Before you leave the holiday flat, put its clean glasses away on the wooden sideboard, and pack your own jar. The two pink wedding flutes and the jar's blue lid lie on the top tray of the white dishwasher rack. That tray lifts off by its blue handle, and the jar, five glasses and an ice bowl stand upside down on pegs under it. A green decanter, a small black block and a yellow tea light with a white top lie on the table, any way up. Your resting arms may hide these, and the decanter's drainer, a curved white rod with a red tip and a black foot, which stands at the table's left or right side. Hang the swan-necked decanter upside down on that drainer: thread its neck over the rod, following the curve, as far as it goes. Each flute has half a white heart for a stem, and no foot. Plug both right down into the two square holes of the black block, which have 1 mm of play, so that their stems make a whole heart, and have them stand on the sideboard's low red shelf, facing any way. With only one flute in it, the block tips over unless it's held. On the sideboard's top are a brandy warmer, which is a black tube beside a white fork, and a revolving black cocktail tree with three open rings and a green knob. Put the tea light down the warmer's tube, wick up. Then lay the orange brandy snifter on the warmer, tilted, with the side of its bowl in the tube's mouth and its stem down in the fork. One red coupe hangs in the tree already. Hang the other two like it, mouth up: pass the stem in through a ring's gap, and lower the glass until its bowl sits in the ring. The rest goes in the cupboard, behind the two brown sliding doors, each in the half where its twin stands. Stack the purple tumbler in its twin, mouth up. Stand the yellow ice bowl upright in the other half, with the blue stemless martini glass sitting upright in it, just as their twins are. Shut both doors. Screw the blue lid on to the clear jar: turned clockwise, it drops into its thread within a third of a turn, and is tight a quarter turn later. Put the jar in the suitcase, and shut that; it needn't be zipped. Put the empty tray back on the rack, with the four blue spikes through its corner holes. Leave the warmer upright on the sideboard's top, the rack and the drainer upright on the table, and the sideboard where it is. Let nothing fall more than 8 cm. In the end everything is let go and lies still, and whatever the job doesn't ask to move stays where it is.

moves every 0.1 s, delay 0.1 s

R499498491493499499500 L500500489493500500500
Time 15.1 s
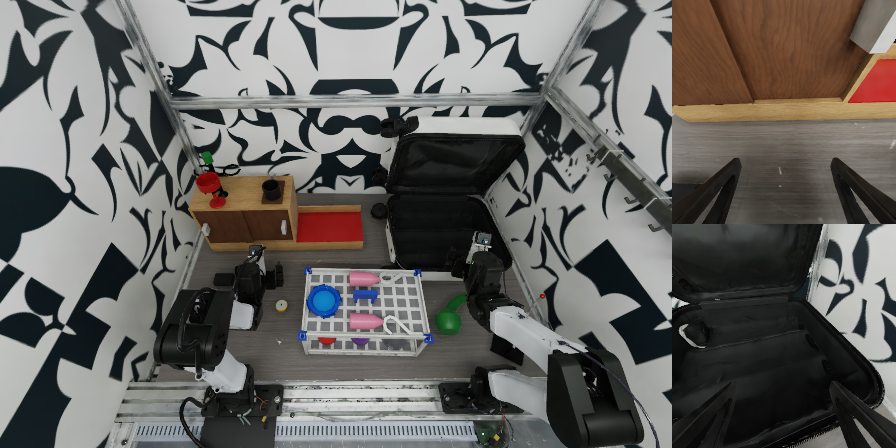C552 R601686370526537589596495474095 L442708373498546589600502501094

R498496482487498499500 L500499479486501501500
R494475474483493500500 L500476472485502501500
R490454470483487502500 L501458470485504502500
R486450460479480504500 L500446465486507503500
R484462448474474506500 L500446457484509503500
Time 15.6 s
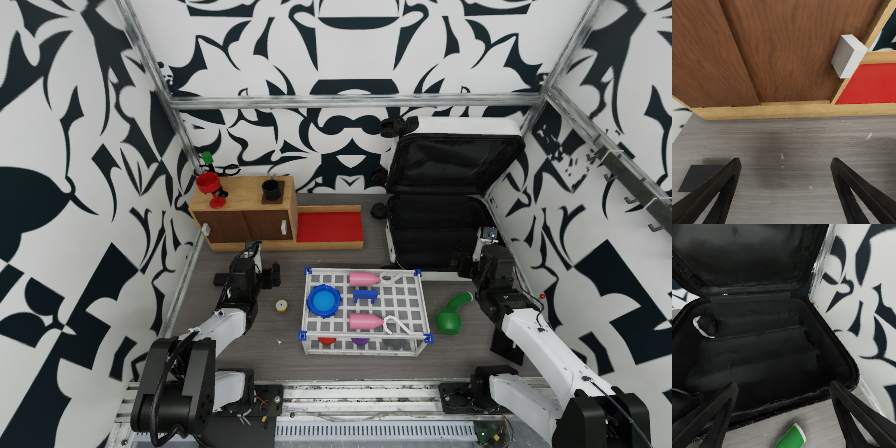C552 R600675364520546586598493481095 L442694367499550586600503499094

R483475435469472507500 L498456443479511503500
R481478426467470508500 L499461435476512502500
R481471422471473508500 L501463427473513501500
R481463422476475508500 L505464422471514499500
R486468441484483506500 L505461423472512496500
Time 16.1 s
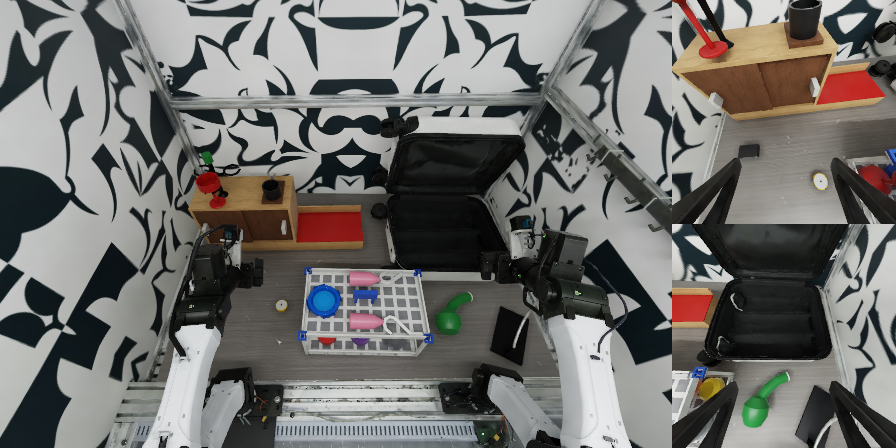C552 R602654344500567574600496504095 L438664350504560580599506491094

R491472459491490504500 L506458425474511494500
R489490477493492504500 L501464446481506495500
R489499487494493504500 L498470466488503497500
R489503492496495504500 L502490480491503497500
R491500494498496503500 L505500488493504497500
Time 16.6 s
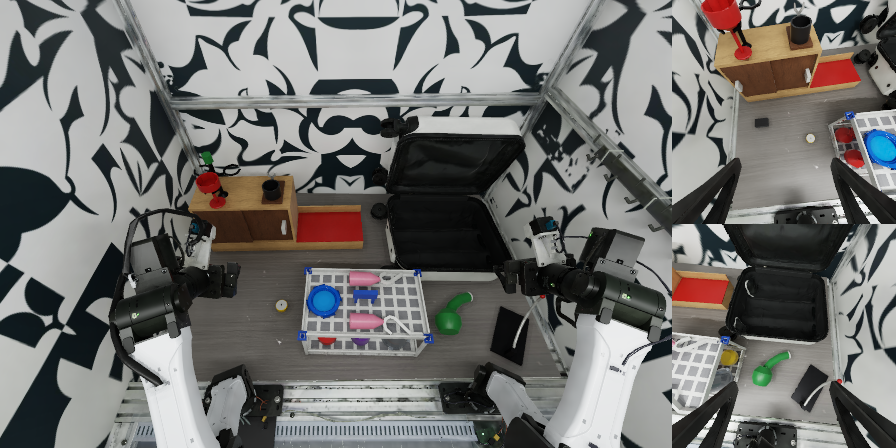C552 R601645332494573568599497512095 L434643332505571570599504489094

R493498496500497503500 L507505492495504497500
R493497497500497502500 L506503496497503498500
R495497498 L504500498498503499500
R496497499 L503499499
R498499500 L502499499
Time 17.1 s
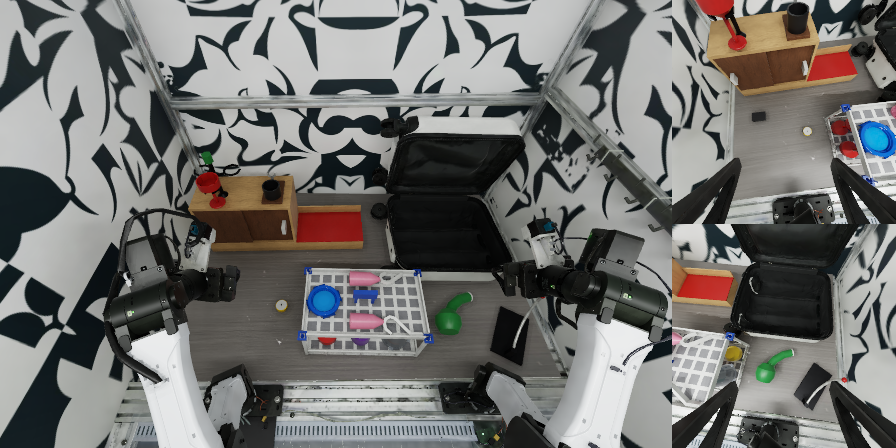C552 R600645331491574567599499515095 L435644330508574566599501486094

L502499500
hold
hold
hold
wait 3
L503510508504506501465
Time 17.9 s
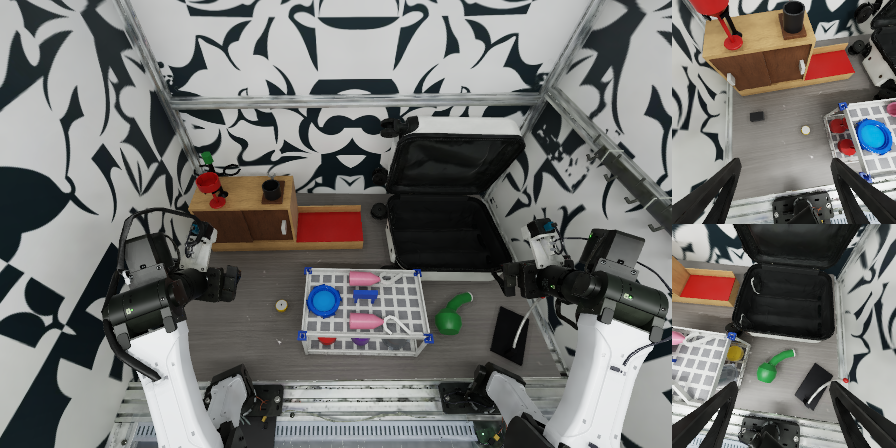C552 R599644331490573567599500515095 L435643330510575566599501485094

L506520516507513503465
L513545522509521503481
L517559525511526503500
L520567525514528503500
L522566526517529503500
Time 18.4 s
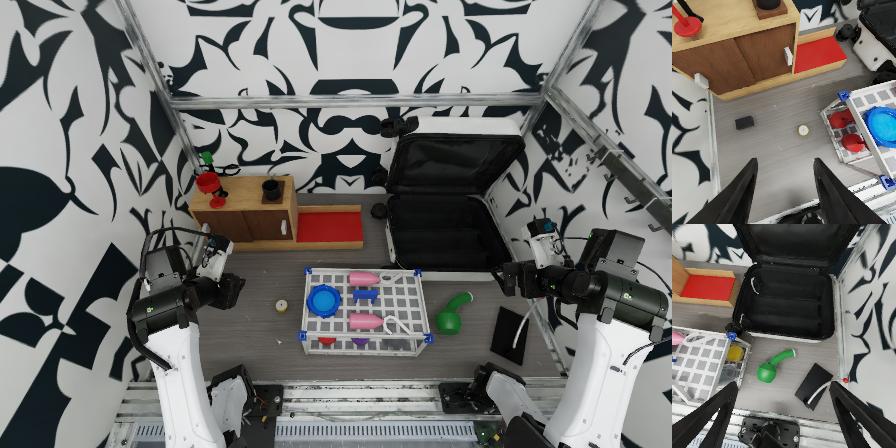C552 R599644331490574567599500515095 L439661333522574563594499467059

L523564527520529503500
L522562527522528503500
L521566523521526502500
L521571518518523501500
L519563506509517499500
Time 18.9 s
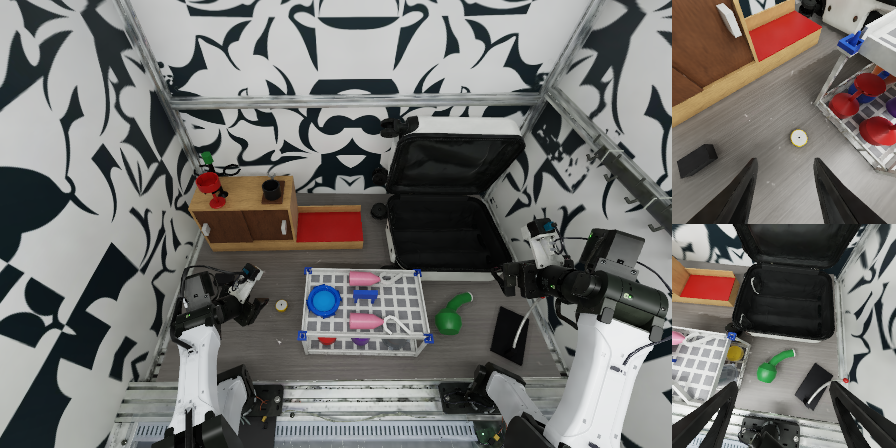C552 R599644331490574567599500515095 L448695338544567559579502439059

L517551497503512498500
L509523501505507499500
L505507502506504500500
L504499503506503500500
L504500500504502499500
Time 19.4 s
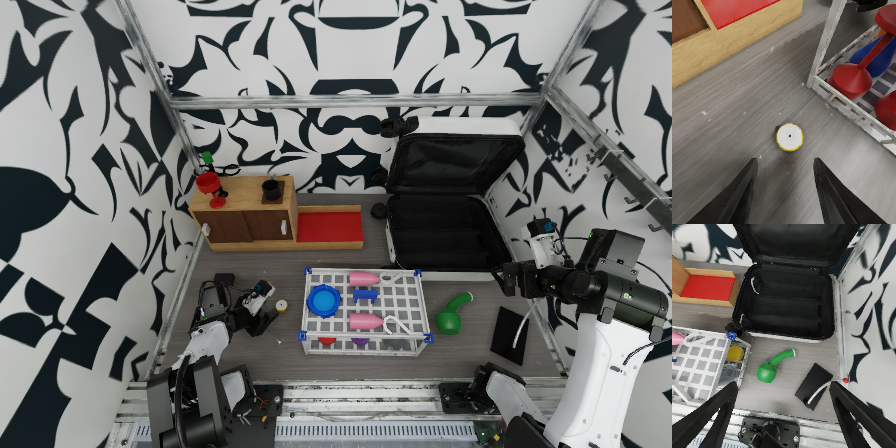C552 R599644331490574567599500515095 L452712337552567553572500430059

L505501497
L506502495
L505503495
L503501497
hold
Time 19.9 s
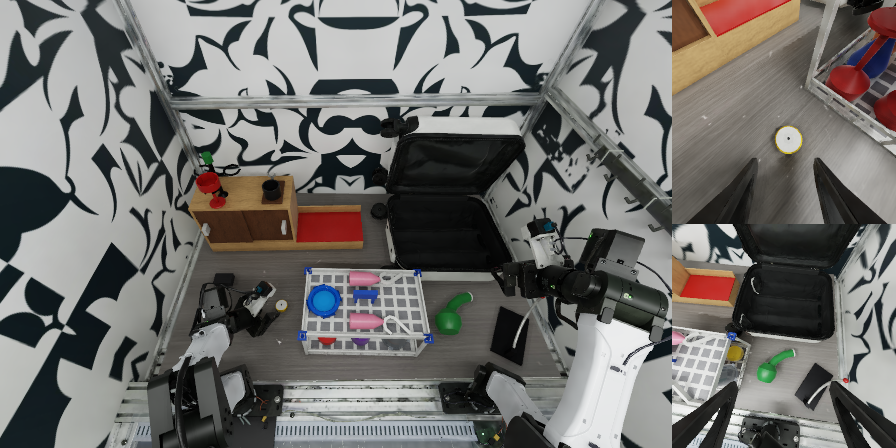C552 R599644331490574567599500515095 L453712337553565554571501429059

hold
hold
hold
L502500504500499500500
L503500509501498501500
L506503511
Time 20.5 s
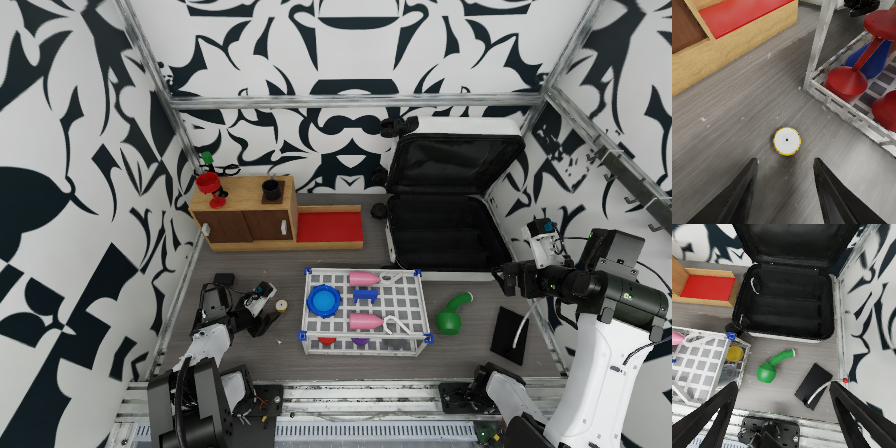C552 R600644331490573567599499515095 L454712337555564554570502428059

L504507512499497501500
L501509510498496501500
L499509508498496501500
L498508506498496502500
L497505506499496502500
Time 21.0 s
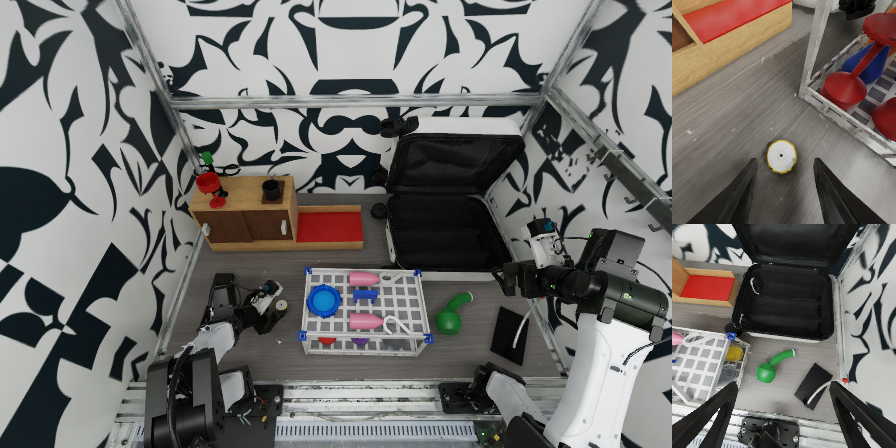C552 R600644331490573567599499515095 L458714339557563553568500427059

L496505506499496502500
L496506505498496502500
L496507504498496502500
L496506504498496502500
L496506504498496502500
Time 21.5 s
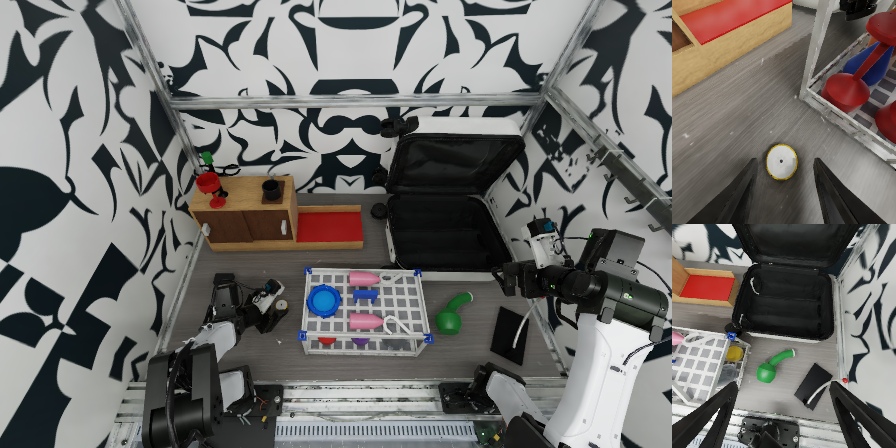C552 R600644331490573567599499515095 L459714340557563553568501427059

L496506505498496503500
L496506504498496503500
L496506504498496502500
L496506505499496502500
L496506505499496502500
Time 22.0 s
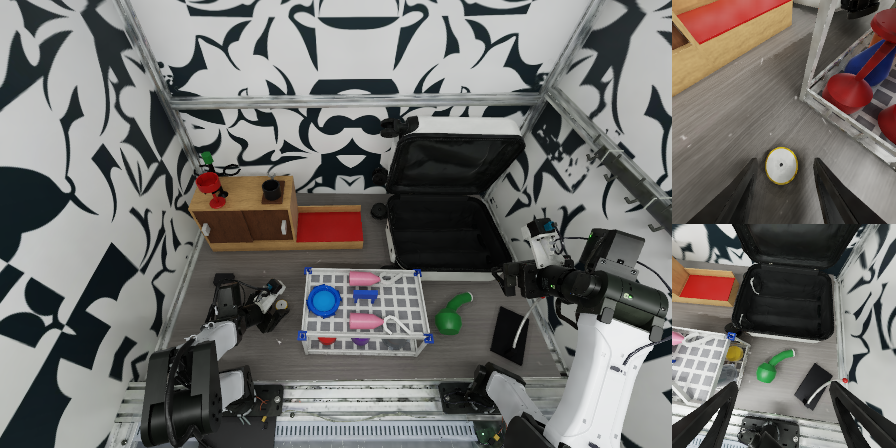C552 R600644331490573567599499515095 L459715341557563553568501427059

L496506505499496502500
L496505506499496502500
L496506506499496502500
L497506505498496503500
L497506504498497503500
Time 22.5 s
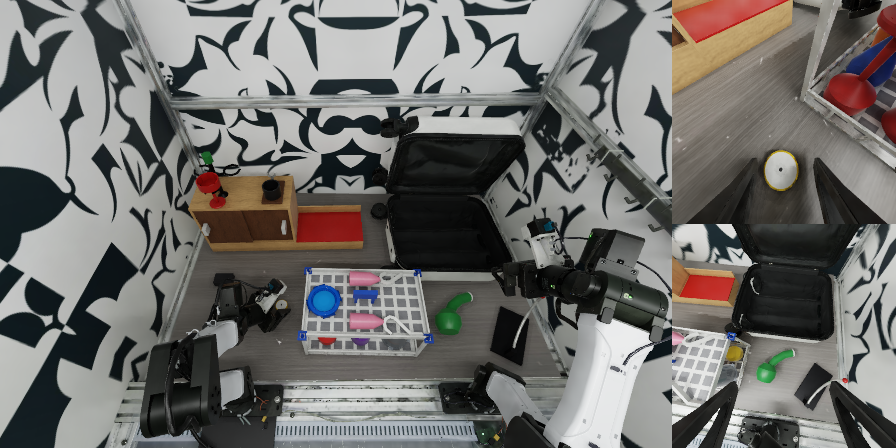C552 R600644331490573567599499515095 L460716341557563553568500427059

L496506504498497502500
L495506504498496502500
L495504504499496502500
L494503504499496502500
L494503503499496502500
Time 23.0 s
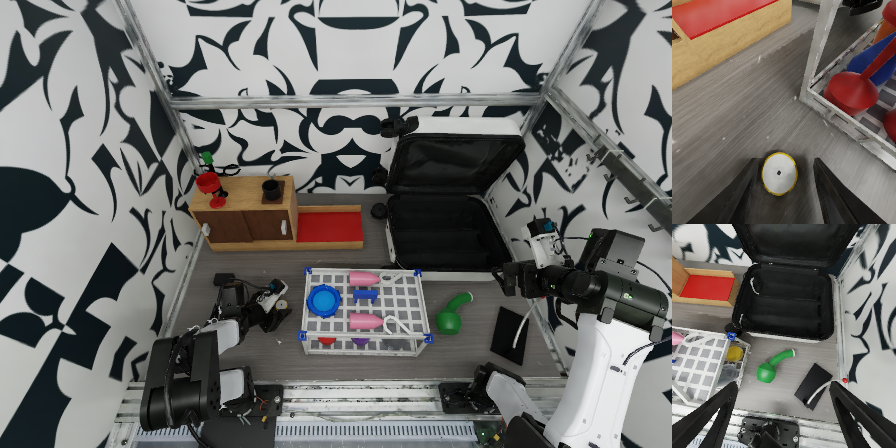C552 R600644331490573567599499515095 L461717341557563553568500427059

L494503503499496502500
L495503503499497502500
L496503502
L498502501
hold
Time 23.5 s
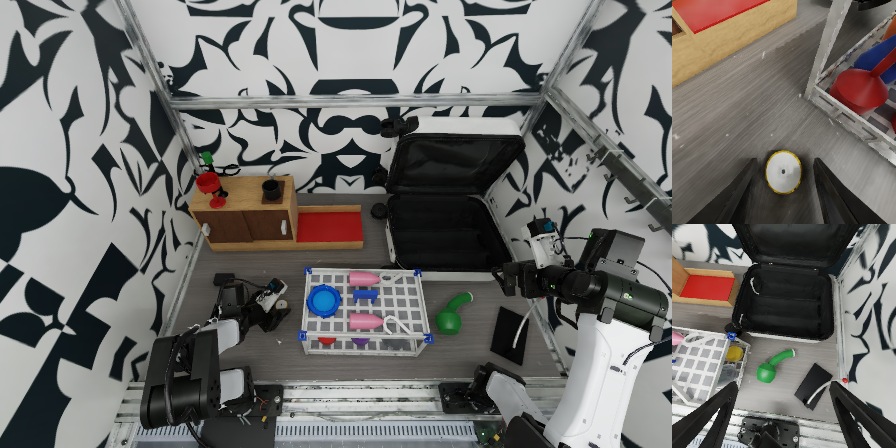C552 R600644331490573567599499515095 L460718342554565553570500428059

hold
hold
hold
L500499500500500500460
L500499500500500500460
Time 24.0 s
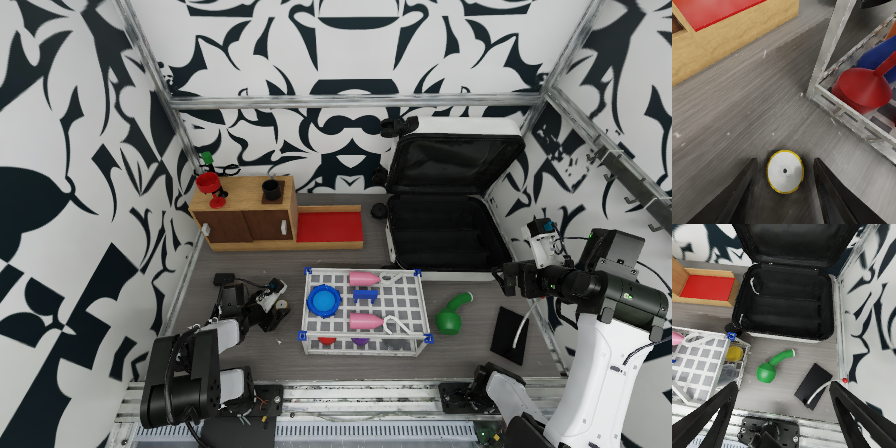C552 R600644331490573567599499515095 L459718342554565554570500429049

L500499500500500500460
L500499500500500500465
L500499500500500500465
L500499500500500500465
L502497493495500499490
L503495485491500499490
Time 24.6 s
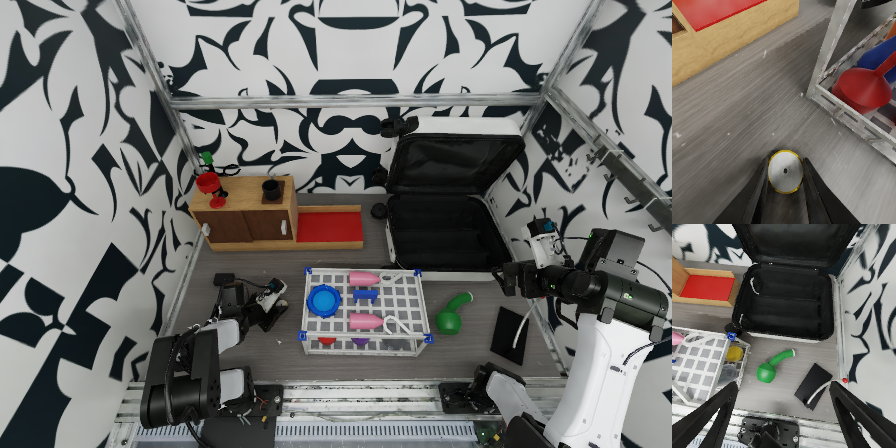C552 R600644331490573567599499515095 L459718342554565554570500429036

L501477488488499499490
L499461494487498499490
L497440511490498500490
L497431520491499500490
L499430529493500500490
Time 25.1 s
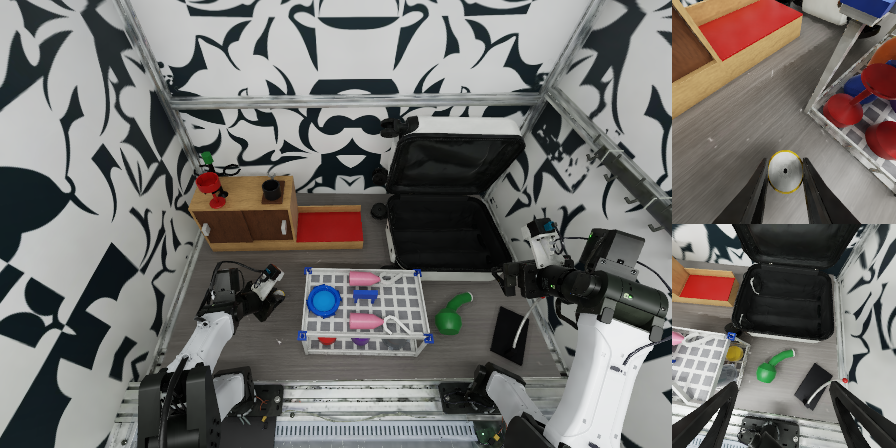C552 R600644331490573567599499515095 L458701345553567552572498430036

L501432533495500500490
L503437538496500500490
L503439542498500499490
L502441548499498499490
L501444552499496499490
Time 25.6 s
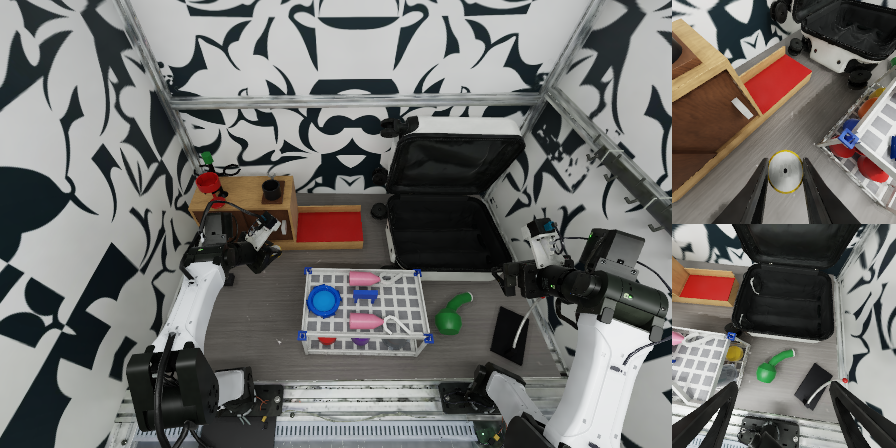C552 R600644331490573567599499515095 L459669365553565554571501430036

L500450558497493499490
L497455562496490499490
L490463567495485499490
L485469569494481499490
L484478557495482499490
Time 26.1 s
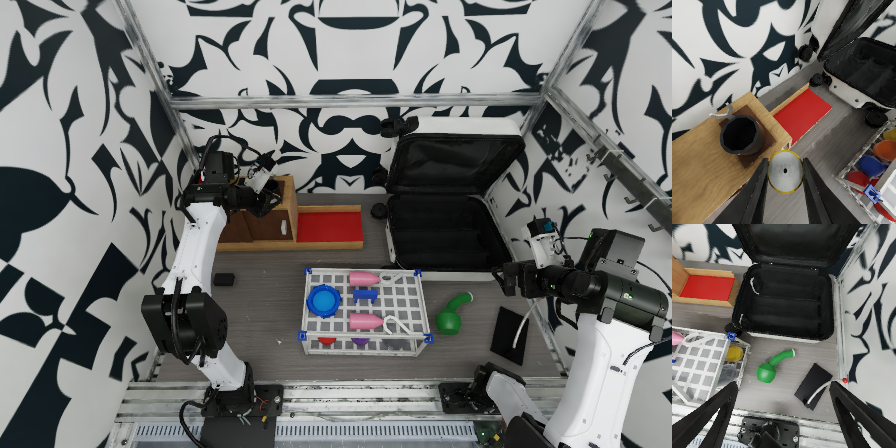C552 R600644331490573567599499515095 L458647393547563561578502437036

L486485545497485499490
L491497521497491499490
L495501508497495499490
L498503501498497500490
L498501502
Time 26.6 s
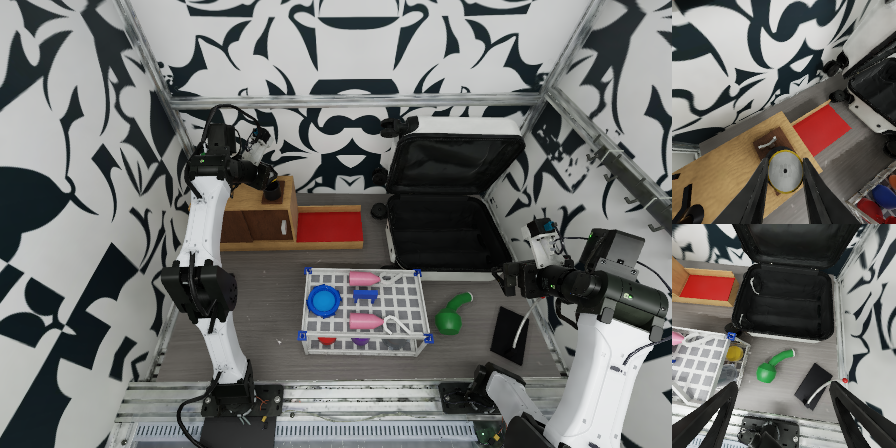C552 R600644331490573567599499515095 L454641407540564566586500448036

L499500503
L499500503
L500500503
L500499502
L500499502
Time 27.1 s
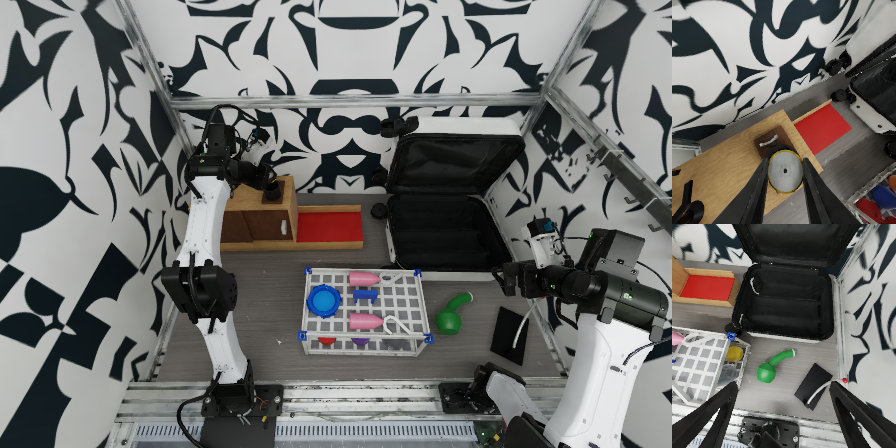C552 R600644331490573567599499515095 L453642407538565566586500450036

L500499502
L500499502
L501499502
hold
hold
hold
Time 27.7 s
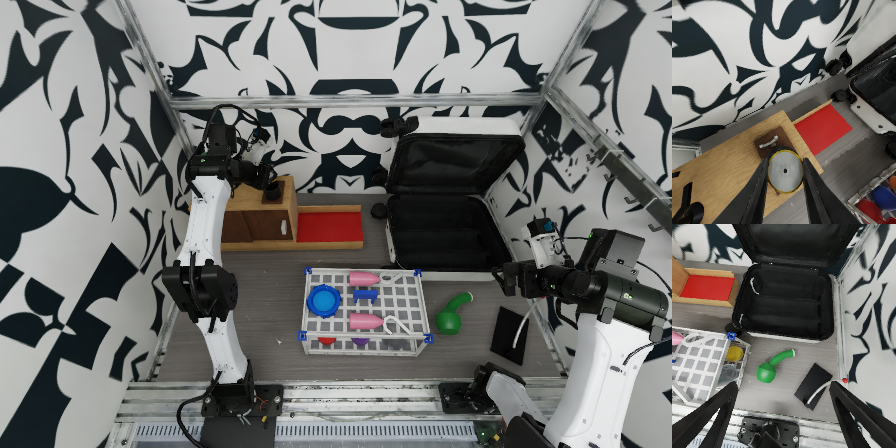C552 R600644331490573567599499515095 L454642408538565566586500450036

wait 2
L498502503502500500490
L497504505504501500490
L497510504
L497513500
L498508497502501499490
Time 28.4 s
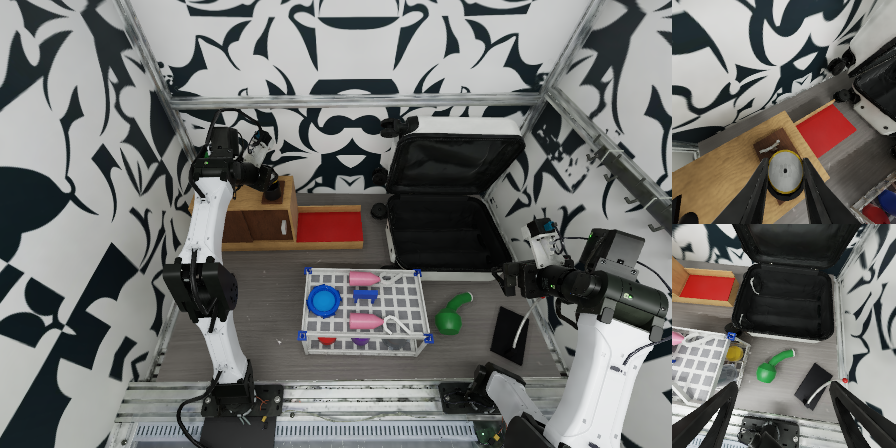C552 R600644331490573567599499515095 L454646410538565566586500450036

L498500495504501499490
L498498492
L498501492501501499490
L498502491
L498504491
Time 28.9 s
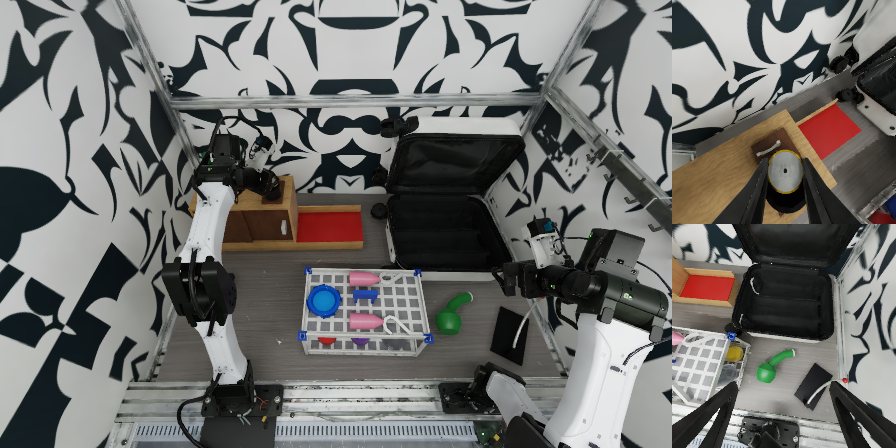C552 R600644331490573567599499515095 L454649411539563567586501449036

L498504490
L498504490
L498504490
L498504491497500500490
L498504491497500500490
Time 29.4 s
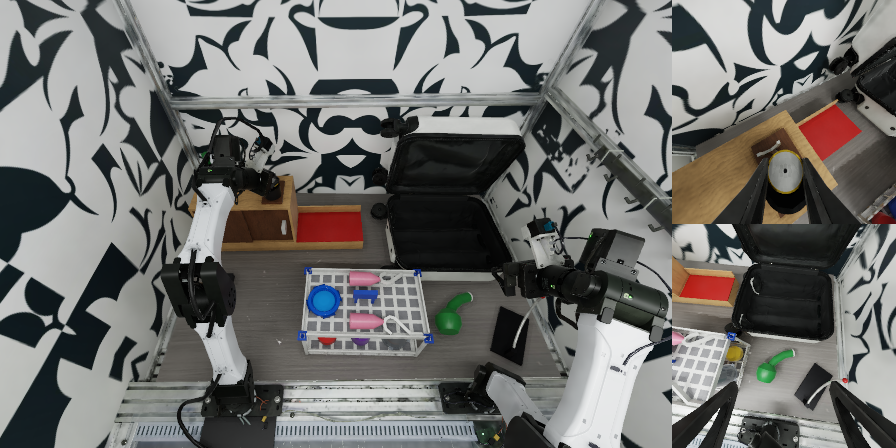C552 R600644331490573567599499515095 L454649411539562568586502449036

L499504491497500500490
L499504492497500500490
L500503494
L500503496
L501501498
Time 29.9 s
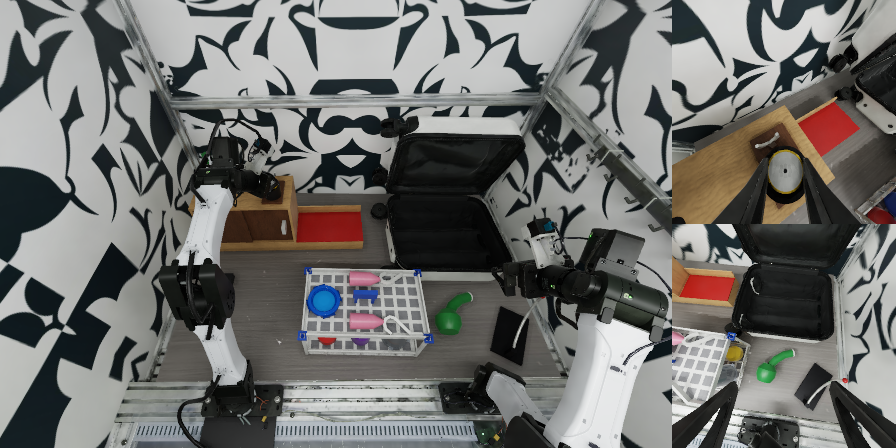C552 R600644331490573567599499515095 L453650408539564566586500450036

L501497501
L500495503
L500495503
L500495503
L500495503
L500495503
L500495503
L500495503
L500496502
L500496502
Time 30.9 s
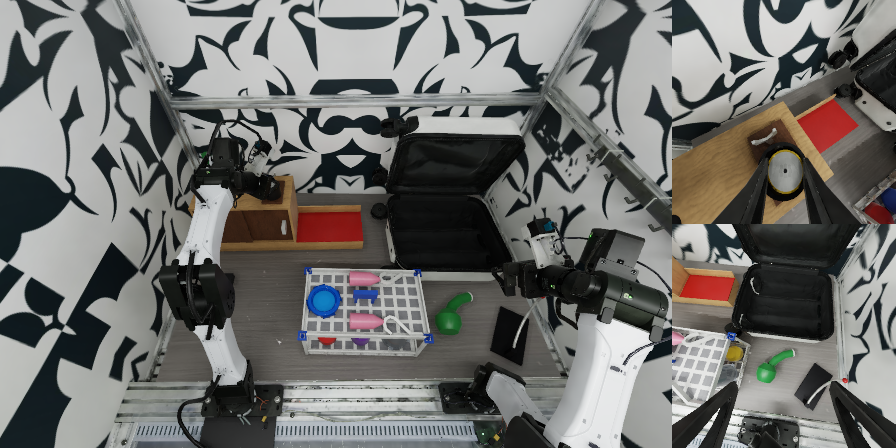C552 R600644331490573567599499515095 L453651408539565566586500449036

L500497501
L500498501
L500498500
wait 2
L500498500500500500514
L500498500500500500510
L500499500500500500509
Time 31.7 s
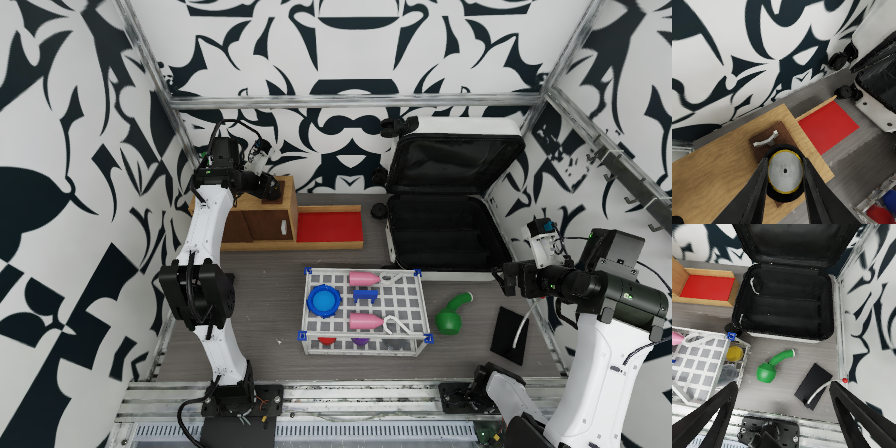C552 R600644331490573567599499515095 L453650408539564567586501449041

L501503499
L501504499
L500504499
L498499491496500499500
L497494483493500498500
L484483469490493494500
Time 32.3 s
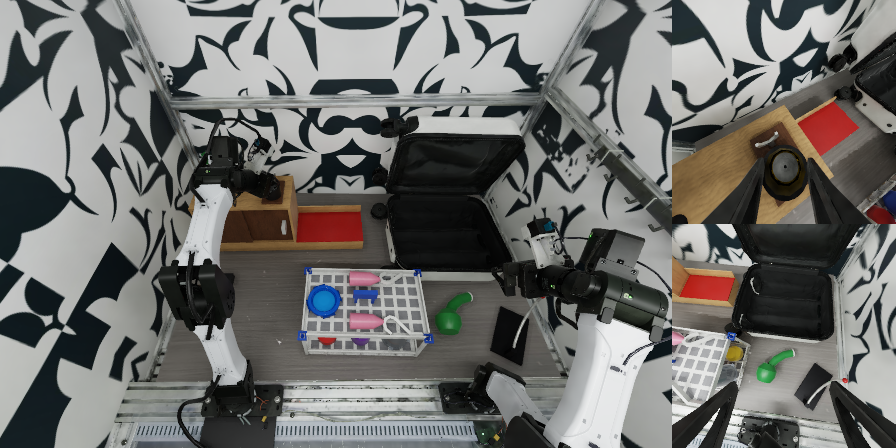C552 R600644331490573567599499515095 L453649408539564566586500449045

L473473457488486491500
L458483443484473486500
L450492433481462482500
L448517432478456481500
L448539438474452481500
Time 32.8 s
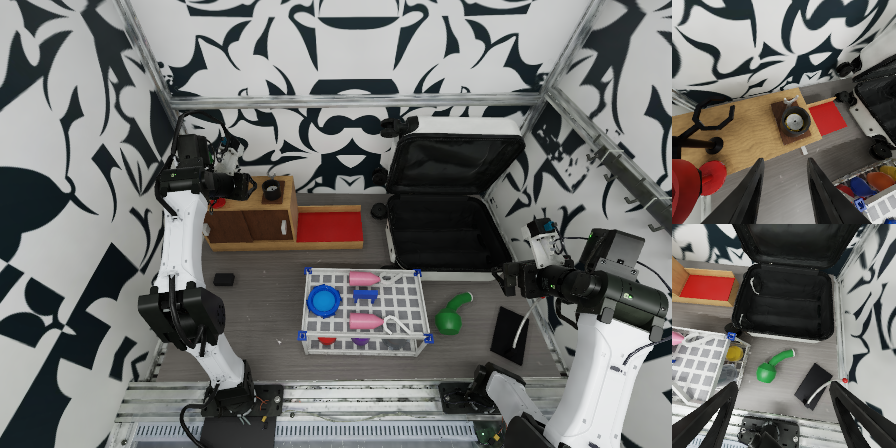C552 R600644331490573567599499515095 L438639391529567568595485474045

L451561449472450482500
L453571456472449483500
L455577460473448485500
L456575463475446488500
L458574469477445492500
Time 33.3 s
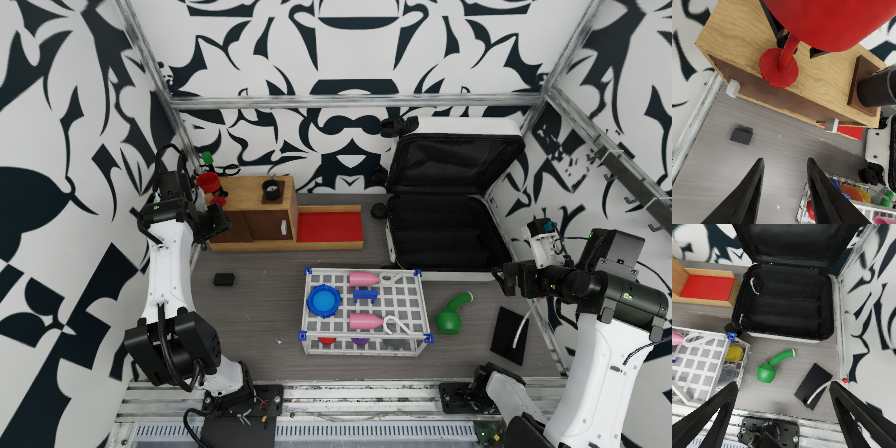C552 R600644331490573567599499515095 L420661372507584554586468539045

L459574472478444494500
L463576478479443496500
L465581482478442496500
L472585490477444497500
L477584496477446499500
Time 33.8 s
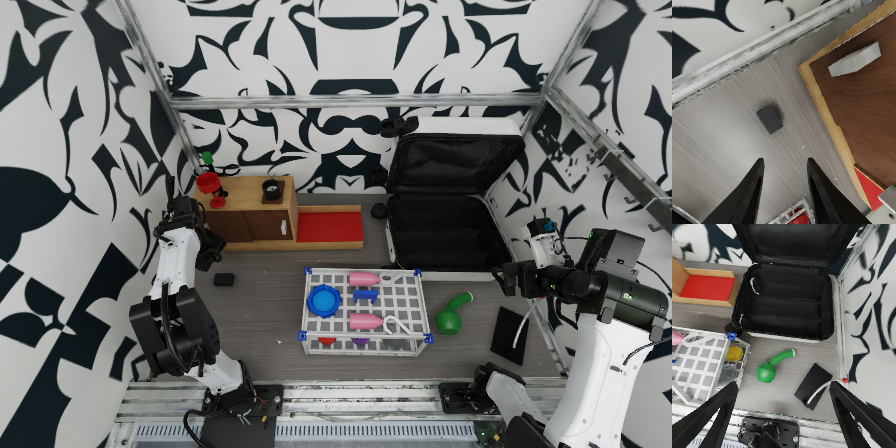C552 R600644331490573567599499515095 L408688364489595528542479588045

L486566499481461501500
L493546501486475502500
L496520498492486503500
L496508495494492503500
L497507490493495502500
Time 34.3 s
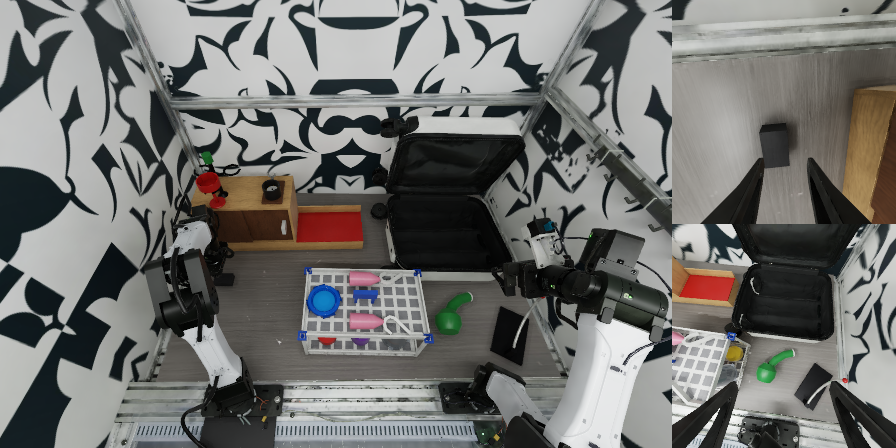C552 R600644331490573567599499515095 L403708368485598509506492599045

L499509487492496502500
L499510486491497502500
L499510486491497502500
L500509487492498501500
L501507489493499500500
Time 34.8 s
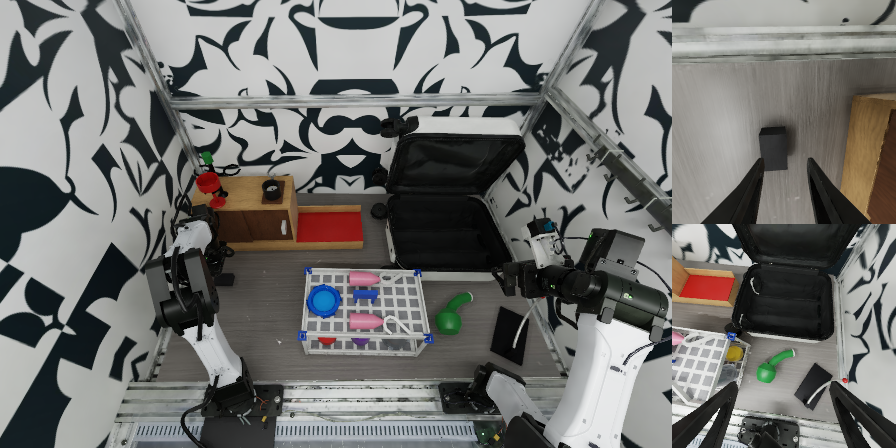C552 R600644331490573567599499515095 L403709367483598507503494600045

L501503493496499500500
L501501496
hold
hold
hold
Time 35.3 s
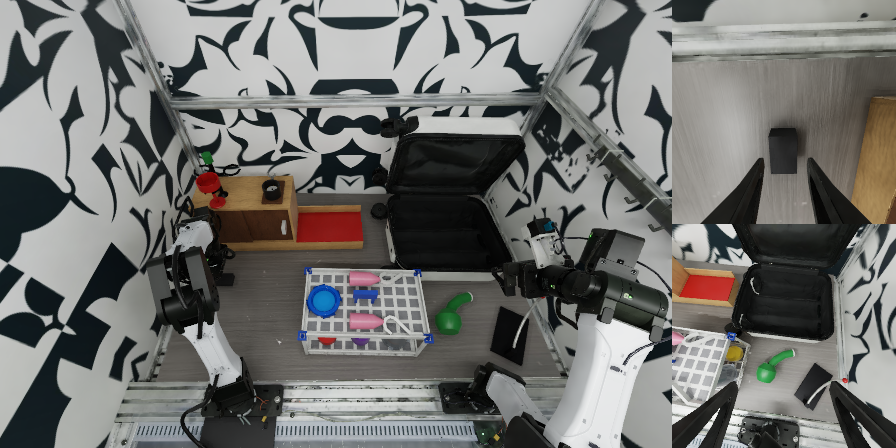C552 R600644331490573567599499515095 L403710365483598502502499600045

hold
L498507504502501500512
L496515506503501501512
L495523505503501501507
L496530500501500500500
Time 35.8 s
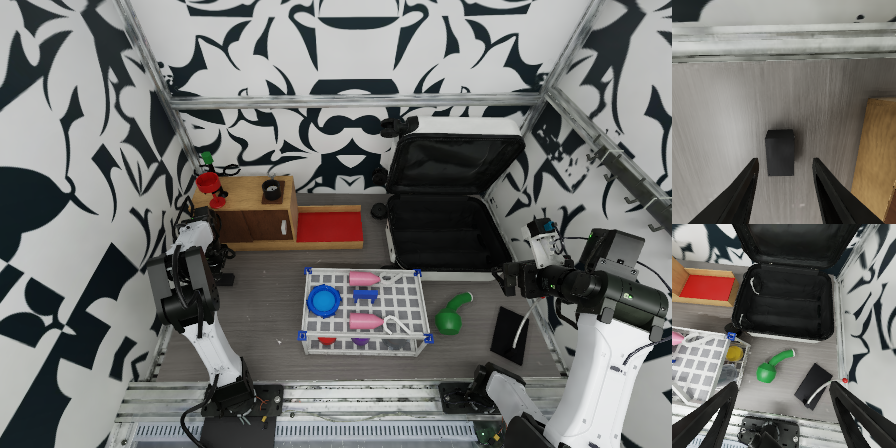C552 R600644331490573567599499515095 L402711366482598503502497600057

L497527497
L498522497500501499500
L498514498500501500500
L498511497
L498509496
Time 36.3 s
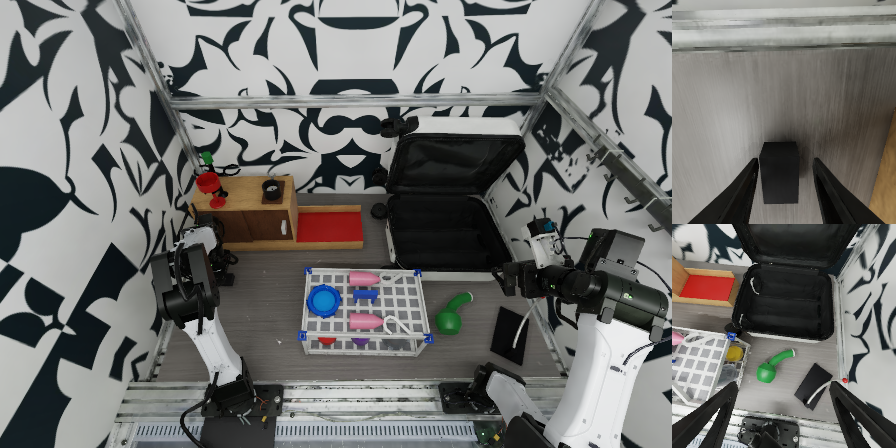C552 R600644331490573567599499515095 L402719366482598503502498600057

L498508495
L498506496
L498506496
L499505497
L499503498
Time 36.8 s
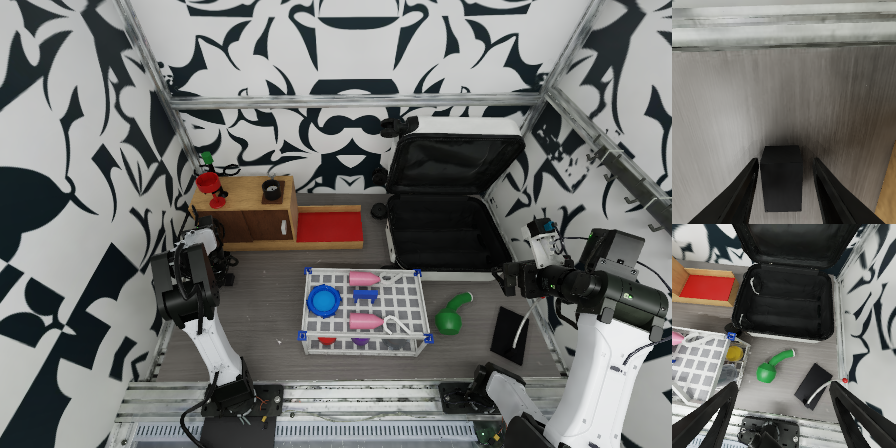C552 R600644331490573567599499515095 L402720365482598503502498600057

hold
hold
hold
hold
R485499507498502511474 L500500500499500499460
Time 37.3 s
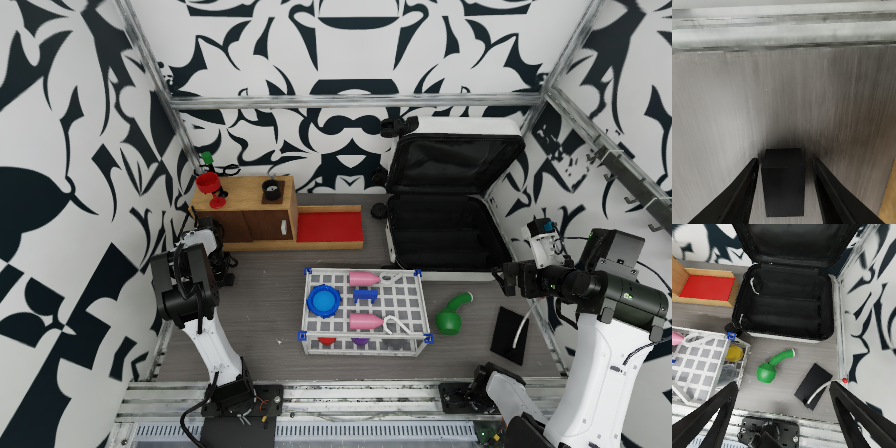C552 R600644331490573567599499515095 L402721365482598503503498600057

R470499515496503521474 L500500500499500499460
R445498523491499530485 L502489499499499499461
R430496529488497536500 L502478498499499498465
R419493529486493536500 L510456505511498499465
R417490527485492535500 L517435513524498501465
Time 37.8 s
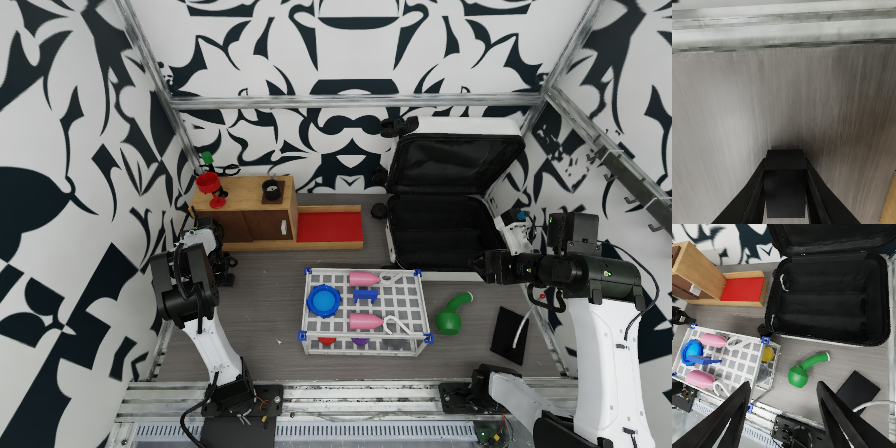C552 R581647337465575556594527522068 L402720364483599501503500600036

R415486523484489534500 L534420517540497502490
R414483520484488533500 L547415522551495503490
R413480518484486533500 L559422524555495500490
R413479517483484533500 L561426527557495497490
R413479517483483532500 L560425528557494494490
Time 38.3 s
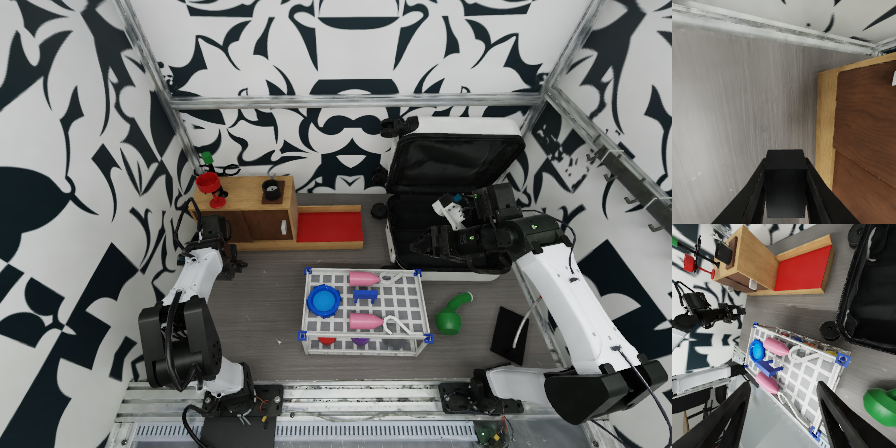C552 R546649346430566527572565525068 L418695364479588543503457590036

R414477518483483532500 L558420526559494492490
R415478519483483532500 L554413522560493490490
R417478521482482531500 L550407516561492488490
R420481524482483530500 L547406505560491485490
R421483525482484528500 L545406494559491483490
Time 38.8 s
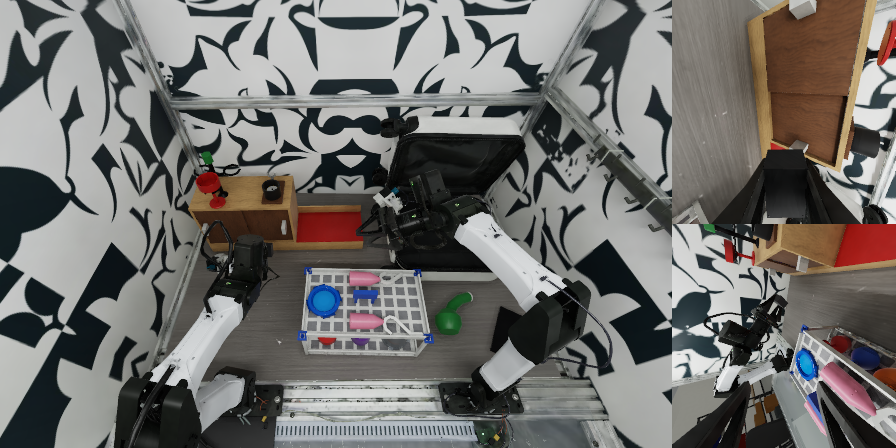C552 R512650355409542496541590516068 L444675366486550586499414550036

R424488523482486524500 L538426488546494485490
R424490522483487521500 L530443486534496487490
R439493516487491515500 L513456491524496489490
R454496509491493510500 L502465495517496490490
R477490504496496506500 L497469498514496491490
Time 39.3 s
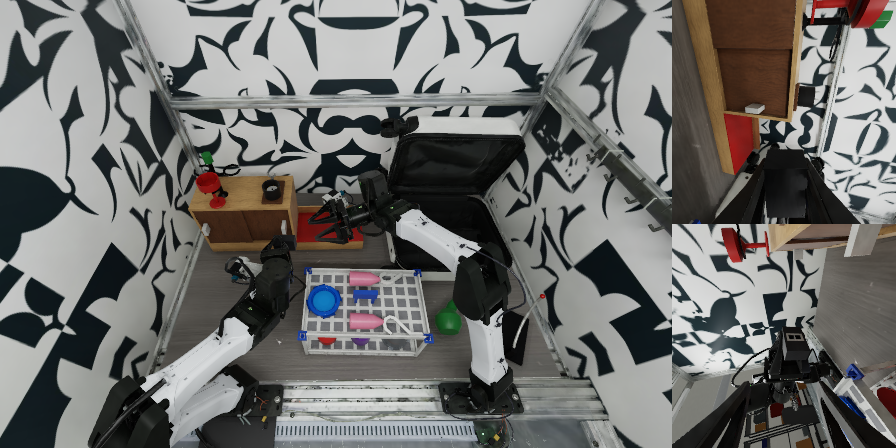C552 R481656364405517476519598495068 L460662362489517598493402516036

R491484502500498505500 L498472498512498492490
R499484501502499505500 L499474499511499492490
R500487501502499504500 L500476498510500493490
R501489500502499503500 L501480499508500494490
R501491500502499502500 L501485499506501496490
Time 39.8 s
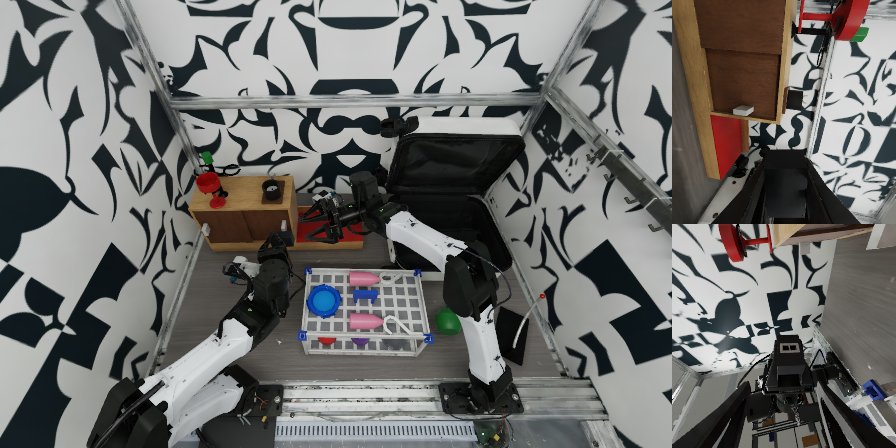C552 R477655364405513473516598492068 L458657362486511598488401509036

R501492500 L502492500503501497490
R501493500 L502496500
R501495501 L502498500
R501497501 L502499500
R501497501
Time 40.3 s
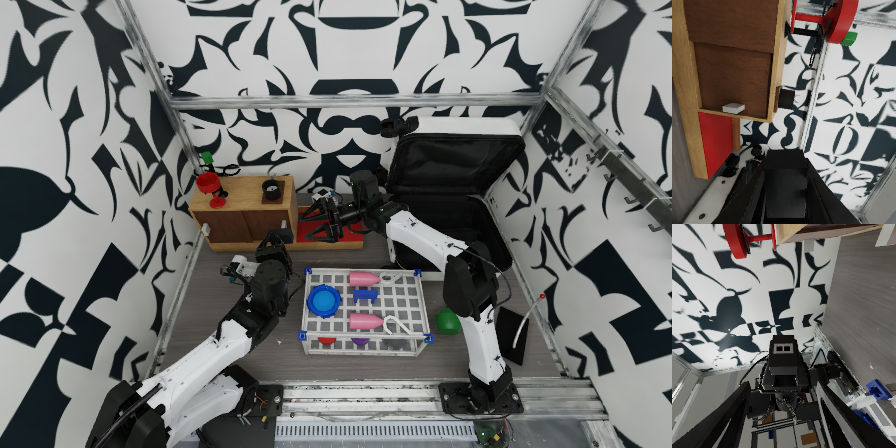C552 R477653364405512472515599493068 L458654362486507599485401505036

R501498501
hold
hold
hold
hold
hold
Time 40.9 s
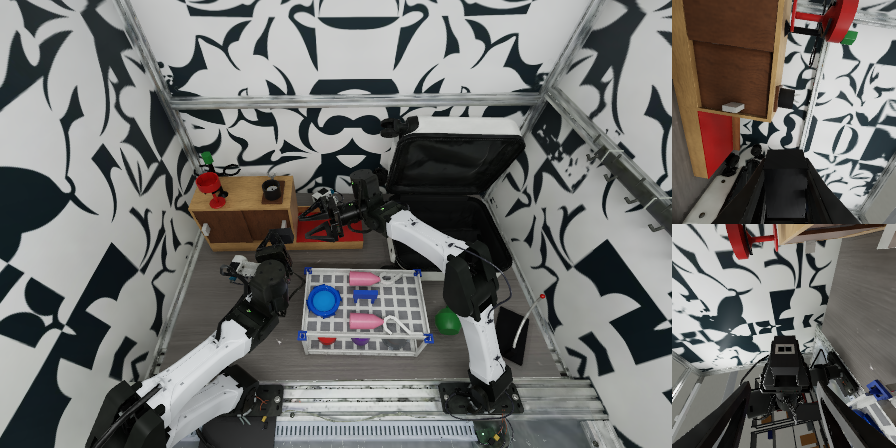C552 R477653364405512473514599494068 L459654362487507599484401505036

hold
hold
hold
hold
hold
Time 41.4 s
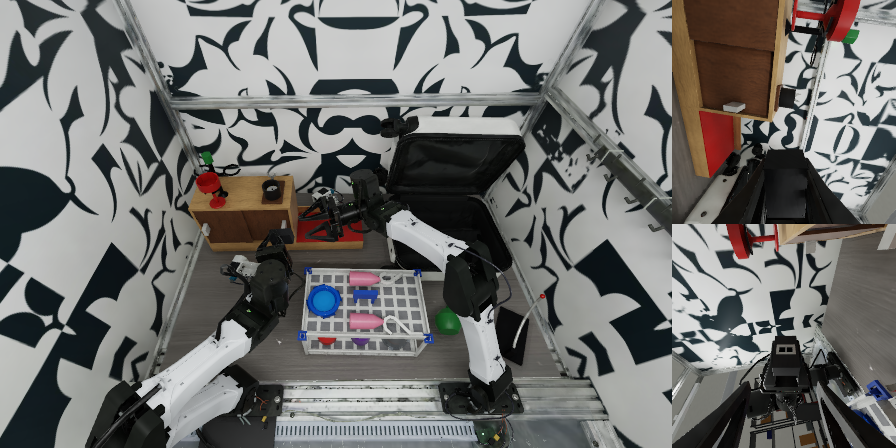C552 R477653364405512473514599494068 L459654362487508599485401506036

hold
R496501497499500499500
R491501495498500498500
R481503492497500498500
R474505490497501498500
R471511489496501498500
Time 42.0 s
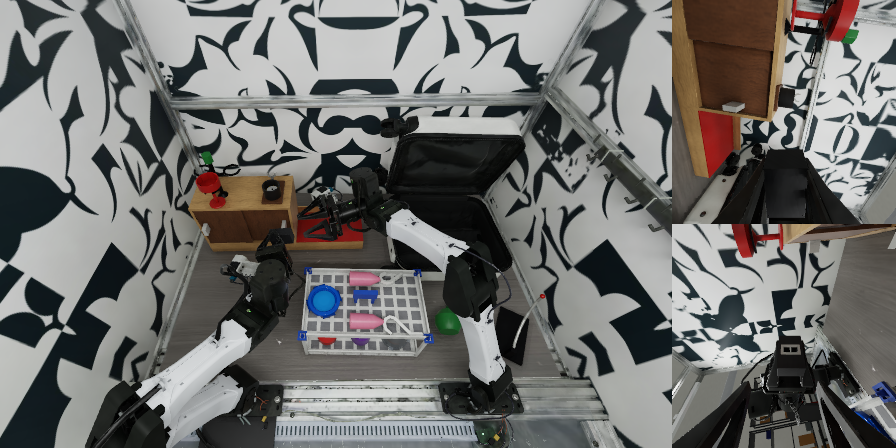C552 R475650363405512472514599495068 L459654362487507599485401505036

R472516492497501498500
R478517500497502498500
R482517503497502498500
R487515504498502498500
R489514504498502498500
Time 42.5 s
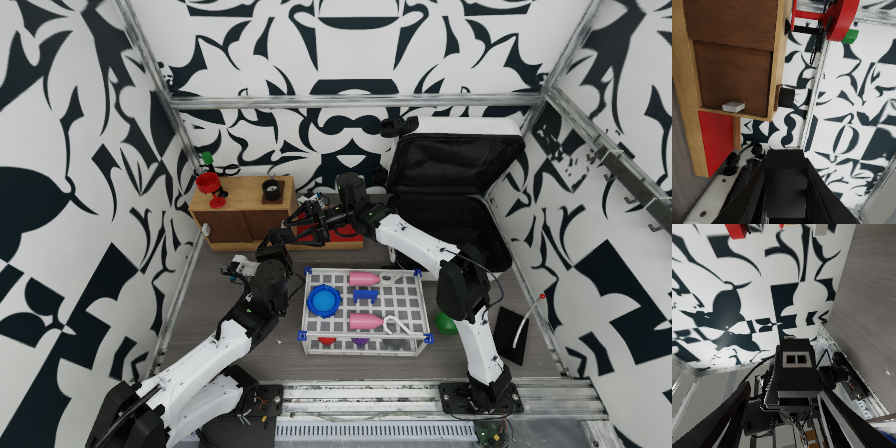C552 R468651359405512470514599494068 L459654362487507599485401505036

R491513504498502498500
R492514503498502498500
R492516503497502498500
R492516503497501498500
R493515502497501498500
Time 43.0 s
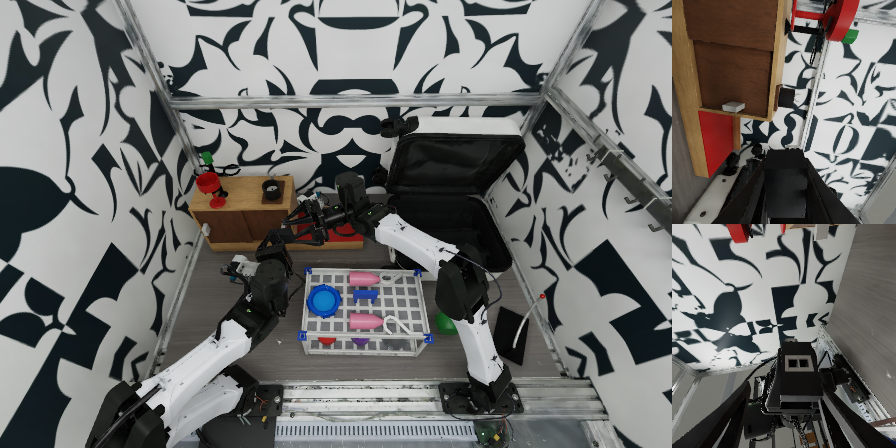C552 R467651359405512471514599495068 L459654362487507599485401505036

R496511502
R499504501
R500499500
hold
R501500500500500500460
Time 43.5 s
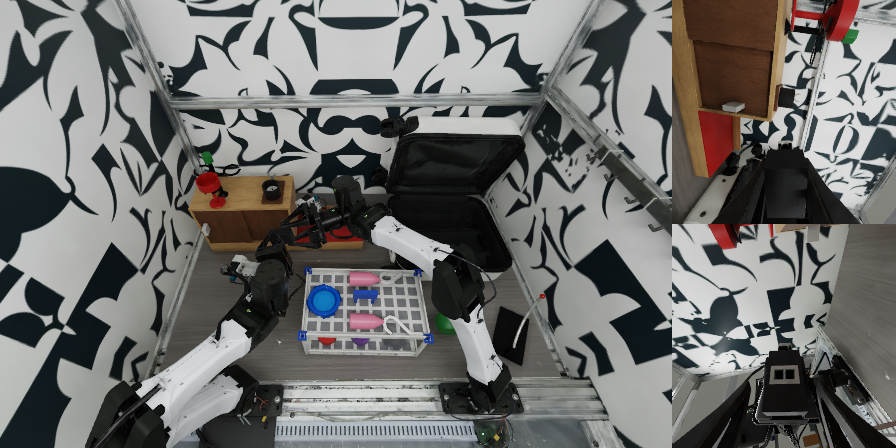C552 R465654360405513472516598492068 L459654362487507599485401505036

R501500499500500500460
R501500499500500500460
R501500499500500500465
R501500499500500500465
R501500499501500500465
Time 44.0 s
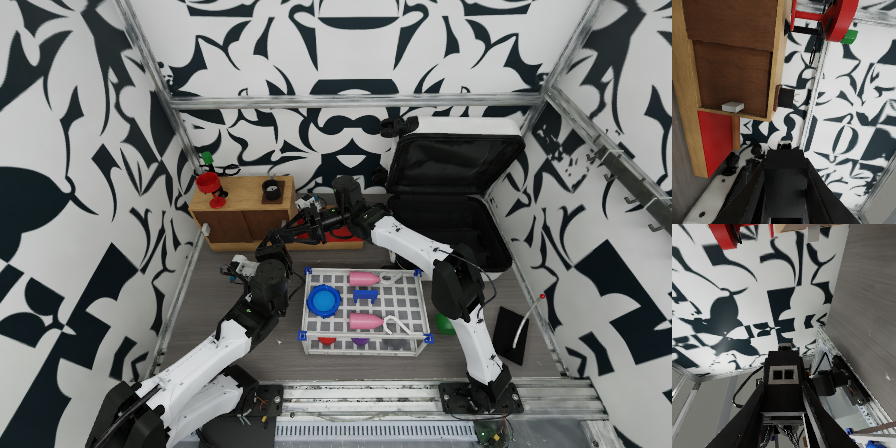C552 R465654360405513472515598492036 L459654362487507599484401505036

hold
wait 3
L500500501500500501533
L500500501500500501533
L500500500500500500528
R501494499
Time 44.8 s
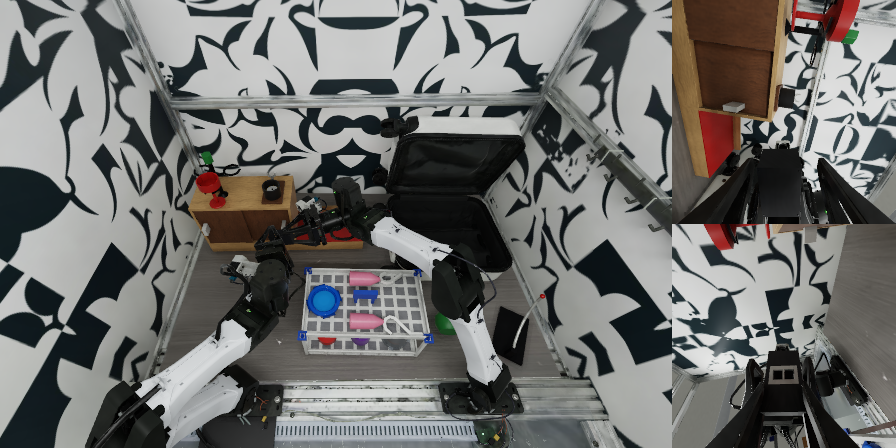C552 R465656360405513472516598493036 L459654362487508599485401506067

R501493499
R500493499
R500493500
R500496504499500499490 L503501490499501503500
R500499509499500498490 L506501479498502506500
R505501523501506495490 L524490475503515518500
R510510535504511491490 L538483476506526529500
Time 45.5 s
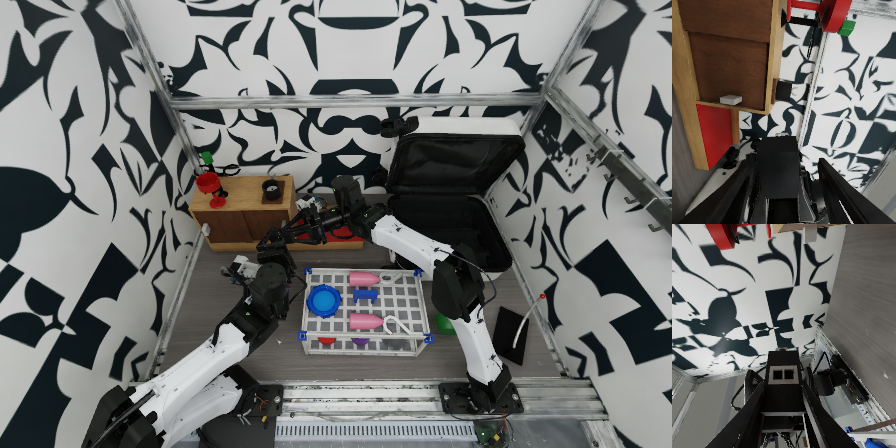C552 R466653360405514472517598493036 L462651359492505600486401504067

R533507538511519484490 L546483483511532538500
R554499534518526479490 L552481487515536542500
R566479517526524479490 L553482487519535543500
R570451498535518482490 L552482485522535543500
R565438485542509485490 L548479483526533541500
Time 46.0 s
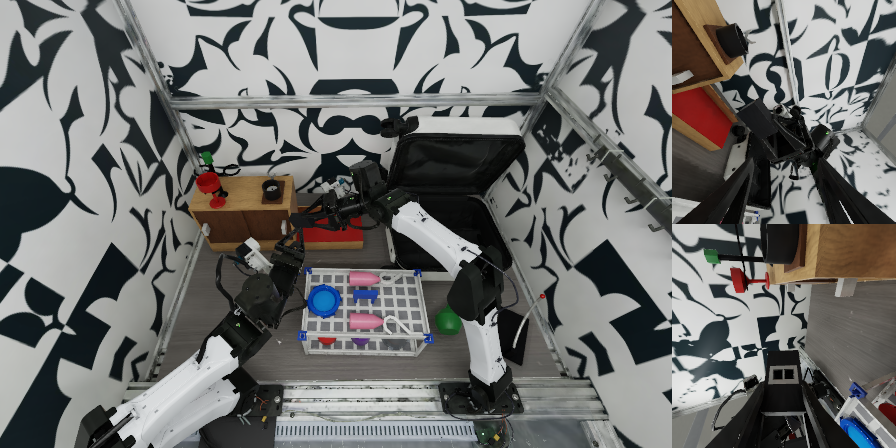C552 R481647370406534500534594506036 L478640352531493595525404485067

R561447481544504484490 L545477482529532539500
R556463478545498482490 L543478480532532538500
R554470479547495481490 L540482478533532537500
R548476477548489481490 L536487477534531536500
R543478474549485482490 L534490475535532535500
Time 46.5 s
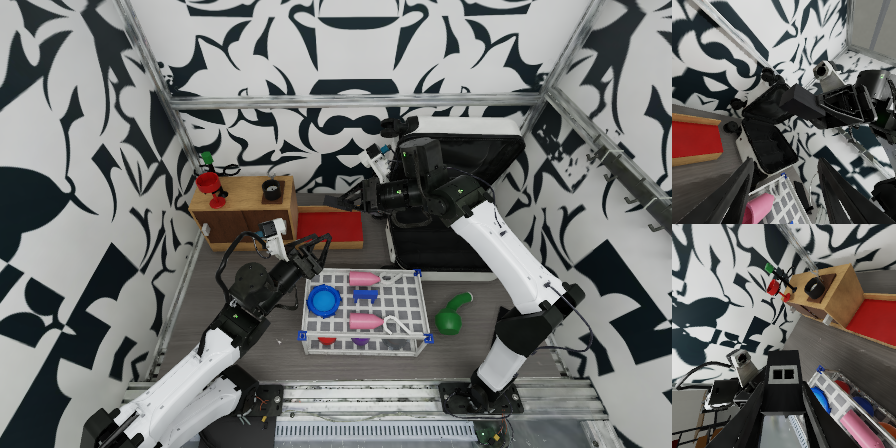C552 R505622359412541523547569555036 L493634347568489573550435443067

R535489475549480482490 L530497475536532534500
R528500477548477482490 L527503476535533533500
R521518481545473482490 L523509476534535531500
R515531484542470481490 L519511476534537529500
R509542487537468483490 L515510480532537524500
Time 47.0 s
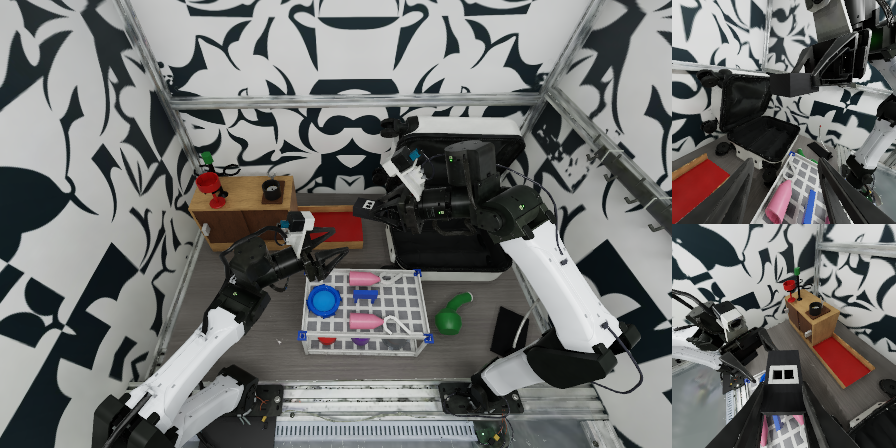C552 R519615347414542528536513592036 L503631341592497539538487408067

R506547486534466485490 L511508483530537519500
R504545488523472489490 L508503492522529513500
R503538491513480493490 L506502500514521508500
R500523495506487498490 L502505498506512505500
R499513498501492500490 L500508496501507503500
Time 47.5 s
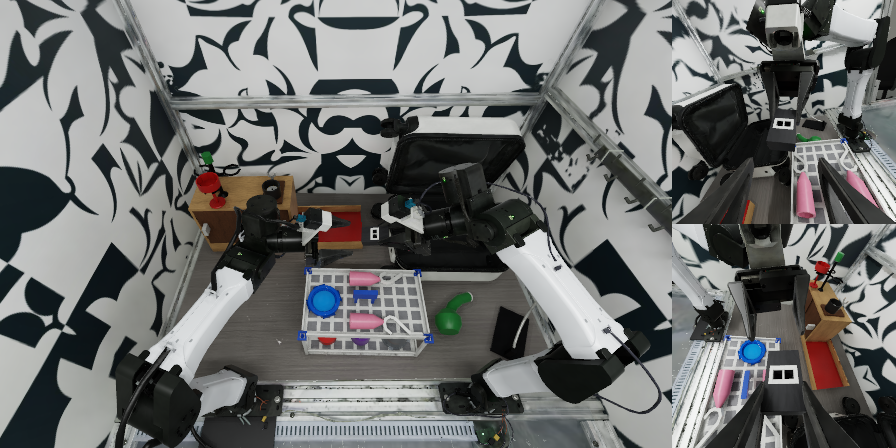C552 R522630343416552516504477597036 L508629341599508506504525403067

R497505500500495502490 L498510495497504502500
R497503500498497502490 L498508497496502502500
R497504500497498502490 L498508498495501502500
R496504501496498502490 L498507499495501502500
R497504502496499501490 L498505500496501501500
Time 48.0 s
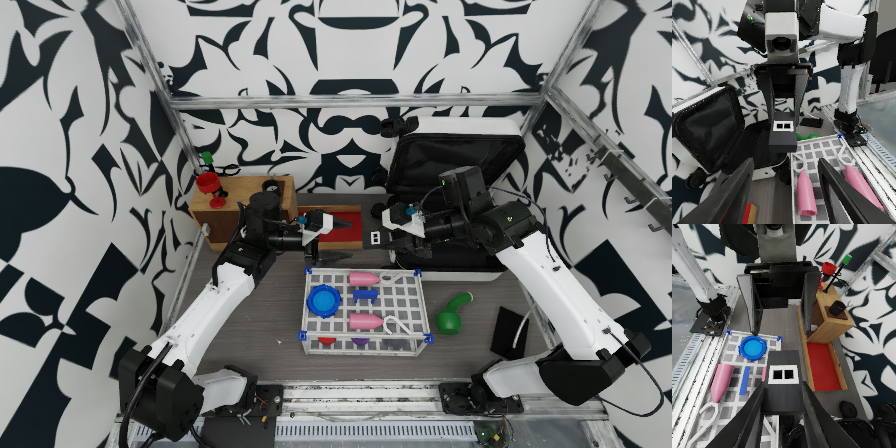C552 R523631342415551514500474596036 L508630340599510502499527404067

R497503502 L499503500
R497504503 L500502500
R498504504
R498503503
R499502502
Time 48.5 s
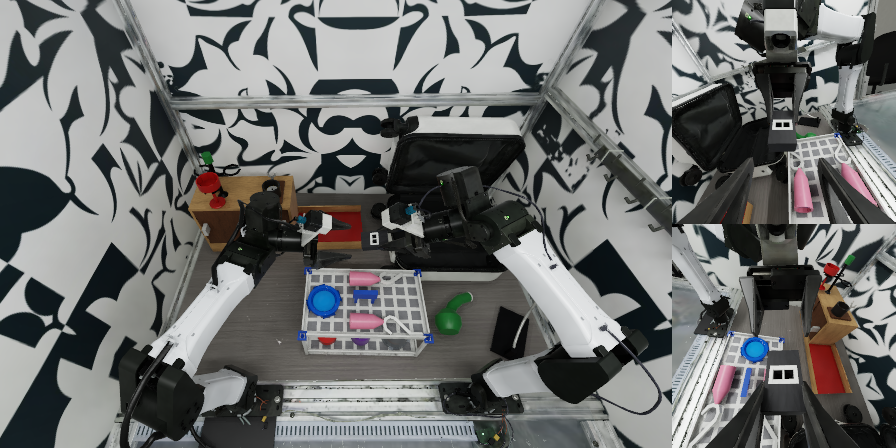C552 R522632342415551512499476597036 L508631339599511501499525403067

hold
hold
hold
L503499503501499499500
L505498507502498498500
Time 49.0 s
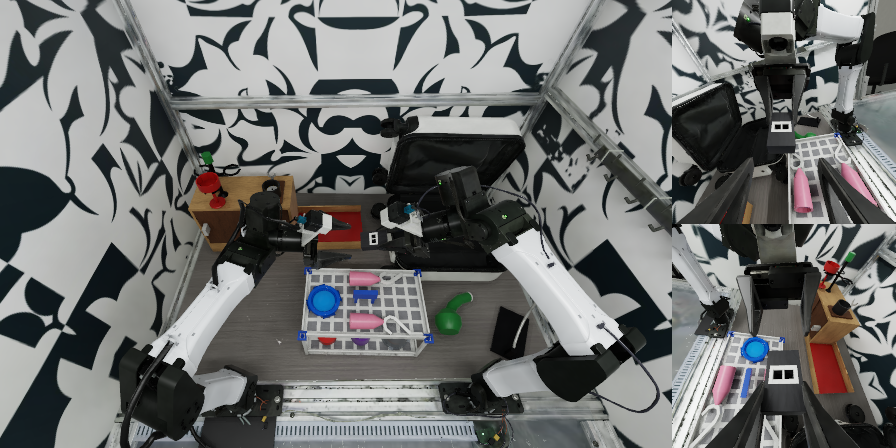C552 R522632342415551512499477597036 L508631340599511501499525403067

L514499509502497497500
L521502511502497497500
L525505507501497499500
L523508506
L518507505500497500500
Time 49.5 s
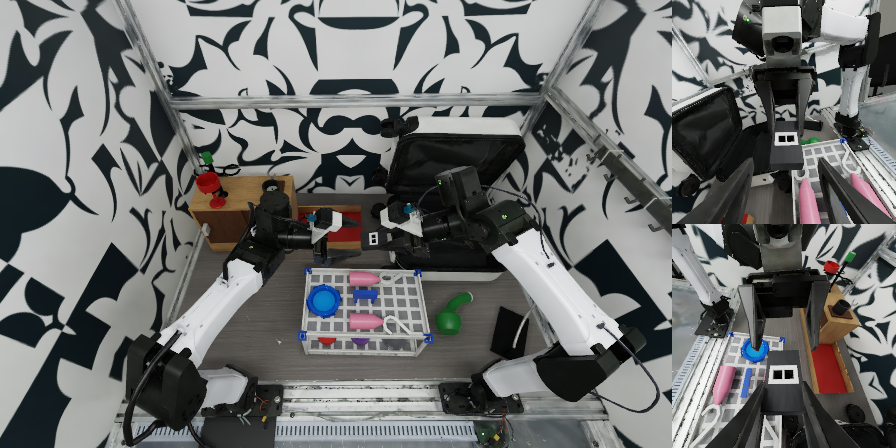C552 R522632342415551512499477597036 L514631341600509501498526404067

L514505504
L509504504500498500500
L507503503
L504502503
L503501502
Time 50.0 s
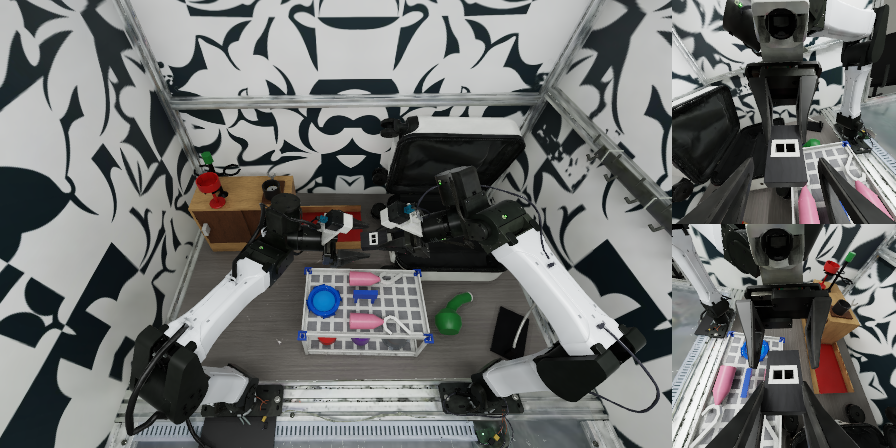C552 R522632342415551512499477597036 L518633341600509500498525403067

L502500502
L502500502
L502500502
L502500502
L502500502
L501501501
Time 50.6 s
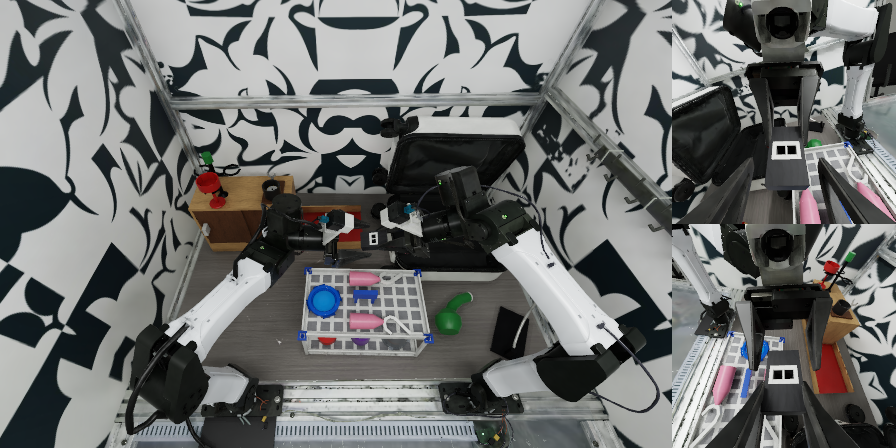C552 R522632342415551512500477597036 L518632341600509501499526403067

L500502501
L500503500
L500503500
hold
hold
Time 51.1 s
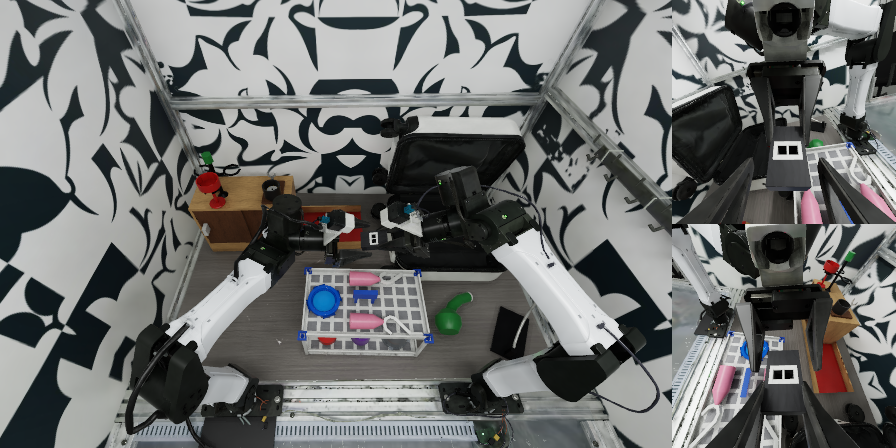C552 R522633342415551512500477597036 L519633342600509502500526403067

hold
L500500499500500500460
L500500499500500500460
L500500499500500500460
L500499500500500500465
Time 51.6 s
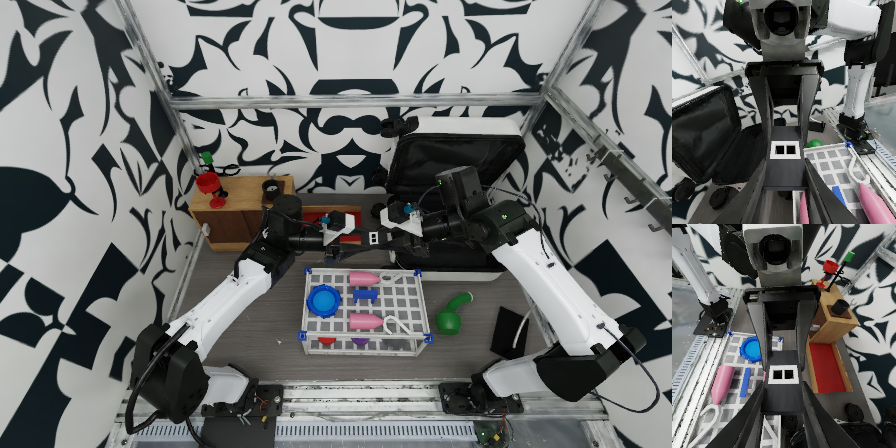C552 R522632343415551512500476597036 L519633342600509502499526403036

L500499500500500500465
L500499500500500500465
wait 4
R500499499500499501517
R500499499500499501517
R500499499500499501516
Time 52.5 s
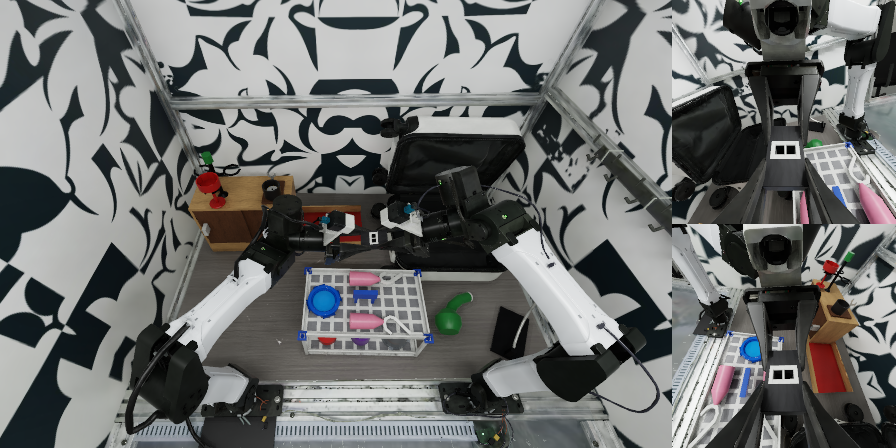C552 R522632343415551512500476597043 L519633342600509502500526403036

hold
hold
hold
R512499500498503498500 L493503499500501500490
R525497502496507495500 L487507498501502500490
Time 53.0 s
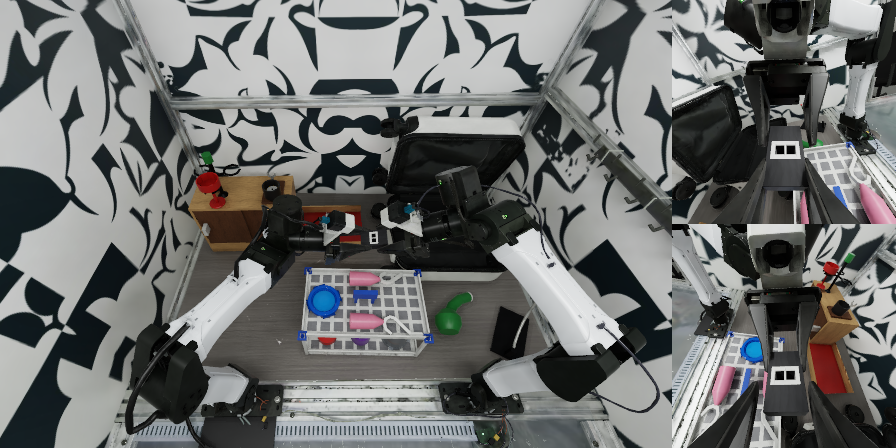C552 R522632342415551512500477597052 L519633342600509502500526403036

R533511497492525488500 L483511500
R534528490487541481500 L480513501500500500490
R529551476483550475500 L486507499
R526565475480556473500 L492501495502502499490
R527577475481558470500 L496496494504503499490
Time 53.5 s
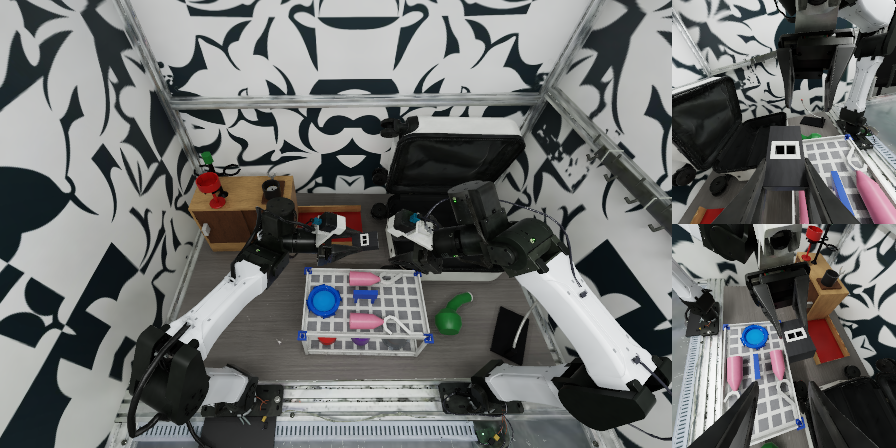C552 R529635335429563530525483595052 L514637344599510504501522403036

R530582475483560467500 L496496495504502499490
R533581468488555465500 L496496495503502499490
R536577464492550463500 L496496496503502499490
R532565472495536467500 L497497496502502499490
R527550481497524472500 L498499498
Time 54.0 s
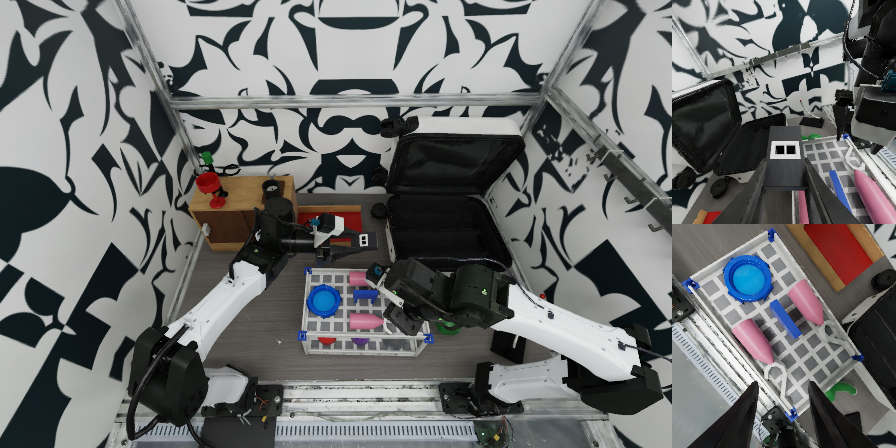C552 R532663314475590535561487578052 L513636343600509502500524403036

R523528495500516482500
R519515501503510487500
R517510504504506490500
R515509504504504490500
R515509505504503490500
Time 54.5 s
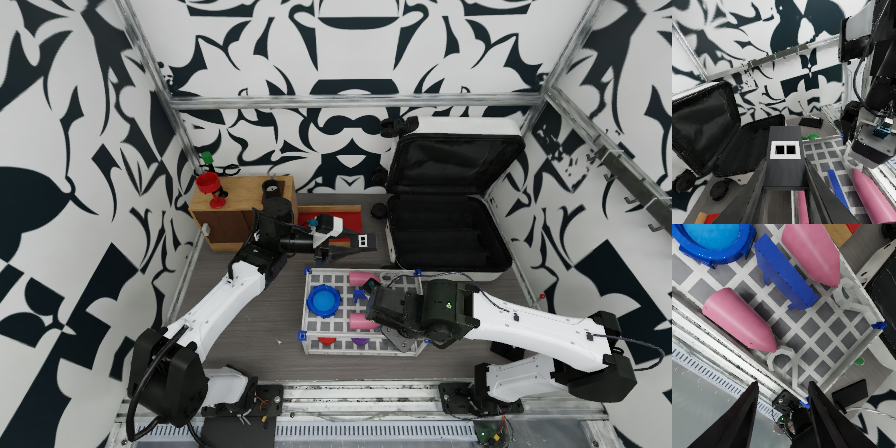C552 R535671310491594533571483569052 L513636342600509501499525403036

R515509505504502490500
R512508505504502491500
R508505503503501494500
R504502502502500497500
R502500501
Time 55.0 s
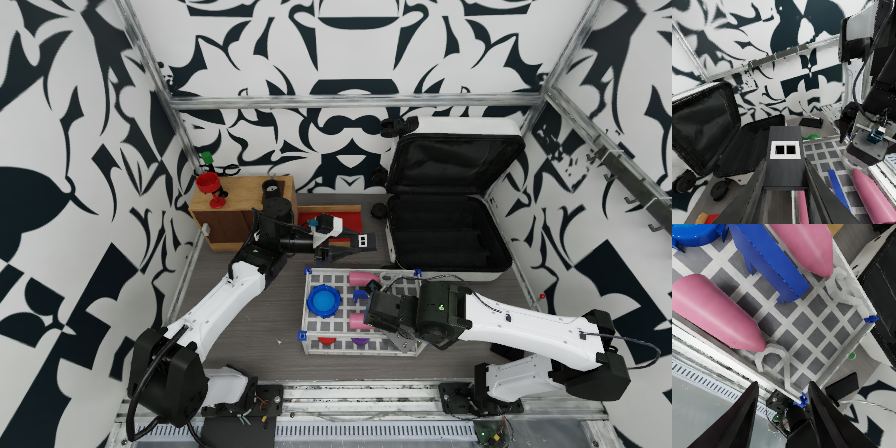C552 R538673311499593536571475566052 L513636342600509501499525403036

hold
hold
hold
R499504502502499501470
R498509503504497503470
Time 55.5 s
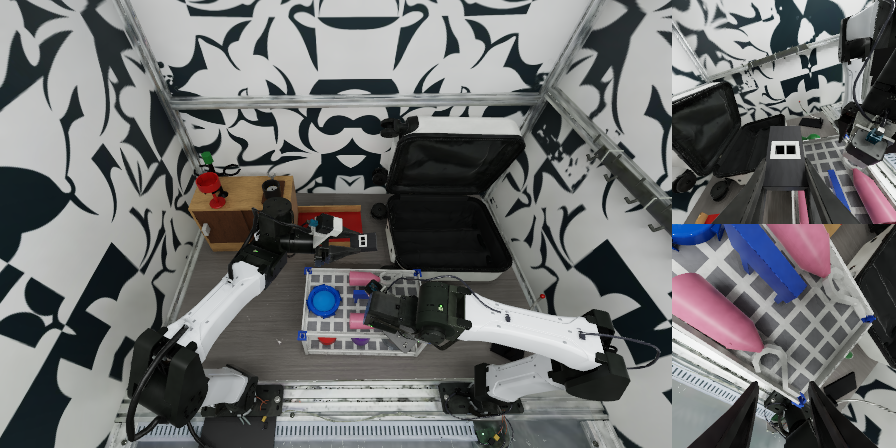C552 R539673311500593537570474566045 L513636342600509501499525403036

R498515506504497503484
R495515508503497505500
R494512509502498505500
R494510508502499504500
R495505507501499504500
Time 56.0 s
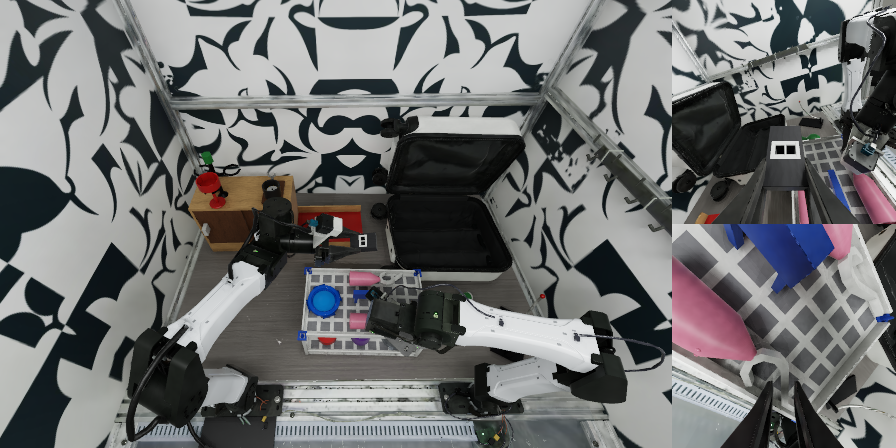C552 R541681312502592538568471567022 L513636342600509501499525403036

R496502505501499503500
R497500503501499503500
R497499502500499503500
R497499502
R497499502
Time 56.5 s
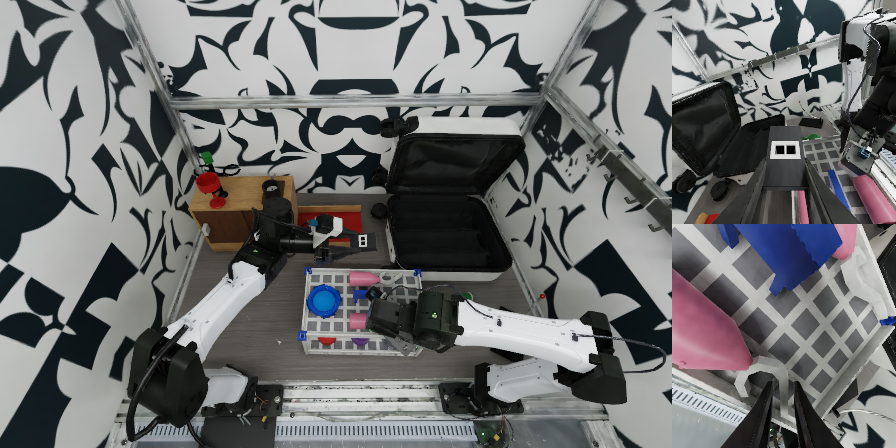C552 R541682313501592539568471567022 L513636342600509501499525403036

R497499502
R497499502
R497499501
R497499500
R498499500
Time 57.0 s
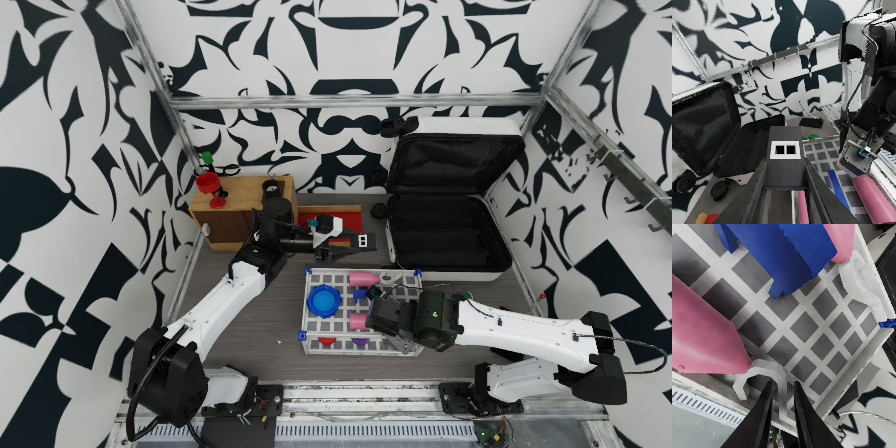C552 R540682314500592540568471567022 L513636342600509501499525403036

hold
hold
hold
hold
hold
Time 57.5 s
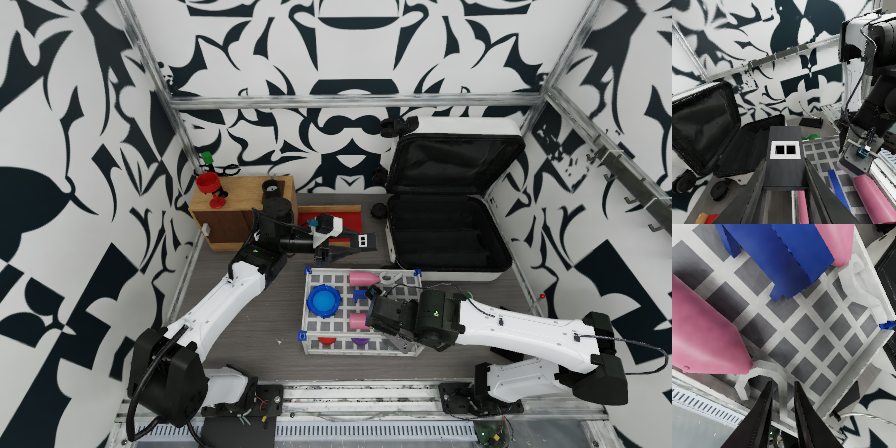C552 R540682314499592539568472567022 L513636342600509501499525403036

hold
R500500499500500500478 L500513496497503502490
R500500500500500500478 L499526491493506504490
R500489498499500500492 L499538496488509506490
R501478496498500500494 L500543503484510508490
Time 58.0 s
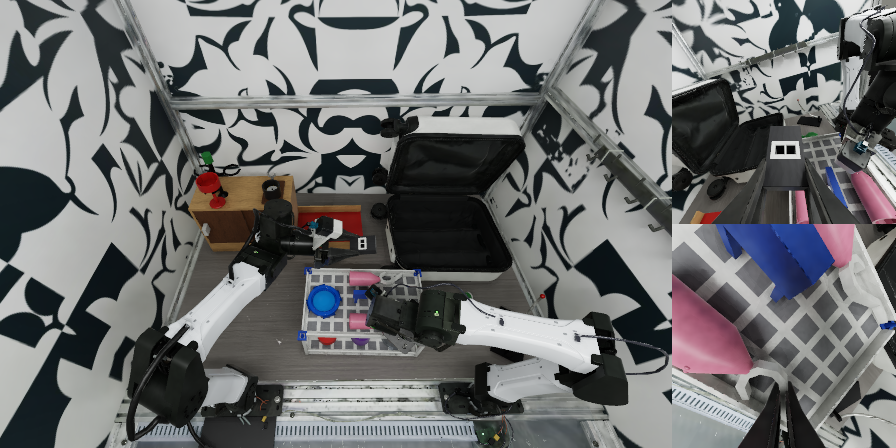C552 R540682313499592539569472567007 L513640342599511499497523403036

R491455500498503518494 L504531501485507508490
R482438504498506536494 L507511492488504506490
R479429509498508549494 L505493487495504503490
R474423512499507556494 L504488490499503501490
R465420517499503558494 L502488493
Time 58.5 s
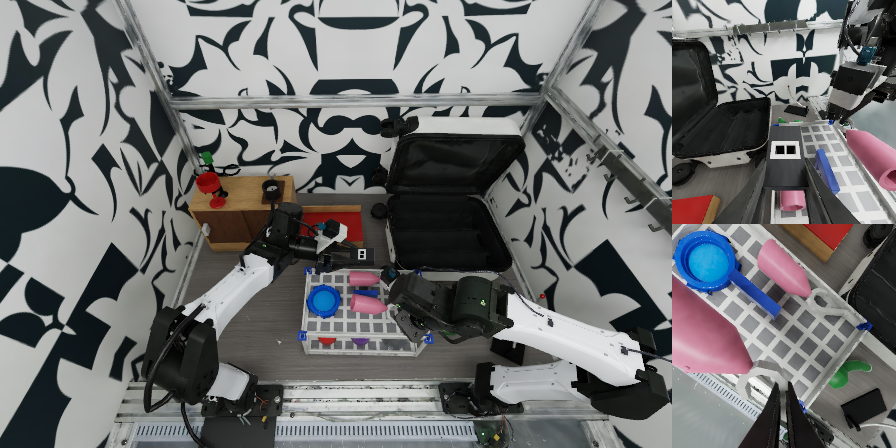C552 R539665315473588538578497562007 L514651343598519492491504400036

R458417521500500559494 L502489494
R454418527502494555494 L502489495
R454419529505490551494 L502489495502502499490
R456428530507486544494 L501490496502501499490
R458435529508483538494 L501493496
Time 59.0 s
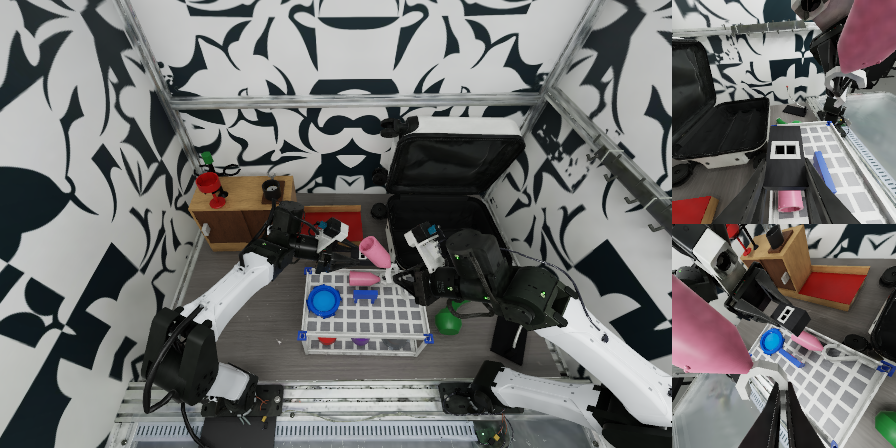C552 R531642326430557542570544557007 L514650342598520491490504401036

R460447528507481531494 L500496498
R463453526507481527494
R467456522508481524494
R471456520509481523494
R475457518510482521494
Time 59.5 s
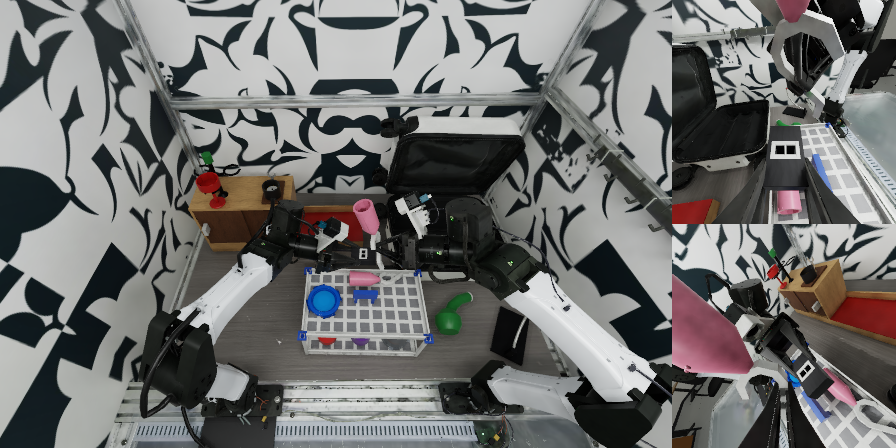C552 R520633339411535530546561565007 L514648341598519491490505401036

R477458517510483519494
R480462513510485516494
R483465511510487514494
R487471508509489512494
R490476507509491510494
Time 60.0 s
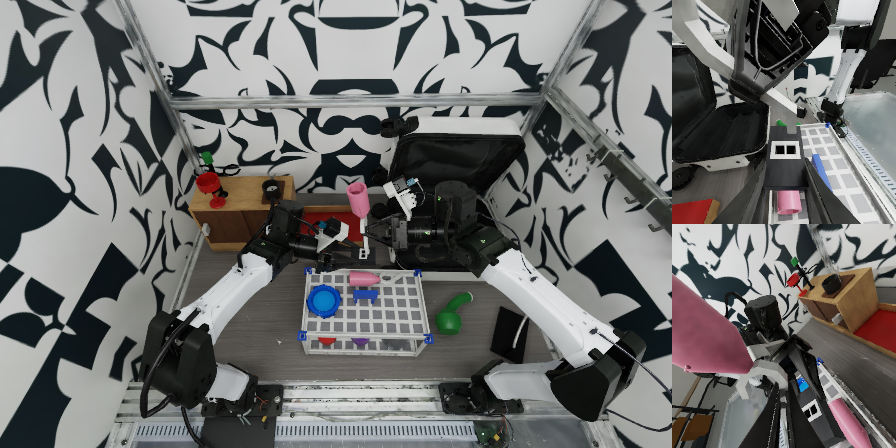C552 R513630347404522518528565570007 L514648341598519491490505401036

R492481506508493509494
R493483506508494508494
R495486505507495507494
R496491505506496506494
R496495504504496505494
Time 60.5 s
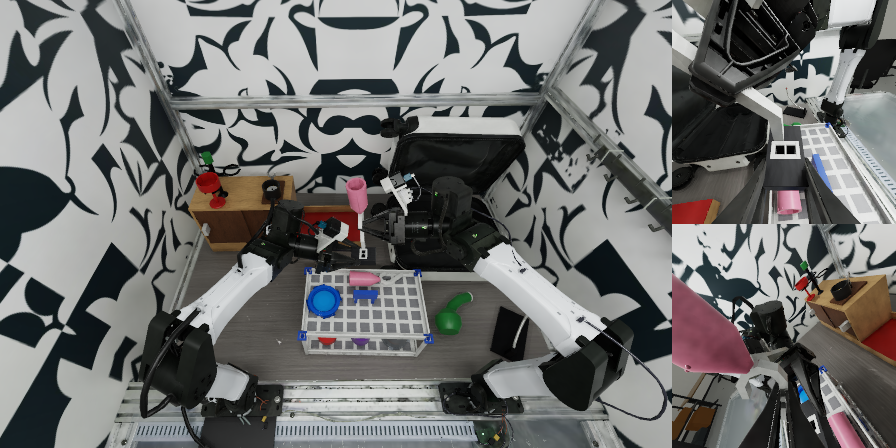C552 R511629349402517513521564574007 L514648341598519491490505401036

R496498504504497504494
R496500504503497503494
R497500503503498503494
R498498503503498503494
R498498502503498503494
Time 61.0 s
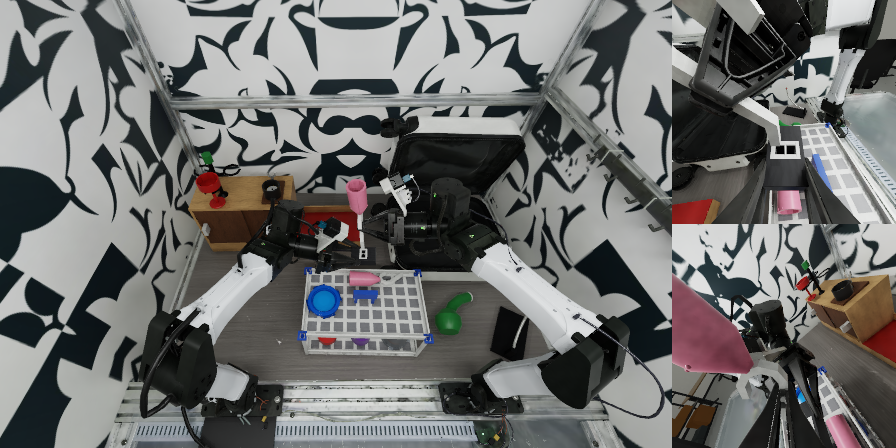C552 R511631350402516512520564574007 L514648341598519491490505401036

R498496502503498504494
R498496502503498504494
R498494501503498503494
R498492501504498503494
R497491501504498503494
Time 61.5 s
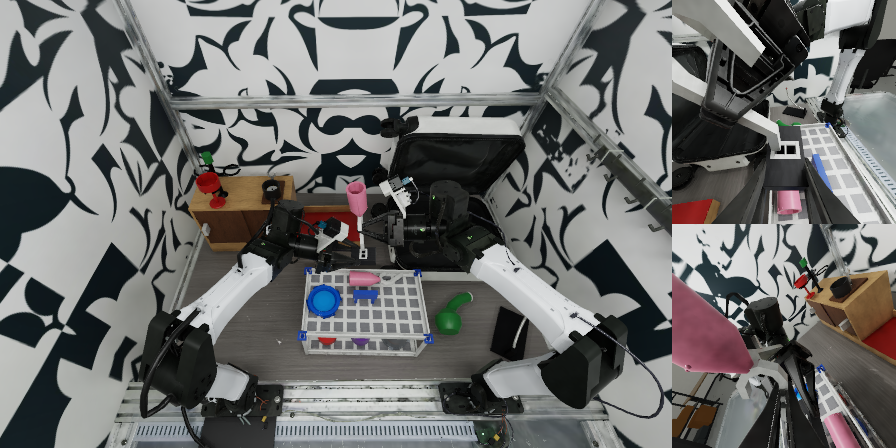C552 R511632350402516512520565574007 L514648341598519491490505401036

R497491501504498503494
R498492501504498503494
R498493501503499502494
R499495501
R499496501
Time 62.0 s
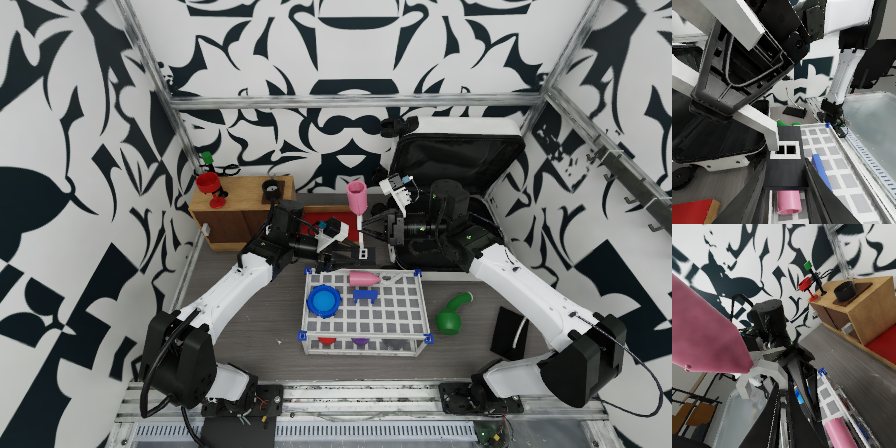C552 R511631350402514511517563576007 L514648341598519491490505401036

R500497501
R500497501
R500497500
R500497500
R500498500
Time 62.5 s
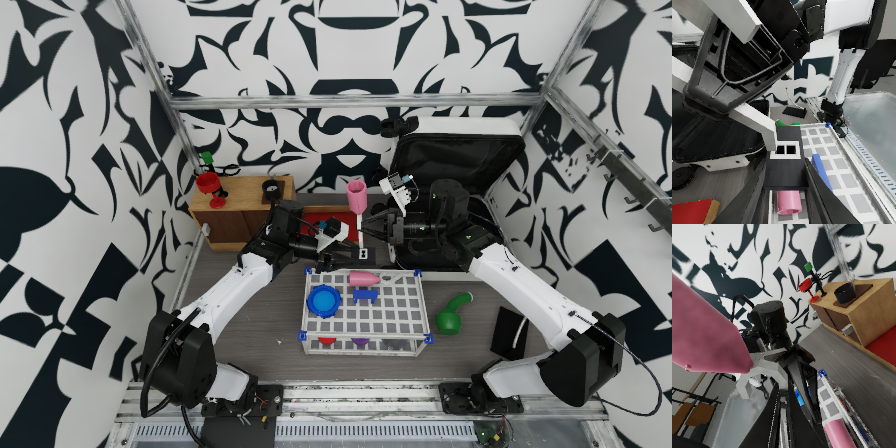C552 R511630350401513511517563576007 L514648341598519491490505401036

hold
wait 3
R501501498499499501494
R502501497499498503494
R503503496498498503494
R504507496498498502494
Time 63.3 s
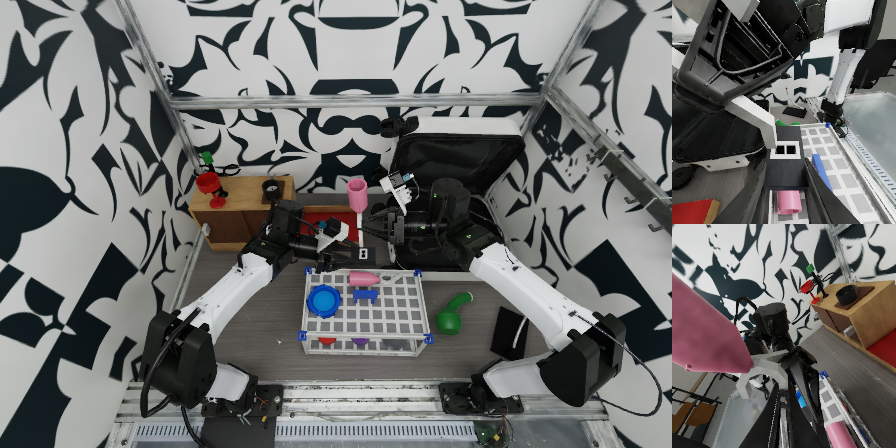C552 R511629350401511510515562577007 L514648341598519491490505401036

R504511495497498501494
R503511495
R503508495
R503506496
R503505496
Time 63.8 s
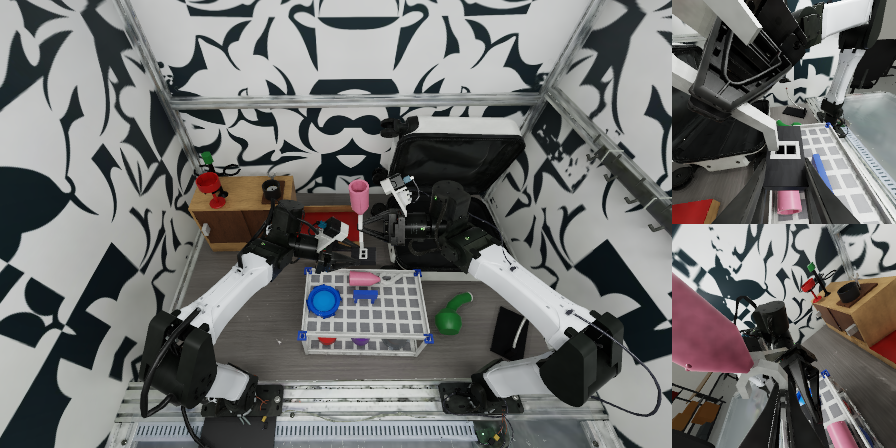C552 R511631350401510509513564575007 L514648341598519491490505401036

R503505496
R502506496
R502506496
R502504496
R502500497
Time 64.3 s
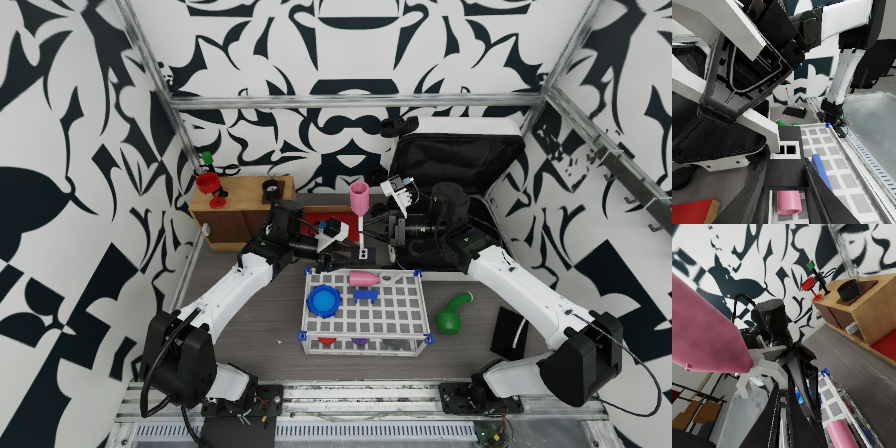C552 R511632350401511508513565575007 L514648341598519491490505401036

R502497497
R501498499
hold
R500502501
R500503501
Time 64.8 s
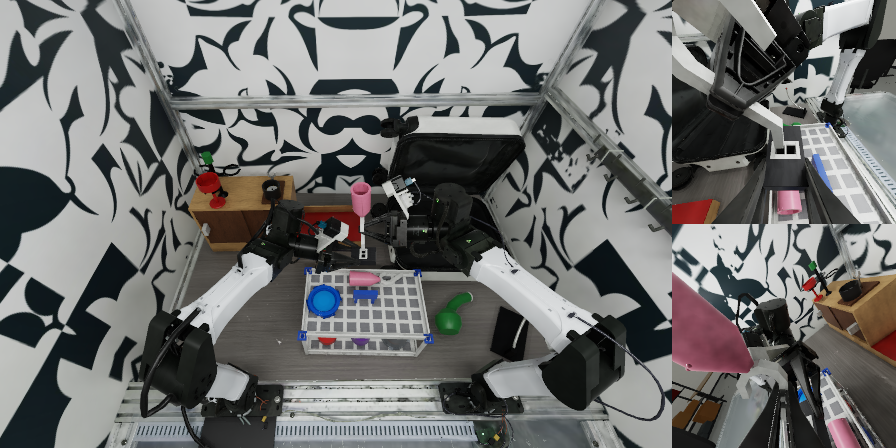C552 R512631349401510508512564575007 L514648341598519491490505401036

R499503501
R499502501
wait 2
R499501501501501499494
R498501500
R498502500
R499503501
R500504501
R500506501
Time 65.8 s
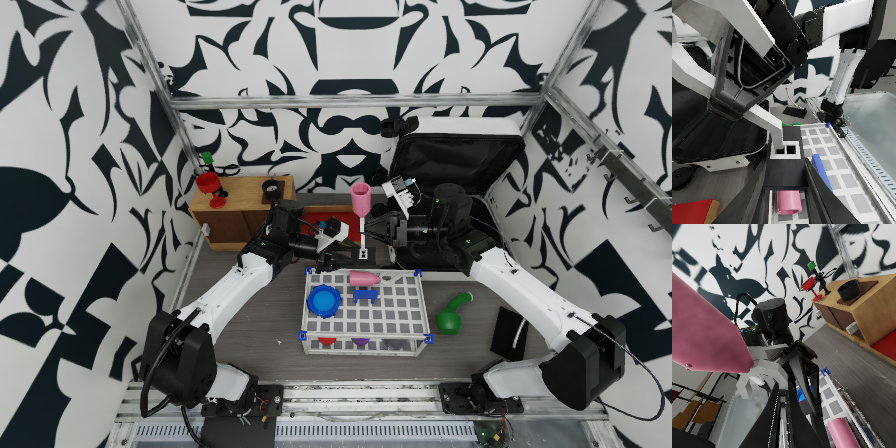C552 R512632349401510508513564575007 L514648341598519491490505401036

R500507501
R501506501
R501506501
R501505501
R500504500
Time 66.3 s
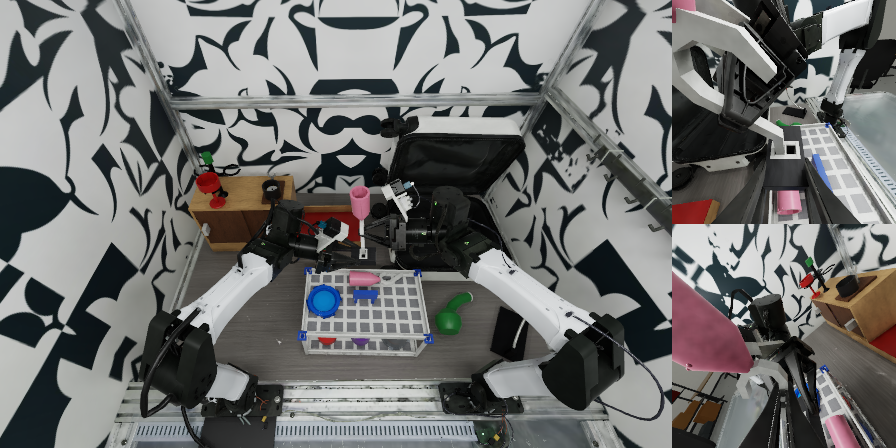C552 R512634349401511508513565575007 L514648341598519491490505401036

R500503500
R500503499
R500503499
R500503499
R500503500
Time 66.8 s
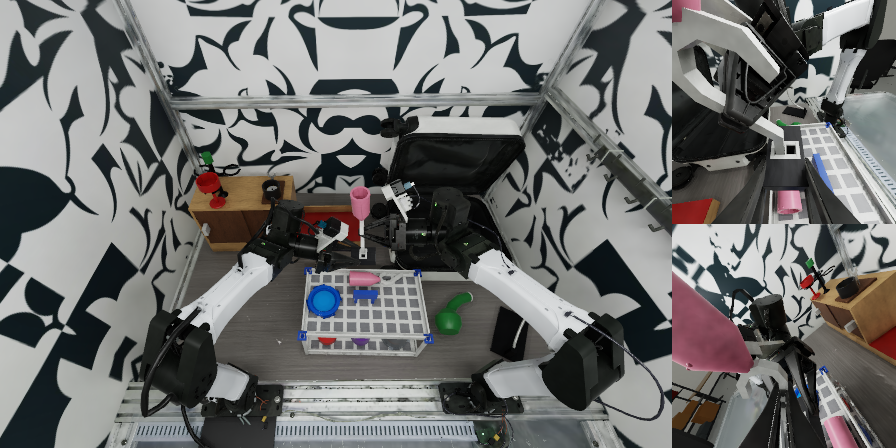C552 R512634349401510509513564575007 L514649341598519491490505401036

R500503500
R500503500
R500502500
hold
hold
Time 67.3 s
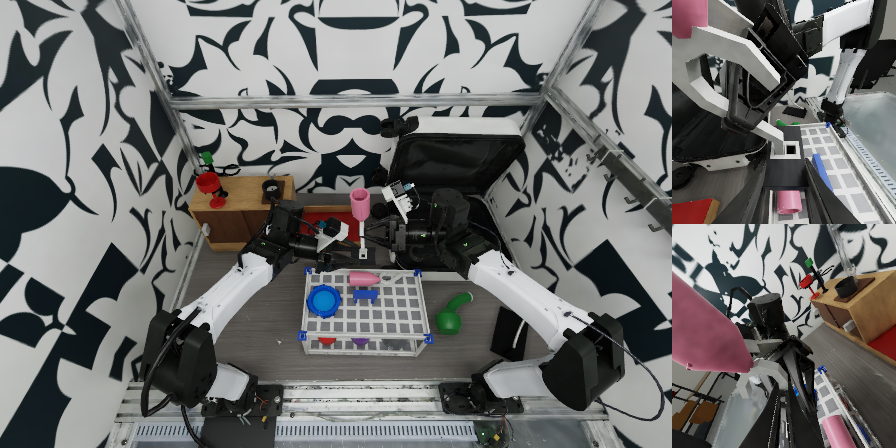C552 R512635349401511509514564576007 L514649341598519491490505401036

R501502500
R501505500501500500494
R502510500500500499494
R502512500
R501512500498500499494
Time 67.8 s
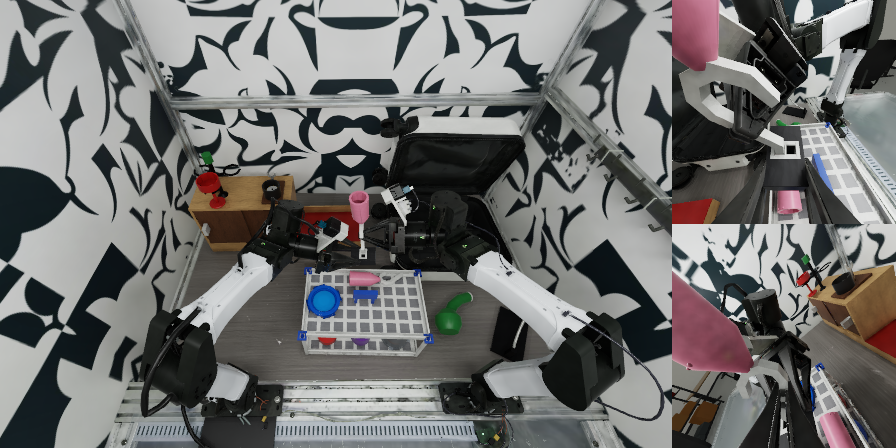C552 R512638349401512509515564575007 L514649341598519491490505401036

R501513501497500498494
R501512501496500498494
R501512501496500498494
R501512501496500498494
R501512501496500498494
R501512501496500498494
R501512501496500498494
R501511501496500498494
R501510501496500498494 L500498500
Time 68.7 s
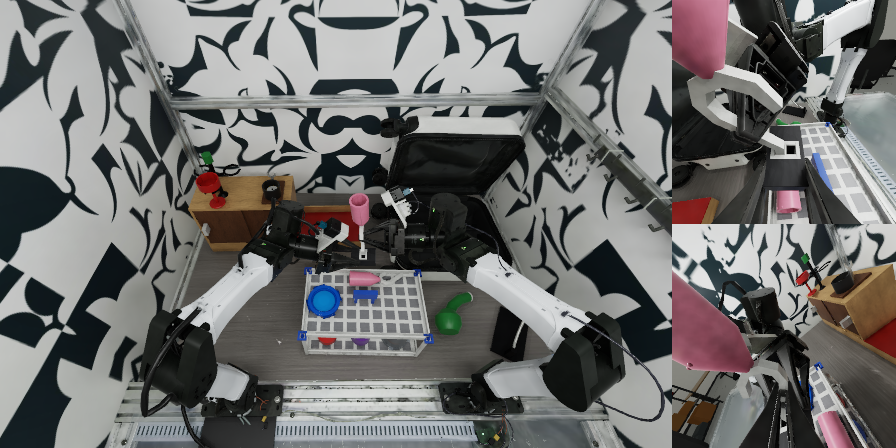C552 R512639349401512510515564576007 L514649341598520491490504401036

R501509501496500498494 L500497500
R501509501496500498494 L500497500
R500509502496500498494 L500497500
R500508502497500498494 L500497500
R500505499498499498516 L489498510500489499490
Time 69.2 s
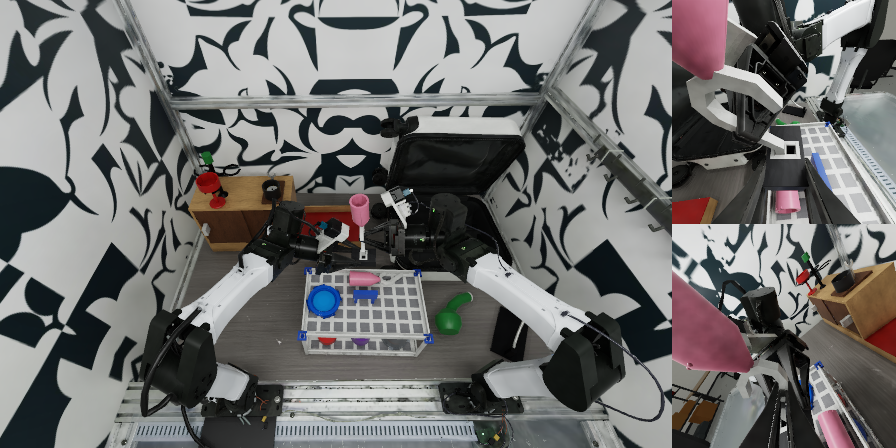C552 R512640349401512509515564575007 L514650341598520491490504401036

R500502497499499499516 L477499520497477499490
R515505494502499496513 L468504520496473498490
R529499492507498496500 L465511518494474499490
R531510482517495485500 L477511516495481500490
R523518470526490475500 L489512514495488501490
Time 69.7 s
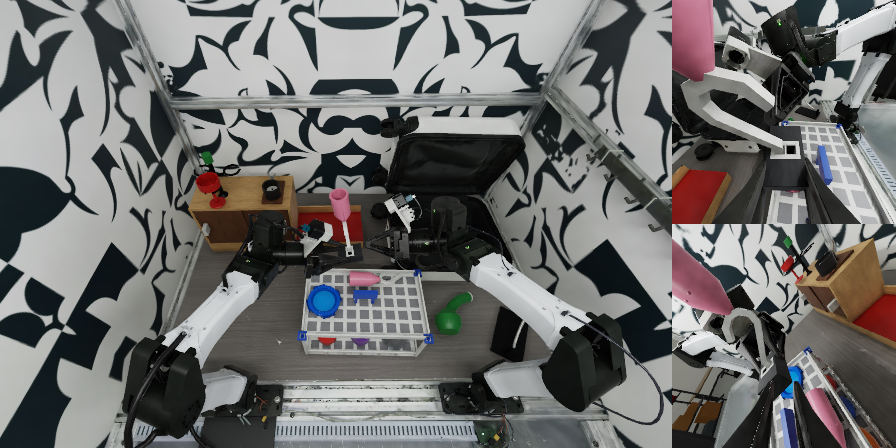C552 R519649350403522511523567570021 L505649344598517511511502401036

R514518465533483468500 L496510511496493502490
R513515469538480465500 L497511509496494502490
R517510479539476465500 L498513507495495502490
R519511486537474465500 L498513507496495502490
R521511493534470466500 L498511506496496502490
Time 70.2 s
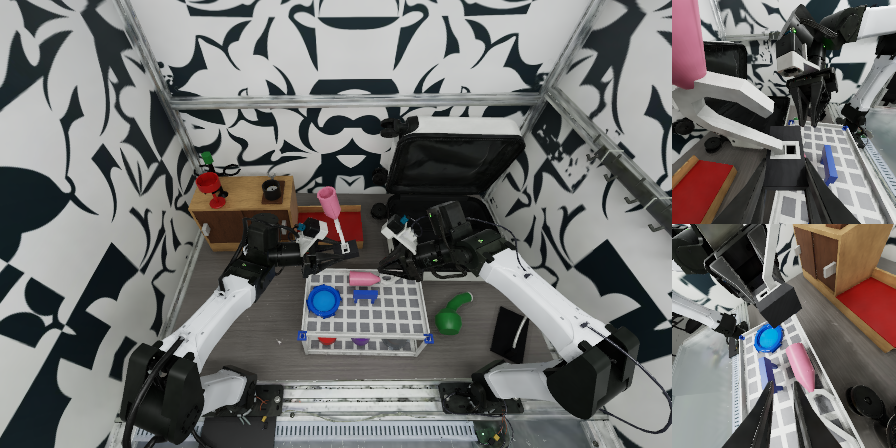C552 R527659339418557505527531591021 L504649345597516516516500401036

R521512497531468466500 L499508504498498502490
R522511501528465467500 L500505503
R522509503525463468500 L500504502
R521508506522460469500 L500504501
R520508508519459470500
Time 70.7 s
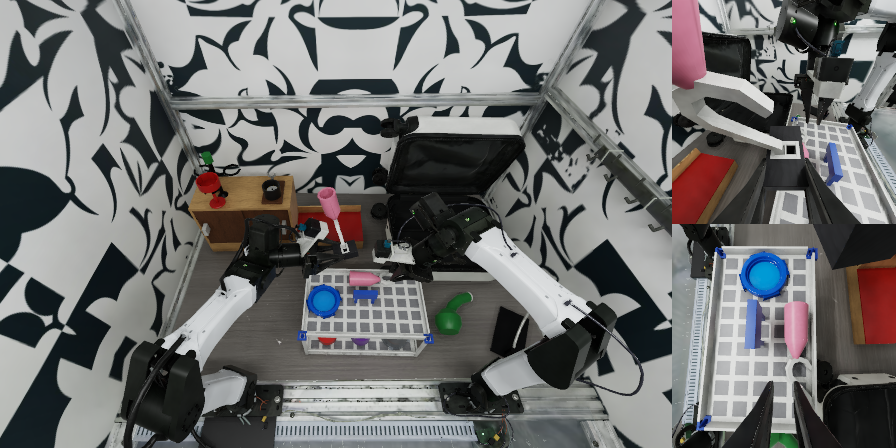C552 R535667338450587498493498600021 L503652347597518518519498402036

R517509511515458472500
R516509513512459473500
R508505513509468481500
R500501512507477488500 L500498500
R497495508506486495500 L500498500
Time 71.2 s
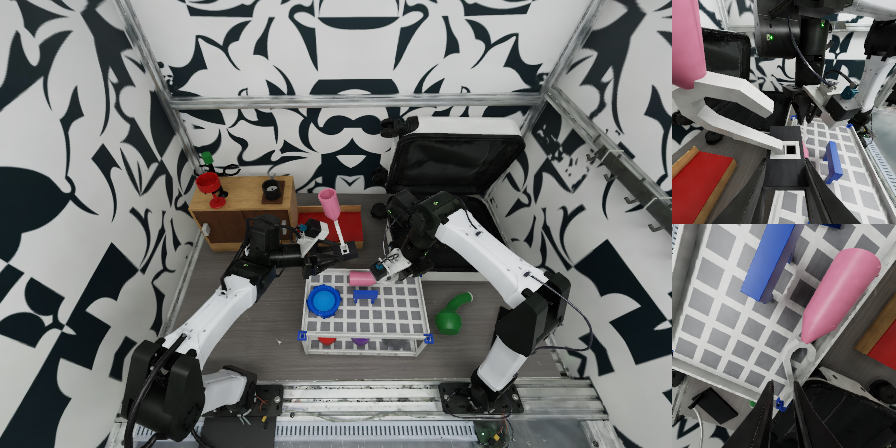C552 R540675342484598492448499585021 L503653347597519518519498402036

R495491505505492498500 L500497500
R495490503505496500500 L500497500
R493490503504497501500 L500497500
R492491504504498502500 L501497499
R492490504504499502500 L501497499
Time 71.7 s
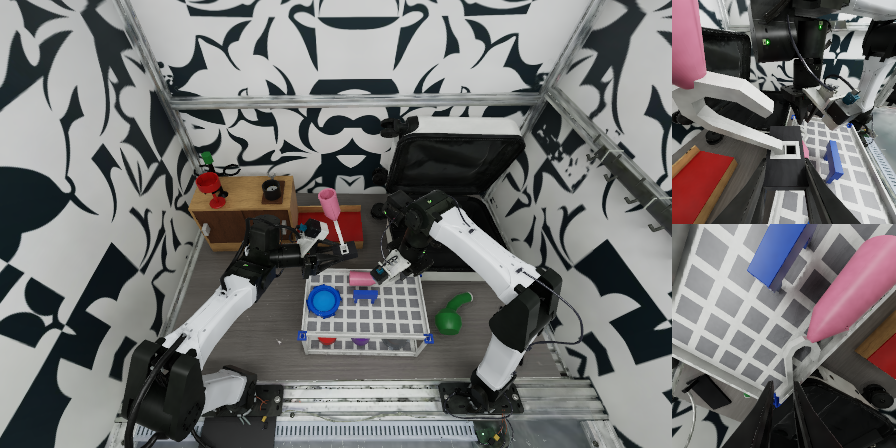C552 R541675342489599492441500581021 L503653347596519518519498402036

R493492503503499502500 L501497499
R496496502 L501497499
L501498499
hold
hold
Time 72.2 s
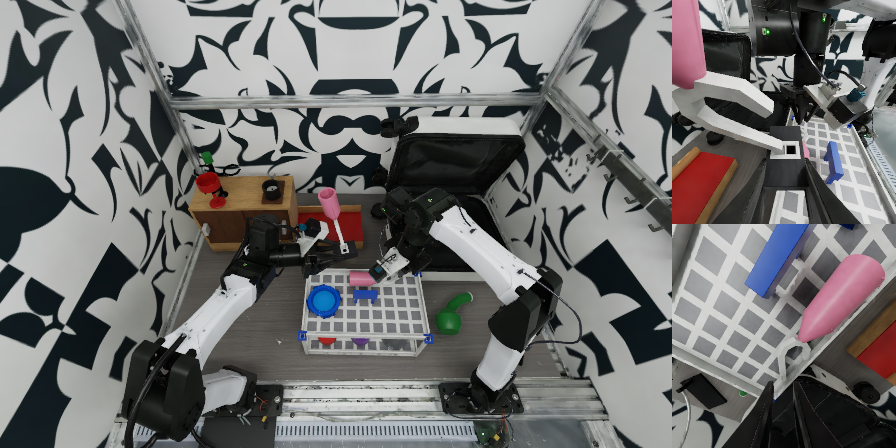C552 R539673343488599495440497580021 L503652347597519518519498402036

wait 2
R498502503505501501500
R497504505510501501500
R497508502511501501500
R499507499511501502500
R499504500509501503500
R500503501507501503500
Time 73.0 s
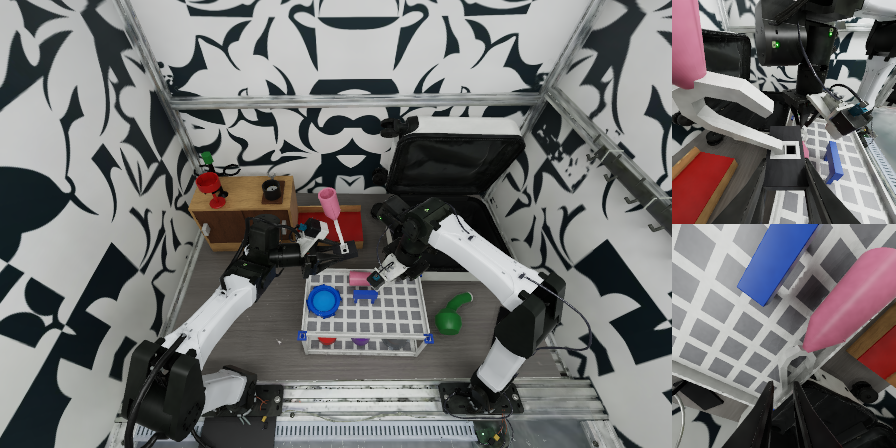C552 R539677342490599500439494579021 L503652347597519518519498402036

R499502502505501502500
R499502501504501502500
R499501501503501502500
R499501501503501502500
R500500500503501502500
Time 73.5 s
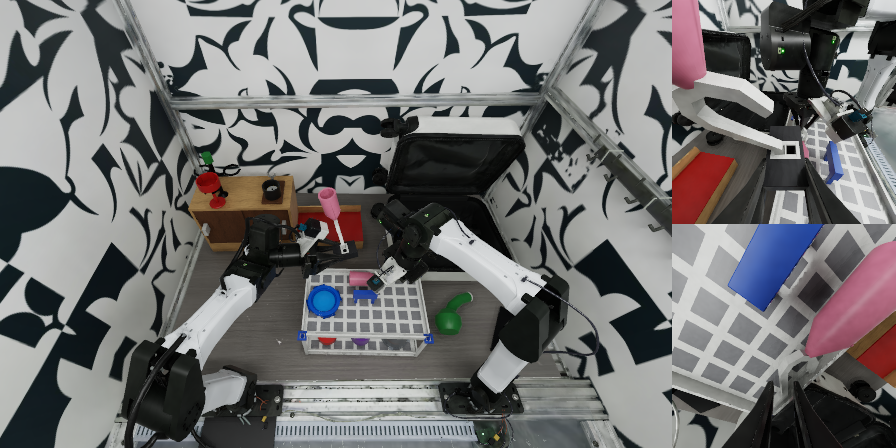C552 R539679342490599502438492578021 L503652347597519518519498402036

R500501500503501502500
R500501500503501502500
R499500500503501502500
R499499500503501502500
R500499500503501502500
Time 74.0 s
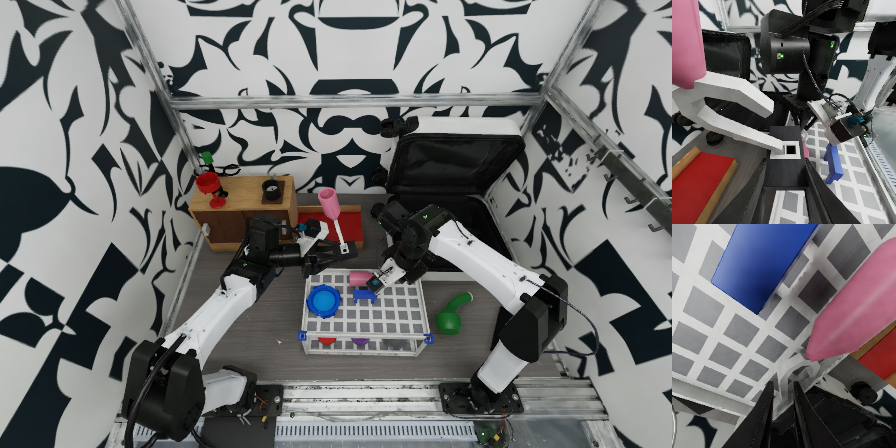C552 R539680343490599502438492578021 L503652347597519518519498402036

R500500500503501502500
R500501500503501502500
R500500500503501502500
R500500500503501502500
R500500500503501503500
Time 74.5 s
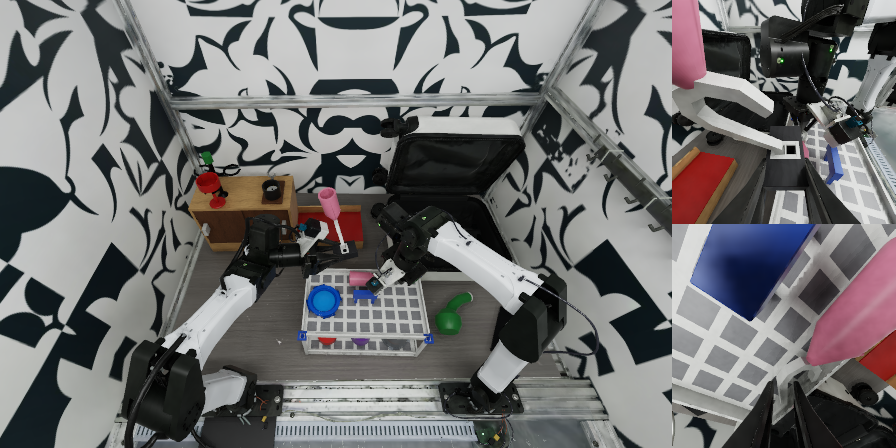C552 R539681343490599503438492578021 L503652347597519518519498402036

R500500499503501502500
R500500499503501502500
R500499499503501502500
R500498499503501502500
R501497500503502502500
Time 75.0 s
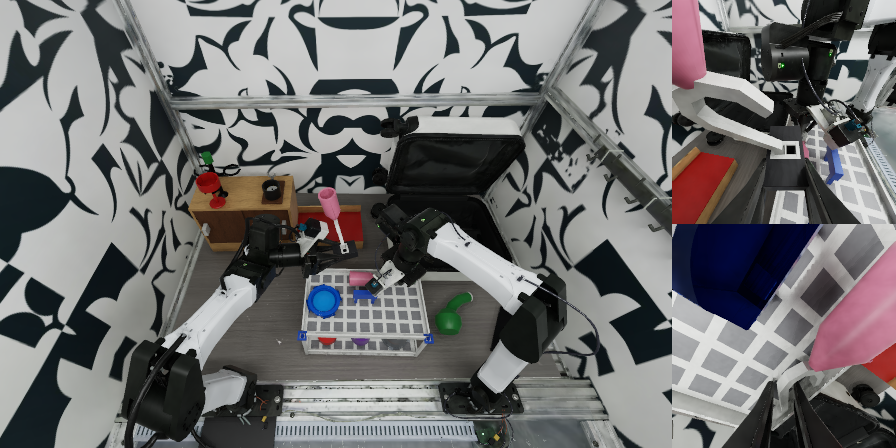C552 R539683343490599502438492578021 L503652347597519518519499402036

R500497500503501502500
R500497500503501502500
R501497500502501502500
R500497500502501502500
R500498500
hold
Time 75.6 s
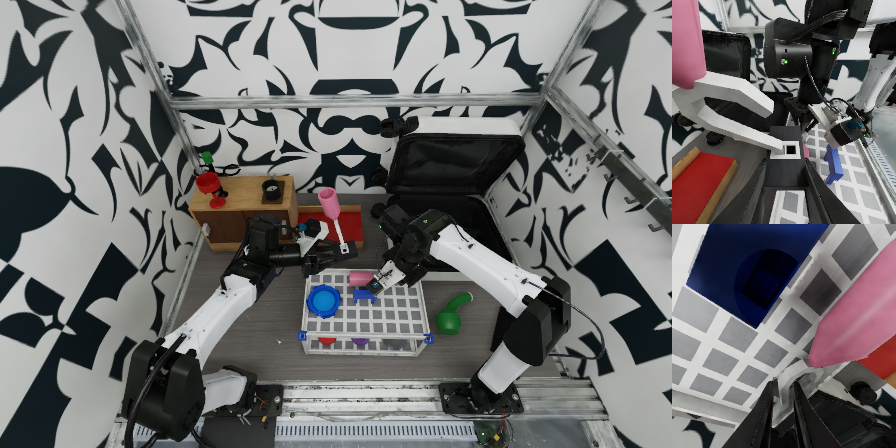C552 R539682342489599505439489578021 L503652347597519518519499402036

hold
hold
hold
R500500500500500500479 L506495501497502501490
R500500500500500500479 L512490502495504502490
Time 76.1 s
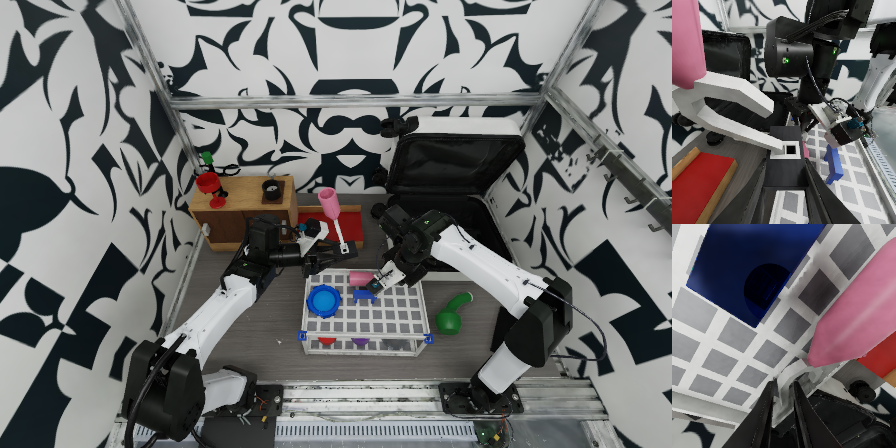C552 R539682343488599505439489579015 L503652347597519518519498402036

R499488497499501501492 L522474506495507502490
R498476495498502502492 L530466509494510503490
R490449485504504518492 L528469510496509502490
R481428475510506533492 L522476509498507502490
R477416469514507546492 L511495504497504503490
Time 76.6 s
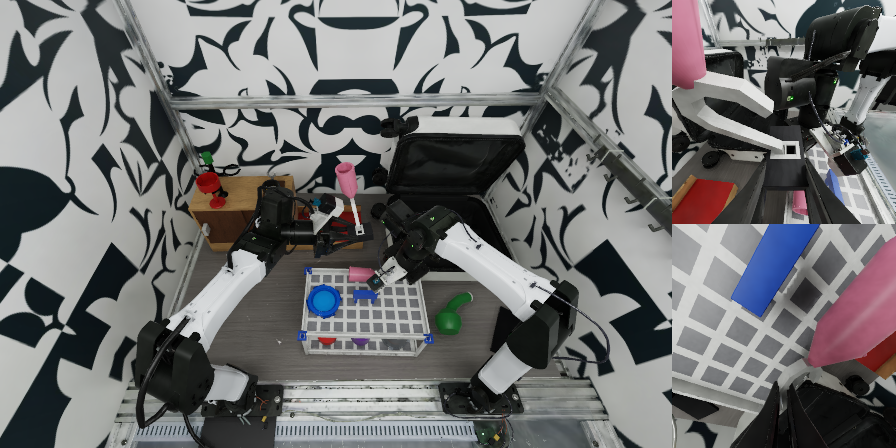C552 R538674341482598509443483580009 L512637351598518509510500400036

R473411471516507554492 L506505502496502503490
R467415484515506556492 L503510500496501503490
R463417496514505557492 L503509501496501502490
R460410506514502558492 L503508501497501502490
R463399510515500560492 L502508501497501502490
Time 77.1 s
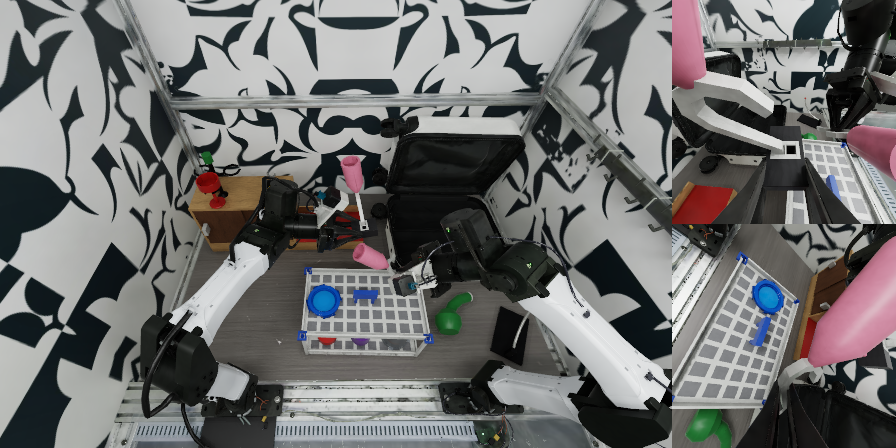C552 R533644330433567531475440576009 L514635351598519507508499400036

R463392515514497559492 L502506501
R464391516512494557492 L501502500
R461415522507492544492
R461440526502492532492
R468464524501493520492
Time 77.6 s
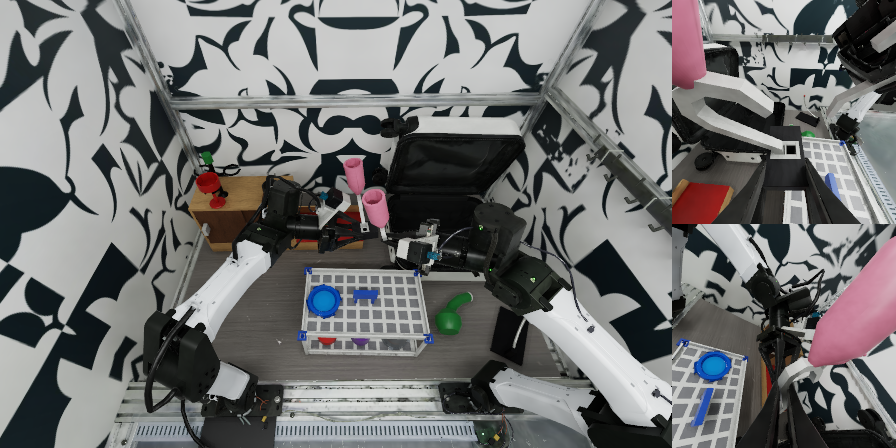C552 R520618336408517536515431571009 L515637351598521506507496400036

R478474518502495514492
R488471509506497512492
R493469505508497511492
R494474505507497510492
R494479507506498508492
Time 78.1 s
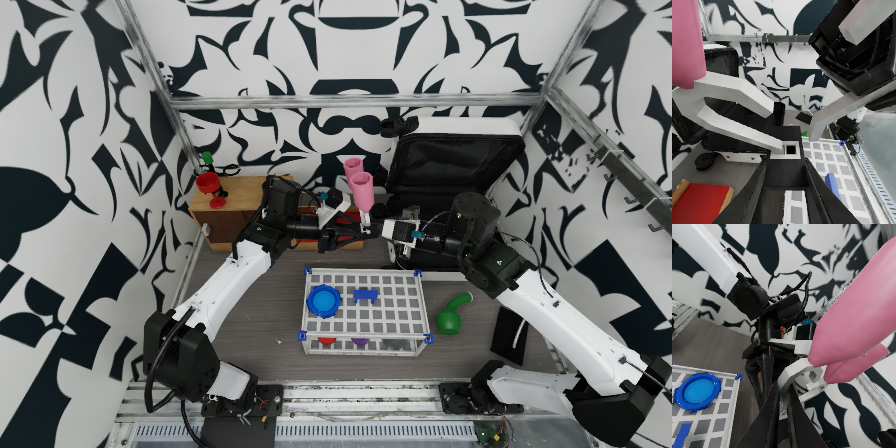C552 R514617342406510532519437575009 L515637351598521506507496400036

R495482508506499507492
R495484507506499507492
R496485507506499507492
R497487507505499506492
R497489508505499505492
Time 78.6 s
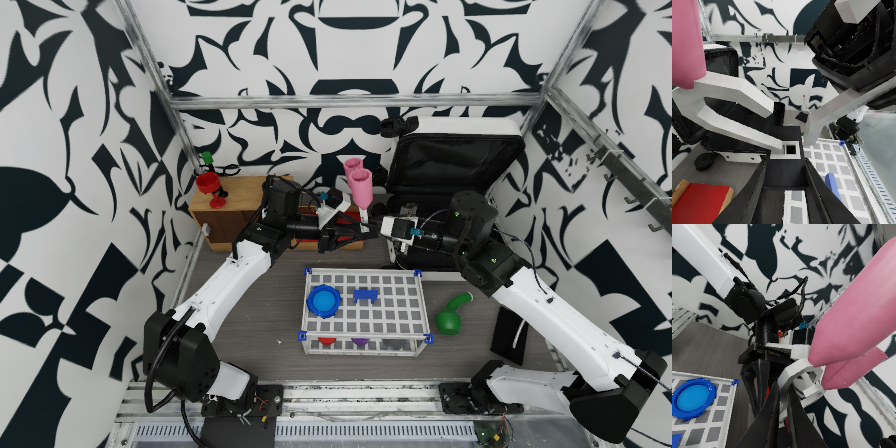C552 R512616343405507531520437575009 L515637351598521506507496400036

R497489508505499505492
R497490507505499505492
R497491506505499505492
R498491506505499505492
R498491507505499505492
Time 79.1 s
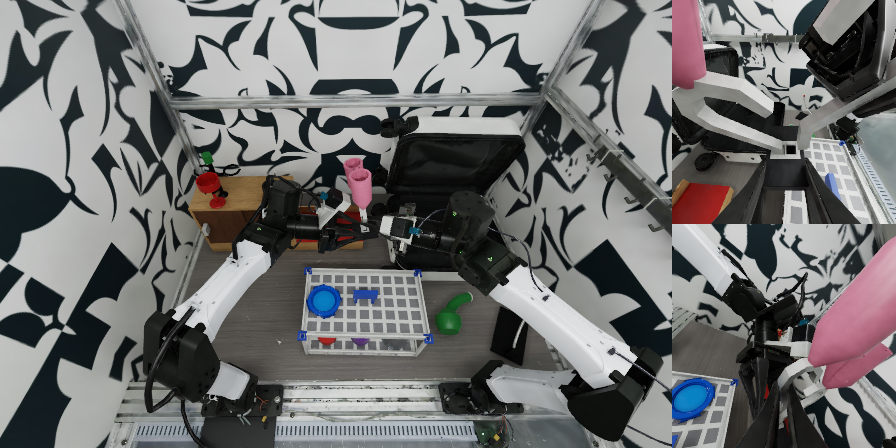C552 R512617344405506531520437575009 L515637351598521506507496400036

R498491507505499505492
R498491506505499505492
R498492505505500504492
R498492505505500504492
R498490505505500504492
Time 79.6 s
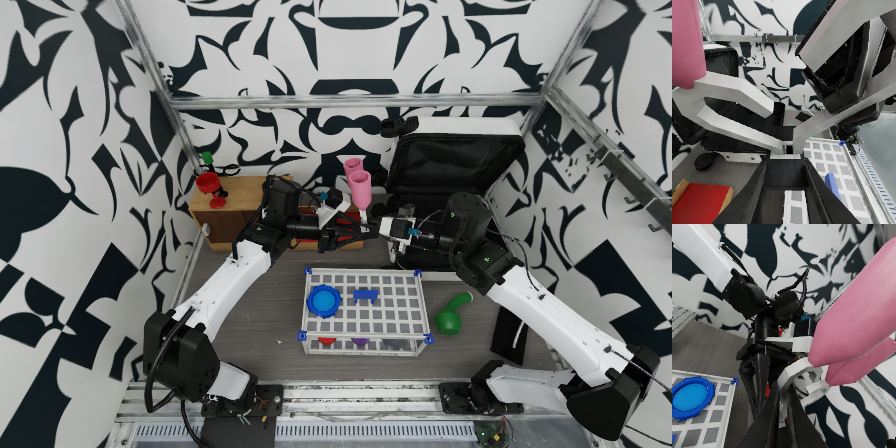C552 R512619345405506530520437575009 L515637351598521506507496400036

R498488504505500505492
R499487504505500505492
R499487504505500505492
R499486504505500504492
R499488504505500504492
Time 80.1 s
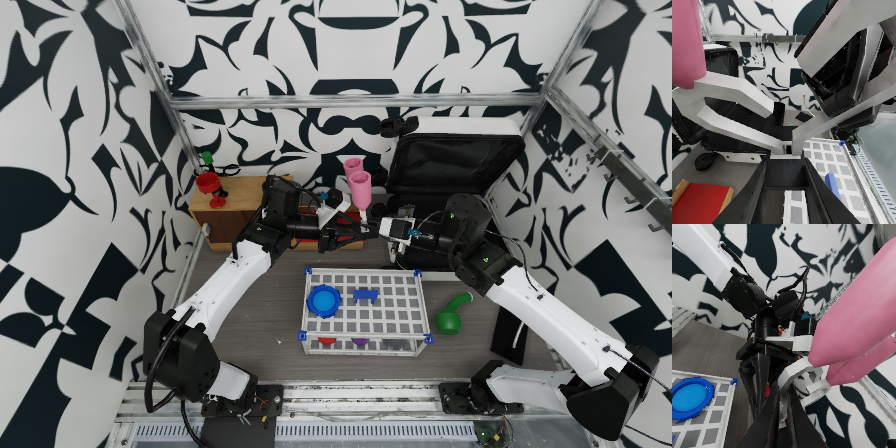C552 R512619345405505531521437575009 L515637351598521506507496400036

R499490503504500503492
R499491501503499502492
R500493499
R500495499
R500496500
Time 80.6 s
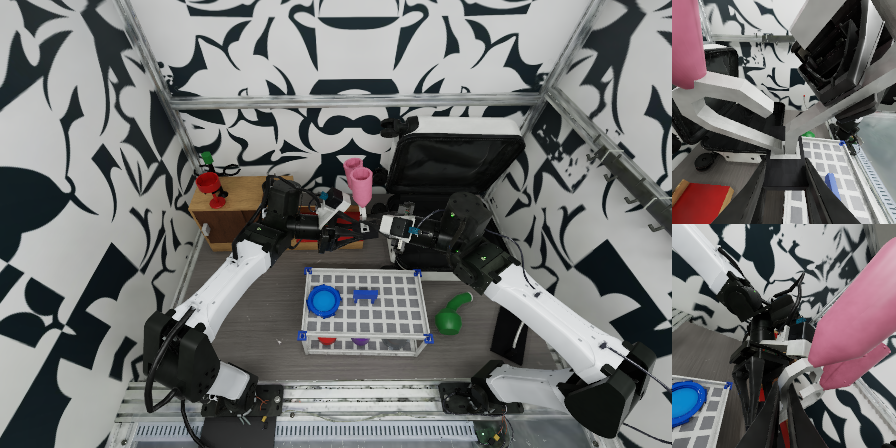C552 R512618346405502530522435573009 L515637351598521506507496400036

R500496500
R500496500
R500496500
R500498500
R500500500
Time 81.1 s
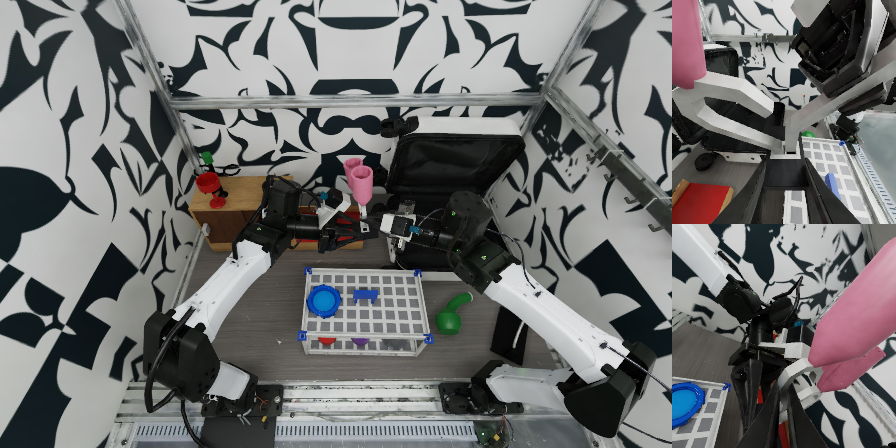C552 R512616346405501530522435573009 L515637351598521506507496400036

hold
R500502500
hold
R500502500
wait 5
R502506500499501499492
R504509500498502498492
R504510500498502498492
R504510499
R504509499
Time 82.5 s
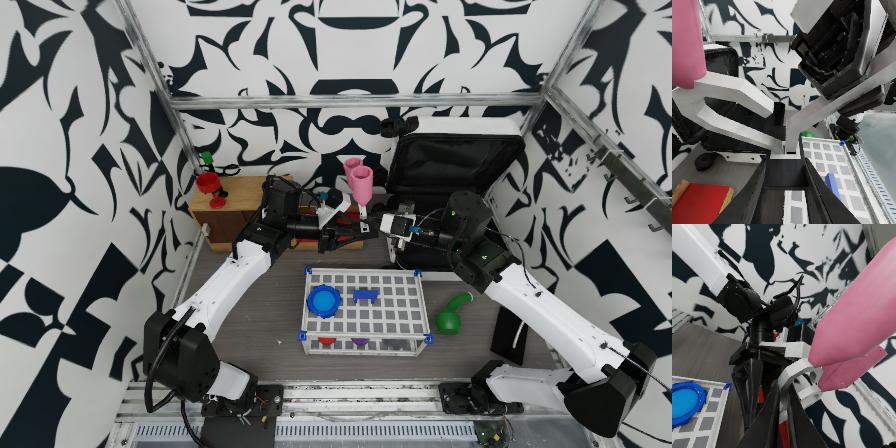C552 R512617346405502530521435573009 L515637351598521506507496400036

R504510499
R504511499
R504511498
R505510498
R505509498
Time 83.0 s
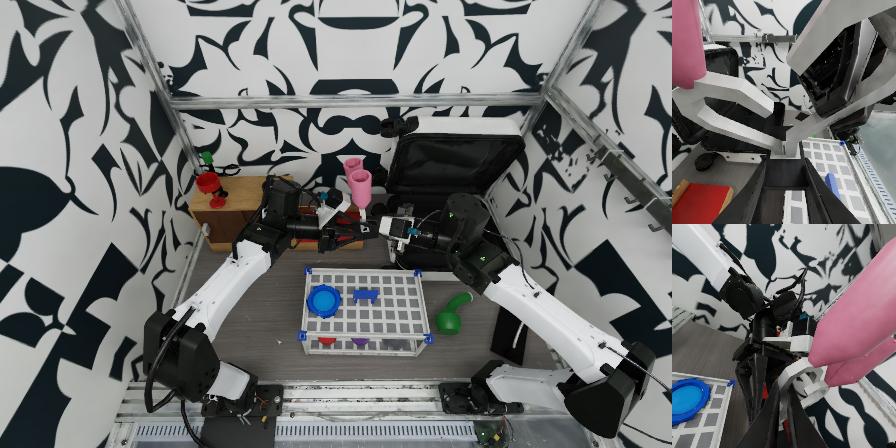C552 R512620346405504530521436574009 L515637351598521506507496400036

R504506499
R504506500
R503506500
R503506500
R503506500
R503506500
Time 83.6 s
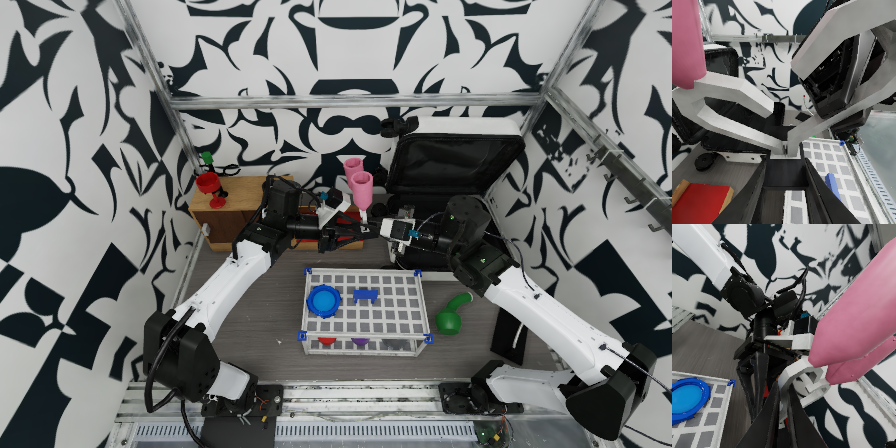C552 R512620346405503530521436574009 L515637351598521506507496400036

R503506500
R502506501
R501505501
R500505502
R500506502
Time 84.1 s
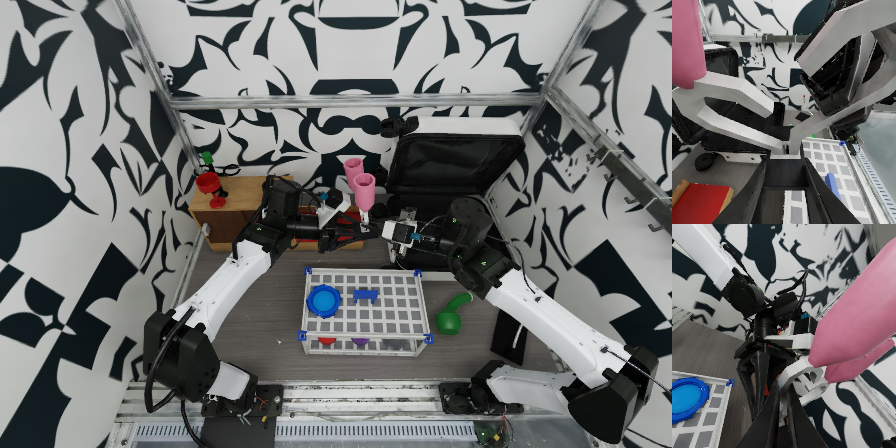C552 R513620345405502531522435573009 L515637351598521506507496400036

R500505502
R500505502
R500505501
R500505502
R500505501
R500505501
R500505501
R500505501
R500504501
R500504501
R500504501
R500504501
R500504501
R500504501
R500503501
R498492497503498502492
R498486497504498503492
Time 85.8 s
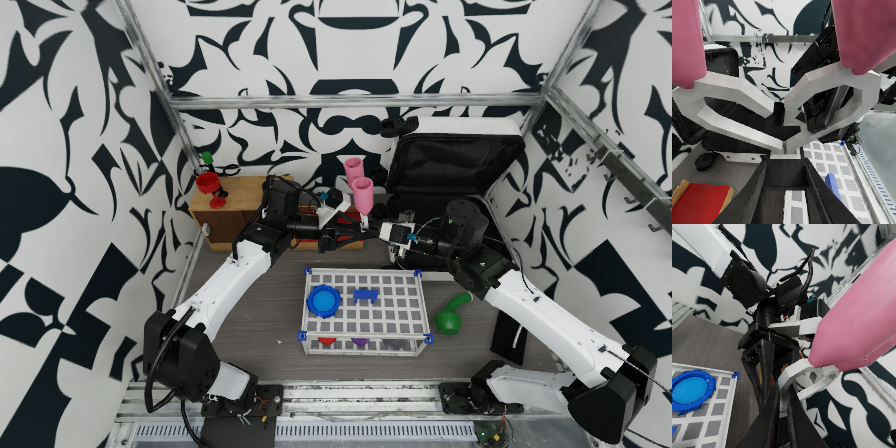C552 R514625347406507533521438575009 L515637351598521506507496400036

R498486497504498503492
R498486497504498503492
R498487498504499503492
R498487498504499503492
R499487498504499503492
R499488499504499503492
R500488499504499503492
R500489498504499503492
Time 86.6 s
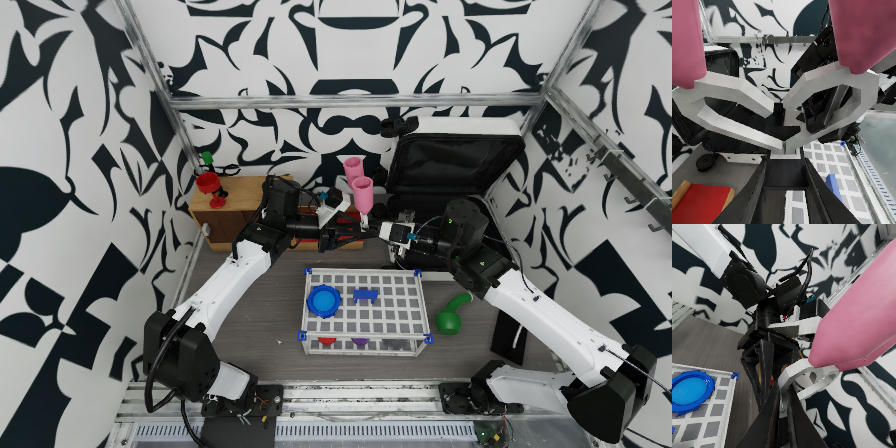C552 R513624347406507533521437575009 L515636352598520506507497400036

R500489498503499502492 L500502499
R500491498503499502492 L501502499
R500494498 L501502499
L501502499
R500504500 L500502499
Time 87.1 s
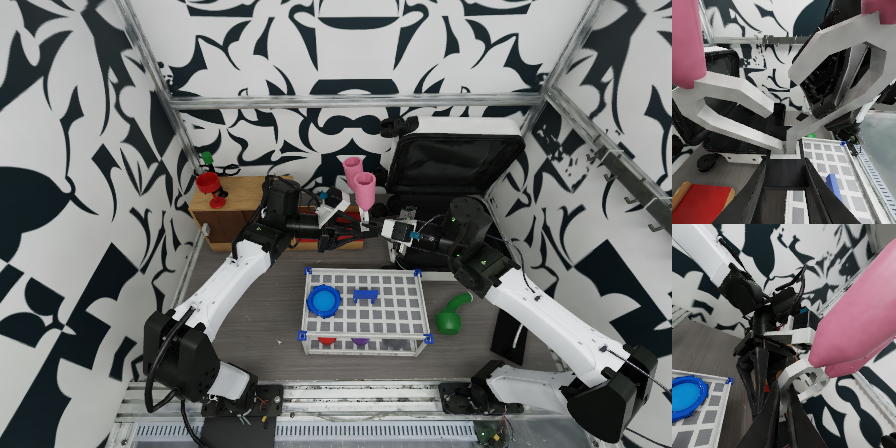C552 R513621346405503532523435573009 L514636352598520506507497400036

R501504500 L500502499
R501507500498501498514 L500502499
R501511500497501497513 L500502499
R501513501496501497510 L500502500
R501515501495501497500
R501515501495501497500
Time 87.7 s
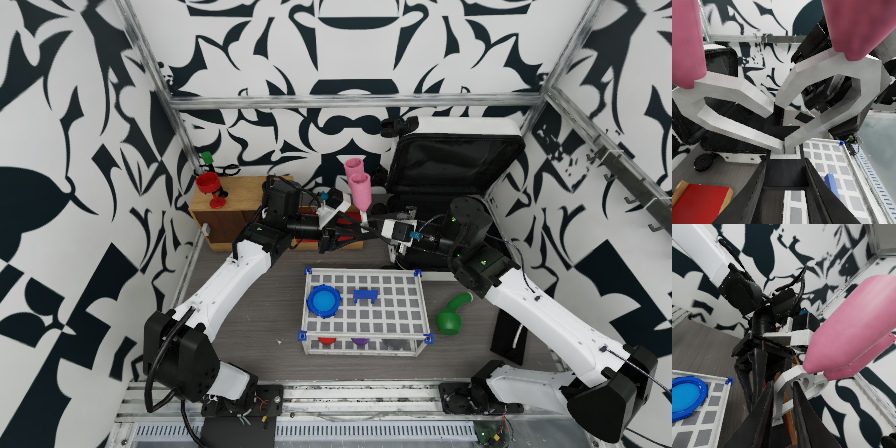C552 R513620346405503532523435573021 L515636351598520506507496400036

R501515501495501497500
R501515501495501497500
R501515501495501497500
R501515501495501497500
R501512501496501497500
R501509501497501497500
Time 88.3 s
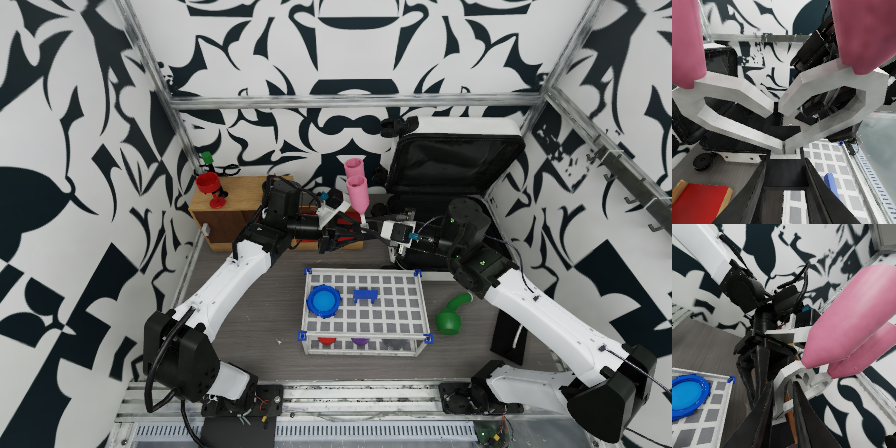C552 R513622346405504532522436574021 L515637351598521506507496400036

R501506500498501498500
R501503500
hold
hold
hold
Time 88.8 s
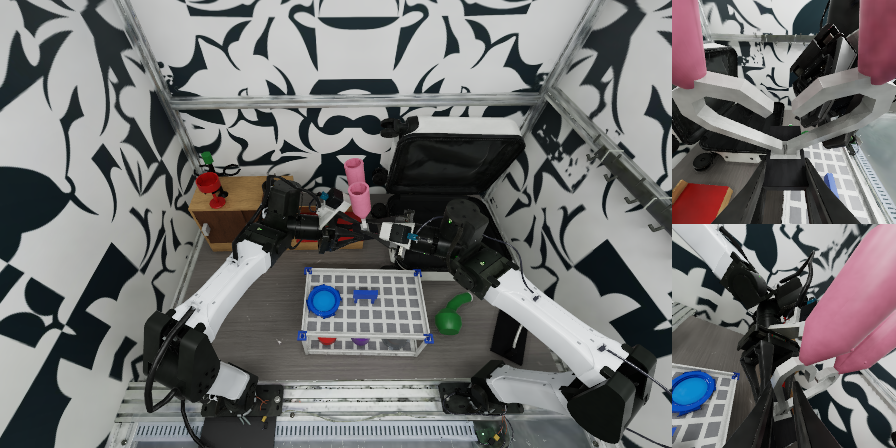C552 R513624346405507532521438575021 L515637351598521506507496400036

hold
hold
R509503496498500499500 L497505511502497499490
R519506492495499498500 L493511522502493499490
R541510494485509498500 L488527538501487500490
R557512496477517498500 L483544550499482502490
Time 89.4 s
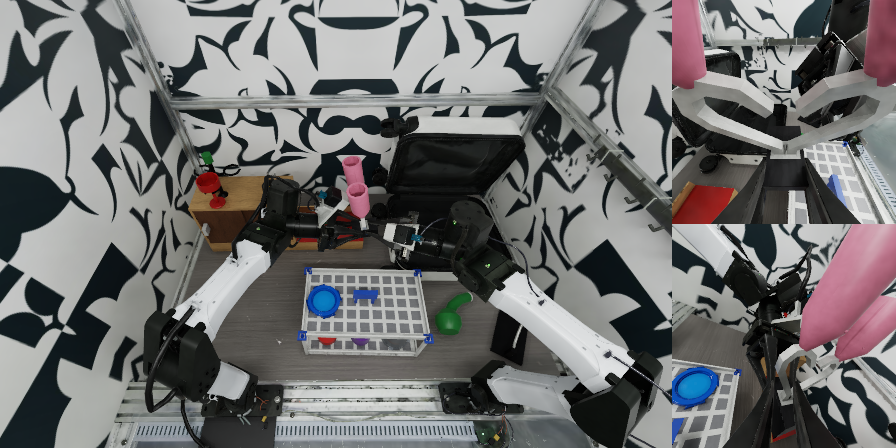C552 R518625346407509534522439576021 L514636354598519508509500400036

R567515498470526499500 L482557556497478504490
R570519502466532500500 L482559557498476505490
R570526503463536501500 L482556555500475505490
R570528502462537502500 L483553554502474505490
R570524498465538504500 L482552554502473505490
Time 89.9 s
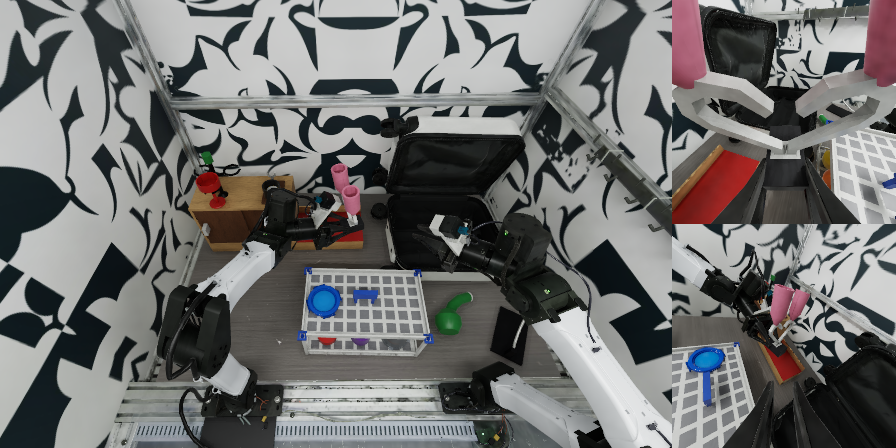C552 R546628345425523562552463577021 L508657372592525530532498405036

R571520493468539505500 L481552554502472505490
R569520487469539505500 L479551553502471504490
R568522484470539505500 L477550553502471504490
R566521481472539504500 L475549551501472503490
R564520477474539504500 L473549549500473502490
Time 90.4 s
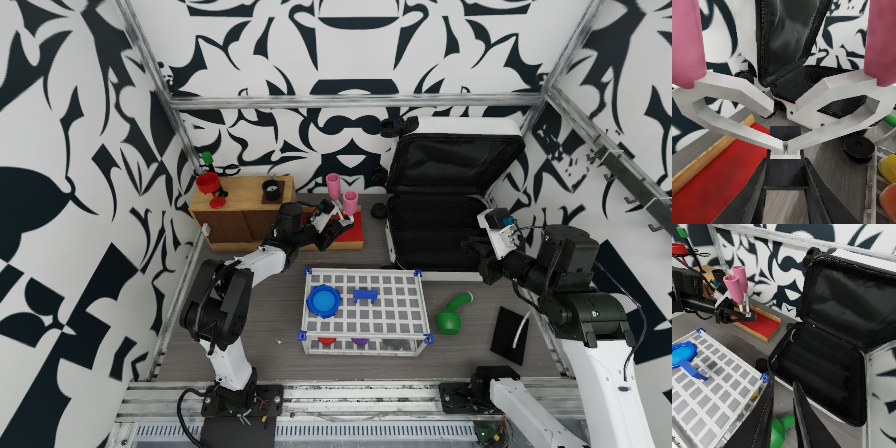C552 R575635342462545581588489547021 L504680390577533554557500418036

R552516480479532504500 L476540537500479501490
R541512483484525503500 L480530527500484500490
R528509489488518503500 L485516519502488499490
R521506492490513503500 L489509515503491498490
R515502495493510502500 L491507512503492498490
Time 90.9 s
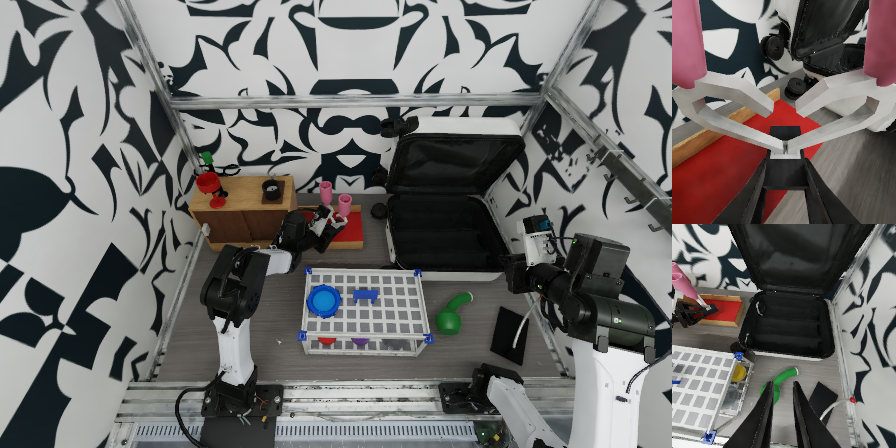C552 R595640335492561579599498512021 L498696400565539565571499430036

R513500497495509502500 L491508510502493499490
R510500498496507502500 L491507509502494499490
R510499498497506502500 L492507508502495499490
R509498499497505501500 L492507507502495499490
R507498500497504501500 L492507507501495499490
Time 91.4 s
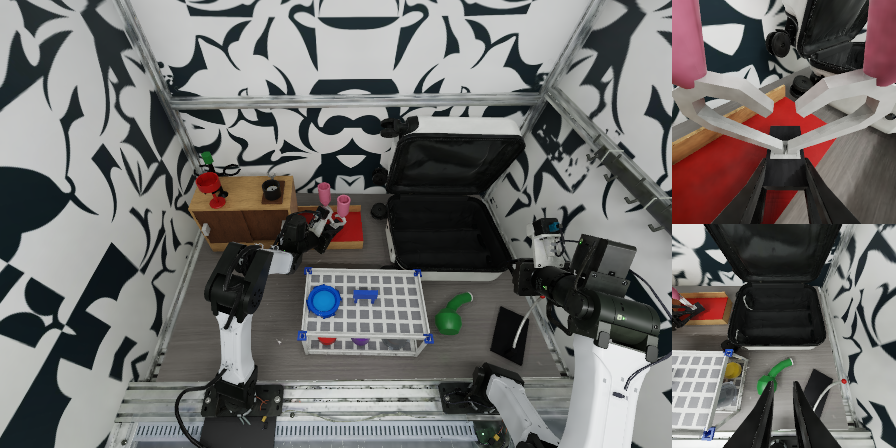C552 R600642332500566575600499501021 L498699402563538567573499432036

R505497501498503501500 L493506506501495499490
R506497501498504501500 L493506506501495499490
R506497501498504501500 L493506506502495499490
R506497501498504501500 L493506506502495499490
R506497501498503502500 L493505506502495499490
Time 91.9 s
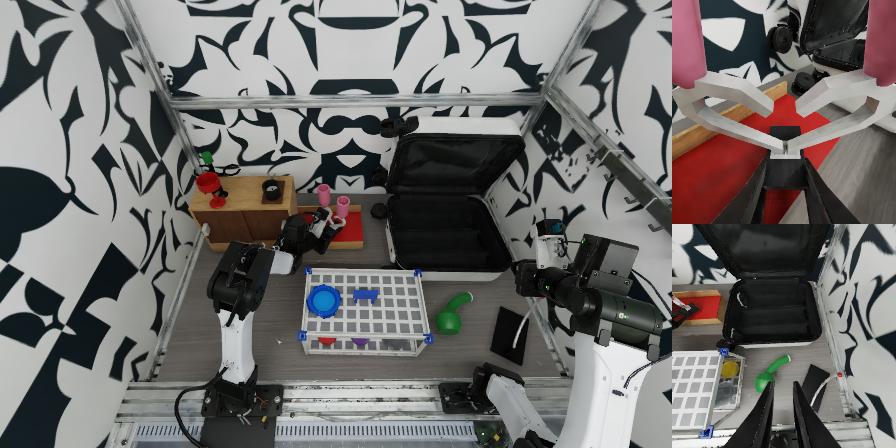C552 R602642331503568573600499497021 L497702402563538568574499432036

R506497501499503502500 L493506505501495499490
R505497502499503502500 L493507505501495499490
R502496502 L493508504501495499490
R501496503 L493509504501496499490
R501496503 L493509503501496499490
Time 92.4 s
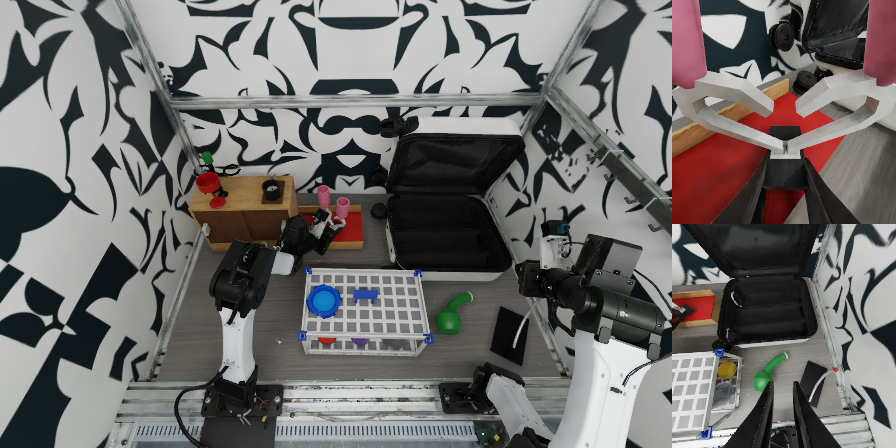C552 R604643330506569572600499493021 L497703403562538568574499433036

R500495504 L493509503501496499490
R499495504 L493508502501496500490
R499495504 L493506502501496500490
R499496504 L493505501500496500490
R498498502 L493505501500496499490
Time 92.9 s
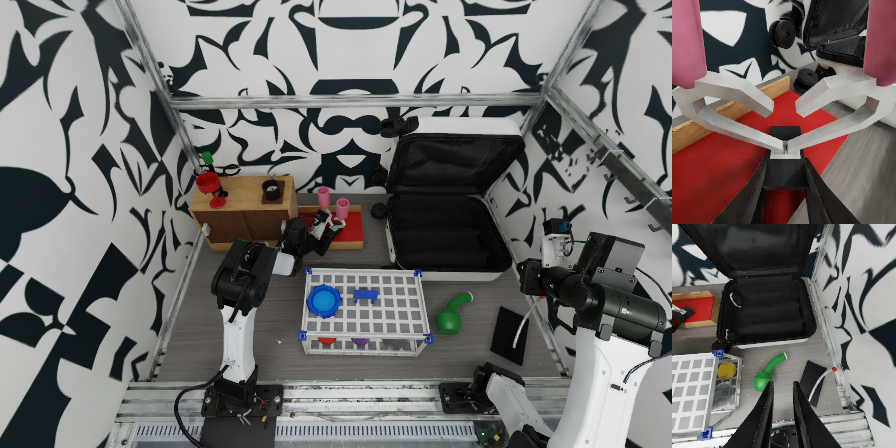C552 R604642331506570572600499492021 L497705403562538568574499433036

R498499501 L493505501500496499490
L493505501500496499490
L494505501500496500490
L496504501
L497503501
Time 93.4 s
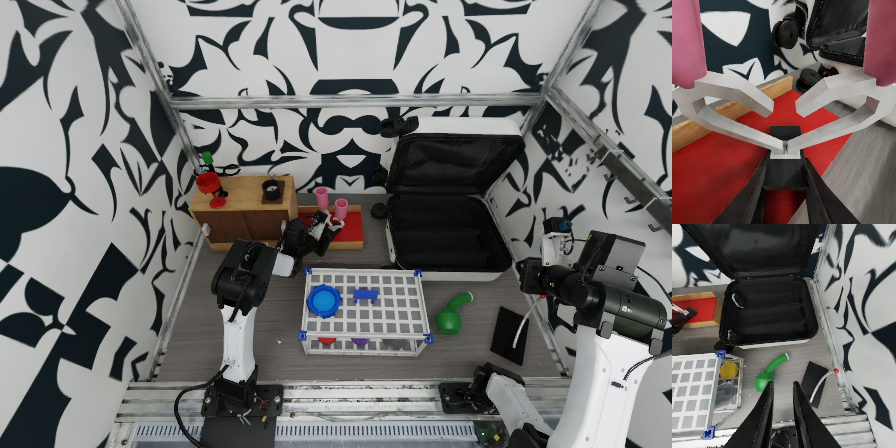C552 R604642331505570572600501493021 L496705403561537570576499435036

L499503500
L499503499
L500503499
L500503499
L500503499
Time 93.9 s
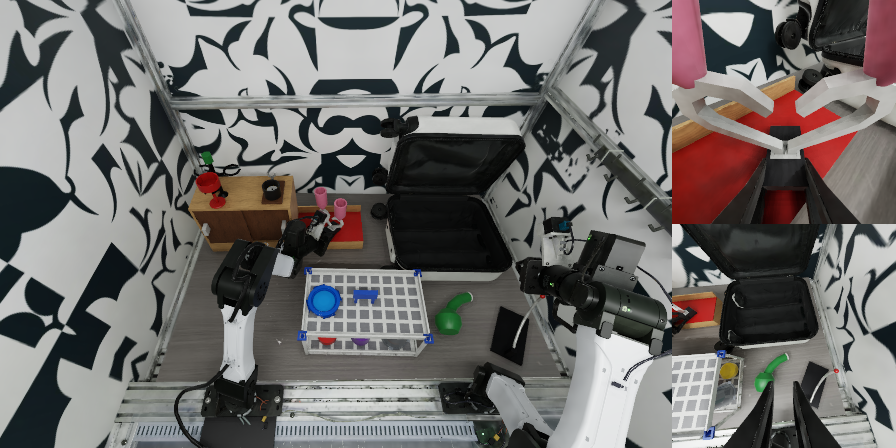C552 R604642331505569572600501493021 L496705404560536571577499436036

L500503499
L500503499
L500503499
L500503499
L500503499
L500503499
L500503499
L500502499
L500502499
L500502499
L500502499
L500502499
L500502499499501500517
L500502499499501500517
L500502499499500500515
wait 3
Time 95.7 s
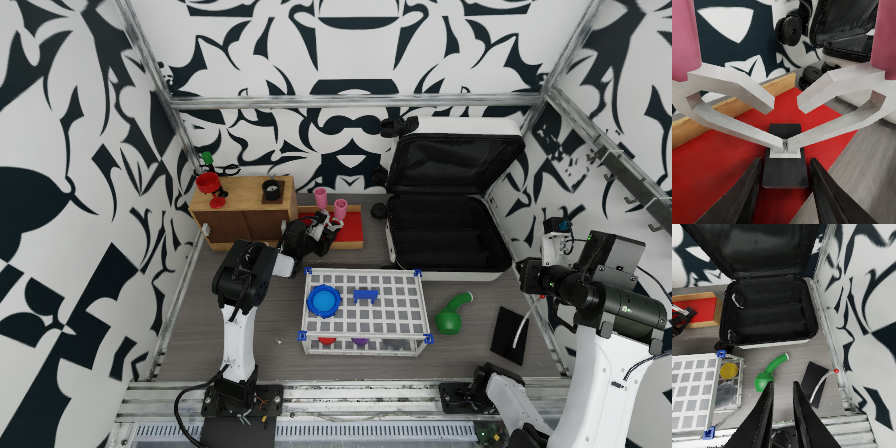C552 R604642331505569572600501493021 L495706404560537571577499436051

L495496493500501500500
L490494485498501501500
L486486472496503503500
L484479460492504506500
L502464454491509511500
L520450452492514514500
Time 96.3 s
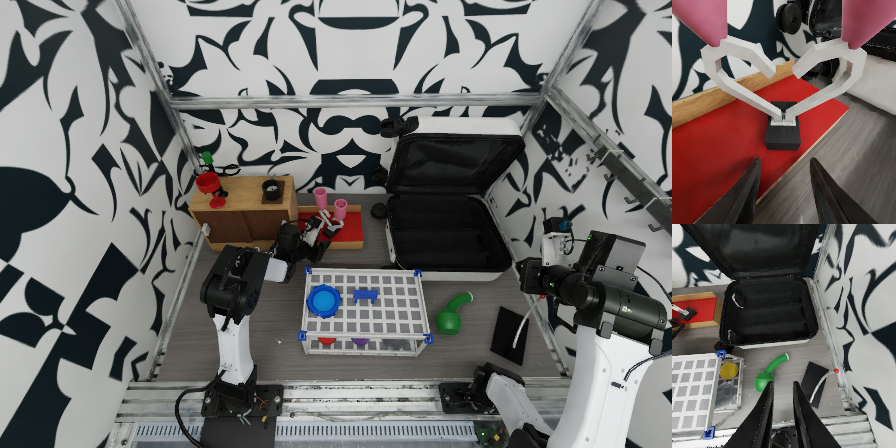C552 R604642331505569572600501493021 L490705395558545568577497436051

L531442447493518516500
L534442442492520518500
L526447435491520521500
L517453428490520523500
L509460418488522526500
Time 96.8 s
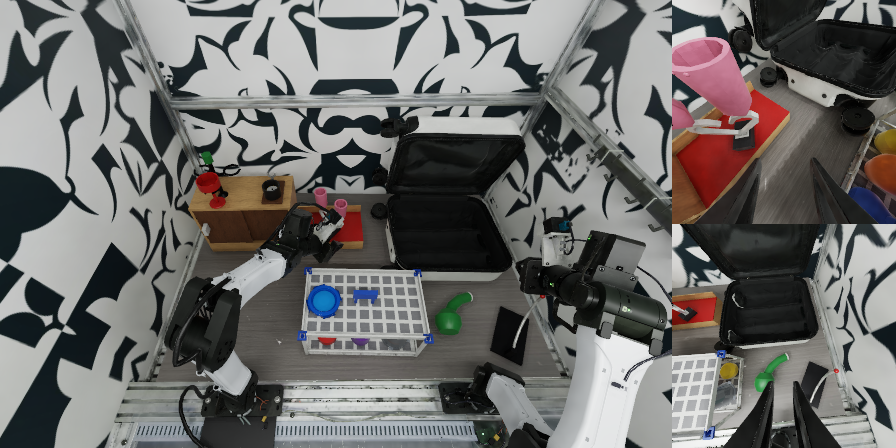C552 R604642331505569572600501493021 L502681376562559551561505421051

L504465412486524528500
L500470407484527531500
L498475404483530533500
L500484409483533533500
L503494416483534533500
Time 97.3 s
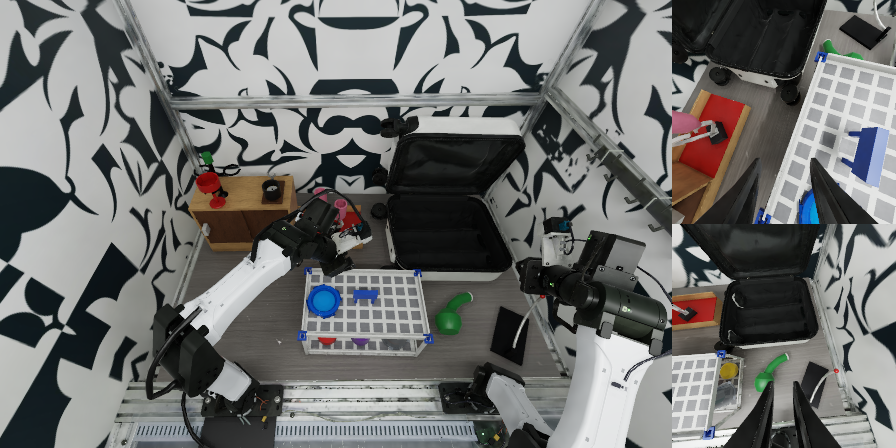C552 R604642331505569572600501493021 L510663346553581524529509405051

L507504439486527526500
L509506458490521518500
L500503475494512511500
L495498486498506506500
L493496490499503503500
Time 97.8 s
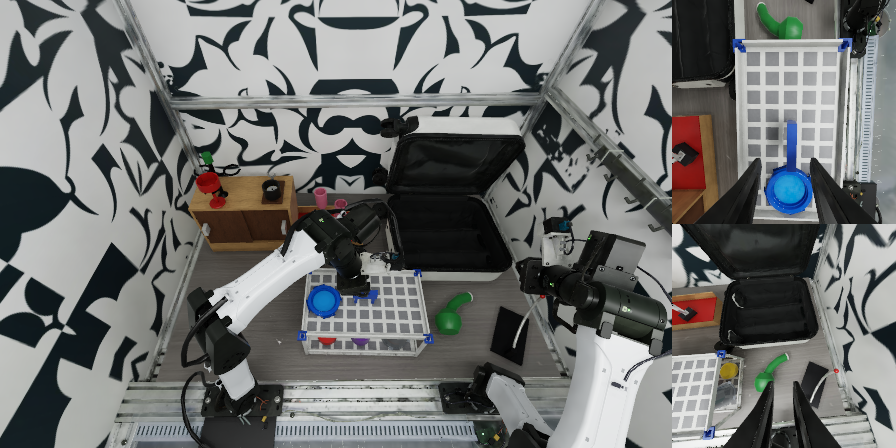C552 R604642331505569572600501493021 L517663329536593500498500400051

L494495493500502502500
L495494494
L496494494
L497494495
L498495496
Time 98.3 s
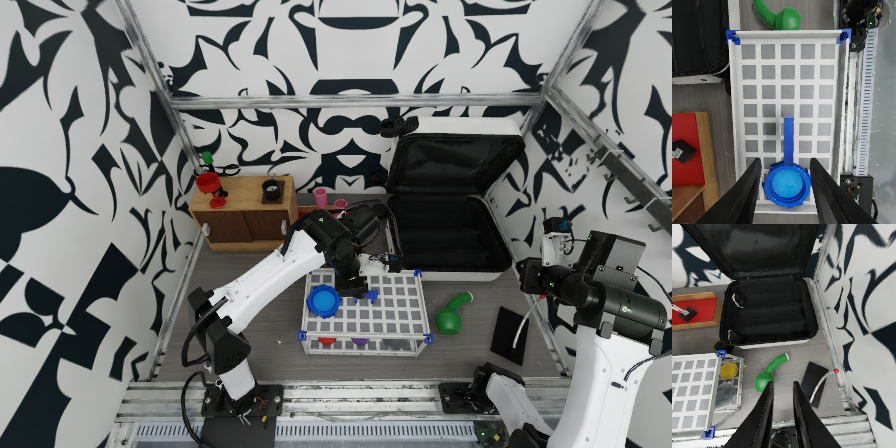C552 R604642331505569572600501493021 L515663328534594499497500400051

L499496497
L499497498
L500496499
L500497500
L500497500
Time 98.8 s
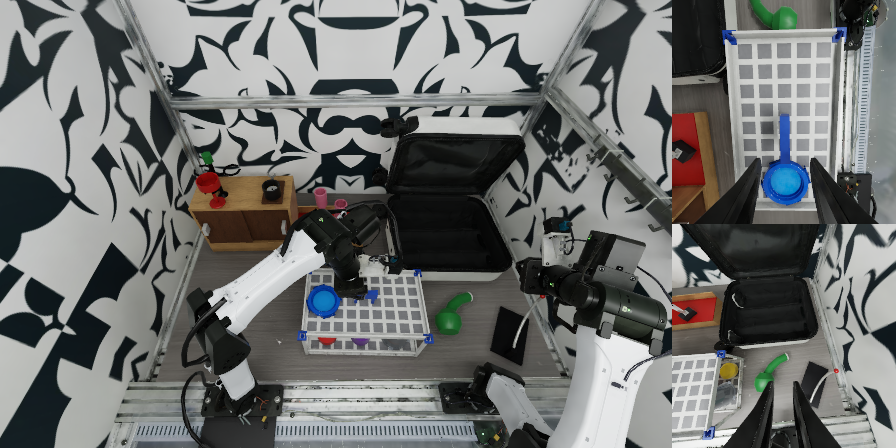C552 R604642331505569572600501493021 L515663327533594498496500400051

hold
hold
hold
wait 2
L507507503501500499492
L513515506502500497492
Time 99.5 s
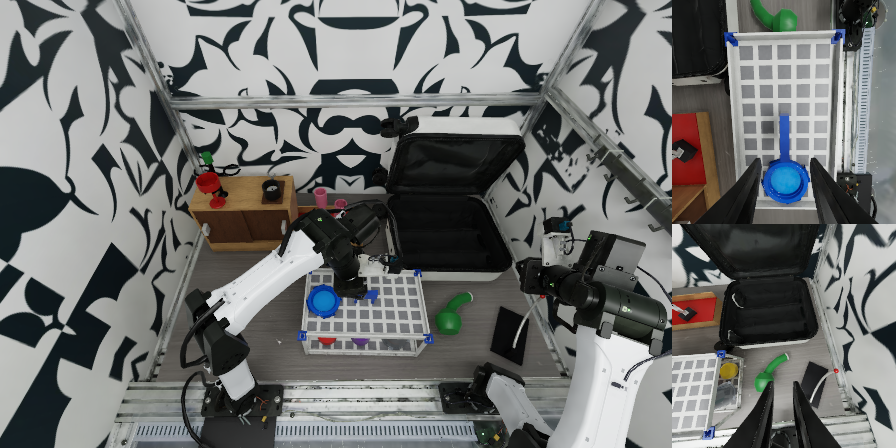C552 R604642331505569572600501493021 L515662327534594499496500400050

L516523505
L515530503500500499500
L512527502
L509522502499499500500
L506518502
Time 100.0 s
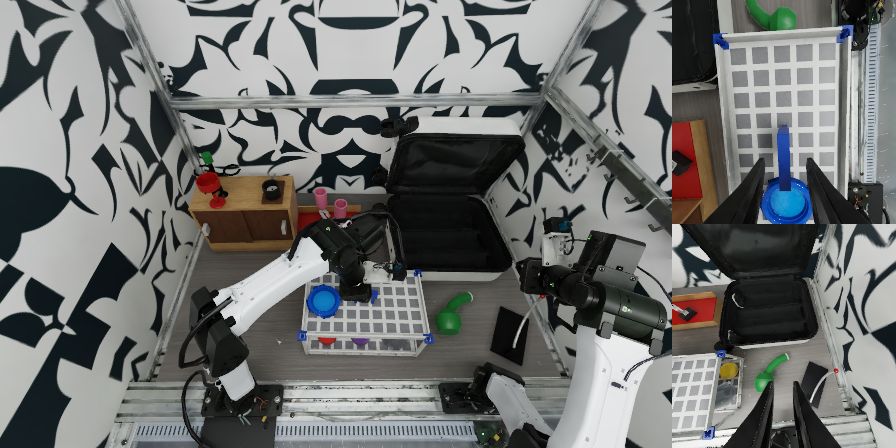C552 R604642331505569572600501493021 L519669327535594499494501400044

L504514501499499501500
L503513500
L501511500498498502500
L501511501498498502500
L500511501498498502500
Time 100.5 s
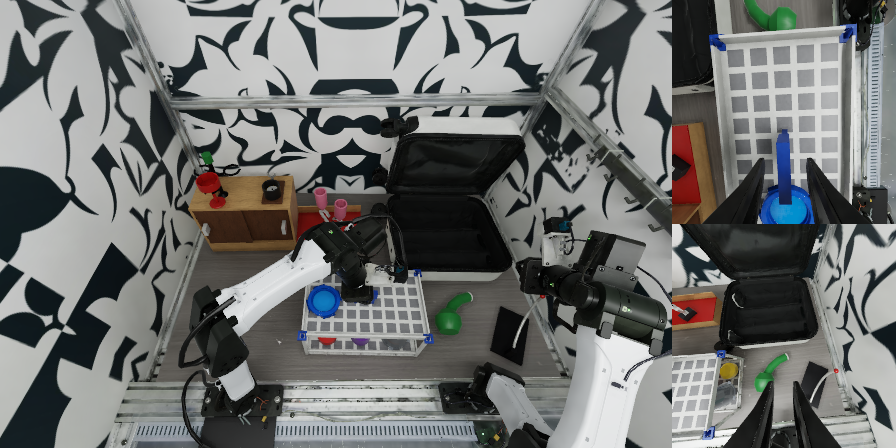C552 R604642331505569572600501493021 L520671327535594499493502400044

L500511501498498502500
L500511501498498502500
L500510501
L501508501
L501506501
L501504501
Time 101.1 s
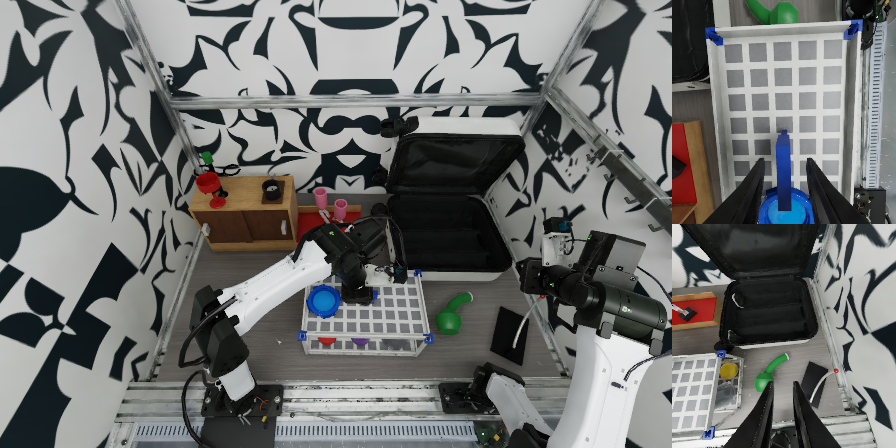C552 R604642331505569572600501493021 L520672327534594499495501400044

L500503500
hold
hold
hold
hold
L500500500500500500460
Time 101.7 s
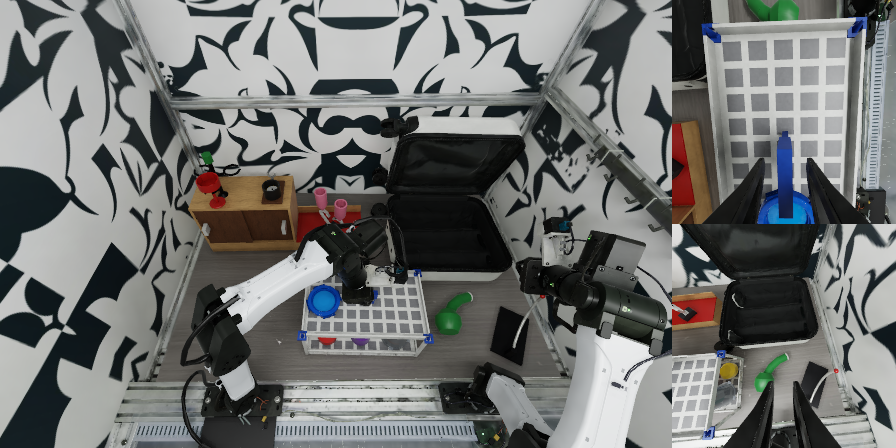C552 R604642331505569572600501493021 L520673327534594499495500400044

L500500500500500500460
L500500500500500500478
L500500500500501500488
L500500500500501500488
L500500500500501500488
L497490496499501501490
L493479493497502503490
L482467504498497500490
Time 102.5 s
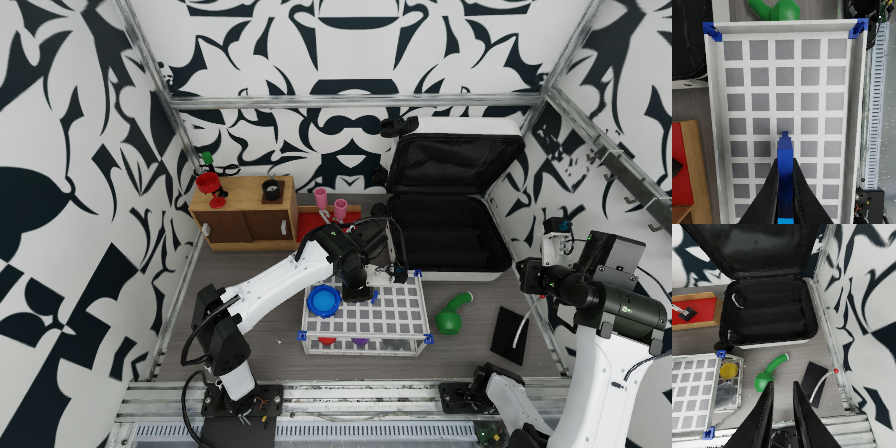C552 R604642331505569572600501493021 L520673327533594498496499400012

L470458514499492497490
L453461524501485493490
L438465530502480492490
L430469524503478491490
L432473516504479490490
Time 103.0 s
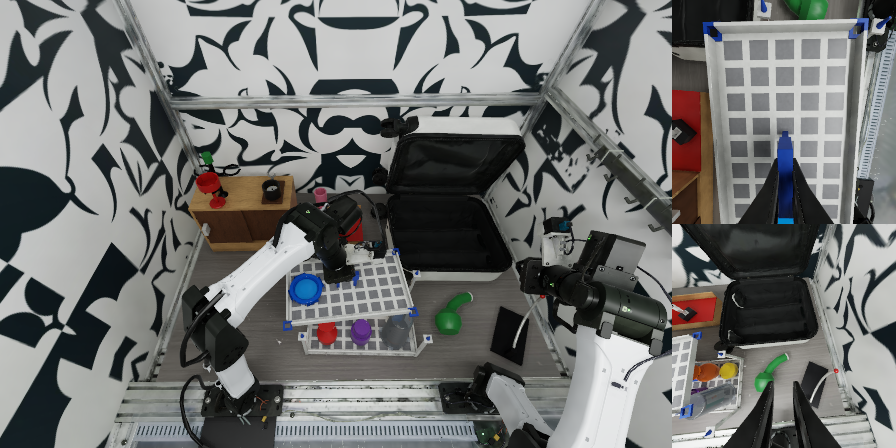C552 R604642331505569572600501493021 L505666338534594503514498401012

L436478507503479489490
L437481504503478489490
L438485500504476488490
L438487497505475488490
L440492492507473489490
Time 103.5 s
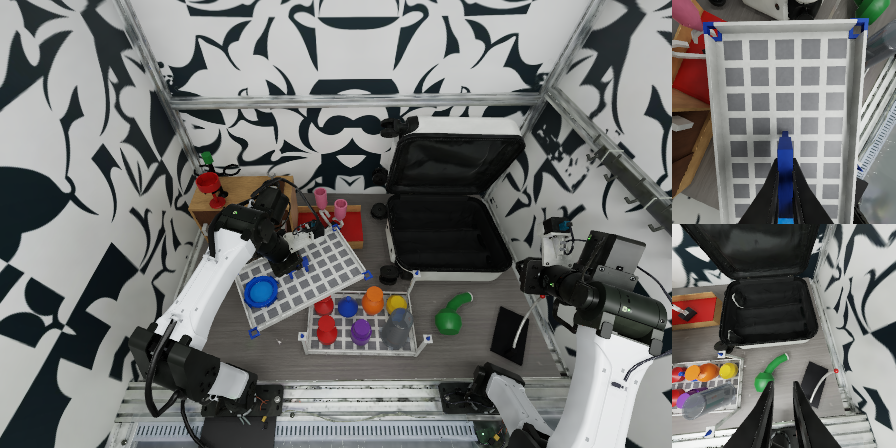C552 R604642331505569572600501493021 L474663343535592516549497413012

L443495491508471489490
L447504492508470490490
L449510495508468491490
L452521503507468493490
L453528510506468495490
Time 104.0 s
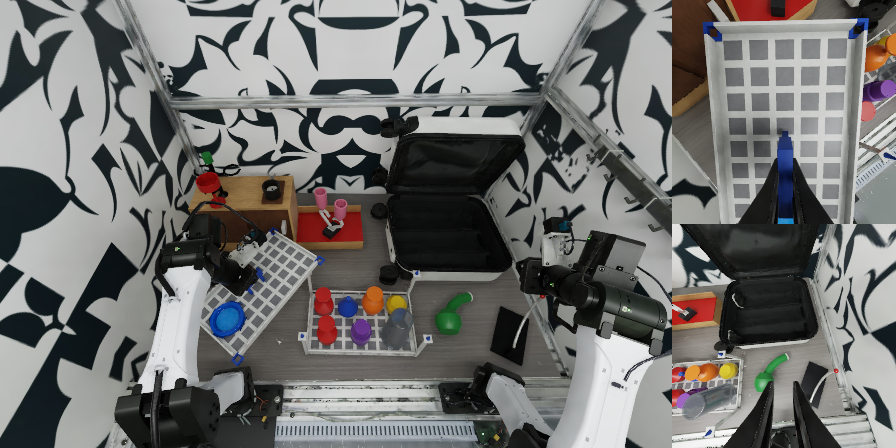C552 R604642331505569572600501493021 L446670338529590532582494443012

L455537515503470498490
L455544515499471500490
L454545517498473504490
L449543522499473508490
L451534524502477510490
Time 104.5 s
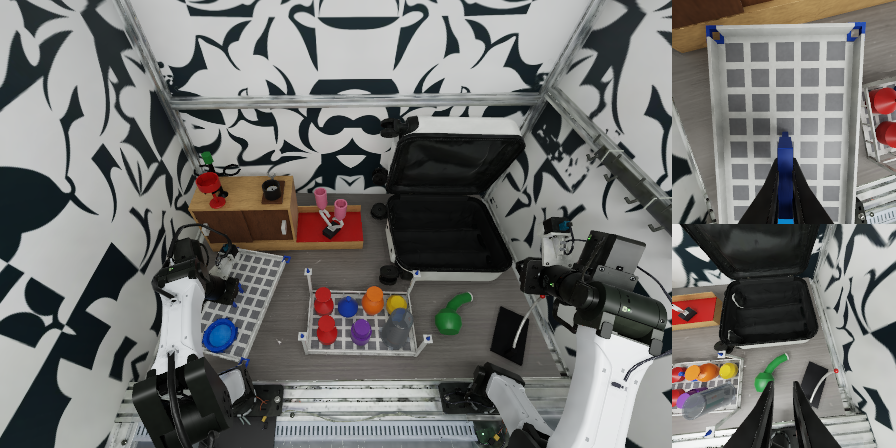C552 R604642331505569572600501493021 L428692339516593533597491477012

L455528522504481510490
L468517517506487507490
L479510513506491505490
L487503512506494503490
L490501512506496503490
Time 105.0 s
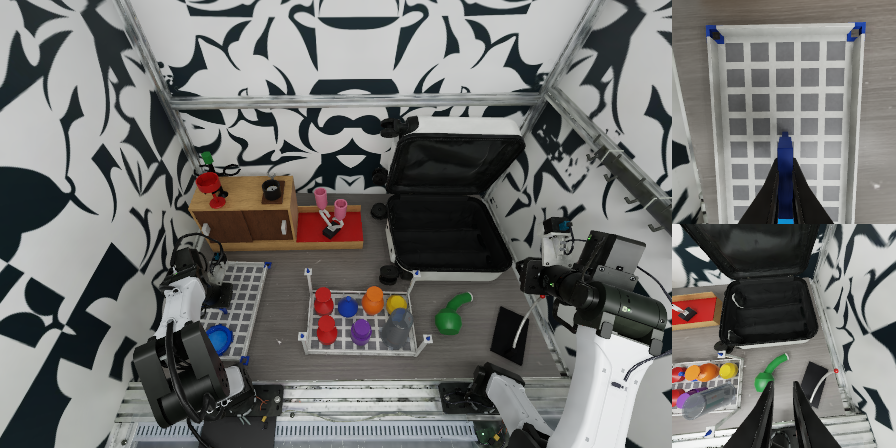C552 R604642331505569572600501493021 L418706341504595530600498495012

L491500511505496502490
L491499509505496502490
L492497509505497502490
L492497508505497502490
L492497509505497502490
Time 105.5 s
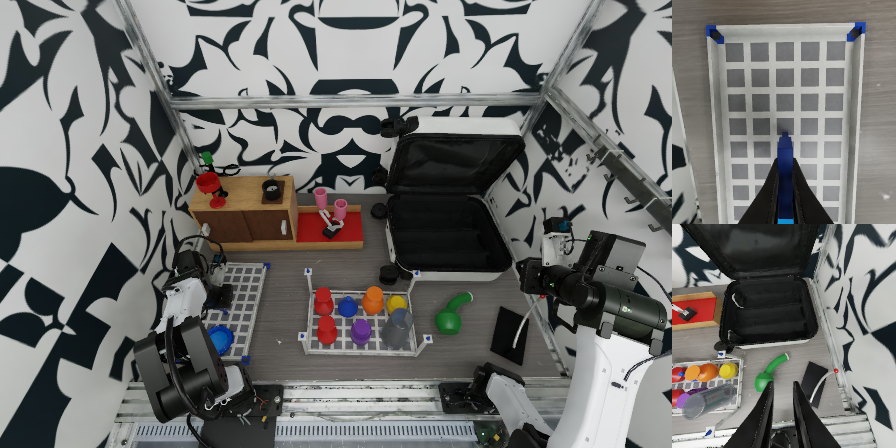C552 R604642331505569572600501493021 L417709342503595530600498496012

L492497508505497502490
L493497508505497502490
L493497507504497502490
L493497507504497501490
L494498506503497501490
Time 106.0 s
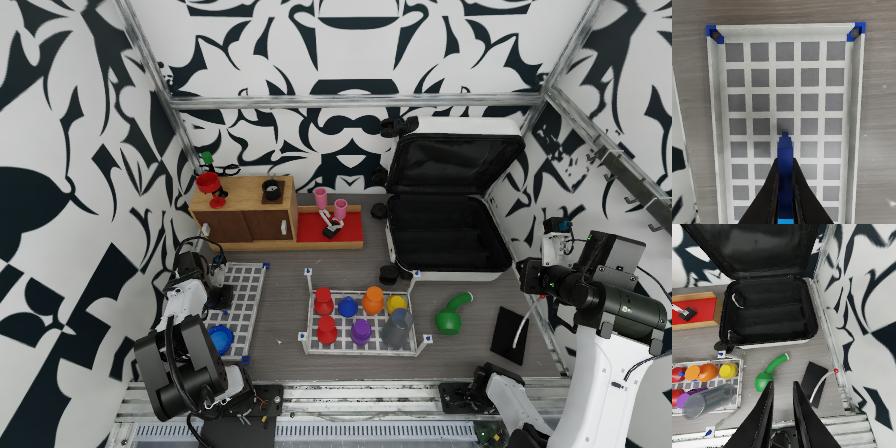C552 R604642331505569572600501493021 L416710343502595532600499496012

L494499506503497501490
L495500505503497501490
L495501504503497501490
L495501503502497501490
L496501502501497501490
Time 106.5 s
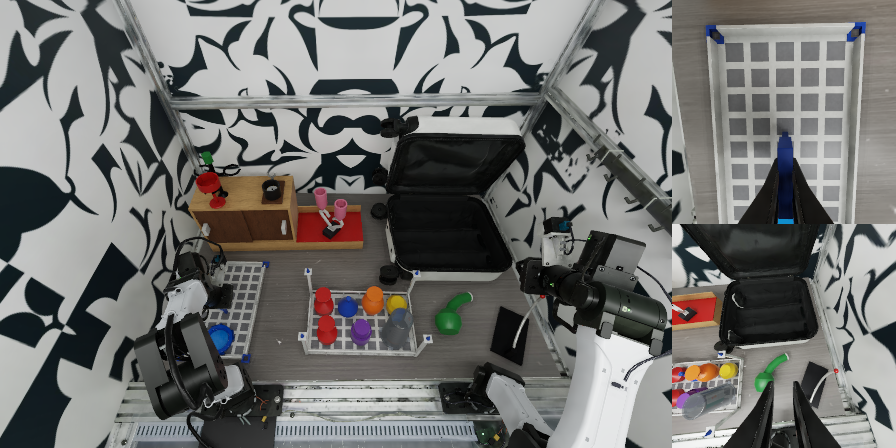C552 R604642331505569572600501493021 L416711344502594533600499496012

L496502501
L496501500
L497501500
L497500499
L497500499
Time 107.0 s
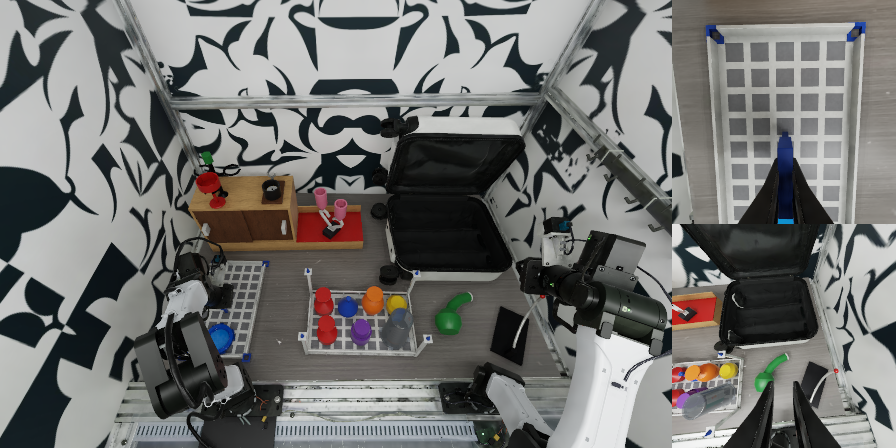C552 R604642331505569572600501493021 L416711344502594535600499497012

L497500499
L497500499
L497500499
L497500499
L497500499
L498500499
L498500499
L498500499
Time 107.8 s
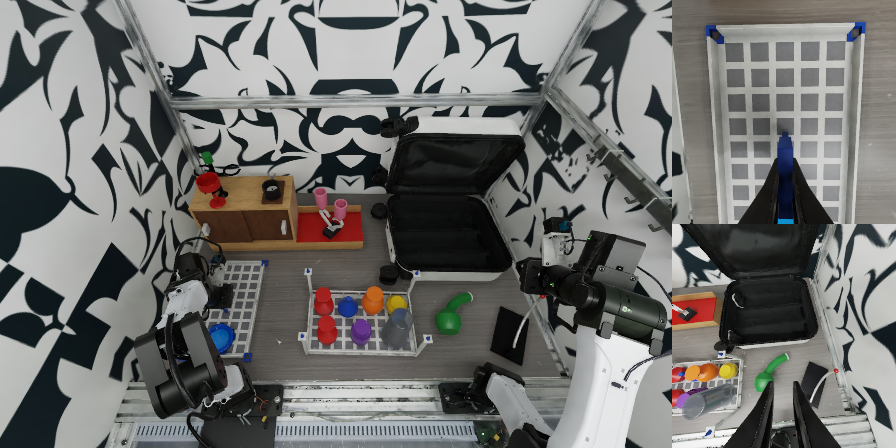C552 R604642331505569572600501493021 L415711344501594535600499498012

hold
hold
hold
R488508497498496500540 L499500499500500500524
R476516494495492501540 L499500499500500500524
R456531491491482502540 L503494492497501499519
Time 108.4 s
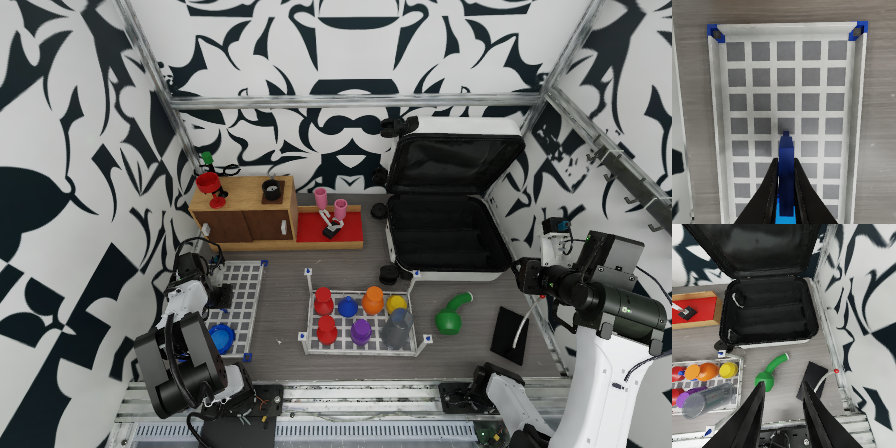C552 R602642331503570572600500496049 L414712344499594534600501500025

R445541488488476502526 L511489485495503496500
R437548487486471500516 L513477477494506497500
R436547486487469497500 L511464474495509498500
R436544486489467494500 L510468463491519503500
R437542486491466493500 L513480451485529505500
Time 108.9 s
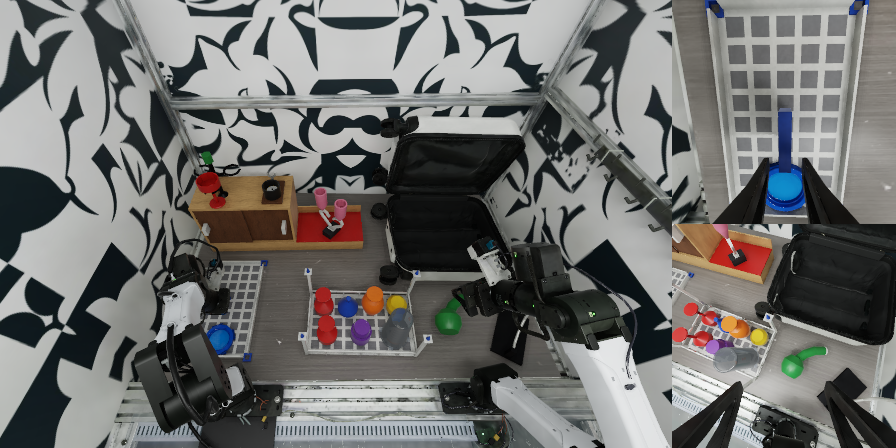C552 R575659325473580554591502542084 L415706336499596527600501498035

R436543485491465490500 L508505448480535506500
R435545482492464488500 L499522452478538506500
R450539483493471489500 L498524462480529502500
R465532485495479491500 L502519470482520497500
R485519493498489495500 L504508484490513497500
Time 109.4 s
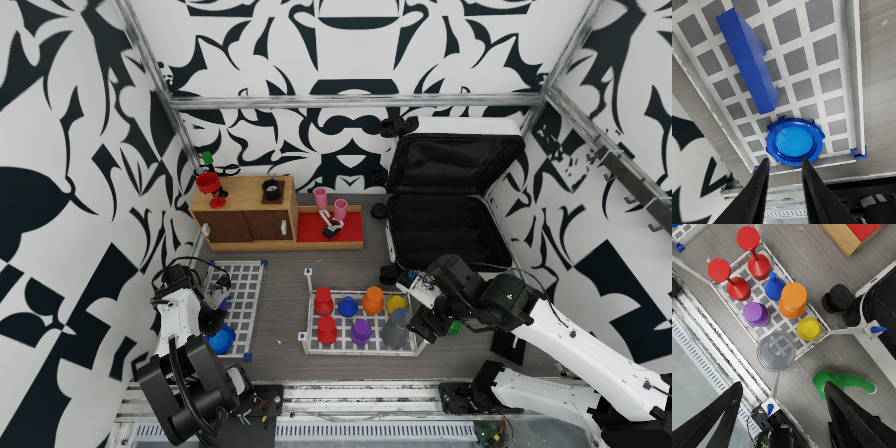C552 R548676317465591524559501581084 L414709320496600505594505466035

R495508497500495497500 L505503491495508497500
R501505499500498498500 L506500496498506497500
R502505498 L507500497499504496500
R503506498499499497500 L507500498499503496500
R503506498499499497500 L508500498499503496500
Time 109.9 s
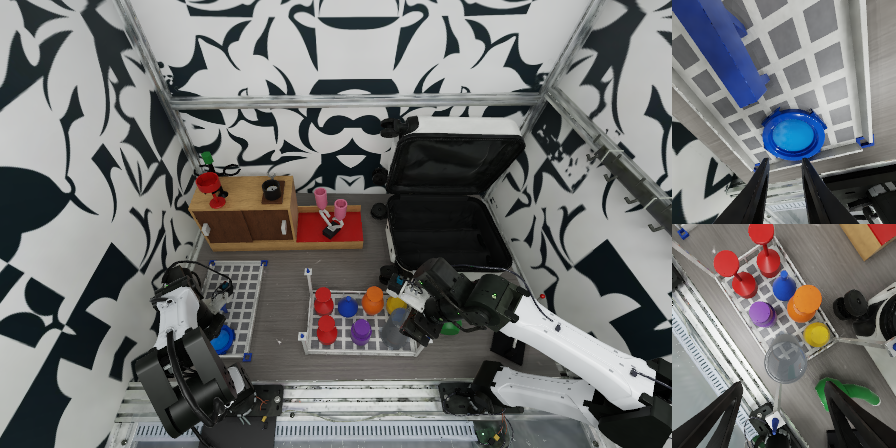C552 R545678316465591522554500584084 L413710317496600499591503460035

R503506498499499497500 L507500498499502496500
R503505498 L505500500500502497500
R502503498 L504500501
R502501498 L503499502
R502501498 L502499502
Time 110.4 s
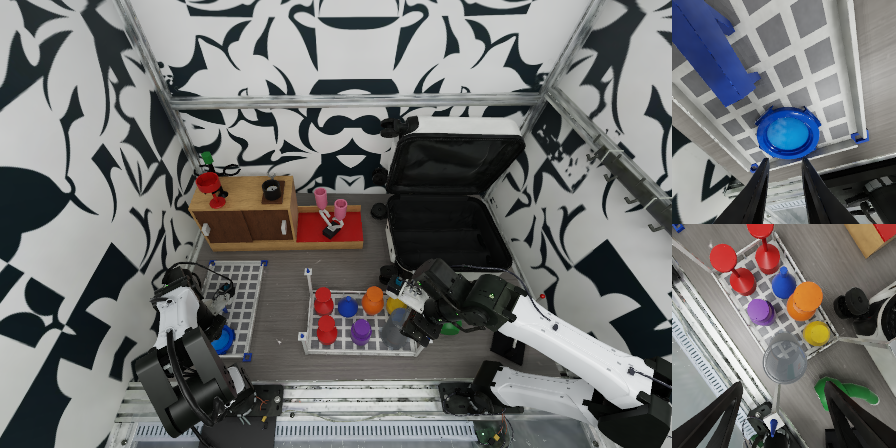C552 R545679316467592522553500585084 L415710316499600498591500458035

R502501498
R502501499
hold
hold
hold
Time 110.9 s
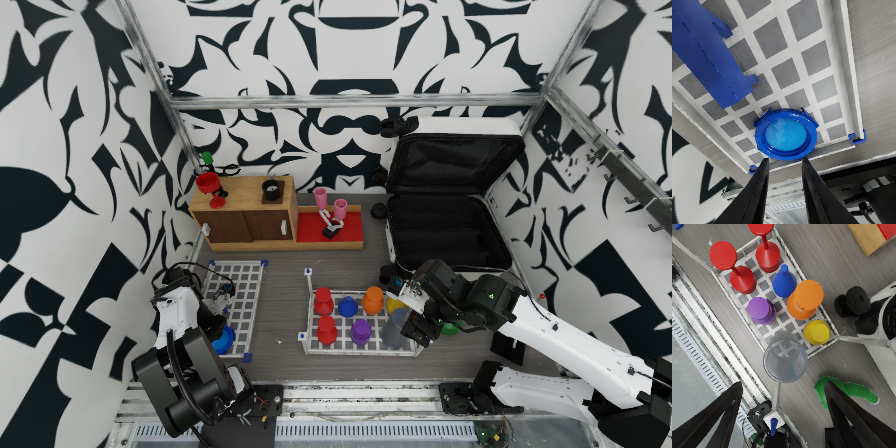C552 R545680316467592521553500585084 L415710316500600498591499458035

hold
hold
R495504504501500502500 L498504502501501501540
R489509508502500504500 L497510502502503502540
R485519511502500504500 L498514502502503502539
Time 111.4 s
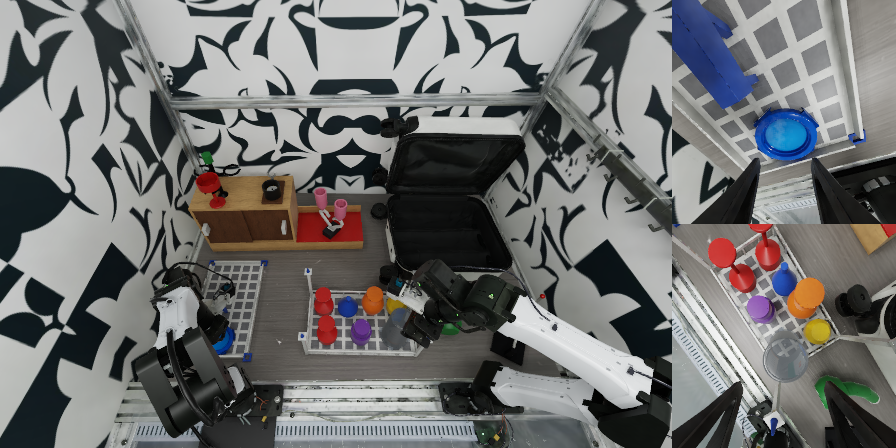C552 R546681316468592521553500585084 L415710317500600499590500457064

R482524513502500504500 L500518499501503501520
R484522511502500504500 L500516499500502500510
R486517509502500504500 L500514499
R488508508503500504500 L500512500
R490504507502500504500 L500511499
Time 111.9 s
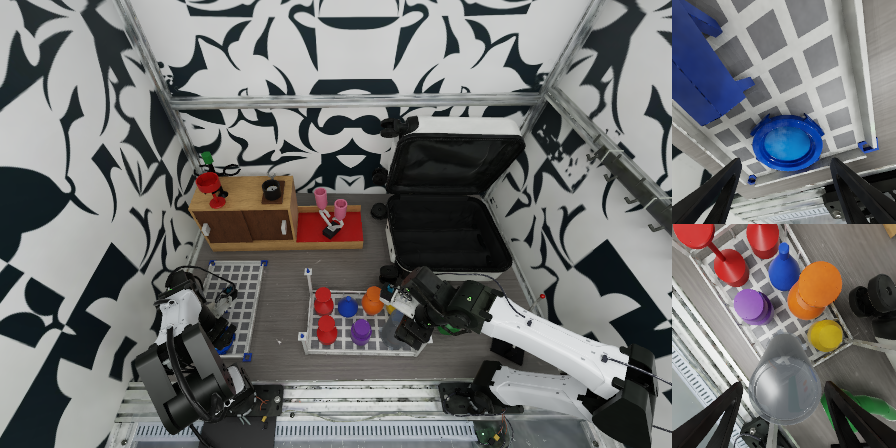C552 R544691317470593519553500585084 L415715317499600499590500455093

R491502506502500504500 L500510499
R493501505502500503500 L501510498
R493501504501500503500 L501510498
R494500504 L501509498
R494500503 L501508498
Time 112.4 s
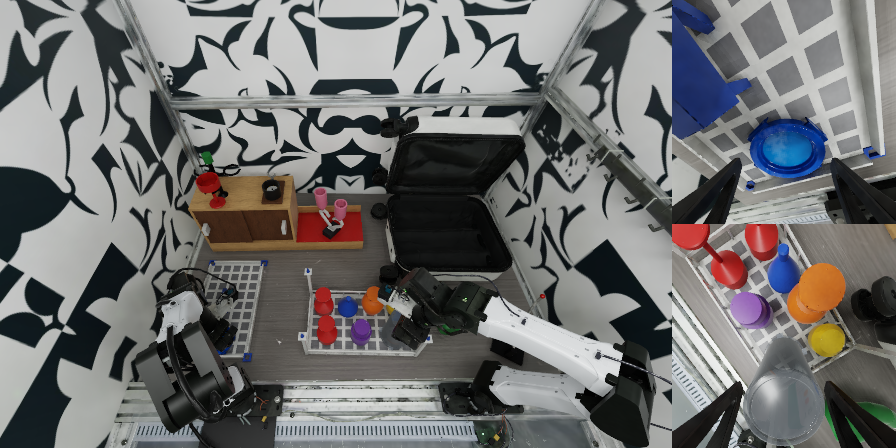C552 R543693318469593520553500585084 L415717317499600500589501455093

R494500502 L501508498
R494500503 L501509498
R494500503 L501509498
R494499503 L501508498
R494499503 L501508498
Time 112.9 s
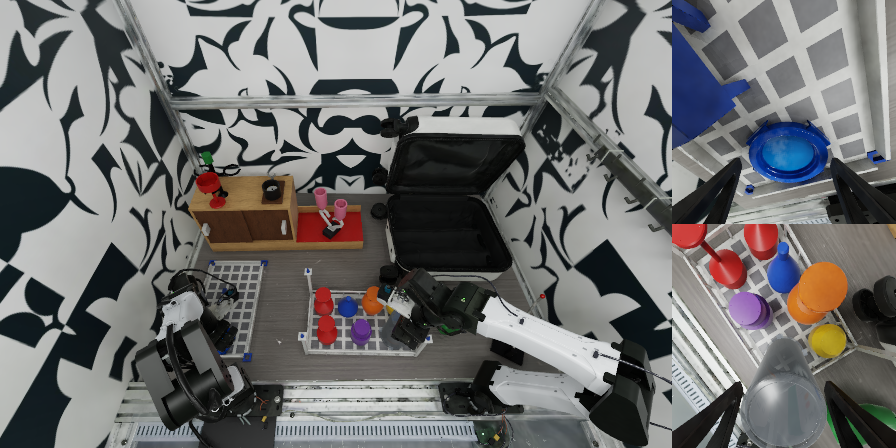C552 R542694318469593520553500585084 L415718317499600500589501455093

R495499503 L501508498
R495499502 L501508497
R495499501 L502508497499500499500
R496499501 L502508497
R498499501 L502507497
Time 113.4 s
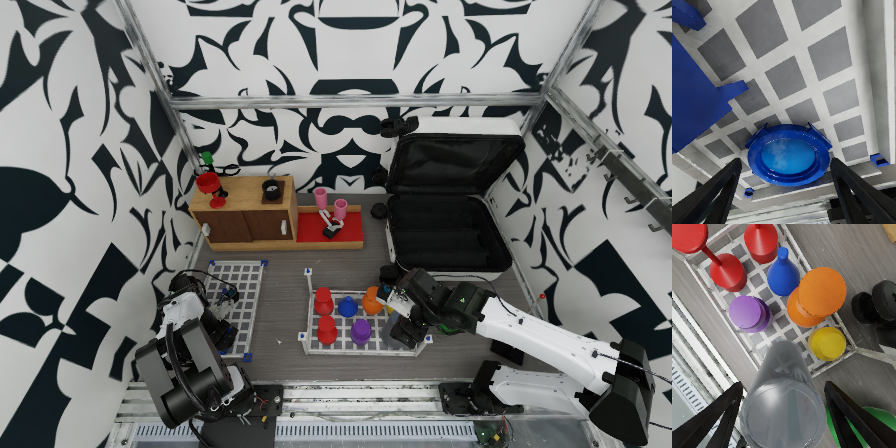C552 R541694319468592521553500585084 L415719317499600500589501455093

L502506497
L501506497
L501506497
L502505497
L501504497
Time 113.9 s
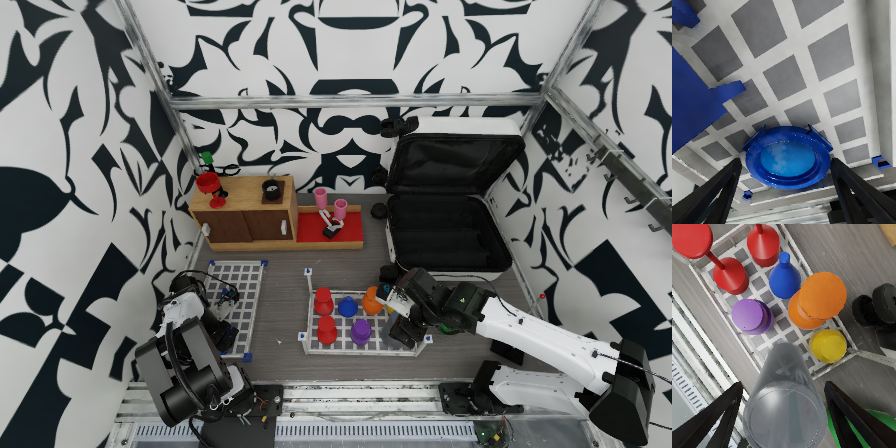C552 R541694319466592520553500585084 L415720317499600499589500455093

L500502499
hold
hold
hold
hold
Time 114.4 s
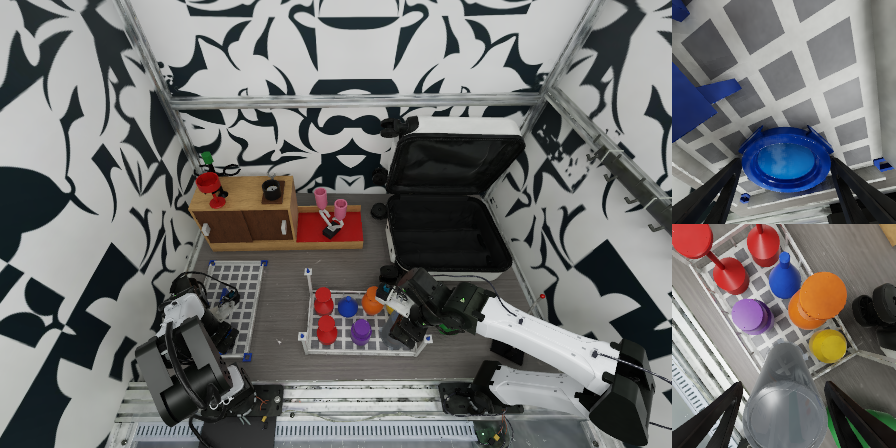C552 R541694319466592520553500585084 L415721316499600499589500455093

R500500499500500499460 L501500499499501500460
R500500500500500499460 L500500499499500500460
R501500500500500499460 L500500499499500500460
R501500500500501500460 L500500499499500500460
R501500500500500500460 L500500499499500500460
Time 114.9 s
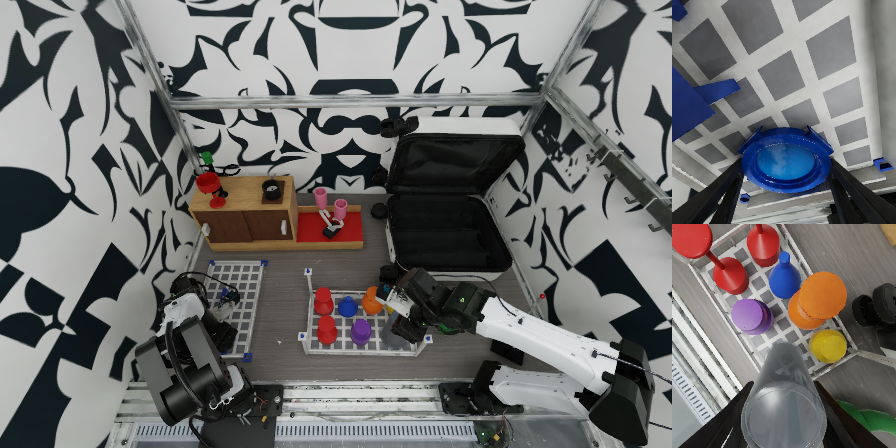C552 R541694319466592520553500585059 L415721316499600499589500455084

R501500500500500500460
R504490494497501498490 L506488496498498497490
R508481488494501497490 L511476493497496494490
R504458489487509504490 L530458509510488488490
R496438493482517512490 L546445528523481484490
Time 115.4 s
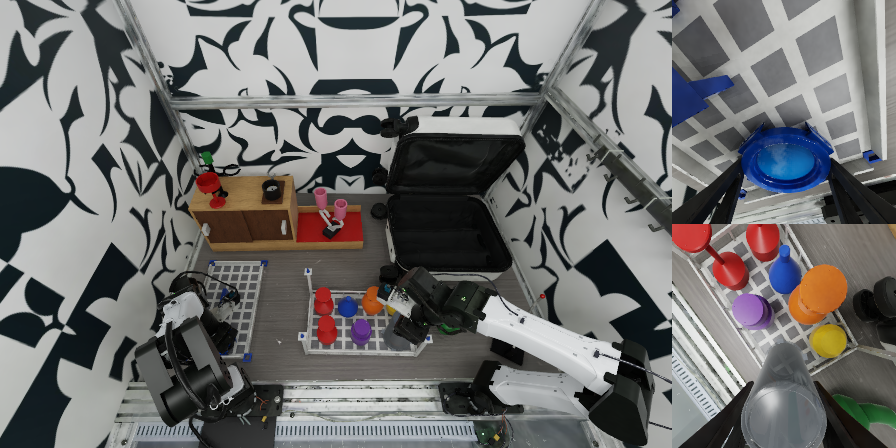C552 R542692318469593518554502584059 L417718315503600498590497456084

R485430503477526522490 L563439541534478476490
R480433508473531528490 L573439547537478468490
R476438518472532532490 L575438548535480459490
R472436526472532535490 L575436549533484453490
R469431539474529539490 L572430550530490449490
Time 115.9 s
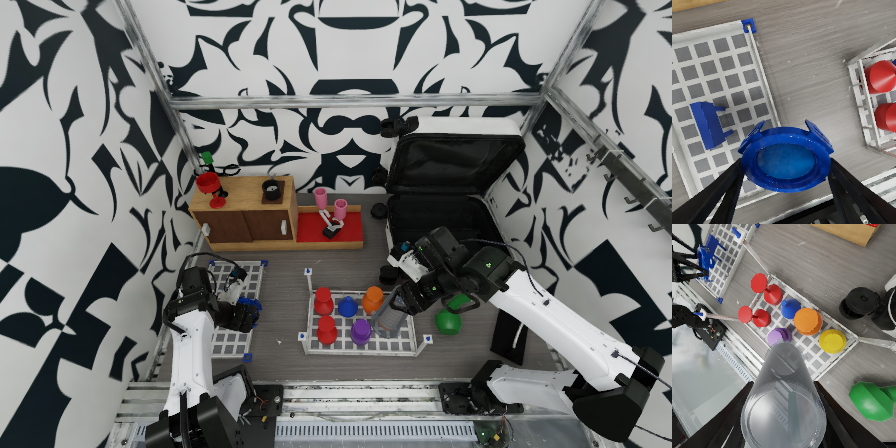C552 R537668325448585512574537556059 L439696329526588540595485472084

R467427548476526542490 L570425549527495446490
R472427558478521545490 L566421546522502445490
R477427563480516547490 L564418543518507445490
R493438560482511543490 L557427536511511451490
R504447553484506539490 L551438530506513458490
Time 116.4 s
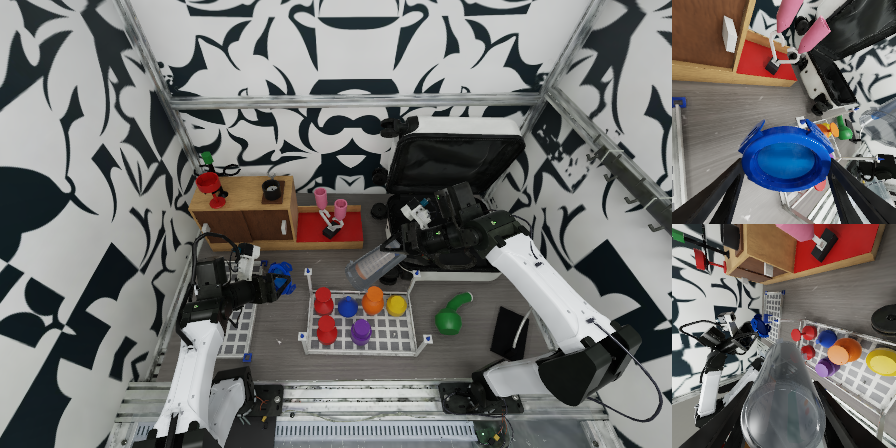C552 R531650348420558515560580509059 L464675344567547557571437468084

R507460534491502529490 L536453521504511470490
R505468518497499520490 L525463513504508480490
R501471505501497514490 L518467508505506485490
R500473502502496512490 L517468506506506487490
R501477503502497511490 L517471506505506488490
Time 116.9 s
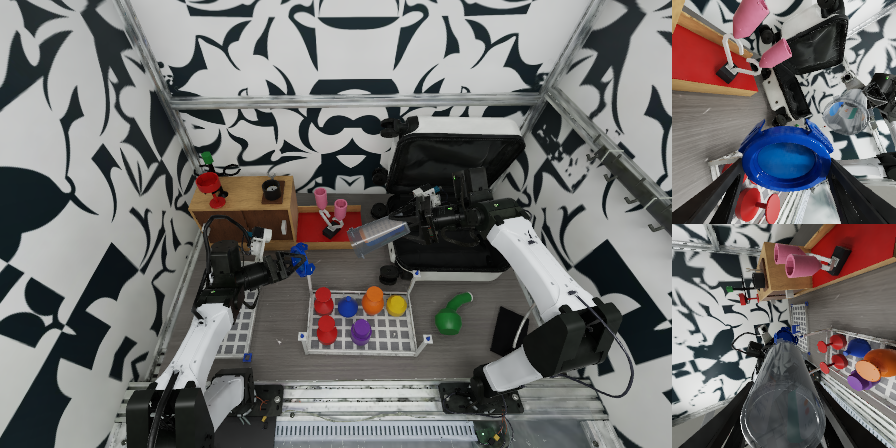C552 R534644360409539516538592490059 L476667351583526549545416469084

R503478505502498510490 L517473505505506488490
R502479505503498510490 L517473504504506488490
R502481504502497509490 L516472504504505488490
R502483503502497508490 L516471503504505488490
R502485503502497507490 L515471503504505488490
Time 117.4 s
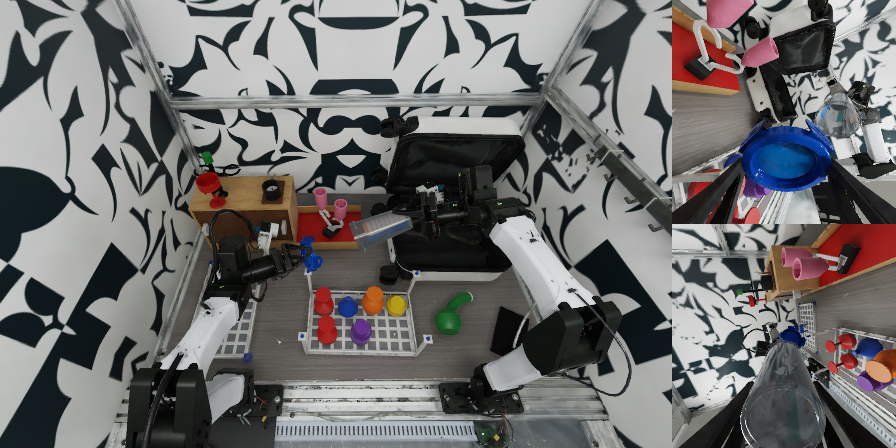C552 R536642362407533516531594487059 L481663354588517544531409472084

R502484502503497507490 L516471503503505487490
R502483501504497507490 L517469502502506486490
R502484501504497507490 L519467502501506484490
R502485501504497506490 L520464501500506482490
R501487500504497505490 L522461500498506480490
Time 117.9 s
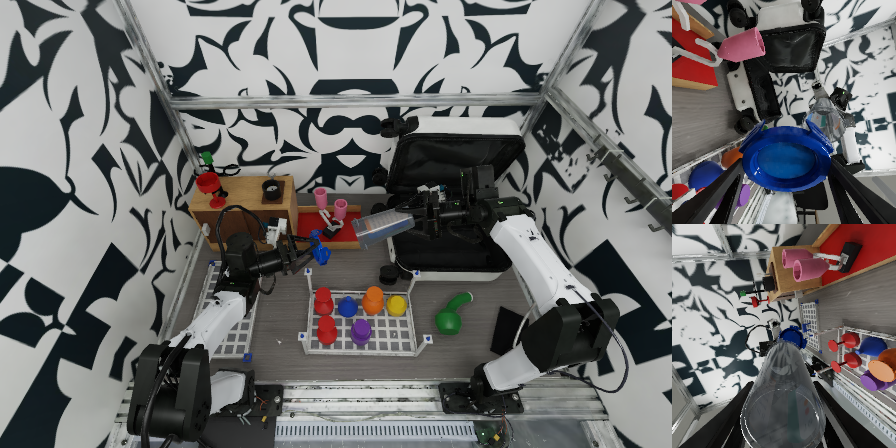C552 R537641363406531515528595485059 L488659356592507539516404479084

R500487500504497505490 L523457498496506478490
R499487499504497504490 L526454496493507475490
R499487499504497504490 L527451494491508472490
R499487499504498504490 L525457492492507476490
R500488500504498504490 L521461491495506480490
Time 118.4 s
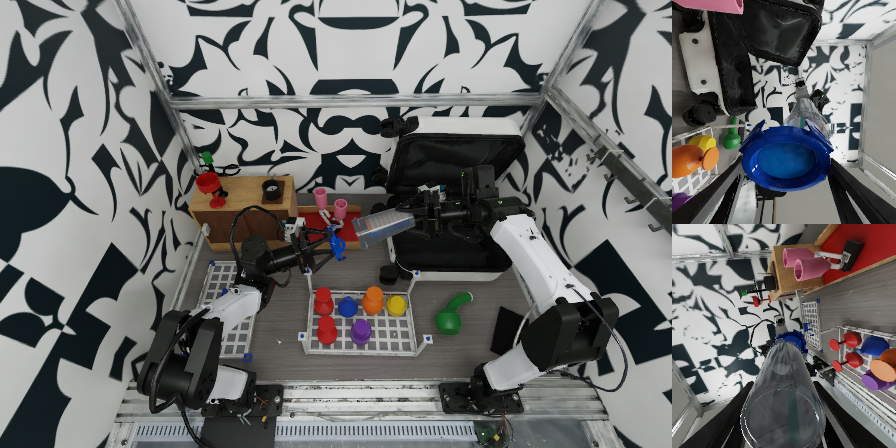C552 R537641363406529515527595484059 L499653356595491529491400499084

R500489500504499503490 L511464493501503485490
R500492500503499502490 L503469496505500489490
R499494499 L498472499507498492490
R500496499 L498474499508498494490
R500498499 L498476498509498495490
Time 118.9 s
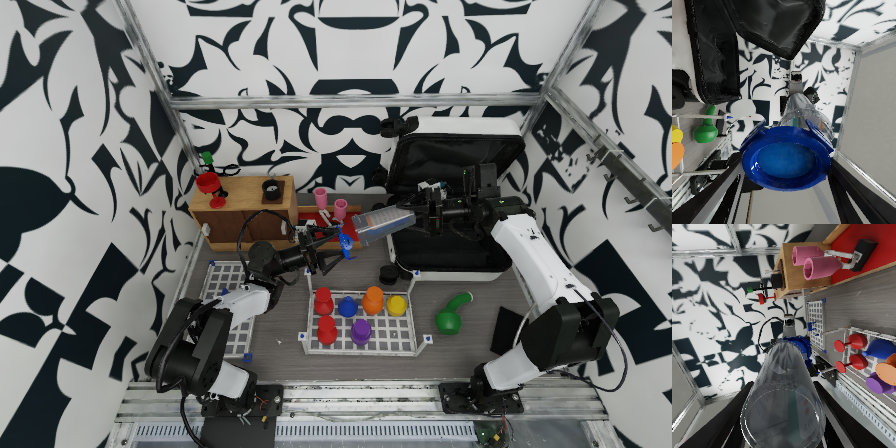C552 R537638364404526514524596488059 L504650354595483525480402510084

L498477499509498495490
L499478498509498496490
L499482498507499497490
L500487498505499498490
L499492498503500499490
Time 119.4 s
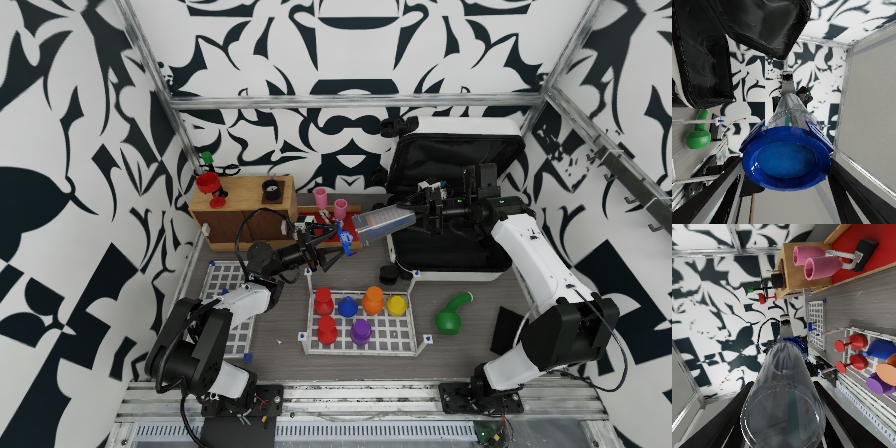C552 R537638364404526514524596488059 L503646354594479526477403504084

L499495498
L500498499
hold
hold
hold
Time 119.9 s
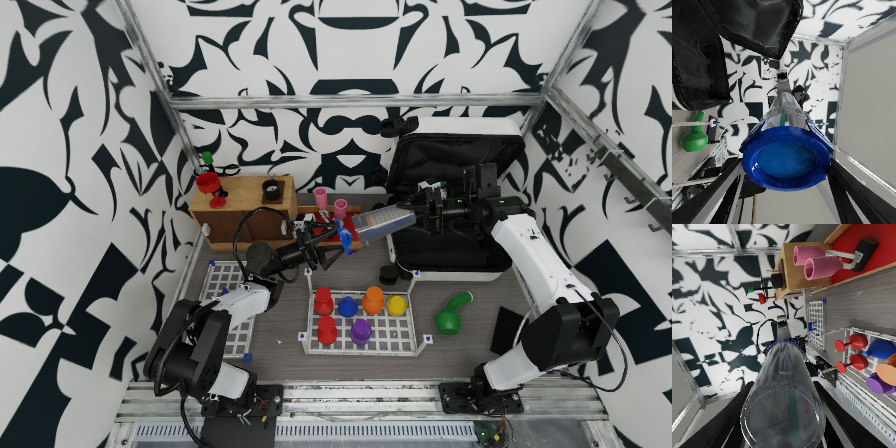C552 R537638364404526514524596488059 L503644354594477525476403502084

L507500505497501501490
L513500509494501501490
L518499510494501500490
L518504511492500500490
L515510511492500501490
L512511511492499501490
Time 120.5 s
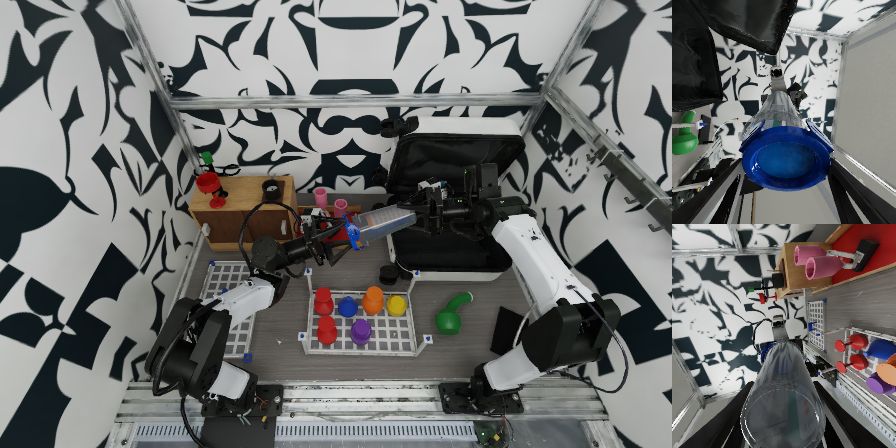C552 R537638363404525514524596489059 L508639354594475523474403502084

R497501497499499500490 L511510509493500501490
R494501493497497501490 L513508506494501501490
R491502490496495501490 L514506502496502501490
R487504487495493502490 L514502498498503500490
R488505488495494501490 L511500498
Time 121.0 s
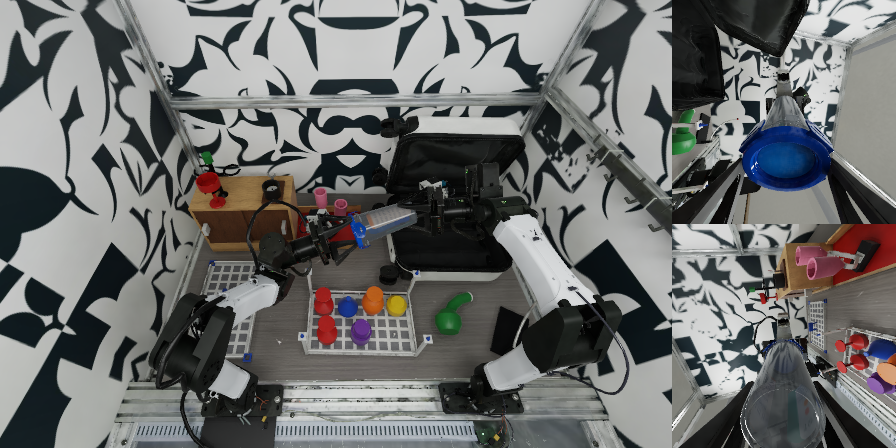C552 R537637363404525514524597489059 L511641356594477524475403507084

R488506489495494501490 L510501498
R488506489495494501490 L510501498505501502490
R488506489495494501490 L509501499510500503490
R488506489495494501490 L509501499519498505490
R488506489494494502490 L509501498527496507490
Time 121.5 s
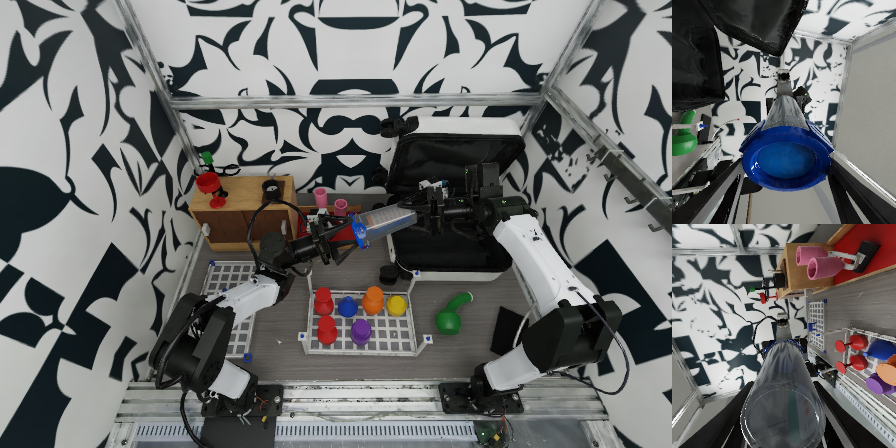C552 R537637363404525514524597490059 L511641356594478524476403504084

R488506489494494502490 L509501498538493509490
R488506489494494502490 L509501499545491511490
R488506489494494502490 L509501499549490512490
R488506489494494502490 L509501499551490513490
R488506489493494502490 L509501499552489513490
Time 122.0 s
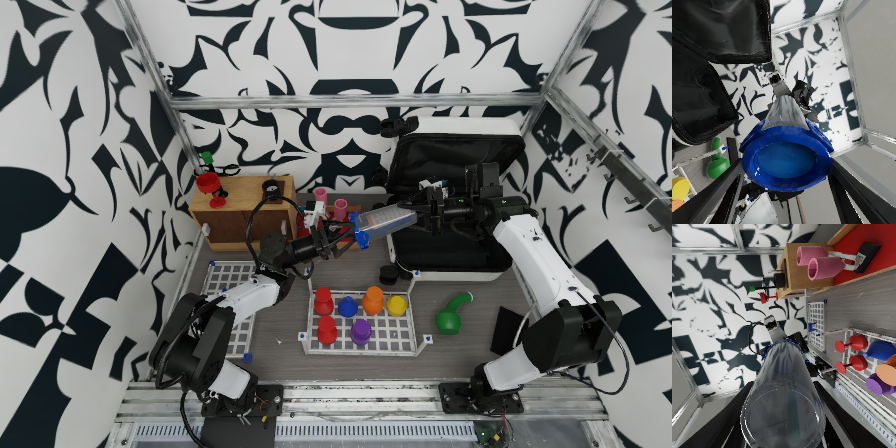C552 R537637363404525514524597490059 L511640355595478523488408462084

R488506489493494502490 L509501499552489513490
R488506489493494502490 L508501499552489512490
R488506488493494502490 L508501499551490512490
R488506488493494502490 L508501499552490512490
R488506488493494502490 L508500498552490513490
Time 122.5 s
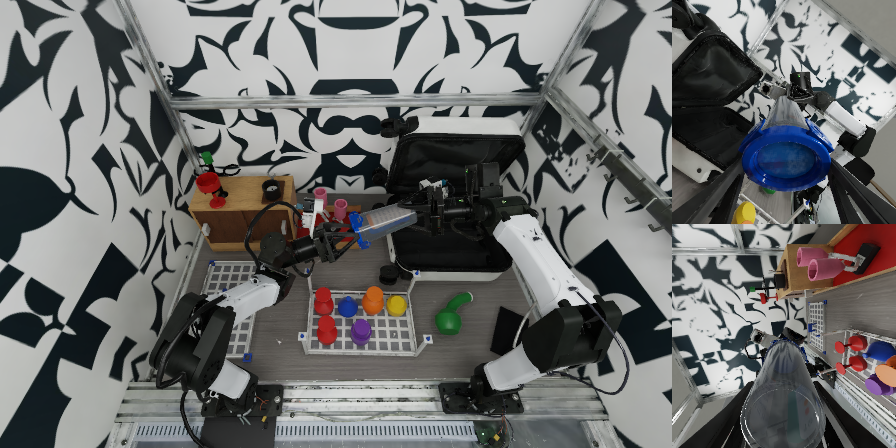C552 R537637363404525514524597490059 L512640355595478524508444418084

R491505489494494502490 L508501499550490513490
R491506490494494502490 L507502499550490512490
R492506489494494502490 L508502499550490512490
R492506489494494502490 L507502499550490512490
R491506489494494502490 L507502499550490512490
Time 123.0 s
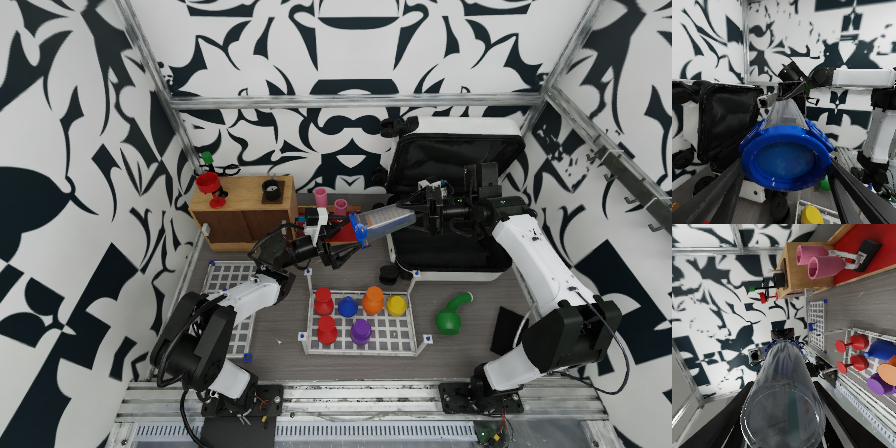C552 R537637363404525514524596490059 L512640354595478523524500403084

R492506490494495502490 L507502499550490512490
R492506490494495502490 L508502499550490512490
R492506490494495502490 L508502498551490513490
R492507489493495502490 L508502498551490513490
R493507489493495501490 L508502498550490513490
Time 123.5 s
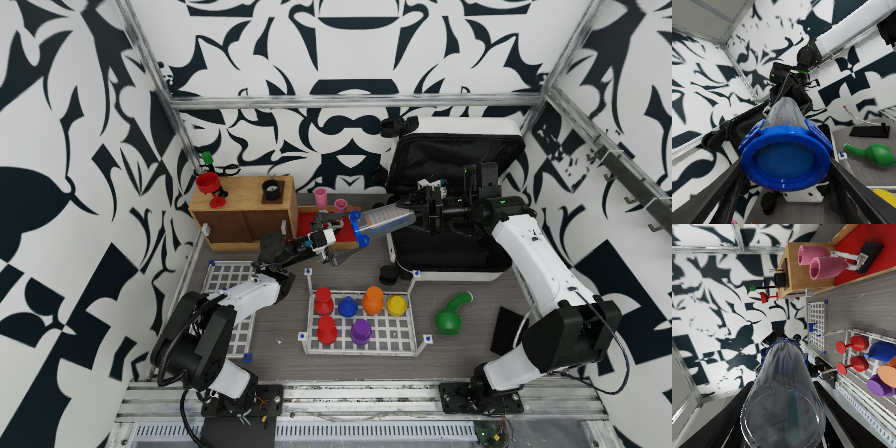C552 R536636363404525514524597491059 L512640354595478524532555423084

R493507489493495501490 L509503498549490513490
R493507489493495501490 L509502497549490513490
R493507489493495501490 L508502497549491512490
R493507489494495501490 L508503497549491513490
R493507489494495501490 L508503497549491513490
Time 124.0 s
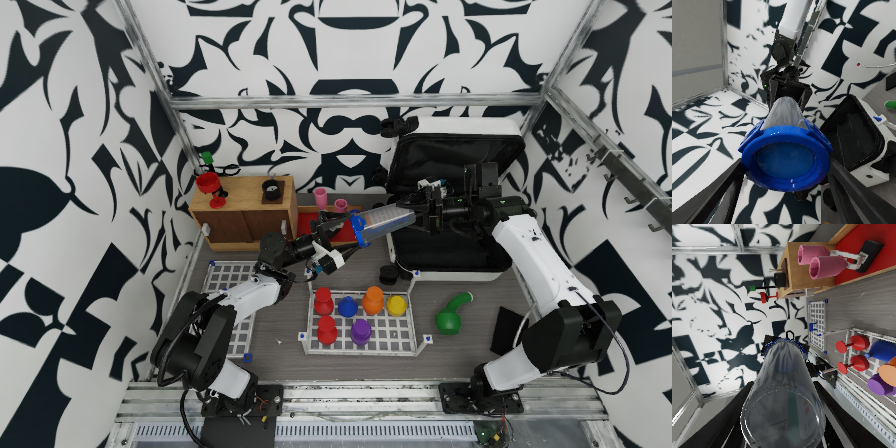C552 R536636363404525514524597491059 L512641354594478525529591470084

R493508489492495501490 L508503497551490513490
R500500500500500500490 L500500500500500500490
R500500500500500500490 L500500500500500500490
R500502499496501500490 L501502500
R500502499
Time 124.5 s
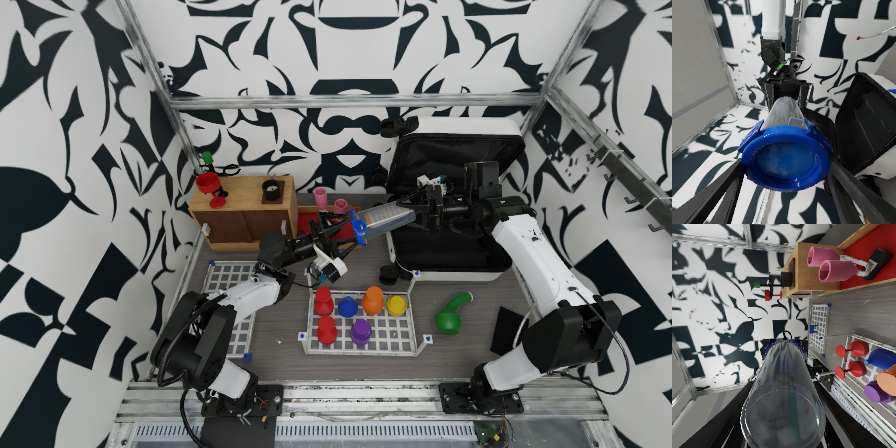C552 R536635363404523514523597499059 L512640354594477525525596494084

R500502499 L489504494486505497490
R500502499 L477506489473510493490
R500502499 L476508489467511492490
R505500504503501500490 L478508493465510491490
R510497509508502500490 L485506499472505493490
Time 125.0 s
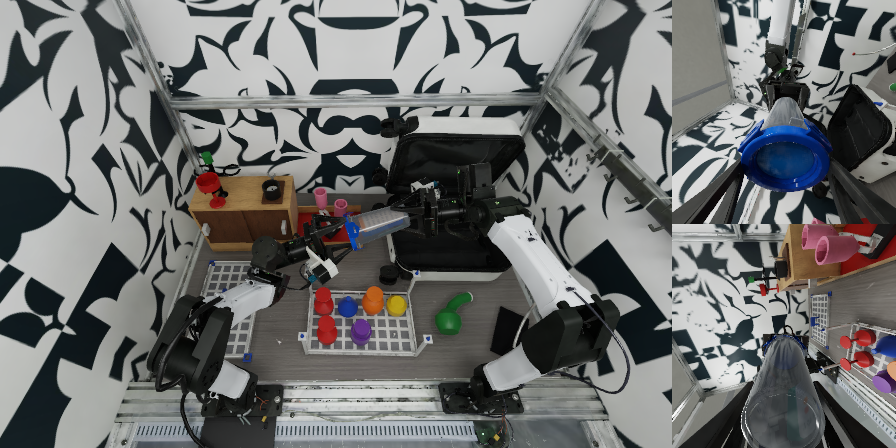C552 R532636360403524508523597490060 L508641352595477521527594480084

R511497512510503500490 L488506502480501495490
R512497514511504500490 L490506505497496500490
R512497515512504500490 L492506506512492503490
R512497515512504499490 L494505507520490505490
R513497515509505499490 L496505507525488507490
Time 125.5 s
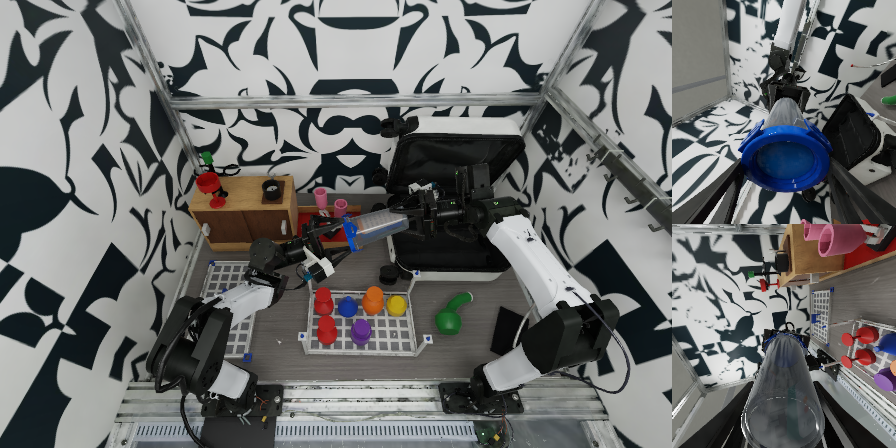C552 R532636359403523506523597493059 L507641351595477520528593475084

R513498515504506499490 L497505507523489506490
R513499515502507499490 L498505507519490505490
R513500515500508498490 L498505507518491505490
R513501515498508498490 L498505507518491505490
R512502513496508498490 L497506506520491506490
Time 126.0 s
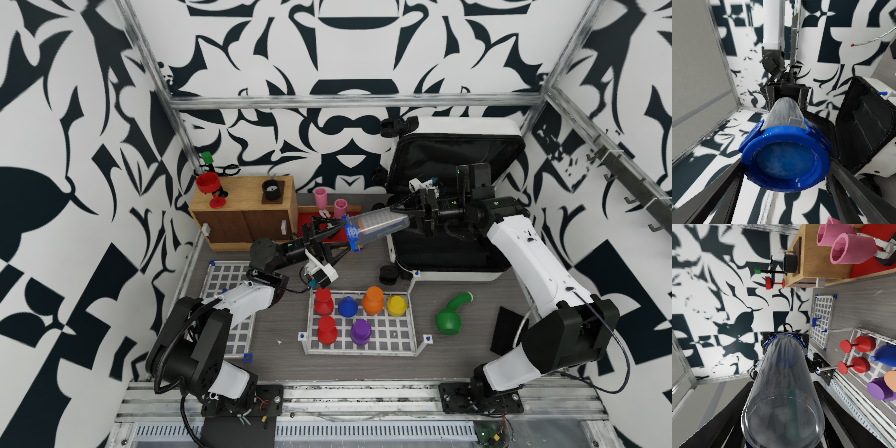C552 R532635359403521507522598503059 L508640351595476522525597497084

R511503511494508498490 L496507505522491507490
R510504510492508498490 L495508504524491508490
R510506509490508498490 L500500500500500500490
R511507508487508497490 L500500500500500500490
R511508507486508497490
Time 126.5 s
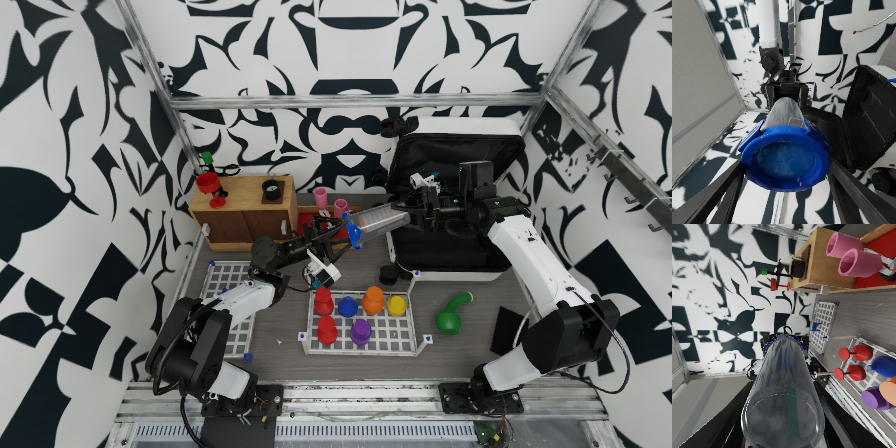C552 R532633361402520508520597510059 L508639352594475523524597505084

R509507507489508497490 L498501500
R508506508490507497490 L497500500504499501490
R508506508491507497490 L497500500505499501490
R508506508491507497490 L497501500505499501514
R507506507492507497490 L497500500506498501510
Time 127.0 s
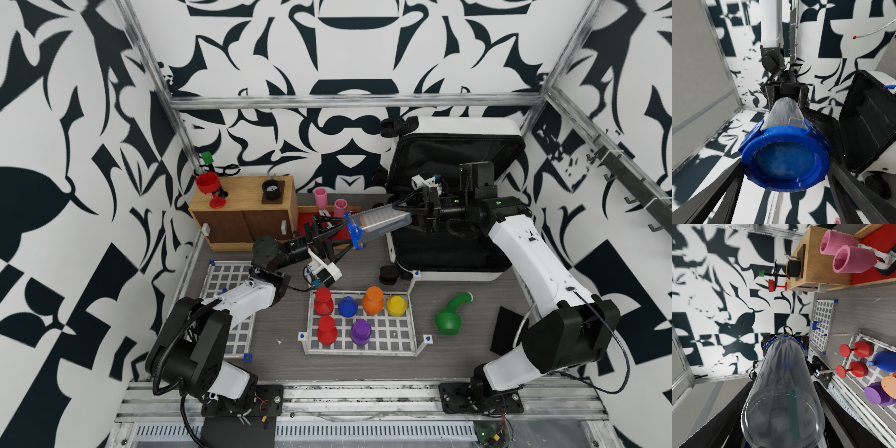C552 R533634361402520508521598506059 L509639352594476523524597501084

R507506507492507497490 L497500500506498501509
R501504504498503497490 L497502501503499501500
R495501499 L498504501
R495499498504498499490 L499505500
R495498499505498500490 L490507496496502500500
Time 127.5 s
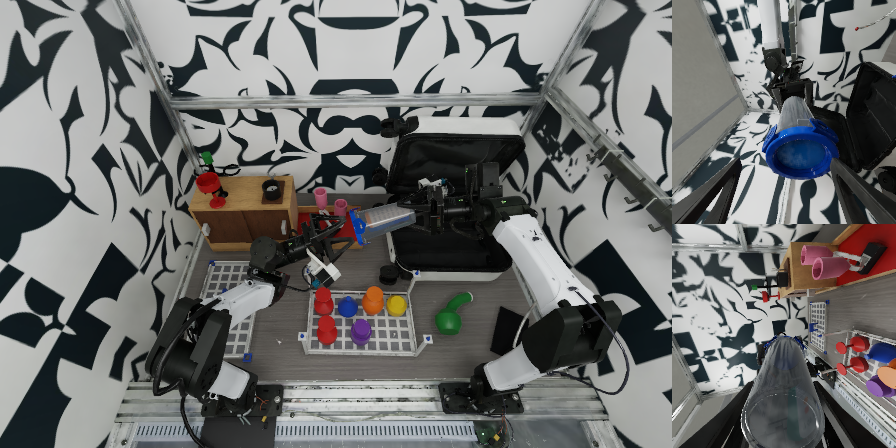C552 R537636363404524514523597493059 L508638352594474523524597510093

R496498499504498500490 L480509492495503499500
R497498499504498501490 L463512497485496494500
R499498500504499501490 L454513501476489489500
R515508502507505491490 L454514511466482481500
R531518504510510482490 L458514523459475475500
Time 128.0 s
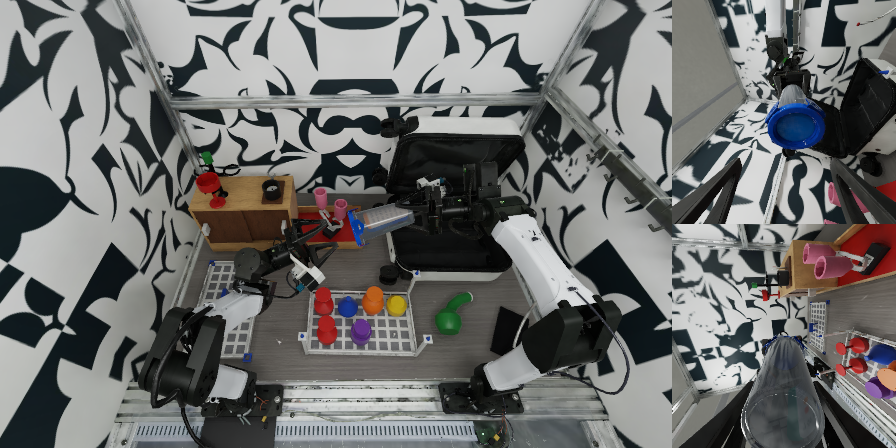C552 R536636363404525514524597496059 L496641352590473533528596501093

R553530506512515468490 L460520533456473470500
R570536509514518459490 L456528539455472468500
R573542514515513453490 L453538542455472466500
R571549519513507450490 L450544542456472464500
R564554528511497449490 L448547541459472463500
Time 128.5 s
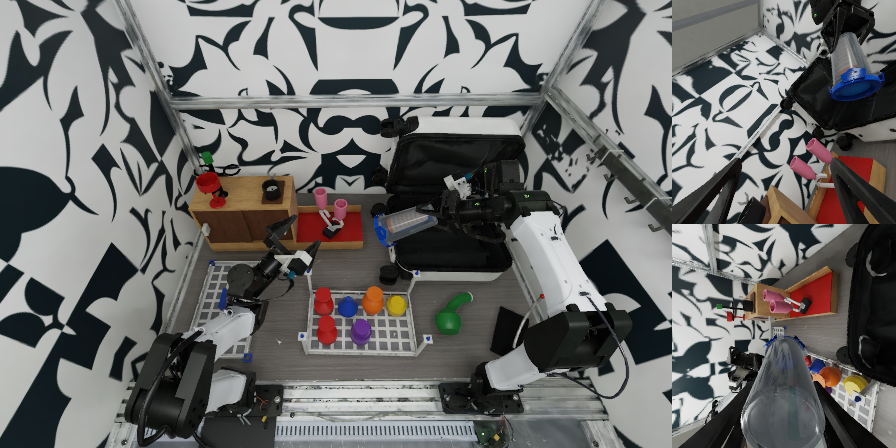C552 R556645369424554537560580506059 L481647361565472571561575474093

R561561538508491449490 L446551539462471462500
R555565542506484451490 L445560539463470461500
R552562542506480452490 L443566536465469461500
R545557542506475456490 L444571533468468463500
R541552543506473460490 L446572530470467465500
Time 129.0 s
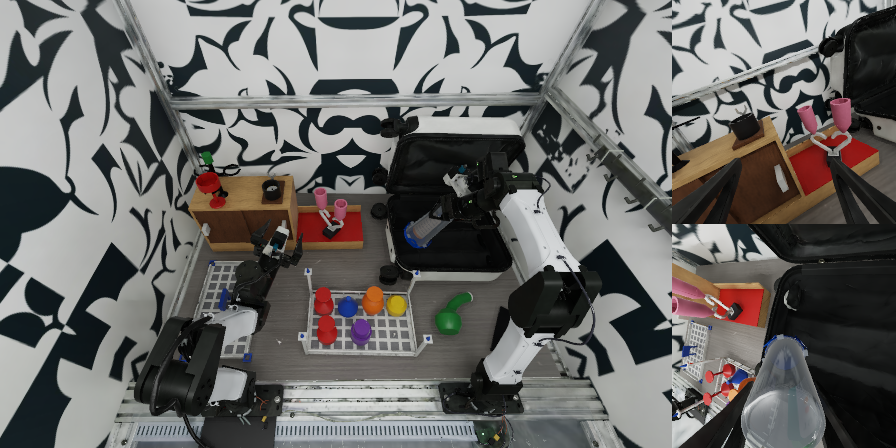C552 R575666387460583538591532527059 L463664376526491596593530477093

R530550536504477468490 L461558535477475474500
R522550529502482476490 L473540541485482482500
R514542516500490486490 L479518540493492490500
R509536509500496492490 L480508534497499495500
R505530500498499496490 L469502519499503498500
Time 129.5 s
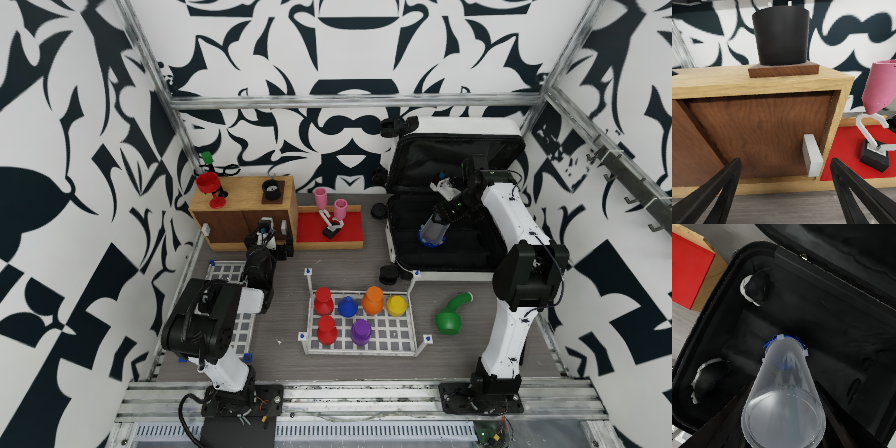C552 R584683400478591535586501551059 L450682390501513599600503499093

R504528496496501498490 L462503509499505499500
R503520495496501499490 L451504503499503500500
R503517495496502499490 L447503502
R503515494496502499490 L456503502499502501500
R503514493495502499490 L464503503499502501500
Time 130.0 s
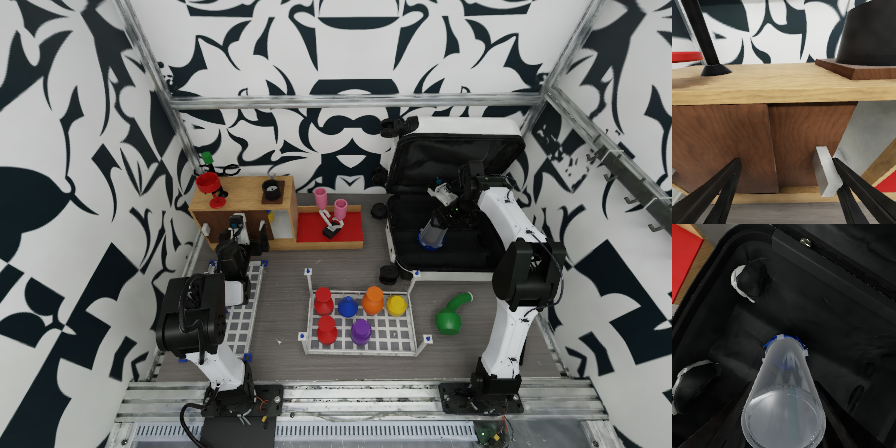C552 R585688400479592535585500552059 L429682393500514599600501500093

R503513493495502499490 L476502503
R503512493496502499490 L481502503500502501500
R503512493496502499490 L484502502500500501500
R503512493495502499490 L487501500
R503510493496502499490 L492502488
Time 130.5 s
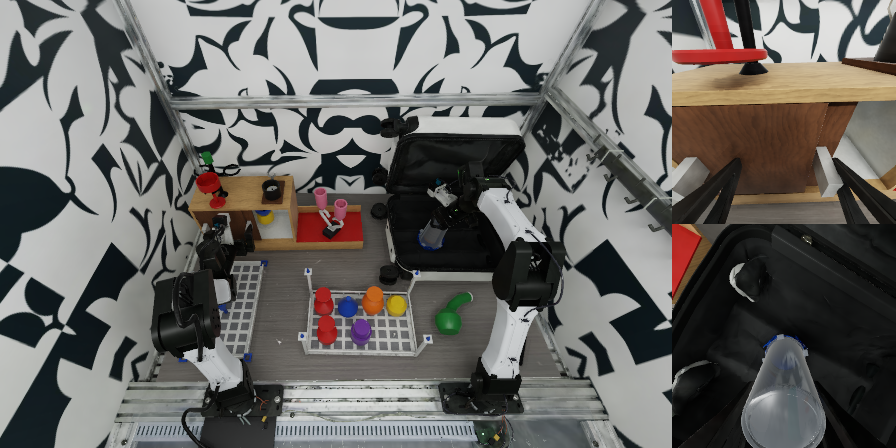C552 R585689400479592535585500552059 L421682393502514599600501498093

R503510493496502499490 L497503477501496501500
R503509493496502499490 L500504469500496501500
R502509494496502499490 L503501469501496501500
R502509494496502499490 L502494482503498502500
R502509494495502499490 L502494492503499502500
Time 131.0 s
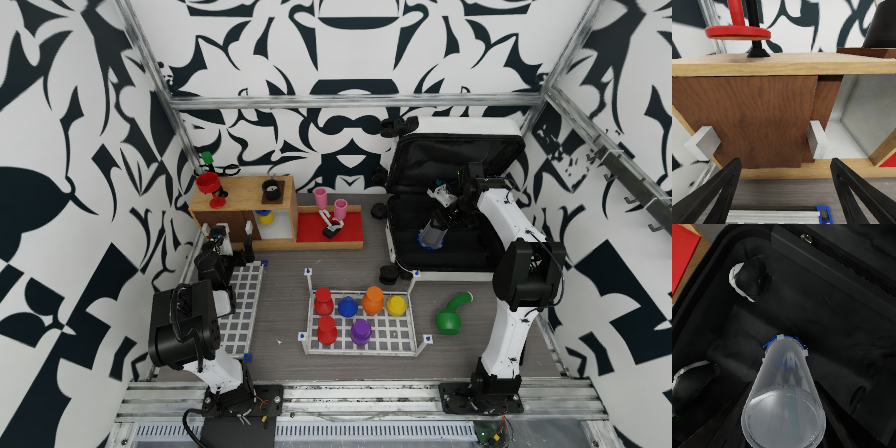C552 R585689400479591535585499552059 L421685384500516599600500500093

R502509494496502499490 L500496498
R502509494496501499490 L500497498
R502508494496501499490 L500497498
R502508494496501499490 L500497498
R502509494495501499490 L500497499
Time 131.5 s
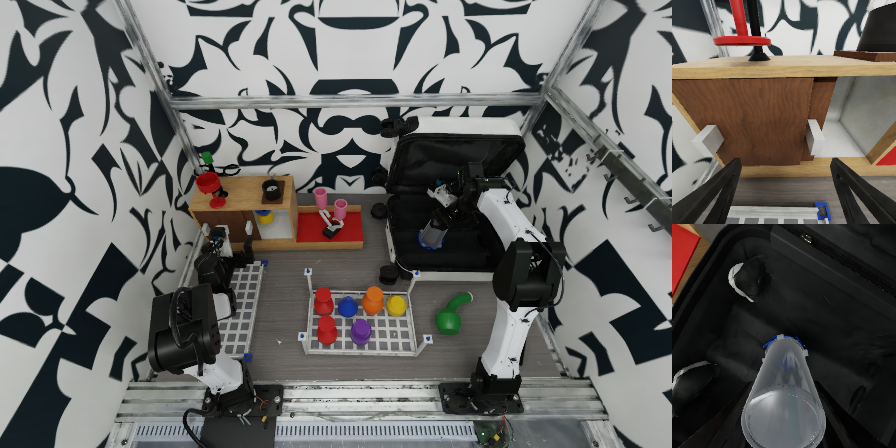C552 R585689400480591535586499552059 L421684383500515599600500500093

R502509494496501499490 L500497499
R502508494496501499490 L500498500
R502508494496501499490
R502509494496501499490
R502508494496501499490
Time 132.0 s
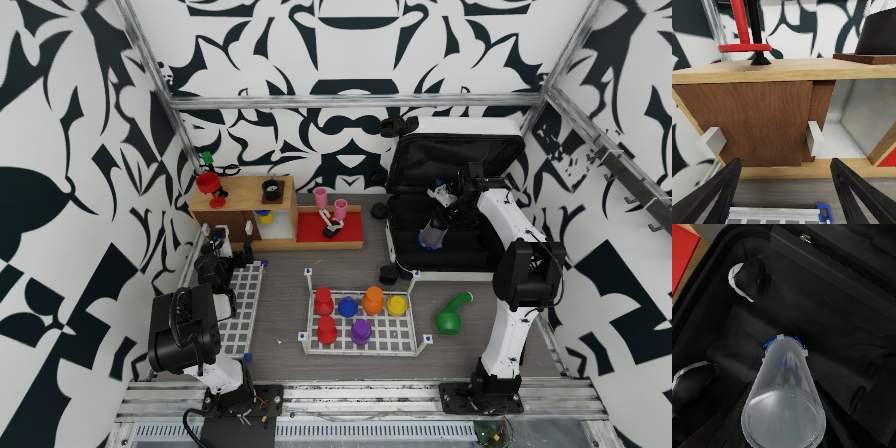C552 R585689400480591535586499552059 L421683383499514599600502500093

R502509494495501499490
R502509494496501499527
R502508494496501499527
R502508494496501499523
R501503497
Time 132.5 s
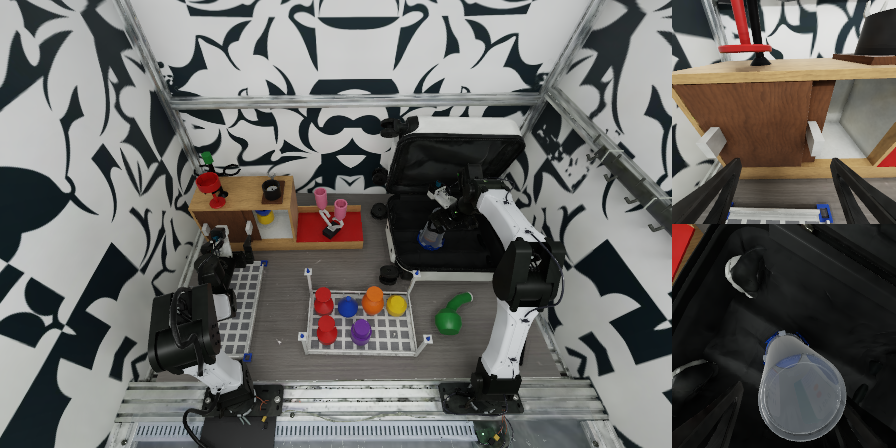C552 R585690399481592533586500551084 L421683383499514599600502500093

hold
hold
R501493493497501501500
R503485486496500501500
R501467479497501501500
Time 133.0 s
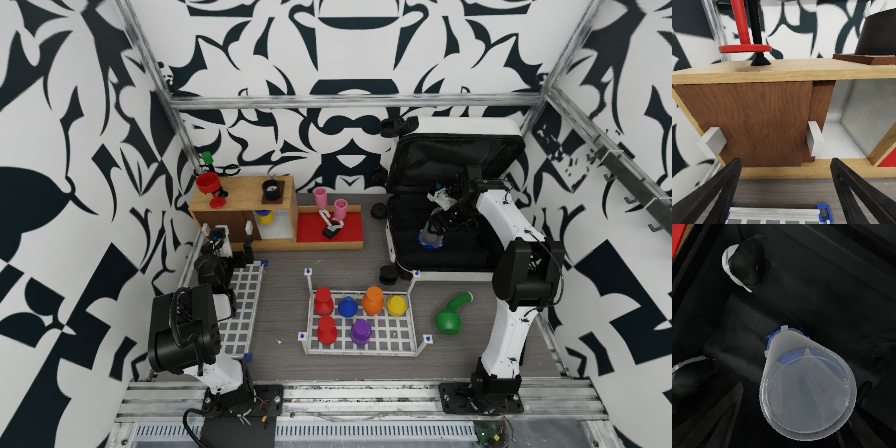C552 R586692397481594530586501551085 L421683383499514599600502500093

R498450476500501501500
R485438464503501501500
R472430454507501501500
R455435445507498501500
R445451440504496502500
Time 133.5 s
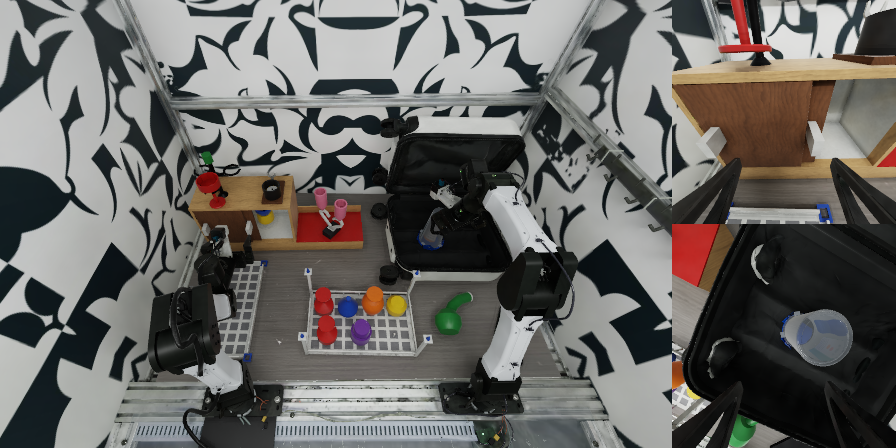C552 R581677386481594528586502551085 L421683383499514599600502500093

R439475446500493503500
R437491452497492503500
R433503462496489503500
R430507468496488503500
R430511473497486503500
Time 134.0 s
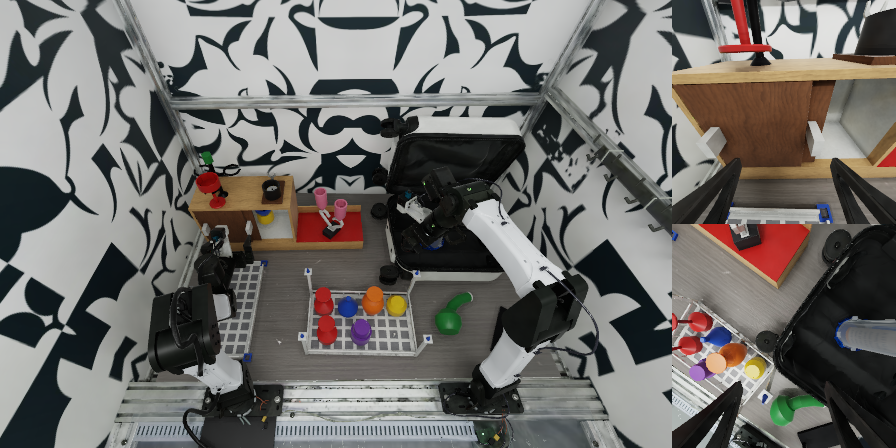C552 R552671366475594522576505564085 L421683383499514599600502500093

R429518477496486502500
R428526481497485501500
R426527482498484501500
R427523482501483502500
R427520481503483502500
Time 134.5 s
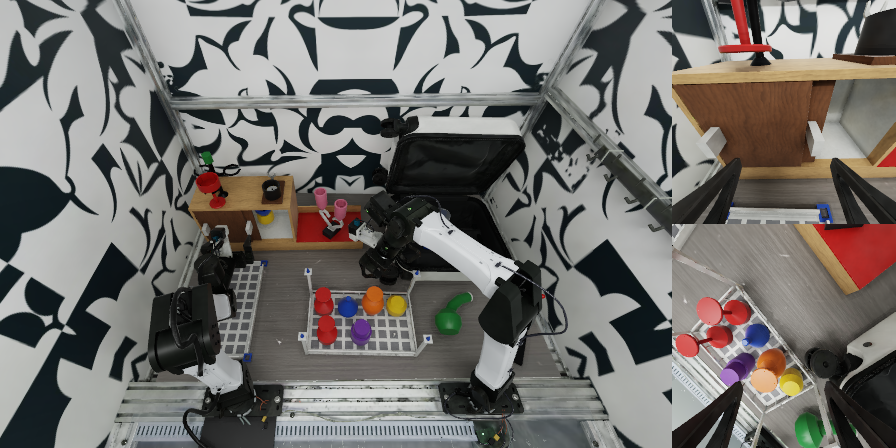C552 R523683353475597506559511580085 L421683383499514599600502500093

R429518477506481502500
R430517474508480501500
R442506477509482501500
R454495482510484503500
R473488494509490504500
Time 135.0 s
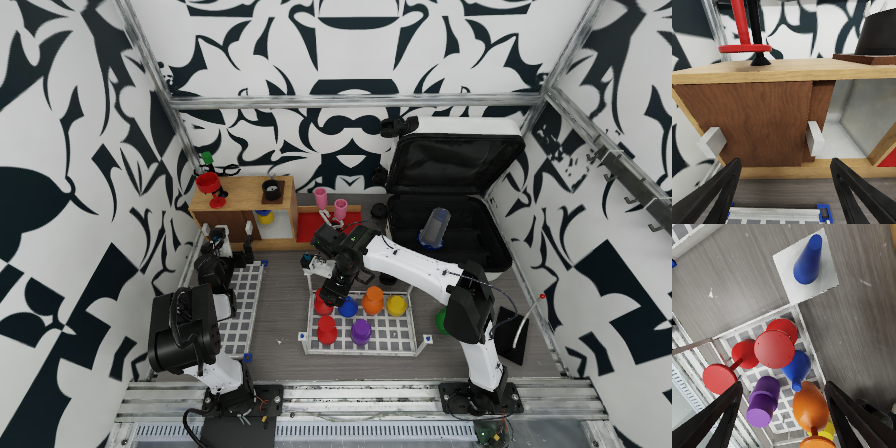C552 R497694339477597501536507593085 L421683383499514599600502500093

R487486504507495504500
R494489509505498503500
R495489509504499503500
R495491507504499503500
R496492506503499503500
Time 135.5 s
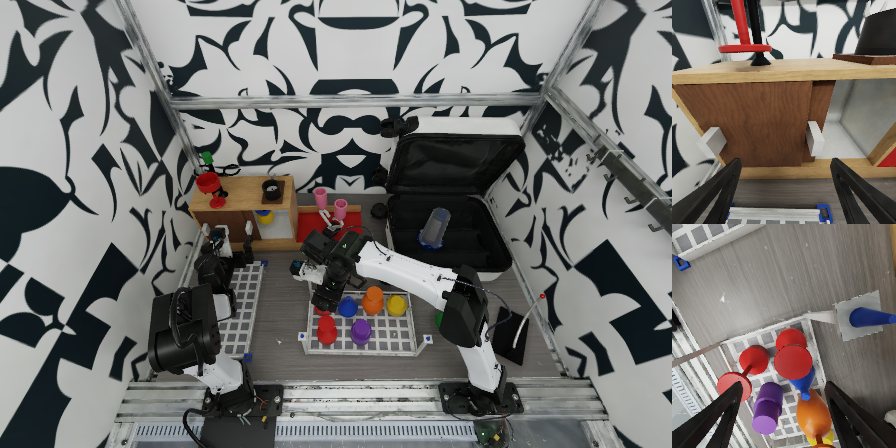C552 R493693337476597504530503595085 L421683383499514599600502500093

R497494506502499503500
R496494505502499503500
R497495504
R497496501
R499497500
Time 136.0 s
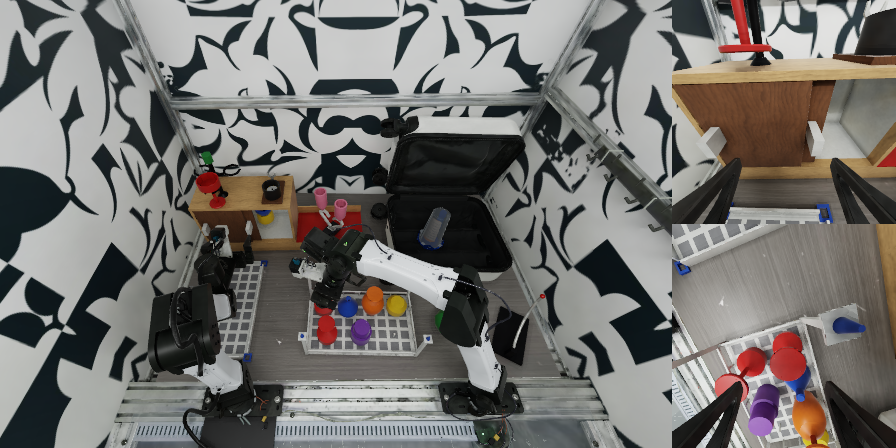C552 R492692339475597506529502596085 L421683383499514599600502500093

R499498499
R500498499
R500498499
R500498499
R500498499
R500498499
R500498499
R500498499
R500498499
R500498499
R500498499
R500498499
R500498499
hold
R496505502501500501482
R492511505502500502482
R491518506502500502490
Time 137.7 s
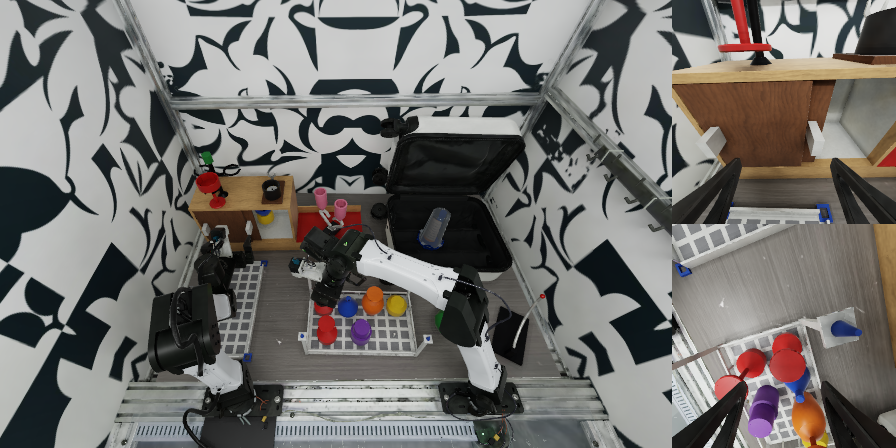C552 R491691339473596507529501596072 L421683383499514599600502500093

R493526505
R497530503
R499529501499500497500
R500525501499500497500
R501524500499500496500
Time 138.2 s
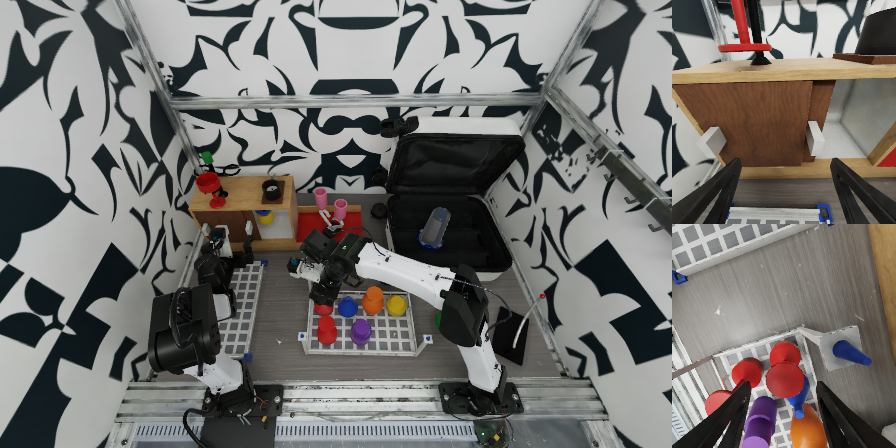C552 R489694341470595509529500596067 L421683383499514599600502500093

R503524500498500496500
R503524499498500495500
R503523499498500495500
R503523499498500495500
R504523500498500495500
R504523500498500495500
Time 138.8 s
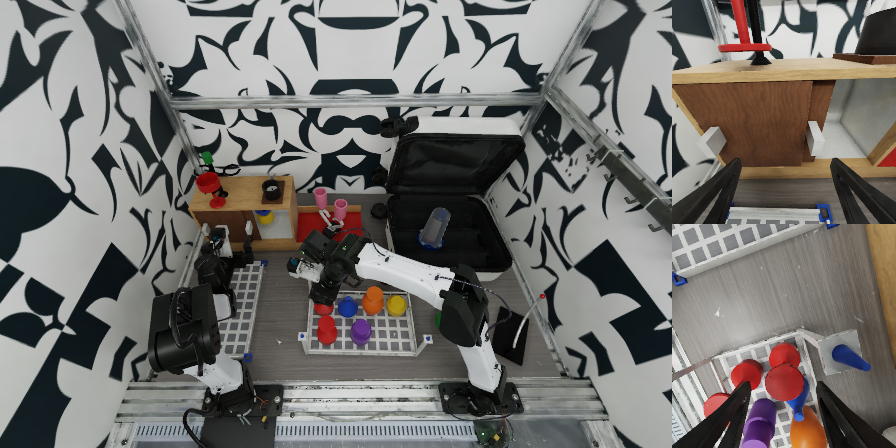C552 R488695341470595509529500596067 L421683383499514599600502500093

R504521499498500496500
R503515499499500497500
R501505500
R499499502
R499498502
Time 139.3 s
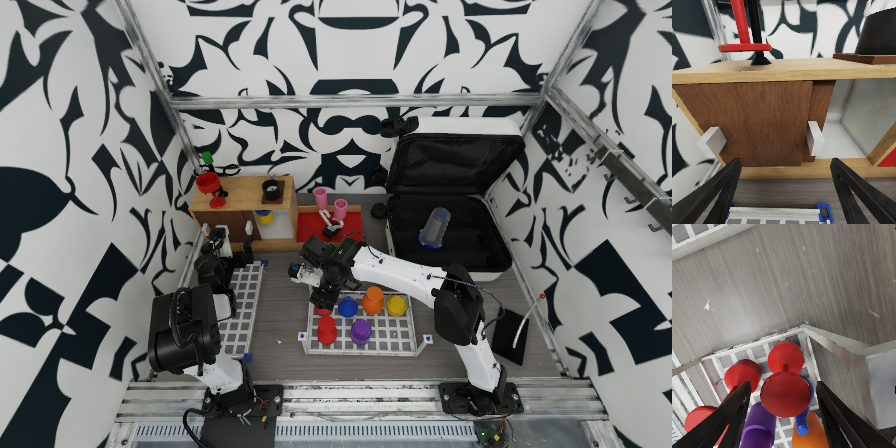C552 R490701340474596507529501596067 L421683383499514599600502500093

R500498501
hold
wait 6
R500499500500500500460 L496499494495501500460
R500499500500500500460 L492498488489503501460
R504486497499500498460 L487473480490505504474
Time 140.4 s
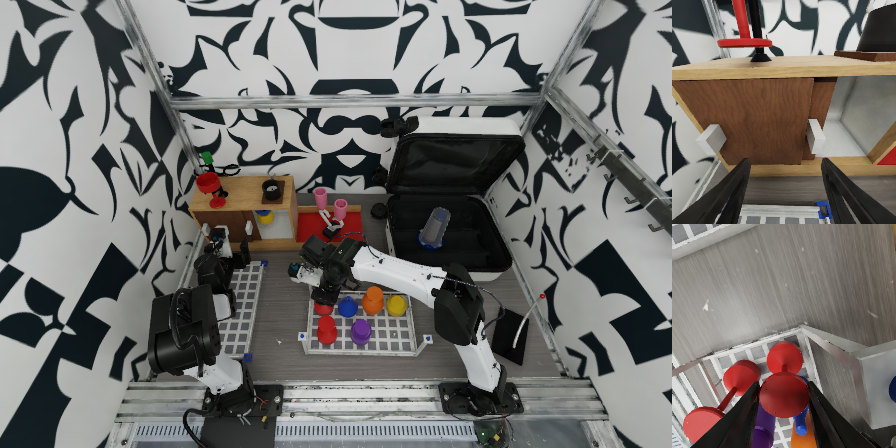C552 R489701341474596507529501596047 L420684382499517599600501501064

R509473494497500496460 L486449476494509508494
R504462498499500499460 L496429478499516511500
R499460501500500501460 L508425481500522512500
R501478499 L520429493499529509500
R504492497 L526432501499533507500
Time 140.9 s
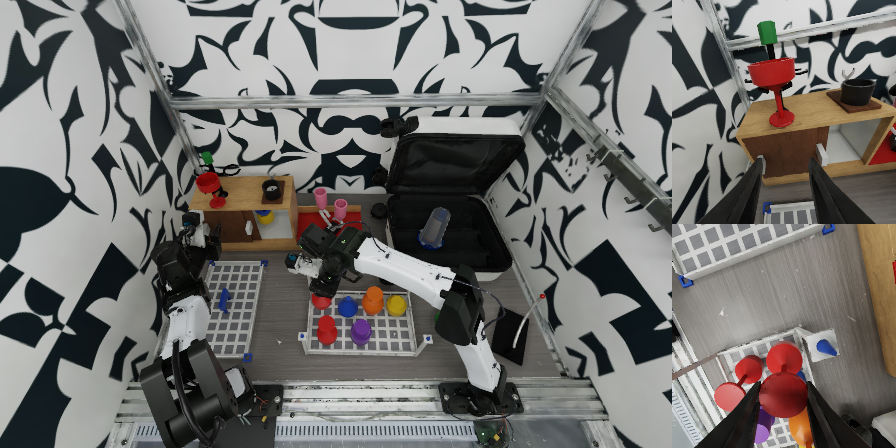C552 R488688342471595509529500596045 L414654375506513599599515492049

R506505495497500496490 L519439519496534501500
R505506495498500497490 L511447533494534495500
R503504497 L492466547489527488500
R502504498 L478480552485521483500
R502504498 L475492541487512486500
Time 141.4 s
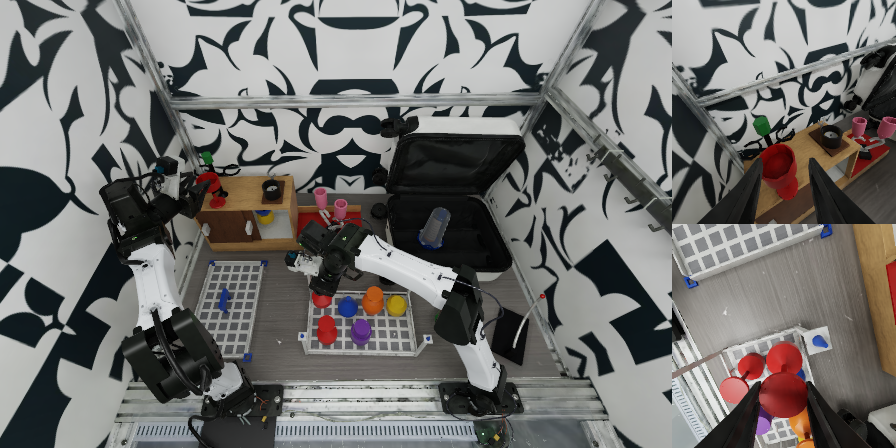C552 R489687341472596508529500596045 L414625389540511591589518458049

R502504498 L478498529491506489500
R502504499 L491503510493504492500
R502502499 L498501502496503495500
L501501498497503496500
L501502498498502497500
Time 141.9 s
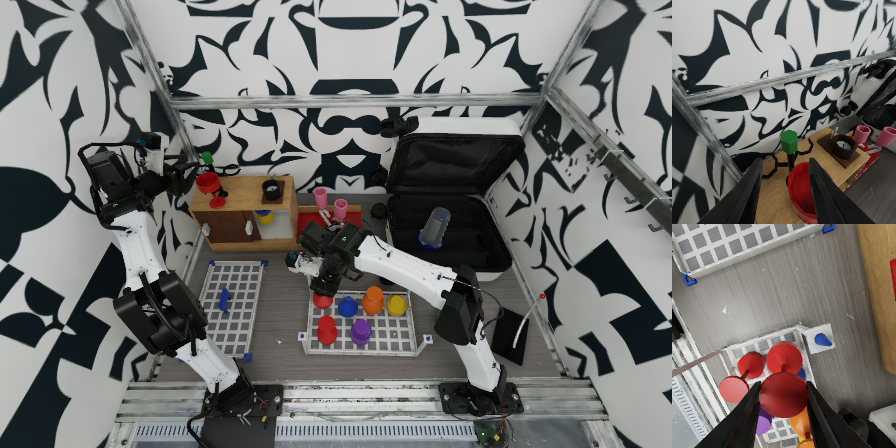C552 R489688341473596508529500596045 L406623399546515587588507452049

L501502499498502497500
L500502499498502497500
L500502499498502498500
hold
L500502501
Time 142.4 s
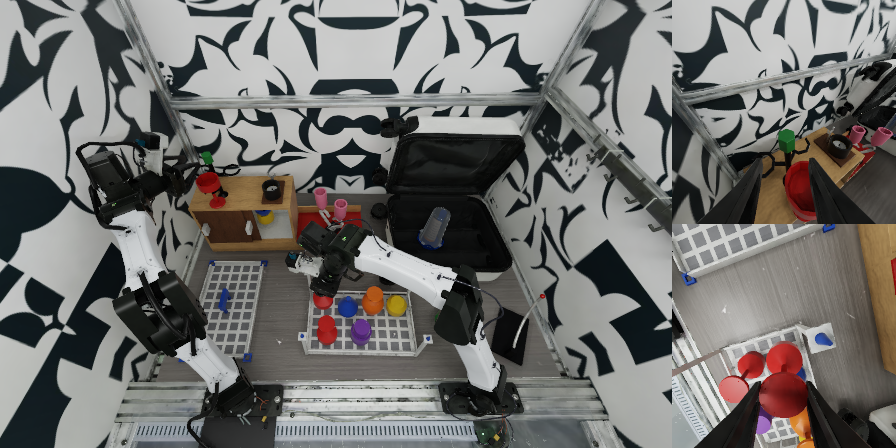C552 R489688341473596508529500596045 L407623399548515586587504451049

L500502501
hold
hold
hold
hold
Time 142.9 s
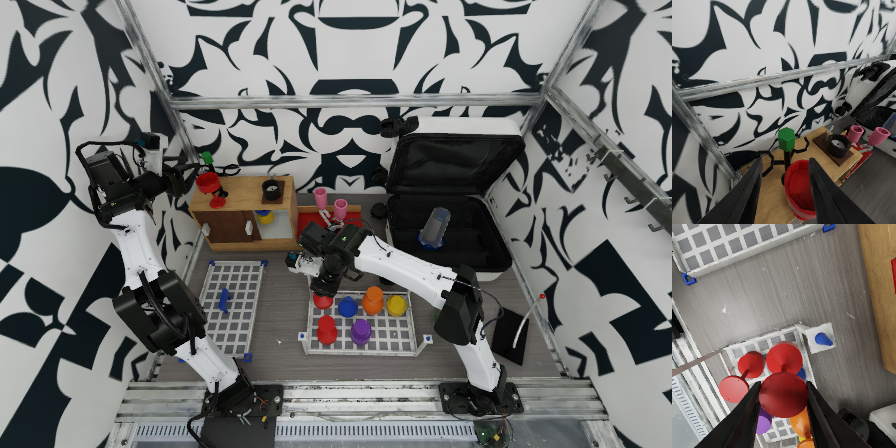C552 R489688341473596508529500596045 L407624399549515586587503450049

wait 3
L501502506501499501500
L503503512500498501500
L508506521
L511507529500497500500
L513506528
L511504525500497500500
L506500518501497501500
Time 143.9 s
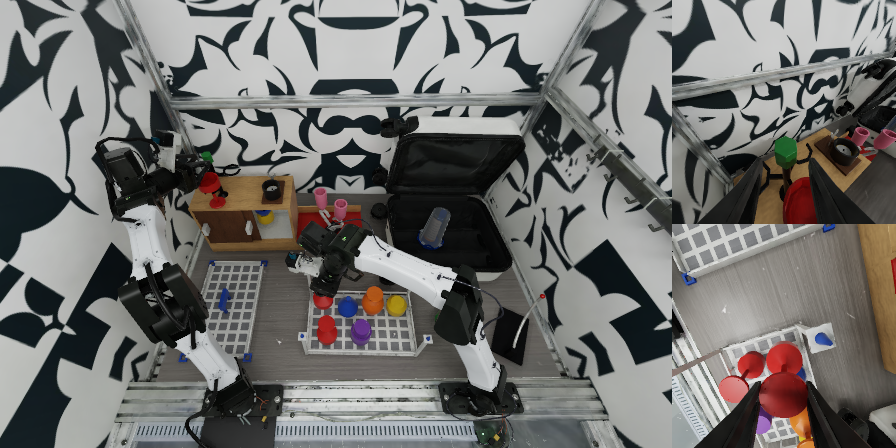C552 R489688341473596508529500596045 L411628406550517585586501449049

L503497514501497501500
L502497510
L502497508
L501498506
L501498505
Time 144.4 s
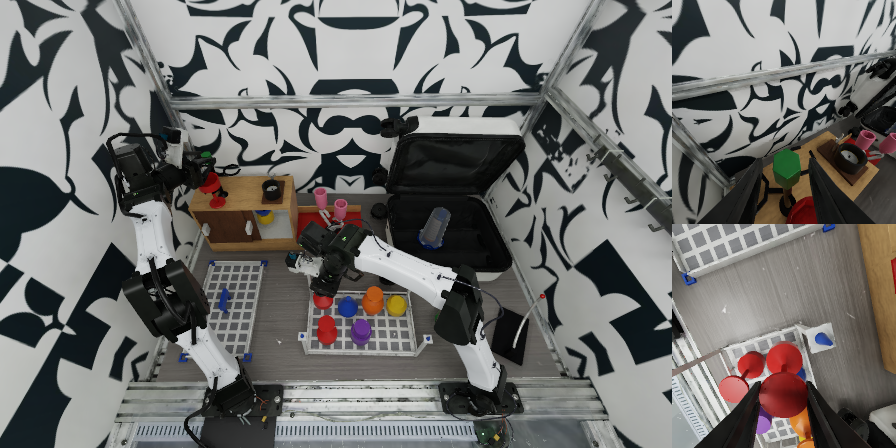C552 R489688341473596508529500596045 L413628410549518585587502450049

L500498504
L500497504
L500497504
L500497504
L500497503
L500498502
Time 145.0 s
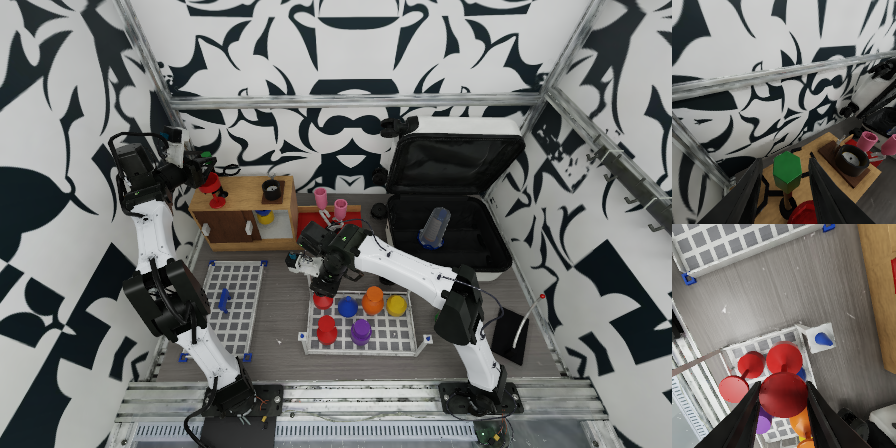C552 R489688341473596508529500596045 L413628410548517586587502451049

hold
hold
hold
hold
L500501499500501500460
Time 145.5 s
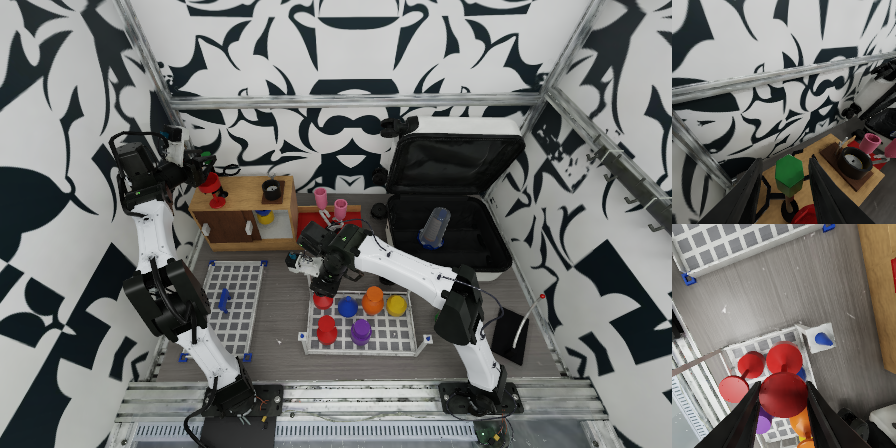C552 R489688341473596508529500596045 L413627411547517587588503452049

L500501499500501500460
L500501500500501500471
L497501501500499501476
L498501501500499501476
L498501501500499501476
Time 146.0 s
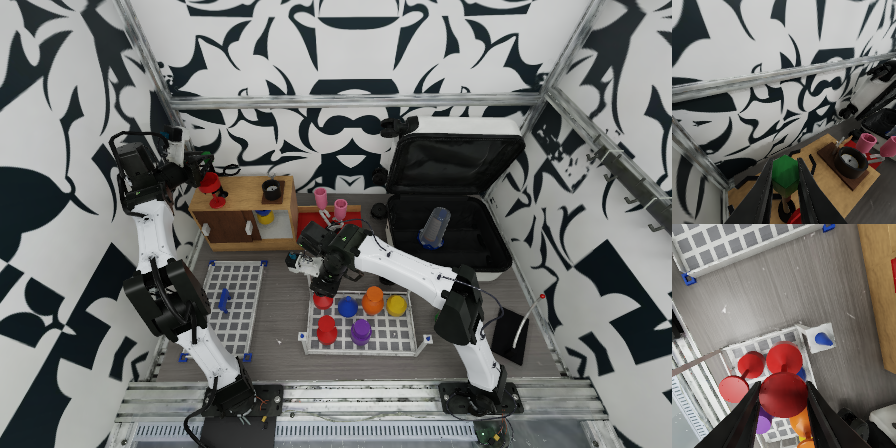C552 R489688341473596508529500596045 L414627410549517586587501451024

L490498504501488500490
L481495507502476500490
L477495506503462500490
L473495505503452499490
L471496502502447499490
L470498499502446499490
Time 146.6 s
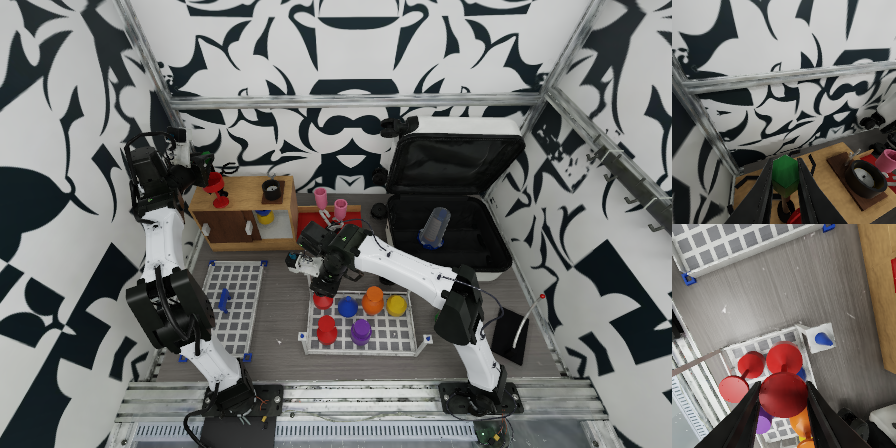C552 R489688341473596508529500596045 L413627411525517595597500475024

L471499496502446499490
L471500493502446499490
L472501490502447499490
L473503487502448499490
L476504485501449499490
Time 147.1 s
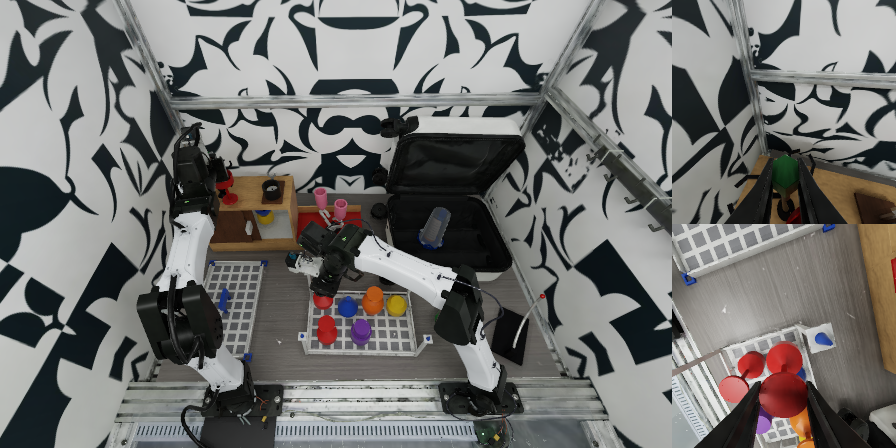C552 R489688341473596508529500596045 L411627411471518594596500530024

L478505483500450499490
L481505484500452499490
L485505485500454499490
L491503492501466499490
L497501499501477499490
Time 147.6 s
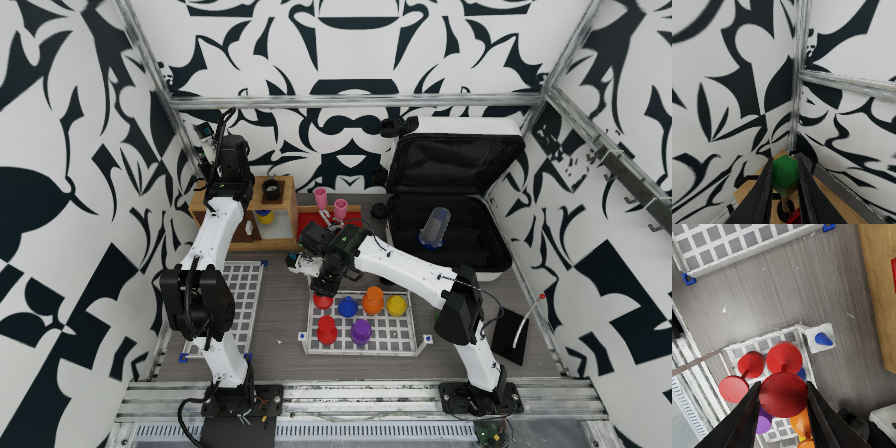C552 R489688341473596508529500596045 L410627411427517567568500574024

L498501499501488499490
L498501500501495499490
hold
hold
hold
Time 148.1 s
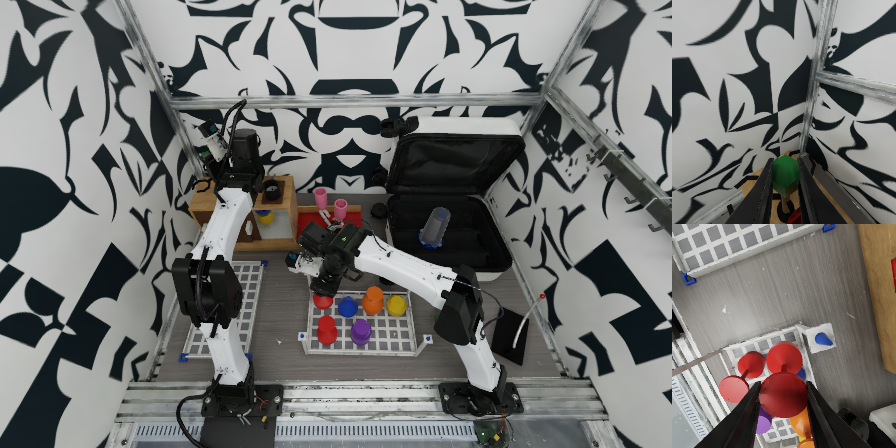C552 R489688341473596508529500596045 L410627410419517556557500582024

R505487504502498503490 L499501501501500499540
R511474507505497507490 L499501501501500499540
R518448515510497517490 L508503495501500498540
R521421524515497528490 L517504488500500497528
R511399536521499542490 L532507481502507487522
R499391543524499551490 L544511474503513478510
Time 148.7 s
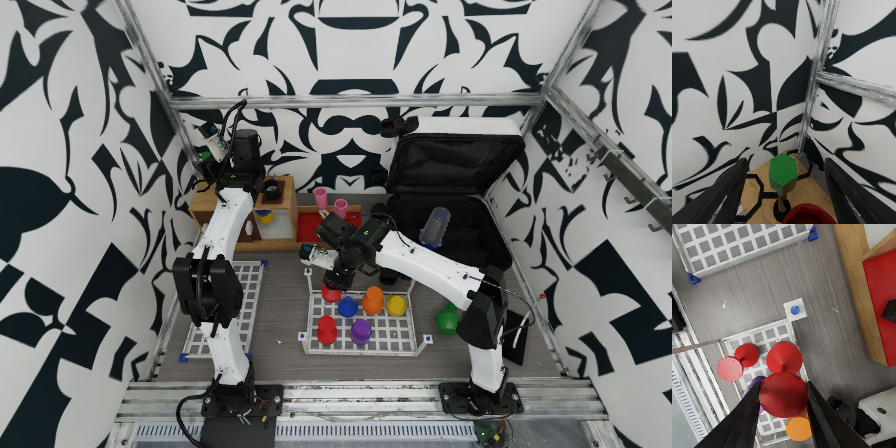C552 R498677344463592513530498595045 L411628411419518556557496582084

R484400545524495554490 L545510470506519466500
R472407546523491555490 L540509468509522457500
R466414542525483552490 L537513468508521452500
R466413537528477550490 L539519468505521450500
R472418531532472544490 L544522469503520450500
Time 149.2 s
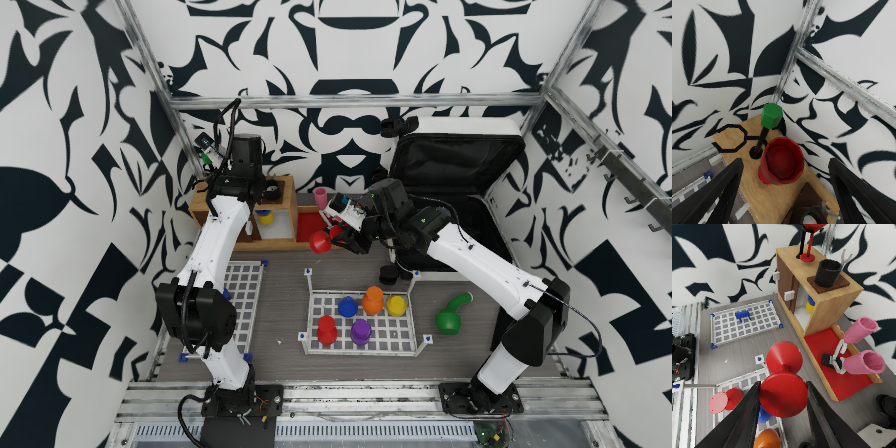C552 R498649362421553529532496595045 L426629402447537576564460565089

R478429528535468537490 L550522468503521449500
R485455524529474524490 L554516466503520449500
R491468520524482516490 L556509465503520449500
R495468508519488511490 L559501464503521448500
R496466500516492510490 L560498463503521448500
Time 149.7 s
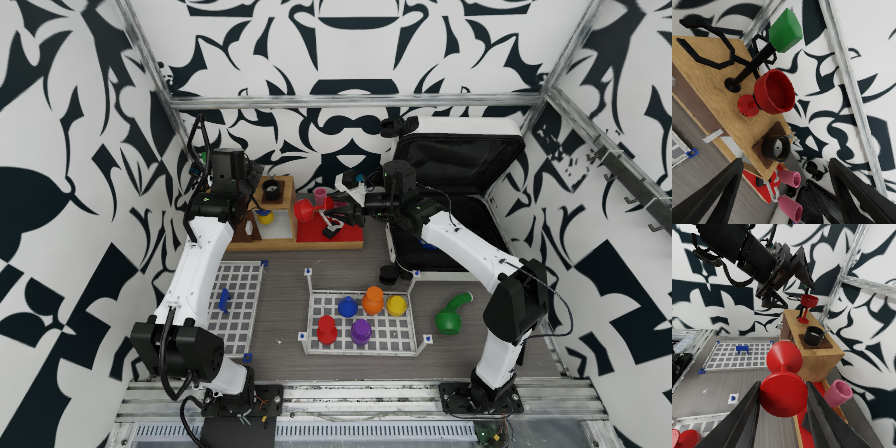C552 R492639375404521516513483598045 L441634391493551585540423550089

R497467498514494508490 L561494461502521448500
R497473500512496507490 L561489460501522448500
R498475501511497506490 L557486458499521450500
R498476502510498506490 L554485456497521453500
R499480502508498505490 L541490463497516464500
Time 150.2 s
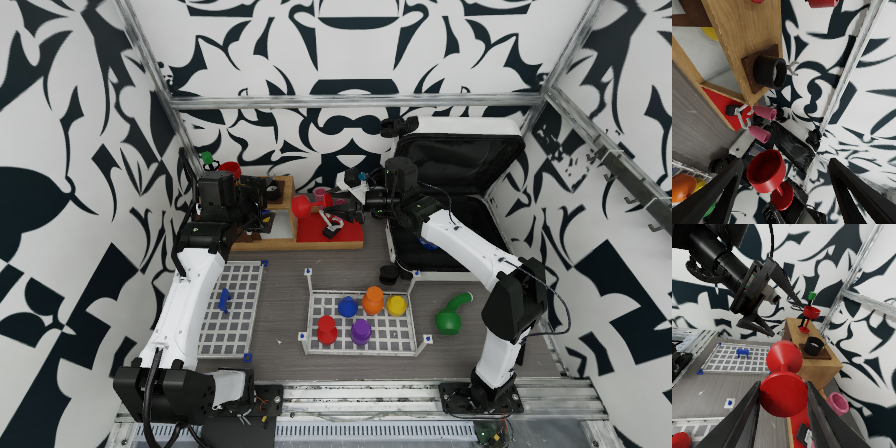C552 R492634374402516513509476597045 L459635378540542581497412547089

R499489502505499503490 L528495470497512475500
R500497503 L517496481499508486500
R500502503 L511496488500506492500
R500503502 L507496492501504496500
L505497492501503497500
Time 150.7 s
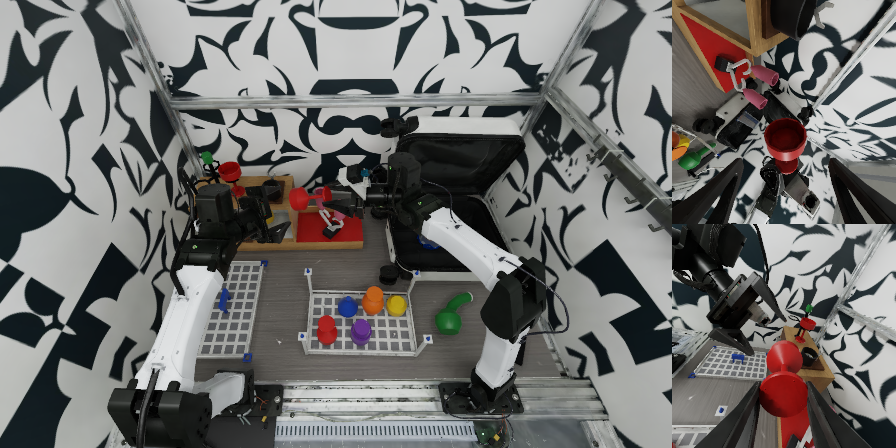C552 R491630375401511512508470595045 L467634371557533575480417552089

L504498493501503498500
L504499493501503498500
L503499494
L502499495
L501499498
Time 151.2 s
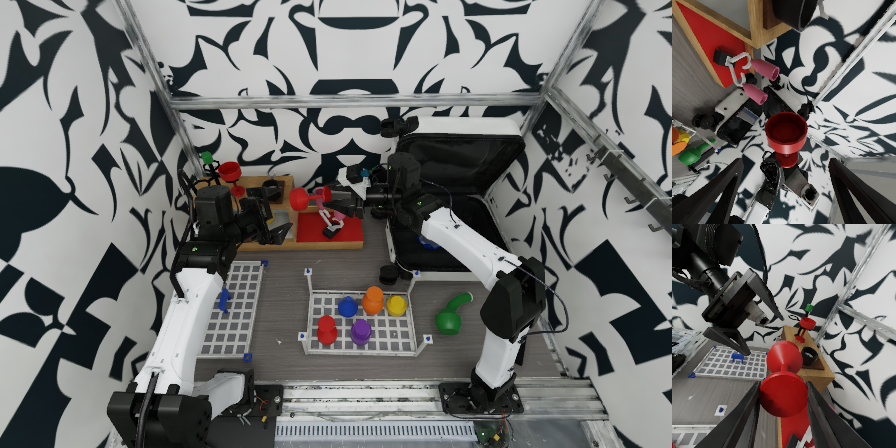C552 R491630375401511512508470595045 L468634369559532574479417552089

hold
hold
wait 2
L499502508500497502500
L498503516501496503500
L504506525501496502500
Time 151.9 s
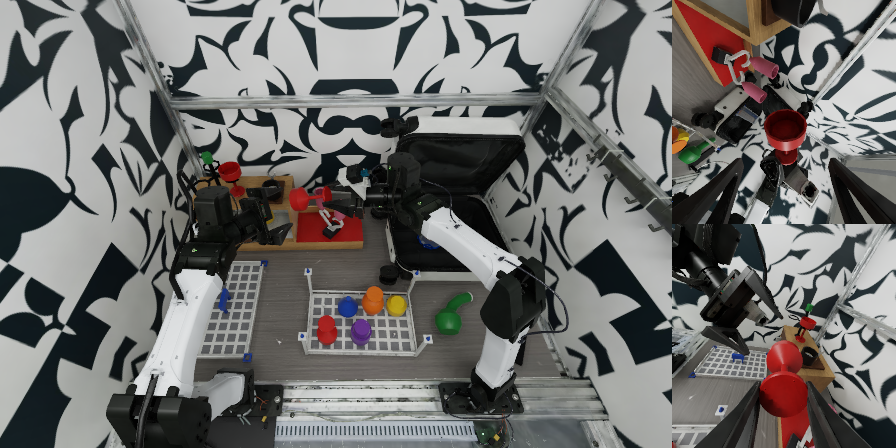C552 R491630375401512512508471595045 L468633369559531574479417551089

L511509532501496501500
L516507529501498501500
L515505524
L509500518502498501500
L507497515
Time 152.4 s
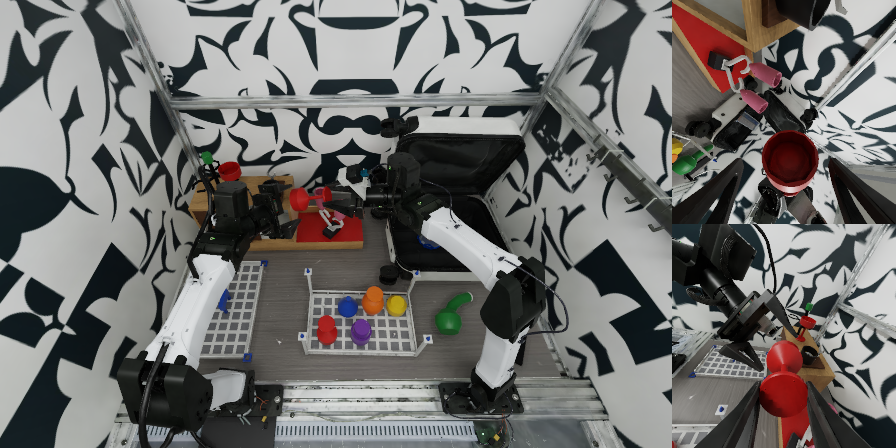C552 R491631375401512512508471595045 L473639377558533574480418553089

L505497512
L504496509501499501500
L503495507
L502494506
L501493505
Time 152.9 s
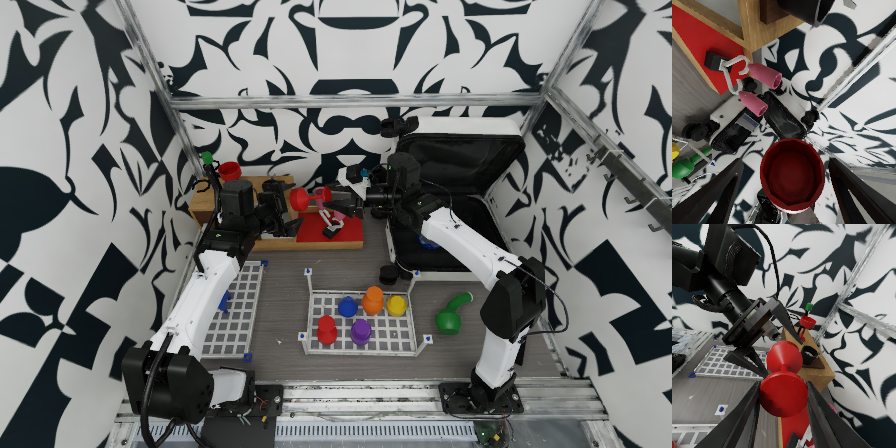C552 R491631375401512512508471595045 L474641380558534574480418553089

L502493505
L501493505
L501495503
L500499502
hold
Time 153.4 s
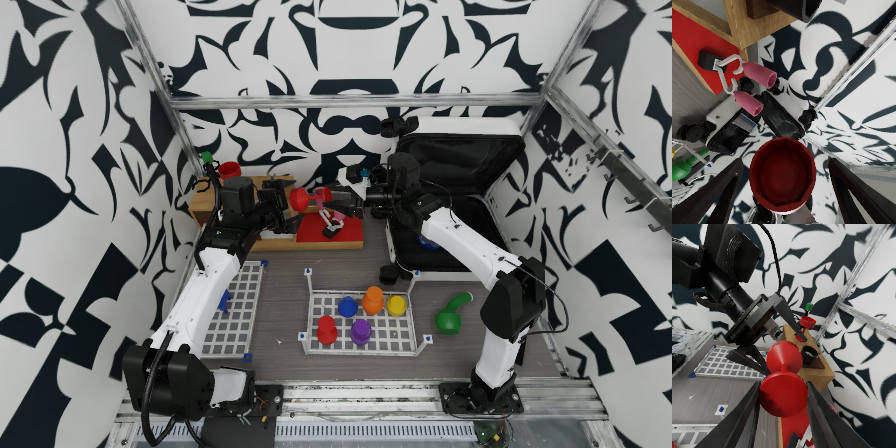C552 R491631375401512512508471595045 L475639381558532575480417552089

hold
hold
hold
hold
L500500499500500500460
L500500499500500500460
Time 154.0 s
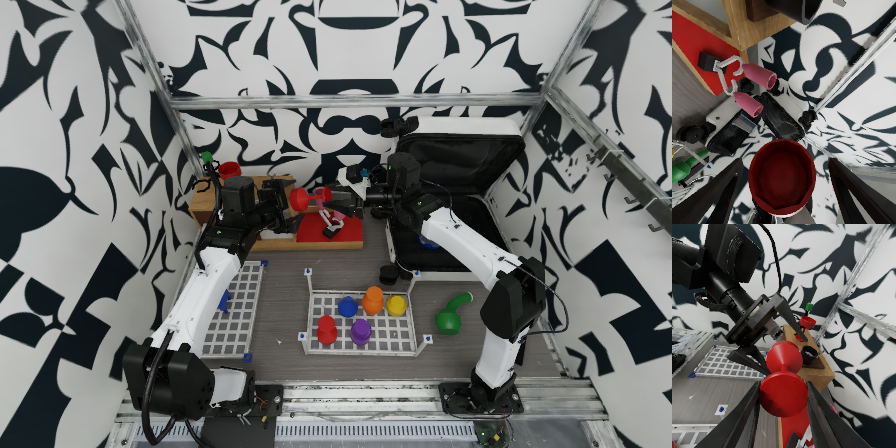C552 R491631375401512512508471595045 L474639381557533575480417552080

L500500499500500500460
L500499500501500500460
L500499500501500500460
L500499500501500500460
hold
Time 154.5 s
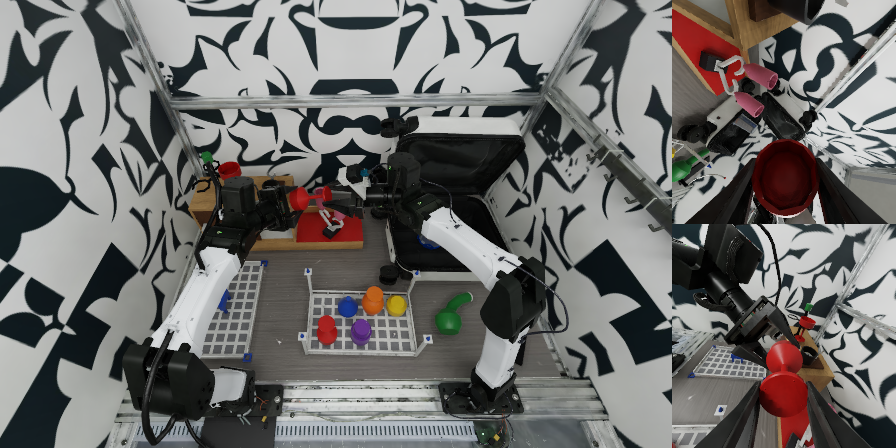C552 R491630375401512513509471595045 L475639381557533575480417552059

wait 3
R500500499500500500522
R500500499500500500522
R500500499500500500520
hold
hold
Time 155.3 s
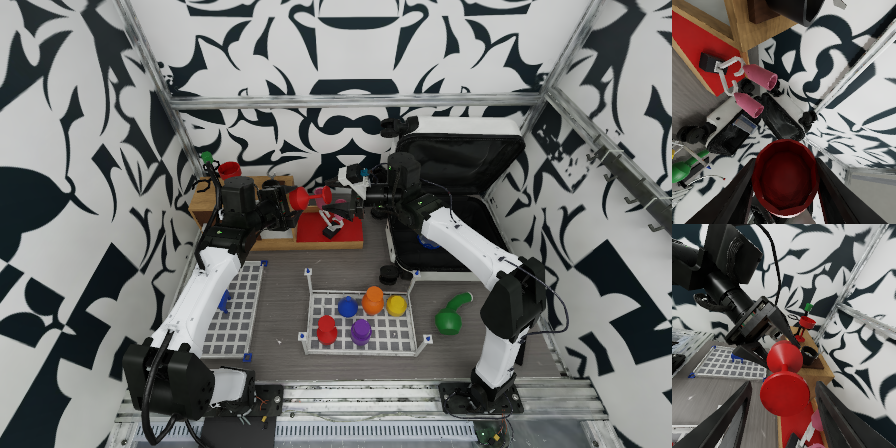C552 R491630375401512513509471595066 L474639381557533575480417552059

hold
R512507499498501497500 L493504498500502502490
R524513498497502495500 L486508497500504505490
R527539481490505482500 L466510498504504518490
R524565465483508469500 L447512499507502531490
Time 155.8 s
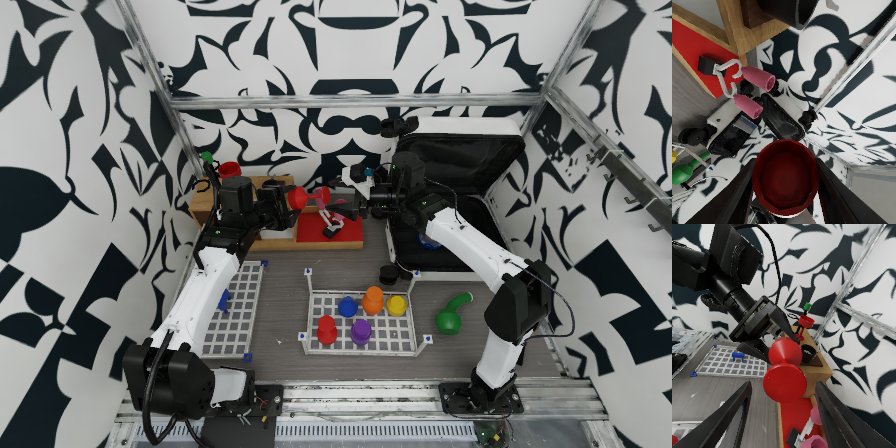C552 R495630374402514514510472595066 L472639382557533576483415550059

R512583451480510460500 L439506500511501542490
R504593443480510456500 L440496501514502549490
R502599442482510453500 L441491503515502552490
R506599445484510452500 L440492505514501554490
R509596446486509452500 L437494507512499555490
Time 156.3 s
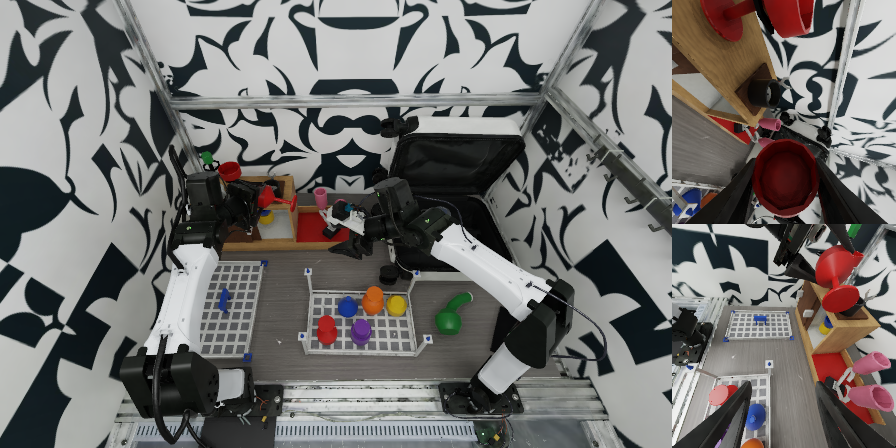C552 R495651352417554515509486599066 L449637383536542584527410533059

R511593444487508452500 L436493509511498556490
R510593443487506453500 L435490510510498556490
R508594442487503453500 L434486511510497556490
R505575453490501463500 L432480512511497557490
R502554464493499473500 L431475513512497558490
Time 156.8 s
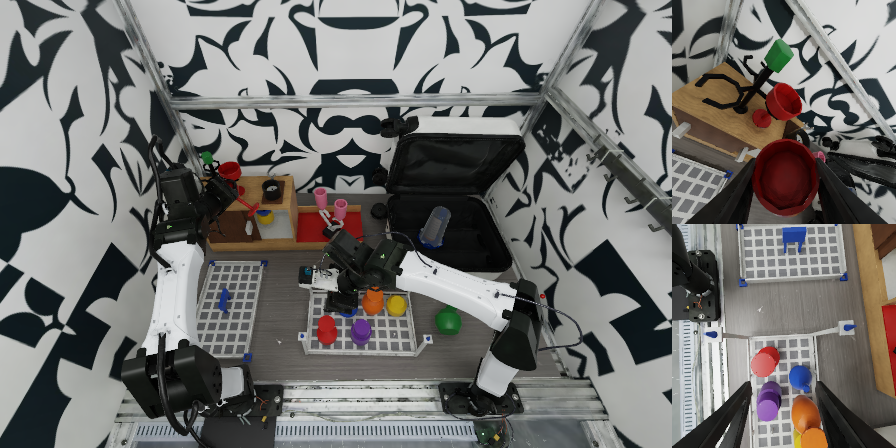C552 R493680326455589505504497600066 L426635386506542590577440523059

R505532482496500483500 L430478511511497557490
R506519495498501489500 L430484508509496555490
R507516501499501492500 L442499504504496541490
R507516500499501492500 L455508501501497528490
R506517500498500493500 L474506502500498516490
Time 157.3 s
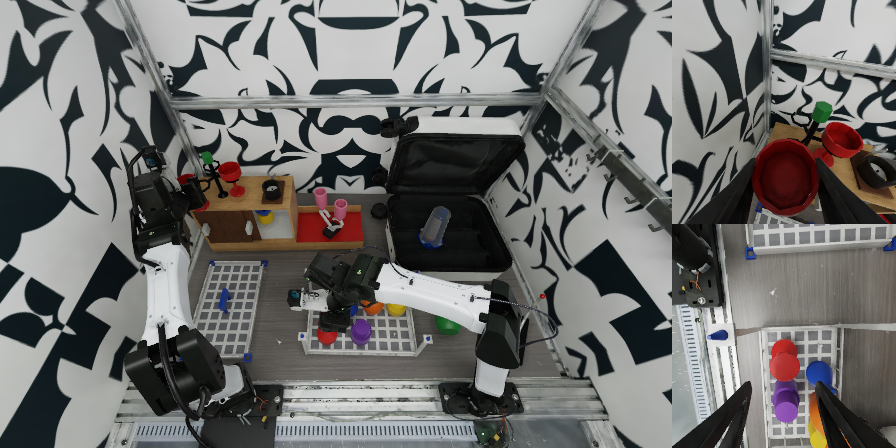C552 R492686319467594502503499600066 L401631388480528594597491523059

R506517499498500493500 L486501502501500509490
R505515499498500494500 L494498503501500505490
R504510499499500496500 L495499503501500503490
R503504500 L495501503
L496502502
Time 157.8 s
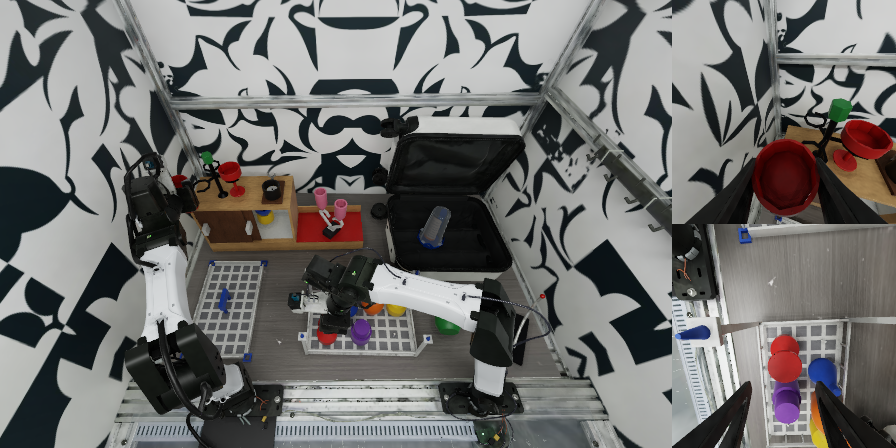C552 R494690319472596501504500600066 L397631388476525594597501524059

L496503502
L497503501
L498502500
hold
hold
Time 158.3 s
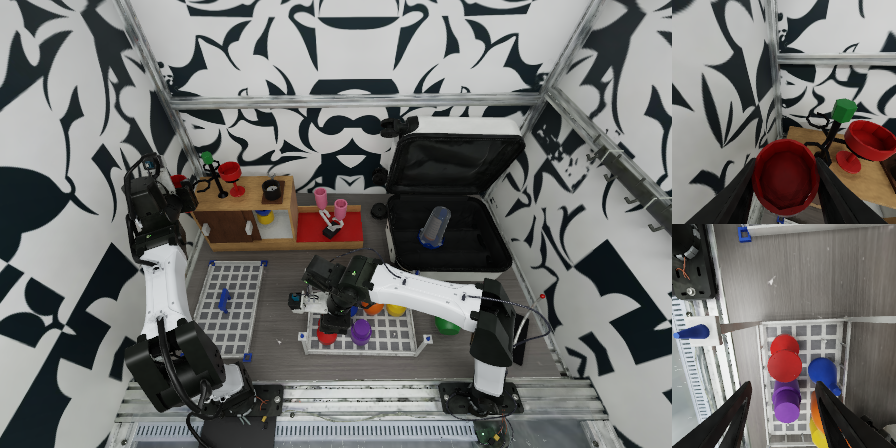C552 R494690319472596501504500600066 L396632388476524594597502524059

hold
R496507501 L501500505
R492514502501500502500 L503500510500498499490
R491522502 L508500517
R491528501 L513496522
R492525501500499500500 L516488524503499500490
R493520501 L515481523505498500490
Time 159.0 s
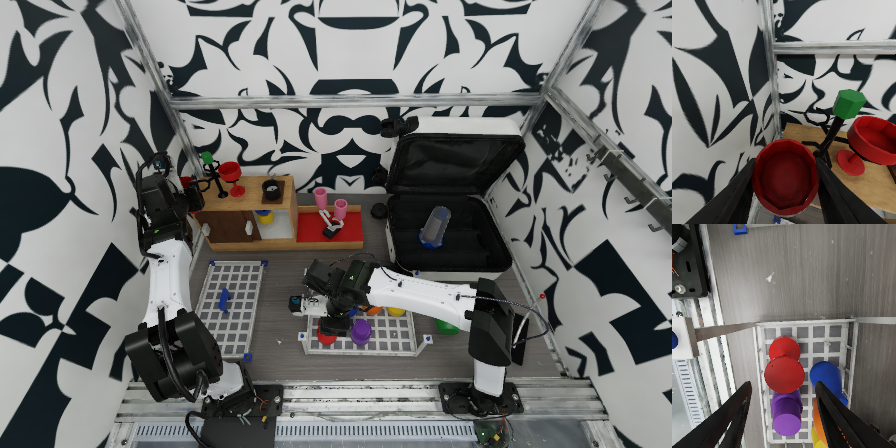C552 R493696319473596500504501600066 L399637393476528593597502524059

R494514501 L512484519506498500490
R496511499500500500500 L509490516505498500490
R496507500 L504498508504495500490
R496506500 L500505502504493499490
R497504501 L503505496503489498490
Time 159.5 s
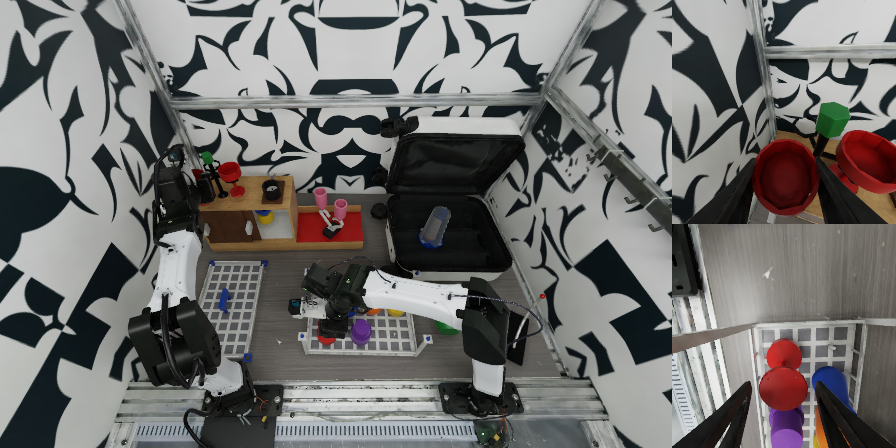C552 R493700319473596500504501600066 L403637400475526593597503525059

R497503500 L506505491501486498490
R496503500 L508502488499484497490
R496503500 L510501487499484497490
R497503500 L512501488499484497490
R498502500 L514502488499485497490
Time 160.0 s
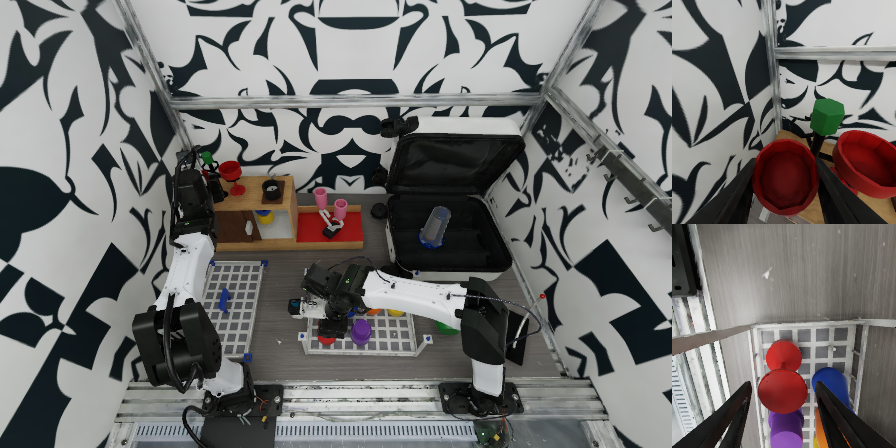C552 R493700320473596500504501600066 L406638399462523589592502539059

L515502490499486497490
L515503491498486497490
L515504494498485497490
L514504496497485497490
L512504500497484497490
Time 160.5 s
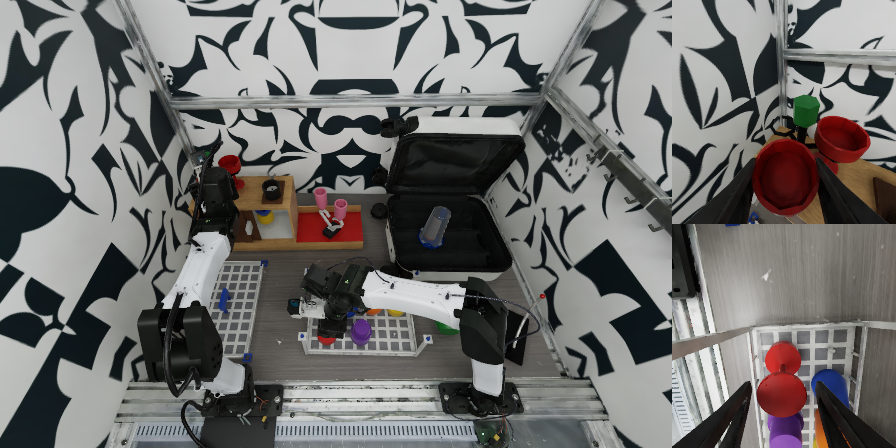C552 R492701320473596501504500600066 L413637398449522583585501552059

L511504502497483497490
L511505505497483498490
L511505507497484498490
L510506508496486498490
L508506508496488498490
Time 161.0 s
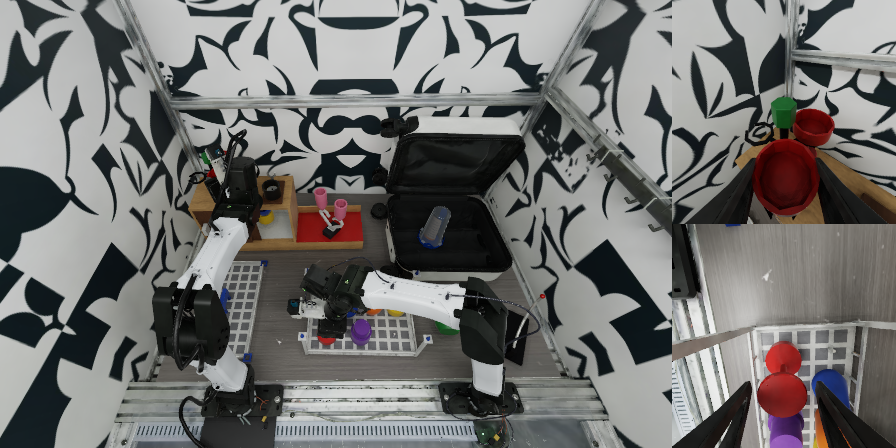C552 R492701320473596501504500600066 L419637403436522574576499565059

L506506505496492499490
L505505502496495499490
L503505498496497500490
L502505498496497500490
L502505498496498500490
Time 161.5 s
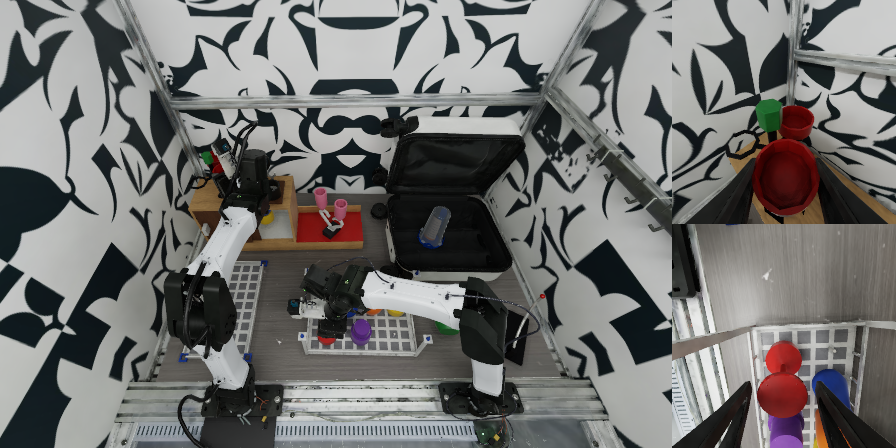C552 R492701320473596500504501600066 L421637406432523570571498570059

L502505497496498500490
L502505497496498500490
L502505497496498500490
L502505498496499500490
L501504498497499500490
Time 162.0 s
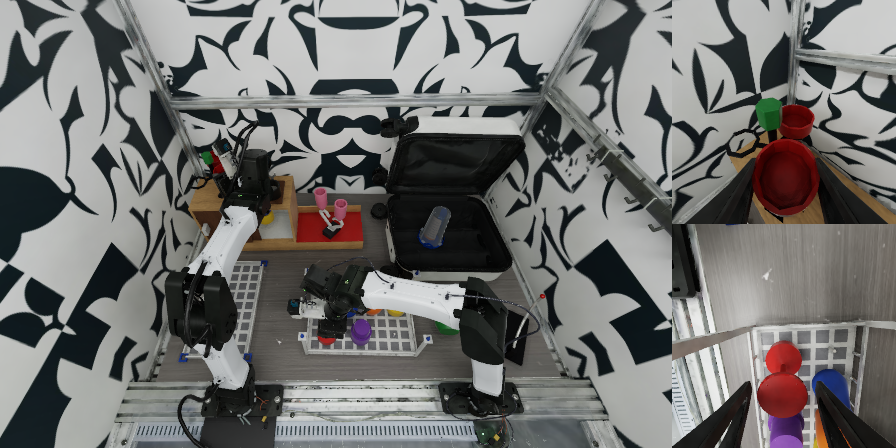C552 R492701320473596500504501600066 L421637406431523569570498571059

L501504498
L500503499
L500502500
L499502500
L499502500
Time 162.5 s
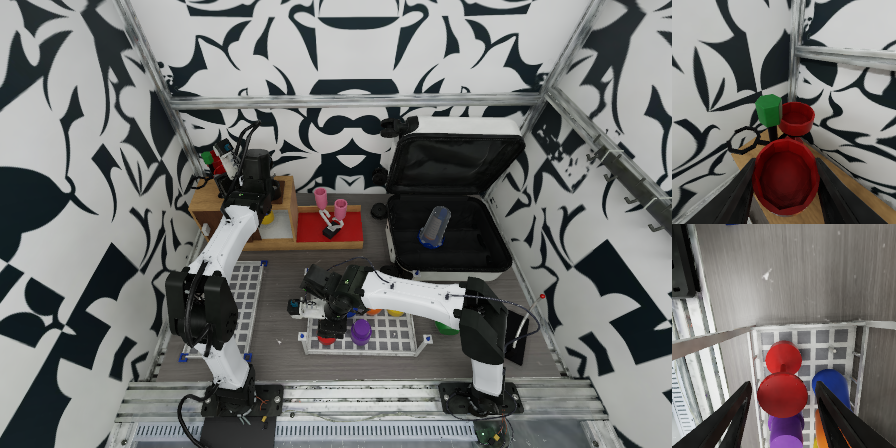C552 R492701320473596500504501600066 L421637405431525568570500572059

L499502500
L499502500
L499502500
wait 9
R500500500500500500460 L500501500499500500514
R500500500500500500460 L500502500499500500507
R500500500500500500460 L500501500499500500506
R500500500500500500460
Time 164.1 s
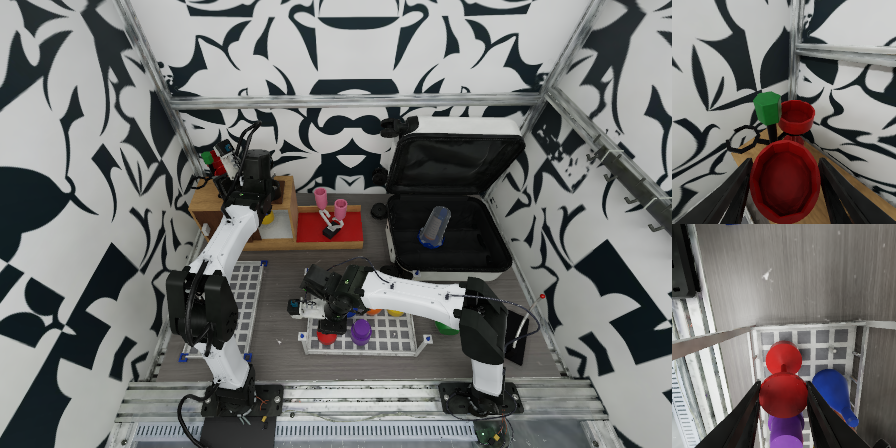C552 R492701320473596500504501600045 L421639406431526567570501572067

R500500500500500500460 L500496499
R500500500500500500460 L500495499
L500495499
R503489498500499499490 L506495491
R505477497499498498490 L511495483500498499500
R497453508503494507490 L526494474501501494500
R486431522507491518490 L538489466503505490500
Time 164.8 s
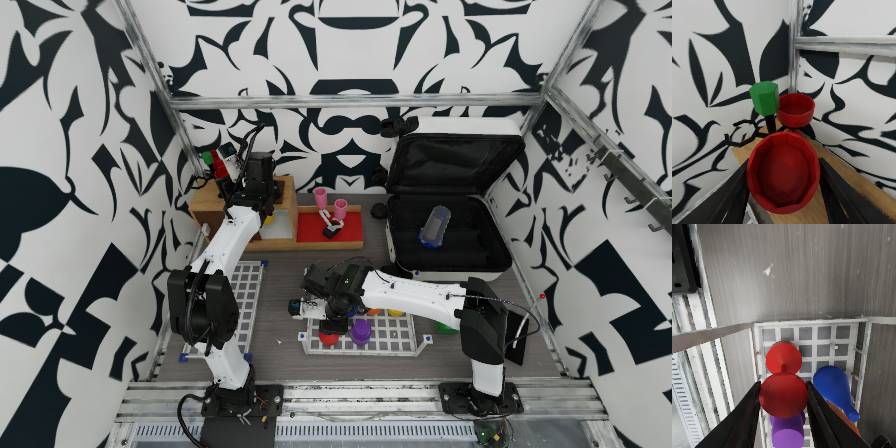C552 R493699319475597500503501600045 L424641404431528567570502571066

R489413536512489533490 L539490470507512474500
R500399546515489544490 L534494478509517461500
R514388544520489551490 L528500486508519452500
R519386537523488553490 L528503488507520449500
R514389532530483552490 L534502486506521448500
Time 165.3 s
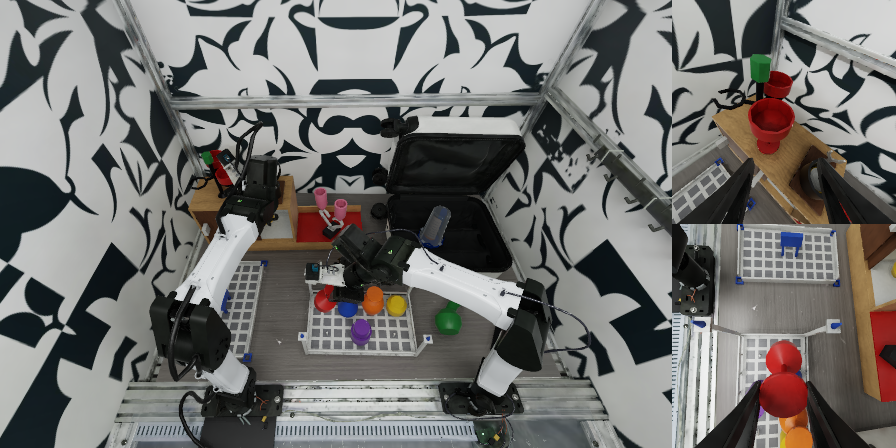C552 R497673334443582509500489599045 L436639396455542579575471559066

R508391532536480551490 L540499484507522447500
R496399541543478546490 L545498480506523447500
R488404547549478541490 L548496478505523447500
R474421556550479534490 L551490476504524447500
R465440564549481527490 L552484474505524447500
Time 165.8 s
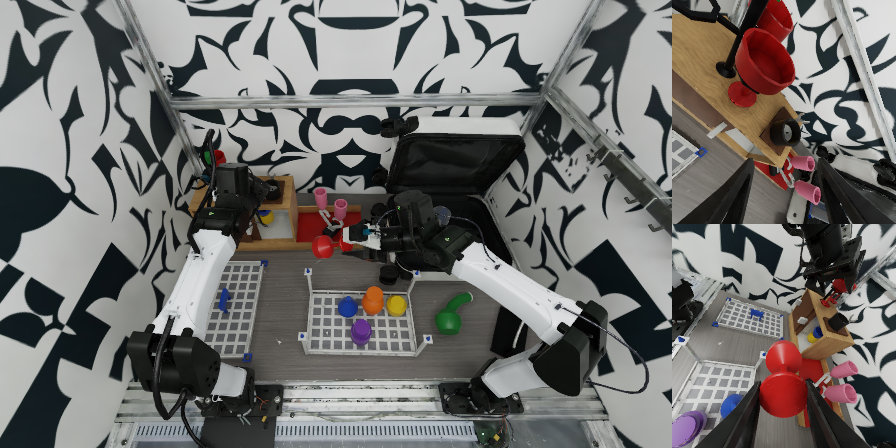C552 R502645352410539521500453588045 L446641389502552585553427544066

R466460557538486519490 L552477471505524447500
R474468544529490514490 L552473468505524448500
R487462520522493512490 L550473465503524450500
R495456507519495511490 L547475462501524452500
R500455500516496510490 L535481468500519464500
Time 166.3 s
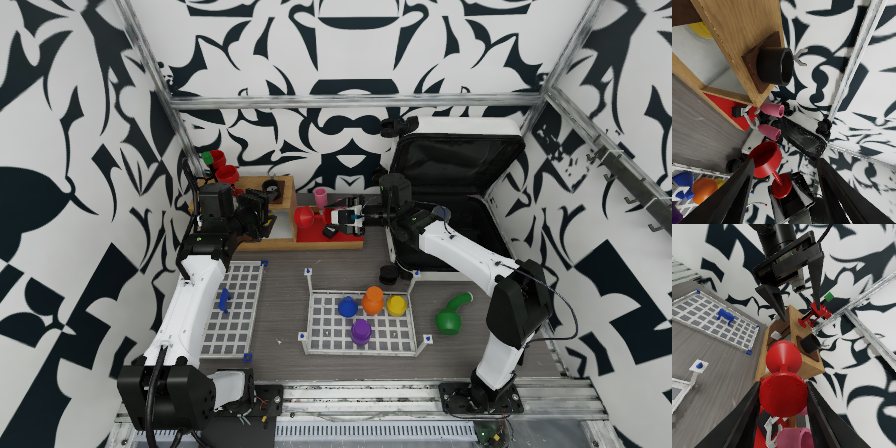C552 R491646372404524517497433574045 L460642377548539579508409540066

R501459500514497509490 L524485475501514475500
R502461500512498508490 L515484485503509486500
R502462501512498508490 L509484491505506492500
R502466500510499507490 L506483495506505495500
R502475499507499505490 L505485495506504497500
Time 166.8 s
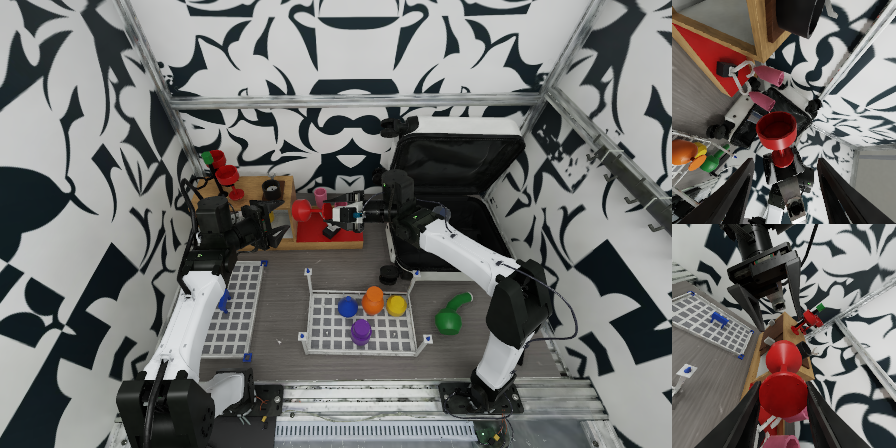C552 R491641372403518517498427569045 L467642371564528571489411545066

R502485498504500502490 L504487495505504498500
R502490497 L503488496505503498500
R502493498 L503490496504503499500
R502496498 L502493498503502499500
L501497499
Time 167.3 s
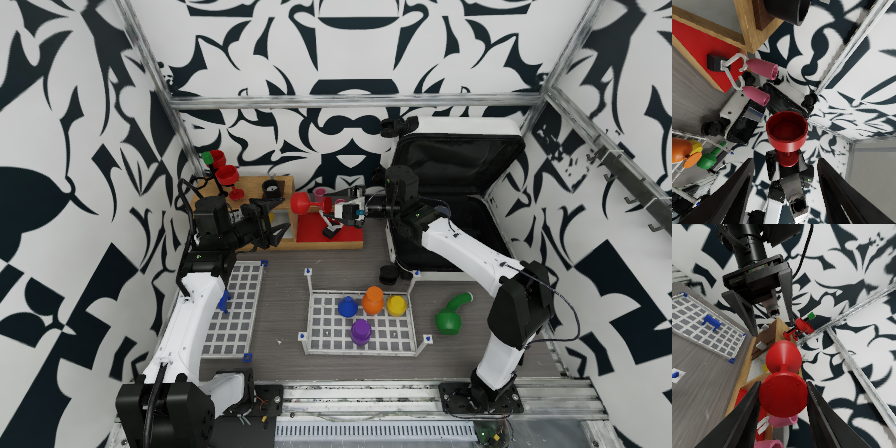C552 R491635372402514517500424565045 L468639370567524571488410542066

R500502501
R500504502
R500504502
R500504501
R500504502
R500504501
R500503501
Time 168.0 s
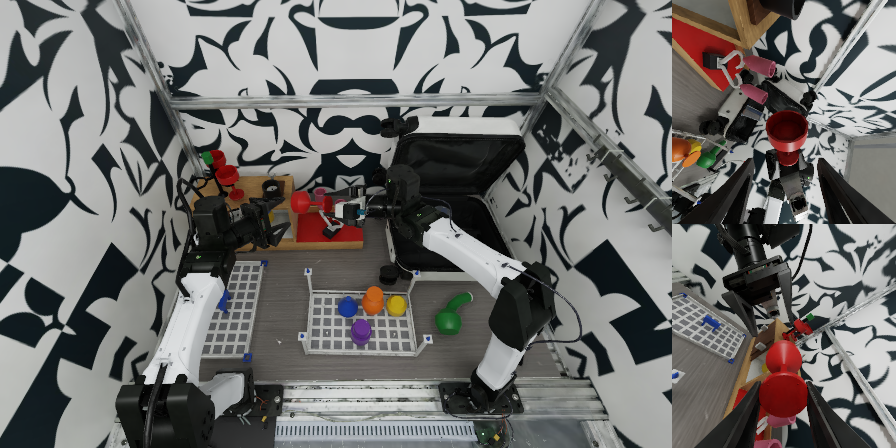C552 R491635372402513517500423564045 L468638370568522570488409541066

R500503501
R499502501
hold
hold
L499500505500499500523
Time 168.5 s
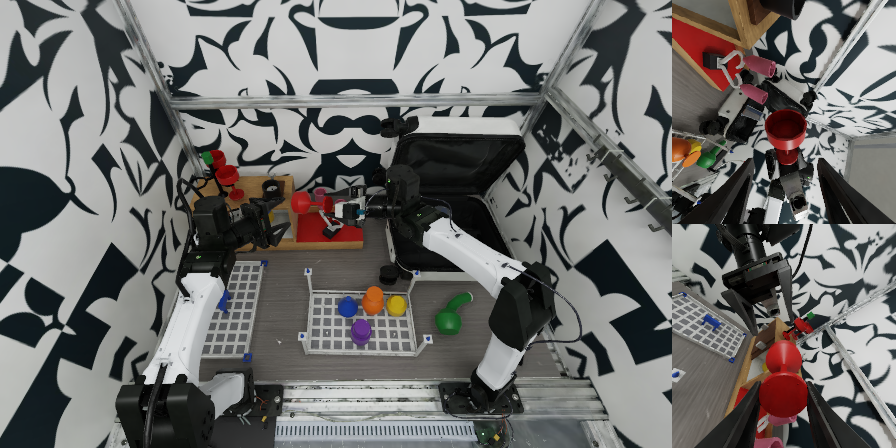C552 R492635372403514517501424565045 L468638370568523570488409541066

L498499509501498500523
L505502520501497499513
L511505531501497499500
L517507532
R500502500 L519504528
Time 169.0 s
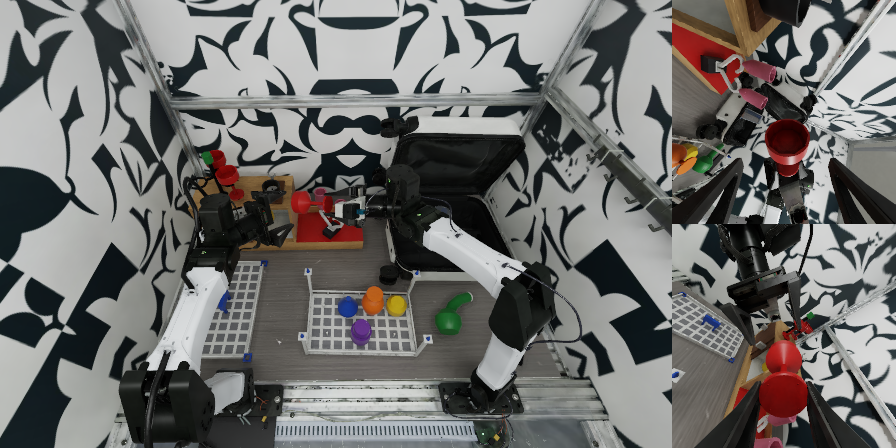C552 R492635372403514517501424565045 L469642374567523571487410542089

L515495521503499500500
R499502500 L511491517504499500500
L508490513504499500500
L507489510504499500500
L505489508504500500500
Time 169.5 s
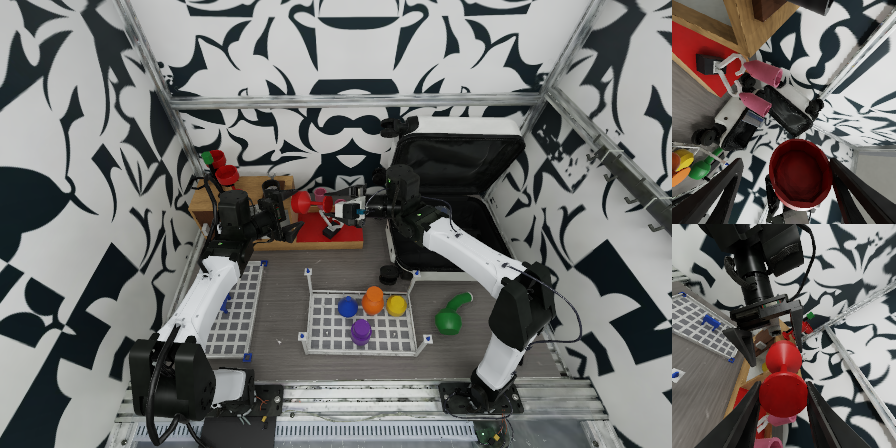C552 R492635372403514517501424565045 L475646380567525570487411544089

L503489507504500500500
L502488507503499500500
L502488506503500500500
L502488506503500500500
L502492504
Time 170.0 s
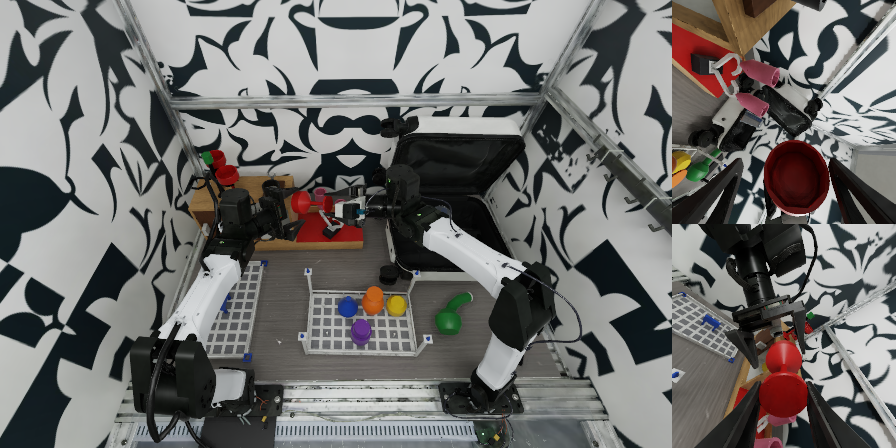C552 R492635372403514517501424565045 L475644381567524570487411543089

L502496502
hold
hold
hold
hold
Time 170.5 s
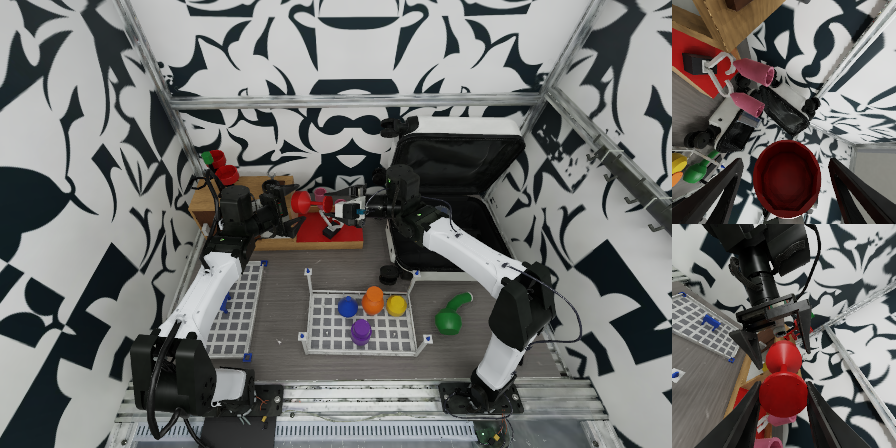C552 R491635372403514517501424565045 L476643382567523571487410542089

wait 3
L500500500500500500460
L500500500500500500460
L500501500500500500460
L500500500501500500460
L500500500501500500460
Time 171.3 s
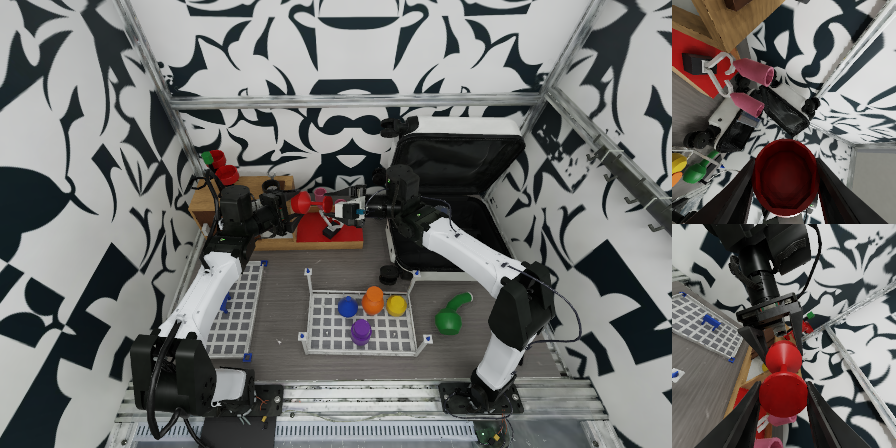C552 R491635372403514517501424565045 L476643382567523571487410542060

L500500500501500500460
hold
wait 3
R501500500500499500523
R500501500500499500523
R500501499500499500521
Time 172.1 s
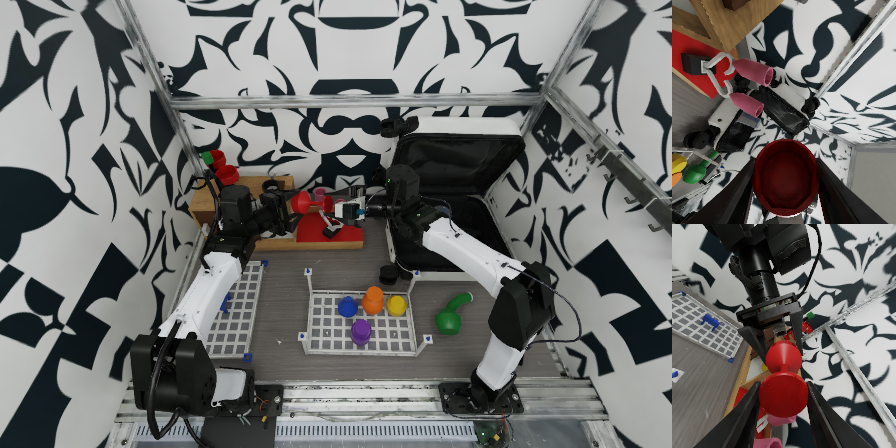C552 R491635372403514517501424565056 L476642382567522571487410541060

L500504499
L500506498
L500505498
L500503498
R511503499497501499500 L493504498499502502490
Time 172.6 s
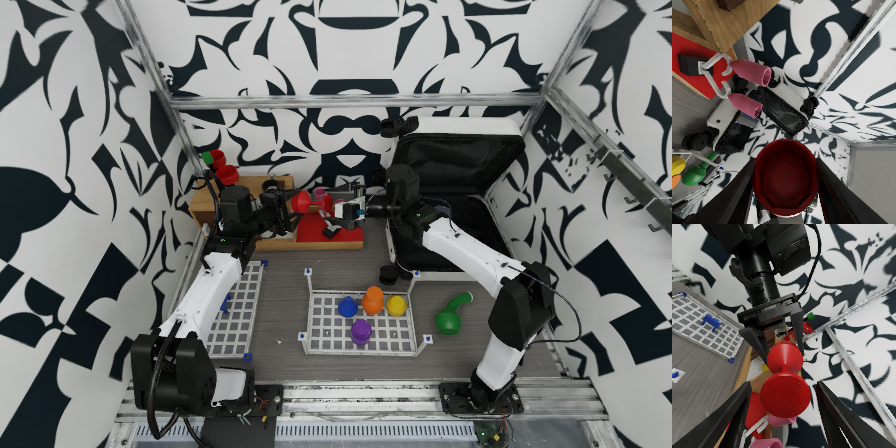C552 R491635372402514517500424565067 L476642382567522571487409540060

R522505499495502498500 L486507498501504504490
R537523493483513492500 L464505494509502515490
R548537483472522487500 L443502492517499525490
R548546470465529484500 L433497487523496537490
R546550468463533482500 L432491483528496544490
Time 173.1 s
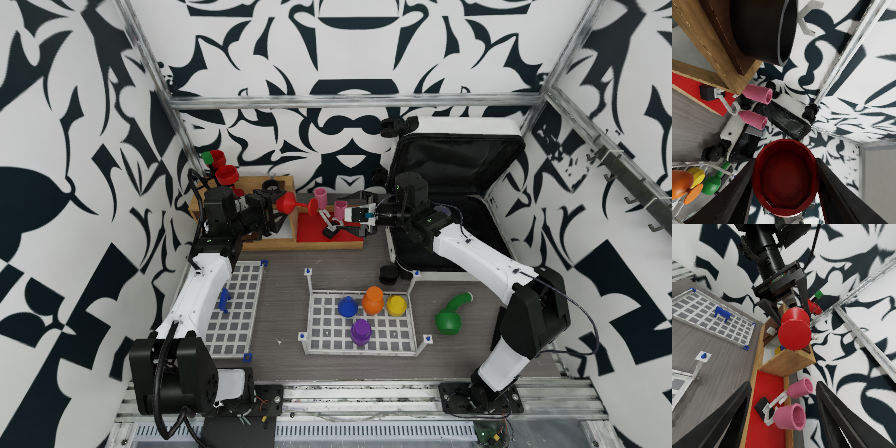C552 R501644370406525525503436576067 L462644383561524575499405532060

R543562465461534480500 L439489483528497550490
R543572463459535479500 L440492487526496552490
R547577459458536478500 L442496492521496554490
R550575456460537478500 L440496496519495555490
R551568453462536478500 L439492500517495557490
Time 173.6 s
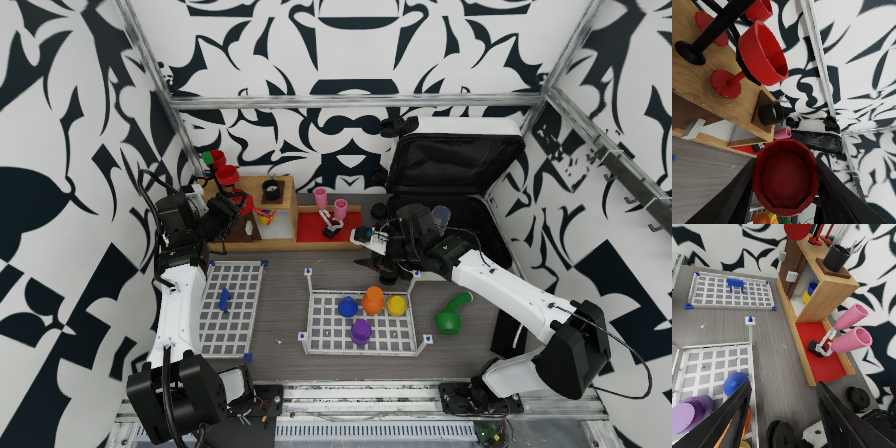C552 R515667355428559535524473593067 L436640379538527589551414504060

R550564450465535479500 L437486504516496559490
R541549459473527483500 L435481511513498559490
R531537466481518487500 L432480517511499559490
R521520480489511492500 L429479527509501555490
R515510487495507495500 L428479534507503550490
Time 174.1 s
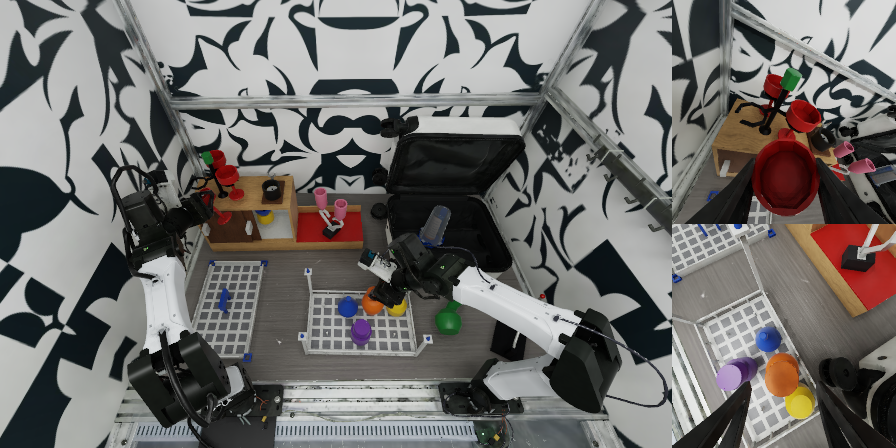C552 R527687340452583527548499587067 L410637383514528595593464497060

R512505492498505496500 L440481534506504536490
R510503493499503497500 L454483528505504524490
R509503493499502497500 L479486514504504514490
R509503493499502497500 L493486506503504508490
R508503494 L500486500503503505490
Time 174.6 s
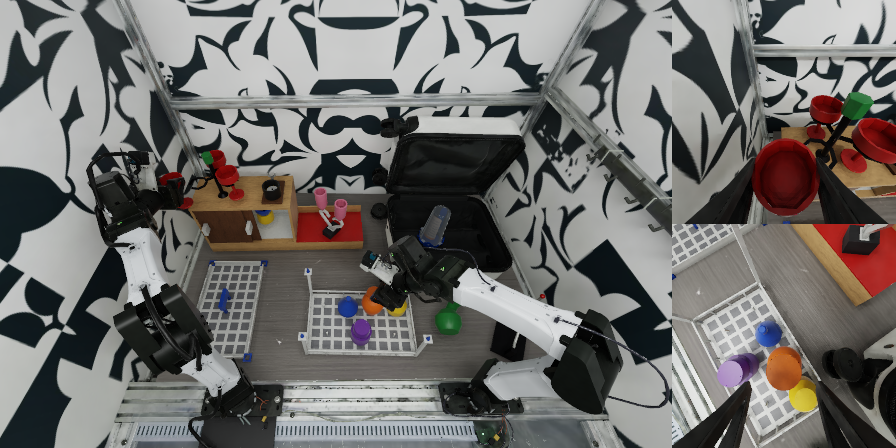C552 R529688339455585527552501585067 L390636395505528596600498496060

R505503496 L501486499503503504490
R503502498 L500488499502502503490
L500489499502502502490
L500491499
L499497499
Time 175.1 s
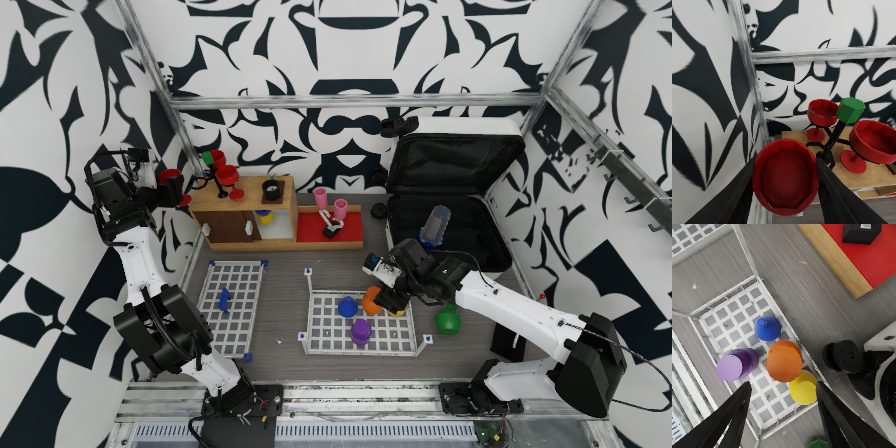C552 R531688338457586527553500585067 L390632395506526596600502494060

hold
hold
hold
hold
hold
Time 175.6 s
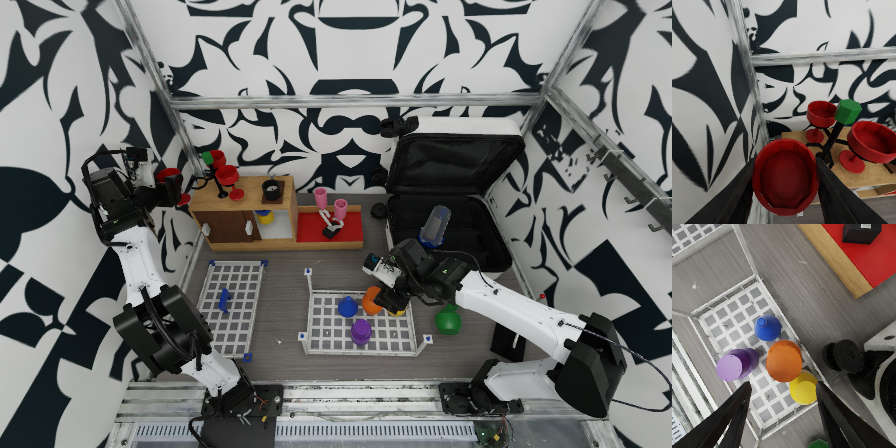C552 R531688338457586527553500585067 L390632395506526596600502493060

hold
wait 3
R494505505501499502500 L504498503
R488510509502500503500 L508498507500498499490
R485517511502500502500 L515498512
R484522512 L519498515501497499490
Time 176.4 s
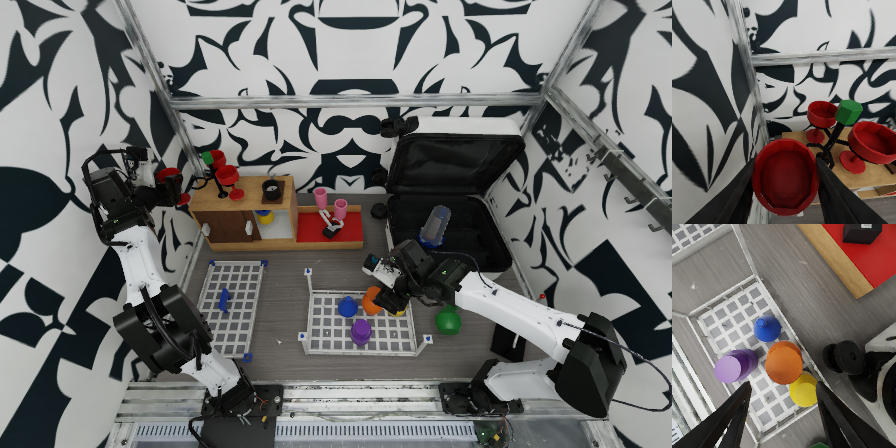C552 R530690338456586528553500585067 L391632395506526596600502493060

R487521510500500501500 L522498517
R490517509 L520497517502498500490
R492511507501500501500 L514502514503498500490
R494509506500500500500 L510508511503498501490
R495507504 L504514507
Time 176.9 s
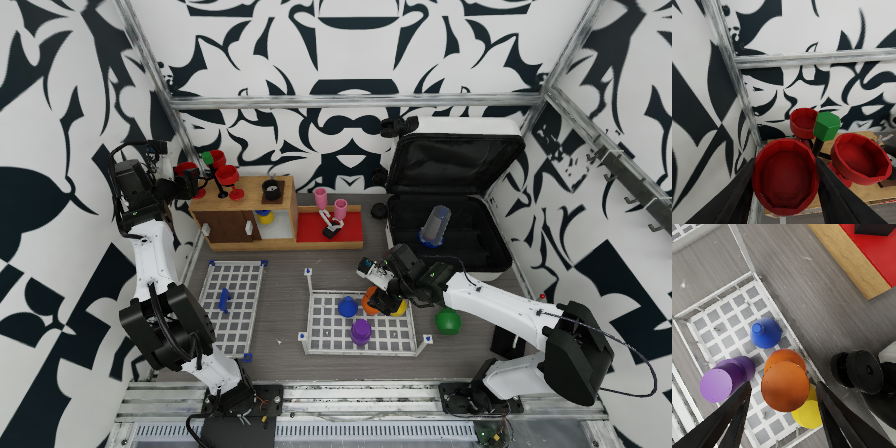C552 R527696339456586527553500585067 L400632401508526596600502492060

R496506504 L502519504500498499490
R496504504 L500515502
R496503504 L500509502
R496503504 L501507502
R496503504 L501506501
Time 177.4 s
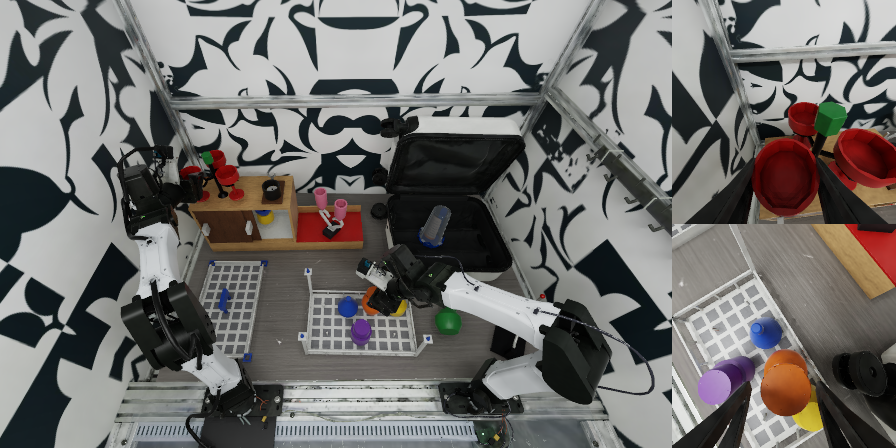C552 R527697339457586526552500585067 L401636402508526596600501492060

R497502504 L501505501
R498500504 L501504501
R498498503 L501503501
R499498502 L501504501
R499498502 L501503500
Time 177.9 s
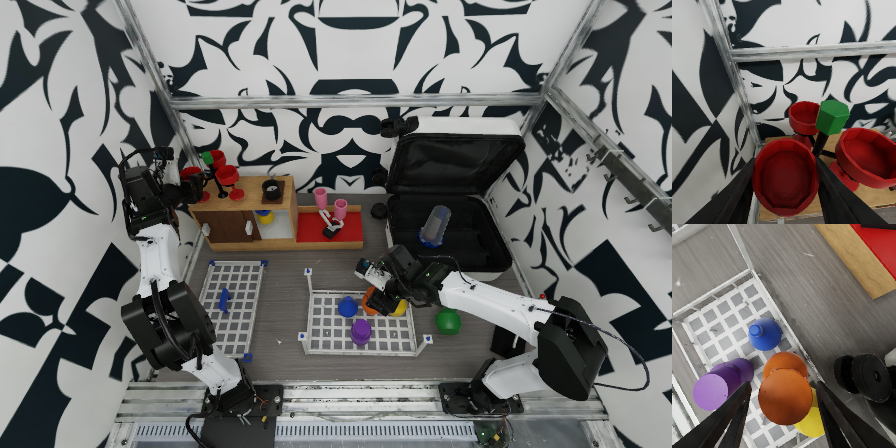C552 R526698340457586526552501585067 L401637402507525596600501492060

R499498502
R499498501
R500498501
R499497501
R499497501
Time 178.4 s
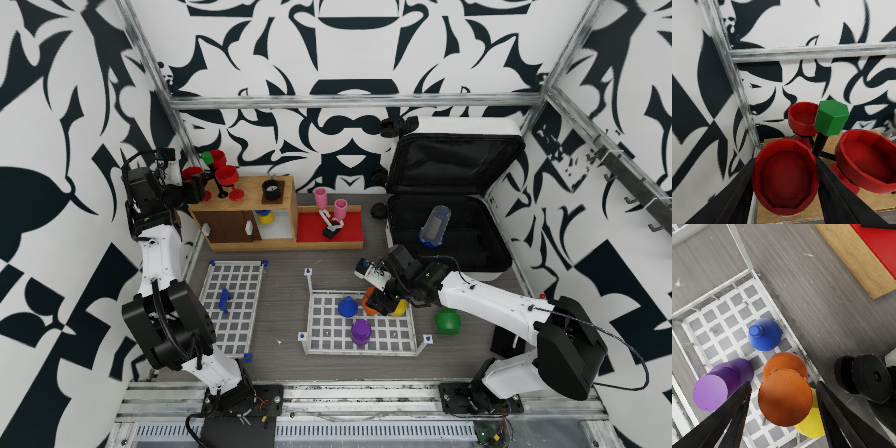C552 R526698340457586526553501585067 L401637403507524597600501492060

R500498501
hold
hold
hold
R501500500500500500460 L500500499499500500514
R501500500500500500460 L501500500499500500507
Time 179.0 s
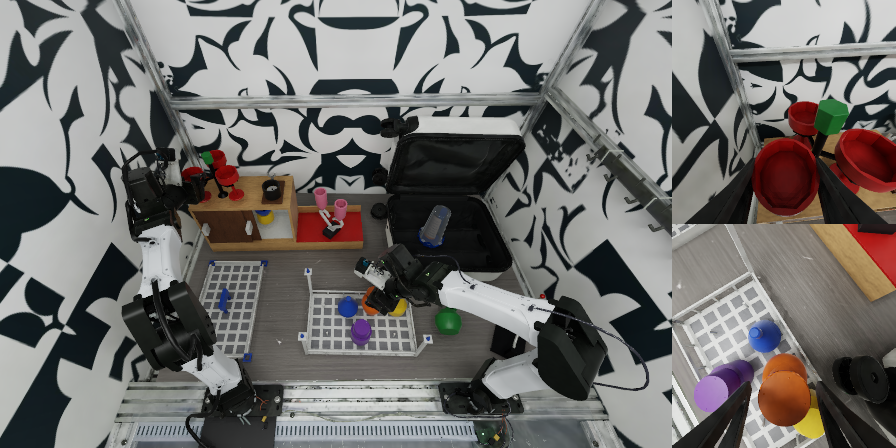C552 R526698341456586527553500585058 L401637402507525597600501493060

R500500499500500500460 L501500500499500500506
R500500499500500500460 L501498500
R500500499500500500460 L500497500
R501500499500500500460 L500497501
L500496501
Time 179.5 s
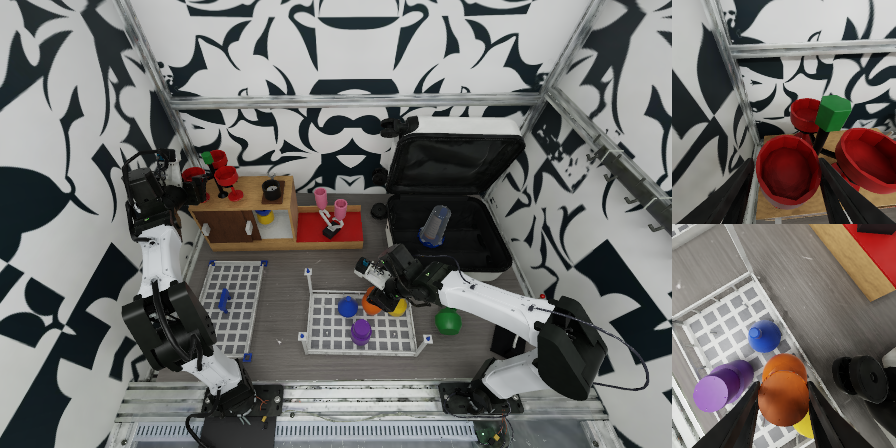C552 R526698341456586527553500585048 L401638402506526596600500493067

R504492494497500499490 L502495491500502500500
R507484488494500497490 L504495481500503499500
R501461490488503503490 L509487464502506500500
R493439495484506511490 L514483451504509501500
R475425510478512524490 L541488453508520502500
R464427522472517532490 L568496460512530502500
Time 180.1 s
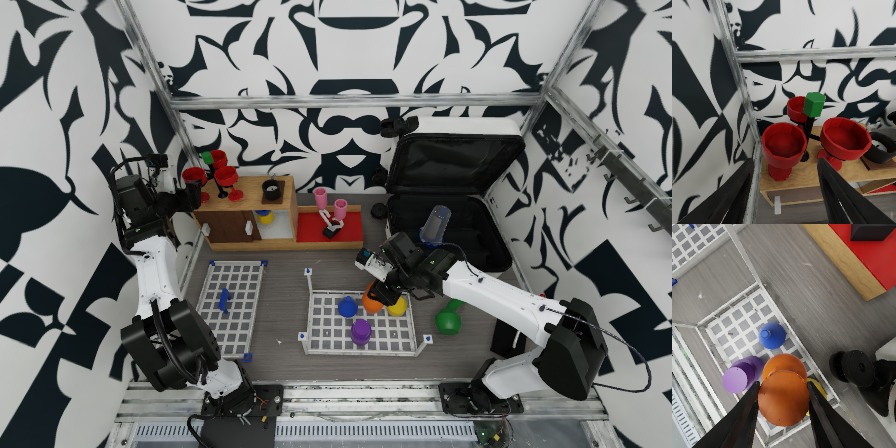C552 R525685341454586522556510582048 L402633391508524597600500492067

R455440531467518536490 L586507467513537501500
R448449535464517538490 L591510471514539501500
R444450537464513539490 L590506470515539501500
R440443541467510542490 L589503467515538500500
R438438542468504543490 L586503464514537499500
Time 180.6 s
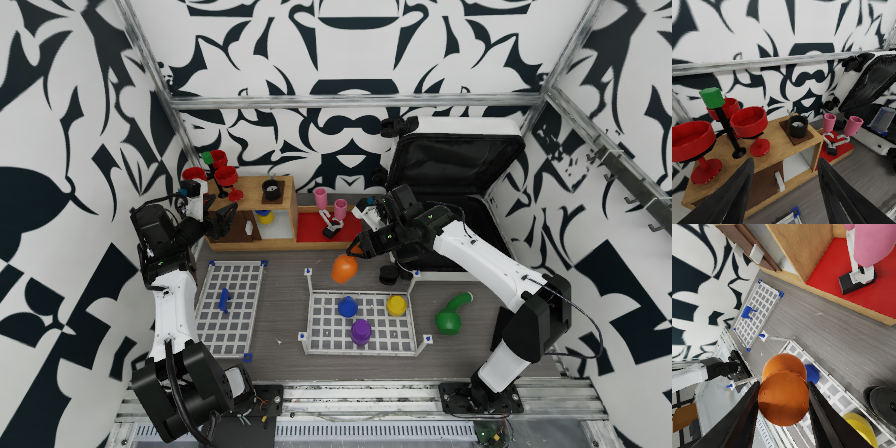C552 R509665358426566512561558553048 L433637376546512588589503454067

R439435541468500544490 L584505463512535498500
R445436539469492542490 L567508469508528498500
R452438535470486540490 L550510476504521498500
R469447530481484532490 L527507487502512499500
R485457523490486524490 L513506494501507499500
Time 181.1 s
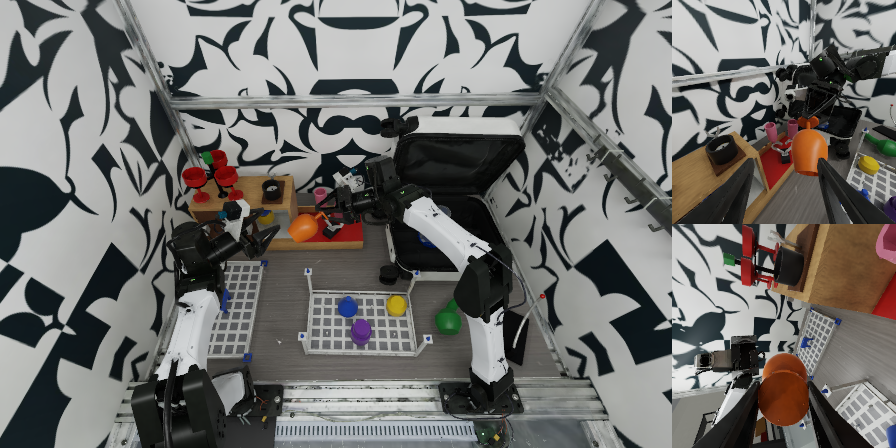C552 R486650378404528497527594520048 L461640364575502567566508426067

R497467509497489515490 L505505497500504499500
R501473499501492510490 L503506498499503499500
R501480494503493507490 L503507498498503499500
R500485493504494505490 L503508499498503499500
R500487495504495505490 L503507499498503499500
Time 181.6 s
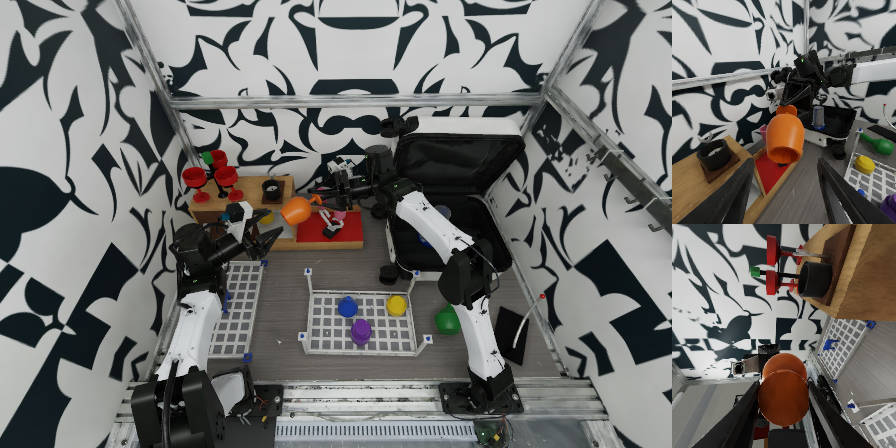C552 R483643384402514490513598512048 L462639363576501565564509424066

R500488496505496504490 L502505500
R500492497504497503490 L501504501
R500495499503498502490 L500503501
L500502501
R500502501
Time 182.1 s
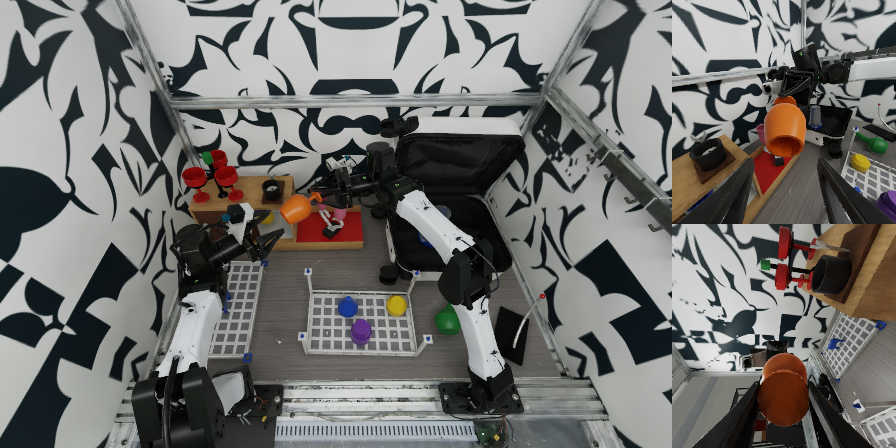C552 R483639382402510486508598516048 L463641362578501563563507422066

R500503502
R500503502
R501503502
R501502501
hold
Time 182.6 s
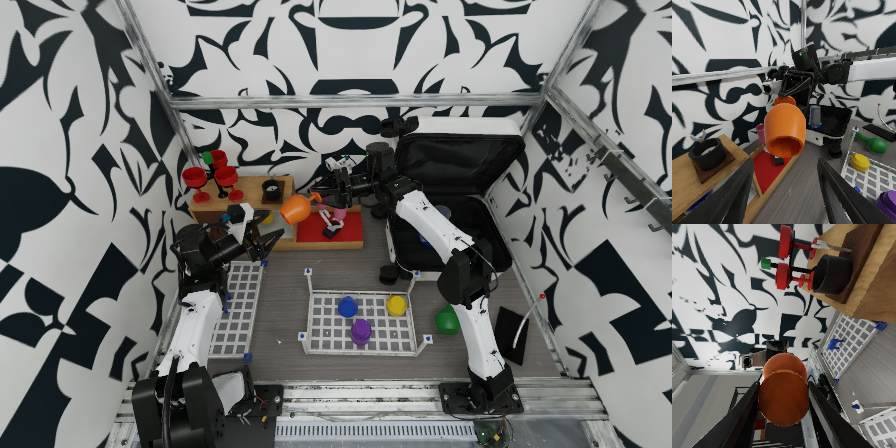C552 R483640382402510486508598516048 L463641362578501563562507422066

hold
L500501501497498502527
L500503502494496503527
L504496506495495504514
L506484511499493505500
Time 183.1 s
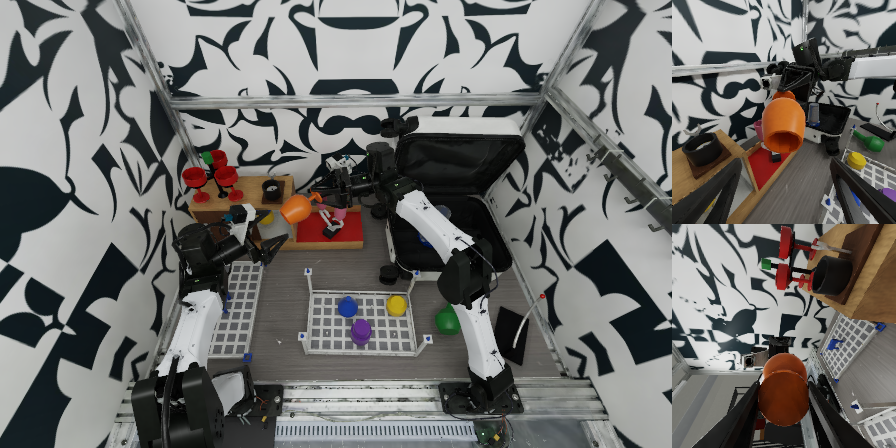C552 R483640382402510486508598517048 L464643363578504563563503422093

L516480519503494504500
L523483527505495503500
L524492528503496502500
L519494526503496501500
L511489519504496501500
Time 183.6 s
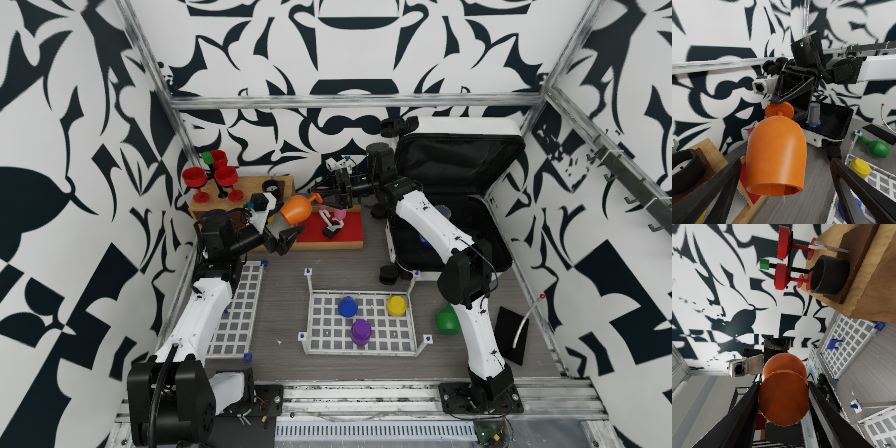C552 R483640383402511486508598516048 L474642369578509562562503422093

R500498500 L507484515506497501500
R500498500 L504482511506497501500
R500498500 L502483508506498500500
R500498500 L500484505506498500500
R500498500 L499484505505498500500
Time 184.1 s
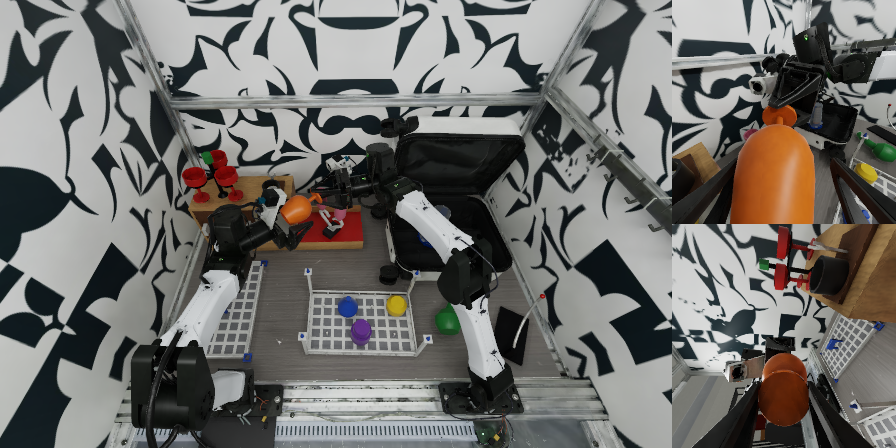C552 R483641383402511486508598516048 L478643372577510563563503422093

R500498500 L498485504505498500500
R500498499 L499485504505499500500
R500498499 L498485503505499500500
R500498499 L498485503505499500500
R500498499 L498486502505499500500
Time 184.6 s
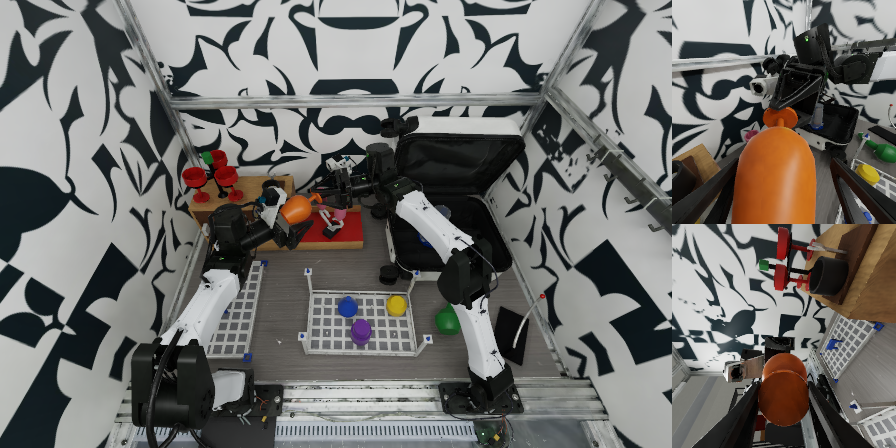C552 R483641383402511486508598516048 L478642373577509563563504422093

R500498499 L498490502503499500500
R500498499 L499495501
R500498499
R500498499
R500498499
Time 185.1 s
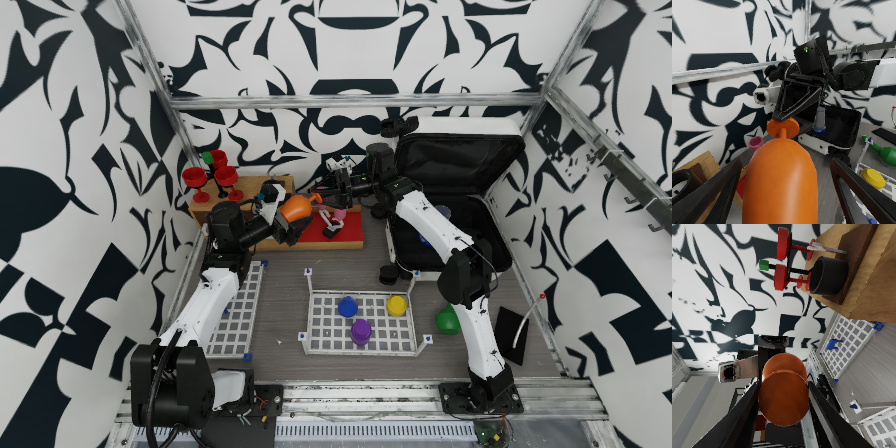C552 R483641383402511486508598516048 L478639374577507564564507423093

R500498499
R500498499
R500498499
R500498499
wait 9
L500500500500500500460
L500500500500500500460
L500500500500500500460
L501500498500501500460
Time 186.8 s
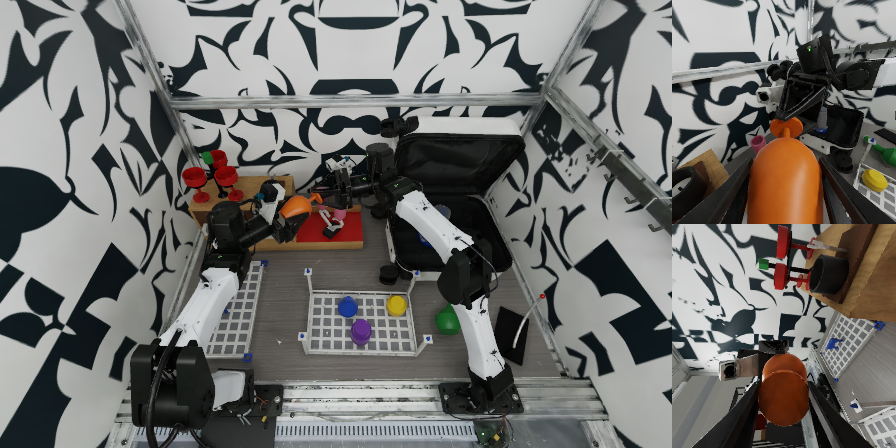C552 R483641382402511486508598516048 L477639374576507565565506424068

L501500499500501500460
L501500499500501500460
hold
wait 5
R500499501500500500533
R500499501500500500533
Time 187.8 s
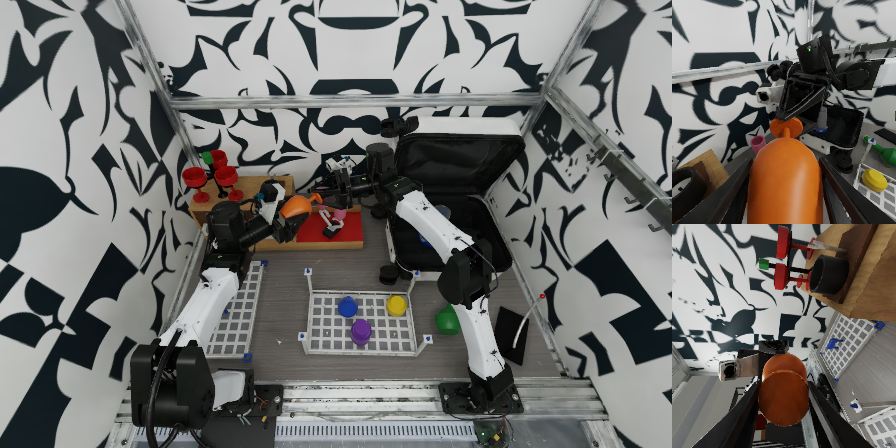C552 R483641382402511486508598516049 L477639374576507565565506424068

R500499500500500500529
R500504500 L499498500
R499508501 L499497501
R499510502 L499497501
R499510502 L499497501
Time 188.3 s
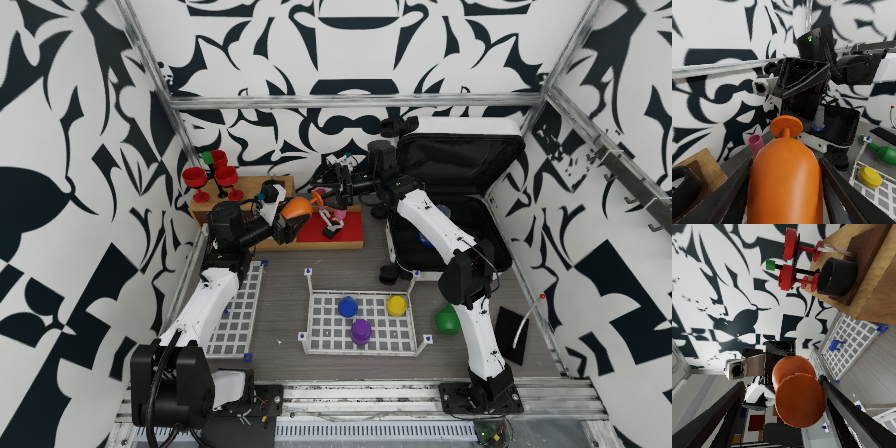C552 R484638382401510486507598518080 L478640373577508563563505423068

R510513504501500498500 L490503501500498501490
R520515505504500497500 L482509500497497501490
R528528491519500490500 L466512511489485505490
R532535475533500484500 L454515521481473509490
R530540454542495479500 L451501535480463517490
R527543445547490475500 L450488545481457523490
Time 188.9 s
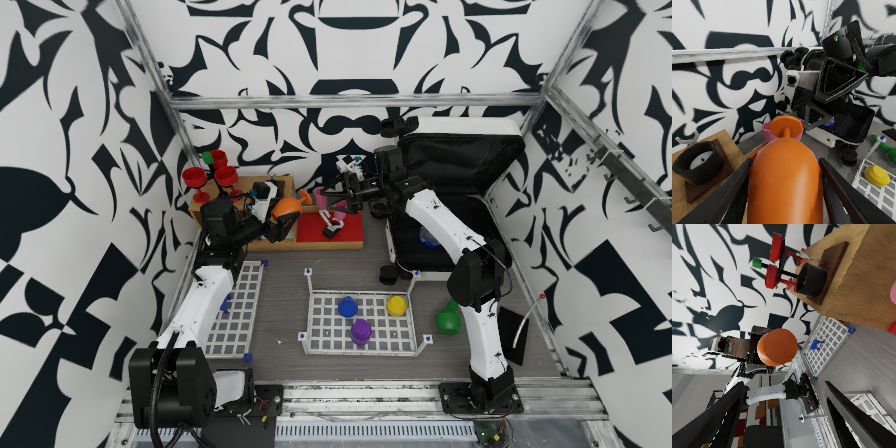C552 R492646381403522491518592534080 L469641378566518573574500433068

R528552443546483473500 L453489557481456526490
R531564445543479470500 L456501562479457526490
R538572450539475468500 L456521559474457522490
R543572453536473468500 L454530552473457519490
R546567456533468469500 L464526534479468513490
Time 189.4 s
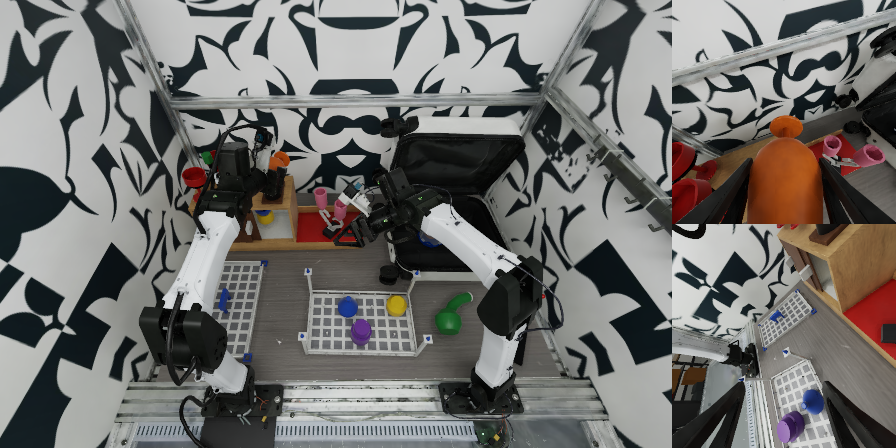C552 R503661360417555494529552580080 L457630404519542589595515473068

R548563458531466469500 L475517519487478507490
R550559463529463470500 L483511503492487504490
R552558465526461469500 L489504498496492502490
R553555471523459469500 L494502498498495502490
R554553475521458469500 L496503500498496502490
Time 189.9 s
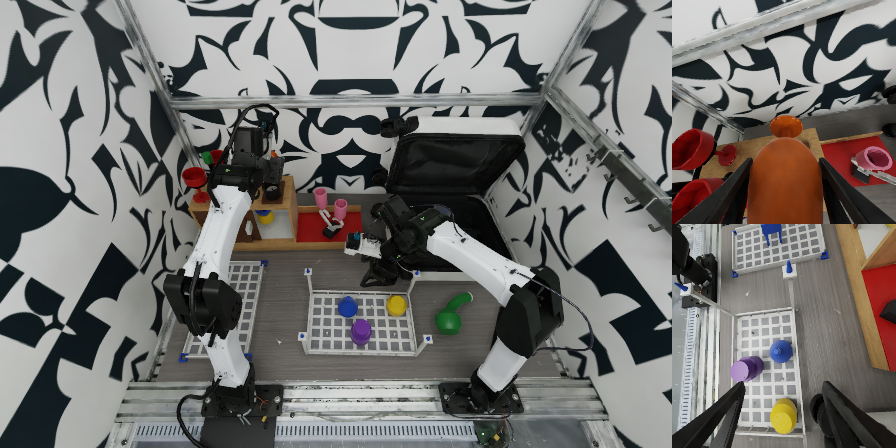C552 R519680346445583494502509600080 L451635412497554584597520490068

R554550480518457469500 L497503500499497501490
R555548483517456468500 L497502501
R553543488514457469500 L497503501
R551540491512458469500 L498503501
R541532492507468475500 L499503501
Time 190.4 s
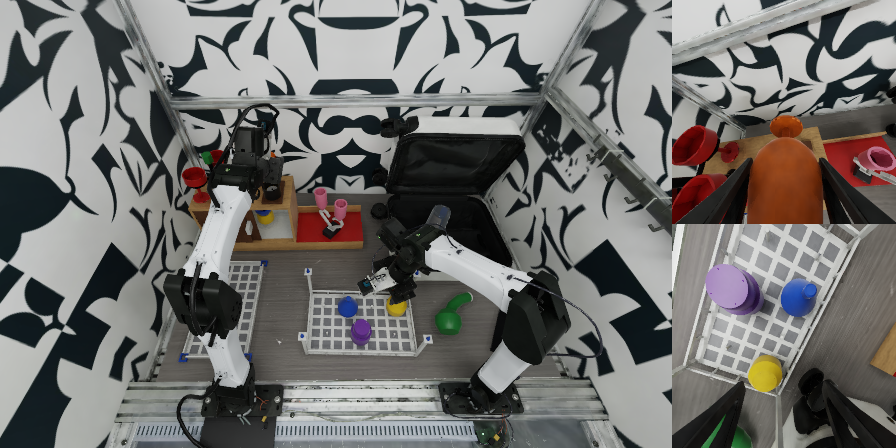C552 R535696341479598499454491588080 L450635411495554584598521492068

R531525491502477481500 L500502501
R521517490499486487500 L501502501
R515512490497492491500
R512510489496495493500
R511510488495497493500
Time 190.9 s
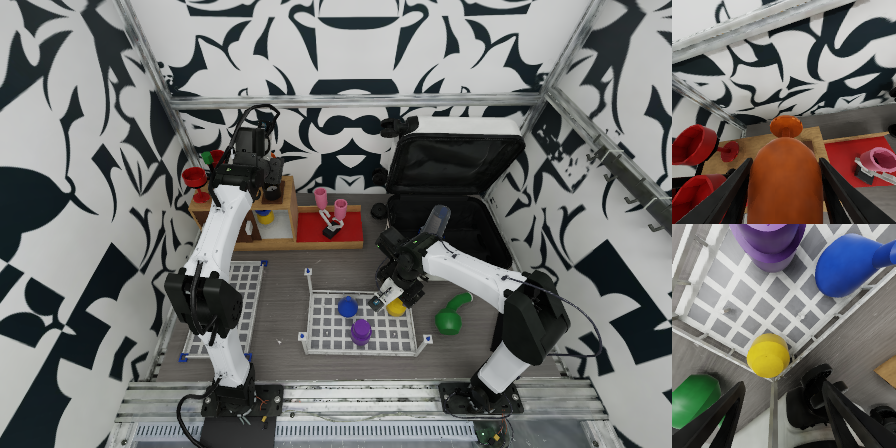C552 R542702342494600504434493575080 L450636412494555584598521493068

R510510487494498494500
R510510487494498494500
R510509487494499494500
R508507489495499495500
R506505492496500497500
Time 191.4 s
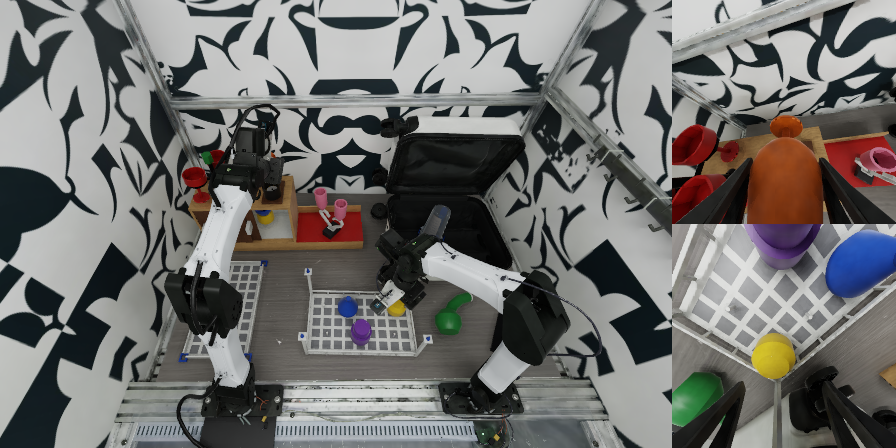C552 R543703340497600502432496573080 L450636412494555584598521493068

R503504496497500498500
R502503498
R501502500
hold
hold
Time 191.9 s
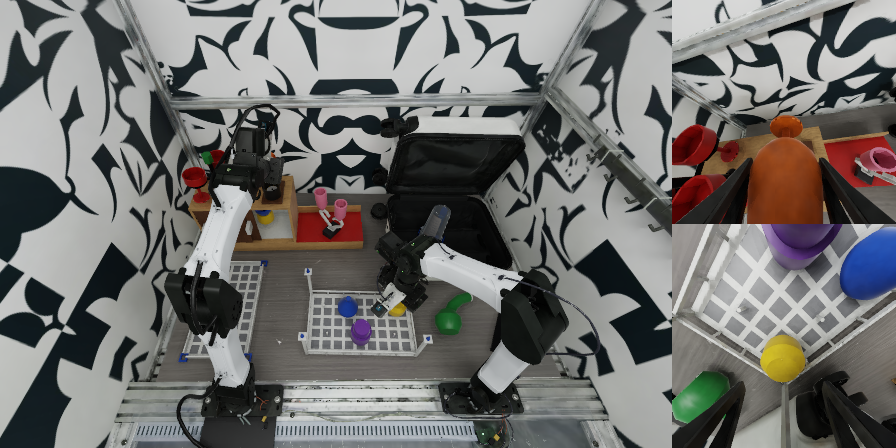C552 R545704338499600499432500573080 L450636412494555584598521493068

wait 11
L500501500502500500490
L501503500503499500490
L502506498503499500490
L502502495503499500490
L500493494505499500490
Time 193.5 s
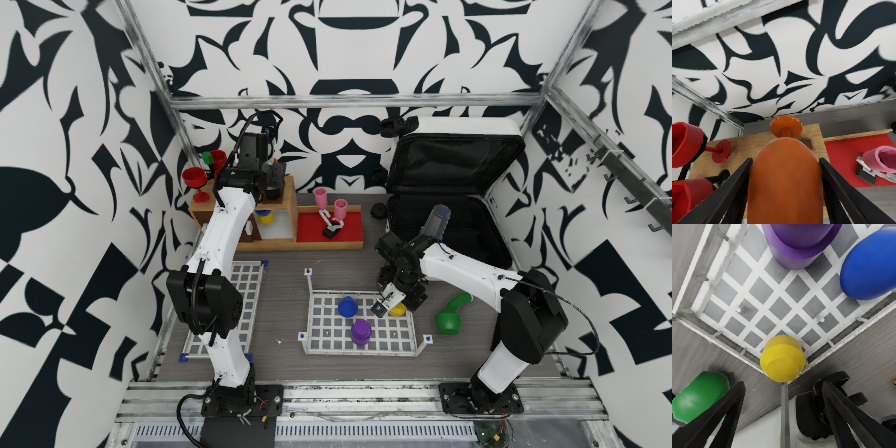C552 R545704338499600499432500573080 L451641412495556583597521492068

L499495494504499500490
L498494495504498500490
L498495495504498501490
L498495495504498501490
L498496495503498500490
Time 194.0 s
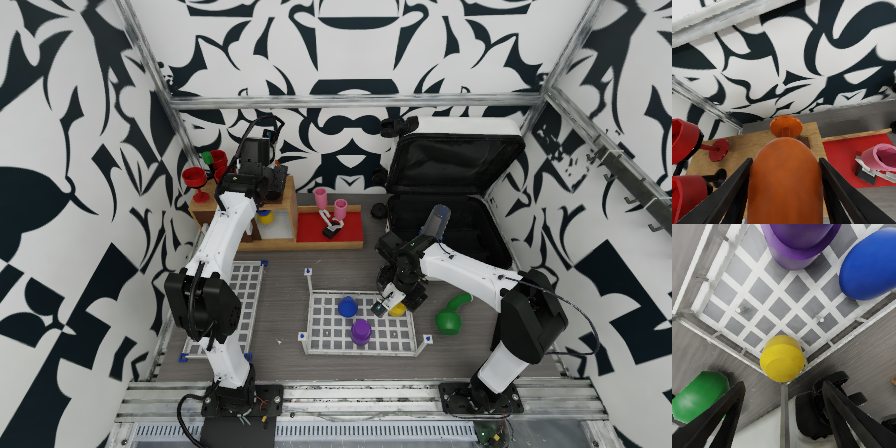C552 R544704339499600499432500573080 L452642411495555584597521492068

L497496496503498500490
L497497496503499500490
L497499496503499501490
L498500496
L498501496
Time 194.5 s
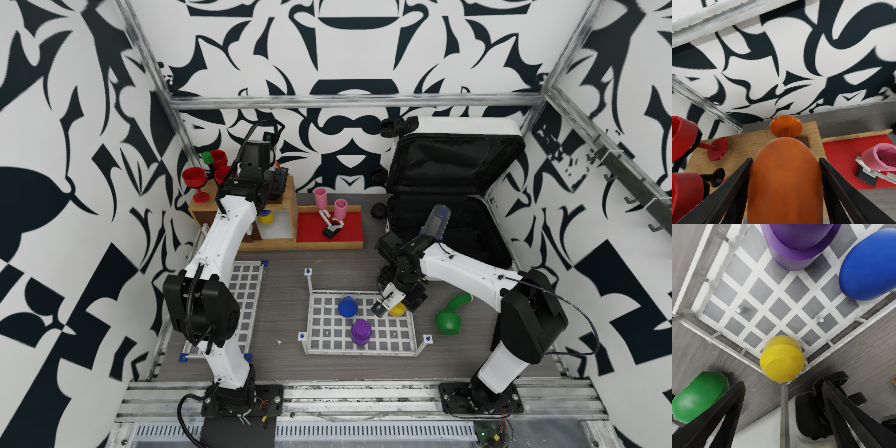C552 R544704338499600499432500573080 L452643411495553585597521493068

L498501496
L498503497
L498504497
L499506497
L499507496
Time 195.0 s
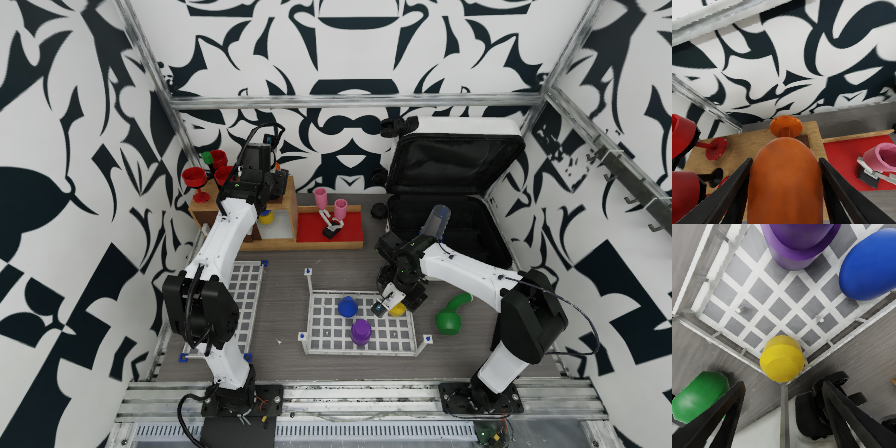C552 R544704338499600499432500573080 L452644411494552585597521493068

L499505496
L498507496
L498508496
L499510496
L499510496
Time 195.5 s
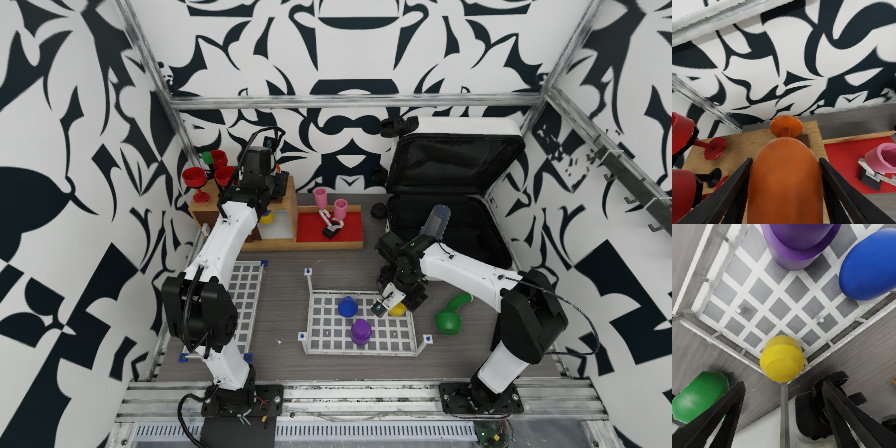C552 R544704338499600499432500573080 L452645411494550586598521494068

L498509496497499501490
L498509496497499501490
L498509496497499501490
L498509496497499501490
L499509497497499501490
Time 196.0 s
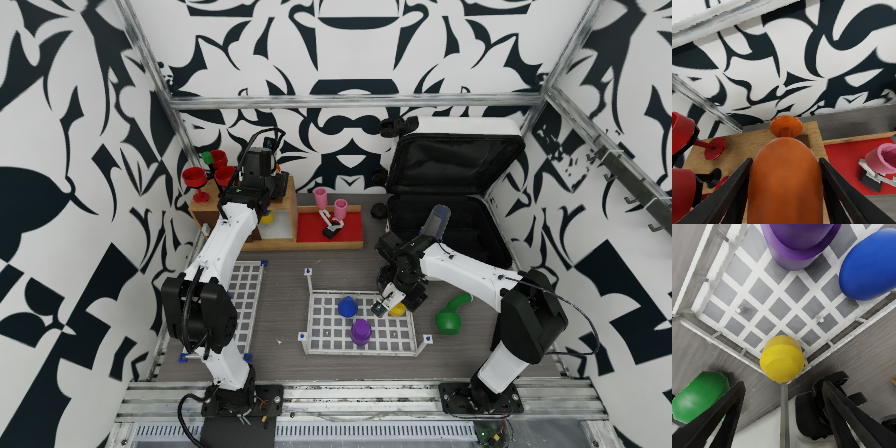C552 R544704338499600499432500573080 L452645410494549587598522495068

L499509497496499501490
L498509497496499501490
L499509497496500500490
L499508497496500500490
L499508497496500500490
L499508497496500500490
L499508497497500500490
L499508498497500500490
L500507498497500500490
L500507498497500500490
L500507498497500500490
R499505502501500501500 L500507498497500500514
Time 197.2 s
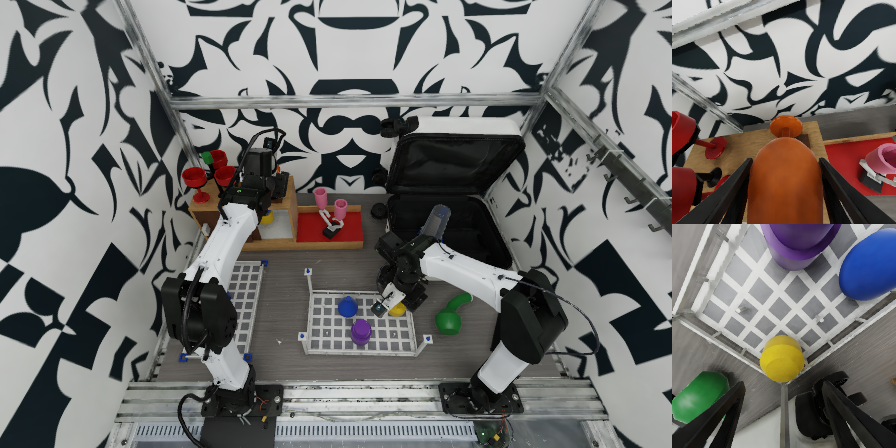C552 R544704338499600499432500573080 L452645410493549587597522495068

R498510504502500502500 L500507498497500500507
R498521504 L500504487495500500506
R500531501 L501488482500499500500
R503533498 L503468472505500499500
R503529498499500499500 L504451462509500499500
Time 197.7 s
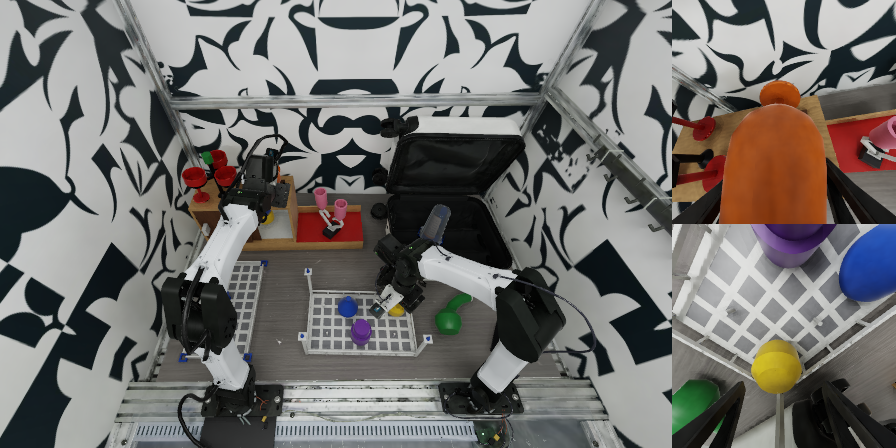C552 R544709339498600501432498573080 L451654404492562578597522492074

R503520498 L506440467514500499500
R503516498 L506440476516500498500
R504512496 L503456492514500498500
R505510496499500499500 L501472502511499499500
R505508496 L501478507510499499500
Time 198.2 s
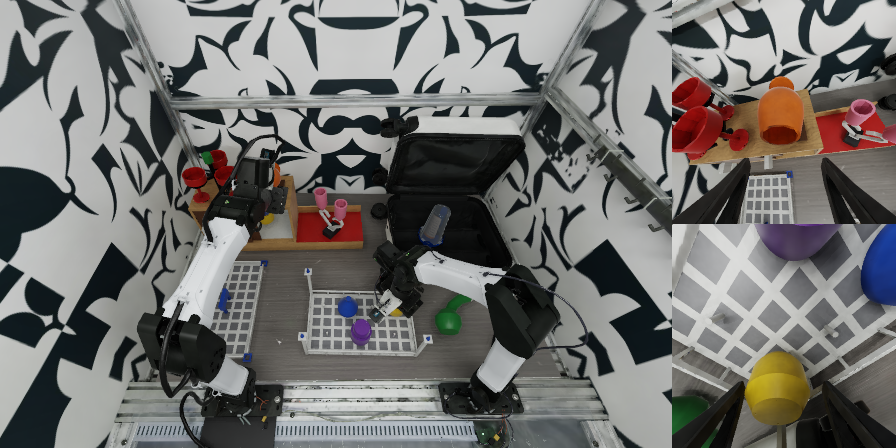C552 R544715339498600501431498573080 L453643391493559580597522492074

R505507496 L501477509511499499500
R505507496 L502475509511500499500
R505507495 L502474510512500499500
R505507495 L502474510512500499500
R505505496 L502475509511500499500
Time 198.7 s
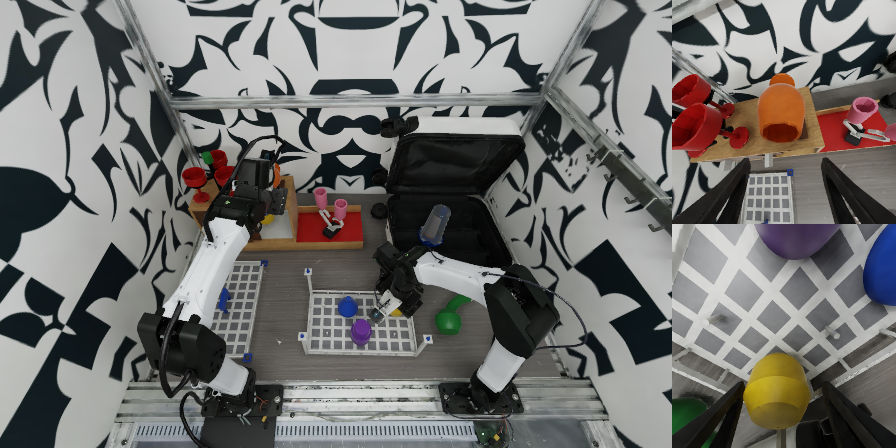C552 R544716339498600500431498573080 L452643391492560580597522493074

R503503498 L502478507509500499500
L501482505508500499500
L501485504506500499500
L500489502504500499500
L500495501
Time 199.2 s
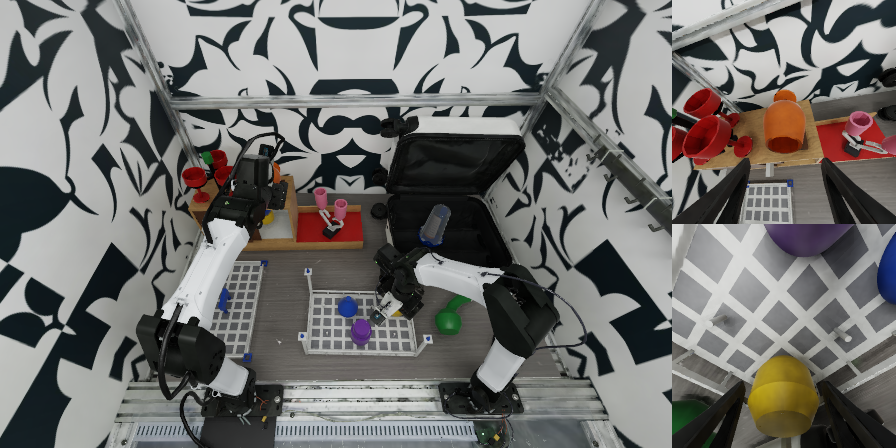C552 R545717338499600500431499573080 L453638393493553585597522495074

hold
hold
hold
hold
hold
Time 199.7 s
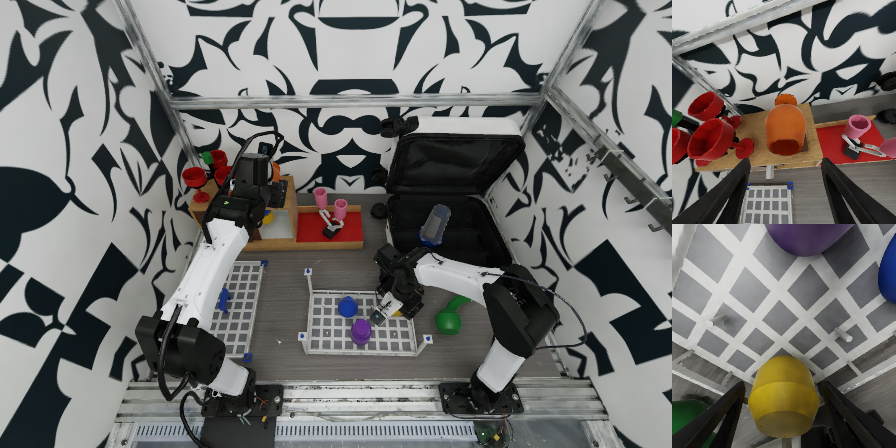C552 R545717338499600500431499573080 L453637393493552585597522495074

L500502500
L500502500
R500500500500500500460 L501500509505501500509
R500500500500500500460 L501499518510502500509
R504485495498500498460 L500505522511502500505
R508469491496500496460 L501513522510503500500
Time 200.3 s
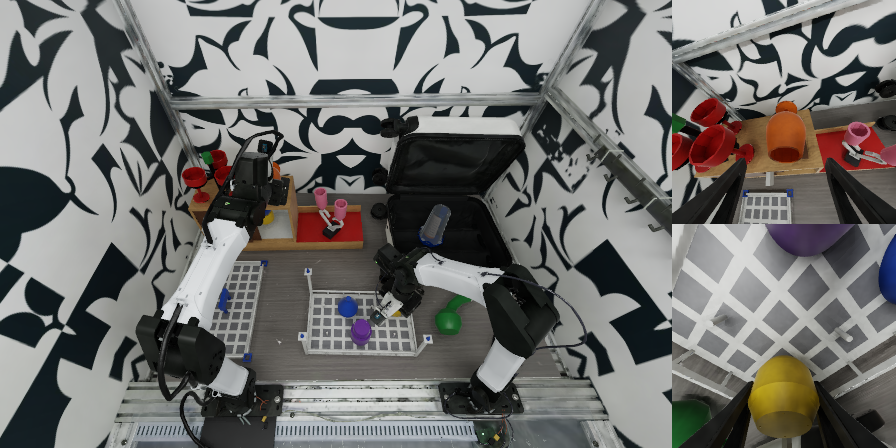C552 R545717338499600499431500573060 L453635395493547588598521496083

R504457496498500498460 L499518524507503500500
R497449505503500502460 L498521528505503501500
R496459505504500503490 L499525532502502501500
R499473501 L499531534
R502485498 L500531528497502501500
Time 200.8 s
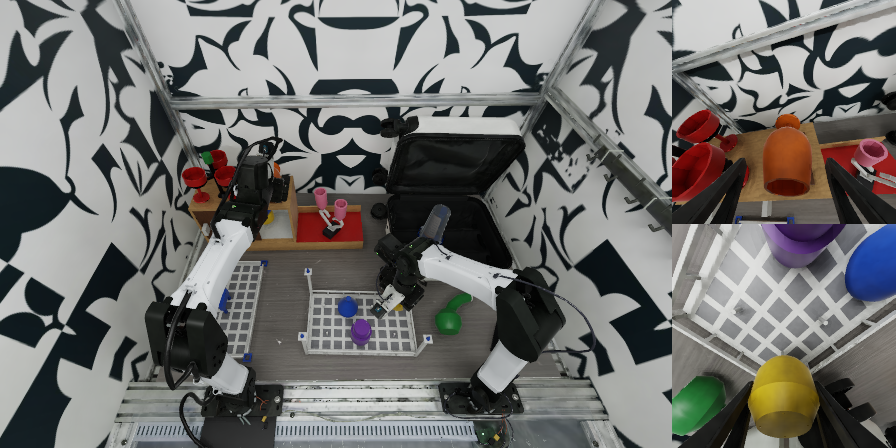C552 R545706339499600499431500573060 L453639404494539592598521497083

R502488499 L499524522497501501500
R500488500 L499512514
R499488502 L500503509
R498490503 L500501507
R498494502 L500503506
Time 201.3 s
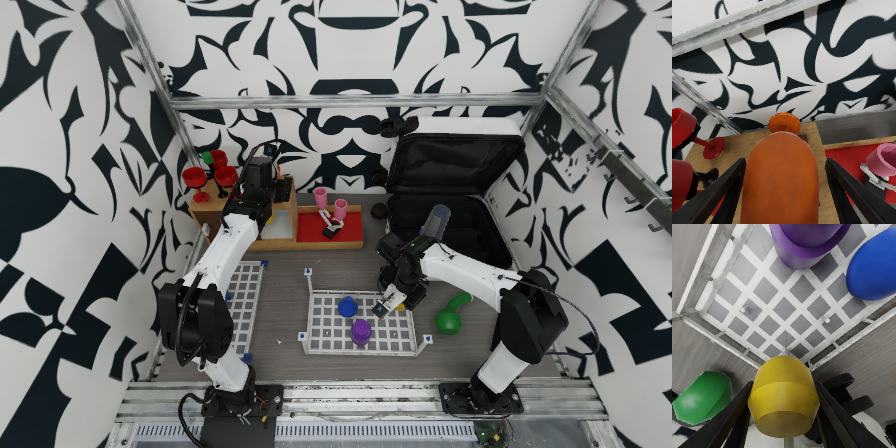C552 R545704338500600498431501573060 L452646409494542591598522496083

L500505505
L500506505
L500506505
L500506503
L500503502
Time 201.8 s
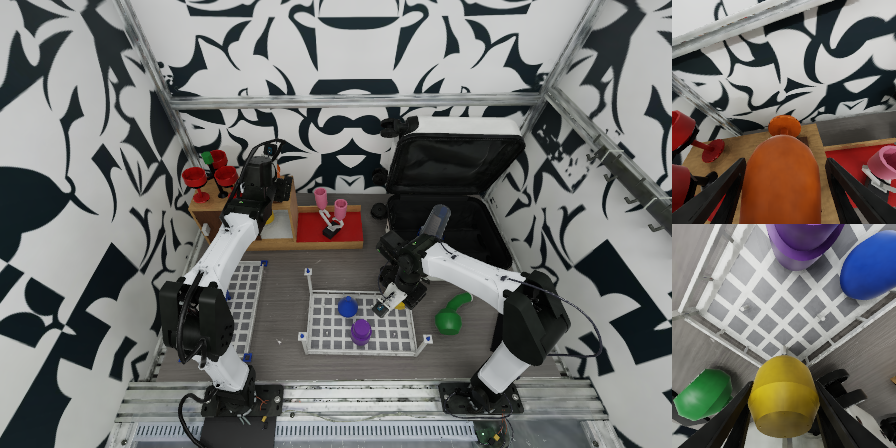C552 R545703338499600499431500573060 L452646410494542591597522496083

hold
hold
L500500500500500500460
L500500499500500500460
L501502499499501500460
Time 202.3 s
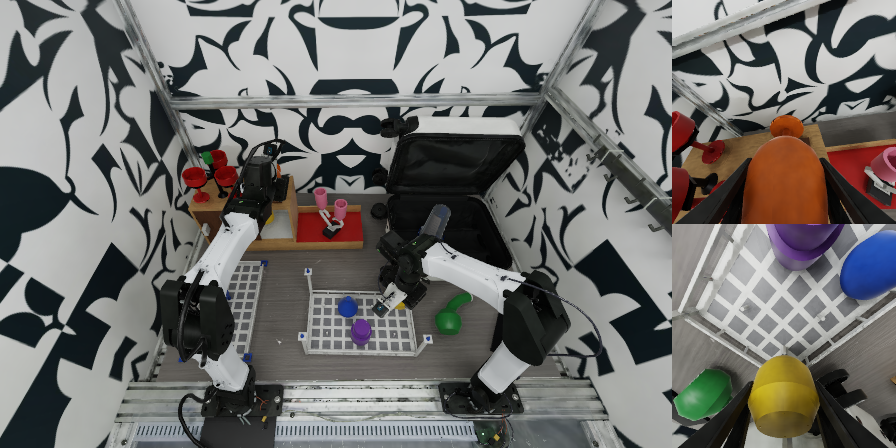C552 R545703338499600499431500573060 L452646411494541591597523496068

L502501499499501500460
L501501499499501500460
L501505495494500500490
L500509491489500500490
L500509491486500500490
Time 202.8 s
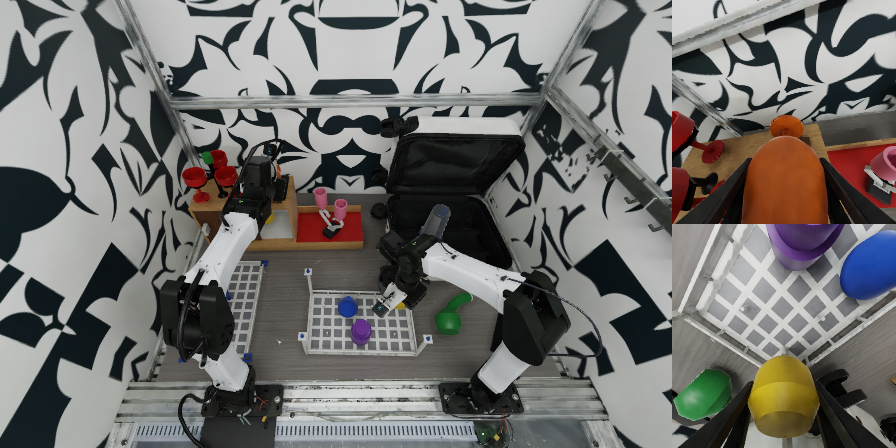C552 R545703338499600499431500573060 L452647410494543590597523495068

L500509491486499500490
L500509493487499500490
L500508495488499499490
L499509497491499499490
L500510498494499499490
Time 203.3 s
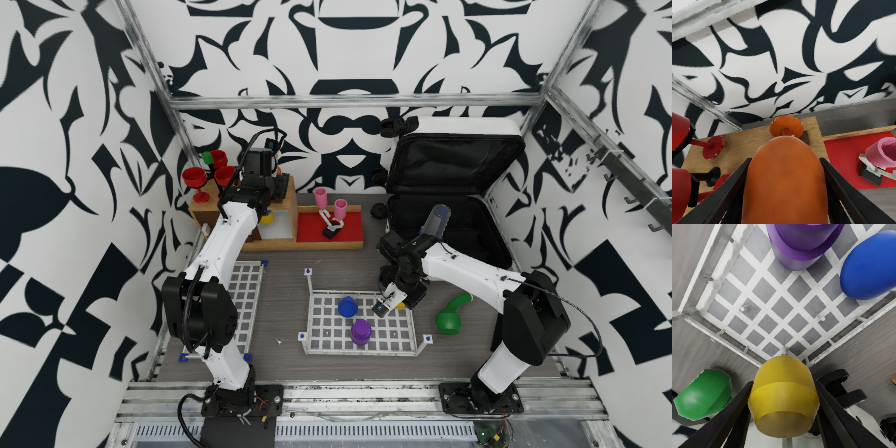C552 R545703338499600499431500573060 L452646410494553585597523492068

L499510497496499499490
L500510497496499499490
L500510497496499499490
L500509497496499499490
L500509497496499499490
L500509497496499499490
L500508498496499499490
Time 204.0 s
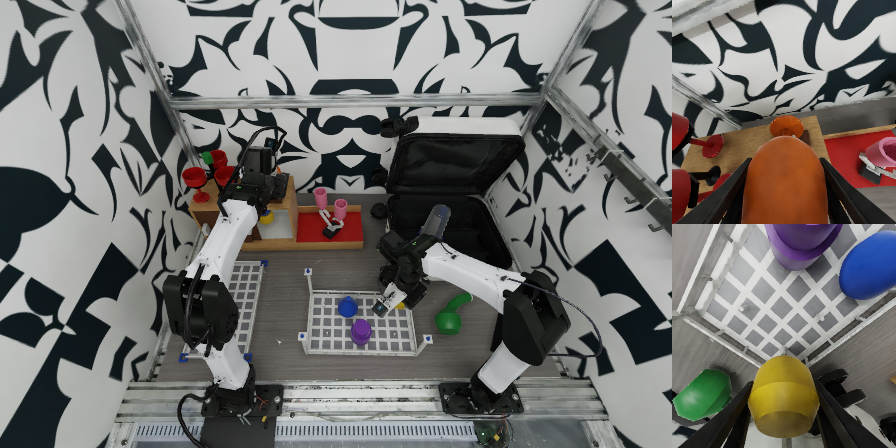C552 R545703338499600499431500573060 L452647410494554584597522493068

L499508498497499500490
L499508498497500500490
L499508498
L500508498
L501508498
L500507498
L500507498
L500507498
L500507498
L500507498
L500507498
L500507498
L500507498
L501506498
L501506498
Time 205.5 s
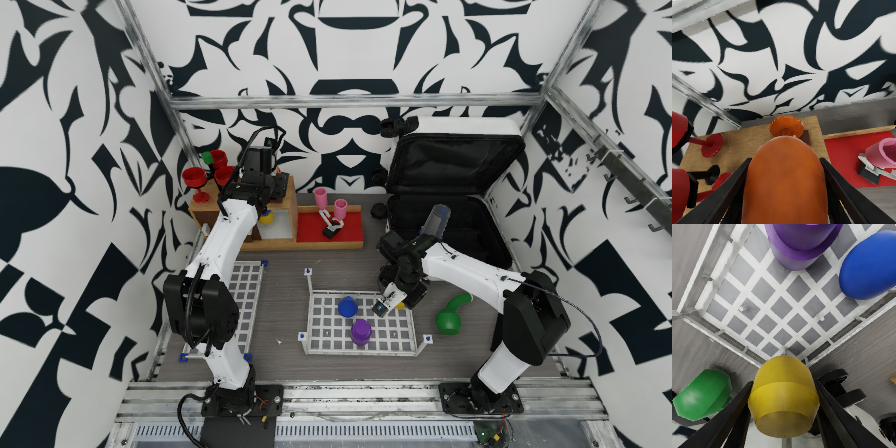C552 R545703338499600499431500573060 L452647410494554584597521493068

L500506497
L500506498
R488488503500508508490 L500506497497500500514
R475475507500515516490 L500506497497500500510
R458450514499524528490 L500503488496500501508
R447431519498529538490 L499482487503499500500
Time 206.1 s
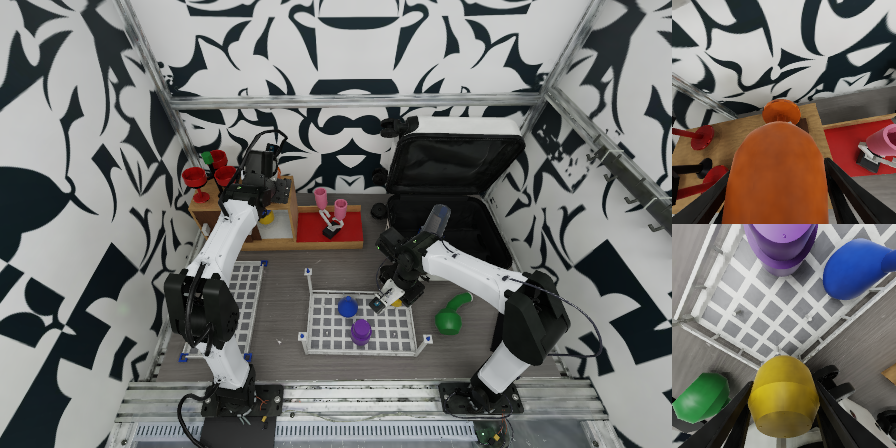C552 R541699340492600501437494577060 L452654407494562578597521490078

R446416521495531546490 L500458479509498499500
R447409519493531550490 L501440471513497497500
R451407518489527553490 L508422466520493490500
R452406519486523556490 L513415465525490484500
R457410522484515558490 L525424462530485471500
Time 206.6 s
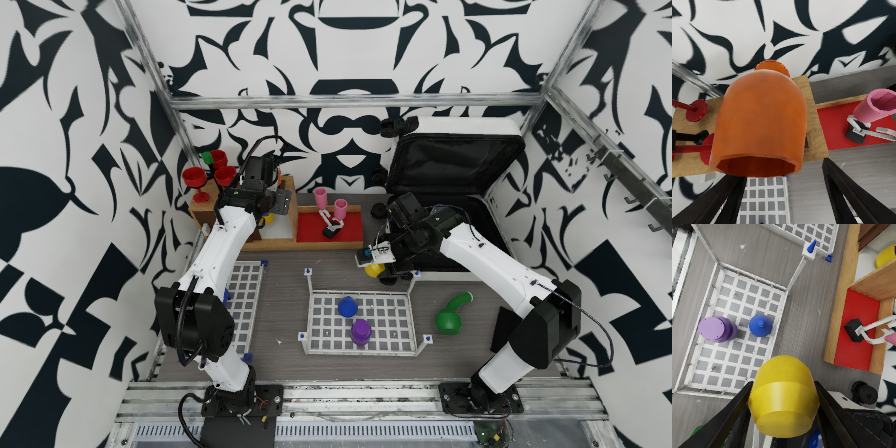C552 R524672351447584509479476595060 L454652395496568574598517489077

R460411525485508560490 L535434460534482460500
R464420528490497559490 L540441459537481452500
R467430530496488558490 L539437463541481448500
R463451523507478549490 L532433468544481444500
R458465517517474540490 L527432471545482442500
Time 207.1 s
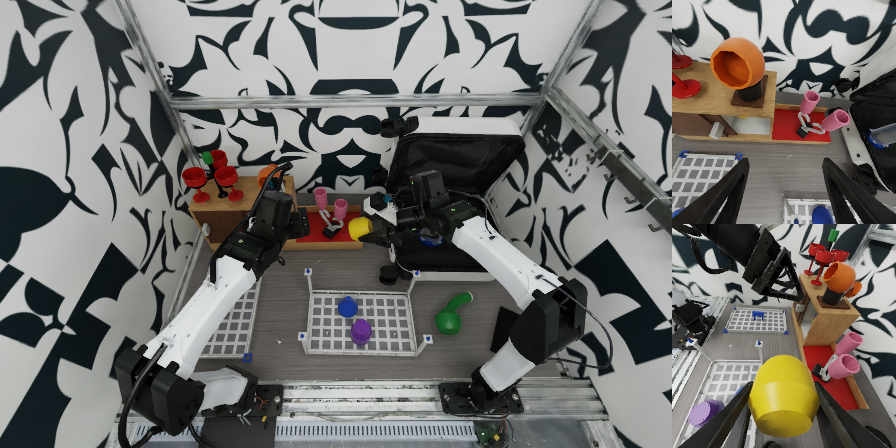C552 R513650365408537510505486599060 L471648372509552585598479502077

R459471505520477528490 L521433476544483439500
R464472494520482520490 L518433478542484437500
R478471488516487513490 L514433480539486434500
R489470490513491510490 L511435480537487432500
R497473493510494508490 L507438482533488429500
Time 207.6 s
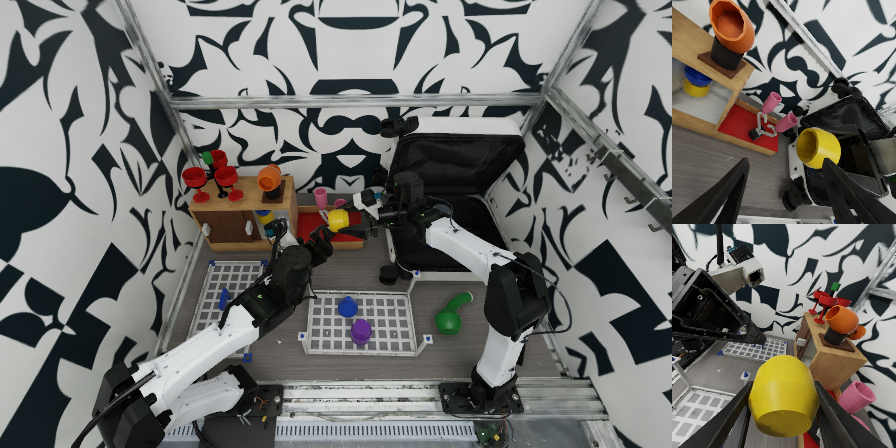C552 R499648370401514495491476597060 L485649360519519596572431499077

R500479495508496506490 L505442483530490427500
R500483495506496505490 L507453487525492429500
R500484495505497505490 L508463489521495431500
R500485496505497504490 L508471493516496446500
R500488497504498503490 L507477496512497459500
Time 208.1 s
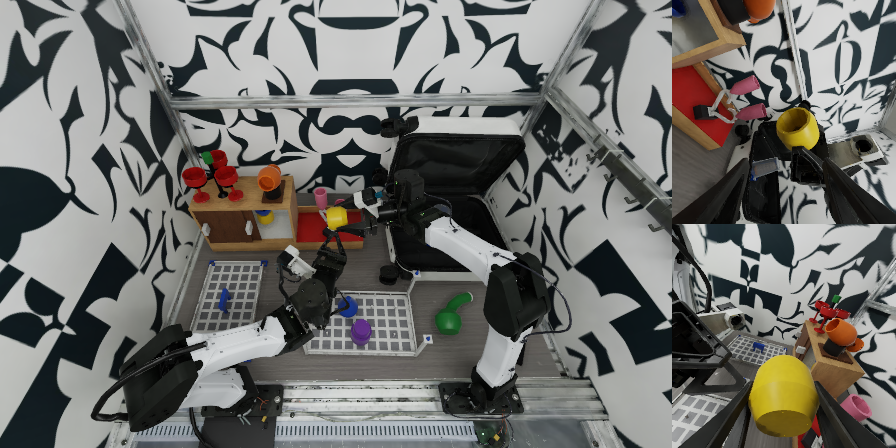C552 R498645369401510492489471595060 L497651356516493598523403489077

R501491498503499502490 L498470496511497469500
R501494499 L492465496510497475500
R501497500 L488462495510497479500
R501498500 L489464496509497482500
L490466496508498484500
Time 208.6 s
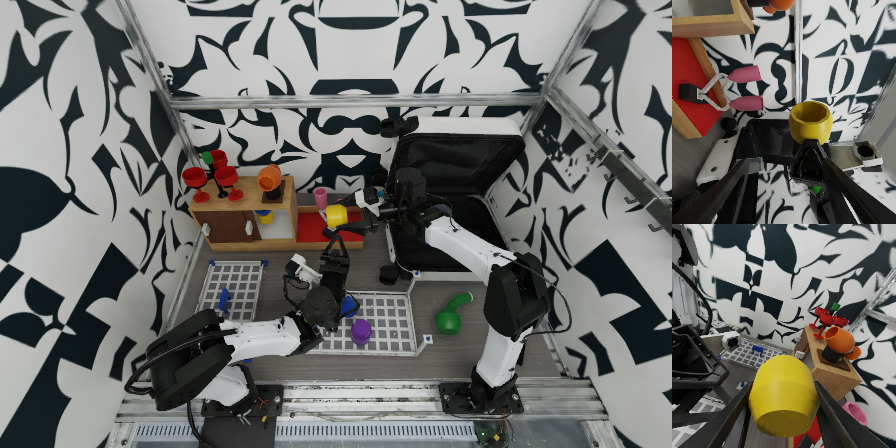C552 R498643368401508491488468594060 L499653355512488598505401487077

L491467496508498485500
L492468496508498486500
L494472496507499488500
L496477498506499491500
L498484499504500494500
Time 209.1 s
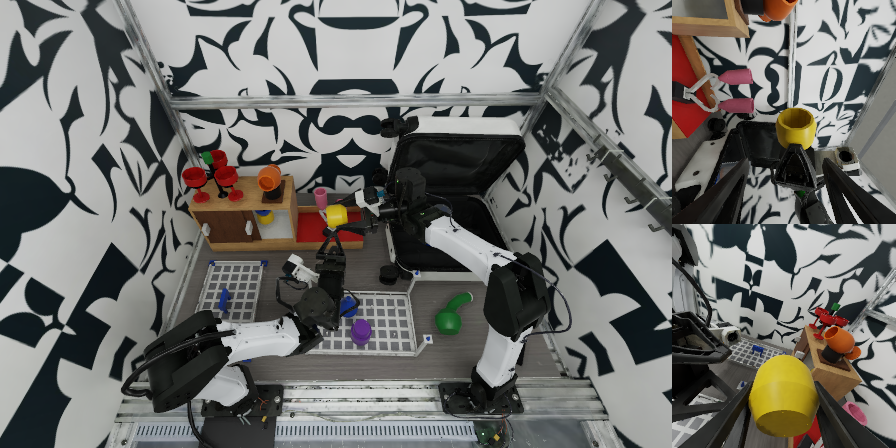C552 R498643368401508491488468594060 L497648355509482598496402483077

L499491500502500497500
L500497500
hold
hold
L501502500
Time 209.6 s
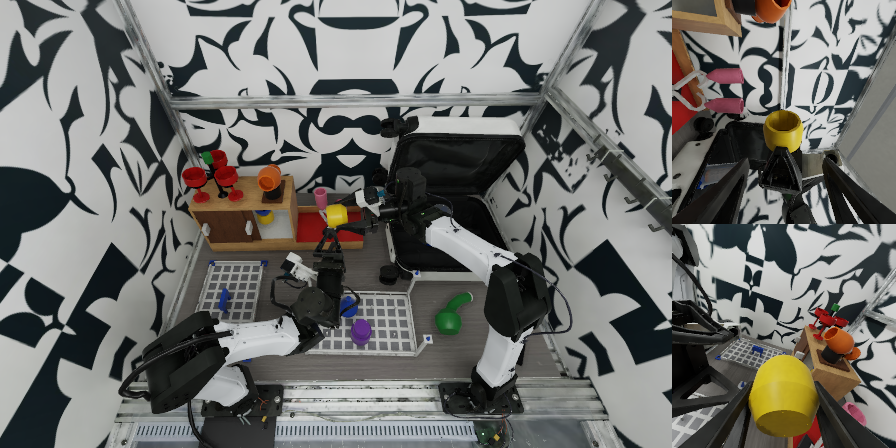C552 R498642368401508491488467594060 L497645354508479597491402480077

L501502500
L501502500
L501502500
L501502500
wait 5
L501501506500501502511
L502501511499502502511
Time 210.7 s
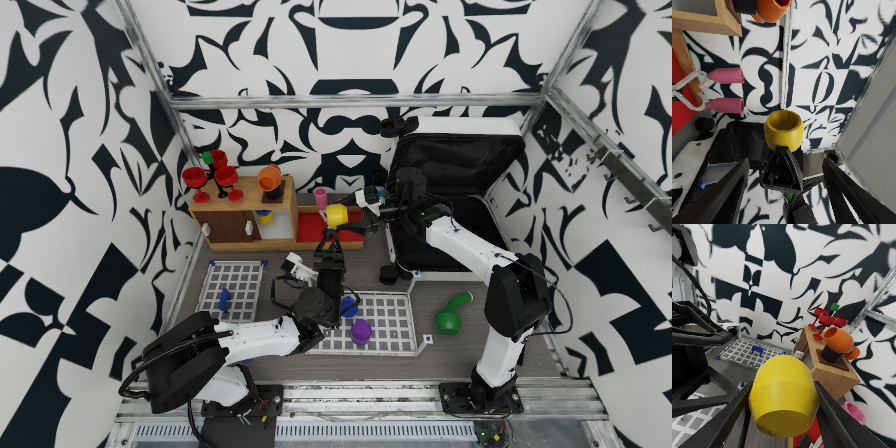C552 R498642368401508491489467594060 L497645354508480598492402480079

L503499523500502502506
L503496533
L504497534
L506499530499503501500
L506501521499503500500
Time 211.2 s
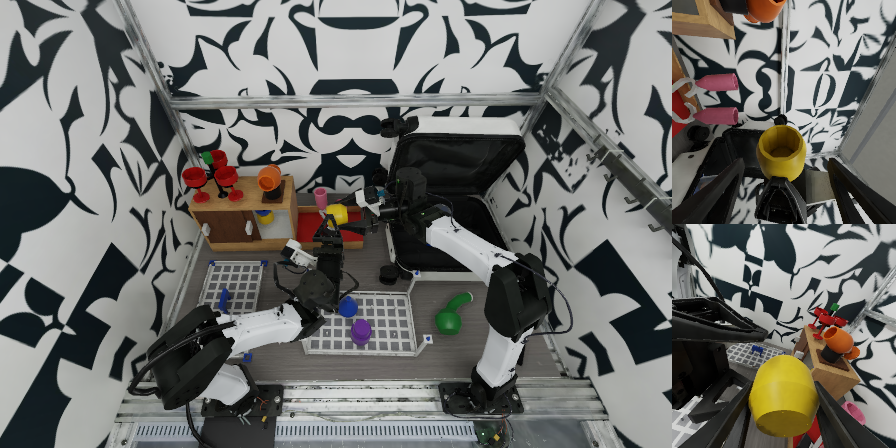C552 R498642368401508491489467594060 L496642364506479598494402480087

L506501517
L504503512500502500500
L503503509
L502503506
L502502505
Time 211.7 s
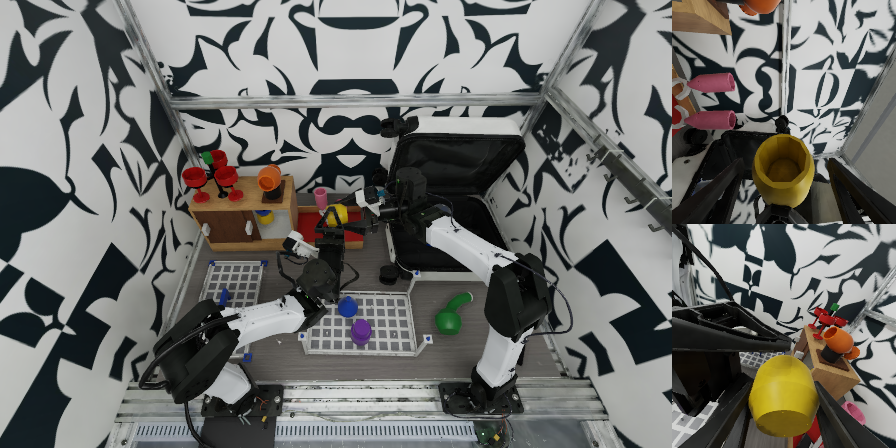C552 R498642368401508491489467594060 L497642368507480598495402480087

L501501504
L501501504
L501501504
L501501503
L501500502
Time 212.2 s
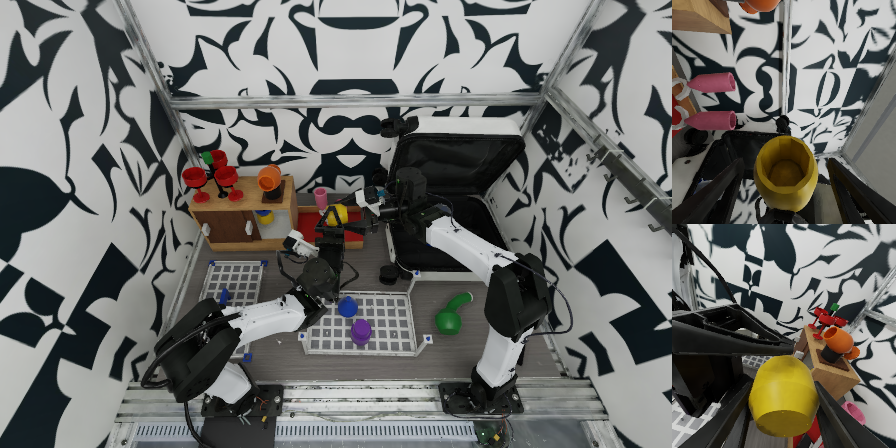C552 R498642368401508491489467594060 L497642369508480598495402480087

hold
L500498500
L500498500
L499498500
hold
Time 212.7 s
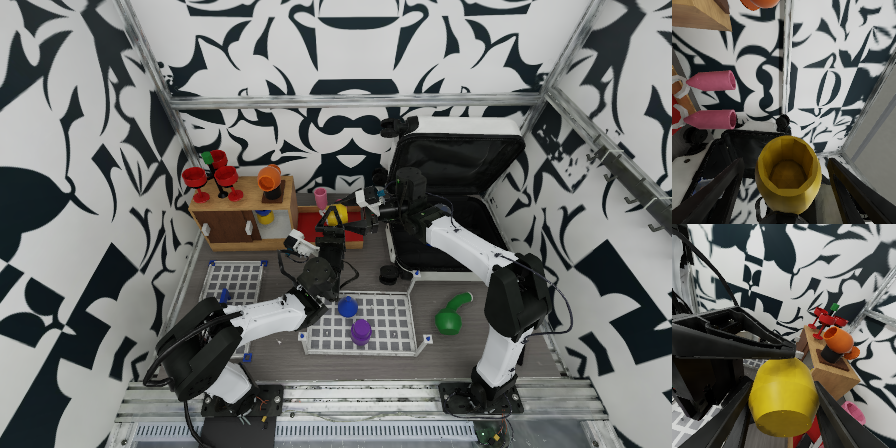C552 R498642368401508491489467594060 L497643370509480598494402480087

hold
L500499499500499499460
L500500499500499500460
L500500500500499500460
L499501500499499500460
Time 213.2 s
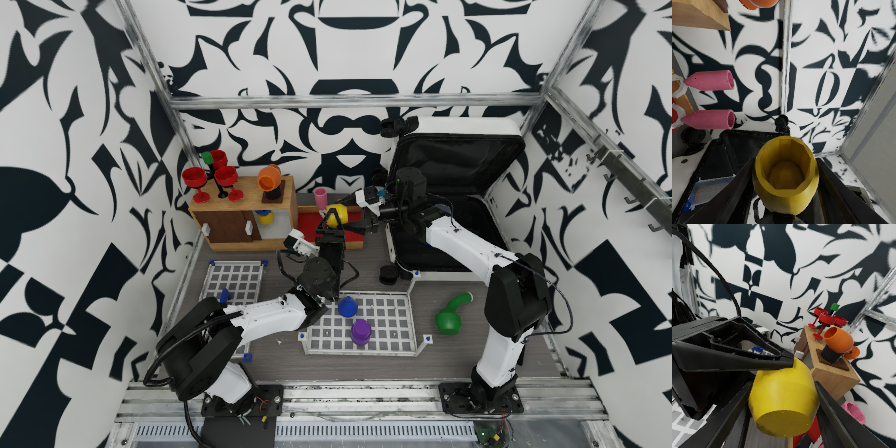C552 R498642368401508491489467594060 L497642370509479597494402480060

L499500500499499500460
L499501500499499500460
L499501500
hold
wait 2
R500500499500500500515
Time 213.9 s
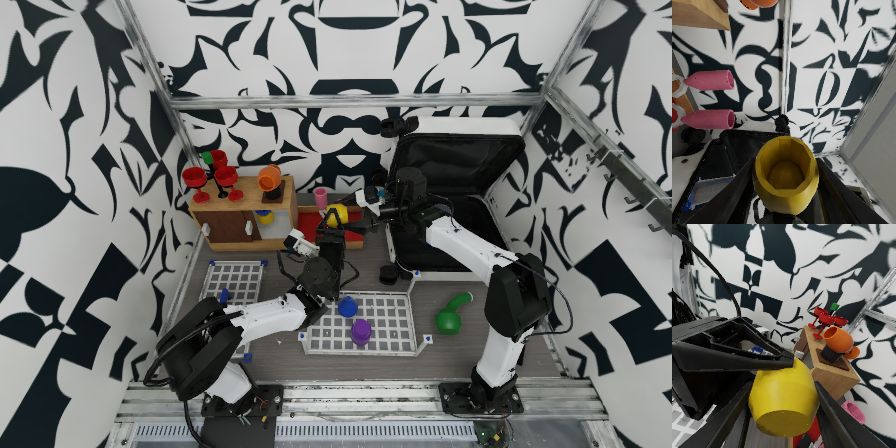C552 R499642368401508491489468594060 L497642370509479597493402480060

R499500499500500500515
R499500499500500500514
hold
L502497499
L502497499
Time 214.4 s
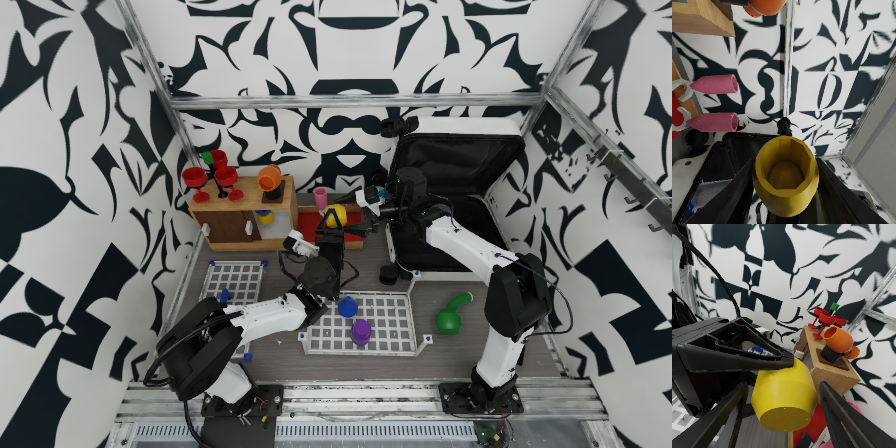C552 R499642368401508491489468594073 L496643370506481598494402481060

R510504501498501498500 L497498498502503502490
R521508503496502497500 L493500497502505504490
R525522504487511487500 L479509500502505518490
R526536503479519478500 L465519503501504532490
R516547494473524470500 L458531506501502545490
R510557488470527464500 L461538507500501552490
R507562480469527461500 L467546507500501556490
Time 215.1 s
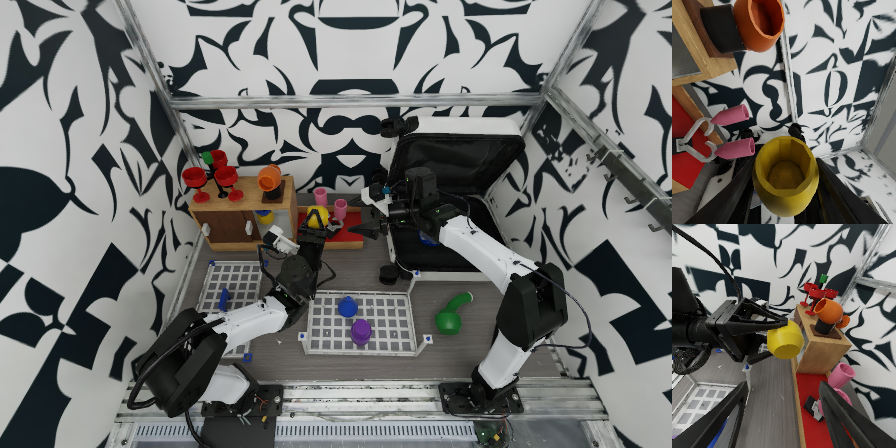C552 R506647370403525507503483598073 L482648373510483598521404481060

R508562477469527460500 L469550507500501557490
R513555477471528460500 L469551506500500557490
R517548477473529461500 L469551506501500557490
R517548475474530461500 L470550506500500556490
R517553473474531461500 L468548505500499556490
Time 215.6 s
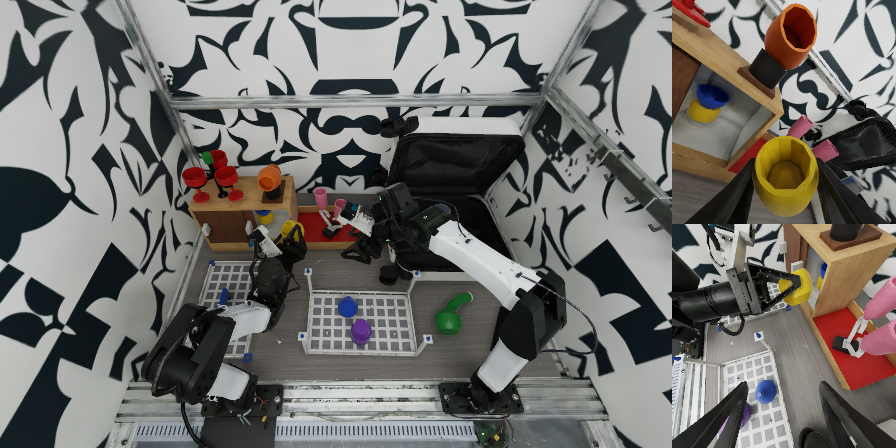C552 R506665359428568517530508595073 L465670378512499599577437491060

R517562471474531459500 L468549505498500554490
R518566469474531457500 L467552504496500552490
R518565468477529457500 L473545502495501540490
R518563466480526457500 L479536500495501528490
R514553470485518465500 L490515498500502517490
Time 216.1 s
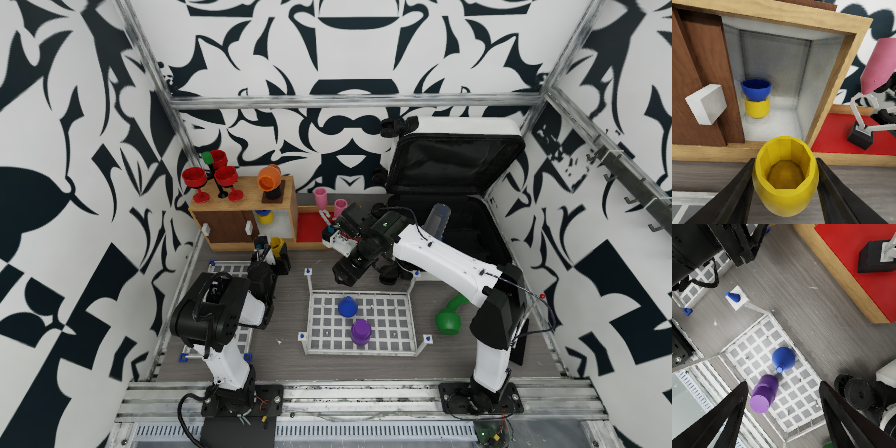C552 R507683347470595511562511577073 L451695382504519598599490498060

R510544476488512473500 L496501497503502509490
R510527486493507483500 L500494497504502505490
R510515493495505489500 L500493497504501503490
R510509496497503492500 L500494497504501502490
R508508497497502493500 L500494497504501502490
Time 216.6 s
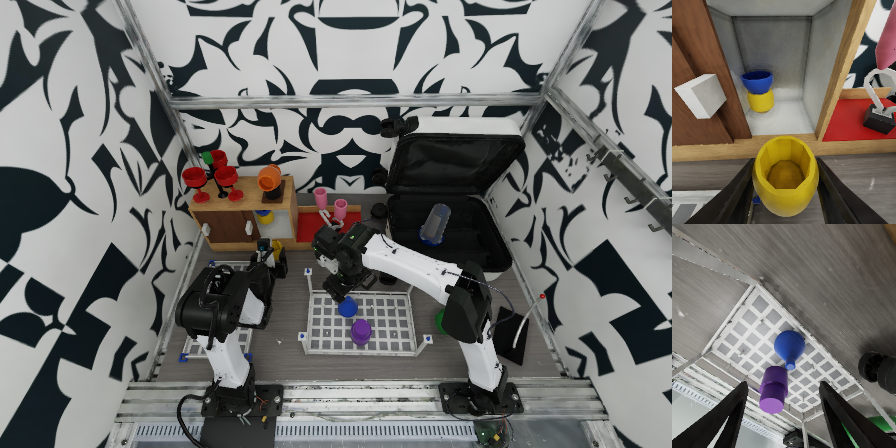C552 R506694340492600504572503569073 L450699382503521598600500497060

R508509497496501493500 L500496496503501501490
R507509496496500494500 L499499497
R506510496497500495500
R506508497497500496500
R504505498498500497500
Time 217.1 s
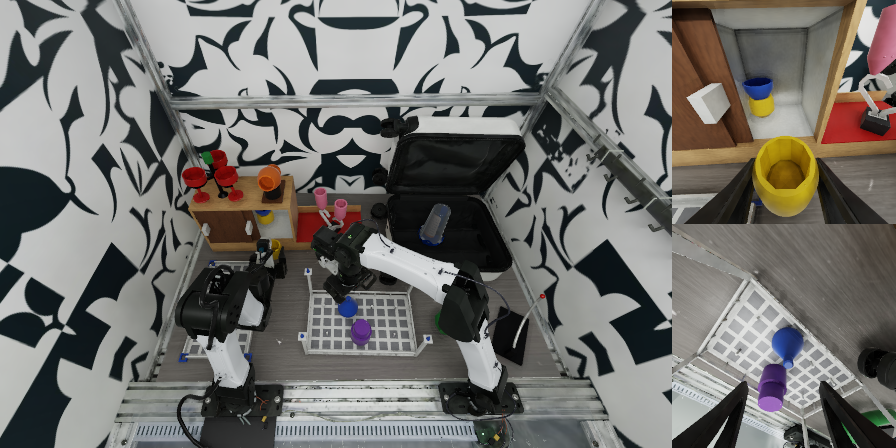C552 R508695340496600502573502569073 L450697381504518598600501496060

R503504498 L500503499
R501502500 L500502499
hold
hold
hold
R498506503501500502462 L498503507499498500490
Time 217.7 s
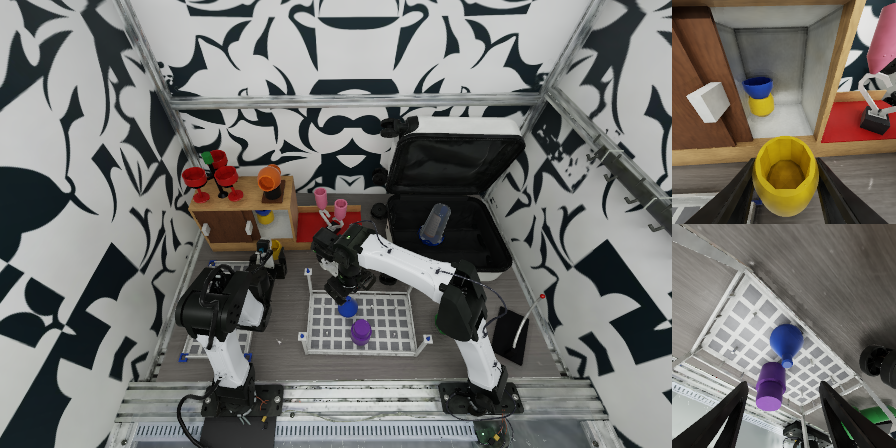C552 R509696339498600500573501569073 L450697381504518598600501495060

R497512506502500503462 L497506514498496500490
R498520506502500503480 L497508527497495500490
R499525505 L498506538498494500490
R499520503502500502500 L498504544498496500490
R498514502502499502500 L498506545497497500490
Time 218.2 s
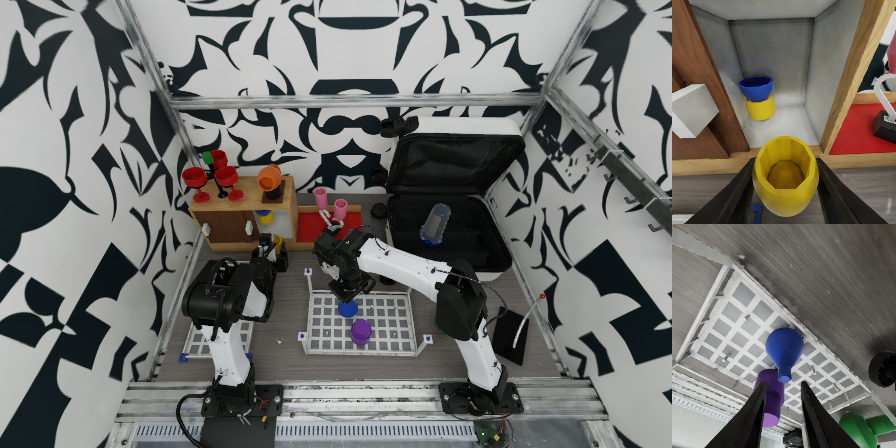C552 R510703339499600500573501568036 L450699389502518598600502498060

R498508502 L498504545497498500490
R499506501501499501500 L497503546498498499490
R499503501 L497505536499498499490
L498507526
L499510513
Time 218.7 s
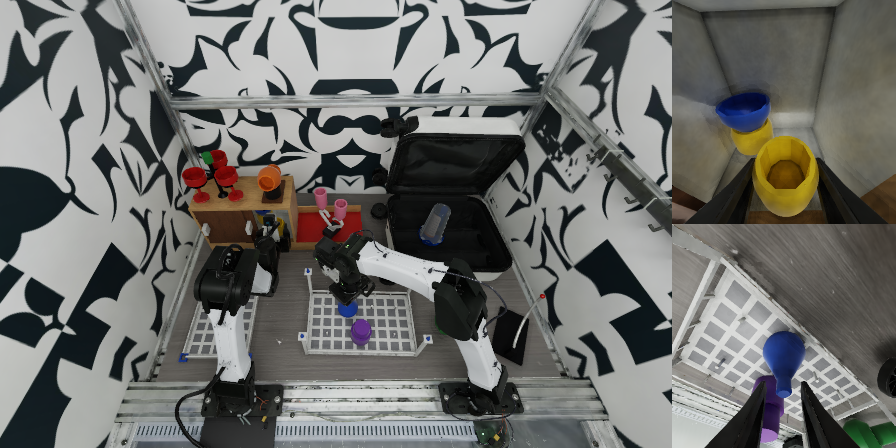C552 R510706340499600500573501568036 L449699407500517599600502500060

L499508507
L499503505
L500503504
L500503504
L500503504
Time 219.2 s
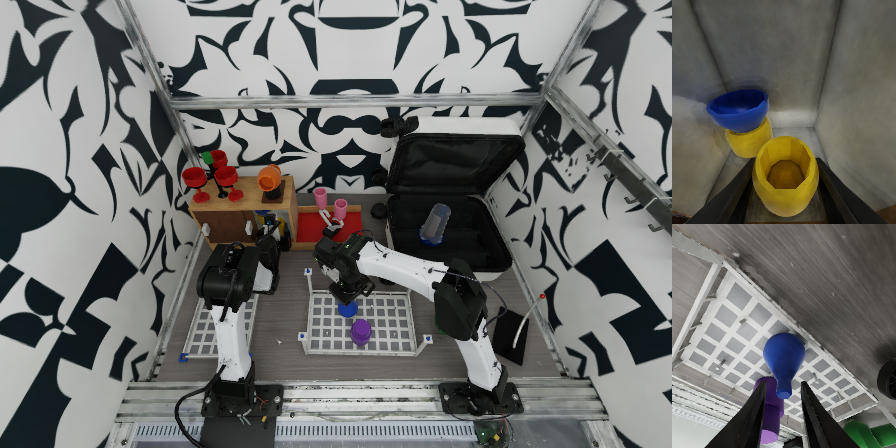C552 R509706340498600501573501568036 L449700408500518598600502500060

L500503504
R502501499 L499503503
R502501499 L499504502
L499503501
L499503500
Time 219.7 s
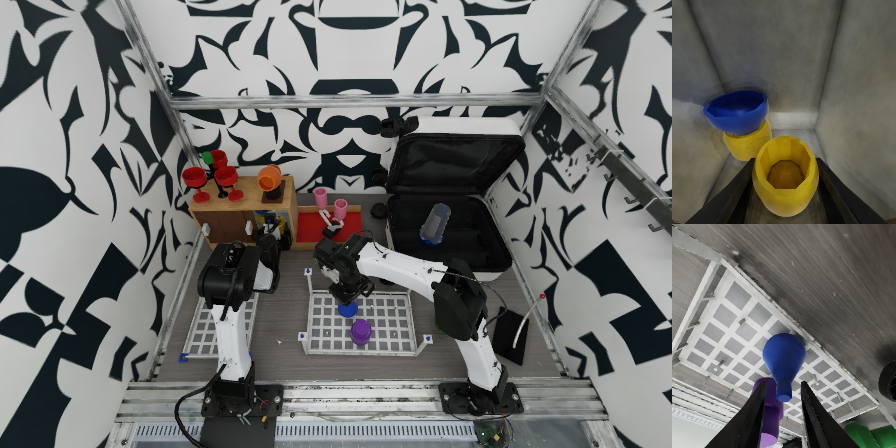C552 R509707340499600501573501569036 L449700409500518598600501500060

R500498500 L499503499
R500498500 L500503499
R500498500 L500503499
L499503499
L500503499
L499503499
L500503499
L500503499
L500503499
L500503499
L500503499
L500503499
L500503499
L500503499
L499503499
L500503499
R500498500500500501464 L500503499499500500514
R500499500500500501464 L500503499
R500499500500500501485 L499503499
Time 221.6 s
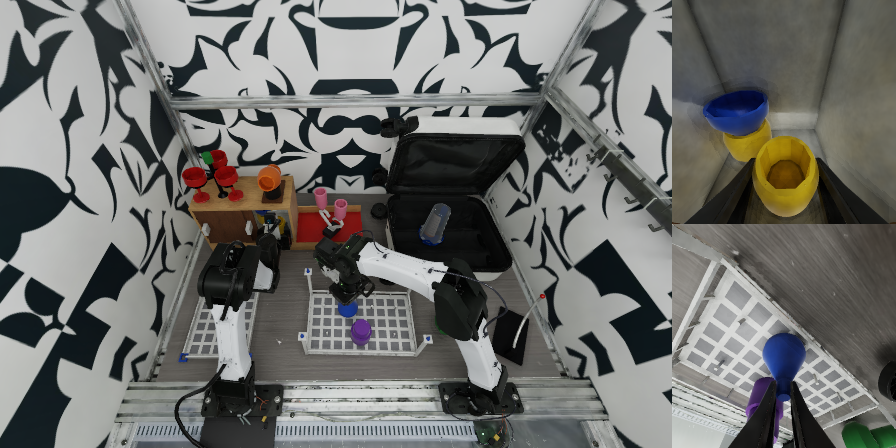C552 R510707340498600501573501569015 L449701409499519598600501500066

R499500500500500501487 L500496500502500500490
R498499500500500501487 L501491501504501500490
R499499500500500500487 L501490501505501500494
R499499500 L501490501505501500500
L501490501504501500500
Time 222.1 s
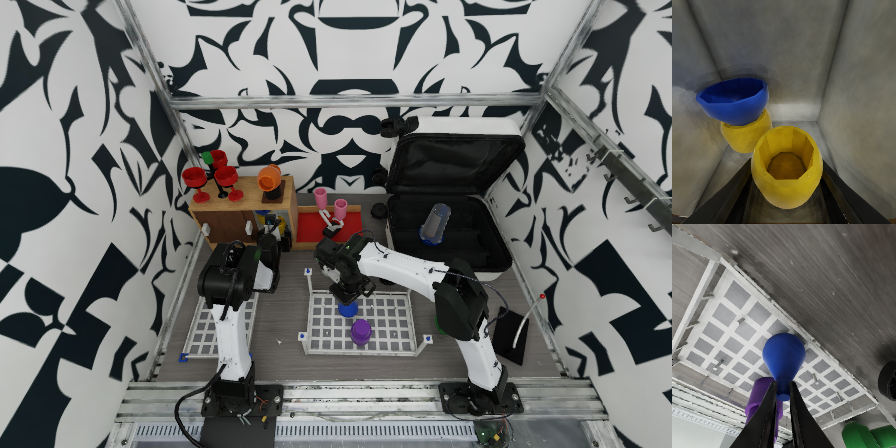C552 R510707340498600501573501569014 L449703409499522598600501501063

L501492502504501500500
R503487496498500499490 L501493492
R507476493496500497490 L501493483502500499500
R499455500497500504490 L502501465495500495500
R490440508498500512490 L503499455491499491500
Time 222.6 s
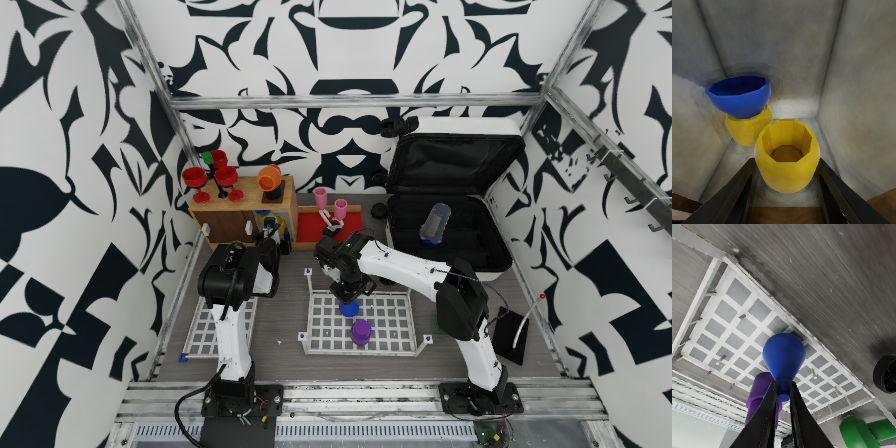C552 R510703340499600500573501568014 L449705405499522598600501501062

R479431529500501528490 L506494452484497478500
R472427546502503539490 L509497453476495467500
R471427559504504548490 L514493455472493458500
R466425566507505554490 L517494453469493454500
R462426566510502557490 L522490453468494452500
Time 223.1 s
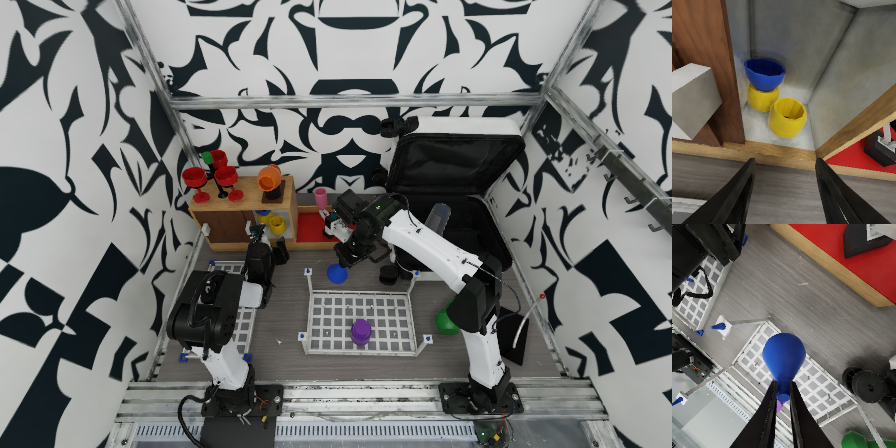C552 R505678357463593506574526562014 L449697389504536593595471508062

R459424566513500559490 L525484454468494450500
R461428557517497556490 L529465462471494449500
R465431550521495552490 L532449467474494449500
R473445533520494539490 L534439473476493450500
R480453520518495528490 L535435476476493451500
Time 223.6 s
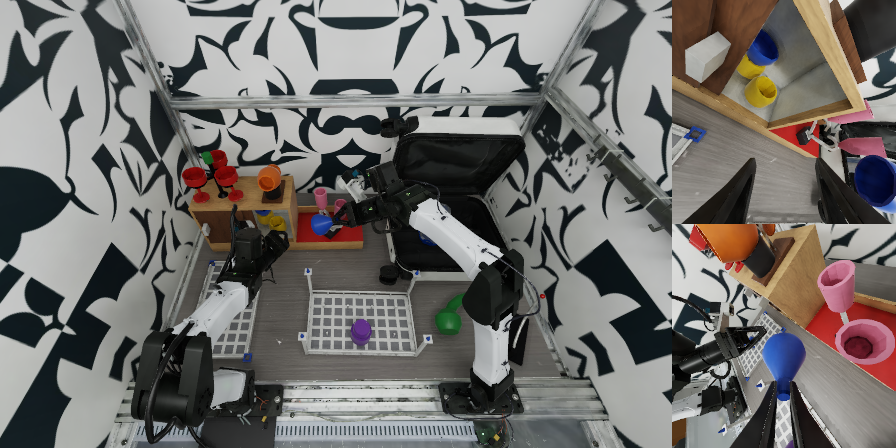C552 R497661381419555521555556563014 L457678378525549584562426525062

R487461509514495518490 L534439482473489452500
R490467503511496513490 L534442486471487454500
R493472502509496510490 L533455491469483458500
R495478501507497508490 L531470496467481463500
R495482500506497506490 L525487497472485474500
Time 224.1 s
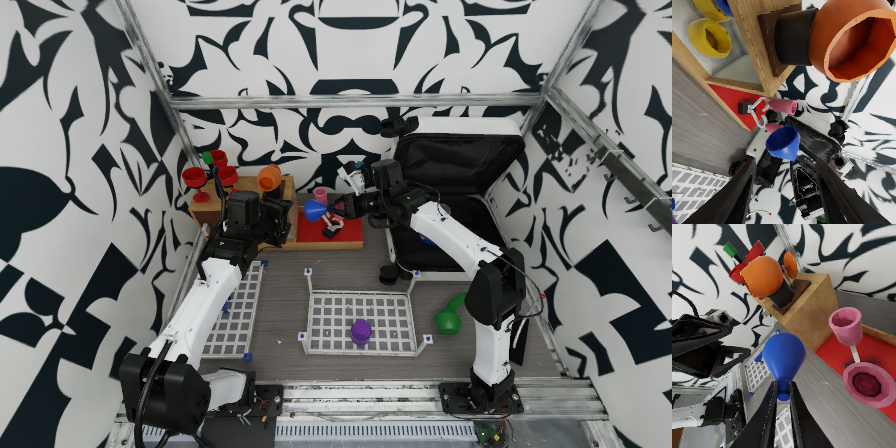C552 R494654385412541524545557569014 L469649379541546578510412547062

R496483500505498506490 L519493497479489483500
R497484501505498505490 L508499494486493492500
R498487501504499504490 L502500493491495496500
R498492501503499503490 L499500492494497498500
R499497501 L499499492496498499500
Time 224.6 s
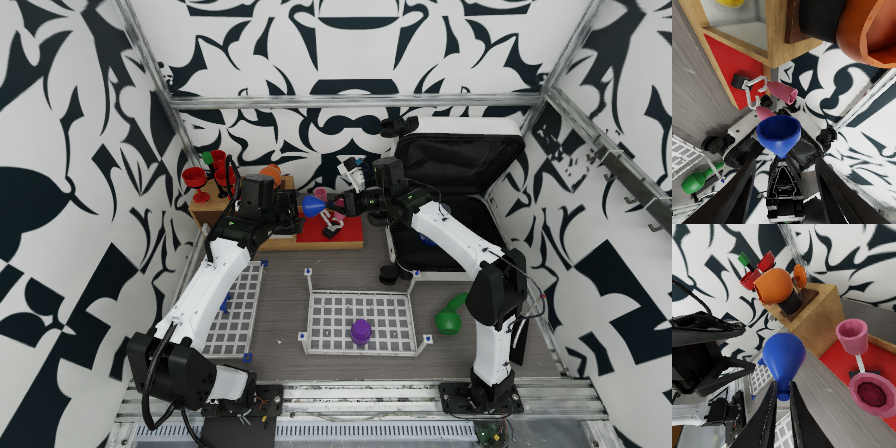C552 R493650385410536524541556572014 L476646380543553573489422562062

L499498493497499500500
R500503501 L499498493497499500500
R501503500 L500497494
R501502500 L500496495
R501502500 L500497497
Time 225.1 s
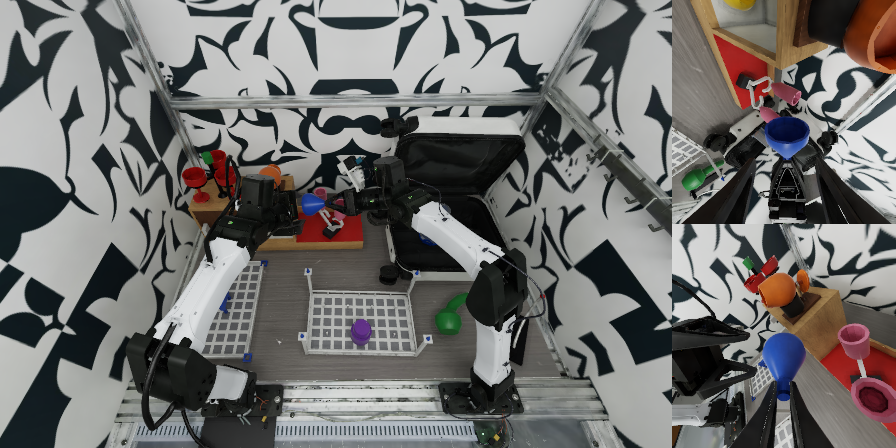C552 R493649385409534524540555573014 L476647379542555572488425565062

L500498498
L500497499
L500496499
L500496499
L500496499
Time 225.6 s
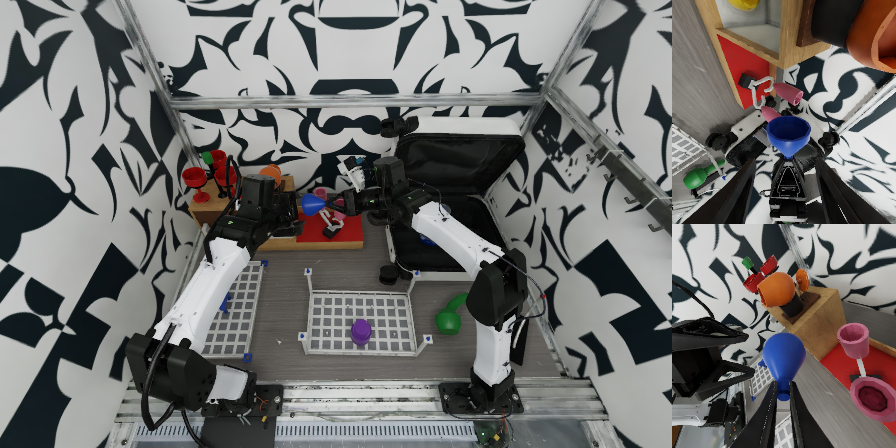C552 R493649385409534524540556573014 L476647378542556572488425565062

L500498500
hold
hold
hold
L499500504501499501531
L498500508502498501531
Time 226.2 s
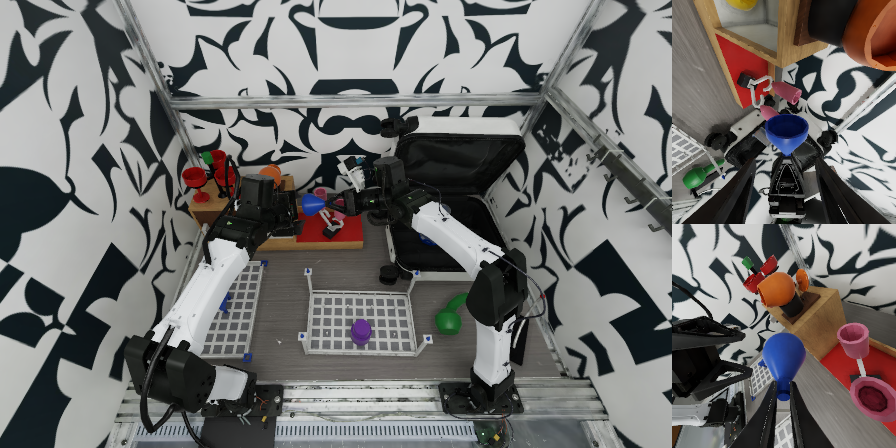C552 R493649385409534524540556573014 L476646378542555572488425565069

L502506517502498501517
L506512527502498501500
L510519531
L511522530
L509517523500499500500
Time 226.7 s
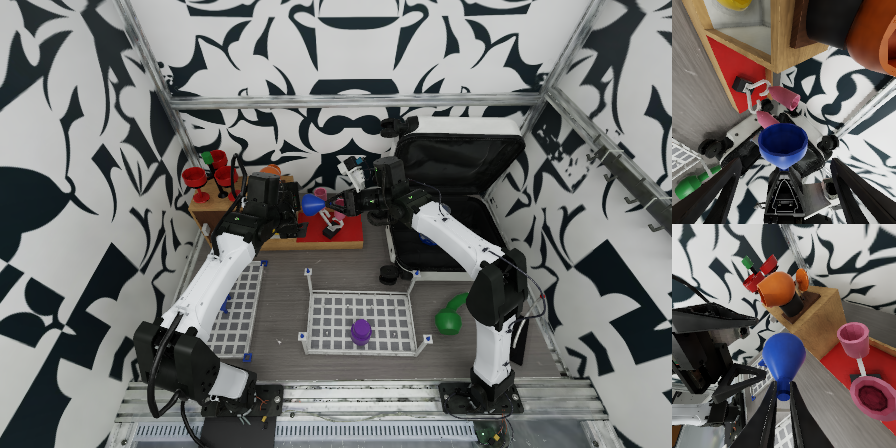C552 R493650385409534524540556573014 L477649384540555573488424564093

L507513518
L505511514
L504509511500500500500
L503508509
L502507507
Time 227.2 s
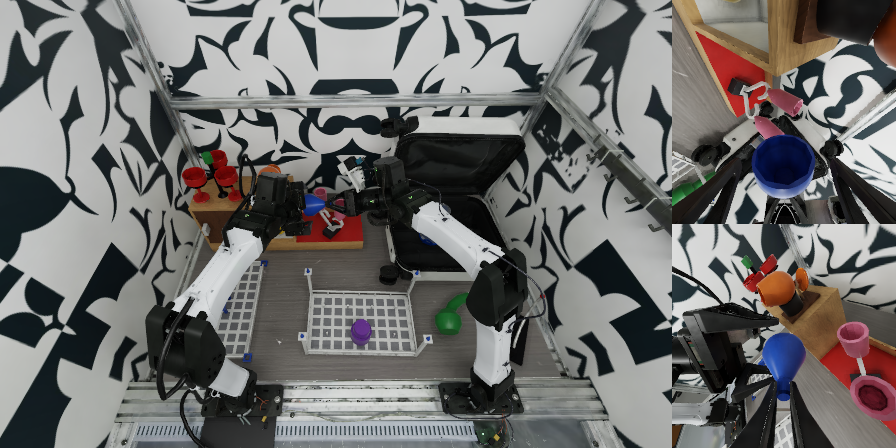C552 R493650385409534524540556573014 L479653388540555573488424564093

L502506507
L502505506
L502505506
L501505506
L501504505
L501502503
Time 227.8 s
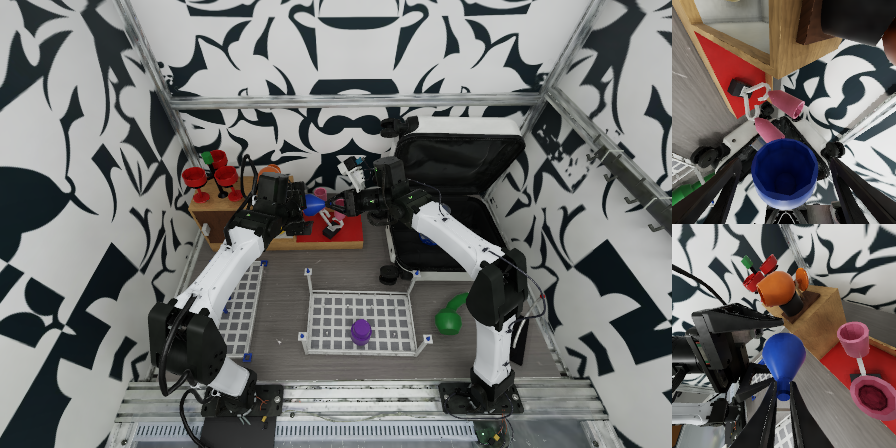C552 R493650385409534524540556573014 L480654389540556573488425565093

hold
hold
hold
L500500500500500500460
L500501500500500500460
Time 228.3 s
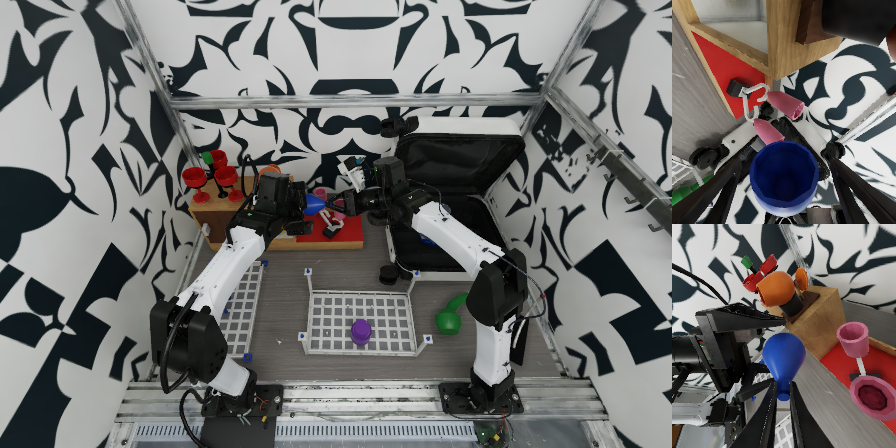C552 R493650385409535524540556573014 L480654389540555573488424564084

L500501500500500500460
L500500500500500500460
L500500500500500500460
L500500500500500500460
hold
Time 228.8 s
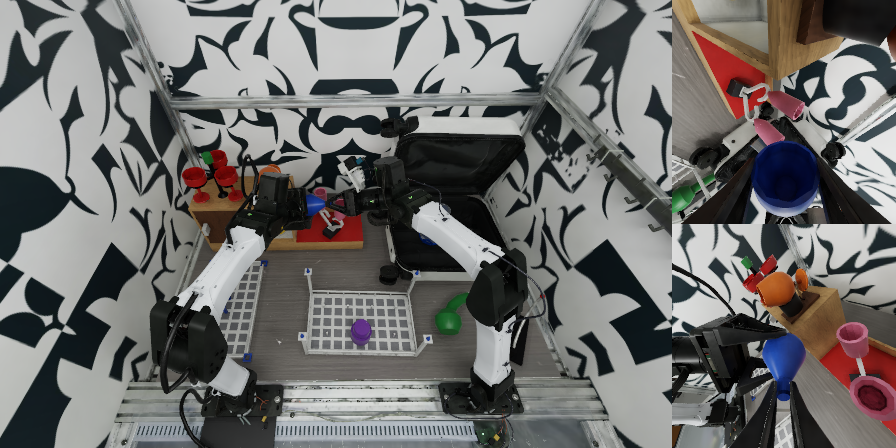C552 R493650385409534524540556573014 L480654389540556573488425564063

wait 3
R500501500500500499540
R500501500500500499540
R499500500500500500540
R499499501500500500514
R499499501500500500508
hold
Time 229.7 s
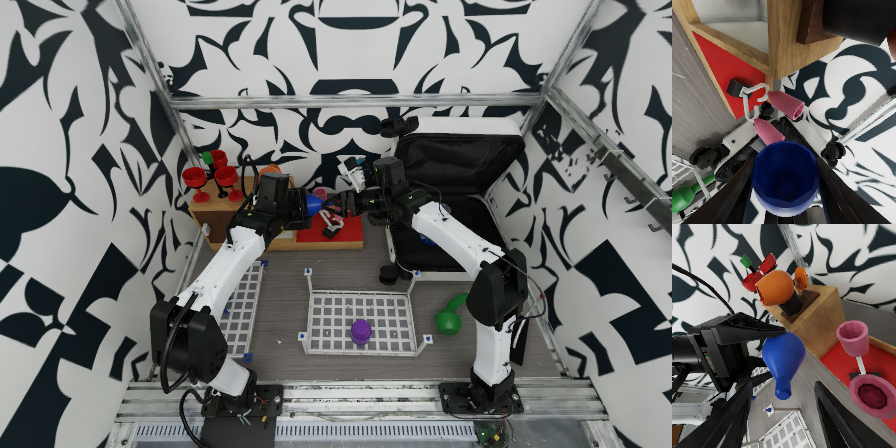C552 R493650385409535524540556572065 L480654389540556573488425564063

hold
hold
hold
R510504497499500498500 L493501504503502502490
R520506493498500495500 L486501507505503505490
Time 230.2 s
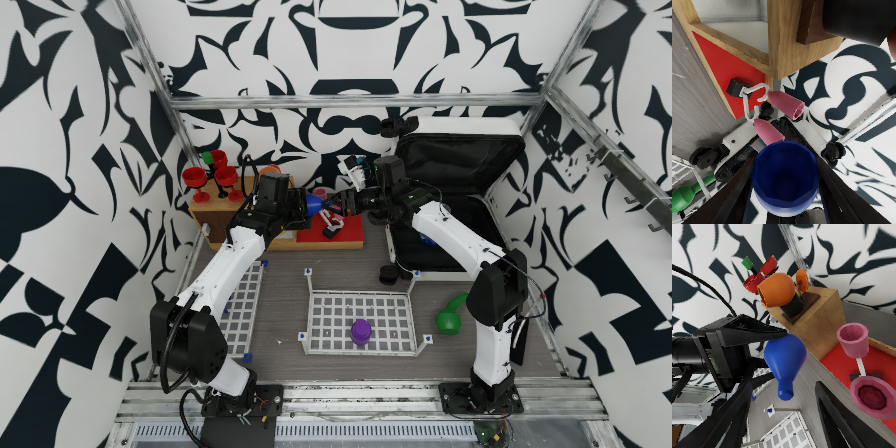C552 R493649385409535524540556573065 L480654389540556573488424564063

R531522476495501485500 L473506501514507518490
R537537459492501475500 L462513493521509530490
R532553444492500466500 L462518484525511540490
R527563439492498462500 L465508482530512545490
R523571434492495459500 L469499489534511547490
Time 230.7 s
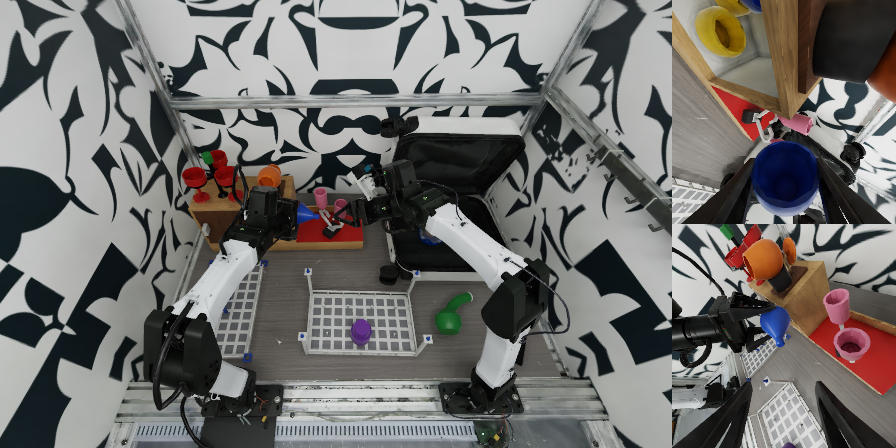C552 R503654374419553524553549569065 L470662387533554578514416552063

R525573434493495458500 L470498494535510548490
R529571435495494458500 L470499499535507549490
R531566435496493458500 L470498502535505550490
R532562436496491459500 L471493504535503550490
R533561437496490459500 L472487505536501550490
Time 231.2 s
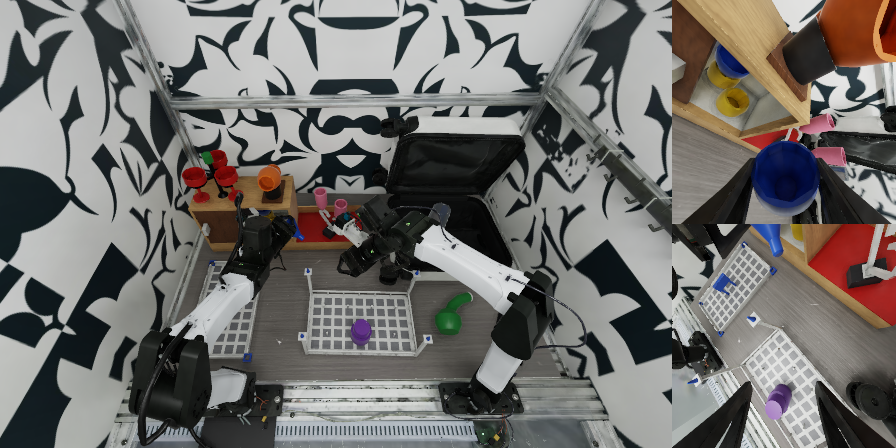C552 R507675348450586514563525573065 L461669383519539590565426518063

R534561436495489460500 L473482504537499550490
R535560435494488460500 L474482502537496550490
R530552446494489467500 L475490498533493549490
R525547457493492473500 L476493493530491548490
R522536475494497480500 L480500491521493537490
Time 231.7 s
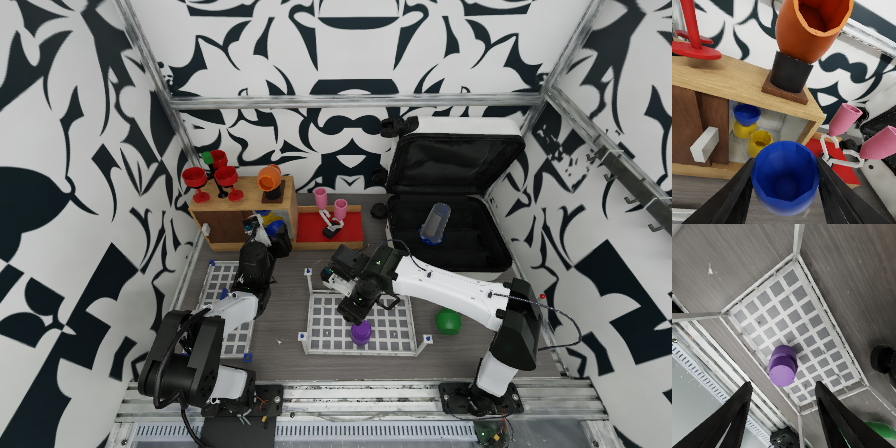C552 R512690324483598505554504584065 L454674384507513599596472497063

R520528487495500485500 L484506491513494526490
R518521493496501488500 L489498493509496515490
R517520493495501489500 L492494494507497509490
R517520493495501490500 L493491495505498505490
R516520493495501490500 L493495495503498503490
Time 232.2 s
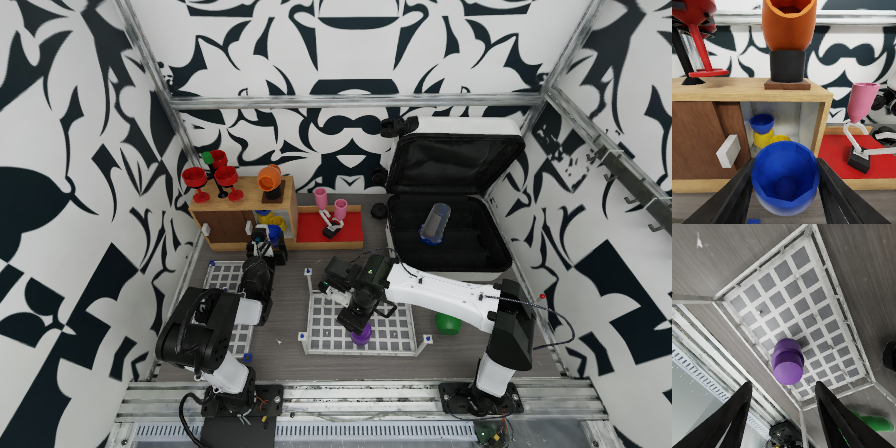C552 R513694321489599504552502585065 L451677383502502600600498498063

R515517493496501491500 L494499495502498502490
R510511495497501494500 L495500495
R505504498499500497500 L496499496
R502500499 L497500498
L498500499
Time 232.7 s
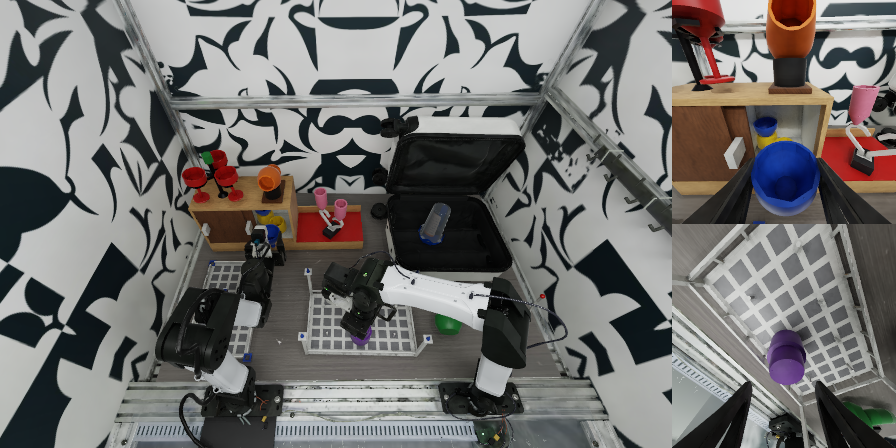C552 R517698319497600500553501585065 L450676382500500600600500500063

hold
hold
hold
R498507502501500501500 L498500507500498500490
R497514504501500503500 L496499514500496500490
R497522504501500503500 L496499528500495499490
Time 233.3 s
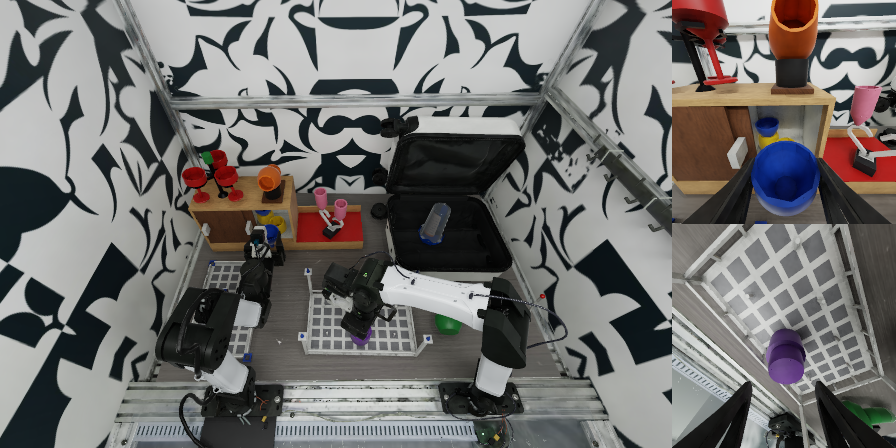C552 R517699319498600500553501585065 L449677382499500600600500501063

R495525504501500503500 L497496540501495499490
R494520505501500503500 L499497547501497499490
R494516505501500503500 L500501548
R495510504 L499501548499500500490
R496507503501500502500 L499499548500500500490
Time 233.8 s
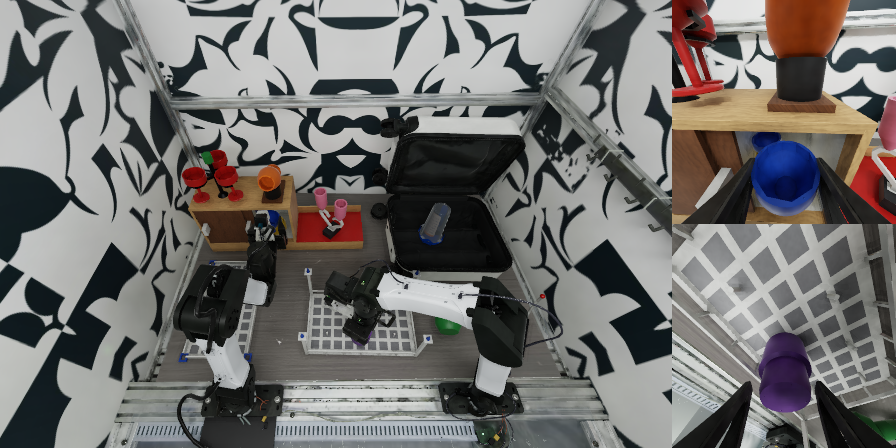C552 R519708318500600499553501585065 L448676397494497600600500506063

R496504503 L500506535501501500490
R496502503 L503515521501502500490
R496501503 L504527509
R496501503 L505527506500502500490
R496501503 L504520504
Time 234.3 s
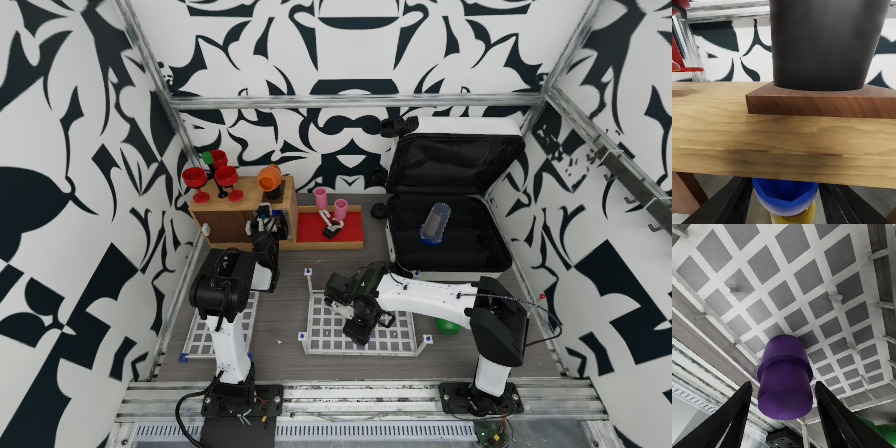C552 R518709318500600500553501585065 L447682407492498600600500508063

R496501503 L504514503501502499490
R497501503 L504507503
R498500502 L504506503500502500490
L504505503
L504504503
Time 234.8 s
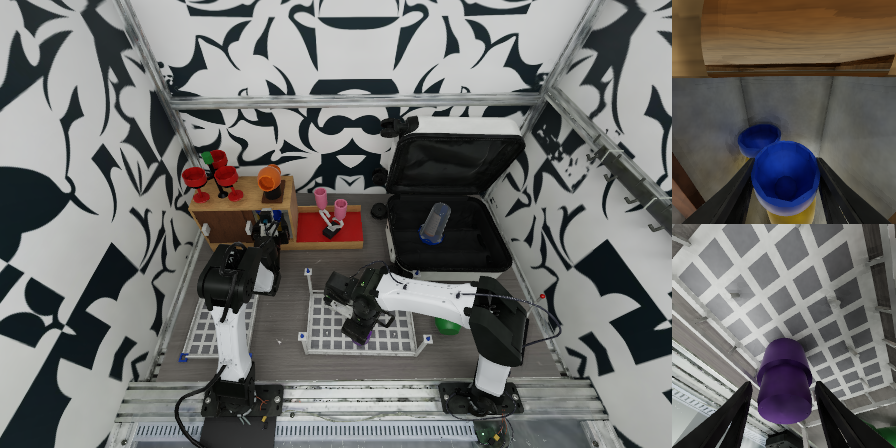C552 R518709319498600500553501585065 L447687408492498600600500508063

L504504503
L504504503
L504504503
L503503502
L503501502
L502500502
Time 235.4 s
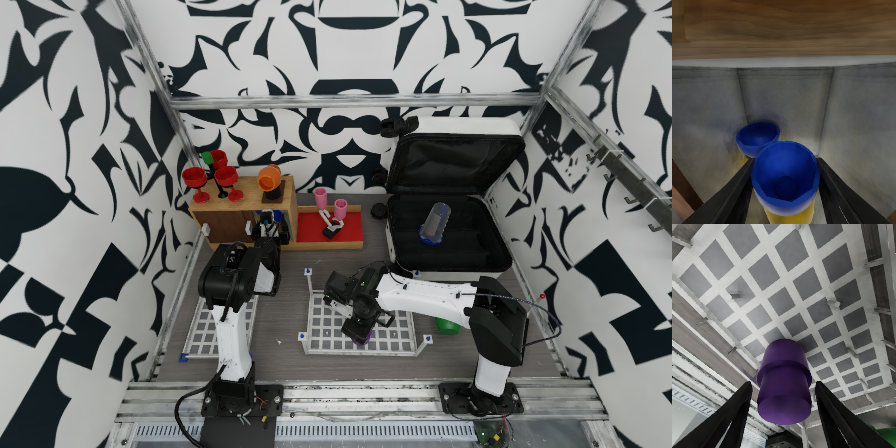C552 R517709319498600500553501585065 L448688408493498600600500507063

L502500502
L502500502
L502500502
L501500502
R500500500500500500460 L501500502500501500514
R500500500500500500460 L501500502500501500506
R500500500500500500460 L502500502499501500505
R500500500500500500460
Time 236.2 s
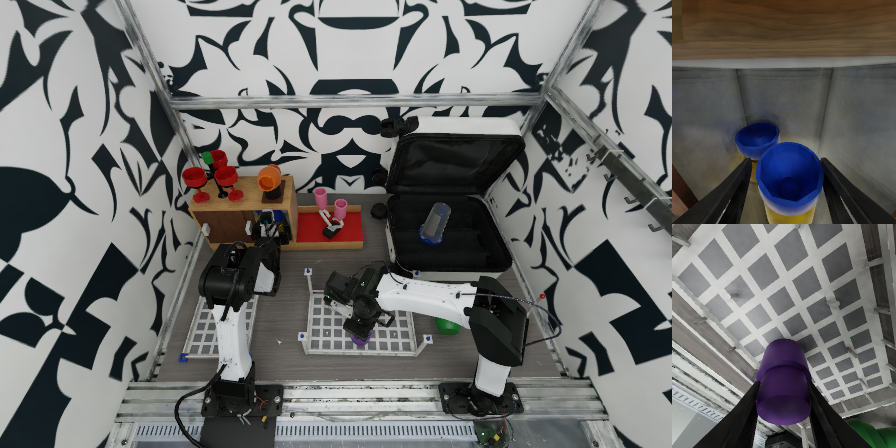C552 R518709319498600501553500585047 L448688408493498600600500507070

R500500500500500500460
R500500500500500500460
hold
R505485497499500498490 L501499493500500499500
R511469494498500496490 L501496485501500499500
R505458497499500498490 L501497471
R495449502501500503490 L500497459
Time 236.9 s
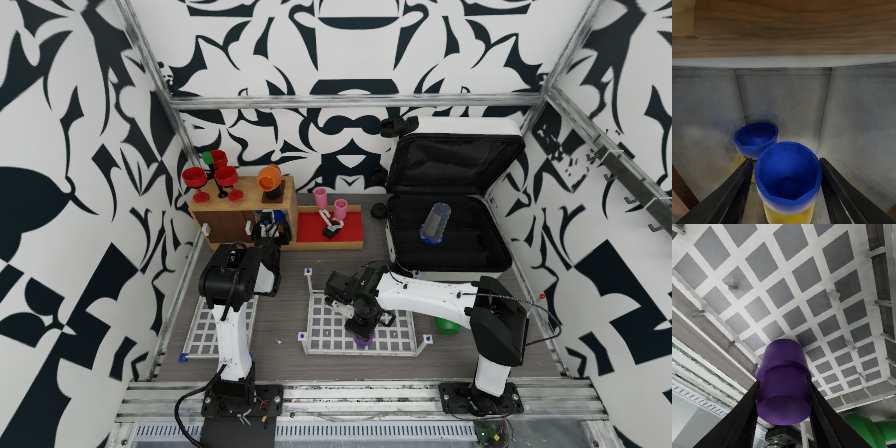C552 R519707318502600499553500585047 L448689407494499600600500506068

R494459503502500505490 L501494460502499499500
R499472501502500503490 L502489468503499499500
R503482498 L500486480504498499500
R502485499 L498487487504497499500
R499485500501500503490 L496487491504497499500
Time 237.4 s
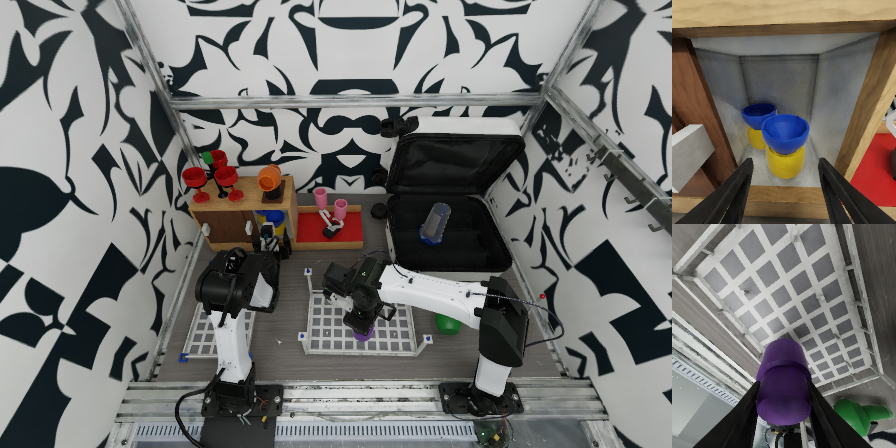C552 R518699319501600499553500585047 L450692396496502600600501504068

R498485500501500504490 L496489492503497499500
R497485501502500504490 L496490492503498499500
R497488501502500503490 L496490492503497499500
R498494501 L497491494503498499500
L498493496
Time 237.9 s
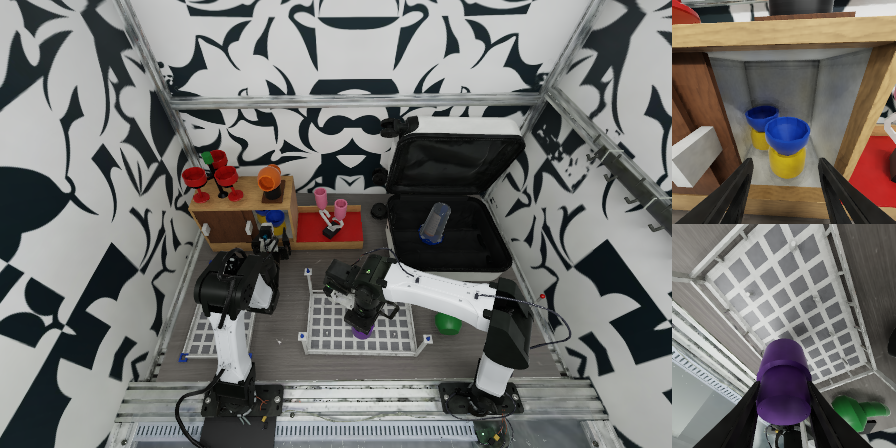C552 R518695319498600501553500585047 L449690395495500600600500505068

R500502499 L499497498
R500502500
R500502500
R500502500
R500502499
R500502499
R500502500
R500502500
R500502500
R500502500
R500502500
R500502500
R500502500
R500502500
R500502500
hold
R500502500
R486492512501501511490 L502504488492507506467
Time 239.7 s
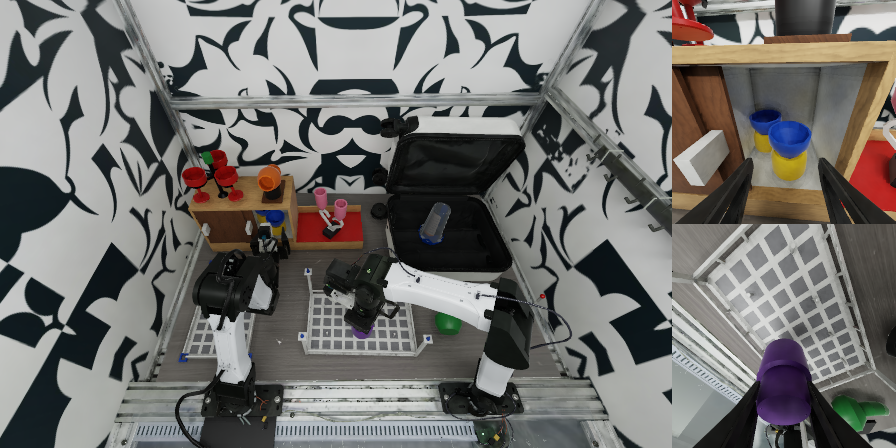C552 R518695319498600501553500585047 L448688394493498600600500507068

R471482523503502522490 L504506476484514513467
R467471536504505530490 L492505467483517512483
R466460543506507535490 L478505467485517508500
R472456540506507534490 L474513479487512504500
R475458534506506531490 L479517490488509501500
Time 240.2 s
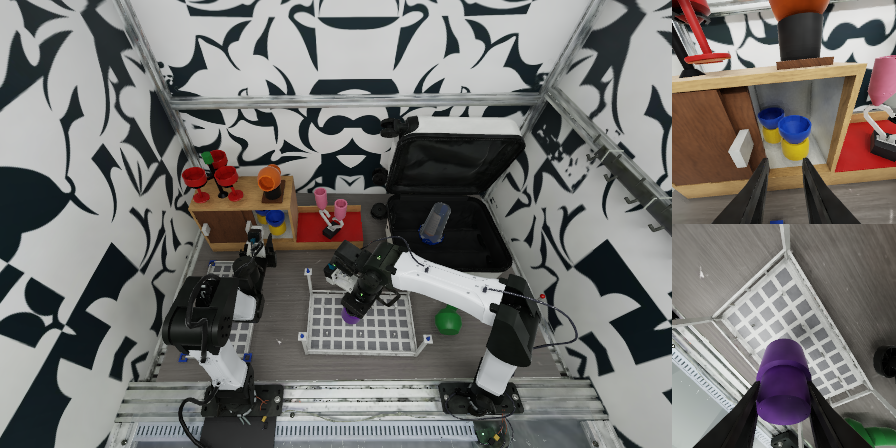C552 R512691330477597505559510580047 L442684384504508600600508495036

R478465527504505527490 L489513499490508499500
R480470524503504524490 L492507503493507498500
R481471524503504523490 L491499507496505498500
R481468525504505524490 L491494510498503498500
R481465525504505525490 L492493511499503498500
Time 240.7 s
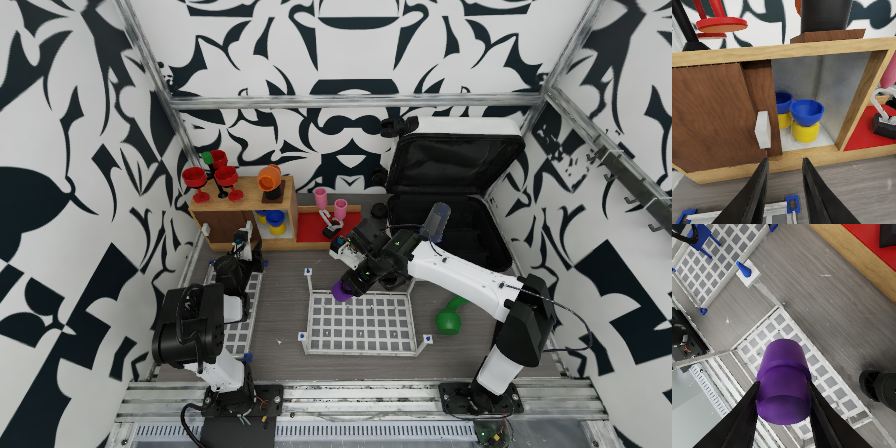C552 R508684341456589511562522575047 L436688383510518598599504489036

R480463526505505526490 L493493512
R480461527505504526490 L493493513499501498500
R480460527506504527490 L495494514
R479458527506504528490 L496497514499500498500
R478456527507503528490 L496499515
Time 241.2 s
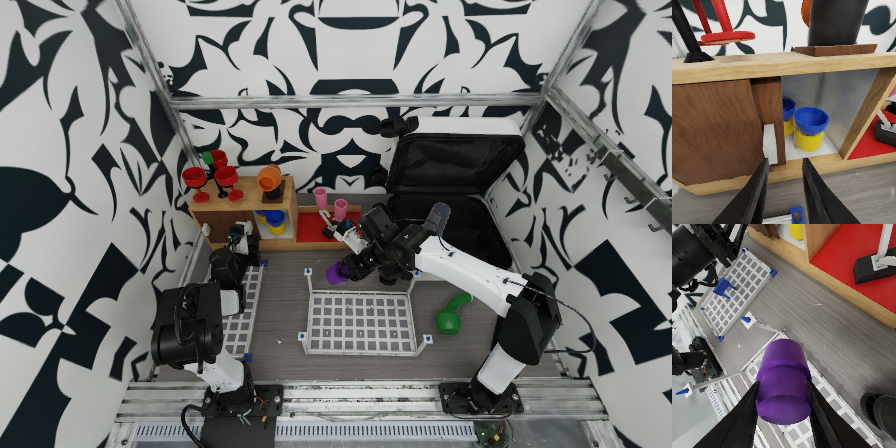C552 R505679351440579517564533570047 L434685386512517598599503487036

R475447533509503533490 L499501517499498498500
R472438539511502538490 L502501521499497498500
R468433545515500542490 L514501521499495498500
R464429548519497545490 L527501521499495498500
R500500500500500500490 L500500500500500500500
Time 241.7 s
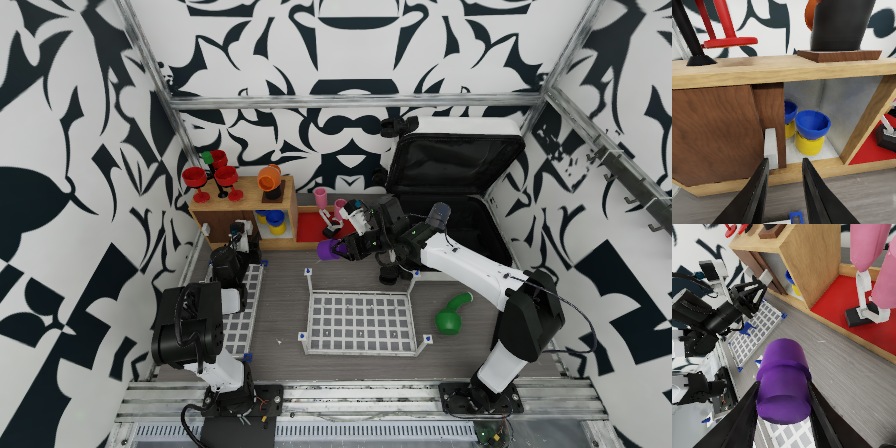C552 R499669364421555527556548567047 L435684387510517598599502489035

R500500500500500500490 L500500500
R505501494499500497490 L485498501
R498484502505499504490 L490497502
R496481502506499505490 L494497503
R496481502506499505490 L498497503
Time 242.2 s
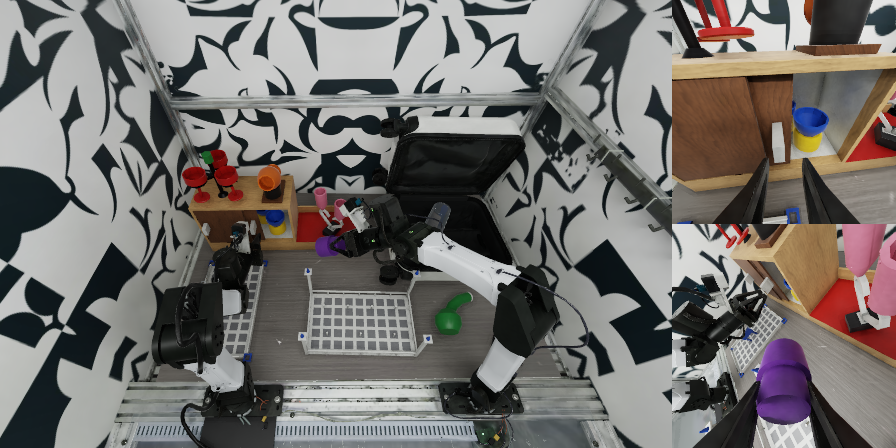C552 R499672366421555526557551565047 L436685386510518598599501490035

R496481503506499505490 L498497503
R497481503506499505490 L497497503
R497481503506499505490 L497497503
R496482502506499505490 L497497503
R497483501505499504490 L498497504
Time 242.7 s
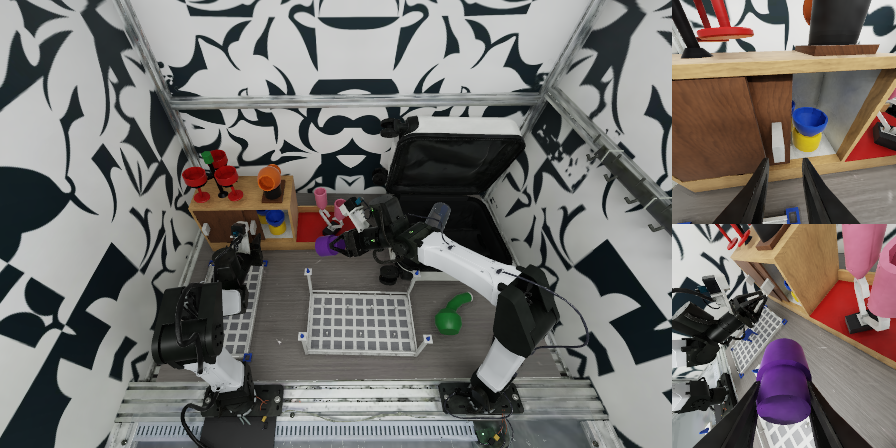C552 R499671366420554527556550566047 L435685386511518598599501489035

R498486500504499503490 L499497504
R499492500 L499498503
R499497500
hold
hold
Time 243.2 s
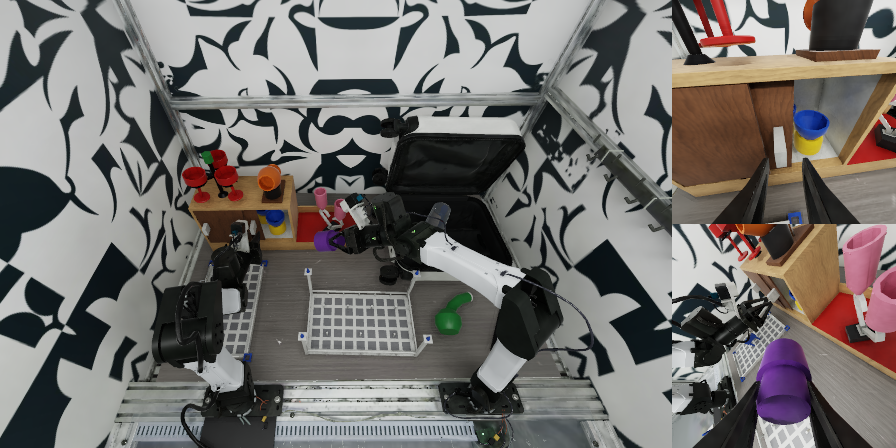C552 R498667367419551529554549568047 L435685387511517598599502489035

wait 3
L499501494498502499514
L497502487497504498514
L495501501498501499508
L496501516498499499500
L512502521498497499500
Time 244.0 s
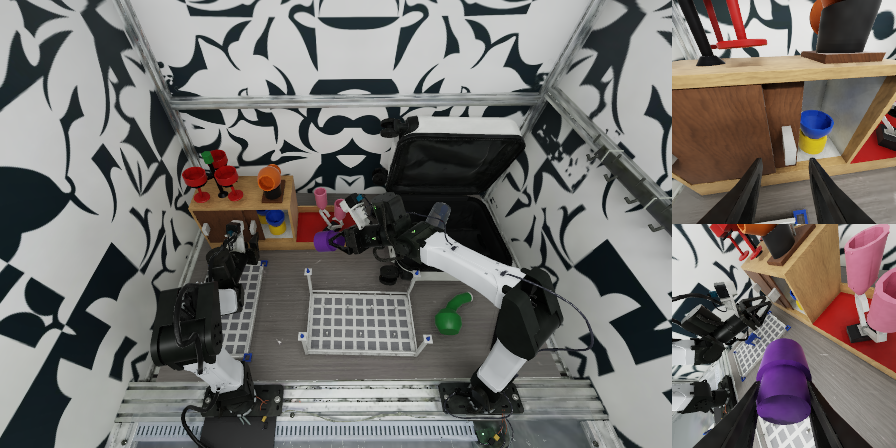C552 R498667366418550528554549568047 L432684387511516598599501488049

L525504519498496499500
L541508508497496498500
L545508503496495498500
L548507501497495497500
L552506501497497497500
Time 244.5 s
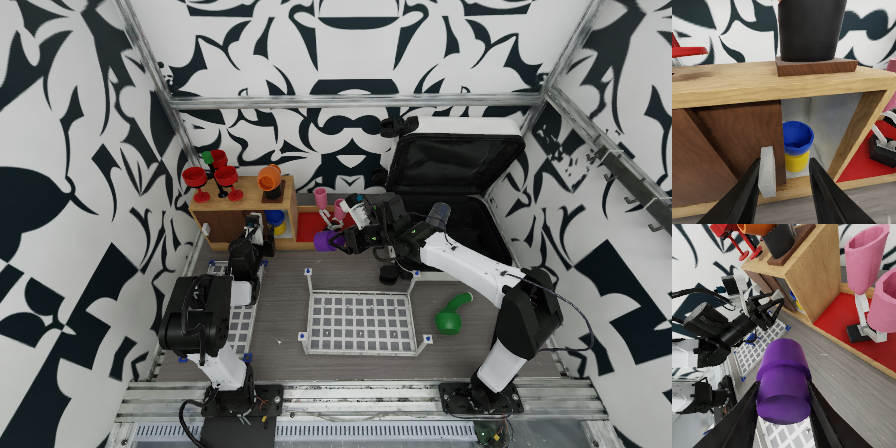C552 R498667366418550528554549568047 L446683393511515598599503488049

L541506500497498498500
L529506500497498498500
L519506500497498498500
L518506499497499498500
L516506496497500498500
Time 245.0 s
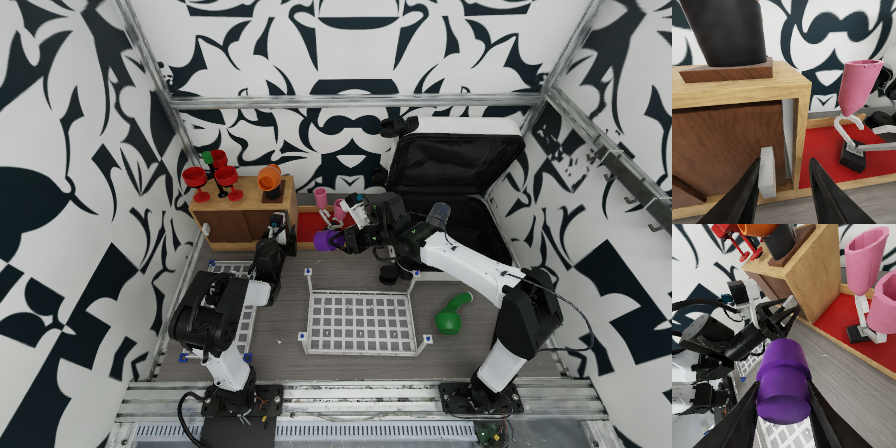C552 R498666367418550528554549568047 L461683393511515598599502488049

L512505492497501498500
L505506476497503499500
L501507460497506499500
L477505460497507500500
L455498472499507500500
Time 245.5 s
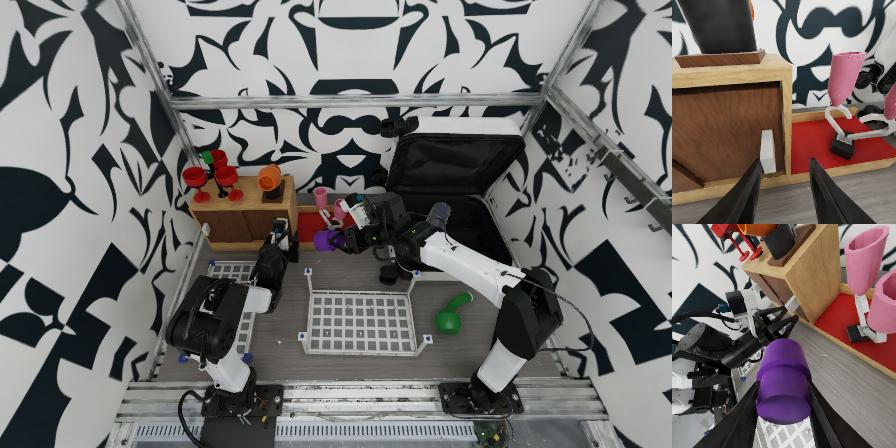C552 R498666366418550528554549568047 L463685387514518597599502485050

L432497487500503500500
L427505490498503501500
L432511489496503501500
L433512489496503500500
L432512492496501499500
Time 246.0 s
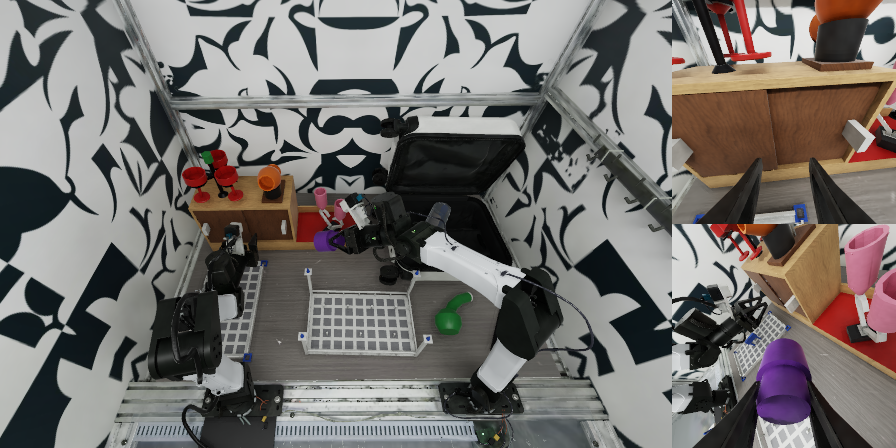C552 R498667366418551528554549568047 L429682383507515599600502492050

L428510496496499498500
L436508504496498498500
L444507511496497498500
L469507523497498498500
L488508531497498498500
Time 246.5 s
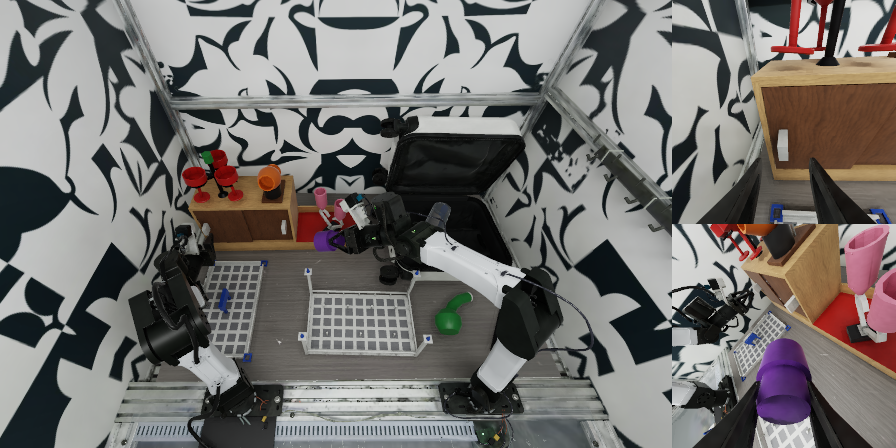C552 R498667366418551528554549568047 L396682385497515599600503503050

L515508526497498497500
L531507518497497497500
L544507507497496496500
L548507500498495496500
L554505497498496496500
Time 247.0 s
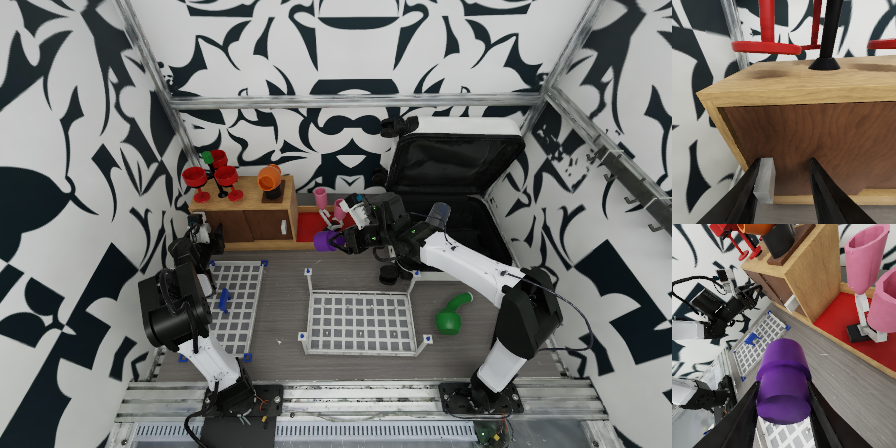C552 R498667366418551528554549568047 L404683394497515599600504502050

L558505497498497496500
L549506497497498496500
L539505497497498497500
L528505496498498497500
L524505496498499497500
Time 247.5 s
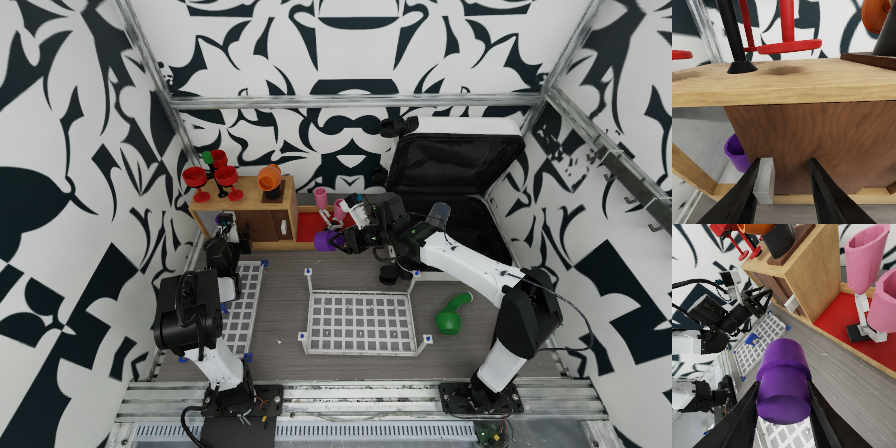C552 R498667366418551528554549568047 L424683395498516599600503501050

L521505494498500497500
L519505492498501497500
L510506480497502498500
L501506468497502498500
L496505463497501498500
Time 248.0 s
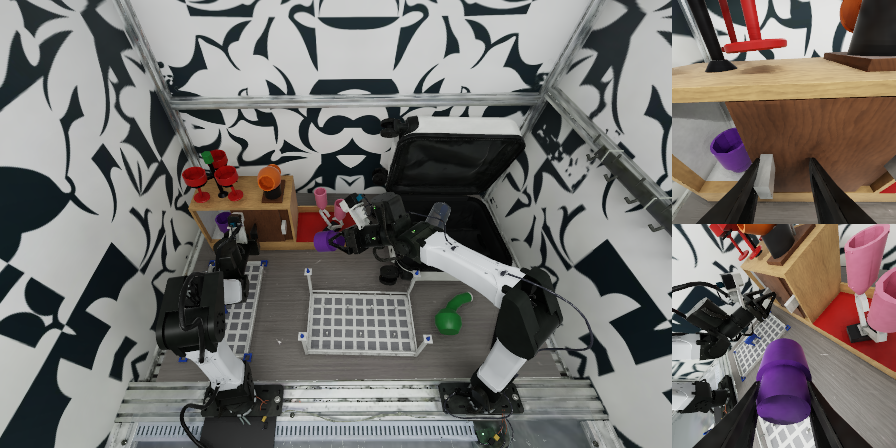C552 R498667366418551528554549568047 L429684393498516599600503501050

L495503466498501498500
L497503478
L501506486498501498500
L504507492498501498500
L503507493497501498500
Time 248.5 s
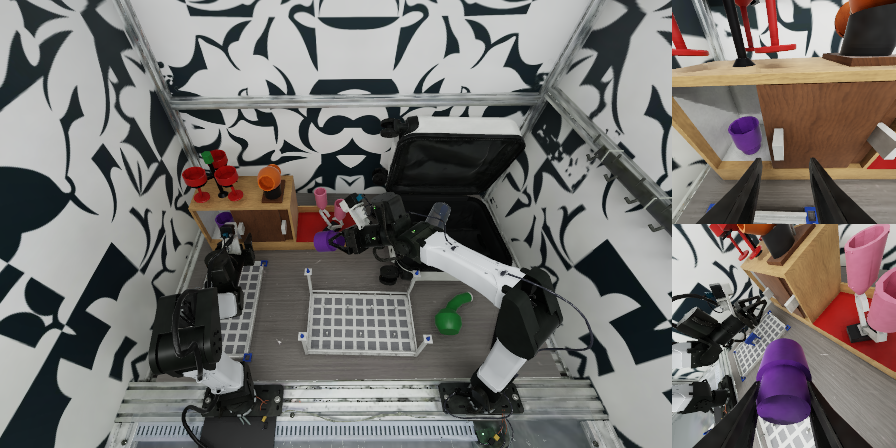C552 R498667366418551528554549568047 L427683384499516599600502501050

L502506493
L502506493
L502505494
L501504496
L500503498
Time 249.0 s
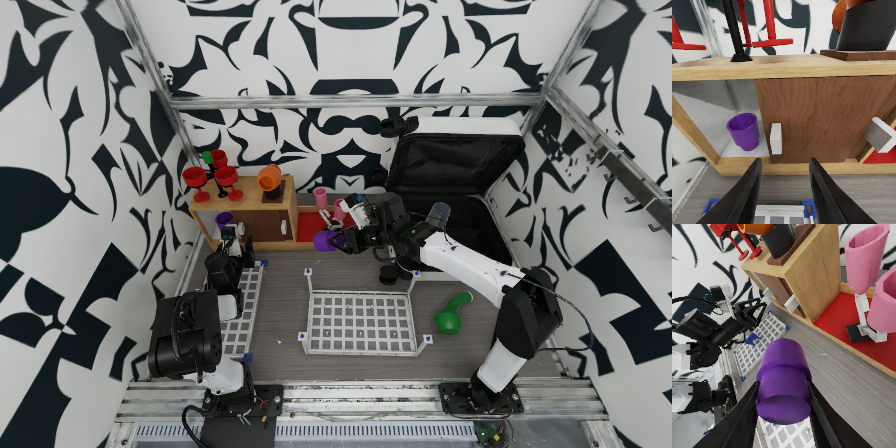C552 R498667366418551528554549568047 L428684383500517598600501500050

L500502499
hold
hold
hold
hold
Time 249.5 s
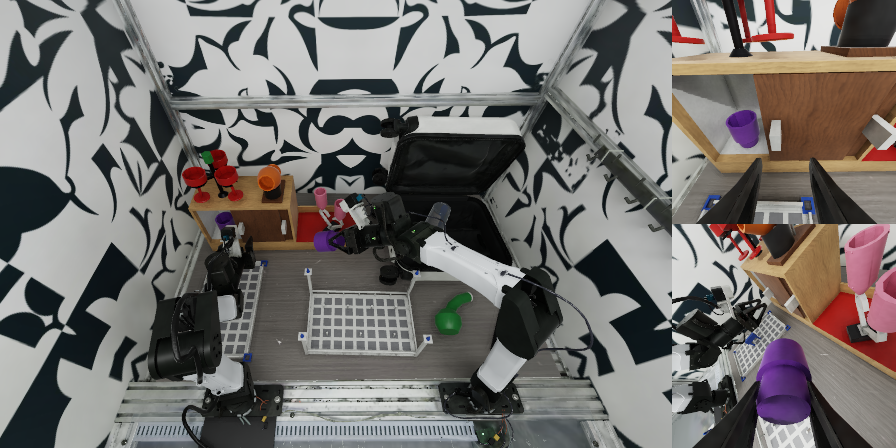C552 R498667366418551528554549568047 L428685383500519598600501500050

R498483511505499510490 L504508495492495488538
R496466523510498519490 L509518490484491475538
R497466528510499522490 L520511486479488463520
R500474527506500520490 L530504485476486457500
R499486515503499513490 L536491488477485454500
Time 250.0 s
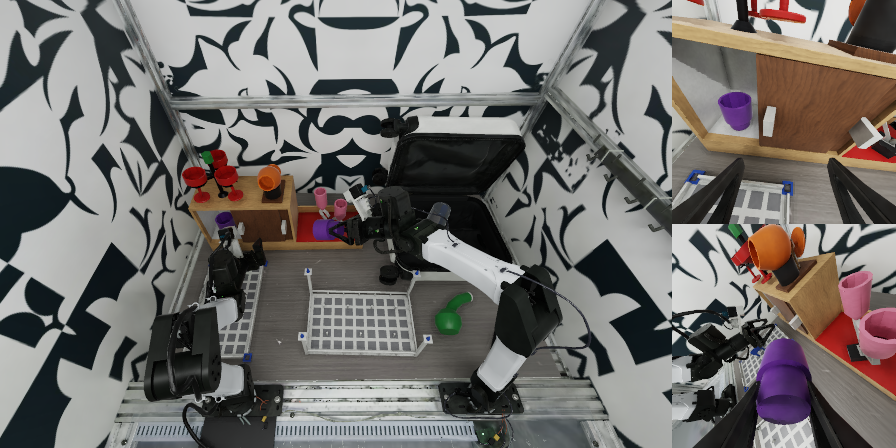C552 R498660373413537531547551572047 L432685379501530595597478506087

R498495505501499508490 L539485489478484454500
R498499500500499504490 L542485488476483454500
R499501499500499503490 L544486487475483454500
R500503499 L547482487475483455500
R500504499 L549478487476483455500
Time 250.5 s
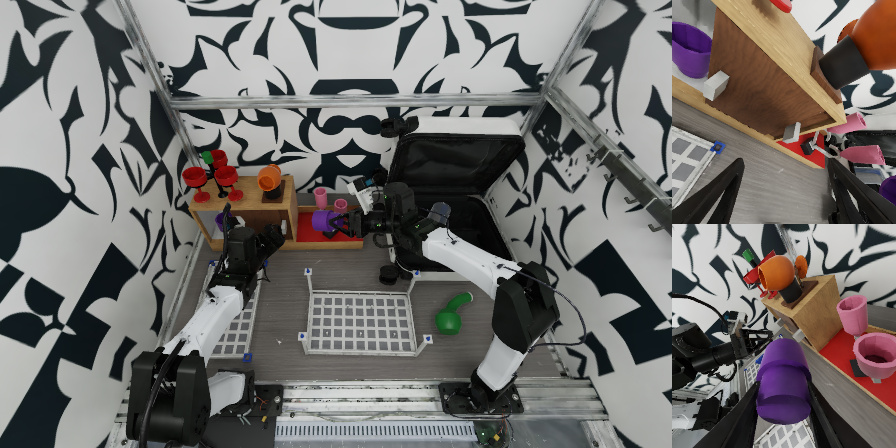C552 R497656376410530531542554573047 L452673377513547588569432526087

R501505500 L552475485476482455500
R501505500 L553474485476482456500
R501502501 L553476482476483457500
L552476481477484459500
L541479483483488470500
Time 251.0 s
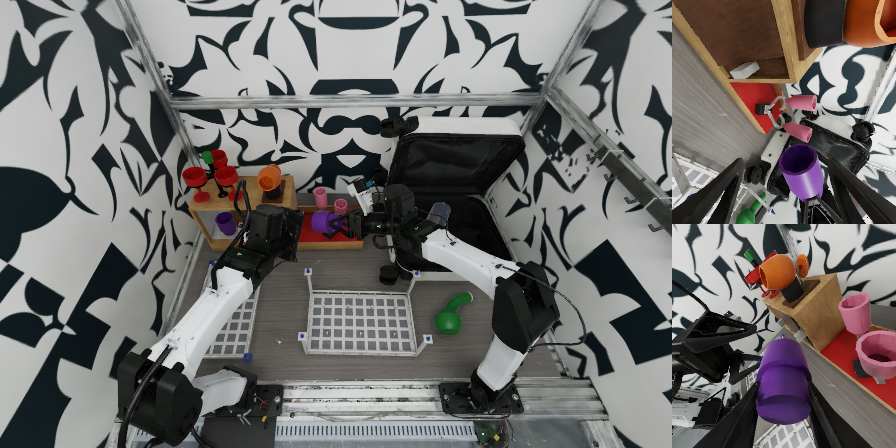C552 R497657375409528530541554573047 L475657372531554578519416550087

R501501501 L532480487489493479500
L516491494493495489500
L506498499495496496500
L501501502497496499500
L501500503498497500500
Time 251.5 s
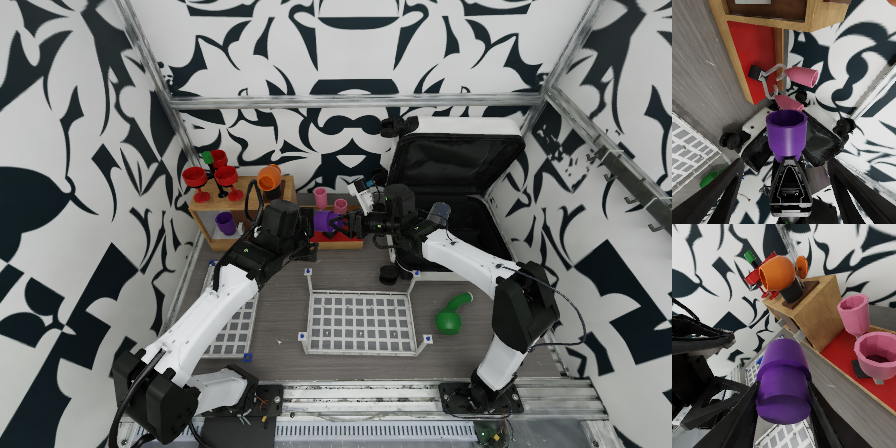C552 R497657375409528531541554573047 L485652367539554574496420560087

L502499504
L502498503
L501499503
hold
hold
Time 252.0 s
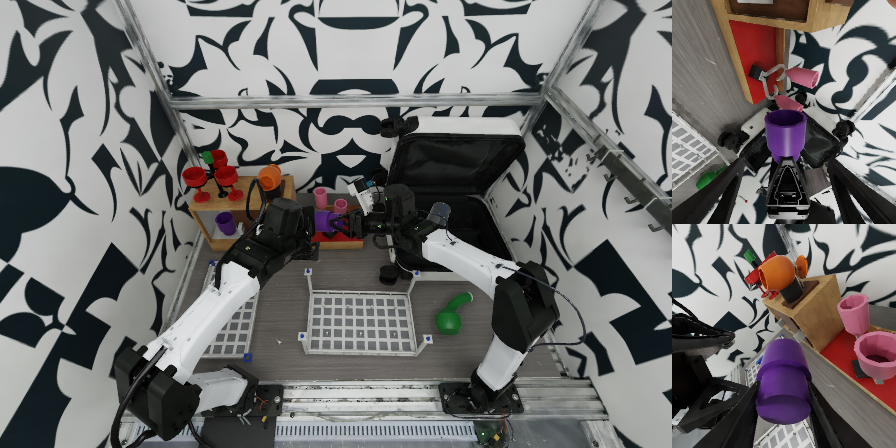C552 R497657375409528531541554573047 L485651368538555575495421561087

hold
hold
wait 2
L501501506501501501500
L502502512503500501500
L506508521
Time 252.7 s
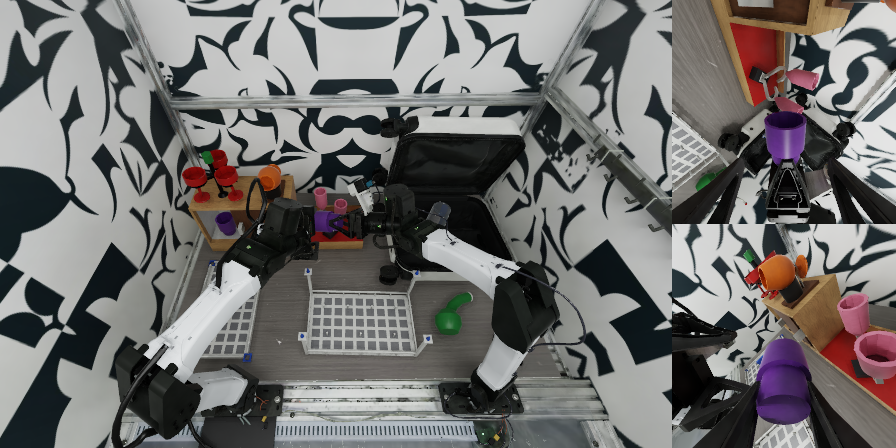C552 R497657375409528531542554573047 L485652368537556574495421561087

L509511526503501500500
L509512526503501500500
L508510522503501500500
L506503516504501499500
L504500513504501499500
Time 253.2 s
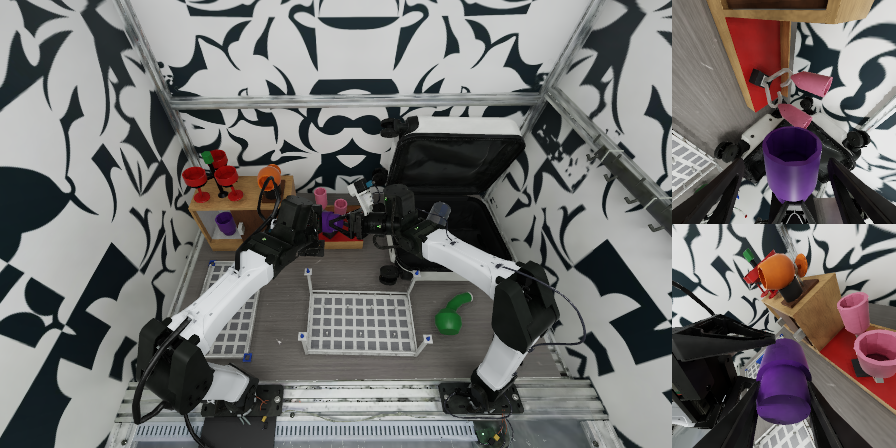C552 R497657375409529531542555573047 L489660375536558573497423563087

L502499510504501499500
L501499508
L500498506
L500498505
L500499504
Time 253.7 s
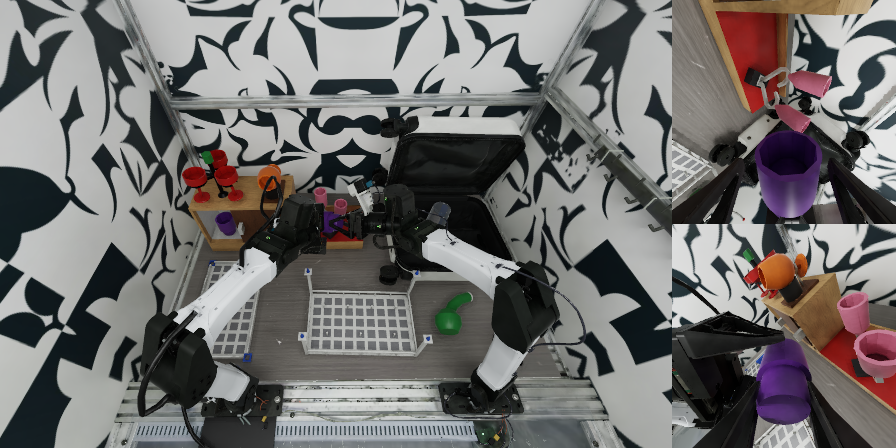C552 R497657375409529531542555573047 L490660377537557574496422562087

L499500504
L500500503
hold
L501503499
L501504498
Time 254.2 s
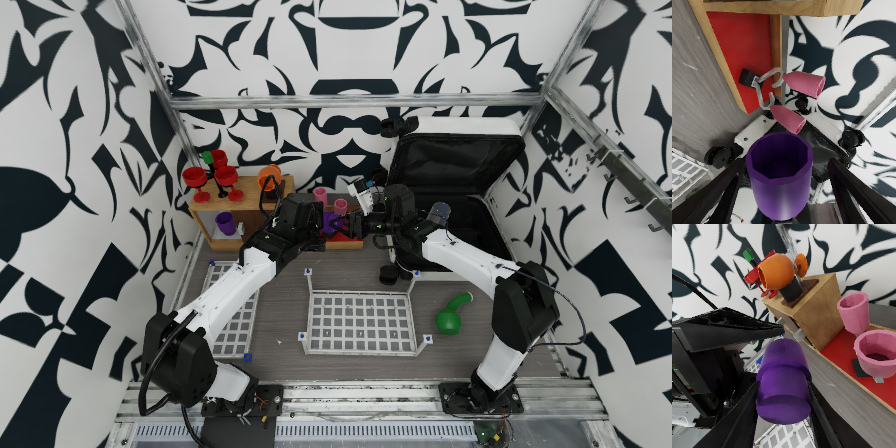C552 R497657375409529531542555573047 L490659379537554575496420560087

L500505498
L500504498
L500503499
hold
hold
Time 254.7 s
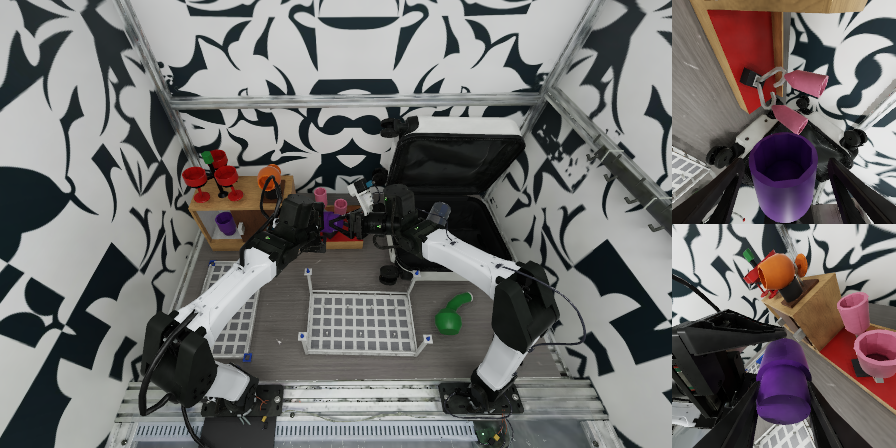C552 R497657375409529531542555573047 L490660379537555575496420560087

L500501499499500501460
L499501499499500501460
L499501500499500501460
L500500500499500500460
L500500500499500500460
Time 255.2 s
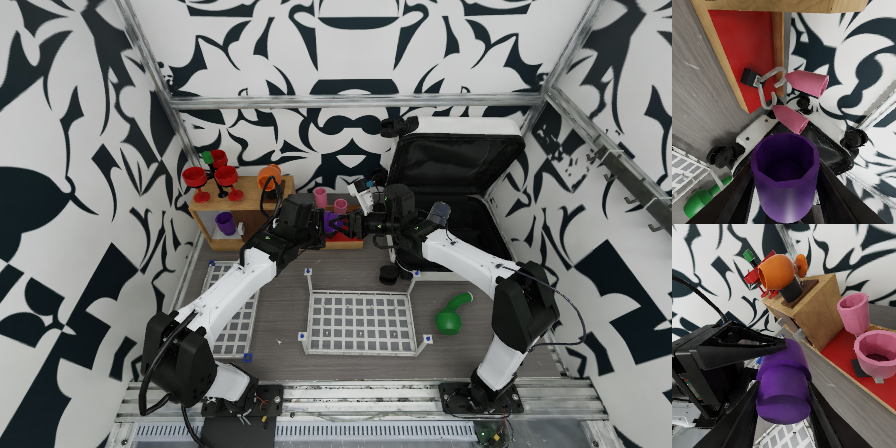C552 R497657375409529531542554573047 L490660378537555575497420560059

L500500500499500500460
hold
hold
hold
hold
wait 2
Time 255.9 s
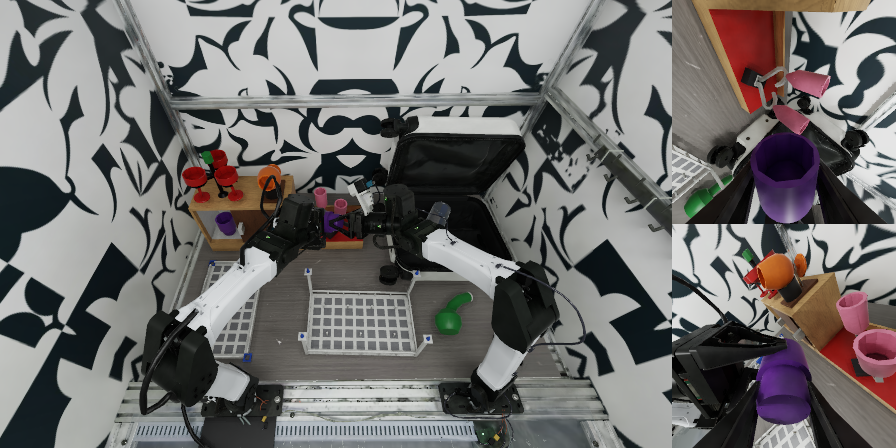C552 R498657376409529531542555572047 L490660379538556574497421561059

R500499499501500500514
R500499499501500500514
R500499500501500500513
L500495501
L501492502504499499490
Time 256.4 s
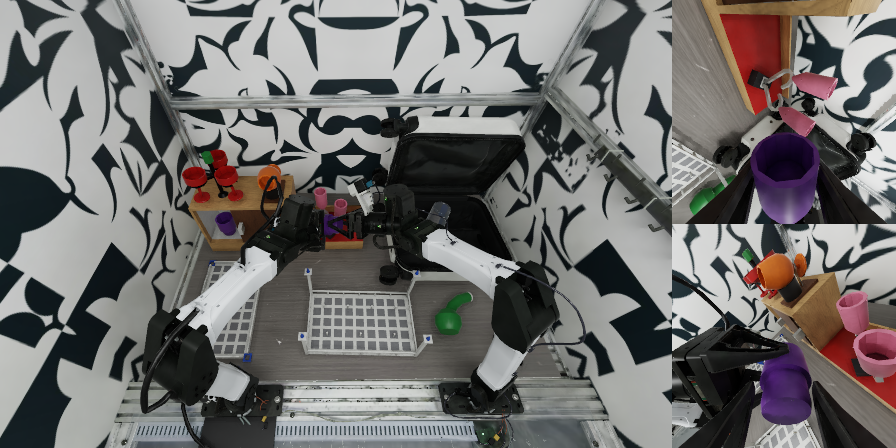C552 R497657376409529531542555572059 L490662378537558572498423563059

L501491503504499499490
R509495497500501501500 L496490506506502500490
R519490494499501502500 L491490510509505501490
R542478504495512510500 L470491512518508510490
R562468514491521517500 L452494512526511519490
R575465524487530525500 L435501503532511531490
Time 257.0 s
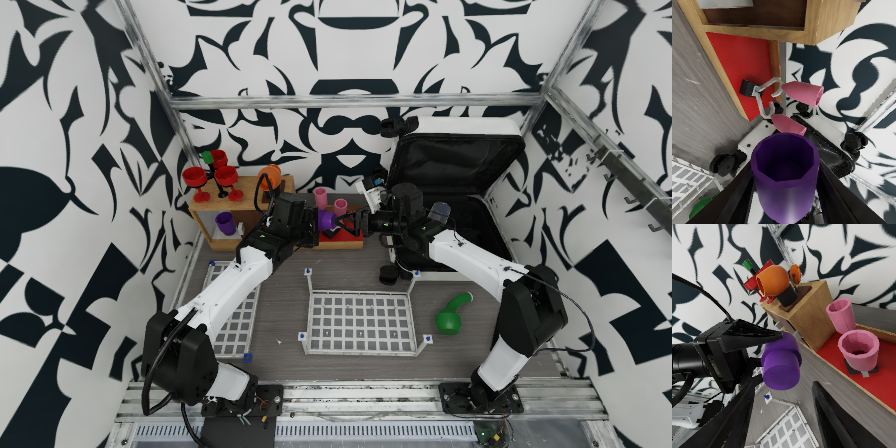C552 R505654377410526536544557569059 L483661381535554576503418557059

R578464533486535530500 L430500499537511539490
R579470535486536532500 L431502495537510545490
R579474536487536534500 L433503493537509549490
R581474534490535535500 L436504492534507552490
R583474532492535536500 L438503491533505553490
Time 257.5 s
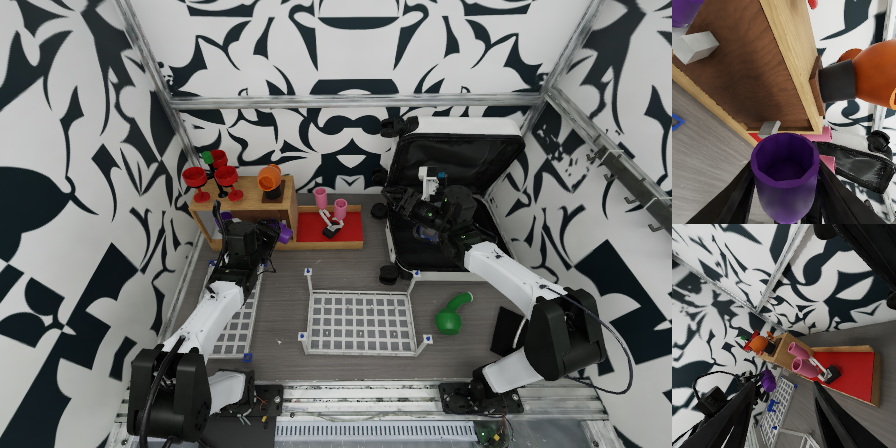C552 R536642390429505570545580540059 L450671379517540590546416528059

R584472530495534537500 L443496492532504555490
R586472528498533537500 L446489493533504556490
R586473524501532537500 L450481499533504557490
R587477522503531537500 L454477502532505558490
R586482521504530535500 L458476507531506555490
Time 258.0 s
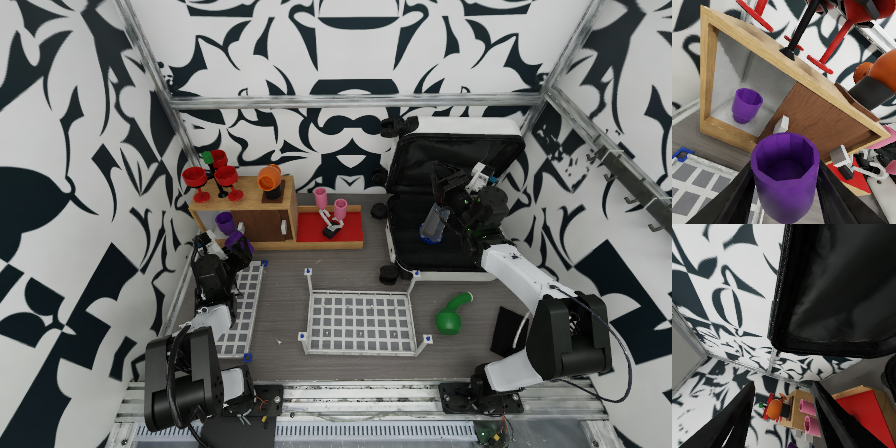C552 R569631402467485593521595523059 L423680376498520598588453511059

R585487521505529533500 L462475511530507553490
R564489528503521524500 L470486511522507540490
R543487532503514516500 L476491513516506528490
R521487535502507509500 L492483507513505519490
R510493536500503505500 L502483503510505512490
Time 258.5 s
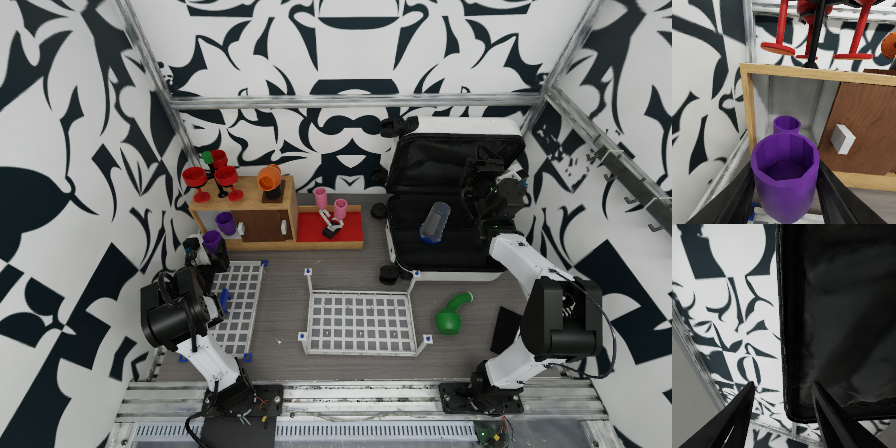C552 R595624413501475597500597525059 L404685381496502600600493504059

R506500533498502503500 L508484499507504508490
R505505531496502502500 L507489499505503506490
R505508524496502502500 L505492499504502504490
R504509520496502502500 L504493499504502503490
R504510514496501502500 L504495499503502502490
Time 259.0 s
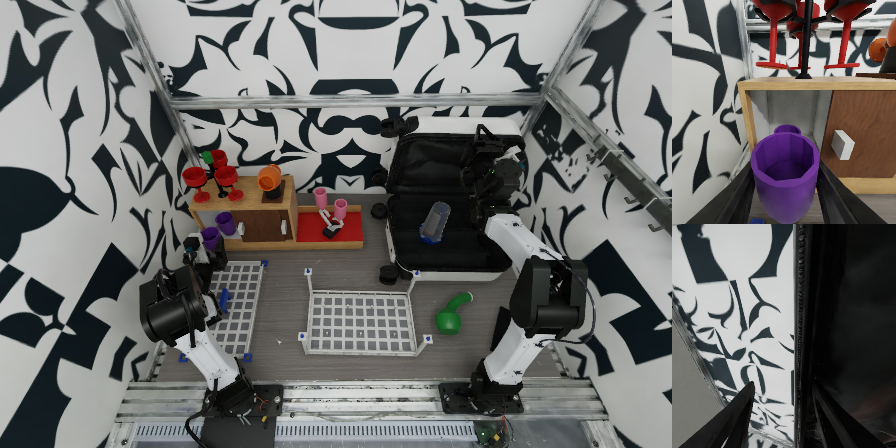C552 R596619424502471596499596529059 L405682381499495600600500501059

R503511511496501502500 L503499499
R503512508496501502500
R503512506496501502500
R503513506496501502500
R503513506496501502500
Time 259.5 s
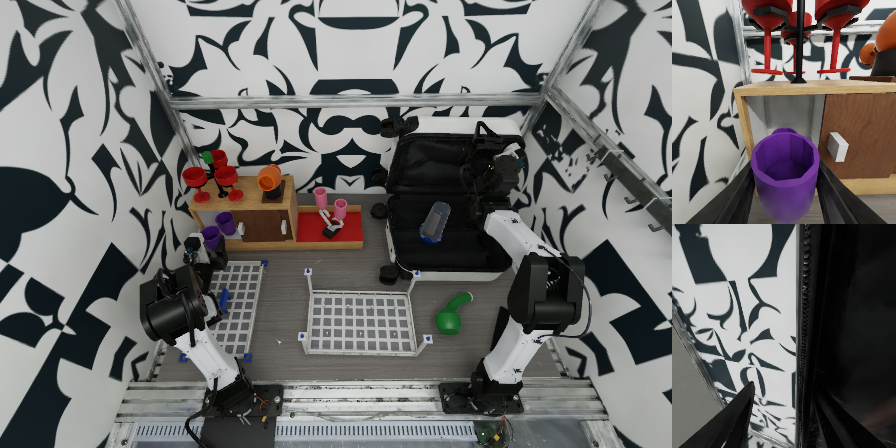C552 R596618425502471596498596529059 L406681381501493600600501499059

R503513506496501502500
R503511505496501501500
R503508503497501501500
R502502501
hold
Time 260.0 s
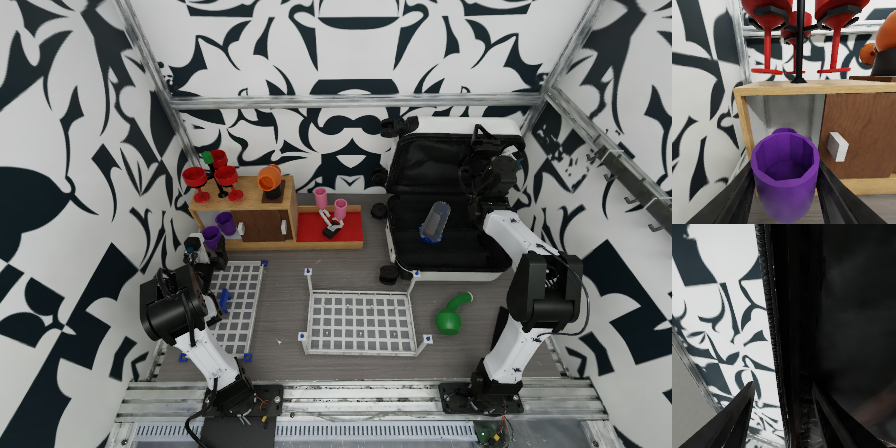C552 R596622427503475597497597525059 L406681381501493600600501499059

hold
hold
hold
hold
R500500500500500500460 L498498505499499500490
R500500500500500500460 L498498510498499499490
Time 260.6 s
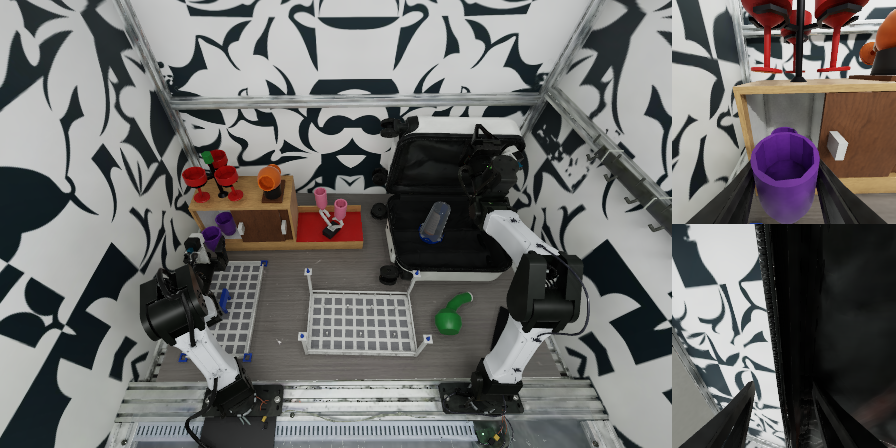C552 R597622427503475597497597525050 L406681381501494600600501499059

R500498496503500500460 L497495515
R500494492506500500479 L495493520
R500492488508500500489 L495494521497498499490
R500493486508500501489 L495495519497498499490
R500494485508500501489 L495498516496498499490
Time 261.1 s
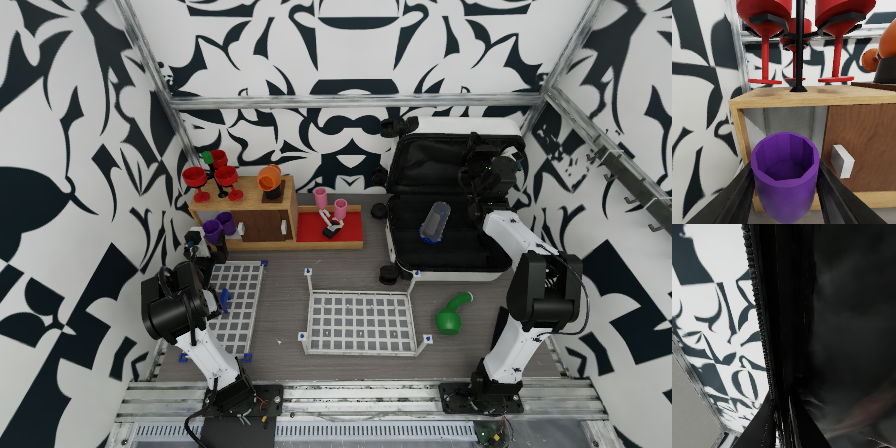C552 R597623427503476597499597524012 L406678385501491600600503499059

R499494484507500502490 L495499515496498498490
R500494484507500503490 L495500515496498498490
R500495484507500503490 L495500515496498498490
R499495485506500503490 L496501514496498498490
R499495485506500503490 L496503513496499498490
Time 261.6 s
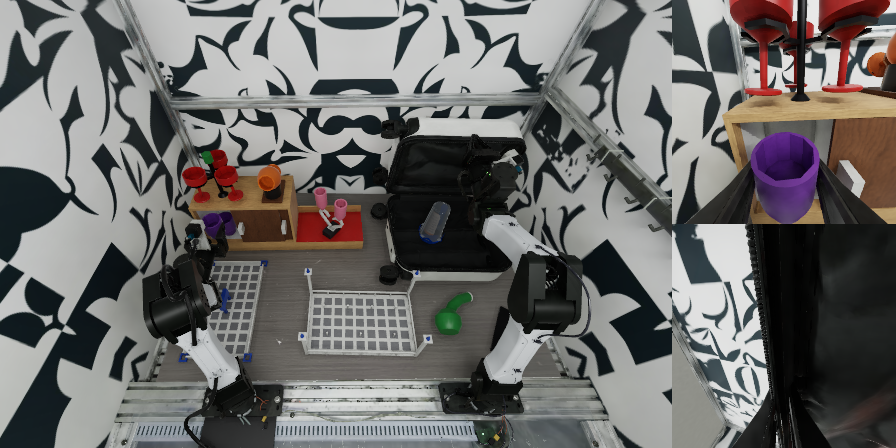C552 R597623425503472596500596528012 L406675389501491600600503499059

R499495486506500503490 L496504513495499498490
R499495485506500503490 L495505514495499498490
R499495485506500503490 L496506514495498498490
R499495485506500503490 L496507514495498498490
R499495485506500503490 L496507514495498498490
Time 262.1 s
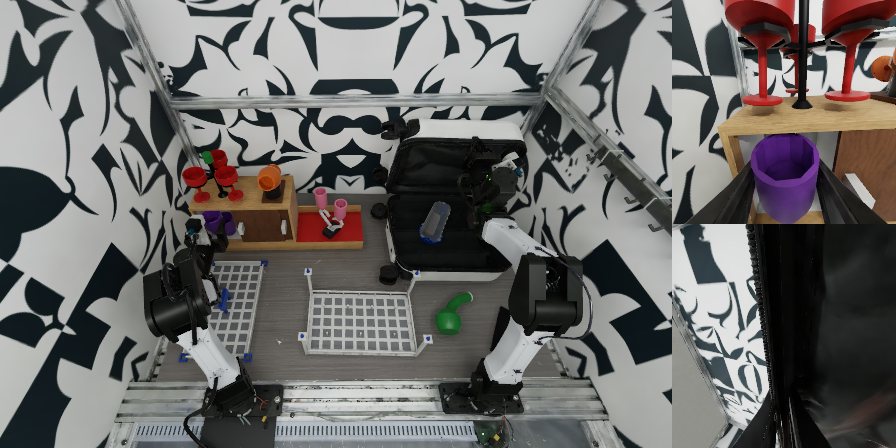C552 R597624423503469595500595531012 L406674392501490599600503499059

R499495485506500503490 L495506515495498498490
R499494484507500503490 L495505515495498498490
R499493483508500503490 L495506516495498498490
R499492478510500503490 L495507521495498498490
R499491474512500503490 L495508526494498498490
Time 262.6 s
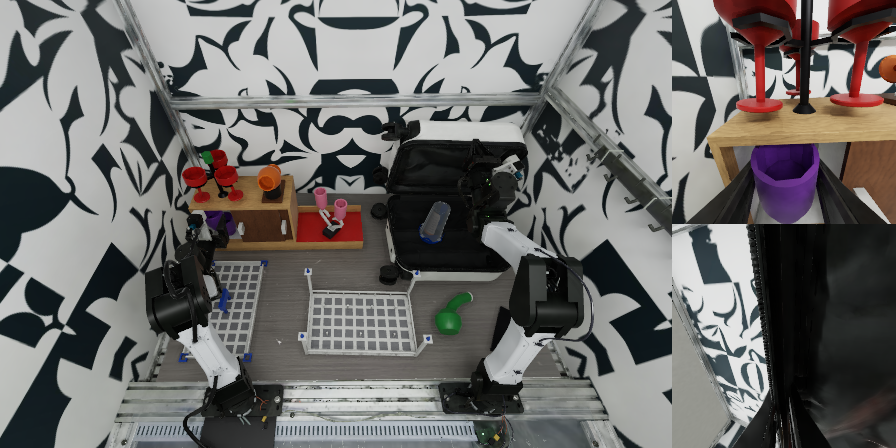C552 R597624421503466594501594534012 L405673396501490599600503499059

R499492469514500503490 L496508529494499498490
R499493465515500503490 L496507529495499498490
R498495462515500503490 L496507524495498498490
R498496460515500503490 L496508519495498498490
R498498458514499503490 L497507514495498498490
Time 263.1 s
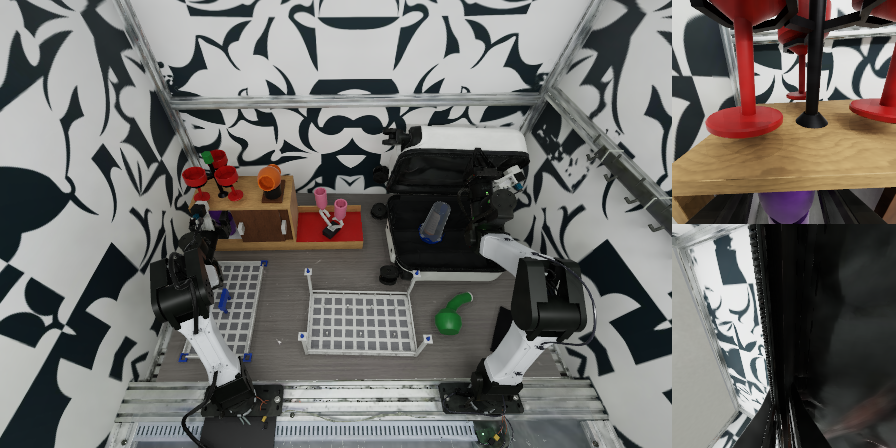C552 R597626413503457590501590543012 L405673405501490600600503499059

R498500457513499503490 L497505512496499498490
R498503458512499503490 L497505509496499498490
R497506460511499503490 L497505507496499498490
R497507468508499503490 L497505507496499498490
R497509475504498503490 L497505506496499498490
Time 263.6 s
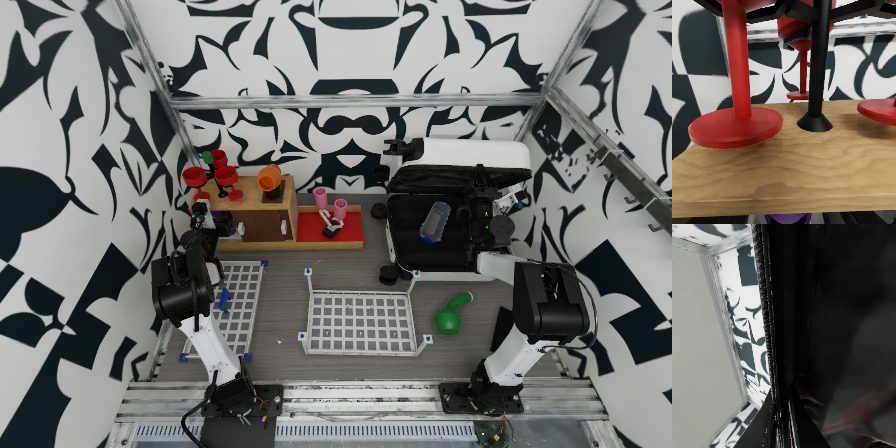C552 R596631402504448585502585552011 L405674407501490600600503499059

R499506483502498504490 L497505506496499498490
R500505487500498504490 L498505505496499498490
R500504490500499504490 L499505504496499499490
R500504491500499504490 L499504502497499499490
R500503491500499504490 L499502501
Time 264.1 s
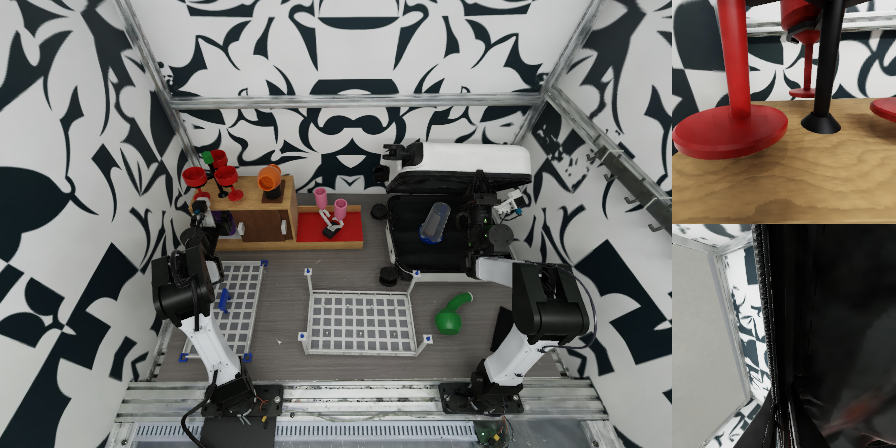C552 R596632399503445584502584555011 L405675408500494600600502500059

R500504491499499504490
R500503493499499504490 L500496500
R501502496499499504490 L500496499
R501501498499499503490 L500496499
R501501498499499503490 L500496499
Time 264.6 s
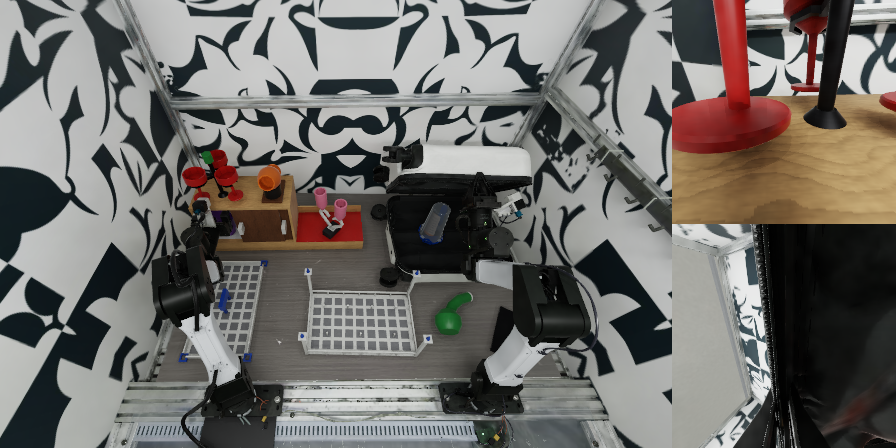C552 R595632397503445584502584555011 L405676409500495600600501500059

R501501499500499503490 L500496499
R501500500500499503490 L500496499
R501500500500499503490 L501496499
R501500500500499503490 L501496499
R501500500500499503490 L500496499
R502500500500499503490 L500496499
L501496499
L501496500
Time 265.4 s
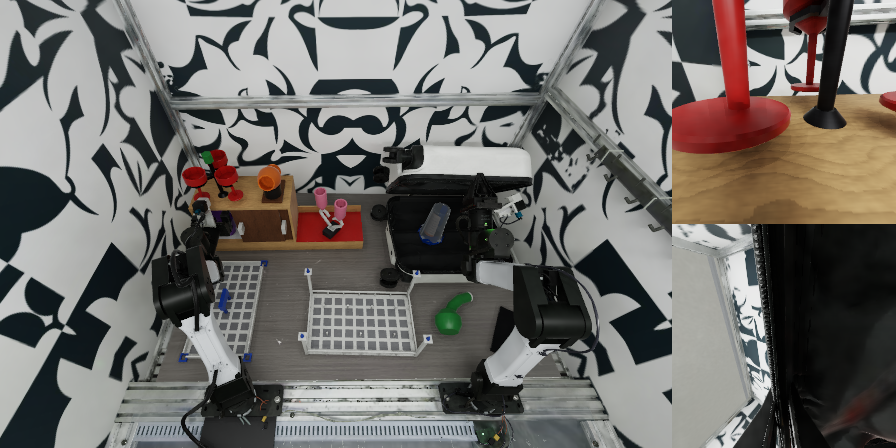C552 R596632397504446584501584554012 L405676409500495600600501500059

L500497500
L500497499
L501497500
L501497500
L500498500
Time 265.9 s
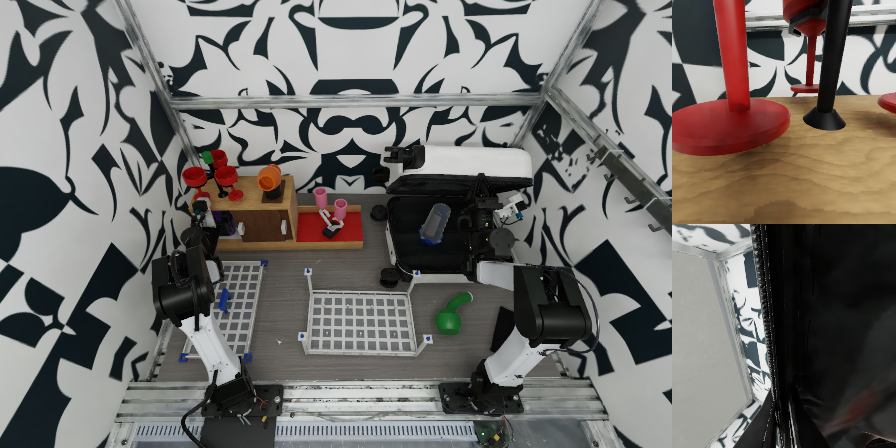C552 R596633397504446584500584554012 L405676408500495600600501500059

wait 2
R499499500500500500533 L500502500501500501490
R499499500500500500533 L500506499502500501490
R498511498492501496525 L500512500
R495525496484501490500 L500522500
R494535489476501489500 L500531501
R493539485473500488500 L500538501495500498490
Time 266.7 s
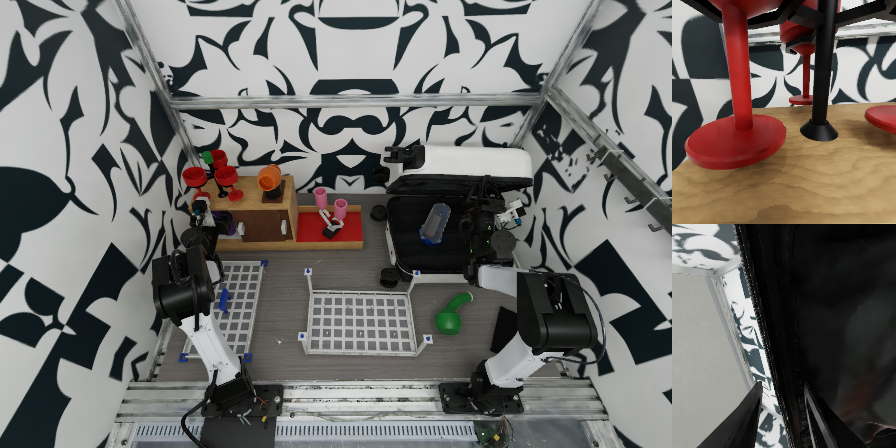C552 R598635394509452587489586549044 L405673408500489599600504501059

R493542484471500486500 L500535501494500497490
R493545485471499484500 L500531500494500497490
R495541488469501474500 L500528500495500498490
R497535488467502463500 L500527500495500497490
R499514488468502450500 L500528500494500497490
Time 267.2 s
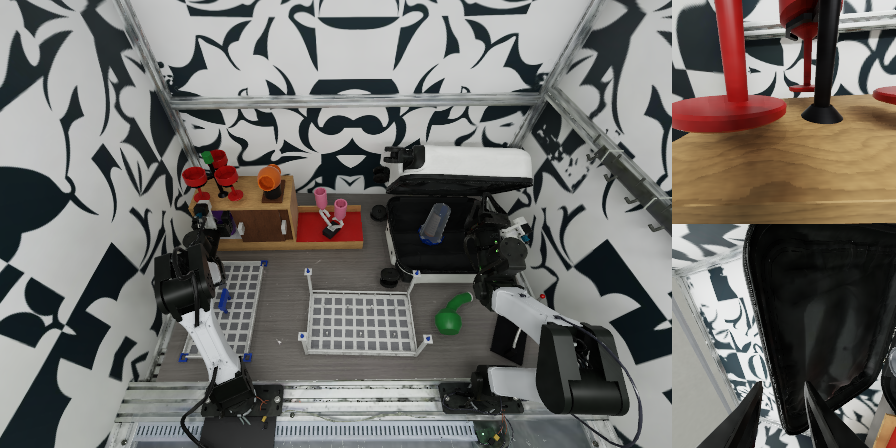C552 R597643383509477597492597524044 L405676409500489599600504500059

R501498488469501440500 L500527499494500497490
R498474500472499436500 L500526499494500497490
R494464508473496434500 L500526499494500497490
R490463529473494434500 L500524499495500498490
R489467544472492434500 L500522499494500497490
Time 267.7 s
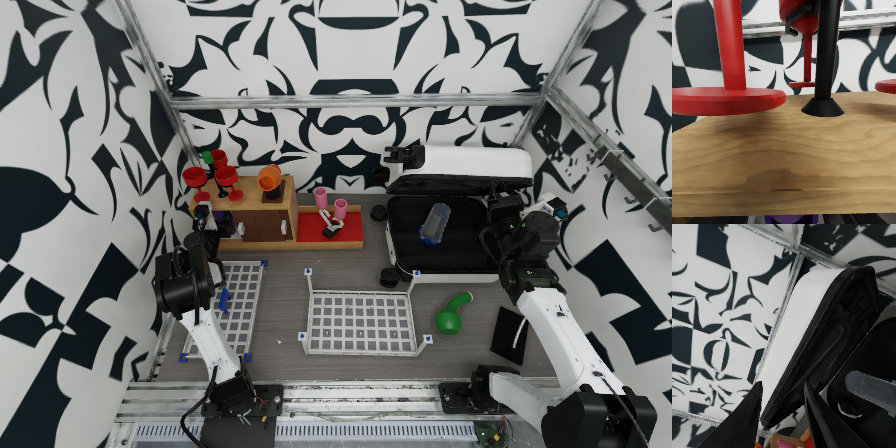C552 R600626380509497600544590499044 L405677409500489599600504501059

R487481562472489435500 L500521500494500497490
R488490569473487436500 L500521500493500497490
R491503571475485438500 L500521500493500497490
R494511570477482440500 L500520500493500497490
R501520564481482444500 L500519501493501497490
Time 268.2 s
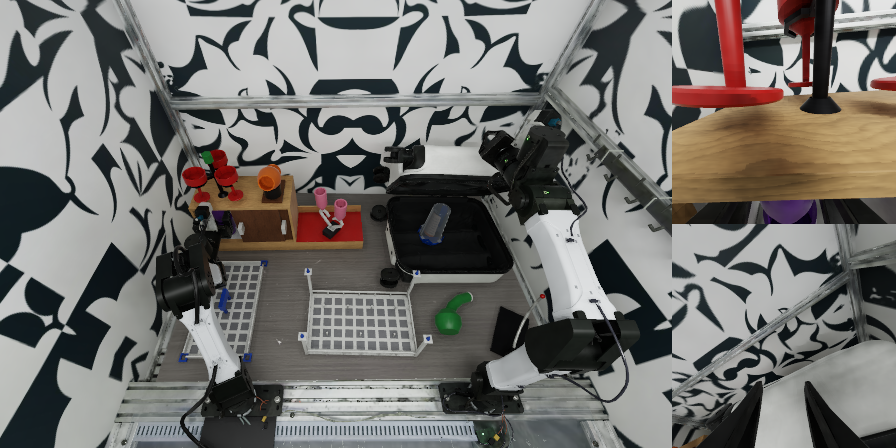C552 R598609406506517598588546487044 L405678408500487599600505501059

R506525560485481448500 L500519501493501497490
R505527540491485462500 L500519501493501497490
R504524524497489476500 L501517501494501497490
R499526509499491484500 L500517501494500497490
R496520506503491488500 L500517501494500497490
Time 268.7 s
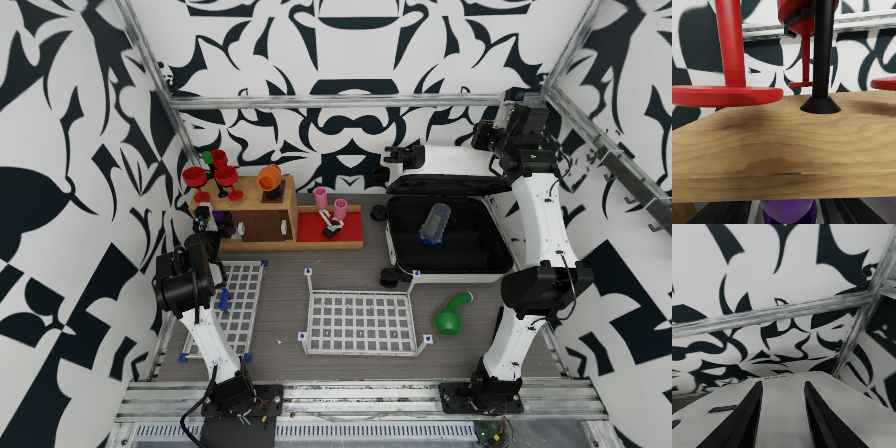C552 R601618424506530595599509491044 L405678408500487599600505501059

R495516501504491489500 L500517501494501497490
R500500500500500500500 L500500500500500500490
R500500500500500500500
R500502504 L500502500
R500509505497497496500 L500502500
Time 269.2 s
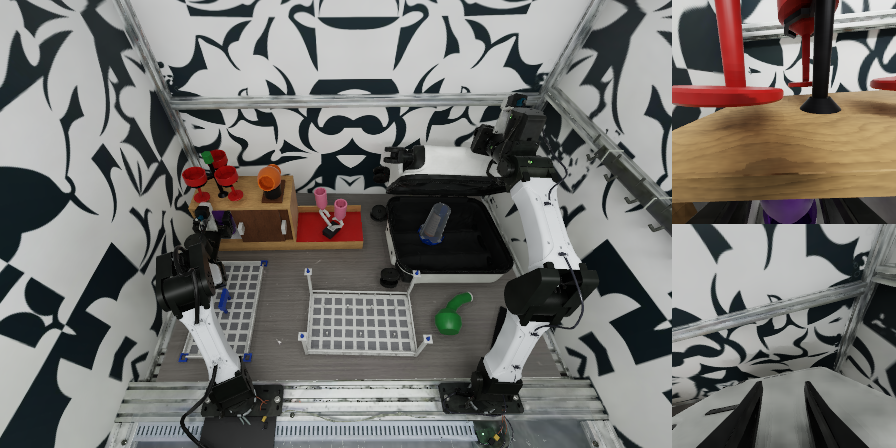C552 R603618422510528596598516485044 L405678408500487599600505501059

R498511506496495494500 L500502500
R497509507497494492500 L500502500
R496509507497494492500 L500502500
R496508507497494491500 L500502500
R496507507498494492500 L500502500
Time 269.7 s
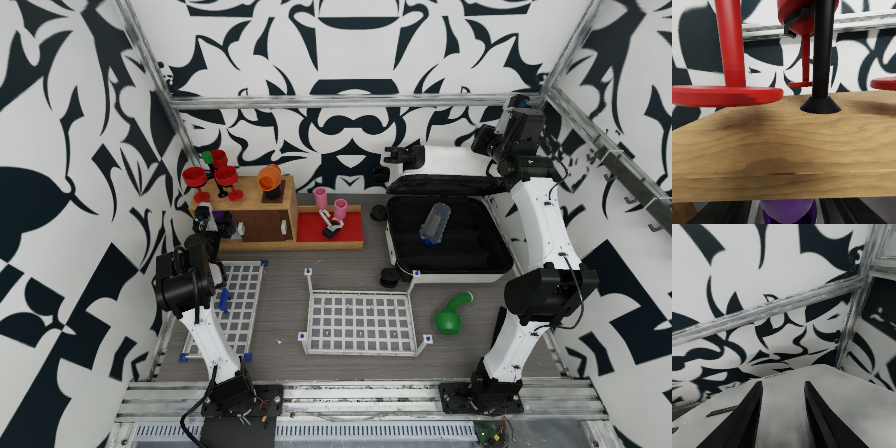C552 R603619422511529595597519484044 L405678408500487599600505501059

R497505505498495492500 L500502500
R497502503499495493500 L500502500
R497501502499496495500 L500502500
R498501501500498497500 L500502500
L500502500
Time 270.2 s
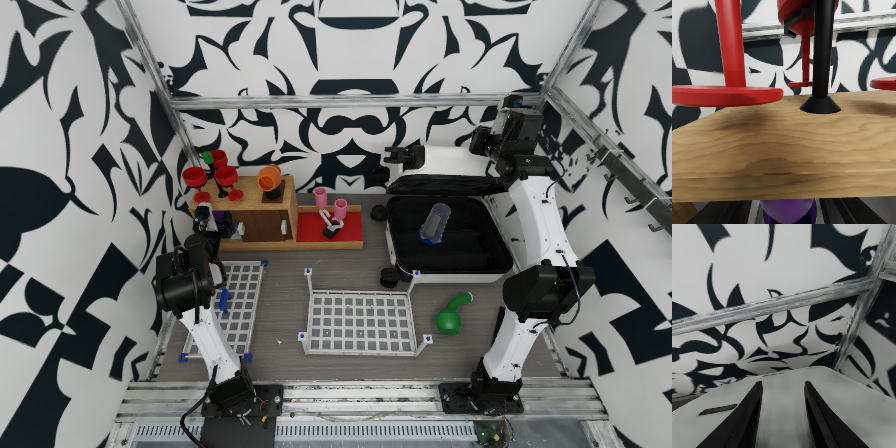C552 R602620424508530595598512488044 L405678408500487599600505501059

L500502500
hold
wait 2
L500502500
L500502500
hold
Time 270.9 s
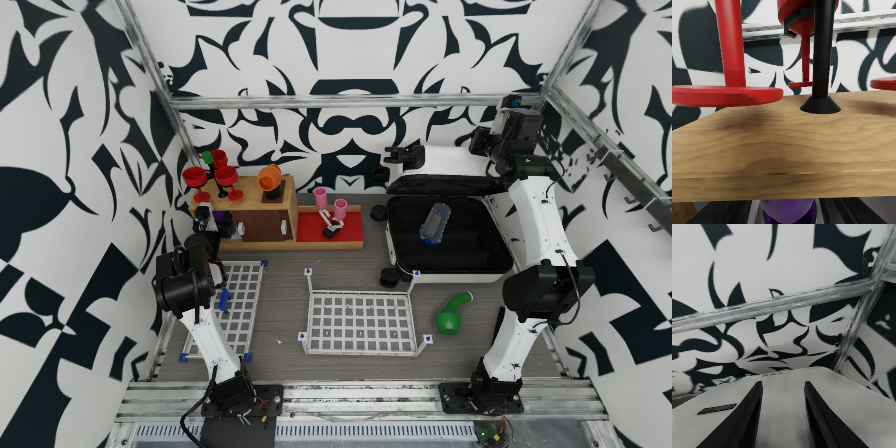C552 R602620424508530595599511488044 L405678408500487599600505501059

hold
hold
R501501498
R501501498 L500502500
R500501498 L500502501494500497490
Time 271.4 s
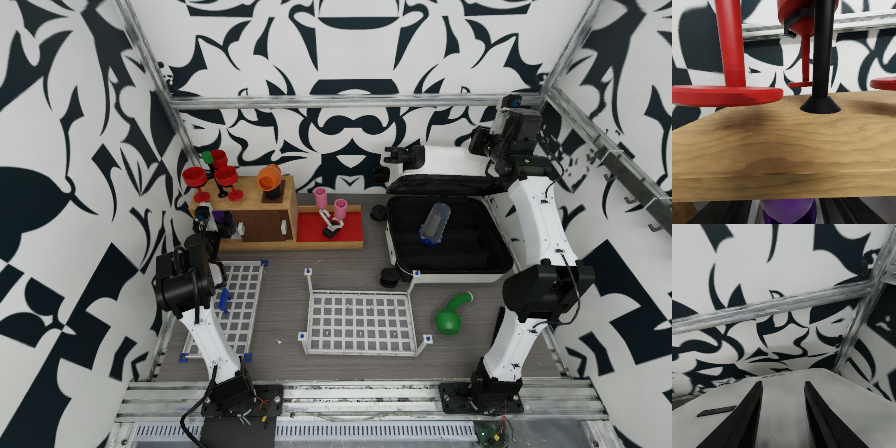C552 R602620424508529595599511489044 L405678408500487599600505501059

R500501498 L501502501489501495490
R500501498 L502497500491500496490
R500501498 L503493500495500498490
R500501498 L503496500
R500501498 L502495499501500500490
R500501498 L501474502510500504490
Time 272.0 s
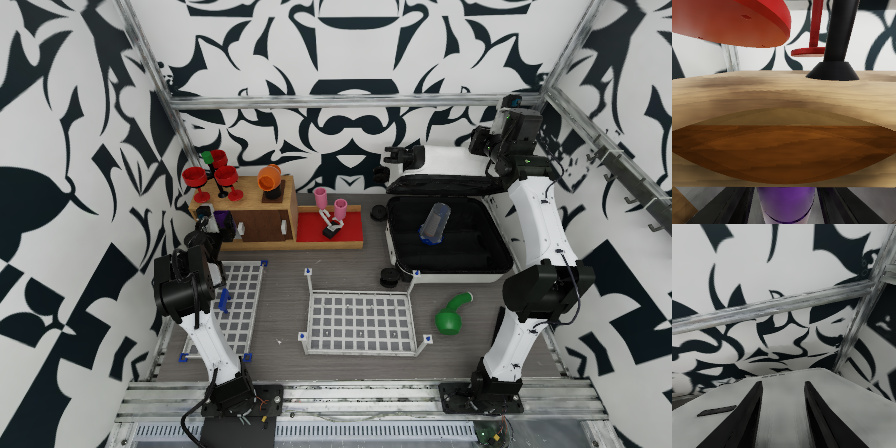C552 R602620424508529595599511488044 L405684408500502600600499500059

L501476502510500504490
L501480502510500504490
L501484502510500504490
L501487502509500503490
L501490502508500503490
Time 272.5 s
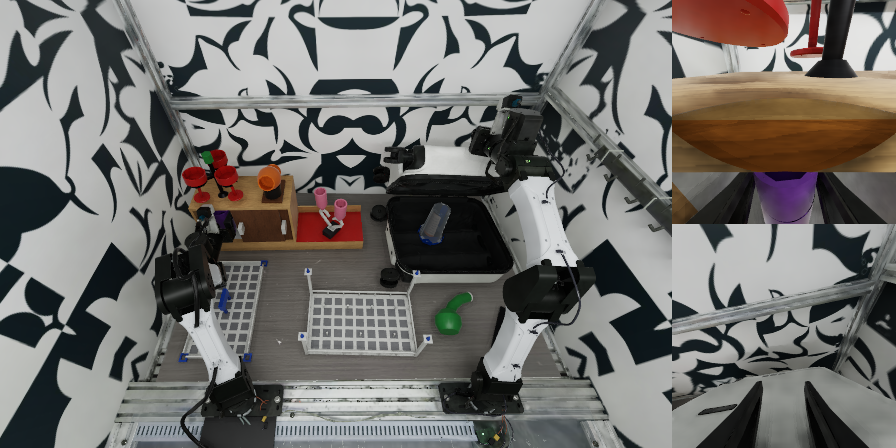C552 R602620424508530595599512488044 L405684408499499600600500501059

L502493502506501502490
L502496501504501501490
L502496501503501501490
L501495502
L501495502
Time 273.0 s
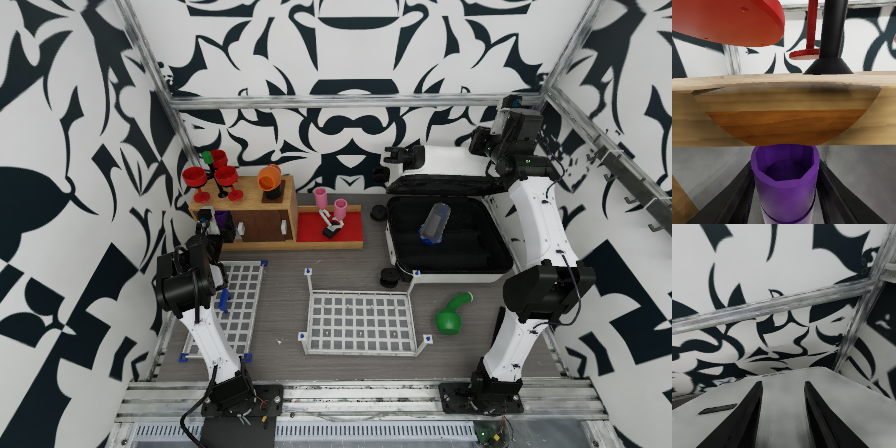C552 R602620424508530595599512488044 L405684408499496600600501501059

L501495502
L501495502
L501495502
L501495502
L501495502
L500486500506500503514
L500476499511500505508
L501477497510500504506
L501466496513501506500
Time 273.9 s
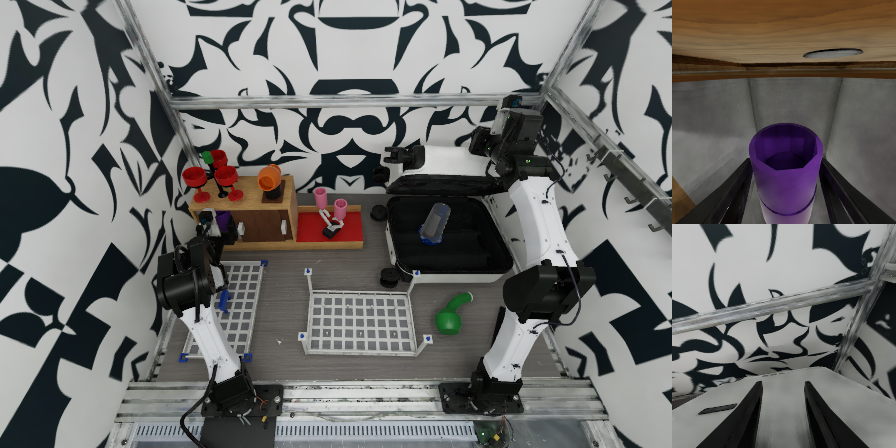C552 R602620424508530595599512488044 L405688407499499600600500501067

L502464486513501506500
L502460478515501507500
L502457469516501507500
L499446466520501509500
L497437471522500510500
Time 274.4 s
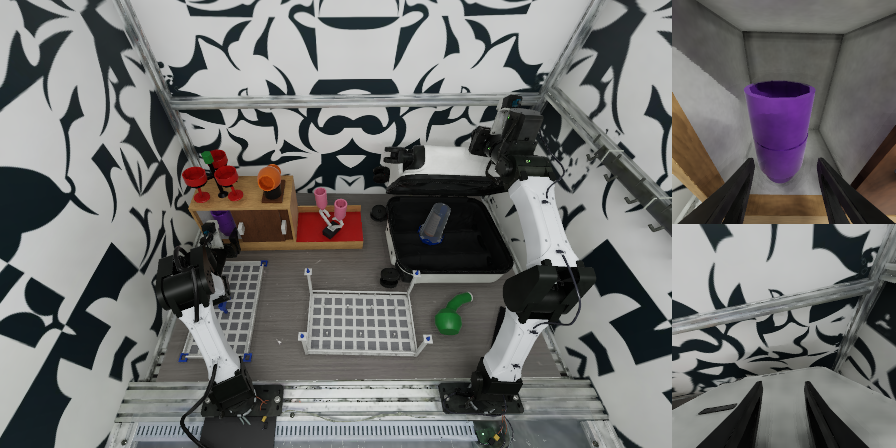C552 R602620424508530595599512488044 L407698399500508600600496500066

L497433478522500510500
L498432489523500511500
L499434497522501511500
L499436501522501511500
L499438501521501510500
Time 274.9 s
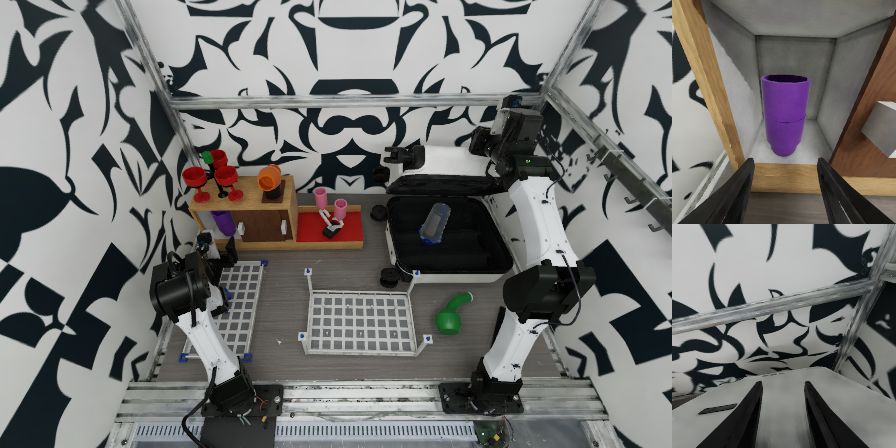C552 R602620424508530595599512488044 L406697392499507600600496501066

L498438501521501510500
L498439501520500510500
L498443501519500510500
L499453501516500509500
L499468501512500506500
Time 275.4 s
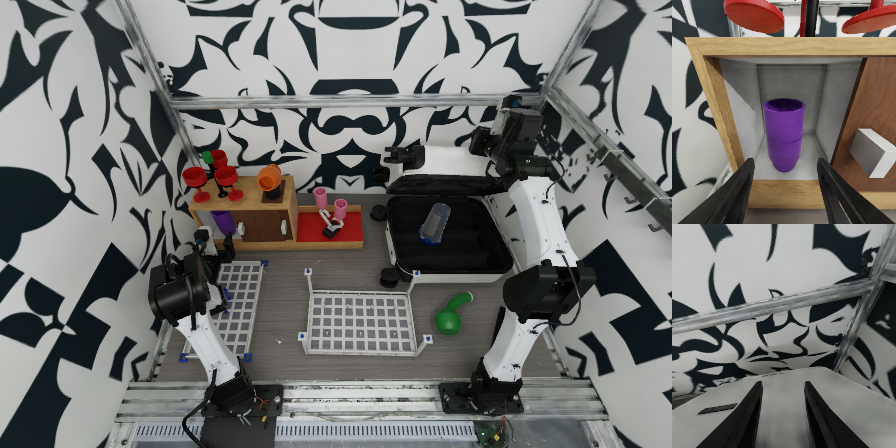C552 R602620424508530595599512488044 L406688392500498600600500500066

L499481500508500504500
L500489500505500503500
L500493500503500502500
L500496500
L500497500
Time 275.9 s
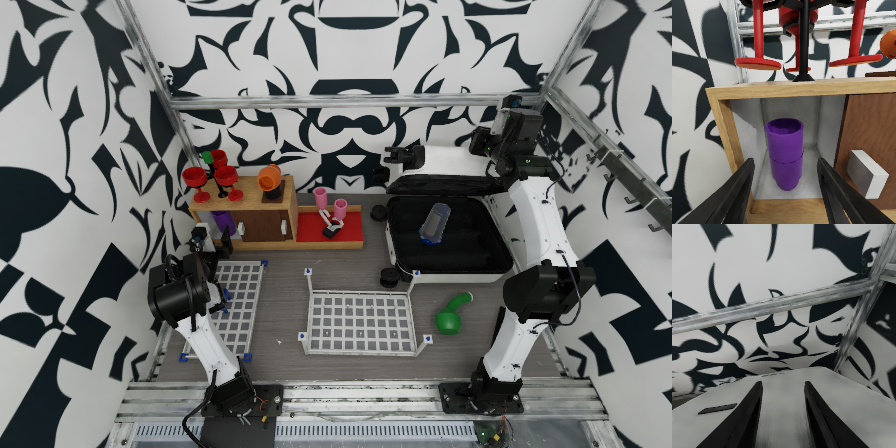C552 R602620424508530595599512488044 L406682392500490600600504500066

L500498500
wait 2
R499504498499497498500 L500507493491496498484
R497508496497495495500 L501515486481493495484
R496515491495493493500 L522519469475493495491
R497522489493491492500 L540528456471494496500
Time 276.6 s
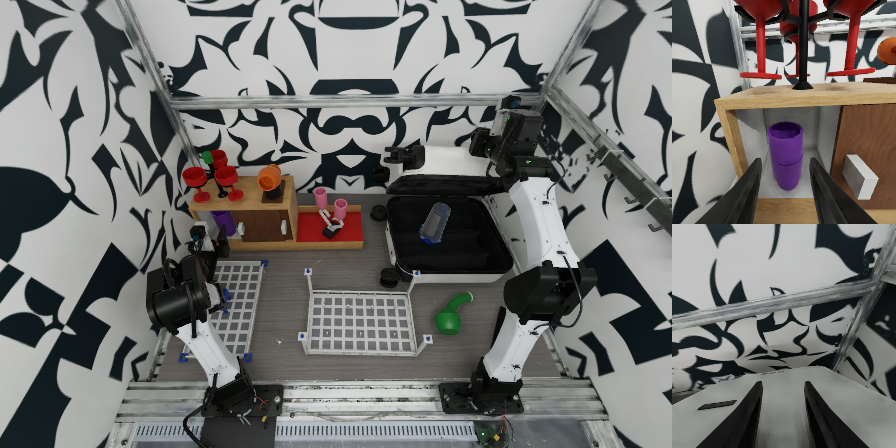C552 R601621423507531595599509490044 L406678390497492600600504503050

R498531486490491492500 L552538476472499496500
R500539485487491493500 L549543502475503495500
R501548481482494496500 L529542525479503496500
R502556478477496497500 L513537533483502497500
R502561474473498498500 L488529526487501499500
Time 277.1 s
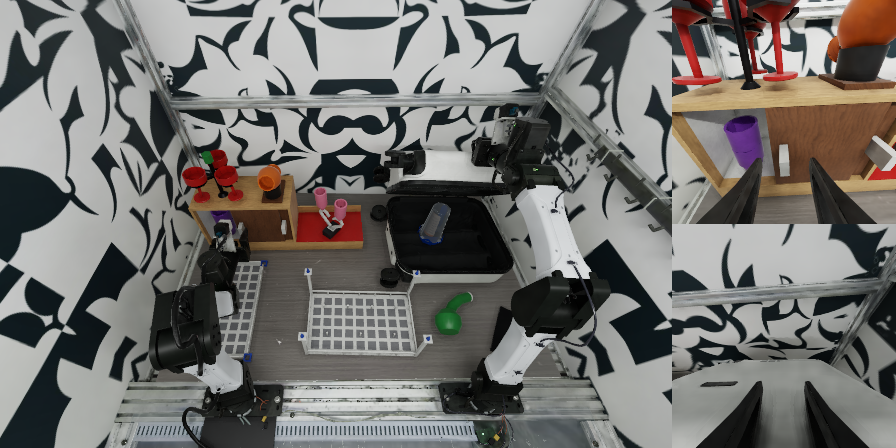C552 R601623416501535594600502498044 L426678387503507600600502496050

R502565472470498498500 L472527515489502499500
R502569470469498498500 L457528504489502499500
R502573469468498498500 L452528500489503499500
R501573470470499498500 L452528499489503498500
R501572472473499499500 L454527499489504497500
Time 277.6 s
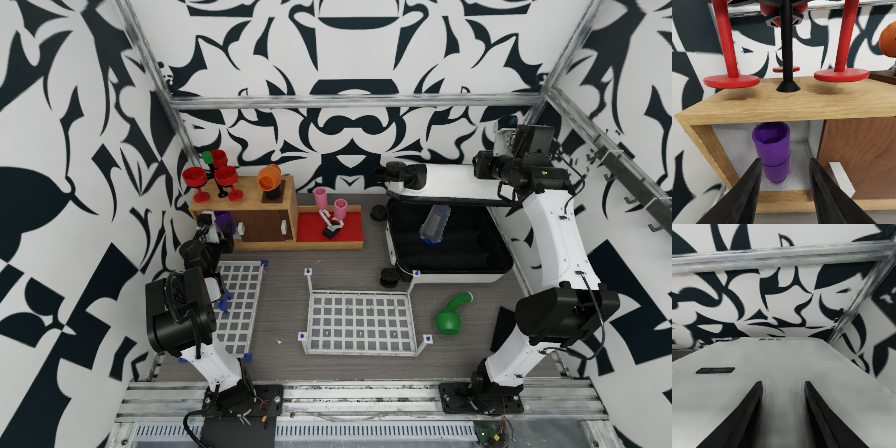C552 R600631406501550586600501499044 L408678393500508600600504500050

R501565476479499499500 L463526499490504497500
R501549478487499499500 L472526499490503496500
R501529480495499498500 L483527499490503496500
R502511481 L487527500490503495500
R502503484506500498500 L490526498491502496500
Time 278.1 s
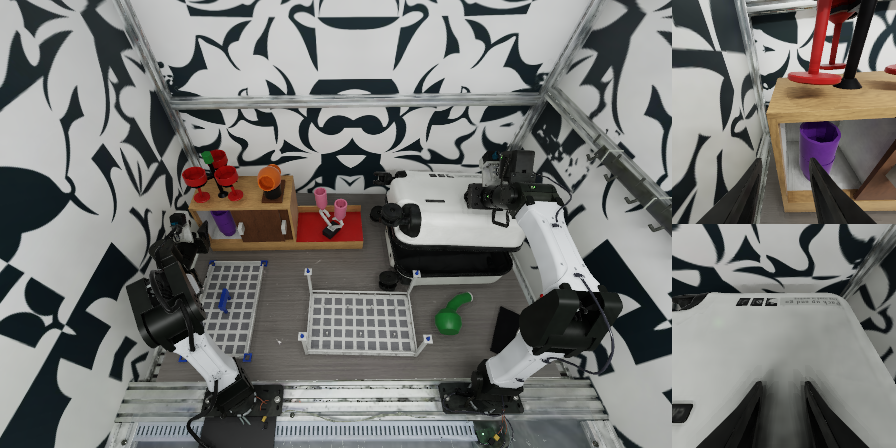C552 R600655394500571570600501499044 L392678393499509600600505500050

R502502487508500499500 L492525496492502496500
R503503490508500499500 L502525487492502496500
R503504493508500499500 L509525479492502495500
R503503496508500499500 L513526476492501495500
R502501498508500499500 L514520475493501496500
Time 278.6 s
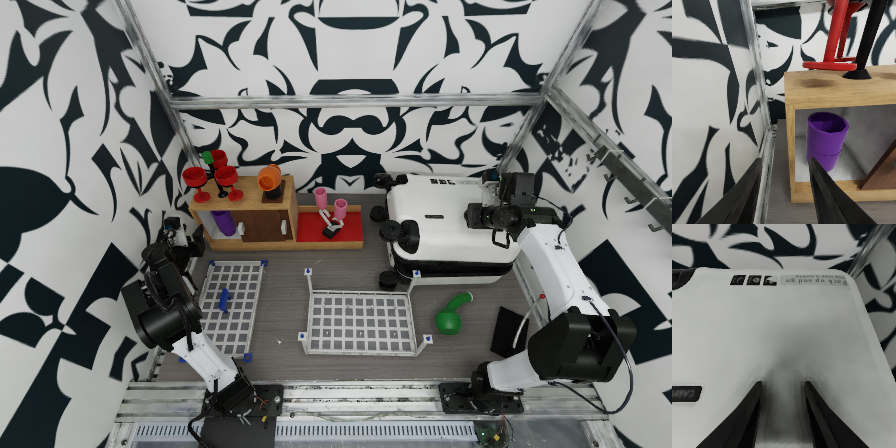C552 R599662383500573569600501499044 L389681389500511599600504500050

R502500499509499499500 L512511481495501498500
R502499500510499499500 L510510483495501498500
R502500500510499499500 L508512487495501498500
R501504499508499499500 L507516489494501497500
R500509499505499499500 L506516492494501497500
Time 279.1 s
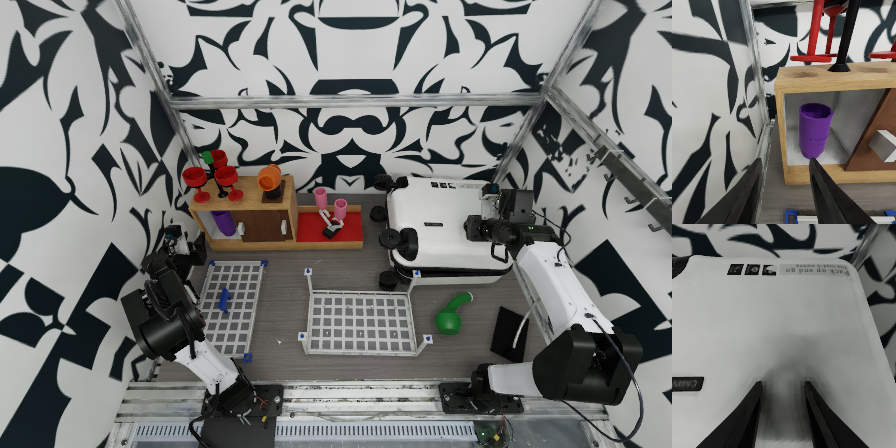C552 R599666378501570572600500499044 L392681384500512599600504500050

R500513497 L506516494494501497500
R500517495499499500500 L506515494495501497500
R500521492497500500500 L505515494495500496500
R500521493495500500500 L505515494494500496500
R500521494494499500500 L504512496495500497500
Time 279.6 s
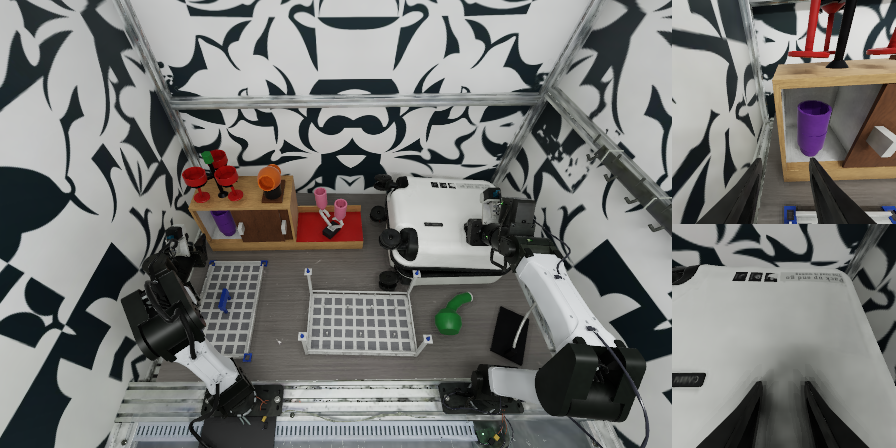C552 R599666378501564577600500499044 L392682383500513599600504499050

R500521495493499500500 L503509498496500498500
R500521495493499500500 L502508499497500498500
R500521495493499500500 L501507499497500498500
R500521495493499500500 L501505500
R500521495493499500500 L501502500
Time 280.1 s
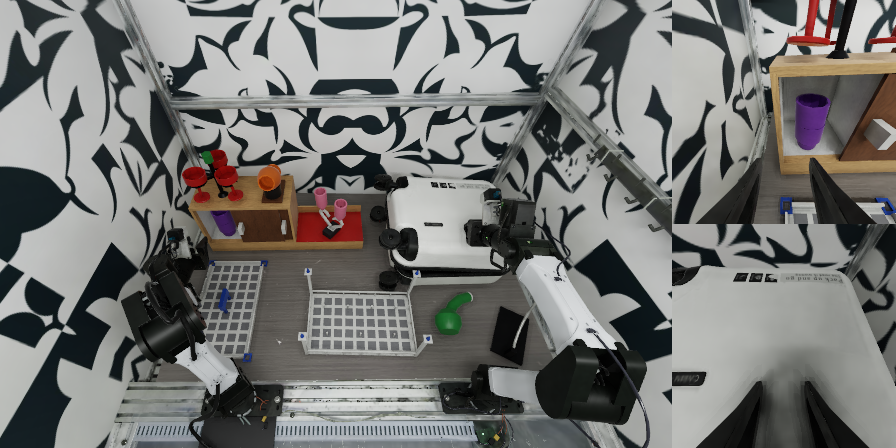C552 R599666377501563577600500499044 L393684382501516599600502499050

R500521495492499500500
R500521495492499500500
R500521495492499500500
R500521495492499500500
R502513490491499500500 L507498500501497501500
R503506485490498501500 L514497501502495501500
R508485483492498501500 L532497501502494500500
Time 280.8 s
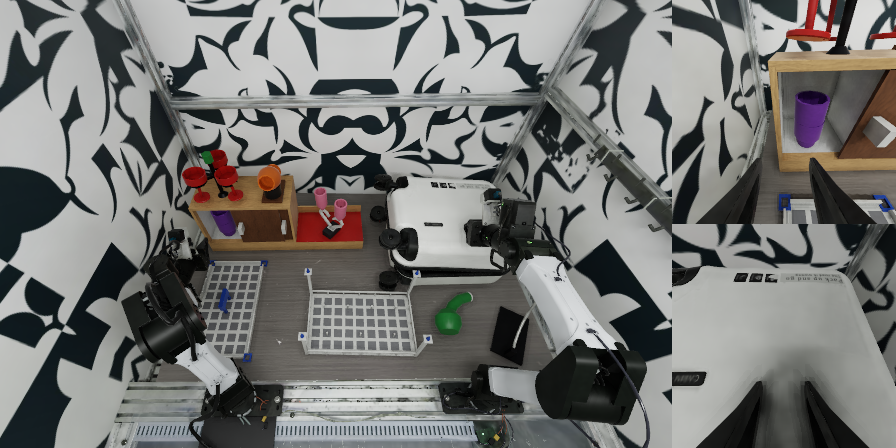C552 R599666377501564577600500499044 L394686381500518598600501500050

R512465484496498500500 L543493503503493500500
R512453492502499499500 L551492503504493500500
R509444503510499499500 L551491503504493500500
R504456507510498499500 L544493505504494499500
R502469507509498499500 L537493506503495499500
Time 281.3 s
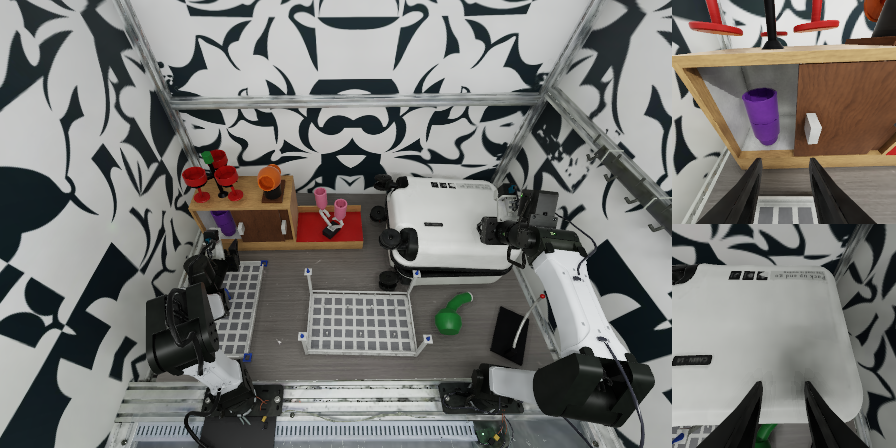C552 R604658371502569572600500498044 L419687381501519598600502499050

R500476508508498500500 L518493512503496499500
R500477509509499500500 L505493516503497499500
R500476510509499499500 L495493521503497499500
R500476511510499499500 L493494526503497499500
R500476510509499499500 L496495527503498499500
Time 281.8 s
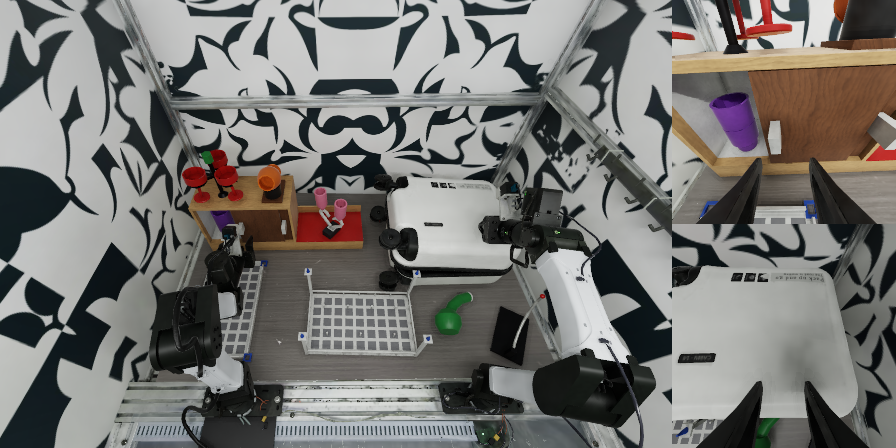C552 R604656371501570572600500499044 L427686385501519598600503499050

R501481509508499499500 L499497525502500498500
R501487506506499500500 L489496520502502498500
R501493504504500500500 L477496514502503499500
R500497502 L464499509501503499500
L457502505
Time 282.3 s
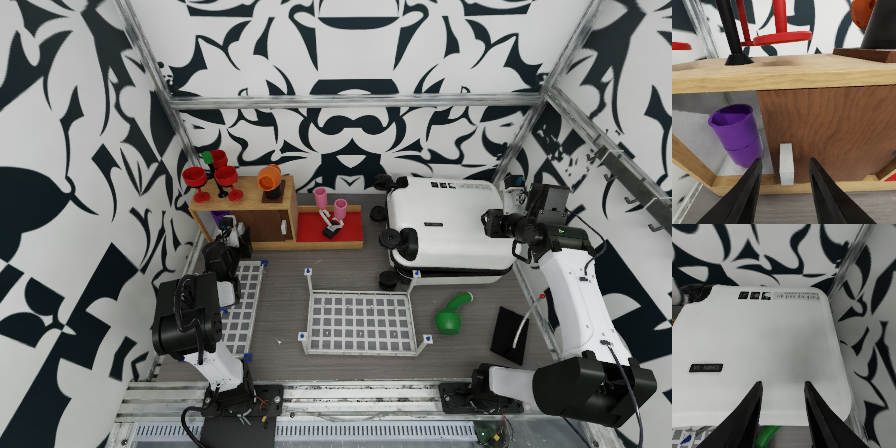C552 R604651374501564577600500499044 L422684392501517599600502499050

L457503505499503499500
R499502499 L454503504
R499502499 L452503504
R500503499 L451502504500501500500
R500503499 L462502505
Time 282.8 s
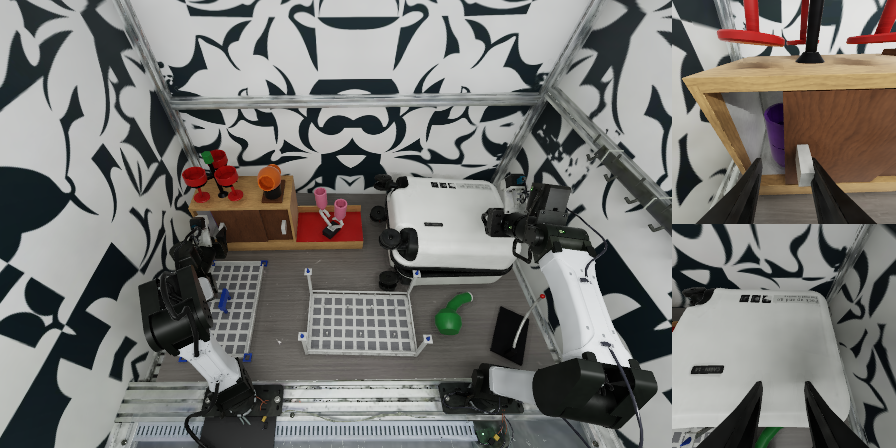C552 R604650374501563578600500499044 L403684391501517599600501499050

R500503499 L471502505500500501500
R500503499 L478501505
R501503499 L478501505
R501503499 L480500502
R500503499 L483499500502499501500
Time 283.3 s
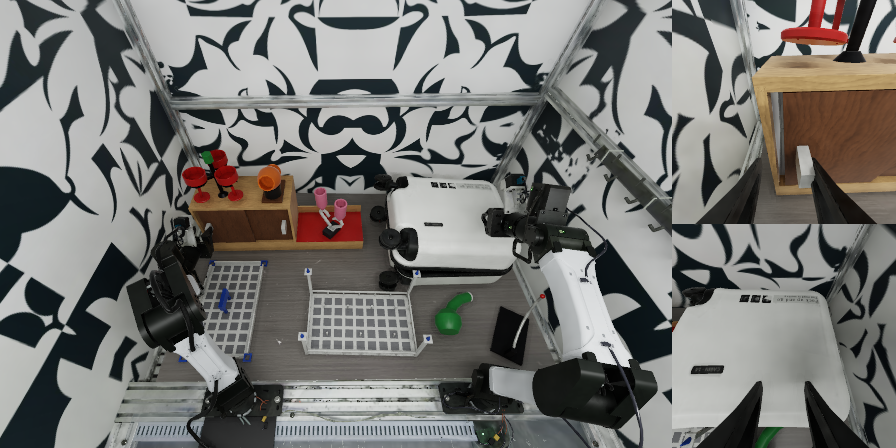C552 R604650374501563578600500499044 L394684392502517598600501498050

R500503499 L494500488
R500503499 L502500477
R501503499 L506502471501498501500
R500502499 L508496472
L505490486504500503500
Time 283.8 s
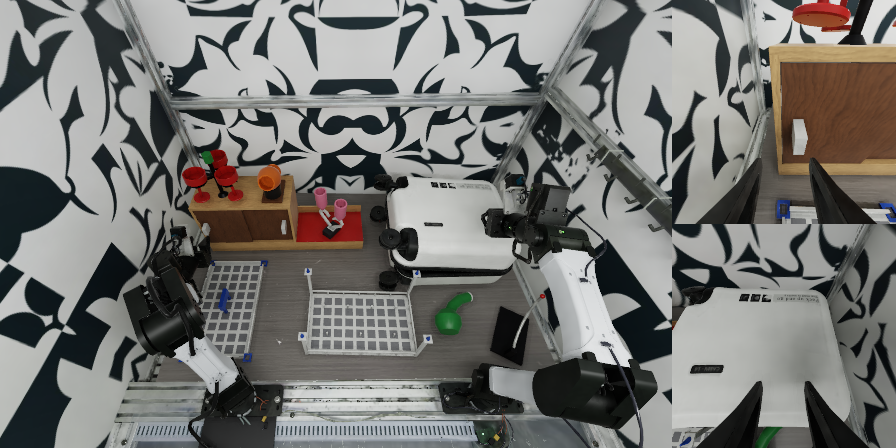C552 R604651374501563577600500499044 L393687384500520598600499501050

L501490495504501503500
L499493500503501502500
L499494500502501502500
L499494501502501502500
L499494501502501502500
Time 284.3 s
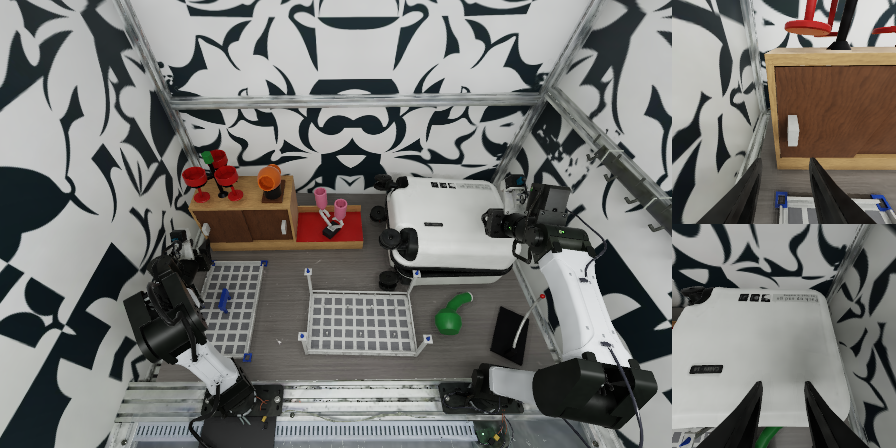C552 R605651374501563577600500499044 L394686381499519598600500501050

L499494501
L499495501
L499495501
L499496501
L499497501
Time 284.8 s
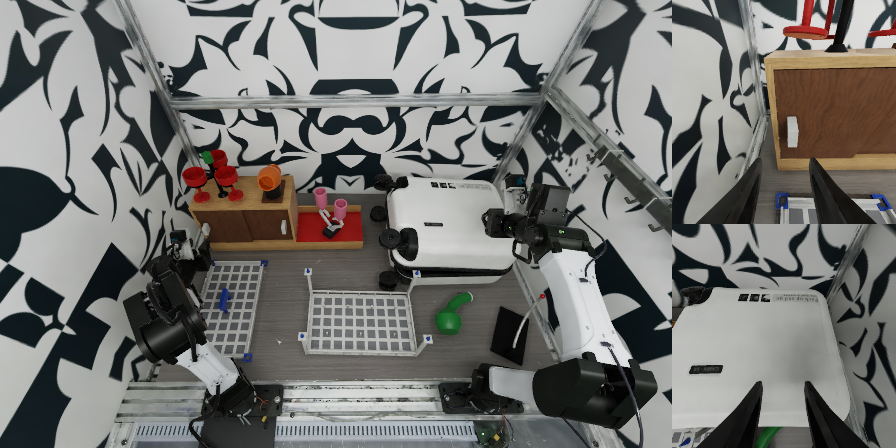C552 R605651374501563577600500499044 L395686381500518598600501500050

L499497501
L499498501
L499498501
L499498501
L499499501
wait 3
R499505501 L511499501496501500540
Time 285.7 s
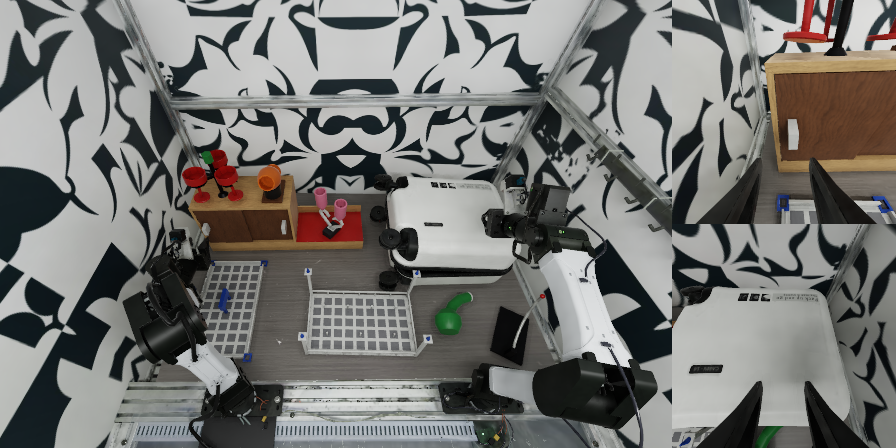C552 R605651373501563577600500499044 L394685381500517599600501500050

R497510501499501500500 L523497501491503501540
R494520501498501500500 L544485501488507503525
R490524503499501499500 L561478501486510505505
R490526503500501499500 L570479496485512506500
R490523505501500499500 L571486490482511506500
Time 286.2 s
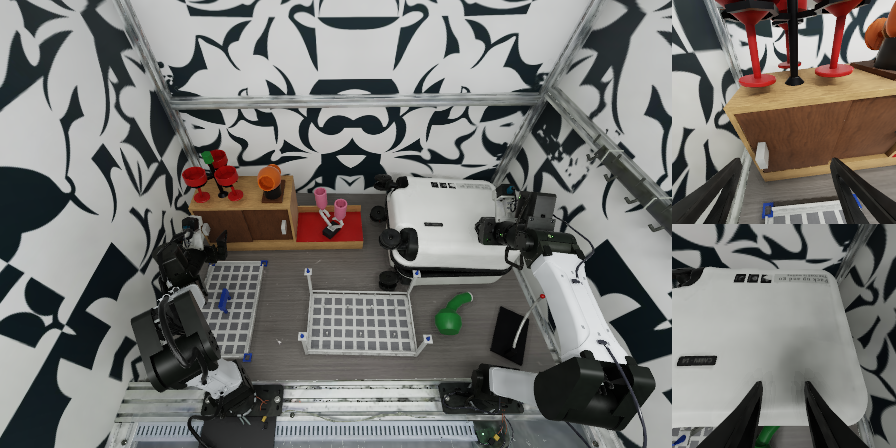C552 R602660372501569573600500499044 L409672382508519598599509490093

R495516505502500500500 L571498482479511505500
R498511505503500500500 L571505476476510505500
R500512500499500500500 L570511469474510506500
R500519495494500500500 L568513464473510507500
R499524491490500500500 L565517458471510508500
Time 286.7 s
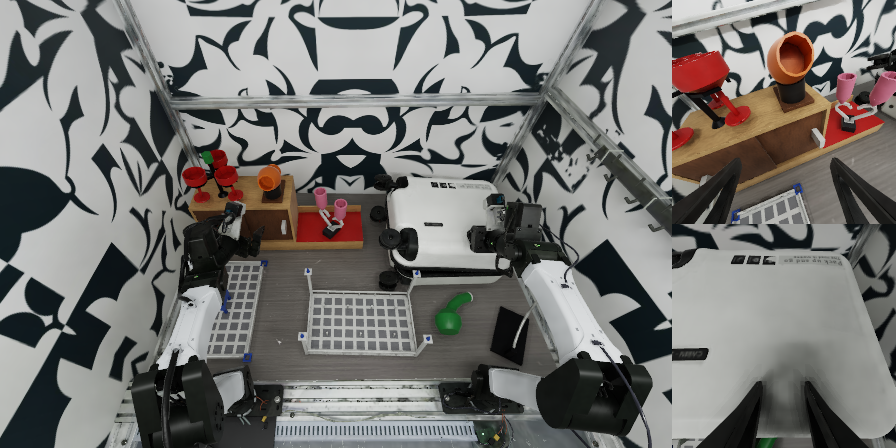C552 R600666371501568573600500499044 L442659376526532591593517467093

R499529487487500500500 L563519454470509509500
R499534484484500500500 L561522452468508510500
R498539480482500501500 L559523451467507511500
R498544477479500501500 L558523455467503511500
R498549473476500501500 L558524460467500511500
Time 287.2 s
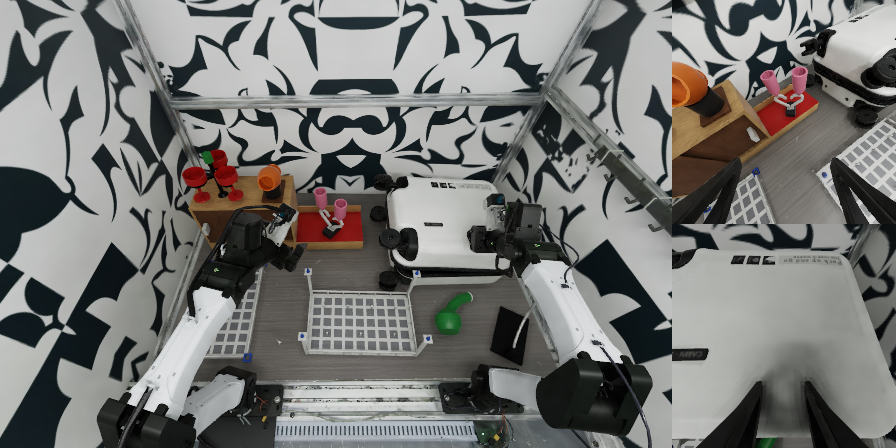C552 R600666371501568573600500499044 L474654360541555573580516443093

R498553471474499501500 L561528467468496510500
R498556470473499501500 L562528473471493509500
R498556470473499501500 L564531478474489507500
R497556470473499501500 L566532481477487505500
R497556470473499501500 L566536482479484503500
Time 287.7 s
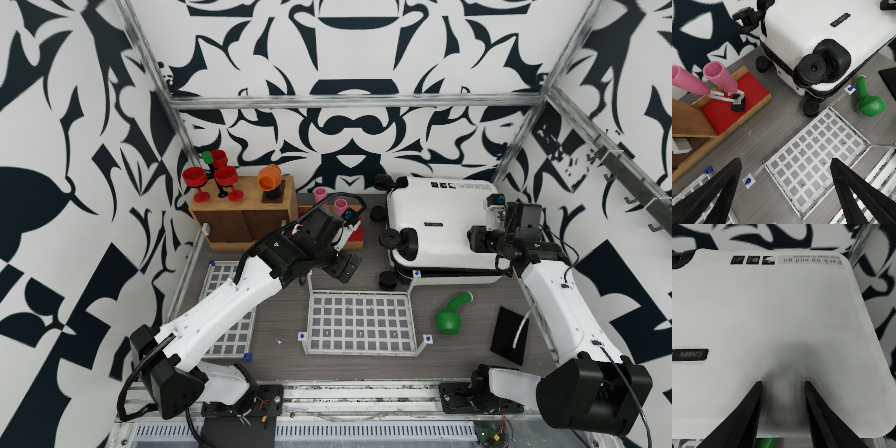C552 R600666371501568573600501499044 L508656348542576549575502433093

R498556470473499501500 L567539483480483501500
R498556470473499501500 L565543481481481500500
R497556470473499501500 L565546480481480499500
R498556470473499501500 L562550477481478499500
R498556470473499501500 L561553476482477498500
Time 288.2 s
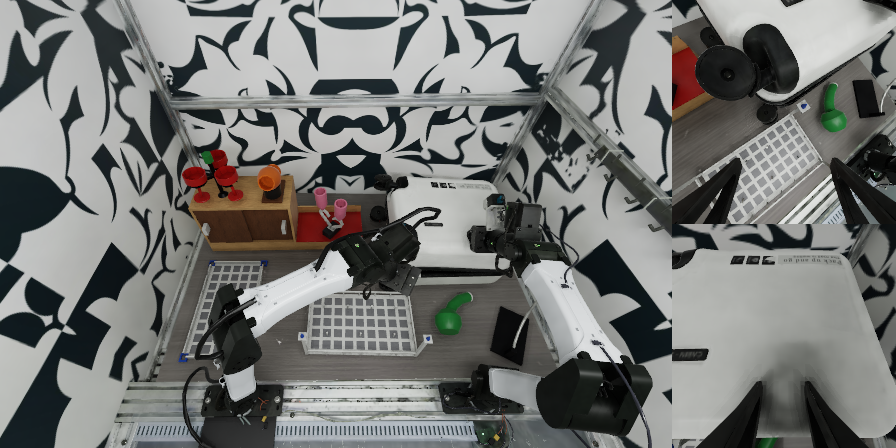C552 R600666371501568573600501499044 L541668340542583536581484444093

R498556470473499501500 L558558474481476498500
R497556470473499501500 L556561473481475497500
R497556470473499501500 L555564472481475496500
R498556470473499501500 L553566470481476496500
R498556470473499501500 L540559474485482498500
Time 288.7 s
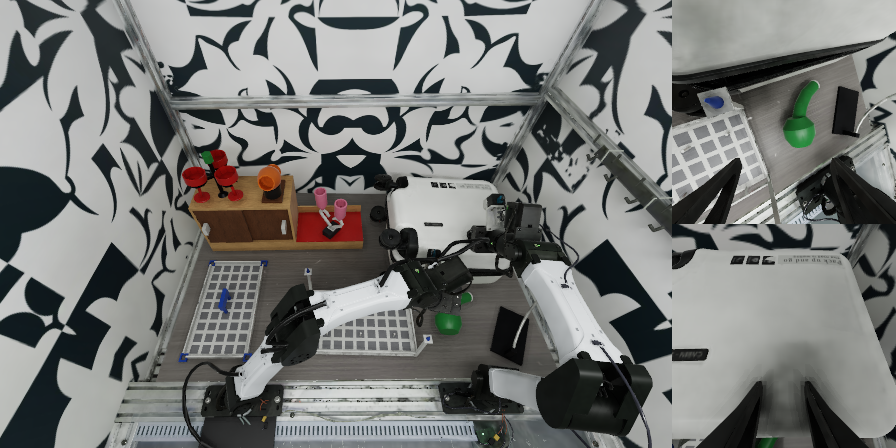C552 R600666371501568573600501499044 L568686330542587527589467469093

R497556470473499501500 L527551478488487501500
R497556470473499501500 L510535486492491503500
R498556470473499501500 L502522493495494504500
R498556470473499501500 L495517496497496505500
R497556470473499501500 L494518496498497506500
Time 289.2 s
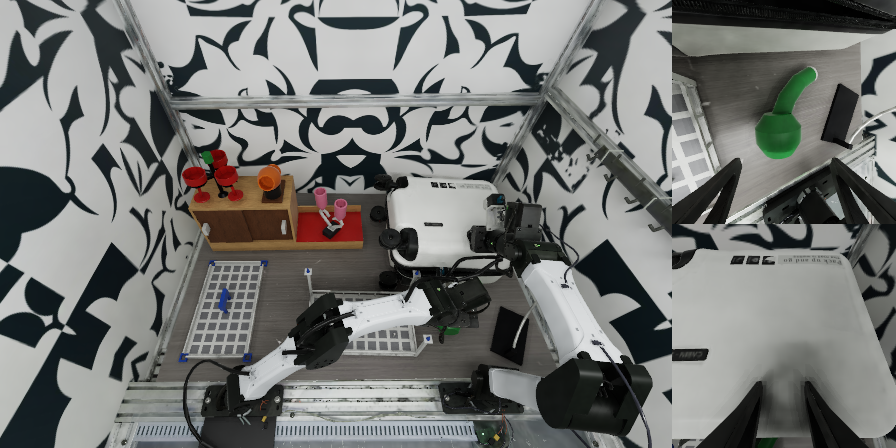C552 R600666371501568573600501499044 L579696324544587523590459483093

R497556470473499501500 L492522495497498507500
R498556470473499501500 L492523495498498507500
R498556470473499501500 L492521495498499507500
R498556470473499501500 L492517495498499506500
R497556470473499501500 L493511497499500505500
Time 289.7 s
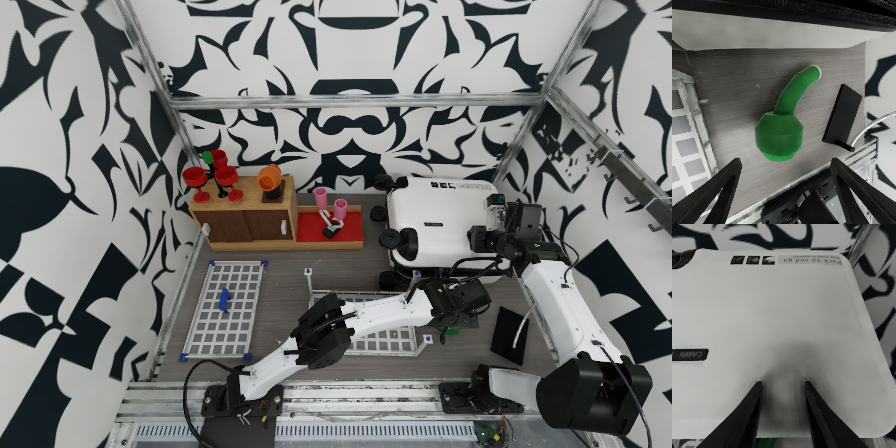C552 R600666371501568573600501499044 L579699324542588522591461486093

R497556470473499501500 L494506499500500503500
R498556470473499501500 L496503500
R498556470473499501500 L497502500
R498556470473499501500 L498501501
R498556470473499501500
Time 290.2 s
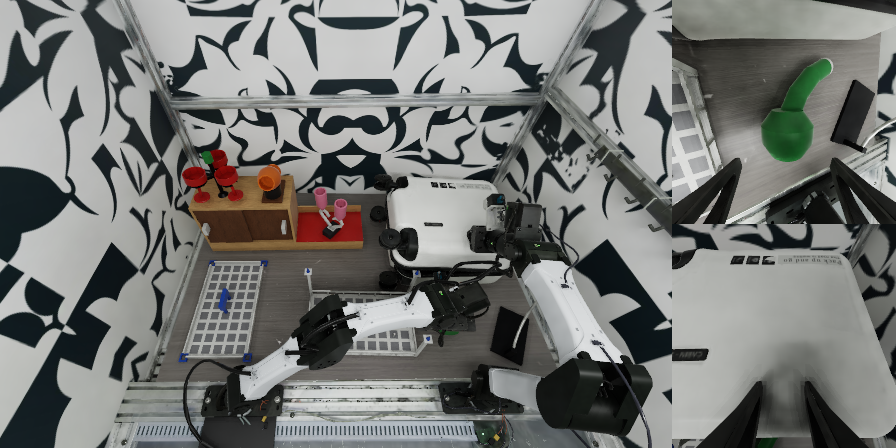C552 R600666371501568573600501499044 L577702323539590521592464486093

R497556470473499501500 L500498501
R497556470473499501500 L500498501
R498556470473499501500 L500498501
R498556470473499501500 L501497500
R497556470473499501500 L501497500
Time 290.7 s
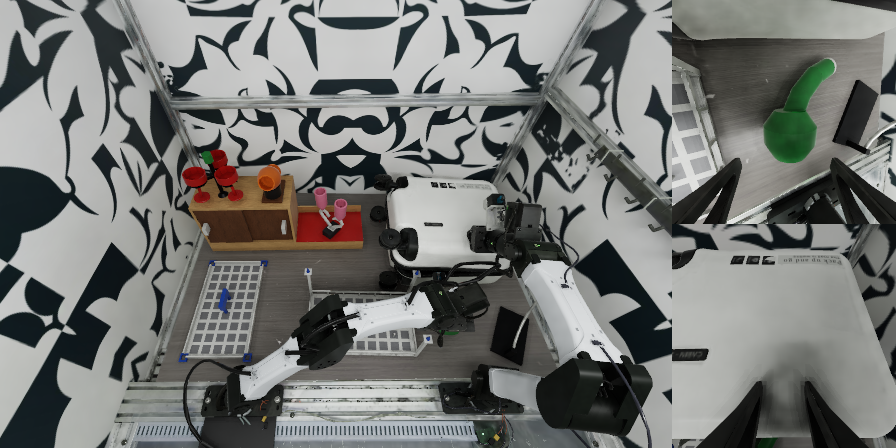C552 R600666371501568573600501499044 L577702323538590522593465486093

R497556470473499501500 L502496500
R498556470473499501500 L501496500
R498556470473499501500 L501496500
R497556470473499501500 L501496500
R498556470473499501500 L501497500
R498556470473499501500 L501497500
R498546477478499501500 L501497500
R498536484483499500500 L501497500
R498522491489499500500 L501497501
R499507498495499500500 L501497501
R499496497495499500500 L501497501
R499484496496499499500 L501497500
R499469494497499499500 L501497500
R499456494 L501497500
R500456498500499499500 L501497500
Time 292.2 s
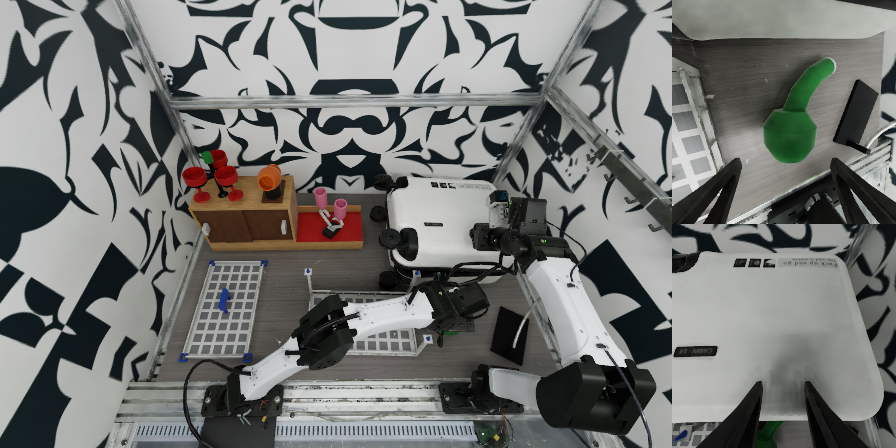C552 R600660369501570572600501498044 L577702323538590522592465486093

R500463502501499499500 L501497500
R500483503 L501498500
R500496502 L501498500
R500501502 L501498501
R500499503 L501498500
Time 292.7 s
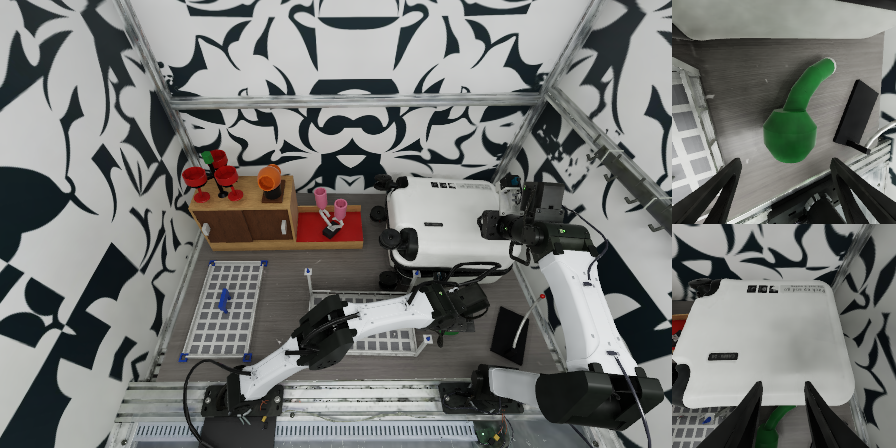C552 R600649369501568573600500498044 L577702323538590522592465486093

R500497505 L501498500
R500496505 L501498500
R500496505 L501498500
R500497503 L501498500
R500498501 L500498500
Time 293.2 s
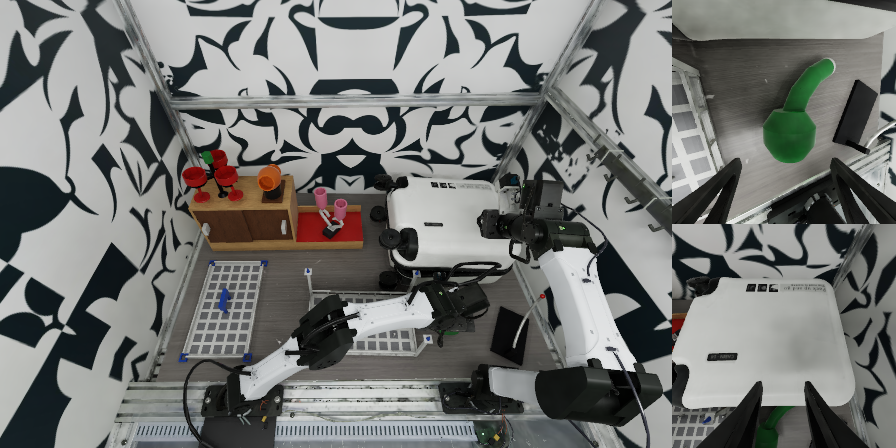C552 R600649369501569572600500498044 L577702323538590522592464486093

hold
L505500502501501499500
L511501505501503497500
L515513507501503498500
L516529509
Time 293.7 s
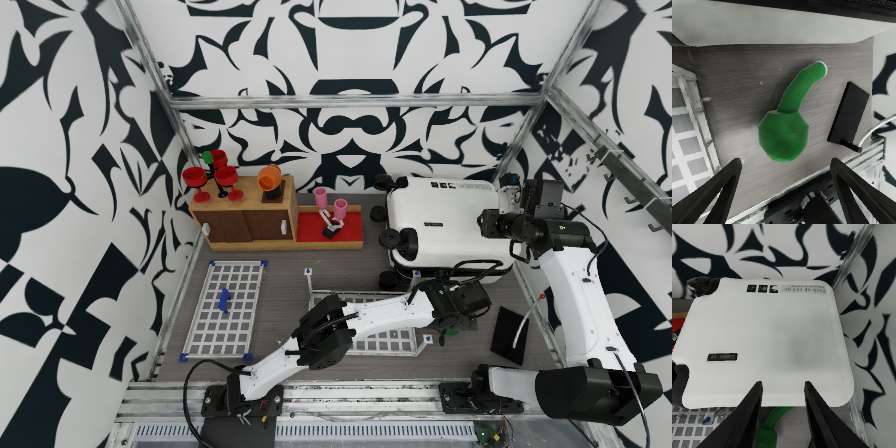C552 R600649370501569572600500499044 L579699324541588523591462485093

L513543508
L509552507498501505500
L505548504498501505500
L504537504498500504500
L503527504
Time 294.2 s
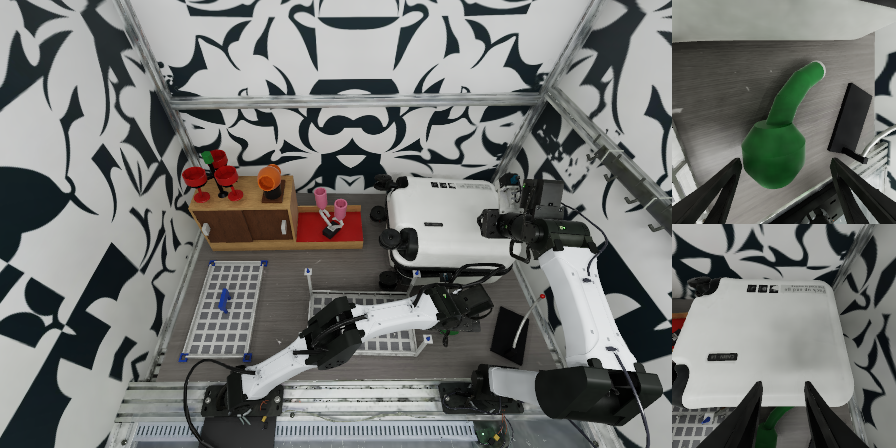C552 R600649370501569572600500499044 L583706325542588523591461483093

L502525504498500503500
L500526504498500503500
L499526503498500503500
L498526503498500504500
L498526503498500504500
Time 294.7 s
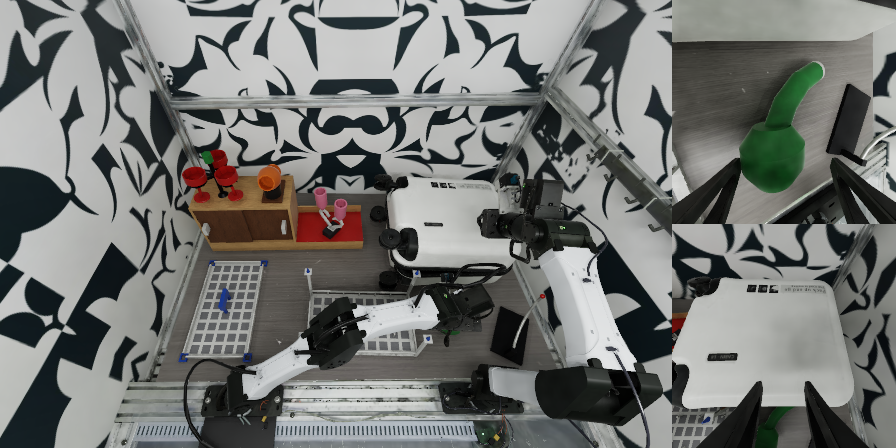C552 R600649370501569572600500499044 L585706325543587523590460483093

L498526503498500504500
L498526503498500504500
L498524502498500503500
L498515501
L499505500
L499501499
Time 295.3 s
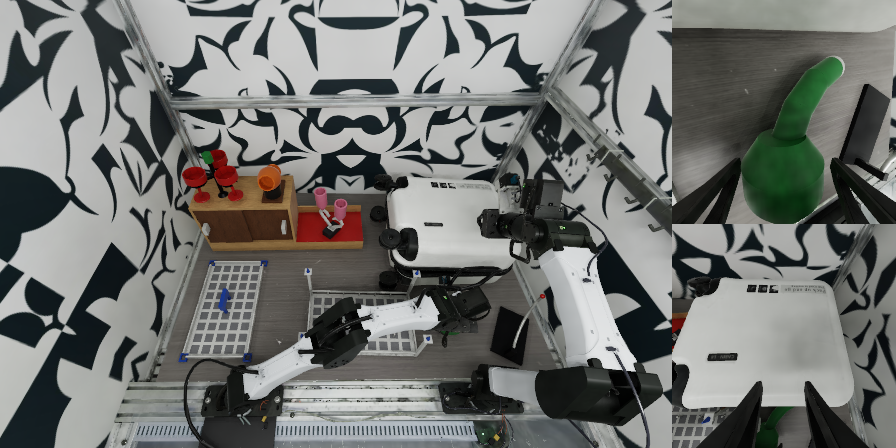C552 R600649370501569572600500499044 L584712327540589523591463483093

L498502498
L497502498
L498501498
hold
L500498500
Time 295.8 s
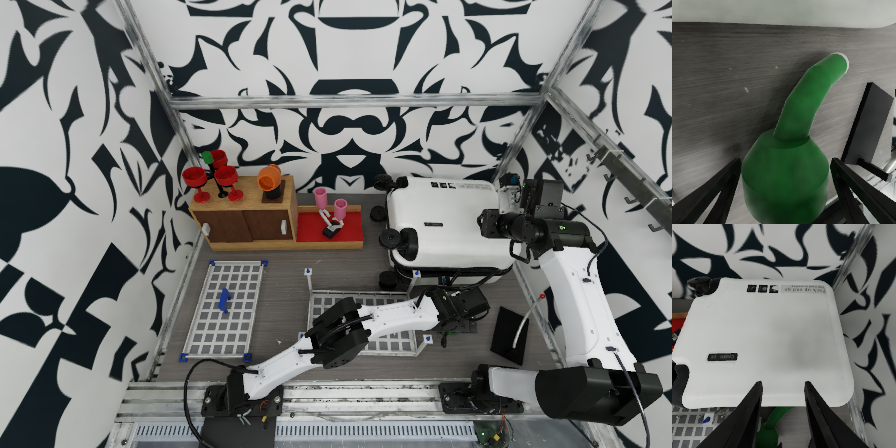C552 R600649370501569572600500499044 L584713326540589522591463483093

L500498500
L500498500
L500498500
L500498500
L500498500
L500498500
L500498500
L500498500
L500498500
hold
R500500500500500500540 L500498500500500500460
R500500500500500500540 L500498500500500500460
R500500500500500500531 L500498500500500500460
R500500500500500500511 L500498500500500500460
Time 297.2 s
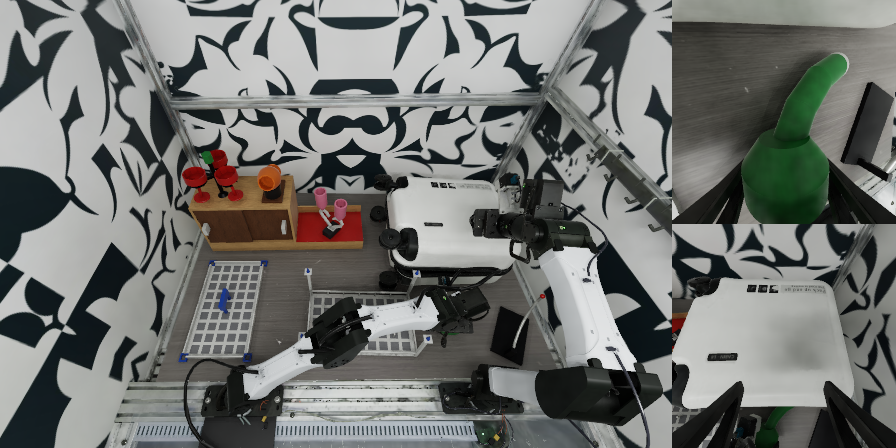C552 R600649370501569572600500499085 L584713326540589522591463483074

R500500500500500500506 L500498500500500500460
hold
hold
hold
L495489498499501502490
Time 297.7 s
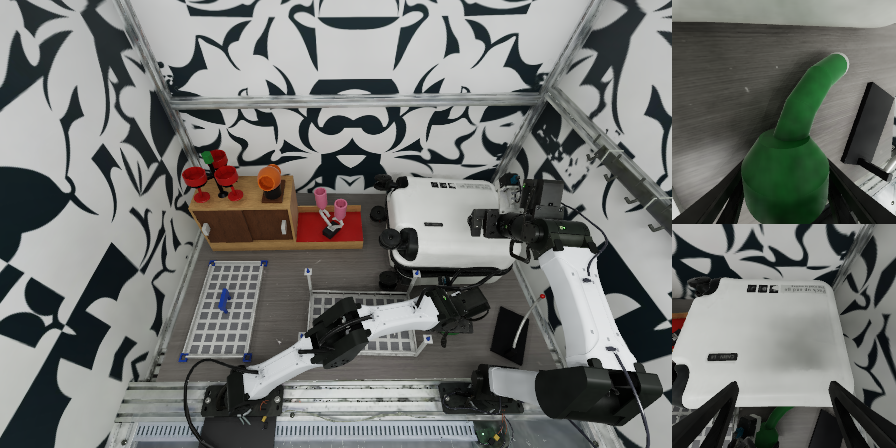C552 R600649370501569572600500499093 L584713326540589522591463483074

L491479496498501504490
L489459494498502503490
L491441493499504499490
L485432491499506496490
L478425488498508494490
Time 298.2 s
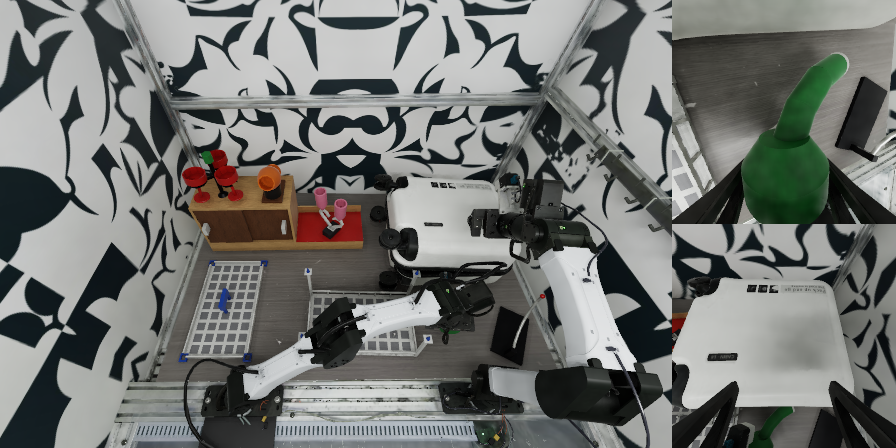C552 R600649370501569572600500499093 L581705324536592518593468482074

L467419487497508493490
L461418488497508492490
R495497497504497491500 L453429488496507493490
R489494493508494482500 L448441488495507495490
R473494485514488471500 L443456488494505498490
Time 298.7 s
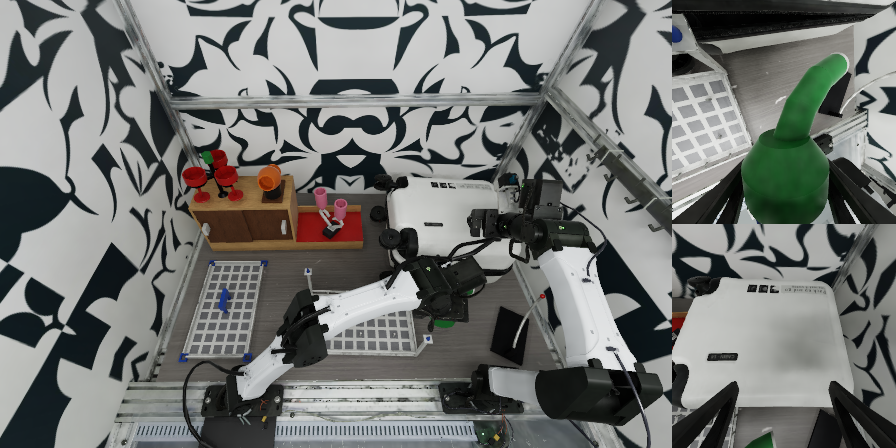C552 R598649370502568573600496501093 L566678320541591510590463477074

R463495477519485464500 L440463488493503499490
R455501475523483463500 L437473491491499500490
R454505479526483464500 L434479493489496500490
R459512483524486468500 L439489498487491500490
R462514486523488472500 L444498502486486501490
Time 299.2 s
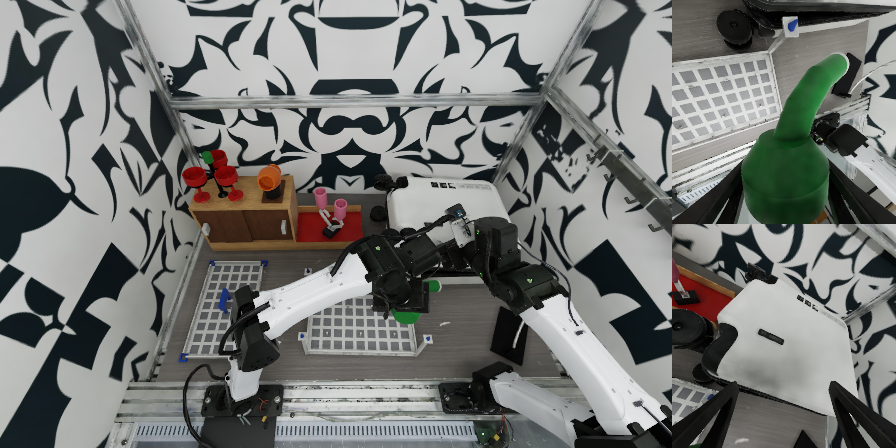C552 R575652359498551586585456528093 L539666318538593501591463483074

R470510489520491478500 L461504505485483500490
R476507489518493483500 L473508506485481500490
R481502489517495486500 L484508508485480499490
R482503488516495486500 L488507508485479498490
R481504486515495486500 L491505510485478497490
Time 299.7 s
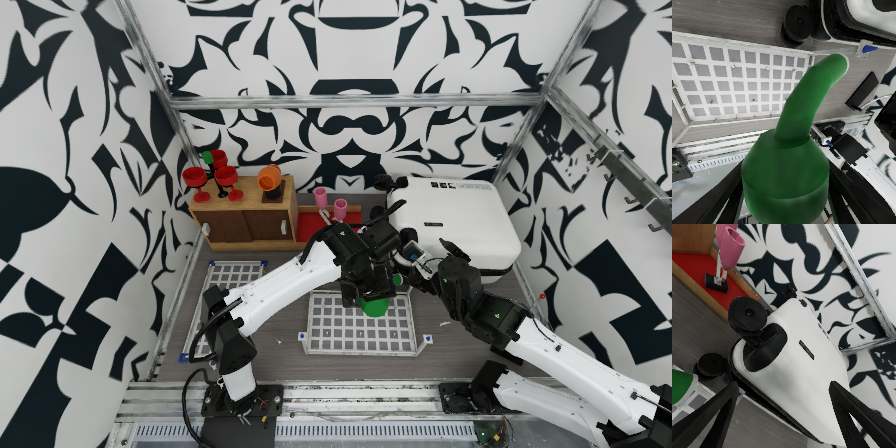C552 R558659352490535593562429534093 L523668323534594494594467510074

R481505485514495486500 L494506510485477497490
R491502491511498491500 L498504505488484497490
R501499497508502495500 L502503500492490497490
R507499501505504498500 L505502497495495497490
R507503501503504498500 L506502497496497497490
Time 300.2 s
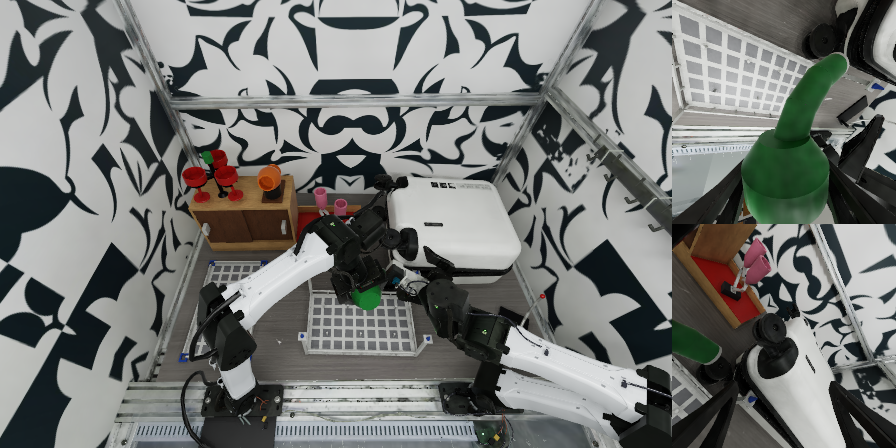C552 R550660347484525595550418530093 L519669327536593491589469533074

R507505501501503499500 L506503497497498497490
R507506500501503499500 L505503498497499497490
R505505500 L504502498498499498490
R504502500 L504499499
R502500500 L503498500
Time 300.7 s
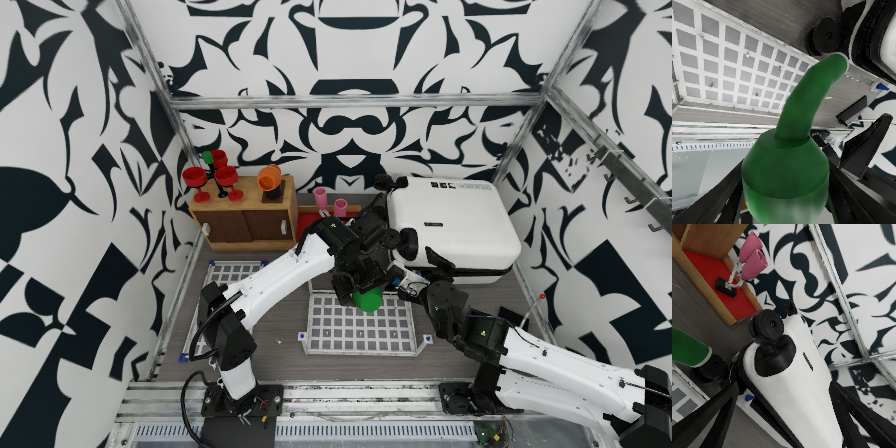C552 R551660347487524596549417527093 L520670326537592489588469535074

L502499500
hold
hold
hold
R500502500
R500502500
R500502499
R499502499
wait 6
R504502496501498495500
R509502493503497491500
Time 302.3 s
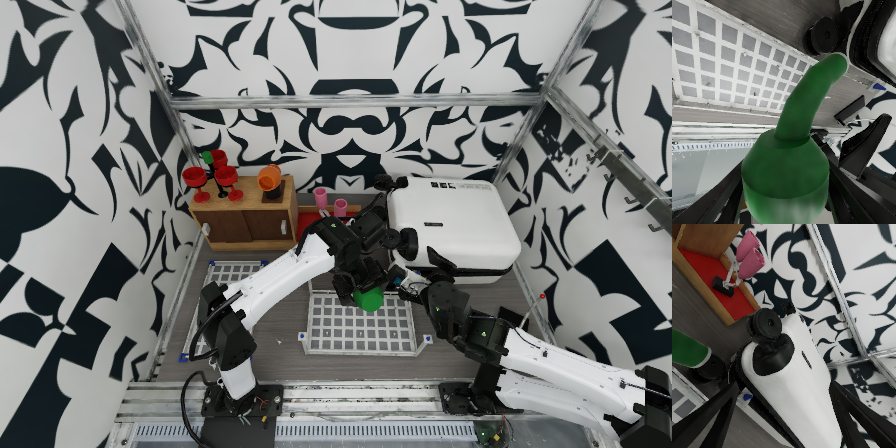C552 R552660347488523597550417526093 L520670326538592489588468536074

R505500482506494485500
R498498474508492482500
R484493469510490481500
R480490469511492482500
R474492470512492483500 L501500504497495499490
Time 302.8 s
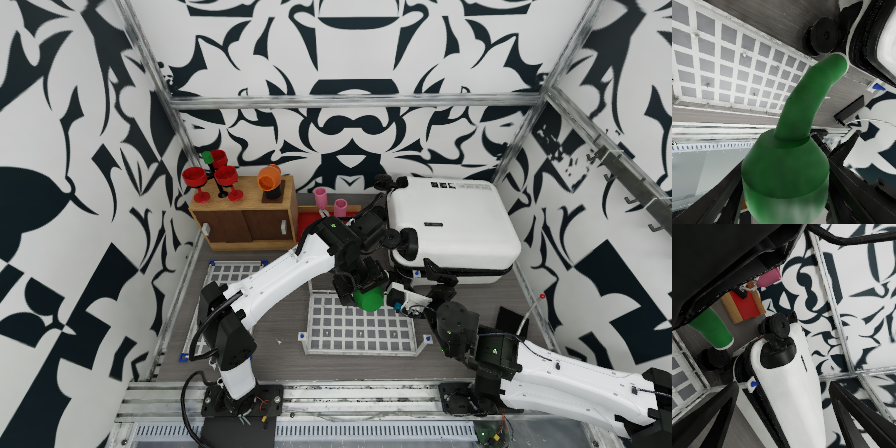C552 R548660337476518595532409525093 L521670326538592489588468536074

R471493471513492486500 L503501508494490498490
R470500476512492487500 L503503515491484498490
R471504479511493489500 L504506522489480498490
R473506483510494490500 L504509521490483499490
R474508483509493491500 L505510519492487500490
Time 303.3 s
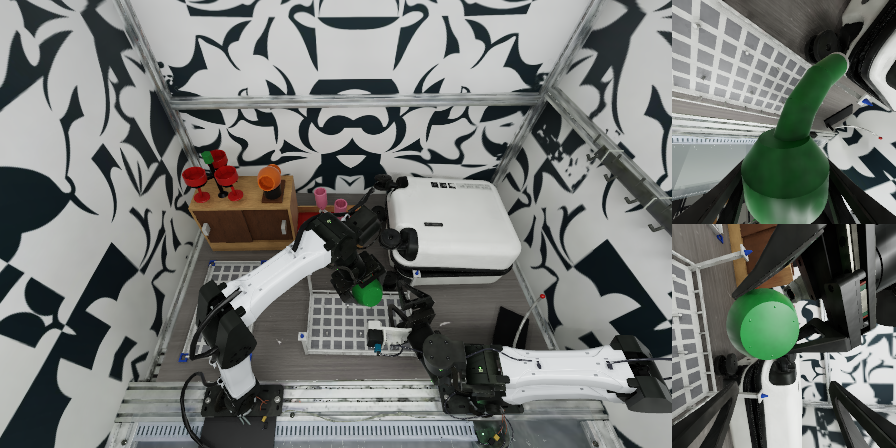C552 R533664325462514591505402517093 L520670330542590488580469551074

R481506488507495494500 L505508512495493500490
R486506491505497495500 L505504507497496500490
R493500496503500499500 L505502505
R497496499 L505502504
R501494501502503502500 L504503504
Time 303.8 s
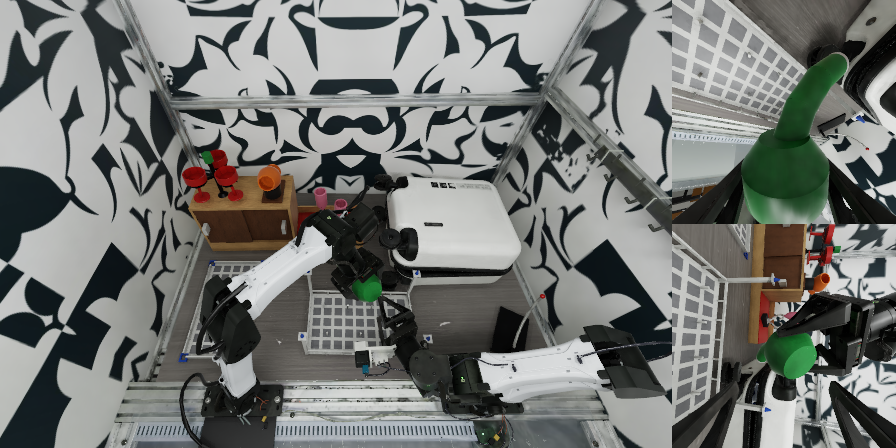C552 R525670320455514588491401511093 L520672333543590488576471558074

R502494502502503502500 L504503504
R502495502501503502500 L503504503
R501496501501502502500 L502503502
R501497501
R500497501
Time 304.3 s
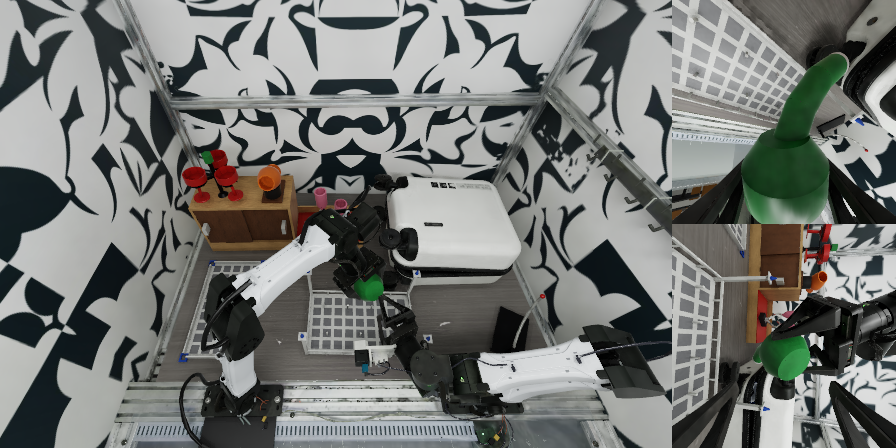C552 R526669320456512589493401510093 L521673334543589487576472559074

hold
hold
hold
hold
R498498501502499501500
R495496502503497503500
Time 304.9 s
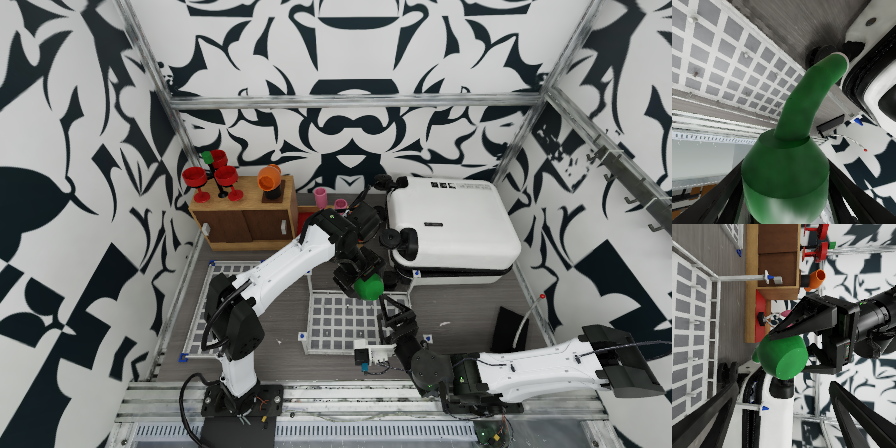C552 R526668320457511589494401510093 L521673334543589488575472559074

R495499505504496503500
R494500506503495503500
R492501510503495502500
R489500511502495502500
R487500514502495502500
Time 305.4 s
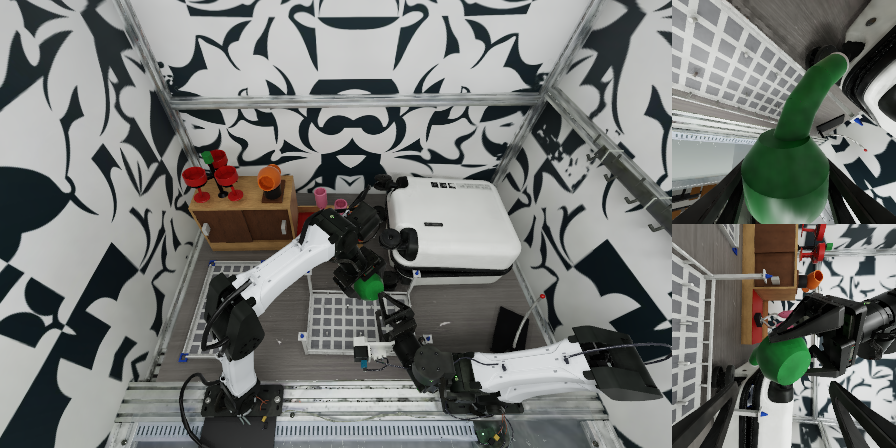C552 R525670323456508589495400506093 L521673334543589488575472559074

R486500515501495502500
R487499514501496502500
R487497513500497502500
R489494510500497502500
R490491508501497503500
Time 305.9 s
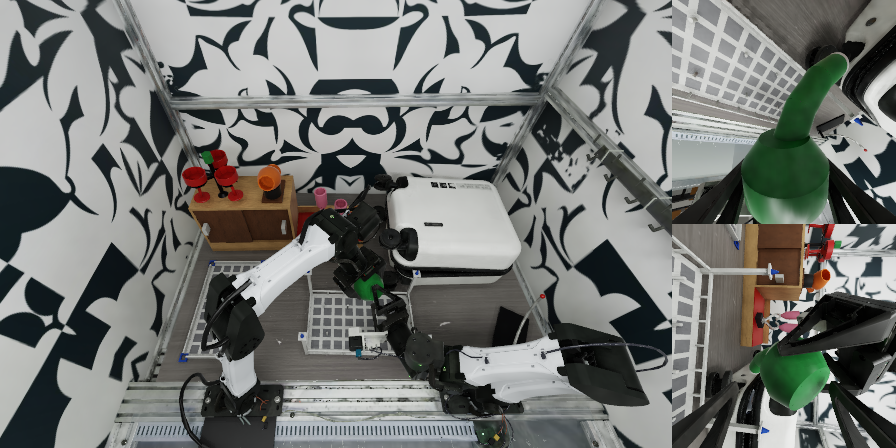C552 R523673329456509589491401506093 L521673334543589488575472559074

R490488506501497504500
R489489505501497504500
R490489505501498504500
R490490505501498504500
R490490505500498504500
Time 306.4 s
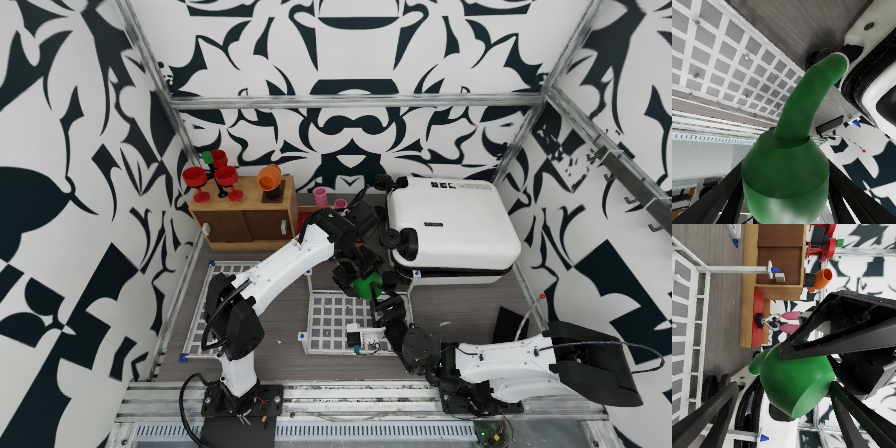C552 R522674331456509589492400505093 L521673335543589488575472560074

R490490505500497503500 L501500498
R490489506500497503500 L501499497
R490489506500497503500 L502499496
R490489507500498503500 L502499496
R489489507501498503500 L502499495
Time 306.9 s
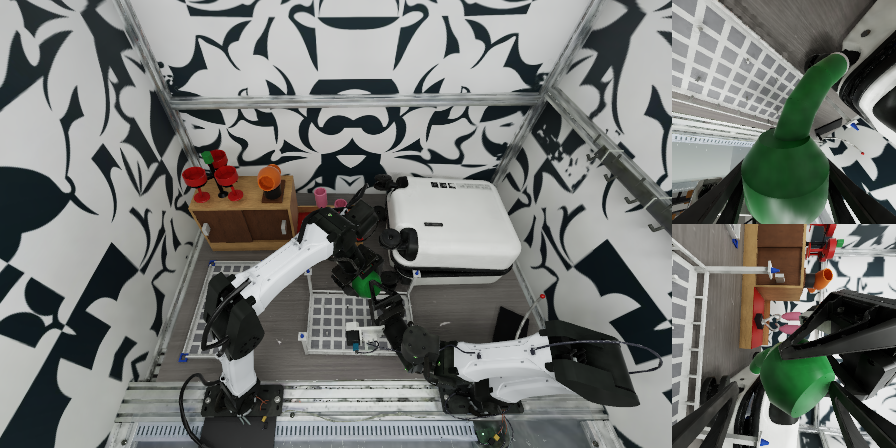C552 R521674332456509589492400506093 L520673336542590490574472561074

R489489507501498503500 L502499494498502499490
R489489507501498503500 L503499493497502498490
R490489507501498503500 L504498492497503498490
R490489508500498503500 L505498491497503498490
R490489507500498503500 L505498490497503498490
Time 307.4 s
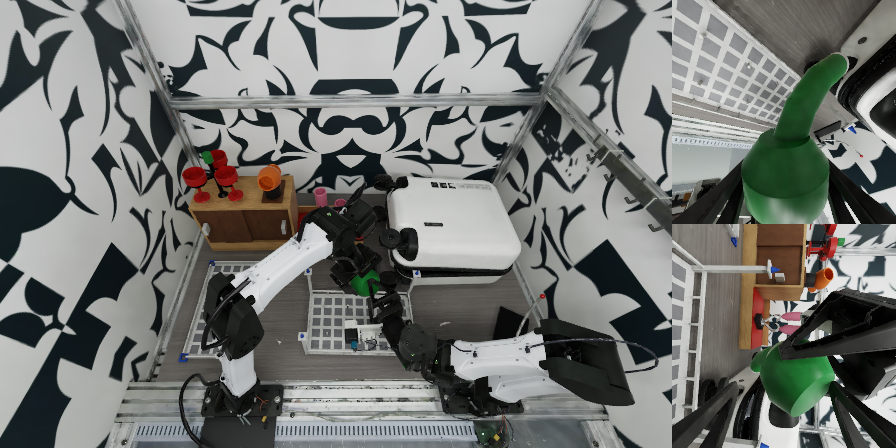C552 R521674334456508589492400505093 L519673337542590491574472561074

R490489507500498503500 L505498489497503498490
R490489506500497503500 L506498489497503498490
R490489505500497503500 L506498488496504498490
R490489505500497503500 L506498487496504498490
R490489505500497503500 L506498487496504497490
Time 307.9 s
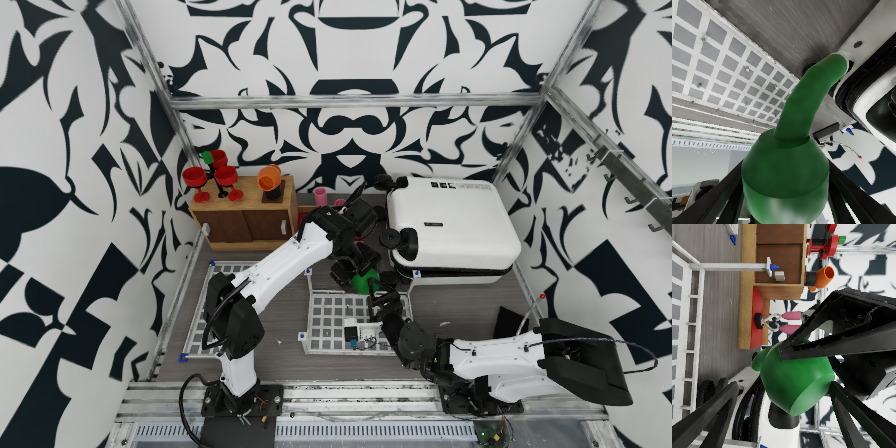C552 R521674335457509590492400506093 L519673338542591493574471561074

R490489504500497503500 L506498487496504497490
R490489504500497503500 L506498486496504497490
R490489504500497503500 L505498486496504498490
R490489504500497503500 L505498486496504498490
R493490501500498502500 L505498486496504498490
R497491498500499502500 L506498486496504497490
R501490492500500501500 L506498486496504497490
R505490486 L505498486496504498490
R508490482 L504499488496503498490
R511494481 L499500498
R510499483499500500500 L494501509502498501490
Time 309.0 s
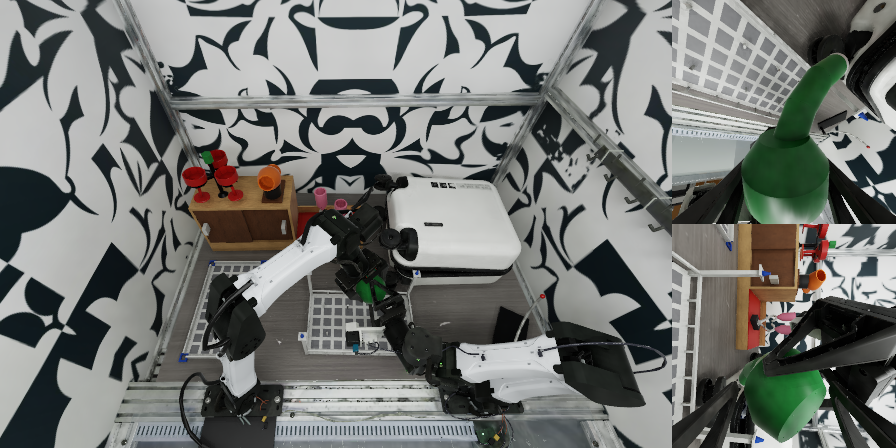C552 R521670330455506589494400504093 L523672331544588484576473558074

R507501487499499500500 L492502512503497502490
R505503493 L493503511503497502490
R503503497 L495503507503498502490
R502503499 L497502505503499502490
R502502499 L498501503
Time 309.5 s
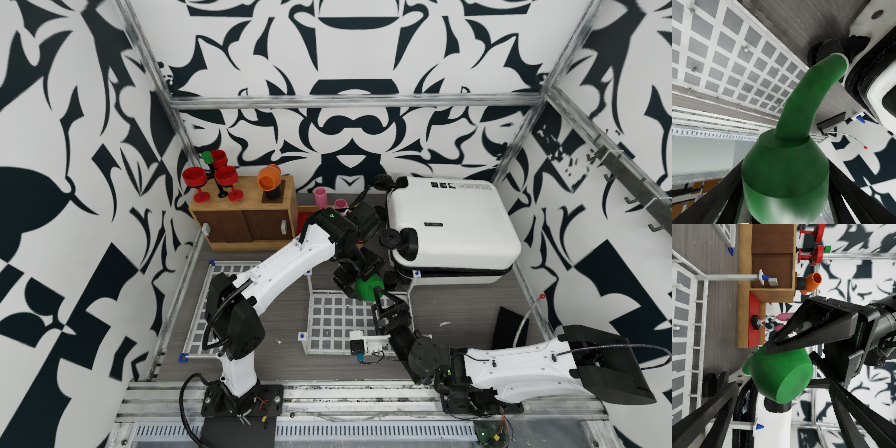C552 R523669326455506589494400504093 L521673333544589485575473560074

R502502499 L500500502
R501502499
R501502499
R500502499
hold
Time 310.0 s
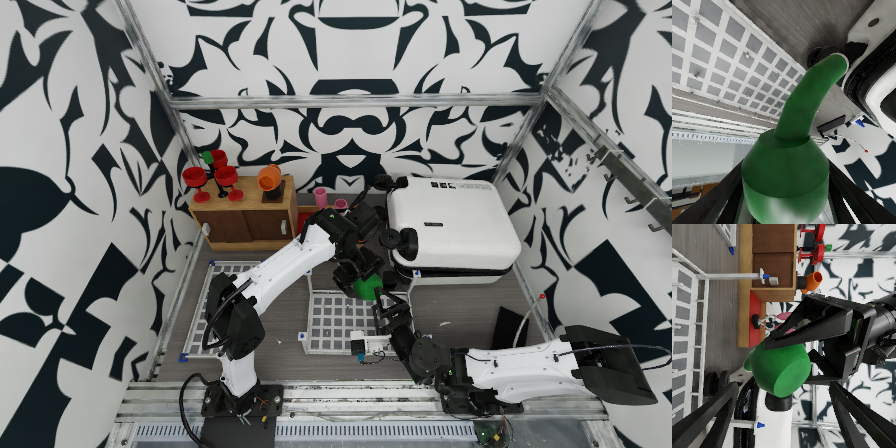C552 R524670326455507589494400505093 L521673334543589487576473560074

hold
hold
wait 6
R497499503
R494499506500499501500
R493499508
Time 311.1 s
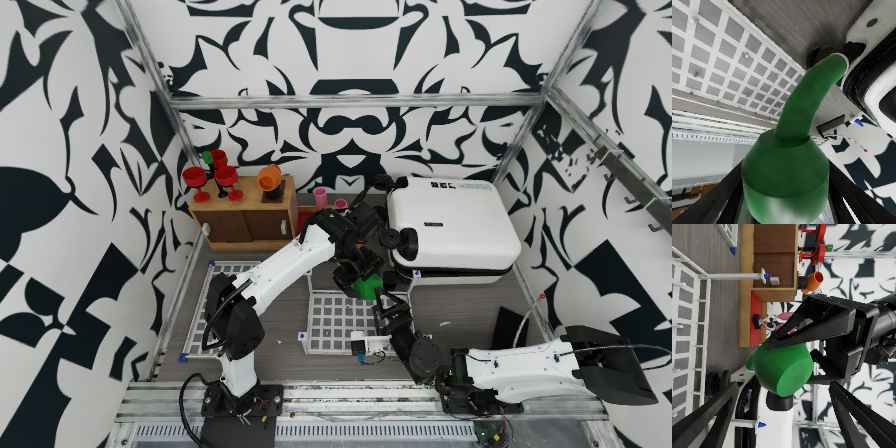C552 R523670326454507589494400505093 L521673334543589487575472559074

R492499510
R492496510500499503500
R491493510500499504500
R490491509500499505500
R489490510501500505500
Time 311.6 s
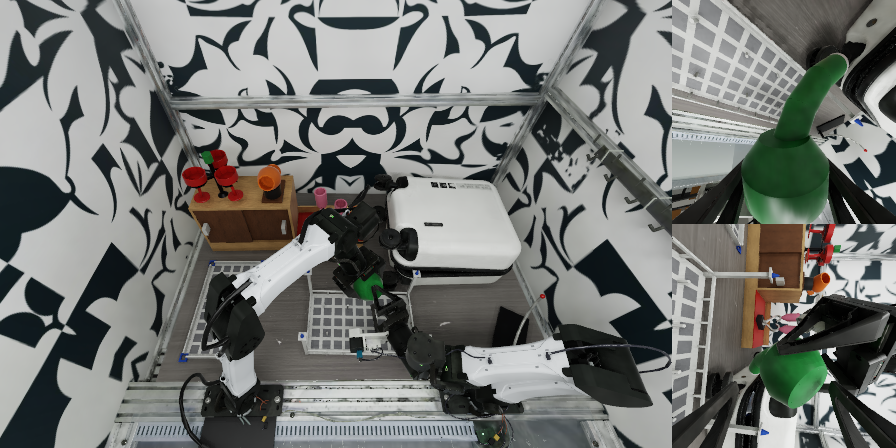C552 R523673329454510588491401506093 L521673334543589487575472559074

R488488511501500506500
R489487512501500506500
R489487512501500506500
R489487513501500506500
R489489514501500505500 L501500497
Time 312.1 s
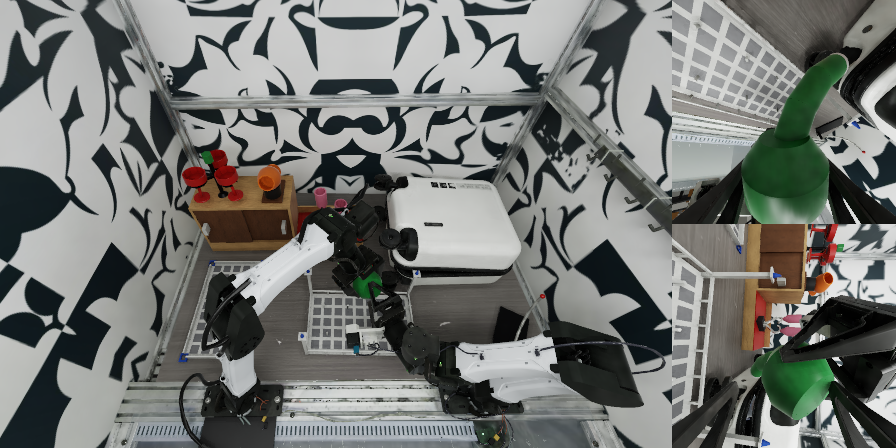C552 R521674331454510588492401507093 L520673336543590489575472560074

R489490515501501504500 L502499494
R491490513501501504500 L504499492497502499490
R492490510501501503500 L505499490496503499490
R493489508501500503500 L506498488496503498490
R494489508501501503500 L506498487496503498490
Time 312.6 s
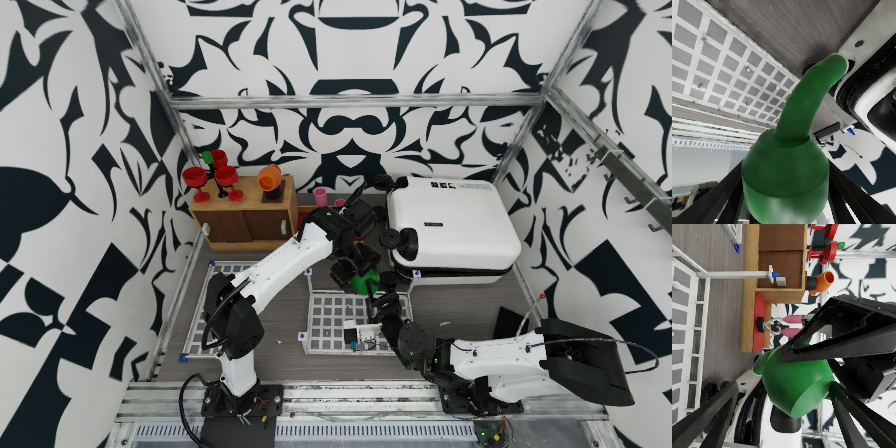C552 R520674334454510588492401507093 L519673338542591492574471561074

R494489508501501503500 L507498487496503498490
R494489508501501503500 L506498487495503498490
R494489508501501503500 L506498487495503498490
R494489508501501503500 L506498487495503498490
R498490504501502503500 L506498487496503498490
R502490500501503502500 L506498487496503498490
R504490495501503502500 L506498487496503498490
R506490491501502502500 L506498487496503498490
R507492489 L503498491496502498490
R508495488500501501500 L498500501
R507499492 L495501508
R506501498 L494502510503498502490
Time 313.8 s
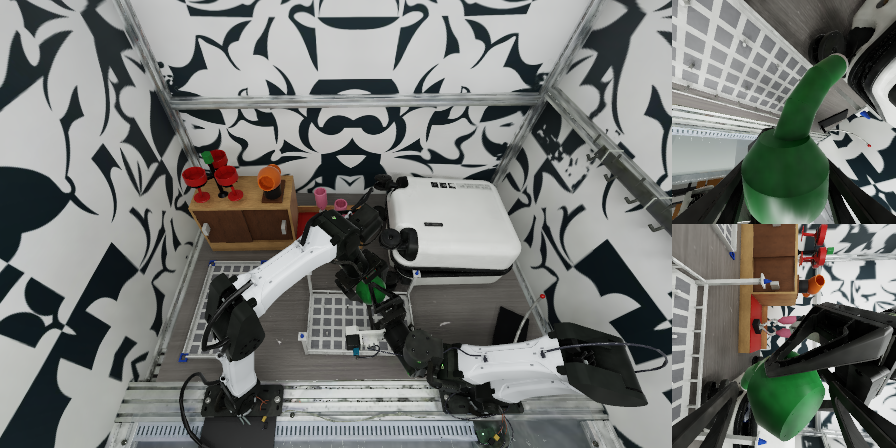C552 R520670329452507588496400506093 L523672332544588484576473558074

R504503502 L495502509503498502490
R503503502 L497502507503499502490
R503502502 L498501505
R503502502 L499501504
R502502502 L500500503
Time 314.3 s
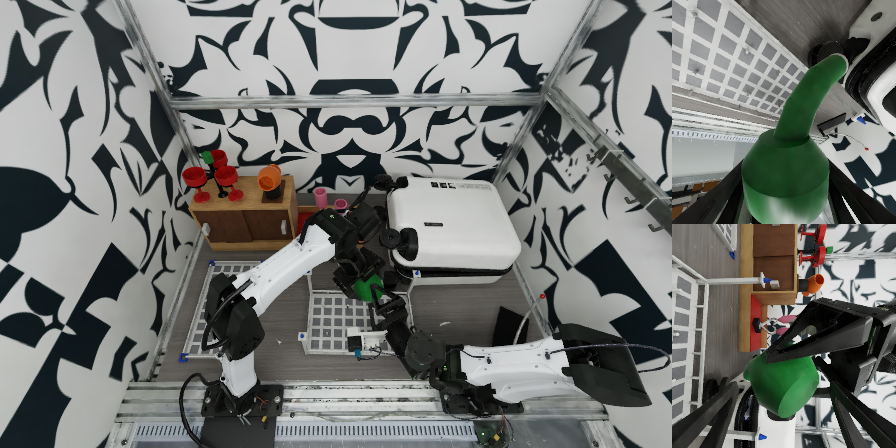C552 R521670328453507588496400506093 L521673333543589486576473559074

R502502501 L500500502
hold
hold
hold
hold
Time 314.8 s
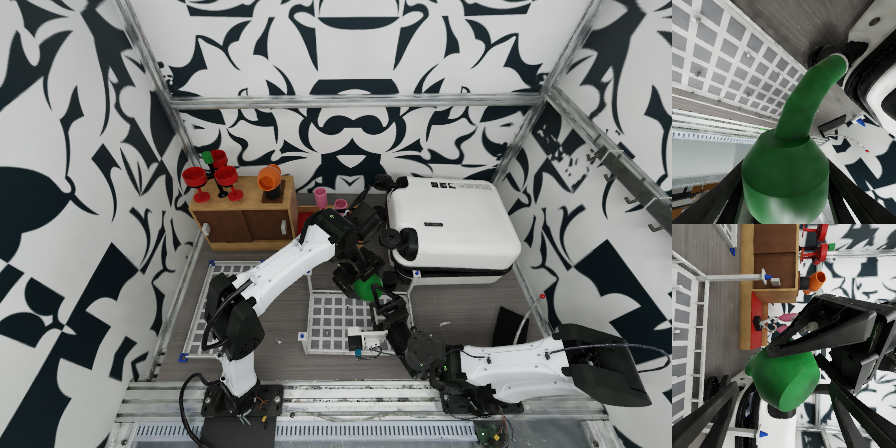C552 R522671329454508589495400506093 L521673334542590487576473559074

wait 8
L504499496
L507499492500499499490
L508499487
L509499483
L507500479
L506501479499500501490
L503502485
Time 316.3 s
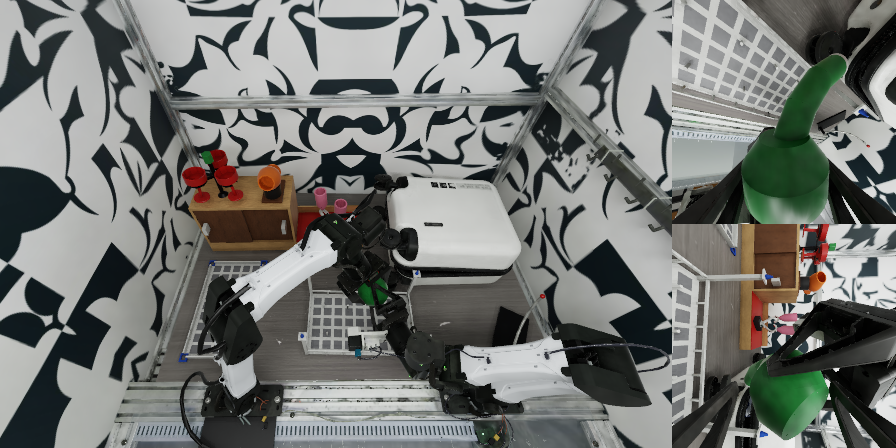C552 R522671329454508589495400506093 L524672330544589487576471558074

L501502491
L499503496499498502490
L498503496499498502490
L498503496
L498503496
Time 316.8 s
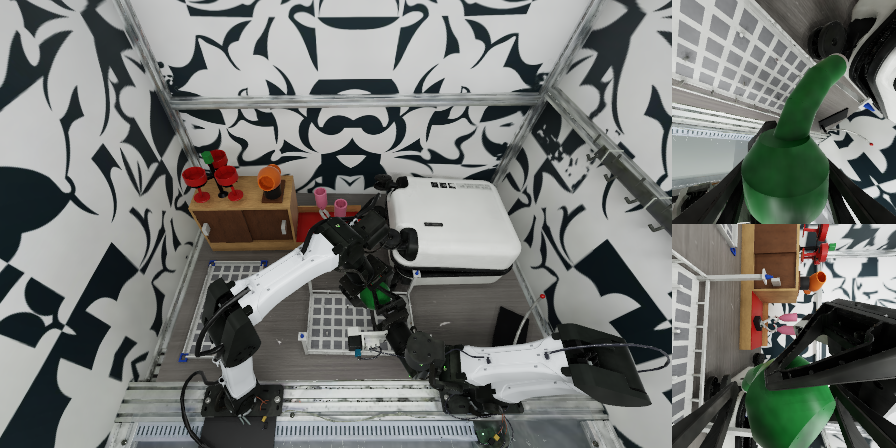C552 R522671329454508589495400506093 L525672328544589487576471558074

L498502496
L499501497
L499500498
hold
hold
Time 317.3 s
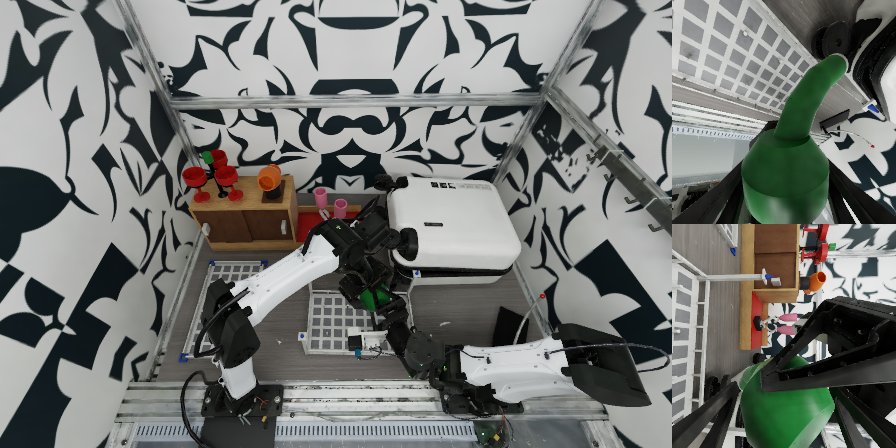C552 R522671329454508589495400506093 L525672327543589487576472559074

hold
hold
R499499500500500500460
R499499500500500500460
R500500500500500500460
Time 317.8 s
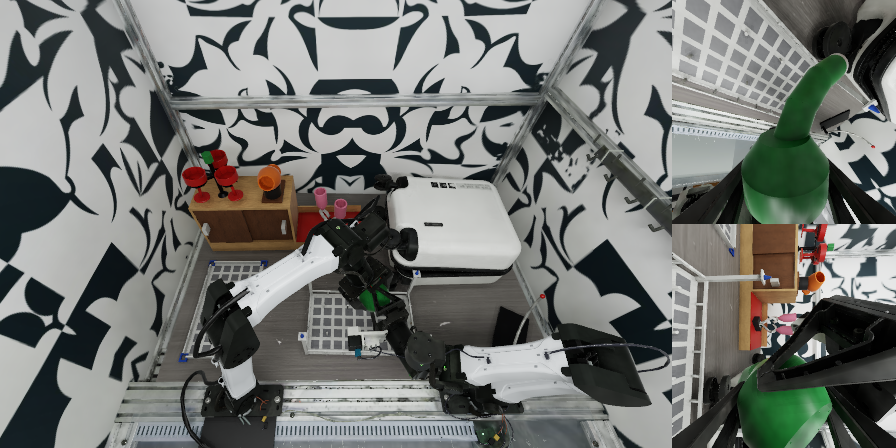C552 R522671328454507589496400506075 L524673327542590487576473559074

R500501500500500499460
R500501500500500499460
R500501500500500499460
hold
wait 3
L501500500500500500516
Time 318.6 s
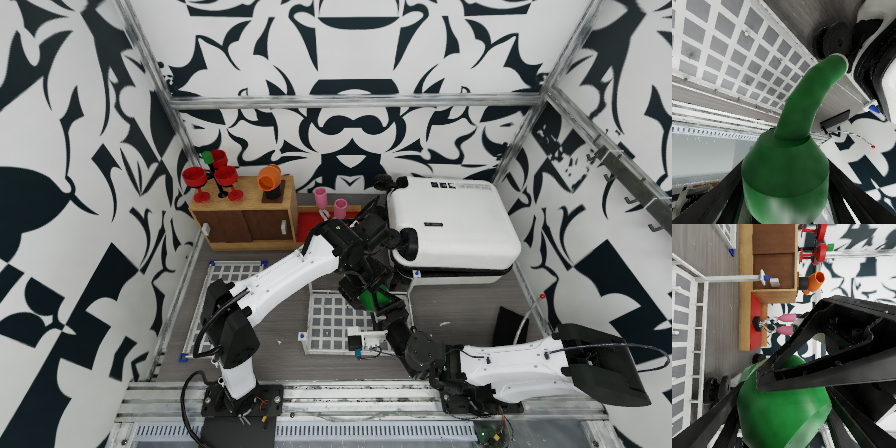C552 R522671328454507589496400506075 L524673327542590487576473559074

L501500500500500500516
L500500500500500500515
R500496500
R500492501501500504490
R500492500501500504490 L501502500
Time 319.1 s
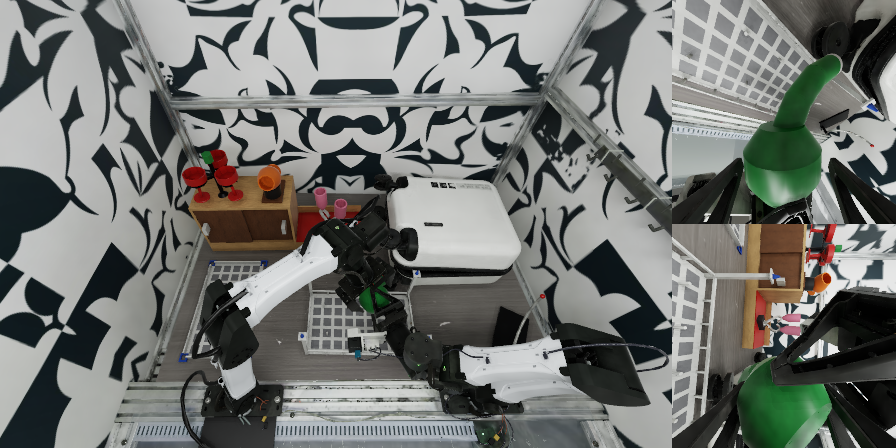C552 R522673328454510588491401507075 L524672327543589487576472559089

R499492500501500504490 L501502500
R499492500501500504490 L494495498498500502500
R500492501501500504490 L487489496496501503500
R500494500501500503490 L482475498497502501500
R500496500 L479467501498503499500
R504497498500501499490 L471470504501501493500
R510499497499502497490 L465475502502500489500
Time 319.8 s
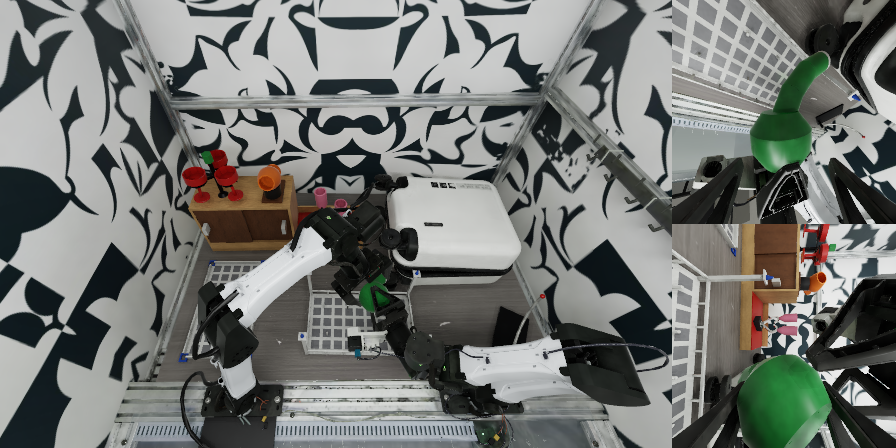C552 R522671328454508589495400506075 L521663328546588488575469559089

R517496495498503498490 L464486498502499491500
R522495494496505499490 L470491498502499493500
R527488498492510506490 L485499499501500496500
R530481503488515512490 L495506500
R536471508488519519490 L501507501
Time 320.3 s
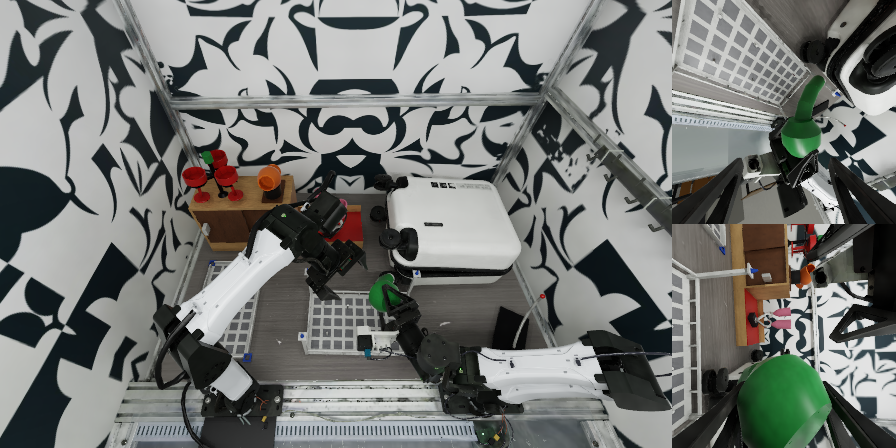C552 R528665327457507590503400509075 L509655328555583493568460561089

R540462510488521524490 L501507501
R549464511490522524490 L501506501
R554468512491523522490 L500506501
R560474513493525520490 L500505501
R562479513494526518490 L500504501
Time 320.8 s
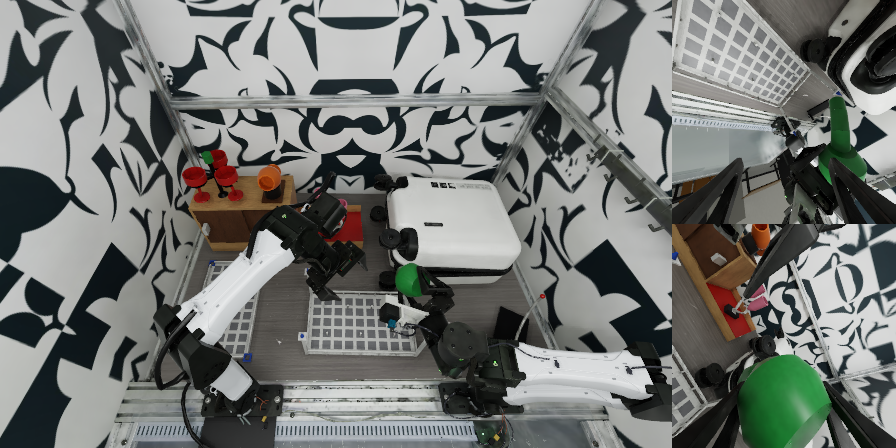C552 R544648330476505597541410515075 L509656328555583492569460560089

R564484511496526516490 L500503501
R565486509497526515490 L500502501
R566489506498527514490 L500502501
R567491504499527513490
R569494501501528512490
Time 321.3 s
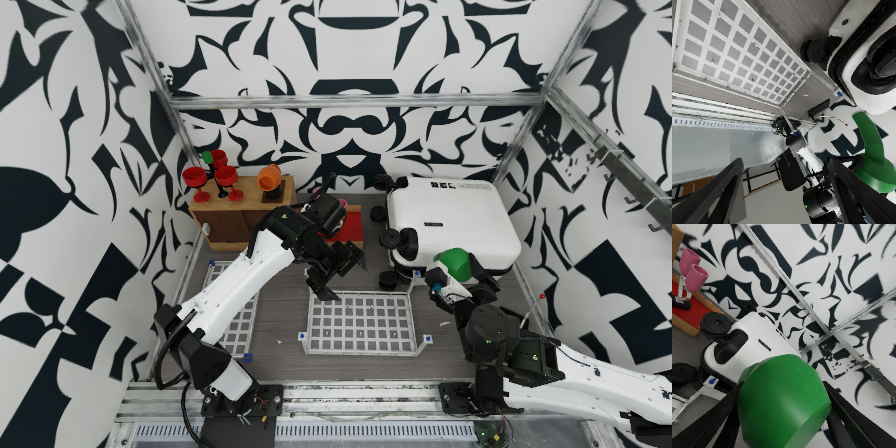C552 R569639334506505600567426499075 L509657328555583492569460560089

R569498498501529510490
R568501494501529509490
R567501490501530508490
R565505485501530508490
R564507482501531508490
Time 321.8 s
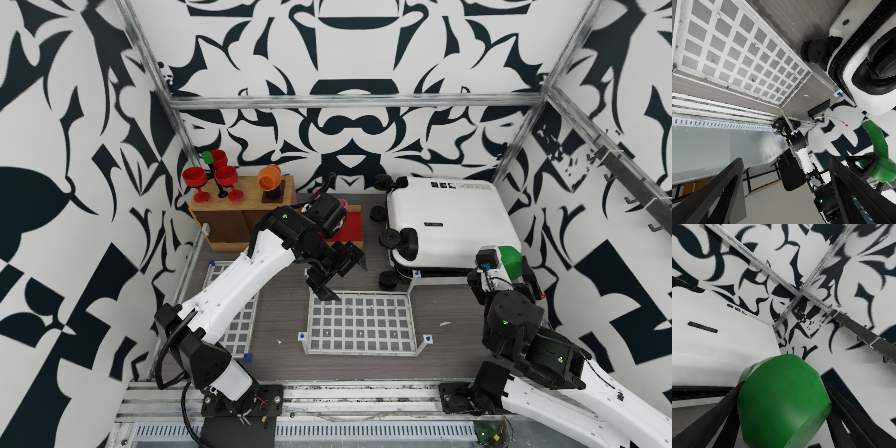C552 R596638333543505590574440469075 L509657328555583492569460560089

R561511478500531508490
R558513475500530508490
R551514473500527509490
R547514470500526510490
R535512474500520508490
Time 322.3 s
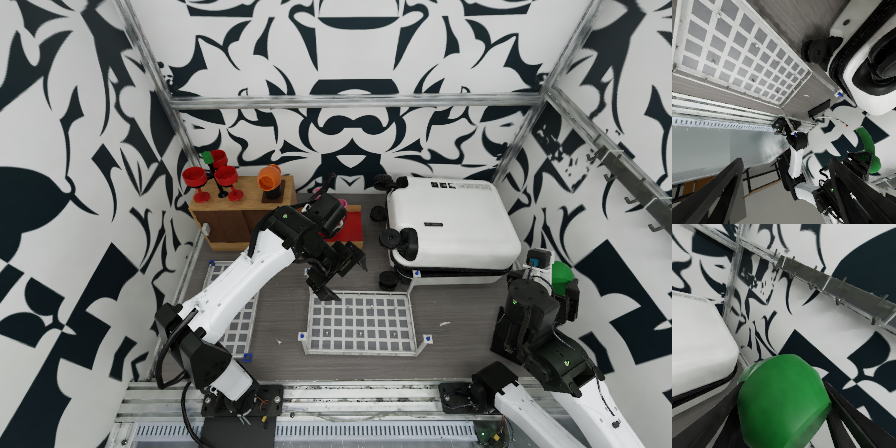C552 R621641323577509563559451435075 L509657328555583492569460560089

R526508477499515506490
R513504486499507503490
R505503493498503502490
R501502496497501501490
R501502497496501500490
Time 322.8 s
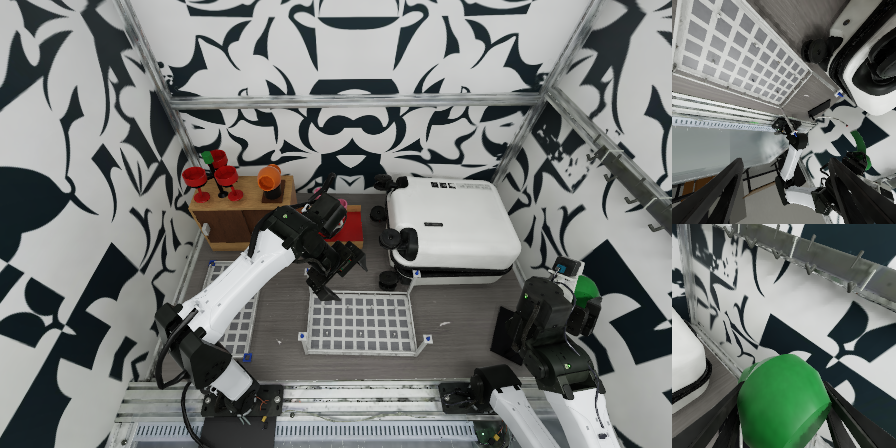C552 R630643317586512550550457425075 L509657328555583492569460560089

R501502496496501500490
R501501497496501500490
R501501497497501500490
R501500498
hold
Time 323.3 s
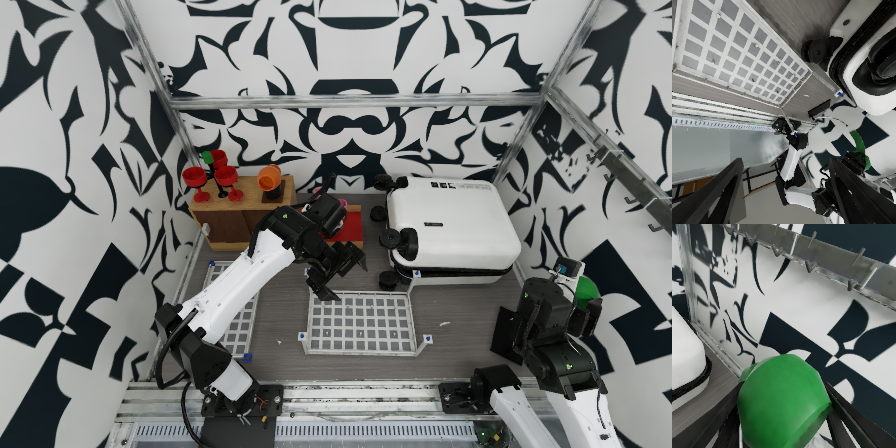C552 R630644316586514550550457425075 L509657328555583492569460560089

hold
hold
hold
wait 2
R501502507498495501490
R501505514497490502490
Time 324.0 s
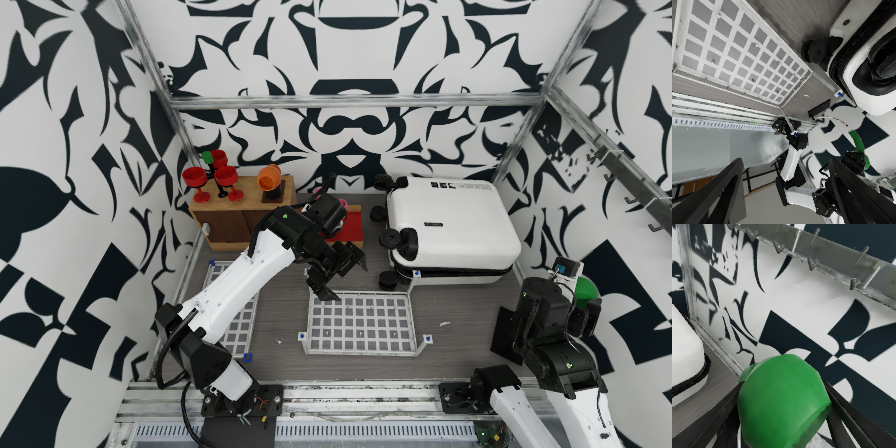C552 R630644316586515550550455426075 L509657328555583492569460560089

R503508514495492503490
R502510515494493504490
R500511516493494505490
R501511517492495505490
R502507514493496505490
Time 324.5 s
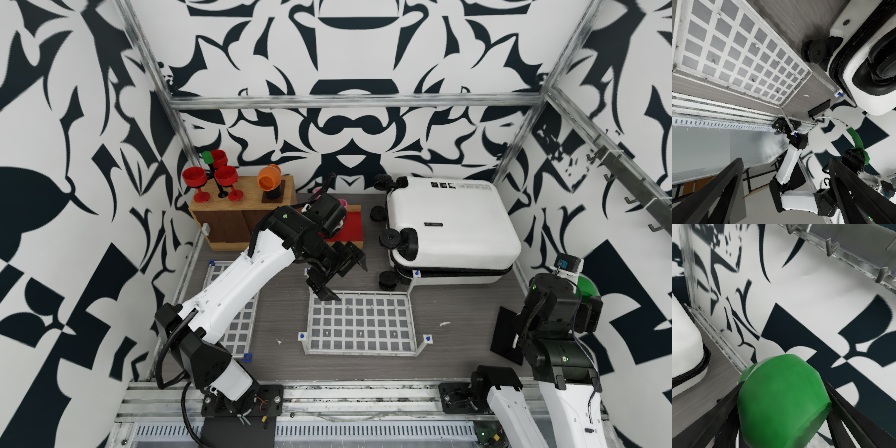C552 R632648319584524549554451431075 L509657328555583492569460560089

R502504512494497504490
R502503509495498503490
R501504507496498502490
R501506505497498502490
R501506504498498502490
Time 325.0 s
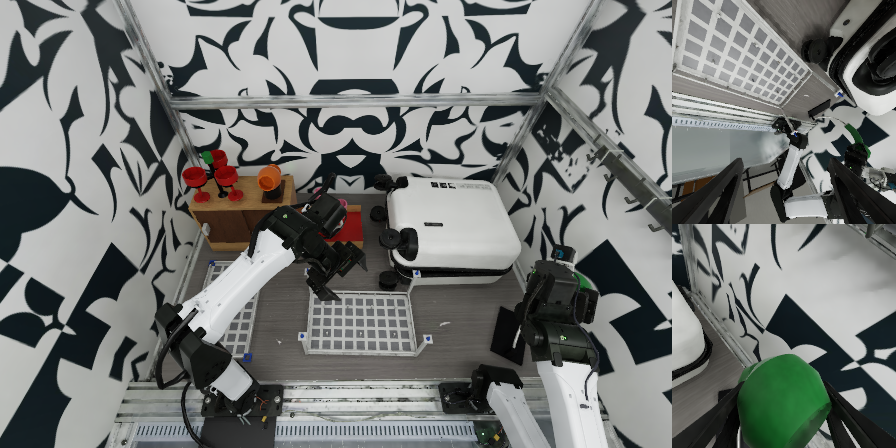C552 R634651322582533547557448436075 L509657328555583492569460560089

R501507505497498503490
R501510505496498503490
R502511505495498503490
R502509504496499502490
R501505503
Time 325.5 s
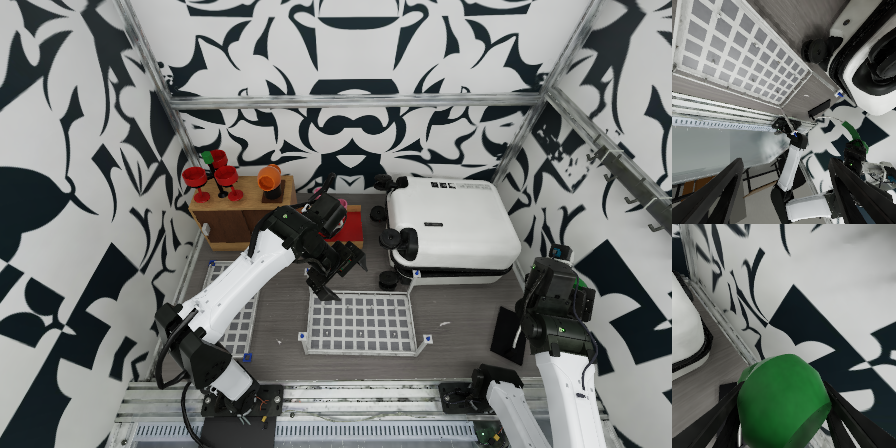C552 R635655324581539545559447439075 L509657328555583491569460560089

R500502502
hold
hold
hold
R499505502498496501490
R499510503494493502490
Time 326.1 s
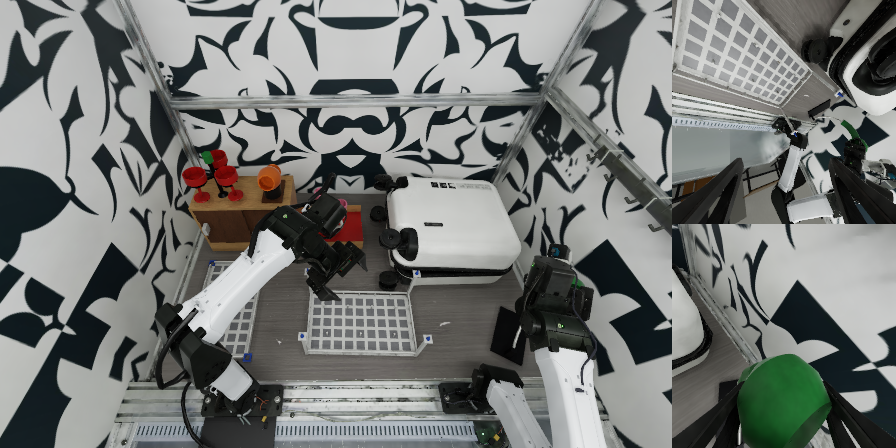C552 R635657324580541544560446441075 L509657328555583491569460560089

R500517505490494505490
R500521506487496507490
R501525508483497509490
R502524509482498511490
R503521508482498511490
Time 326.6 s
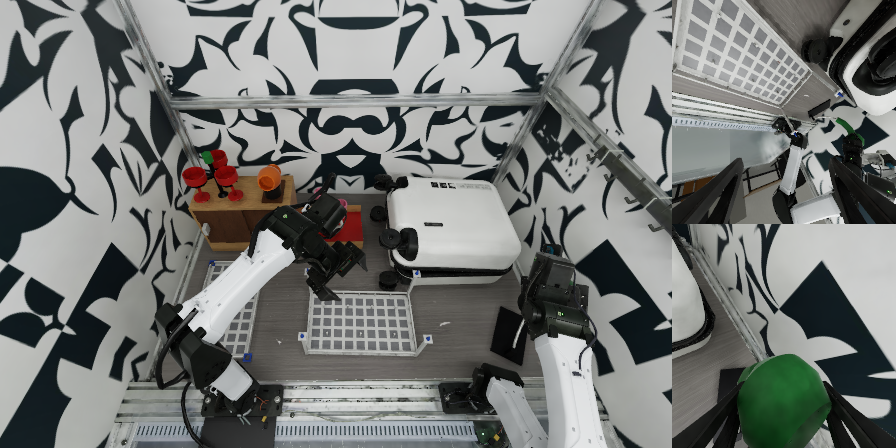C552 R636664326575553539566443452075 L509657328555583491569460560089

R502520506482498511490
R501523504481498511490
R500523502480499511490
R499525500480499511490
R498526498479499511490
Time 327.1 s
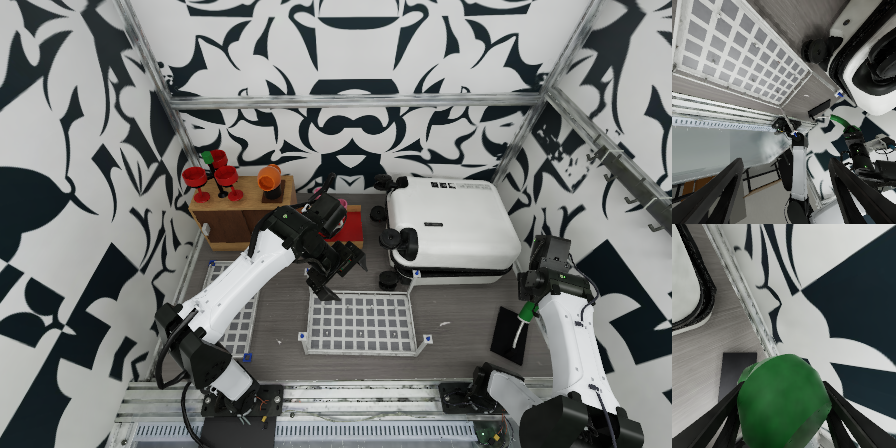C552 R639673330566572524575443466075 L509657328555583491569460560089

R498525494480499511490
R498523493480499511490
R497521492481499510490
R496521491482499510490
R495519490484499509490
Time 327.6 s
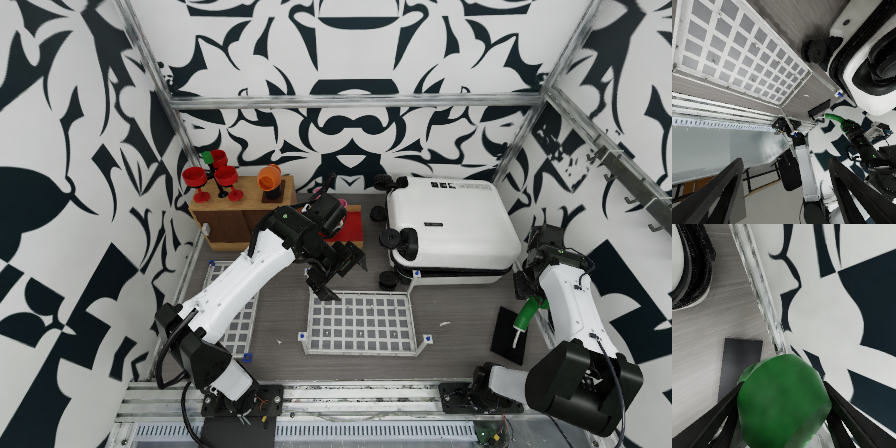C552 R640682331556582507581446478075 L509657328555583491569460560089

R495516490487500508490
R495512492489499506490
R496510493490500505490
R496508492492500504490
R496506492494500503490
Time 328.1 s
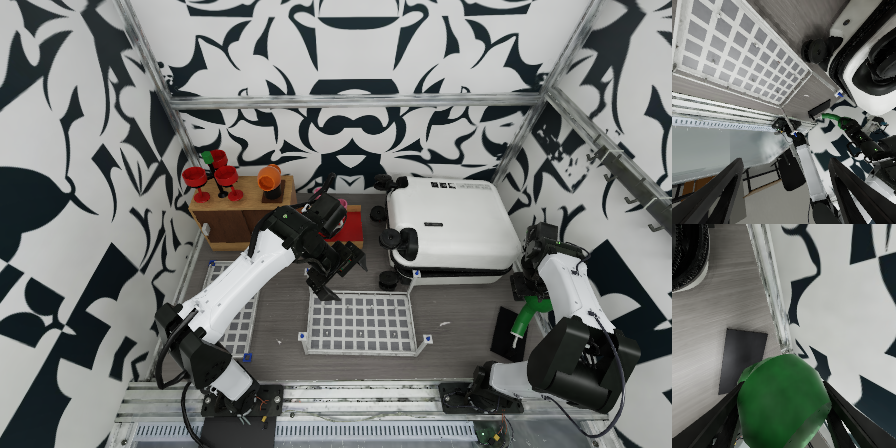C552 R639686331551586497585449484075 L509657328555583491569460560089

R496504492496500502490
R496504492496500502490
R496504492496500502490
R497504492496500502490
R497504492496500502490
R497504493496500502490
R497503493496500502490
R498503494496500502490
R499502495
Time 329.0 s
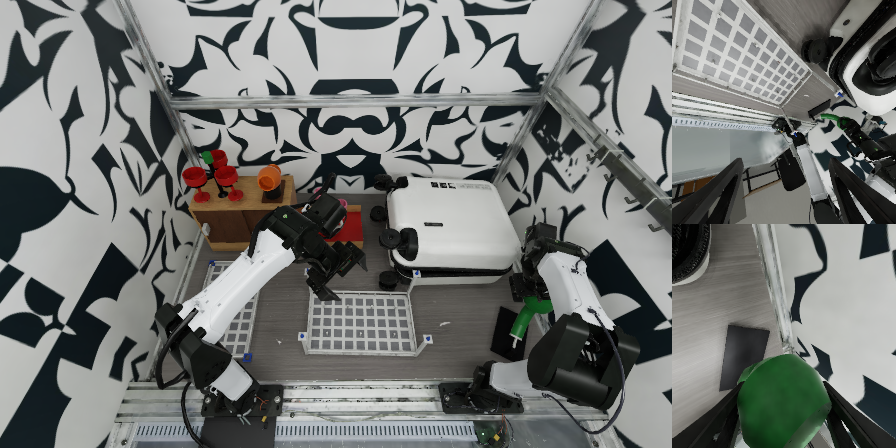C552 R639687330549587495586450485075 L509657328555583491569460560089

R499502497
R499501498
hold
R500501499499500500516 L484508503505508503460
R500501499499500500516 L469516506511515506460
R500501499499500500515 L444528510516520510473
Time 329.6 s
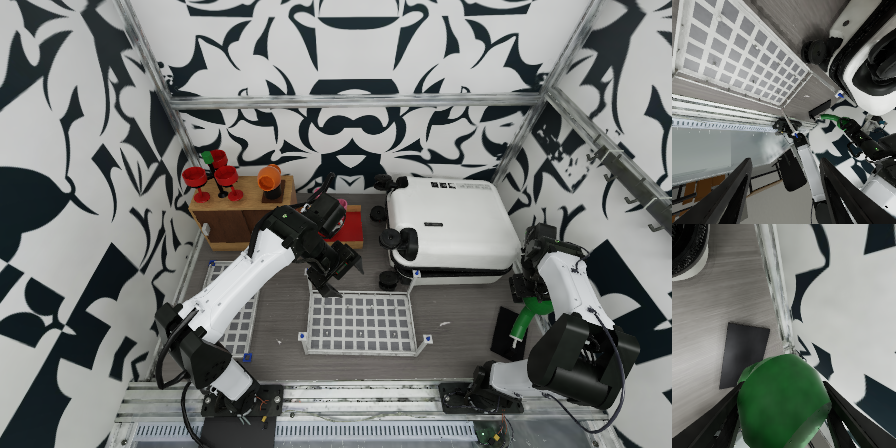C552 R639687329549587494586451486082 L507659329554584491571460558061

L427532511521523513493
R496493497499501500500 L416531511524523514500
R492487493497501501500 L415529512526524516500
R487475495 L416530512525524518500
R484467497500502501500 L417532514525525519500
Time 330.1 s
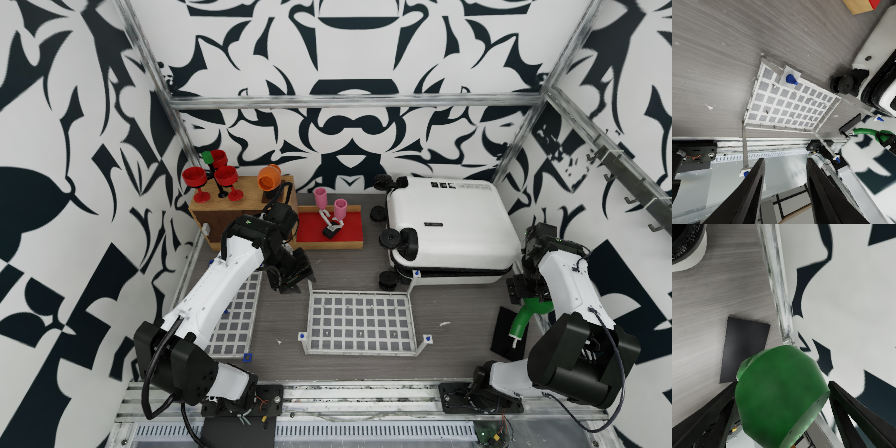C552 R638685328548587491586451487090 L478673335540592500585463538044

R479459503509503500500 L416532516525524521500
R476456506517504500500 L415532517525524523500
R470451507527503501500 L415530518525524525500
R466446509535502501500 L415529520525524526500
R469453507532501502500 L414528518523522527500
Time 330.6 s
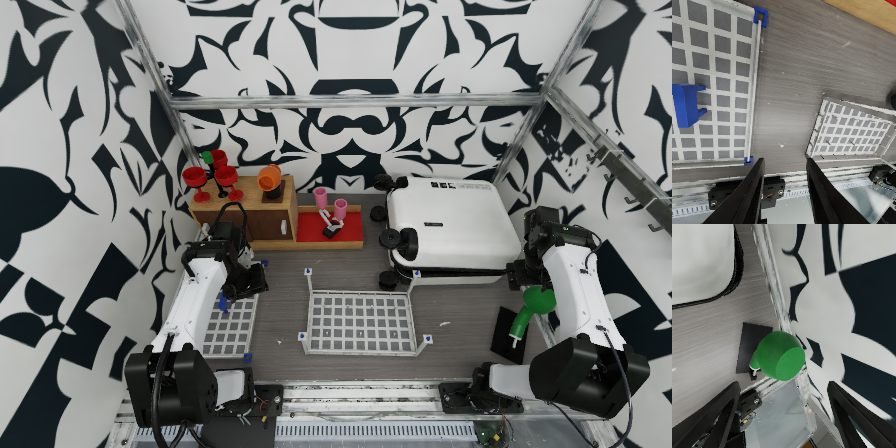C552 R630669331550587506585453478090 L444688338521596516596476516044

R475464507526499502500 L413528517521521527500
R485481506515500502500 L431522511515515521500
R491492506508500502500 L448517506510510516500
R495496506506501502500 L471507507507508511500
R496496505505501502500 L485502507505506507500
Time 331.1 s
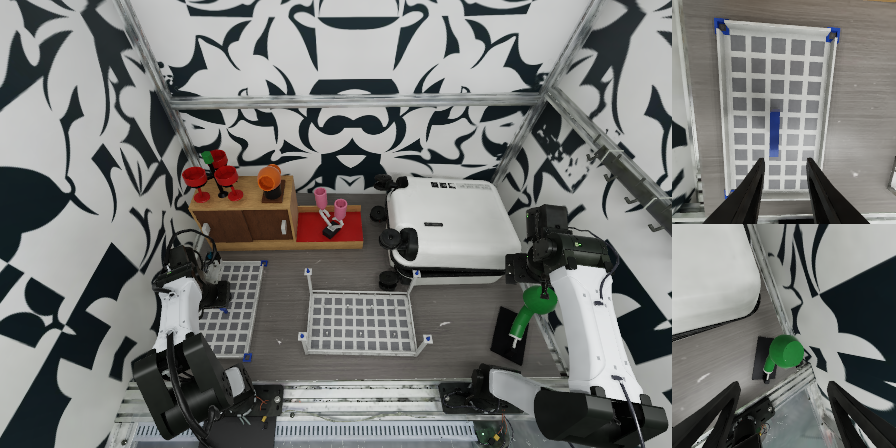C552 R623658332550583526585458469090 L418700338504596529600494503044

R496496505505500502500 L492498507504505506500
R496496505505500502500 L495497505503504504500
R497496505505500502500 L496498503502503503500
R498496505504500501500 L496498503501502503500
R499496504504500500500 L497498502501501503500
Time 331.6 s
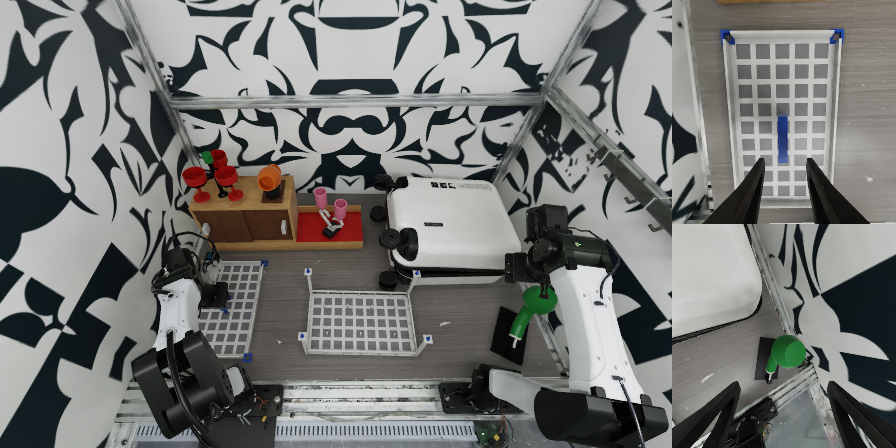C552 R623658332549583526586460468090 L416701340502595532600498499044

R499497503503500500500 L498499502
R500498502 L498499501
hold
hold
hold
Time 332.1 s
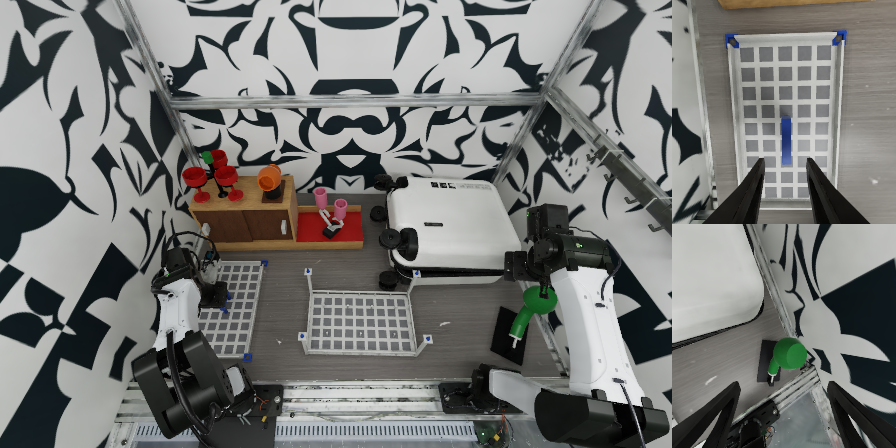C552 R622657333549582529586461467090 L415701340501595532600500498044

hold
hold
L499506506502500500500
L497512513504500501500
L498521515503500501500
L500527516
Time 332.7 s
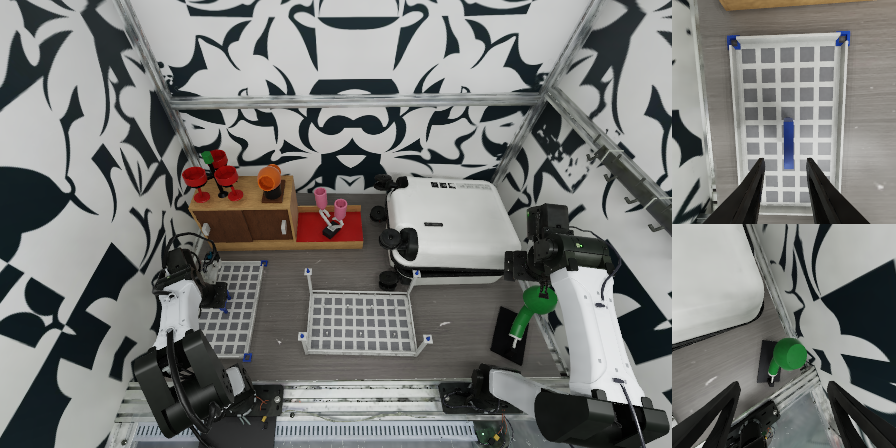C552 R622657333549582529586461467090 L414703341500594534600501498044

L501524512500500500500
L501519509
L500511507500499499500
L501509504
L501506502
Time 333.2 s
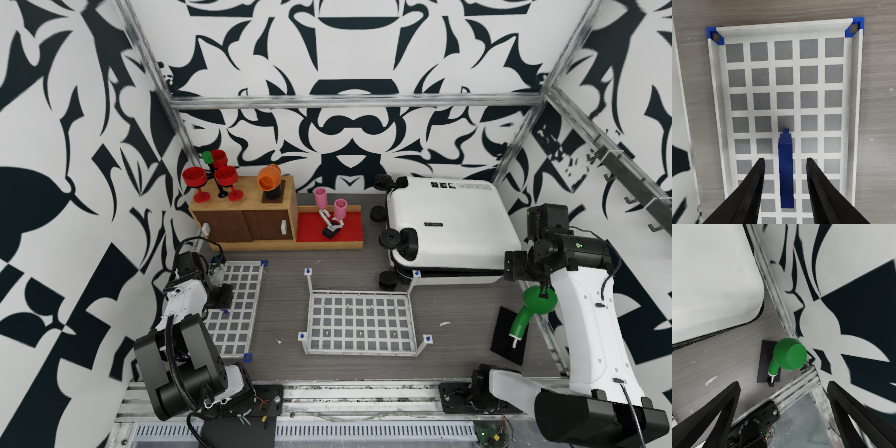C552 R622657333549582529586461467090 L415711344500594533600501496044

L501504502
L502503501
L502503501
L502503500
L502503500
L502503500
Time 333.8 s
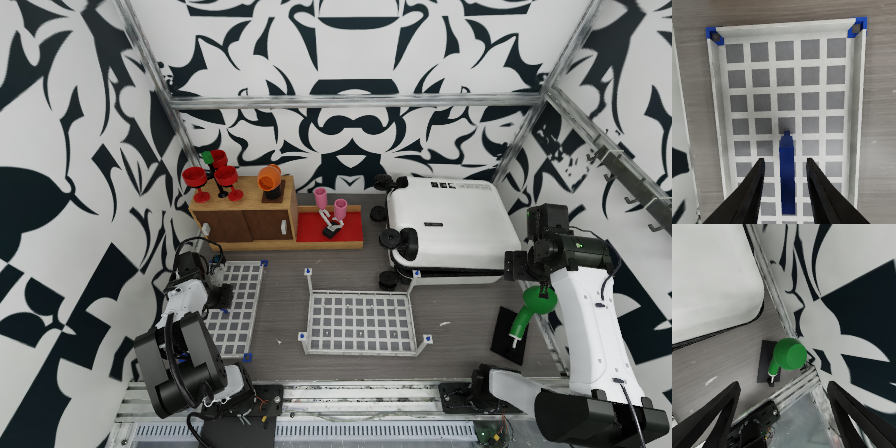C552 R622657333549582529586461467090 L415711344500594533600501497044

L502502500
hold
hold
hold
L501500500500500500460
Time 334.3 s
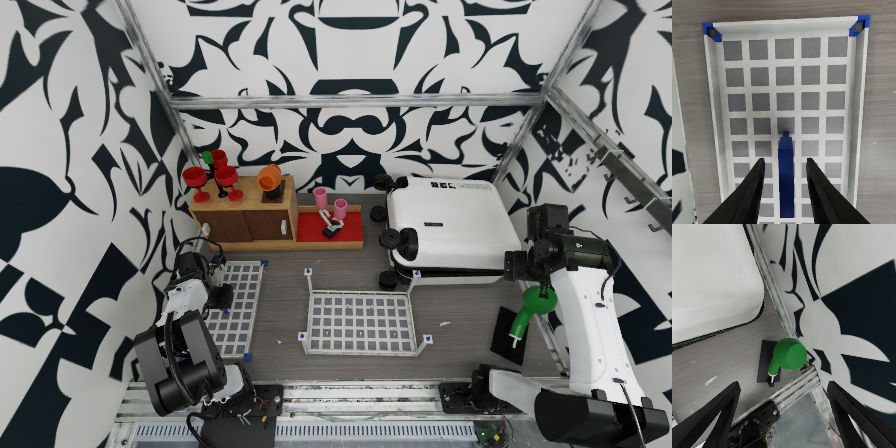C552 R622657333549582529586461467090 L415712344500595533600501498044

L501500500500500500460
L501500500500500500478
L500500500500501500488
L500500500500501500488
L500500500500501500488
L503490495497501499490
L506480490495501497490
L515456491500505498490
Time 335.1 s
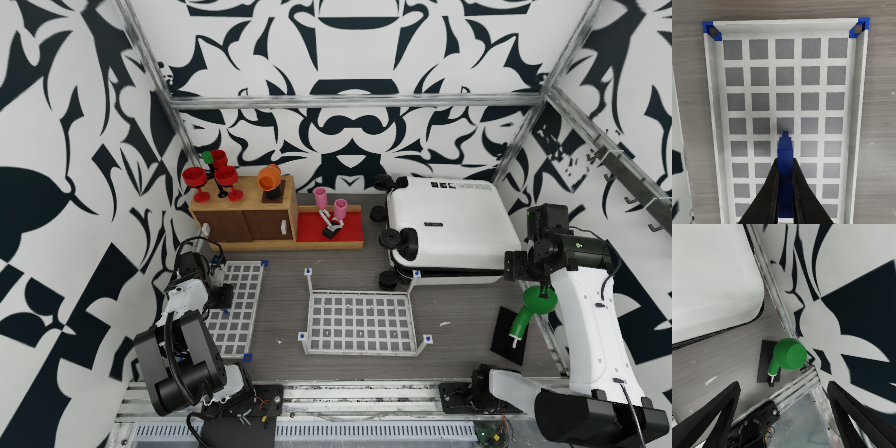C552 R622657333549582529586461467090 L415712344501595532600499498012

L522434495506509499490
L535419496515515502490
L543413497522520503490
L553421486521525502490
L557430476518528501490
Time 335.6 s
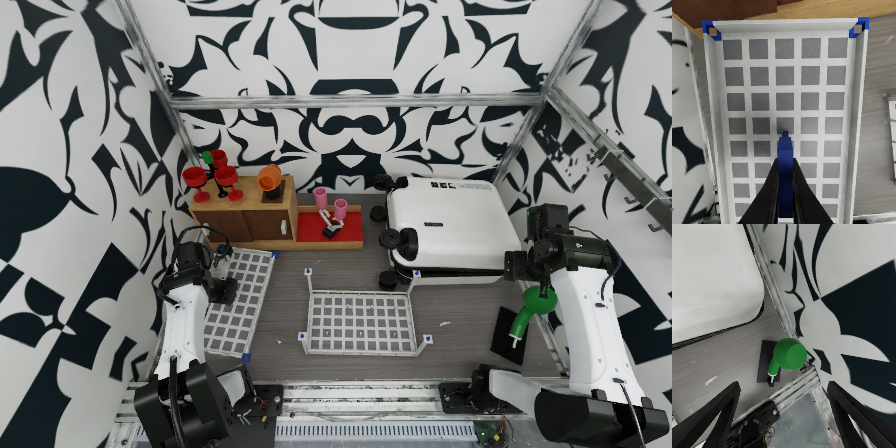C552 R622657333549582529586461467090 L427689341505591542598503482012

L560440466515533501490
L561445460513536501490
L560452453510542502490
L559459443504545503490
L553468440498547505490
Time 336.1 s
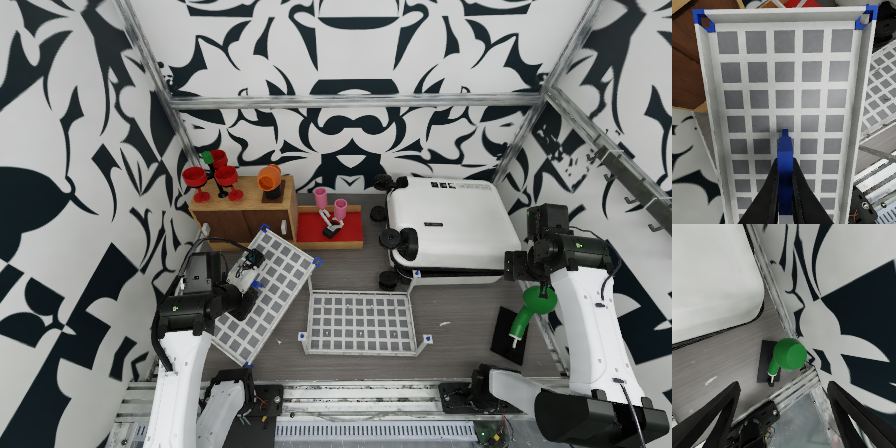C552 R622657333549582529586461467090 L451668329525581553579515441012

L546476442493547507490
L543479455489544509490
L542480467487542511490
L553483489486535512490
L560488505486528513490
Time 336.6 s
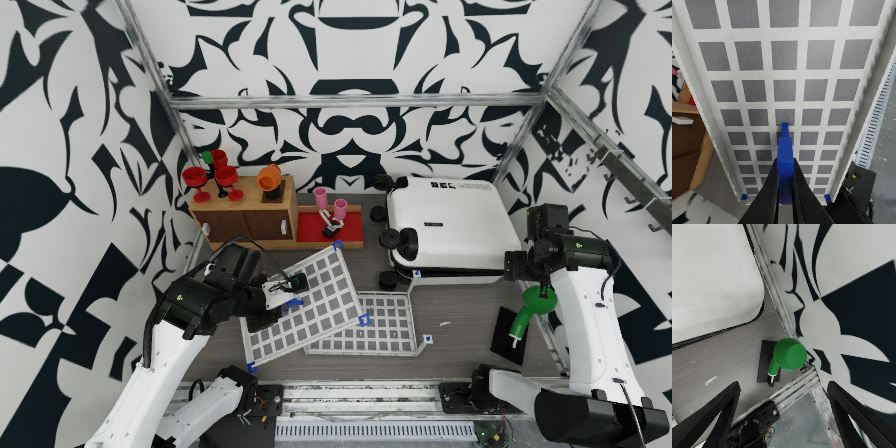C552 R622657333549582529586461467090 L474659314545586525524515404012

L568493519491519510490
L574493531497511505490
L575497532500504501490
L577496531502500497490
L563496525503499496490
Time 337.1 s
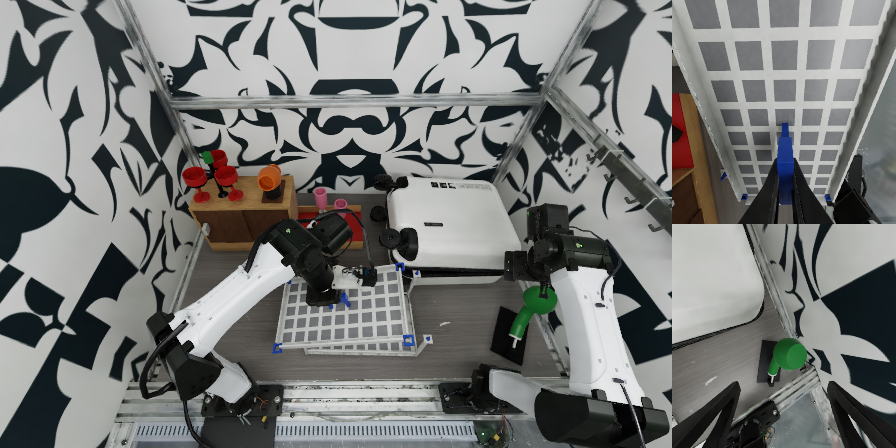C552 R622657333549582529586461467090 L502663320529596496495497400012

L557497522504499493490
L543492519505498490490
L533487517506498487490
L526484516507498486490
L525483515507498486490
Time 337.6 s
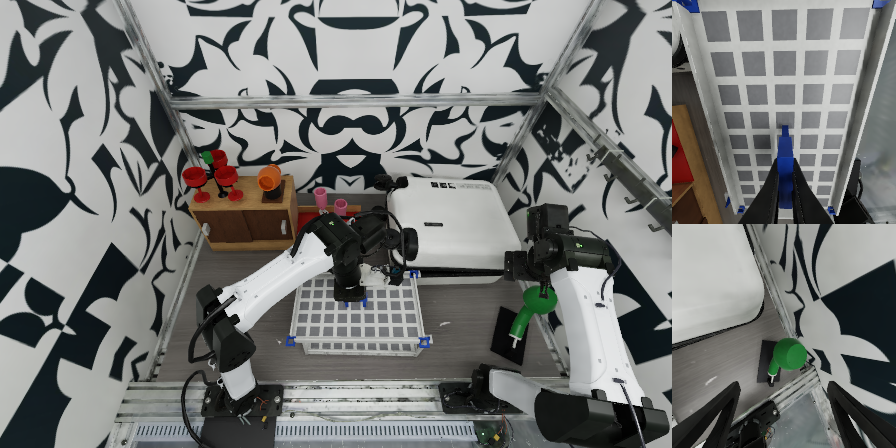C552 R622657333549582529586461467090 L513667323522597493494494400012

L524483514507499486490
L524483514507499487490
L522484513507499487490
L519486511506500489490
L514491508504501492490
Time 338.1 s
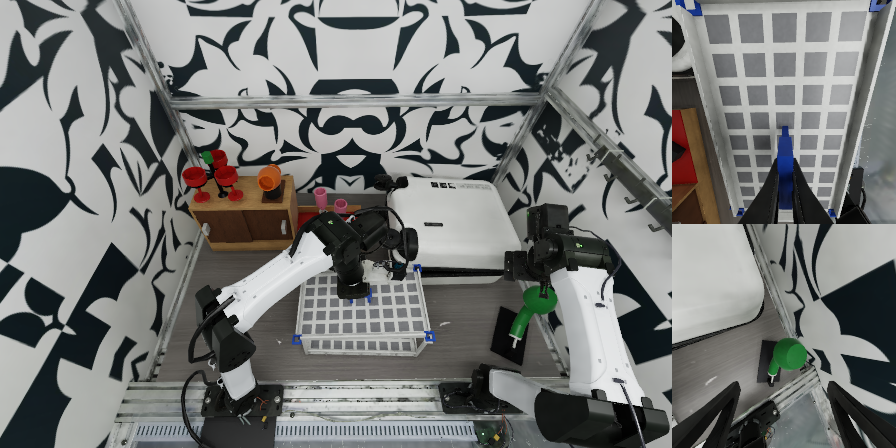C552 R622657333549582529586461467090 L516665324527596495497496400012

L512492507504501493490
L510493507504502494490
L506495506504502496490
L504496506504502497490
L498498503503502500490
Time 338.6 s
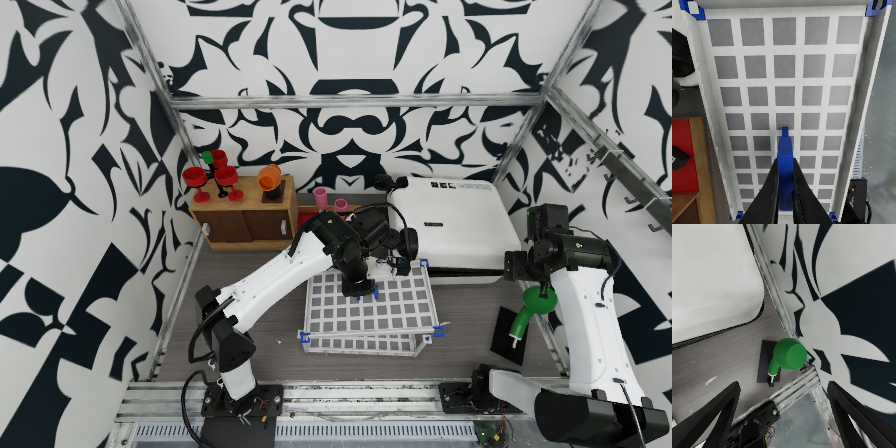C552 R622657333549582529586461467090 L520663326535593498497499400012

L490502497500500504490
L483505491496498508490
L482506489495498509490
L482506489495498508490
L484505490495498507490
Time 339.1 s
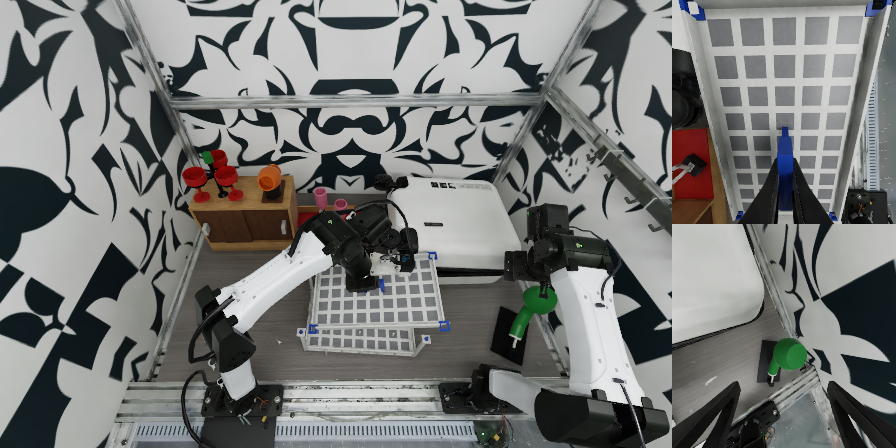C552 R622657333549582529586461467090 L523662329539592502494505400012

L487504491496498506490
L490503493496498504490
L494501495497499503490
L497500497
L497500496
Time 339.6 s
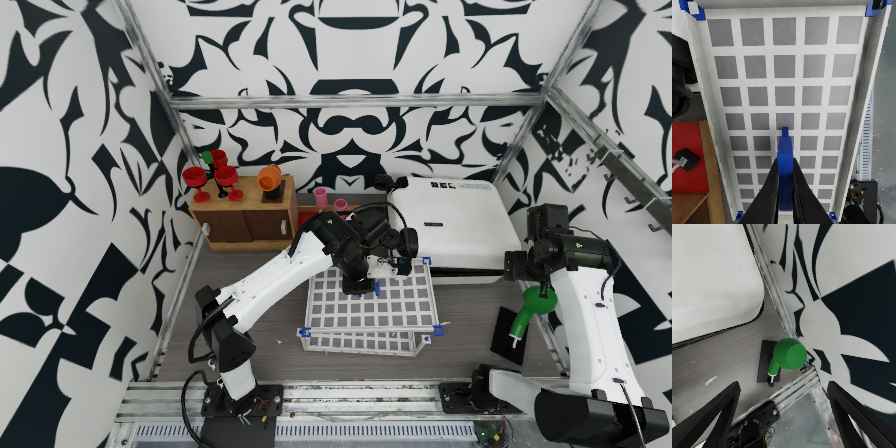C552 R622657333549582529586461467090 L520663327535594500495502400012

L497501497
L497502498
L497502498
L493502497498500507490
L490502496498500513490
L491503499499500516490
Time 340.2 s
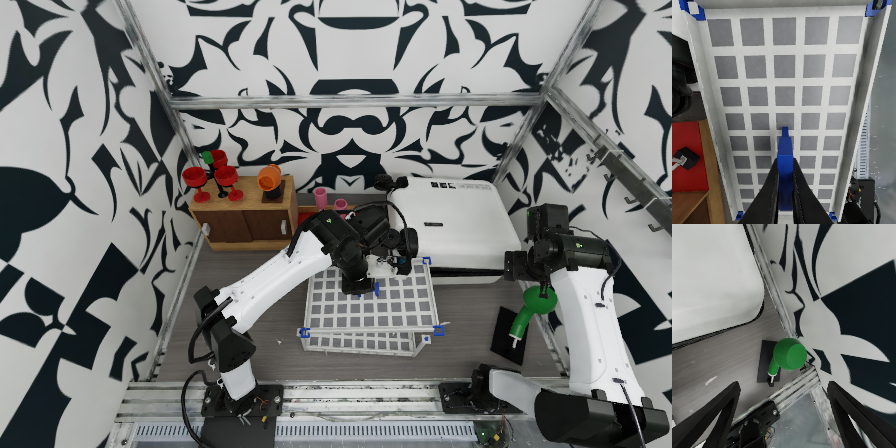C552 R622657333549582529586461467090 L519661326533594499495501400012

L497509503500502517490
L503513506500502513490
L506512508501502509490
L504511506501501505490
L503509504500502504490
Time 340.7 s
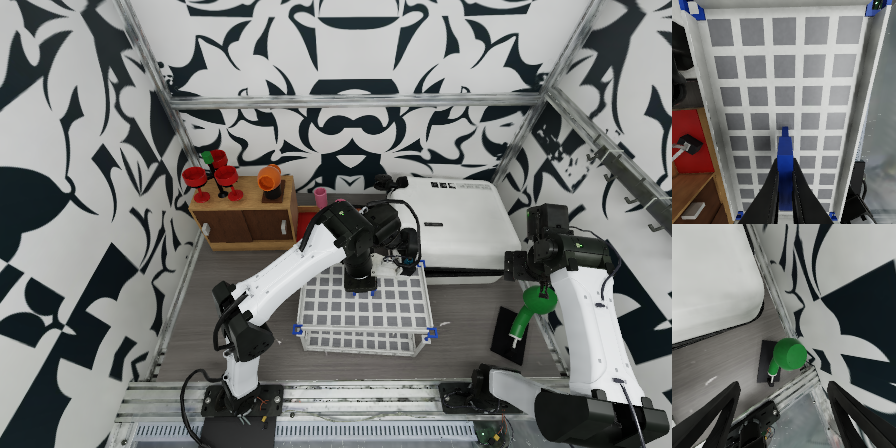C552 R622657333549582529586461467090 L518660326521598500495501400012

L502510503500502503490
L503510503500502503490
L504510503500502503490
L504510503500502503490
L504509503
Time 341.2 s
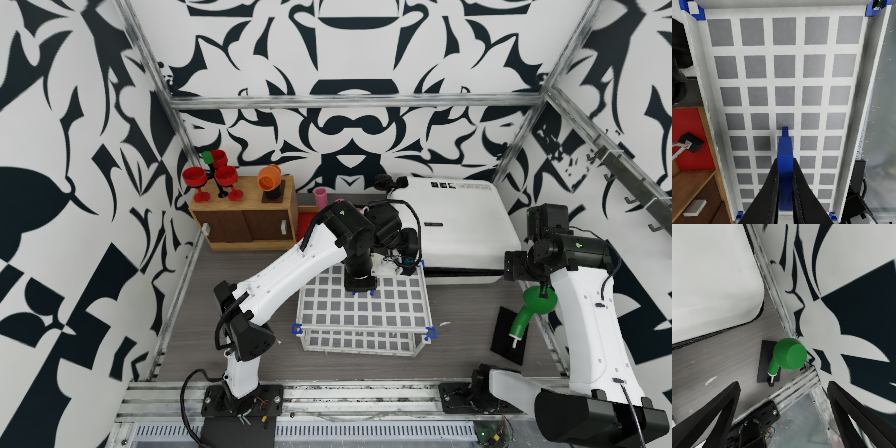C552 R622657333549582529586461467090 L518661327519598500495501400012

L503507502
L502503502
hold
hold
hold
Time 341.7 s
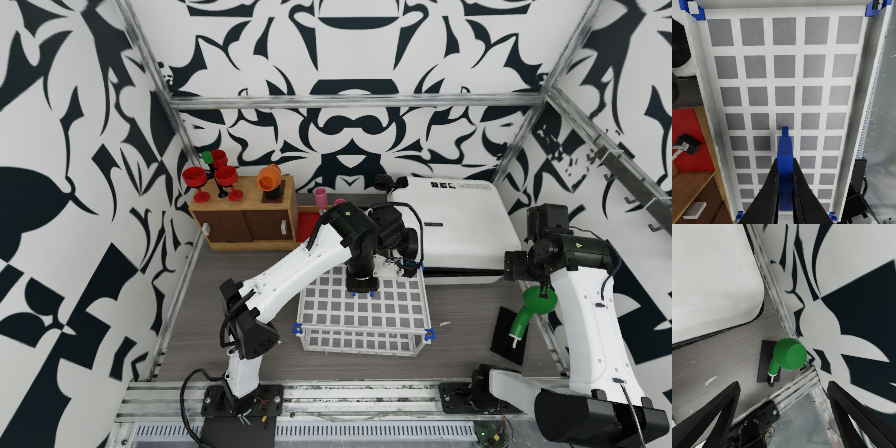C552 R622657333549582529586461467090 L518663327517599499494500400012

hold
hold
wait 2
L505506503501500498490
L508512505503501497490
L506519504502501498490
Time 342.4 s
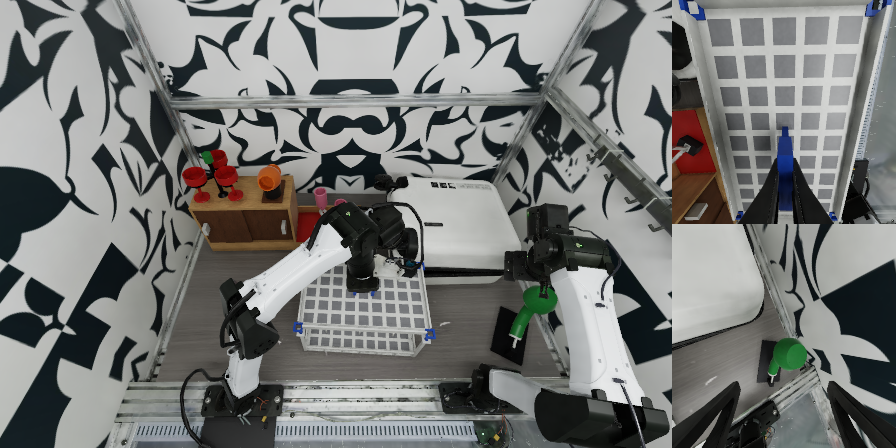C552 R622657333549582529586461467090 L519664328517599499494500400012

L503519502
L500511500502500497490
L498504499502500496490
L497499498502500497490
L497499497
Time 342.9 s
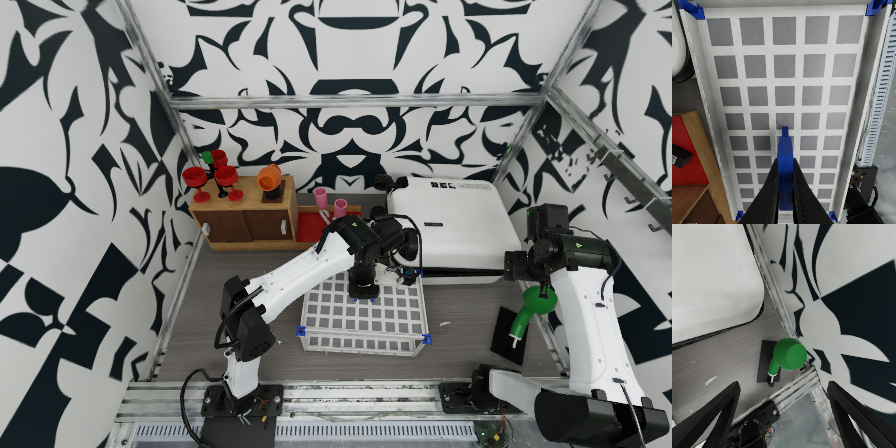C552 R622657333549582529586461467090 L520673328516599499493500400012

L497499497
L497498498
L497498498
L497498498
L497498498
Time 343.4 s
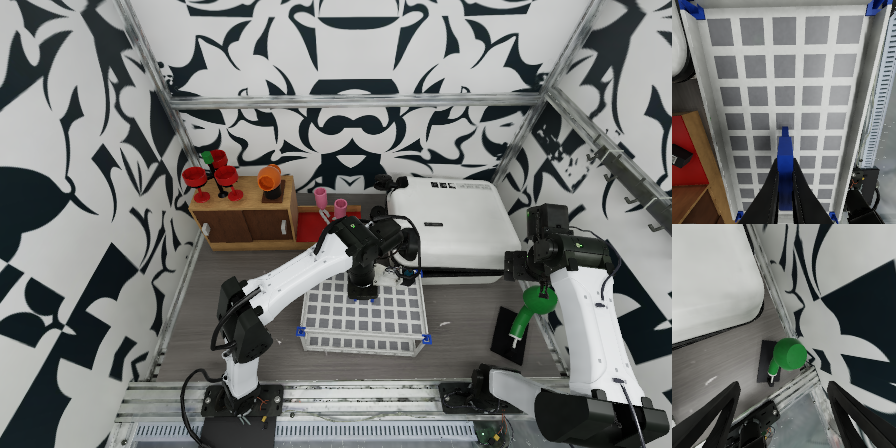C552 R622657333549582529586461467090 L519673328517599499493501400012

L498498498
L499499498
hold
hold
hold
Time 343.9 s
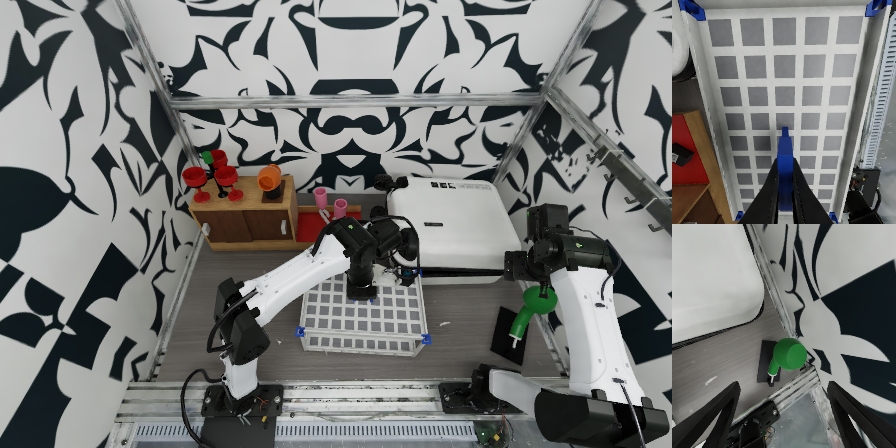C552 R622657333549582529586461467090 L519673328517598500493501400012

hold
L499500499499500500524
L499500499499500500524
L499500499499500500519
hold
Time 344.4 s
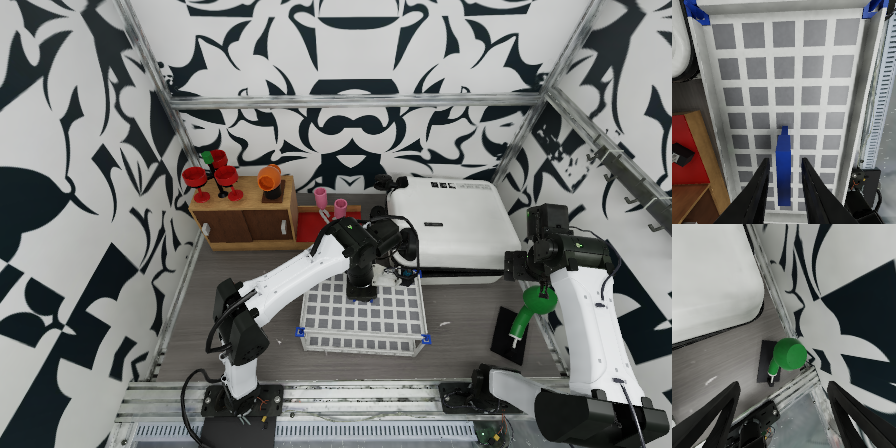C552 R622657333549582529586461467090 L519672327518598500493502400034

L499502499
L499502500
L494495497498499503500
L488488494496500505500
L489476496498500504500
L493468500499500501500
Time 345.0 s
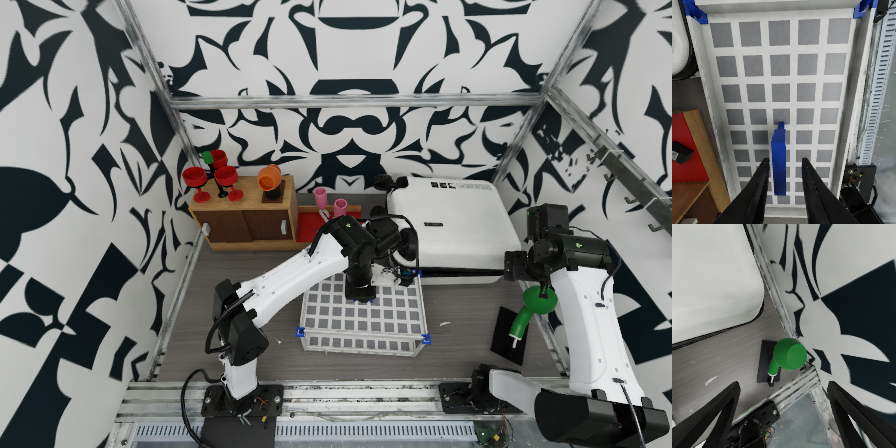C552 R622657333549582529586461467090 L518669326517598499492501400035

L500475505500499500500
L504485508501499500500
L502498506
L499504504498499503500
L498506504498499503500
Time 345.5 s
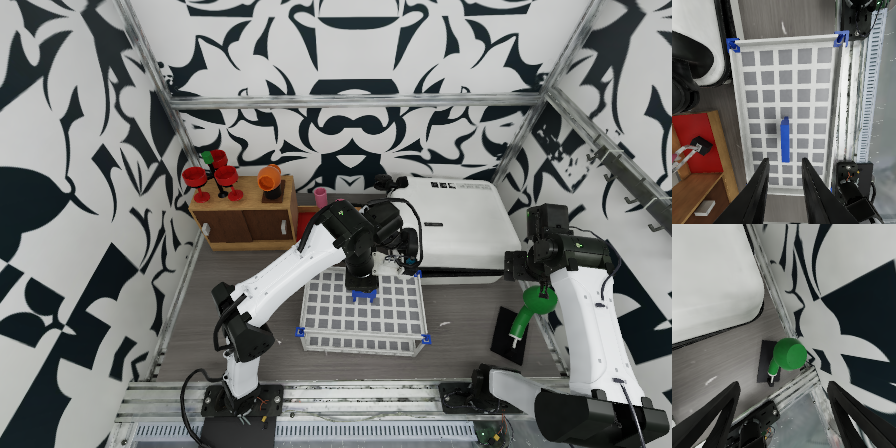C552 R622657333549582529586461467090 L519658327522597503492505400035

L499506504499499503500
L500505505
L500505505
L500505504
L498503502
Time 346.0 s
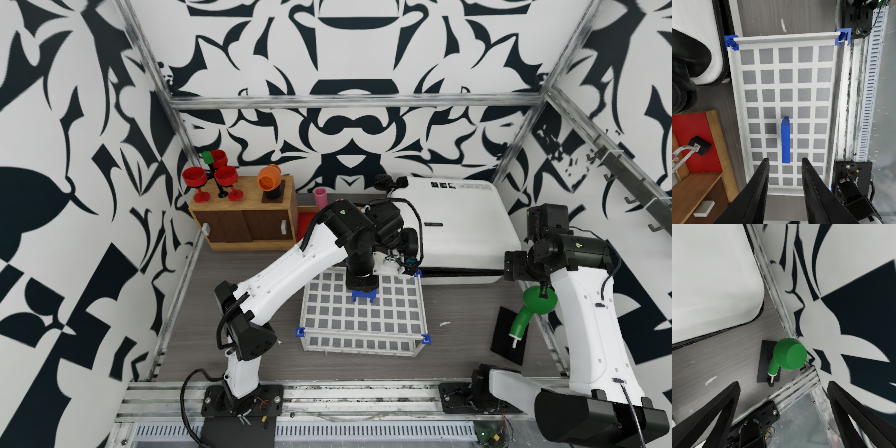C552 R622657333549582529586461467090 L519659328521598502492504400035

L498501501
L498500500
L497500500
L497501499
L497501499
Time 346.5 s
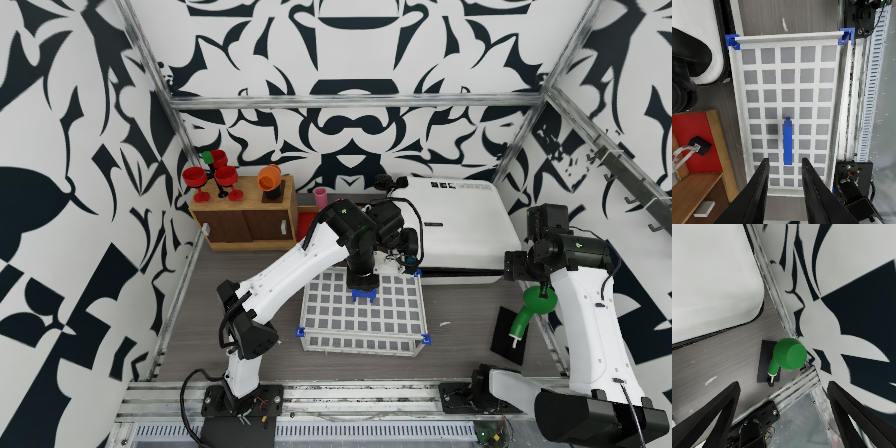C552 R622657333549582529586461467090 L519660328521598502492504400035

L497501499
L497501498
L498501498
L498501498
L498501498
L498501498
L498501498
L498501498
L498501498
L498501498
L498501498
L498501498
R505503503501497500460 L498501498
R509506505502495499460 L498501498
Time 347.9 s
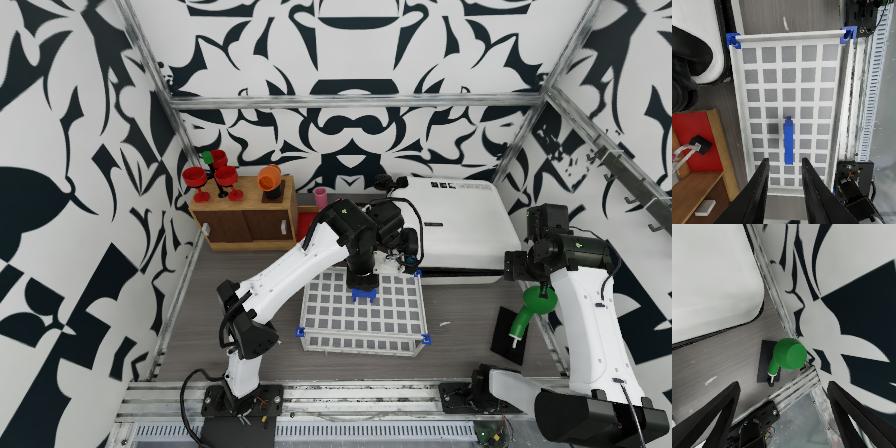C552 R622657333549582529586461467081 L519660329520598503493504400035

R517514504503495499460 L498501498
R522517503504494499460 L498501498
R525518502505495499460 L498501498
R526517503506495499477 L498501498
R521518505506496500500 L498501498
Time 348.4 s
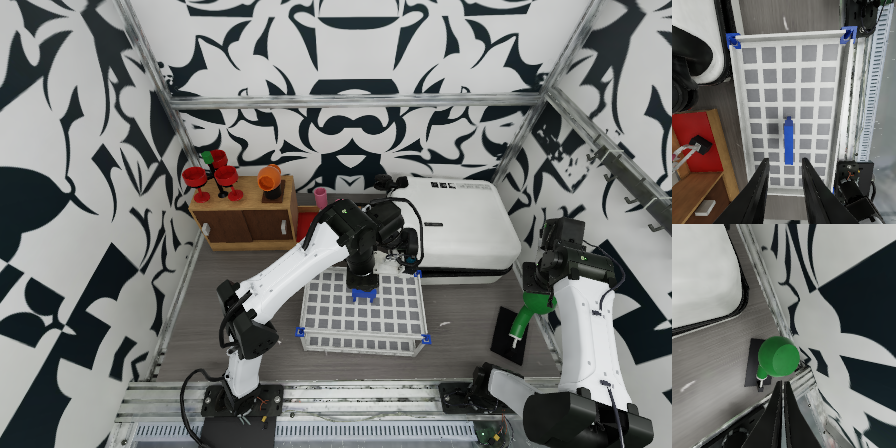C552 R631665329550583526585459468002 L519660329520598503493504400035

R517519506506497500500 L498500498
R509515507505497500500 L498501498
R505512505504498500500 L498501498
R502504506505498500500 L498500498
R501499506505498500500 L497500498
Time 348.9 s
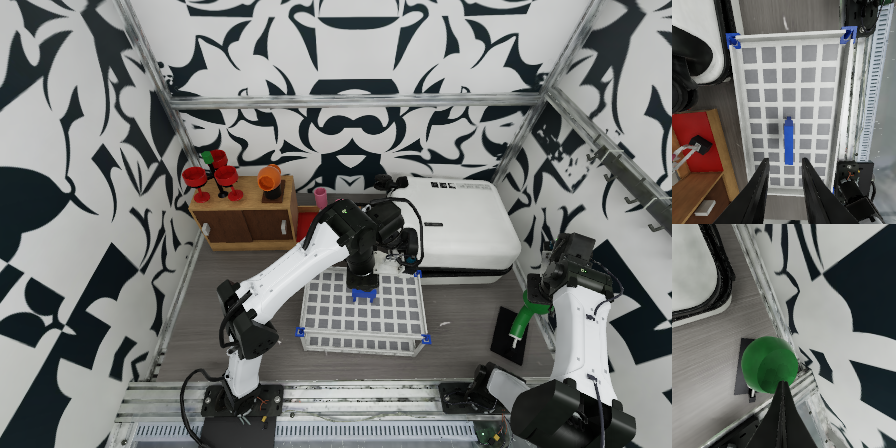C552 R637674327549584524586459468000 L519660329520598503493504400035

R500496507505498500500 L497500498
R500496507505498500500 L497500498
R500496506505498500500 L498501498
R500496506505498500500 L498500498
R500497505504499500500 L498501498
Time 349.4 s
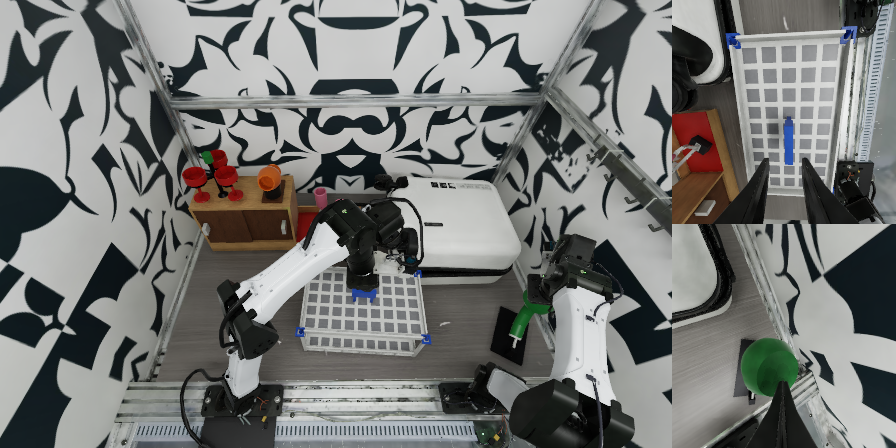C552 R637674328549583526586460468000 L519660329520598503493504400035

R499499504 L497500498
R500500502 L497500498
L498501498
L498500498
L498500498
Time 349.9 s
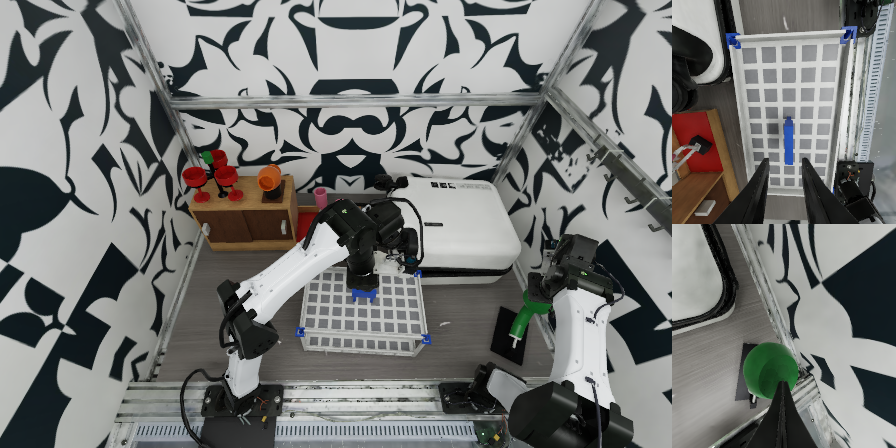C552 R637674329549582529586461468000 L519660329520598503493504400035

L497500498
L497501498
L497501498
L498501498
L498501498
L497501498
L497501498
L498501498
L498500498
L498500498
L498500499
L498500499
L498500498
R498502501 L498500498
R496504503 L498500498
R495505505 L498500498
R496506505 L498500498
R498505504 L498500499
R500505503 L497500499
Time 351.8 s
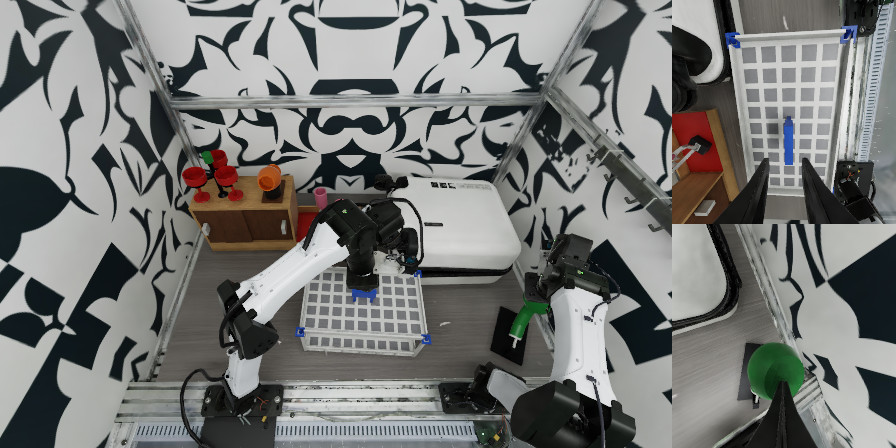C552 R636675330548583529586461468000 L519660329520598502493504400035

R501504503 L498500499
R501504503 L498500498
R500503503 L498500498
R500504502 L498500498
R499505501 L498500498
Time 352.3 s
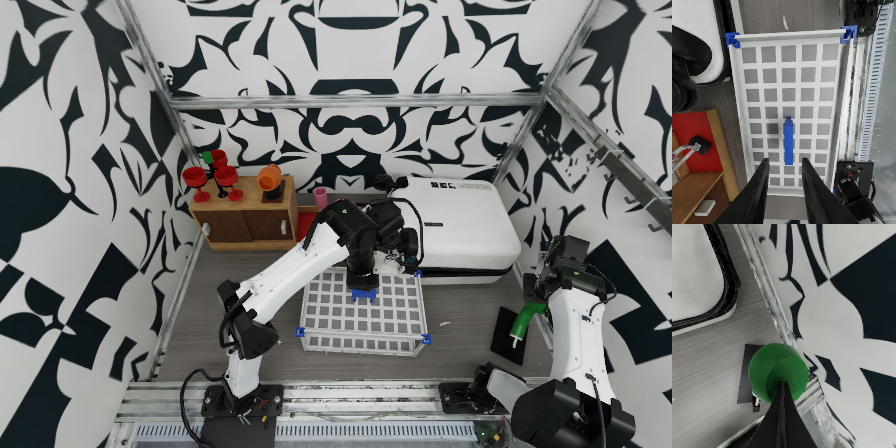C552 R636677330549583529586461467000 L519660329520598502493504400035

R498507501 L498500498
R497508500 L498500498
R500500500500500500500 L497500499
R500500500 L497500499
L498500498
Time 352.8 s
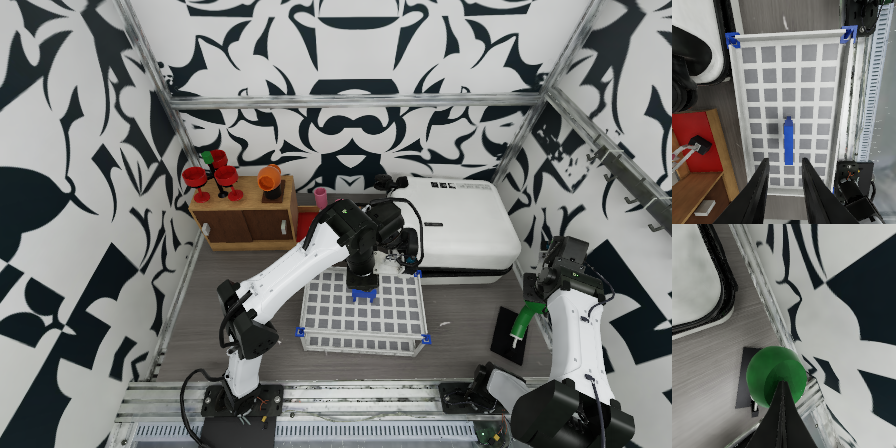C552 R637677331550581530585460466000 L519660329520598502493504400035

L498500498
R496495496498500501540 L498500498
R494489491496501502540 L497500498
R487477489495502504540 L498500498
R482466488494503504521 L498500498
R475452495498503502514 L498500498
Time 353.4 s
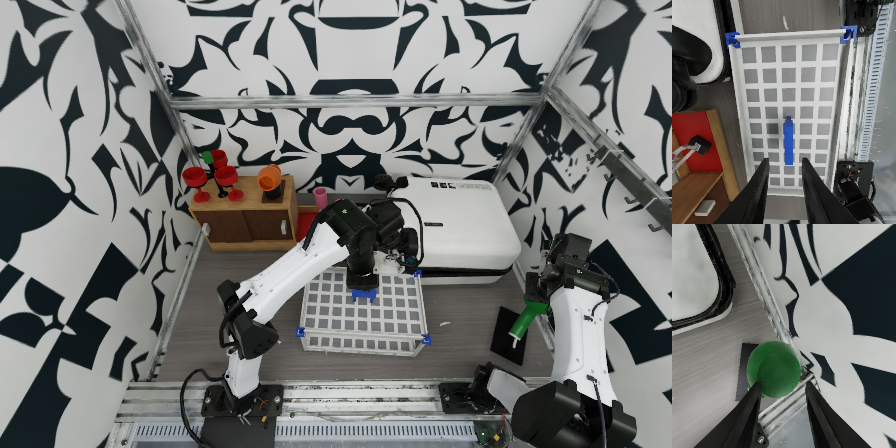C552 R636673329550582527585460466051 L519660329520598502493504400035

R471447497499503500500 L497500499
R474457500500501499500 L497501498
R480467502501500499500 L498501498
R491483498 L498501498
R497491496 L497501498
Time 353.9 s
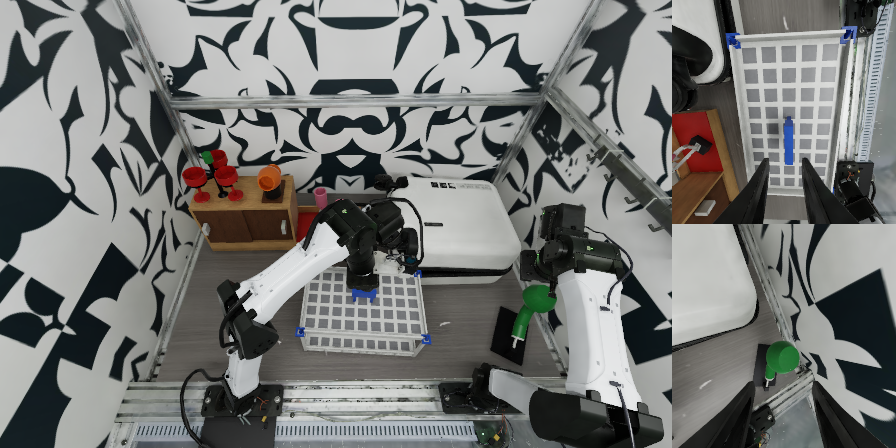C552 R626655334549581532586461468059 L519660329520598503493504400035

R500495495499503499500 L497501498
R500495496 L498501498
R500493497 L498501498
R501493498 L498501498
R501494499 L497501498
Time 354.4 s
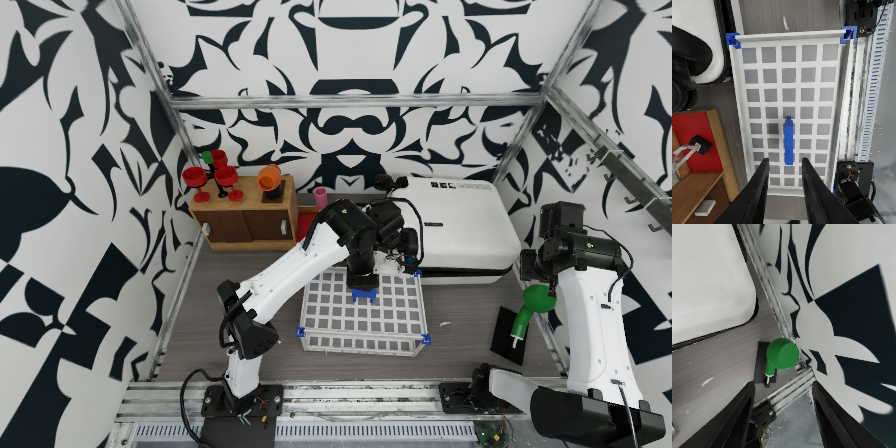C552 R626654333549582530586461466059 L519660329520598503493504400035

R501497499 L497501498
L497501498
L498501498
L498501498
L498501498
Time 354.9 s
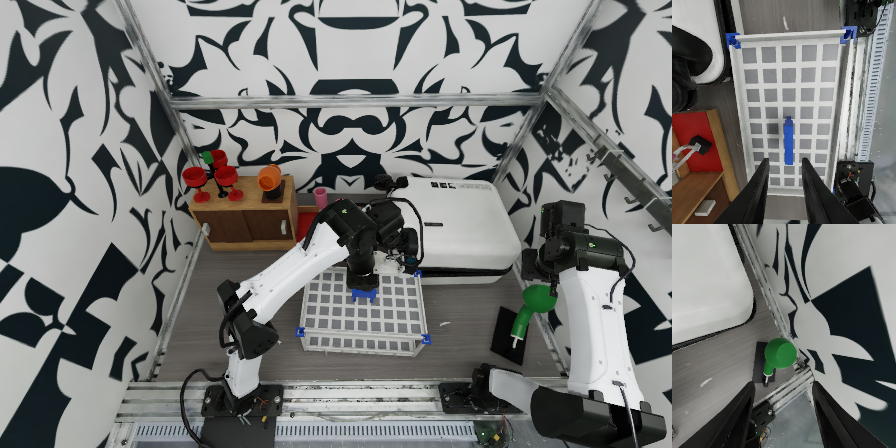C552 R626653332550581530585460466059 L519660329520598502493504400035

L497501498
L497501499
L498500499
L498499499
L498499499
L498499499
L498499499
L498499499
L498499499
L498499499
L498499499
L498499499
L498499499
L498500498
L498500498
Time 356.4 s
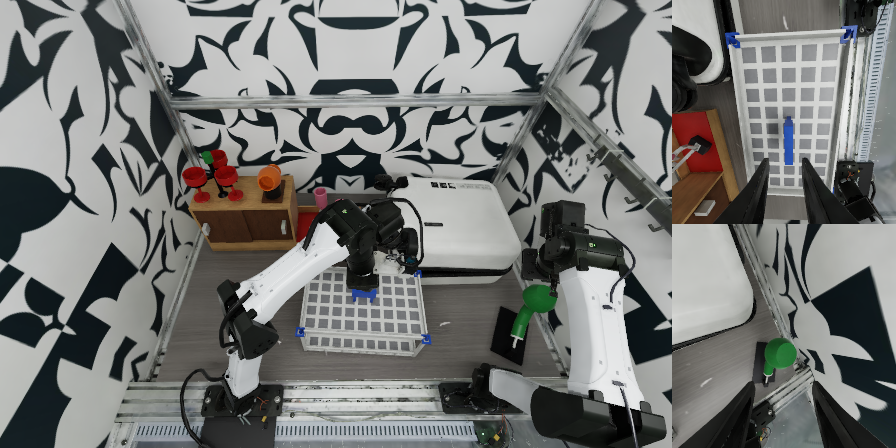C552 R626653332550581530585460466059 L519660329520598502493504400035

L498501498
L498501498
L498501498
L498501498
L498501498
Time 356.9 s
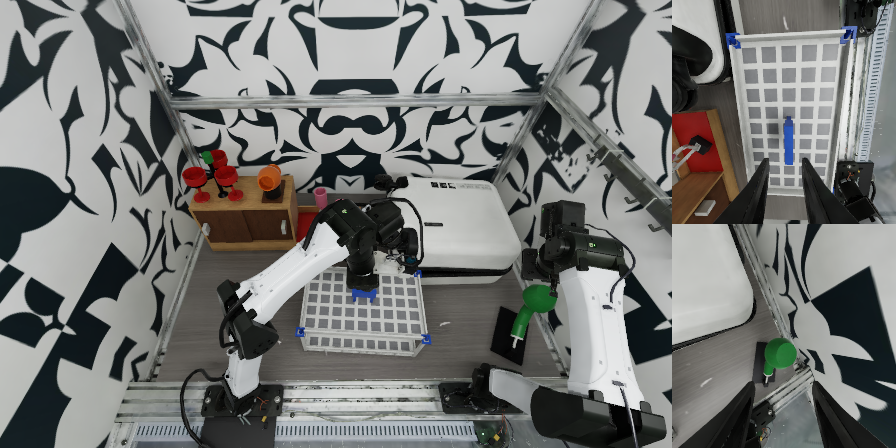C552 R626653332550581530585460466059 L519660329520598503493504400035

L498501498
L498501498
L498501498
L498501498
L498501498
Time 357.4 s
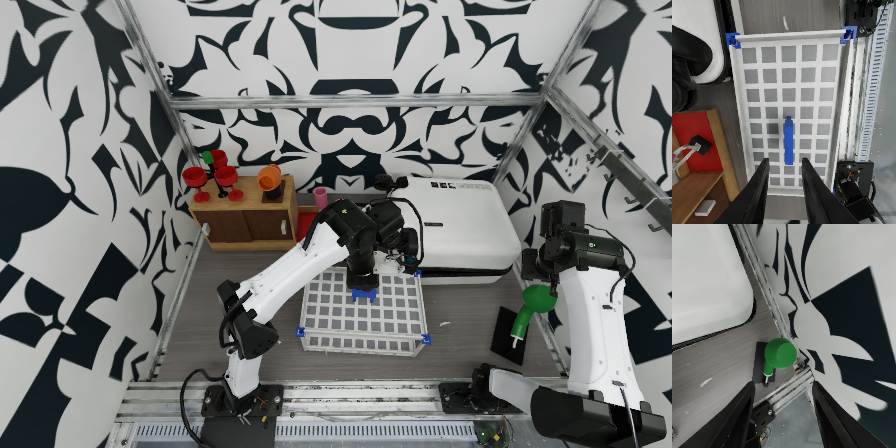C552 R626653332550581530585460466059 L519660329520598503493504400035

L498501498
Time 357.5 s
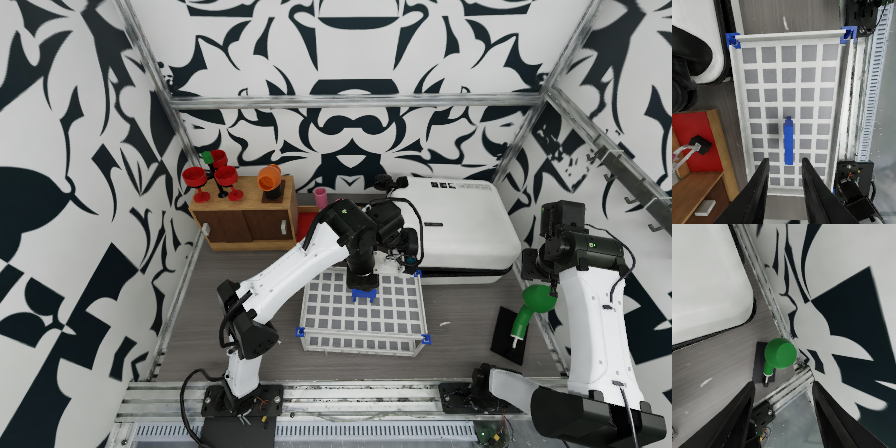C552 R626653332550581530585460466059 L519660329520598503493504400035

done
